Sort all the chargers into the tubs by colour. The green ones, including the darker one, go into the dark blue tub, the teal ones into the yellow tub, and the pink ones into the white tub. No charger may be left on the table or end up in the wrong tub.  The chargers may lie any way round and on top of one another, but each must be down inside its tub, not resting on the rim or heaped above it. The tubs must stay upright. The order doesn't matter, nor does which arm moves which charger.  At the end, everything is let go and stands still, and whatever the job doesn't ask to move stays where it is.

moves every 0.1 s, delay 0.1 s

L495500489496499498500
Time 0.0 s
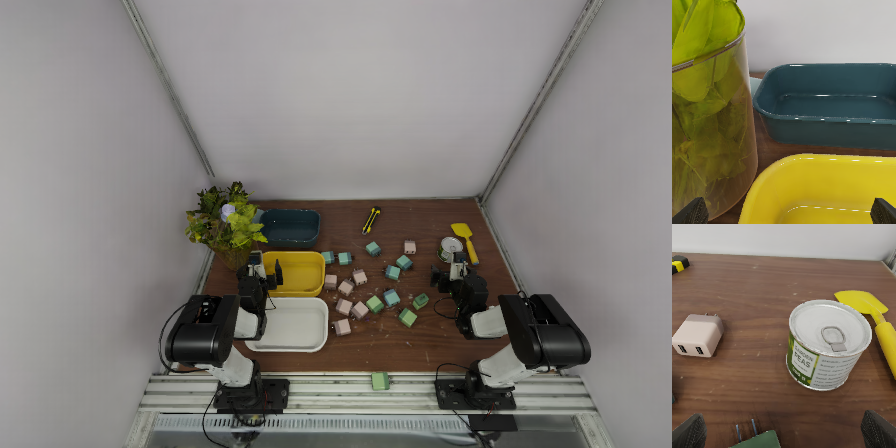C550 R591706371502534594600498499092 L433700373490521597599507508093

L491500477493499496500
L484495469490497495500
L481495467487497494500
L482504465481497494500
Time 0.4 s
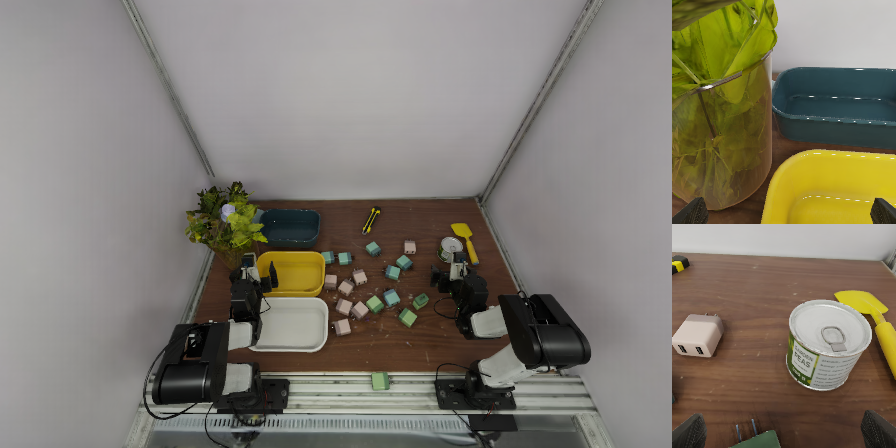C550 R591706371502534594600498499092 L429694367487522597599505512093

L484514462476497494500
R497490505496501501494 L485519461472498493500
R494479510493502501494 L485519459471498492500
R488479517487503502487 L485519456470497492500
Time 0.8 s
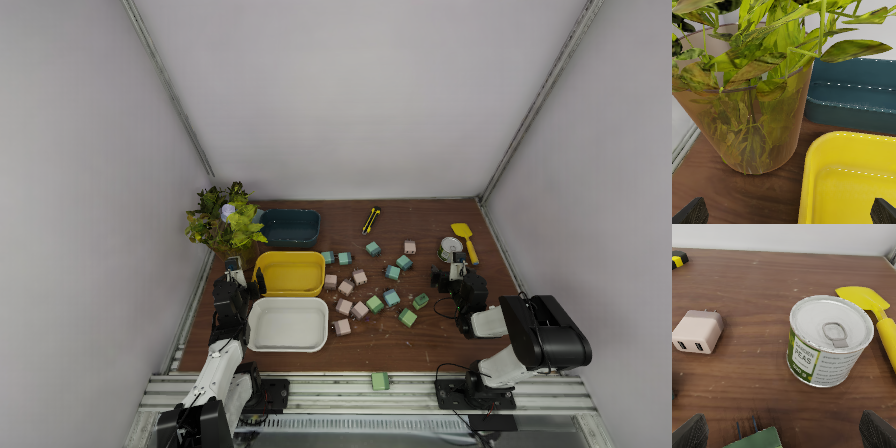C550 R590706371501536593600498499088 L421691357483534592598503518093

R485490519480504502490 L489518453470498491500
R485514516470505502487 L490517453470499490500
R486526511464506501492 L491516453471499489500
R487527509463506500489 L492513454472499489500
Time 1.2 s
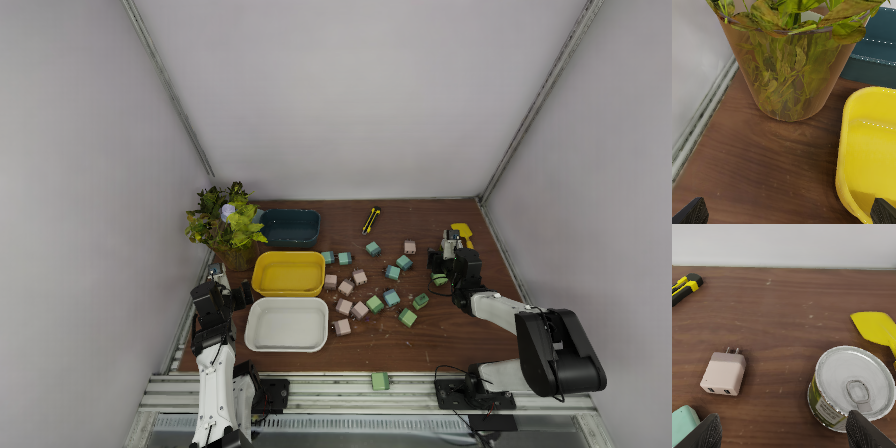C550 R584695381500546589600500500072 L413691345479556580597501525093

R487524508464506500492 L495511455473500489500
R486521506465505501495 L494507456475500489500
R484519505466505501500 L494503455477500490500
R482518503466504502500 L493500455479501490500
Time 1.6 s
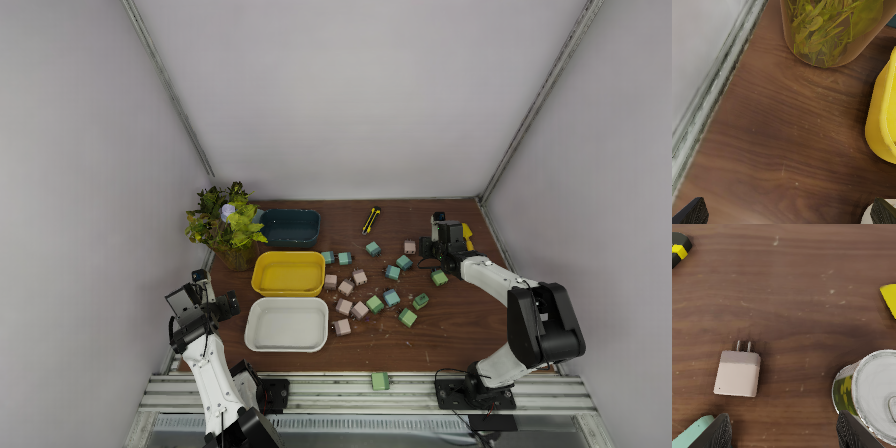C550 R578698390501570572600502496063 L407693332479576562595499533093

R480518502467503502500 L494498456480501491500
R487517494474502502500 L501498469486503493500
R489516492475502501500 L503498473488504494500
R490514492476503500500 L503498475489503495500
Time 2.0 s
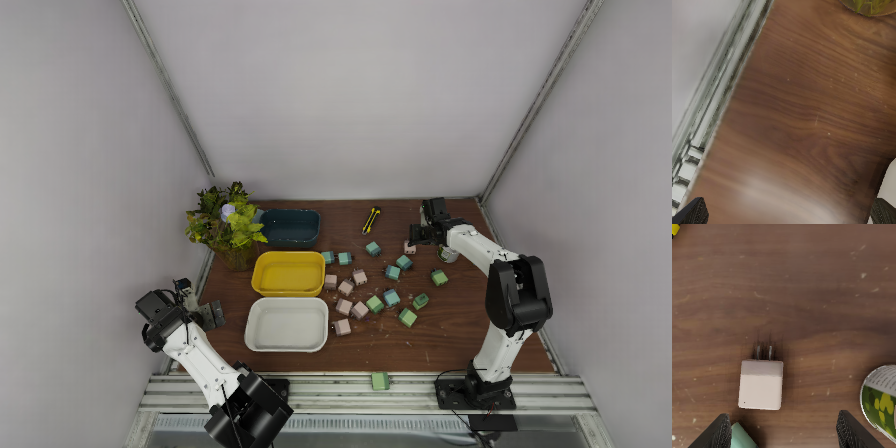C550 R572700396501585552600503494063 L402693320483587546593499537093

R488510501479503500500 L497495475490501496500
R490510496483502500500 L499495481492501498500
R494513491484501500500 L500496482493501498500
R496513490485501500500 L500496484494501498500
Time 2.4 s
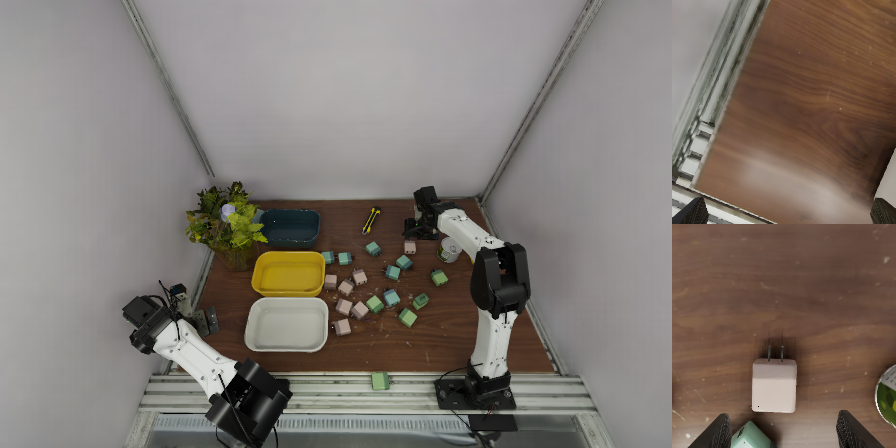C550 R569701399501592539600502491063 L400693314486591539593499538093

R496512495487501500500 L498495484494501498500
R496512496488501500500 L499495486495501498500
R496511495489501500500 L500495488495501498500
R496510496490501500500 L500495488496501498500
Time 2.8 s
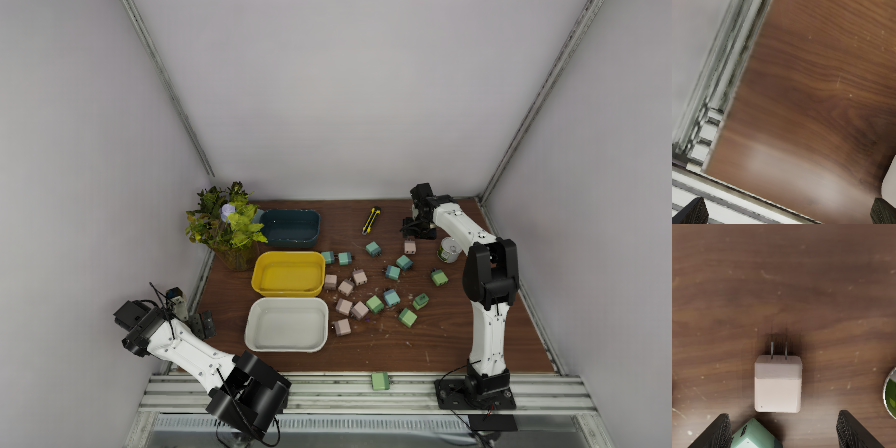C550 R568704400501595530600502491063 L399692311486593535592499539093

R496510496490501499500 L500495488496500498500
R497509495491501499500 L500495489496500498500
R497508493492501499500 L502495493497501498500
R498507491494500499500 L503496495
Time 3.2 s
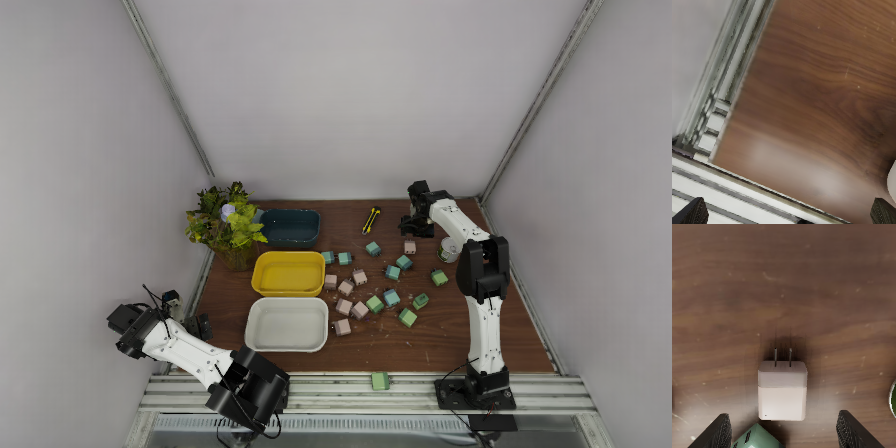C550 R567705402501597525599501490063 L397692308487594532592499539093

R498505492495500500500 L504496496
R498504493496500500500 L503496496
R498504494496500500500 L503496496
R498504494497500500500 L503496496
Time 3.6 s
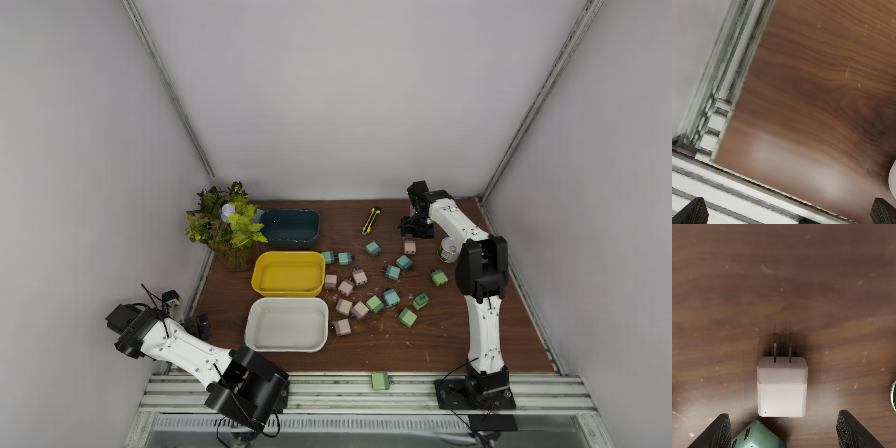C550 R567706401501597524599501489063 L397692308487594532592499538093

R498504495497500500500 L503496496
R499504495497500500500 L503496497
R499504495497500499500 L503496497
R499504495497500499500 L503496497
R499504495497500499500 L503496497
R499504495497500499500 L503496497
R499504495497500499500 L503496497
R499504495 L503497497
R499503497 L503499498
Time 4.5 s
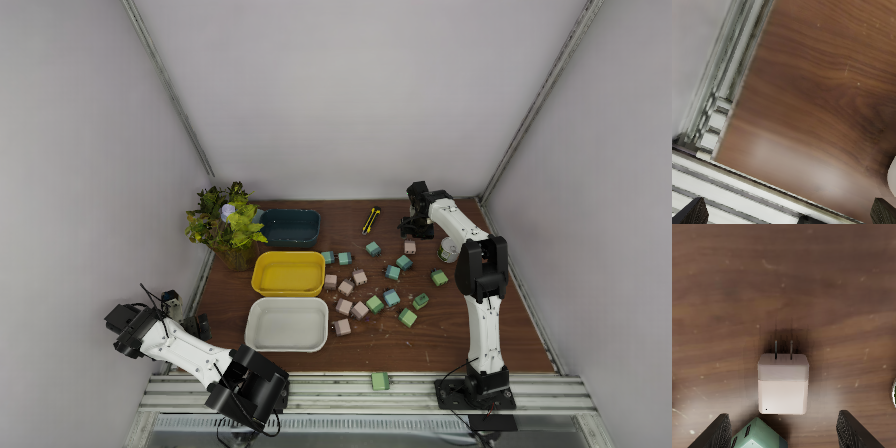C550 R567706400501597522599501490063 L397691308488594531592499538093

R500502498 L502500498
hold
hold
hold
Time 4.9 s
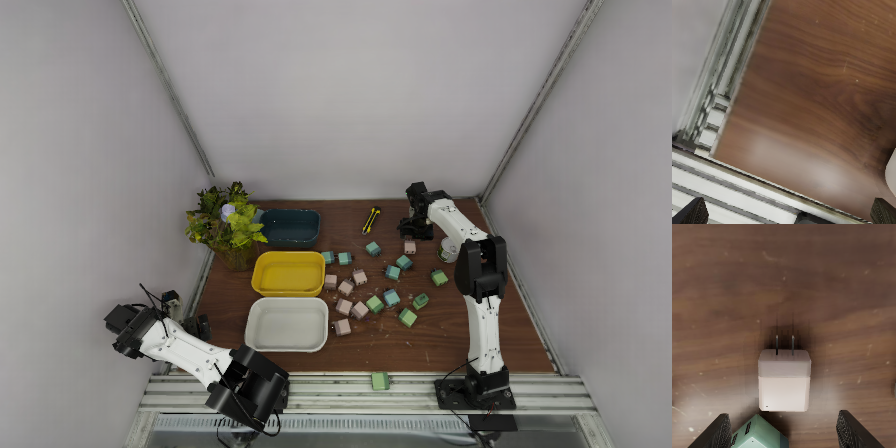C550 R566706399502598521599501490063 L398691307488594531592499538093

hold
R502511501
R502521501
R503529501501501499500
R503532500
R503527503502502500500
R502522506504502500500
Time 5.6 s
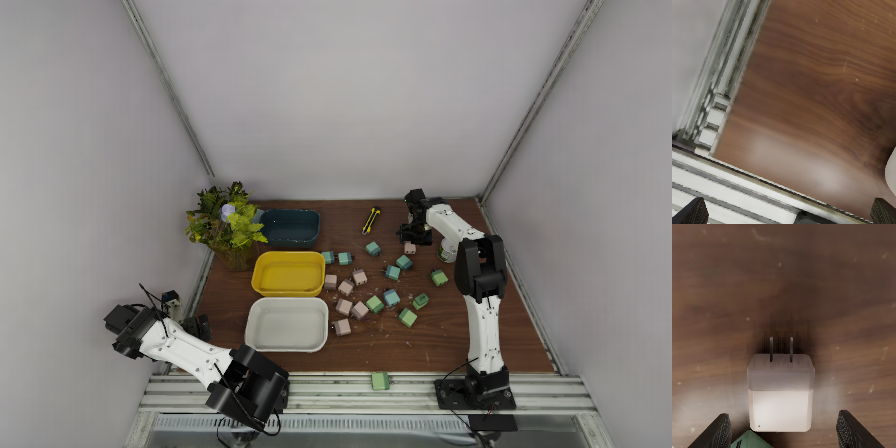C550 R567714398502598519599500489063 L398691307488594531592499538093

R502519506504501500500
R502517505504501500500
R502513505503501500500
R502511504503501500500
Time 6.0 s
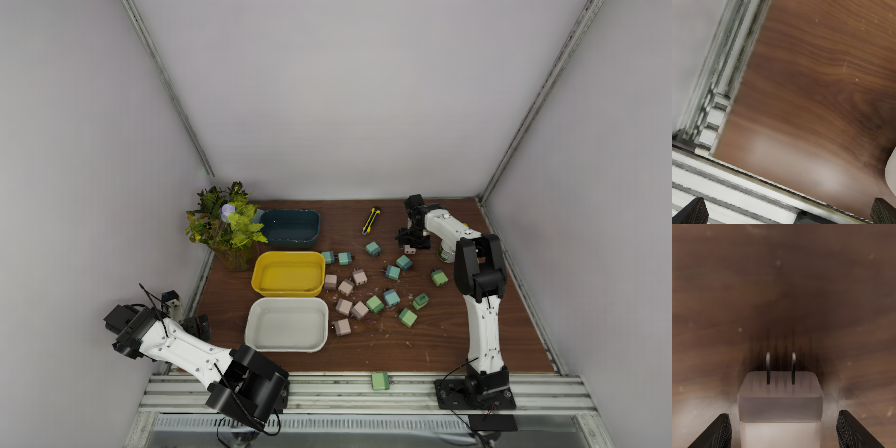C550 R567719398502598521599500488063 L398691307488594531592499538093

R502508503502501500460
R503507501501500499460
R503504501501500499460
R503504500501500499461
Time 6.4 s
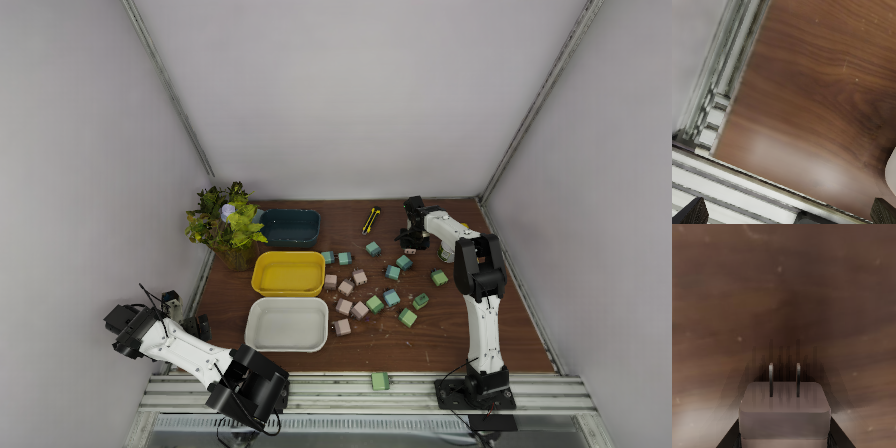C550 R567721399502597523599501488040 L398691307488594531592499538093

R503505500501500499461
R503504499500500499461
R502494499
R501483500499500499490
R500470499498500499490
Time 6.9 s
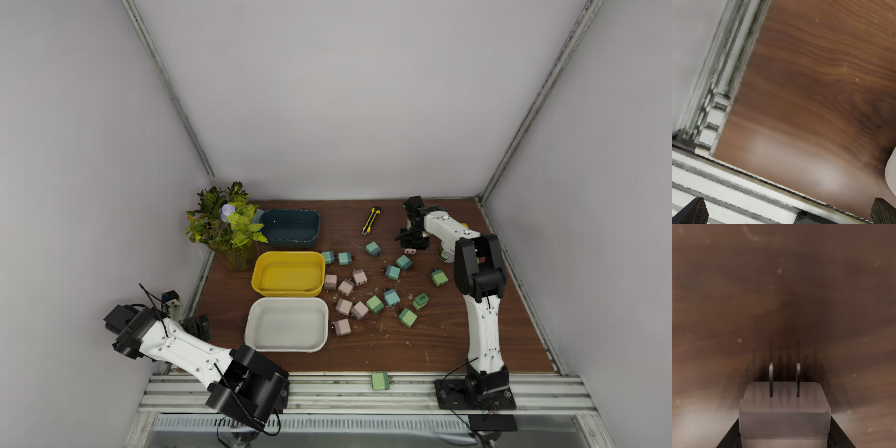C550 R567720399502597523599501488040 L398691307488594531592499538093

R498461499
R497460494497500499490
R497463489496500499490
R499475489496500499490
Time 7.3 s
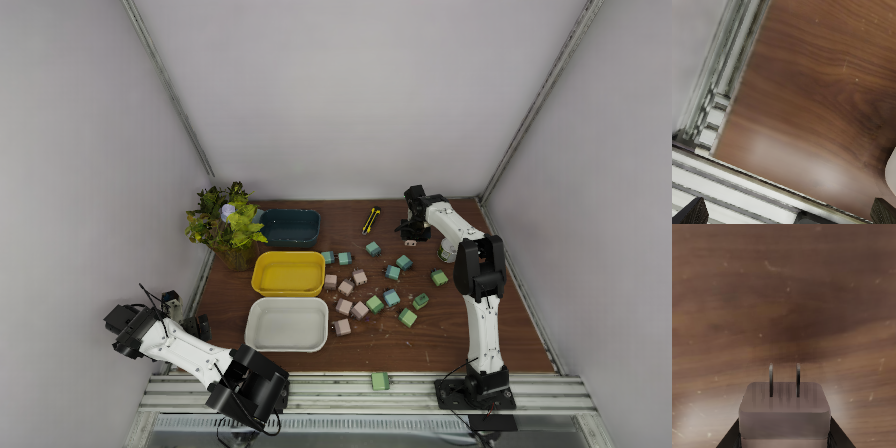C550 R565708401502597524599501488040 L398691307488594531592499538093

R501489489496500499490
R503499490496500499490
R502500494
R501499497
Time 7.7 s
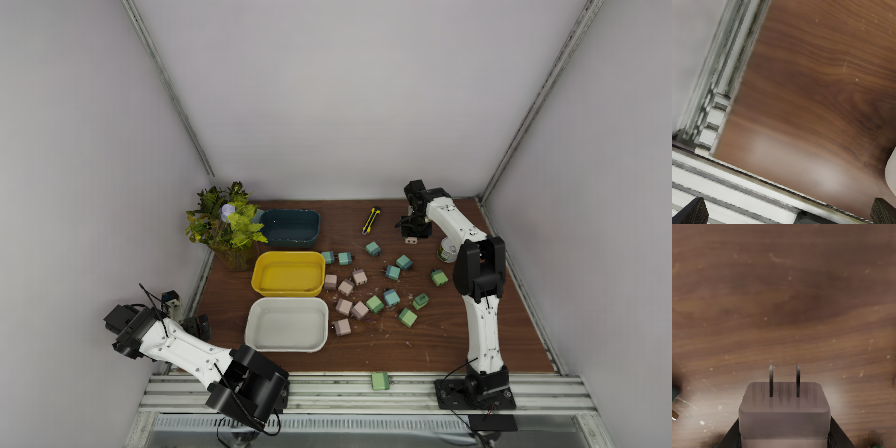C550 R565704399502598521599500489040 L398691307488594531592499538093

R501498498
R501498499
R501498499
R501498499
R501498499
R501498499
R501498499
R501498499
R501498499
R501498499
R494489492501495500490
R487481485502491499490
R475477478503486499490
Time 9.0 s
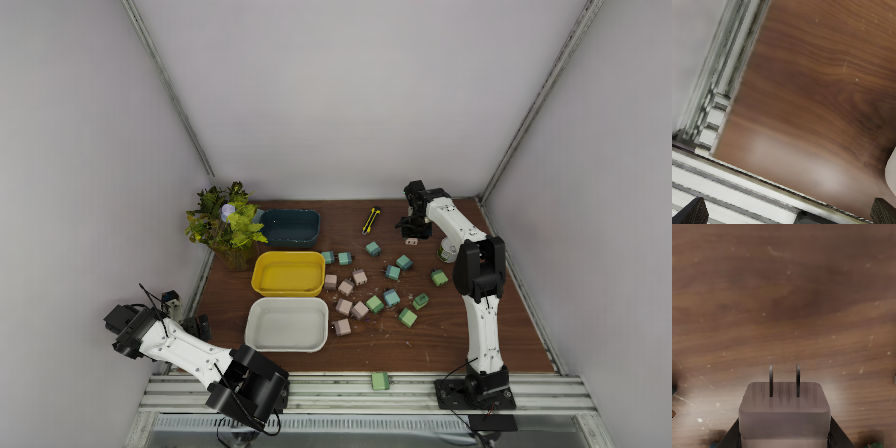C550 R565705398502598519599500489040 L398691307488594531592499538093

R466471476506483499490
R467472479507483499490
R468478480507483499490
R469483481506483499490
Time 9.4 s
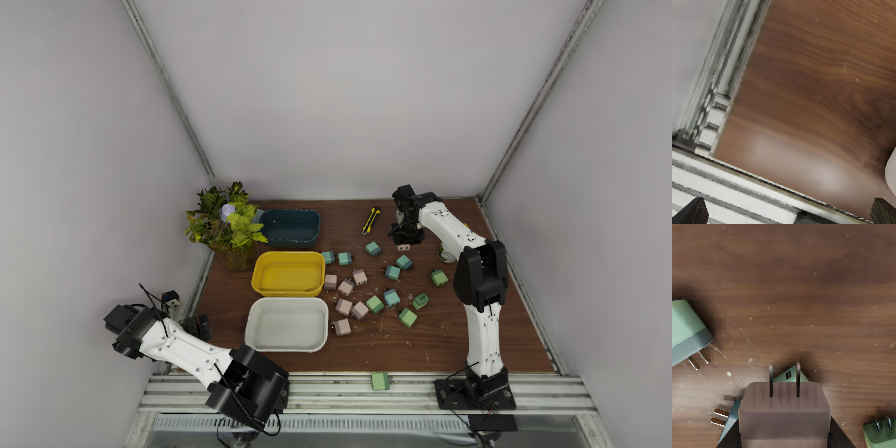C550 R554700389500598520600499506040 L398691307488594531592499538093

R470486480506483499490
R467485479506481499490
R467483479507480500490
R470483482507482500490
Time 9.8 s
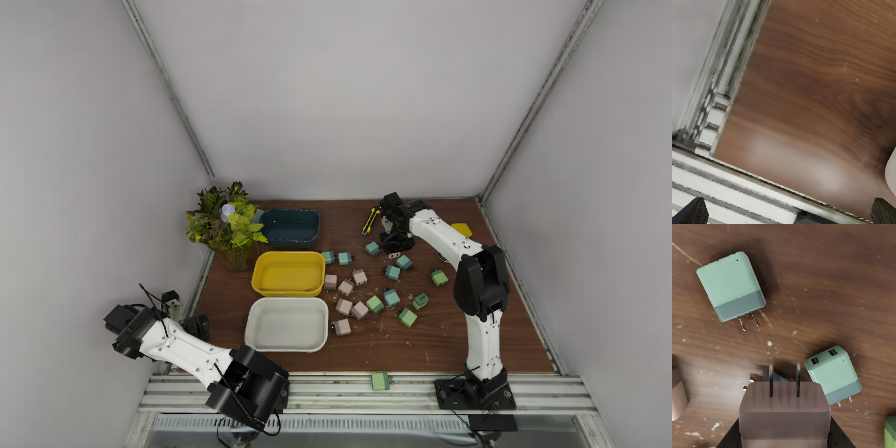C550 R543700381498598521597497523040 L398691307488594531592499538093

R469484481506481500490
R468485480506480500490
R471486482505482500490
R470486480505481500490
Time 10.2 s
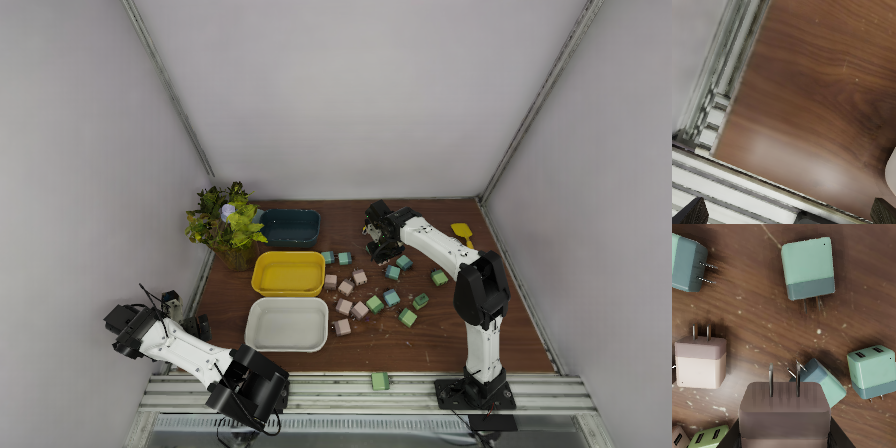C550 R533698373495597522591495542040 L398691307488594531592499538093

R469485480505480501490
R472485481505482501490
R470484480505481501490
R468482480505480502490
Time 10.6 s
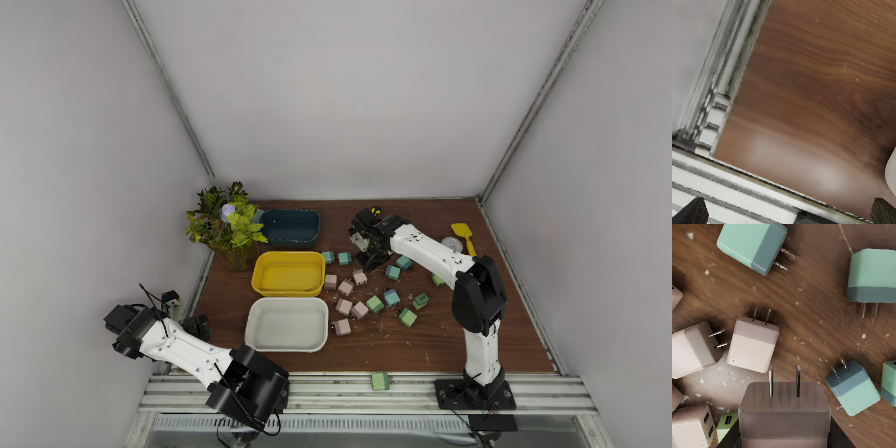C550 R523697366492597522581494558040 L398691307488594531592499538093

R471483482504482502490
R469486480503481501490
R468490479502480501490
R471493480501482500490
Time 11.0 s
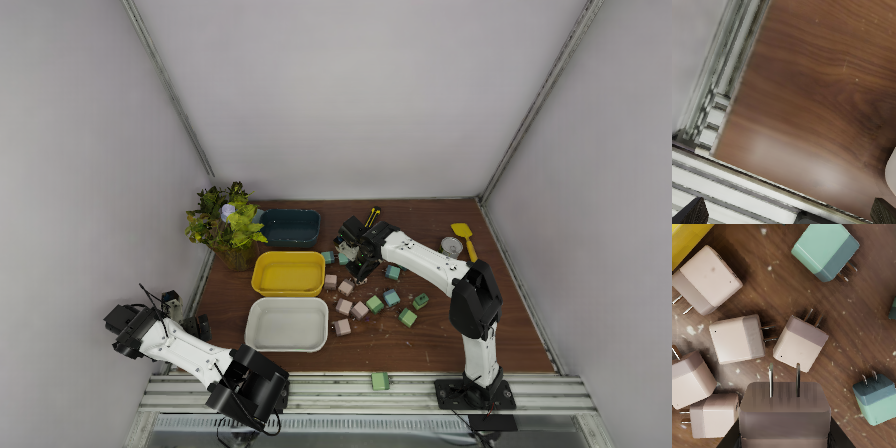C550 R514696359489597522569492572040 L398691307488594531592499538093

R469496478501481500490
R467496477500480499490
R469498479500482499490
R467499477500481499490
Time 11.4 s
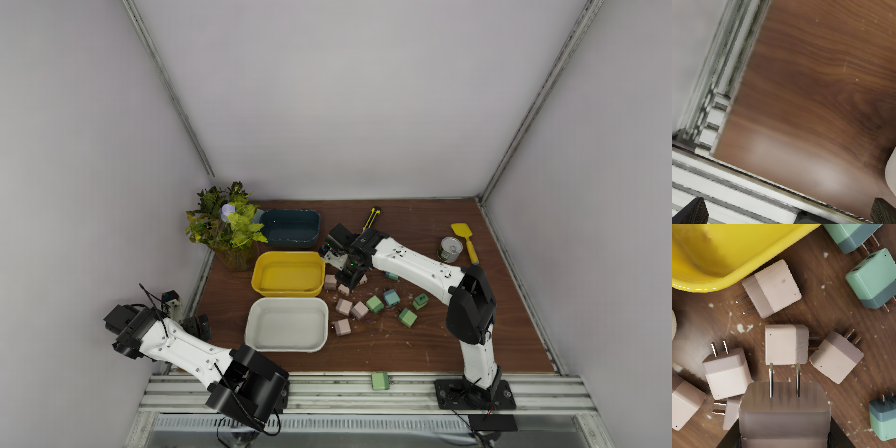C550 R504694351486597521554490583040 L398691307488594531592499538093

R467499475500480499490
R468498477500481499490
R466500475500481499490
R466503474500481499490
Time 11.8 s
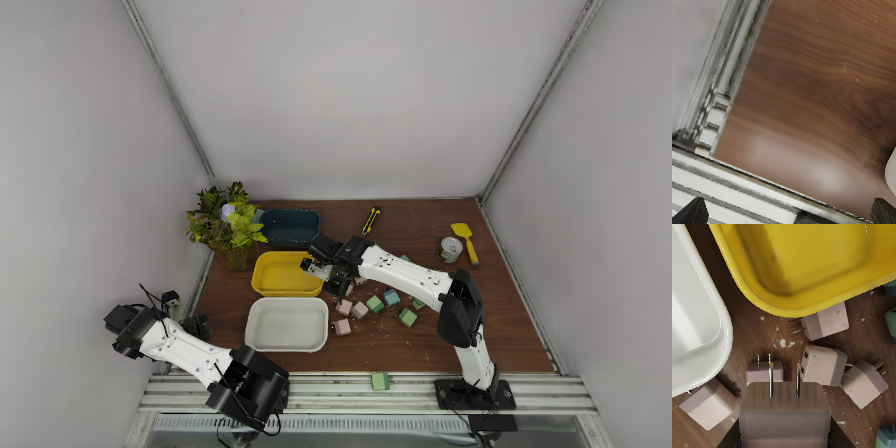C550 R494693344483597520538488592040 L398691307488594531592499538093

R467505474500481498490
R466512475500482499490
R466517477500482500490
R471518481500485500490
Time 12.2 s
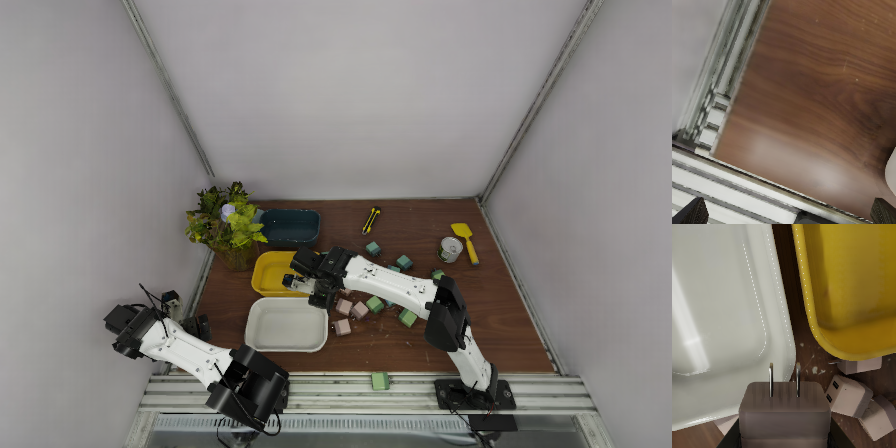C550 R484695336482597517521487597040 L398691307488594531592499538093

R474526485500485500490
R477531487500486501490
R483526491500489502490
R488530493500491501490
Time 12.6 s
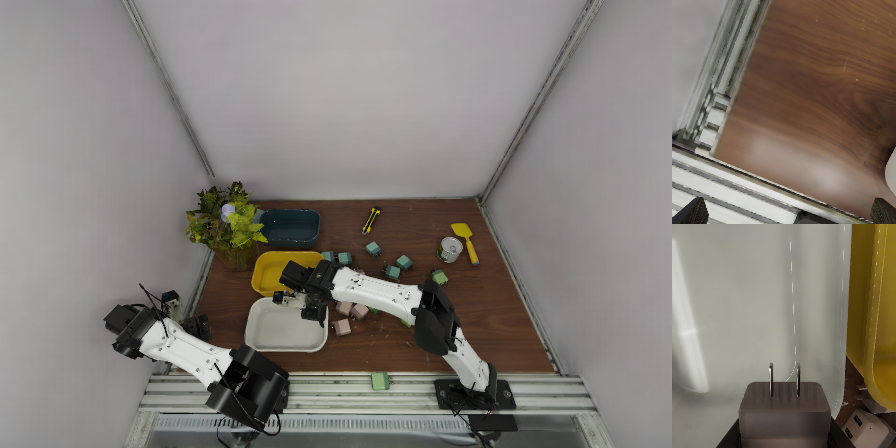C550 R478702330482597515507486599040 L398691307488594531592499538093

R490531496500493502490
R491531498500495502490
R492530499499497502490
R491523499499497502490
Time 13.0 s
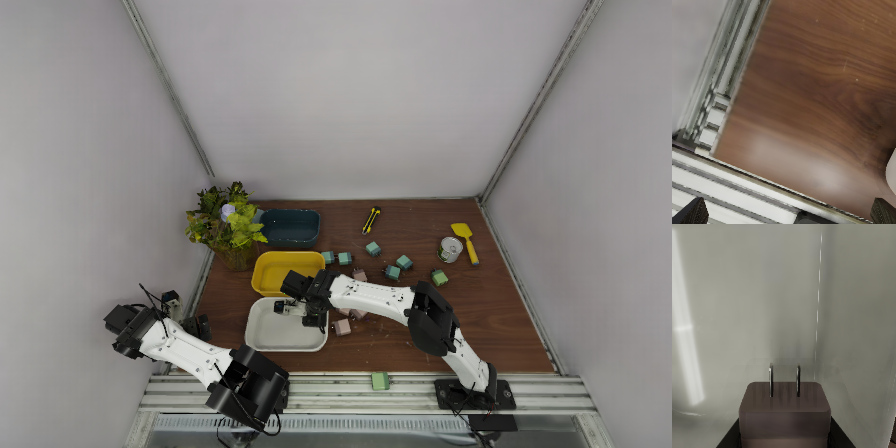C550 R477711329482597514502486599040 L398691307488594531592499538093

R492519499499498503490
R493513499499498502514
R495510498499498501512
R495507498499498501511
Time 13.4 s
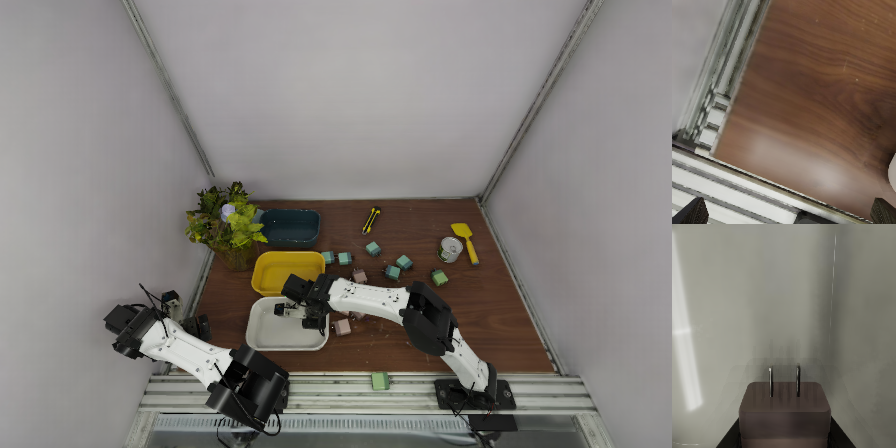C550 R476715329481597515502485599046 L398691307488594531592499538093

R496507498
R497507498
R497507498
R496493498499498501500
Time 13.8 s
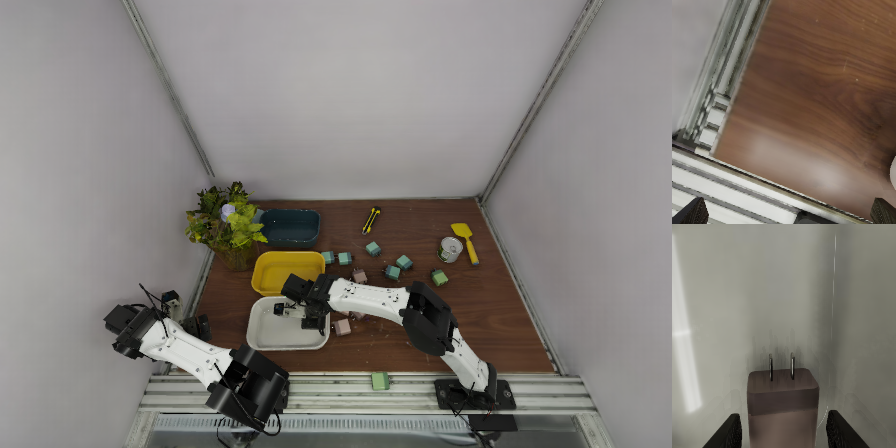C550 R476715329480597515502485599051 L398691307488594531592499538093

R496479498500498502500
R497466501500498503500
R500457504500499504500
R505452507499499504500
R511449510498499505500
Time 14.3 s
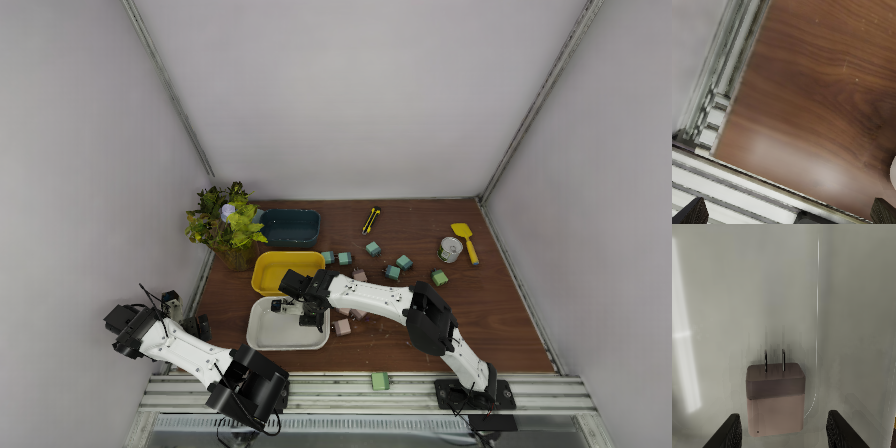C550 R475709330479597515502485599051 L398691307488594531592499538093

R518454516496499505515
R525462521495500505515
R526473526495499506521
R523480529496499508513
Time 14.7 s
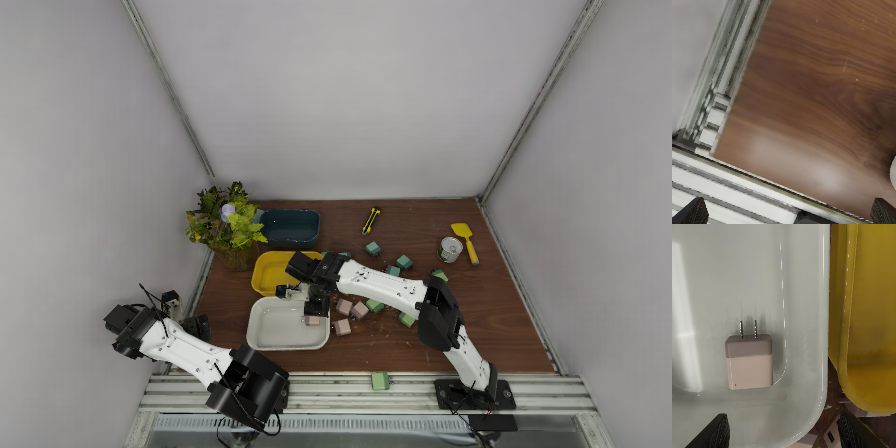C550 R480699336477596513505488599068 L398691307488594531592499538093

R522488529495498509512
R521492529496497509506
R519497529496497510500
R516499527496497510500
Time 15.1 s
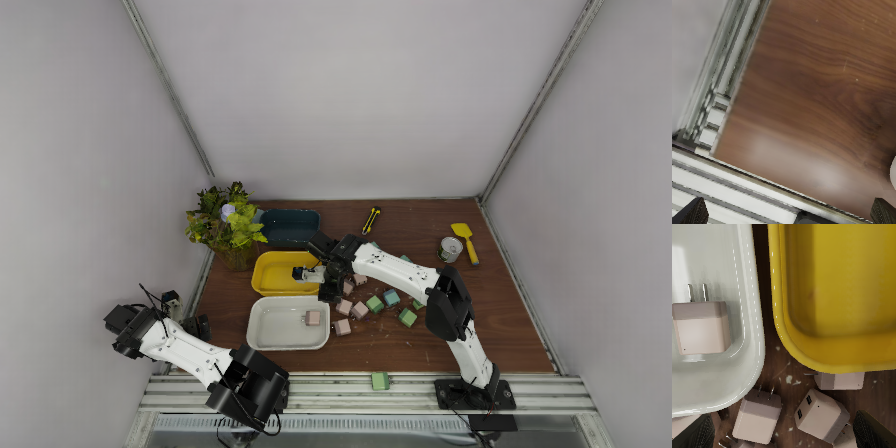C550 R489699347474596509508493599083 L398691307488594531592499538093

R508495517498496509500
R503496514498496508500
R501500511498496507500
R502504510497497506500
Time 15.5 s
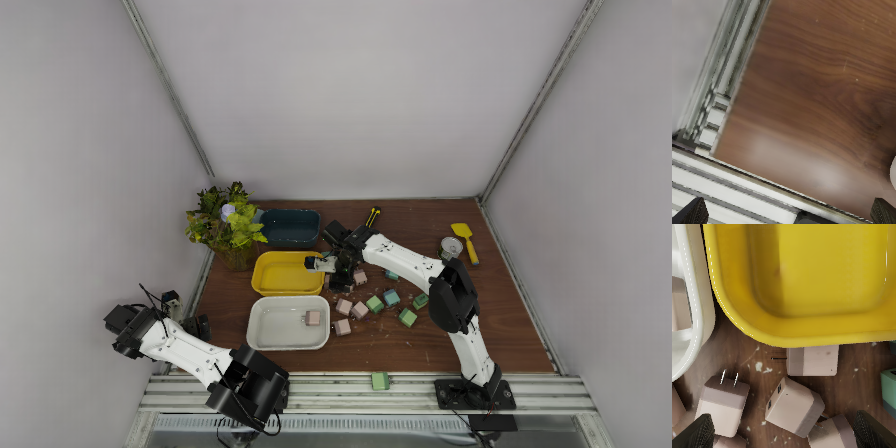C550 R495701354470595506509497600083 L398691307488594531592499538093

R502506509497498505500
R501509509497498504500
R499512507497498504500
R497514505496498503500
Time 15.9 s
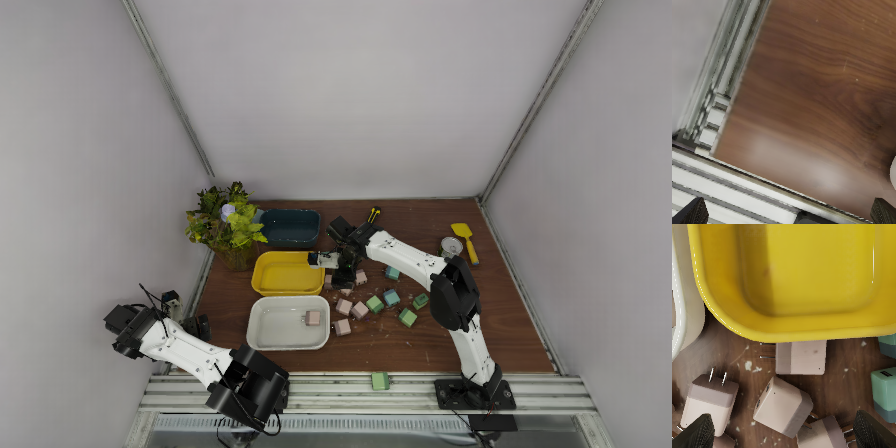C550 R496701358467594505509498600083 L398691307488594531592499538093

R497516505496499503500
R498515505496499503500
R497513506497499503500
R498511505497499503500
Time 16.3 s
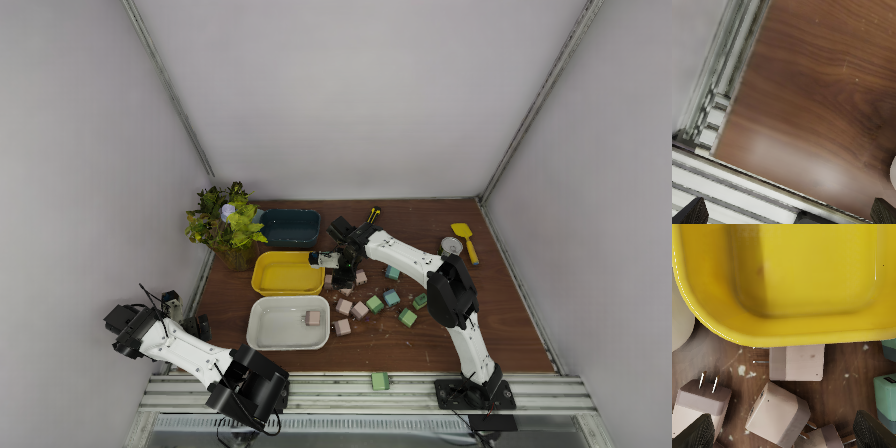C550 R496704359466594504509499600083 L398691307488594531592499538093

R497510503497498503500
R497508501498498503500
R497506500498498503500
R498505500498498502500
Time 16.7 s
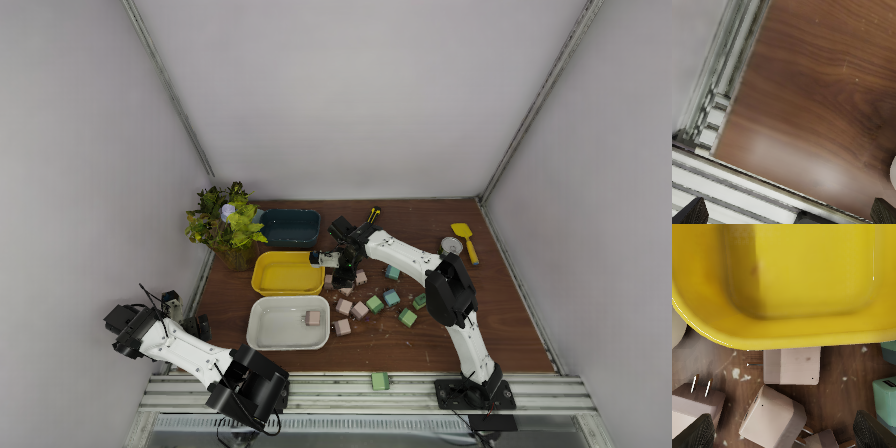C550 R496705360466594503509500600083 L398691307488594531592499538093

R498505500498498502500
R498504500498499502500
R498504500498499502500
R498504500498499502500
R498504500498499502500
R498504500498499502500
R498504500498499502500
R499504500
R499504500
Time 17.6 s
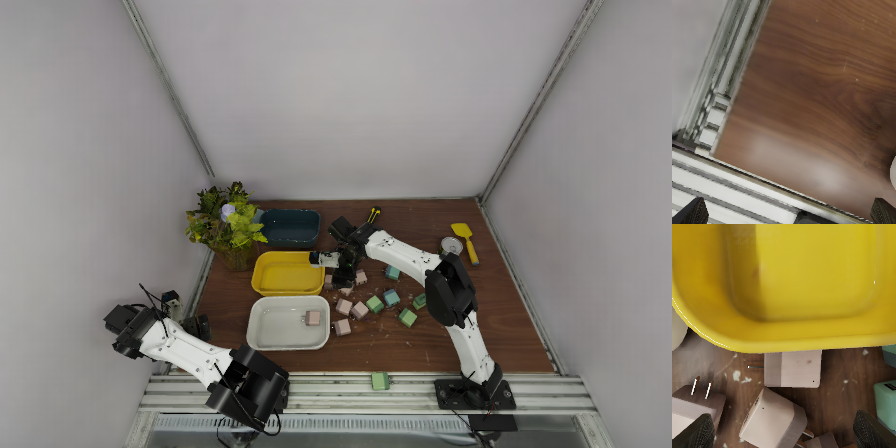C550 R495705360464593502509501600083 L398691307488594531592499538093

R500504499
R500503499
R500503499
R500503499
R500503499
R500503499
R500503499
R500503499
R500503499
R500503499
R500502499
R501502499
R501502499
R496511498499501499500
R491519497
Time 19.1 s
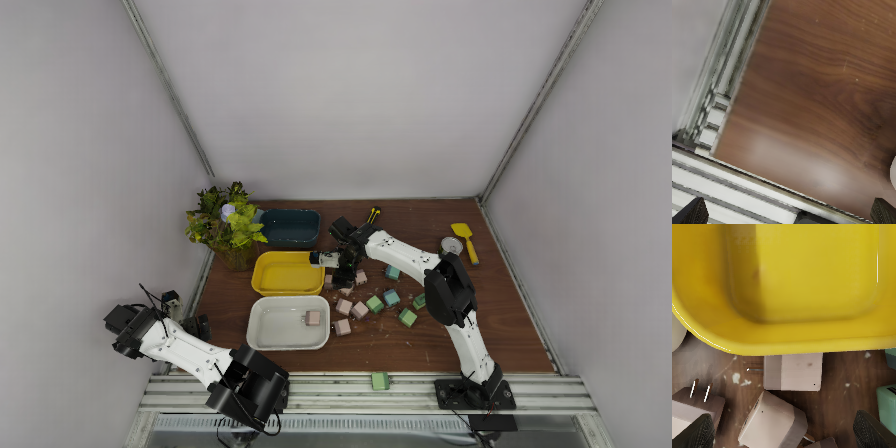C550 R495706360464593502509502600083 L398691307488594531592499538093

R489527498500503498500
R489529499500503498500
R489525500501503498500
R489520503503503499500
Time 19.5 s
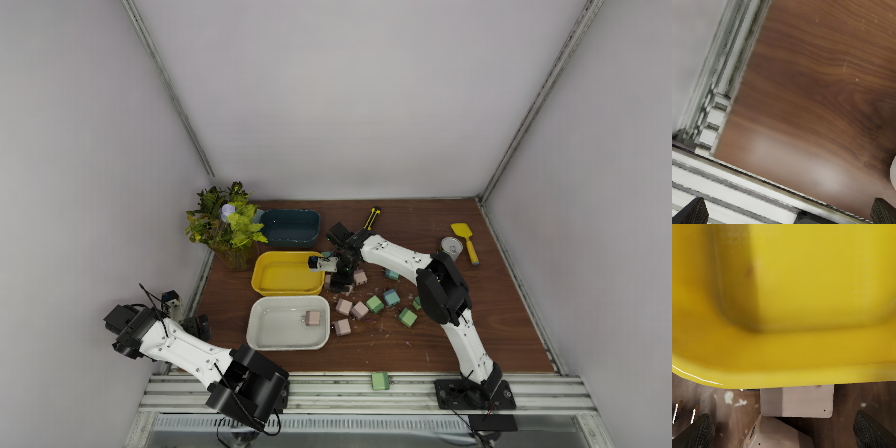C550 R493714360465594500510503599083 L398691307488594531592499538093

R491516504503503499500
R493514503502502499500
R494511502
R495509501
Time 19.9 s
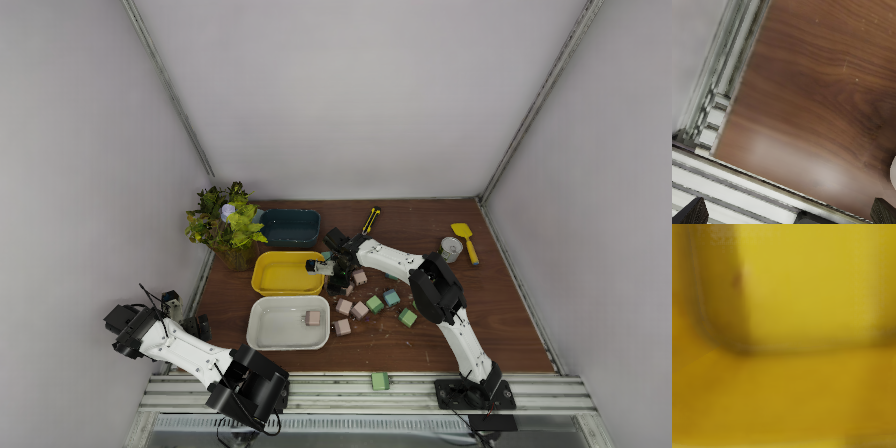C550 R491719361465594502511502599083 L398691307488594531592499538093

R496505500502501499460
R496502499502501499460
R497501499502501499460
R498501499501501499460
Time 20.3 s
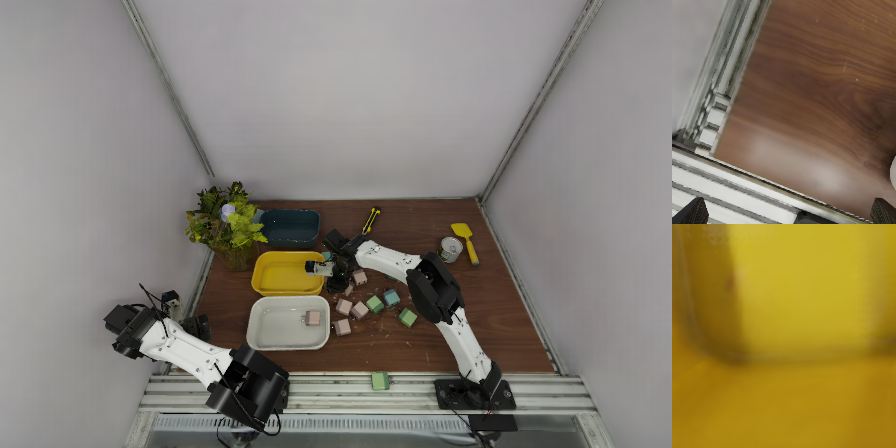C550 R490721361465594502511502599060 L398691307488594531592499538093

R499501499501501499460
R499501499501501499460
R502490505501500500490
R505479510501499500490
R507467515500499501490
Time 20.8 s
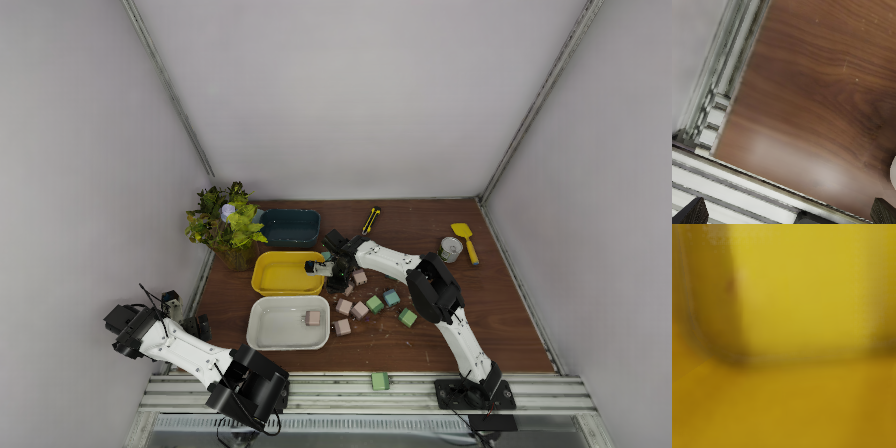C550 R490720361465594502511502599060 L398691307488594531592499538093

R508458518501499502490
R512459519501499502490
R514464515500499501490
R510476507
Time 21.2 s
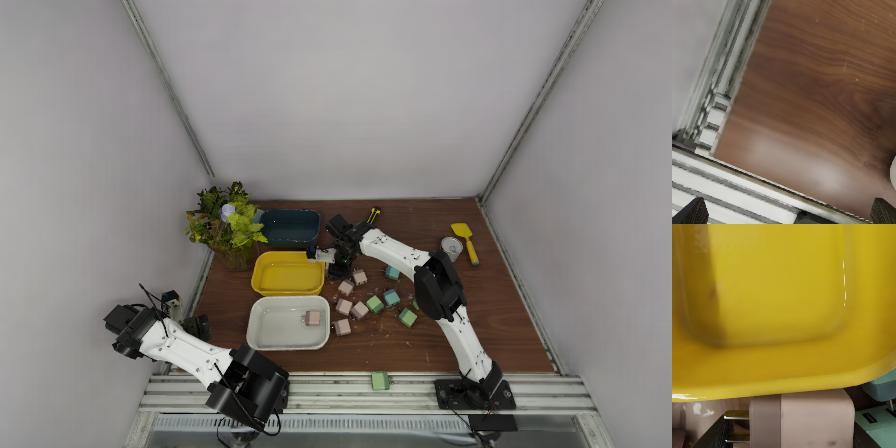C550 R492709368462592505512499599060 L398691307488594531592499538093

R506487500
R503497495
R502499495
R500498496
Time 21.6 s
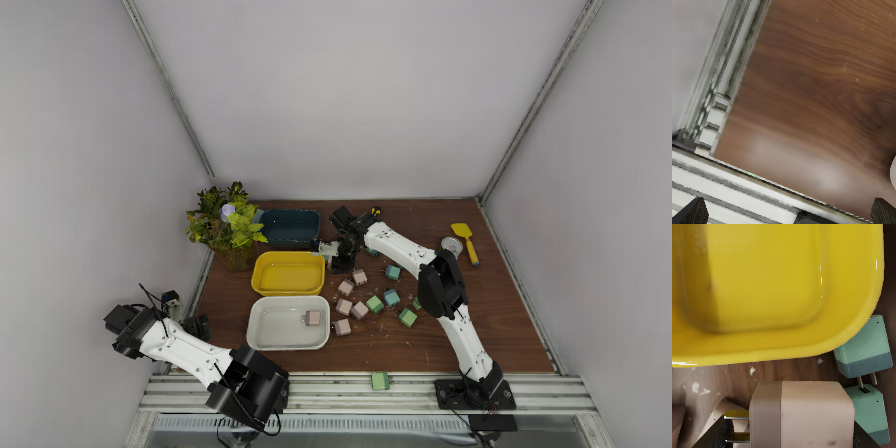C550 R494704370462592505511500599060 L398691307488594531592499538093

R499497497
R498497498
R498497498
R498497498
R498497499
R498496499
R498497499
R498496499
R498496499
R496485497502504501490
R494475495504508502490
R487469489505515504490
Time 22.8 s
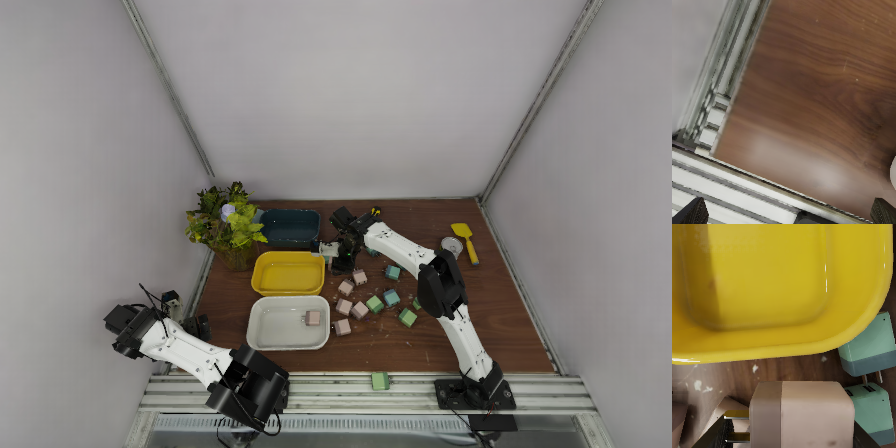C550 R495705370463593504512501599060 L398691307488594531592499538093

R480462482506520506490
R472458478507524509490
R469457480508527511490
R471463484508530511490
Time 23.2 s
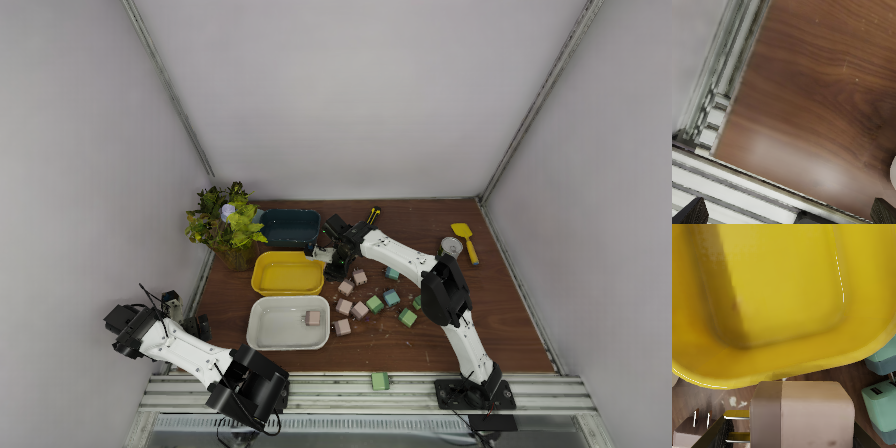C550 R489702362463592510527500596060 L398691307488594531592499538093

R473469487507531511490
R474472488507532511490
R474472488507532512490
R472474489507532512490
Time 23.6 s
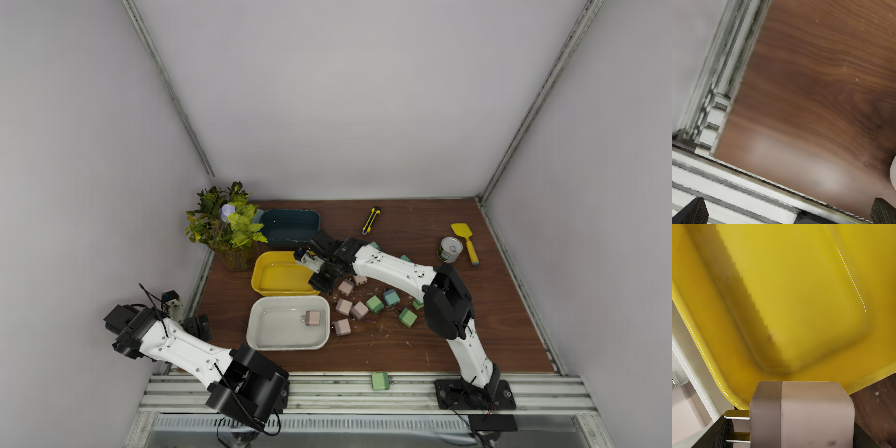C550 R481701353463590521550500587060 L398691307488594531592499538093

R471476491507533512490
R473477490507533511490
R476480488507533510490
R475483487507533509490
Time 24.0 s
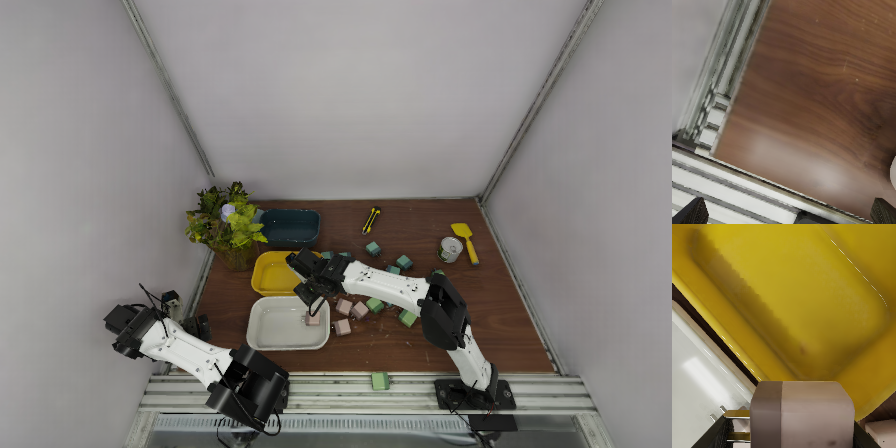C550 R472698346465588533570501571060 L398691307488594531592499538093

R477489486506533508490
R479492487505532507490
R485494489505529506490
R490493493505525505490
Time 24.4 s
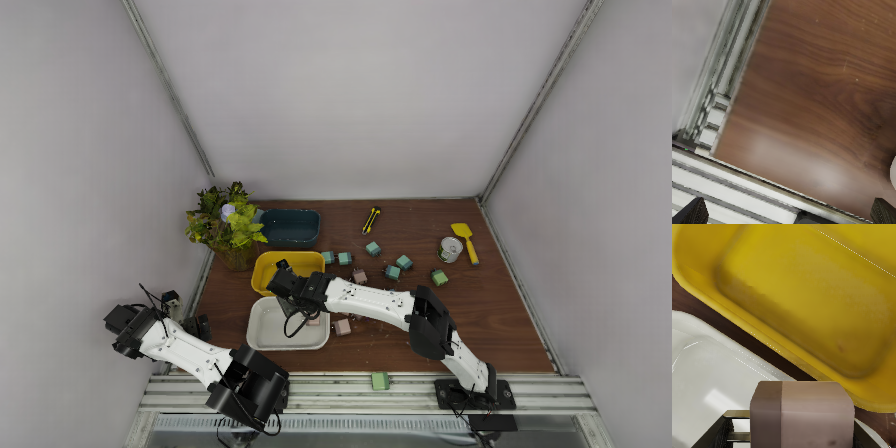C550 R463698338469584544586505551060 L398691307488594531592499538093

R497492499505519503490
R498493501504516503490
R499494501504514502490
R497496499504512502490
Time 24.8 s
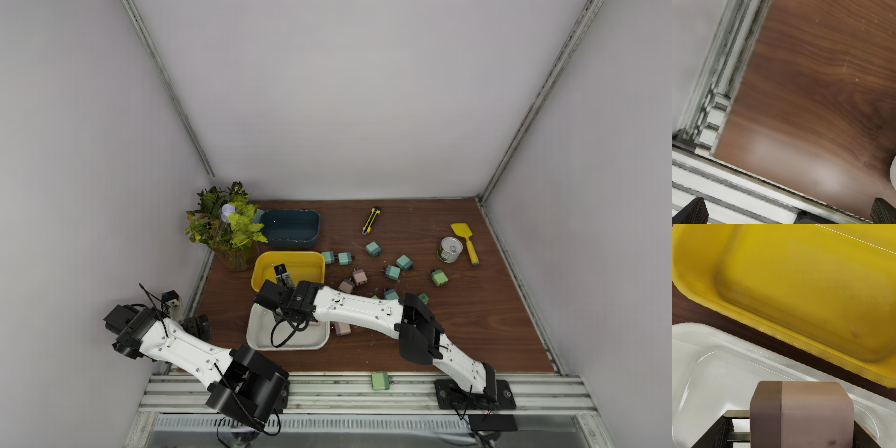C550 R460699336474584548593507537060 L398691307488594531592499538093

R496497497505510501490
R497497497505509501490
R496495498505509501490
R497494499505509501490
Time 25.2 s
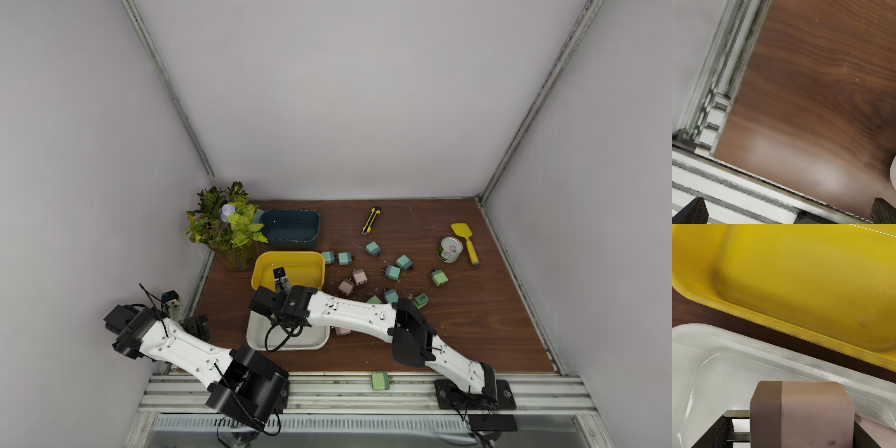C550 R458701334477584550595508531060 L398691307488594531592499538093

R498493501505508501490
R501493502505506500490
R503492503505504500490
R502491504505504500490
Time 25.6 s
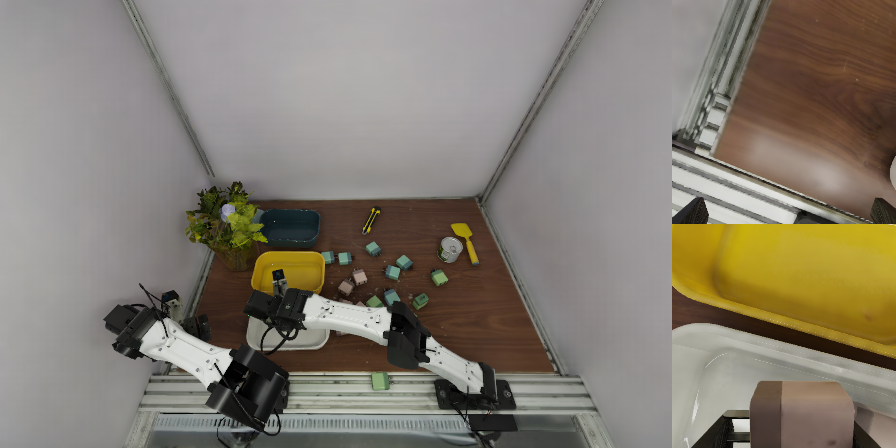C550 R457702333479584550596509526060 L398691307488594531592499538093

R502490504505503500490
R502490504506503500490
R501491504506503501490
R501491504506503501490
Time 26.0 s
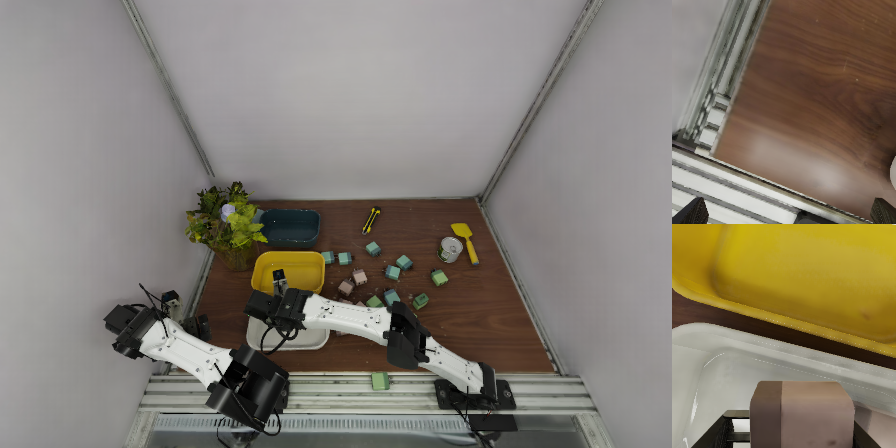C550 R457701333479584550596508526060 L398691307488594531592499538093

R501491504505503501490
R501490504505503501490
R500489504506503501490
R500489504506503501490
R500489504506502501490
R500489503505502501490
R500498504506503499490
R500508505507504498490
R500514506507504496490
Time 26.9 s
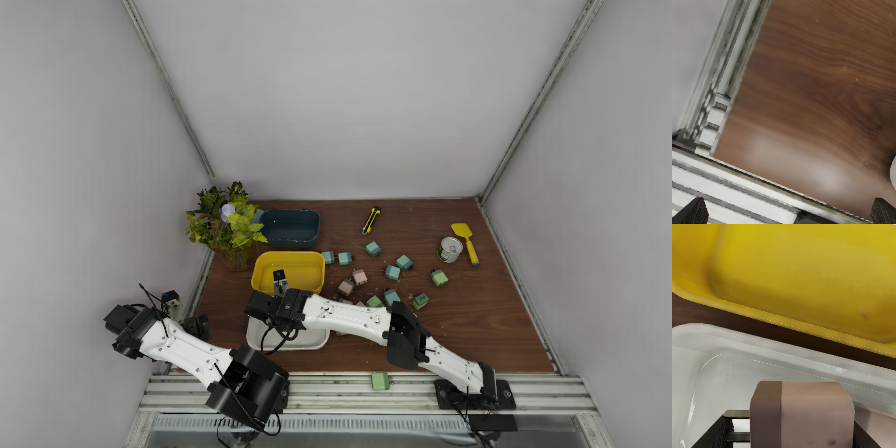C550 R457702333480584551596508525060 L398691307488594531592499538093

R501518506506504495490
R500517506506503496490
R499512506505503498490
R499503507506503500490
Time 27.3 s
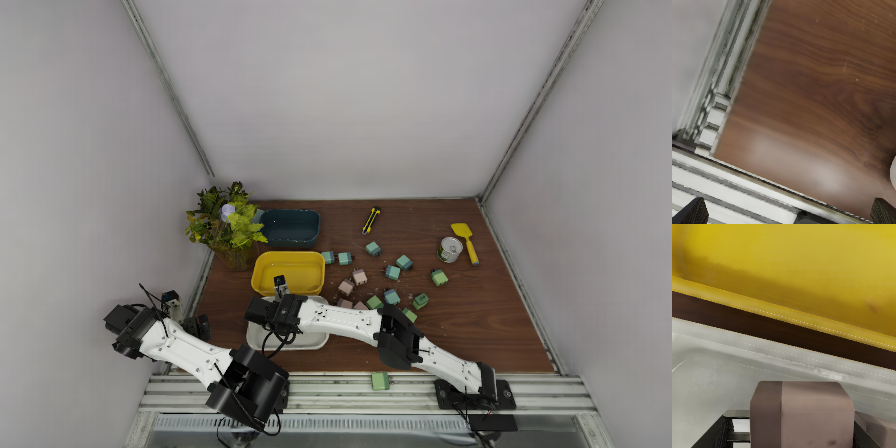C550 R458711333486585551597502524060 L398691307488594531592499538093

R498500507506503501490
R499498507506502501514
R500498506506502500513
R501497506506502500512
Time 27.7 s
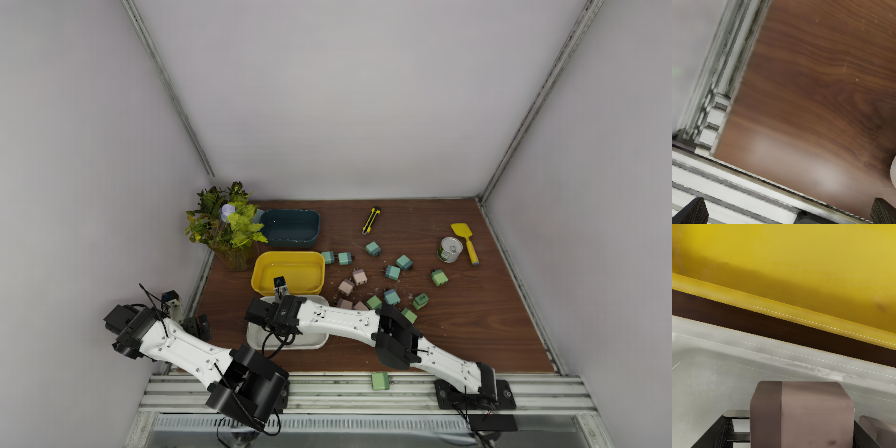C550 R457713333485585551597502524066 L398691307488594531592499538093

R501494506506503500500
R501494506506503500500
R501494506506502500500
R504480505505502500500
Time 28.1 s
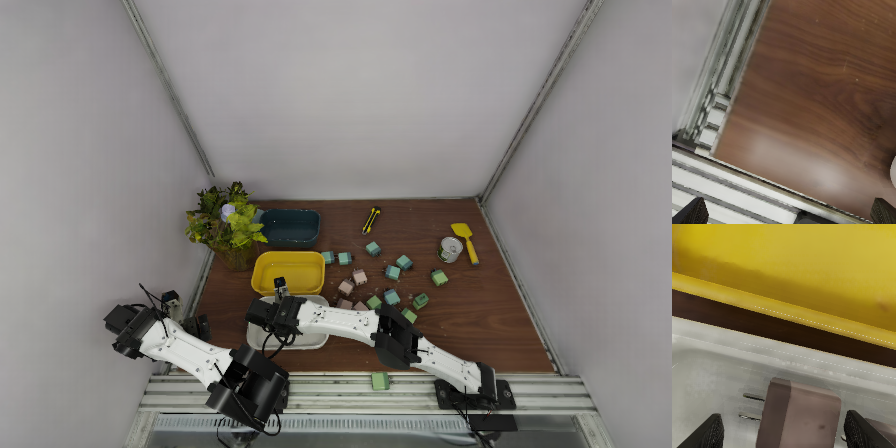C550 R457714334485584551597502524072 L398691307488594531592499538093

R507467504504502500500
R515458504504503501500
R521450505504504503500
R533451504504505503500
R538448505504507505500
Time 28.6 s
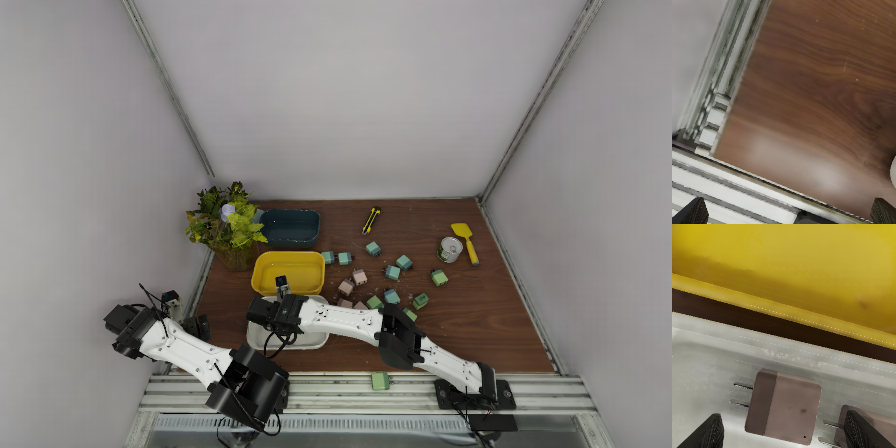C550 R461710333488585551597500524072 L398691307488594531592499538093

R541451507504508506500
R540457508504509507500
R541466507503509507500
R542471506503509507500
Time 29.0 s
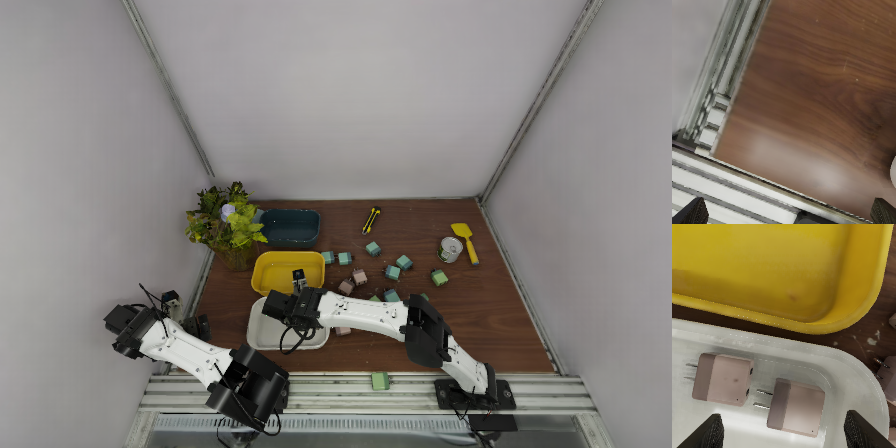C550 R475701333491586551598499519072 L398691307488594531592499538093

R542474506503509507500
R541474506503509507500
R540475506503509507500
R541477505503509507500
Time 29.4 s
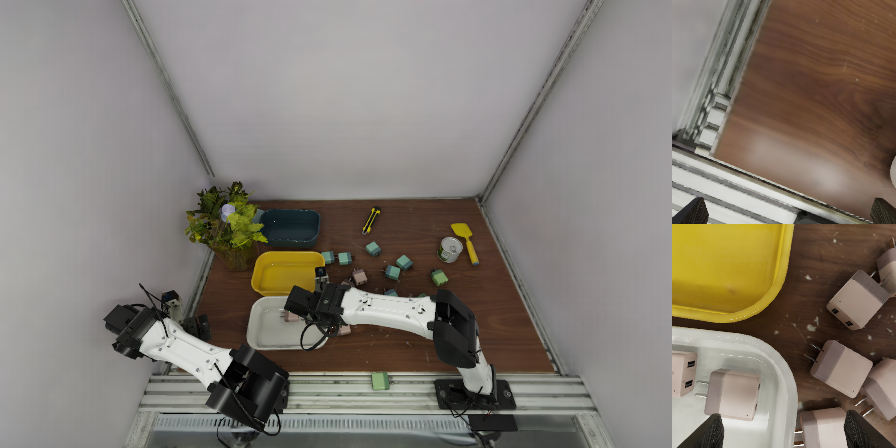C550 R490699333494586550599500511072 L398691307488594531592499538093

R542478505503509506500 L513501504500501501491
R543479505503509506500 L525503508500502501491
R542480505503510505500 L536505513500505501484
R544481505503510505500 L540507514499505499489
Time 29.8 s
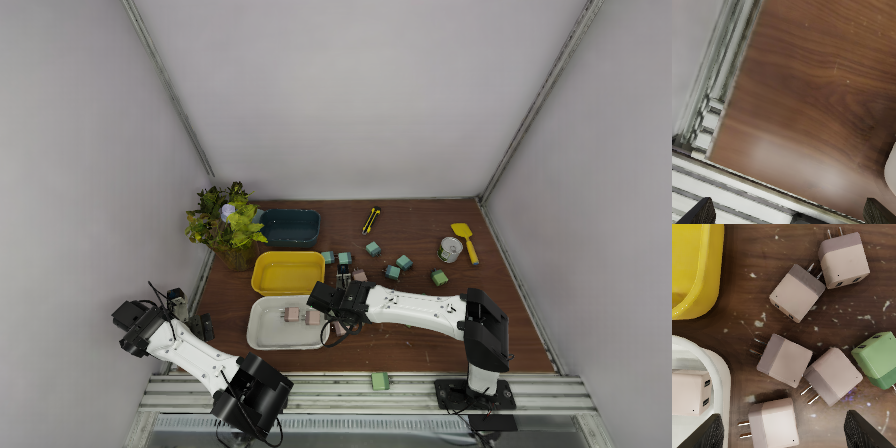C550 R504697333497587549600502504072 L402690309487594532594501535082

R544483503503509503500 L539508514498504498484
R546485502502509502500 L538508513497503499489
R546485502502509501500 L535507515498502500494
R548486501502509501500 L533506516499501501500
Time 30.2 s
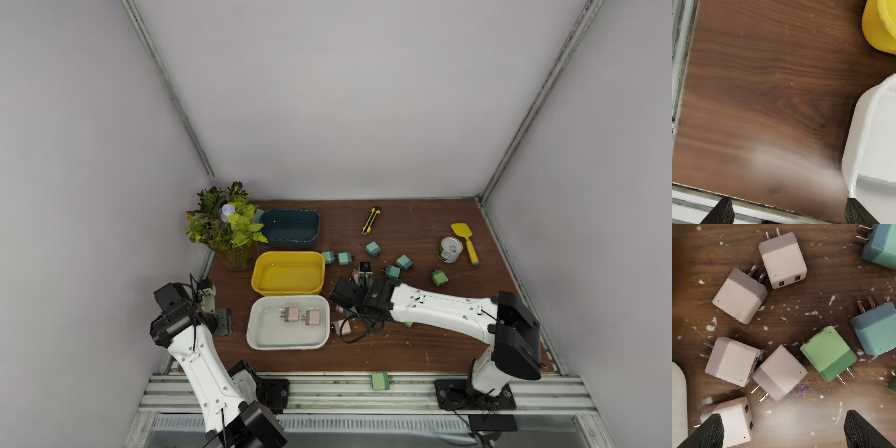C550 R518696333499588548600503495072 L416691315491594534598502521063

R550487501502508500500 L530506517498500501500
R550487500501508499500 L529506519497500501500
R550487501501508499500 L528504521498499501500
R550489500501507499500 L528500523500500502500
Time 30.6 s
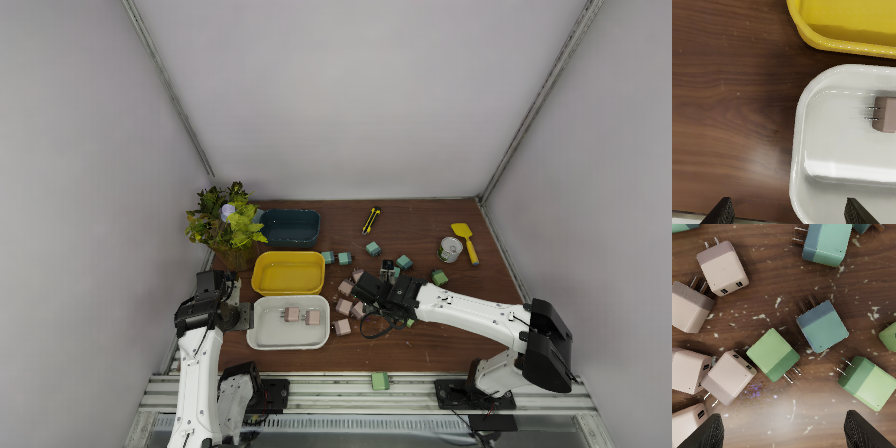C550 R532694334503588547599504486072 L430692320496595532600501508063

R551490499501507499500 L529496525502501503500
R551490499501507499500 L530494527504502503500
R549490499501507498500 L532495527504503503500
R549491498501507498500 L533497526504503503500
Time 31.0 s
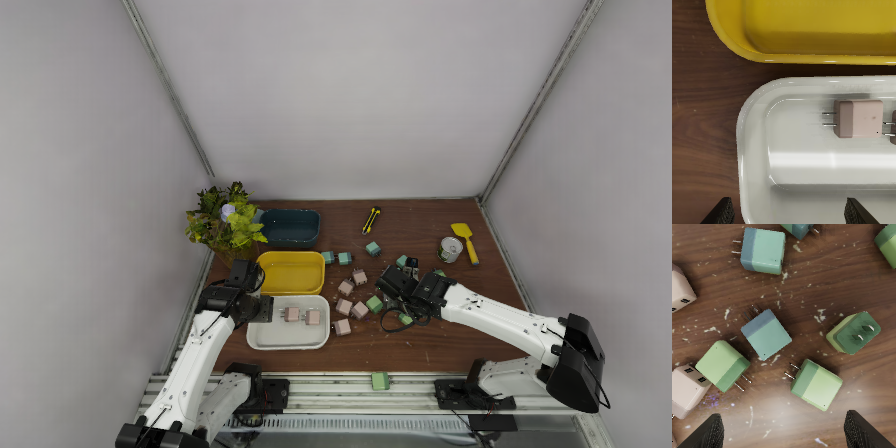C550 R547693334507589545597504477072 L442693326498596529600502498063

R550492498500506497500 L534497526503504503500
R551492497500506498500 L535496527504505503500
R550492497500506497500 L536496528504506503500
R549493496500505497500 L537497528504507502500
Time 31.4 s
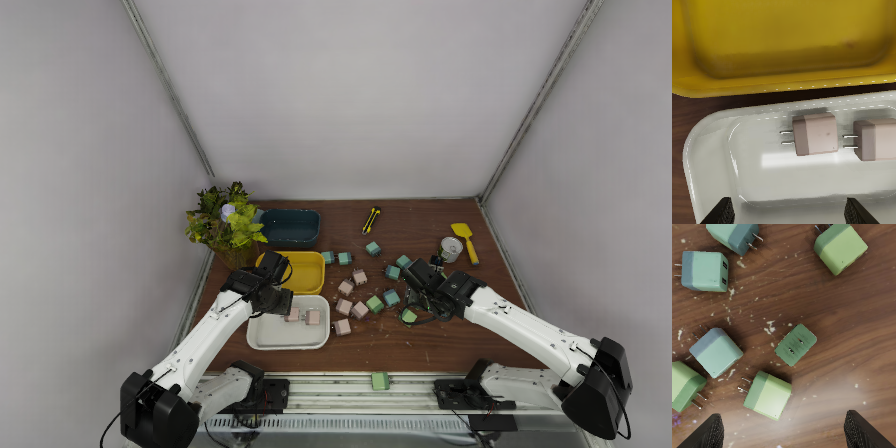C550 R562691334511589543594504467072 L454694331499596527599504488063

R548493496499504497500 L537497527504508502500
R548494495499504497500 L538497527504509502500
R546493495499503497500 L539497526503510503500
R545494495499503497500 L540498526503511503500
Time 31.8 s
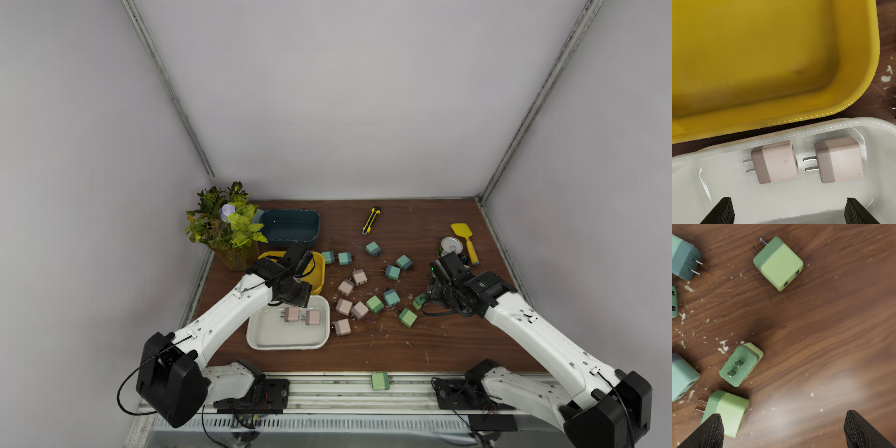C550 R578690334515590541591504458072 L466694338501596526597506477063

R544493498500502497500 L540499525503511503500
R543492500501502497500 L540500524502512503500
R542489502502501497500 L539501522501512503500
R541486505503500497500 L539502520500512504500
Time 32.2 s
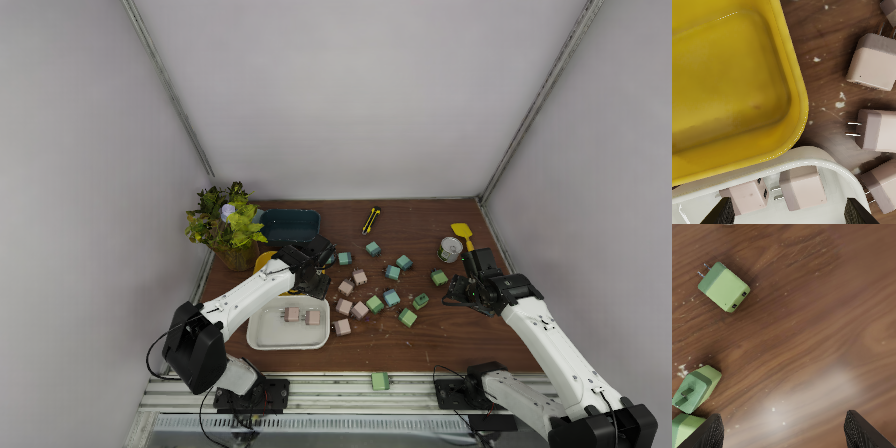C550 R593689334519591537587503450072 L479694345502597525594507466063

R540489506502500497500 L539503517500512503500
R540490507501499497500 L539505515499512503500
R526490508501498497500 L526504510499509503500
R524491508502497497500 L523506510499508503500
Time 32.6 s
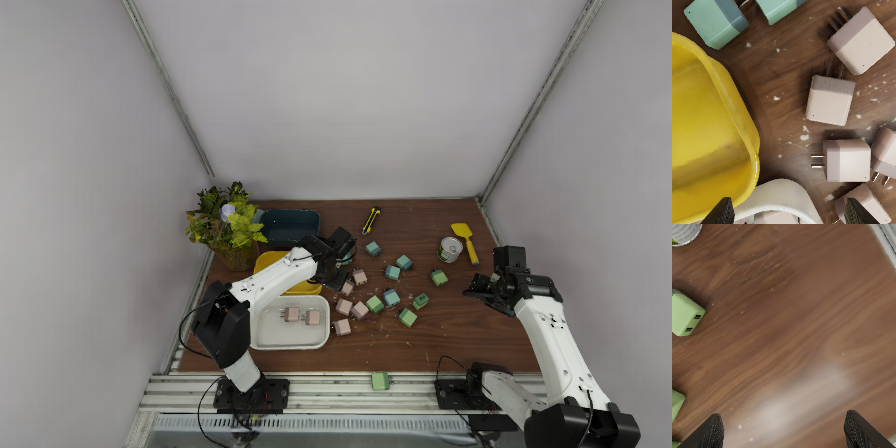C550 R606690333521592533583501444072 L492695351504597525589508456063

R522491507503498497500 L521507508499507503500
R527492505503500497500 L523508509499507503500
R520491505503499497500 L517508506499506502500
R515493506503499498500 L512509505499505503500
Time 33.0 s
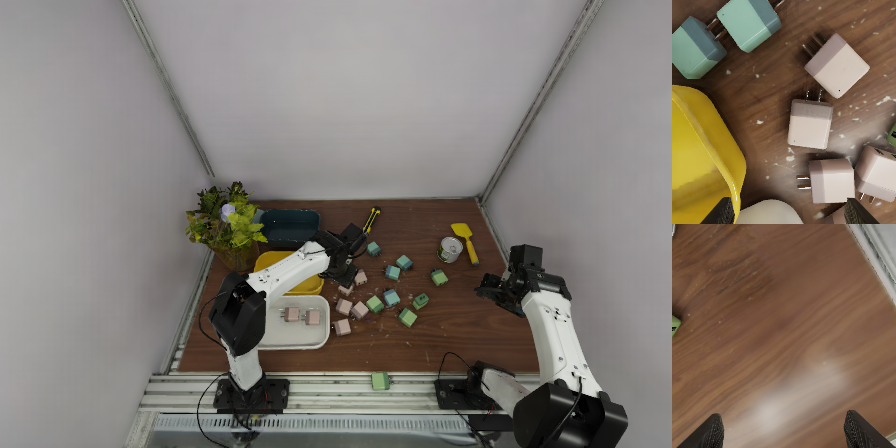C550 R613691333520593530583500444072 L498696354504597524587508451063

R512494506504499498500 L509510505499504503500
R512495505504500498500 L510511506500504503500
R512496505503500497500 L508511504500504503500
R510498504502500497500 L508510504500504502500
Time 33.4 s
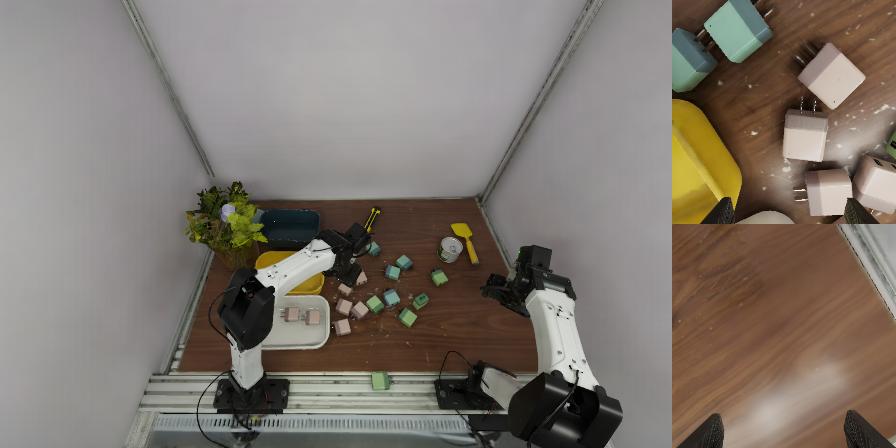C550 R616692334519593531582501443072 L500698356503597523585509449063

R510500502 L508509505501504502500
R510501501502501498500 L509509507501503502500
R510501500 L509508507502503502500
R507500501 L508506505502503502500
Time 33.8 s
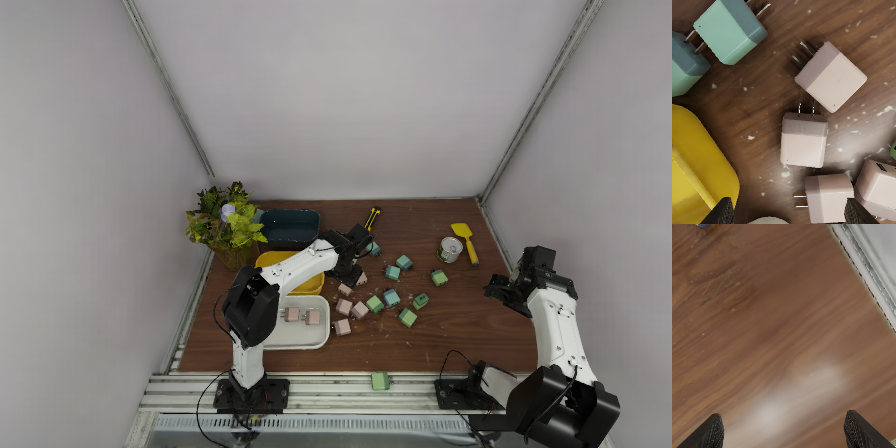C550 R619693334520593530582501443072 L501700357502598522584510447063

R505498502 L506504504502503501500
R503496502 L505503503502502501500
R503496501 L504503503
R503497501 L504503503
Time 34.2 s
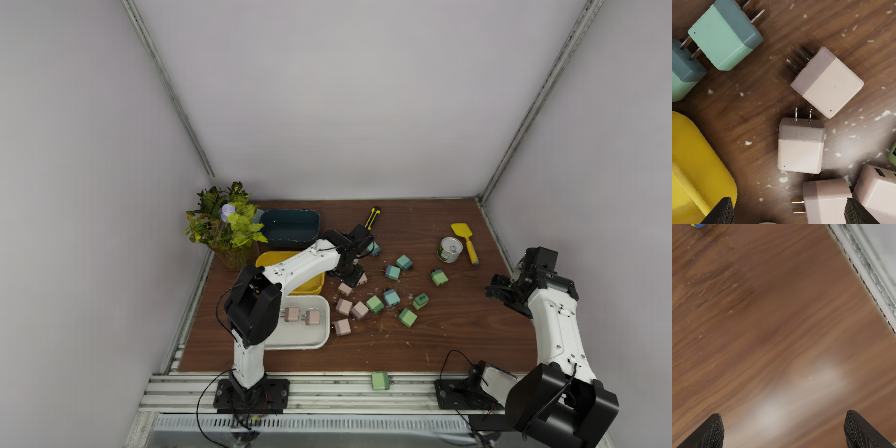C550 R619693334519593531582502443072 L502701357503597522584510447063

R503497501 L504503503
R503496501 L503503502
R503497501 L503503503
R503496501 L503503503
R503496501 L503503502
R503496501 L503503502
R503496501 L503503503
R503496501 L503503502
R503497501 L501515501501502504500
R502497501 L499526500501502505500
R502497500 L498536501501502507500
R501497499 L497542502502502508500
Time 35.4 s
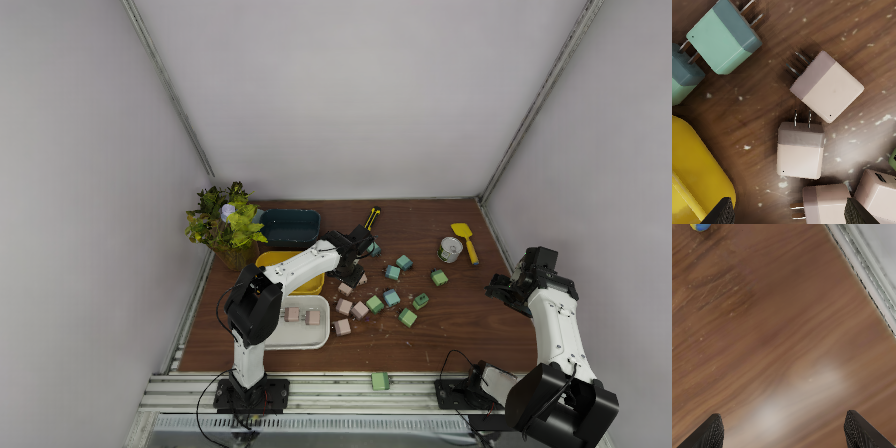C550 R620693334520593531582502443072 L502703357503597523584510447063

R501497499 L500539504503503506500
R501498499 L502535504503503505500
R501497499 L503529504503502503500
R501498499 L503528504503502503500
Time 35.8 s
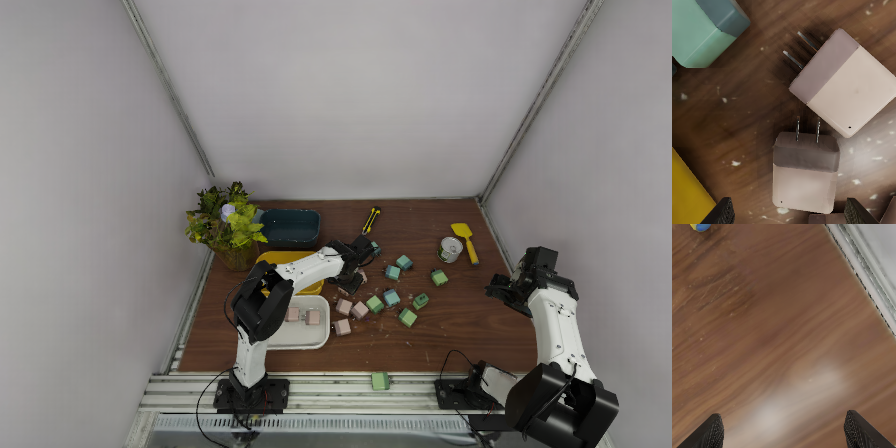C550 R620693334520593531582502443072 L502713357499597523583513446063

R501497499 L501526501502502503500
R501497499 L500524501502502503500
R501498499 L499520500502502503500
R501497499 L499517500502502503500
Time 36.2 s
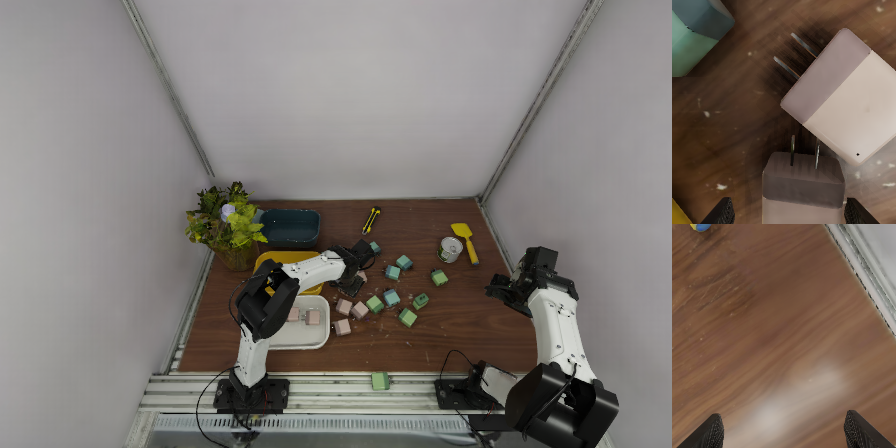C550 R620693334520593531582502443072 L502719358499597524583514446063

R501498499 L499514500501501504460
R501497499 L499512499501501504460
R501498499 L498511499501501504460
R501498499 L498511499501501504460
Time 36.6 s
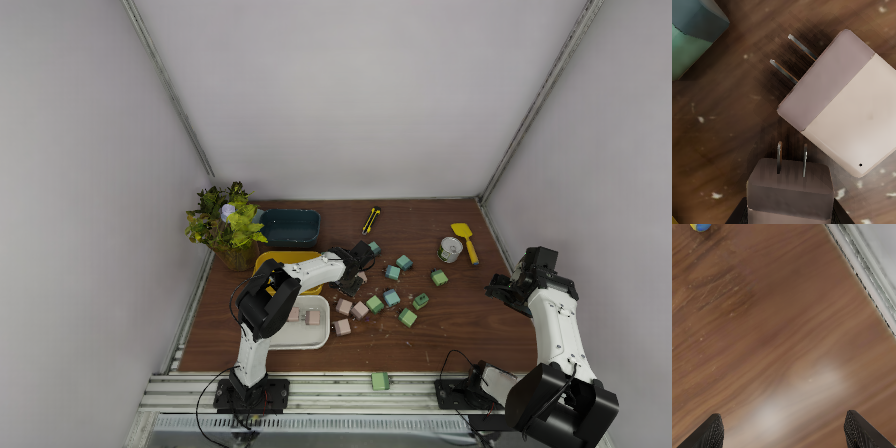C550 R620693334520593531582502443072 L503720358500597524583514446042

R501497499 L498511499500501504460
R501497499 L497511498500501504460
R501497499 L499497500502501503490
R501498499 L500483502503501502490
R501497499 L499471500502501501490
R501498499 L499460500502501500490
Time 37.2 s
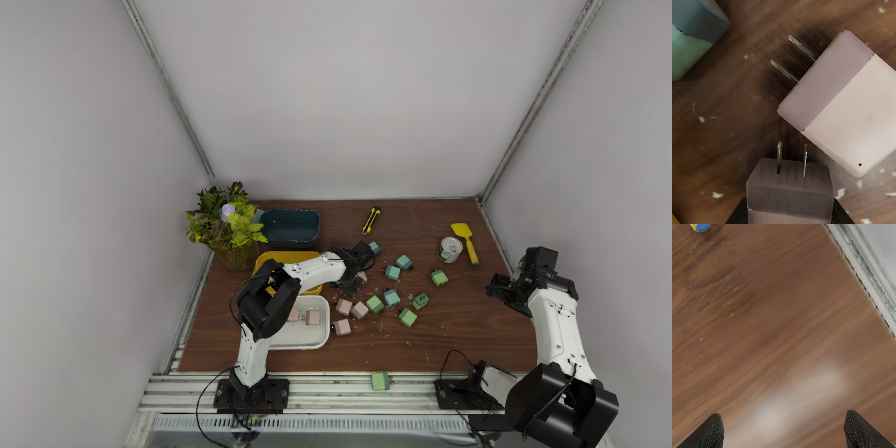C550 R620693334520593532582502443072 L503719358500597524583514446042

R501498499 L499454497501501498490
R501498499 L499453494499500497490
R501498499 L499467493
R501498499 L499482493
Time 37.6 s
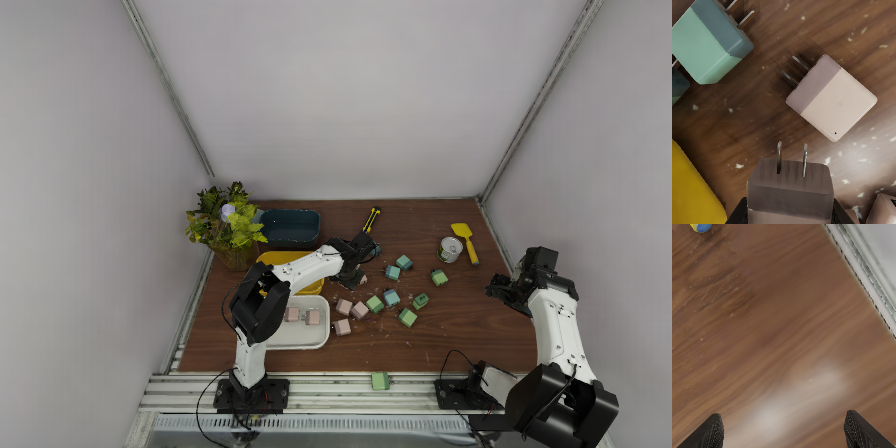C550 R620693334520593532582502443072 L504707358502597525583512446042

R501498499 L497493494
R501499499 L498496495
L500495498
L500495499
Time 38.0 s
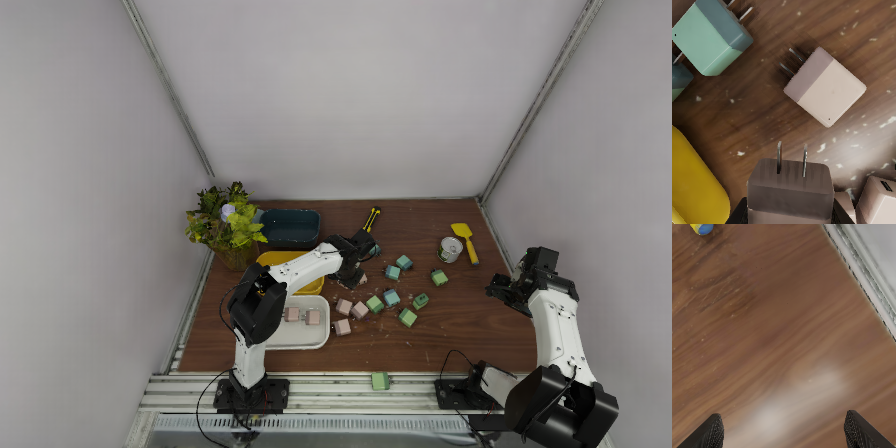C550 R620692334520592532582502443072 L503705357502597523583511445042

L501494499
L501494500
L501495499
L501494500
L501494500
L501494500
L501494500
L495489493499498500490
L489484487497495500490
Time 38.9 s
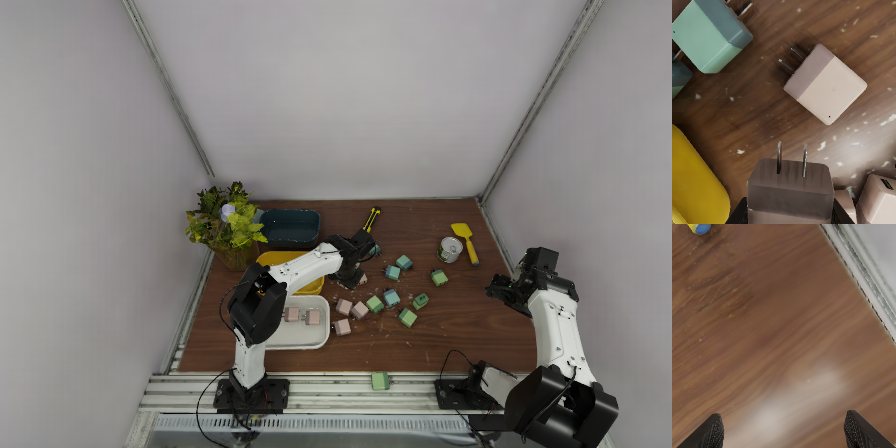C550 R620693334521592532582501443072 L503705357502597522583511445042

L479480479496492498490
L471478473496490497490
L468483473495490498490
L465491471495489499490
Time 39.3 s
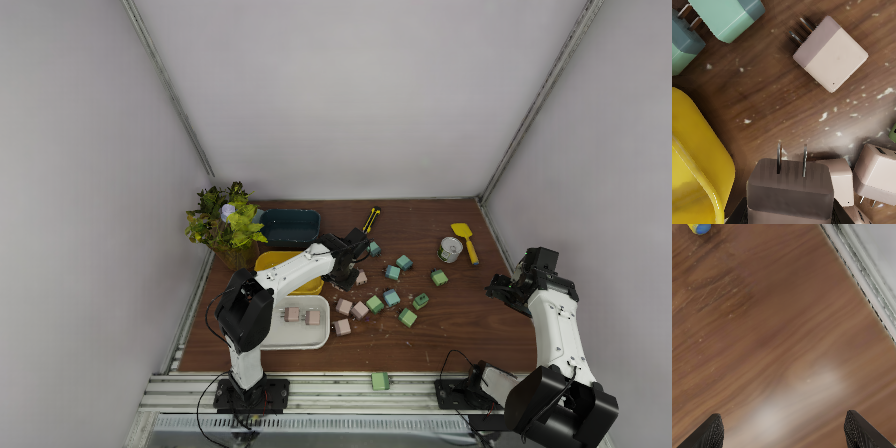C550 R620693334521592532582501443072 L498699351503598520586508449042

L464498471494489500490
L462502470494488500490
L461500471495487500490
L462500471495487499490
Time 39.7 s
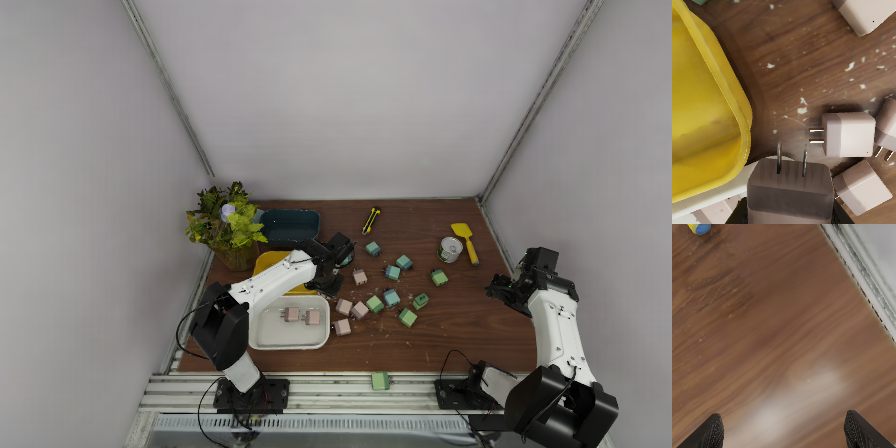C550 R620693334521592532582501443072 L487697343502599516591505458042

L463501471495487499490
L463502471494487500490
L462503470494487500490
L463503471494487500490
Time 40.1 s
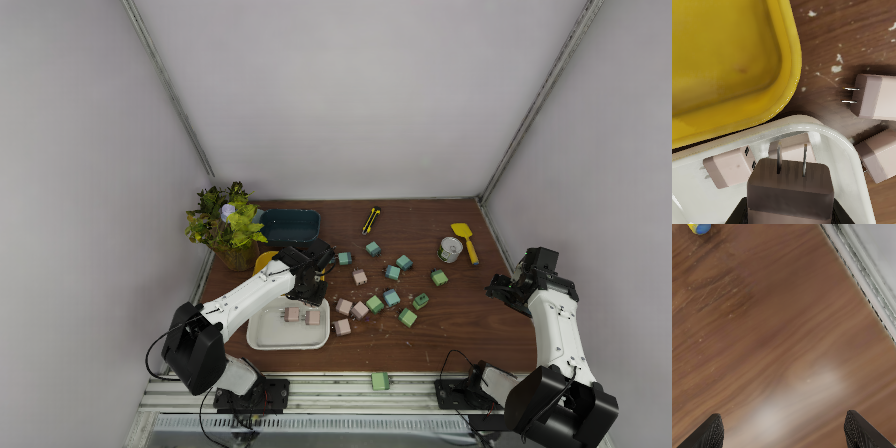C550 R620693334521592532582501443072 L475696335502599514595502470042

L462505469494489500490
L463506469494490500490
L465508469494491500490
L465513470494491500490
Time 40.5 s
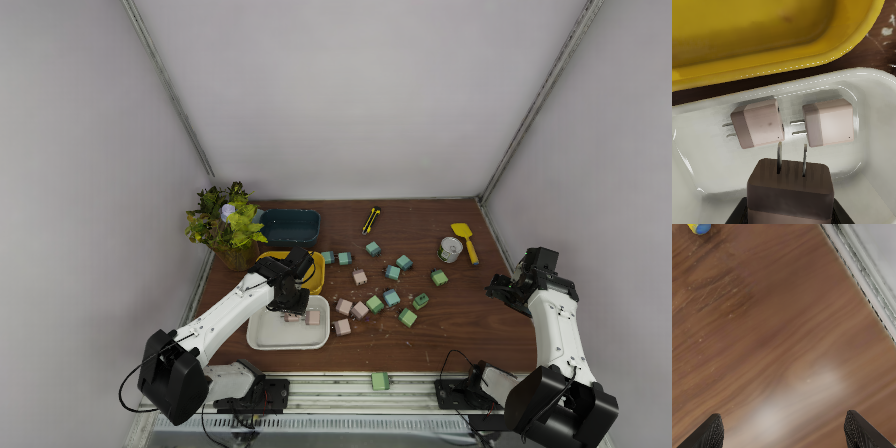C550 R620693334521592532582501443072 L464696328503599511598499482042

L465518472495491500490
L474516478495494500490
L479521482496496500490
L482526485497497499490
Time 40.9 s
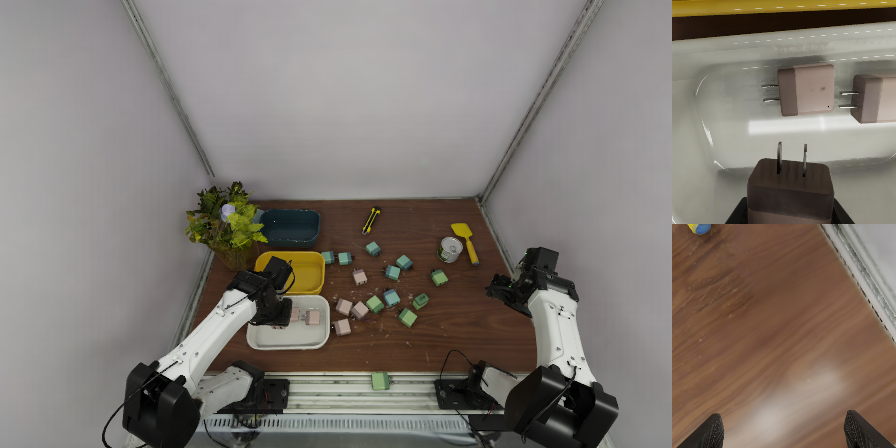C550 R620693334521592532582501443072 L454700321502600509600498494042

L484533486497498500490
L489533491
L496531497499501500490
L497530499498501500490
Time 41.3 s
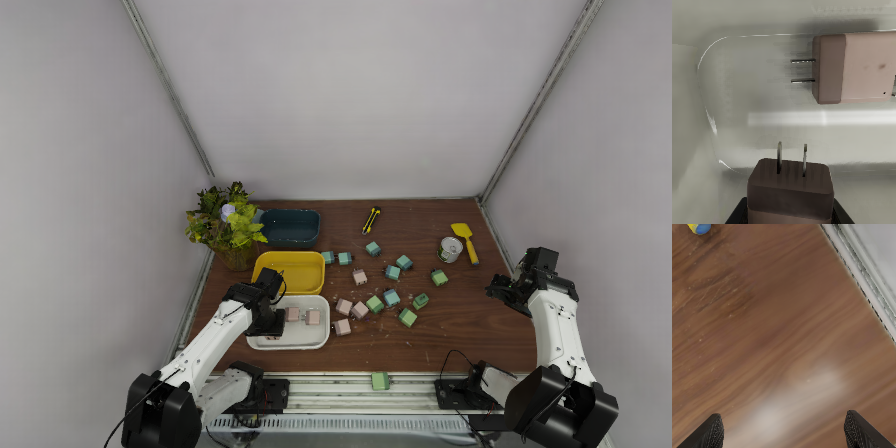C550 R620693334521592532582501443072 L449709316502600504600498498042

L499524501
L500520501
L501513501500502500514
L500508500500502500510
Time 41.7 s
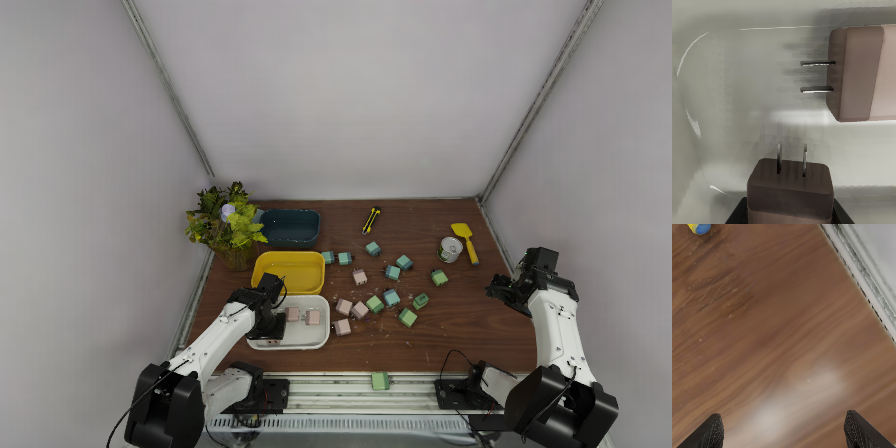C550 R620693334521592532582501443072 L448715316502600503600498498042

L500506498499502501510
L499506497
L499506496
L499506496
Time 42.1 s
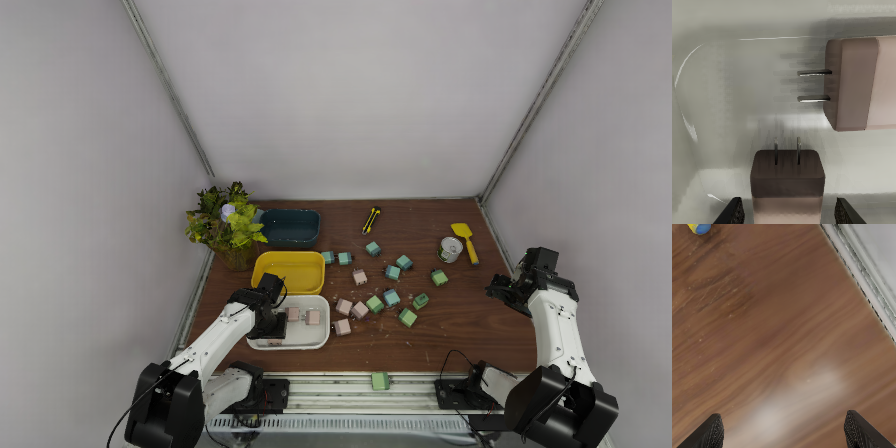C550 R620693334521592532582501443072 L448715316502600505600498498052

L501492498499501500500
L503477500501500500500
L506468503499503500500
L508466506497506501500
L512472508495510501500
L516478511495514501500
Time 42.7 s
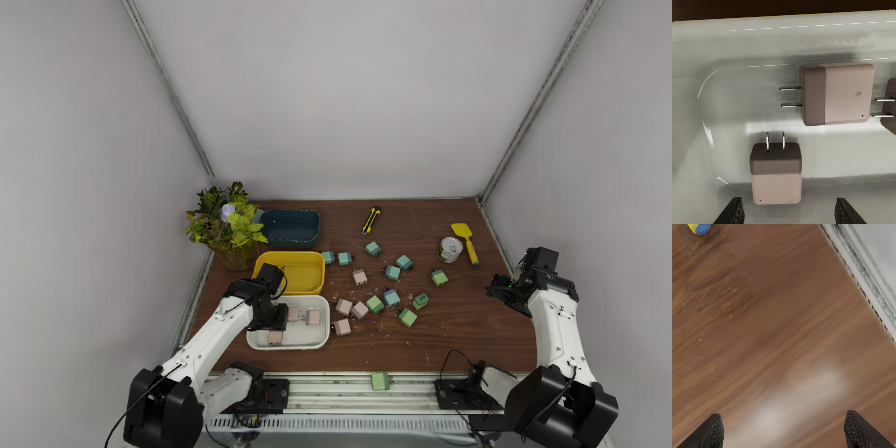C550 R620693334521592532582501443072 L451705321504600508600497495052

L520484517497517500506
L523488523500518499506
L525494527501520499508
L528497530501522499505
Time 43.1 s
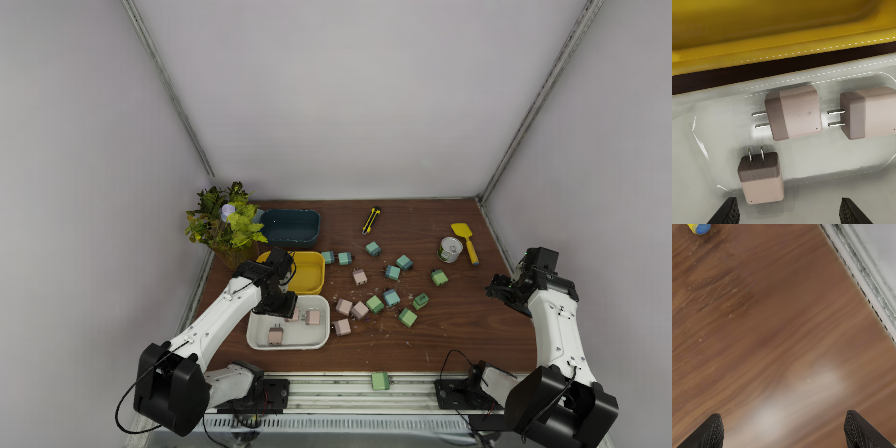C550 R620693334521592532582501443072 L457699328505600507598496481058

L531500534502523498500
L532501535503524498500
L532503535503525497500
L533503535503527497500
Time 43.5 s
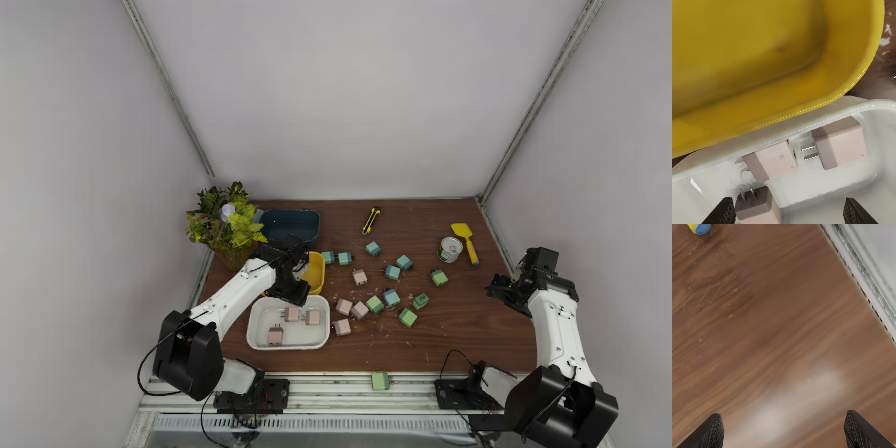C550 R620693334521592532582501443072 L465699338507600506592496461062

L533504536503527497500
L534505535503528497500
L533505533503528497500
L532506531502528498500
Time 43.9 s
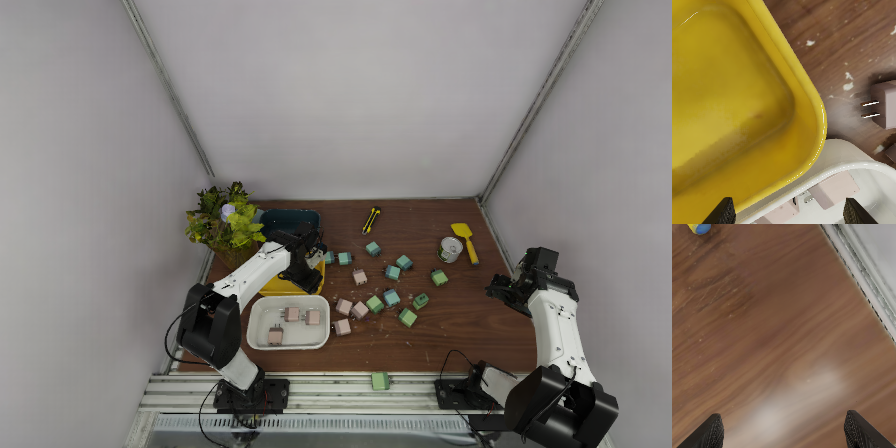C550 R620693334521592532582501443072 L474699350511599507580495440062

L532506530501528498500
L532507528500529498500
L531508527499528498500
L531508525499528498500
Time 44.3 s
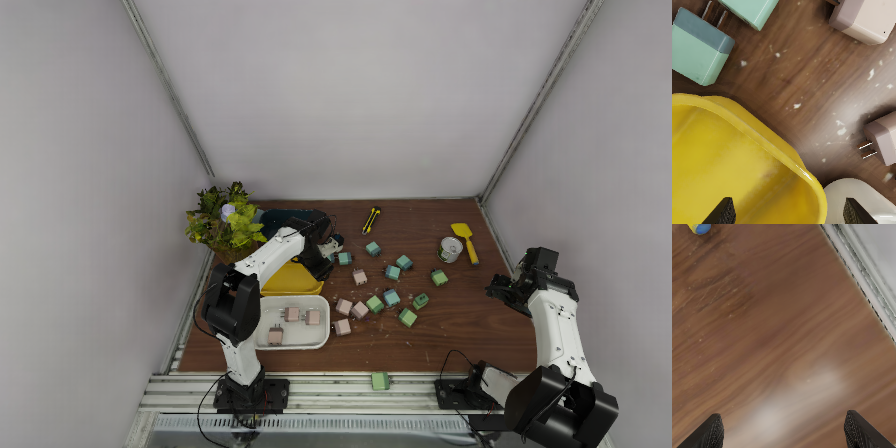C550 R620693334521592532582501443072 L483700362515599507563496422062

L531509525499528498500
L531510524499527498500
L531512523498526498500
L531513522498526499500
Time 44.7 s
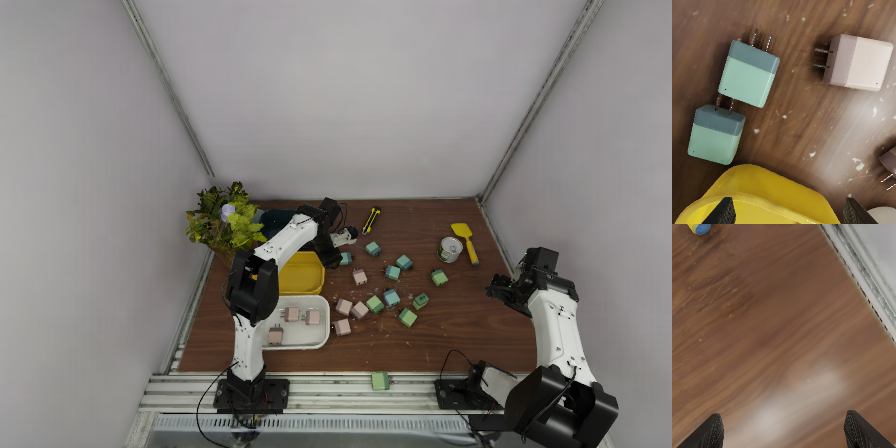C550 R620693334521592532582501443072 L492700374519598506542497409062

L522513511497519499500
L518514508497517500500
L515514506496515500500
L517514512497514500500
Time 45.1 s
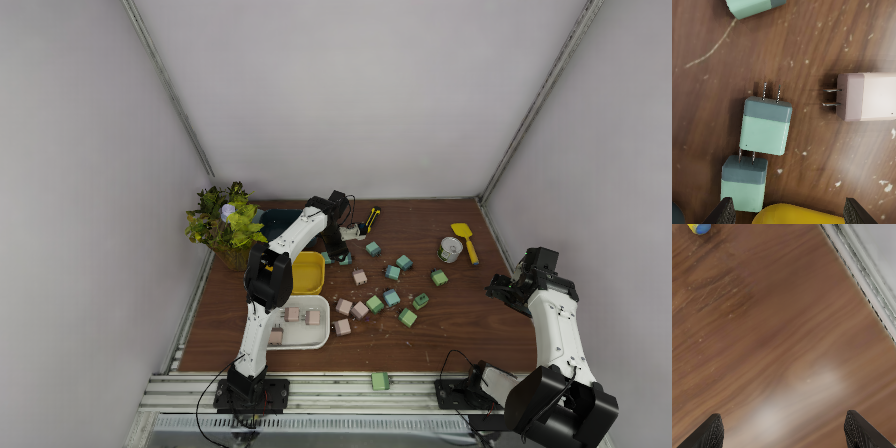C550 R620693334521592532582501443072 L499701382521598504526499403062

L512515504496511500500
L508519498495509501500
L507520495495508501500
L508520499497508500500
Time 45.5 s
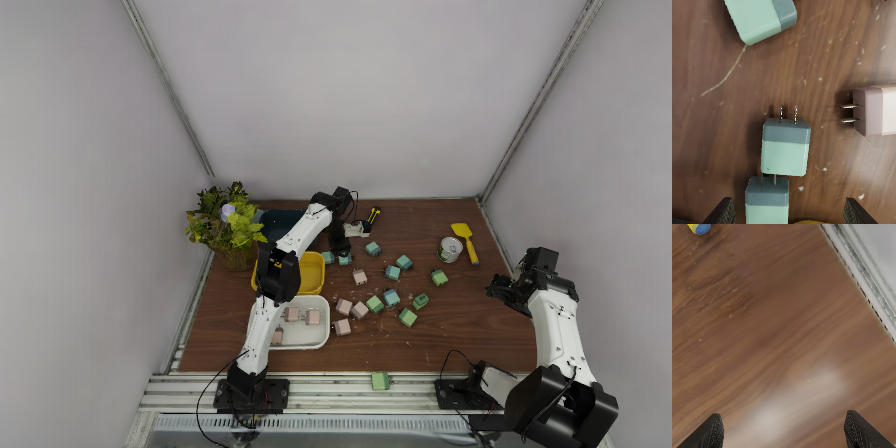C550 R620693334521592532582501443072 L502703387521598504518500402062

L508521500497507500500
L508520500497507500500
L509517500497505499500
L505511499498504500500
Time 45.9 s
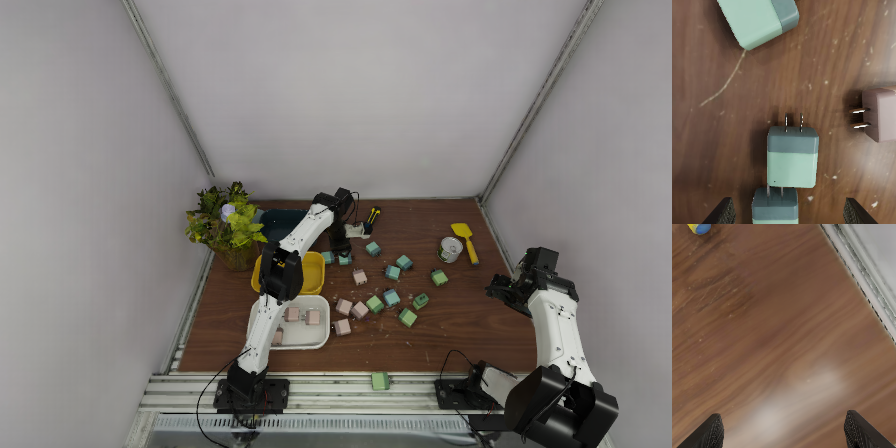C550 R620693334521592532582501443072 L502706388521598503513500401062

L501506498498502500500
L501505497
L502506497
L503506496498502500500
L502506496498502500500
L502506496498502500500
L502506496498502500500
L503506496498502500500
L503506496498502500500
L502506496
L502506497
L502506497
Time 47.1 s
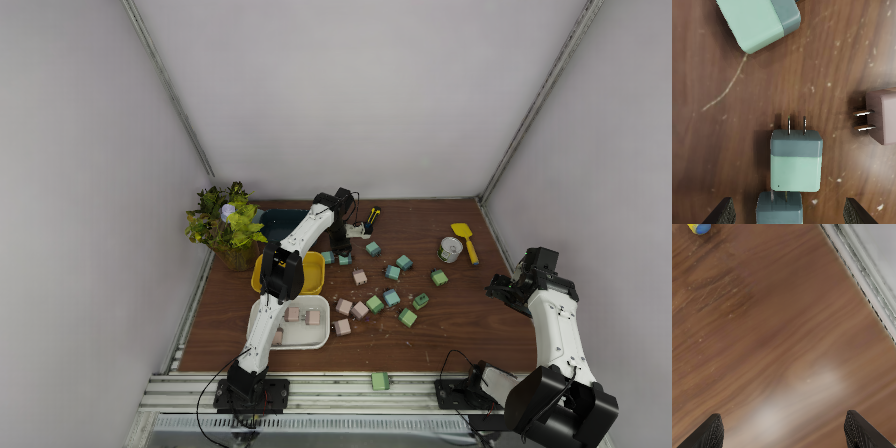C550 R620693334521592532582501443072 L503706389521598503512501401062

L502506497
L502506497
L503516495496502500500
L505527494495502500500
L505536492495502500500
L505542492494503500500
L506538494496502499500
L509531497498502498500
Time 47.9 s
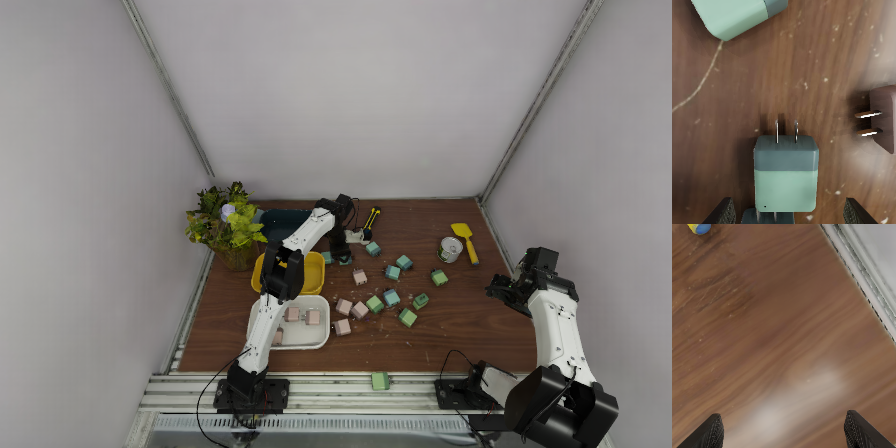C550 R620693334521592532582501443072 L502713387520598499511497401062

L508529497
L507525497
L507522497
L506521496
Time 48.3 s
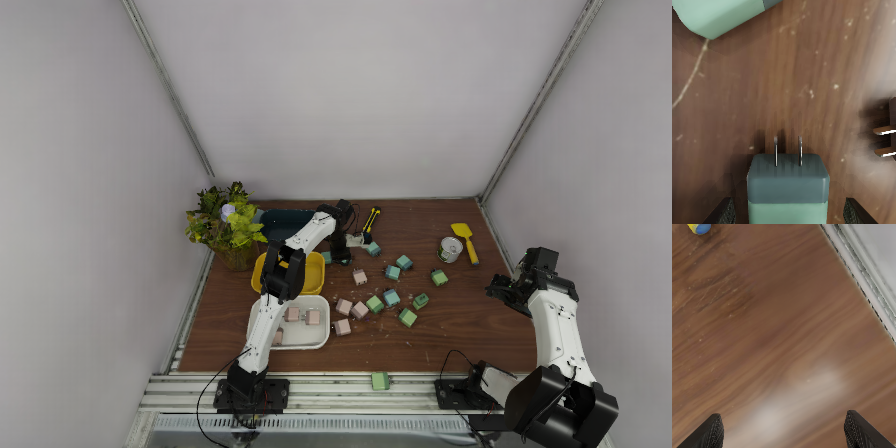C550 R620693334521592532582501443072 L503719387521598499511497401062

L506517496498501499460
L506515496498501499460
L505513495498502499460
L505513494497501499461
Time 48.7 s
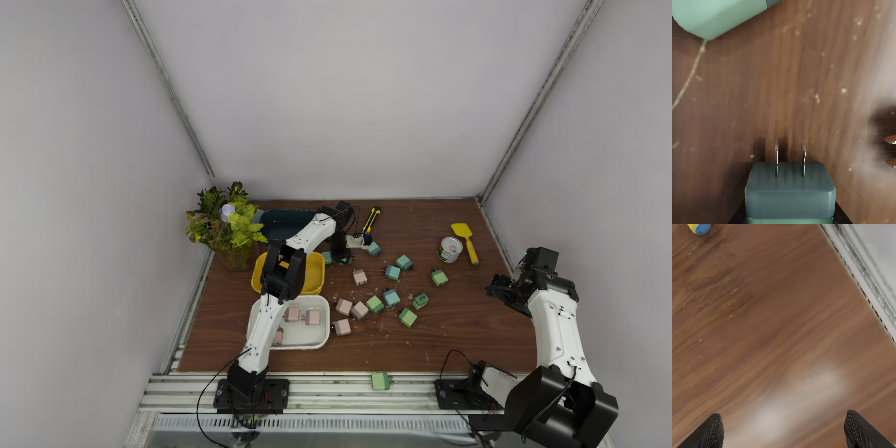C550 R620693334521592532582501443072 L503720387521598500511498401040

L504513494497501500461
L504513494497501500461
L503499496498501499490
L503485497500501498490
L500473498
L498461498502501498490
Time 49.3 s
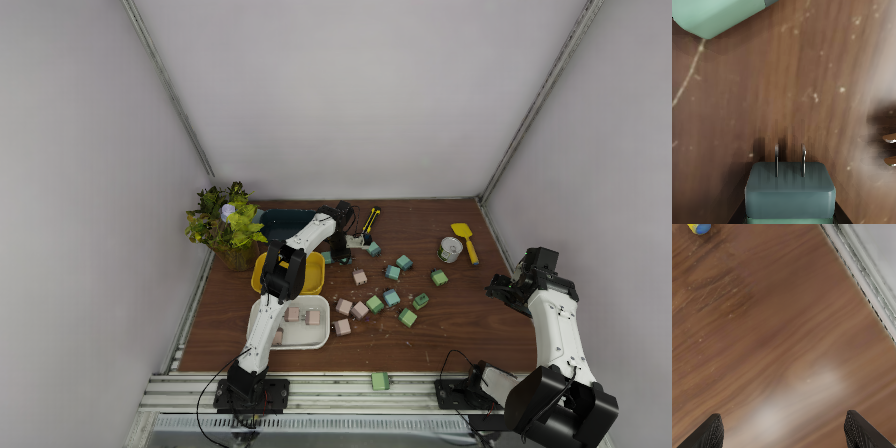C550 R620693334521592532582501443072 L503720387521598500511497401040

L498453498503501498490
L499450495503501499490
L499461495
L499474495
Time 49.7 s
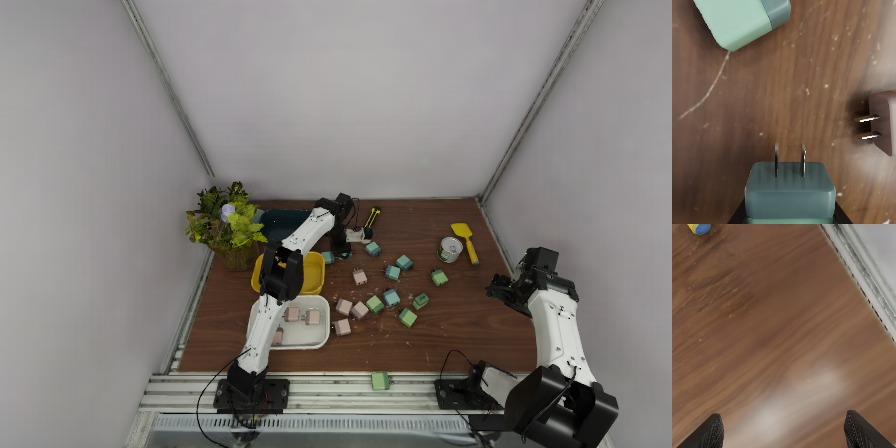C550 R620693334521592532582501443072 L503710388522598502510500401040

L498486494
L499491496
L500491498
L500491499
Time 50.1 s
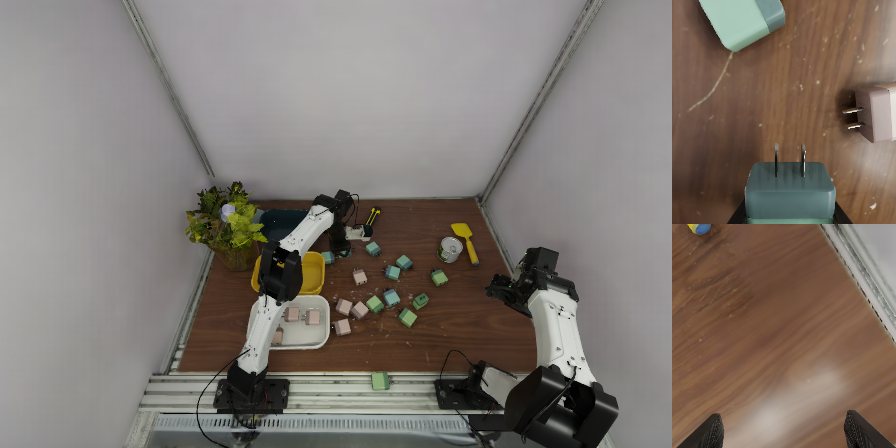C550 R620693334521592532582501443072 L503707387522598501510499401040

L500491500
L501491500
L501491499
L501491499
L501491500
L501491500
L501491500
L492487495501501501490
L483483491501502504490
L473477488503503505490
L465473489505503505490
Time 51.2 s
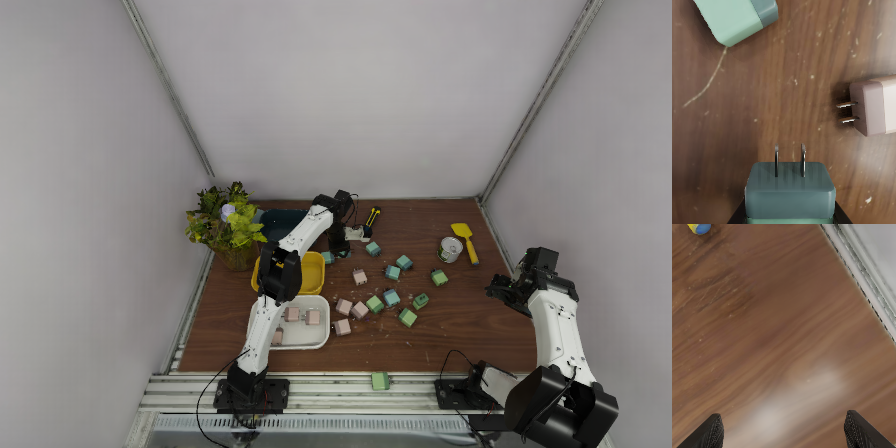C550 R620693334521592532582501443072 L501706385520598501509499400040

L458473489505503505490
L457476490506504505490
L458481488505505505490
L459485487505506506490
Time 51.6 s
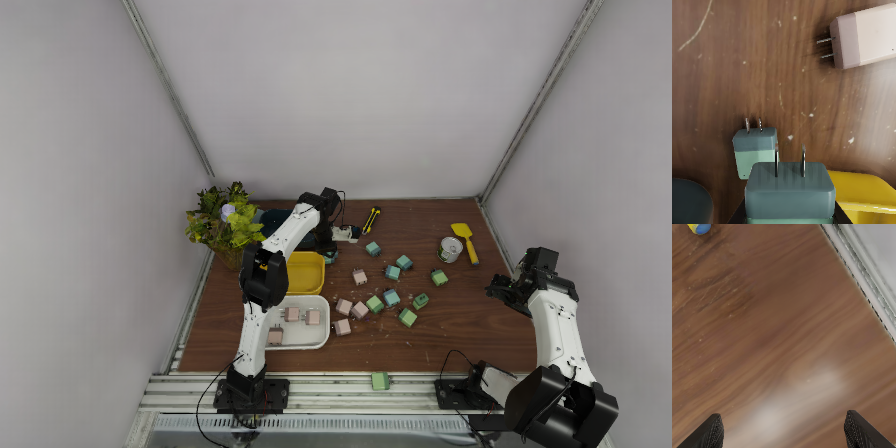C550 R620693334521592532582501443072 L489699380516599502507501400040

L459489487505506506490
L458492487505506506490
L463505489505506506490
L469517492505506506490
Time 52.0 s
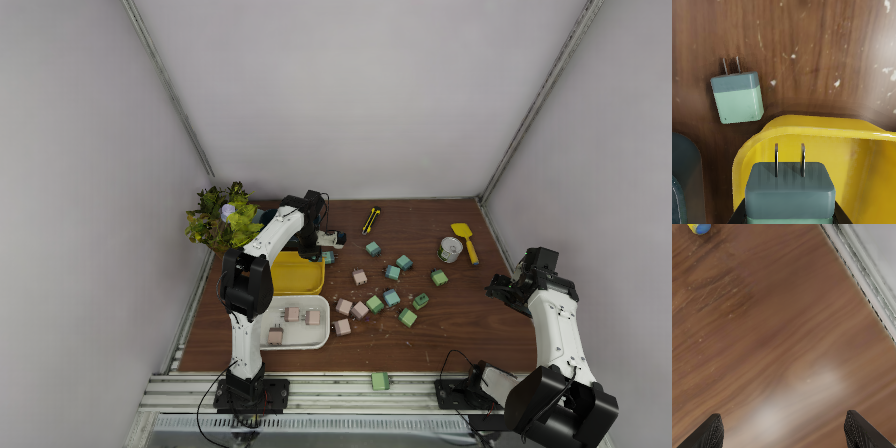C550 R620693334521592532582501443072 L476696375511599504503503400040

L483531496504506506490
L494538501503506505490
L500537505503505504490
L501537506502503503490
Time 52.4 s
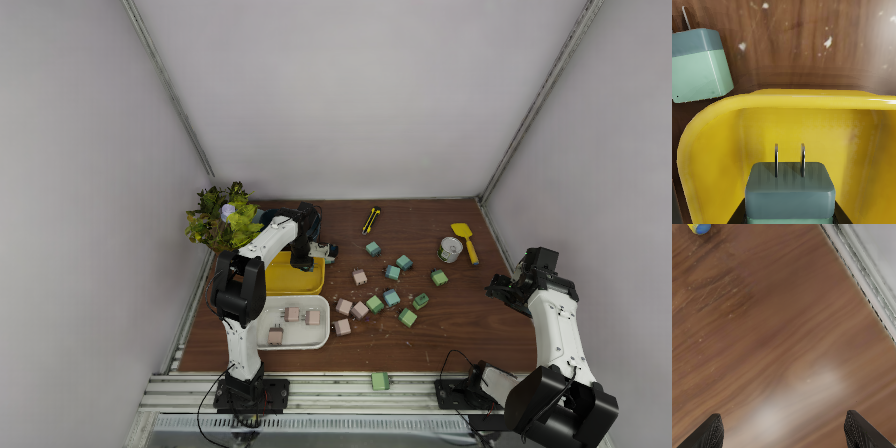C550 R620693334521592532582501443072 L470705371506600503498504400040

L501536505501502502490
L501536502
L501529501
L501522501
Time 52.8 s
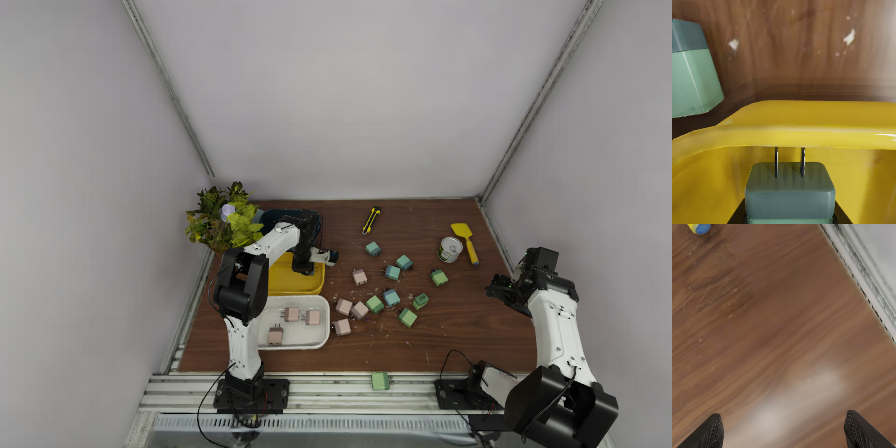C550 R620693334521592532582501443072 L469714372505600505497505400040

L501516501500501501514
L500513499499501502512
L500512498498501502511
L499512496498501502500
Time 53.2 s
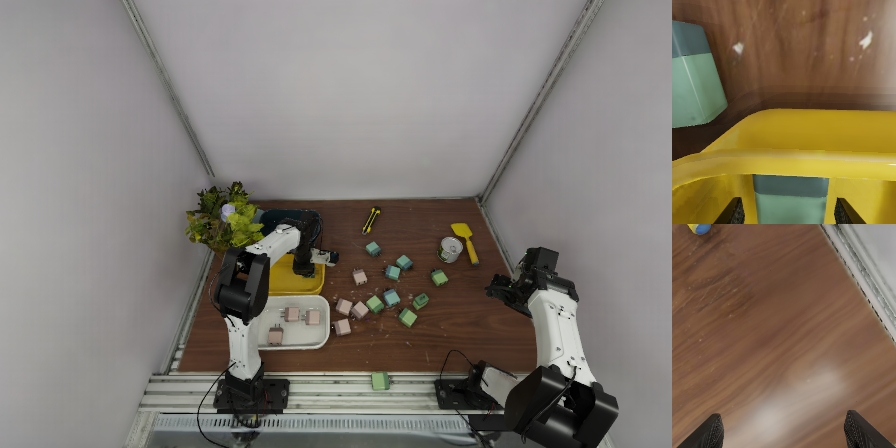C550 R620693334521592532582501443072 L470715374505600507497507400052

L499512496498501502500
L499512496498501502500
L500497497499501502500
L501482499501501501500
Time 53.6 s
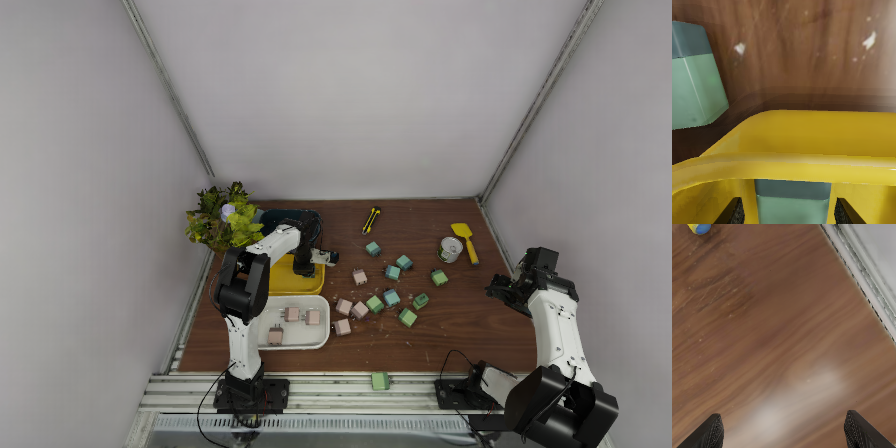C550 R620693334521592532582501443072 L470716374505600507497507400052

L506470499500499499500
L512459500500498497500
L521461500498495495500
L528469497495492493500
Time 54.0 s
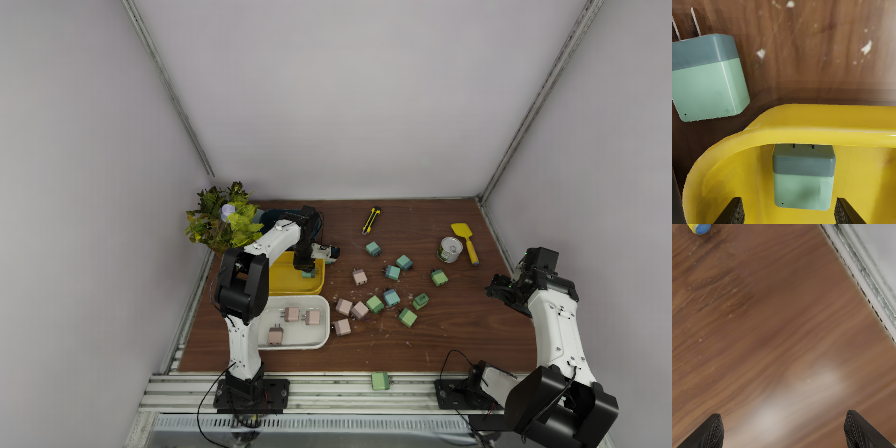C550 R620693334521592532582501443072 L472709376506599509498509400052

L535478497495489491517
L539486497494488490517
L542496502494487490521
L543500507496486489512
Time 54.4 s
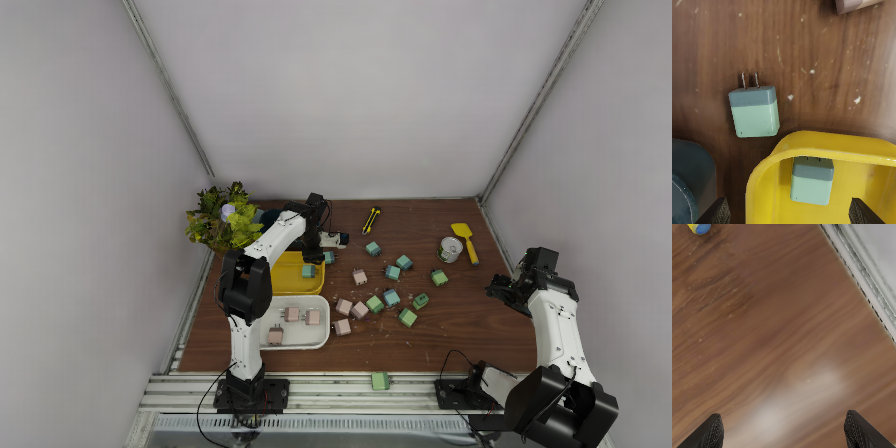C550 R620693334521592532582501443072 L482698378514598512506511401071

L545503509497485488510
L547504510497484487500
L550504513498483486500
L552504515499483485500
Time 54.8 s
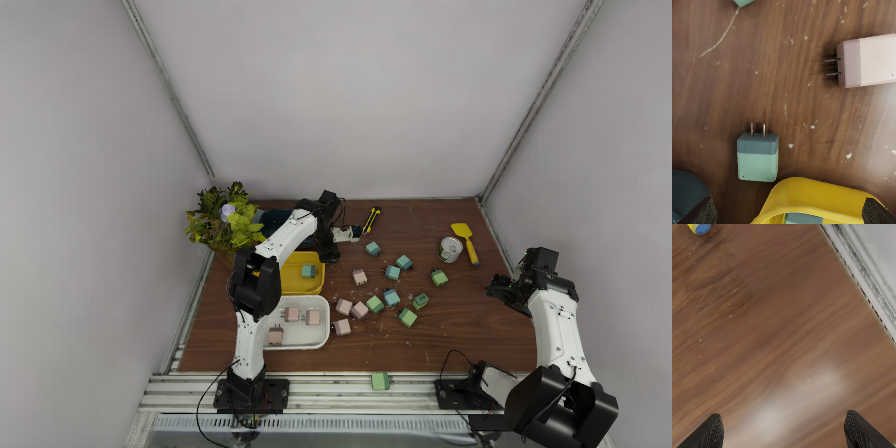C550 R620693334521592532582501443072 L494697380522597512519508402083

L551506515499482485500
L551507516499483485500
L552509518499483485500
L550510519500484486500
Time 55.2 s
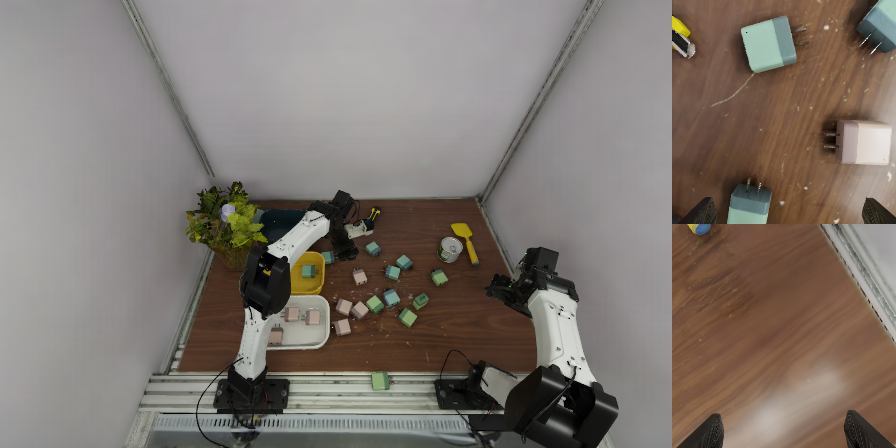C550 R620693334521592532582501443072 L508698384531594516534505406083

L538509515500487489500
L532511515500489491500
L528511516501489492500
L527513517502490492500
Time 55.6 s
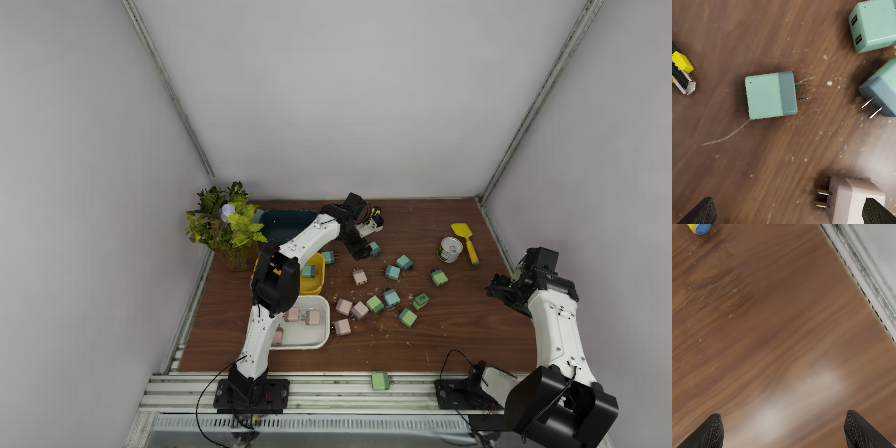C550 R620693334521592532582501443072 L518701387537591520545502411083

L521511512501493494500
L517513511501494495500
L513514510501495496500
L512515510501495496500
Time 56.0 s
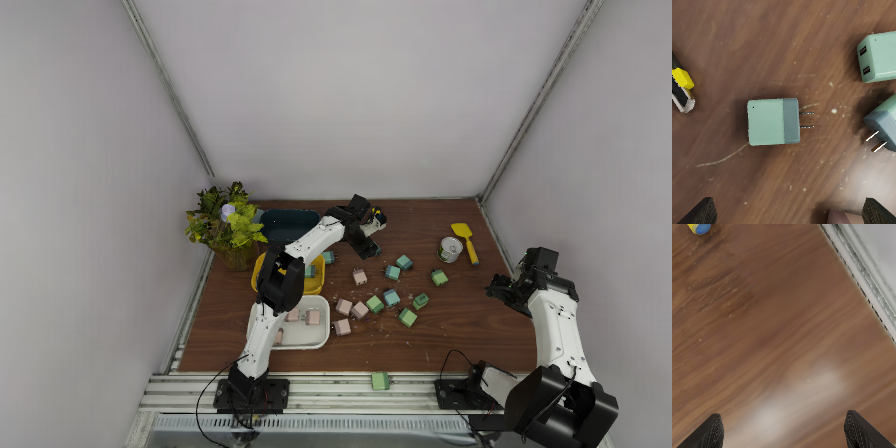C550 R620693334521592532582501443072 L523703389540589523551500414083

L512517508501496497500
L511519506500496498500
L509522504500497499500
L506519503
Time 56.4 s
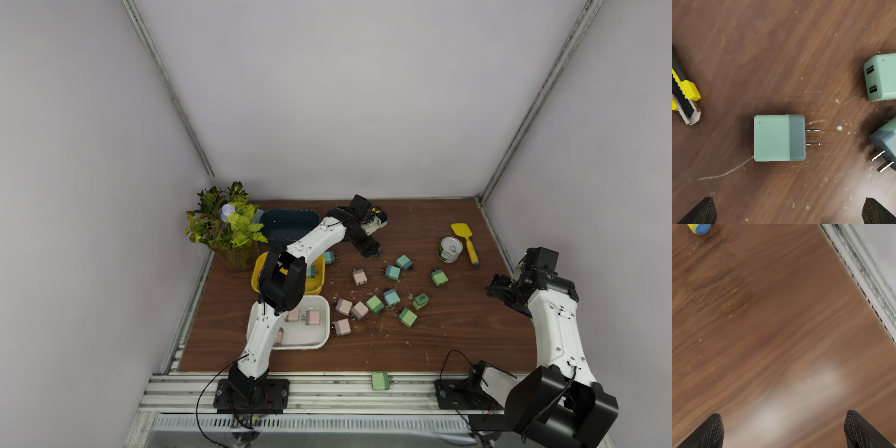C550 R620693334521592532582501443072 L525704391542587526554500416083

L503514504
L503511504
L503511504
L503511504
L503511504
L503511504
L503511504
L503511504
L503511504
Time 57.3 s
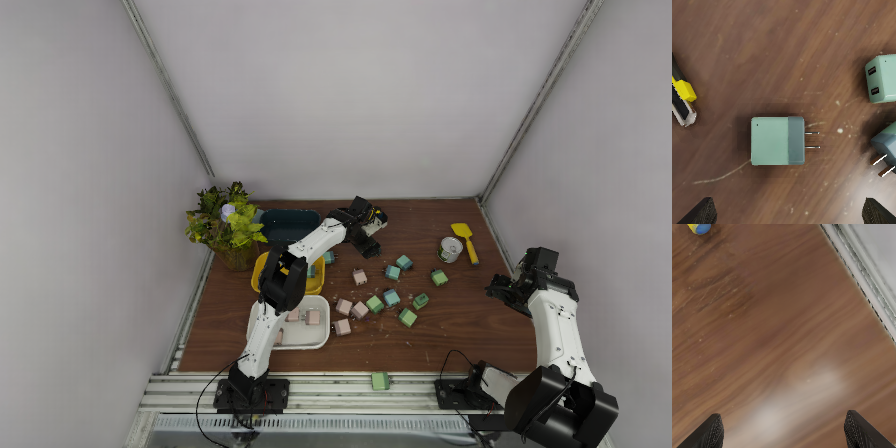C550 R620693334521592532582501443072 L525705391542587526554499416083

L503509504
L503504503
L503499502
L503496502
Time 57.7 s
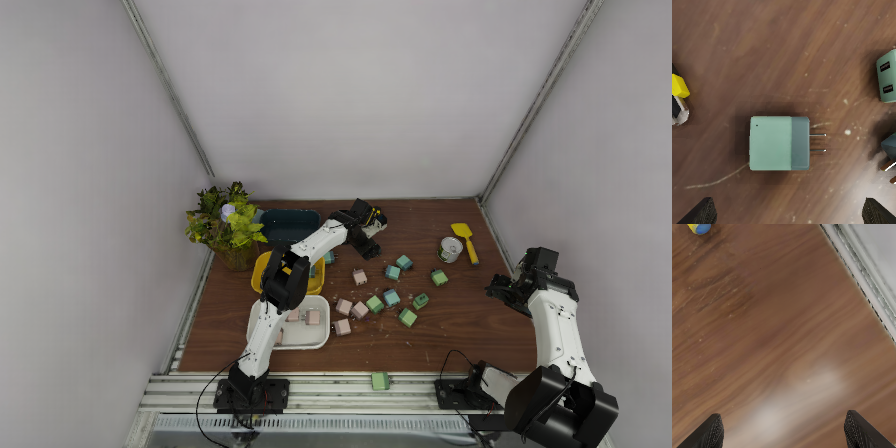C550 R620693334521592532582501443072 L525709392541588525555499417083

L503496501
L503497501
L503497501
L502497501
L502497501
L502497501
L502497501
L502497501
L508500506503501499500
L514504512504500498500
L518511513504501498500
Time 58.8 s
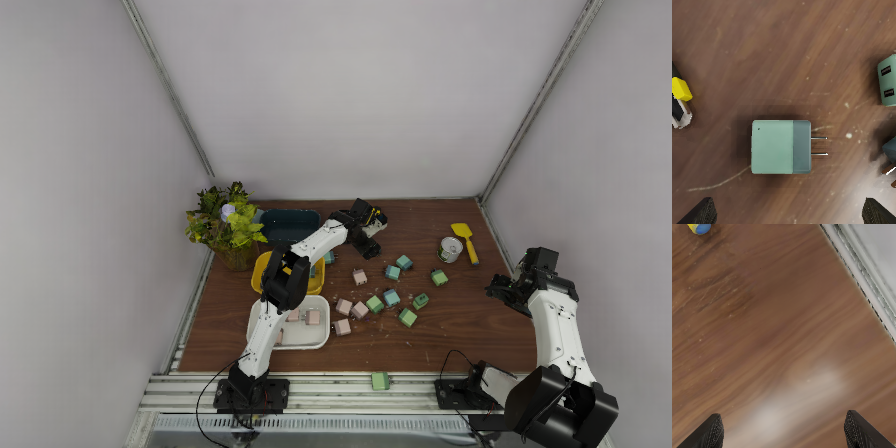C550 R620693334521592532582501443072 L526708393541587527555499417083

L518517511503501499500
L514519508
L512516508
L510511507
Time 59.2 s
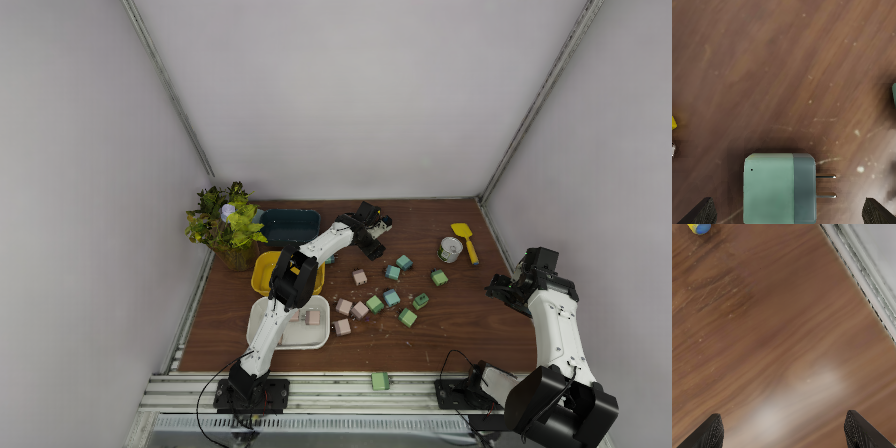C550 R620693334521592532582501443072 L531715396542586528554501416083

L508508507
L507505506
L506505505
L504502504501500499460
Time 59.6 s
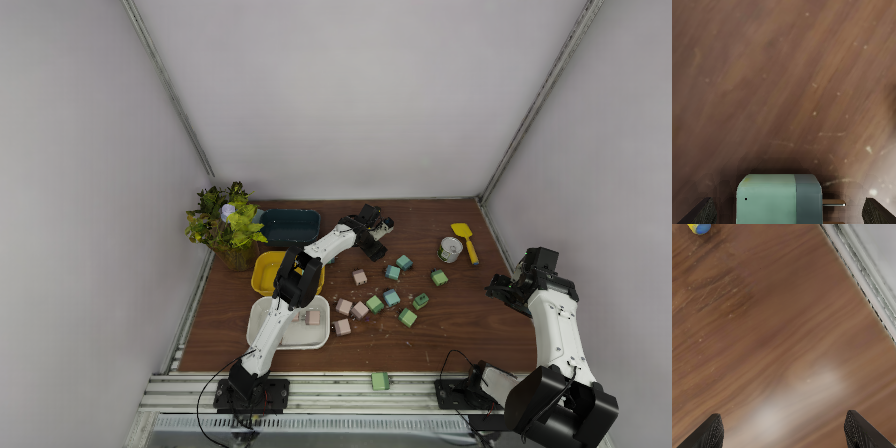C550 R620693334521592532582501443072 L533718397542586528554501416083

L503501502501500499460
L502499501501500499460
L502500501501500499460
L501500500500500500460
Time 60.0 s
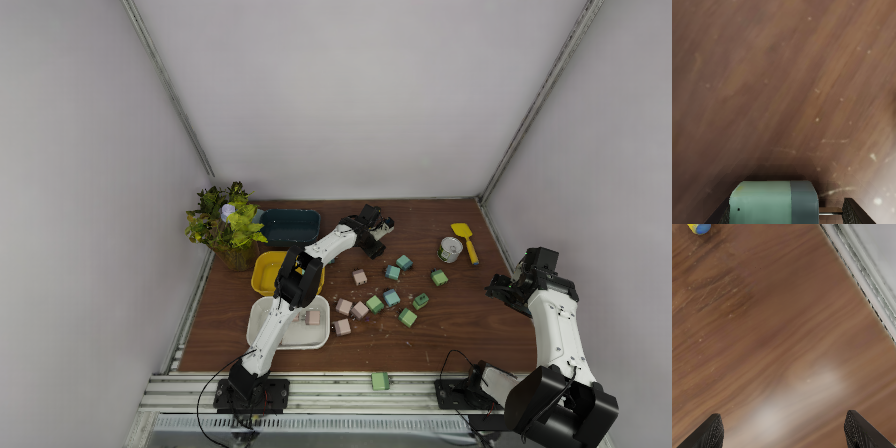C550 R620693334521592532582501443072 L534719398543586529554501416060

L501500500500500500460
L497493498498500501490
L493486496497500503490
L492476495496500503490
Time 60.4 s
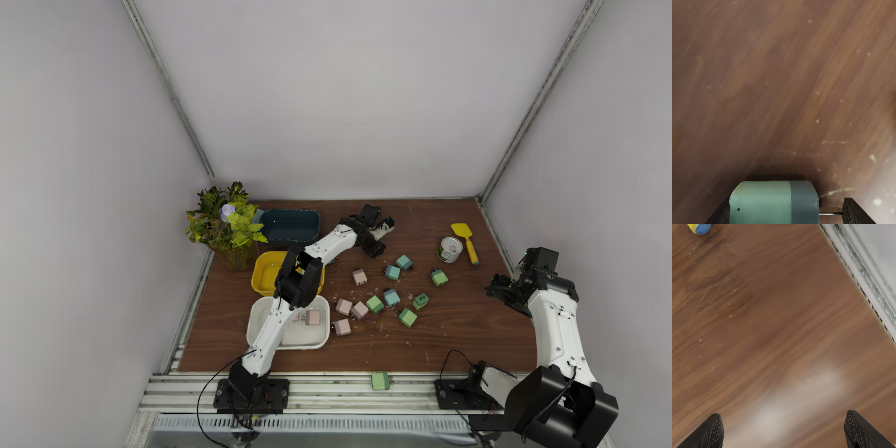C550 R620693334521592532582501443072 L534718398542586529554501416060

L491471494496500502490
L491471492496500502490
L492472489495500502490
L493479490496501502490
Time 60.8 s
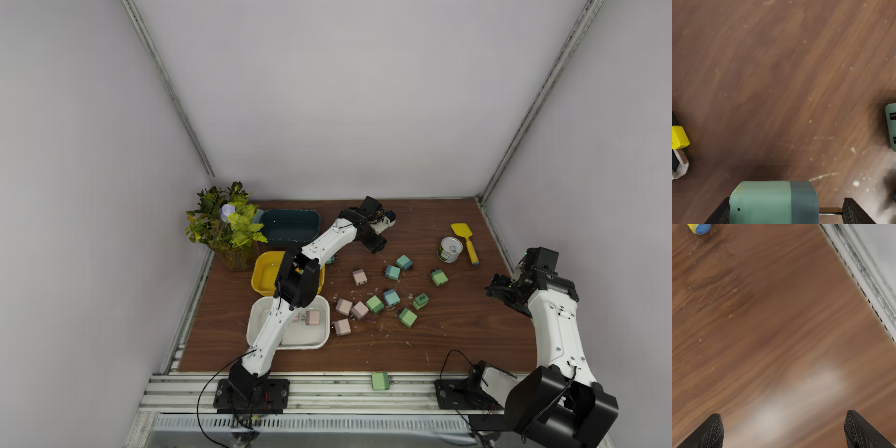C550 R620693334521592532582501443072 L533709398542586528554501416060

L495485492497501501490
L495497492496500501490
L495499493497501501490
L497498495
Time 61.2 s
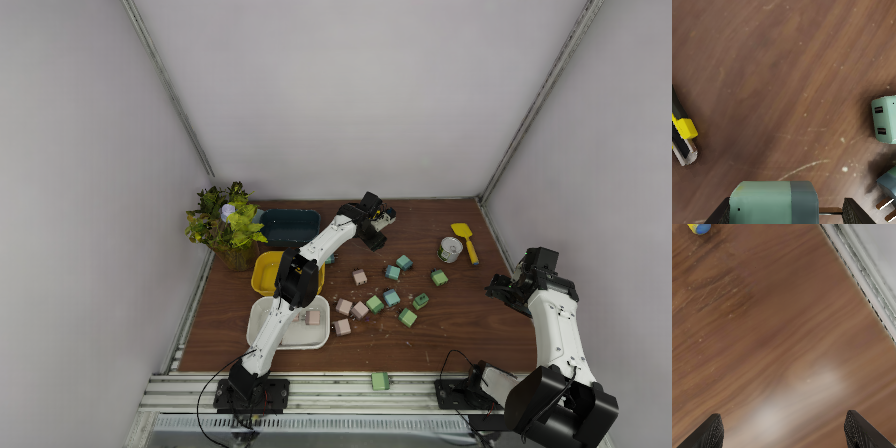C550 R620693334521592532582501443072 L533705397541587527554500416060

L497497496
L497497496
L497497496
L498497496
L498497496
L498497496
L499497497
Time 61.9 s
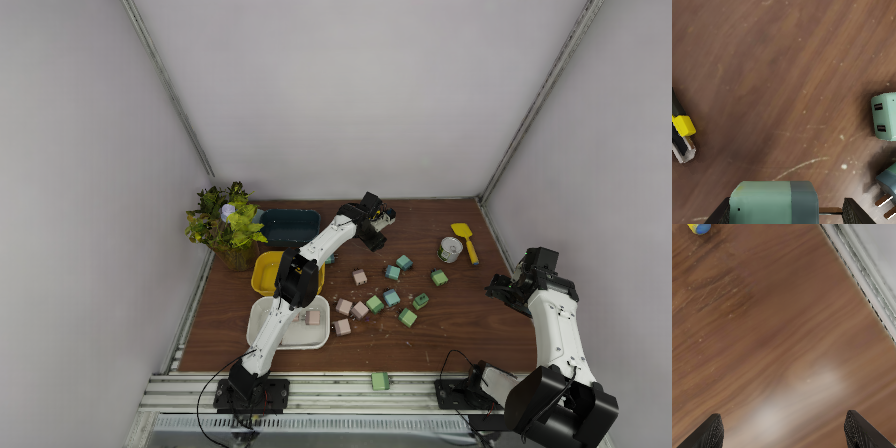C550 R620693334521592532582501443072 L532706396540588526554500416060

L499496497
L499496497
L499497497
L493486496500497499490
L488475495501494498490
L476471490500490498490
L468461490502488497490
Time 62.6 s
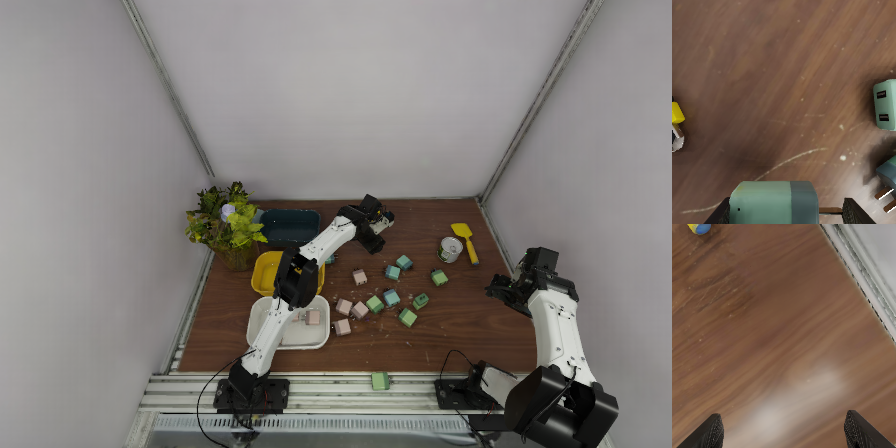C550 R620693334521592532582501443072 L530708393538590523556498417060

L462459491504486497490
L460464493504484497490
L459473493503483498490
L459480491502483499490
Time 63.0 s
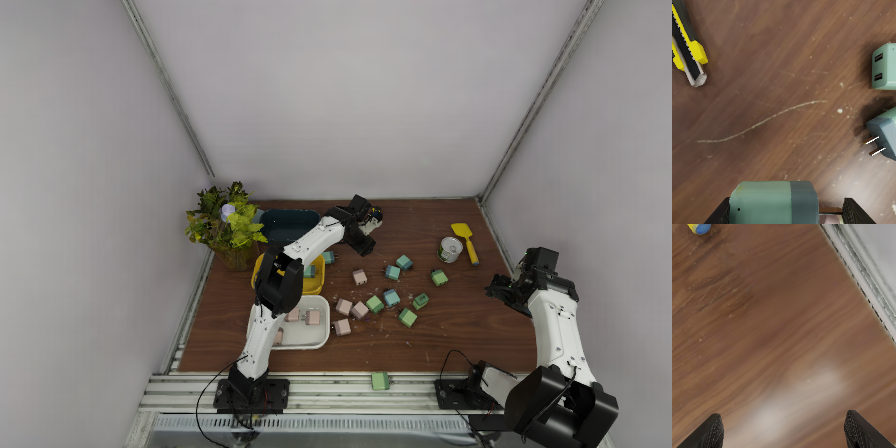C550 R620693334521592532582501443072 L519702387535590526566496425060

L459483490501483499490
L458483490502482499490
L458482490502481500490
L457482489501481500490
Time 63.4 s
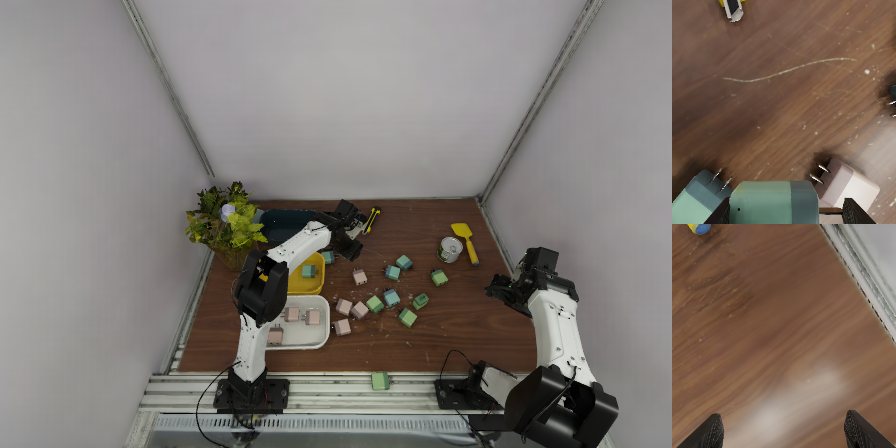C550 R620693334521592532582501443072 L507701382529592528577495436060

L458484488500482501490
L457487485499482502490
L456489483498482502490
L454490481498481502490
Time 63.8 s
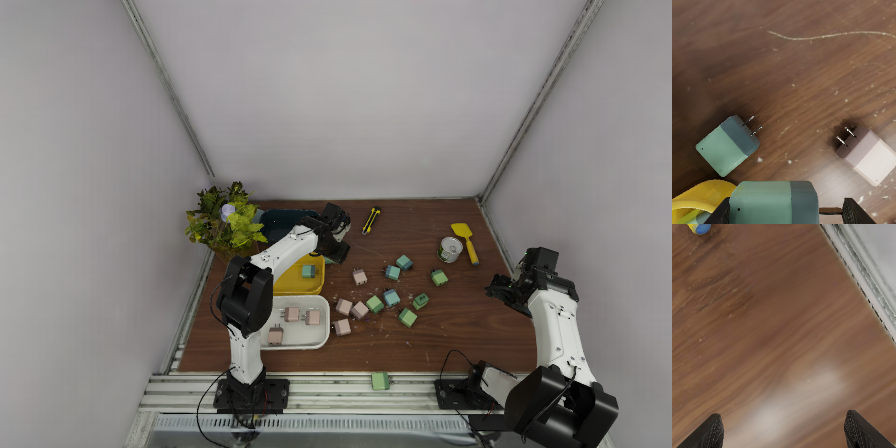C550 R620693334521592532582501443072 L495699377523593530586495450060

L453490480498481503490
L452490480498481503490
L453491480498481503490
L453493479497481503490
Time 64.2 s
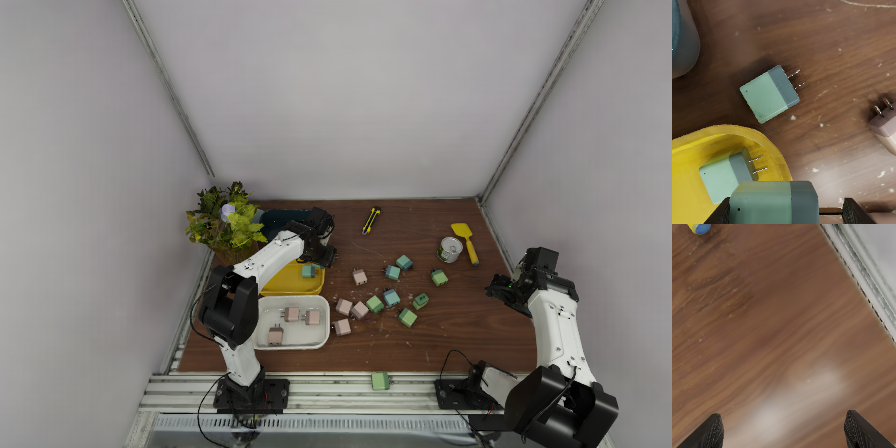C550 R620693334521592532582501443072 L483698372516594530594496466060

L453497479497482503490
L454500480498483503490
L456506481499484503490
L459510483500485502490
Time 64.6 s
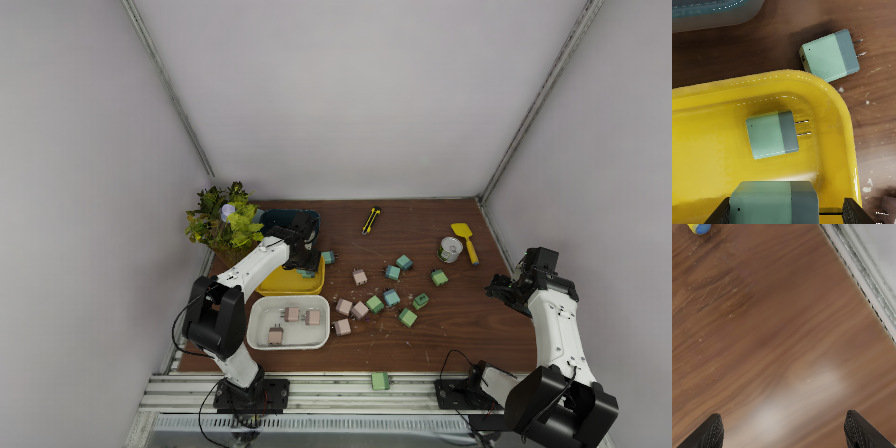C550 R620693334521592532582501443072 L470698366509595529598496482060

L465518487500486502490
L471523491500487502490
L480528495500492502490
L486530497500496502490
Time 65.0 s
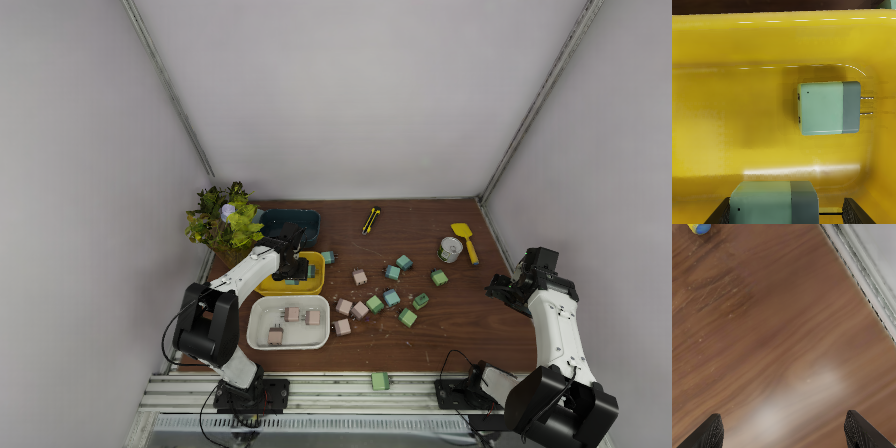C550 R620693334521592532582501443072 L461706361504597526600498495060

L490527500
L493525502
L494519502
L494514502
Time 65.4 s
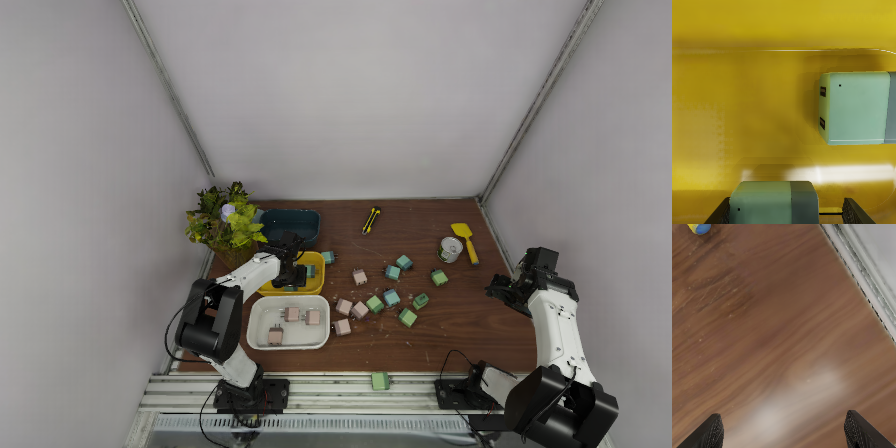C550 R620693334521592532582501443072 L459715360503597525600498497060

L494508502501500502514
L494505500501500502513
L494503499500500502512
L493503498
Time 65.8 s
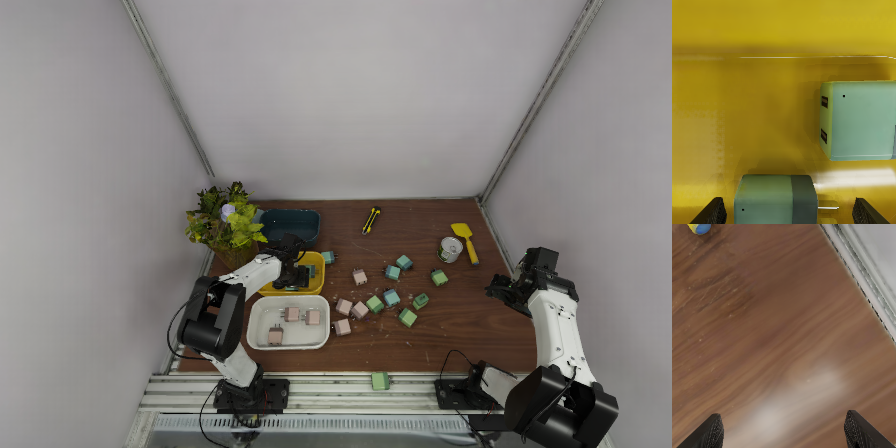C550 R620693334521592532582501443072 L459716361503596527600497497072

L493503496
L493503496
L494490498501500502500
L496476500502500501500
L500464499502498501500
L504452500503497501500
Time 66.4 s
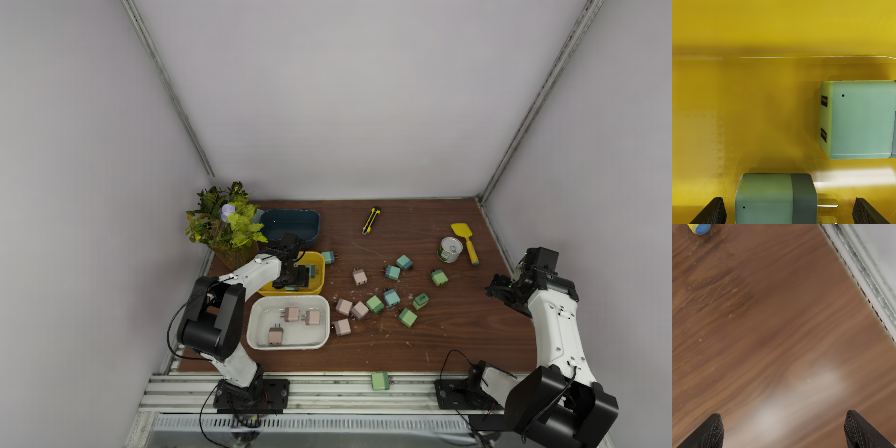C550 R620693334521592532582501443072 L459715361503596526600497497072

L512457498500496502500
L517469494496494503500
L523479491494493504495
L526487491493491504495
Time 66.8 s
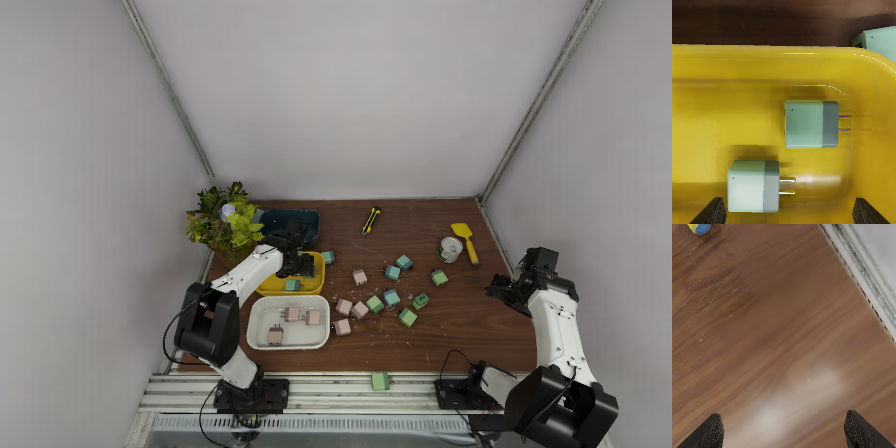C550 R620693334521592532582501443072 L466701364504595530600496498072

L528493492493490504493
L529495494494489504500
L529498496495488504500
L529500497496487504500
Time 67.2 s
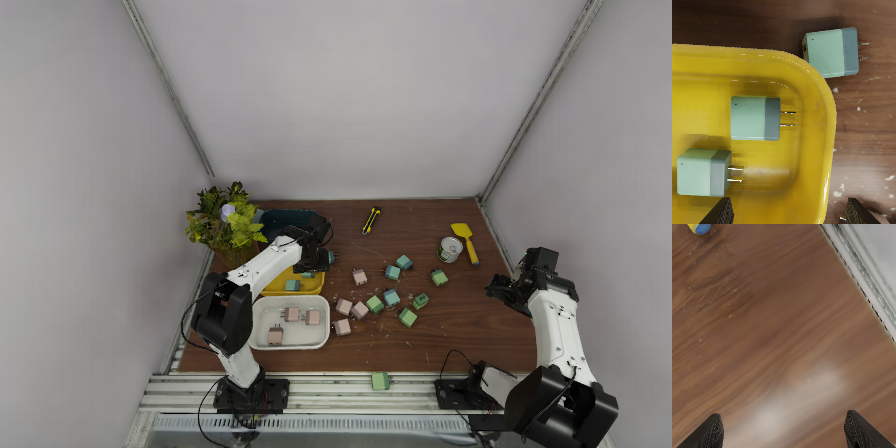C550 R620693334521592532582501443072 L479698364503596527600496504064

L529501497497487504500
L529502497497487504500
L529502498497487504500
L529502499497487504500
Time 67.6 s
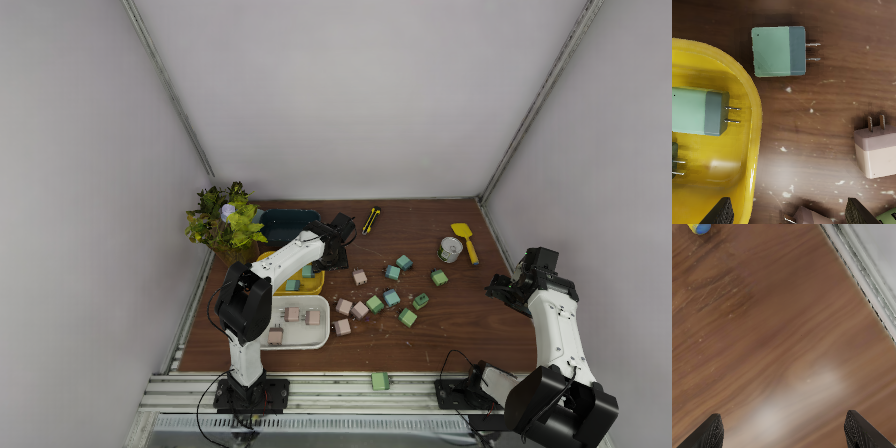C550 R620693334521592532582501443072 L493699365501597524599496512064

L528503499497488504500
L528504498497488505500
L514504496497491505500
L510506496498492506500
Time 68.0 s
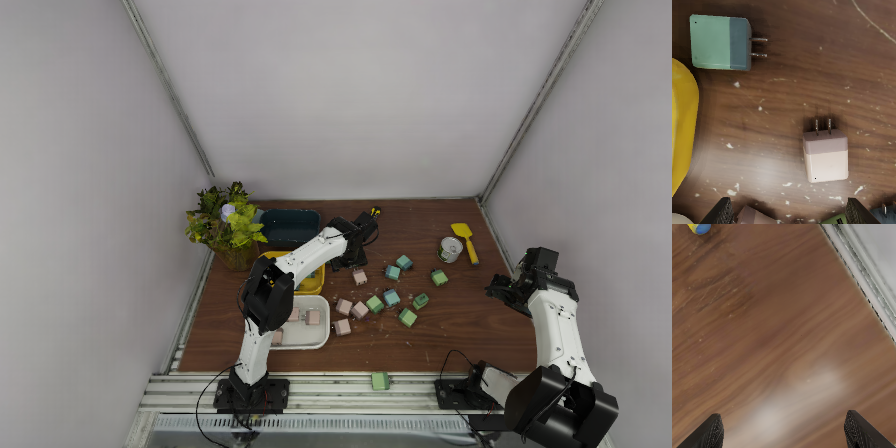C550 R620693334521592532582501443072 L507700367500597523598495521064

L506507496497493506500
L510507500498494506500
L505506499498495505500
L501508496498496506500
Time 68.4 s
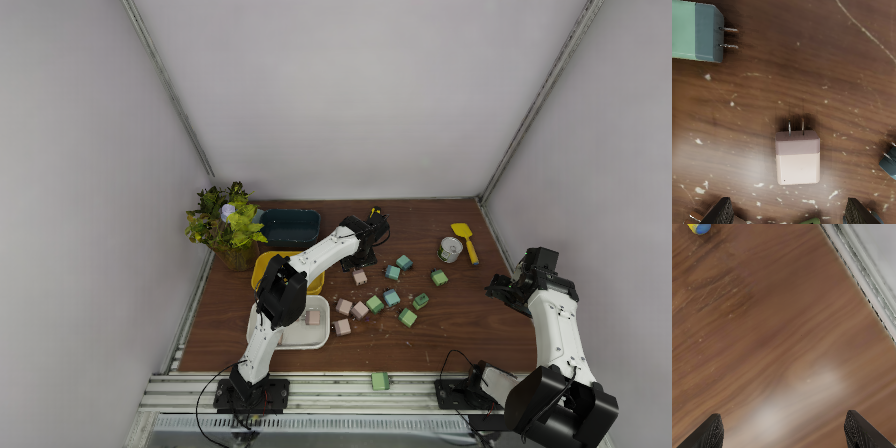C550 R620693334521592532582501443072 L513702368498598522596496526064

L497508496499497506500
L497509498499497505500
L497509499499498505500
L499509500499498505500
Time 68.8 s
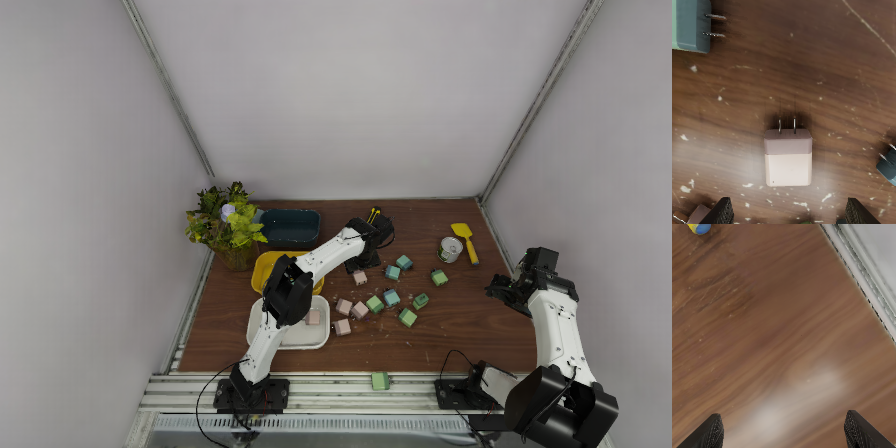C550 R620693334521592532582501443072 L516704367497598521596497528064

L500508501500498504500
L499508499500498505500
L497507498500498505500
L496504499500499504500
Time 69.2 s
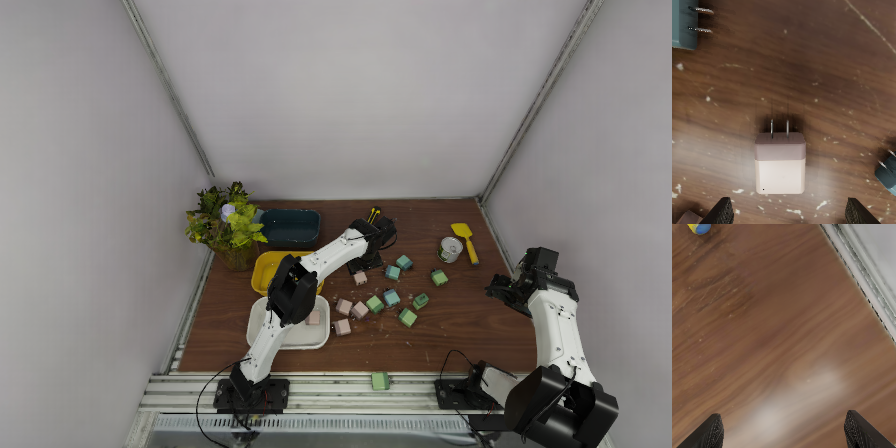C550 R620693334521592532582501443072 L517706368497598520596497530064

L494502500500499504500
L494501500500499504500
L494501500500499504500
L493501499500499504500
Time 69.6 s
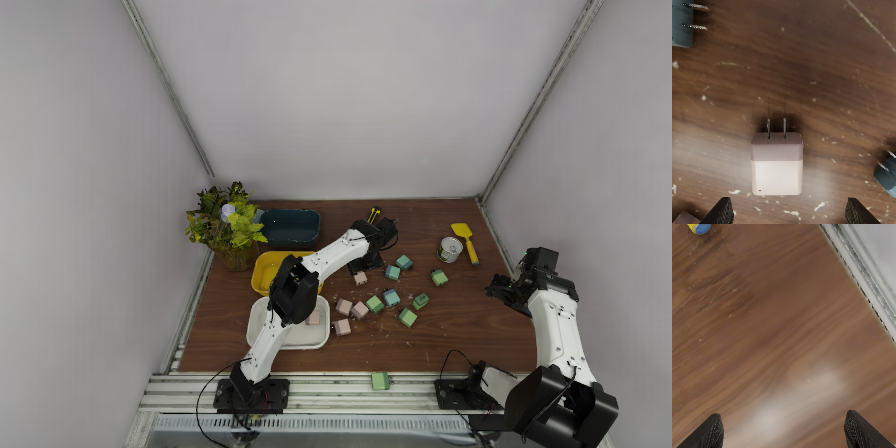C550 R620693334521592532582501443072 L518707368497598520595497530064

L493502499500499505500
L493502499500499505500
L492502499500499505500
L492502498500500505500
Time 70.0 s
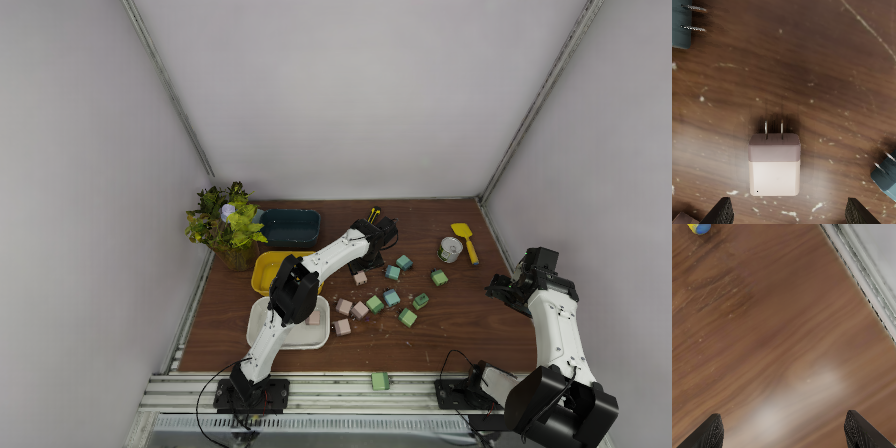C550 R620693334521592532582501443072 L518707368497598521595497530064

L492502498499500505500
L492502498499500505500
L492502498499500505500
L492502497499500505500
L491502497499500505500
L492502498500500504500
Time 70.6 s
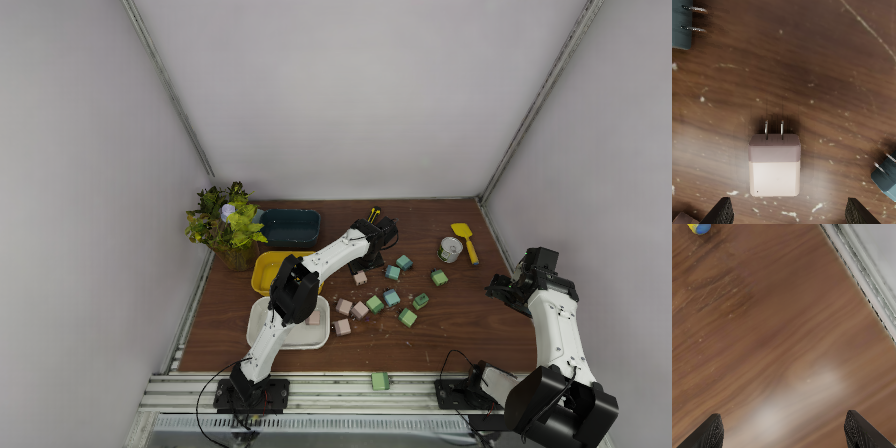C550 R620693334521592532582501443072 L518707368496598521595497530064

L493502498500500504500
L493502498500500504500
L491512496499500505500
L488523494498500507500
L487531494499500507500
L488532495500500507500
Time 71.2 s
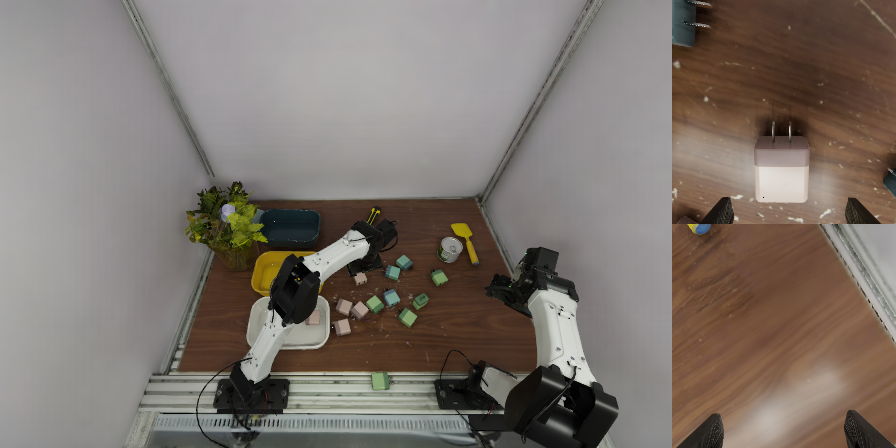C550 R620693334521592532582501443072 L517710367494598519595500530064

L491528498501500505500
L494523500502500503500
L495521501502500502500
L495519500
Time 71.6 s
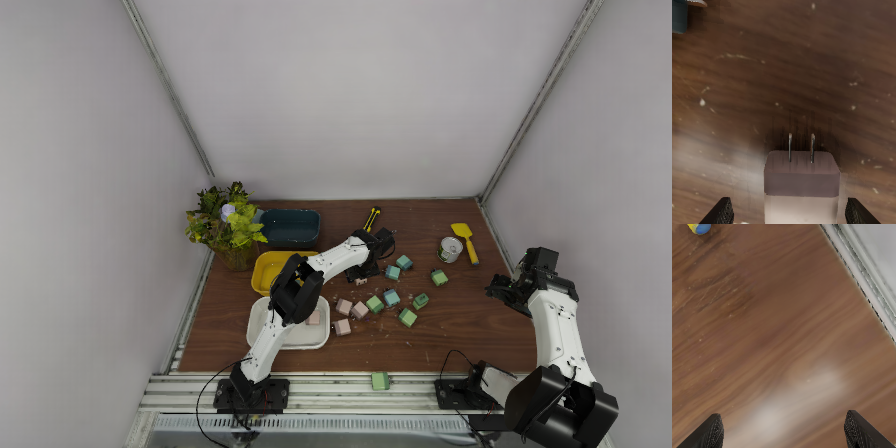C550 R620693334521592532582501443072 L515718366491598519595503530064

L495515501
L495513500
L494510499501500503460
L493509499500500503460
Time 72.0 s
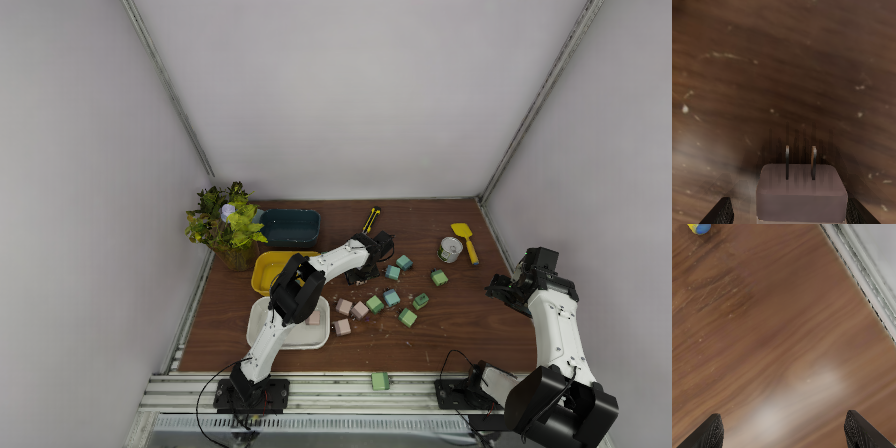C550 R620693334521592532582501443072 L515721366492598520595501530055

L493507498500500504460
L493506498500500504460
L492507497500500504460
L492507497500500504460
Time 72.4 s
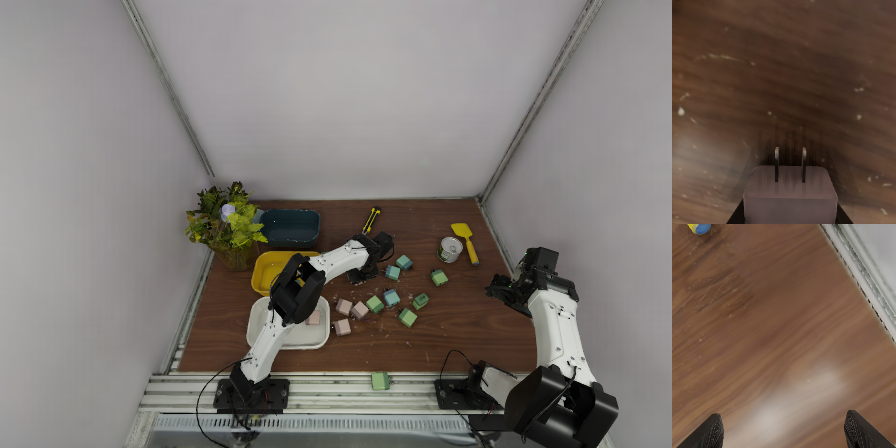C550 R620693334521592532582501443072 L515721367492598521595501530041

L493495498501500503490
L494483499501500502490
L493473499
L493462499502500501490
L493455499
L492452497
L492451497502500500490
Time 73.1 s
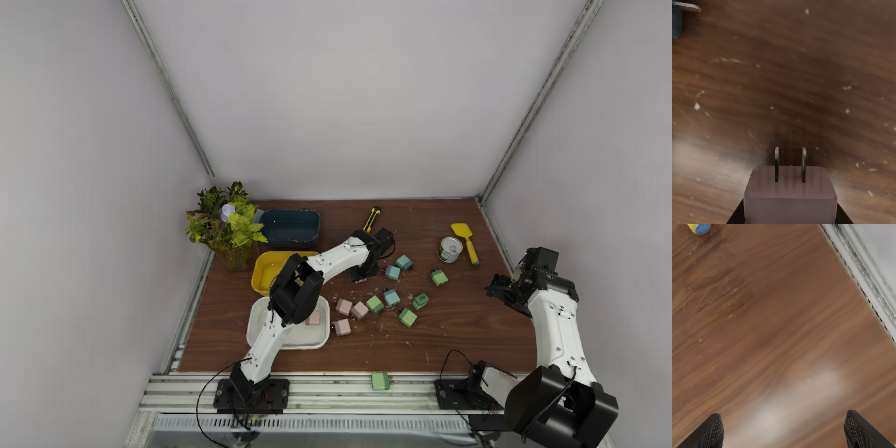C550 R620693334521592532582501443072 L515716367492598520595501530041

L492453496
L493467495501500500490
L495479496
L497487496500500499490
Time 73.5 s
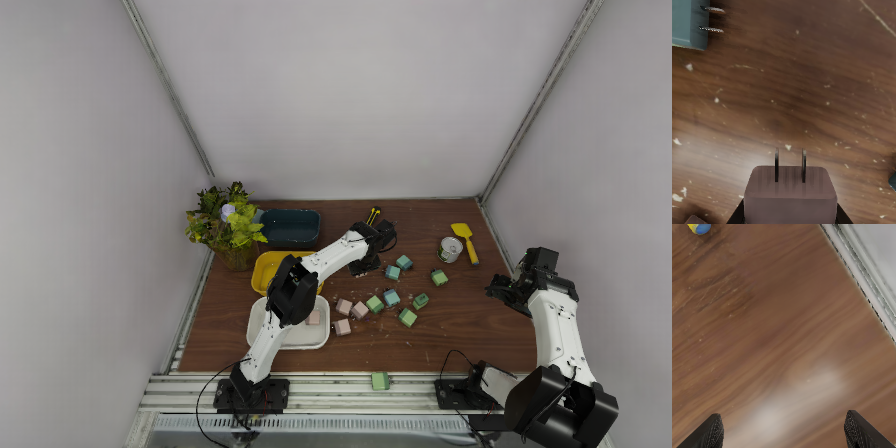C550 R620693334521592532582501443072 L516708367493597521595500530041

L498488497
L498488497
L499488497
L498488497
L498488497
L498488497
L498488497
L499488497
L498488497
L498489498
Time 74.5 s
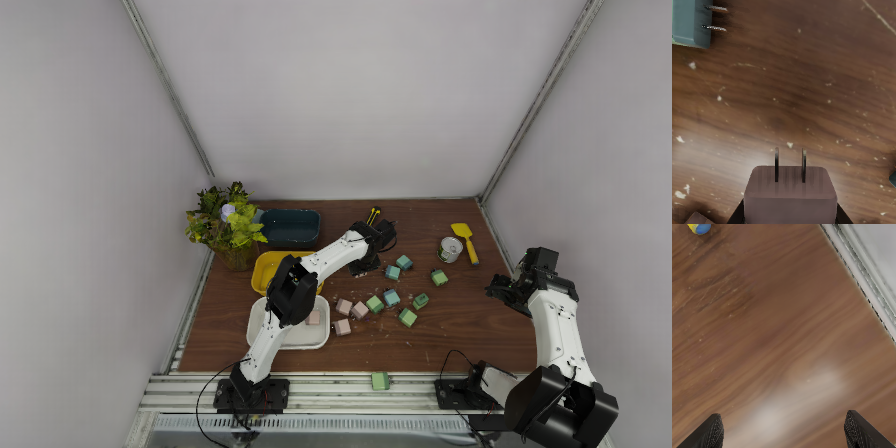C550 R620693334521592532582501443072 L515707367493597521595500530041

L498492497
L498494497
L498494498
L498494498
L498494497
L498494498
L498494498
L498494498
L498494498
L498494498
L498494498
L489486490498502501490
L479477483496504502490
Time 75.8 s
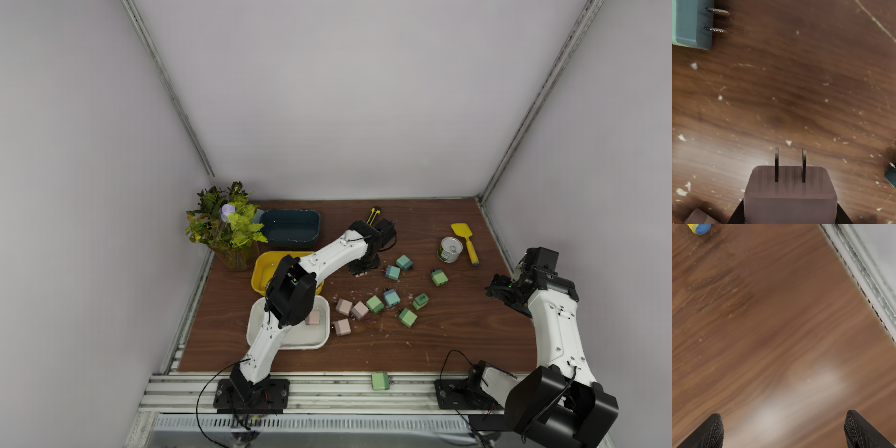C550 R620693334521592532582501443072 L515706367494597522595499530041

L470475474496505502490
L466477469496507500490
L470487473497507500490
L471494475497507500490
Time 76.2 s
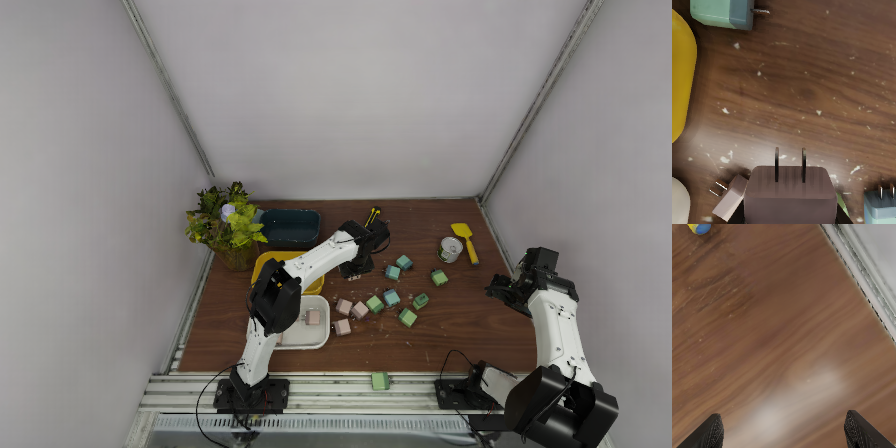C550 R620693334521592532582501443072 L508698358494598519596501526041

L472500477497507499490
L470504474497507500490
L470502474497507499490
L471501474498508498490
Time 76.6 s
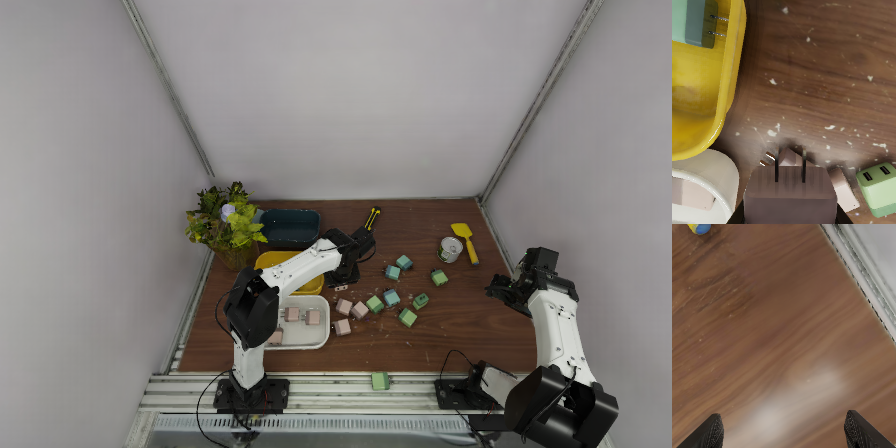C550 R620693334521592532582501443072 L497697349494599515598502521041

L471502474498508498490
L470503473497508498490
L470504473497508499490
L470505473496509499490
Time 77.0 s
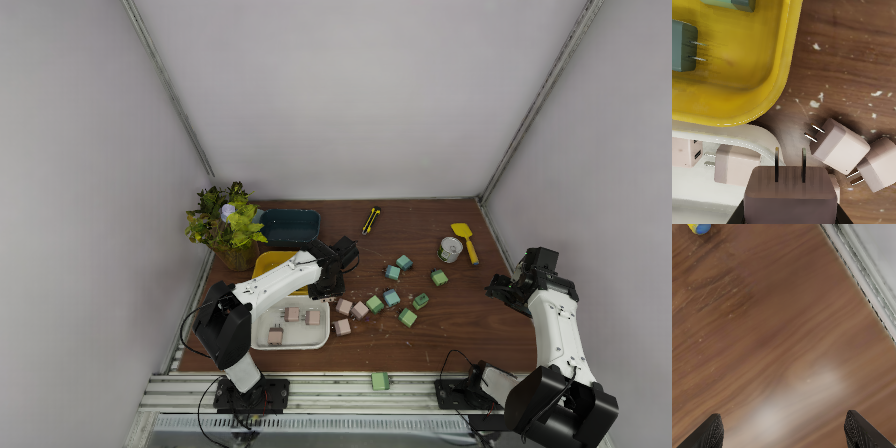C550 R620693334521592532582501443072 L487697339497599513599502515041

L470506472495509500490
L470506471495508500490
L470507470495508501490
L468511468495508501490
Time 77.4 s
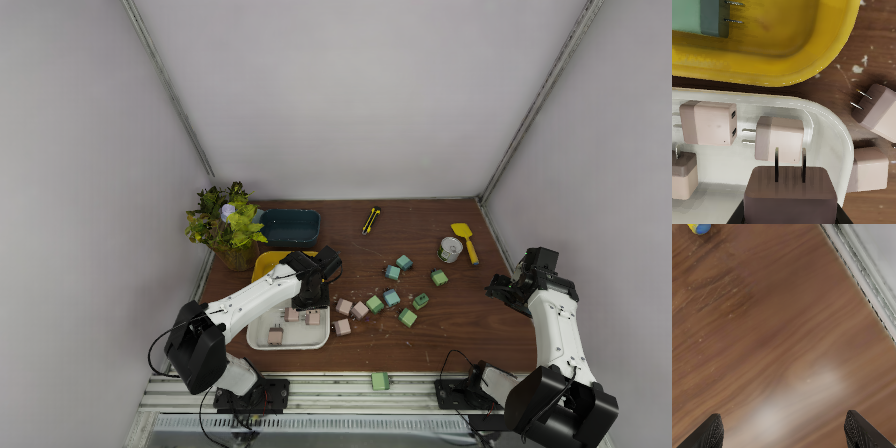C550 R620693334521592532582501443072 L477698330498599510600501509041

L467515468495508500490
L475514476496507500490
L479519479496507500490
L481524481497507500490
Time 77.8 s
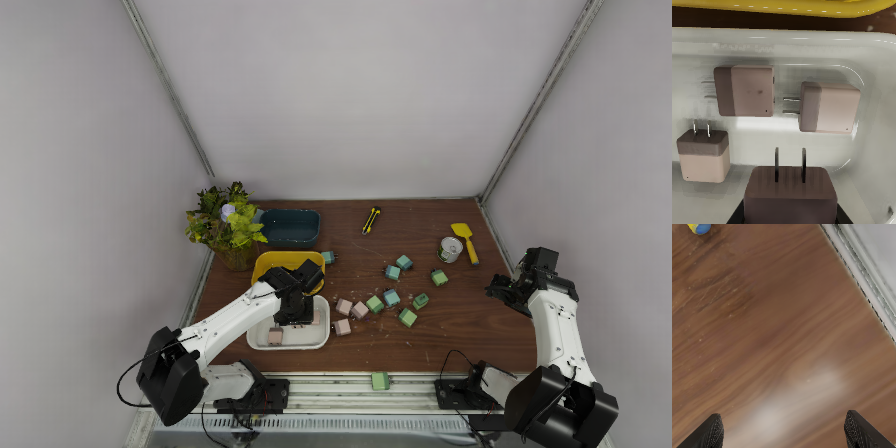C550 R620693334521592532582501443072 L468700321500600507600500503041

L481532482497506500490
L486533487498505499490
L494531494498504499490
L498530498498503500490
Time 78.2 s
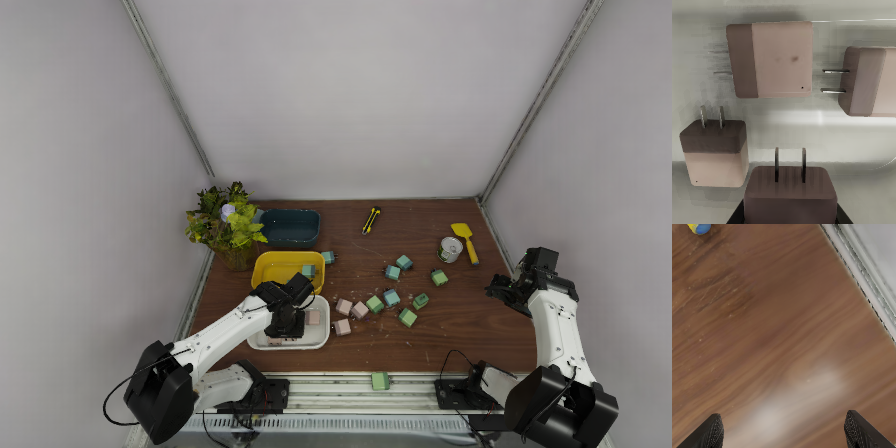C550 R620693334521592532582501443072 L461709314499600504600501499041

L500525501
L500521501
L501514502499501500514
L501509502499501500512
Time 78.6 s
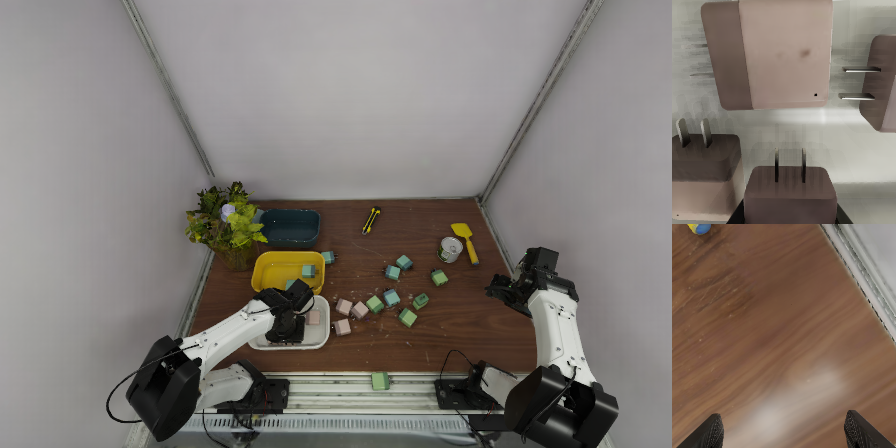C550 R620693334521592532582501443072 L461716314499600503600501498041

L500507501498501501511
L499506499
L498505499
L499505499
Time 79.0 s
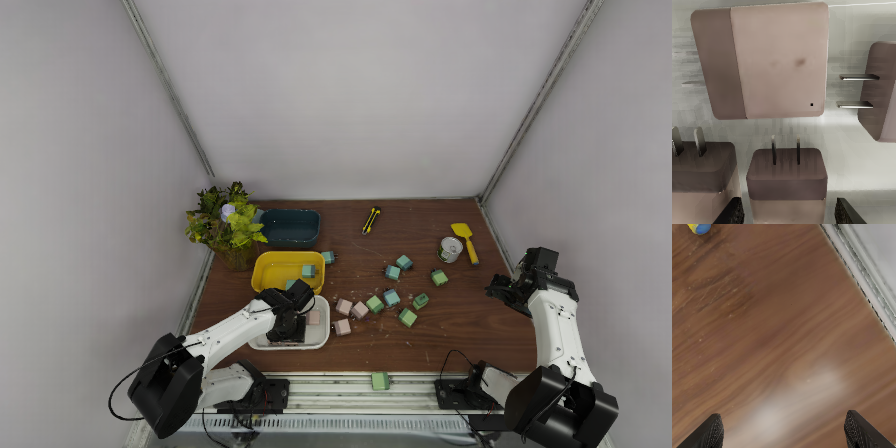C550 R620693334521592532582501443072 L461716314499600503600501498052

L502491500500500500500
L505477502501499499500
L510468503501501500500
L514465504499502502500
L518472503498504504500
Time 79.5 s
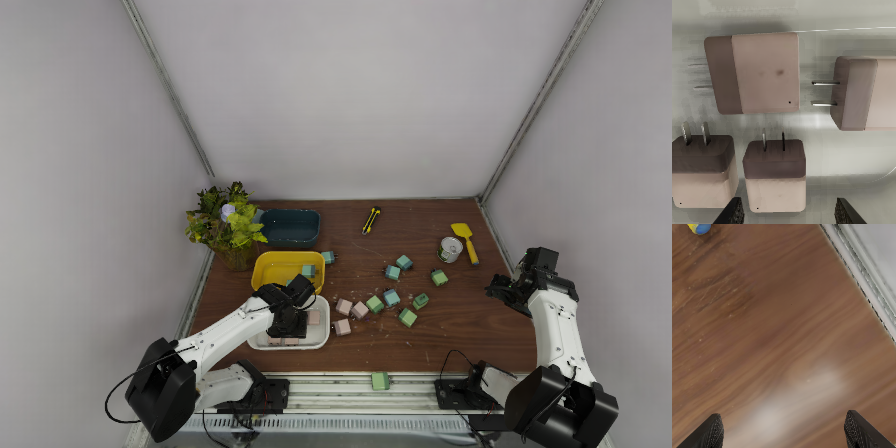C550 R620693334521592532582501443072 L464709316501600507600499497052

L520479504499505505500
L525486507501506504500
L529490511504507503500
L534494514504508502500
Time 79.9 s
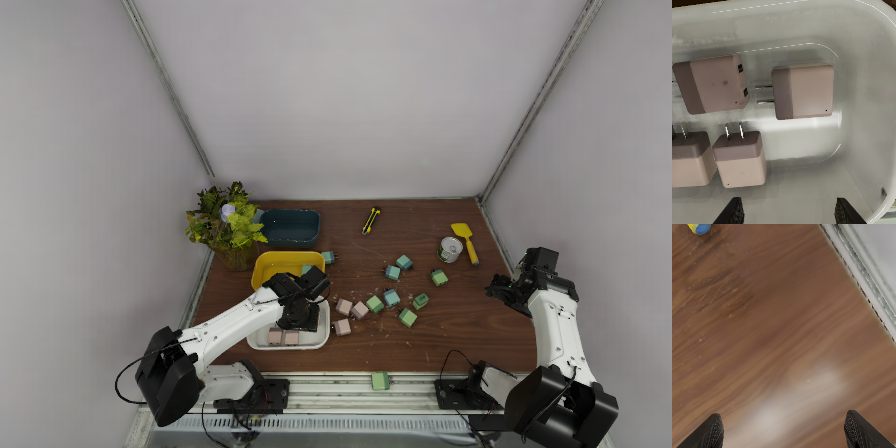C550 R620693334521592532582501443072 L473701318502600508599499489052

L537497515504509501500
L540498517505511500500
L542500518506512500500
L544500518506513499500
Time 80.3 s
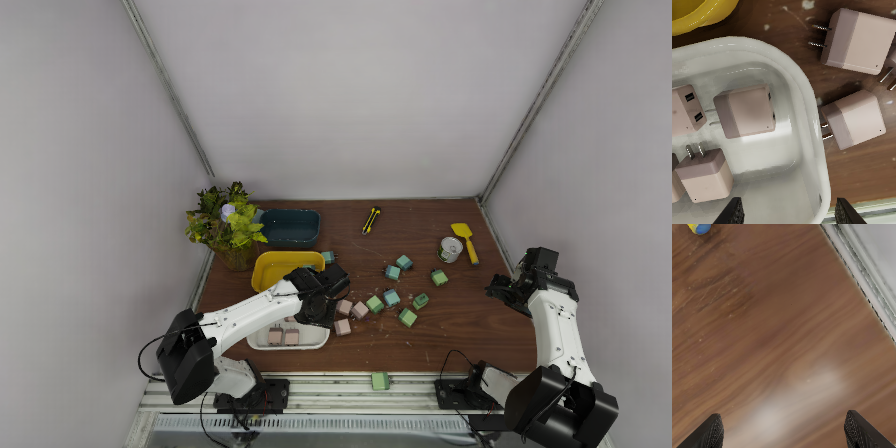C550 R620693334521592532582501443072 L485699321503599510598499478052

L544501518506513499500
L545501518507514499500
L545502518507514499500
L546502518507515499500
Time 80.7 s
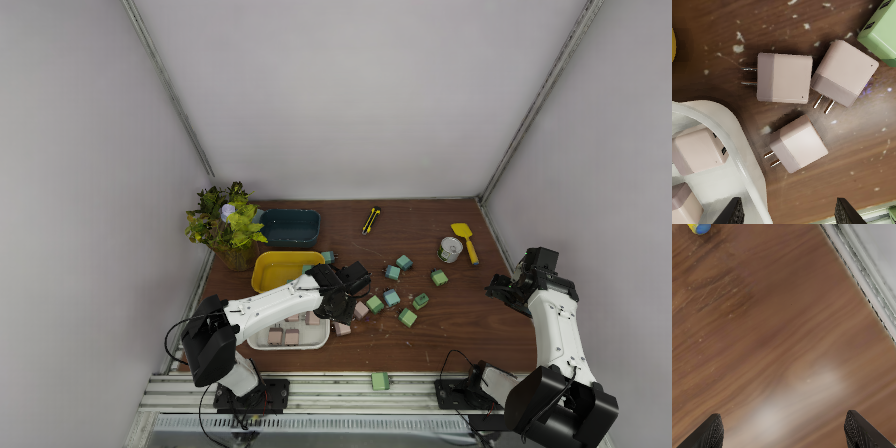C550 R620693334521592532582501443072 L499699325507599514594498466052

L545503518507515499500
L546503518507515499500
L546503517507515499500
L546503517506516499500
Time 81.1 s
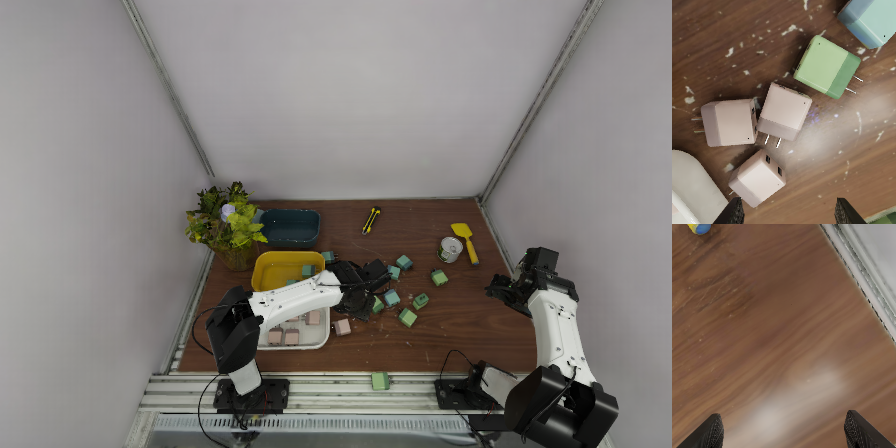C550 R620693334521592532582501443072 L512698329512598517588497453052

L546504517506516499500
L546505516506516499500
L546506514505516499500
L545507511504516500500
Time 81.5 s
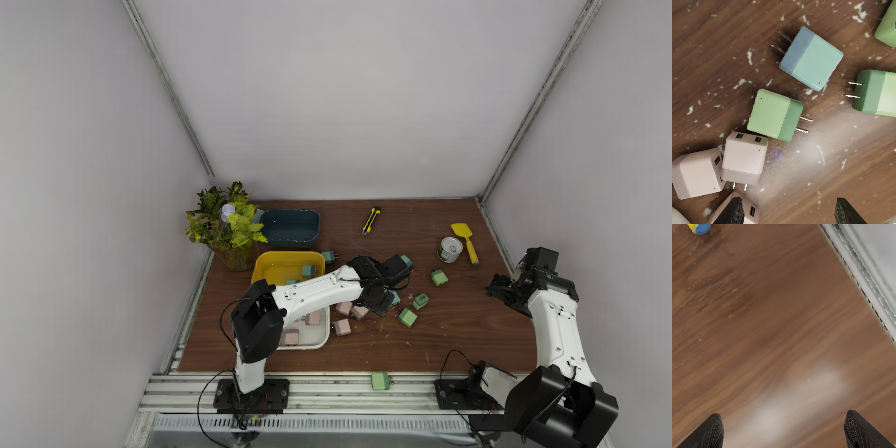C550 R620693334521592532582501443072 L526698333517597519581498441052

L543508509503516500500
L543509508502516500500
L543510506501516500500
L544511507501515500500
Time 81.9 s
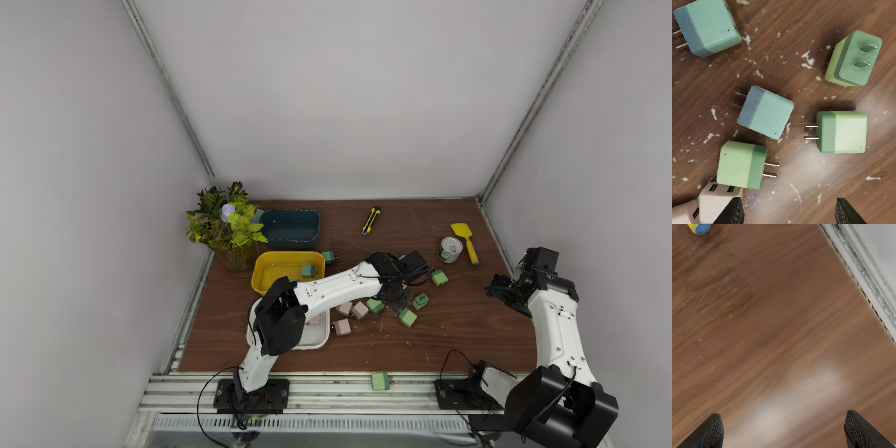C550 R620693334521592532582501443072 L540697337522595520572498431052

L544513507502515500500
L529514503501511501500
L525515503501510501500
L523514504501508501500
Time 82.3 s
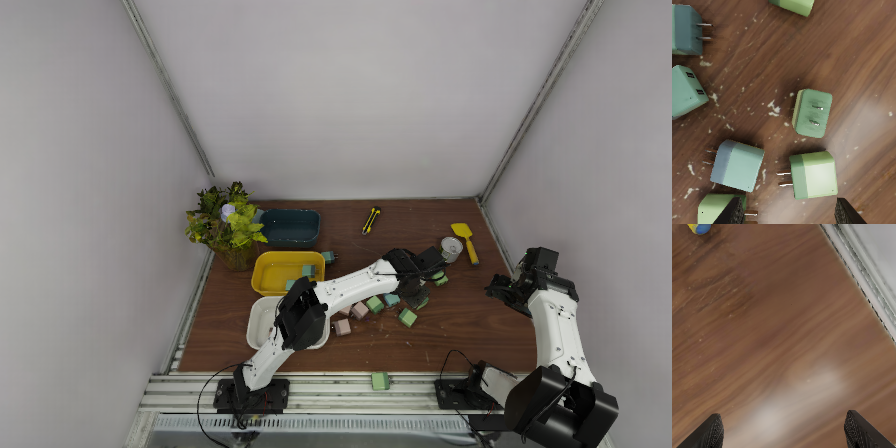C550 R620693334521592532582501443072 L552698340527594520564498423052

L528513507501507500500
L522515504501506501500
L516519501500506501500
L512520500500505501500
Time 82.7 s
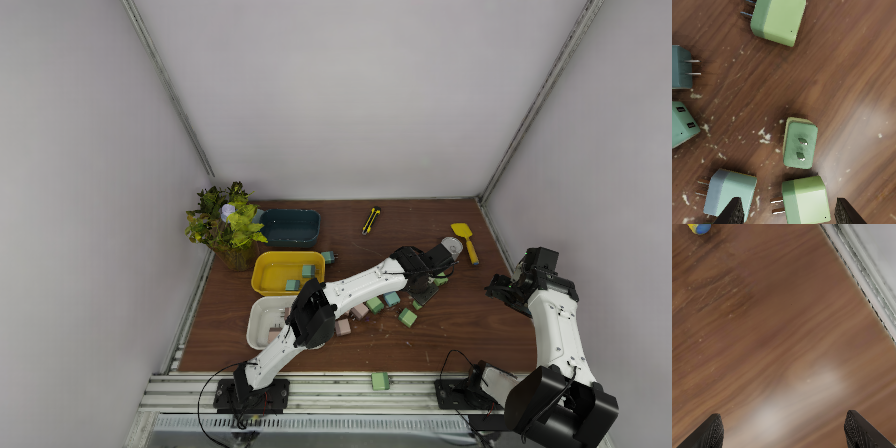C550 R620693334521592532582501443072 L559698342530593521561499421052

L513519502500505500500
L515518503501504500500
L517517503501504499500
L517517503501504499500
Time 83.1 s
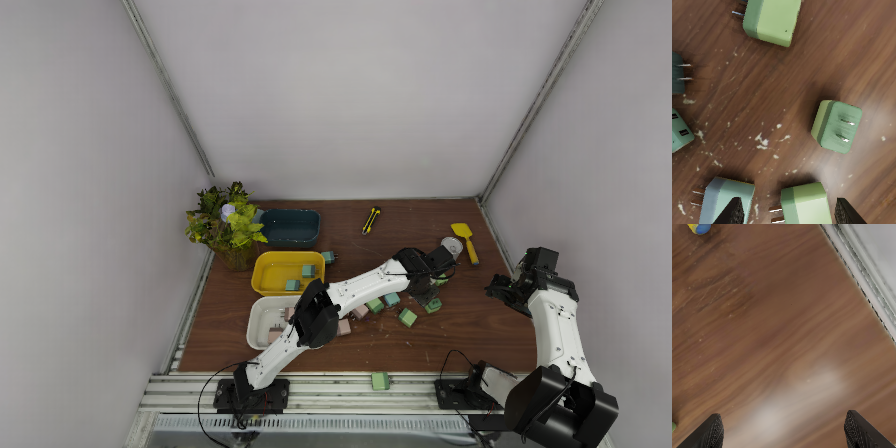C550 R620693334521592532582501443072 L561700343529593521559500419052

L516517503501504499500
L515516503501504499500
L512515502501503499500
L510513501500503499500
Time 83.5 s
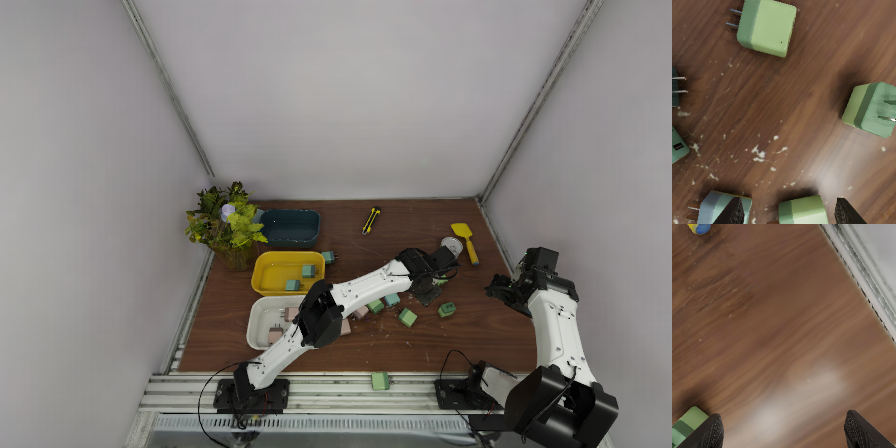C550 R620693334521592532582501443072 L563701344530593521558500418052

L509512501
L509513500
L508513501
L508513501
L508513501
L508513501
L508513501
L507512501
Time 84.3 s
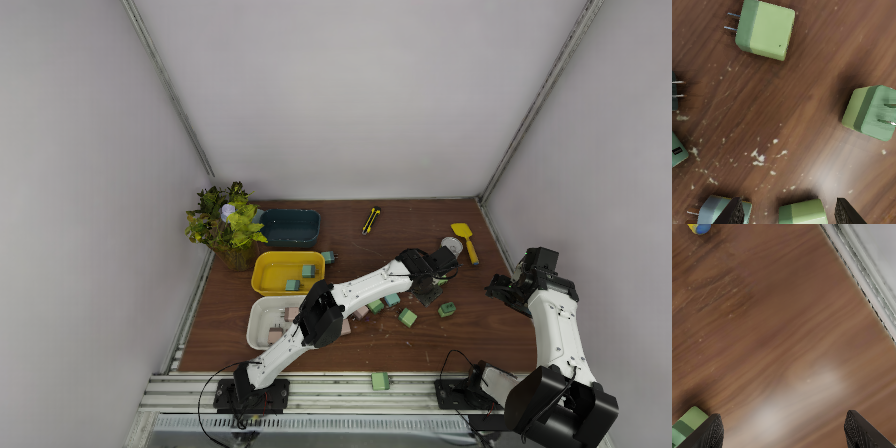C550 R620693334521592532582501443072 L564702344531593522557500418052

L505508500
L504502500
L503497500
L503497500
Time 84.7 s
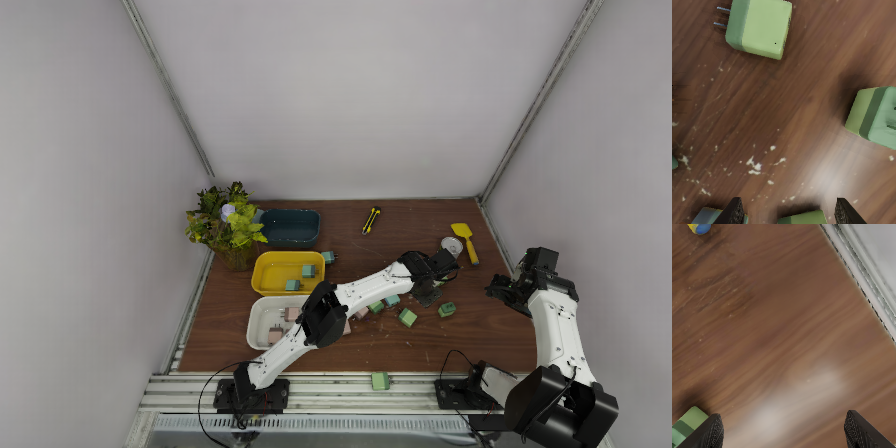C550 R620693334521592532582501443072 L565705344531593521556500417052

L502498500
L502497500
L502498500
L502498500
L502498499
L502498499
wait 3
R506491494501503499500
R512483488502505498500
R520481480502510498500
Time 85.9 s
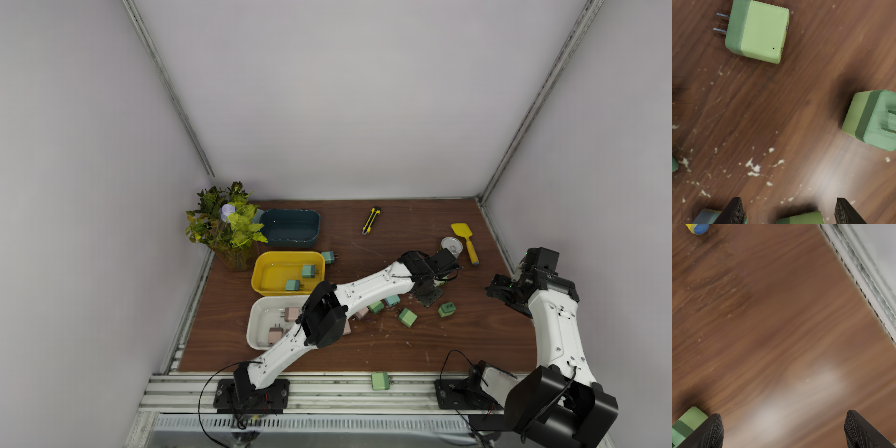C550 R621692333521592532581501442072 L565704344531593521556500417052

R524481477502512498500
R526491475500513500500 L504492496502503496500
R526500475498513502500 L509484492504506492500
R523510478498512502500 L515481485506511489500
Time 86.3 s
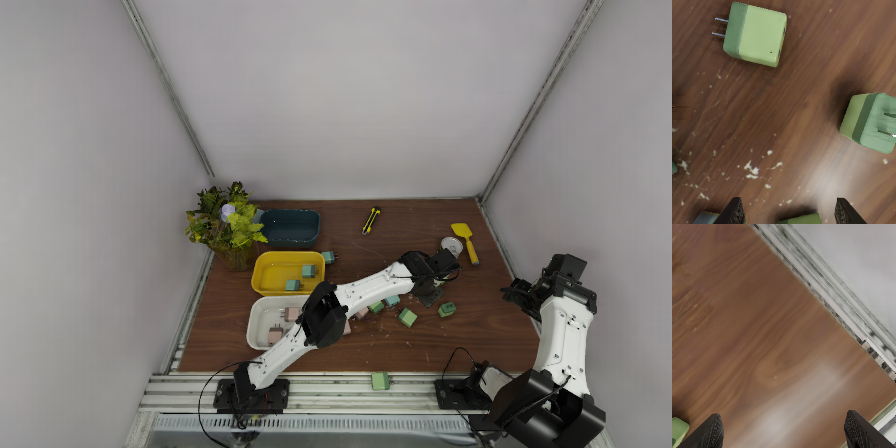C550 R630688326528591529571500429072 L566705344532592521555500417052

R519517483498510502500 L520469482508514485500
R511516490499505502500 L520461489508512484500
R506511497 L523464490508513483500
R503504502 L522472492507513484500
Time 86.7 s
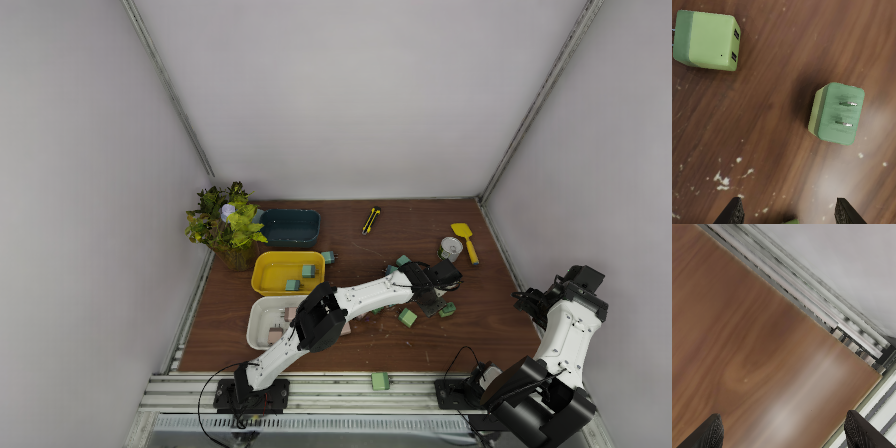C550 R635692319530593523562500421072 L570705338541589520545499410052

R501502503 L518480491506512487500
R501503502 L516484492505511488500
R500503501 L514483495504509489500
R500503501 L512482498504507490500
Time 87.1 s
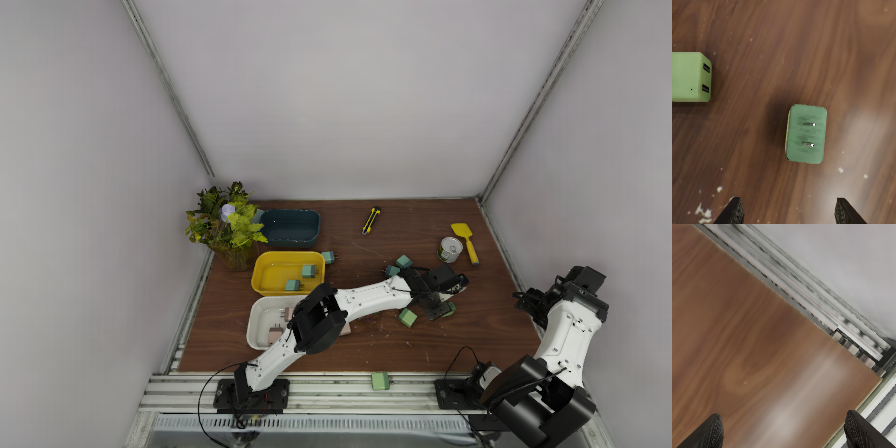C550 R636692320530592524562500421072 L574707335549585517534499406052

R500503501 L511481500504506490500
R500503501 L509483500504506491500
R500503501 L507487499503506492500
R500503501 L507487499503505493500
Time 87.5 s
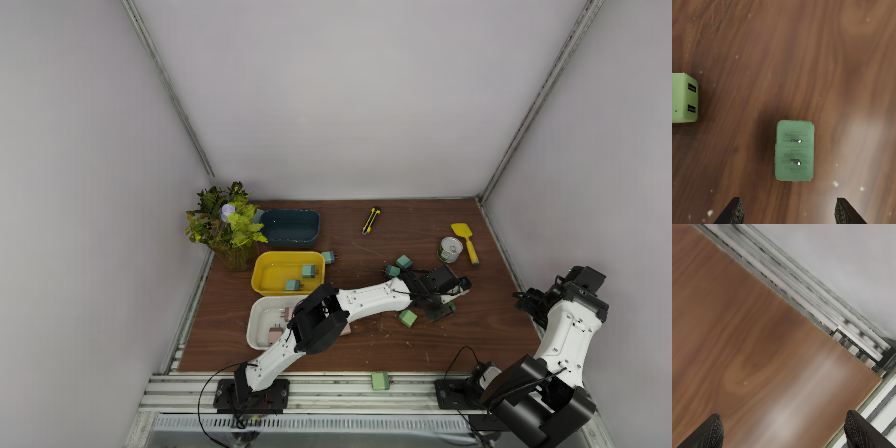C550 R636692320530592524562500421072 L577708335555582516529499404052

R500503501 L506485499502504493500
R500503501 L504485500502502494500
R500503500 L501486500501502496500
L500486500501501497500
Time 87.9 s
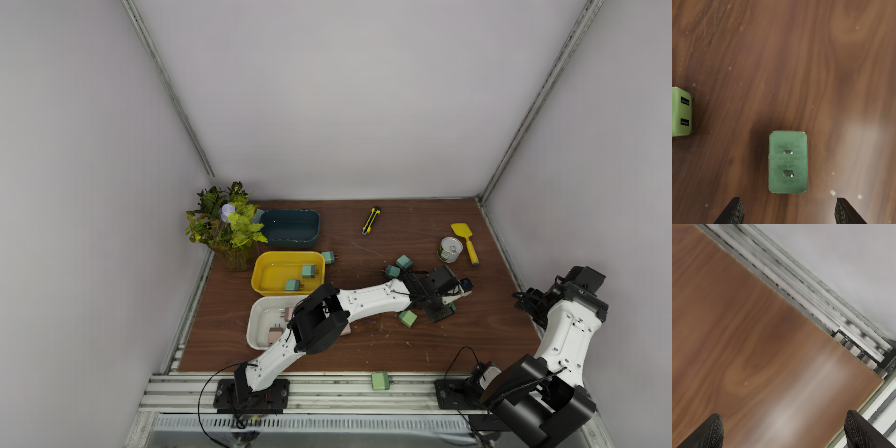C550 R636692320530592524562500422072 L579708334558580515526500403052

L500486500501501497500
L500486501501501497500
L500486501501500497500
L500486501501500497500
L500486501501500497500
L500486501501500497500
L500486501501500497500
L500486501501500497500
L499486501501500497500
L499488501501500497500
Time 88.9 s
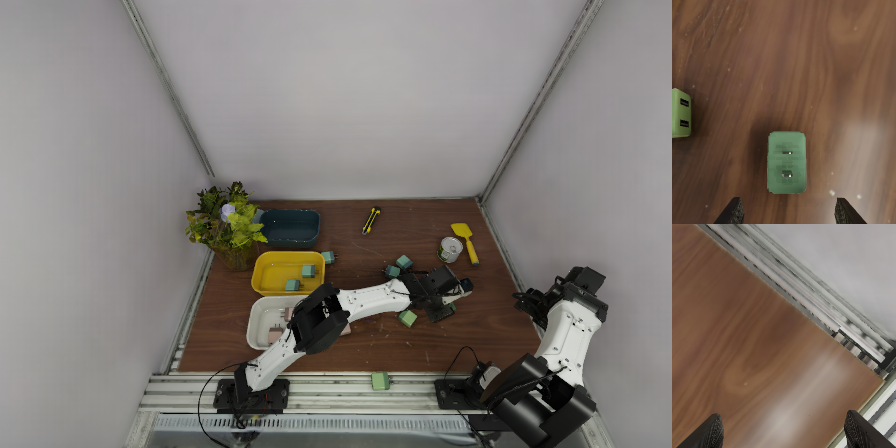C550 R636693320529592524562501422072 L579707334558580515525500403052

L500492501
L500497501
hold
hold
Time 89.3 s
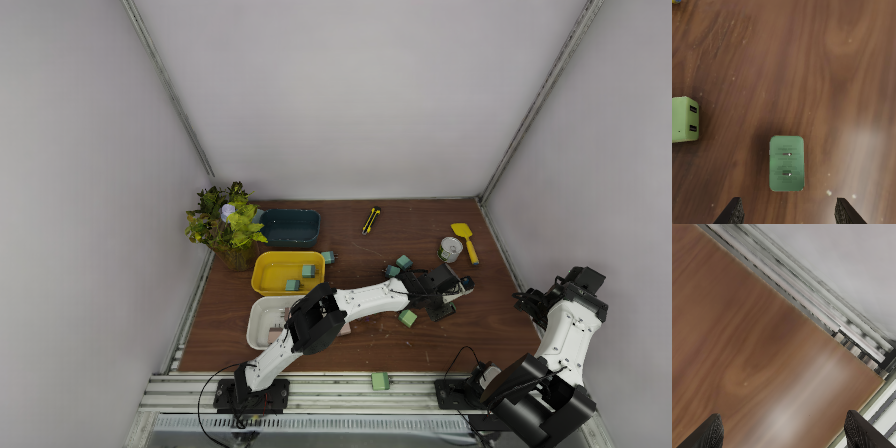C550 R636693320529592524562501422072 L579704334560578516525500403052

L503510502
L507519504499499501500
L510526506
L513534507499497502500
L513539507499497502500
L511540507499496503500
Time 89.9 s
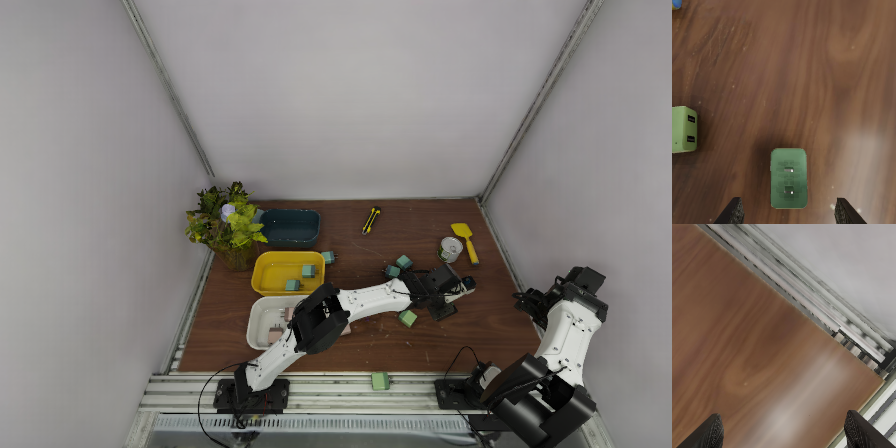C550 R636693320529592524562501422072 L582707335561577516525500403052

L510534506499496502500
L511528506499497501500
L510525505499497501500
L509525504500497501500
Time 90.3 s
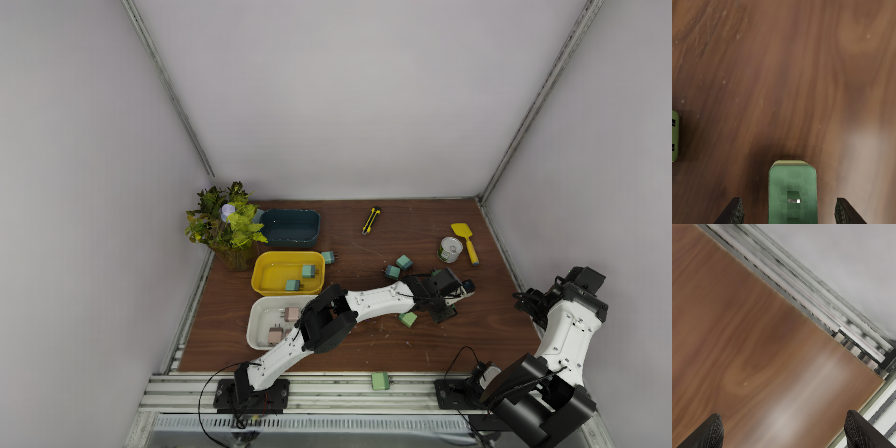C550 R636693320529592524562501422072 L584713336560578516526500403052

L506525503499497502500
L505525503499497502500
L504522503499497502460
L503520502500498502460
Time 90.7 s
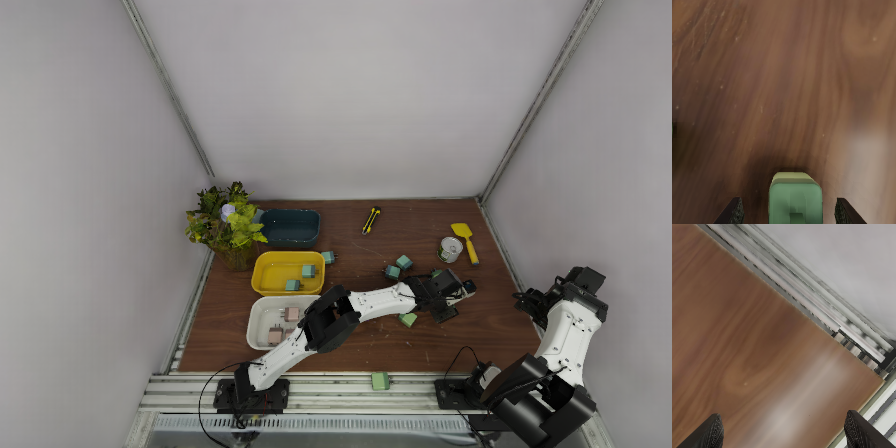C550 R636693320529592524562501422072 L586715337561578516526499403043

L502518502500498502467
L502518502500498502475
L502518502500498502475
L502518502500498502475
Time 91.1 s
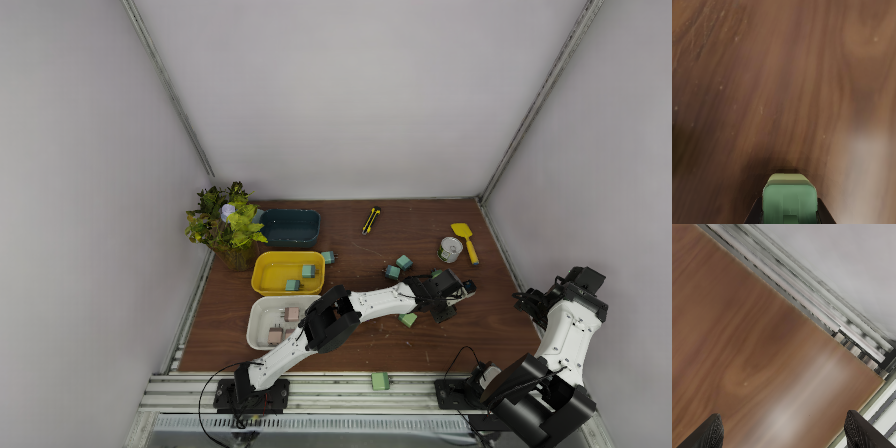C550 R636693320529592524562501422072 L586715337561578516526499403026

L498510503499498505490
L493501504497498507490
L490487502497499508490
L488475501497500507490
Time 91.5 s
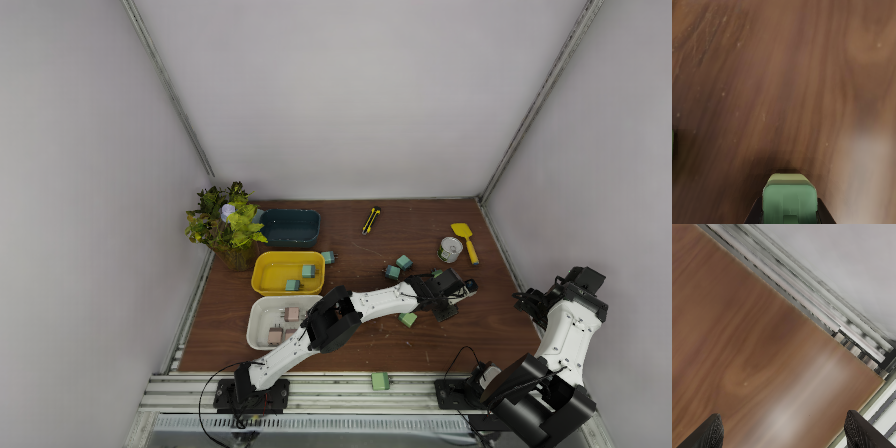C550 R636693320529592524562501422072 L587715338560578516527500404026

L490470500498501505490
L489471498498501504490
L490480495498501504490
L492485493499502503490
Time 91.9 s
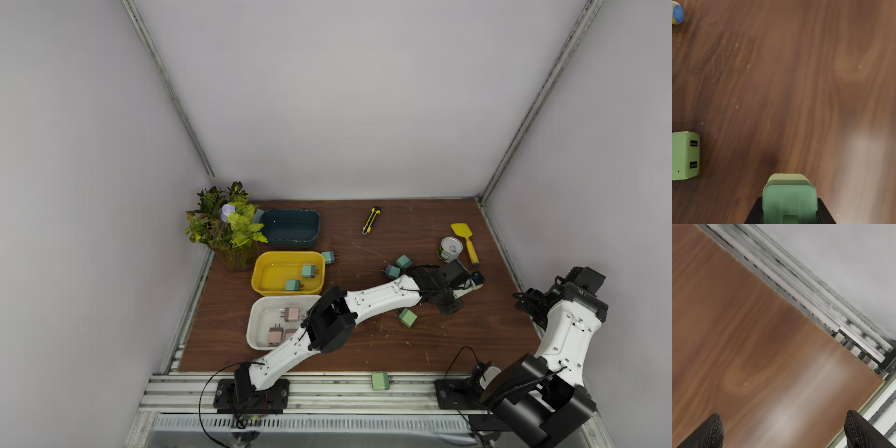C550 R636693320529592524562501422072 L587704338559579516527500404026

L494488495
L495490497
L496488499
L497488499
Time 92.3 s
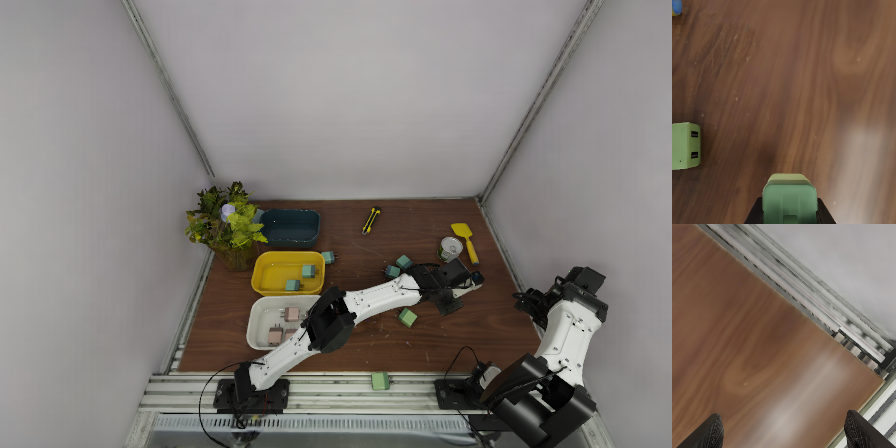C550 R636693320529592524562501422072 L586704337557580515527499404026

L497488500
L498487500
L498487500
L498488500
L497489499
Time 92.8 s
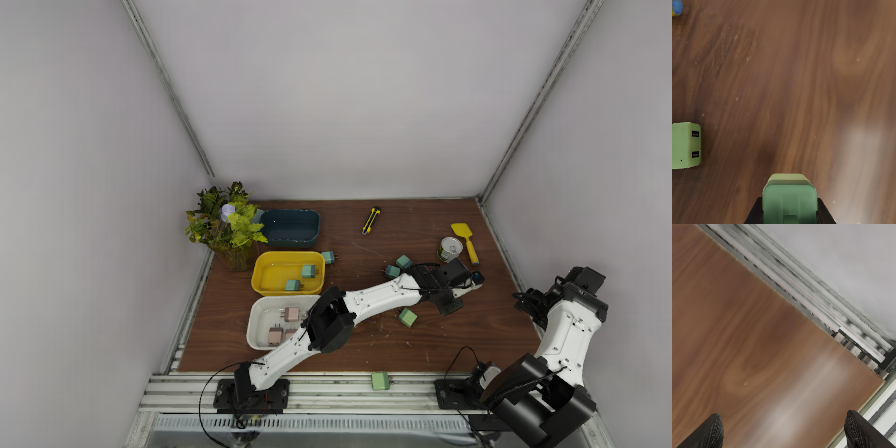C550 R636693320529592524562501422072 L586704337557580515527499404026

L497490499
L497490499
L497490499
L497490499
L497490499
L497490499
L497490499
L498490499
L498490500
L490487505501497500490
L483484511501494501490
L474480519501492501490
L469474525502490499490
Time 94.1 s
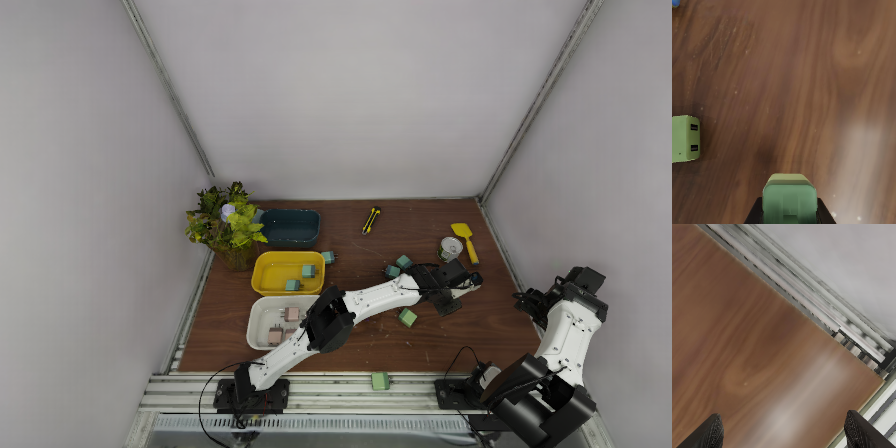C550 R636693320529592524562501422072 L584704337556582515527500404026

L462474532502488499490
L460475536503487499490
L462479535503487499490
L463483533503488499490
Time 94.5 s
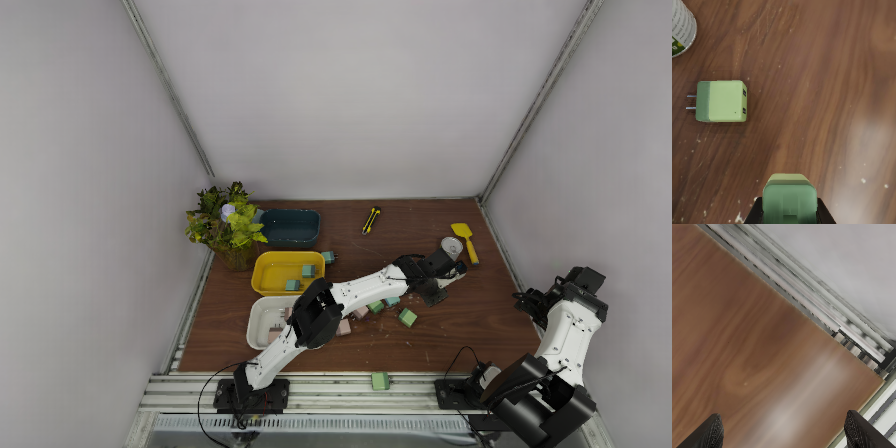C550 R636693320529592524562501422072 L573700345552583521535501406026

L463486531502488499490
L462486531503487499490
L462485532503487499490
L461484532503486500490
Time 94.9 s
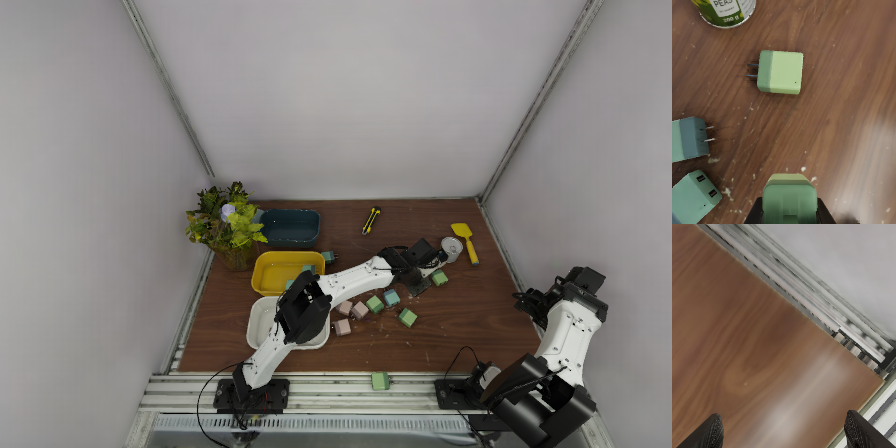C550 R636693320529592524562501422072 L561700353548584527545503411026

L462484532503486500490
L460486531503486500490
L458489529503486501490
L458489529502486501490
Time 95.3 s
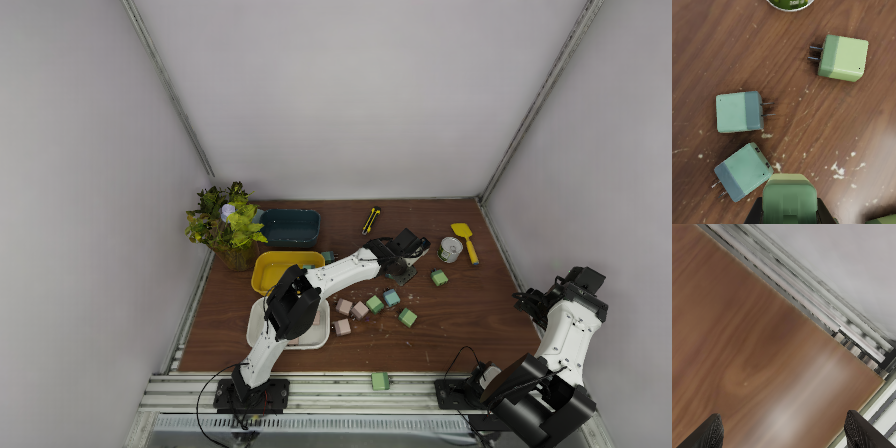C550 R636693320529592524562501422072 L550698362543584533555505417026

L458489528502485502490
L456490527502485503490
L454492525501485504490
L453492525501485504490
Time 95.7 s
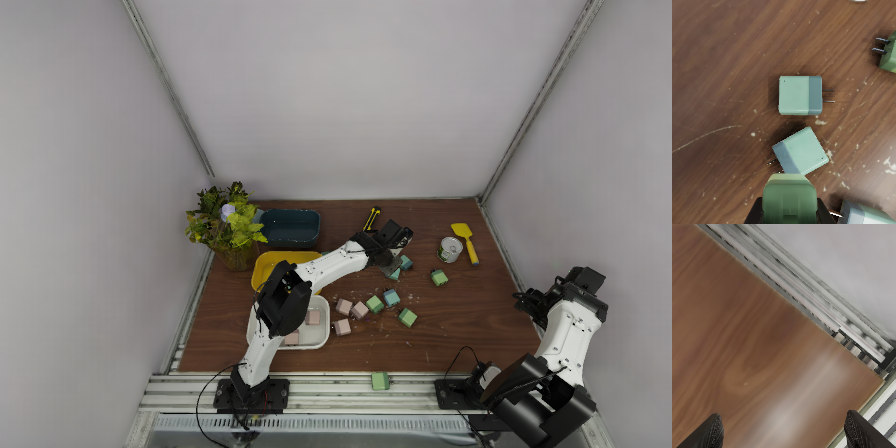C550 R636693320529592524562501422072 L539697371536584539565507424026

L453492526501485504490
L453491525501485503490
L455488526502485503490
L457485527503485502490
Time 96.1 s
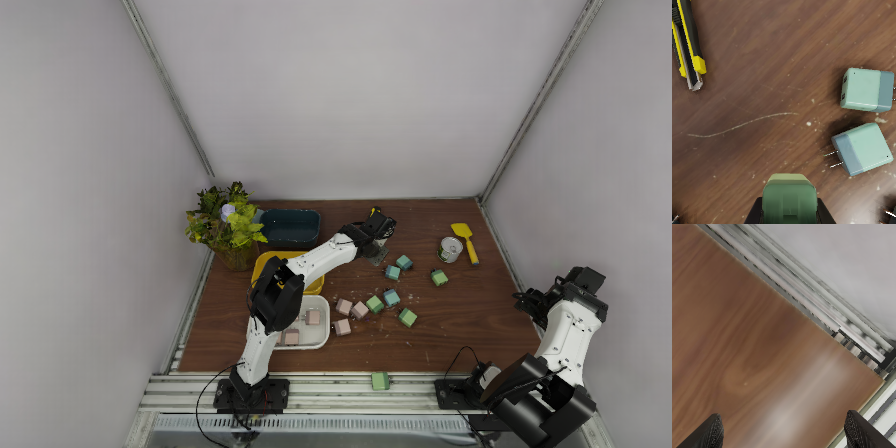C550 R636693320529592524562501422072 L528697380528585544574510433026

L458491526502485503490
L458495526501485504490
L458496526501485504490
L458497527501485504490
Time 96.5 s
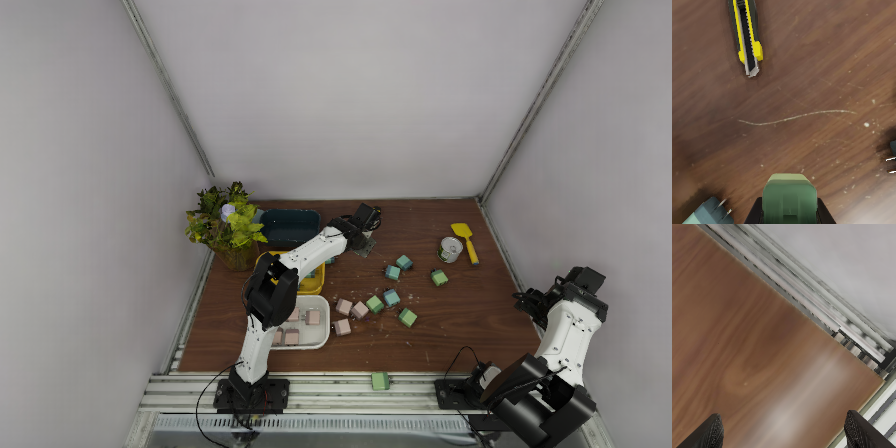C550 R636693320529592524562501422072 L517696388520585549581513443026

L457500527500485505490
L456502527500485505490
L456505527499485505490
L455508526498485506490
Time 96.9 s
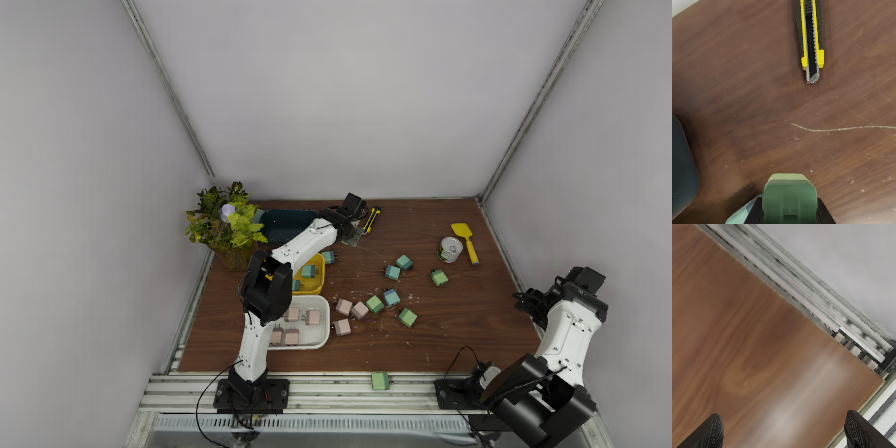C550 R636693320529592524562501422072 L506693397512584553588516455026

L455508526498485506490
L455507525499485505490
L455506524499485505490
L455505524498486505490
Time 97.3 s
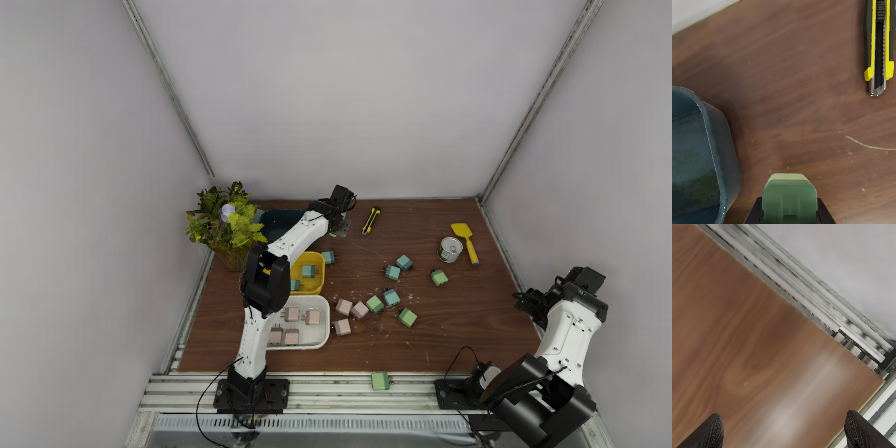C550 R636693320529592524562501422072 L494693406503584555592518466026

L455506525498486505490
L455507524498486505490
L454510522497487506490
L455511521497487506490
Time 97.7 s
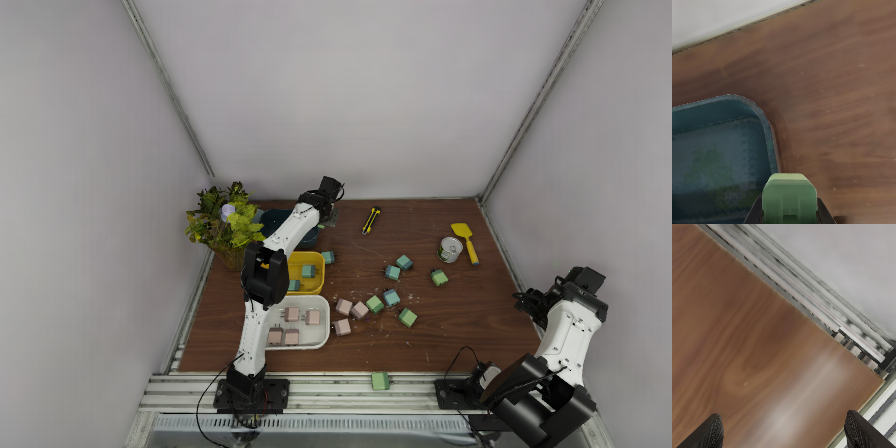C550 R636693320529592524562501422072 L483692415495583556595521477026

L466512513497490505490
L470513511497492504490
L473513509497493504490
L475512512498493503490
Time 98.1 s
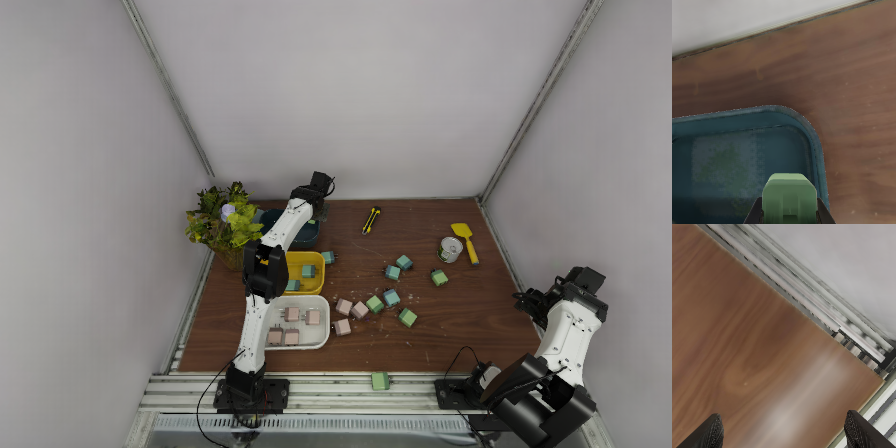C550 R636693320529592524562501422072 L474693421489583555596523485026

L476512509498494503490
L479515507497495503490
L483516505498495503490
L486517505498496503490
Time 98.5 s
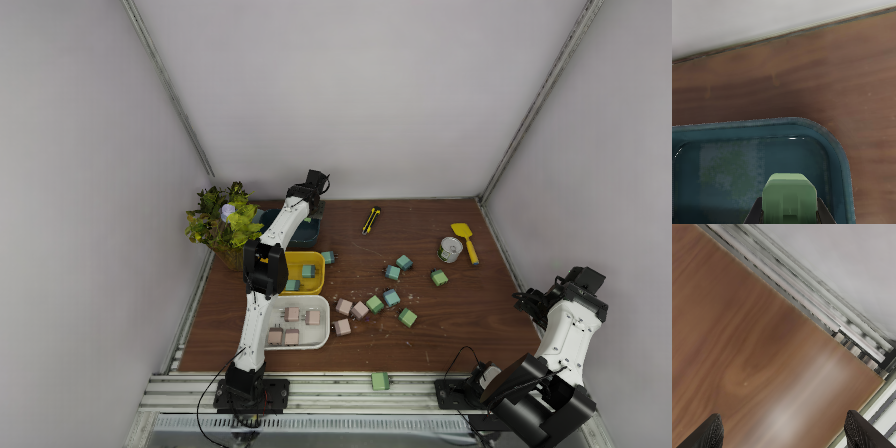C550 R636693320529592524562501422072 L470694424487582555597523489026

L487517504498496503490
L486517505499496503490
L485517507499495502490
L485516507500495502490
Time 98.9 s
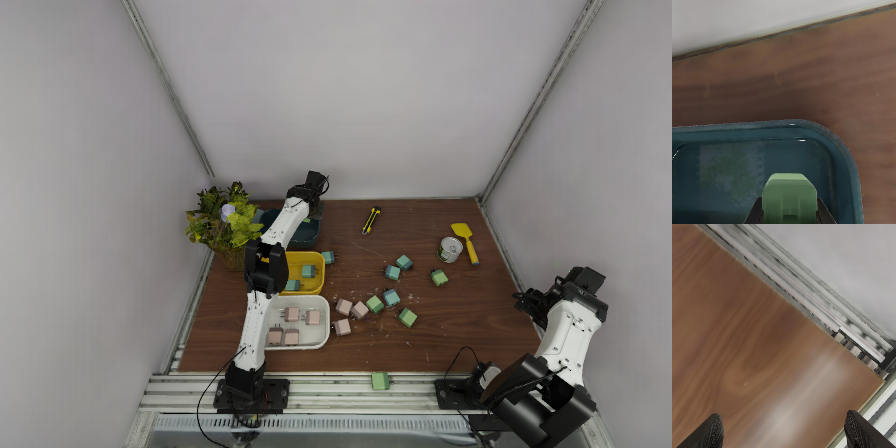C550 R636693320529592524562501422072 L469697425486583555597523489026

L486515505499496502490
L488512504499496502490
L490511502499496502490
L491511502499497502490
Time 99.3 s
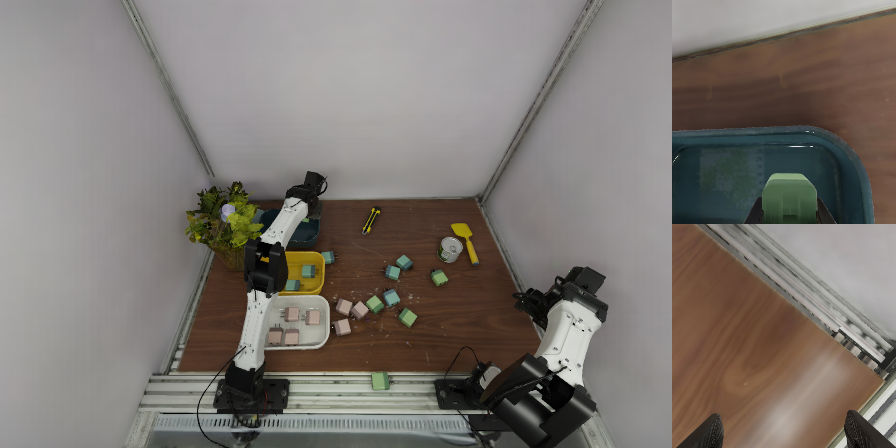C550 R636693320529592524562501422072 L467698427486582555597523490026

L491510502499497502490
L491510501499497502490
L490510501499497502490
L490510501498497502490
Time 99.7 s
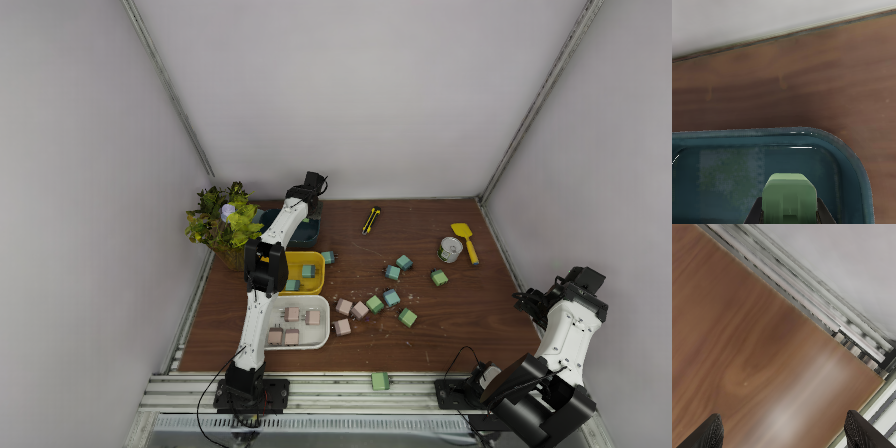C550 R636693320529592524562501422072 L467698427486582555597523491026

L490511500498497502490
L490511500498497503490
L490511500498497503490
L490511500498497502490
L490511500498497502490
L490511500498497502490
L488521497495496503490
L485531495492495505490
L484537494490495505490
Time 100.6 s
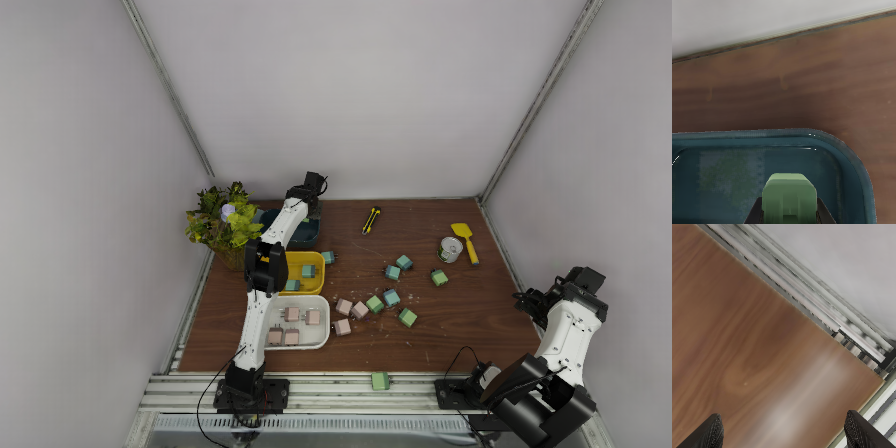C550 R636693320529592524562501422072 L467699427485582555597524491026

L485537494490495505490
L488531494491496504490
L490525495493497503490
L493521497495498502490
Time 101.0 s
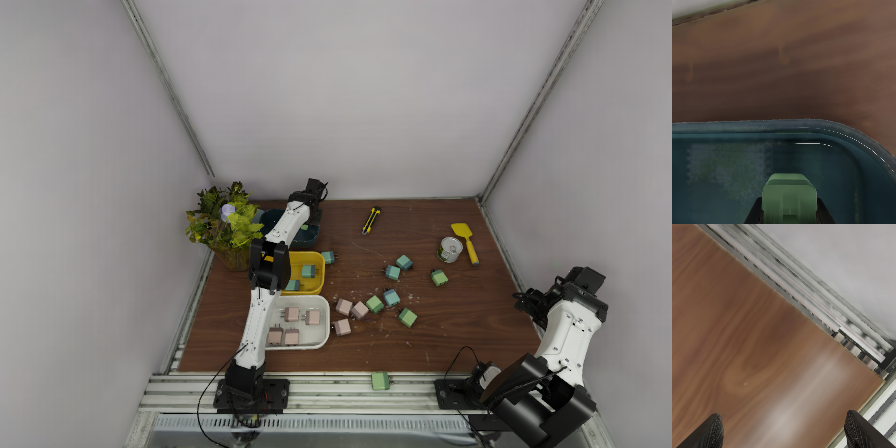C550 R636693320529592524562501422072 L465710426481586547596526490026

L494520497495498501490
L494515498496498501514
L494511498497498501513
L494507497497498501512
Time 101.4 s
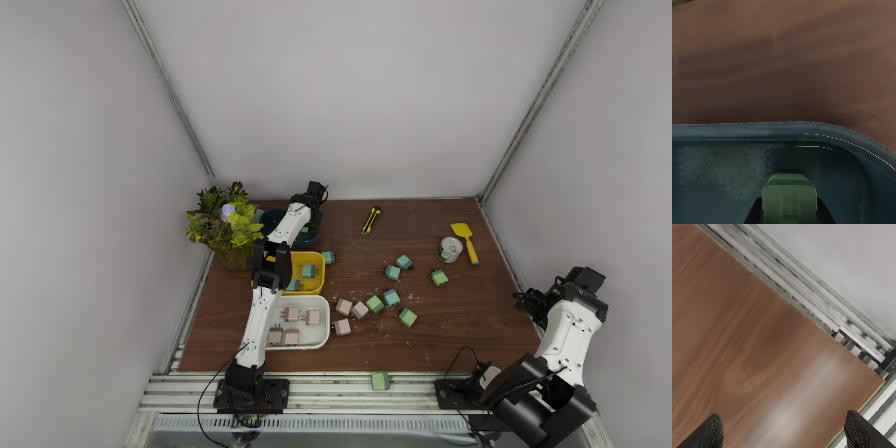C550 R636693320529592524562501422072 L465714426480587545596527490032

L494508496497498501500
L494508496497498501500
L494508496497498501500
L496495495499500500500
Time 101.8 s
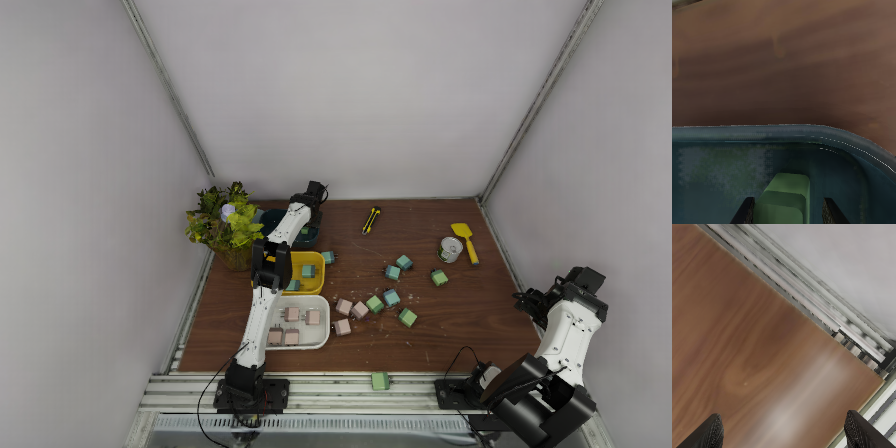C550 R636693320529592524562501422072 L465713427480587545596527490038

L498482495501502499500
L502475488499505499511
L506464482498507499511
L508460483498507499509
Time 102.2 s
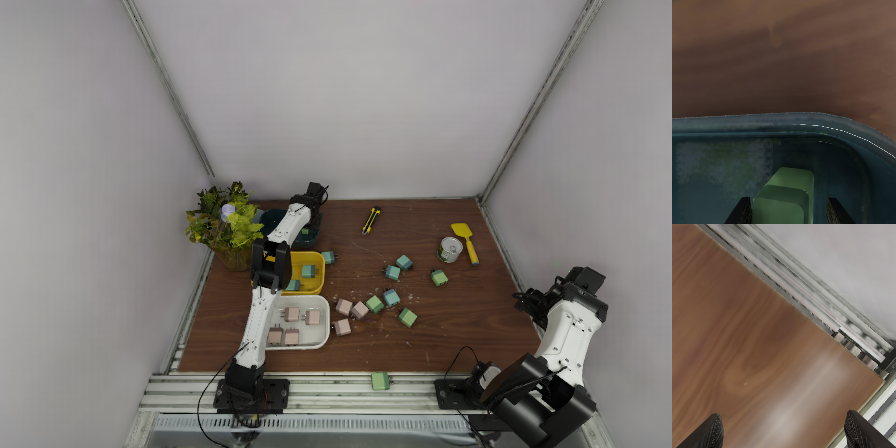C550 R636693320529592524562501422072 L464714425481588544596527488046

L509465482497506499500
L511473474496507500510
L517476466497509499509
L521478457497511499508
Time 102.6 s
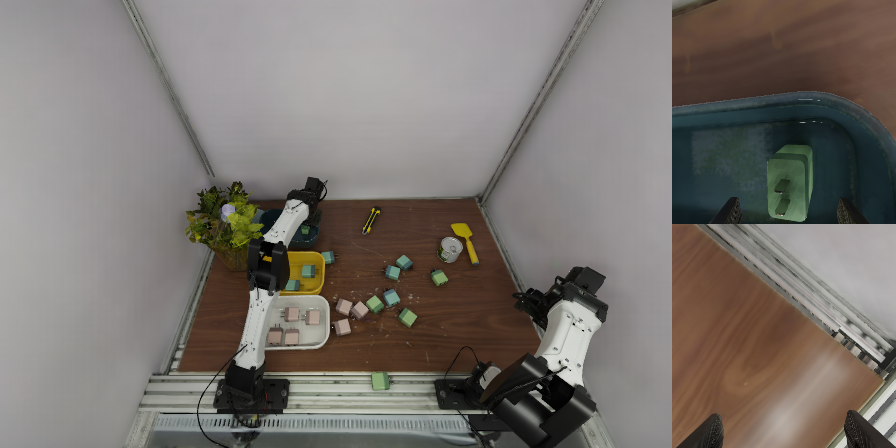C550 R636693320529592524562501422072 L465707421483589543595526484057

L524477457499512498500
L524480461501513498500
L523486461500513498500
L523491459499513498500
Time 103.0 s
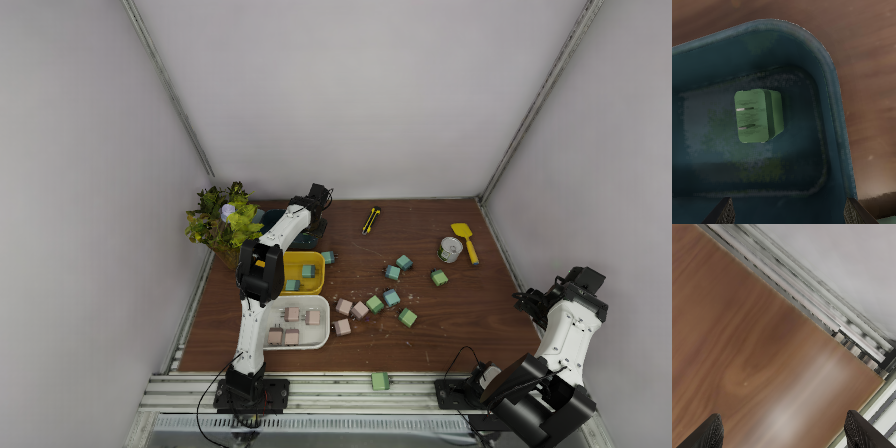C550 R636693320529592524562501422072 L471703407487590541593526472063

L523491459498513498500
L522490459498513498500
L522489459499513497500
L521490457498514497500
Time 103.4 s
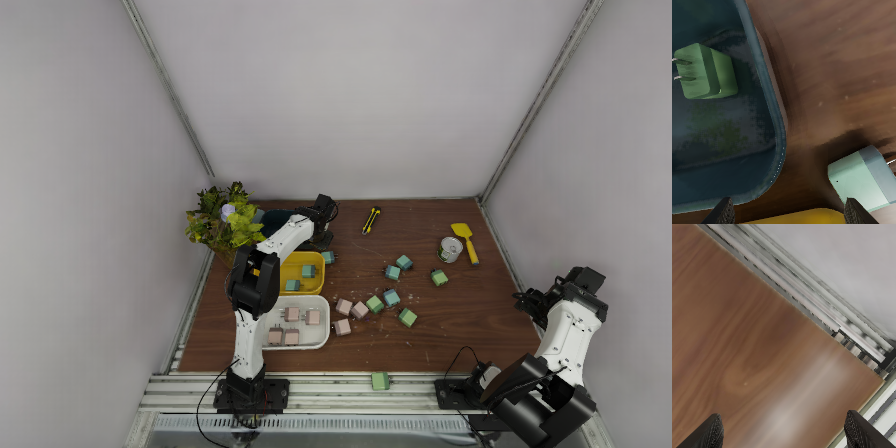C550 R636693320529592524562501422072 L477703394492592539589524460063

L521491456498514498500
L521492456497514498500
L521493456497514498500
L519494455496514499500
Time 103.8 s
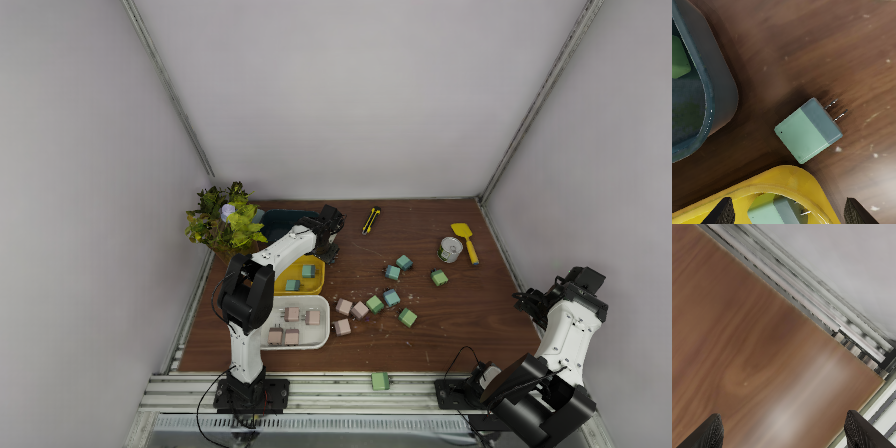C550 R636693320529592524562501422072 L483702381498593537583522448063

L517495454495514499500
L516496452495514499500
L514498450494514500500
L514498449493514500500
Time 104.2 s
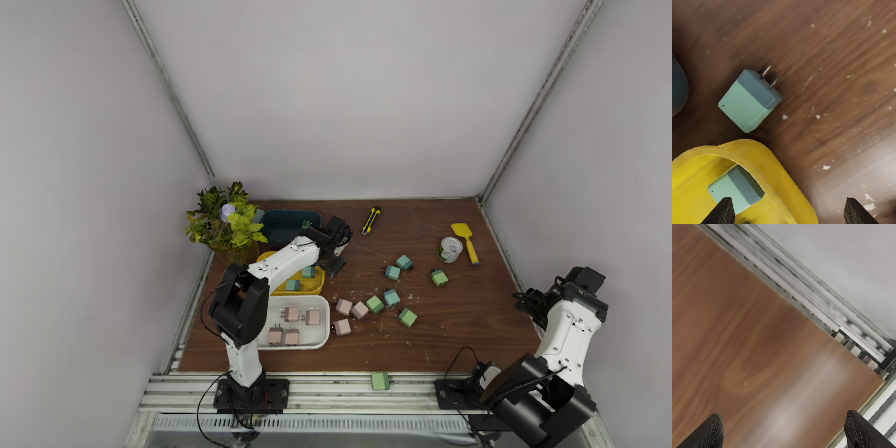C550 R636693320529592524562501422072 L489702368504594534575520437063

L514498450493514500500
L514498449493514500500
L513499448493514501500
L512499448493514501500
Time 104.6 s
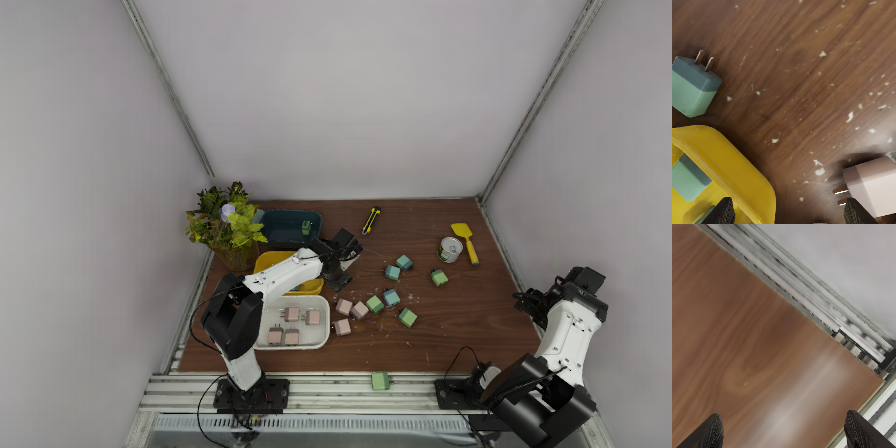C550 R636693320529592524562501422072 L495701355508595530566517427063

L512499448493513501500
L511499449493512501500
L510499449493511500500
L509500449493511501500
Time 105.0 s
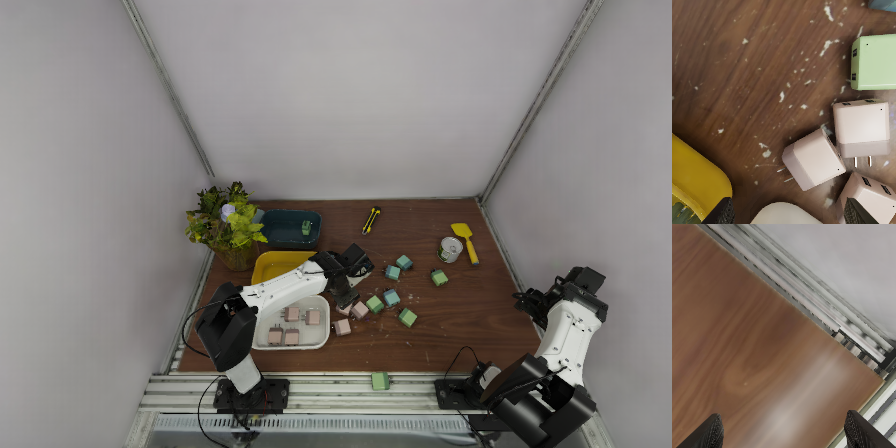C550 R636693320529592524562501422072 L502701342512596525554515417063

L508500449493510501500
L509500449493510501500
L508500450493510501500
L508500451493510501500
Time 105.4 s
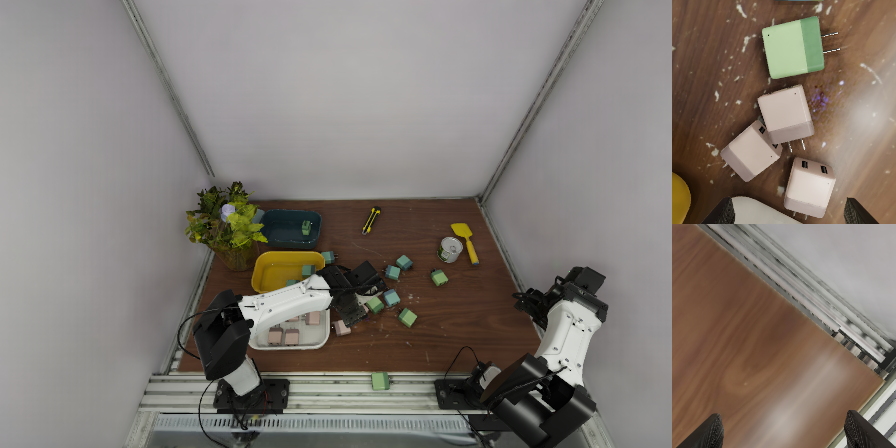C550 R636693320529592524562501422072 L508701329516597520542512410063

L509499451493509501500
L510500453493509502500
L512500454493509502500
L512501455493508503500
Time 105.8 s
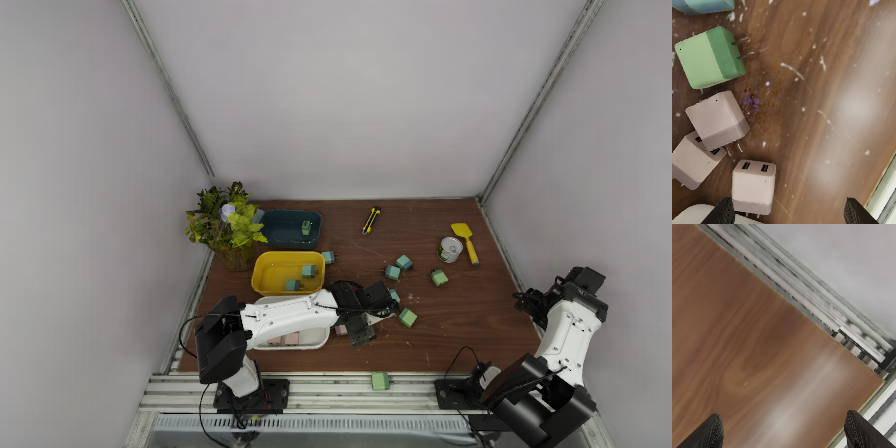C550 R636693320529592524562501422072 L514701315518597514530508405063

L512503455493508503500
L513505455493508503500
L511506456494507503500
L506503469495504503500
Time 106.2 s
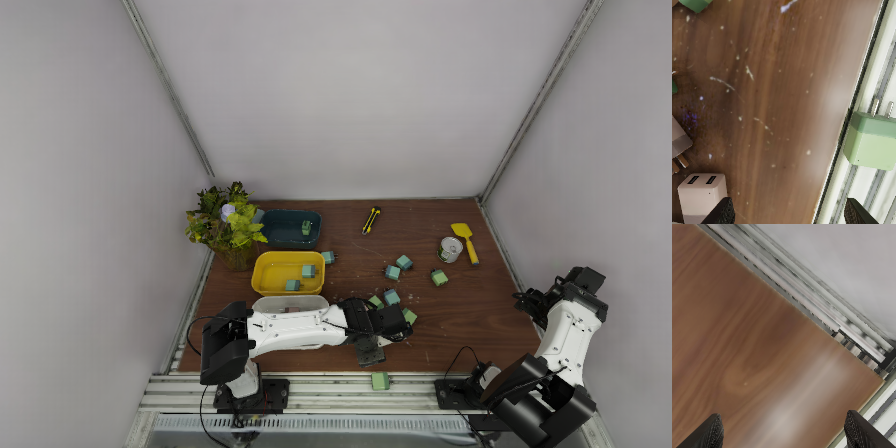C550 R636693320529592524562501422072 L520701302519598508519505402063

L507502474496503502500
L507502477497503501500
L508503477497503500500
L506503479497503501500
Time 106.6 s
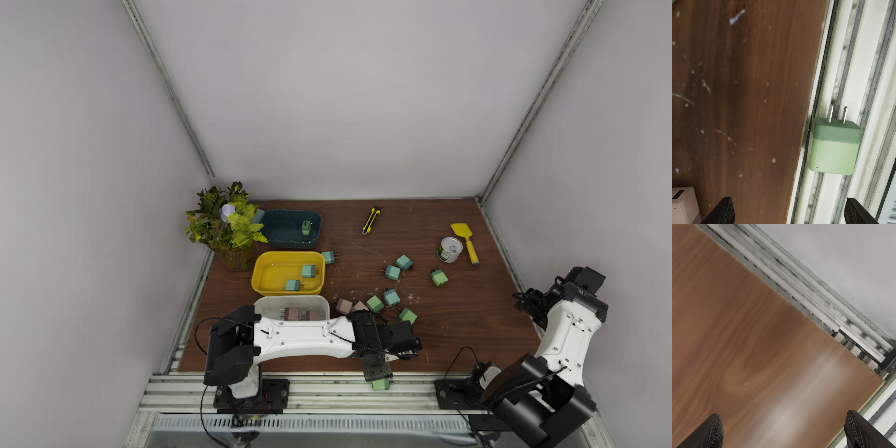C550 R636693320529592524562501422072 L523702294519598506513503401063

L505504483497502500500
L504506487
L503507487497502500500
L501508487497502501500
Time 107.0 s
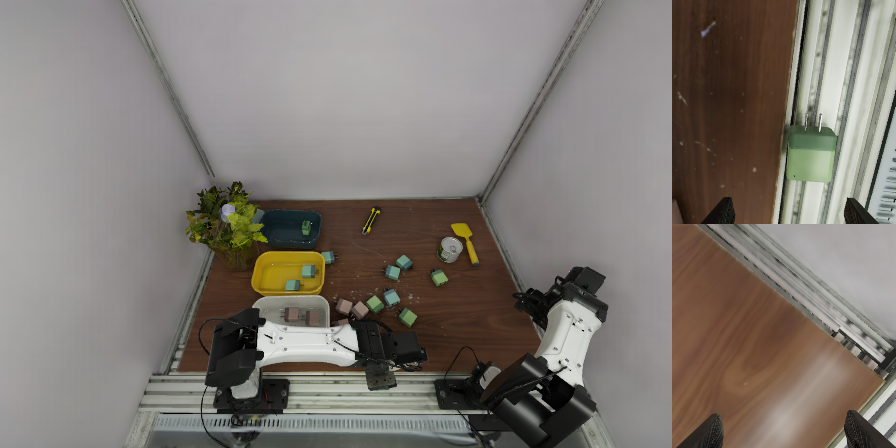C550 R636693320529592524562501422072 L526703290521598504510502401063

L499510488498502502500
L498511488498502503500
L497512488498502503500
L495511490498501503500
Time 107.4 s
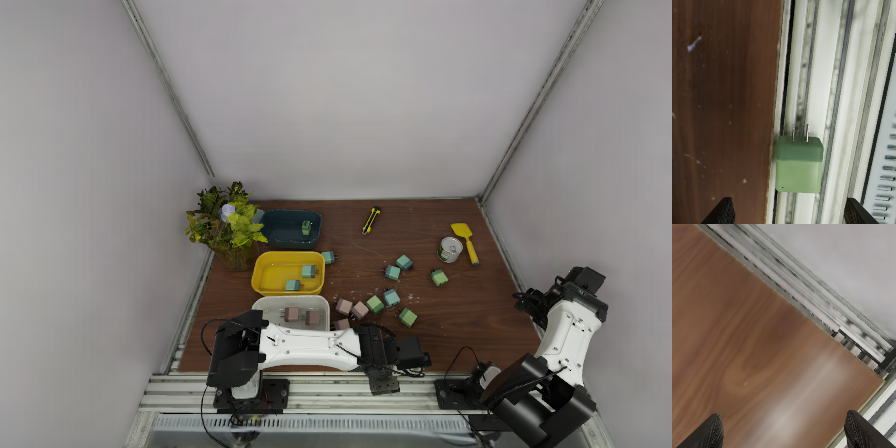C550 R636693320529592524562501422072 L528704288523597504508502400063

L494509492498501503500
L492509494498500504500
L492508495498500504500
L491508495498500504500
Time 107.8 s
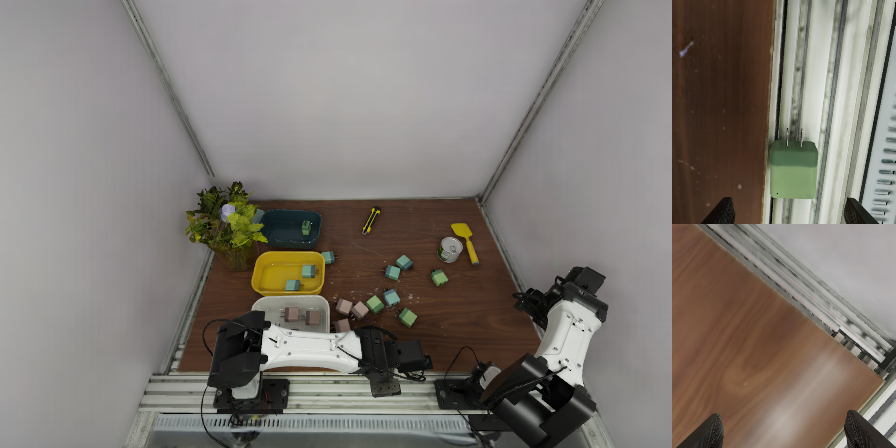C550 R636693320529592524562501422072 L529704287524597503507502400063

L491508495498500504500
L491508495498500504500
L491508495498500504500
L491508495498500504500
L493507495498500504500
L495504496498500503500
L496503498
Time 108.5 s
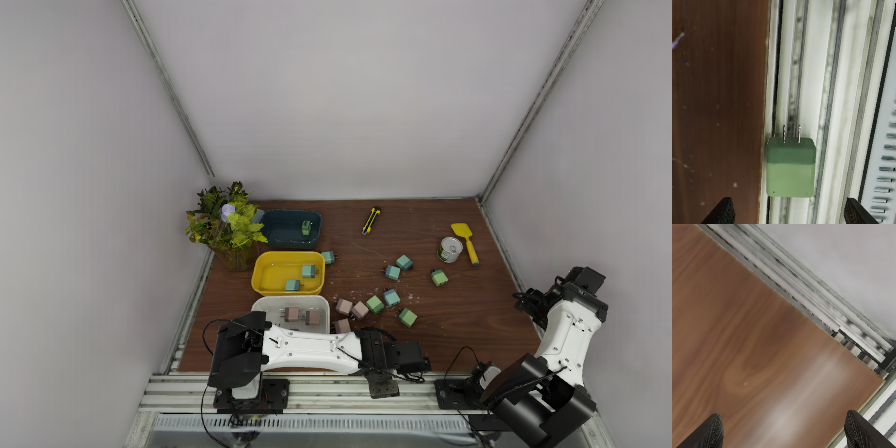C550 R636693320529592524562501422072 L528706286522597502507501400063

L496501499
L497501499
L496501499
L497501500
L497501500
L497501500
L497501500
L497501500
L497501500
L498500500
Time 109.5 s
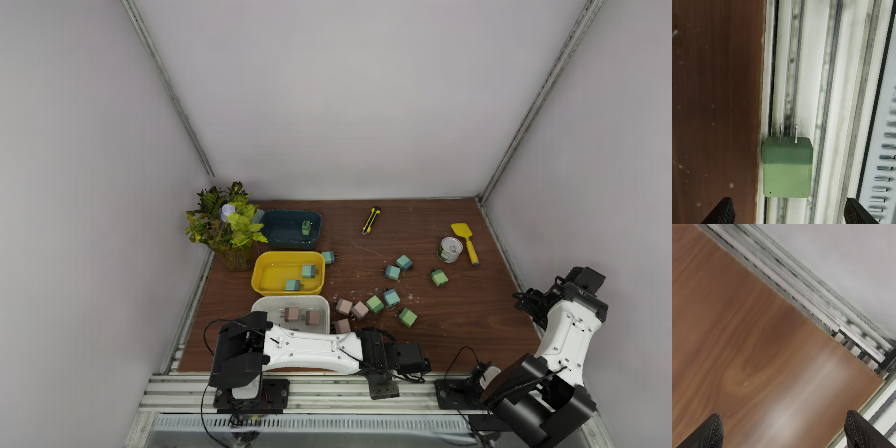C550 R636693320529592524562501422072 L527706286522598502506500400063

hold
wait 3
L502508501501501499500
L505516502501503497500
L503524502501503498500
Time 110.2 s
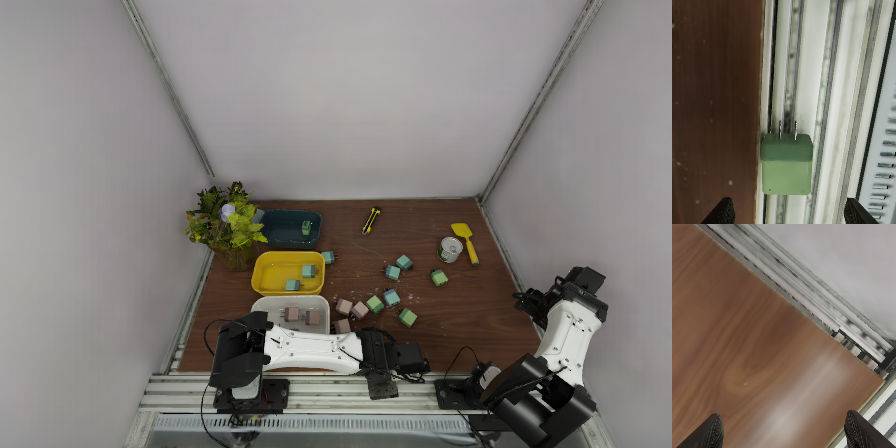C550 R636693320529592524562501422072 L527707286520598501506500400063

L504526503501503497500
L506523502501503496500
L508519502501503496500
L509515502501503496500
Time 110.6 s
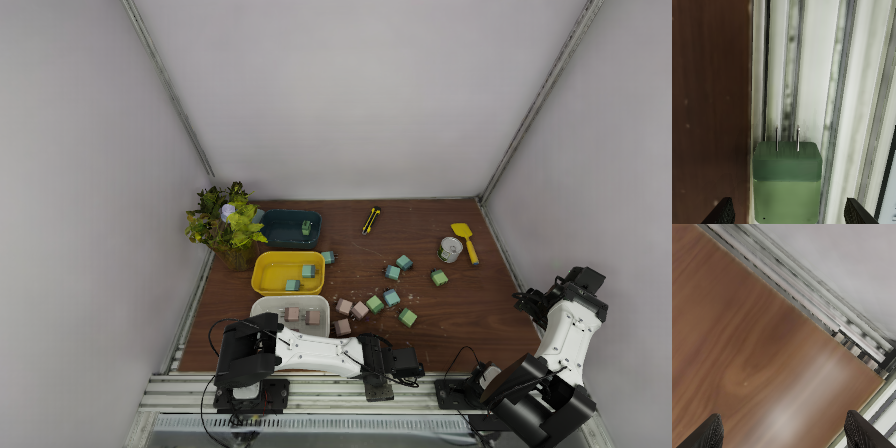C550 R636693320529592524562501422072 L525716285519598501505500400063

L508513502501503496500
L506510502501502496500
L505508502501502497500
L505505502501502497460
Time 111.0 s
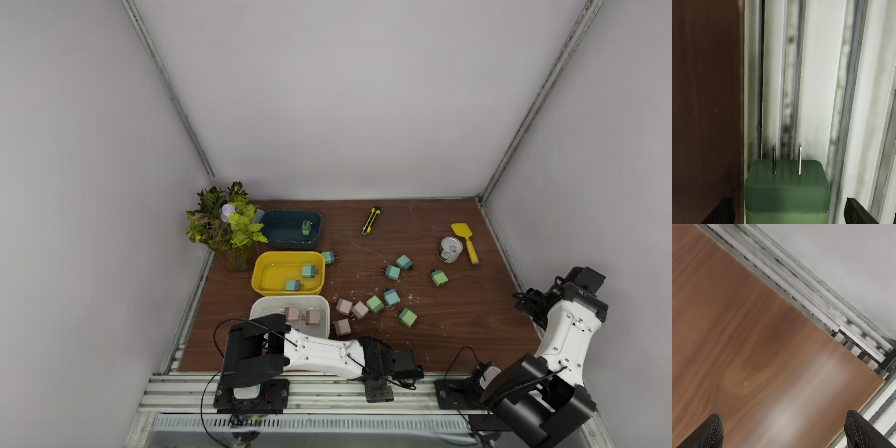C550 R636693320529592524562501422072 L526720285520598501504500400063

L505503502501502498460
L503501502501502498460
L502501501501502498460
L502501501501502499460
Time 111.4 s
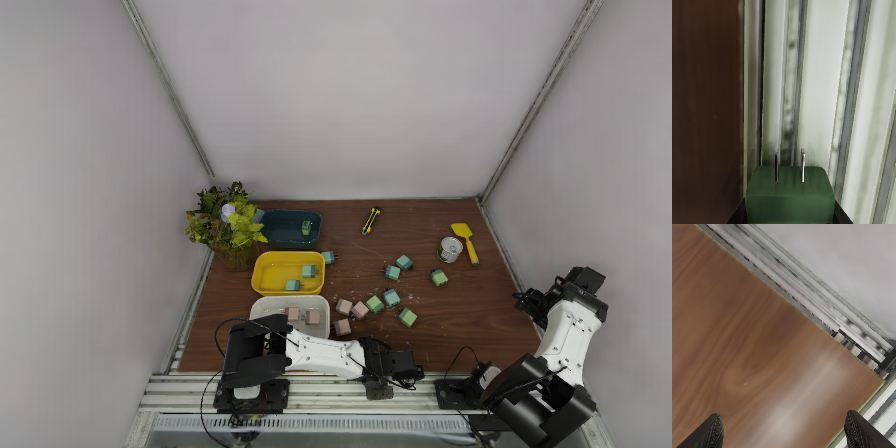C550 R636693320529592524562501422072 L527721286521598501505500400041

L502501501501502499460
L503488503501502498490
L504475504501501496490
L503460505501501496490
L504447506501501495490
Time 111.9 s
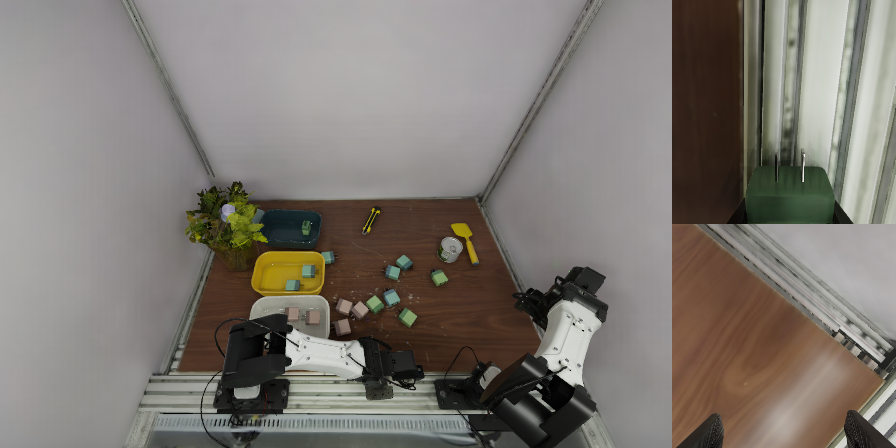C550 R636693320529592524562501422072 L526720286520598501504500400041

L503442506501501495490
L500447506501501496490
L495468504500502500490
L493485502
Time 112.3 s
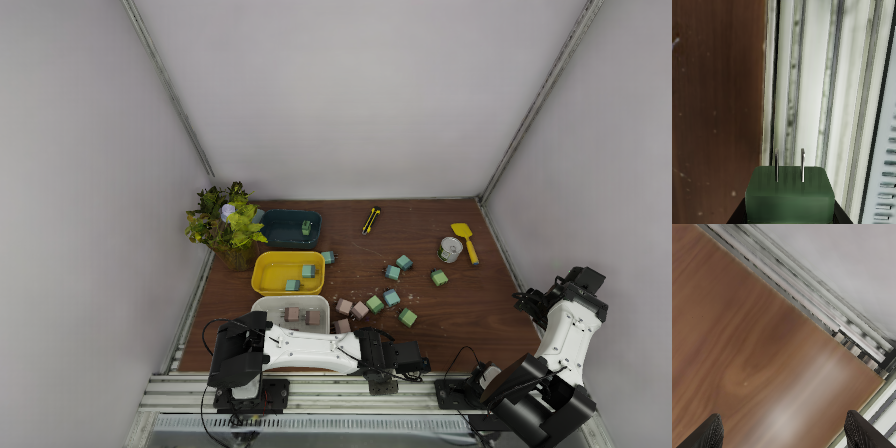C550 R636693320529592524562501422072 L528706287524597502505500400041

L494495501500501502490
L496498500
L499498500500501500490
L500498500
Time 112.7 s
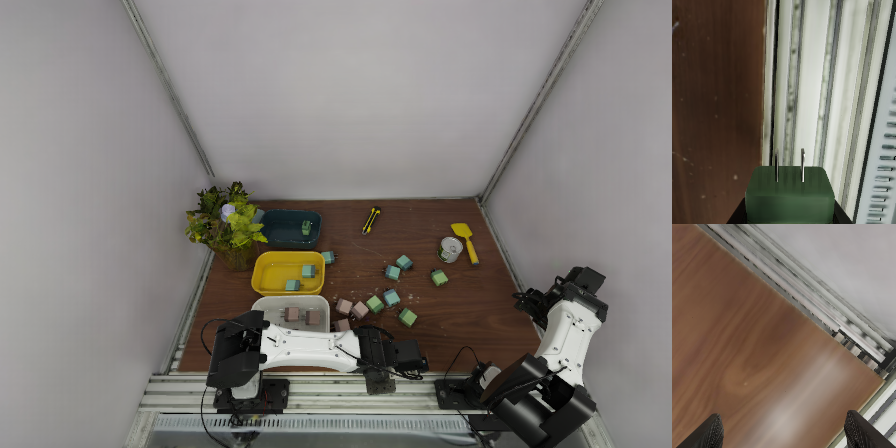C550 R636693320529592524562501422072 L526705286521598501505500400041

L500498500
L501498501
L500498501
L501498501
L501498501
L500498501
L501498501
L501498501
L501498501
L500498501
L500498501
L500498501
L494495510502498500490
L487491520503495501490
L480490531504492502490
L475489538505491502490
L474489541505490501490
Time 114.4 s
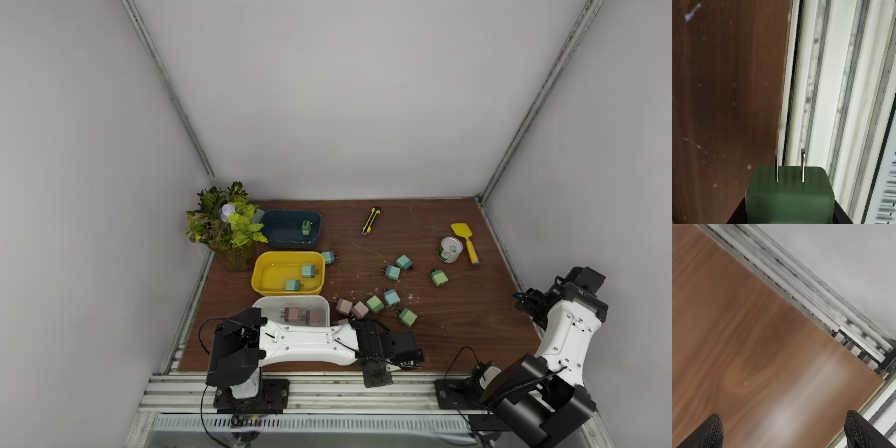C550 R636693320529592524562501422072 L523705292518598502511500401041

L474489542505489500490
L475490542505488499490
L476491542505488499490
L477491542506487499490
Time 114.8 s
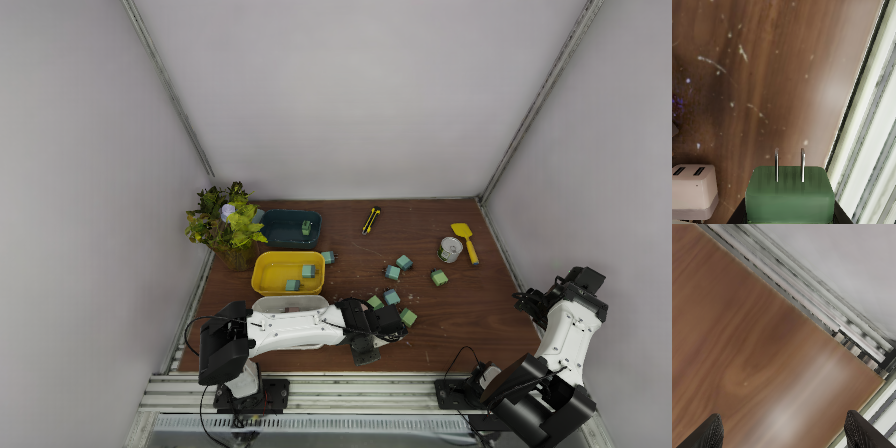C550 R636693320529592524562501422072 L515703304517598506525502403041

L478492543506486499490
L479491543506484498490
L480490544506483497490
L483490545506483497490
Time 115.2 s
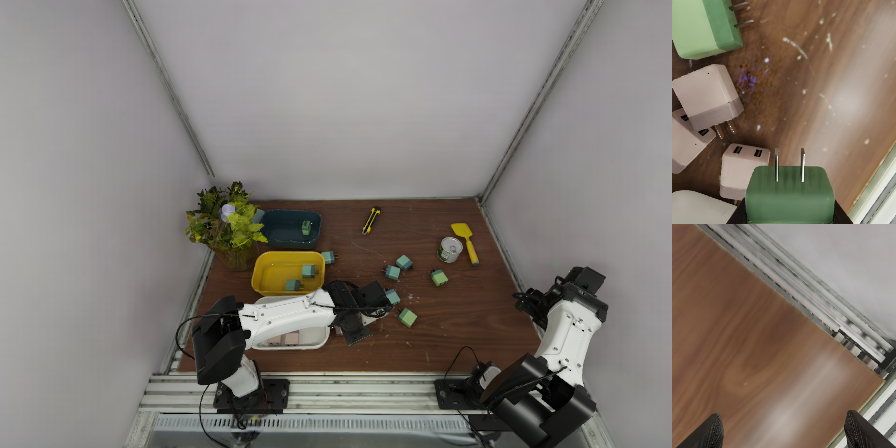C550 R636693320529592524562501422072 L509703317515598511541504409041

L485490546507483497490
L485492546507483498490
L485493547506482498490
L485493548506481498490
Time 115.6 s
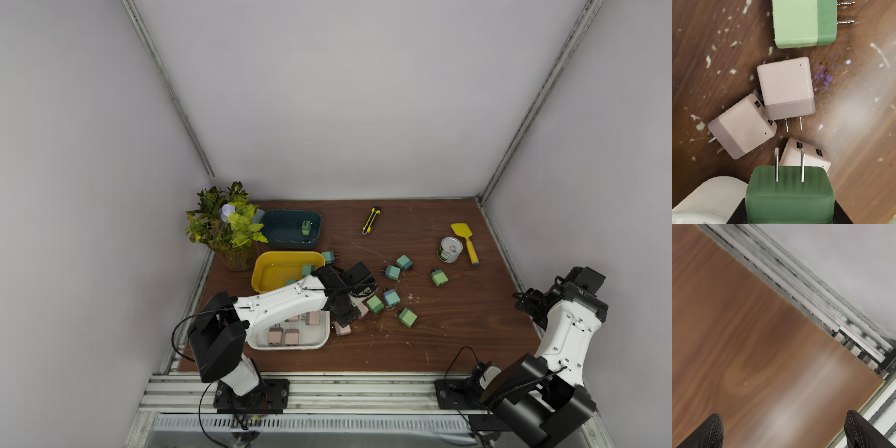C550 R636693320529592524562501422072 L502702329513598515556506417041

L484493548506481499490
L483492548507481499490
L483491549507481499490
L481492549507481499490
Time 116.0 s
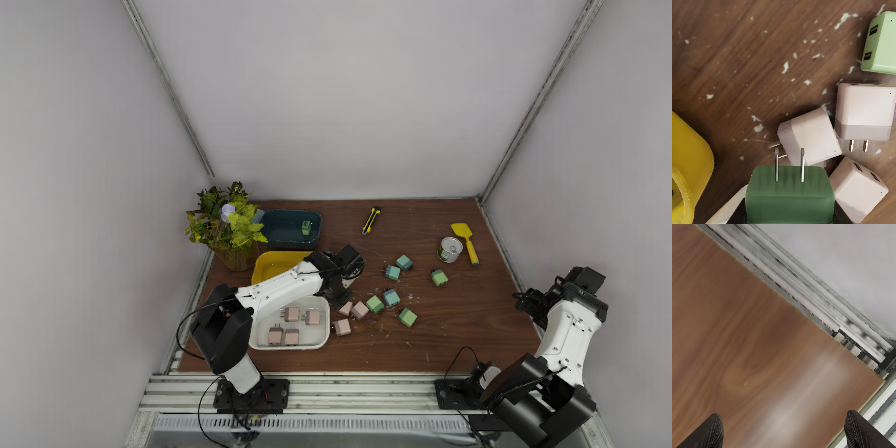C550 R636693320529592524562501422072 L496702342509598519571507430041

L481492549507480499490
L480493548507480500490
L479492548507480500490
L477493547506480501490
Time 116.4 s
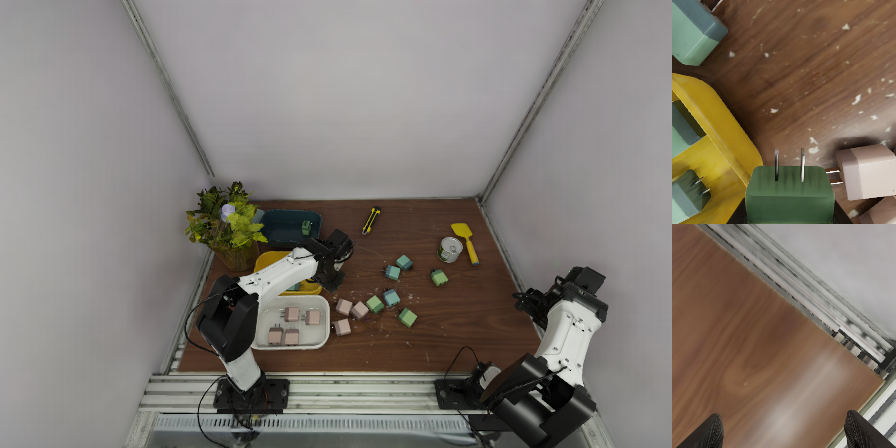C550 R636693320529592524562501422072 L489702355505597523583508445041

L476493545505480502490
L475494545505480502490
L475494544505480502490
L474494544505480502490
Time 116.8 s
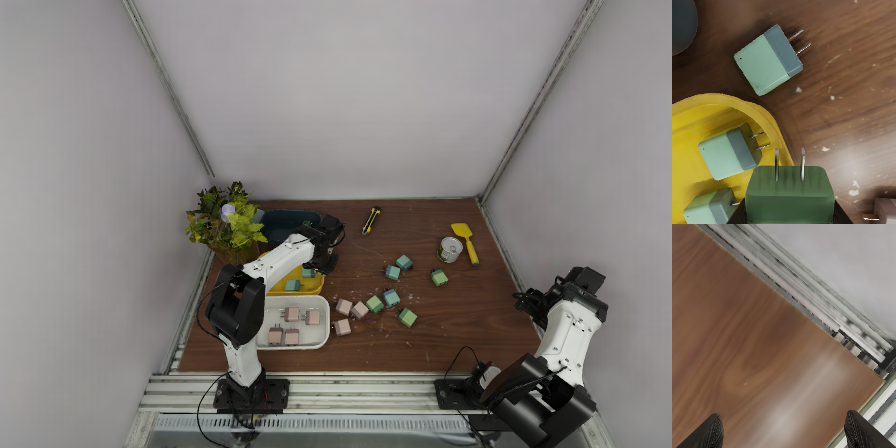C550 R636693320529592524562501422072 L483701368501596527592510462041

L474494545505481502490
L474494544505481502490
L474494544504481502490
L473494543504481502490
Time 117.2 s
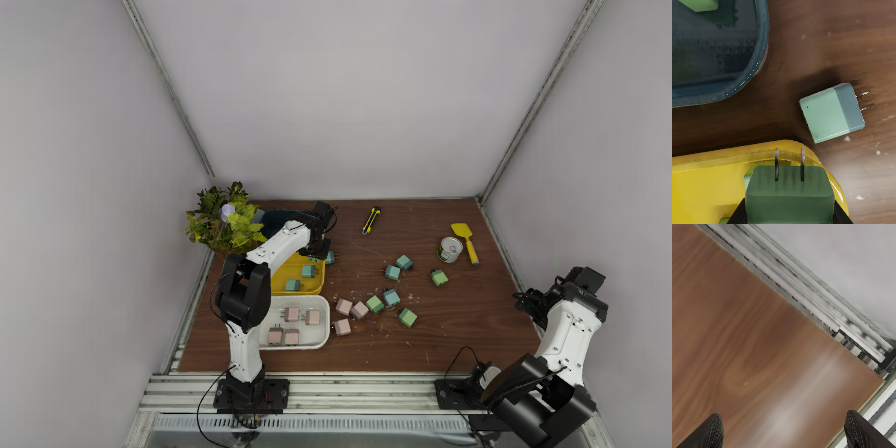C550 R636693320529592524562501422072 L476701381496596528597510480041

L473495543504482503490
L472496541504482503490
L472497540503483503490
L478497527502487503490
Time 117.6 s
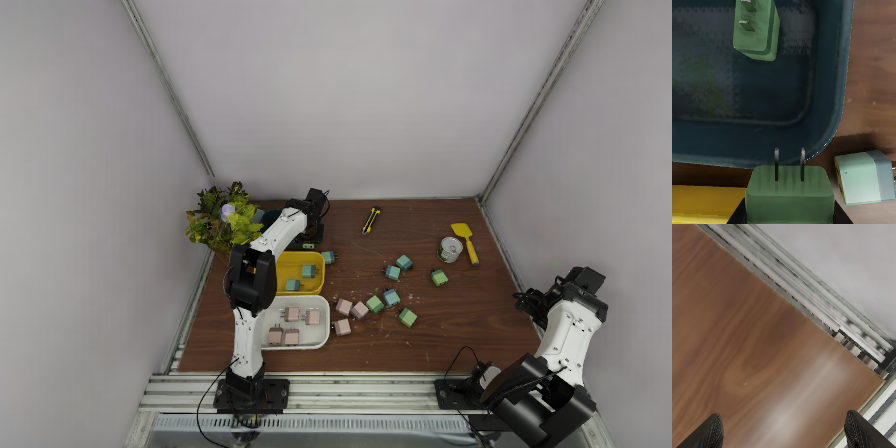C550 R636693320529592524562501422072 L470701395491595530599510497041

L480497524502489503490
L482496521502490502490
L484496523502490502490
L484498518502492502490
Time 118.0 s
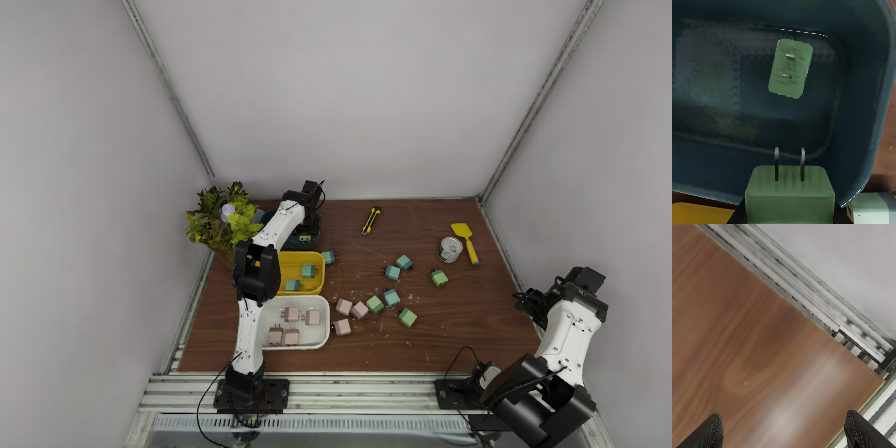C550 R636693320529592524562501422072 L466700403489595530599510507041

L485500514502493502490
L487502511501493502490
L489501514502494502490
L489501514503494502490
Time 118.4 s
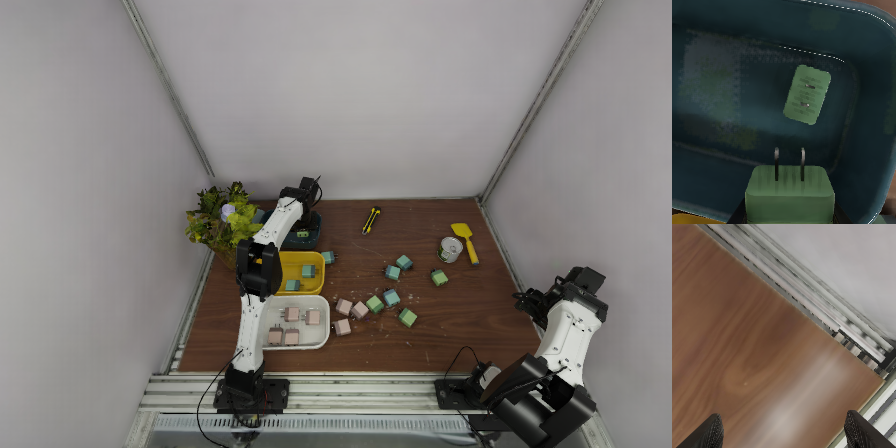C550 R636693320529592524562501422072 L464701407488595530599509512041

L489501512502494502490
L489500510502495502490
L492496509503496502490
L494494504502497501490
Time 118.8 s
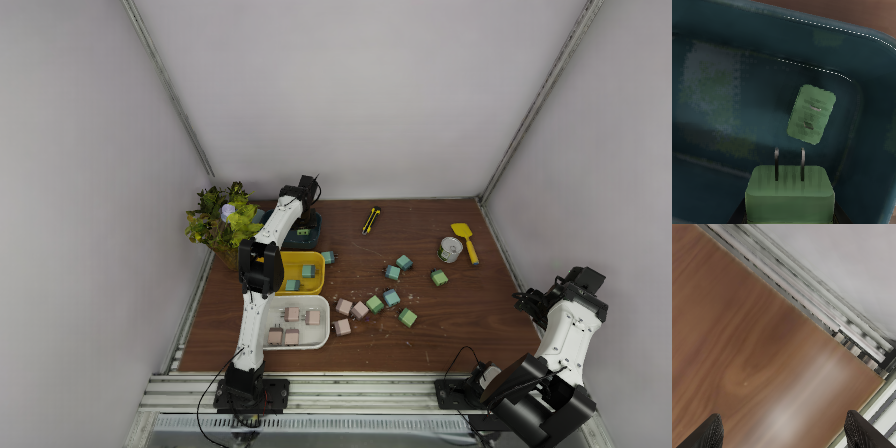C550 R636693320529592524562501422072 L463702410488595530599508515041

L495493504502497501490
L495493504503498501490
L495495505503498501490
L495496504502498502490
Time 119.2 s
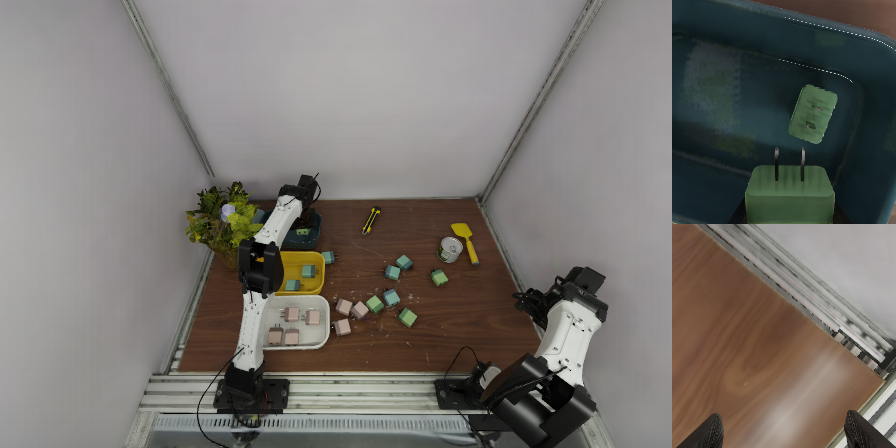C550 R636693320529592524562501422072 L463701410488595530598508516041

L495496504502498501490
L495496504502498501490
L495496505502498501490
L495496505503498501490
L495496505502498501490
L495496505502498501490
L495496505503498501490
L495497505502498501490
L495497505502498502490
L495498505502498502490
L492508506500497503490
L488519507497496505490
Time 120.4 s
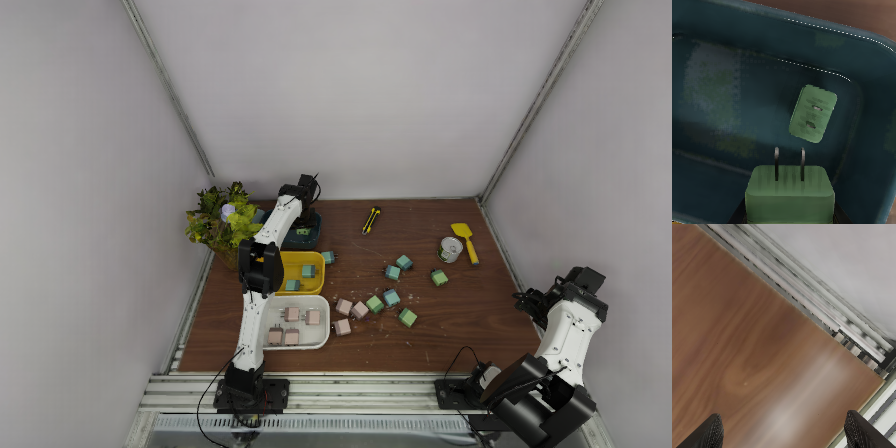C550 R636693320529592524562501422072 L463701410488595530598508516041

L488525508497496506490
L487526507498496506490
L489518505501497505490
L490511506503497503490
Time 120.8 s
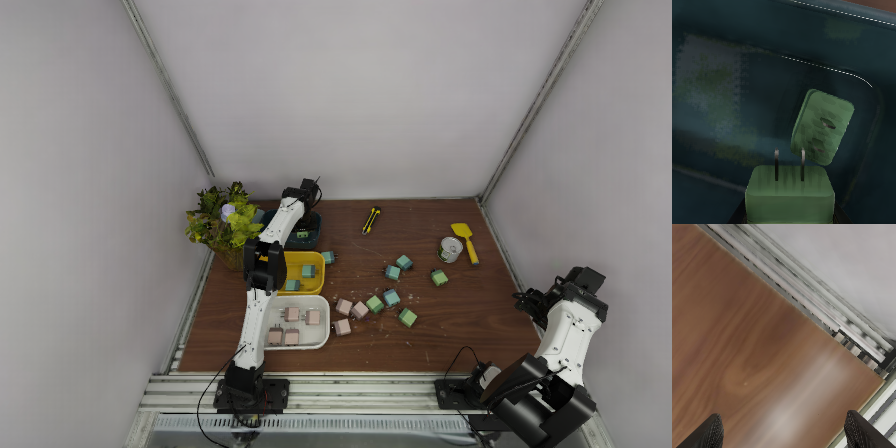C550 R636693320529592524562501422072 L462708411485595526598511517041

L491512505503498503490
L492514504501498503490
L491514503500498503514
L491514502499498503512
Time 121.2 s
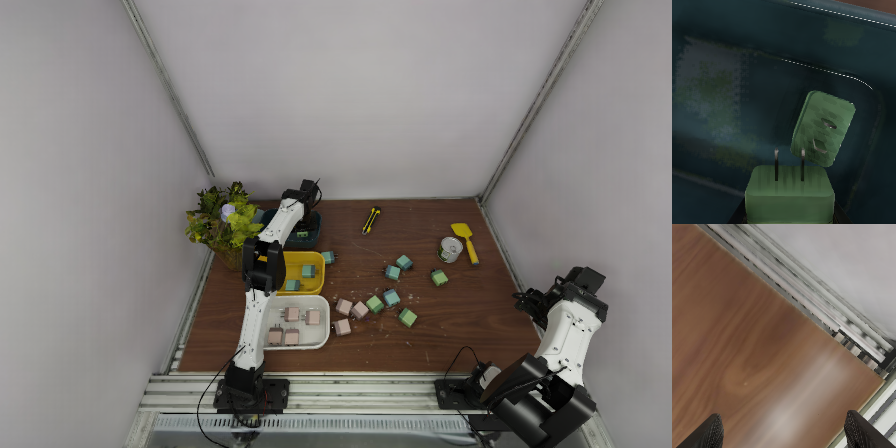C550 R636693320529592524562501422072 L462708412485594529598510517041

L491514501499498503511
L492510502500498503500
L493507503501498503500
L493505504501498502500
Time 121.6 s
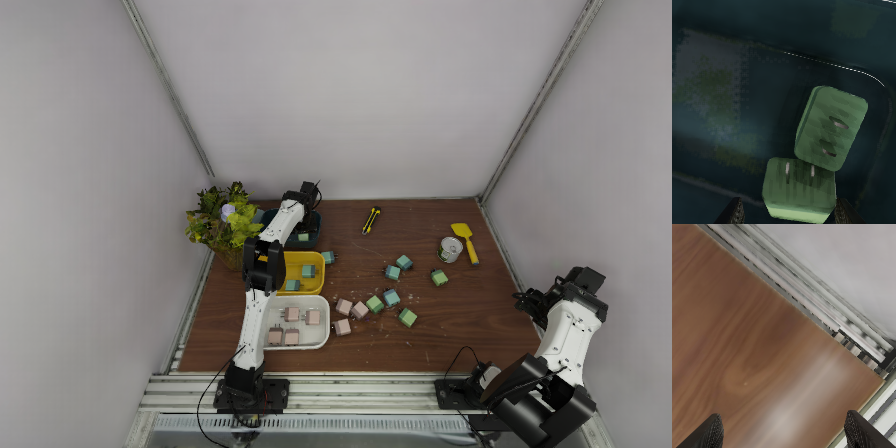C550 R636693320529592524562501422072 L462711412485595528598511517052

L494497502499498503500
L495490500498498503500
L499477498499501503500
L502467494500504502500
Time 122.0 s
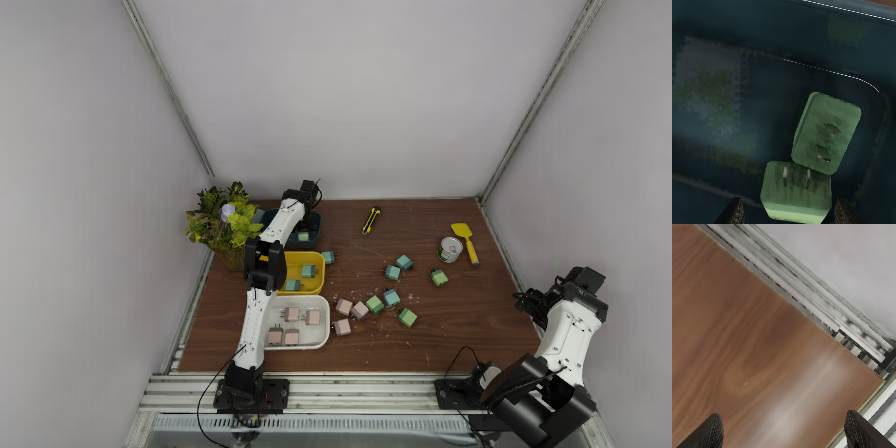C550 R636693320529592524562501422072 L462709413485595528598511517052

L509466488501510501500
L515465486502515500500
L524463480503521500505
L531457478506524500505
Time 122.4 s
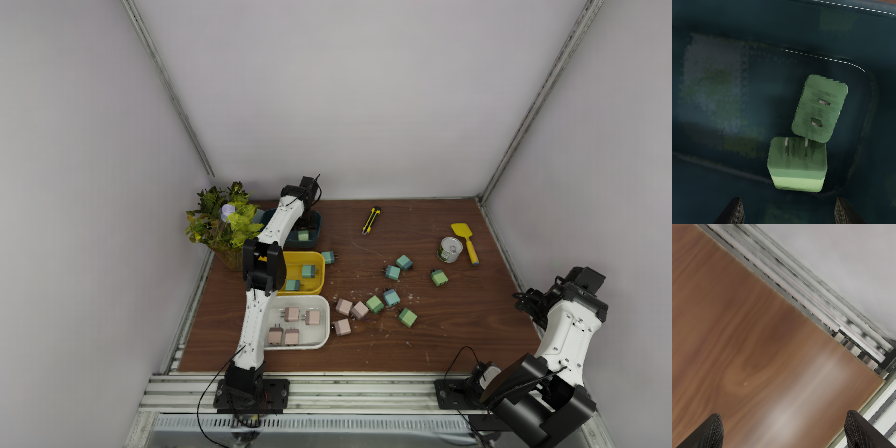C550 R636693320529592524562501422072 L463704409486596526599512510053

L535461476507526500508
L537468477509527499505
L536477479509528499500
L536482480509528498500
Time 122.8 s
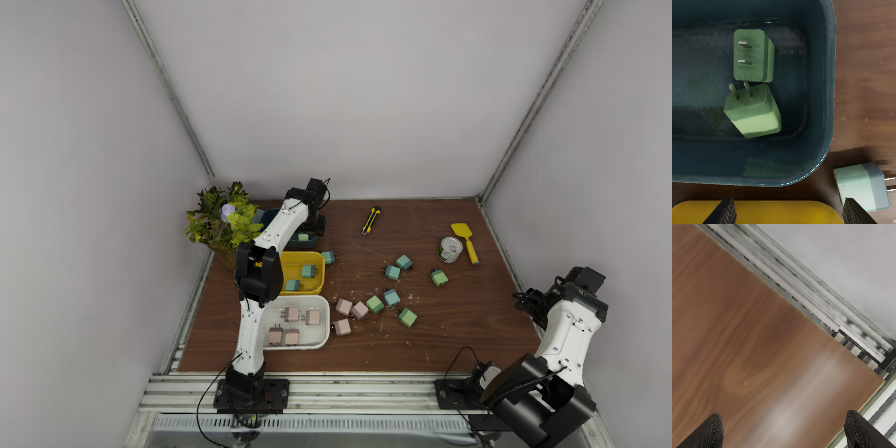C550 R636693320529592524562501422072 L473697398493595529598512485061

L537484482510529498500
L538484483510529497500
L538483483511530496500
L538483483511530496500
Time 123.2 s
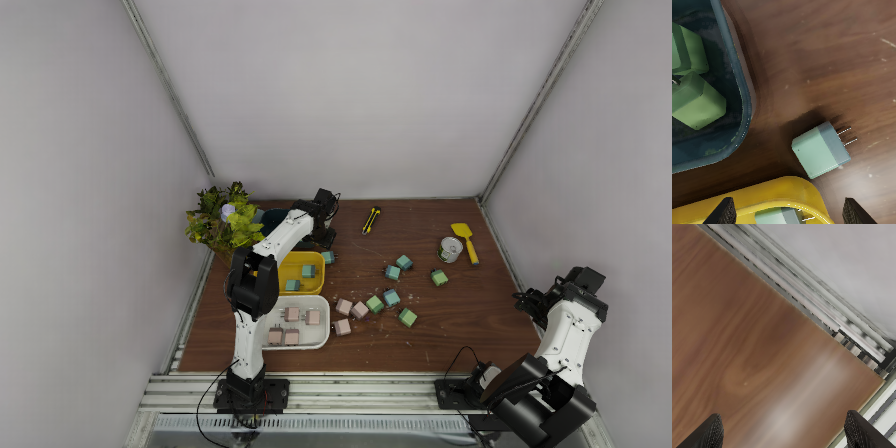C550 R636693320529592524562501422072 L482698389503595531591511459061

L536484482510530496500
L537483483510529496500
L537484482510530495500
L537485481509530495500
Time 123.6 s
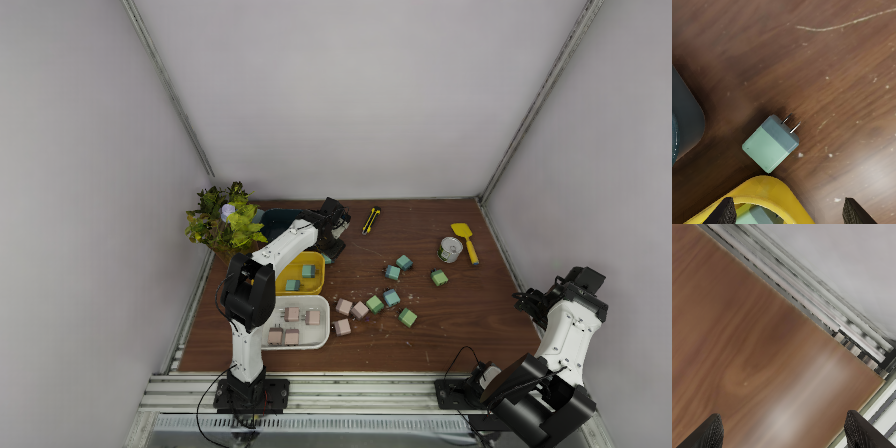C550 R636693320529592524562501422072 L492698381513594532576511436061

L536485480509530495500
L537485480508530494500
L537486478508530494500
L537486478508530494500
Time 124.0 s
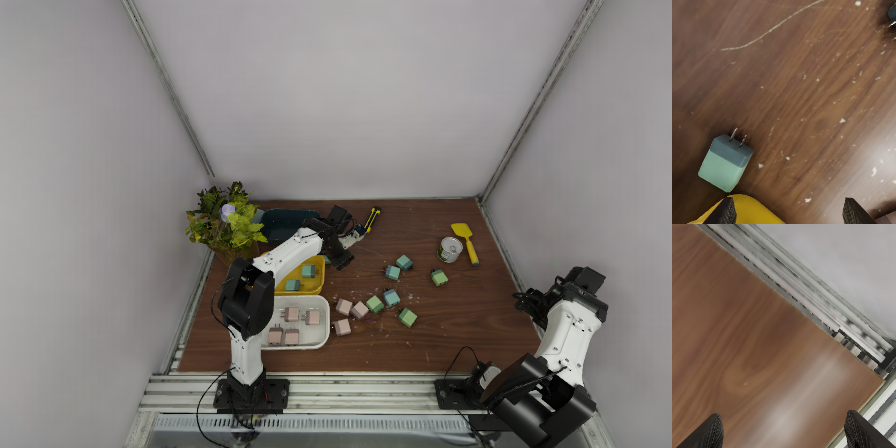C550 R636693320529592524562501422072 L501698374524593528556511418061

L537487477507530494500
L537487476506530493500
L537491476505530494500
L537496475503531495500
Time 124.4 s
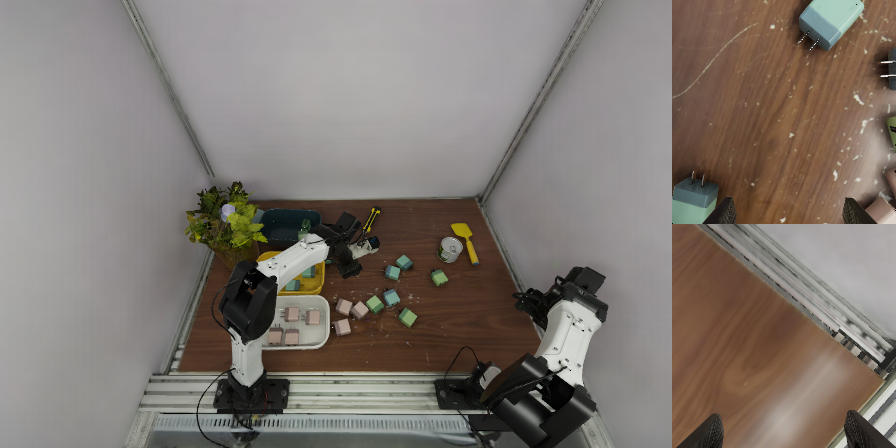C550 R636693320529592524562501422072 L511699366534592521531510406061

L537496473503531495500
L537497472502531495500
L538497471501531495500
L539496471501531494500
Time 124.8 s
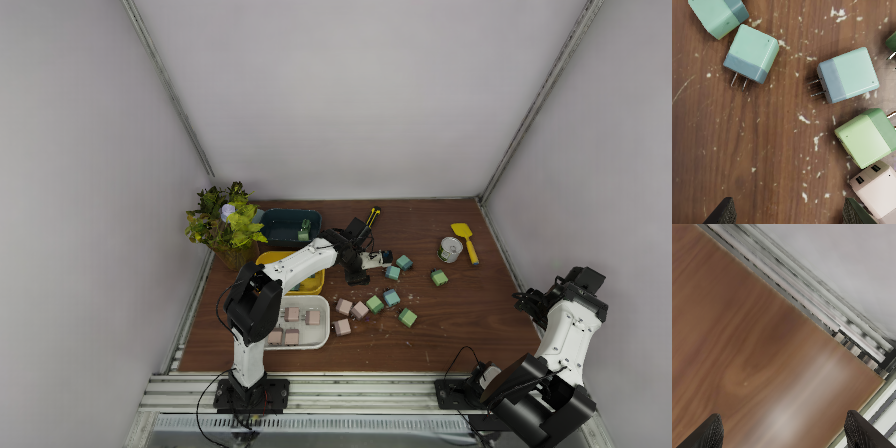C550 R636693320529592524562501422072 L520699358541590511504510401061

L539497469501530494500
L538498468500530495500
L539499467500530495500
L538500467499529495500
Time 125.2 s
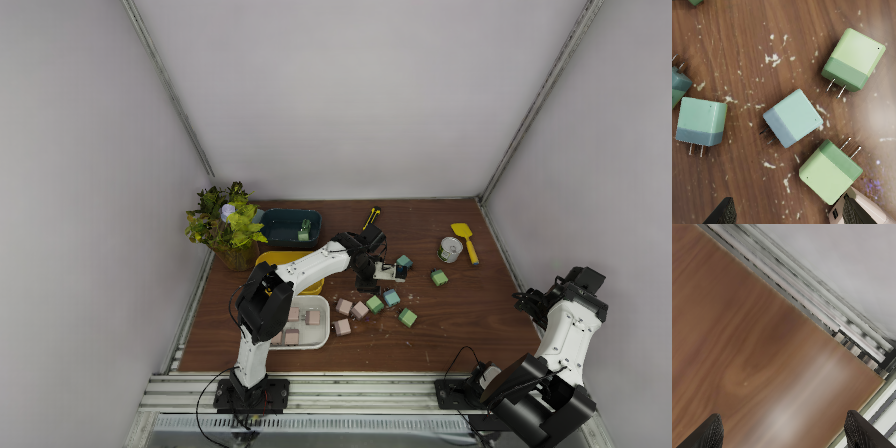C550 R636693320529592524562501422072 L532700349546589498476510403061

L526500475499521496500
L522501477498518496500
L520501479498516497500
L522502480498516496500
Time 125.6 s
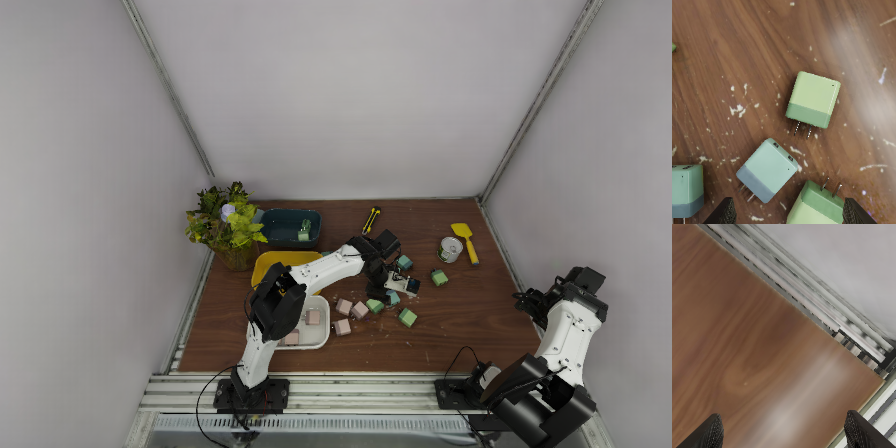C550 R636693320529592524562501422072 L540701342546588488457510410061

L519501483498513497500
L515503485498511497500
L512503488498509497500
L512504489498509497500
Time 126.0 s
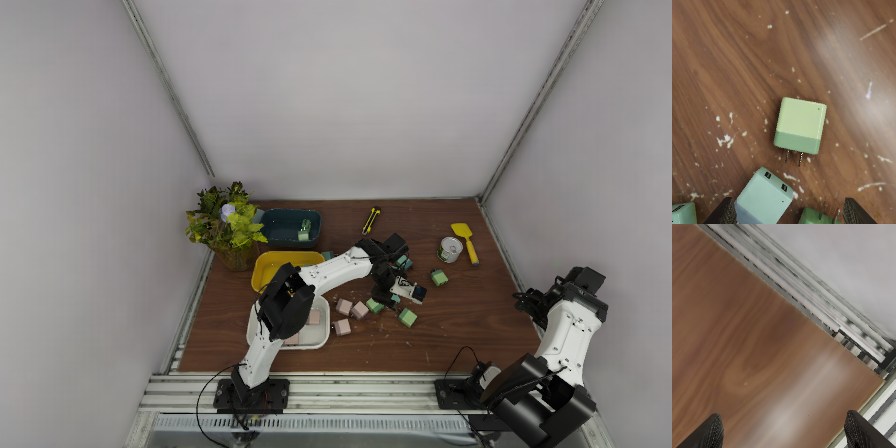C550 R636693320529592524562501422072 L544703338545587482448510415061

L512504489498508498500
L512503490498508498500
L511502490498507497500
L510502490498507497500
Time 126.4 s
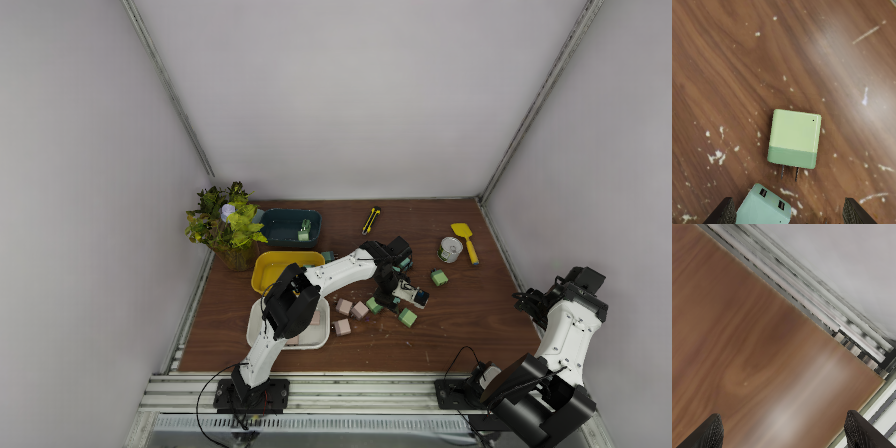C550 R636693320529592524562501422072 L546705336544587479443509418061

L509502491498506497500
L509501493499505498500
L508499494499504498500
L507497495499504497500
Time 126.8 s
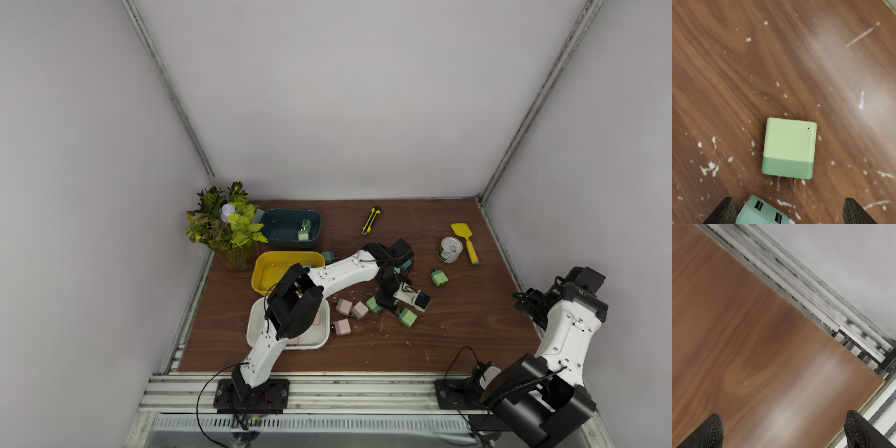C550 R636693320529592524562501422072 L547707335543587477441508420061

L506497496499503497500
L505497496499503498500
L505497496499503498500
L505497496499503498500
L505497496499503498500
L505497496499502498500
L505497496499502498500
L505497496499502498500
L506497496499502498500
L505497496499502498500
L505497497499502498500
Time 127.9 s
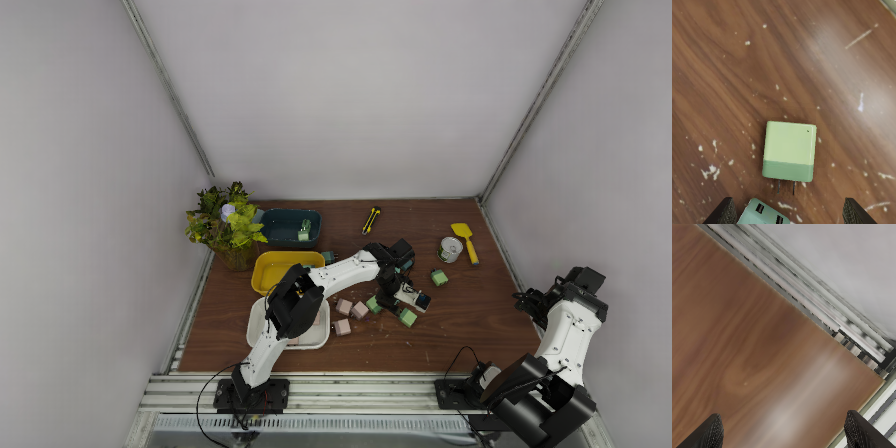C550 R636693320529592524562501422072 L548707334543587476440509421061

L504498497499502498500
L504498497499502498500
L504498497
L504498498
L504498498
L504499498
L503499498
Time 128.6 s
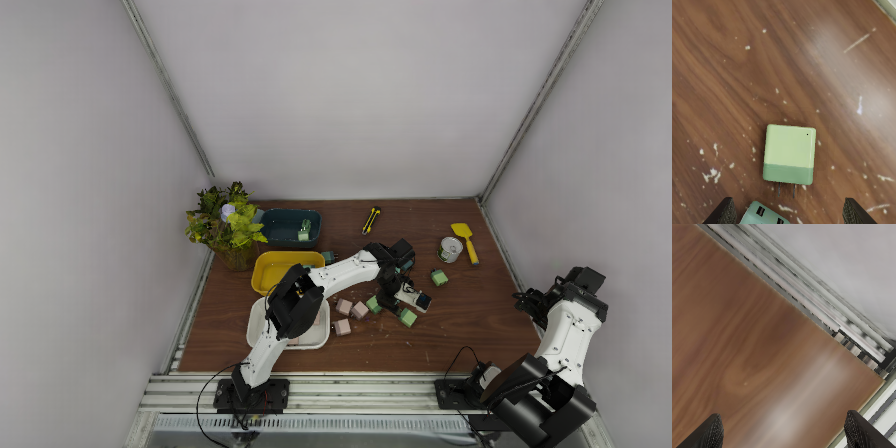C550 R636693320529592524562501422072 L548706334544586476439509421061

L503500498
L503500498
L503500499
L503500498
L503499498
L503499498
L503499499
L503499499
L503500499
L503508497500502505500
L503516495501502510500
L506522493501504514500
L504526491502504517500
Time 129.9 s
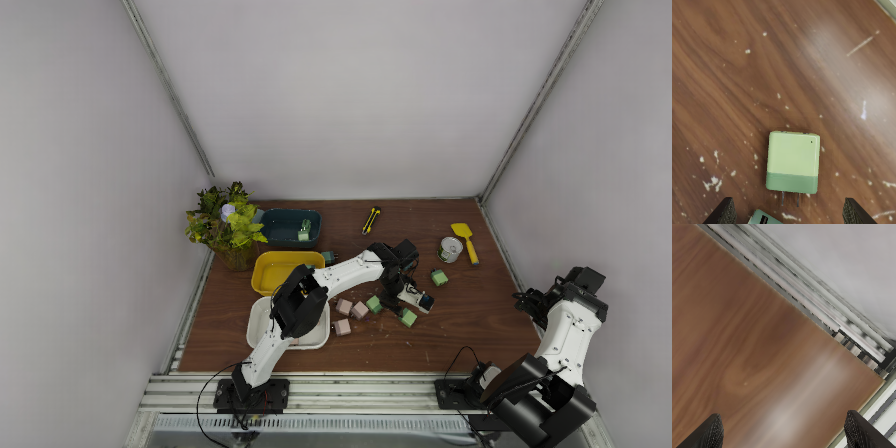C550 R636693320529592524562501422072 L550708333541588475437507422061

L501525493502504516500
L496524495502503515500
L493524497501501512500
L493525499501500508500
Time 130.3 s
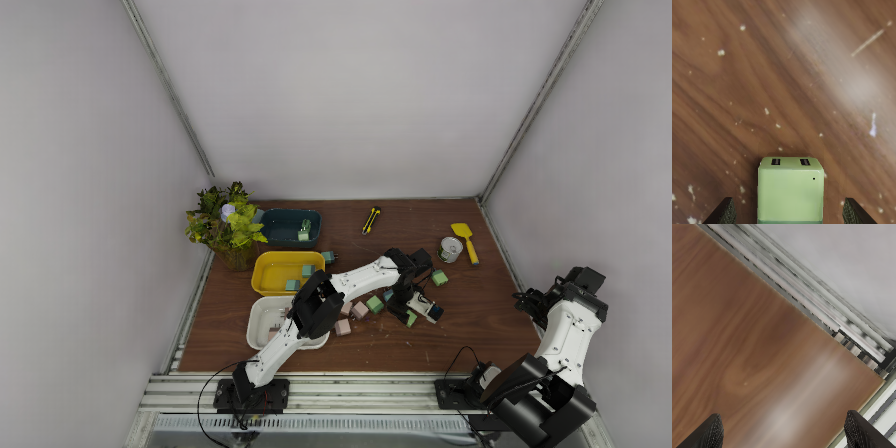C550 R636693320529592524562501422072 L554715331529592474434500425061

L493522500501499506500
L495519500501499504500
L497517501501499503500
L497517500501499503500
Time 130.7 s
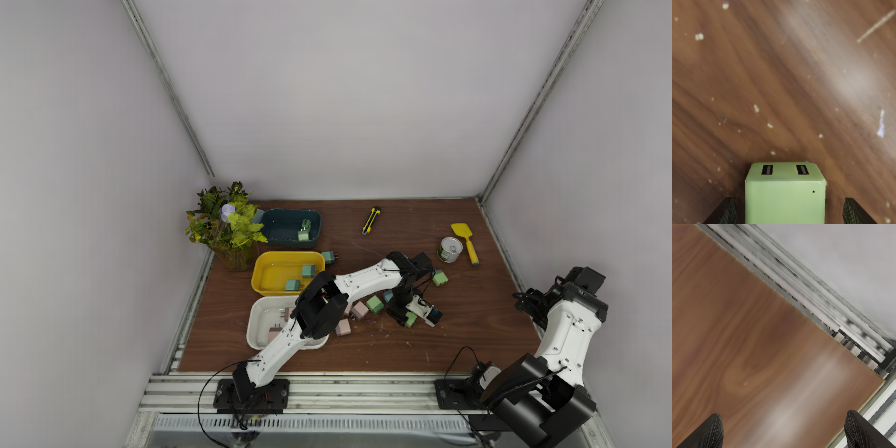C550 R636693320529592524562501422072 L553719330526593474434497425061

L497514500501499503460
L496512500501499503460
L497510500501499503460
L496510500501499503461
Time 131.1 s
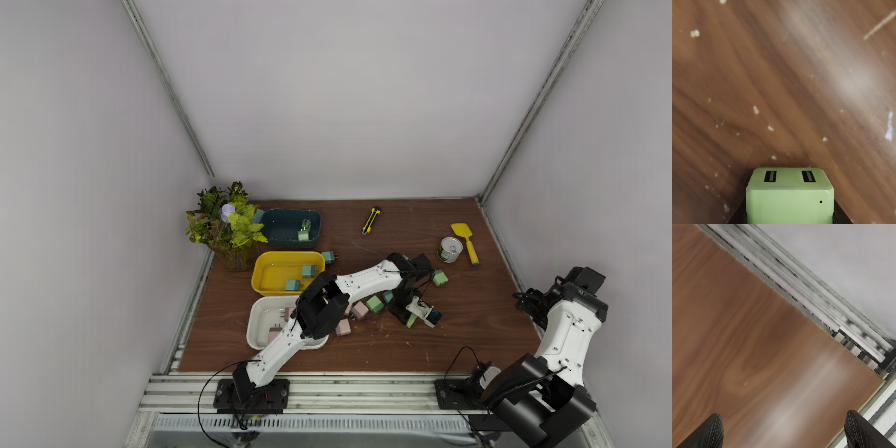C550 R636693320529592524562501422072 L553721330526593474434498425040

L496510500501499503461
L496510500501499503461
L495499503501499504490
L493488506501499504490
L494475506501500503490
L495463504500500501490
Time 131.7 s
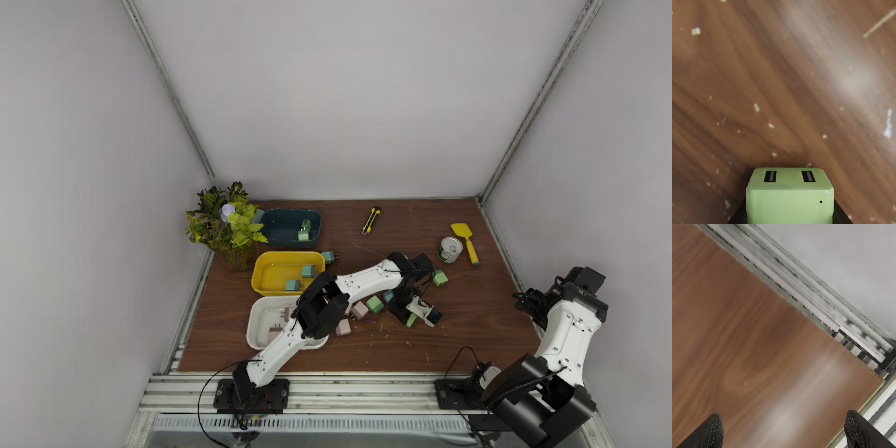C550 R636693320529592524562501422072 L553719331525593474434497425040

L496458501500500499490
L496458498500501499490
L495469497
L495477498
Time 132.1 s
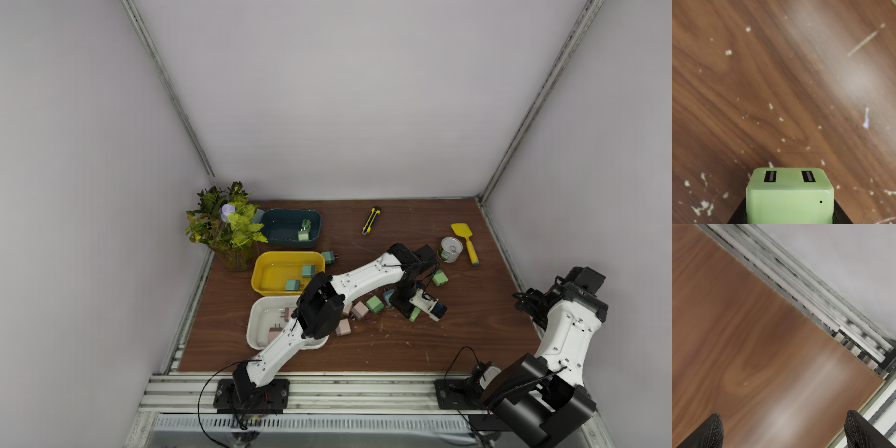C550 R636693320529592524562501422072 L554709332527593476434499425040

L494488498
L494491498
L496491499
L497491500
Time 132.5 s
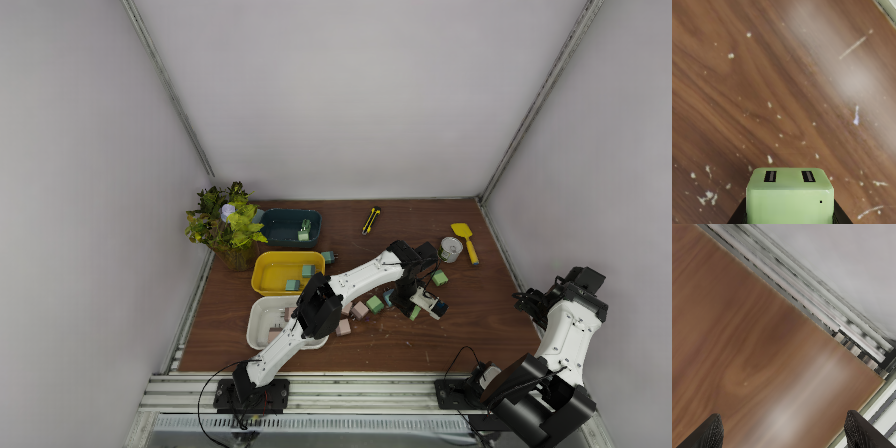C550 R636693320529592524562501422072 L553707331526593475434499425040

L497490500
L497490500
L498490500
L498490500
L498490500
L498490500
L498490501
L498490500
L494480502499494499490
L489470504498488500490
L483465513498481499490
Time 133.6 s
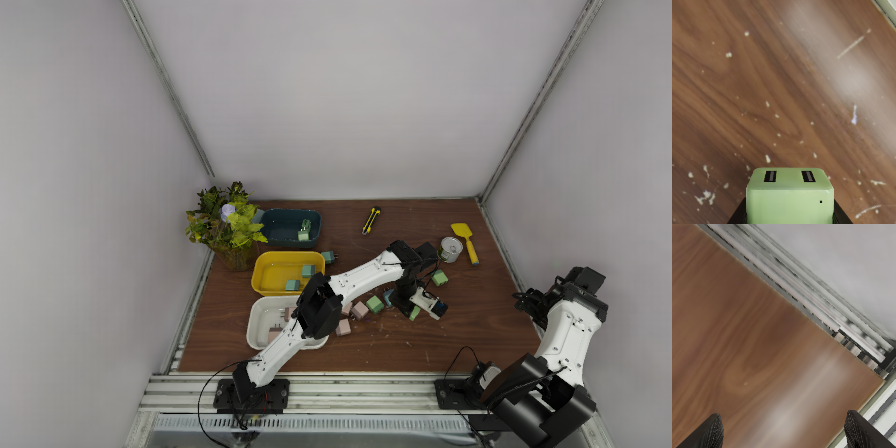C550 R636693320529592524562501422072 L553707331525593475434497425040

L477460523498475498490
L472462530498472497490
L473466534498470496490
L474474531498470496490
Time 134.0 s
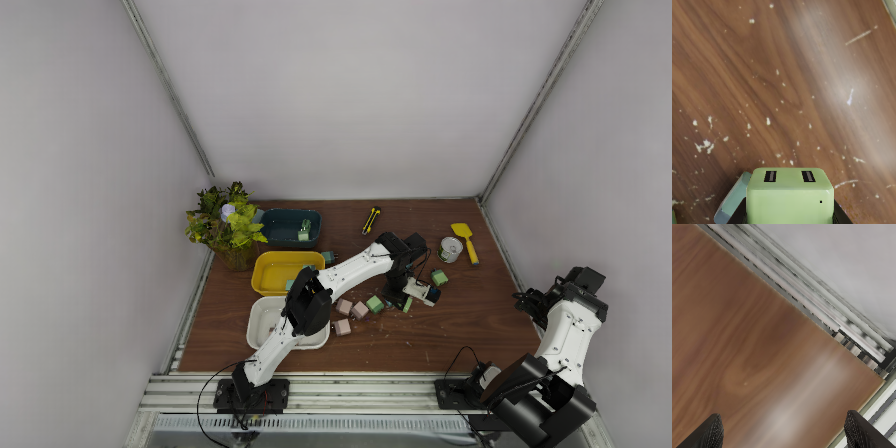C550 R636693320529592524562501422072 L545701336528593478452493412040

L476478529497470496490
L478480528498471496490
L479480529499470495490
L479480529500470495490
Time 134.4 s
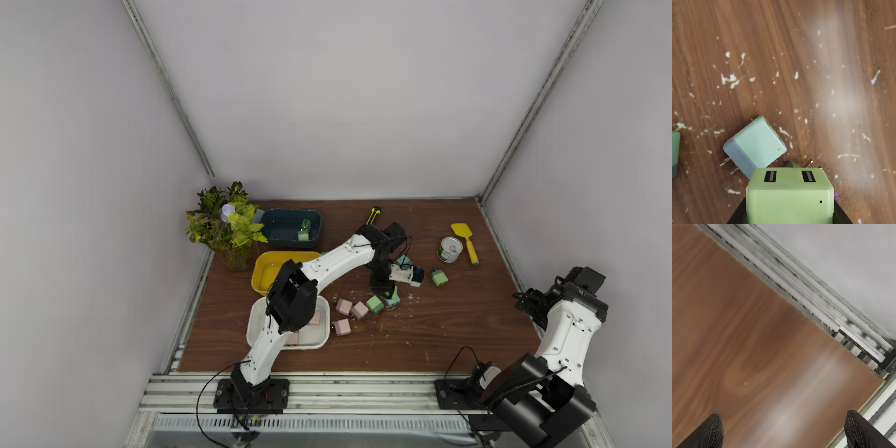C550 R636693320529592524562501422072 L536700344532593482479489403040

L478480530500470495490
L479479531501470495490
L478481532501470495490
L478481530501469495490
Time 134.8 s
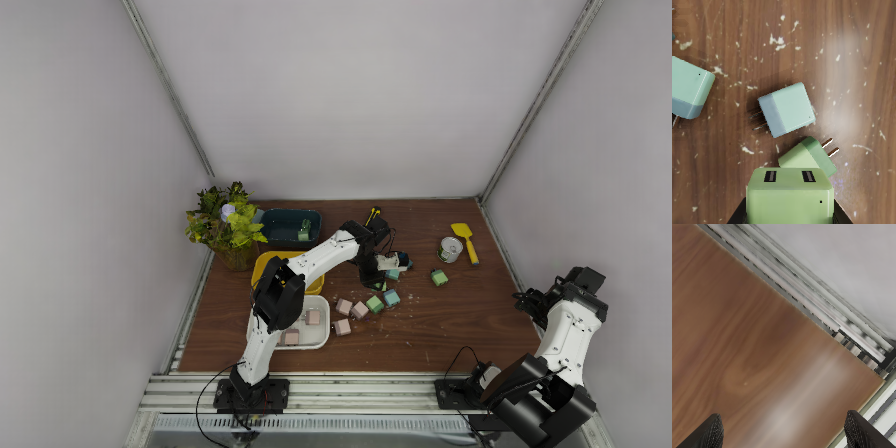C550 R636693320529592524562501422072 L528700351537592488507484401040

L478482530501469495490
L478481530502469494490
L479481531502469494490
L478481531503469494490
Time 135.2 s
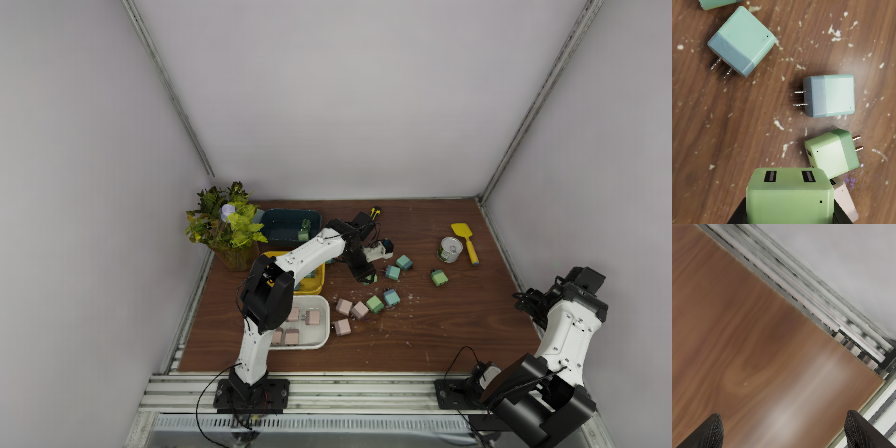C550 R636693320529592524562501422072 L521700357540592496535481408040

L479480531503469494490
L478481531503469494490
L478480531503469493490
L477481531504469493490
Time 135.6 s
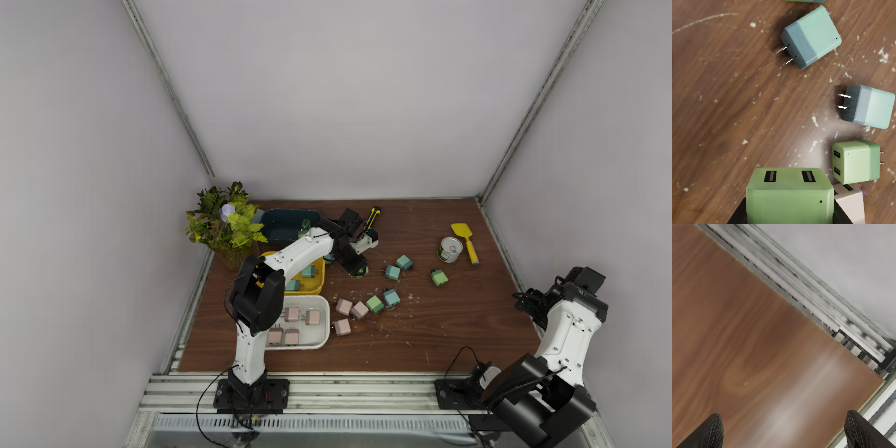C550 R636693320529592524562501422072 L514700364542591505559478422040

L477481531504469493490
L477480532505469493490
L477479533505469493490
L477480532505468493490
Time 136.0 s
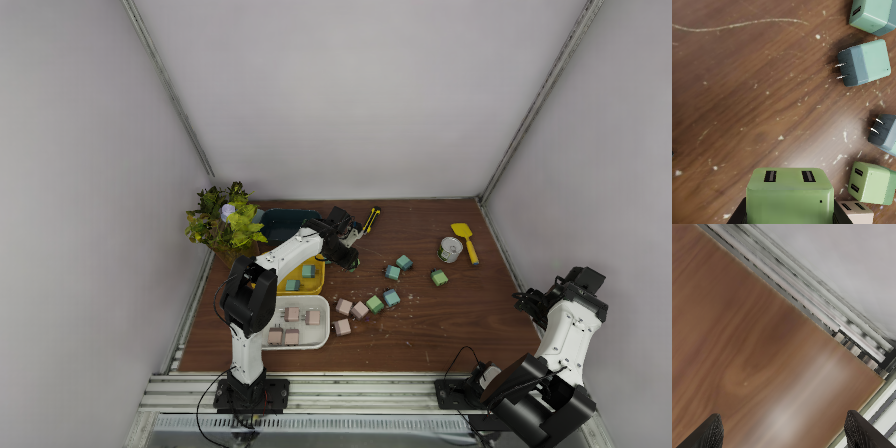C550 R636693320529592524562501422072 L508700370542590515577474442040

L476479532506468494490
L475479532506468494490
L475479532507468494490
L473479533507468493490
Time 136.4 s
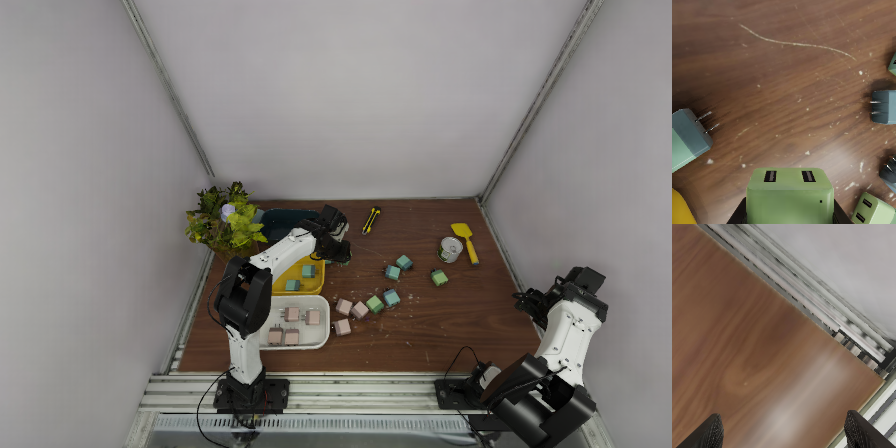C550 R636693320529592524562501422072 L502700376539589526589471466040

L472479532508468494490
L472479533508468494490
L472480533508467494490
L472484534508467495490
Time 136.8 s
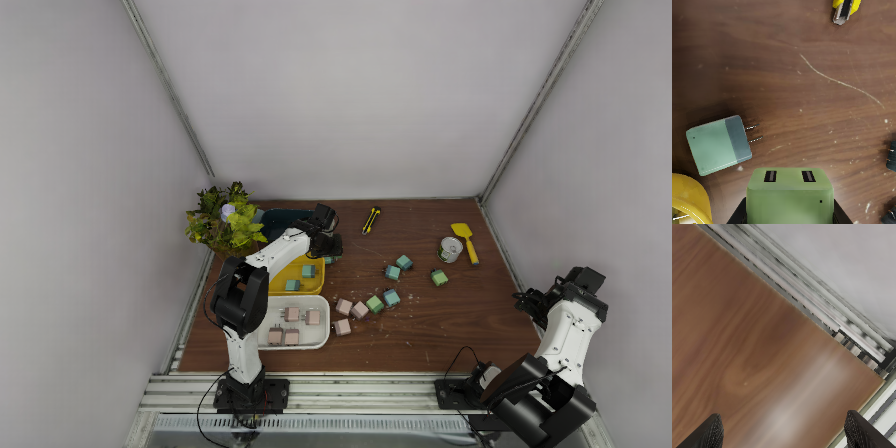C550 R636693320529592524562501422072 L495700383533587536594468492040

L471488535507467495490
L471486536508467496490
L470485537508467496490
L470486538509467496490
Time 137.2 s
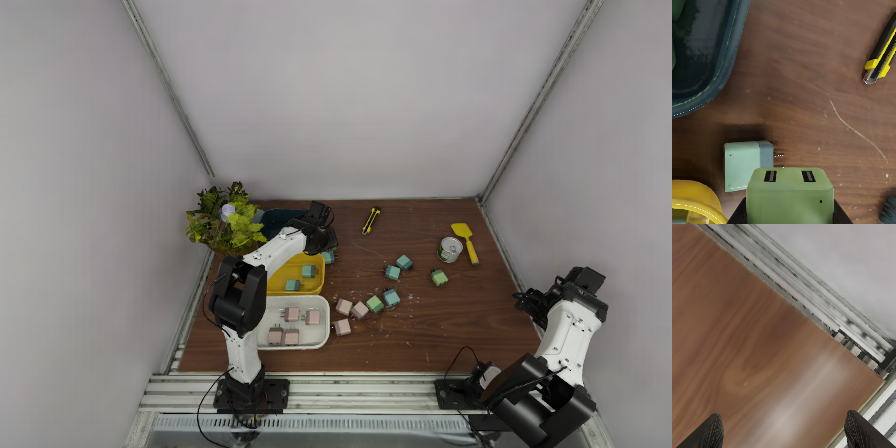C550 R636693320529592524562501422072 L489699389524586546592464518040

L469485539510467496490
L467485537509466497490
L465485536509466497490
L464486535509466498490
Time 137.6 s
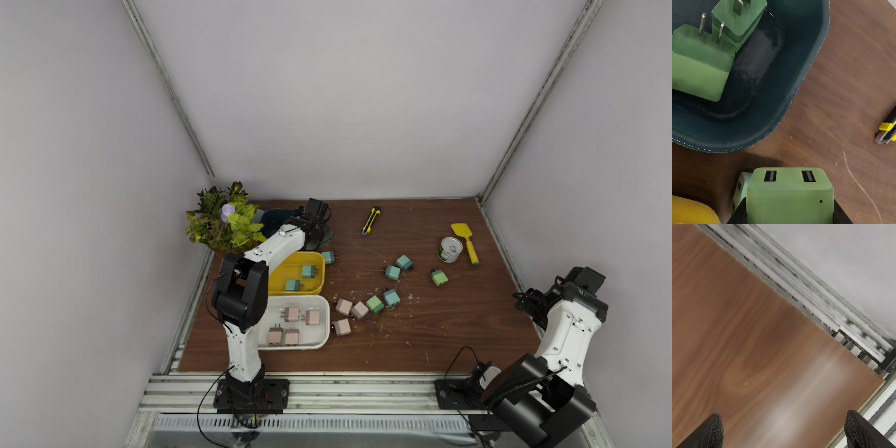C550 R636693320529592524562501422072 L482699397512584553582461542040

L462488532508466499490
L462488532508466500490
L461489531508466500490
L459489530508466501490
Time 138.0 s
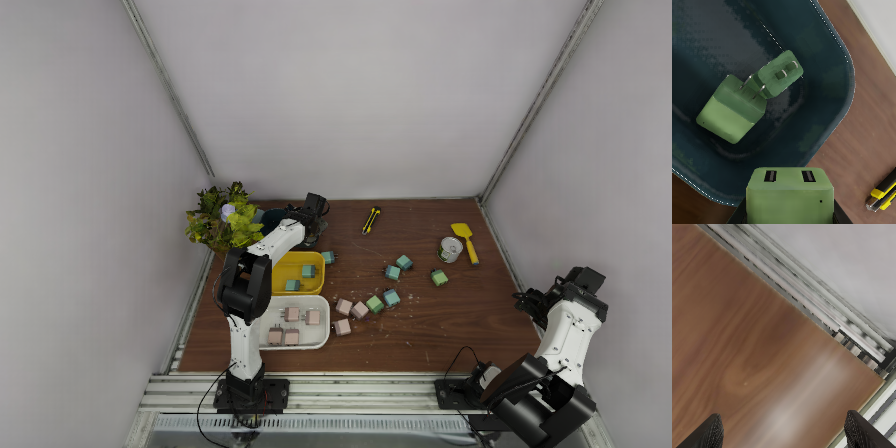C550 R636693320529592524562501422072 L475698405498582558566458562040

L457489528508466501490
L456489528508466502490
L455490528507466502490
L456492527507467502490
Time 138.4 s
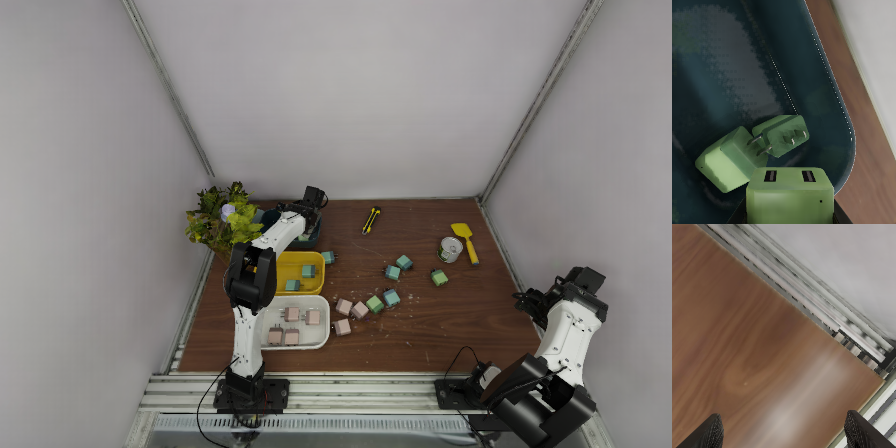C550 R636693320529592524562501422072 L467698414483579559546454576040

L459495522506470503490
L462496516505474504490
L471495508503481504490
L474496507503484504490
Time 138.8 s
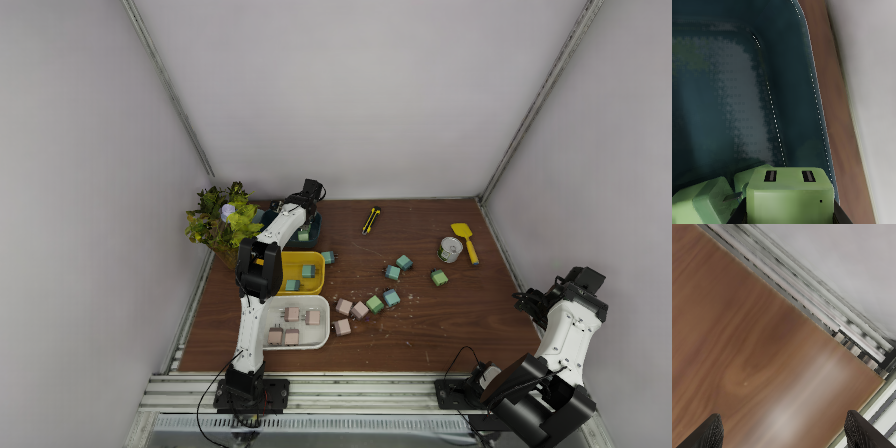C550 R636693320529592524562501422072 L459699423469577556526450583040

L476496506503486504490
L477497508503487504490
L477499507503488505490
L478498507503488505490
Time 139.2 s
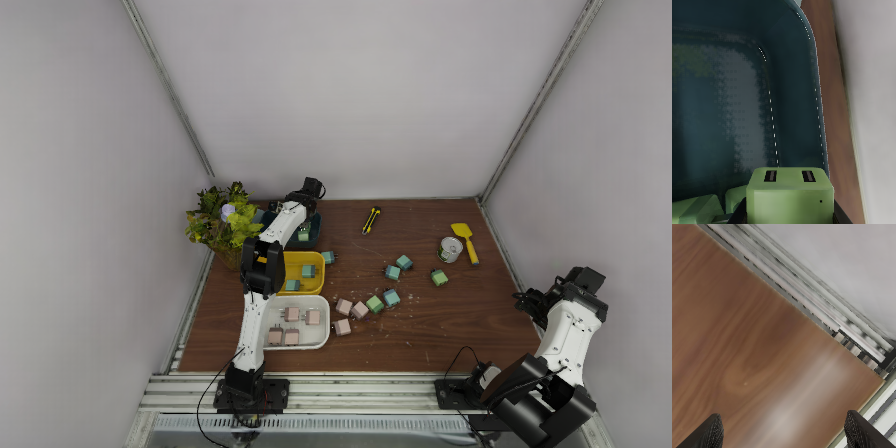C550 R636693320529592524562501422072 L457700425464577554518449584040

L479497506503489505490
L479496507503489505490
L479496505503490505490
L480495503502491505490
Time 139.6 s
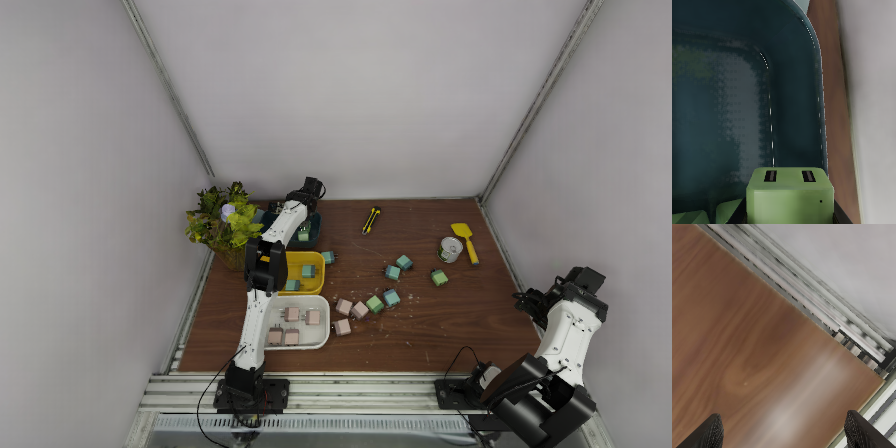C550 R636693320529592524562501422072 L455702427461576552513449585040

L482494501502493505490
L484492501502494504490
L485492501502495504490
L485492501502495504490
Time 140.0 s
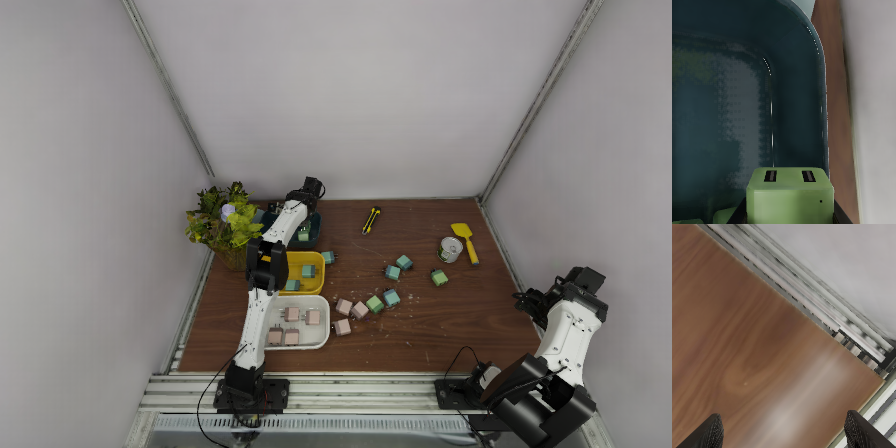C550 R636693320529592524562501422072 L454702427459576551511449585040

L485492502503495505490
L486492502503495505490
L486492502503495505490
L486492502503496504490
L486492502502496504490
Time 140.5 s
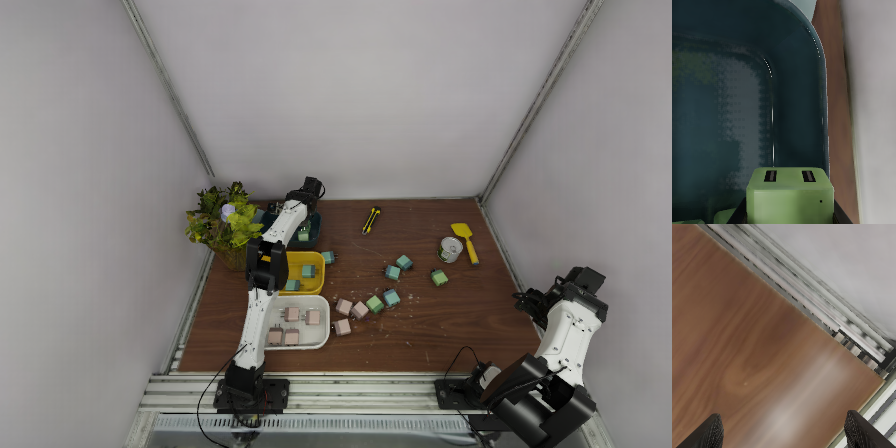C550 R636693320529592524562501422072 L454702427459576550511449585040

L486492502502496504490
L486492502502496504490
L486492502503496504490
L487492502503496504490
L487493502502496504490
L486493502502496504490
L482500502501494506490
L478508502499493508490
L476515502499493508490
L476519501499493508490
L479516500500494507490
L482514502502496507490
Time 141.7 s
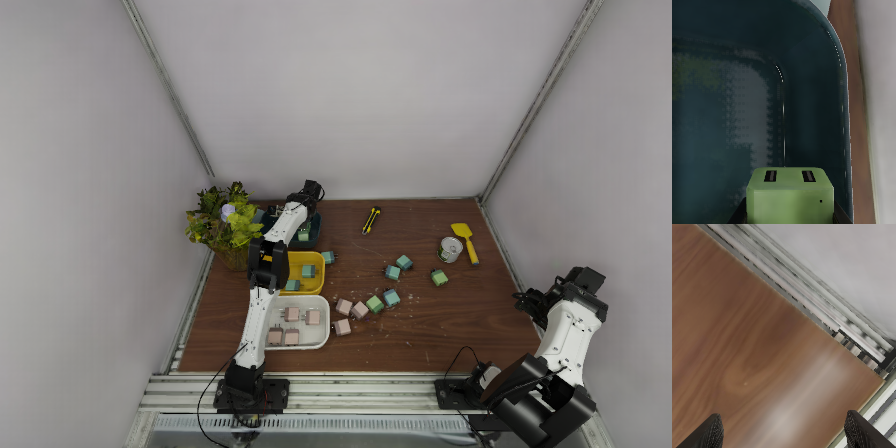C550 R636693320529592524562501422072 L452708427456576547510452587040

L484514502502496506490
L485512502502496506490
L486503504503496505514
L486501503502496505512
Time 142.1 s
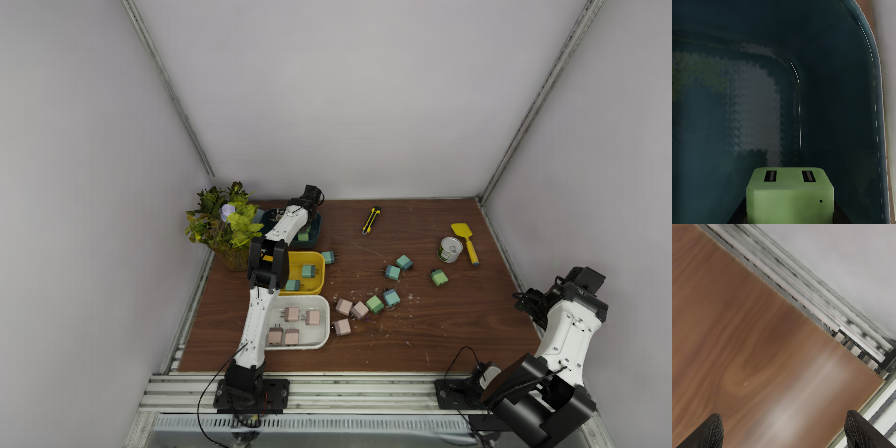C550 R636693320529592524562501422072 L451713427455576547510452587040

L485500502501496505511
L485500501501496505500
L486498501501496505500
L486497501501497505500
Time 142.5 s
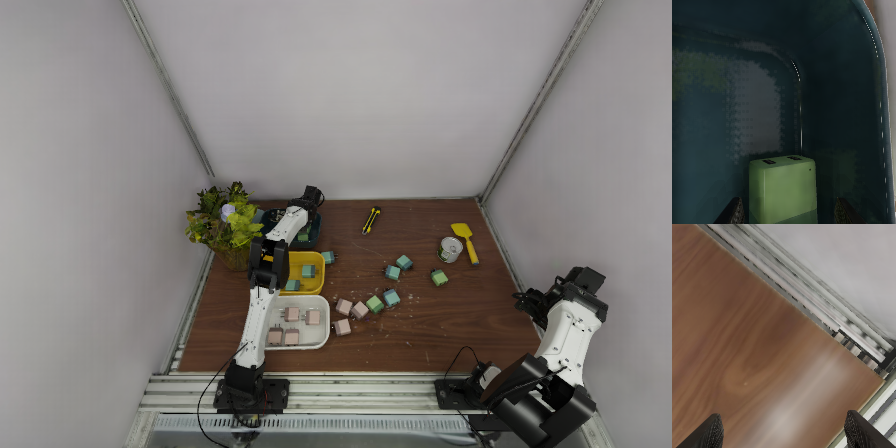C550 R636693320529592524562501422072 L451714427455576547510452587052

L488483501502497505500
L489469500502497505500
L495458498502499504500
L499453496502501503500
L506456489500508503500
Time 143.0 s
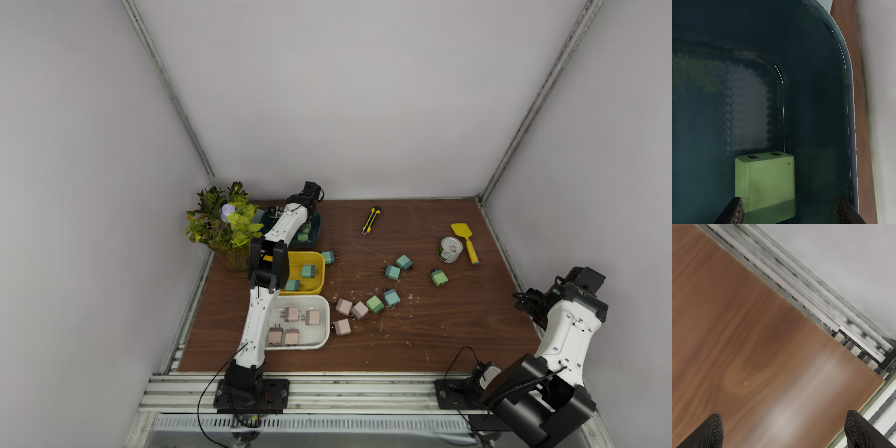C550 R636693320529592524562501422072 L451708428455575548510451586052

L510452484499514503500
L520448480499520502514
L527446479501523502514
L532457479501525502521
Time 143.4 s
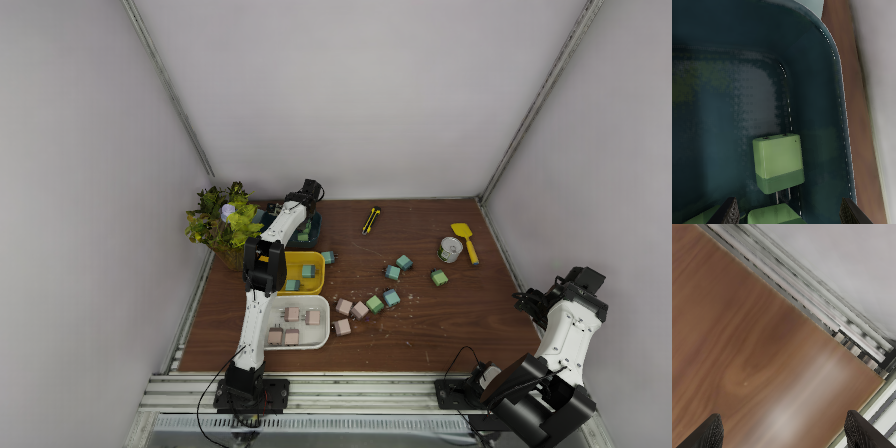C550 R636693320529592524562501422072 L454702422460578549521456587062

L533469478500526502514
L533478479500527502512
L532481480500527502505
L531480481501528502500
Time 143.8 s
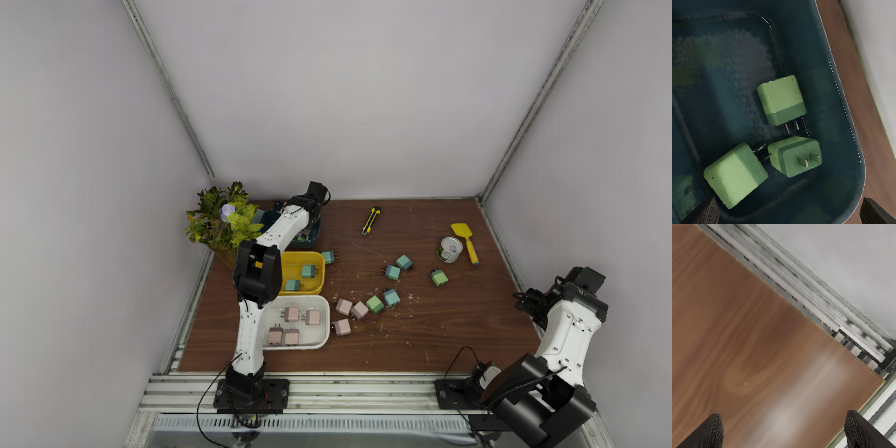C550 R636693320529592524562501422072 L465698413474581553543461581082

L531478483502528502500
L531479483502528503500
L531479483502528503500
L530481482502528503500
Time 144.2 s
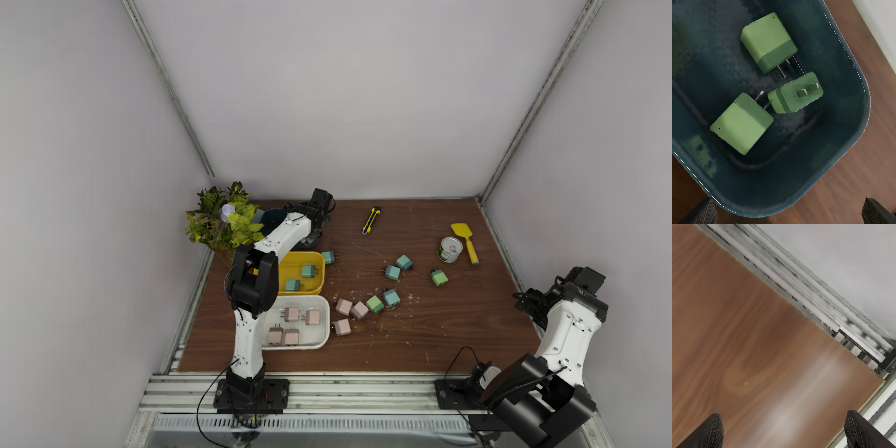C550 R636693320529592524562501422072 L475698405487584554564466569083

L529482482502528504500
L528482482503528504500
L529482482503528504500
L528483481502528504500
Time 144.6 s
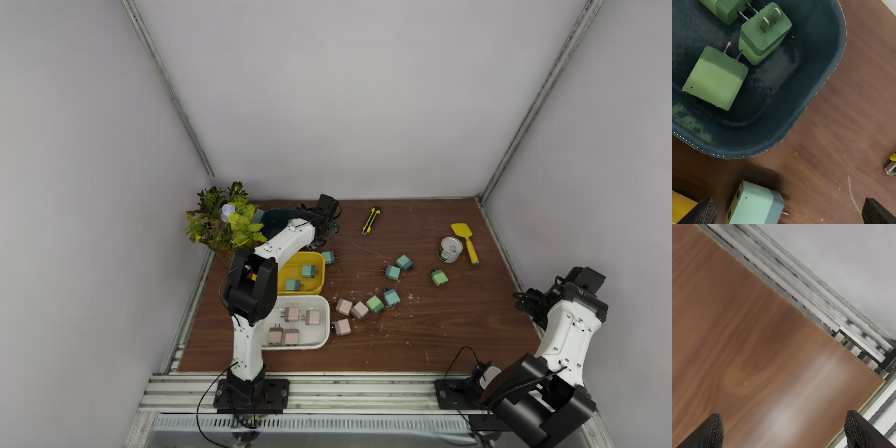C550 R636693320529592524562501422072 L484699397500586551582470550083

L527483481502528504500
L525485479502527505500
L523486477501527505500
L524486477501527505500
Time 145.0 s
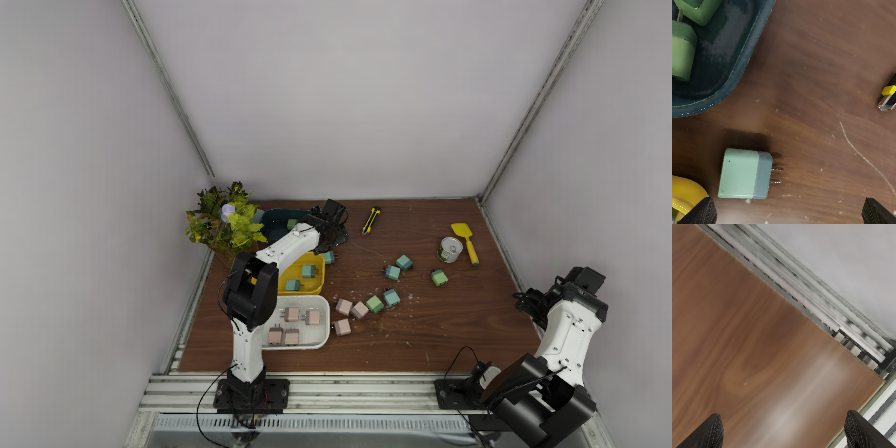C550 R636693320529592524562501422072 L493699390510588547593475527083

L524486477502528505500
L525485477502528505500
L526484478503528505500
L527485480504528505500
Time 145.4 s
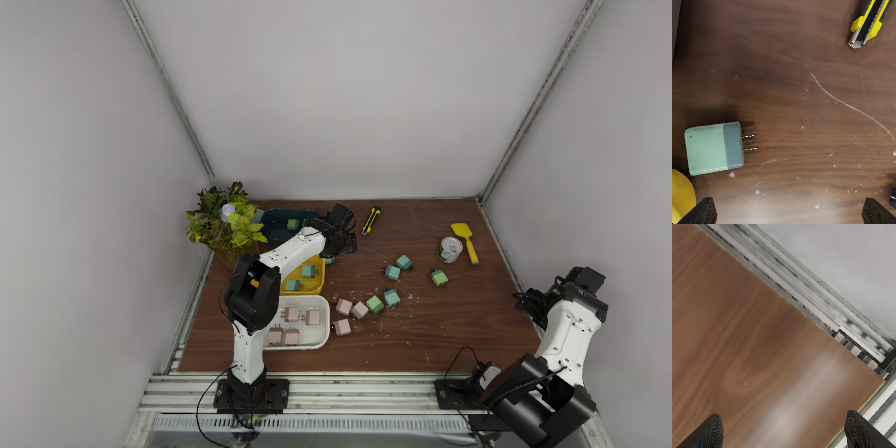C550 R636693320529592524562501422072 L501700383518590540598479501083

L529485482504528505500
L529488483504528505500
L529491483504528505500
L528495482504528506500
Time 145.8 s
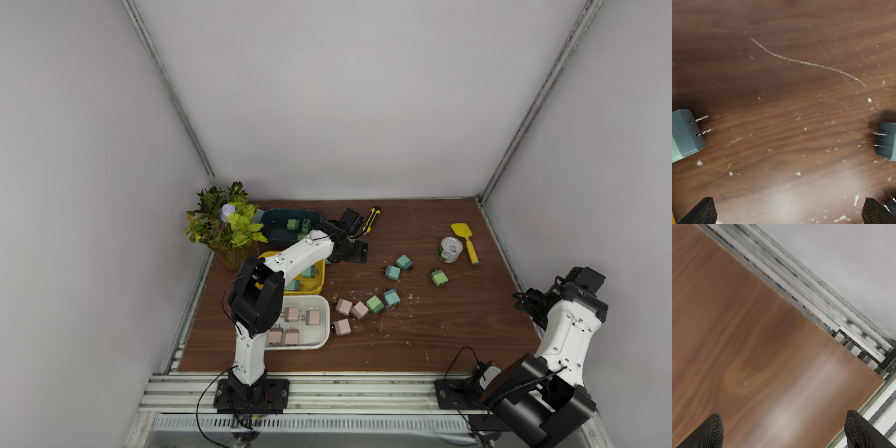C550 R636693320529592524562501422072 L510699376525591534595484474083

L528498480503527506500
L529498480503527506500
L530497480504528506500
L531497479504528505500
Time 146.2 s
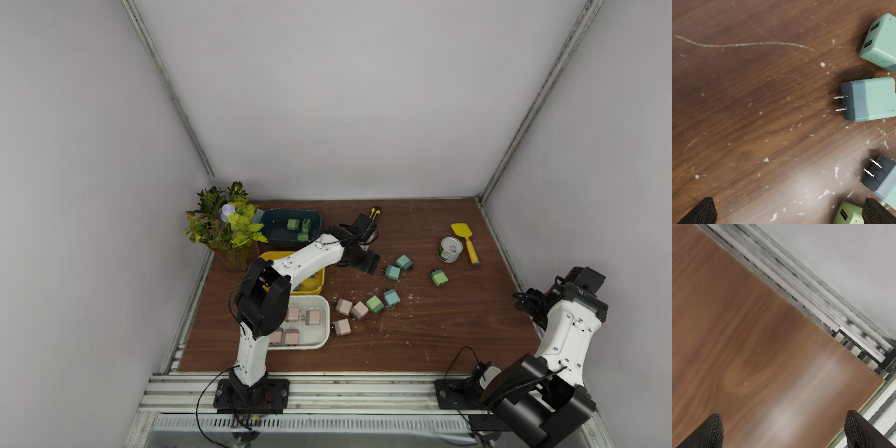C550 R636693320529592524562501422072 L519700368528592528585489449083

L531497478505528505500
L532499477505527505500
L533499477505527505500
L523498486504519503500
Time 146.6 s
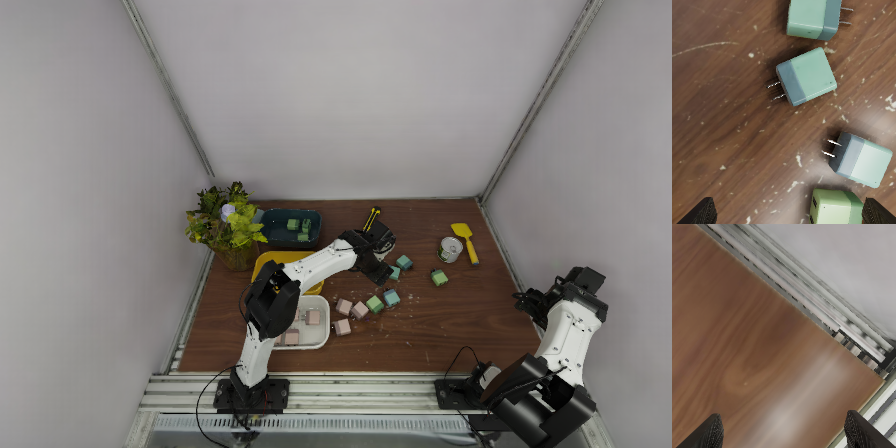C550 R636693320529592524562501422072 L529701360530593521568494427083

L519500488504517502500
L516501490503514501500
L518501490503513501500
L515500493503510501500
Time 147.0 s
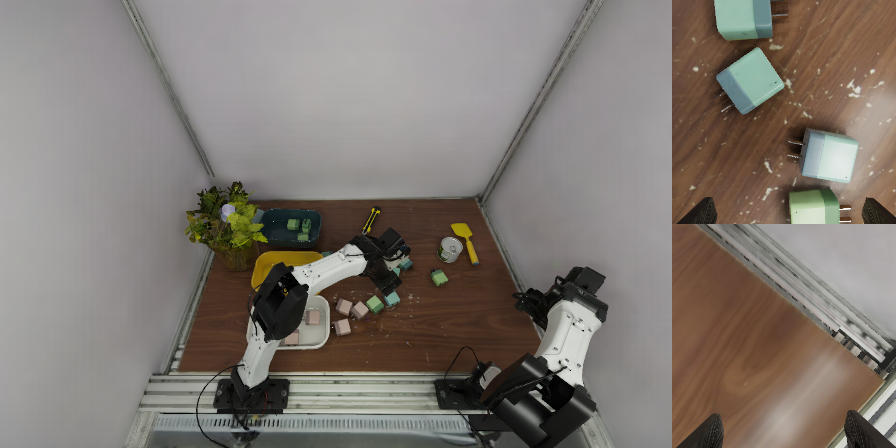C550 R636693320529592524562501422072 L535703354531593517555497417083

L514501493503509500500
L511501496502508500500
L509502499502507499500
L509503499502506499500
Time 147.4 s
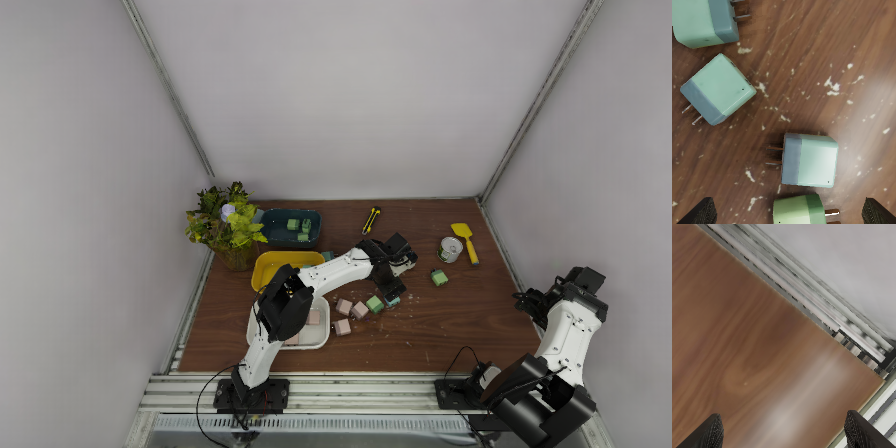C550 R636693320529592524562501422072 L538705351531594515548498412083

L509502499503506499500
L510502499503506499500
L510504498502506499500
L509504499502505499500
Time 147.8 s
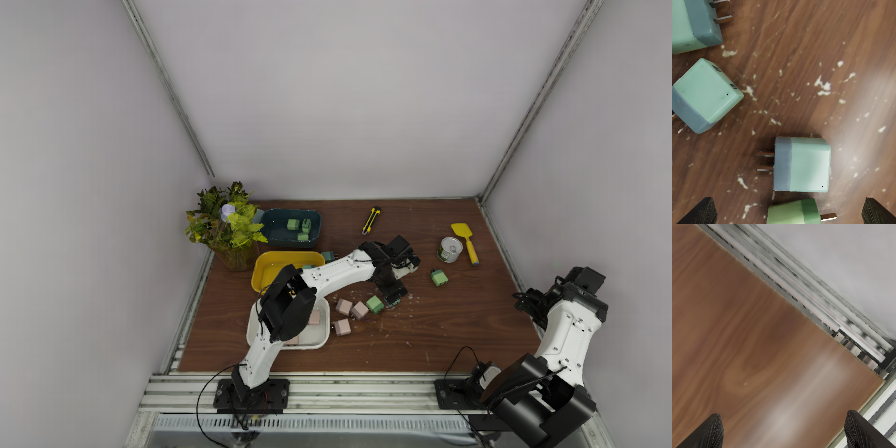C550 R636693320529592524562501422072 L540706350531594513543499410083

L507502501502503499500
L506499503502502498500
L505498504502502498500
L505498504502501498500
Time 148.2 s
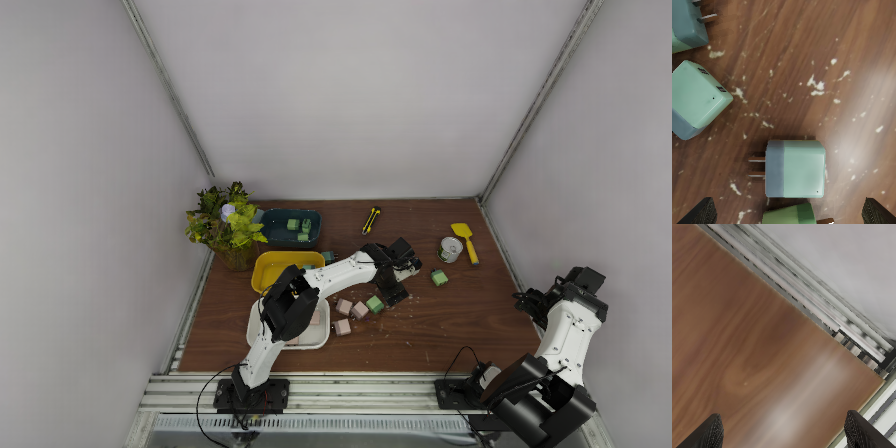C550 R636693320529592524562501422072 L541708349531594512541499409083

L504498504
L504498504
L504498504
L504498504
L504498504
L504498504
L504498504
L504498504
L503498504
L503498503
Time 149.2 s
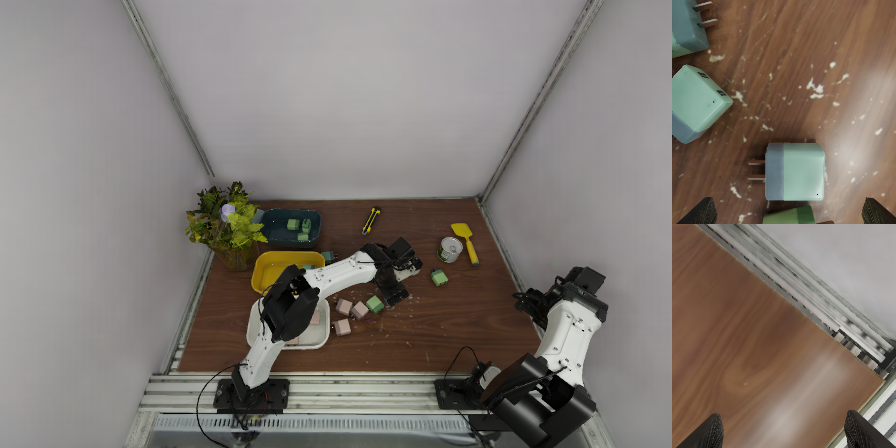C550 R636693320529592524562501422072 L541708349532594513540499409083

L502498503
L501498502
L501498502
L501498502
L501498502
L501498502
L501498502
L501498502
L501498502
L501498502
L501506502
L501515502501501500500
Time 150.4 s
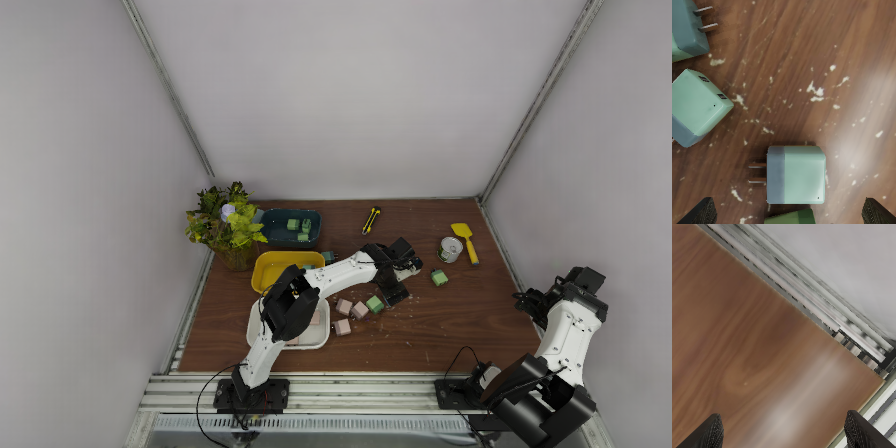C550 R636693320529592524562501422072 L542708349532594513540499408083

L501522502
L498528500501501501500
L497529499
L497525499
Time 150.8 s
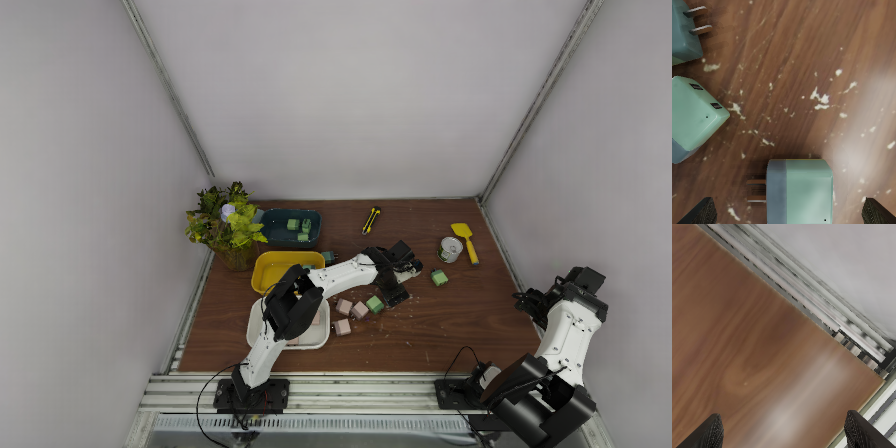C550 R636693320529592524562501422072 L543713350533593514539500408083

L499520501
L498517501
L498515500
L496514499
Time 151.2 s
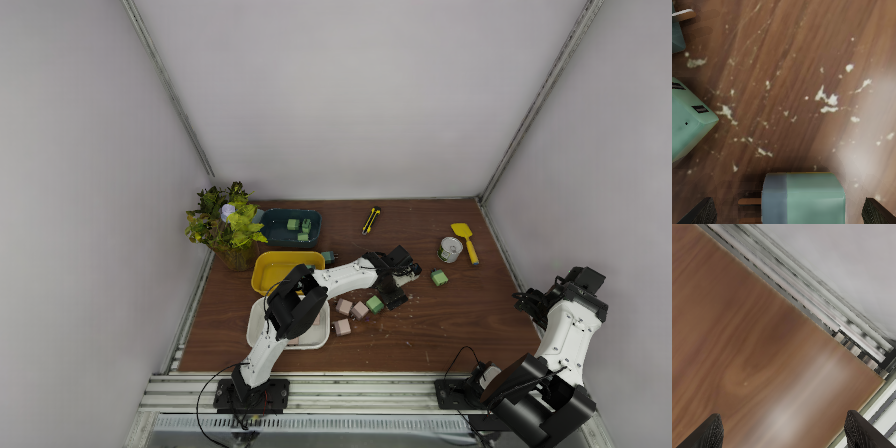C550 R636693320529592524562501422072 L543718350534593514539500408083

L496511499500499501460
L495509498500499502460
L495507498500499502460
L494507498499499502460
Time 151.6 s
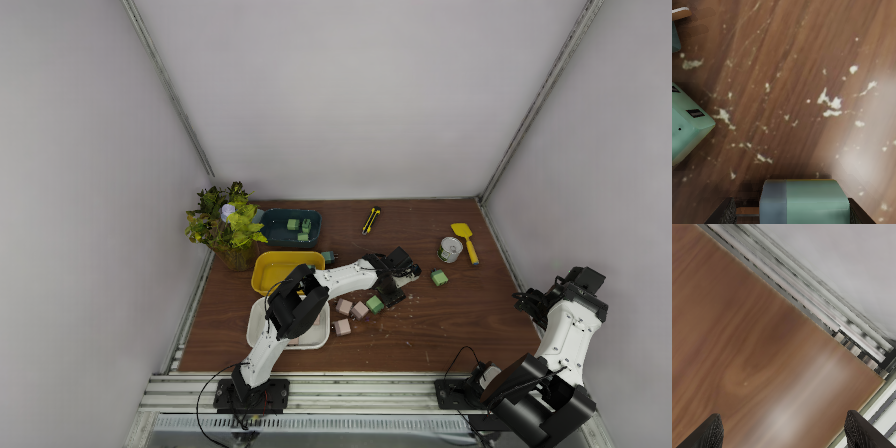C550 R636693320529592524562501422072 L543719350534593515539500408060

L494507497499499502460
L494507497499499502460
L495496499500499501490
L495486500500499500490
L493475501
L492465501
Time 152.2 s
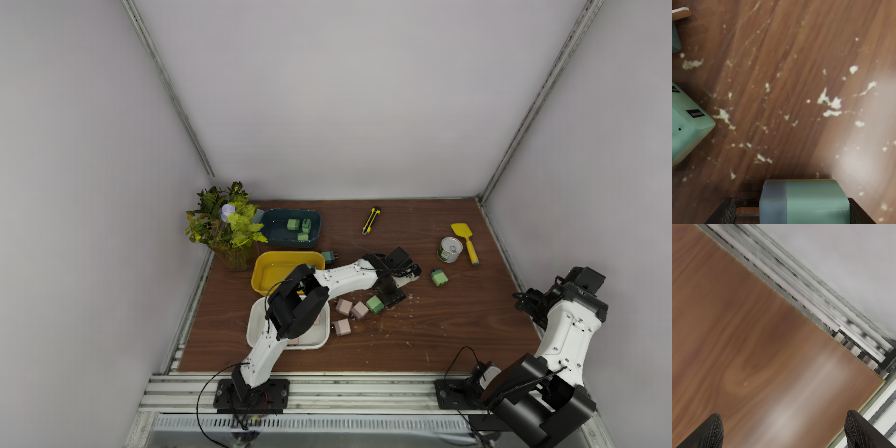C550 R636693320529592524562501422072 L543719350534593514539500408060

L493455501
L493448500
L491446500501499497490
L490448500501499497490
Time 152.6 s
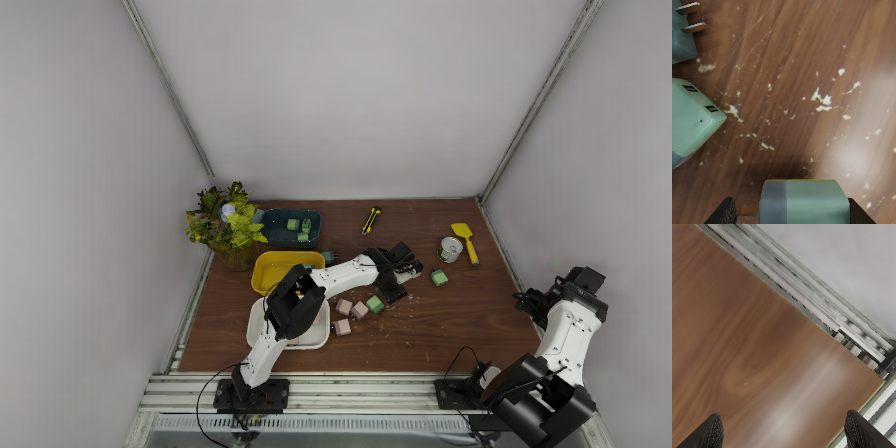C550 R636693320529592524562501422072 L543712350533593514538500408060

L490464498500499499490
L492479497
L493490496
L493494496499500501490
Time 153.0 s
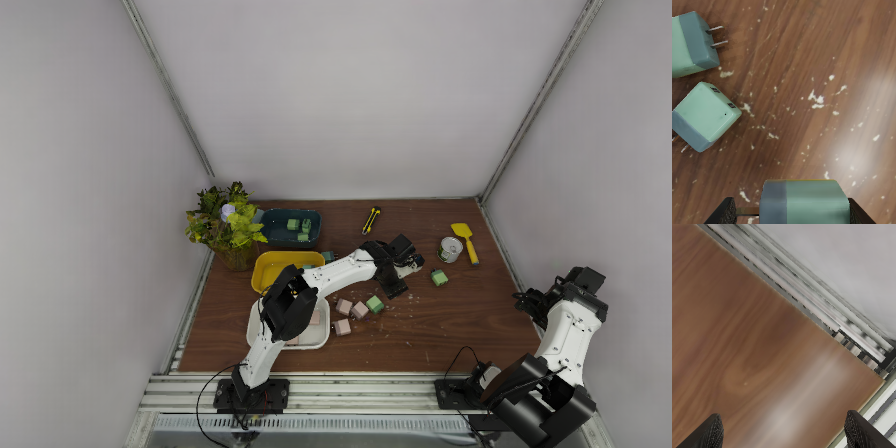C550 R636693320529592524562501422072 L542705351534593514539500408060

L494497496
L494500496
L495500496
L495499496
L496498497
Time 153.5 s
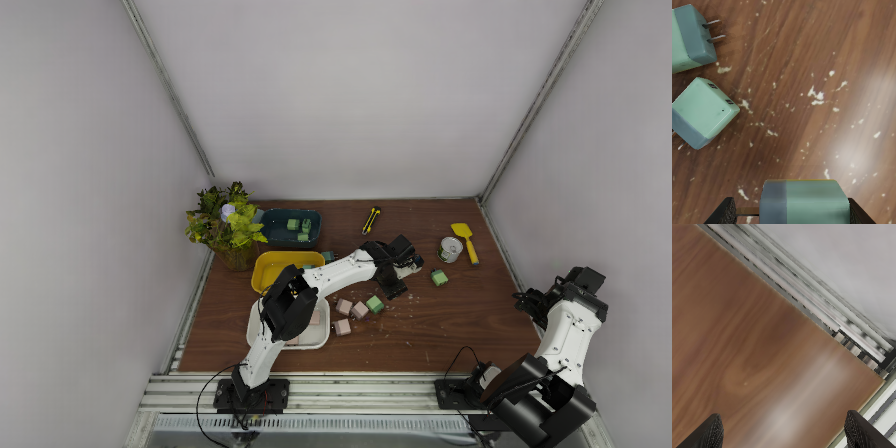C550 R636693320529592524562501422072 L542705350533593514539500408060

L496497497
L495497498
L495497498
L495497498
L496497497
L496497497
L497495498
L498493499
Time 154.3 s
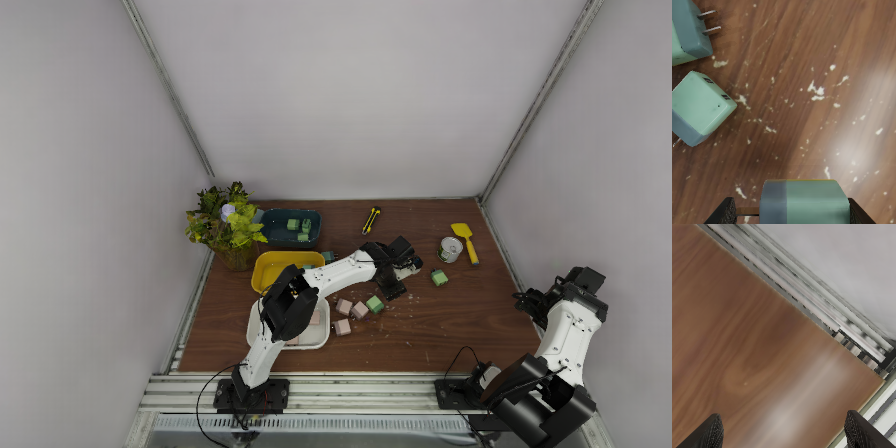C550 R636693320529592524562501422072 L541707350532594513539500408060

L498492499
L498492499
L498493499
L497480501501497499490
L495467503502494498490
L484460505502490498490
L474456507502487498490
L463458511503484497490
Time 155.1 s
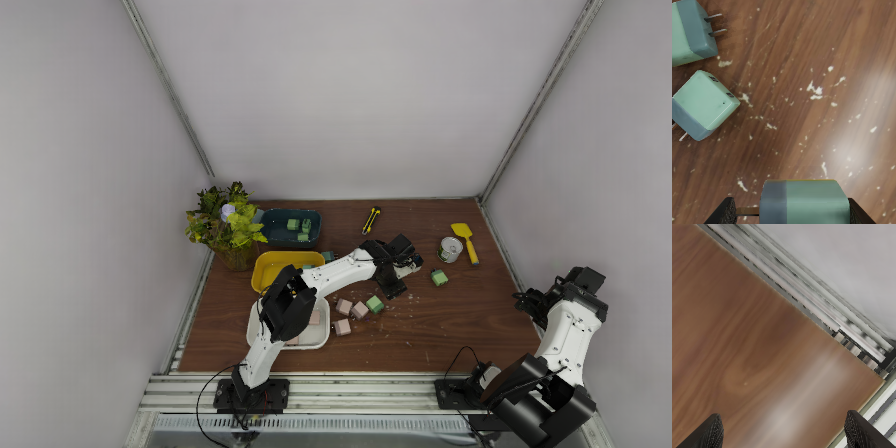C550 R636693320529592524562501422072 L540703350532594514541499409060

L457465515504483497490
L452478515503482498490
L453486515503481498490
L455489516504481497490
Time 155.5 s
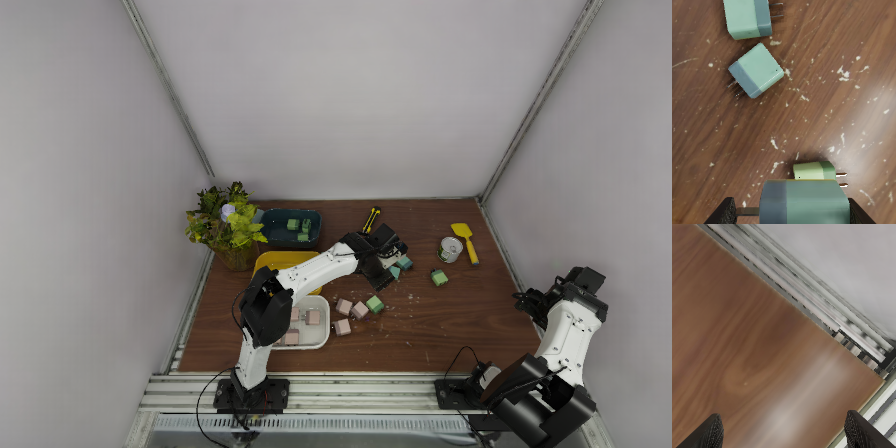C550 R636693320529592524562501422072 L529695353532593520553500415060

L456489517505481497490
L457488518506480496490
L457489518506480496490
L456490518506479496490
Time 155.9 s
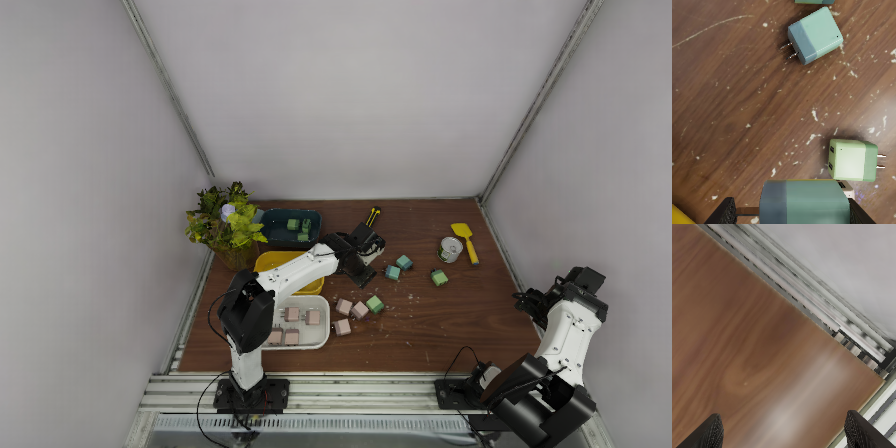C550 R636693320529592524562501422072 L515695356529592526566500425060

L456491518506479496490
L456491518506479496490
L456492518506479496490
L456492518507479497490
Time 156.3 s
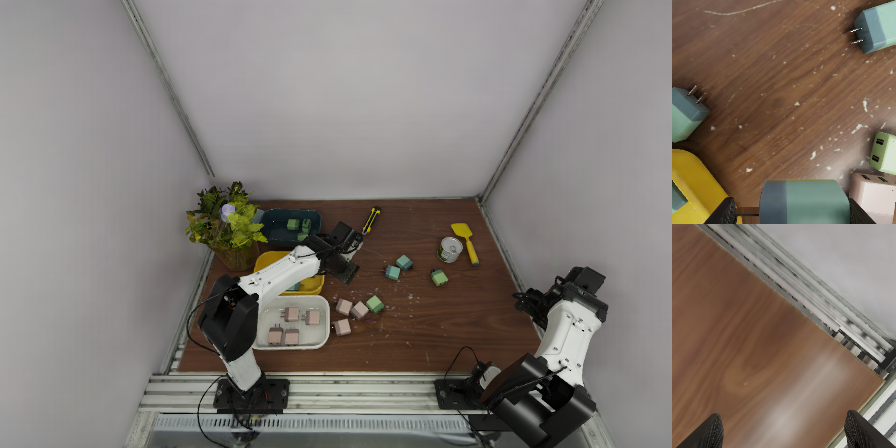C550 R636693320529592524562501422072 L501695360525591533579501439060

L455492517507479497490
L455493517507479497490
L455493517506480497490
L455493517506480497490
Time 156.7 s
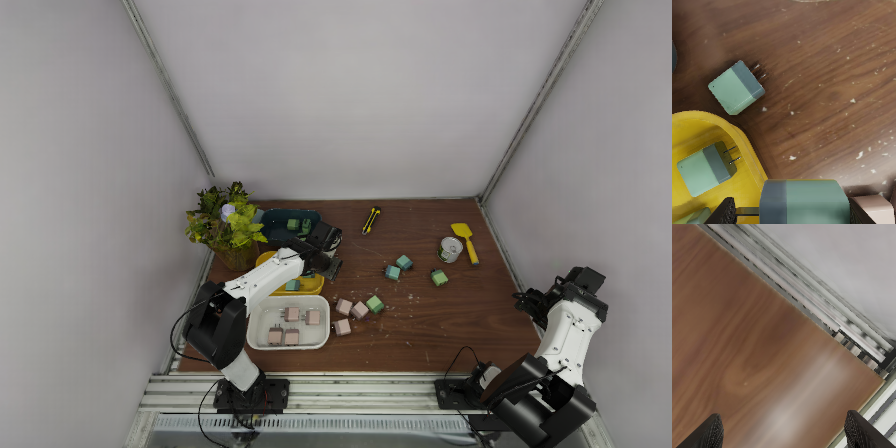C550 R636693320529592524562501422072 L488696365519590540589501454060

L455493516506480497490
L455495515506481498490
L455496515506481498490
L456499515506482499490
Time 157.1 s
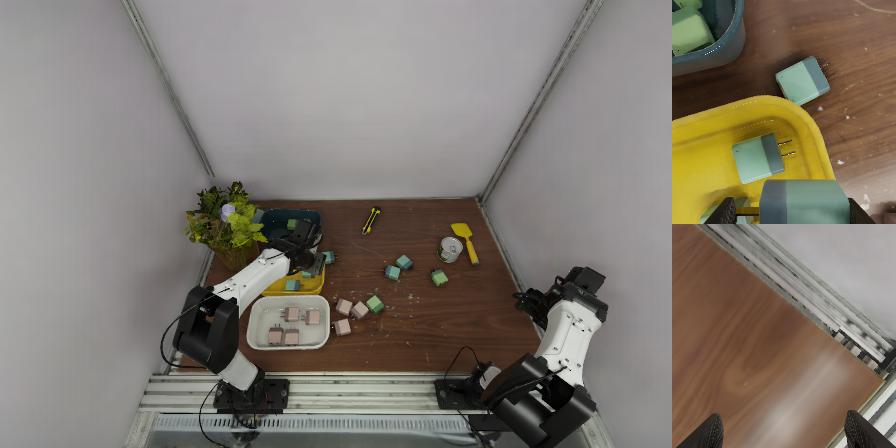C550 R636693320529592524562501422072 L475697369514589544596500471060

L456502514506482499490
L460510512504484499490
L464516511503485500490
L468520511503486500490
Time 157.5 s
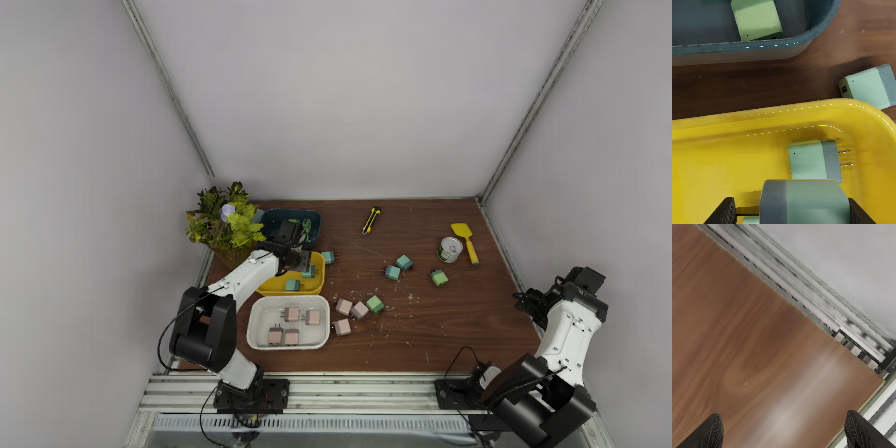C550 R636693320529592524562501422072 L462701372507588547599500486060

L470526512503486500490
L477530510503491499490
L483530508503495499490
L491524507504498499490
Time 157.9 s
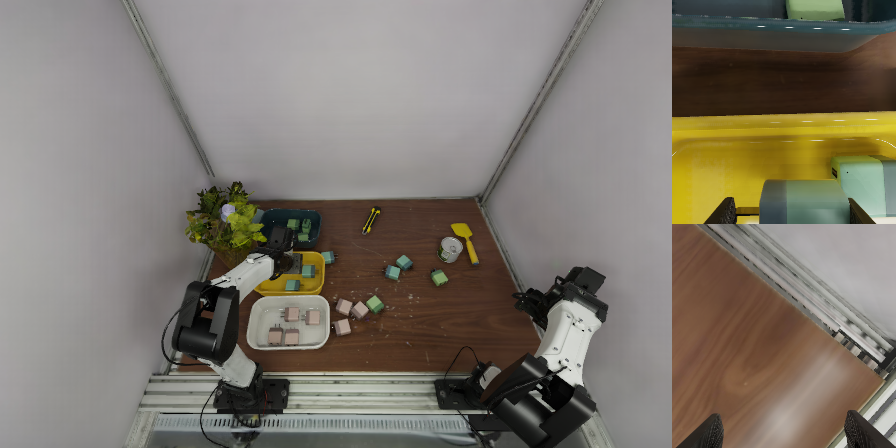C550 R636693320529592524562501422072 L454710374503588547600500495060

L496520508504499498490
L498514507504500499490
L498511506503499499490
L498506504502499499514
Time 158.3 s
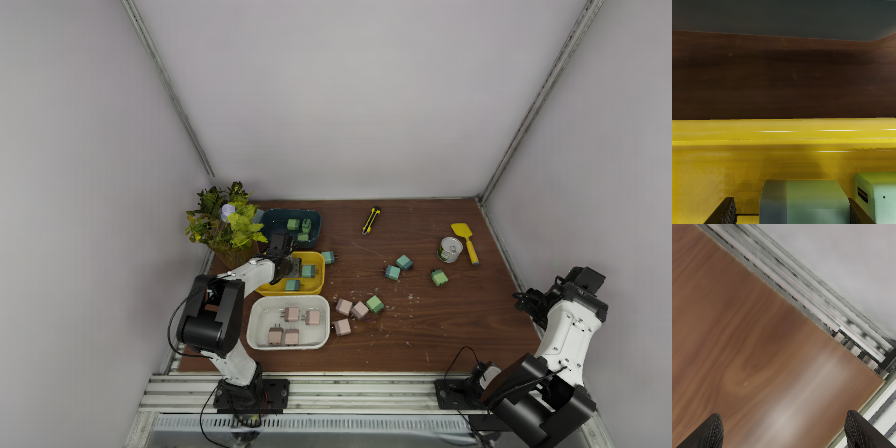C550 R636693320529592524562501422072 L453717375503587548600499496060

L498503503502499500513
L497503501501499500512
L496503499
L496504498
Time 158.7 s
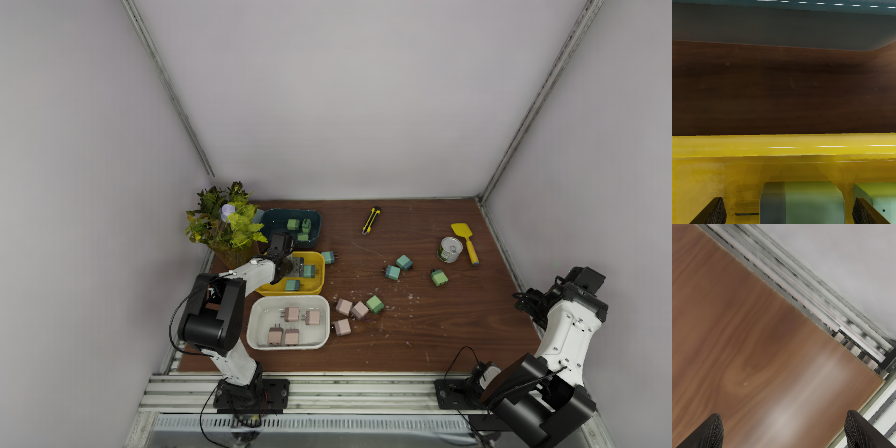C550 R636693320529592524562501422072 L454717377504586551600498496072

L496504497
L498491499500499500500
L500478501502499500500
L502466502502500502500
L505454503502502503500
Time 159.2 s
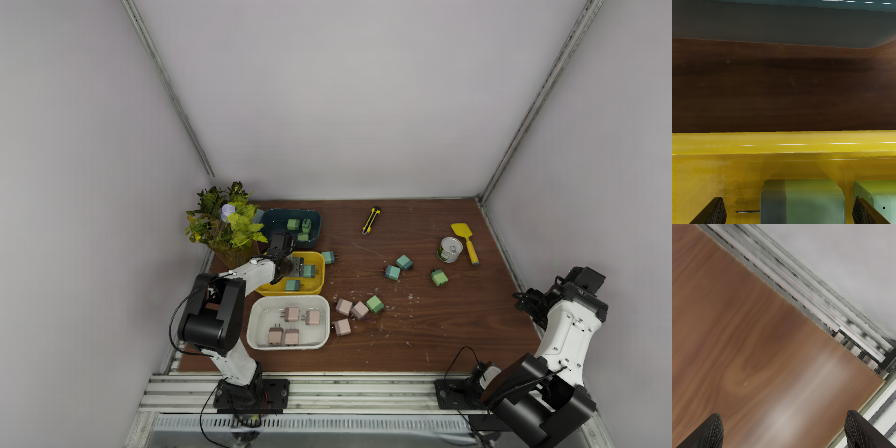C550 R636693320529592524562501422072 L454716376503587550600498496072

L510456503498508506500
L515466499493513510500
L518477496489518513500
L518487494487520516500
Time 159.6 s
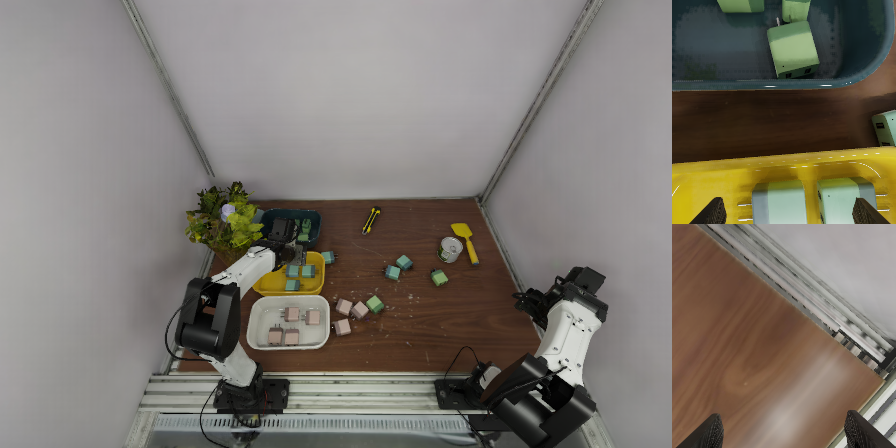C550 R636693320529592524562501422072 L459702381506586551599501487072

L517495493486521517500
L517497492486522518500
L518497494487522517500
L518497495487523517500
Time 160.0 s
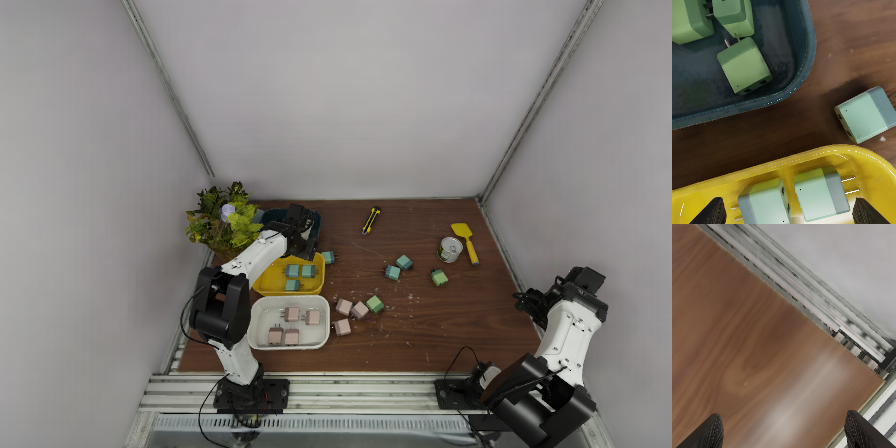C550 R636693320529592524562501422072 L467697382505591541593511465072

L518499495487523517500
L517500495487523517500
L518501495487523517500
L517501495487523517500
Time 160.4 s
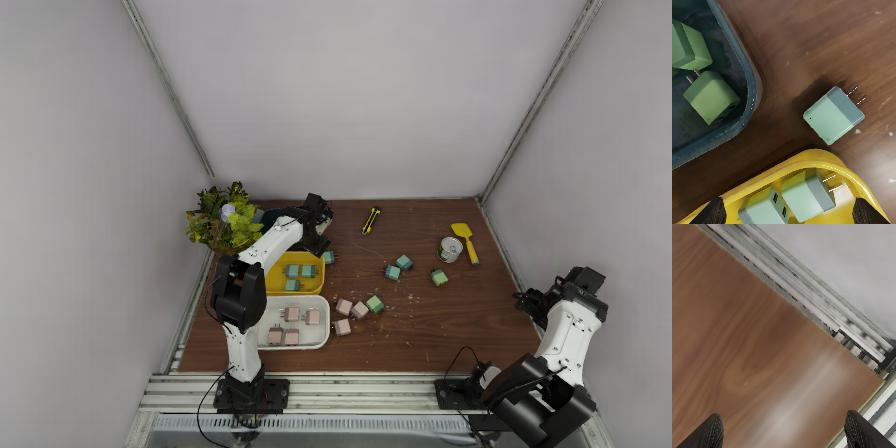C550 R636693320529592524562501422072 L477696385502595532580518442072

L517503495487523517500
L517505494487524518500
L516511494487523517500
L513516494487520516500
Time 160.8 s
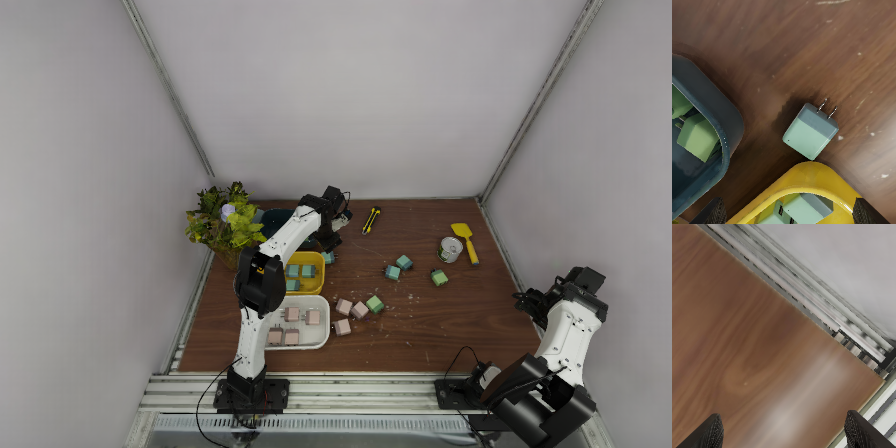C550 R636693320529592524562501422072 L486695389498597525561521424072

L507517492488517514500
L500517492489513513500
L495515491491510511500
L493513492493508509500
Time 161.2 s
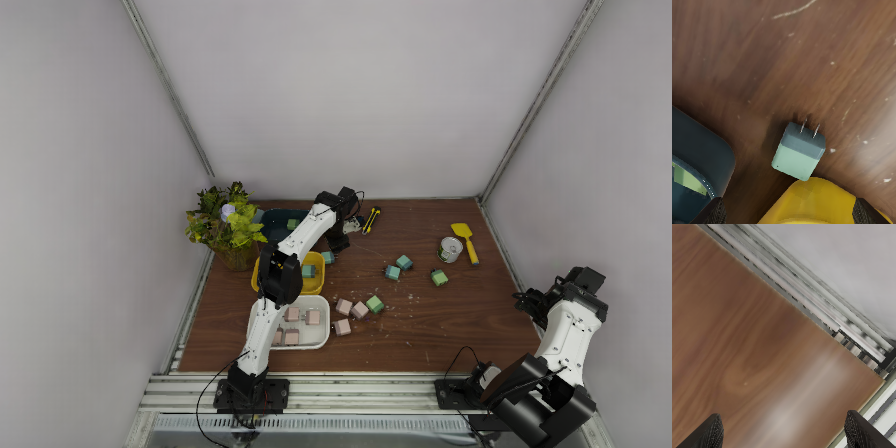C550 R636693320529592524562501422072 L492700390492598518545520413072

L493512492494506508500
L495511494495505507500
L496512495496505506500
L496512495496505506500
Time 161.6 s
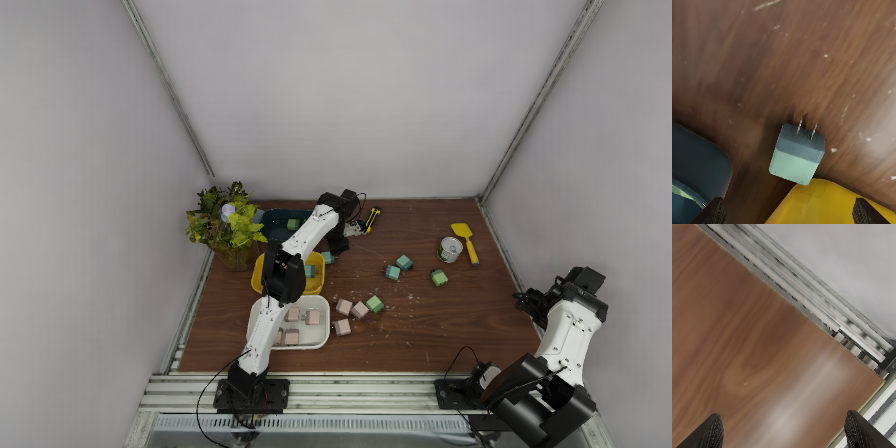C550 R636693320529592524562501422072 L492703390489598515539518410072

L496511496496505506500
L496511496496503506500
L496509496497502505500
L495504494497501505500
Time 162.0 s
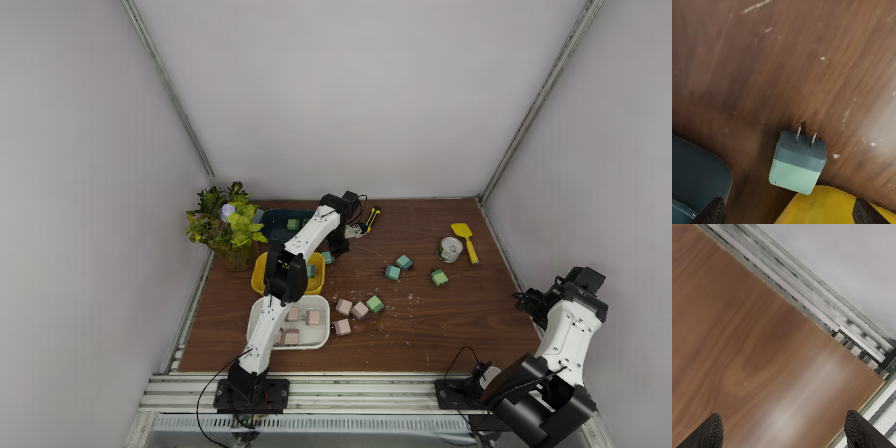C550 R636693320529592524562501422072 L492706390488598514535517408072

L495501494498501504500
L495501494498500504500
L495501494498500504500
L495501494498500504500
L495501494498500504500
L495501494498500504500
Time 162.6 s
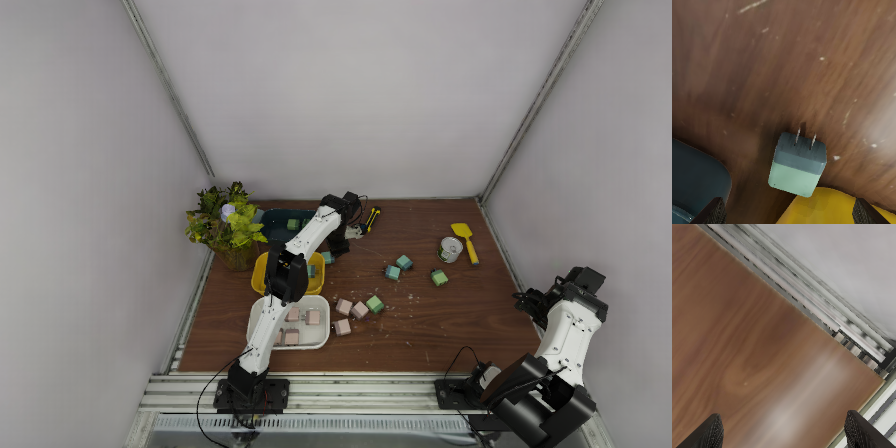C550 R636693320529592524562501422072 L492706390488598514534517408072

L496501494498500503500
L496501496498500502500
L497501497
L497501498
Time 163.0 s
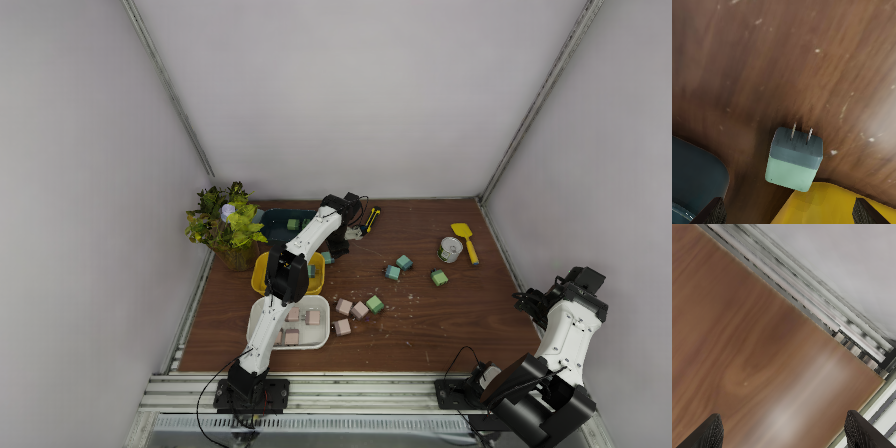C550 R636693320529592524562501422072 L491706389486598513533517407072

L498501499
L498501499
L498501499
L498501499
L498501499
L498501499
L498501499
L498501499
L498501499
L498501499
L495513500497499502500
L491525500494498503500
L490530499493498504500
L491530499494499503500
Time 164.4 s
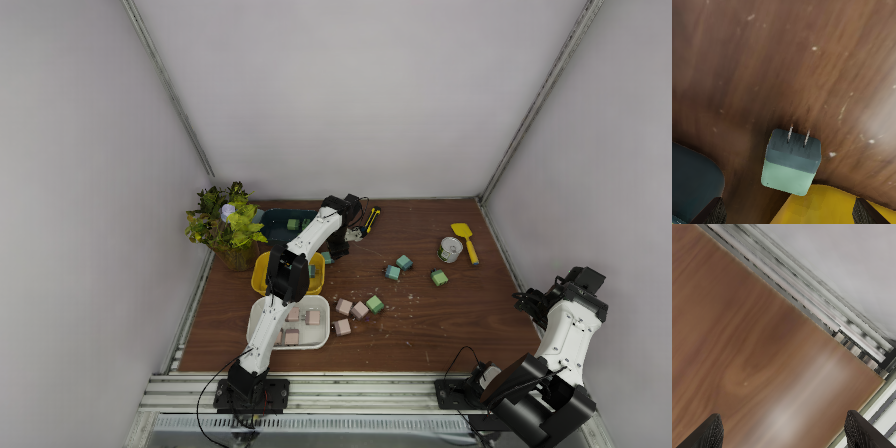C550 R636693320529592524562501422072 L491709388484598510533515407072

L491524500495499503500
L491520501495499502500
L492521503496499501500
L492521504497499501500
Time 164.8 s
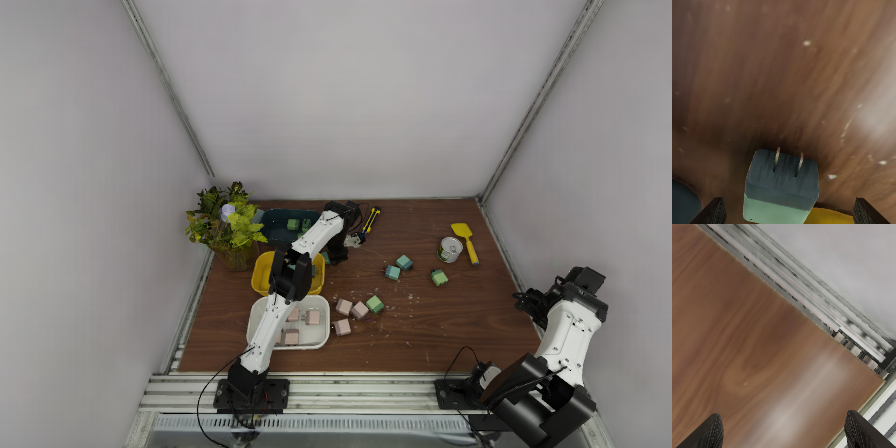C550 R636693320529592524562501422072 L489717387480598504532511406072

L494516503
L496516503498499500500
L496515502
L495514503
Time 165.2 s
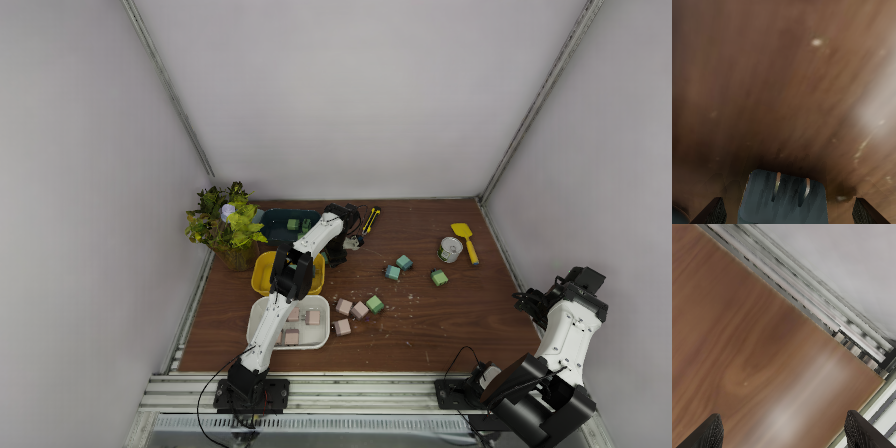C550 R636693320529592524562501422072 L488721387479598502533509406072

L496510503500499499460
L496510503500499499460
L496509504500499499460
L496508505501499499460
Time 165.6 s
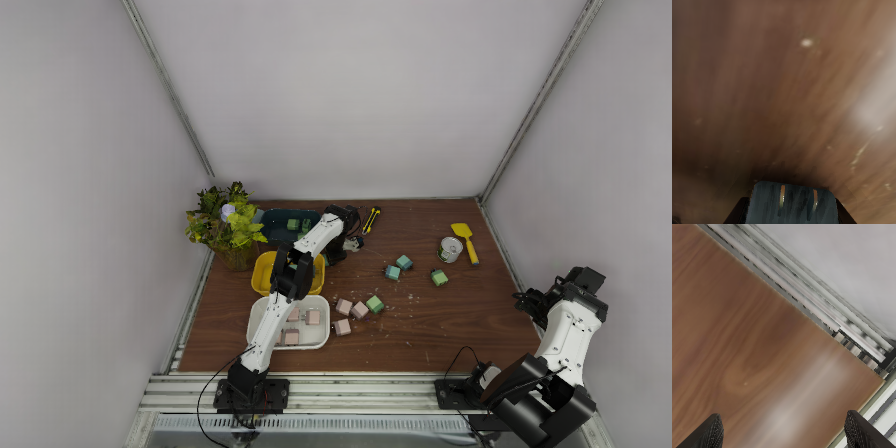C550 R636693320529592524562501422072 L488722387479598501532508406044

L496508505501498499460
L495508505501498499460
L501499504503498499490
L507489502504497498490
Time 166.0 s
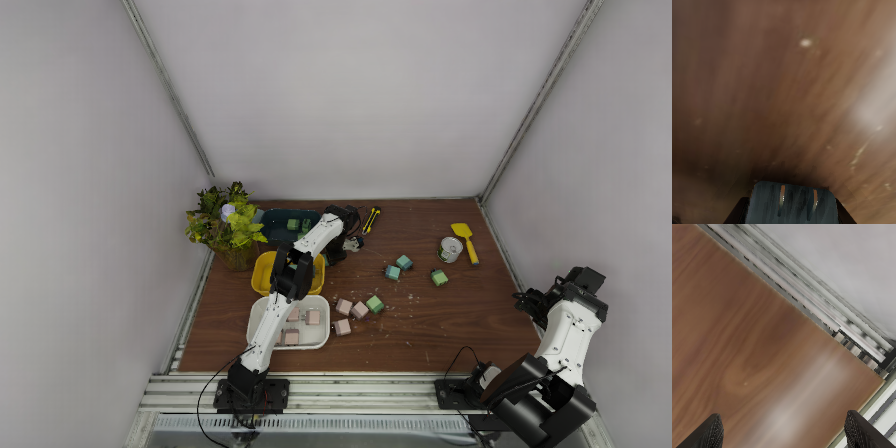C550 R636693320529592524562501422072 L488722387480598501532508406043

L510483499504497498490
L512476496504497498490
L516464496507498496490
L519455496510499494490
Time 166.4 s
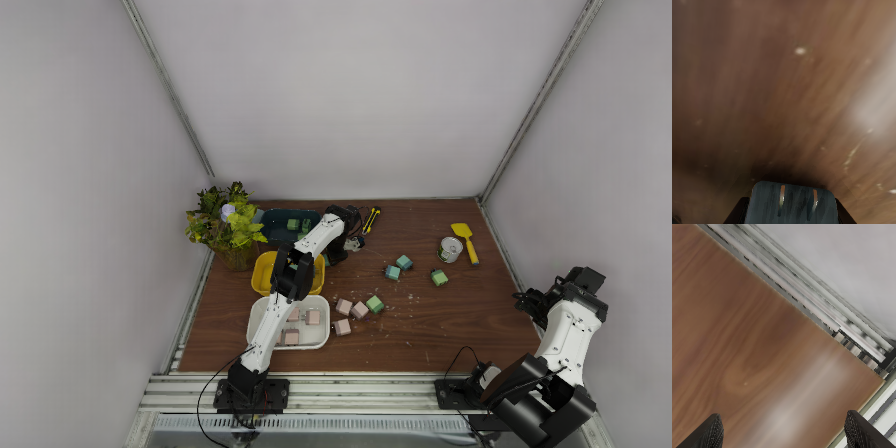C550 R636693320529592524562501422072 L490721386480598502533509406043

L519446496511499493490
L518440496512499493490
L513454498510498494490
L506468499507498496490
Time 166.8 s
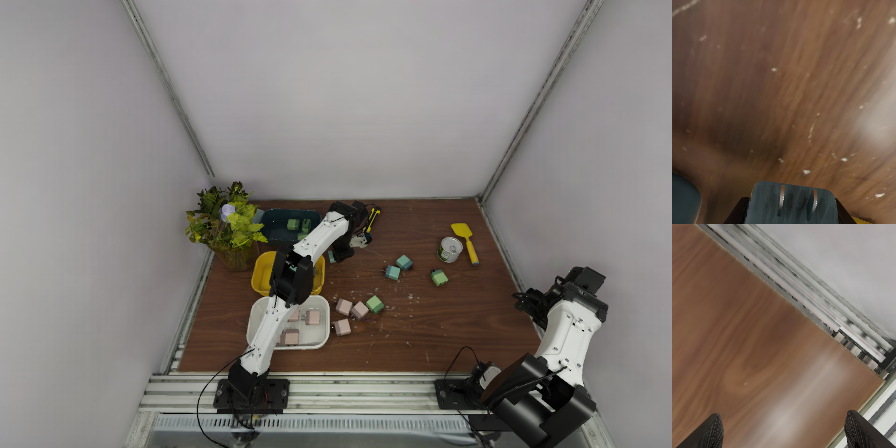C550 R636693320529592524562501422072 L496710384484598510531514406043

L501479500504498498490
L499484501503497498490
L499485501503497498490
L499485502503497498490
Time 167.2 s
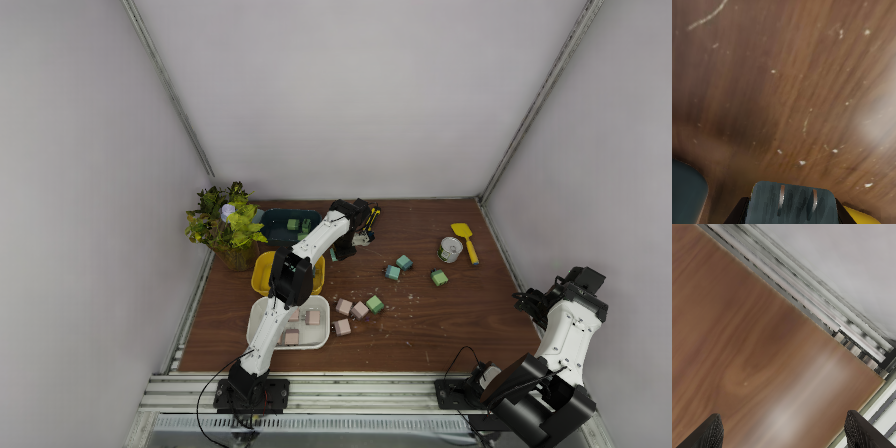C550 R636693320529592524562501422072 L497707384485598511531516406043

L499485502503498498490
L499485503504498498490
L500485503504498498490
L500485503504498498490
L500485503504498498490
L500485503504498497490
L500485503504498497490
L500478503504492494490
L500471503505487490490
L498462500506483488490
L497454497507481488490
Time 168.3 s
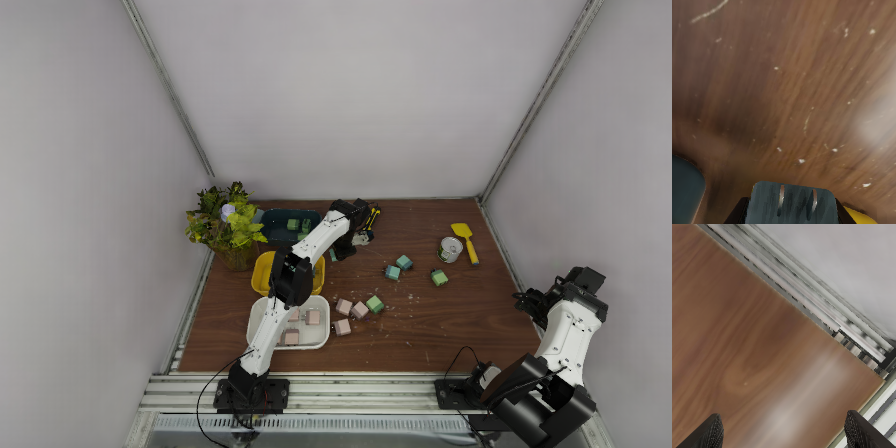C550 R636693320529592524562501422072 L497707384485598512536516408043

L490457493506477488490
L486465489503474489490
L481476485499473491490
L481481485498473492490
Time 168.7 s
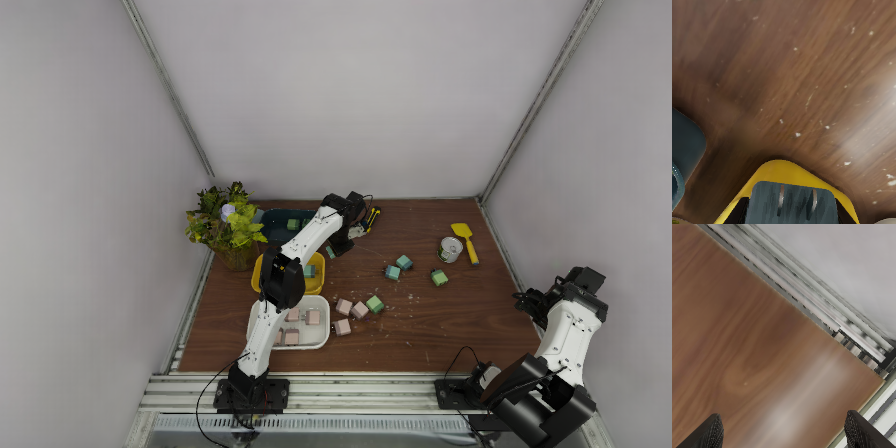C550 R636693320529592524562501422072 L494697381490599513553517417043

L481485484497474493490
L482485484498475493490
L484485486500475492490
L485486487500475492490
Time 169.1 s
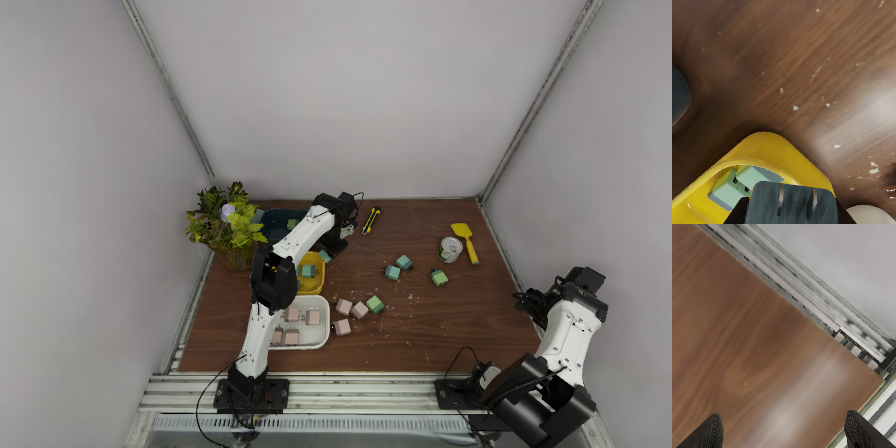C550 R636693320529592524562501422072 L488697376490599506571512431043

L484487488502473491490
L483488489503472490490
L482491487504470490490
L483492489505470489490
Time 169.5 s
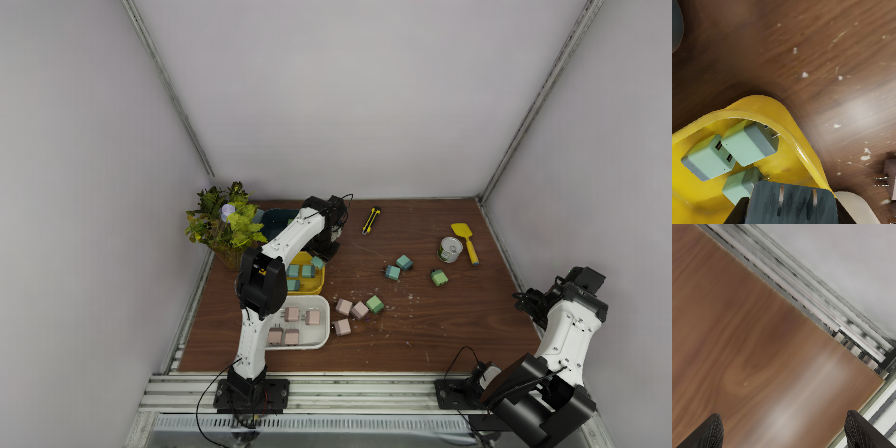C550 R636693320529592524562501422072 L481697370491600501586508449043

L484498490506469489490
L485503491506469489490
L487511494506469490490
L489515497506470490490
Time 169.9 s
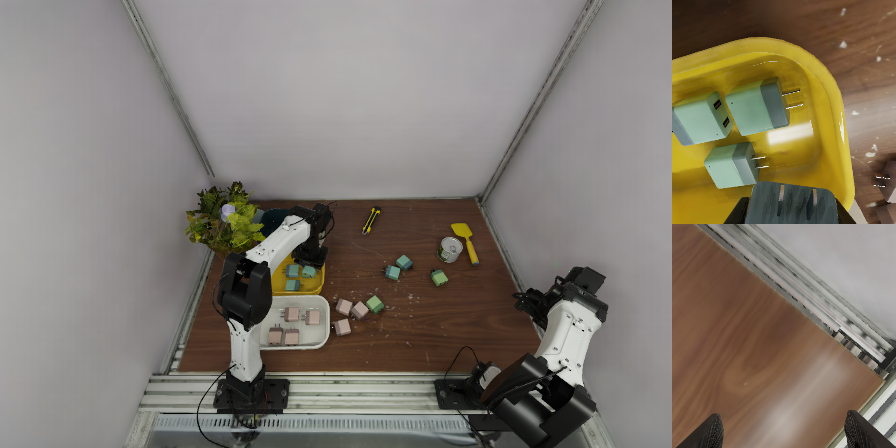C550 R636693320529592524562501422072 L474700364496600500597504475043

L494520501506477491490
L498522504506484492490
L501522508505490494490
L503522509504494495490
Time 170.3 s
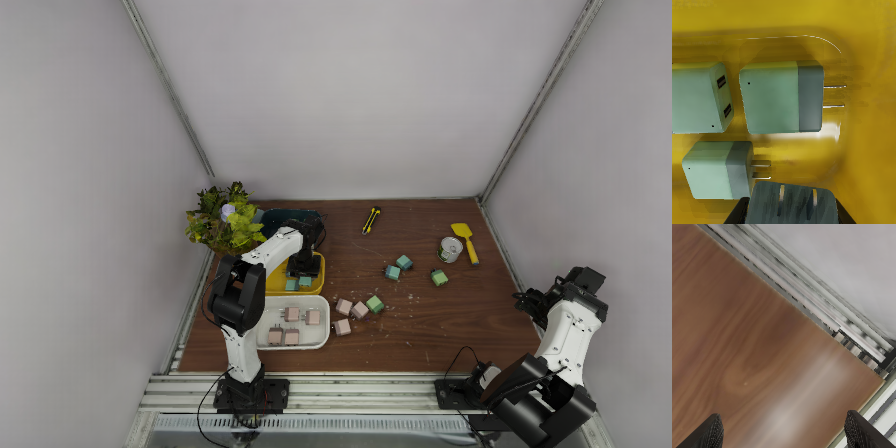C550 R636693320529592524562501422072 L470710360499600499600501494043

L503516510504496496490
L502515507502497496490
L501510505501497497514
L501506504501497497509
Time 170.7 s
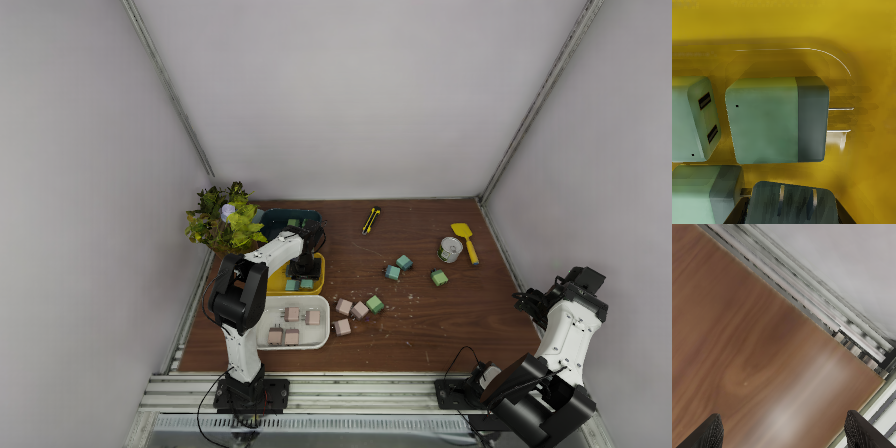C550 R636693320529592524562501422072 L471715361501600501600499495043

L501503503501497498508
L500503502500497498500
L500503501500497498500
L500503501500497498500
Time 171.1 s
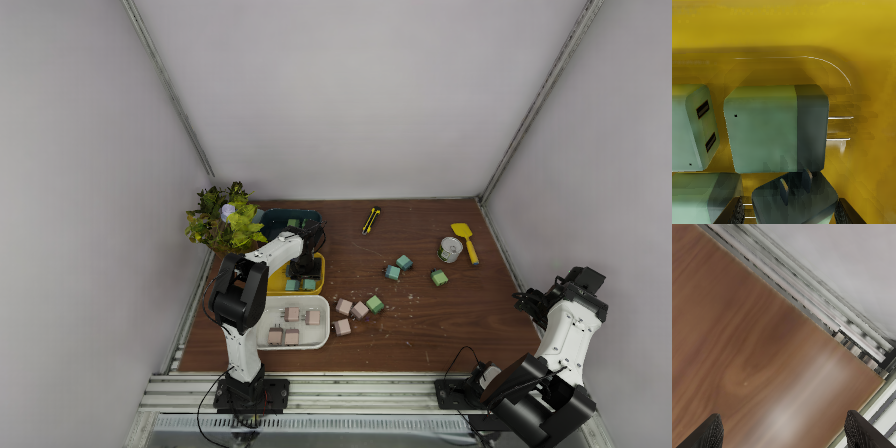C550 R636693320529592524562501422072 L471715362501600502600499496052

L500503500500497498500
L501490502501497497500
L501476503503497497500
L503464501503498497500
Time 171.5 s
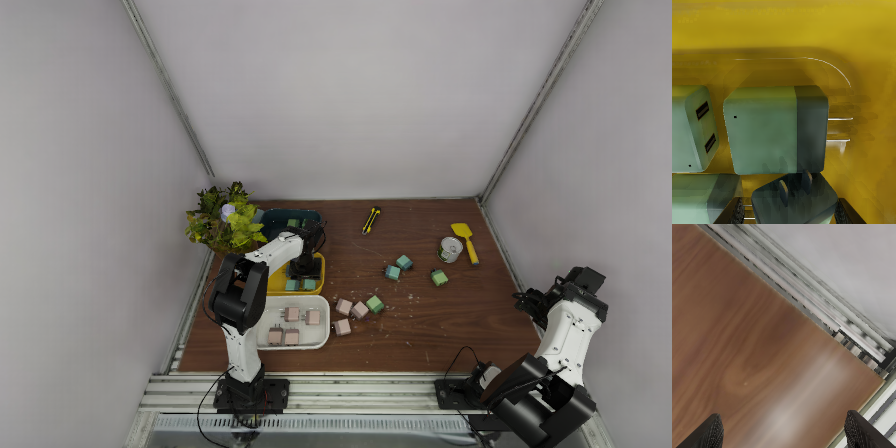C550 R636693320529592524562501422072 L471715362501600502600499496052

L506454500503499497500
L507450495503506500500
L505451488503513503500
L509460478501519505500
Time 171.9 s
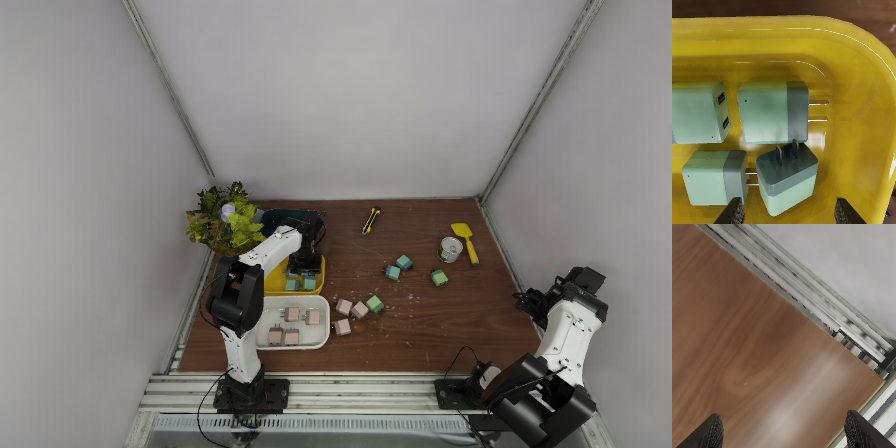C550 R636693320529592524562501422072 L473705363502600504600498494052

L511466472500523506500
L511476469498524506500
L510484467498524506500
L510488469498525505505
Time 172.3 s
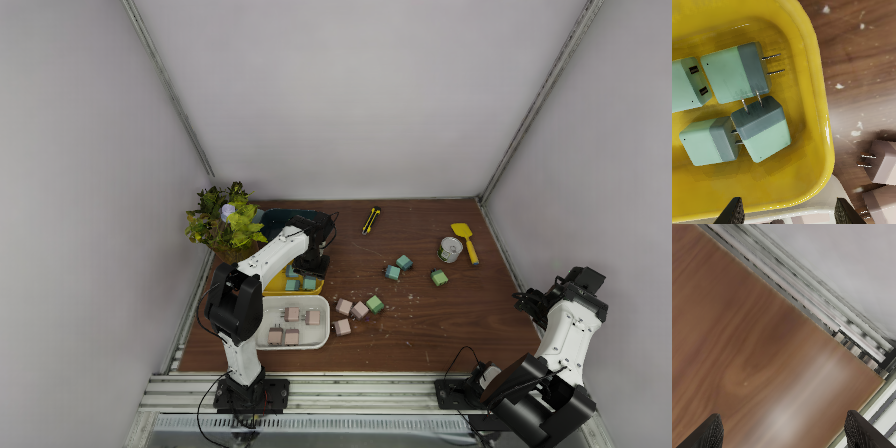C550 R636693320529592524562501422072 L477698355497600502596503471052

L511490470499525505505
L511493471499525505500
L511495472500525505500
L511496473500525505500
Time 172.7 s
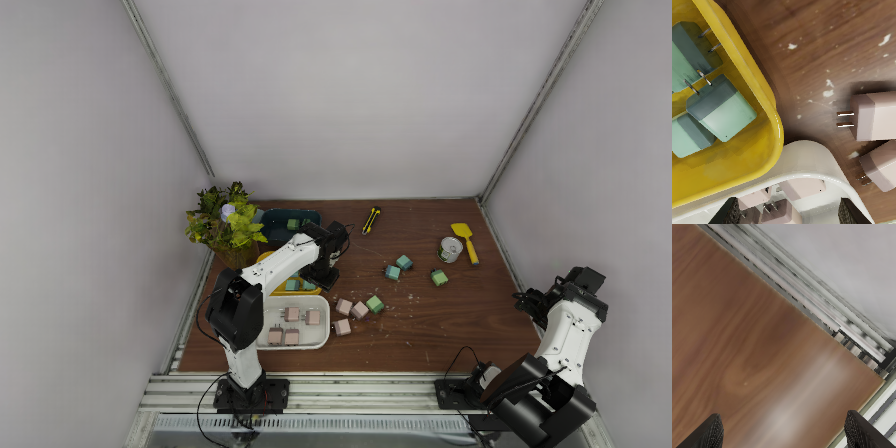C550 R636693320529592524562501422072 L483697346493600501585507447056

L511497475500525505500
L512498476500525504500
L512499476500525504500
L514503476500525504500
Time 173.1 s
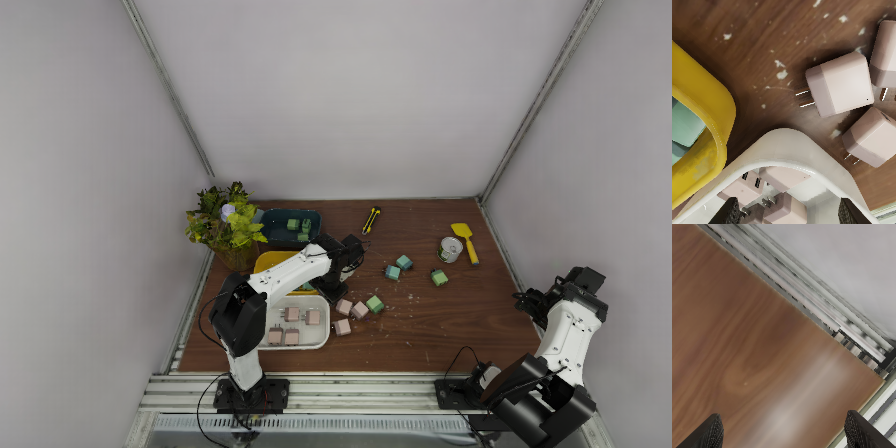C550 R636693320529592524562501422072 L489698338488599502567509427056

L516506477500525504500
L516508478500523504500
L515509482500520503500
L512510486500516503500
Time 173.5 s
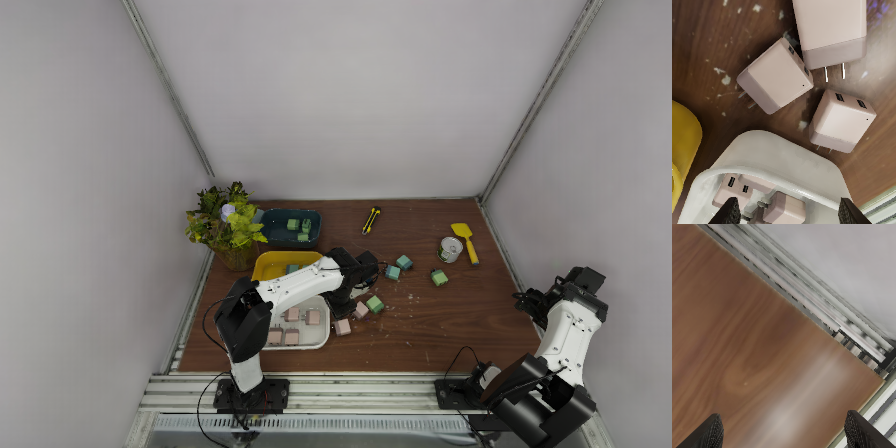C550 R636693320529592524562501422072 L494700330485599504546510412056

L507509492500510503500
L505510494500508503500
L504509495500507502500
L504510495500507502500
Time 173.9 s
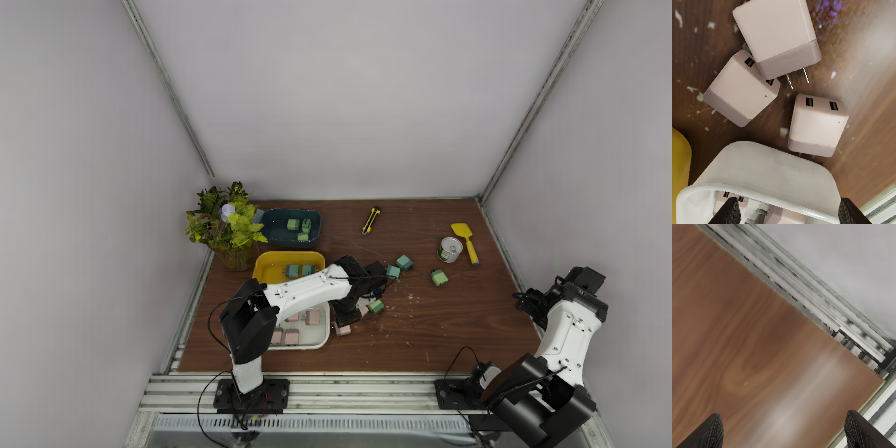C550 R636693320529592524562501422072 L497702326483598505535511407056

L504510495500507502500
L504509495500507502500
L504509495500506501500
L503509495500506501500
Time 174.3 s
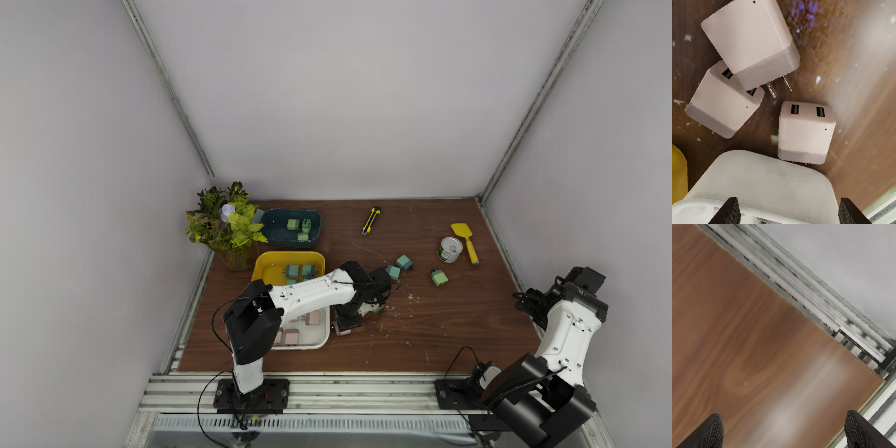C550 R636693320529592524562501422072 L499704324482598506528511405056

L502507497500504501500
L501506499500503501500
L500504500
L500503500
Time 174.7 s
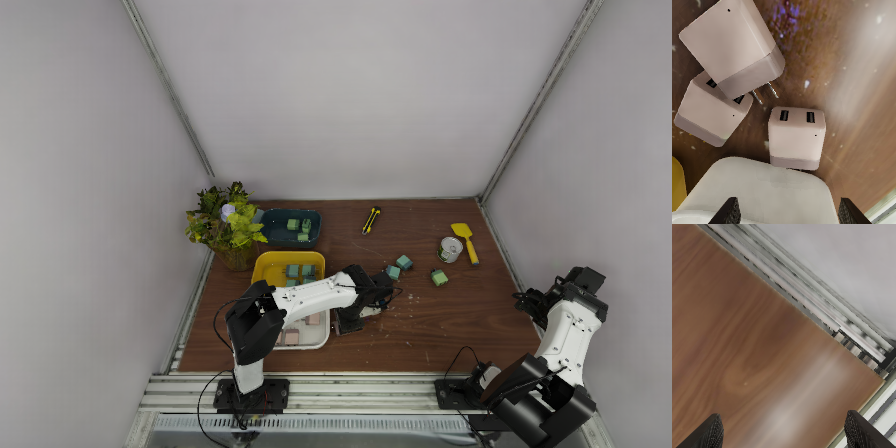C550 R636693320529592524562501422072 L500706323481598506524511404056

L499503500
L499503500
L499503500
L499503500
L499503500
L499502500
hold
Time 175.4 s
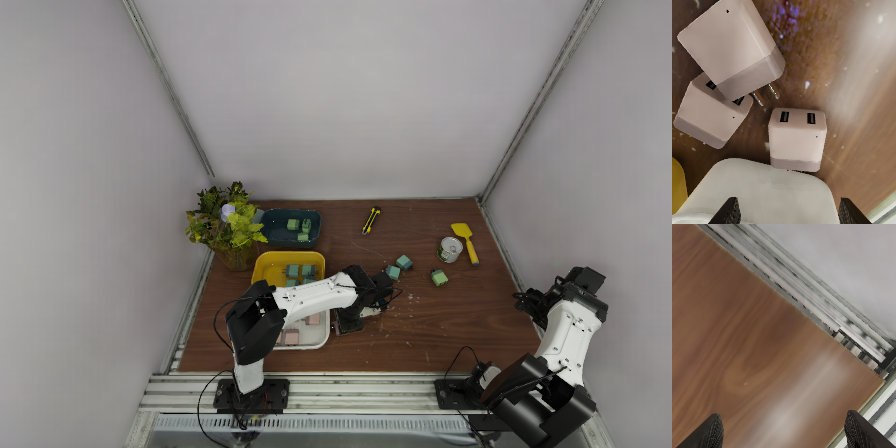C550 R636693320529592524562501422072 L499706323481598507523511403056

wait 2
L500509499
L500518499
L500524499
L502525500500501500500
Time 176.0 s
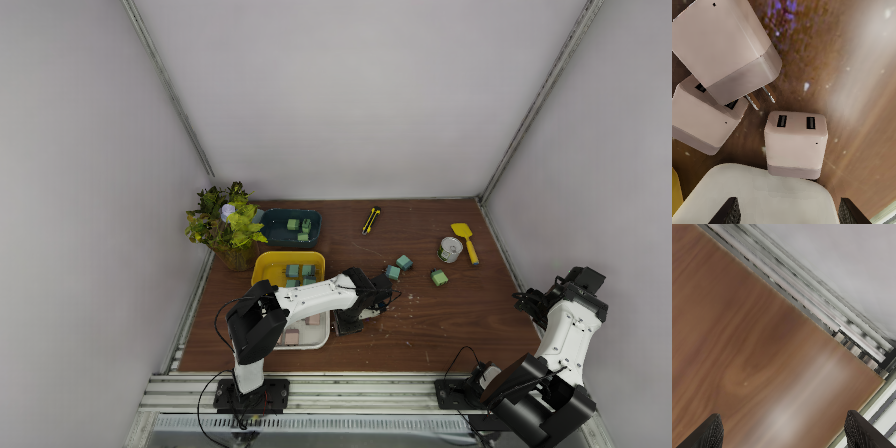C550 R636693320529592524562501422072 L499709323480598506523511403056

L504521502
L505518502
L505515502
L504513502
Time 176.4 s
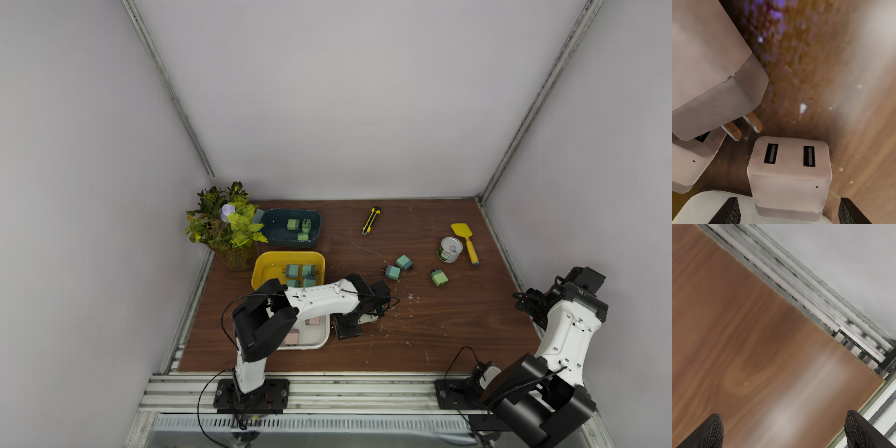C550 R636693320529592524562501422072 L498717323479598506522510403056

L504510502
L503508501
L503504501501500499460
L502502501500500499460
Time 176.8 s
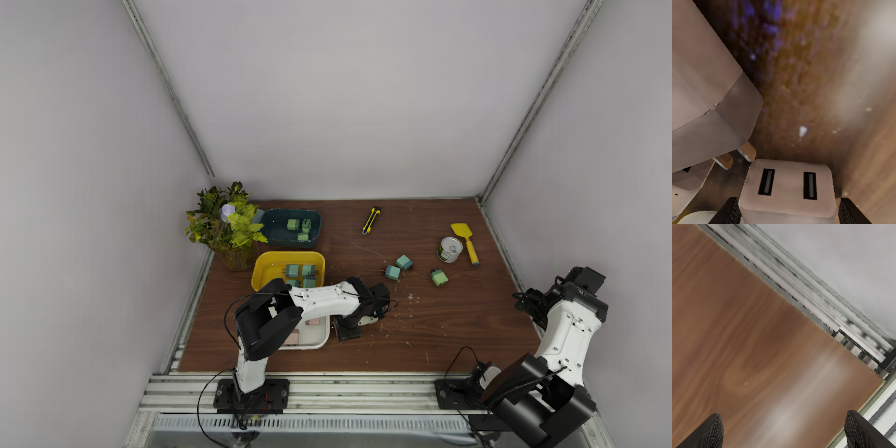C550 R636693320529592524562501422072 L499720323480598506522511403049

L502501500500500499460
L502501500500500499460
L502501500500500499460
L505490498499499500490
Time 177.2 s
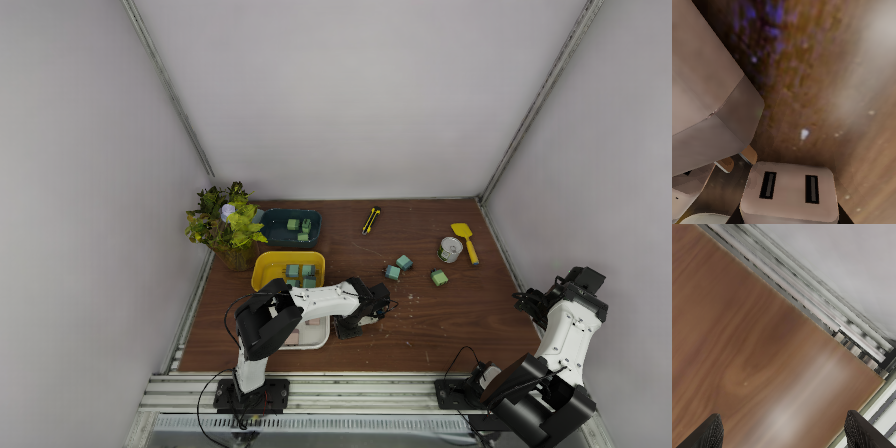C550 R636693320529592524562501422072 L499720323480598507522511403041

L509480496499498500490
L512468494
L512461493498498501490
L506459493498498502490
L502459493497498503490
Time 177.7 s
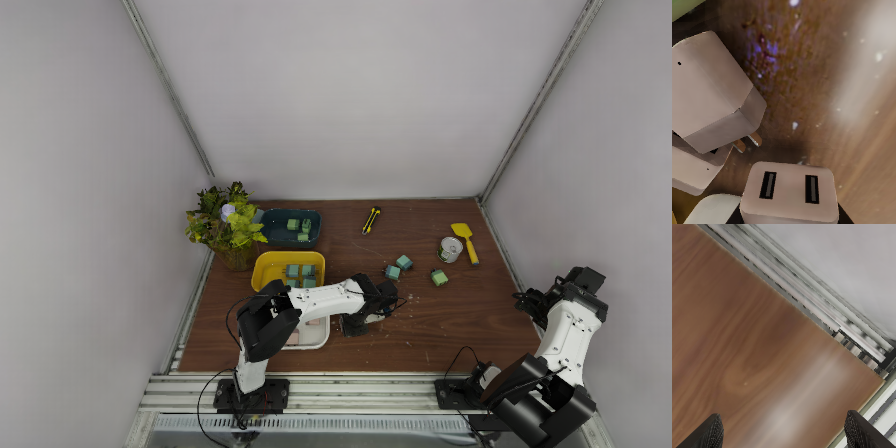C550 R636693320529592524562501422072 L504712323481598508520512403041

L498472493497497503490
L495483493497497503490
L494492493497497503490
L496494494498497502490
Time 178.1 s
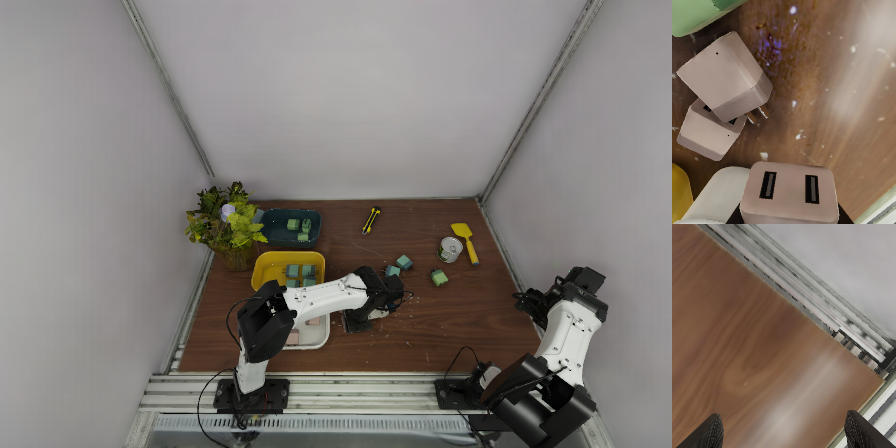C550 R636693320529592524562501422072 L504705322479598507520511403041

L499494496
L500494497
L501494498
L501495498
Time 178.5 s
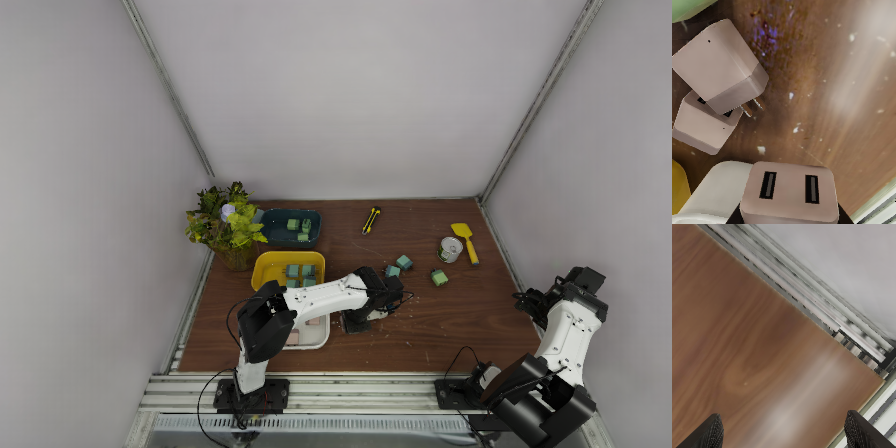C550 R636693320529592524562501422072 L503705322478597506520511403041

L501495498
L501495498
L501495498
L501494498
L501494498
L501495498
L501496498
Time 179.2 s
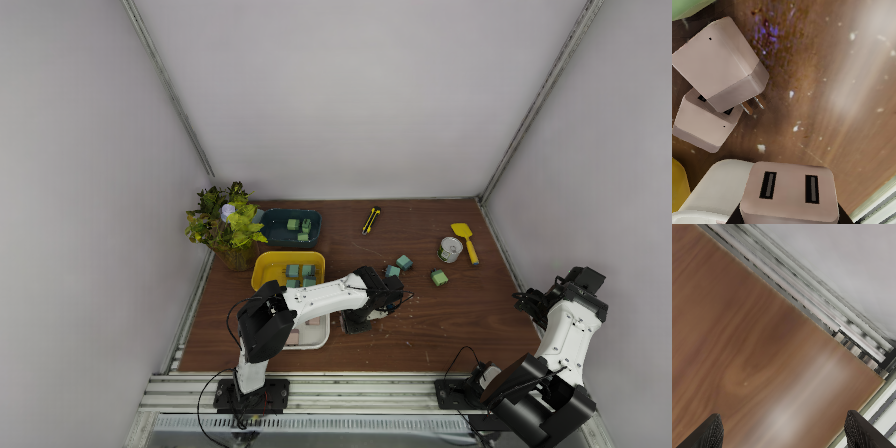C550 R636693320529592524562501422072 L503705322478597506521511403041

L502496498
L502496498
L501496498
L501496498
L502496498
L501496498
L501496498
L502496498
L495489496497500497490
L489481494496502495490
L481476494496504491490
L473472495497506488490
L467473496497508487490
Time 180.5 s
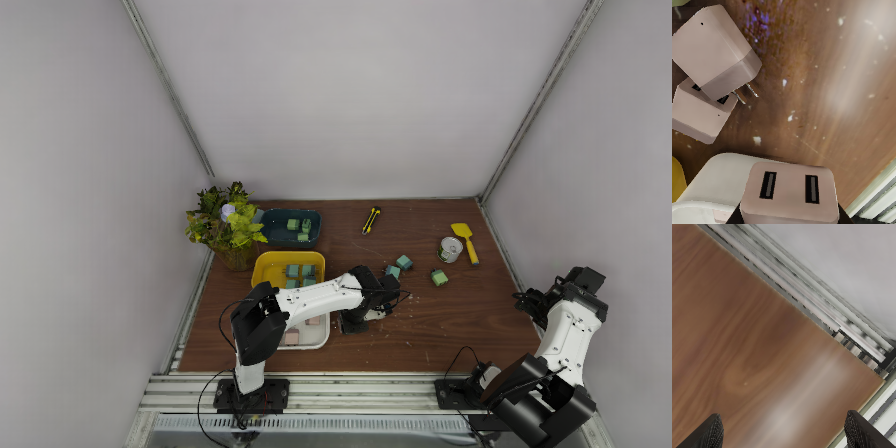C550 R636693320529592524562501422072 L500702320481598504519508402041

L467477497497510486490
L467485495497511486490
L467490495496512486490
L471501495497513486490
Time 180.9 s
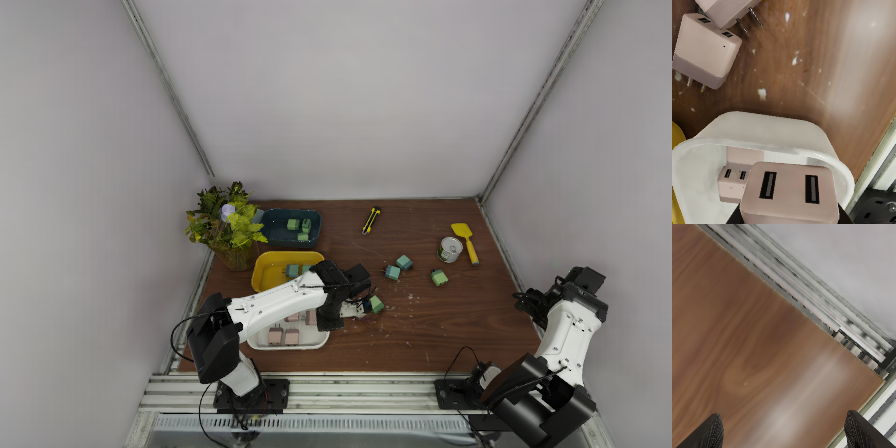C550 R636693320529592524562501422072 L487696319491599503514504401041

L475509497497513486490
L485521497498513487490
L494527500499512486490
L503531501499510489490
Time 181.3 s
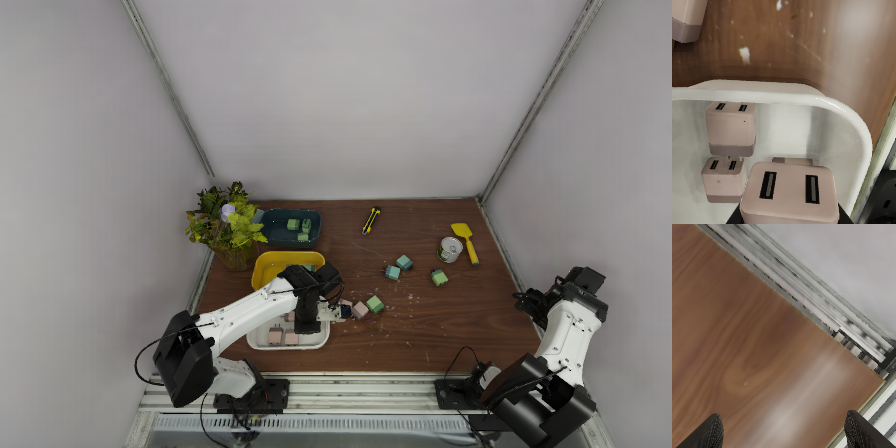C550 R636693320529592524562501422072 L475701318498600499506499400041

L508531503499507491490
L512525505500504492490
L511522506500502493490
L510515506501501494490
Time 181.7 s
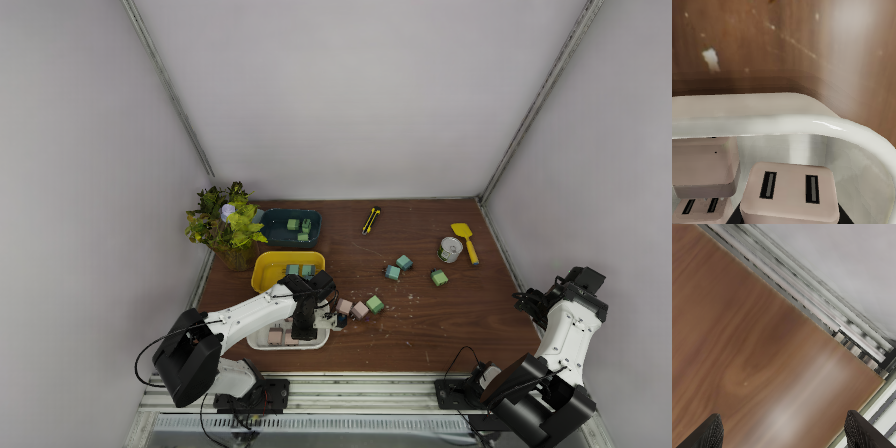C550 R636693320529592524562501422072 L474711317500600496499496400041

L509510505501501494490
L508505503501500494514
L507502502500500495511
L506500501500500495510
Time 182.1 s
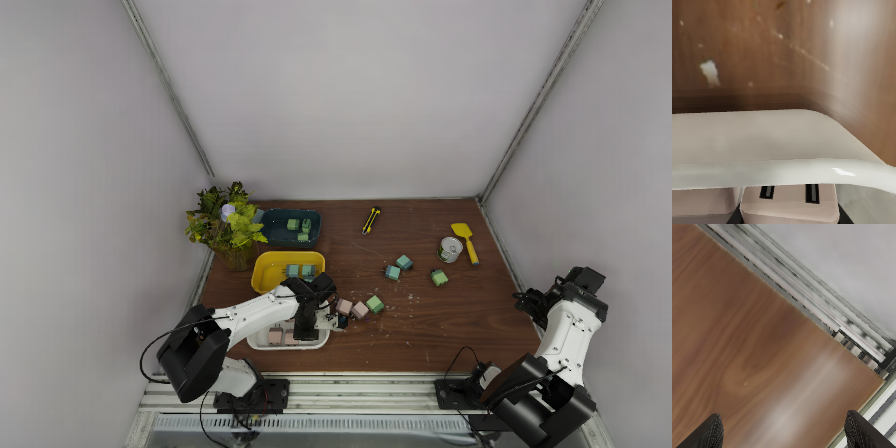C550 R636693320529592524562501422072 L475715318502600497499497400047

L505500501500500496500
L505500500499500496500
L504500499499500496500
L506486501500500495500
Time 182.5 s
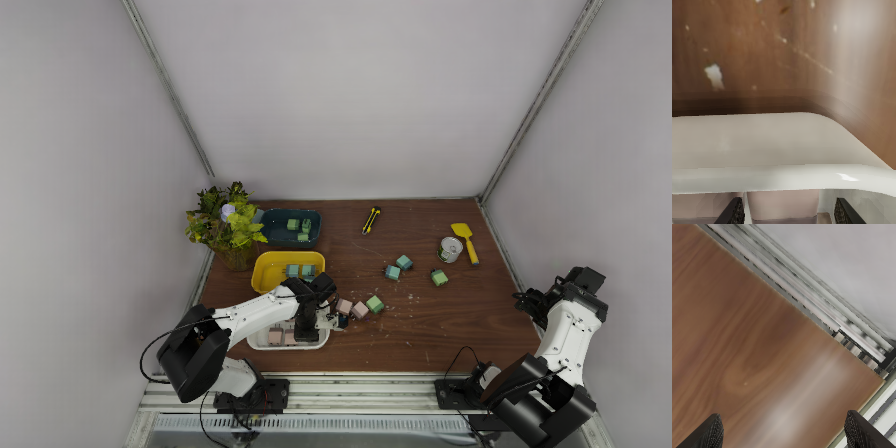C550 R636693320529592524562501422072 L476715318503600498499498400052

L508471502502500494500
L511462503500502495500
L515457505498504496500
L520461507496507498500
L522468509493510500500
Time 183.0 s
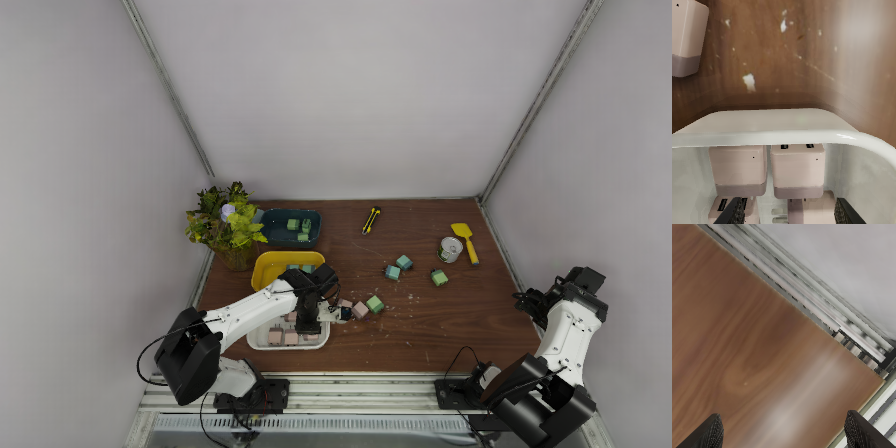C550 R636693320529592524562501422072 L479705322505600500497500400052

L527479511492513501507
L531486514492515500507
L533493515492517499508
L534497516492517499505
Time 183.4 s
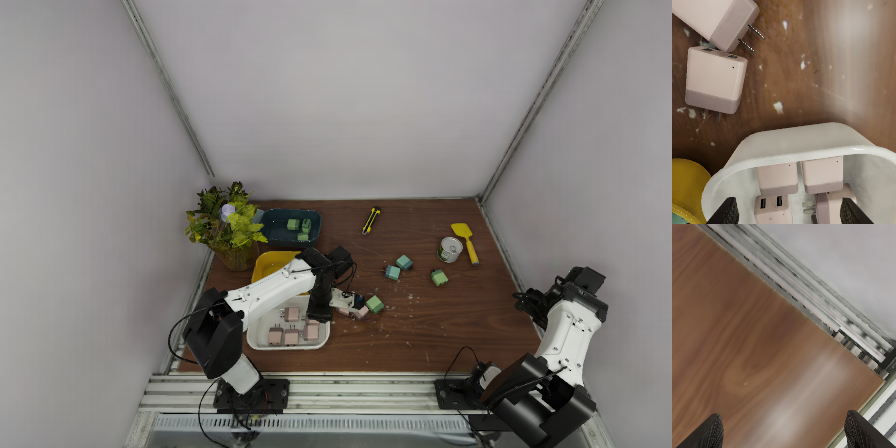C550 R636693320529592524562501422072 L488699329502600495487495401059

L524497508494513498500
L521499507495511498500
L518500506495510499500
L521501510496509499500
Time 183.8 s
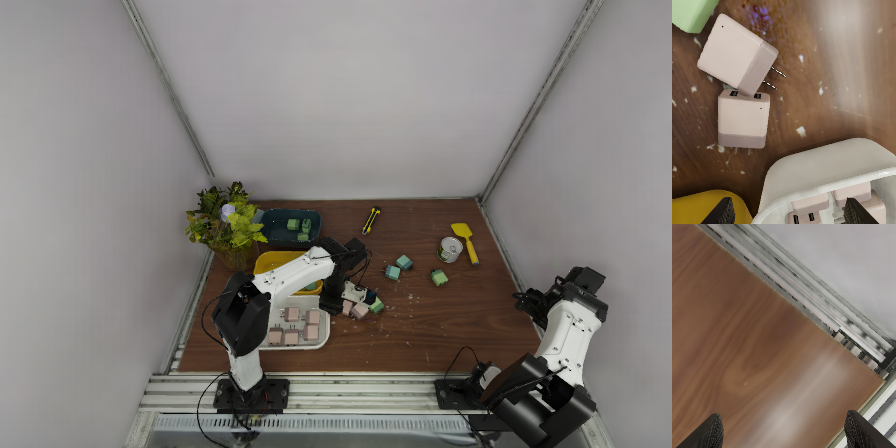C550 R636693320529592524562501422072 L496701334500600490475491404063

L516502506496507498500
L510503502496506499500
L507503501497505499500
L508504502497505498500
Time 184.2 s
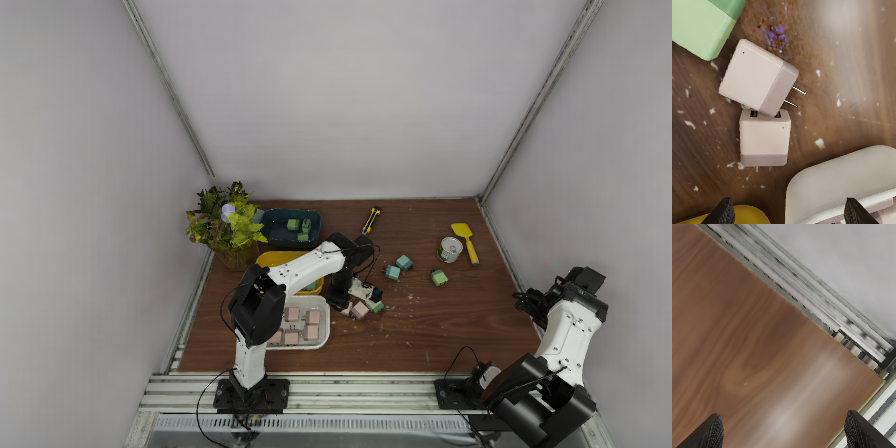C550 R636693320529592524562501422072 L500703338498599489469488406063

L508505502498504498500
L508504502498504498500
L509503504499503498500
L510503505500503498500
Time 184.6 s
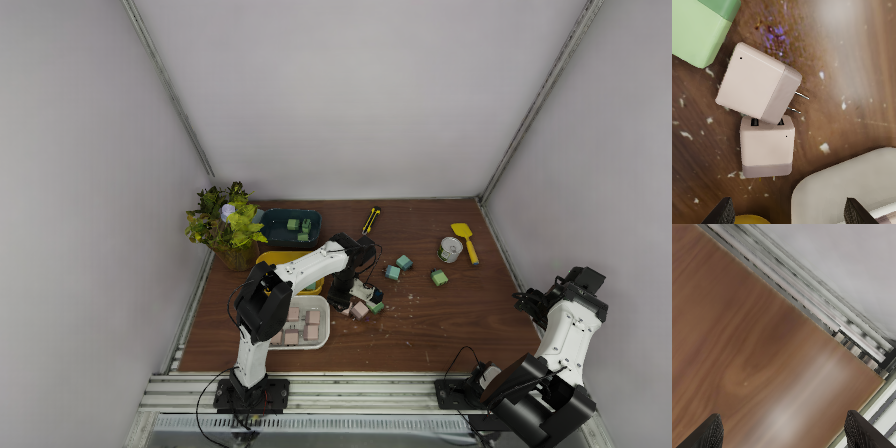C550 R636693320529592524562501422072 L500706338496599487466486407063

L510503504500503498500
L508501503500503497500
L507499503500502497500
L506497503501501497500
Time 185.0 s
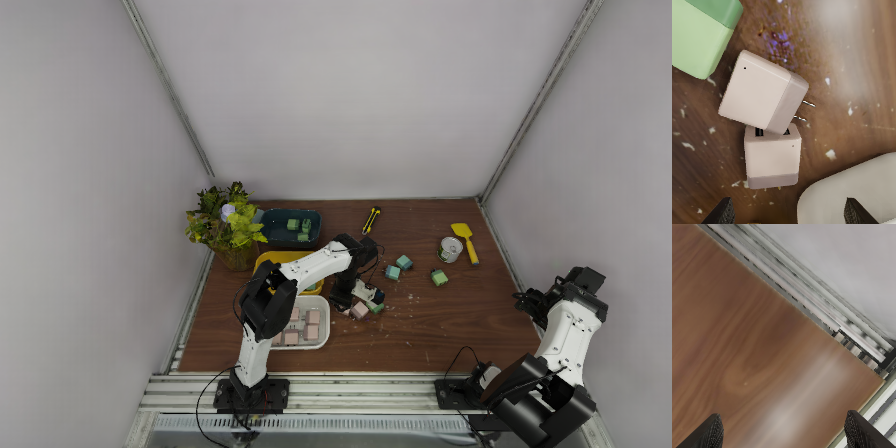C550 R636693320529592524562501422072 L502707339495599486465485408063

L506497503
L505497503
L505497503
L505497502
L505497502
L505497502
L505497502
L505497502
L505497502
L505497502
L504510498497501499500
L503523495495501500500
L503531493494502499500
L504533492494502497500
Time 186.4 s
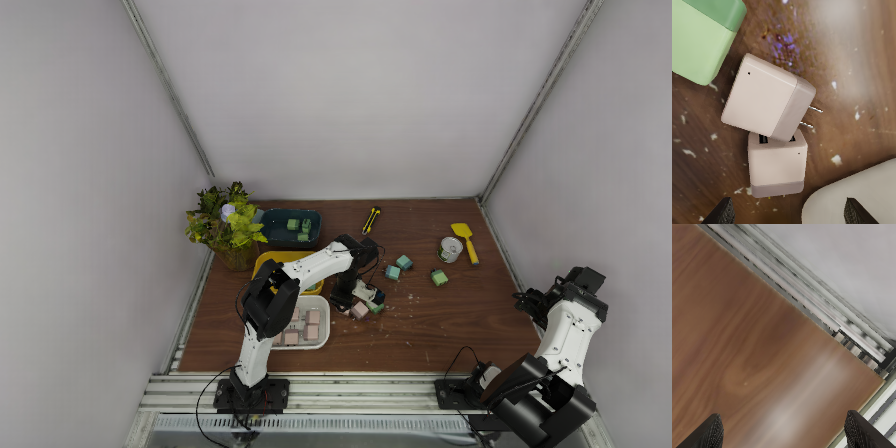C550 R636693320529592524562501422072 L502711339494599485464484408063

L505528494496501496500
L507522496498501495500
L507519497498500496500
L506517497498500496500
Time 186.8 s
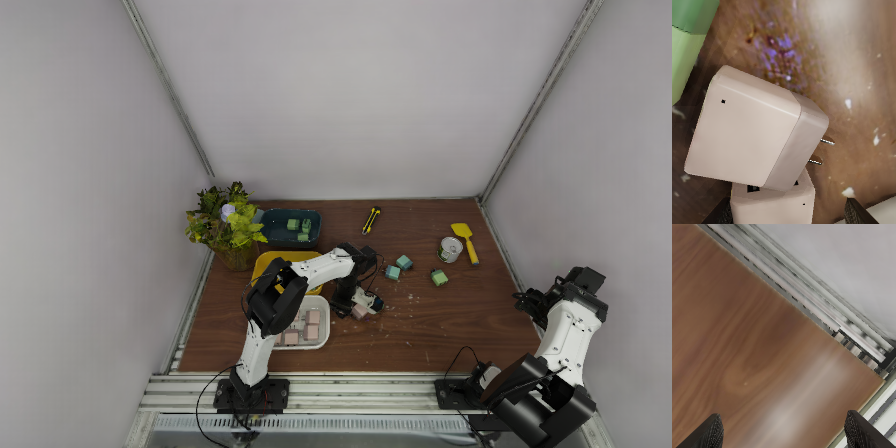C550 R636693320529592524562501422072 L502719338494598483464482409063

L505514497498500497500
L503512495498500497500
L503510495497500497460
L503510495497500497460
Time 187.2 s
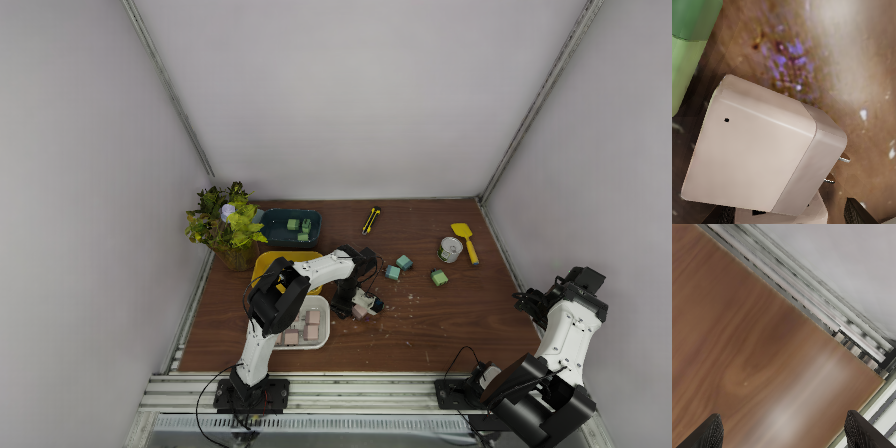C550 R636693320529592524562501422072 L502721339495599484463483408054

L501508493496500499460
L500508492496500499460
L501508492496500499460
L500508492496500499460
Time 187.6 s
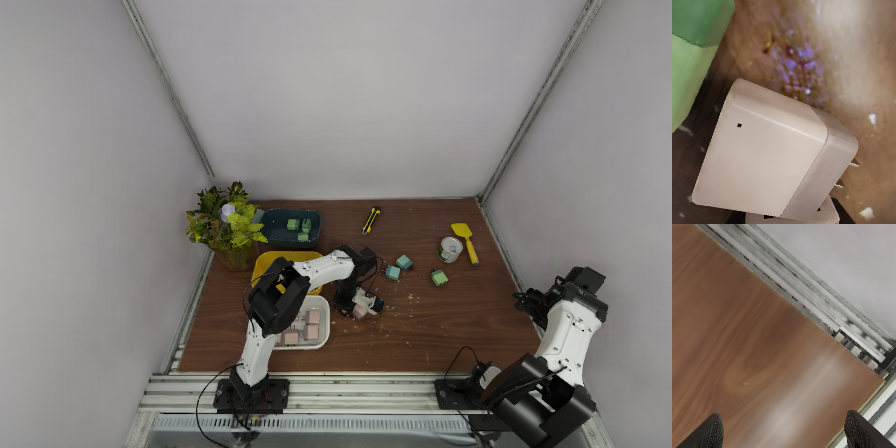C550 R636693320529592524562501422072 L503721339496599485463484408043

L502495495497500497490
L502481497498500496490
L500468498499500497490
L498456498
L497447499502500497490
L495444497502500498490
L494458495
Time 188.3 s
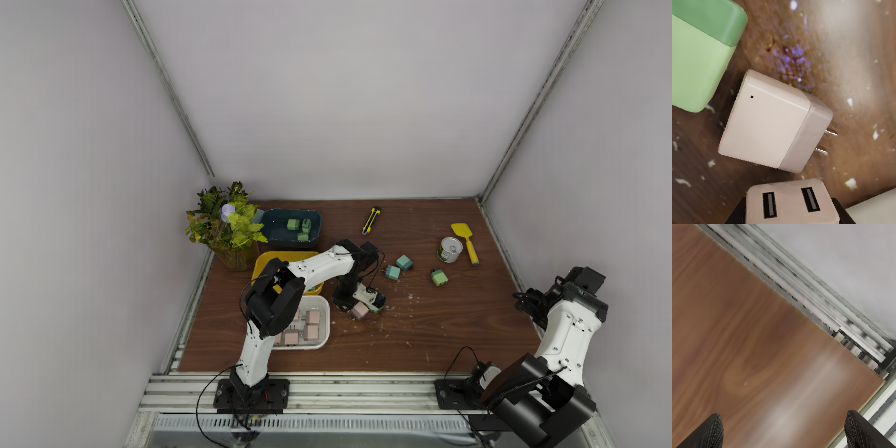C550 R636693320529592524562501422072 L503713340497599486463485408043

L494473495
L493485495
L495488496
L497488498
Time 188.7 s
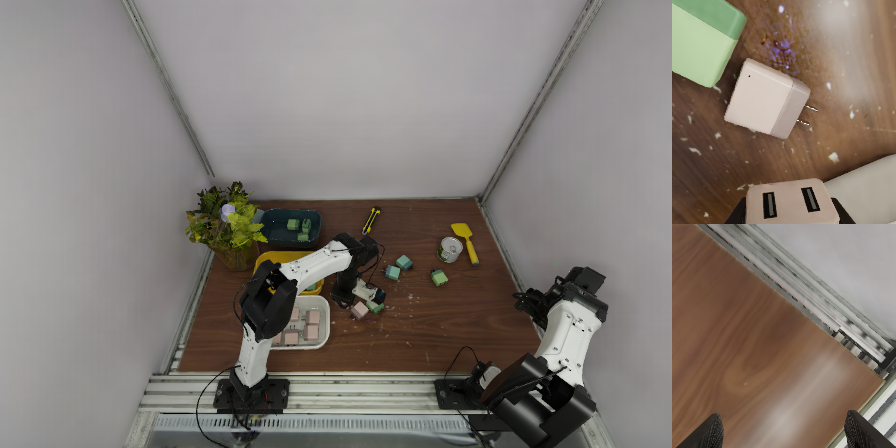C550 R636693320529592524562501422072 L503707339496599486463485408043

L498489499
L498489499
L498489499
L499489499
L499489499
L498489499
L498489500
L498489500
L499489499
L496479496500497497490
L494469493499494496490
L485464491500493494490
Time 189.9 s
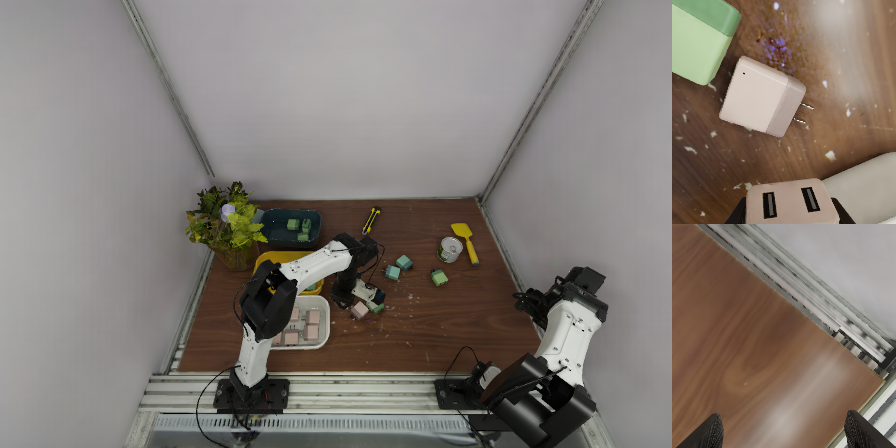C550 R636693320529592524562501422072 L502706339496599485463484408043

L477463490500492492490
L468470490501491491490
L462479489500491492490
L461488489500492492490
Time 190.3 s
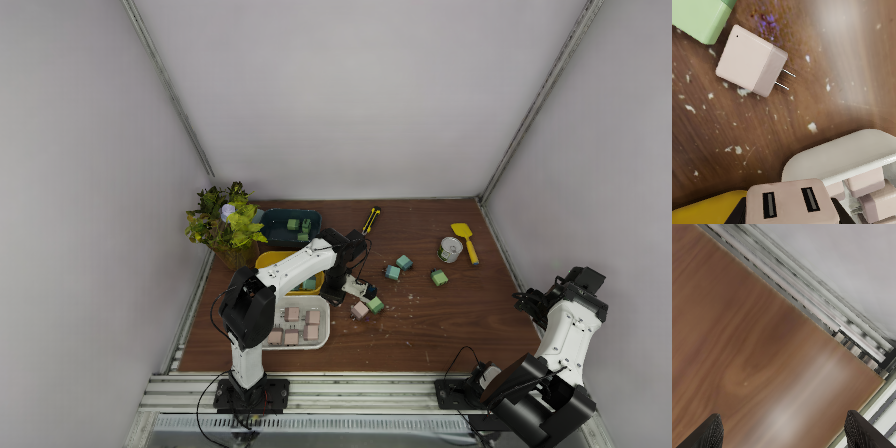C550 R636693320529592524562501422072 L494698337501599487469488406043

L464492492502492490490
L465495493503492489490
L467496494504492489490
L469498495504492489490
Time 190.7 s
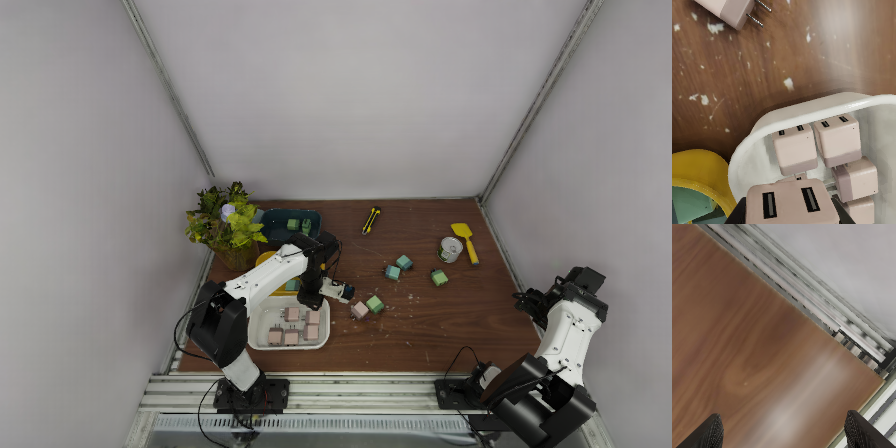C550 R636693320529592524562501422072 L480697334507599488479490403043

L469499495504493489490
L469501495504493489490
L469502495505494489490
L470505495505494489490
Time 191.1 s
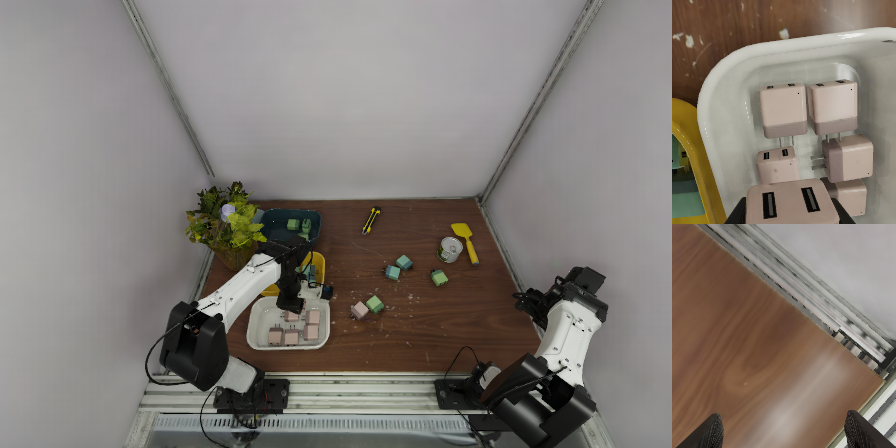C550 R636693320529592524562501422072 L466699332513599492490493401043

L471507496505495490490
L473512497505496490490
L476516498505497491490
L483522498504500492490
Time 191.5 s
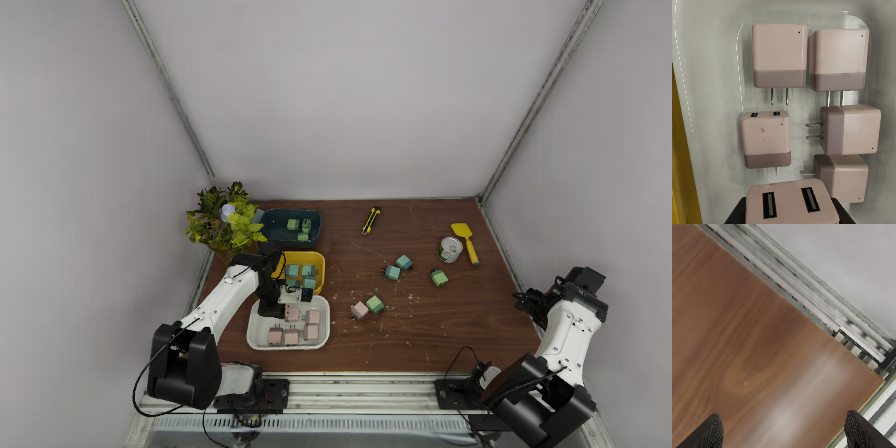C550 R636693320529592524562501422072 L454703330519598495500495400043

L489525499502502493490
L496523501503503494490
L499521503503502495490
L503515503503502495490
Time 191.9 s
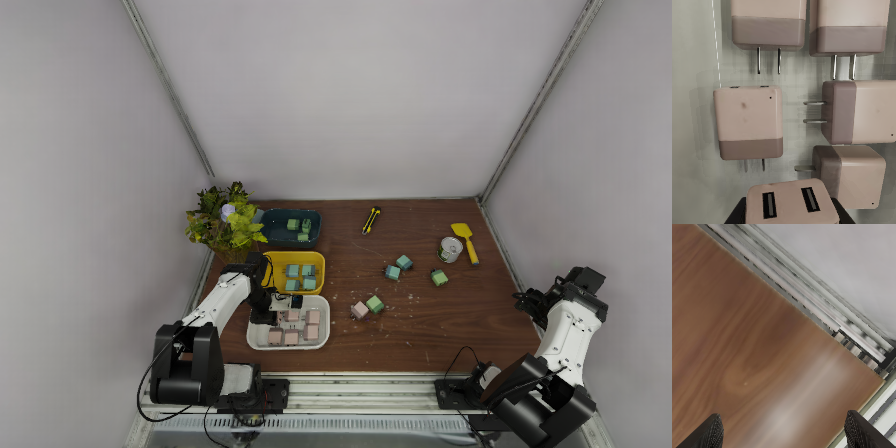C550 R636693320529592524562501422072 L448711328521598495500494400043

L504511504503501495490
L504505504503500495514
L504502502502500495510
L504500501502500495509
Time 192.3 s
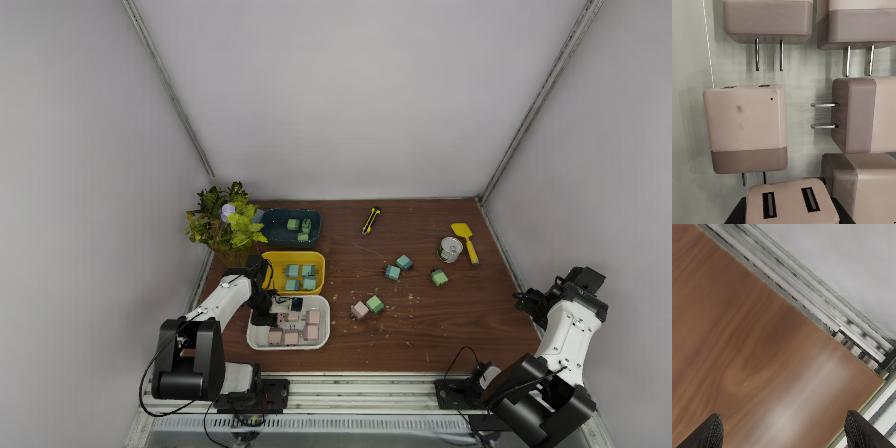C550 R636693320529592524562501422072 L448715328522598496499496400048

L505500500501500496500
L505500499500500496500
L505500499500500496500
L505500499500500496500
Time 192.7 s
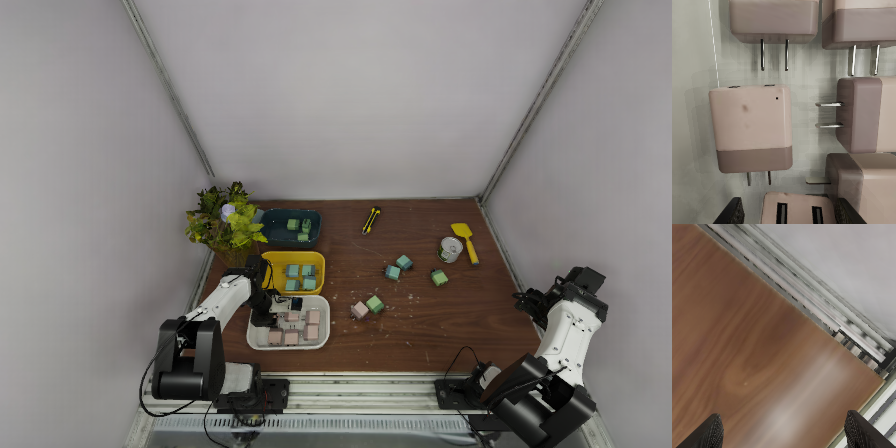C550 R636693320529592524562501422072 L448715329522597497499497400052

L507487500502499496500
L509473502503498496500
L514462502503497496500
L518455502503496496500
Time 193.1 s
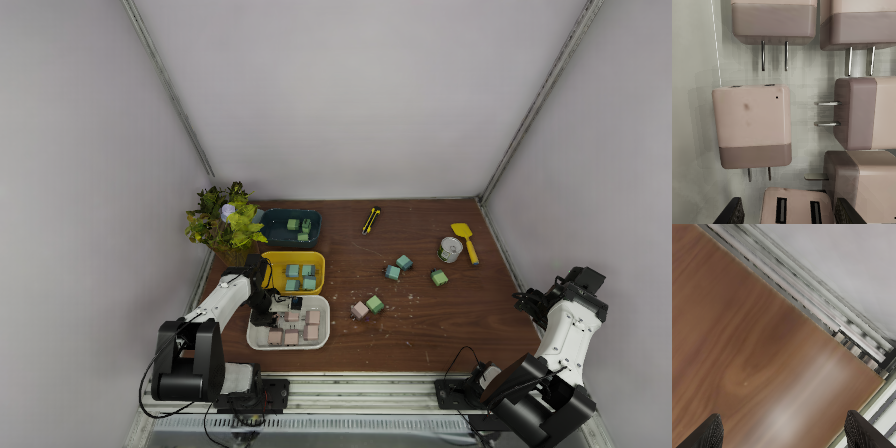C550 R636693320529592524562501422072 L448712330522597498499498400052

L525461498500492498500
L528469494498489499500
L533480497497485499505
L534487502497482500505
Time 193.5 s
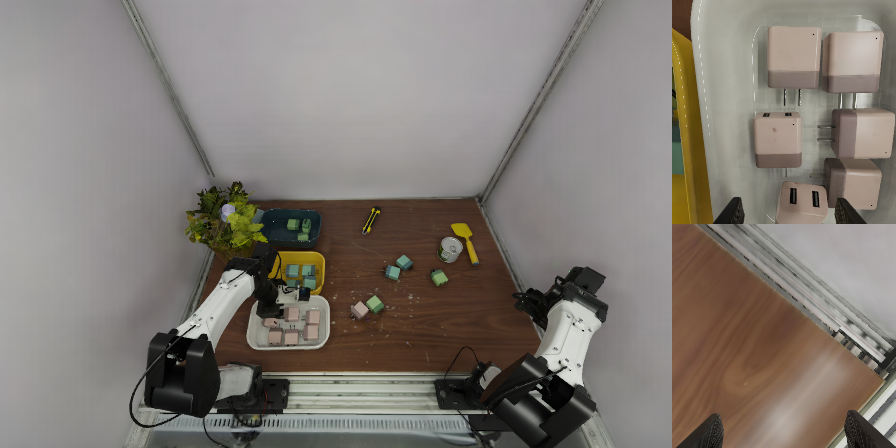C550 R636693320529592524562501422072 L456702331522597501501501400053

L536491506498480499508
L539494508499479499505
L540495509500477499500
L542495511502477498500
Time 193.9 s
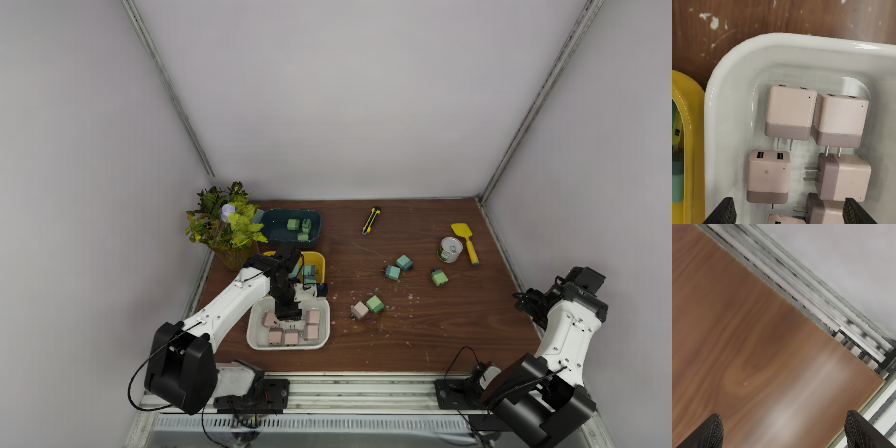C550 R636693320529592524562501422072 L468700330520598500513497401061

L542495513503476498500
L542496514503476497500
L543495515503475497500
L544495515503475497500
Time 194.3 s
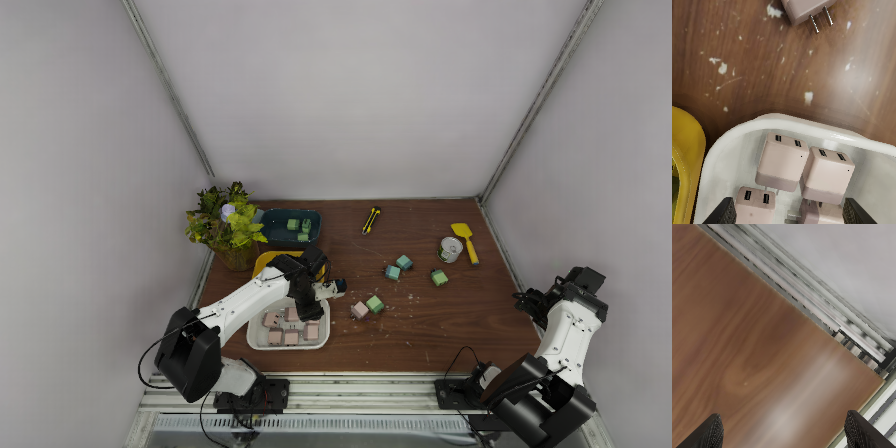C550 R636693320529592524562501422072 L481701331518598503529497404061

L545495515503476497500
L545496514503477497500
L544497514504477497500
L543497513504478497500
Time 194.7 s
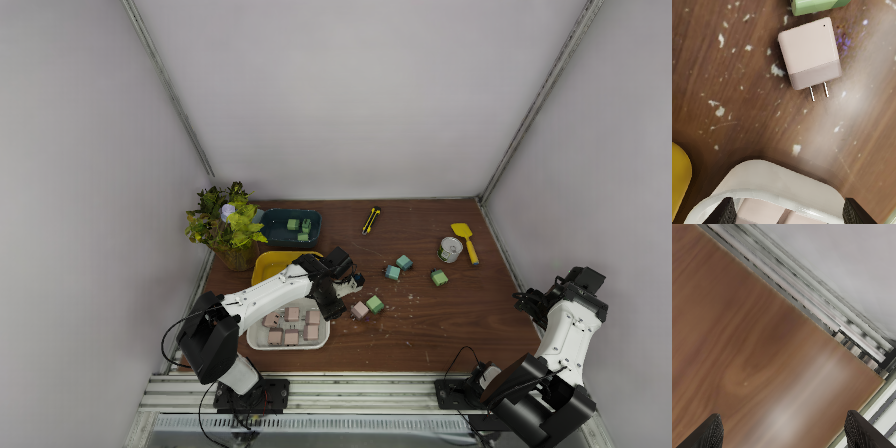C550 R636693320529592524562501422072 L495702332517598506545498411061

L531496511503483496500
L527498512503484496500
L524498511503486497500
L526499511503487498500
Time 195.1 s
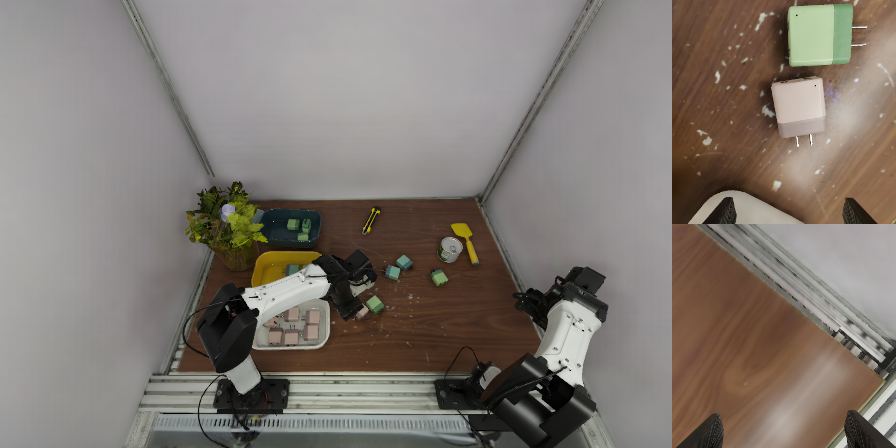C550 R636693320529592524562501422072 L504703333515598509557498418061

L521499508503491497500
L516500508503492497500
L512501509503492497500
L513502509503493497500
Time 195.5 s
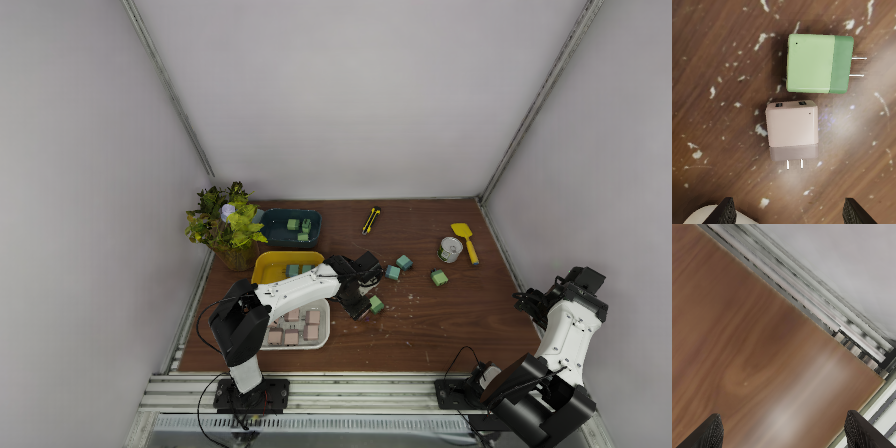C550 R636693320529592524562501422072 L509705334514598510563499423061

L514502508503494497500
L514501509503495497500
L514500509503495497500
L514500509503495497500
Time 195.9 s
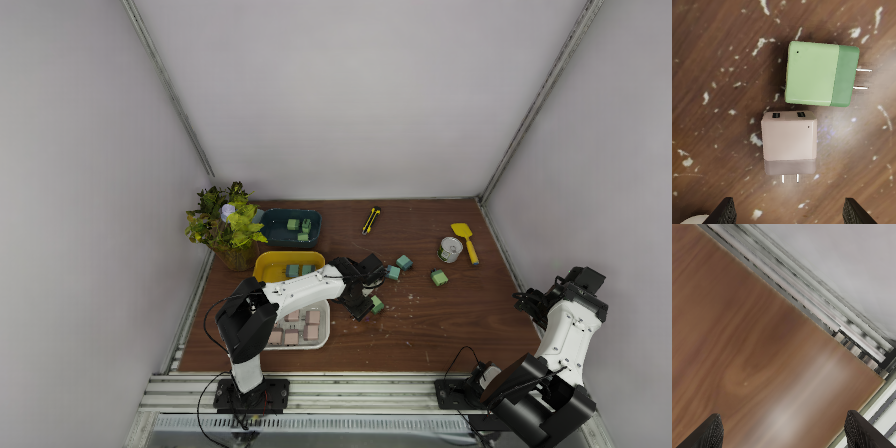C550 R636693320529592524562501422072 L511707334513599511566499425061

L511499508503496497500
L509497507503497497500
L507495507503497497500
L507495507503497497500
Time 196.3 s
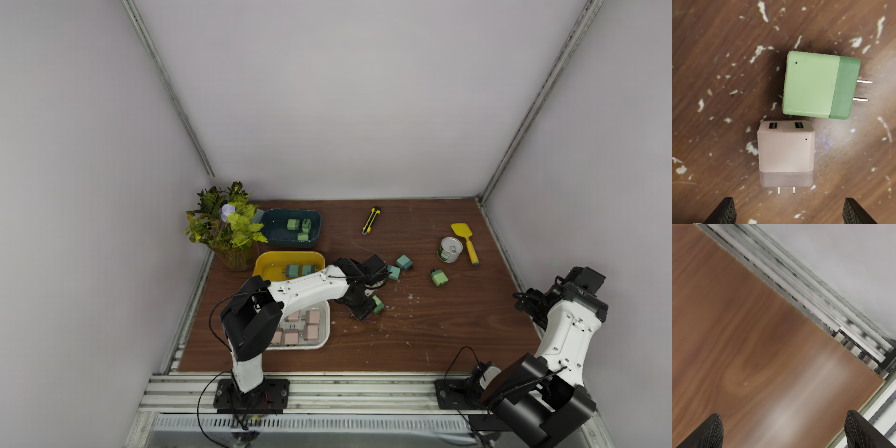C550 R636693320529592524562501422072 L513708334513599511568499426061

L507495507503498497500
L507495507503498497500
L507495507503498497500
L507495507503498497500
L507495506503498497500
L506495506503498497500
L506495506503499497500
L506495506503499497500
L506495506503499498500
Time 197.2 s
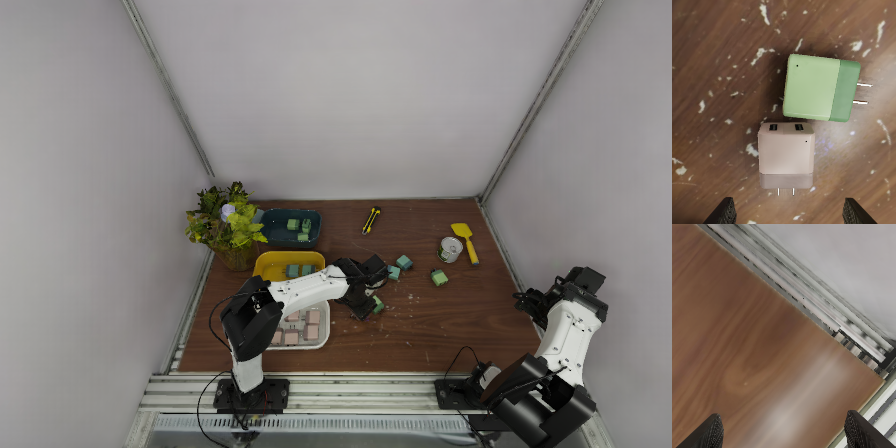C550 R636693320529592524562501422072 L513708335513598512568500427061

L506495506503499498500
L505495506503499498500
L505495506502498498500
L505495506502498498500
L506495506502499497500
L505496506502499497500
L505496505502499497500
L504496505502499498500
L504496505502498498500
L504496505502499498500
L505496505502499498500
L504496505502499498500
L504496505502498498500
L505496505502498498500
L505496505502499498500
L503506505502498498500
L500516505502498499500
L500524506502497499500
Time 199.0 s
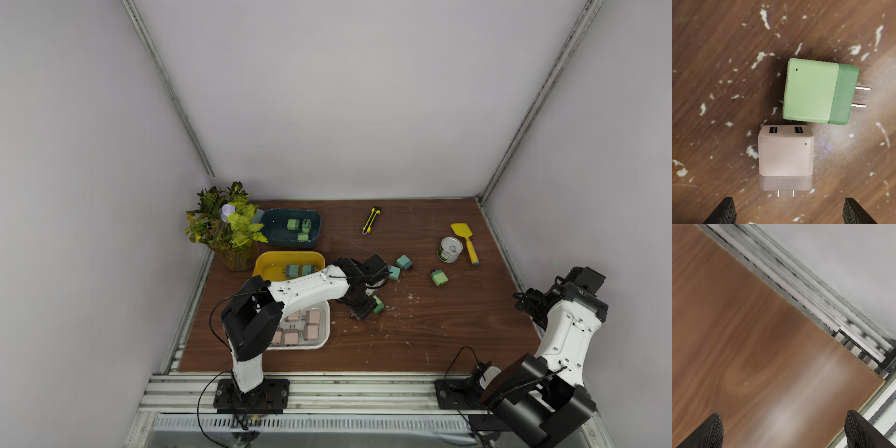C550 R636693320529592524562501422072 L513709335514598512568500427061

L500527506502497498500
L503523508503497497500
L505519509504497496500
L506515509504498496500
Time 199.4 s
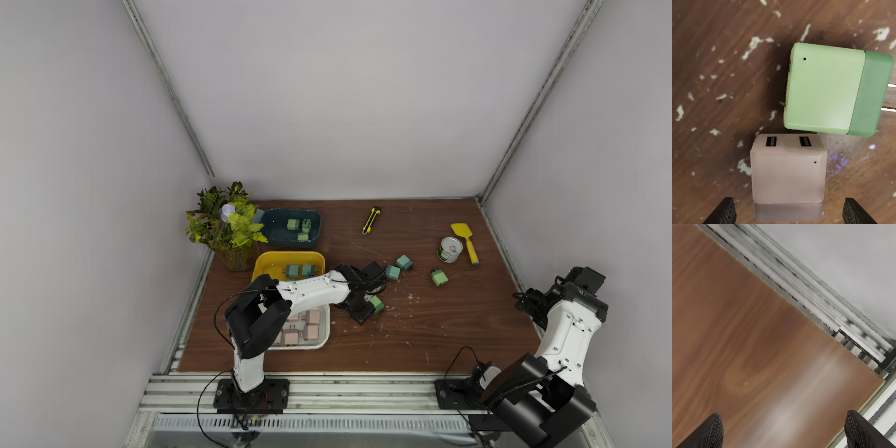C550 R636693320529592524562501422072 L512717334513599512569500427061

L505514508503498497500
L503511507502498498500
L503509506502498498500
L501506505502498499460
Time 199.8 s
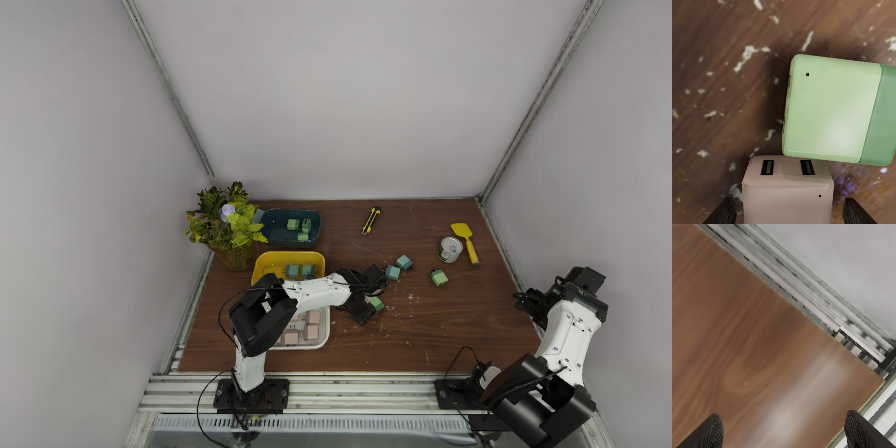C550 R636693320529592524562501422072 L514721335514598513569500427061

L500504505502498499460
L500502504502498499460
L500502504502498499461
L500502504501498499461
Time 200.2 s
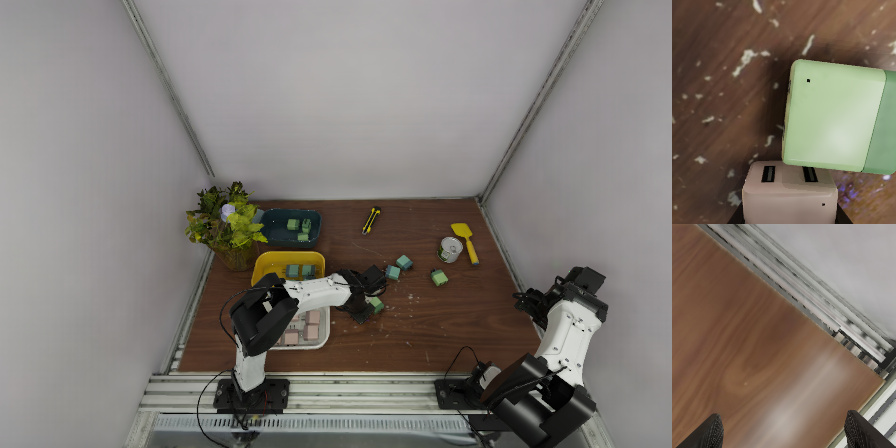C550 R636693320529592524562501422072 L514721336514598513569500427040

L499502504501498499461
L501491506502498498490
L503480507503498496490
L502470507503498496490
L501460507504499496490
L501452506504499496490
L499451505503500496490
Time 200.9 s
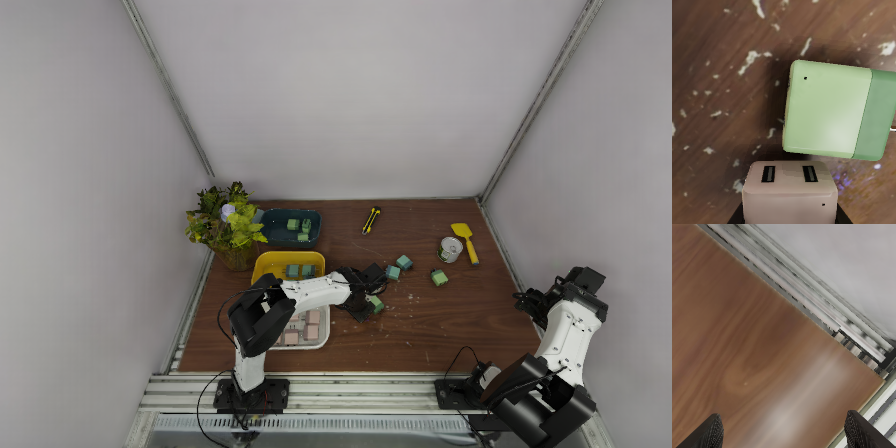C550 R636693320529592524562501422072 L514717336514598513569500427040

L497456503502500498490
L495462501
L496476500
L497485500500499499490
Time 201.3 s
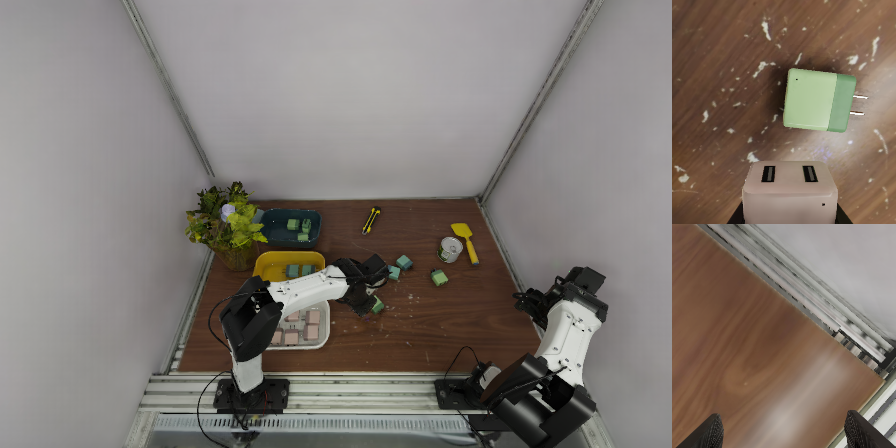C550 R636693320529592524562501422072 L514707336515598514569500427040

L499491501
L501491502
L503491504
L503491504502499498490
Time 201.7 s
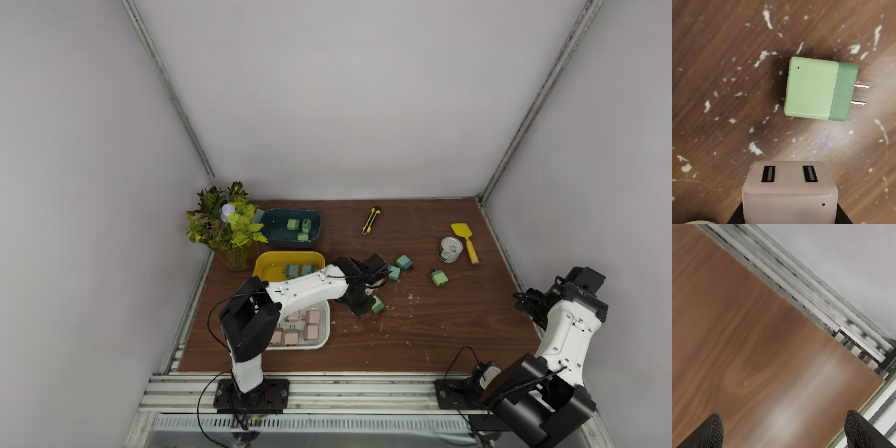C550 R636693320529592524562501422072 L513707335513598512569500427040

L503490504502500498490
L503490504502500497490
L503491505502499497490
L503491505502499497490
L504491504502499497490
L504491504502499497490
L503491504502499497490
L503491505502499497490
L503491505502499497490
L503491505502499497490
L500480505503494496490
L496469505504489495490
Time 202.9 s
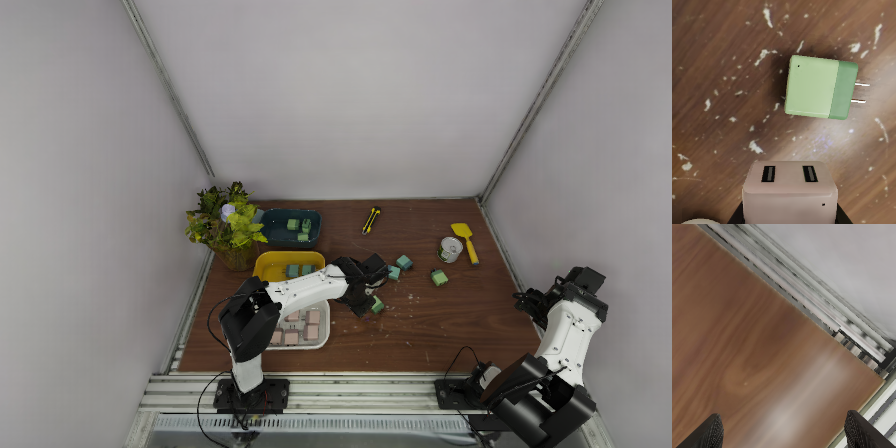C550 R636693320529592524562501422072 L513707335513598512569500427040

L484467503503483496490
L472469500503480497490
L463475498502476498490
L456484496502473500490
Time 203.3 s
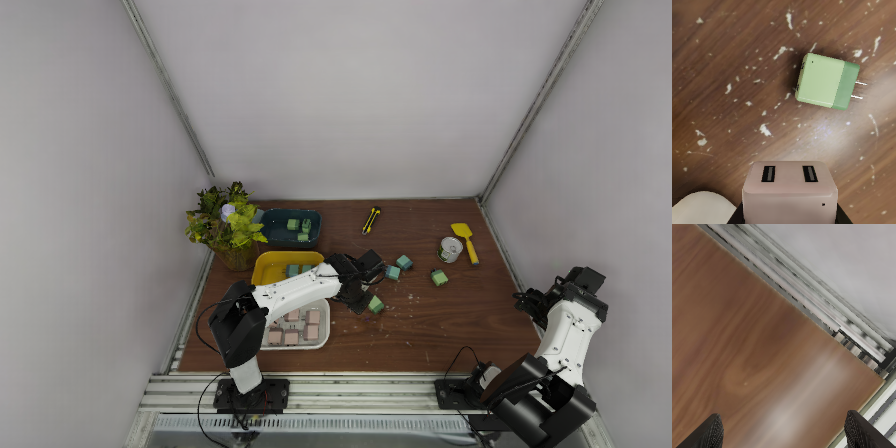C550 R636693320529592524562501422072 L509699335514598516577499437040

L454491495501471501490
L455494496501471500490
L456495497502470499490
L456496497502470499490
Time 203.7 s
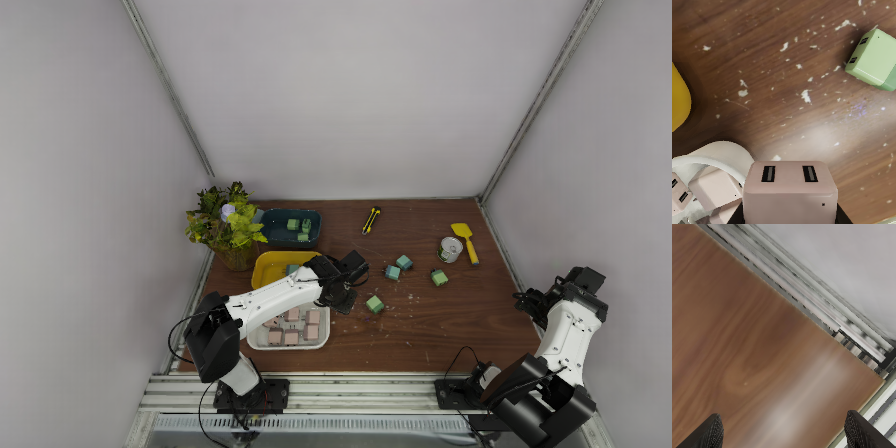C550 R636693320529592524562501422072 L497697332509598518591499458040

L459499499503471498490
L461502501504471497490
L464512501504473498490
L469519502504475498490
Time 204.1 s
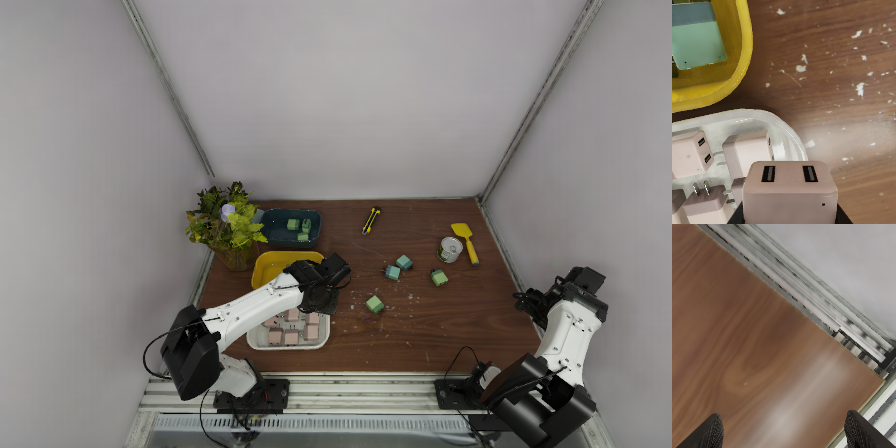C550 R636693320529592524562501422072 L484697331505598521599499483040

L480527503503482499490
L488531505503489500490
L496527507503494500490
L499525508503496500490
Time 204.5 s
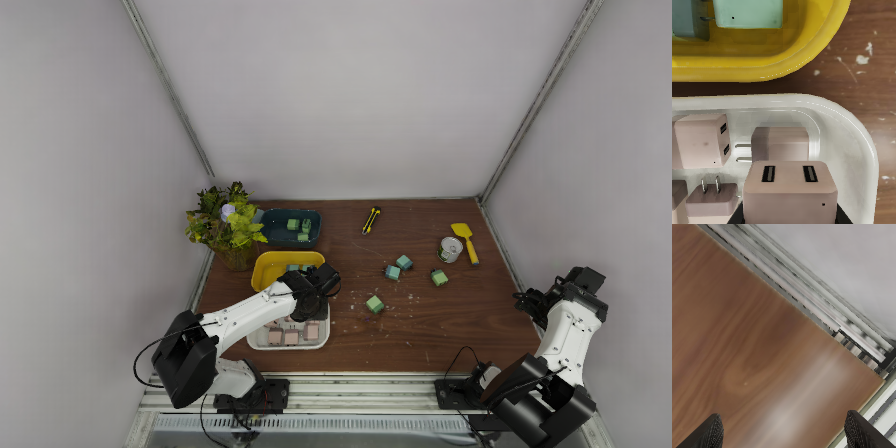C550 R636693320529592524562501422072 L478706329500598520600500498040

L500519508504497499490
L499514507504497499490
L498507507504497499490
L498504507503497500490
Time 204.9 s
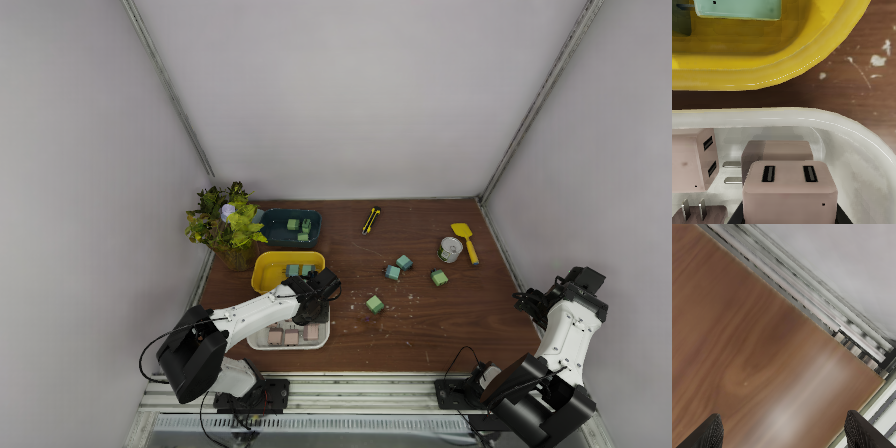C550 R636693320529592524562501422072 L478712329501598521600499499040

L497503506503497500514
L496503504502497501512
L496503504502497501511
L495503503502497501500
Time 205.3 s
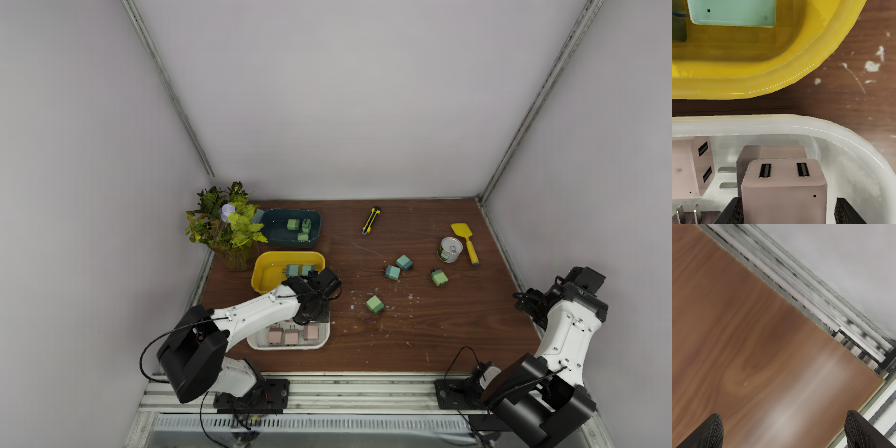C550 R636693320529592524562501422072 L479712330502598522600499499052

L495503503502497501500
L495503503501497501500
L496488504503497500500
L498474504504498499500
L502461505505500499500
L507453506505502498500
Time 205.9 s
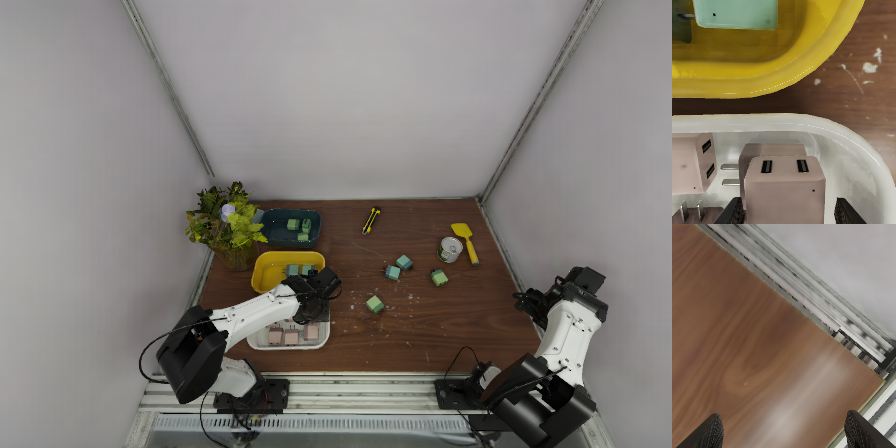C550 R636693320529592524562501422072 L479709330502597522600498499052

L515463507505505500505
L521476507504507502505
L529488509505509502515
L534494513506510501512
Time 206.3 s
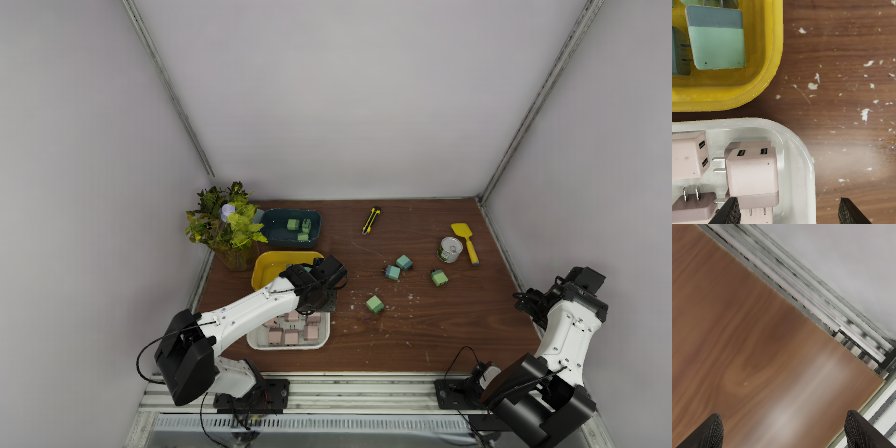C550 R636693320529592524562501422072 L486698333507596527600495495059

L538495516508511499520
L542494519510512497514
L545494522511513496509
L547494522512513495500
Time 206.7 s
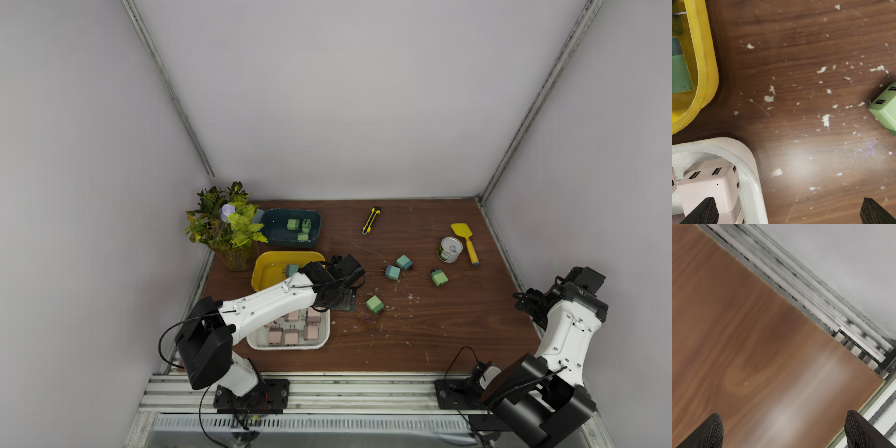C550 R636693320529592524562501422072 L497698336509595529598496483082

L548494523512514495500
L549493523513515494500
L550492523513516494500
L551492522513516494500
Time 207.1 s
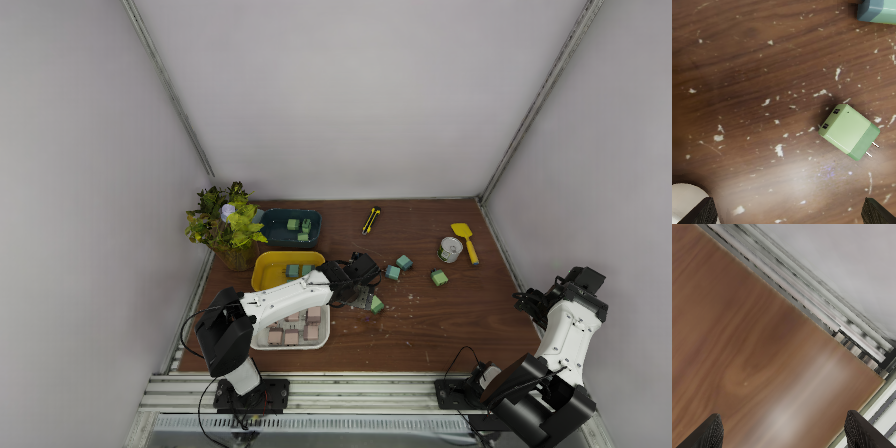C550 R636693320529592524562501422072 L511699340517592534595494469083

L552492520513517493500
L553492518512517492500
L553492518512518492500
L555491519512518491500
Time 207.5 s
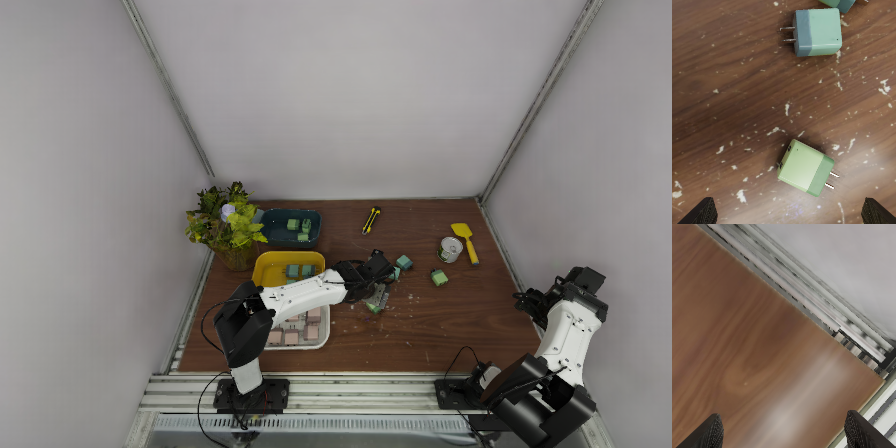C550 R636693320529592524562501422072 L524699345527589538588494454083

L556490518512519491500
L556490518512519491500
L556489517513519491500
L556489517513519491500
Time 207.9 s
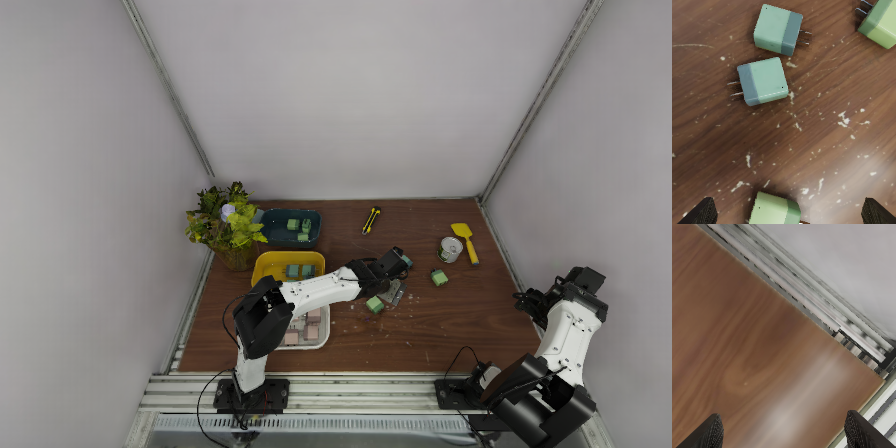C550 R636693320529592524562501422072 L538699350537584540579494439083

L556490517512518492500
L557489517512518492500
L556489516512518492500
L555490514512518492500
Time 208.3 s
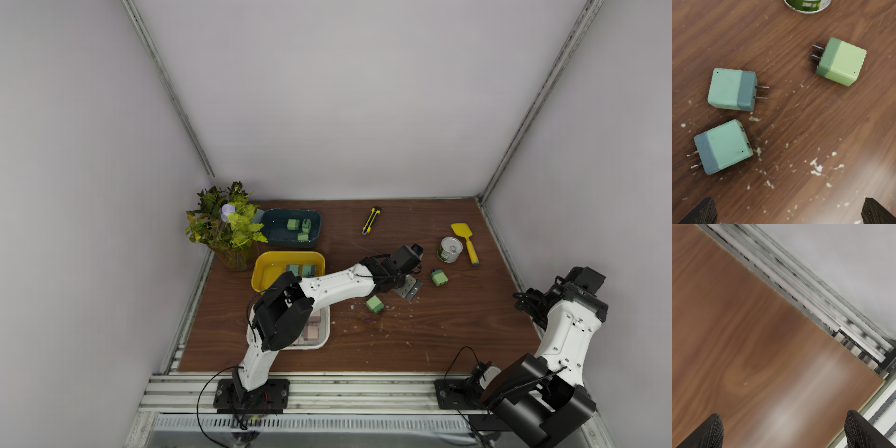C550 R636693320529592524562501422072 L552699355547578541568497427083

L554492514511517492500
L554493514511517492500
L540493509509513493500
L535497508508512494500
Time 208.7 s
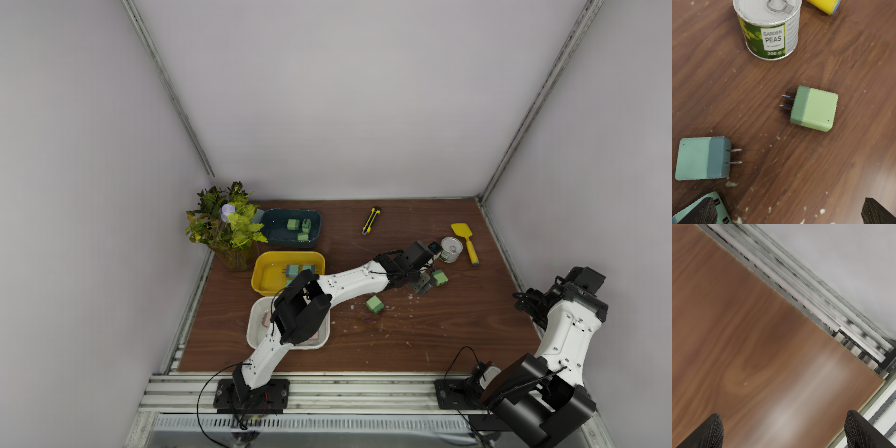C550 R636693320529592524562501422072 L566700360556573540557502418083

L532499507507510496500
L534500509506510495500
L525500505505508496500
L518504503503507497500
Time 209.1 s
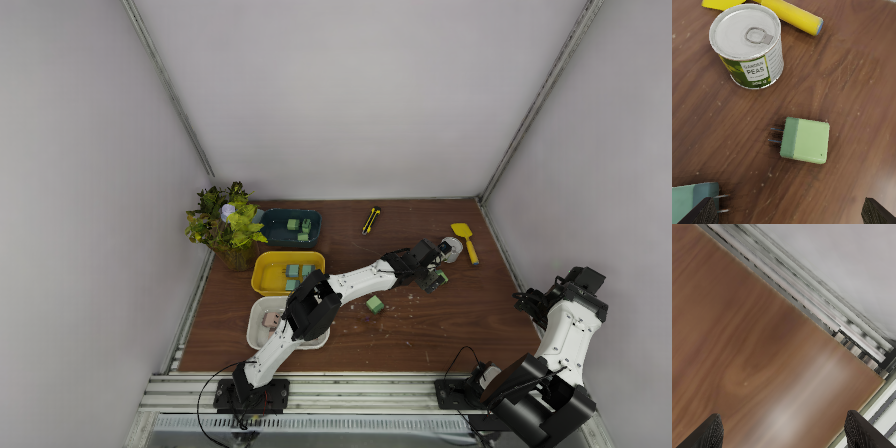C550 R636693320529592524562501422072 L574702363560570539551505414083

L516503503503505497500
L517503505504505497500
L515504504503504497500
L514504504503504497500
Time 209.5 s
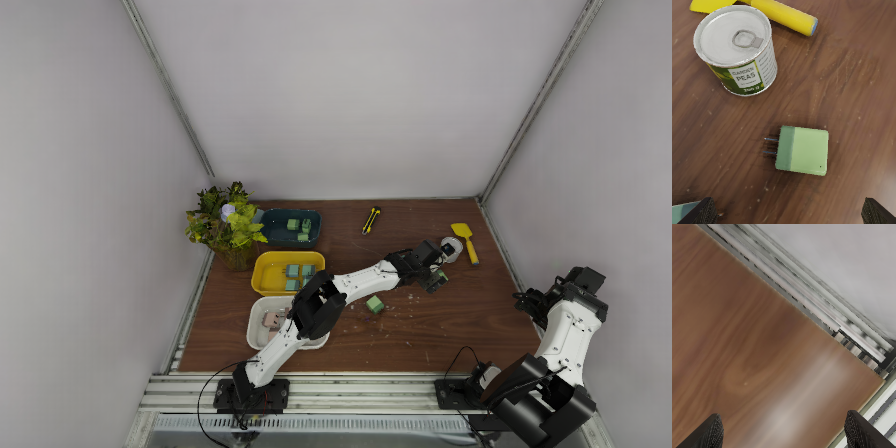C550 R636693320529592524562501422072 L577704364560570538548506412083

L514503504503504497500
L515501504503504496500
L514501504503504496500
L512500503503504496500
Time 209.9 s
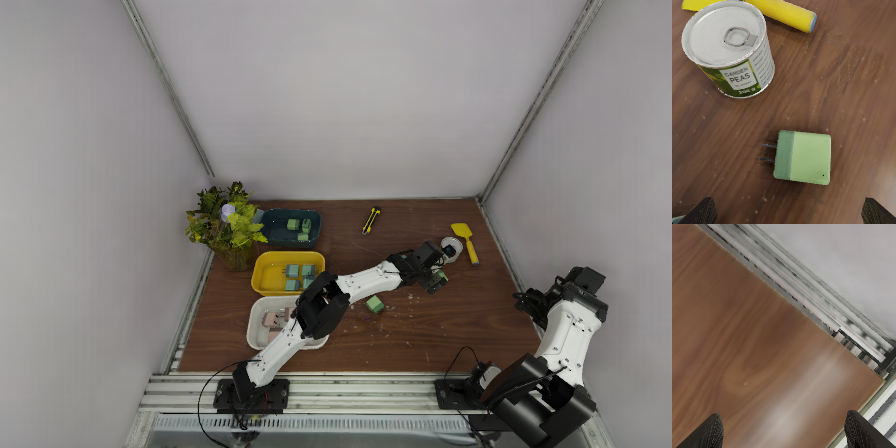C550 R636693320529592524562501422072 L578707365561570537546508412083

L511497503503503496500
L511494503503503495500
L510493503502502495500
L510494503502502495500
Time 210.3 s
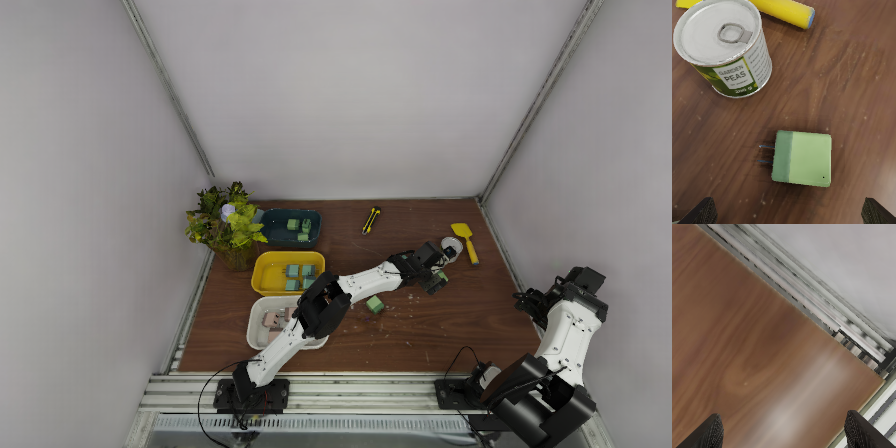C550 R636693320529592524562501422072 L579708365561571537545508411083

L510494503502502495500
L510494503502502495500
L510494503502502495500
L510494503502502495500
L508495503502502496500
L505496502502501497500
L503497501
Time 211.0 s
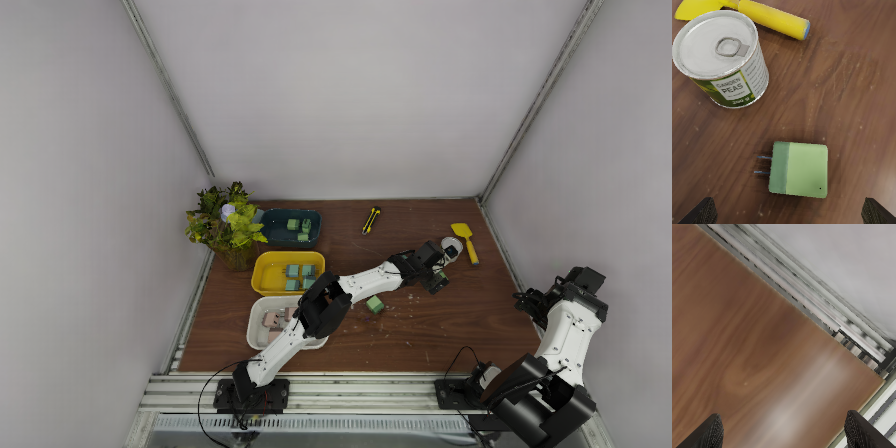C550 R636693320529592524562501422072 L581707365563568537544508410083

L502498501
hold
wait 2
L504508502
L508517504
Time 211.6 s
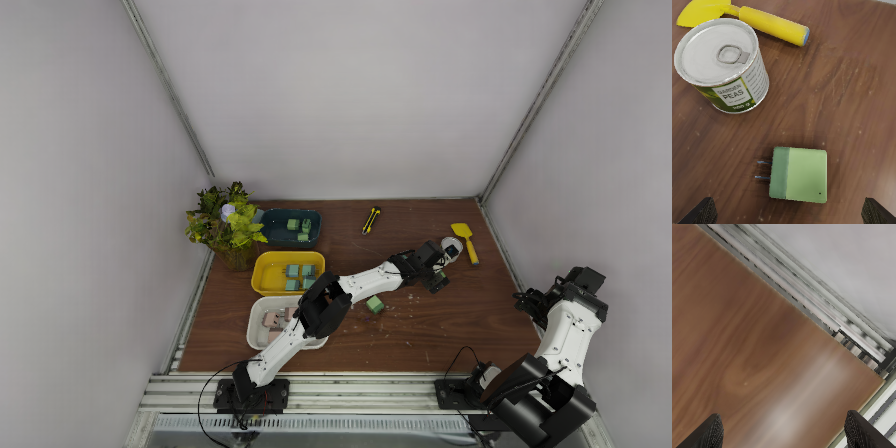C550 R636693320529592524562501422073 L581707365564567537544508410083

L511524505
L511527505
L509523504
L509517504500501500500
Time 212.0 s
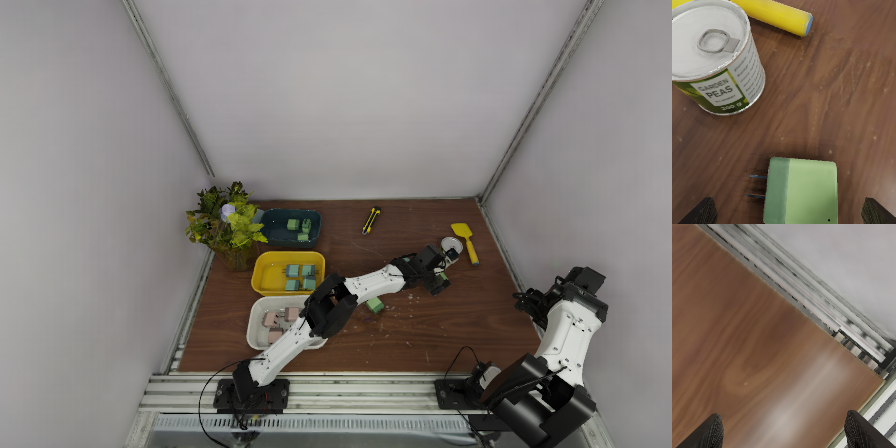C550 R636693320529592524562501422073 L584715367564568537544508410083

L508512503
L507510502500501500500
L503510500
L502510500499500502500
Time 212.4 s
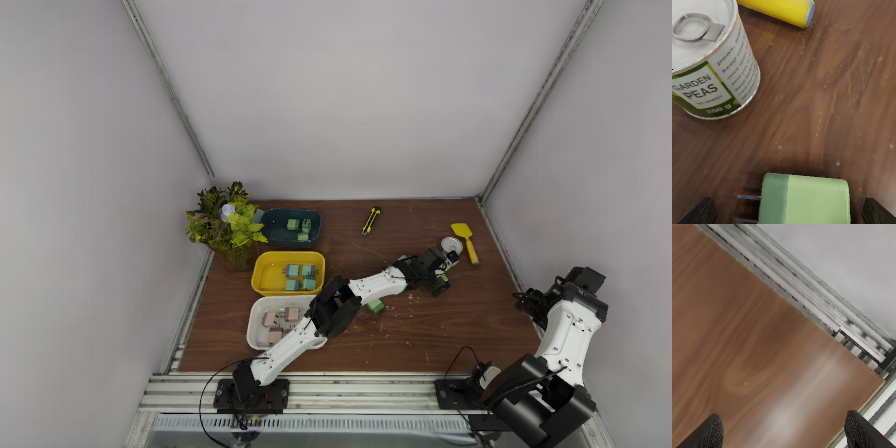C550 R636693320529592524562501422073 L587719368564567537543508410083

L500508499499500502460
L500505498499500502460
L497505497499500502460
L497504497499500502460
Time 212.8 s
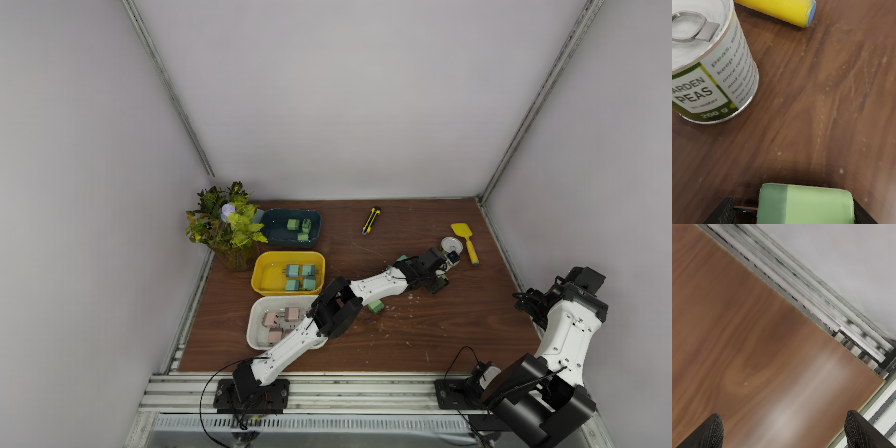C550 R636693320529592524562501422073 L588720369564567537543508410062

L497505497499500503460
L497505497499500503460
L497492498500500501490
L497480500500500500490
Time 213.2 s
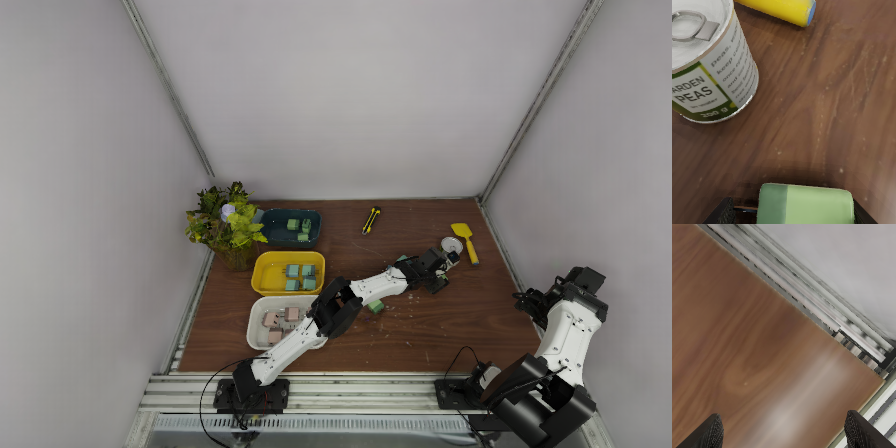C550 R636693320529592524562501422073 L587720369564567537543508410062

L494473501
L490467503500499500490
L491455503502499497490
L494443502504499494490
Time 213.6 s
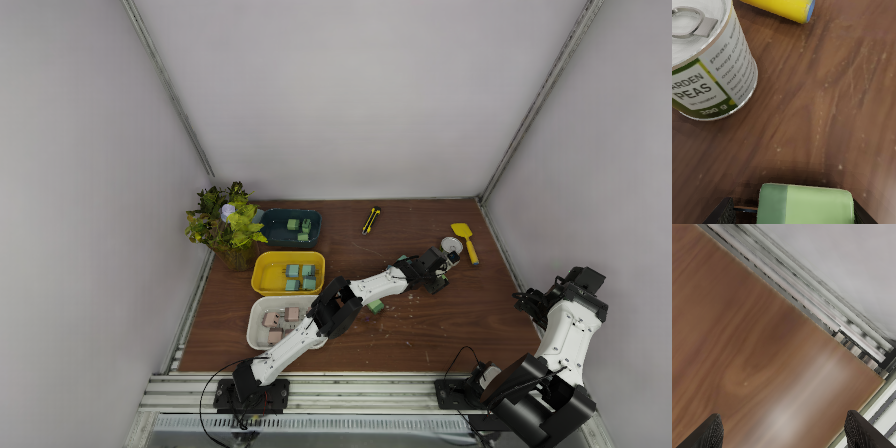C550 R636693320529592524562501422073 L587720368564568536543508410062

L494439503504499494490
L494439503504499494490
L496455503503500495490
L497470502502500497490
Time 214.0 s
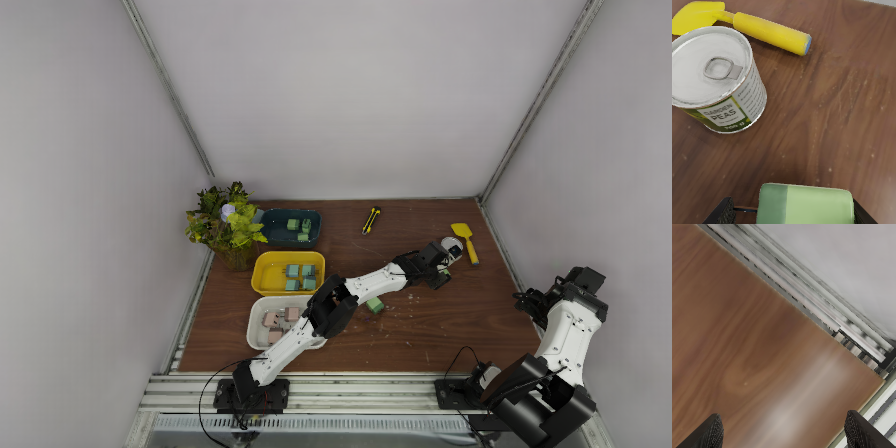C550 R636693320529592524562501422073 L587710368566565538543508410062

L499482502
L500485502
L500485502
L499487502
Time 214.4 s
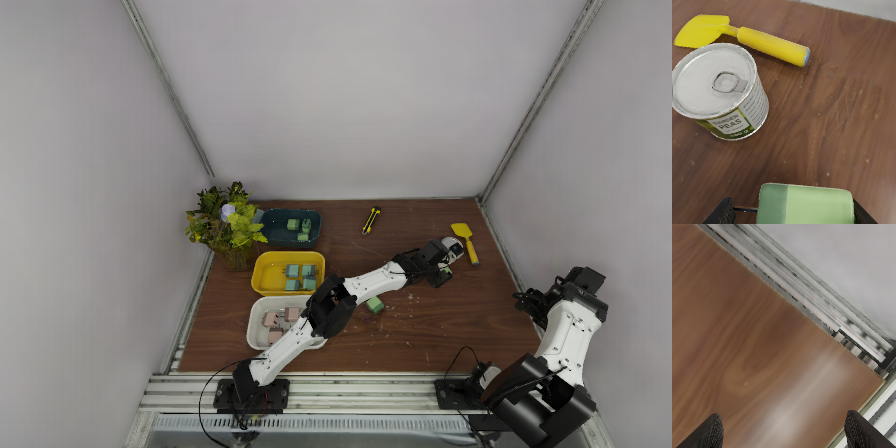C550 R636693320529592524562501422073 L587707369567563538543509410062

L498491501
L498492500
L498492501
L497492501
L498492501
L498493500
L497493501
L497493501
L497493501
L497493500
L497493501
L491484503499495500490
L485474506499491500490
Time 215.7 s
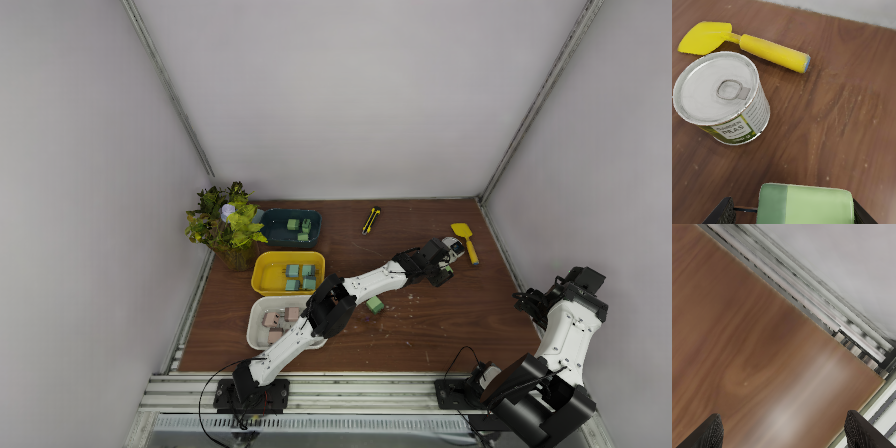C550 R636693320529592524562501422073 L587706369567563538543509410062

L475467511498486498490
L466459517498483495490
L457457521498480493490
L453457526499478492490
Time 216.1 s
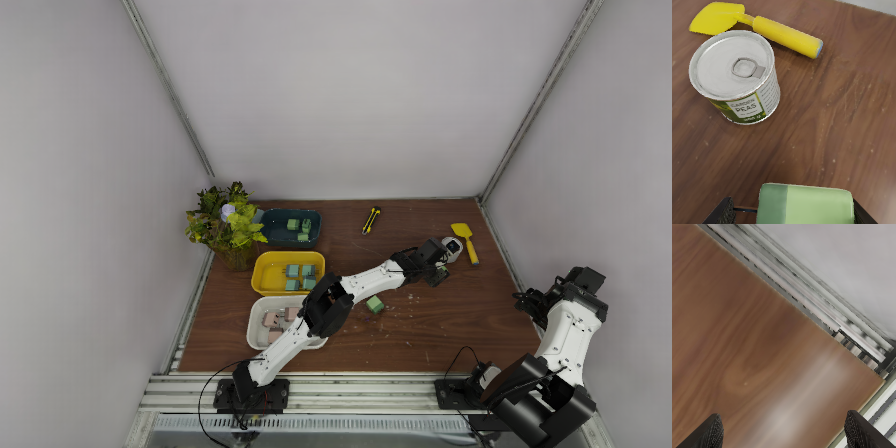C550 R636693320529592524562501422073 L582705369563566541550506413062

L452463527500476491490
L453470525500476491490
L453475523500475491490
L453476523500475491490
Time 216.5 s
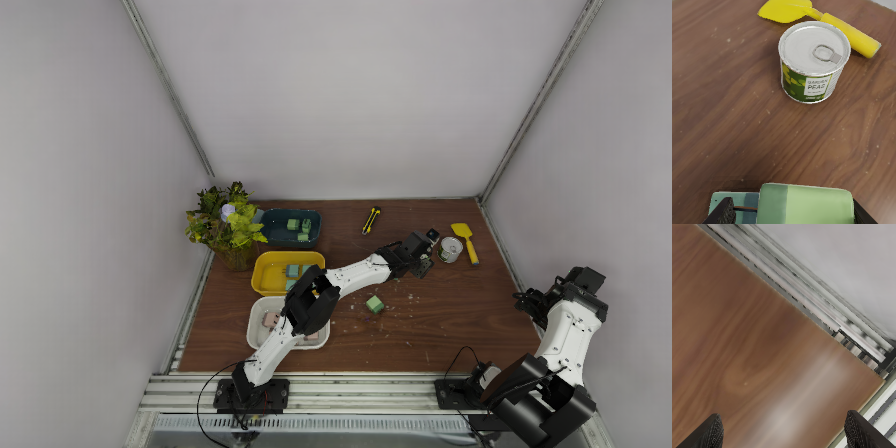C550 R636693320529592524562501422073 L567701375556566551566502425062

L452475524500474490490
L451474524500473489490
L450474524501472489490
L450475523501471489490
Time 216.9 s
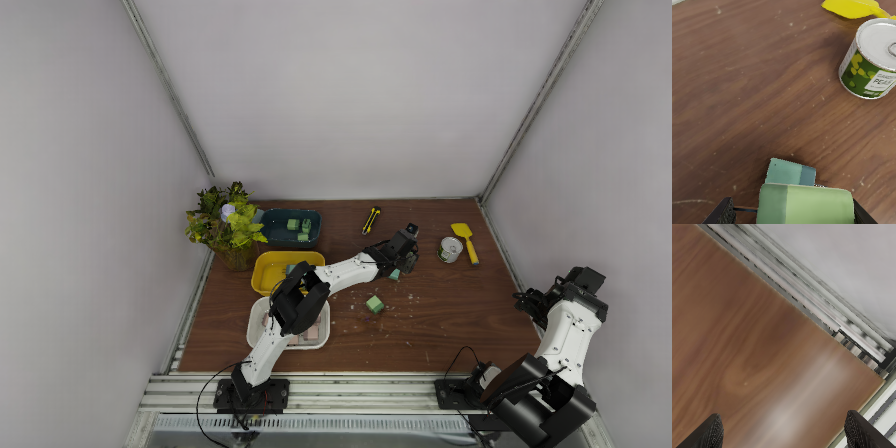C550 R636693320529592524562501422073 L554701380546566560580497441062

L449477522501471489490
L448478522501471490490
L446479521502470490490
L446480521502470490490
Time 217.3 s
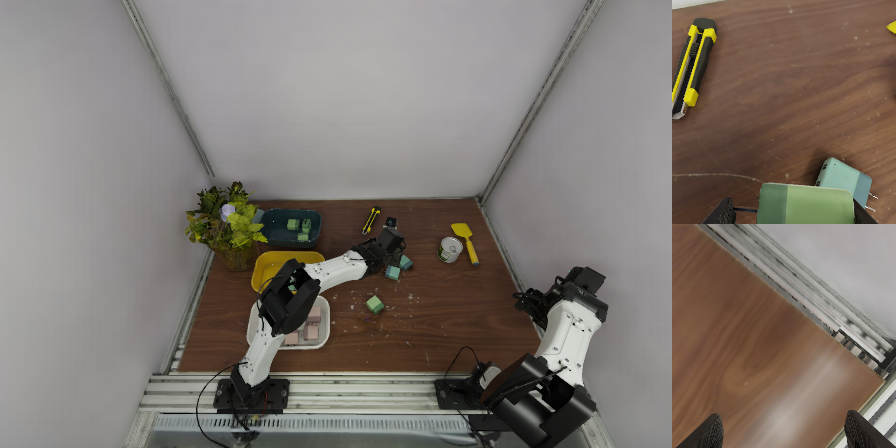C550 R636693320529592524562501422073 L541699386534564568592491462062

L445483518502470491490
L445484517502470491490
L443484516502469492490
L442484516503469492490
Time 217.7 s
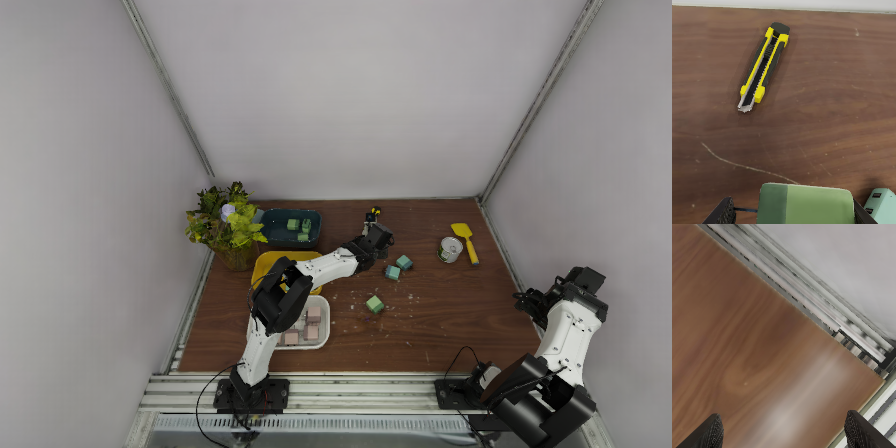C550 R636693320529592524562501422073 L528699392520563575598485486062

L441484515503469492490
L440486513503469492490
L441486514504468492490
L442485515505468492490
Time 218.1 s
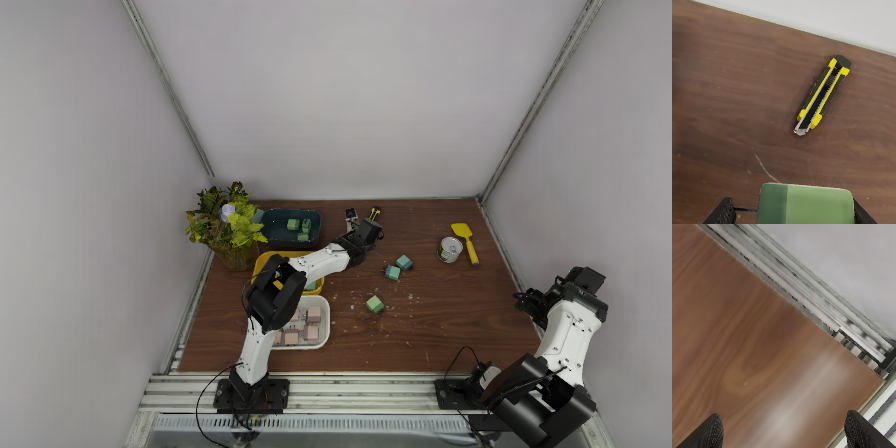C550 R636693320529592524562501422073 L514698398505561579597477512062

L442488513504469494490
L442492512504469495490
L443491512505470496490
L443492512505469496490
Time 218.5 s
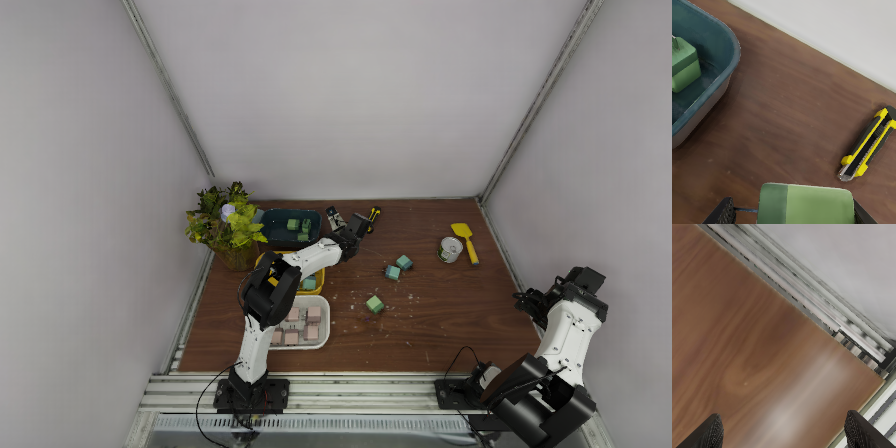C550 R636693320529592524562501422073 L500697403488560579588470536062

L443494512505470496490
L443498512505470497490
L442501510504470498490
L442502509504470499490
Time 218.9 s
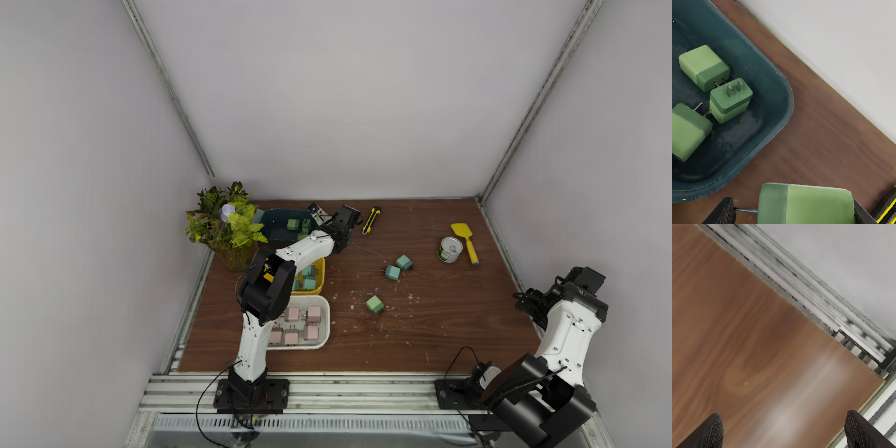C550 R636693320529592524562501422073 L486694409472557577574461556062

L443501508504471499490
L443500508504471500490
L442500507504472501490
L442501506504473501490
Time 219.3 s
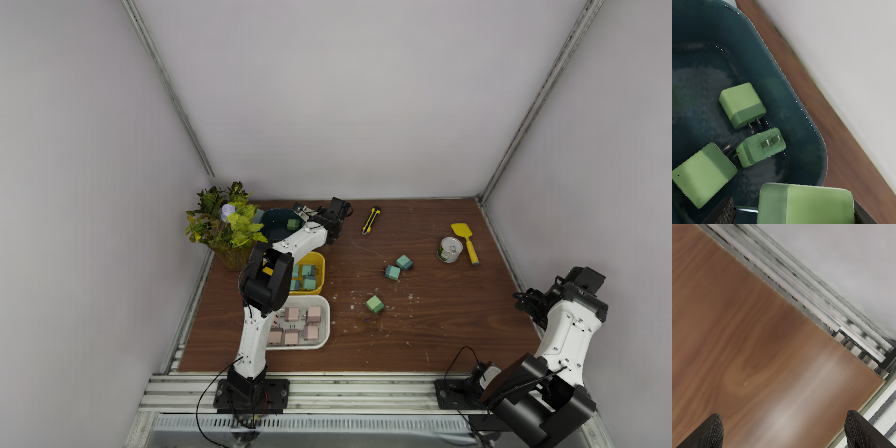C550 R636693320529592524562501422073 L472694415456556571555455570062

L443502504503474502490
L444501504503474502490
L445501504503475503490
L445502503502476503490
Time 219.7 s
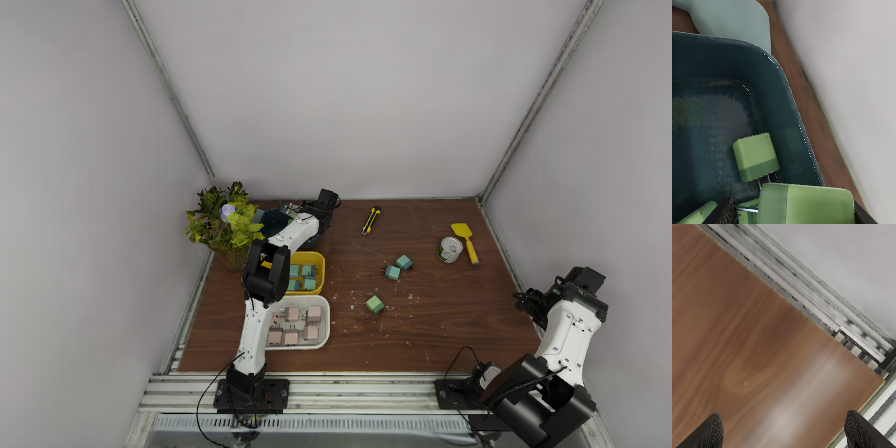C550 R636693320529592524562501422073 L458694421443554562536448578062

L458502497500482504490
L462504496499484505490
L467505496499486505490
L468505499499486505490
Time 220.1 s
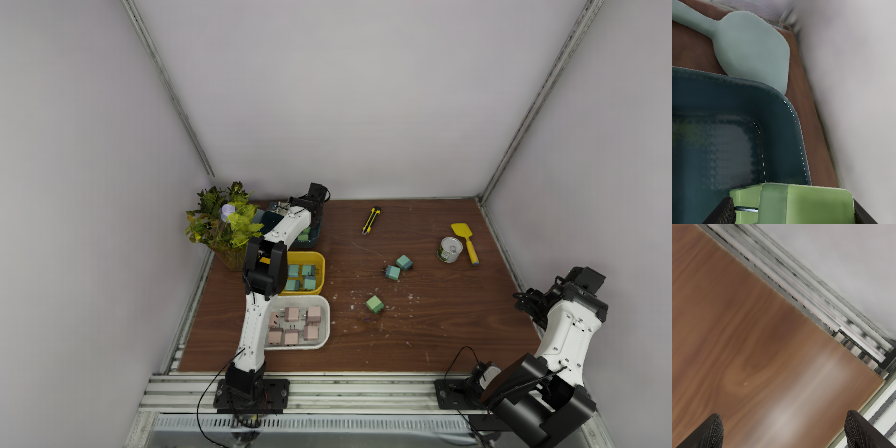C550 R636693320529592524562501422073 L447695425435553554522445580062

L472506496498488505490
L474507494498489505490
L478507492497491505490
L480507493497492505490
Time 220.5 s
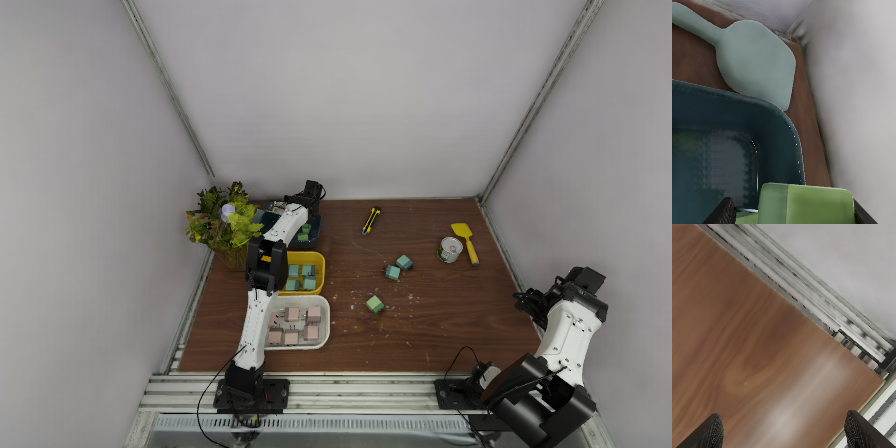C550 R636693320529592524562501422073 L442696428432553550515443581062

L480507494497492506490
L480507493497492506490
L481506493497492506490
L486506492497494505490
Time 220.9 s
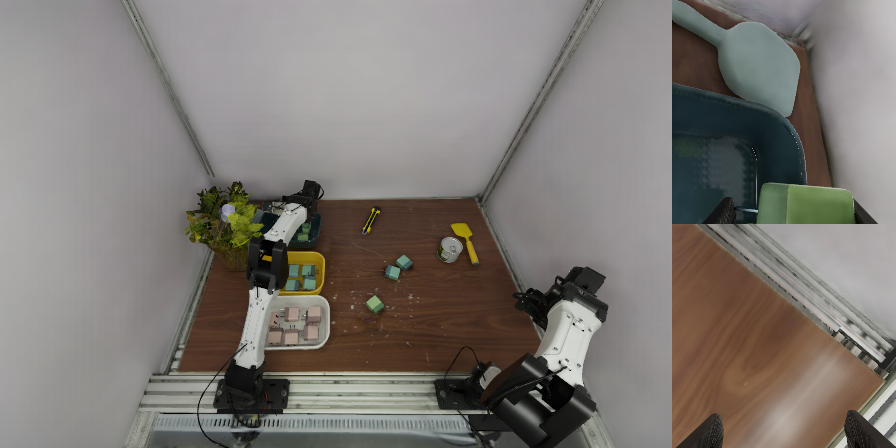C550 R636693320529592524562501422073 L439698429430553548512442581062

L490505493497496505490
L491504492496497505490
L491504492496497505490
L491504491496497505490
L491504491496497505490
L491504491496497505490
L491504491496497505490
L491504491496497505490
L491504491496497505490
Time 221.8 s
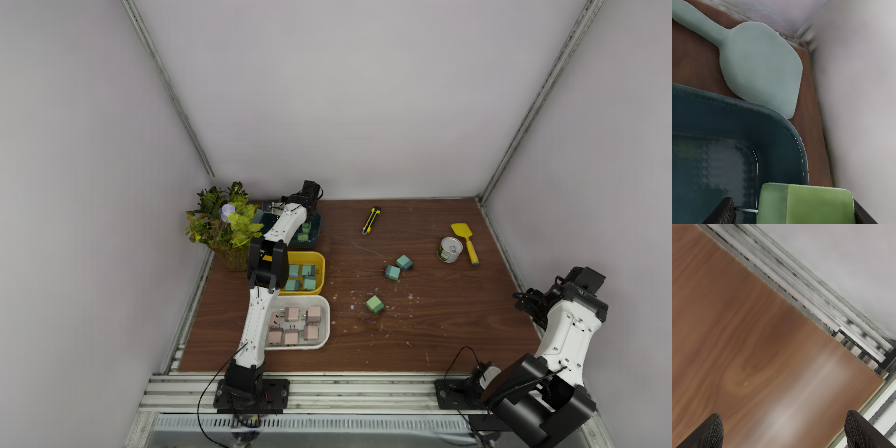C550 R636693320529592524562501422073 L439699429429553547511442581062

L492504492496497504490
L494504494497498503490
L496503496498498502490
L496501498
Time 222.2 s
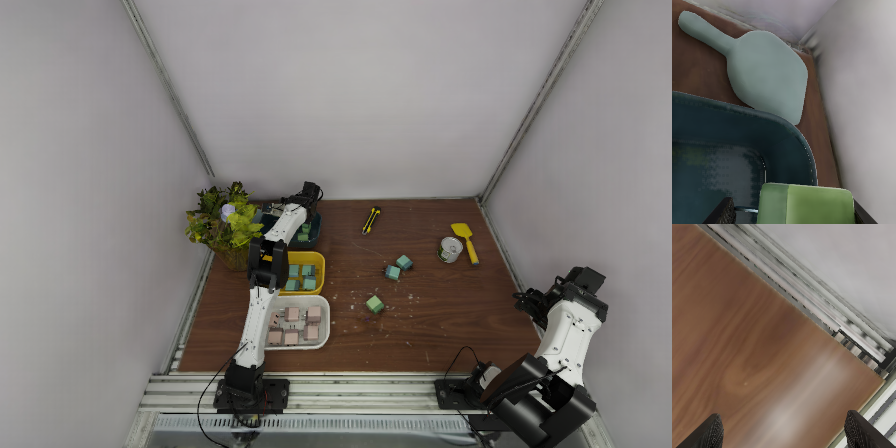C550 R636693320529592524562501422073 L437700428427552545511444582062

L497501498
L497500499
L497497499
L497495500
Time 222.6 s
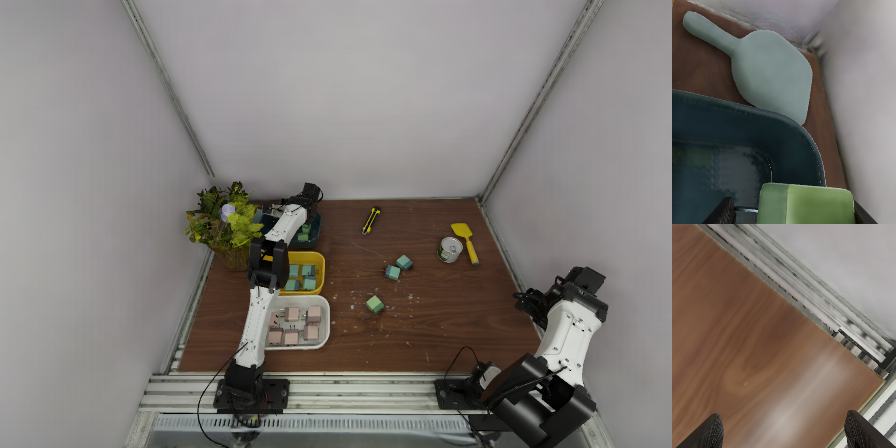C550 R636693320529592524562501422073 L437701427427552544512446583062

L497496500
L497496500
L498496500
L498496500
L497495500
L497510501497499500490
L496525502493499499490
L497534501492500499490
L497538497491500498490
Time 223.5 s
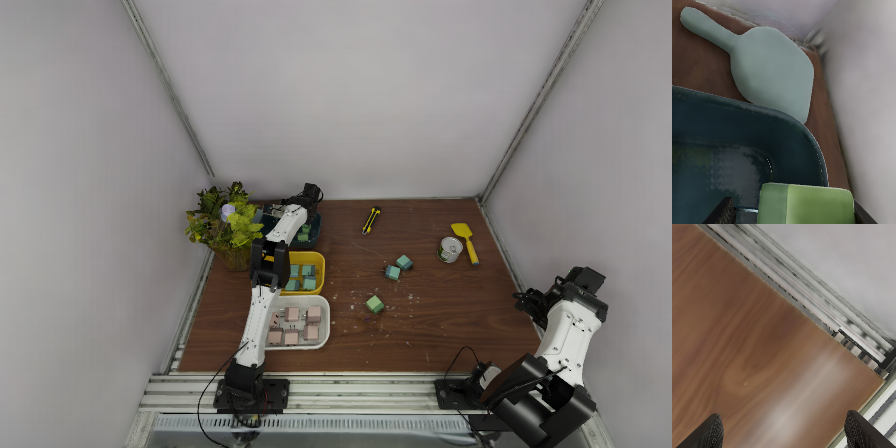C550 R636693320529592524562501422073 L437704429426553543511448584062

L499531496493500498490
L501524498496500497490
L501519499498501497490
L501514500499501497490
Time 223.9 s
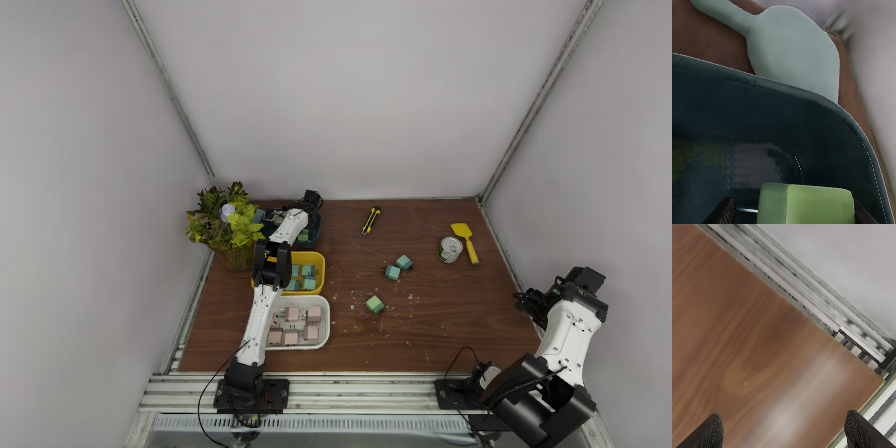C550 R636693320529592524562501422073 L436713428426555539512453588062

L501509500500500497514
L502501502501500497512
L502500502501500497511
L502500502
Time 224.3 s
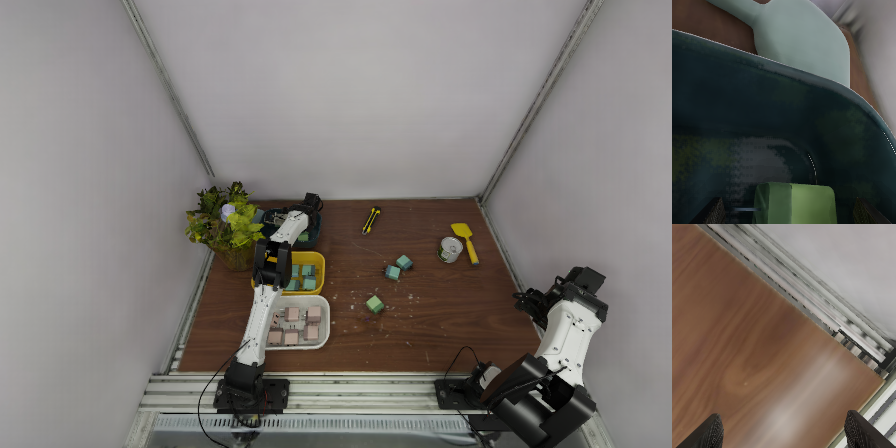C550 R636693320529592524562501422073 L436716427426555538512455588073

L502500502
L502500502
L506483501501501498500
L511465500502501498500
L516459498502504498500
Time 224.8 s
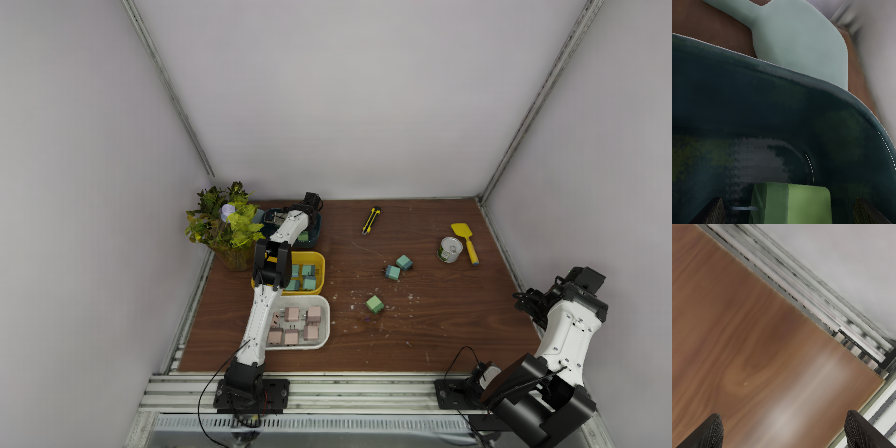C550 R636693320529592524562501422073 L436715428426555539511454588073

L518460495501506498500
L524466488497514498500
L532461487497521497500
L537458489498526496500
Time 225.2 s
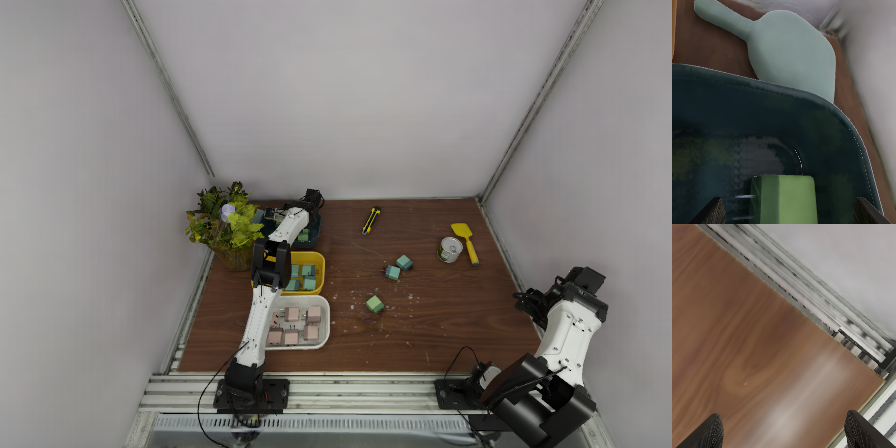C550 R636693320529592524562501422073 L438709424428556540516458589073

L542457496502529495500
L543465498502530495493
L543474497500531496493
L543479497499531496493
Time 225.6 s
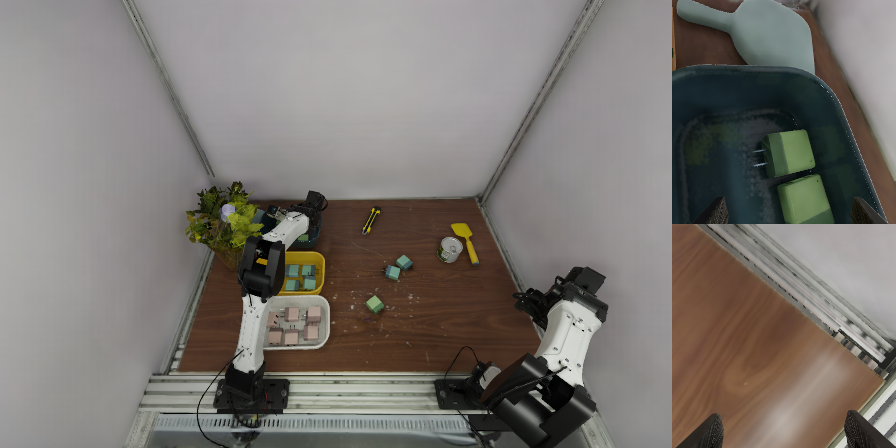C550 R636693320529592524562501422073 L447702418440560553537462585069

L542479496499532496500
L542477496500532496500
L542476495500532497500
L543476496501533497500
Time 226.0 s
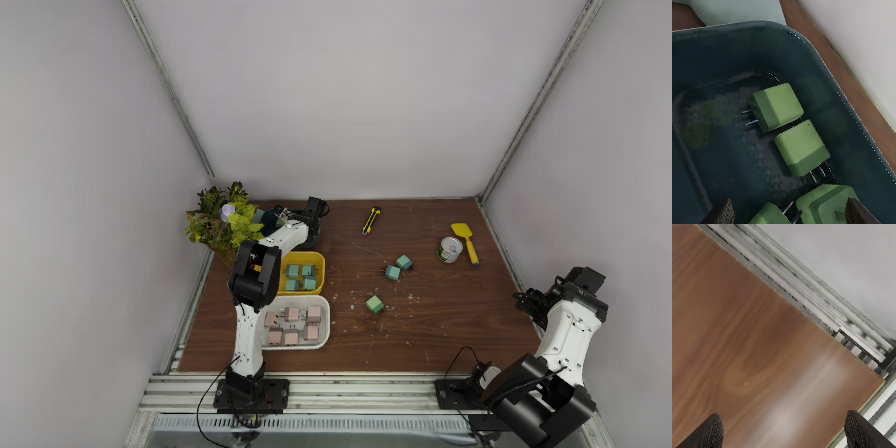C550 R636693320529592524562501422073 L456702414456565562558467575064

L543478494501533498500
L542479493500533498500
L542478493501533498500
L542477493501533498500
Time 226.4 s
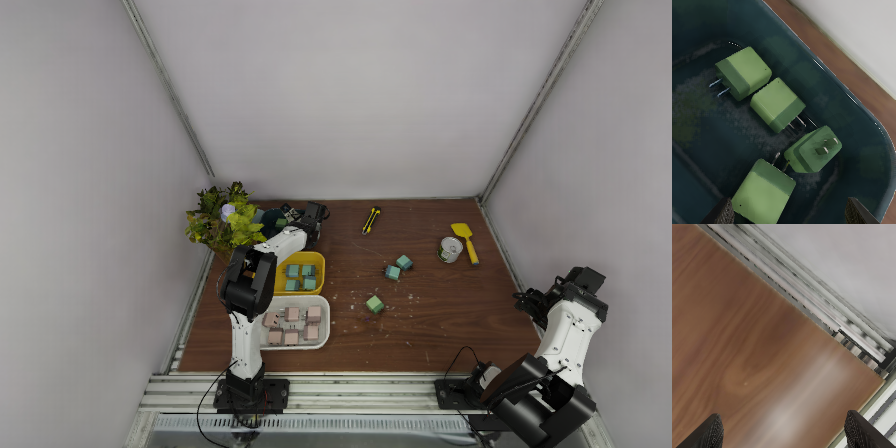C550 R636693320529592524562501422073 L464702410474568568576471558064

L542478491501533499500
L543478490501534499500
L542479489501534500500
L541481487500534500500
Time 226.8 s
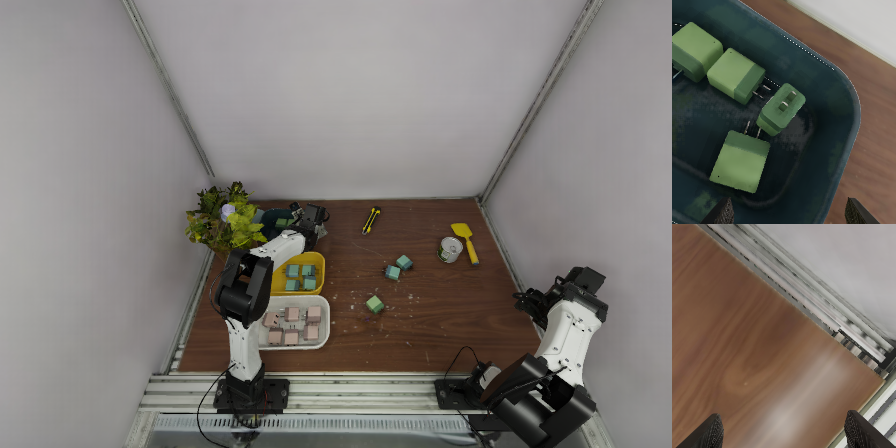C550 R636693320529592524562501422073 L472701406492572569590475537064

L539482485500533500500
L539480485500533500500
L540478484501534501500
L541475485502534501500
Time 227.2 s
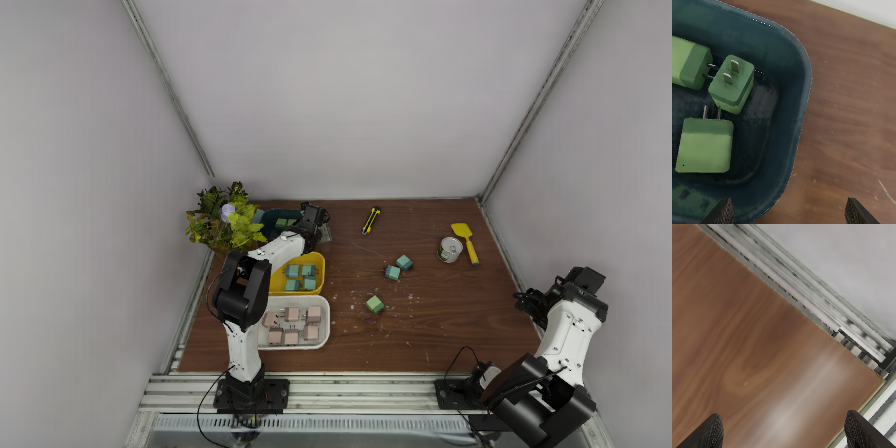C550 R636693320529592524562501422073 L479702403508575566597479512064

L542472487504534500500
L541475487503534500500
L540478488503534500500
L540481487502534500500
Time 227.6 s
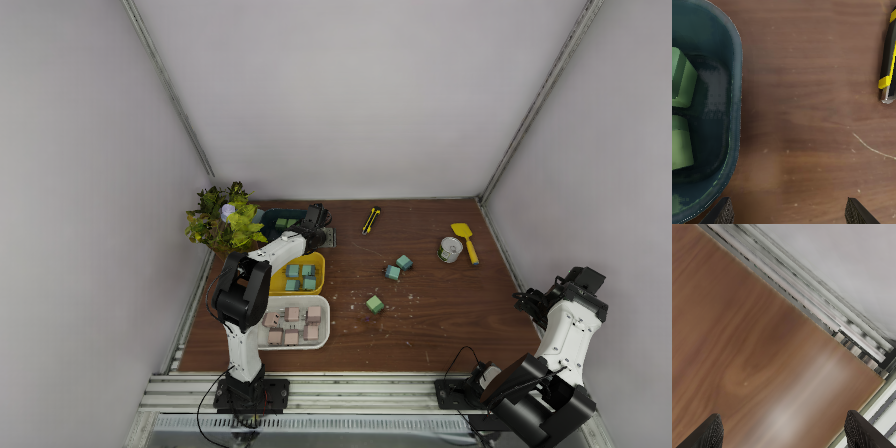C550 R636693320529592524562501422073 L487702398522578558598484485064

L540486485502534501500
L541488484501534501500
L541491483501534501500
L540492482501534501500
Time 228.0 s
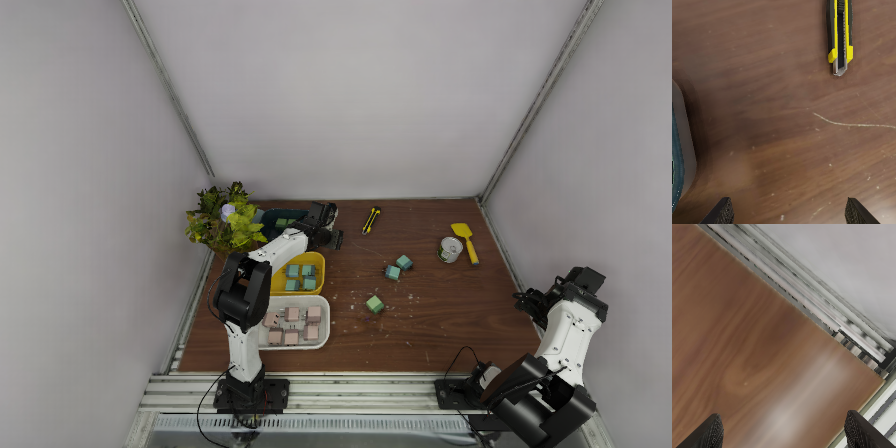C550 R636693320529592524562501422073 L495700395534579551590488459064

L538492481501534501500
L538491480502534501500
L539490480502534501500
L539491479503534501500
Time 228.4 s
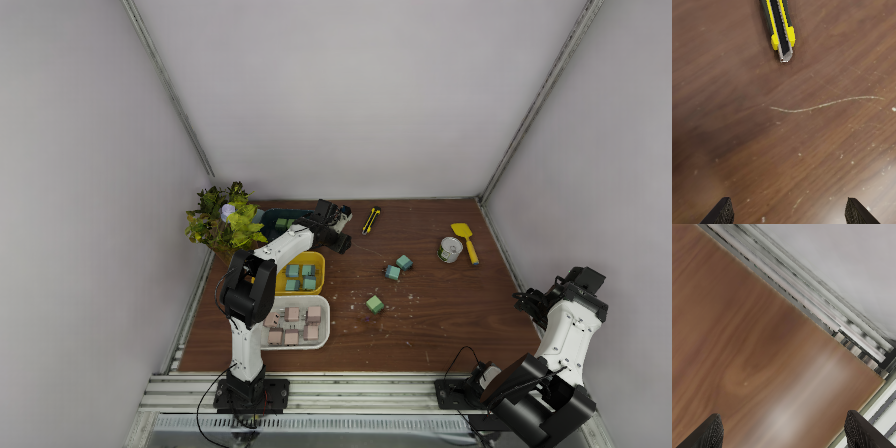C550 R636693320529592524562501422073 L502700392542582539576492436064

L539491478502534500500
L538492477502533500500
L537492477502533500500
L537493476503533500500
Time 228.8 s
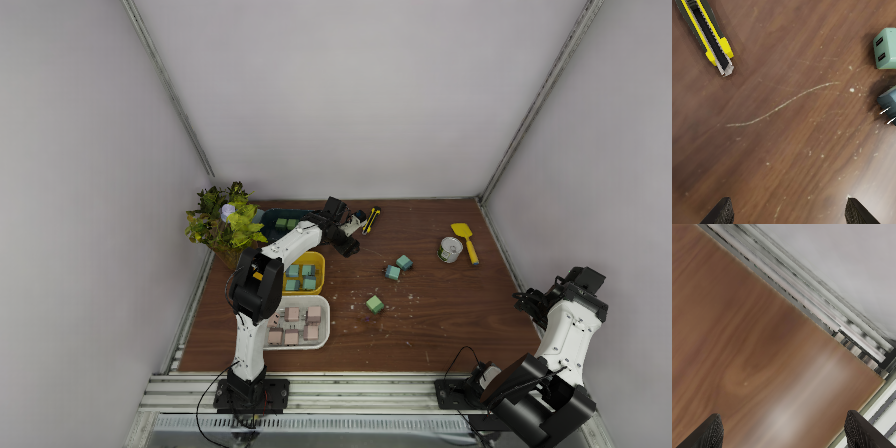C550 R636693320529592524562501422073 L511700388547583528555496417064

L537493475503534499500
L538494474503534499500
L538495474502533498500
L537497475502532498500
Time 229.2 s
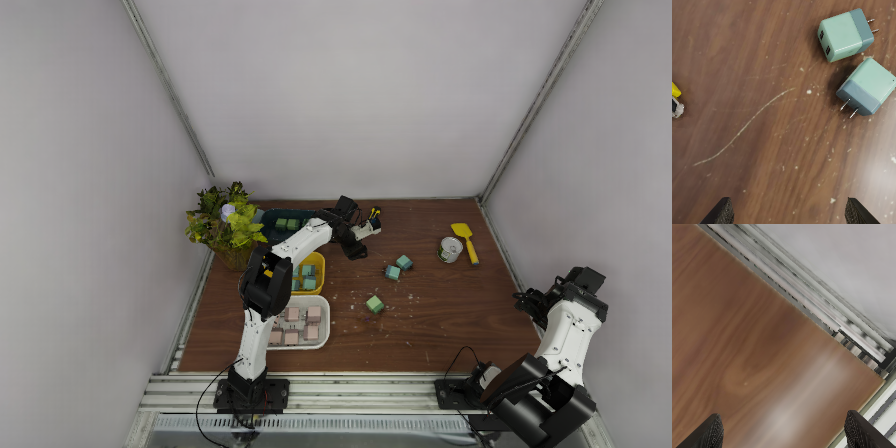C550 R636693320529592524562501422073 L519700384550585517530501405064

L533497476502529498500
L528497477501525497500
L520495481500518496500
L519494484499515496500
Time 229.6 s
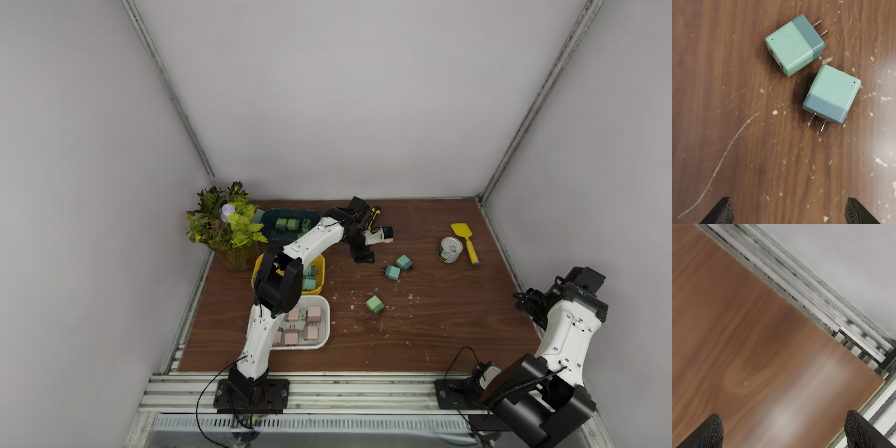C550 R636693320529592524562501422073 L527702380550586507506505400064

L519494486499514495500
L521494487499513495500
L520496484499513495500
L520496484499513495500
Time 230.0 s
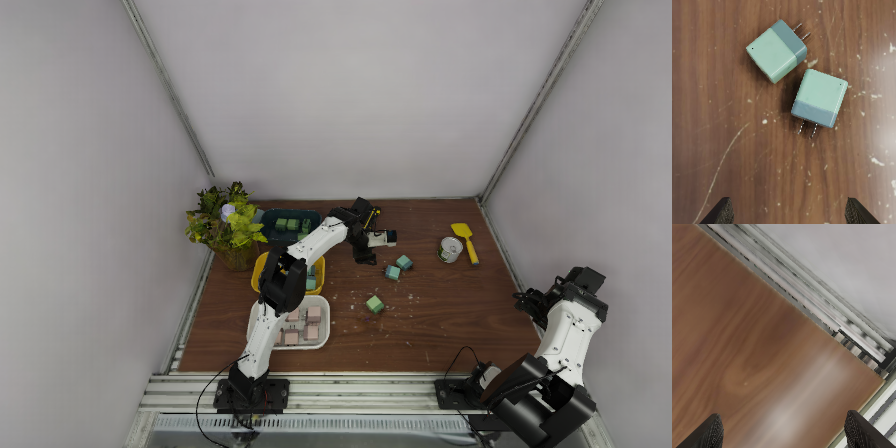C550 R636693320529592524562501422073 L529703378549587504497506400064

L519495485499513495500
L519494487499512495500
L516493488498509494500
L514493489497507494500
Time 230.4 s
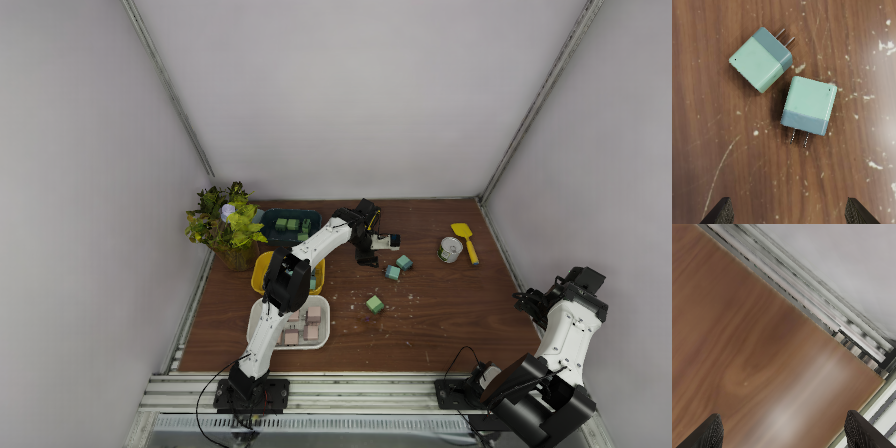C550 R636693320529592524562501422073 L531704377548588501489508401064

L512492489497506494500
L512492490497505494500
L512491490497505494500
L513491491497504494500
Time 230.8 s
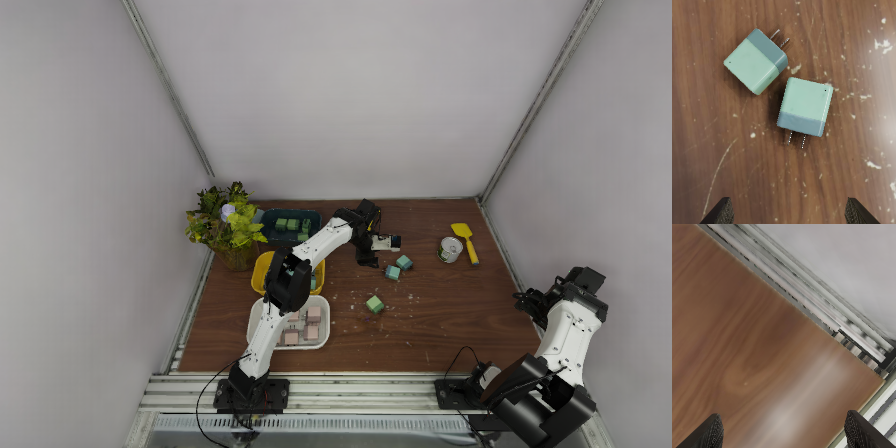C550 R636693320529592524562501422073 L531704377548588500487507401064

L513491491497504494500
L513492491497504494500
L513492491497504494500
L512492491497504494500
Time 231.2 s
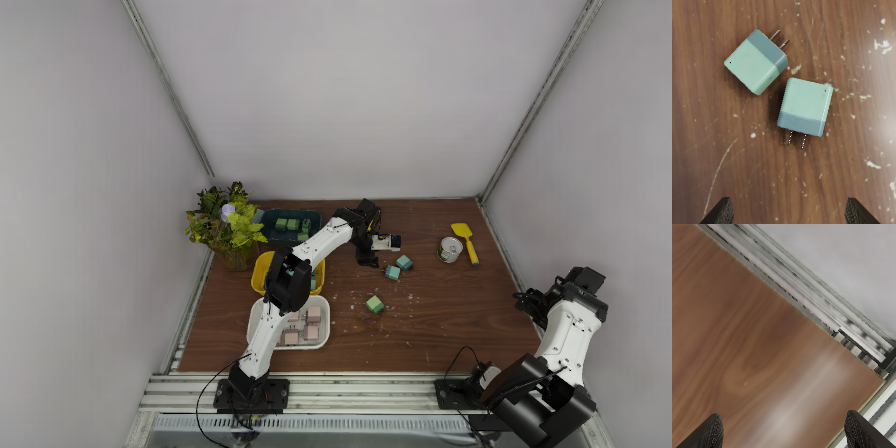C550 R636693320529592524562501422073 L531704377548588500487507401064

L513492491497504494500
L513492491497504494500
L513492491497504494500
L515495490498507494500
L517498489499510495500
L517501489499511495500
L515503489499511496500
L513503490499510497500
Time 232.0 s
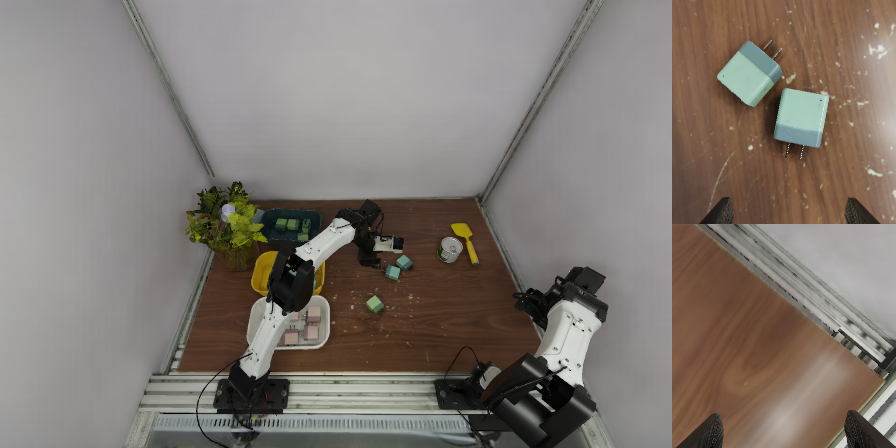C550 R636693320529592524562501422073 L534705376549587498481508402064

L513501491499510497500
L513500491499510497500
L511499490499508496500
L508497490498506496500
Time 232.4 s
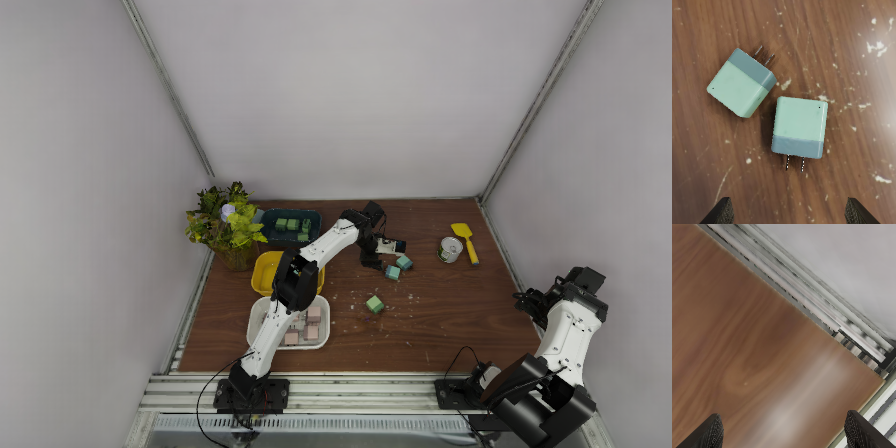C550 R636693320529592524562501422073 L536707376548588496475510404064

L507496491498504496500
L506496491497503496500
L506496491497503496500
L506497490497503497500
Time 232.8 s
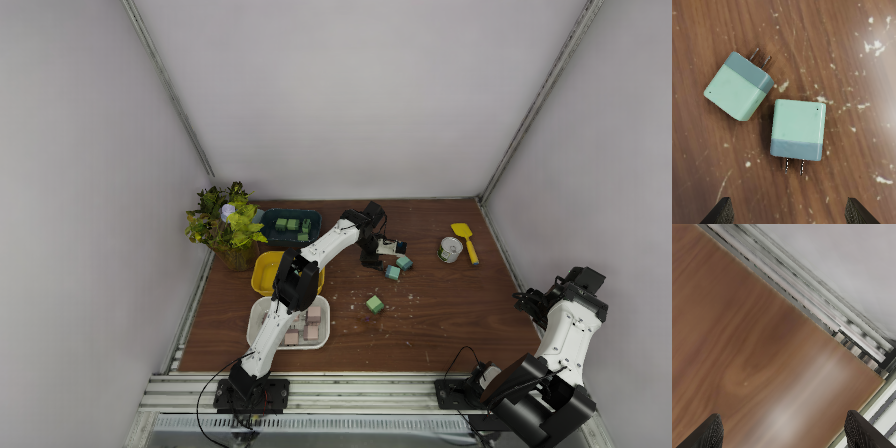C550 R636693320529592524562501422073 L536707376548588496473510404064

L506497490497503497500
L506497490497503497500
L506496491497503497500
L506496491497503496500
L505496492497503497500
L505497494497502497500
L504497494498502497500
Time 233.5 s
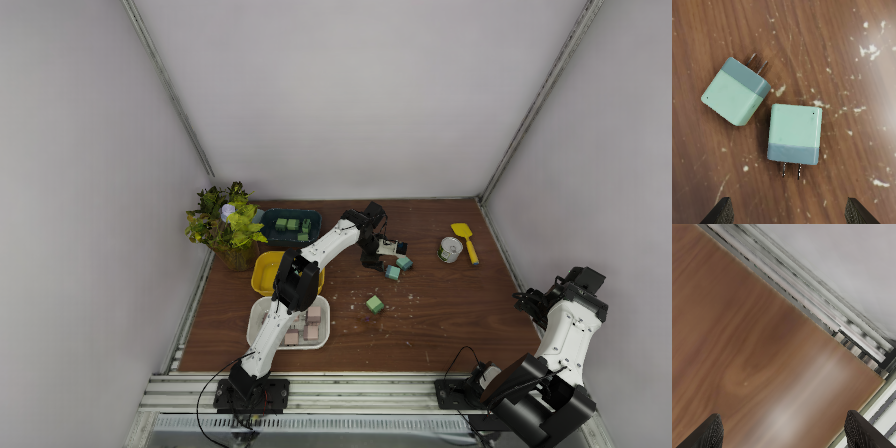C550 R636693320529592524562501422073 L537707375549587495472510404064

L505497495498502497500
L505497495498502497500
L504497495498502497500
L504497495498502497500
L504497495498502497500
L504497495498501497500
L504497495498501497500
L504497495498501498500
L504497495498501498500
L504497495498501498500
L506506492496500498500
L509515488494499498500
L513521486494500498500
L516523487494501497500
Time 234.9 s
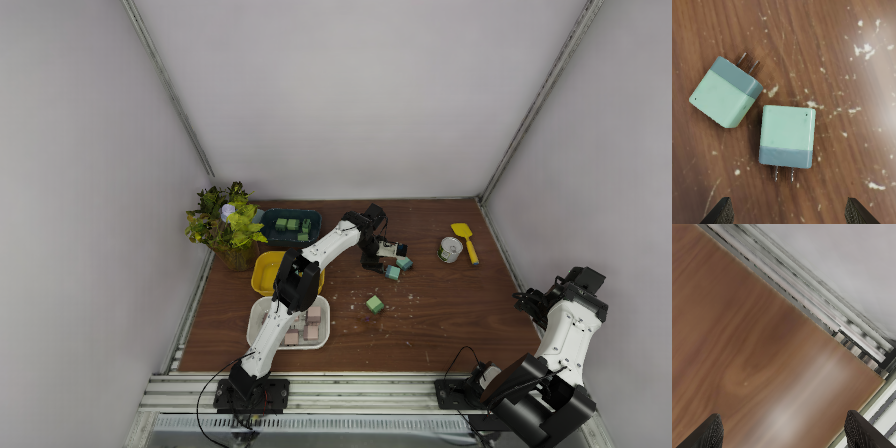C550 R636693320529592524562501422073 L537710373548588493471508404064

L519520491496501496500
L517519493496500496500
L515517495497500496500
L513516496497499497500
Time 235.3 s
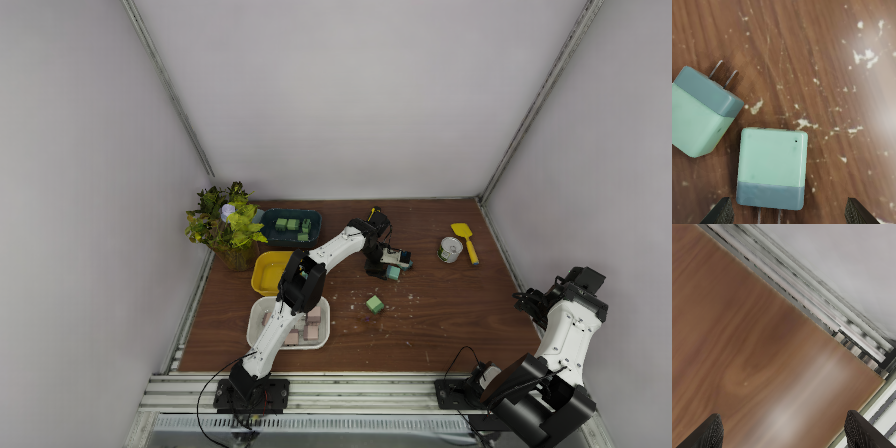C550 R636693320529592524562501422073 L541716371548587490470506405064

L511514497498499497500
L510513496498499498500
L509511496498499498500
L508509497
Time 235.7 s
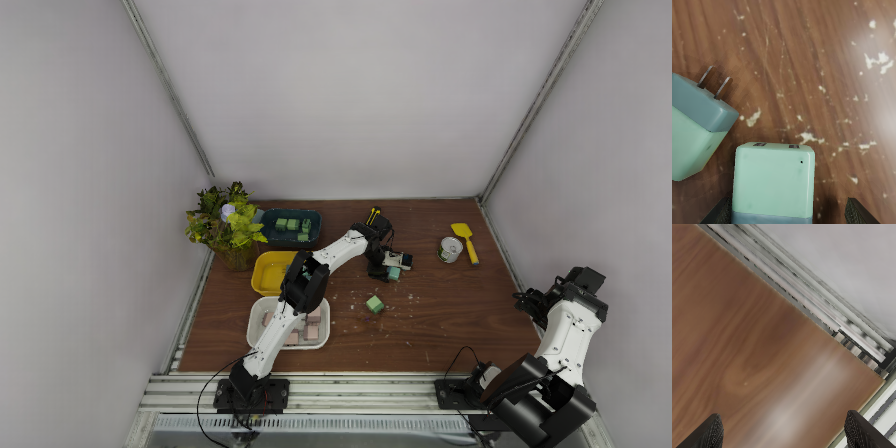C550 R636693320529592524562501422073 L543720371549587490470506405064

L506507497498499499460
L504506498498499499460
L503504497497499499460
L503504497498499499460
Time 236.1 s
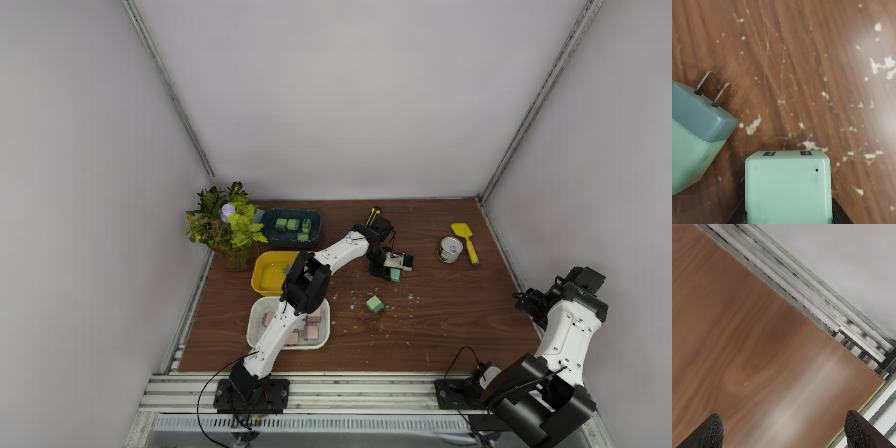C550 R636693320529592524562501422073 L544721371549587491470506405041

L503504497498499499460
L503504497498499499460
L502492499
L502481500499499498490
L501469502500499497490
L500460503502500496490
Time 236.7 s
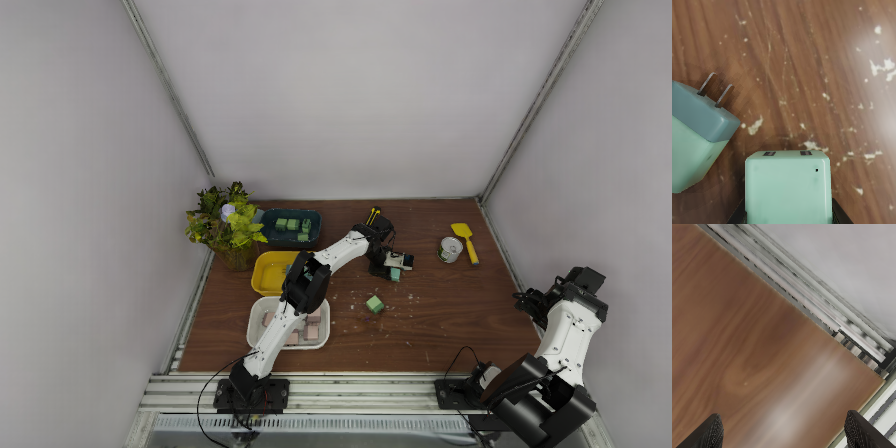C550 R636693320529592524562501422073 L544720371549587491471506405041

L498453502502500495490
L498446501503501494490
L499441500503501493490
L500436501504502492490
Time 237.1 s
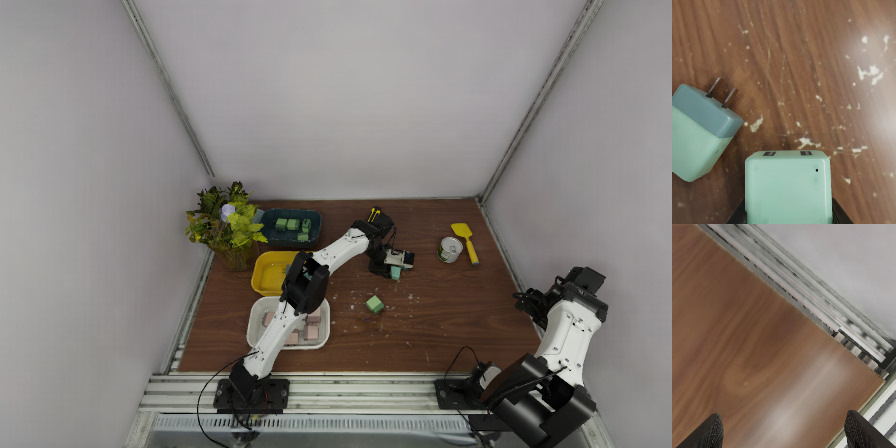C550 R636693320529592524562501422073 L544716370548587490471505405041

L501447502504502493490
L501462502504501494490
L500475501503501496490
L500481502503501497490
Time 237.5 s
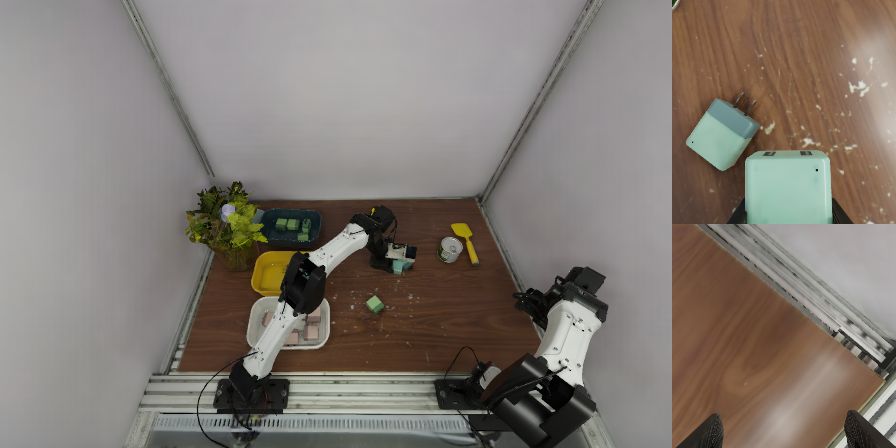C550 R636693320529592524562501422073 L544708371550586491470508405041

L500483502503501497490
L501484502503501497490
L501484502503500497490
L501484502503500497490
L500484503503500497490
L500483503503500497490
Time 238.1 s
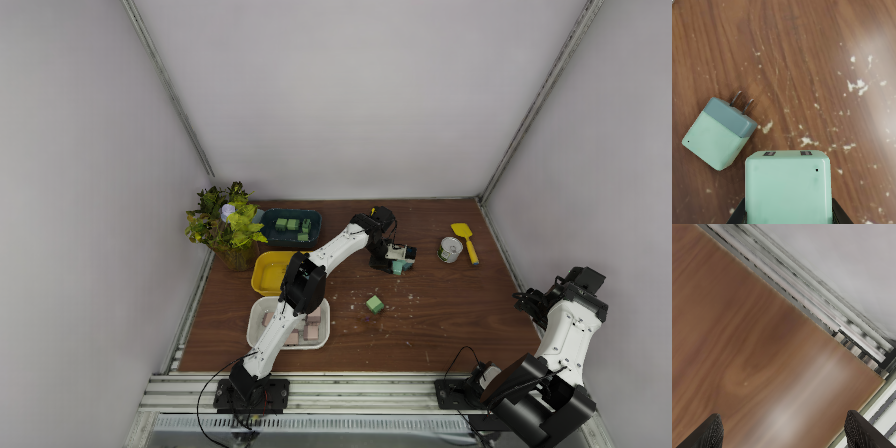C550 R636693320529592524562501422073 L544709371550586491470507405041

L501482503503500497490
L501482503503500497490
L501482503503500497490
L501482503503500497490
L501482503503500497490
L501482503503500497490
L501482503503500497490
L501484503503500497490
L501488502502500498490
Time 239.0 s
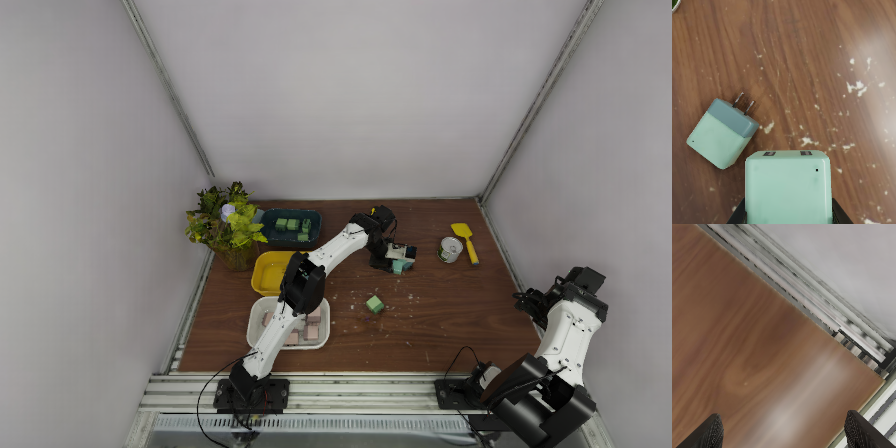C550 R636693320529592524562501422073 L544707371551586492470509405041

L500494502
hold
hold
hold
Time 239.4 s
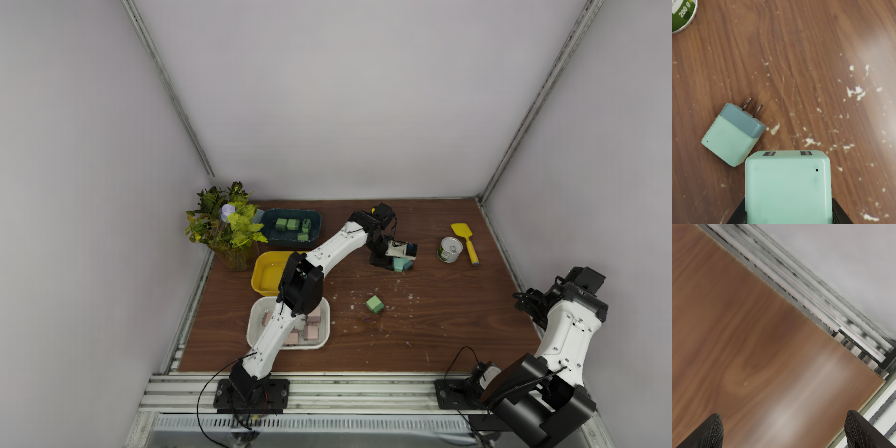C550 R636693320529592524562501422073 L545704371552585493470511405041

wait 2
L500502501
L499503501
L499503500
L499505499
L499505499
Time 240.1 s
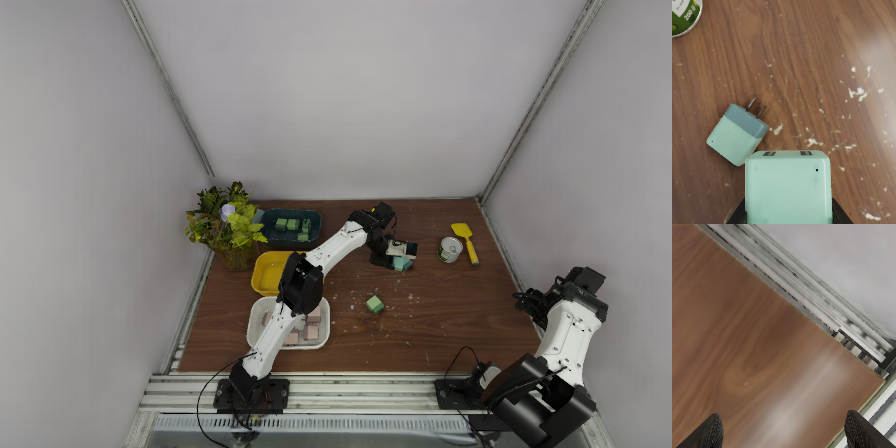C550 R636693320529592524562501422073 L545703371552585494470512405041

L492501500498495501490
L484497500497490502490
L472492501497485502490
L465487504499481501490
L461488506501479500490
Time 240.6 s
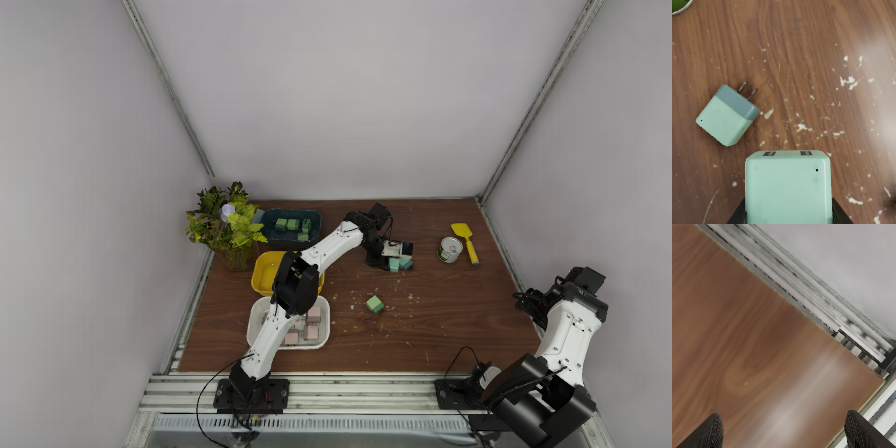C550 R636693320529592524562501422073 L539702370551586495477508403041

L460492507503478500490
L461499508503476499490
L461503509503475500490
L461505510503474499490
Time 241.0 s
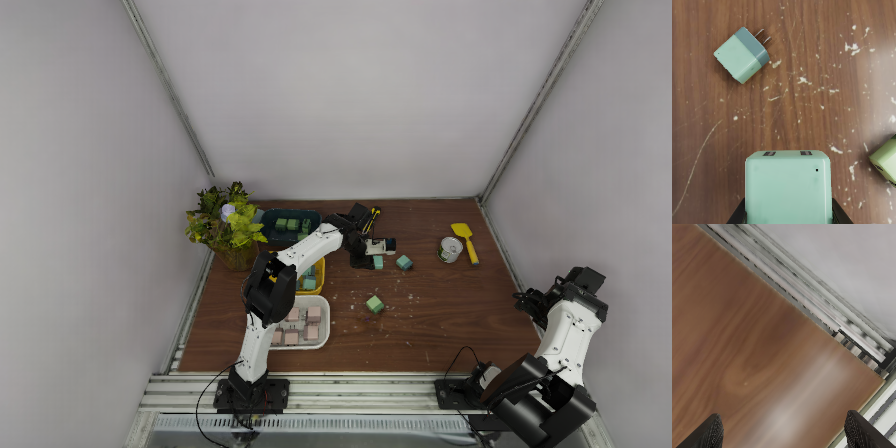C550 R636693320529592524562501422073 L525699369550586506497508400041

L461505511503474499490
L460505510503473499490
L460505510503472499490
L460505510503471500490
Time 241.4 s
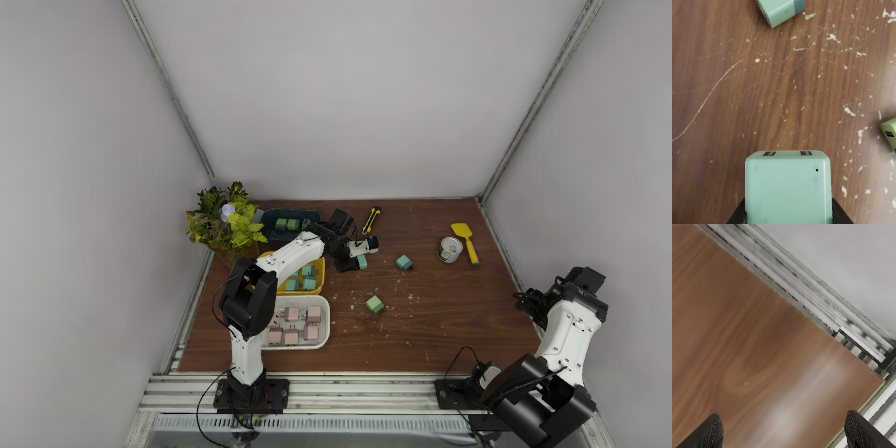C550 R636693320529592524562501422073 L511699369547586518521510403041

L459506510503471500490
L458506510503470500490
L456507509503470500490
L455506508503470500490
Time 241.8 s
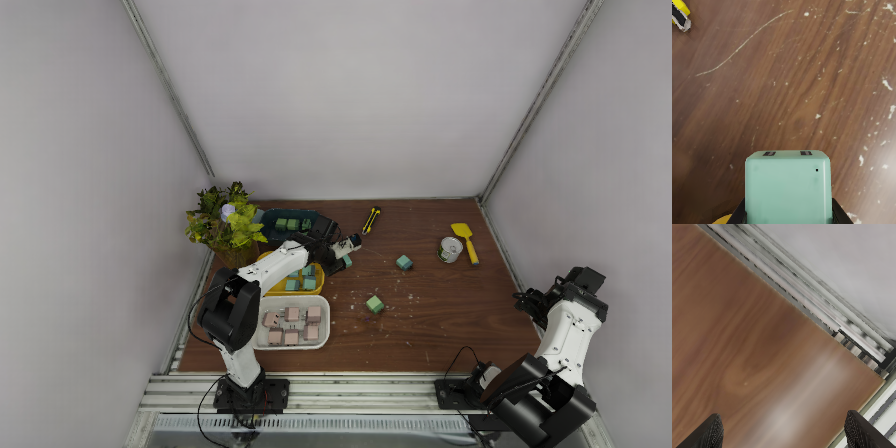C550 R636693320529592524562501422073 L498700370540586531545511411041

L455506508503470500490
L454506508503470500490
L454507508503470500490
L454508507503470501490
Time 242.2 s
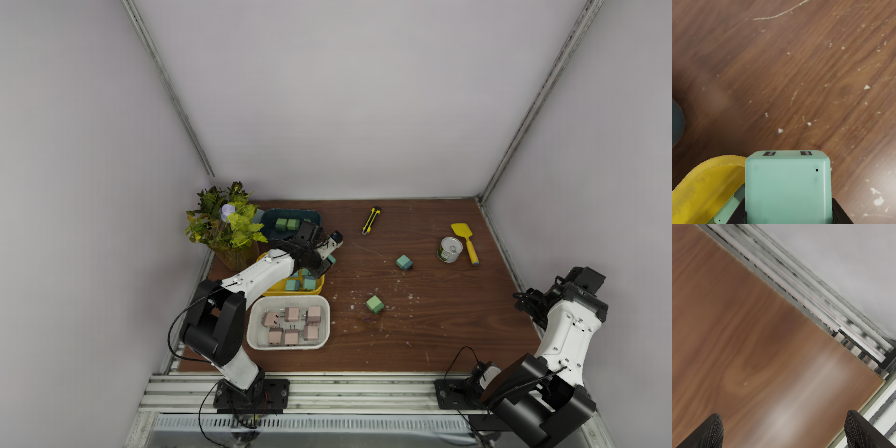C550 R636693320529592524562501422073 L484700370530586542567513427041

L453508506503470501490
L453508505502471501490
L452507505502471501490
L452507505502472501490
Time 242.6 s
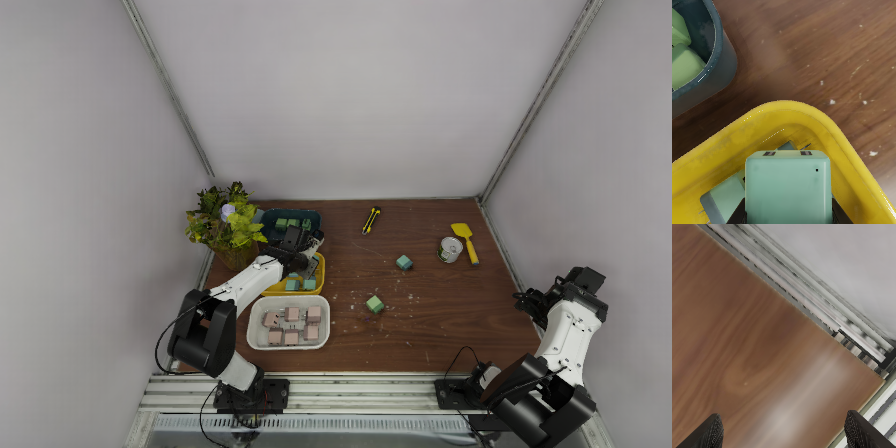C550 R636693320529592524562501422073 L471701371517585549584514447041

L452508503503472501490
L452509502502473501490
L452508502502474501490
L466507503502481501490
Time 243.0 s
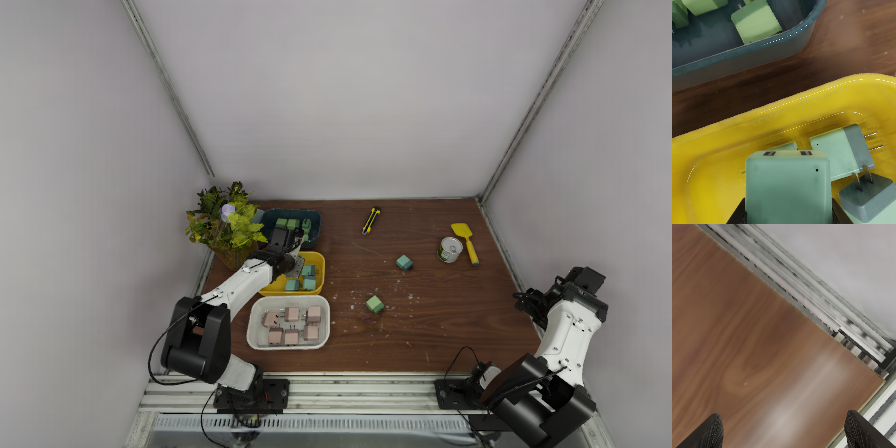C550 R636693320529592524562501422073 L457701371505585553594514469041

L469505503503484501490
L472504503503486501490
L470503503503486502490
L477504502502489502490
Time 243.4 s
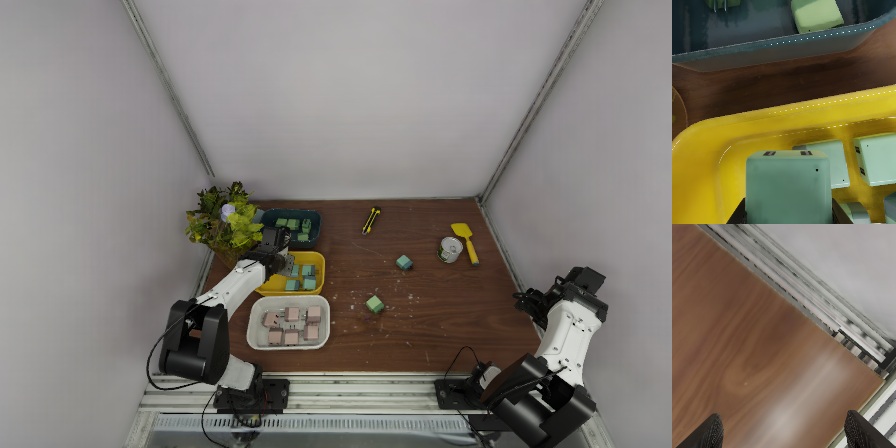C550 R636693320529592524562501422073 L448701372497584554598514483041

L482505502502490502490
L483505501502491502490
L482505502502491502490
L482504502502492502490
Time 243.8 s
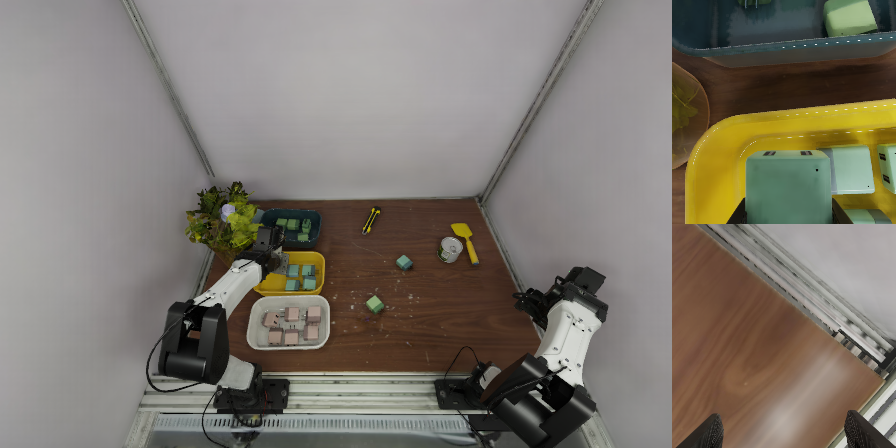C550 R636693320529592524562501422073 L444700373493583555598514490041

L484504501501492502490
L486504501501493502490
L490502502502495502490
L493500504502496502490
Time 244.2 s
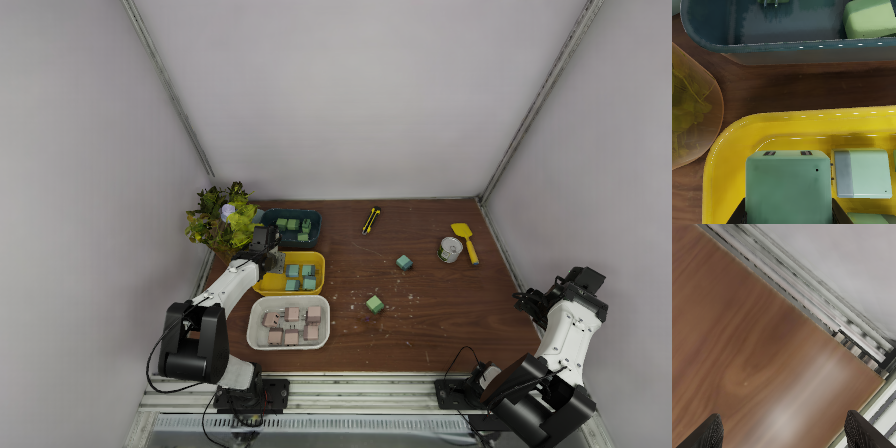C550 R636693320529592524562501422073 L441700373491583555599514494041

L495500504502496502490
L495500504503496502490
L495500504502496502490
L495500504502496502490
L495500504502497502490
L495500504502497502490
L495500504502497502490
L495500504502497502490
L495500504502497502490
L496500503502497501490
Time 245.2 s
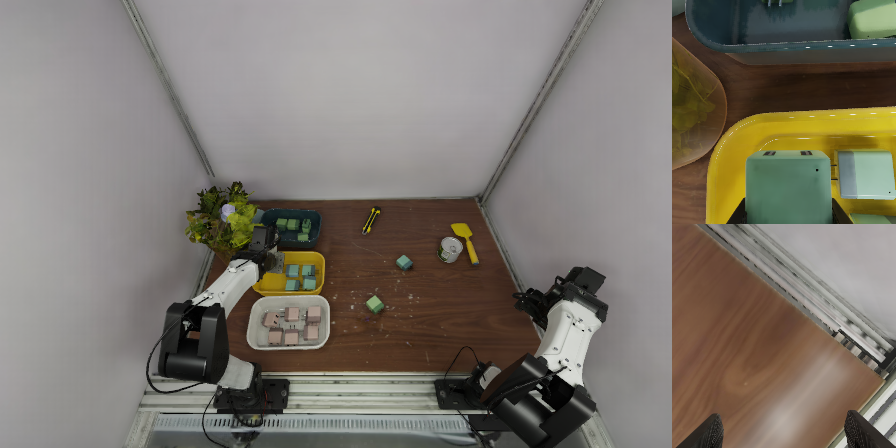C550 R636693320529592524562501422073 L440700373490583555599515495041

L497501503502497501490
L498502501
L499503500
L499504499
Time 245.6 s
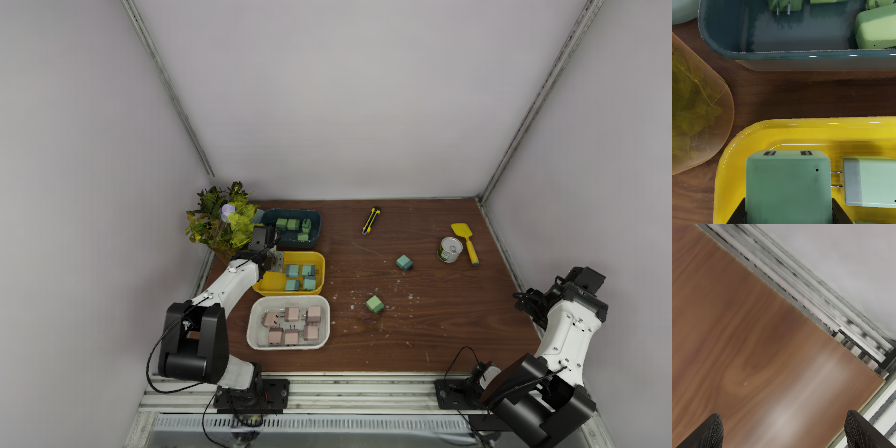C550 R636693320529592524562501422073 L439699374488582557599516497041

L500504499
L500504499
L500504499
L500504499
L500504498
L503516498497500500490
L506527497495501500490
L507538495495501500490
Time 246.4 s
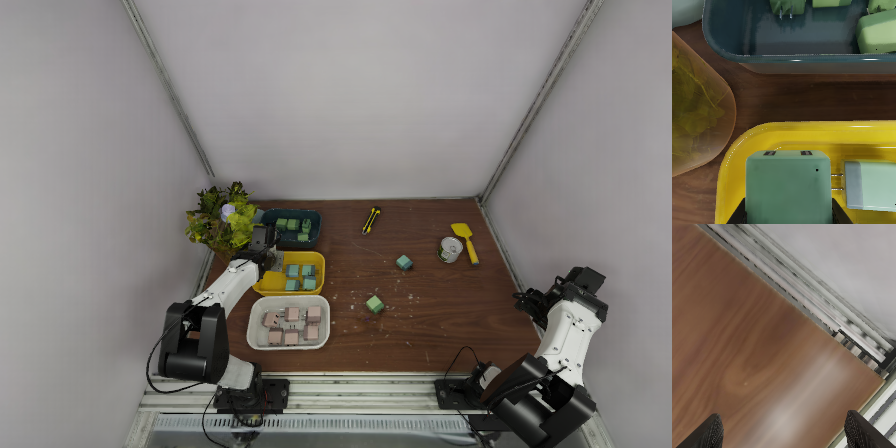C550 R636693320529592524562501422073 L439700375488581557599516498041

L505544493495501500490
L506539494497501500490
L505532498
L505525501
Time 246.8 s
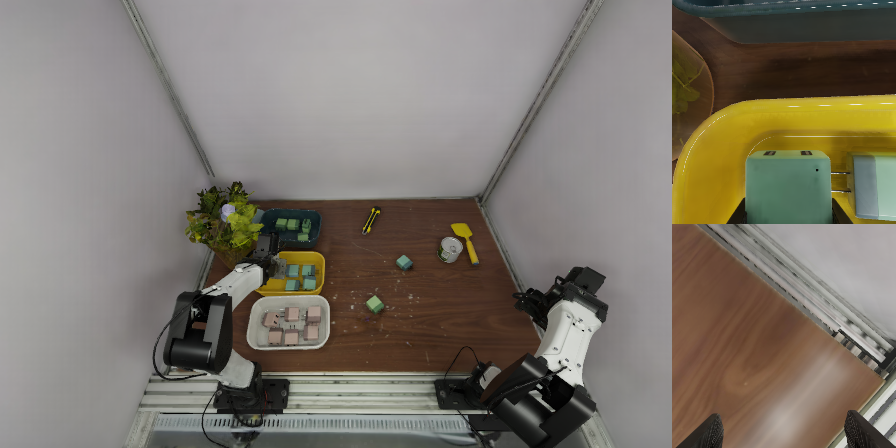C550 R636693320529592524562501422073 L440711373488584553599516497041

L504523500
L503520500
L503518499
L503514498498500501514
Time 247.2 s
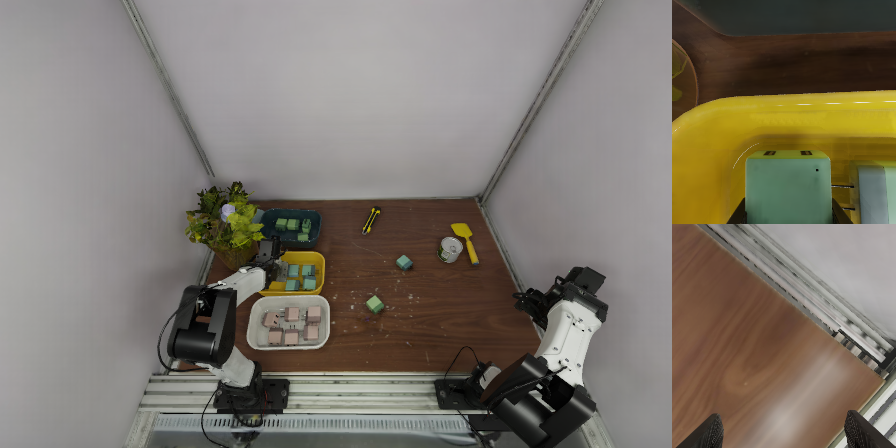C550 R636693320529592524562501422073 L440715373488583555599516497041

L503512496498500501512
L503511495497501501511
L502511494497501500500
L501512493496501500500
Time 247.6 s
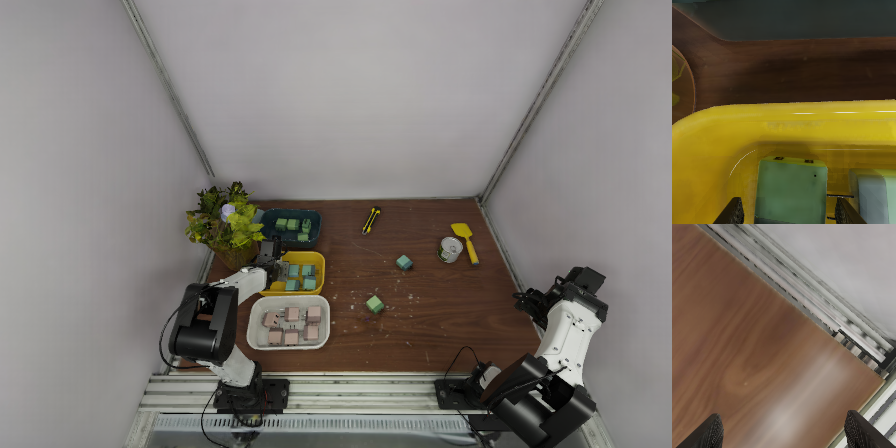C550 R636693320529592524562501422073 L441716374488582556599516498052

L501512493496501500500
L503499496498501500500
L504485498500501500500
L510475496499502500500
L516466495499504500500
L527469491498511499500
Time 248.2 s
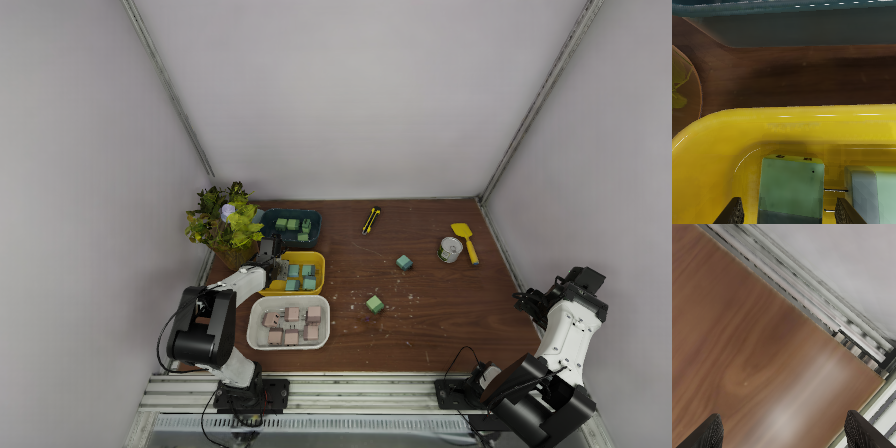C550 R636693320529592524562501422073 L442711375488581557599516497052

L532478483494518498500
L535489478491523499500
L539492477490528499500
L541494477491530499507
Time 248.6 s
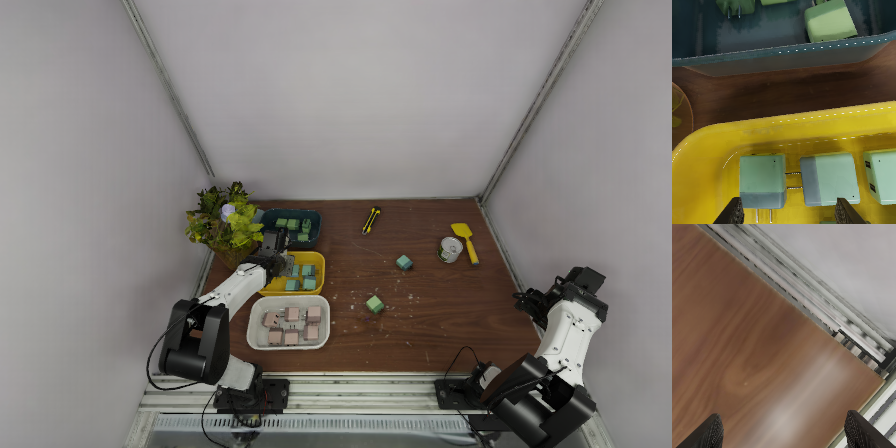C550 R636693320529592524562501422073 L450702373497582558598515484052

L542495477492531499507
L541500478491531500507
L540505479490531500500
L539507479490531500500
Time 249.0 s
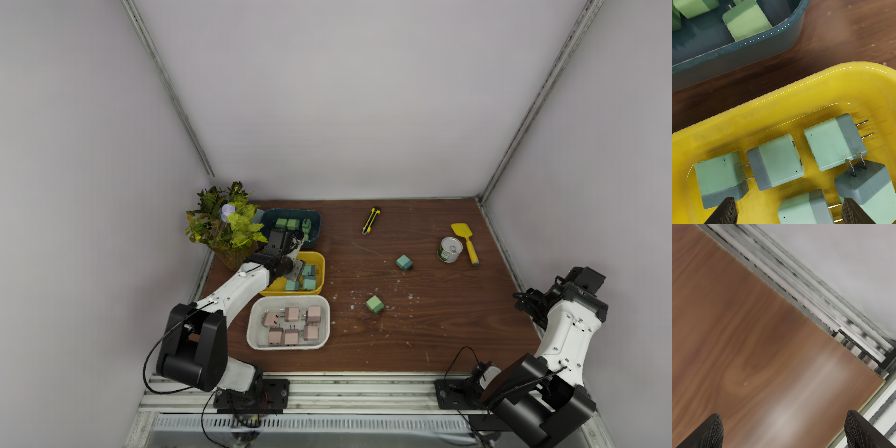C550 R636693320529592524562501422073 L460700368511585552590513459061

L537510479490531501500
L537511477489532501500
L537508478490532501500
L537505478491532501500
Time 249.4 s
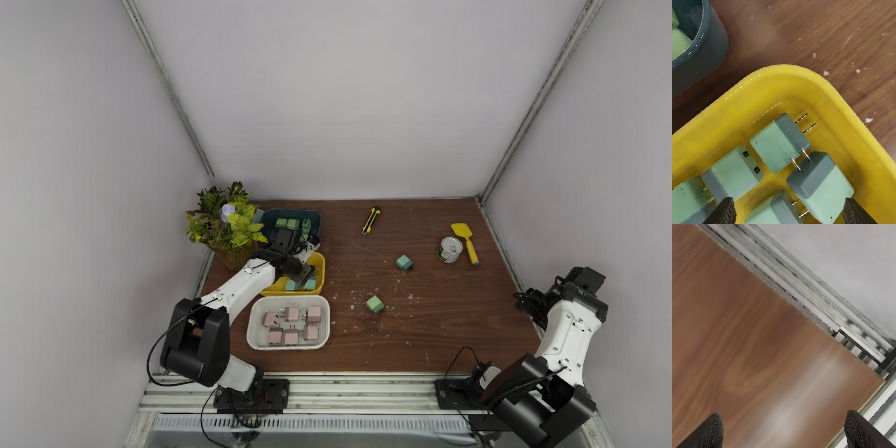C550 R636693320529592524562501422073 L470700365523588542576512436061

L536505477491532501500
L535505476491532501500
L534506476491532501500
L534506475491533502500
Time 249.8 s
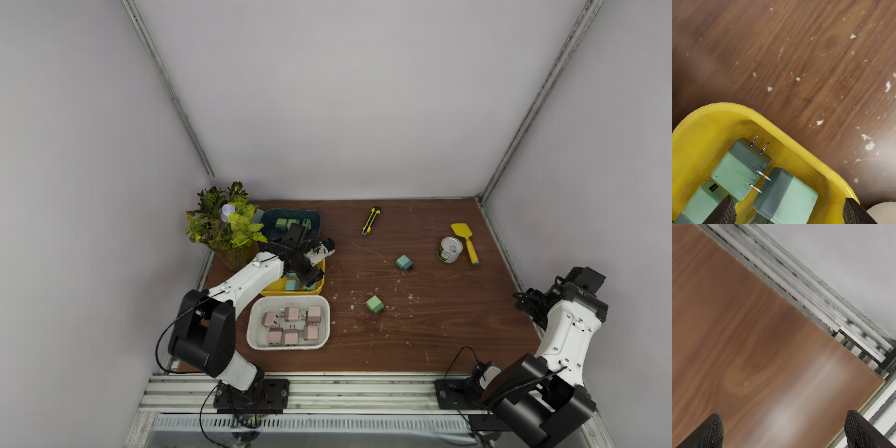C550 R636693320529592524562501422073 L480700362531590532555510417061

L533506474491533502500
L533506474491532502500
L531506473491532502500
L531506472491532503500
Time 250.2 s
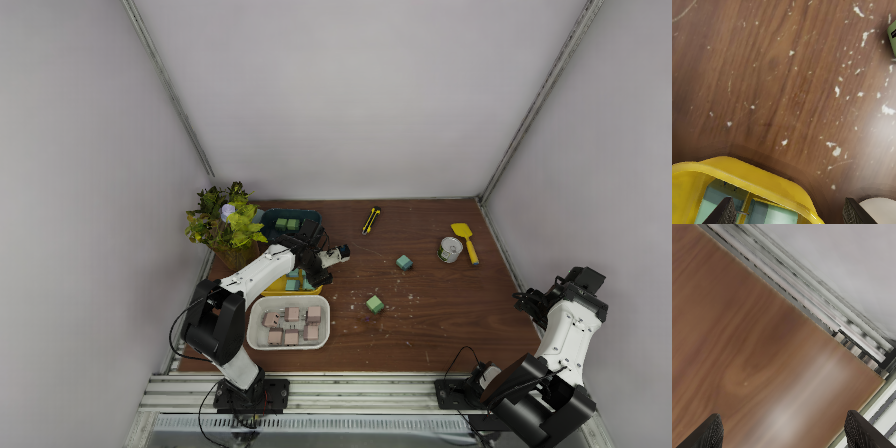C550 R636693320529592524562501422073 L489699359535591519529509405061

L530506472491532503500
L530506471491532503500
L529507471490531504500
L528507470491531504500
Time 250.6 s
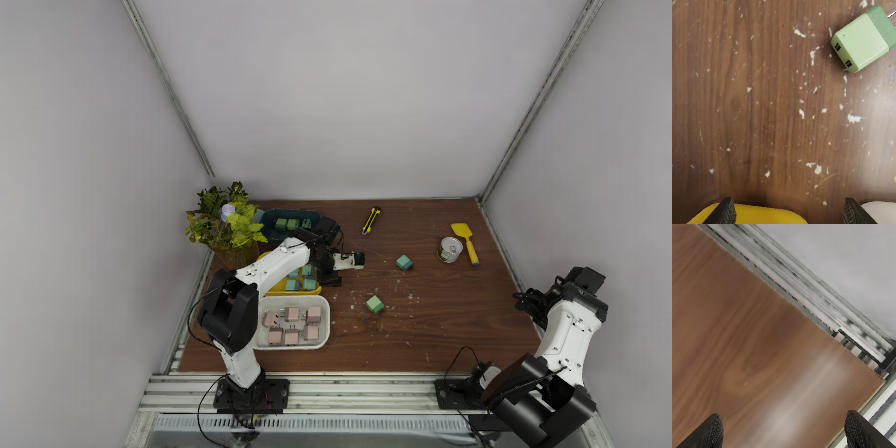C550 R636693320529592524562501422073 L499699357536593508501508400061

L527507470491531505500
L525507469491531506500
L525508471492531507500
L523510471492530508500
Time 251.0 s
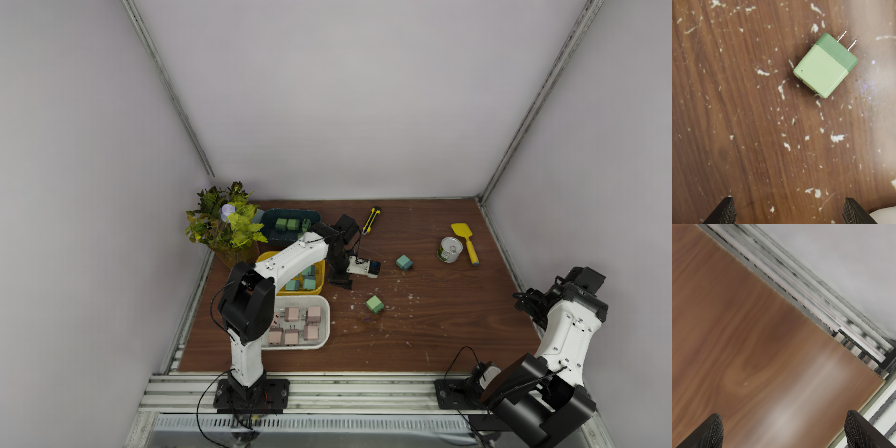C550 R636693320529592524562501422073 L509698354532595498474507404061

L521511471493530509500
L520513471493530509500
L520515470493530510500
L519518471494528510500
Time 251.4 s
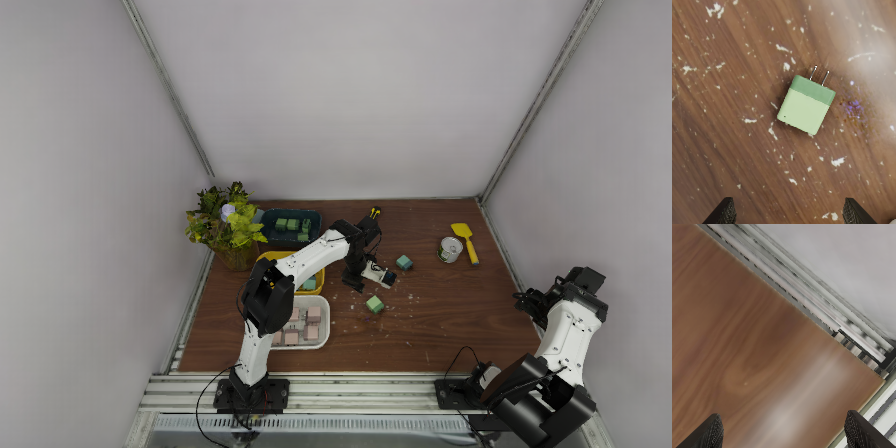C550 R636693320529592524562501422073 L520699350526596491448506415061

L515519472494525509500
L509518474494522509500
L503519479494518508500
L499520483494515507500
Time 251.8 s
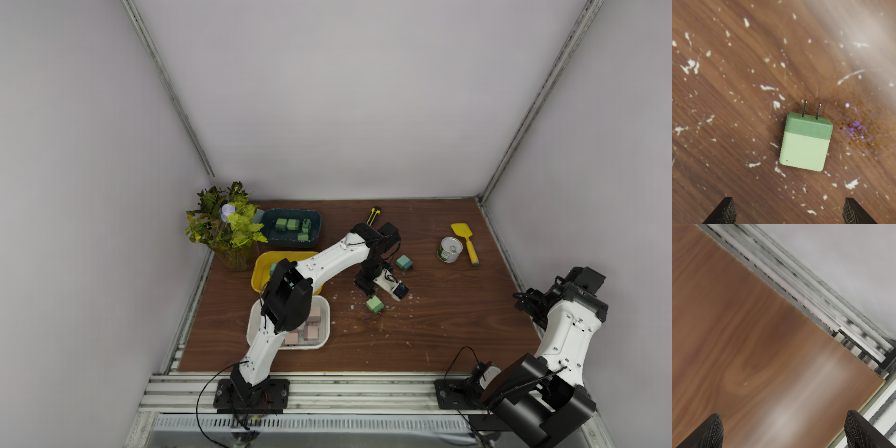C550 R636693320529592524562501422073 L528702346520597487430505429061

L495521484494512507500
L495520484494511506500
L497519485494510506500
L497517485494509505500
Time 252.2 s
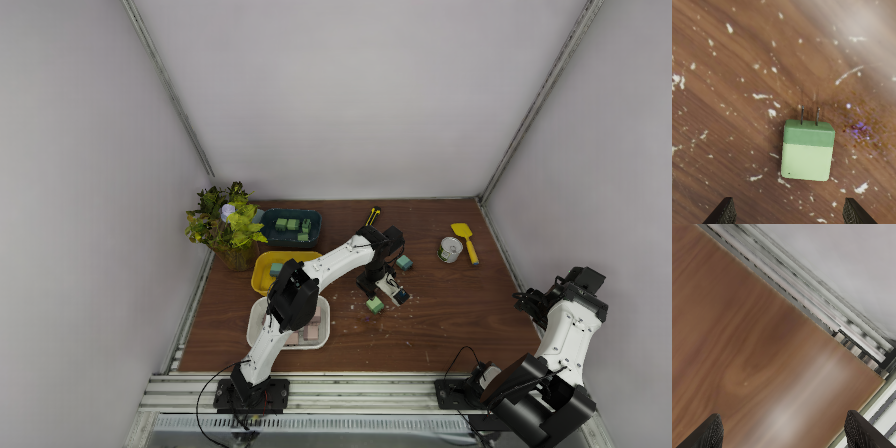C550 R636693320529592524562501422073 L529705346516598486423504436061

L496512486494506504500
L494505487495503504500
L494504488495502504500
L494504488495502504500
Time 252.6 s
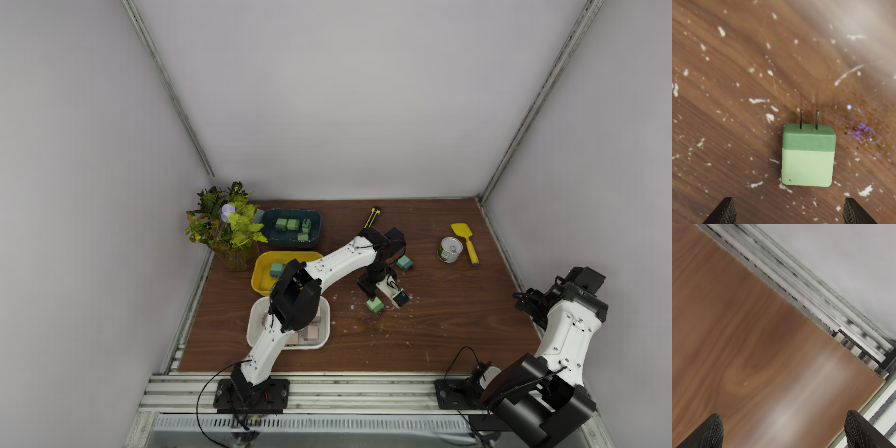C550 R636693320529592524562501422073 L530706345515598486421503438061

L494504487494503503500
L495504487494502503500
L495504487494502503500
L495504487494502503500
L495504487494502503500
L495504487494502503500
L495504487494502503500
L496504488495502502500
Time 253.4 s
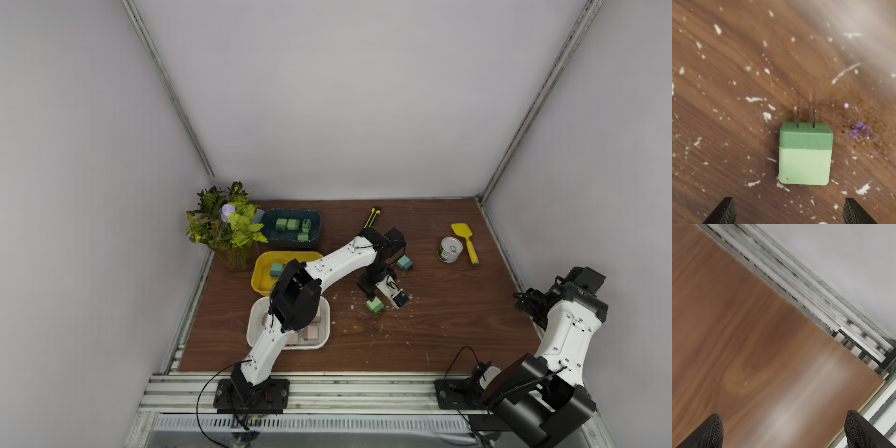C550 R636693320529592524562501422073 L529706345514598486421502438061

L498504491496502501500
L499504492496502501500
L498504493496501501500
L498504493496501501500
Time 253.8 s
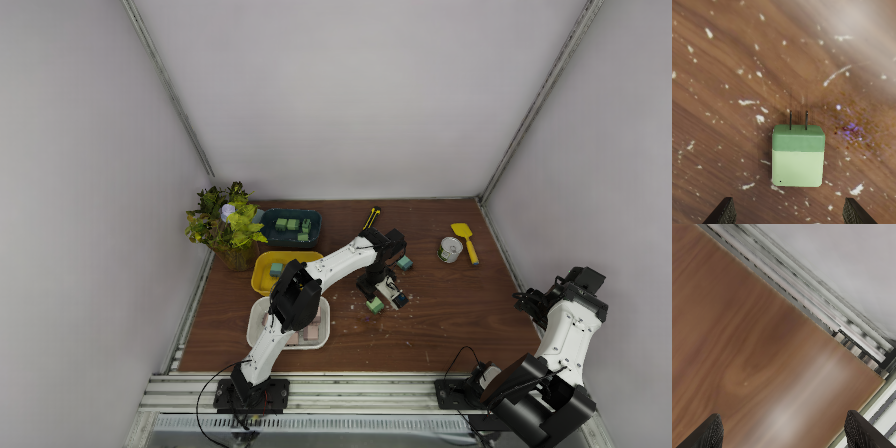C550 R636693320529592524562501422073 L528706344513598485421501439061

L499504494496501501500
L499504494497501501500
L500504494497501501500
L500504494497501500500
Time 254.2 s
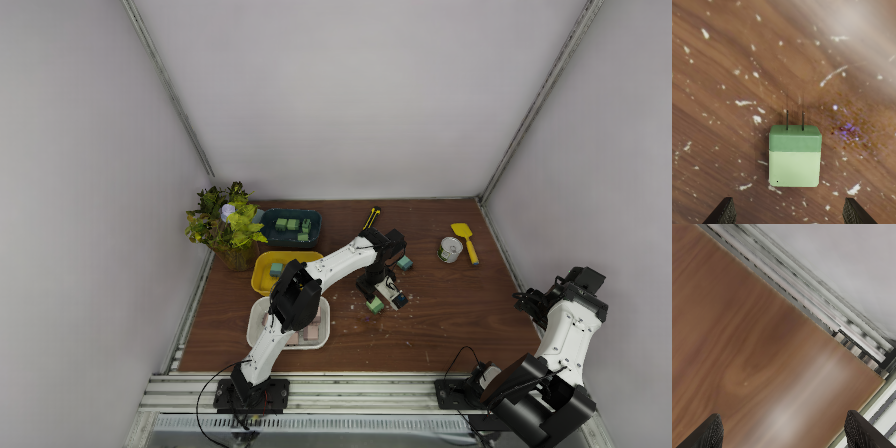C550 R636693320529592524562501422073 L528706344512598484421500439061

L500504495497501500500
L500504495497501500500
L500504495497501500500
L500504495497501500500
L500504495497501500500
L500504495497501501500
L499504496
L499504497
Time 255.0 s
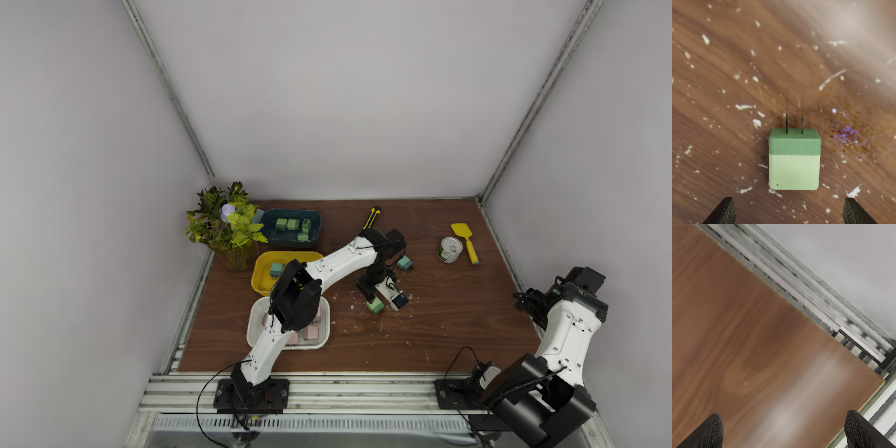C550 R636693320529592524562501422073 L528706343513598483420500440061

L499503498
L500502498
L500502499
L500502499
L500502499
L500502499
L500502499
L500502499
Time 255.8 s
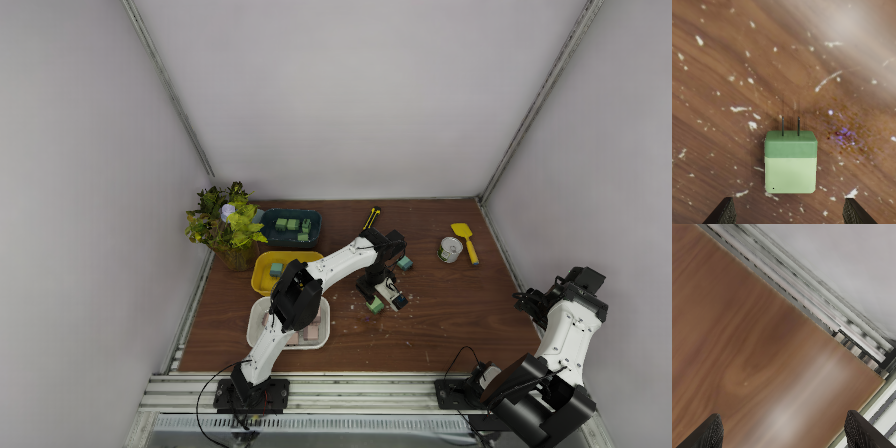C550 R636693320529592524562501422073 L528707343512598482420498440061

hold
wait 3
L499508498
L497518495499500501500
L497525495
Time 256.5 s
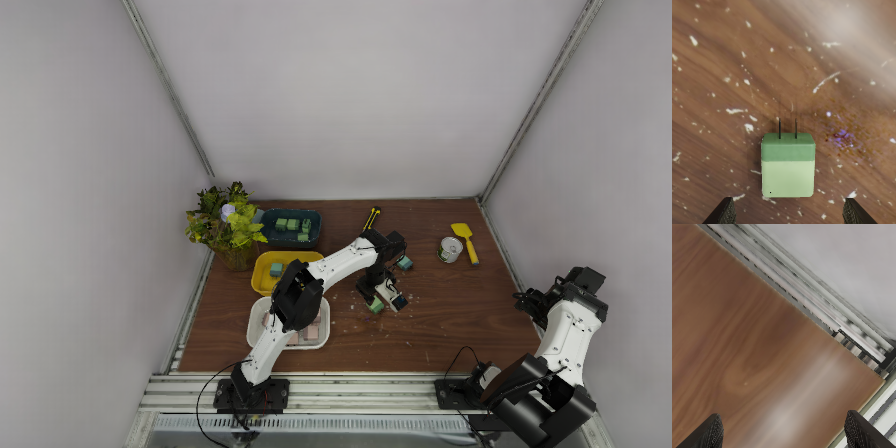C550 R636693320529592524562501422073 L528709342510598480420497440061

L500525497
L503522501501500497500
L504521502502500497500
L504518503502499497500
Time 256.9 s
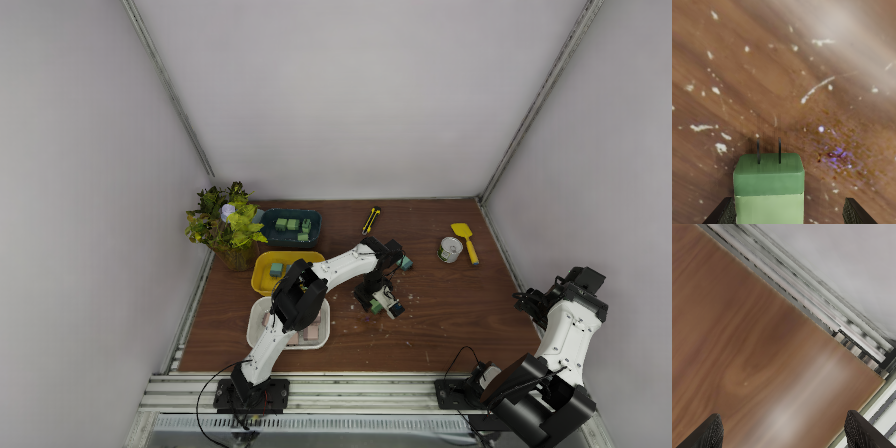C550 R636693320529592524562501422073 L526716340508597478420494441061

L504516503502499497500
L503513503502499497500
L502512502502499498500
L502508502502499498460
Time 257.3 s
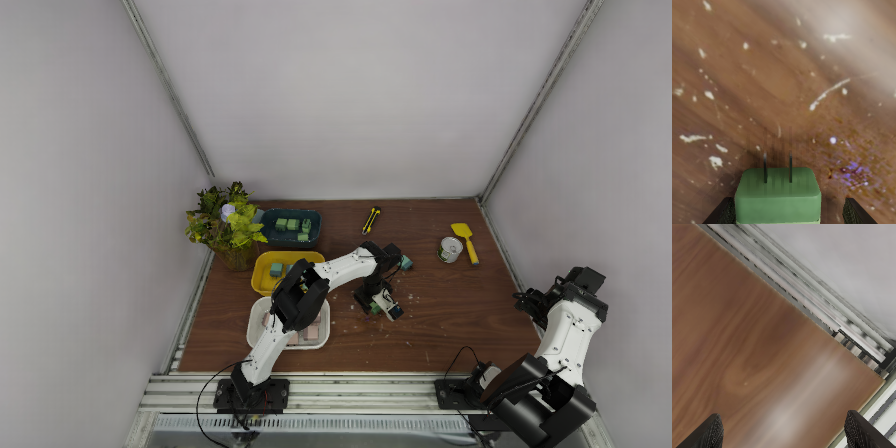C550 R636693320529592524562501422073 L526720340510597479420496441061

L502505502502499498460
L502503502501499499460
L501502502501499499461
L501502502501499499461
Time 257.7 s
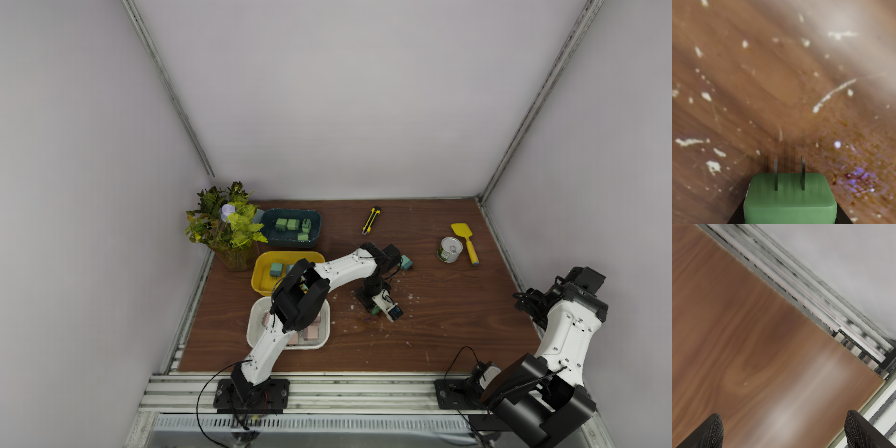C550 R636693320529592524562501422073 L527721340510597480420496441040

L501502502501499499461
L500492505
L499481507500498500490
L499469508
L499460507500499501490
L497460503499500502490
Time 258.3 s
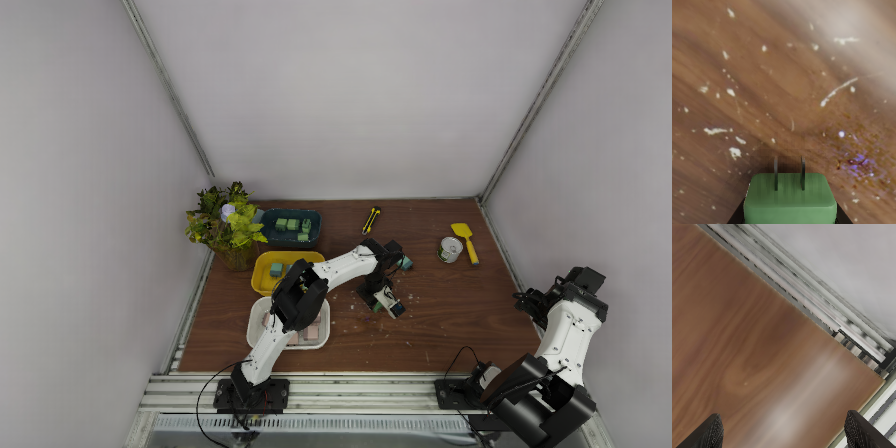C550 R636693320529592524562501422073 L529716341512597481420498441040

L494462501499500502490
L491477498498500503490
L489490497498500504490
L490497497498500504490
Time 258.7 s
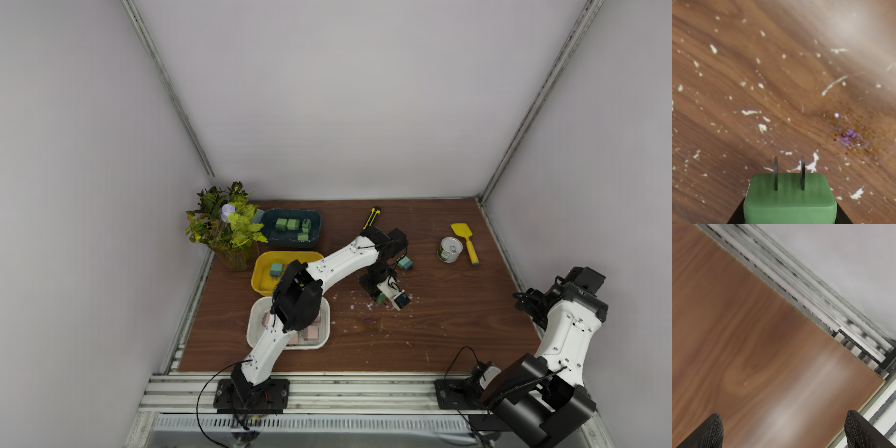C550 R636693320529592524562501422073 L530705342513597482419500441040

L493498500
L496498502
L497498503
L497498503
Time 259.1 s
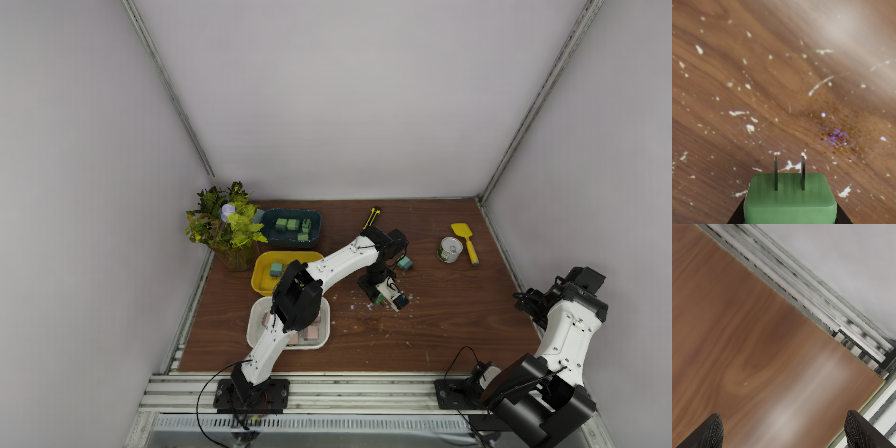C550 R636693320529592524562501422073 L528705341511597480419497441040

L497499503
L497499503
L497499503
L497499503
L497499503
L497499503
L497499503
L494490505500494499490
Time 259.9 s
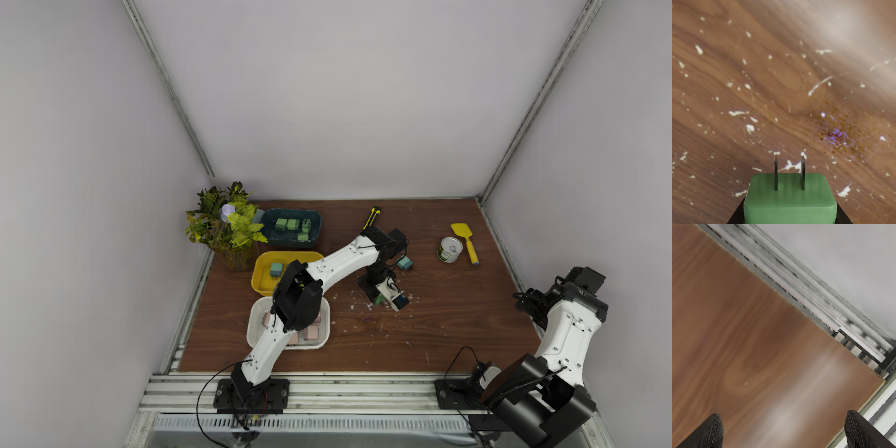C550 R636693320529592524562501422073 L528705341511597480419497441040

L490482507500488498490
L485479516500481496490
L482477521499475494490
L479476525500472493490
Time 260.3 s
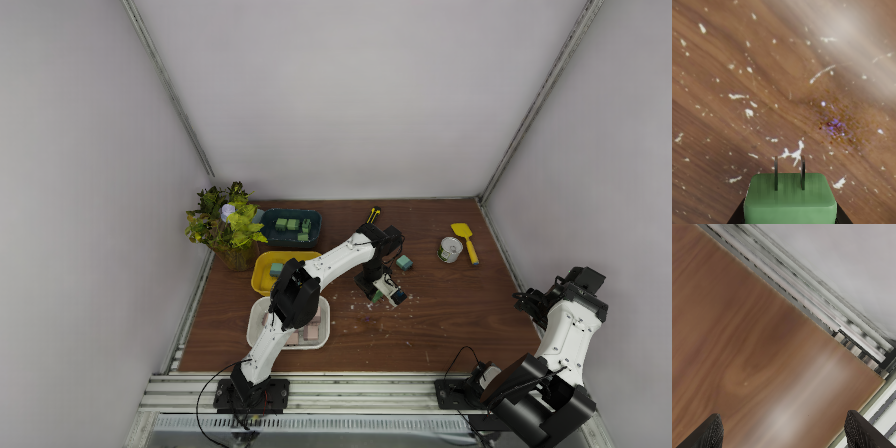C550 R636693320529592524562501422073 L525704344512597480425495434040

L480478527502470493490
L482481526502470493490
L484483525502470493490
L485484526503470494490
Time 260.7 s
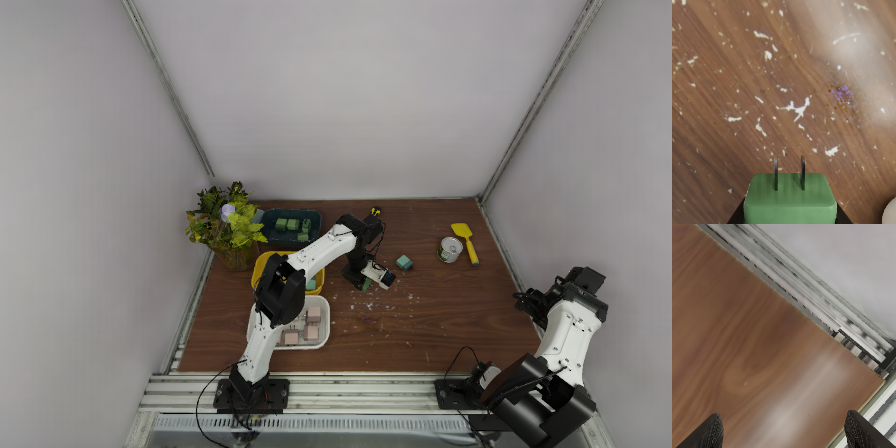C550 R636693320529592524562501422073 L516701352519597483446496416040

L484485527504470494490
L483485528505470495490
L481485528506470496490
L482485529507469496490
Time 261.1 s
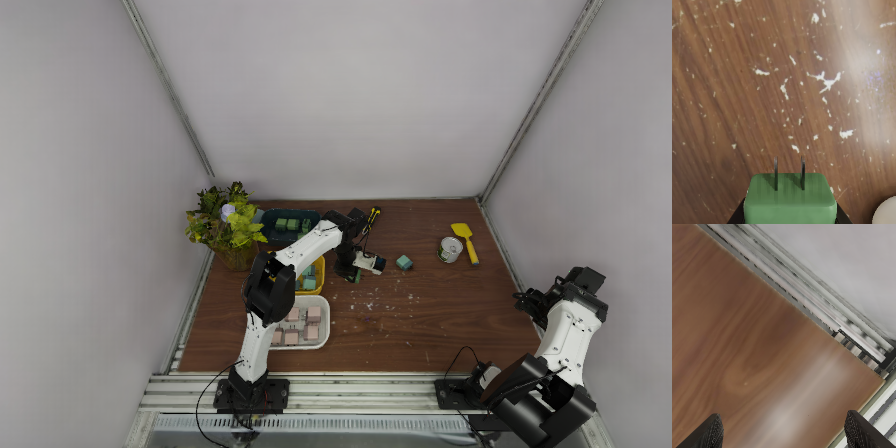C550 R636693320529592524562501422073 L510701359524597489472496404040

L481485529507469497490
L482485529507469497490
L482485530507468497490
L481485529507468496490
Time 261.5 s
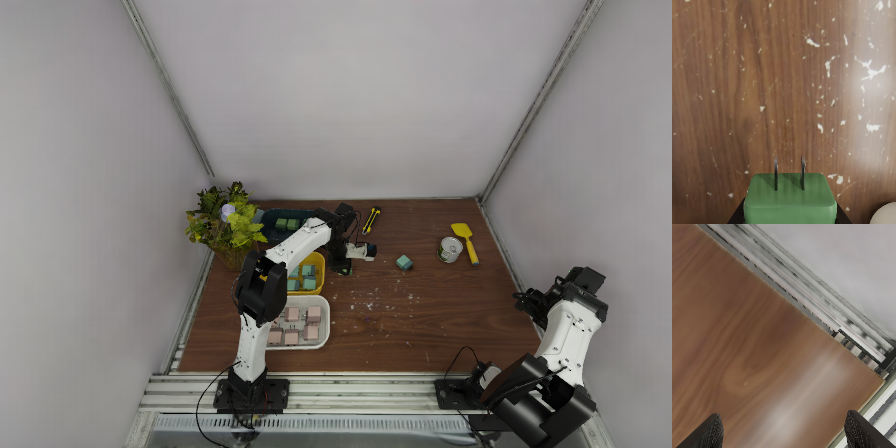C550 R636693320529592524562501422073 L503700366526597497499498400040

L480484529507468496490
L480484530508468497490
L480483530508468497490
L480484530509468497490
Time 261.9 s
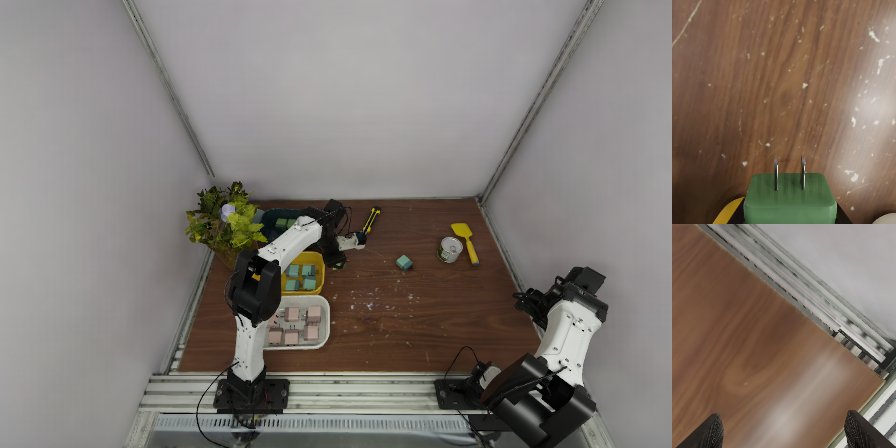C550 R636693320529592524562501422073 L497700372526597505528498404040

L479483530509468497490
L480482533509468497490
L481481536510467497490
L480485536509467498490
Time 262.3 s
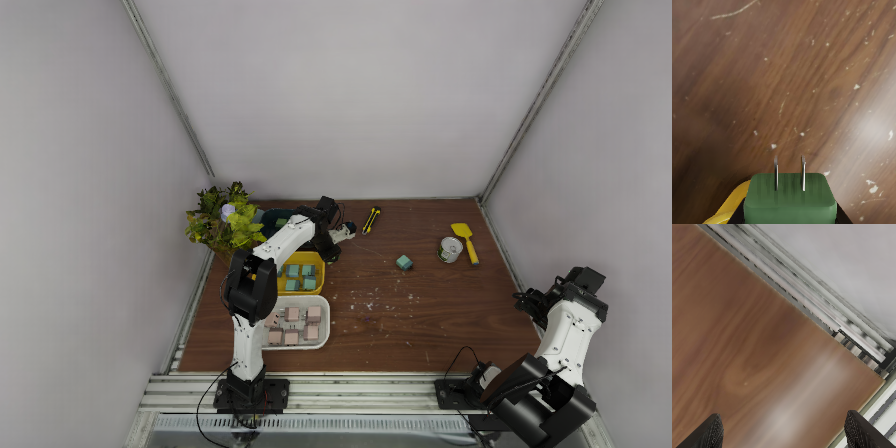C550 R636693320529592524562501422073 L491700378523596514553499415040

L480488537509467498490
L479488538509467499490
L477491537508467499490
L476493535507467500490
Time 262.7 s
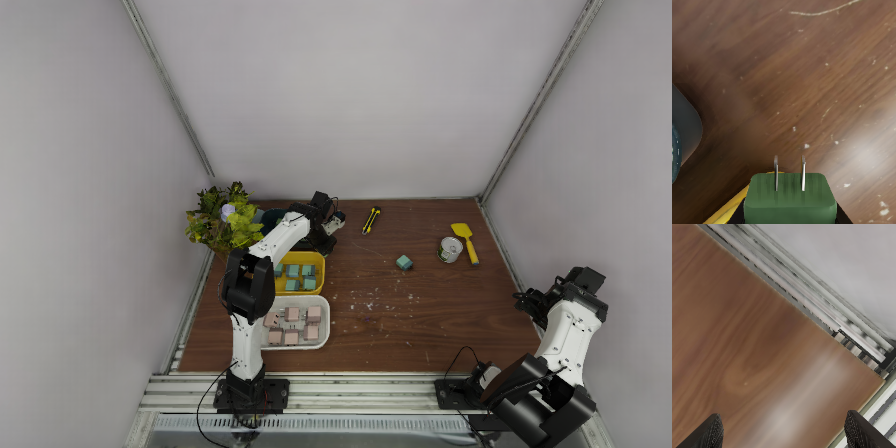C550 R636693320529592524562501422073 L486699385518596522575501434040

L473495532505467501490
L473494532506467502490
L472493532506467502490
L470494532506467502490
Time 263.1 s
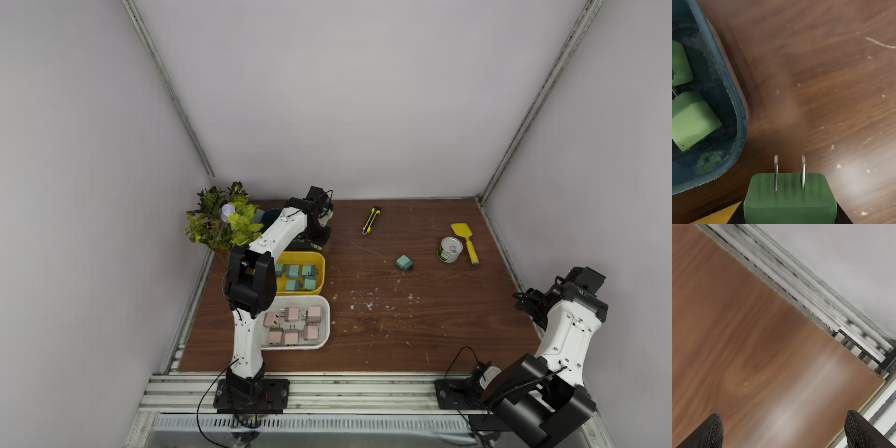C550 R636693320529592524562501422073 L480699392510596527590503457040

L469494533506467502490
L469495532506468503490
L471496529505471503490
L475496525505474503490
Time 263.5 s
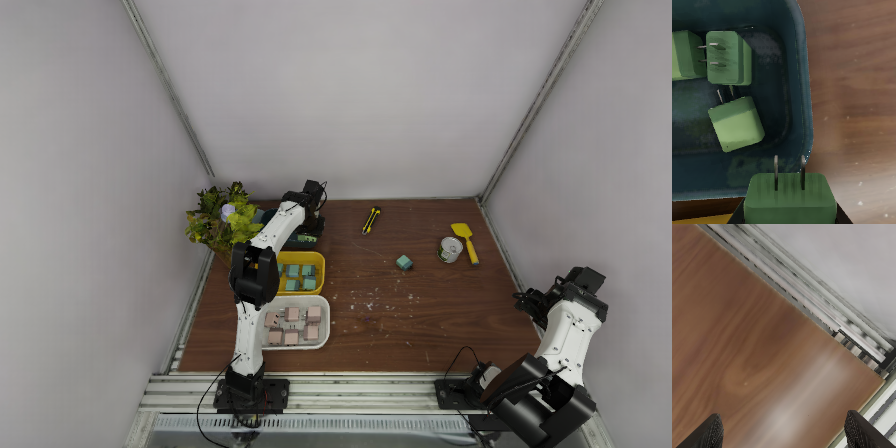C550 R636693320529592524562501422073 L473698401501595531599504484040

L478498520504478503490
L481499517504482503490
L483500515504485503490
L484500514504487503490
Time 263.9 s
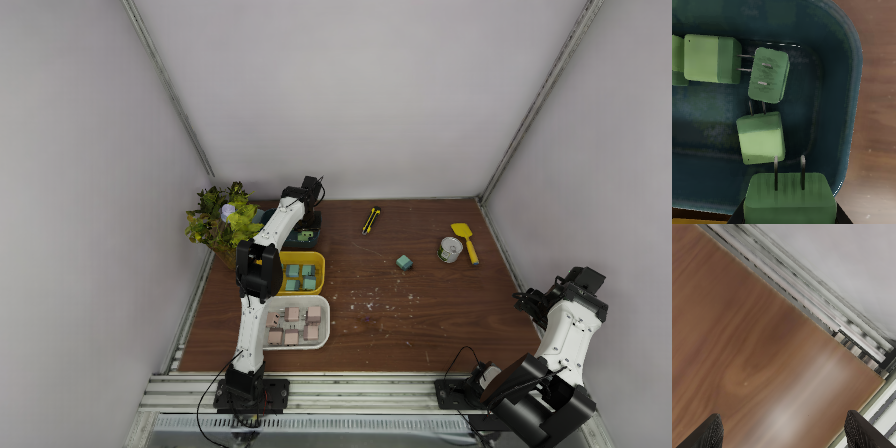C550 R636693320529592524562501422073 L469699406495595530600505501040

L485500514505488503490
L485499514505489503490
L486498514505489504490
L487497514505490503490
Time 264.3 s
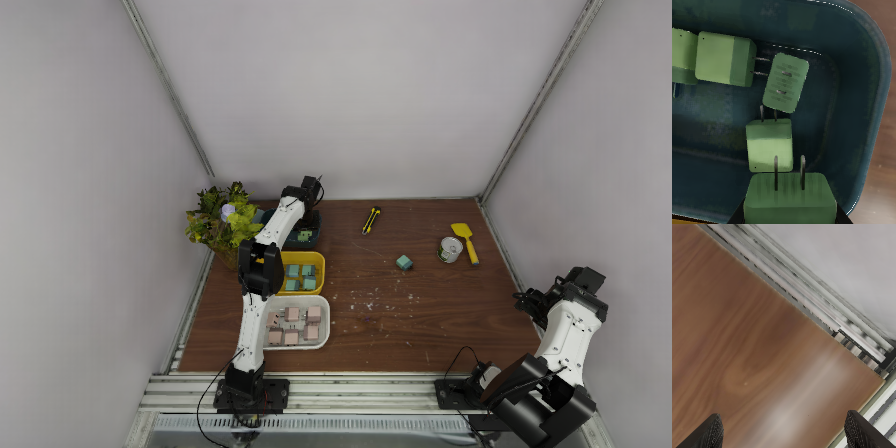C550 R636693320529592524562501422073 L467701408492595530599506508040

L489496512505492503490
L489496508504493503490
L490495508505494503490
L491495508505495503490
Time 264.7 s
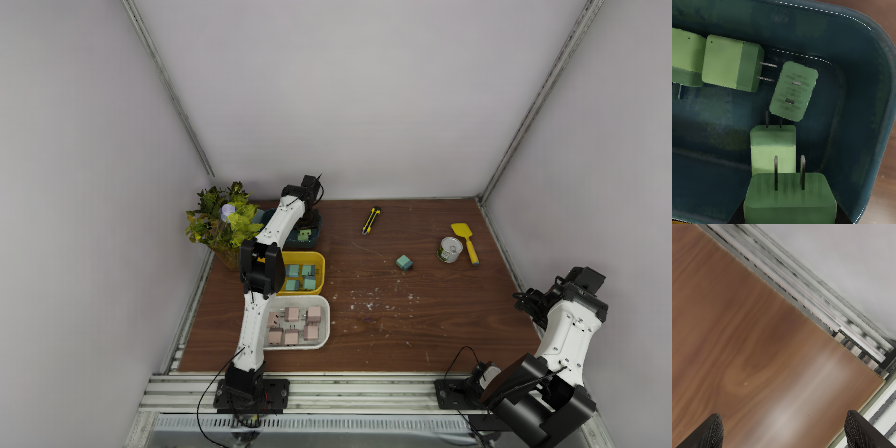C550 R636693320529592524562501422073 L466701409490595529599506512040

L491495509505495503490
L491495509505496503490
L491495509505496503490
L491495509505496503490
L491495509505496503490
L491495509505496503490
L493496508505496503490
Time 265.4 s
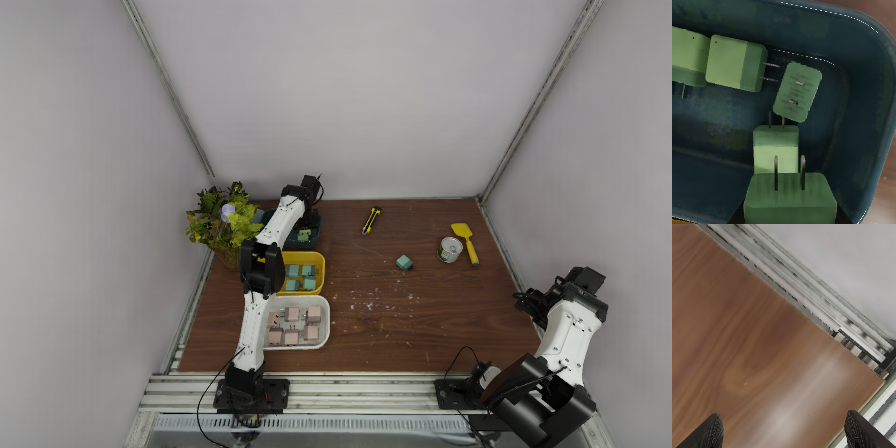C550 R636693320529592524562501422073 L466701409489595530599507513040

L496496507504497502490
L499497505503498501490
L500498503
L501498503
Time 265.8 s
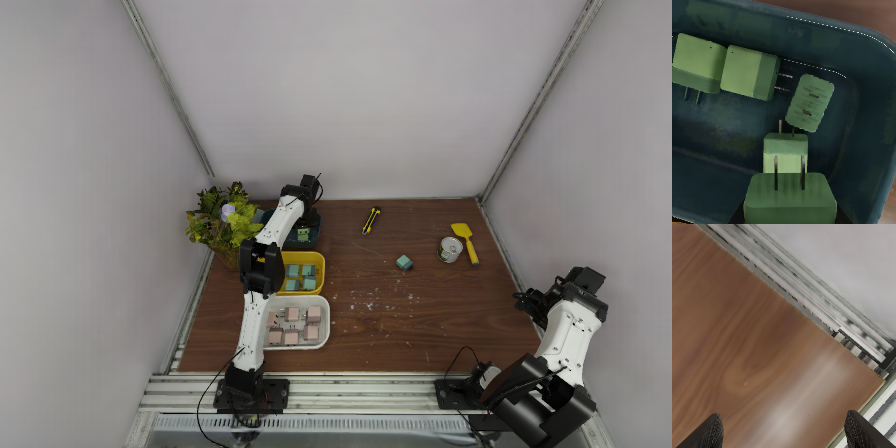C550 R636693320529592524562501422073 L464701410486594532598509516040

L501498503
L501498502
L501498502
L501498502
L501499502
L501498502
L501499502
hold
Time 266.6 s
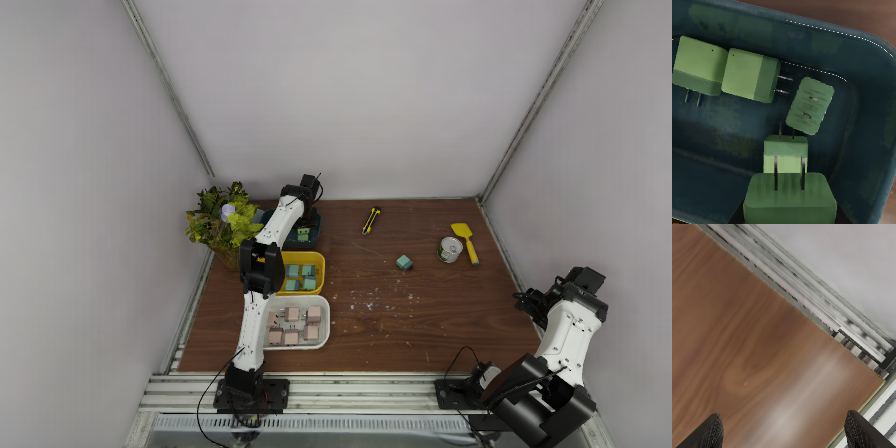C550 R636693320529592524562501422073 L464700411486594532598509517040

hold
hold
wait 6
L502510501499501499490
L504521503498502499490
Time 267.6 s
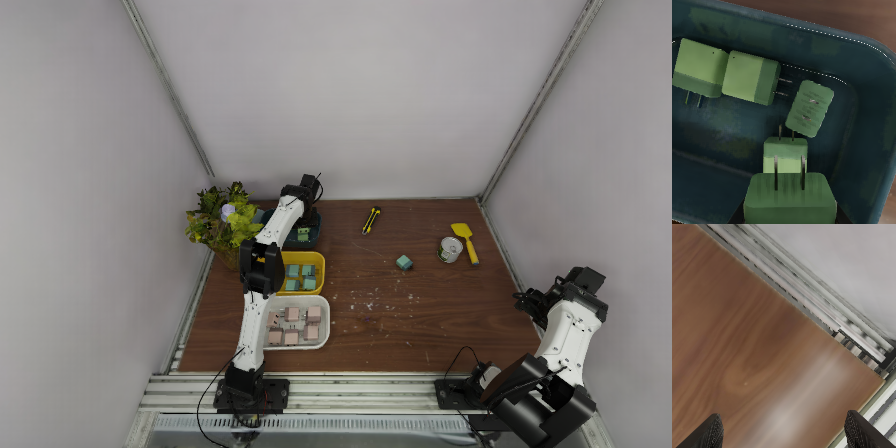C550 R636693320529592524562501422073 L464700411486593533598509517040

L504531502497503499490
L504540499494503499490
L504538497494503499490
L504530498497503498490
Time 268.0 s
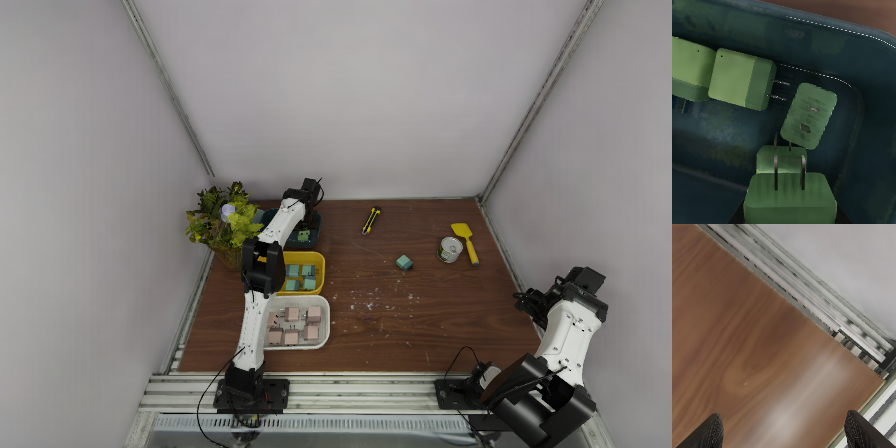C550 R636693320529592524562501422073 L464707412486594532598509517040

L504523498498503498490
L505518499499503498490
L505510499499503498490
L504510496497503498490
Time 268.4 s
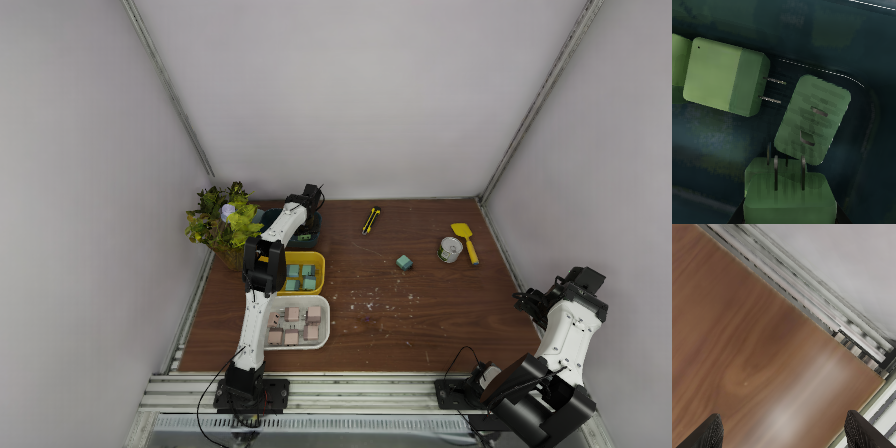C550 R636693320529592524562501422073 L464712413486594532598509517040

L504510494496503499514
L503510493496503499512
L503510493496503499511
L504510493496503499500
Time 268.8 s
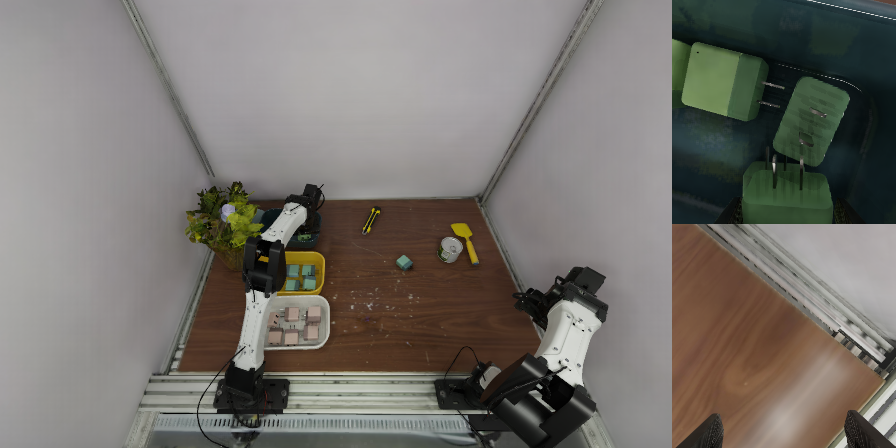C550 R636693320529592524562501422073 L465713413486593533598509517052

L504509494496503499500
L504508494496503498500
L507497493496503499500
L510485492496502499500
L513472491498504498500
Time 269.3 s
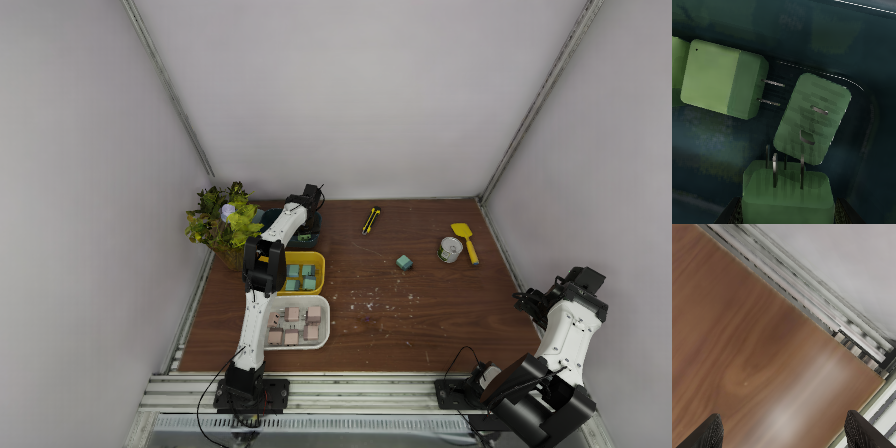C550 R636693320529592524562501422073 L465712413486594532598509517052

L514465489498505498500
L520470482497508498500
L526468479498510497500
L534473478499513496511
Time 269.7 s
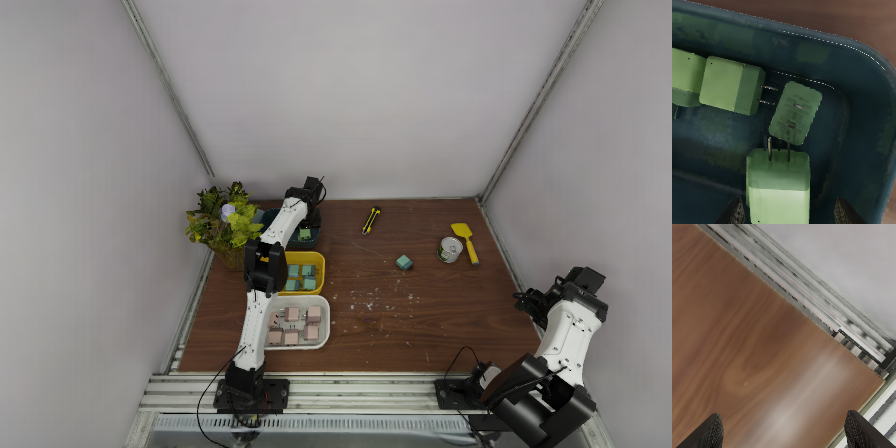C550 R636693320529592524562501422073 L467704413487593534599508515052

L539470478502514495511
L543472477503516495519
L545476477504516494513
L546482479505517494515
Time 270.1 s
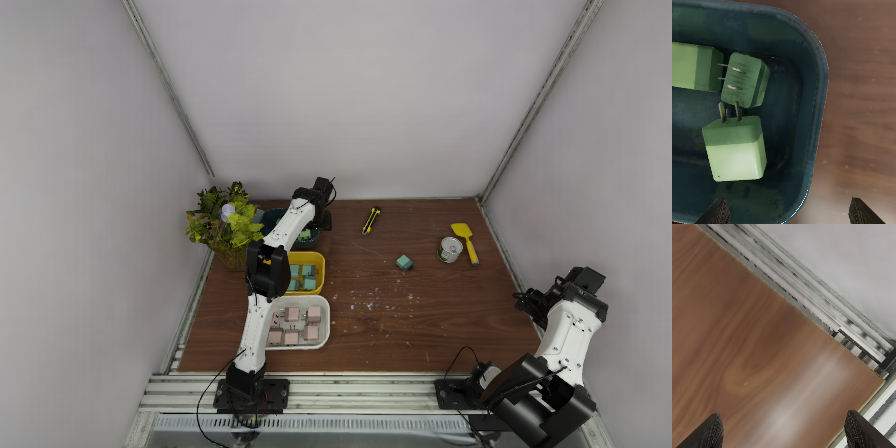C550 R636693320529592524562501422073 L478700407493593535600506504071

L546486480505518494509
L547487481506518494505
L548487483507518493500
L548486482508519493500
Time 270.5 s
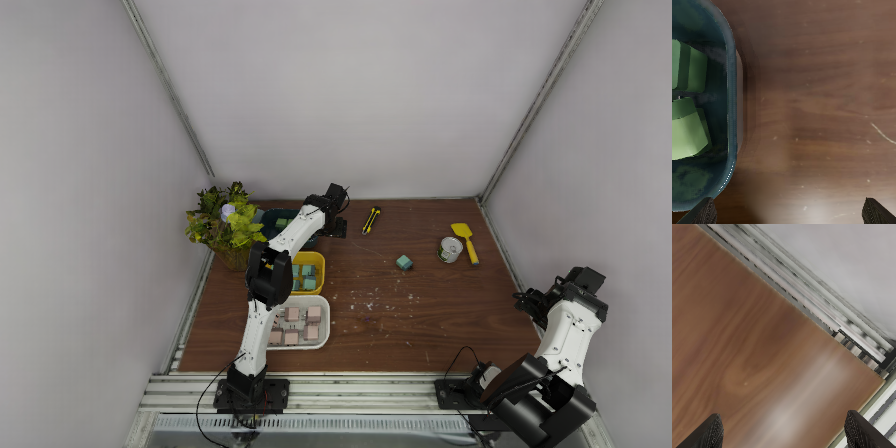C550 R636693320529592524562501422073 L490700401500593537599504489083

L548485482508519493500
L548485483508520493500
L549484483508520492500
L548485482508520492500
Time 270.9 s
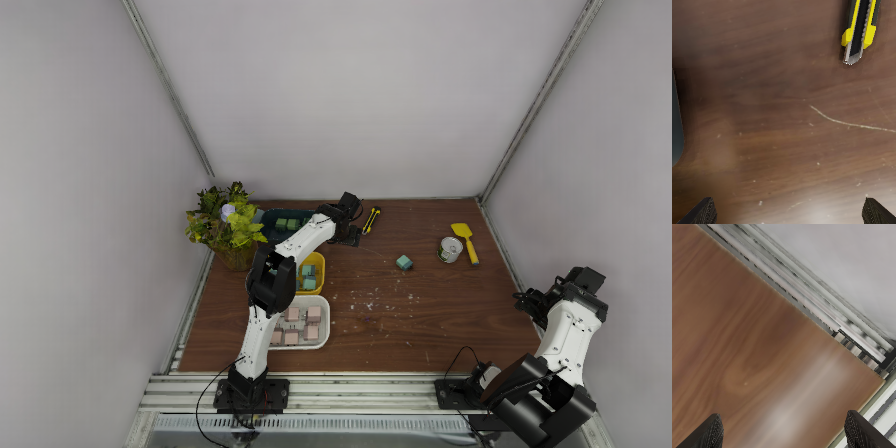C550 R636693320529592524562501422073 L503701395510591541596502474083

L548486481508520492500
L548485481508521492500
L549484481508521492500
L548489481507520493500
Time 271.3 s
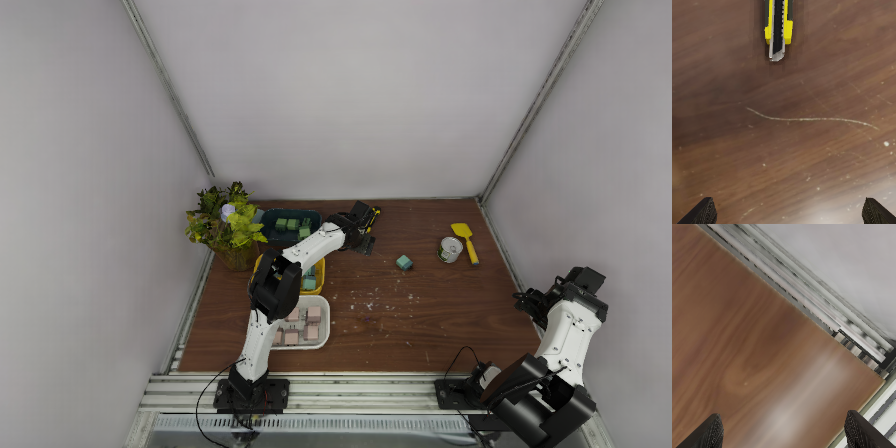C550 R636693320529592524562501422073 L516702390520588543591500458083

L547493480506520494500
L545497480505519494500
L544502480504519495500
L544500482504518495500
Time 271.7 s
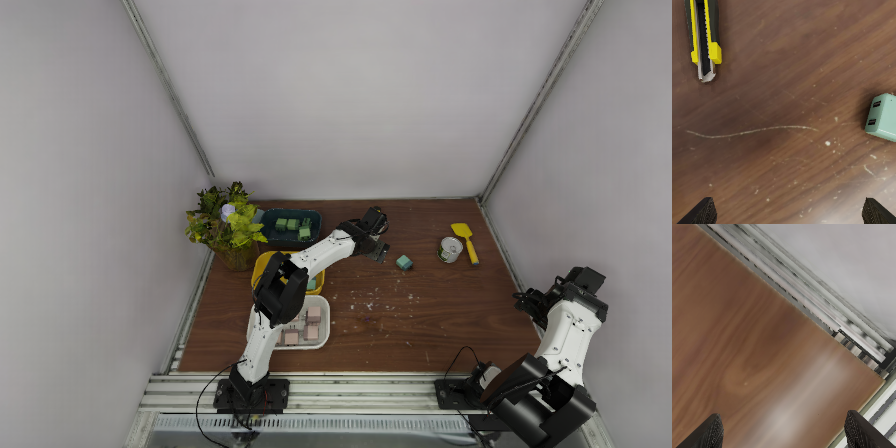C550 R636693320529592524562501422073 L529701385531585543583499444083

L546499484505518494500
L549503483505518495500
L549503483505518495500
L539500488504514495500
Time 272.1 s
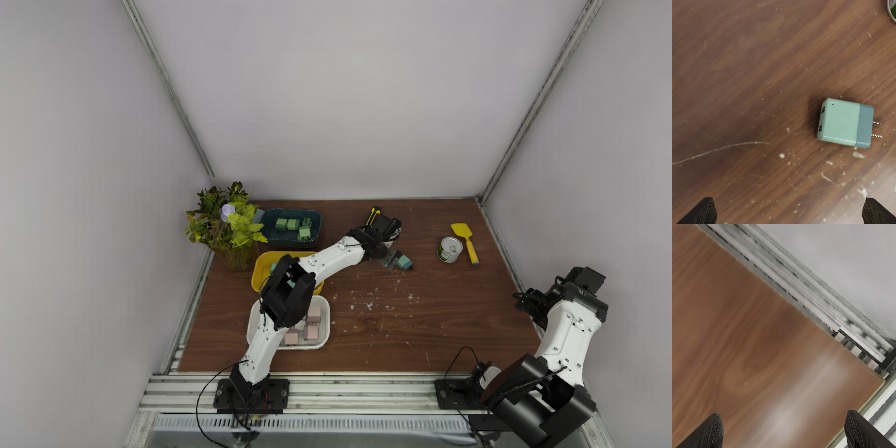C550 R636693320529592524562501422073 L540703380538582542575499433083

L534500489503513495500
L530500492503511496500
L531502492503511496500
L525502493502509497500
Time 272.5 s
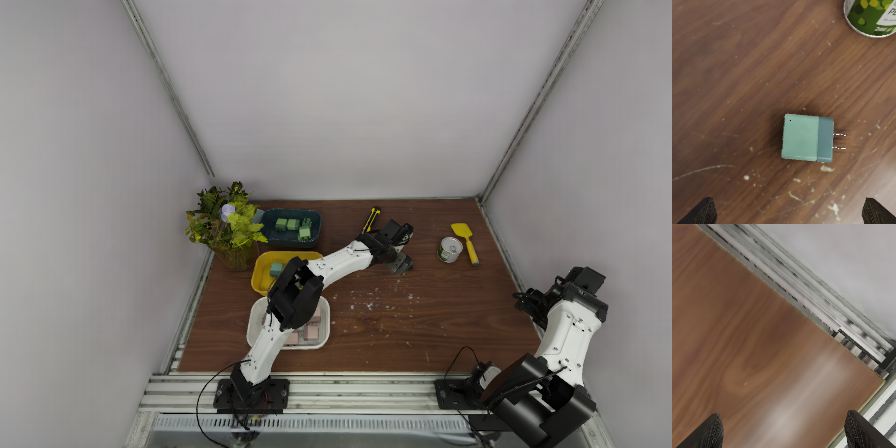C550 R636693320529592524562501422073 L548704378544580541569500427083

L522504493502509497500
L518504495502508497500
L517505498502507497500
L517506498501507497500
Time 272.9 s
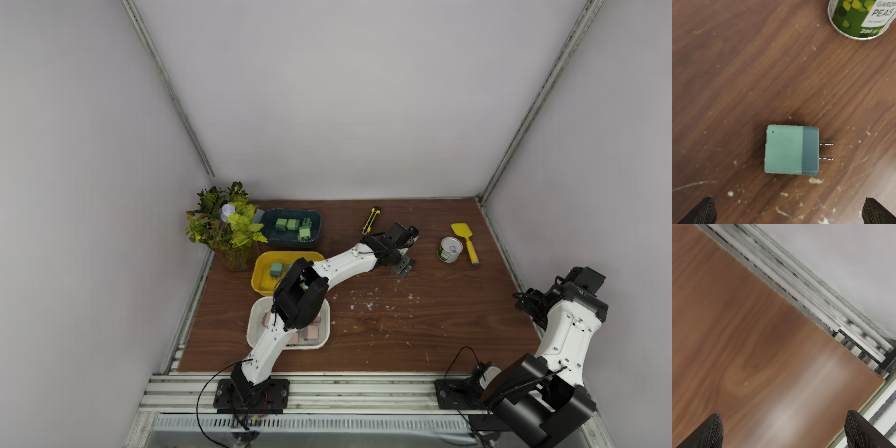C550 R636693320529592524562501422073 L552706377545579541566501425083

L517506497501507497500
L512502496501506497500
L508497496501504498500
L506496496500503498500
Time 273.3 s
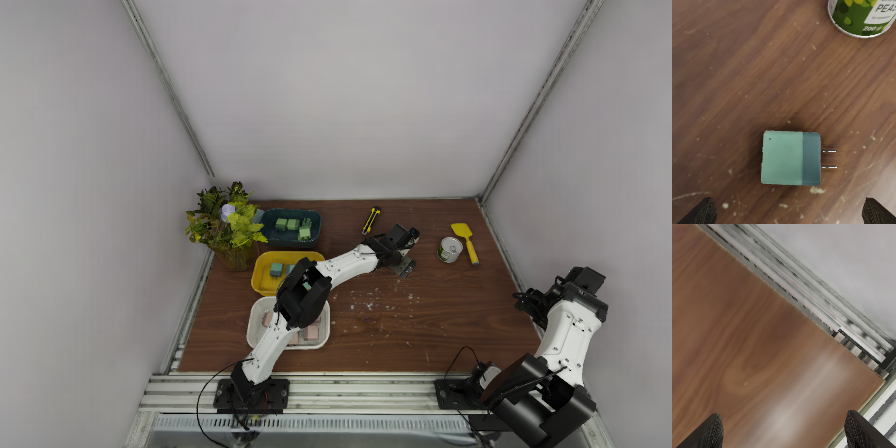C550 R636693320529592524562501422073 L553708378546579541565501424083

L506496495500504498500
L506496494500504498500
L507496494500504498500
L506496494500504498500
L507496494500504498500
L507496494500504498500
L507496494500504498500
L507496494500504498500
L506496494500504498500
L506496495500504498500
L505497496500503498500
L504497497
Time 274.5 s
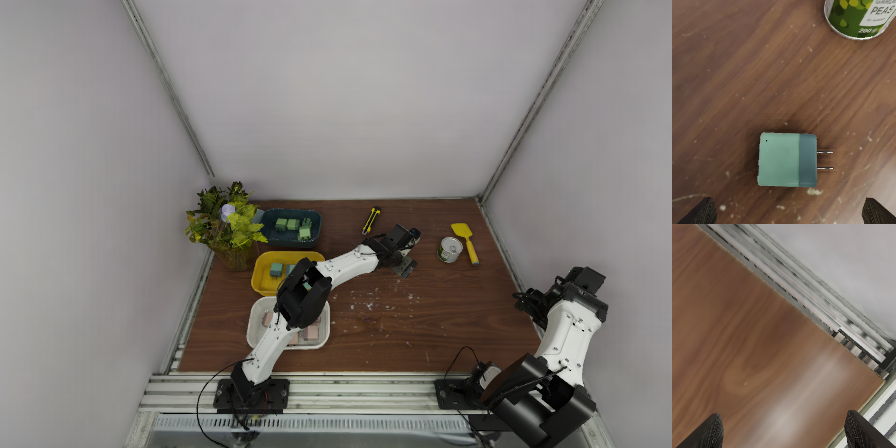C550 R636693320529592524562501422073 L554708377546579540565501424083

L503497497
L503497497
L503497497
L503497497
L503497497
L503497497
L503497497
L503497497
L502498497
L502498498
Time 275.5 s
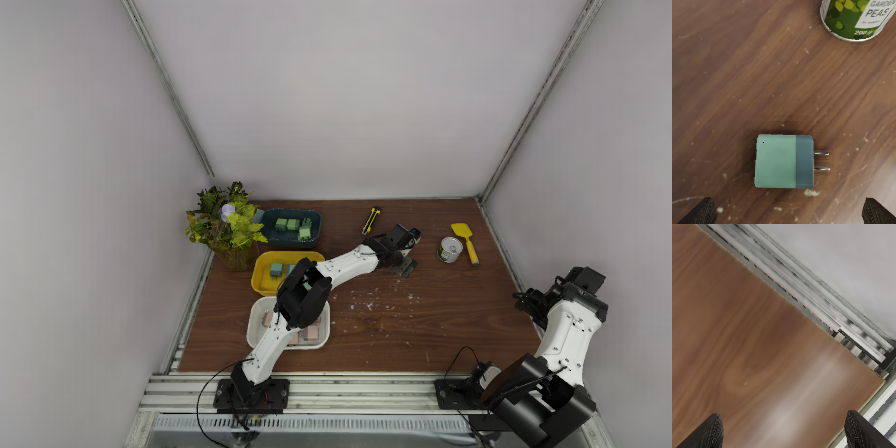C550 R636693320529592524562501422073 L554708377548579540564500423083

L501498498
L500498499
L500498499
L500498499
L500498499
L500498499
L500498499
L500498499
L499498500
L499498500
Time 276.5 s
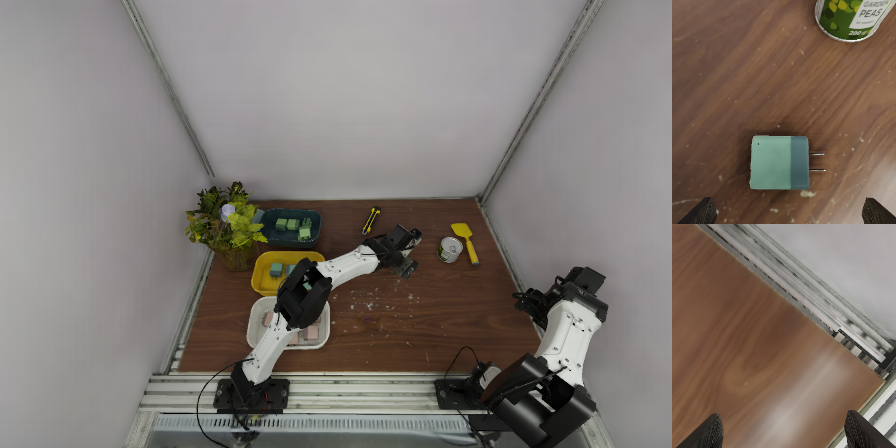C550 R636693320529592524562501422073 L555708377548578539563500422083

L499497500
L499497500
L500496501
L500495501
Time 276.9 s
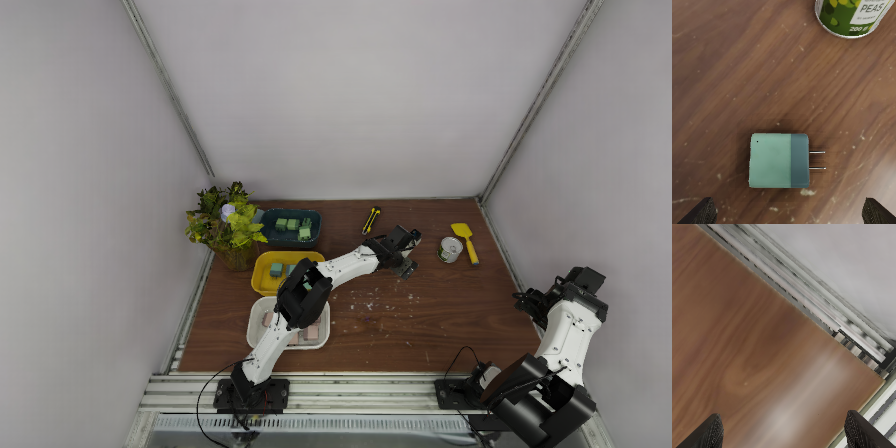C550 R636693320529592524562501422073 L554709376548579539563500422083

L500494501
L500494501
L505501504
L509508507
L513514510
L515521512501501500500
L513527510
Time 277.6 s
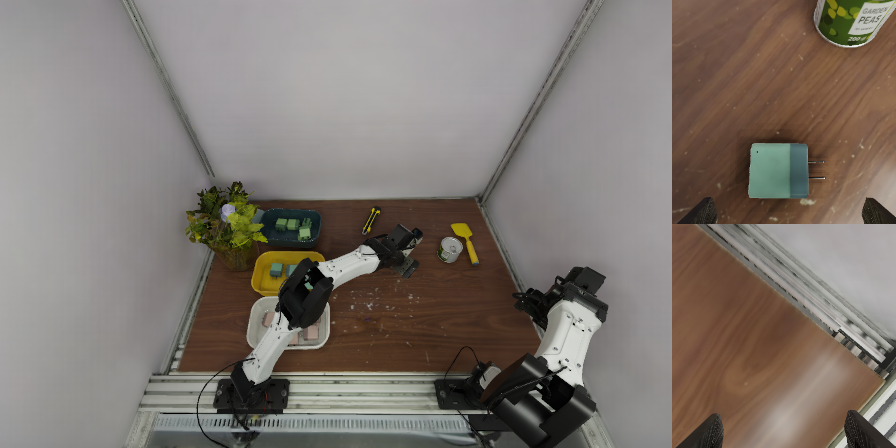C550 R636693320529592524562501422073 L557709378549577540563500422083

L510528508
L509523507
L509518507
L508514507
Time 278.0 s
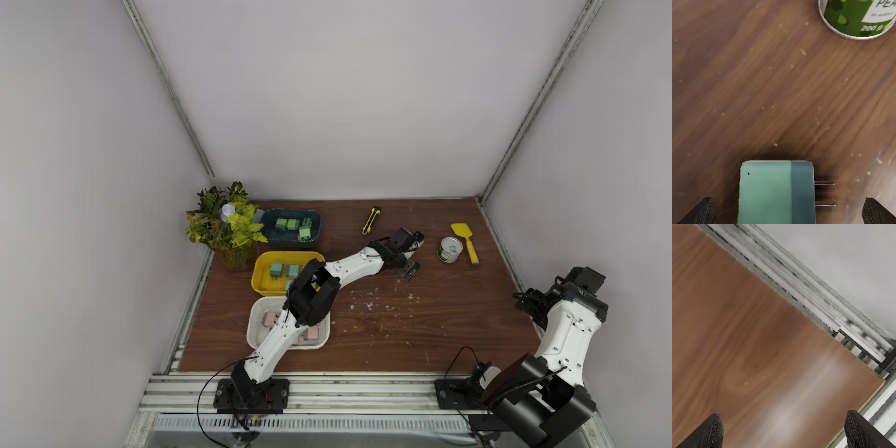C550 R636693320529592524562501422073 L559715380548578539562501422083

L507513506
L505511505500500500460
L504510504500499500460
L503509503500500500460
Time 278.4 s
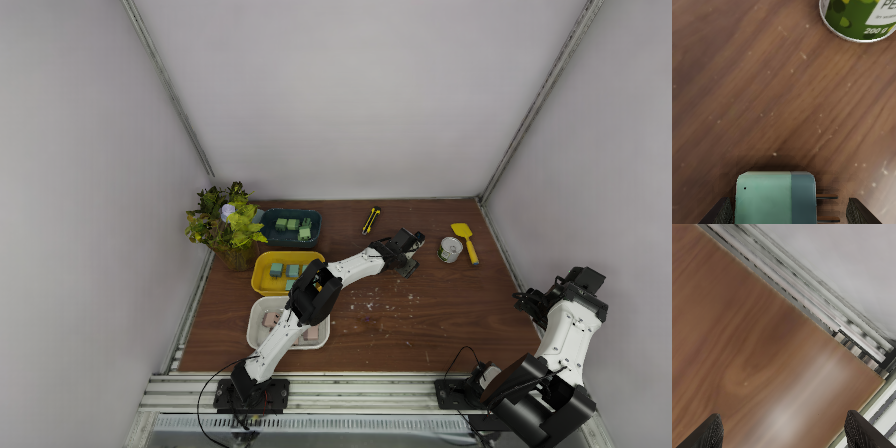C550 R636693320529592524562501422073 L560717381549578539562501422055

L503509503500499500460
L503509503500499500460
L503510503500499500460
L502510503499499500460
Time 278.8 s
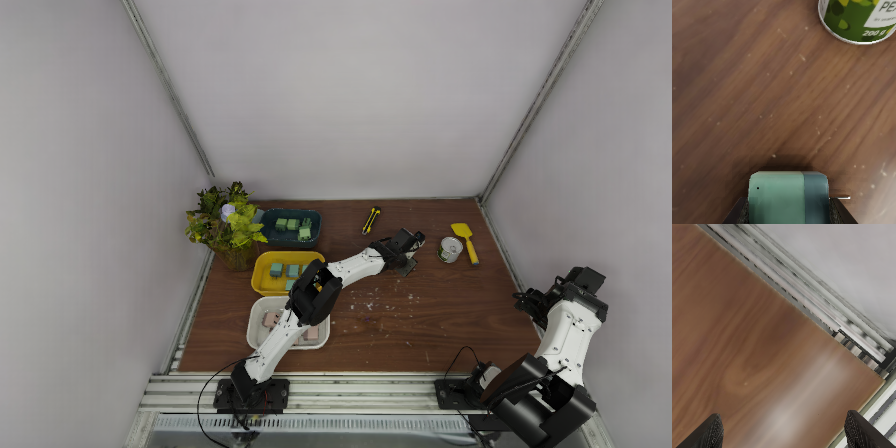C550 R636693320529592524562501422073 L560716381549578540562501422045

L500497503
L497483503
L494470504
L492458505
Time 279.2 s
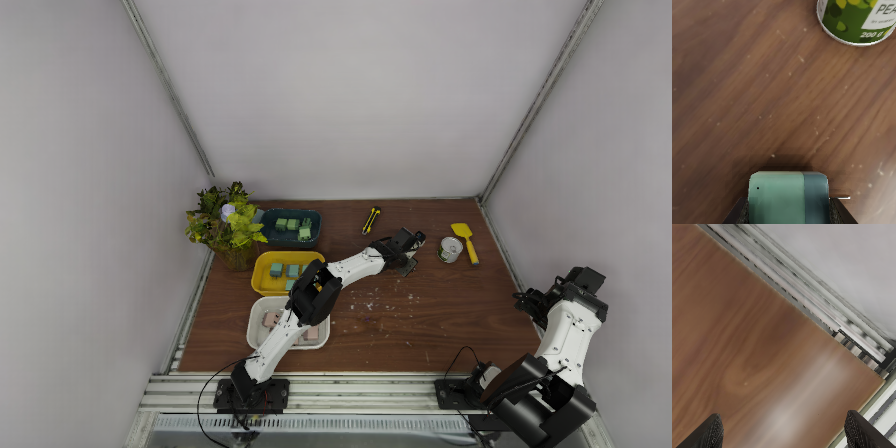C550 R636693320529592524562501422073 L560715380549578539562500421045

L491450504501498499490
L491444503
L494457503
L497472504501499499490
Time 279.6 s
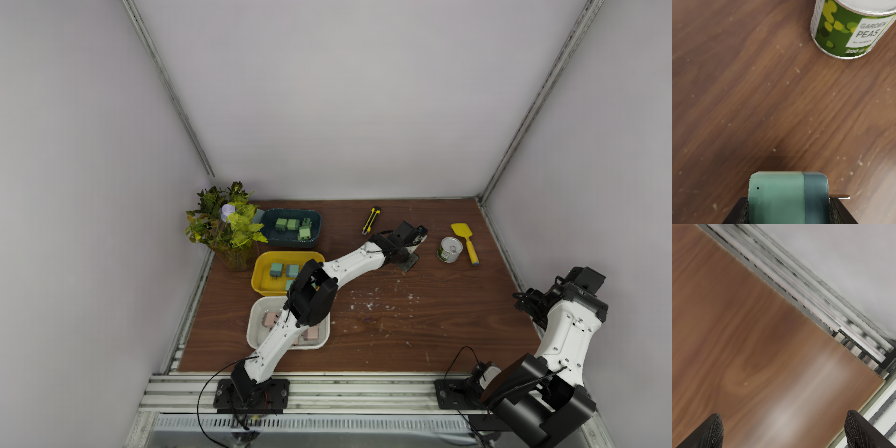C550 R636693320529592524562501422073 L560706380549578538562500421045

L497489503
L498498502
L500502502
L501504503
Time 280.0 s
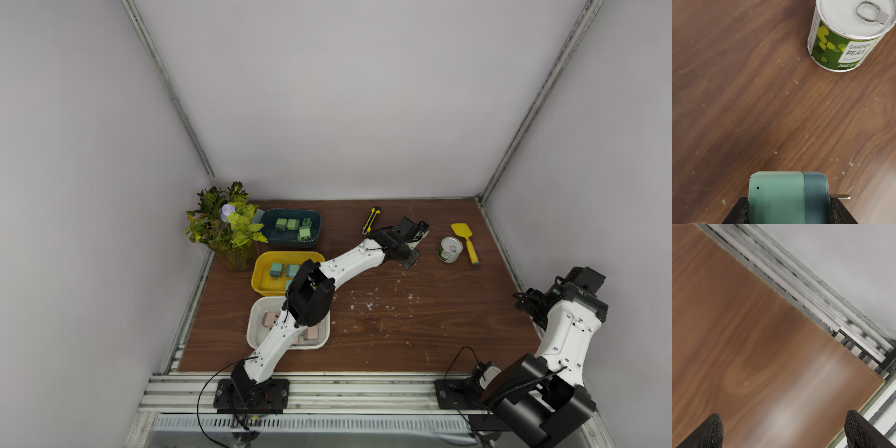C550 R636693320529592524562501422073 L560702380549578539562500421045

L500505504
L499505505
L499505505
L499505505
L499505505
L499505505
L499504505
L500504504
L501504503
L501502502
L501502502
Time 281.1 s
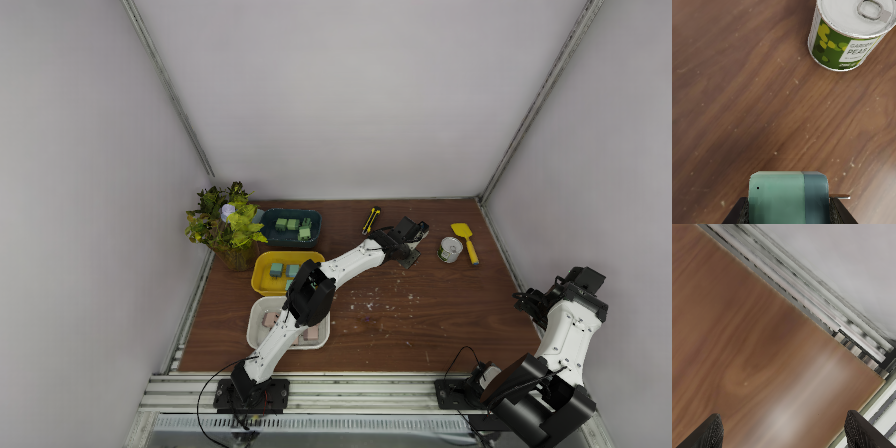C550 R636693320529592524562501422073 L560703380549578539562500421045

L500502502
L501502502
L501502501
L501502501
L501502502
L500502502
L500502502
L500502501
L493497503499496502490
L485493505499492503490
L475486507499488502490
L466480508501486500490
L455477506501484500490
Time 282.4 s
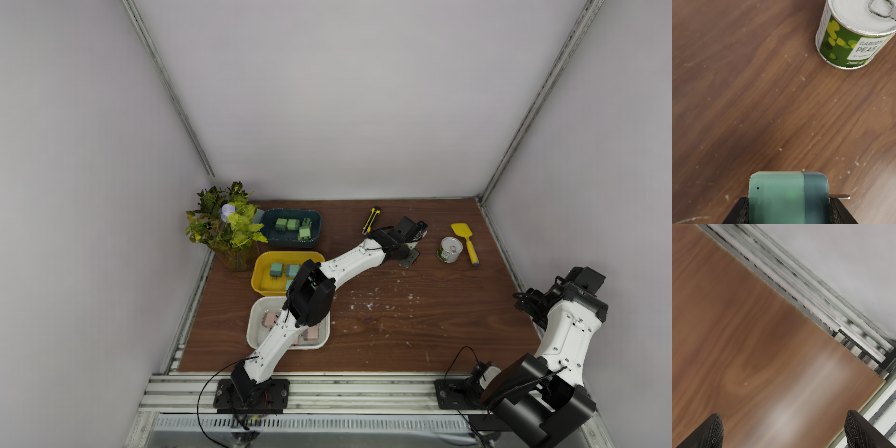C550 R636693320529592524562501422073 L558704380546579540565501424045

L450470507503483498490
L451466509505482496490
L453470507505482495490
L453478506505482496490
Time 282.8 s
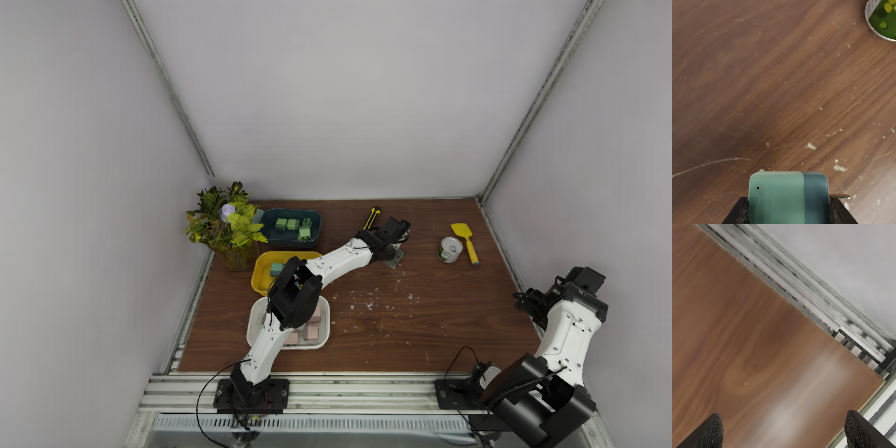C550 R636693320529592524562501422073 L543702380538581544575501434045

L452483505504481497490
L452485505504480497490
L451484506505480497490
L450484505505479497490
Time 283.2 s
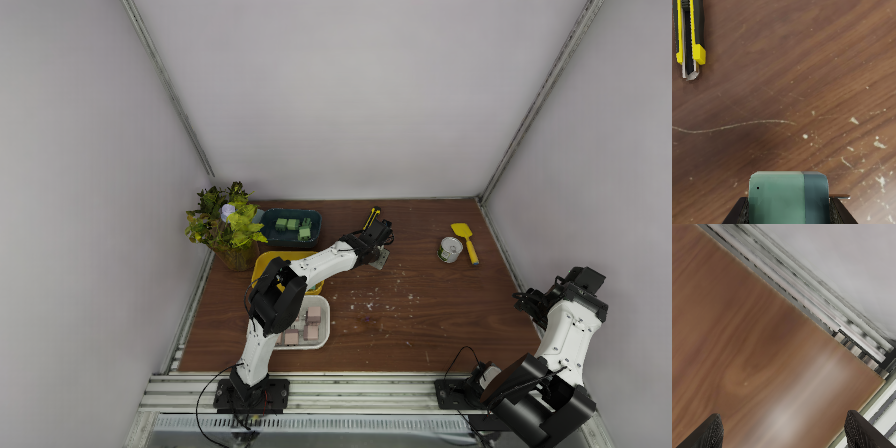C550 R636693320529592524562501422073 L529701379531581550584502446045

L450484505505479497490
L450485504505479497490
L449486503505479498490
L448488502504479498490
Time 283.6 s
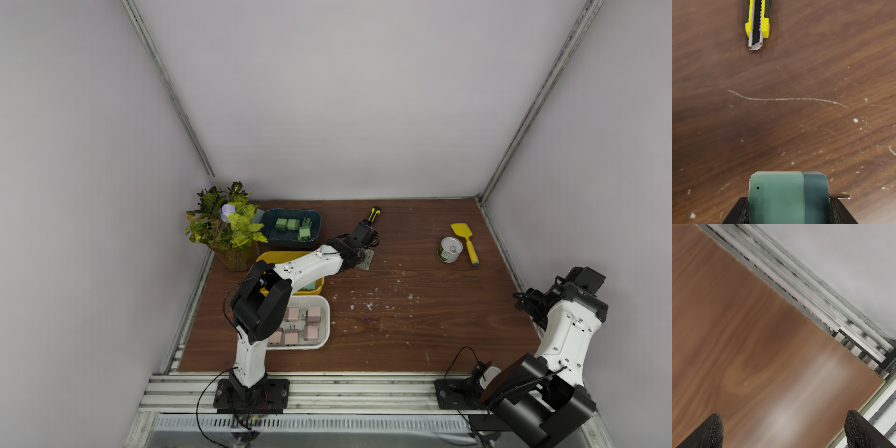C550 R636693320529592524562501422073 L515701379522580556592502461045

L448488502504479499490
L447489502504479499490
L447490501504479499490
L447492499503479499490
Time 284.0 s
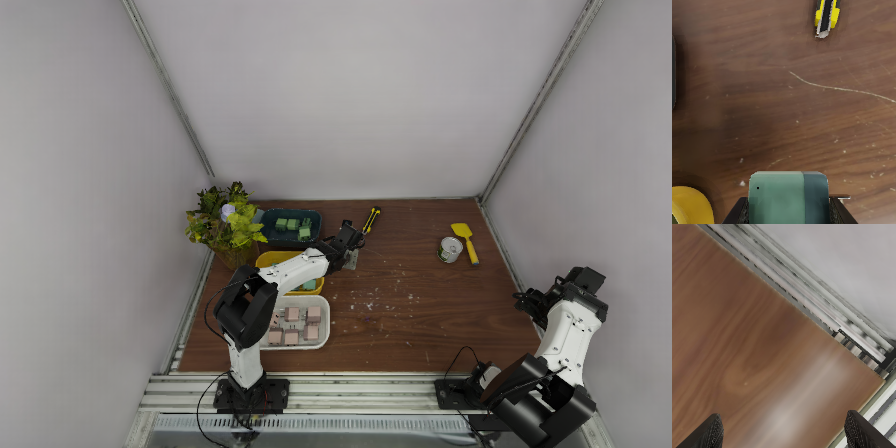C550 R636693320529592524562501422073 L501700378512579560598502478045

L446492498503479500490
L447493497503480500490
L446494496503481501490
L445496496502481501490
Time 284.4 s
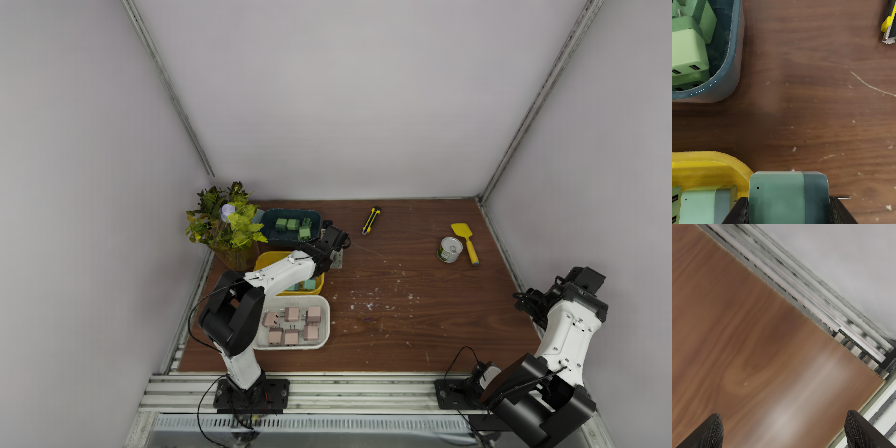C550 R636693320529592524562501422073 L487700378502579562600501496045

L445496497503481501490
L446500495502482501490
L446503493502483502490
L448509493501484502490
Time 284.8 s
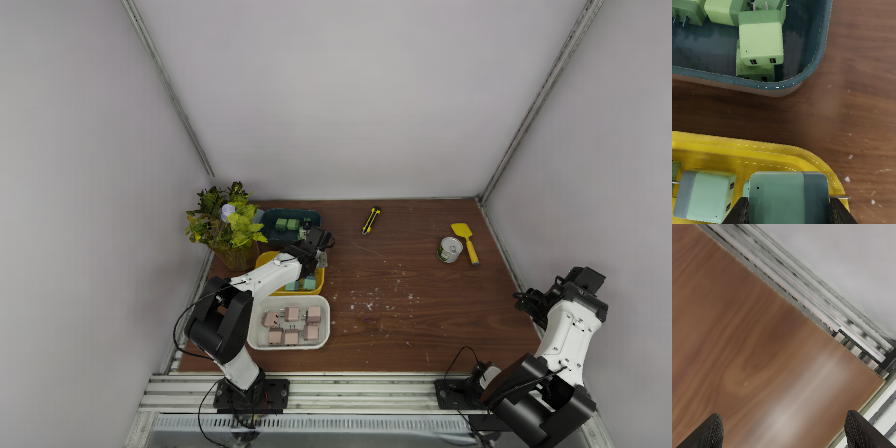C550 R636693320529592524562501422073 L473700378492578562599500512045

L450513493501485502490
L462518495500491501490
L472521496500496500490
L482522497500499500490
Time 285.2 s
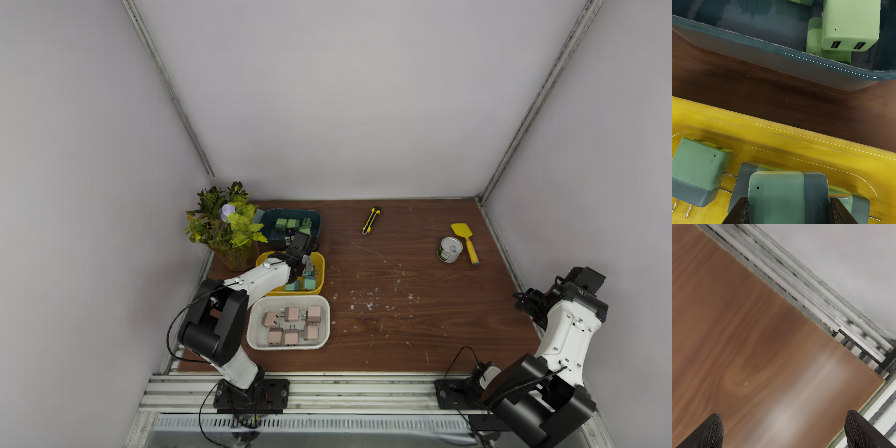C550 R636693320529592524562501422073 L459707376484580558597502524045

L489523498499501500490
L493522497
L493524494496501502490
L493525490494500502490
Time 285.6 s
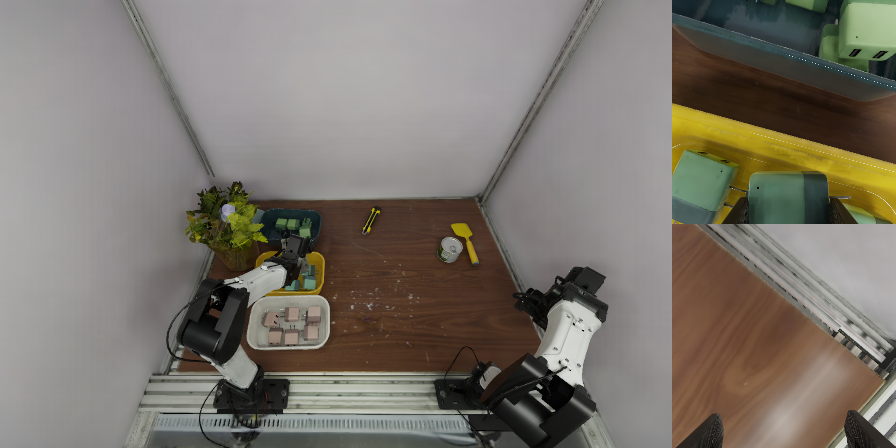C550 R636693320529592524562501422073 L457709378485577562597500524045

L493525488493500502490
L493525486492500502514
L492525485491500502513
L492525485491500502512
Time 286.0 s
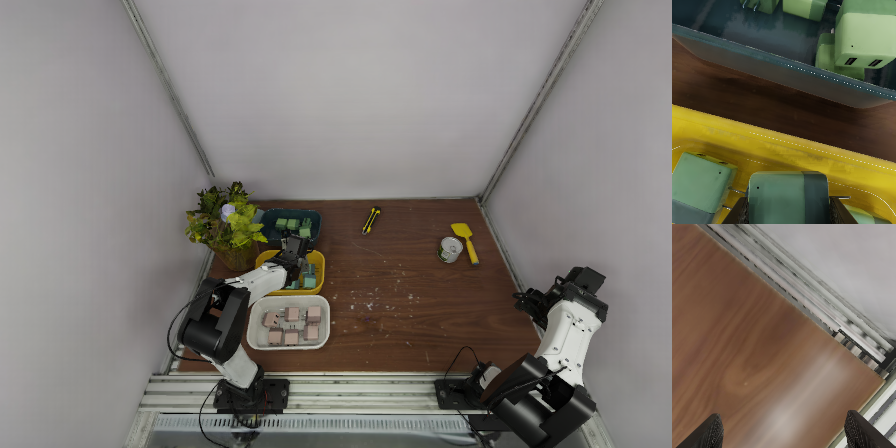C550 R636693320529592524562501422073 L457710378485576563597499523051

L492517487493499502500
L492513488494499502500
L491513488494499503500
L494500490496499502500
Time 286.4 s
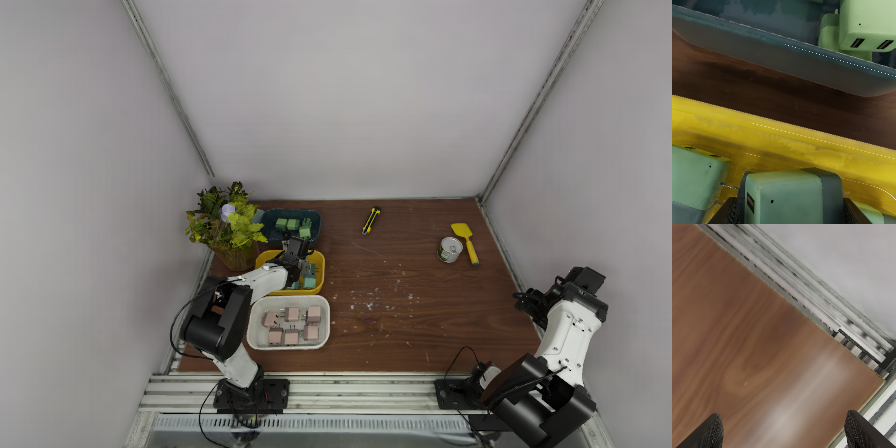C550 R636693320529592524562501422073 L457712378486577562597499523057

L496486491498499501500
L495474484499497502500
L494462479500496502500
L496458473501496502500
L498461468500497502500
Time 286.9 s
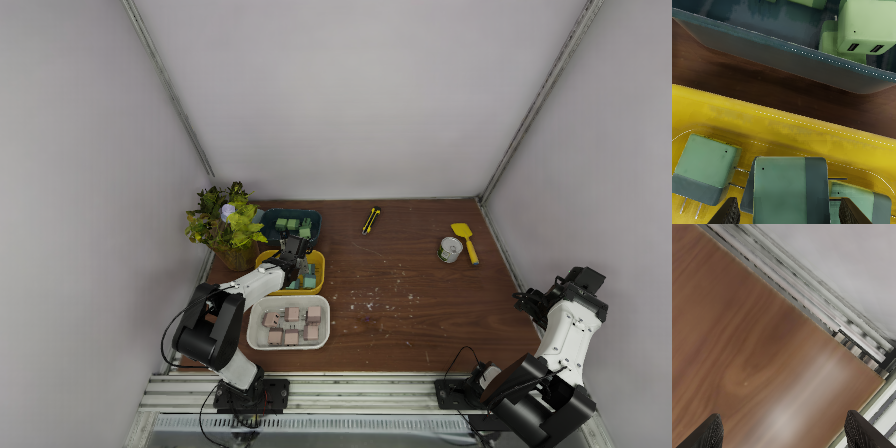C550 R636693320529592524562501422073 L457706375486577562597499523057

L499469462498498502513
L498473459497499503513
L495483469497498503508
L492492480497497503500
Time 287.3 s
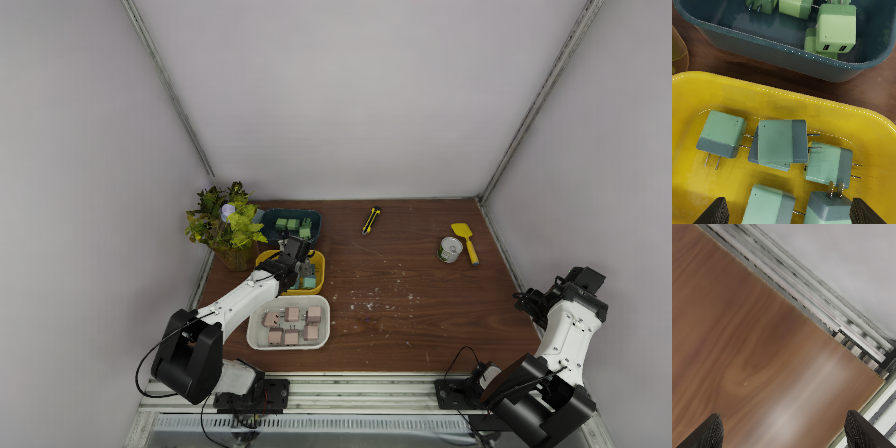C550 R636693320529592524562501422073 L460695366488576563598498521070

L490499489497496504500
L491500492497496503500
L491499494499497503500
L492498496499497503500
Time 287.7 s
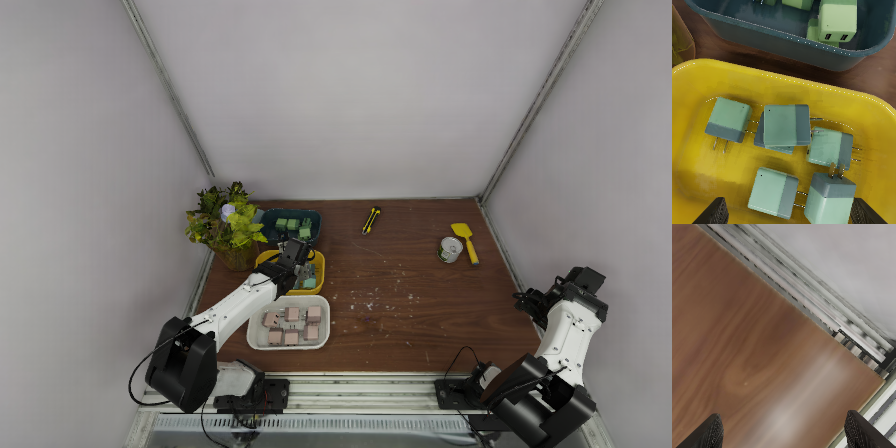C550 R636693320529592524562501422073 L460694363487578562598499521070

L493497497500497502500
L493497497500497502500
L493497497500497502500
L493497497500497503500
L493497497500497503500
L494497497500498502500
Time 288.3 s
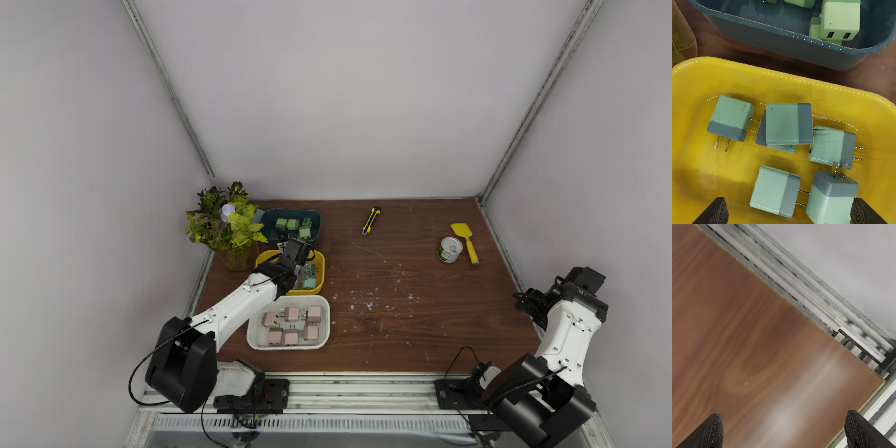C550 R636693320529592524562501422073 L459694363487578561598500522070

L495497498
L495497498
L496497498
L496497497
L496497498
L496497498
L496497498
L496497498
L496497498
L496497498
L496497498
L496497498
L496497498
L497497498
L497496499
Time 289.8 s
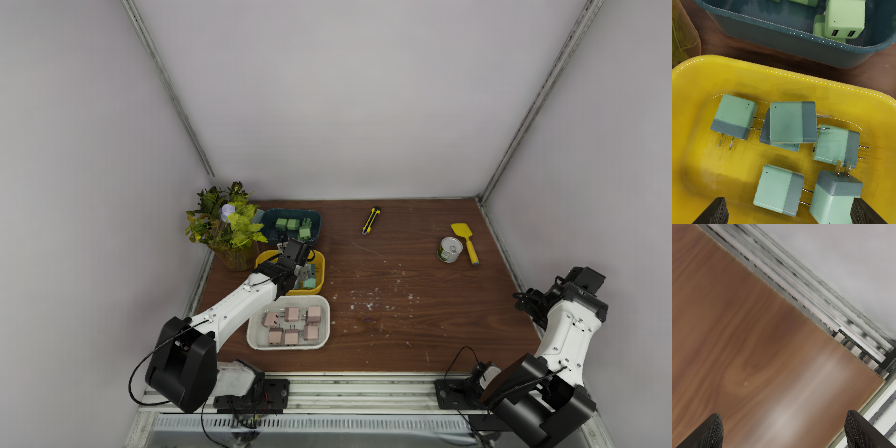C550 R636693320529592524562501422073 L459695362485578561597501522070

L498496499
L498496500
L499496500
L499497500
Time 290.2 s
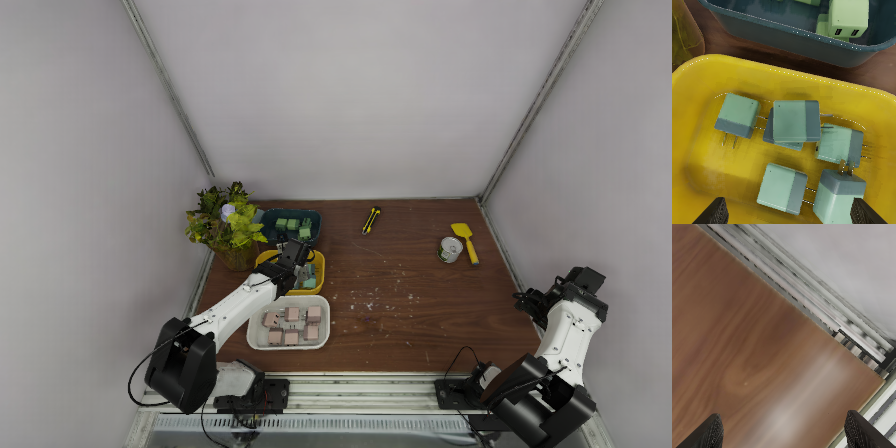C550 R636693320529592524562501422073 L458695362485578560597501523070

L500497500
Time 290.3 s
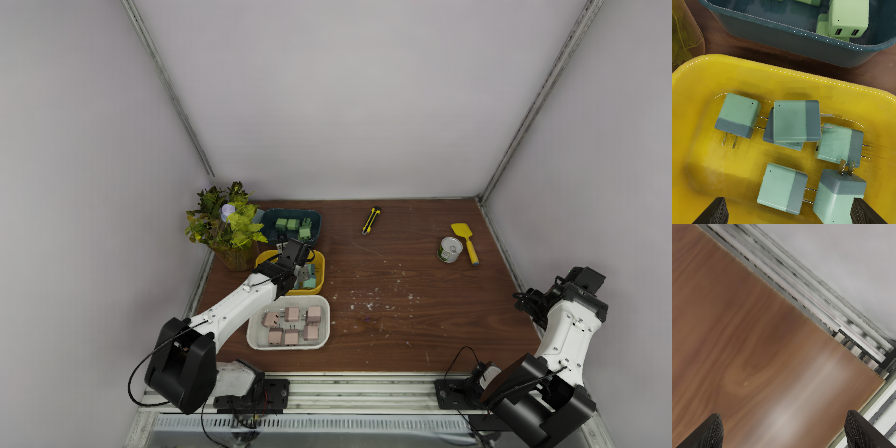C550 R636693320529592524562501422073 L458695362485578560597501523070

done
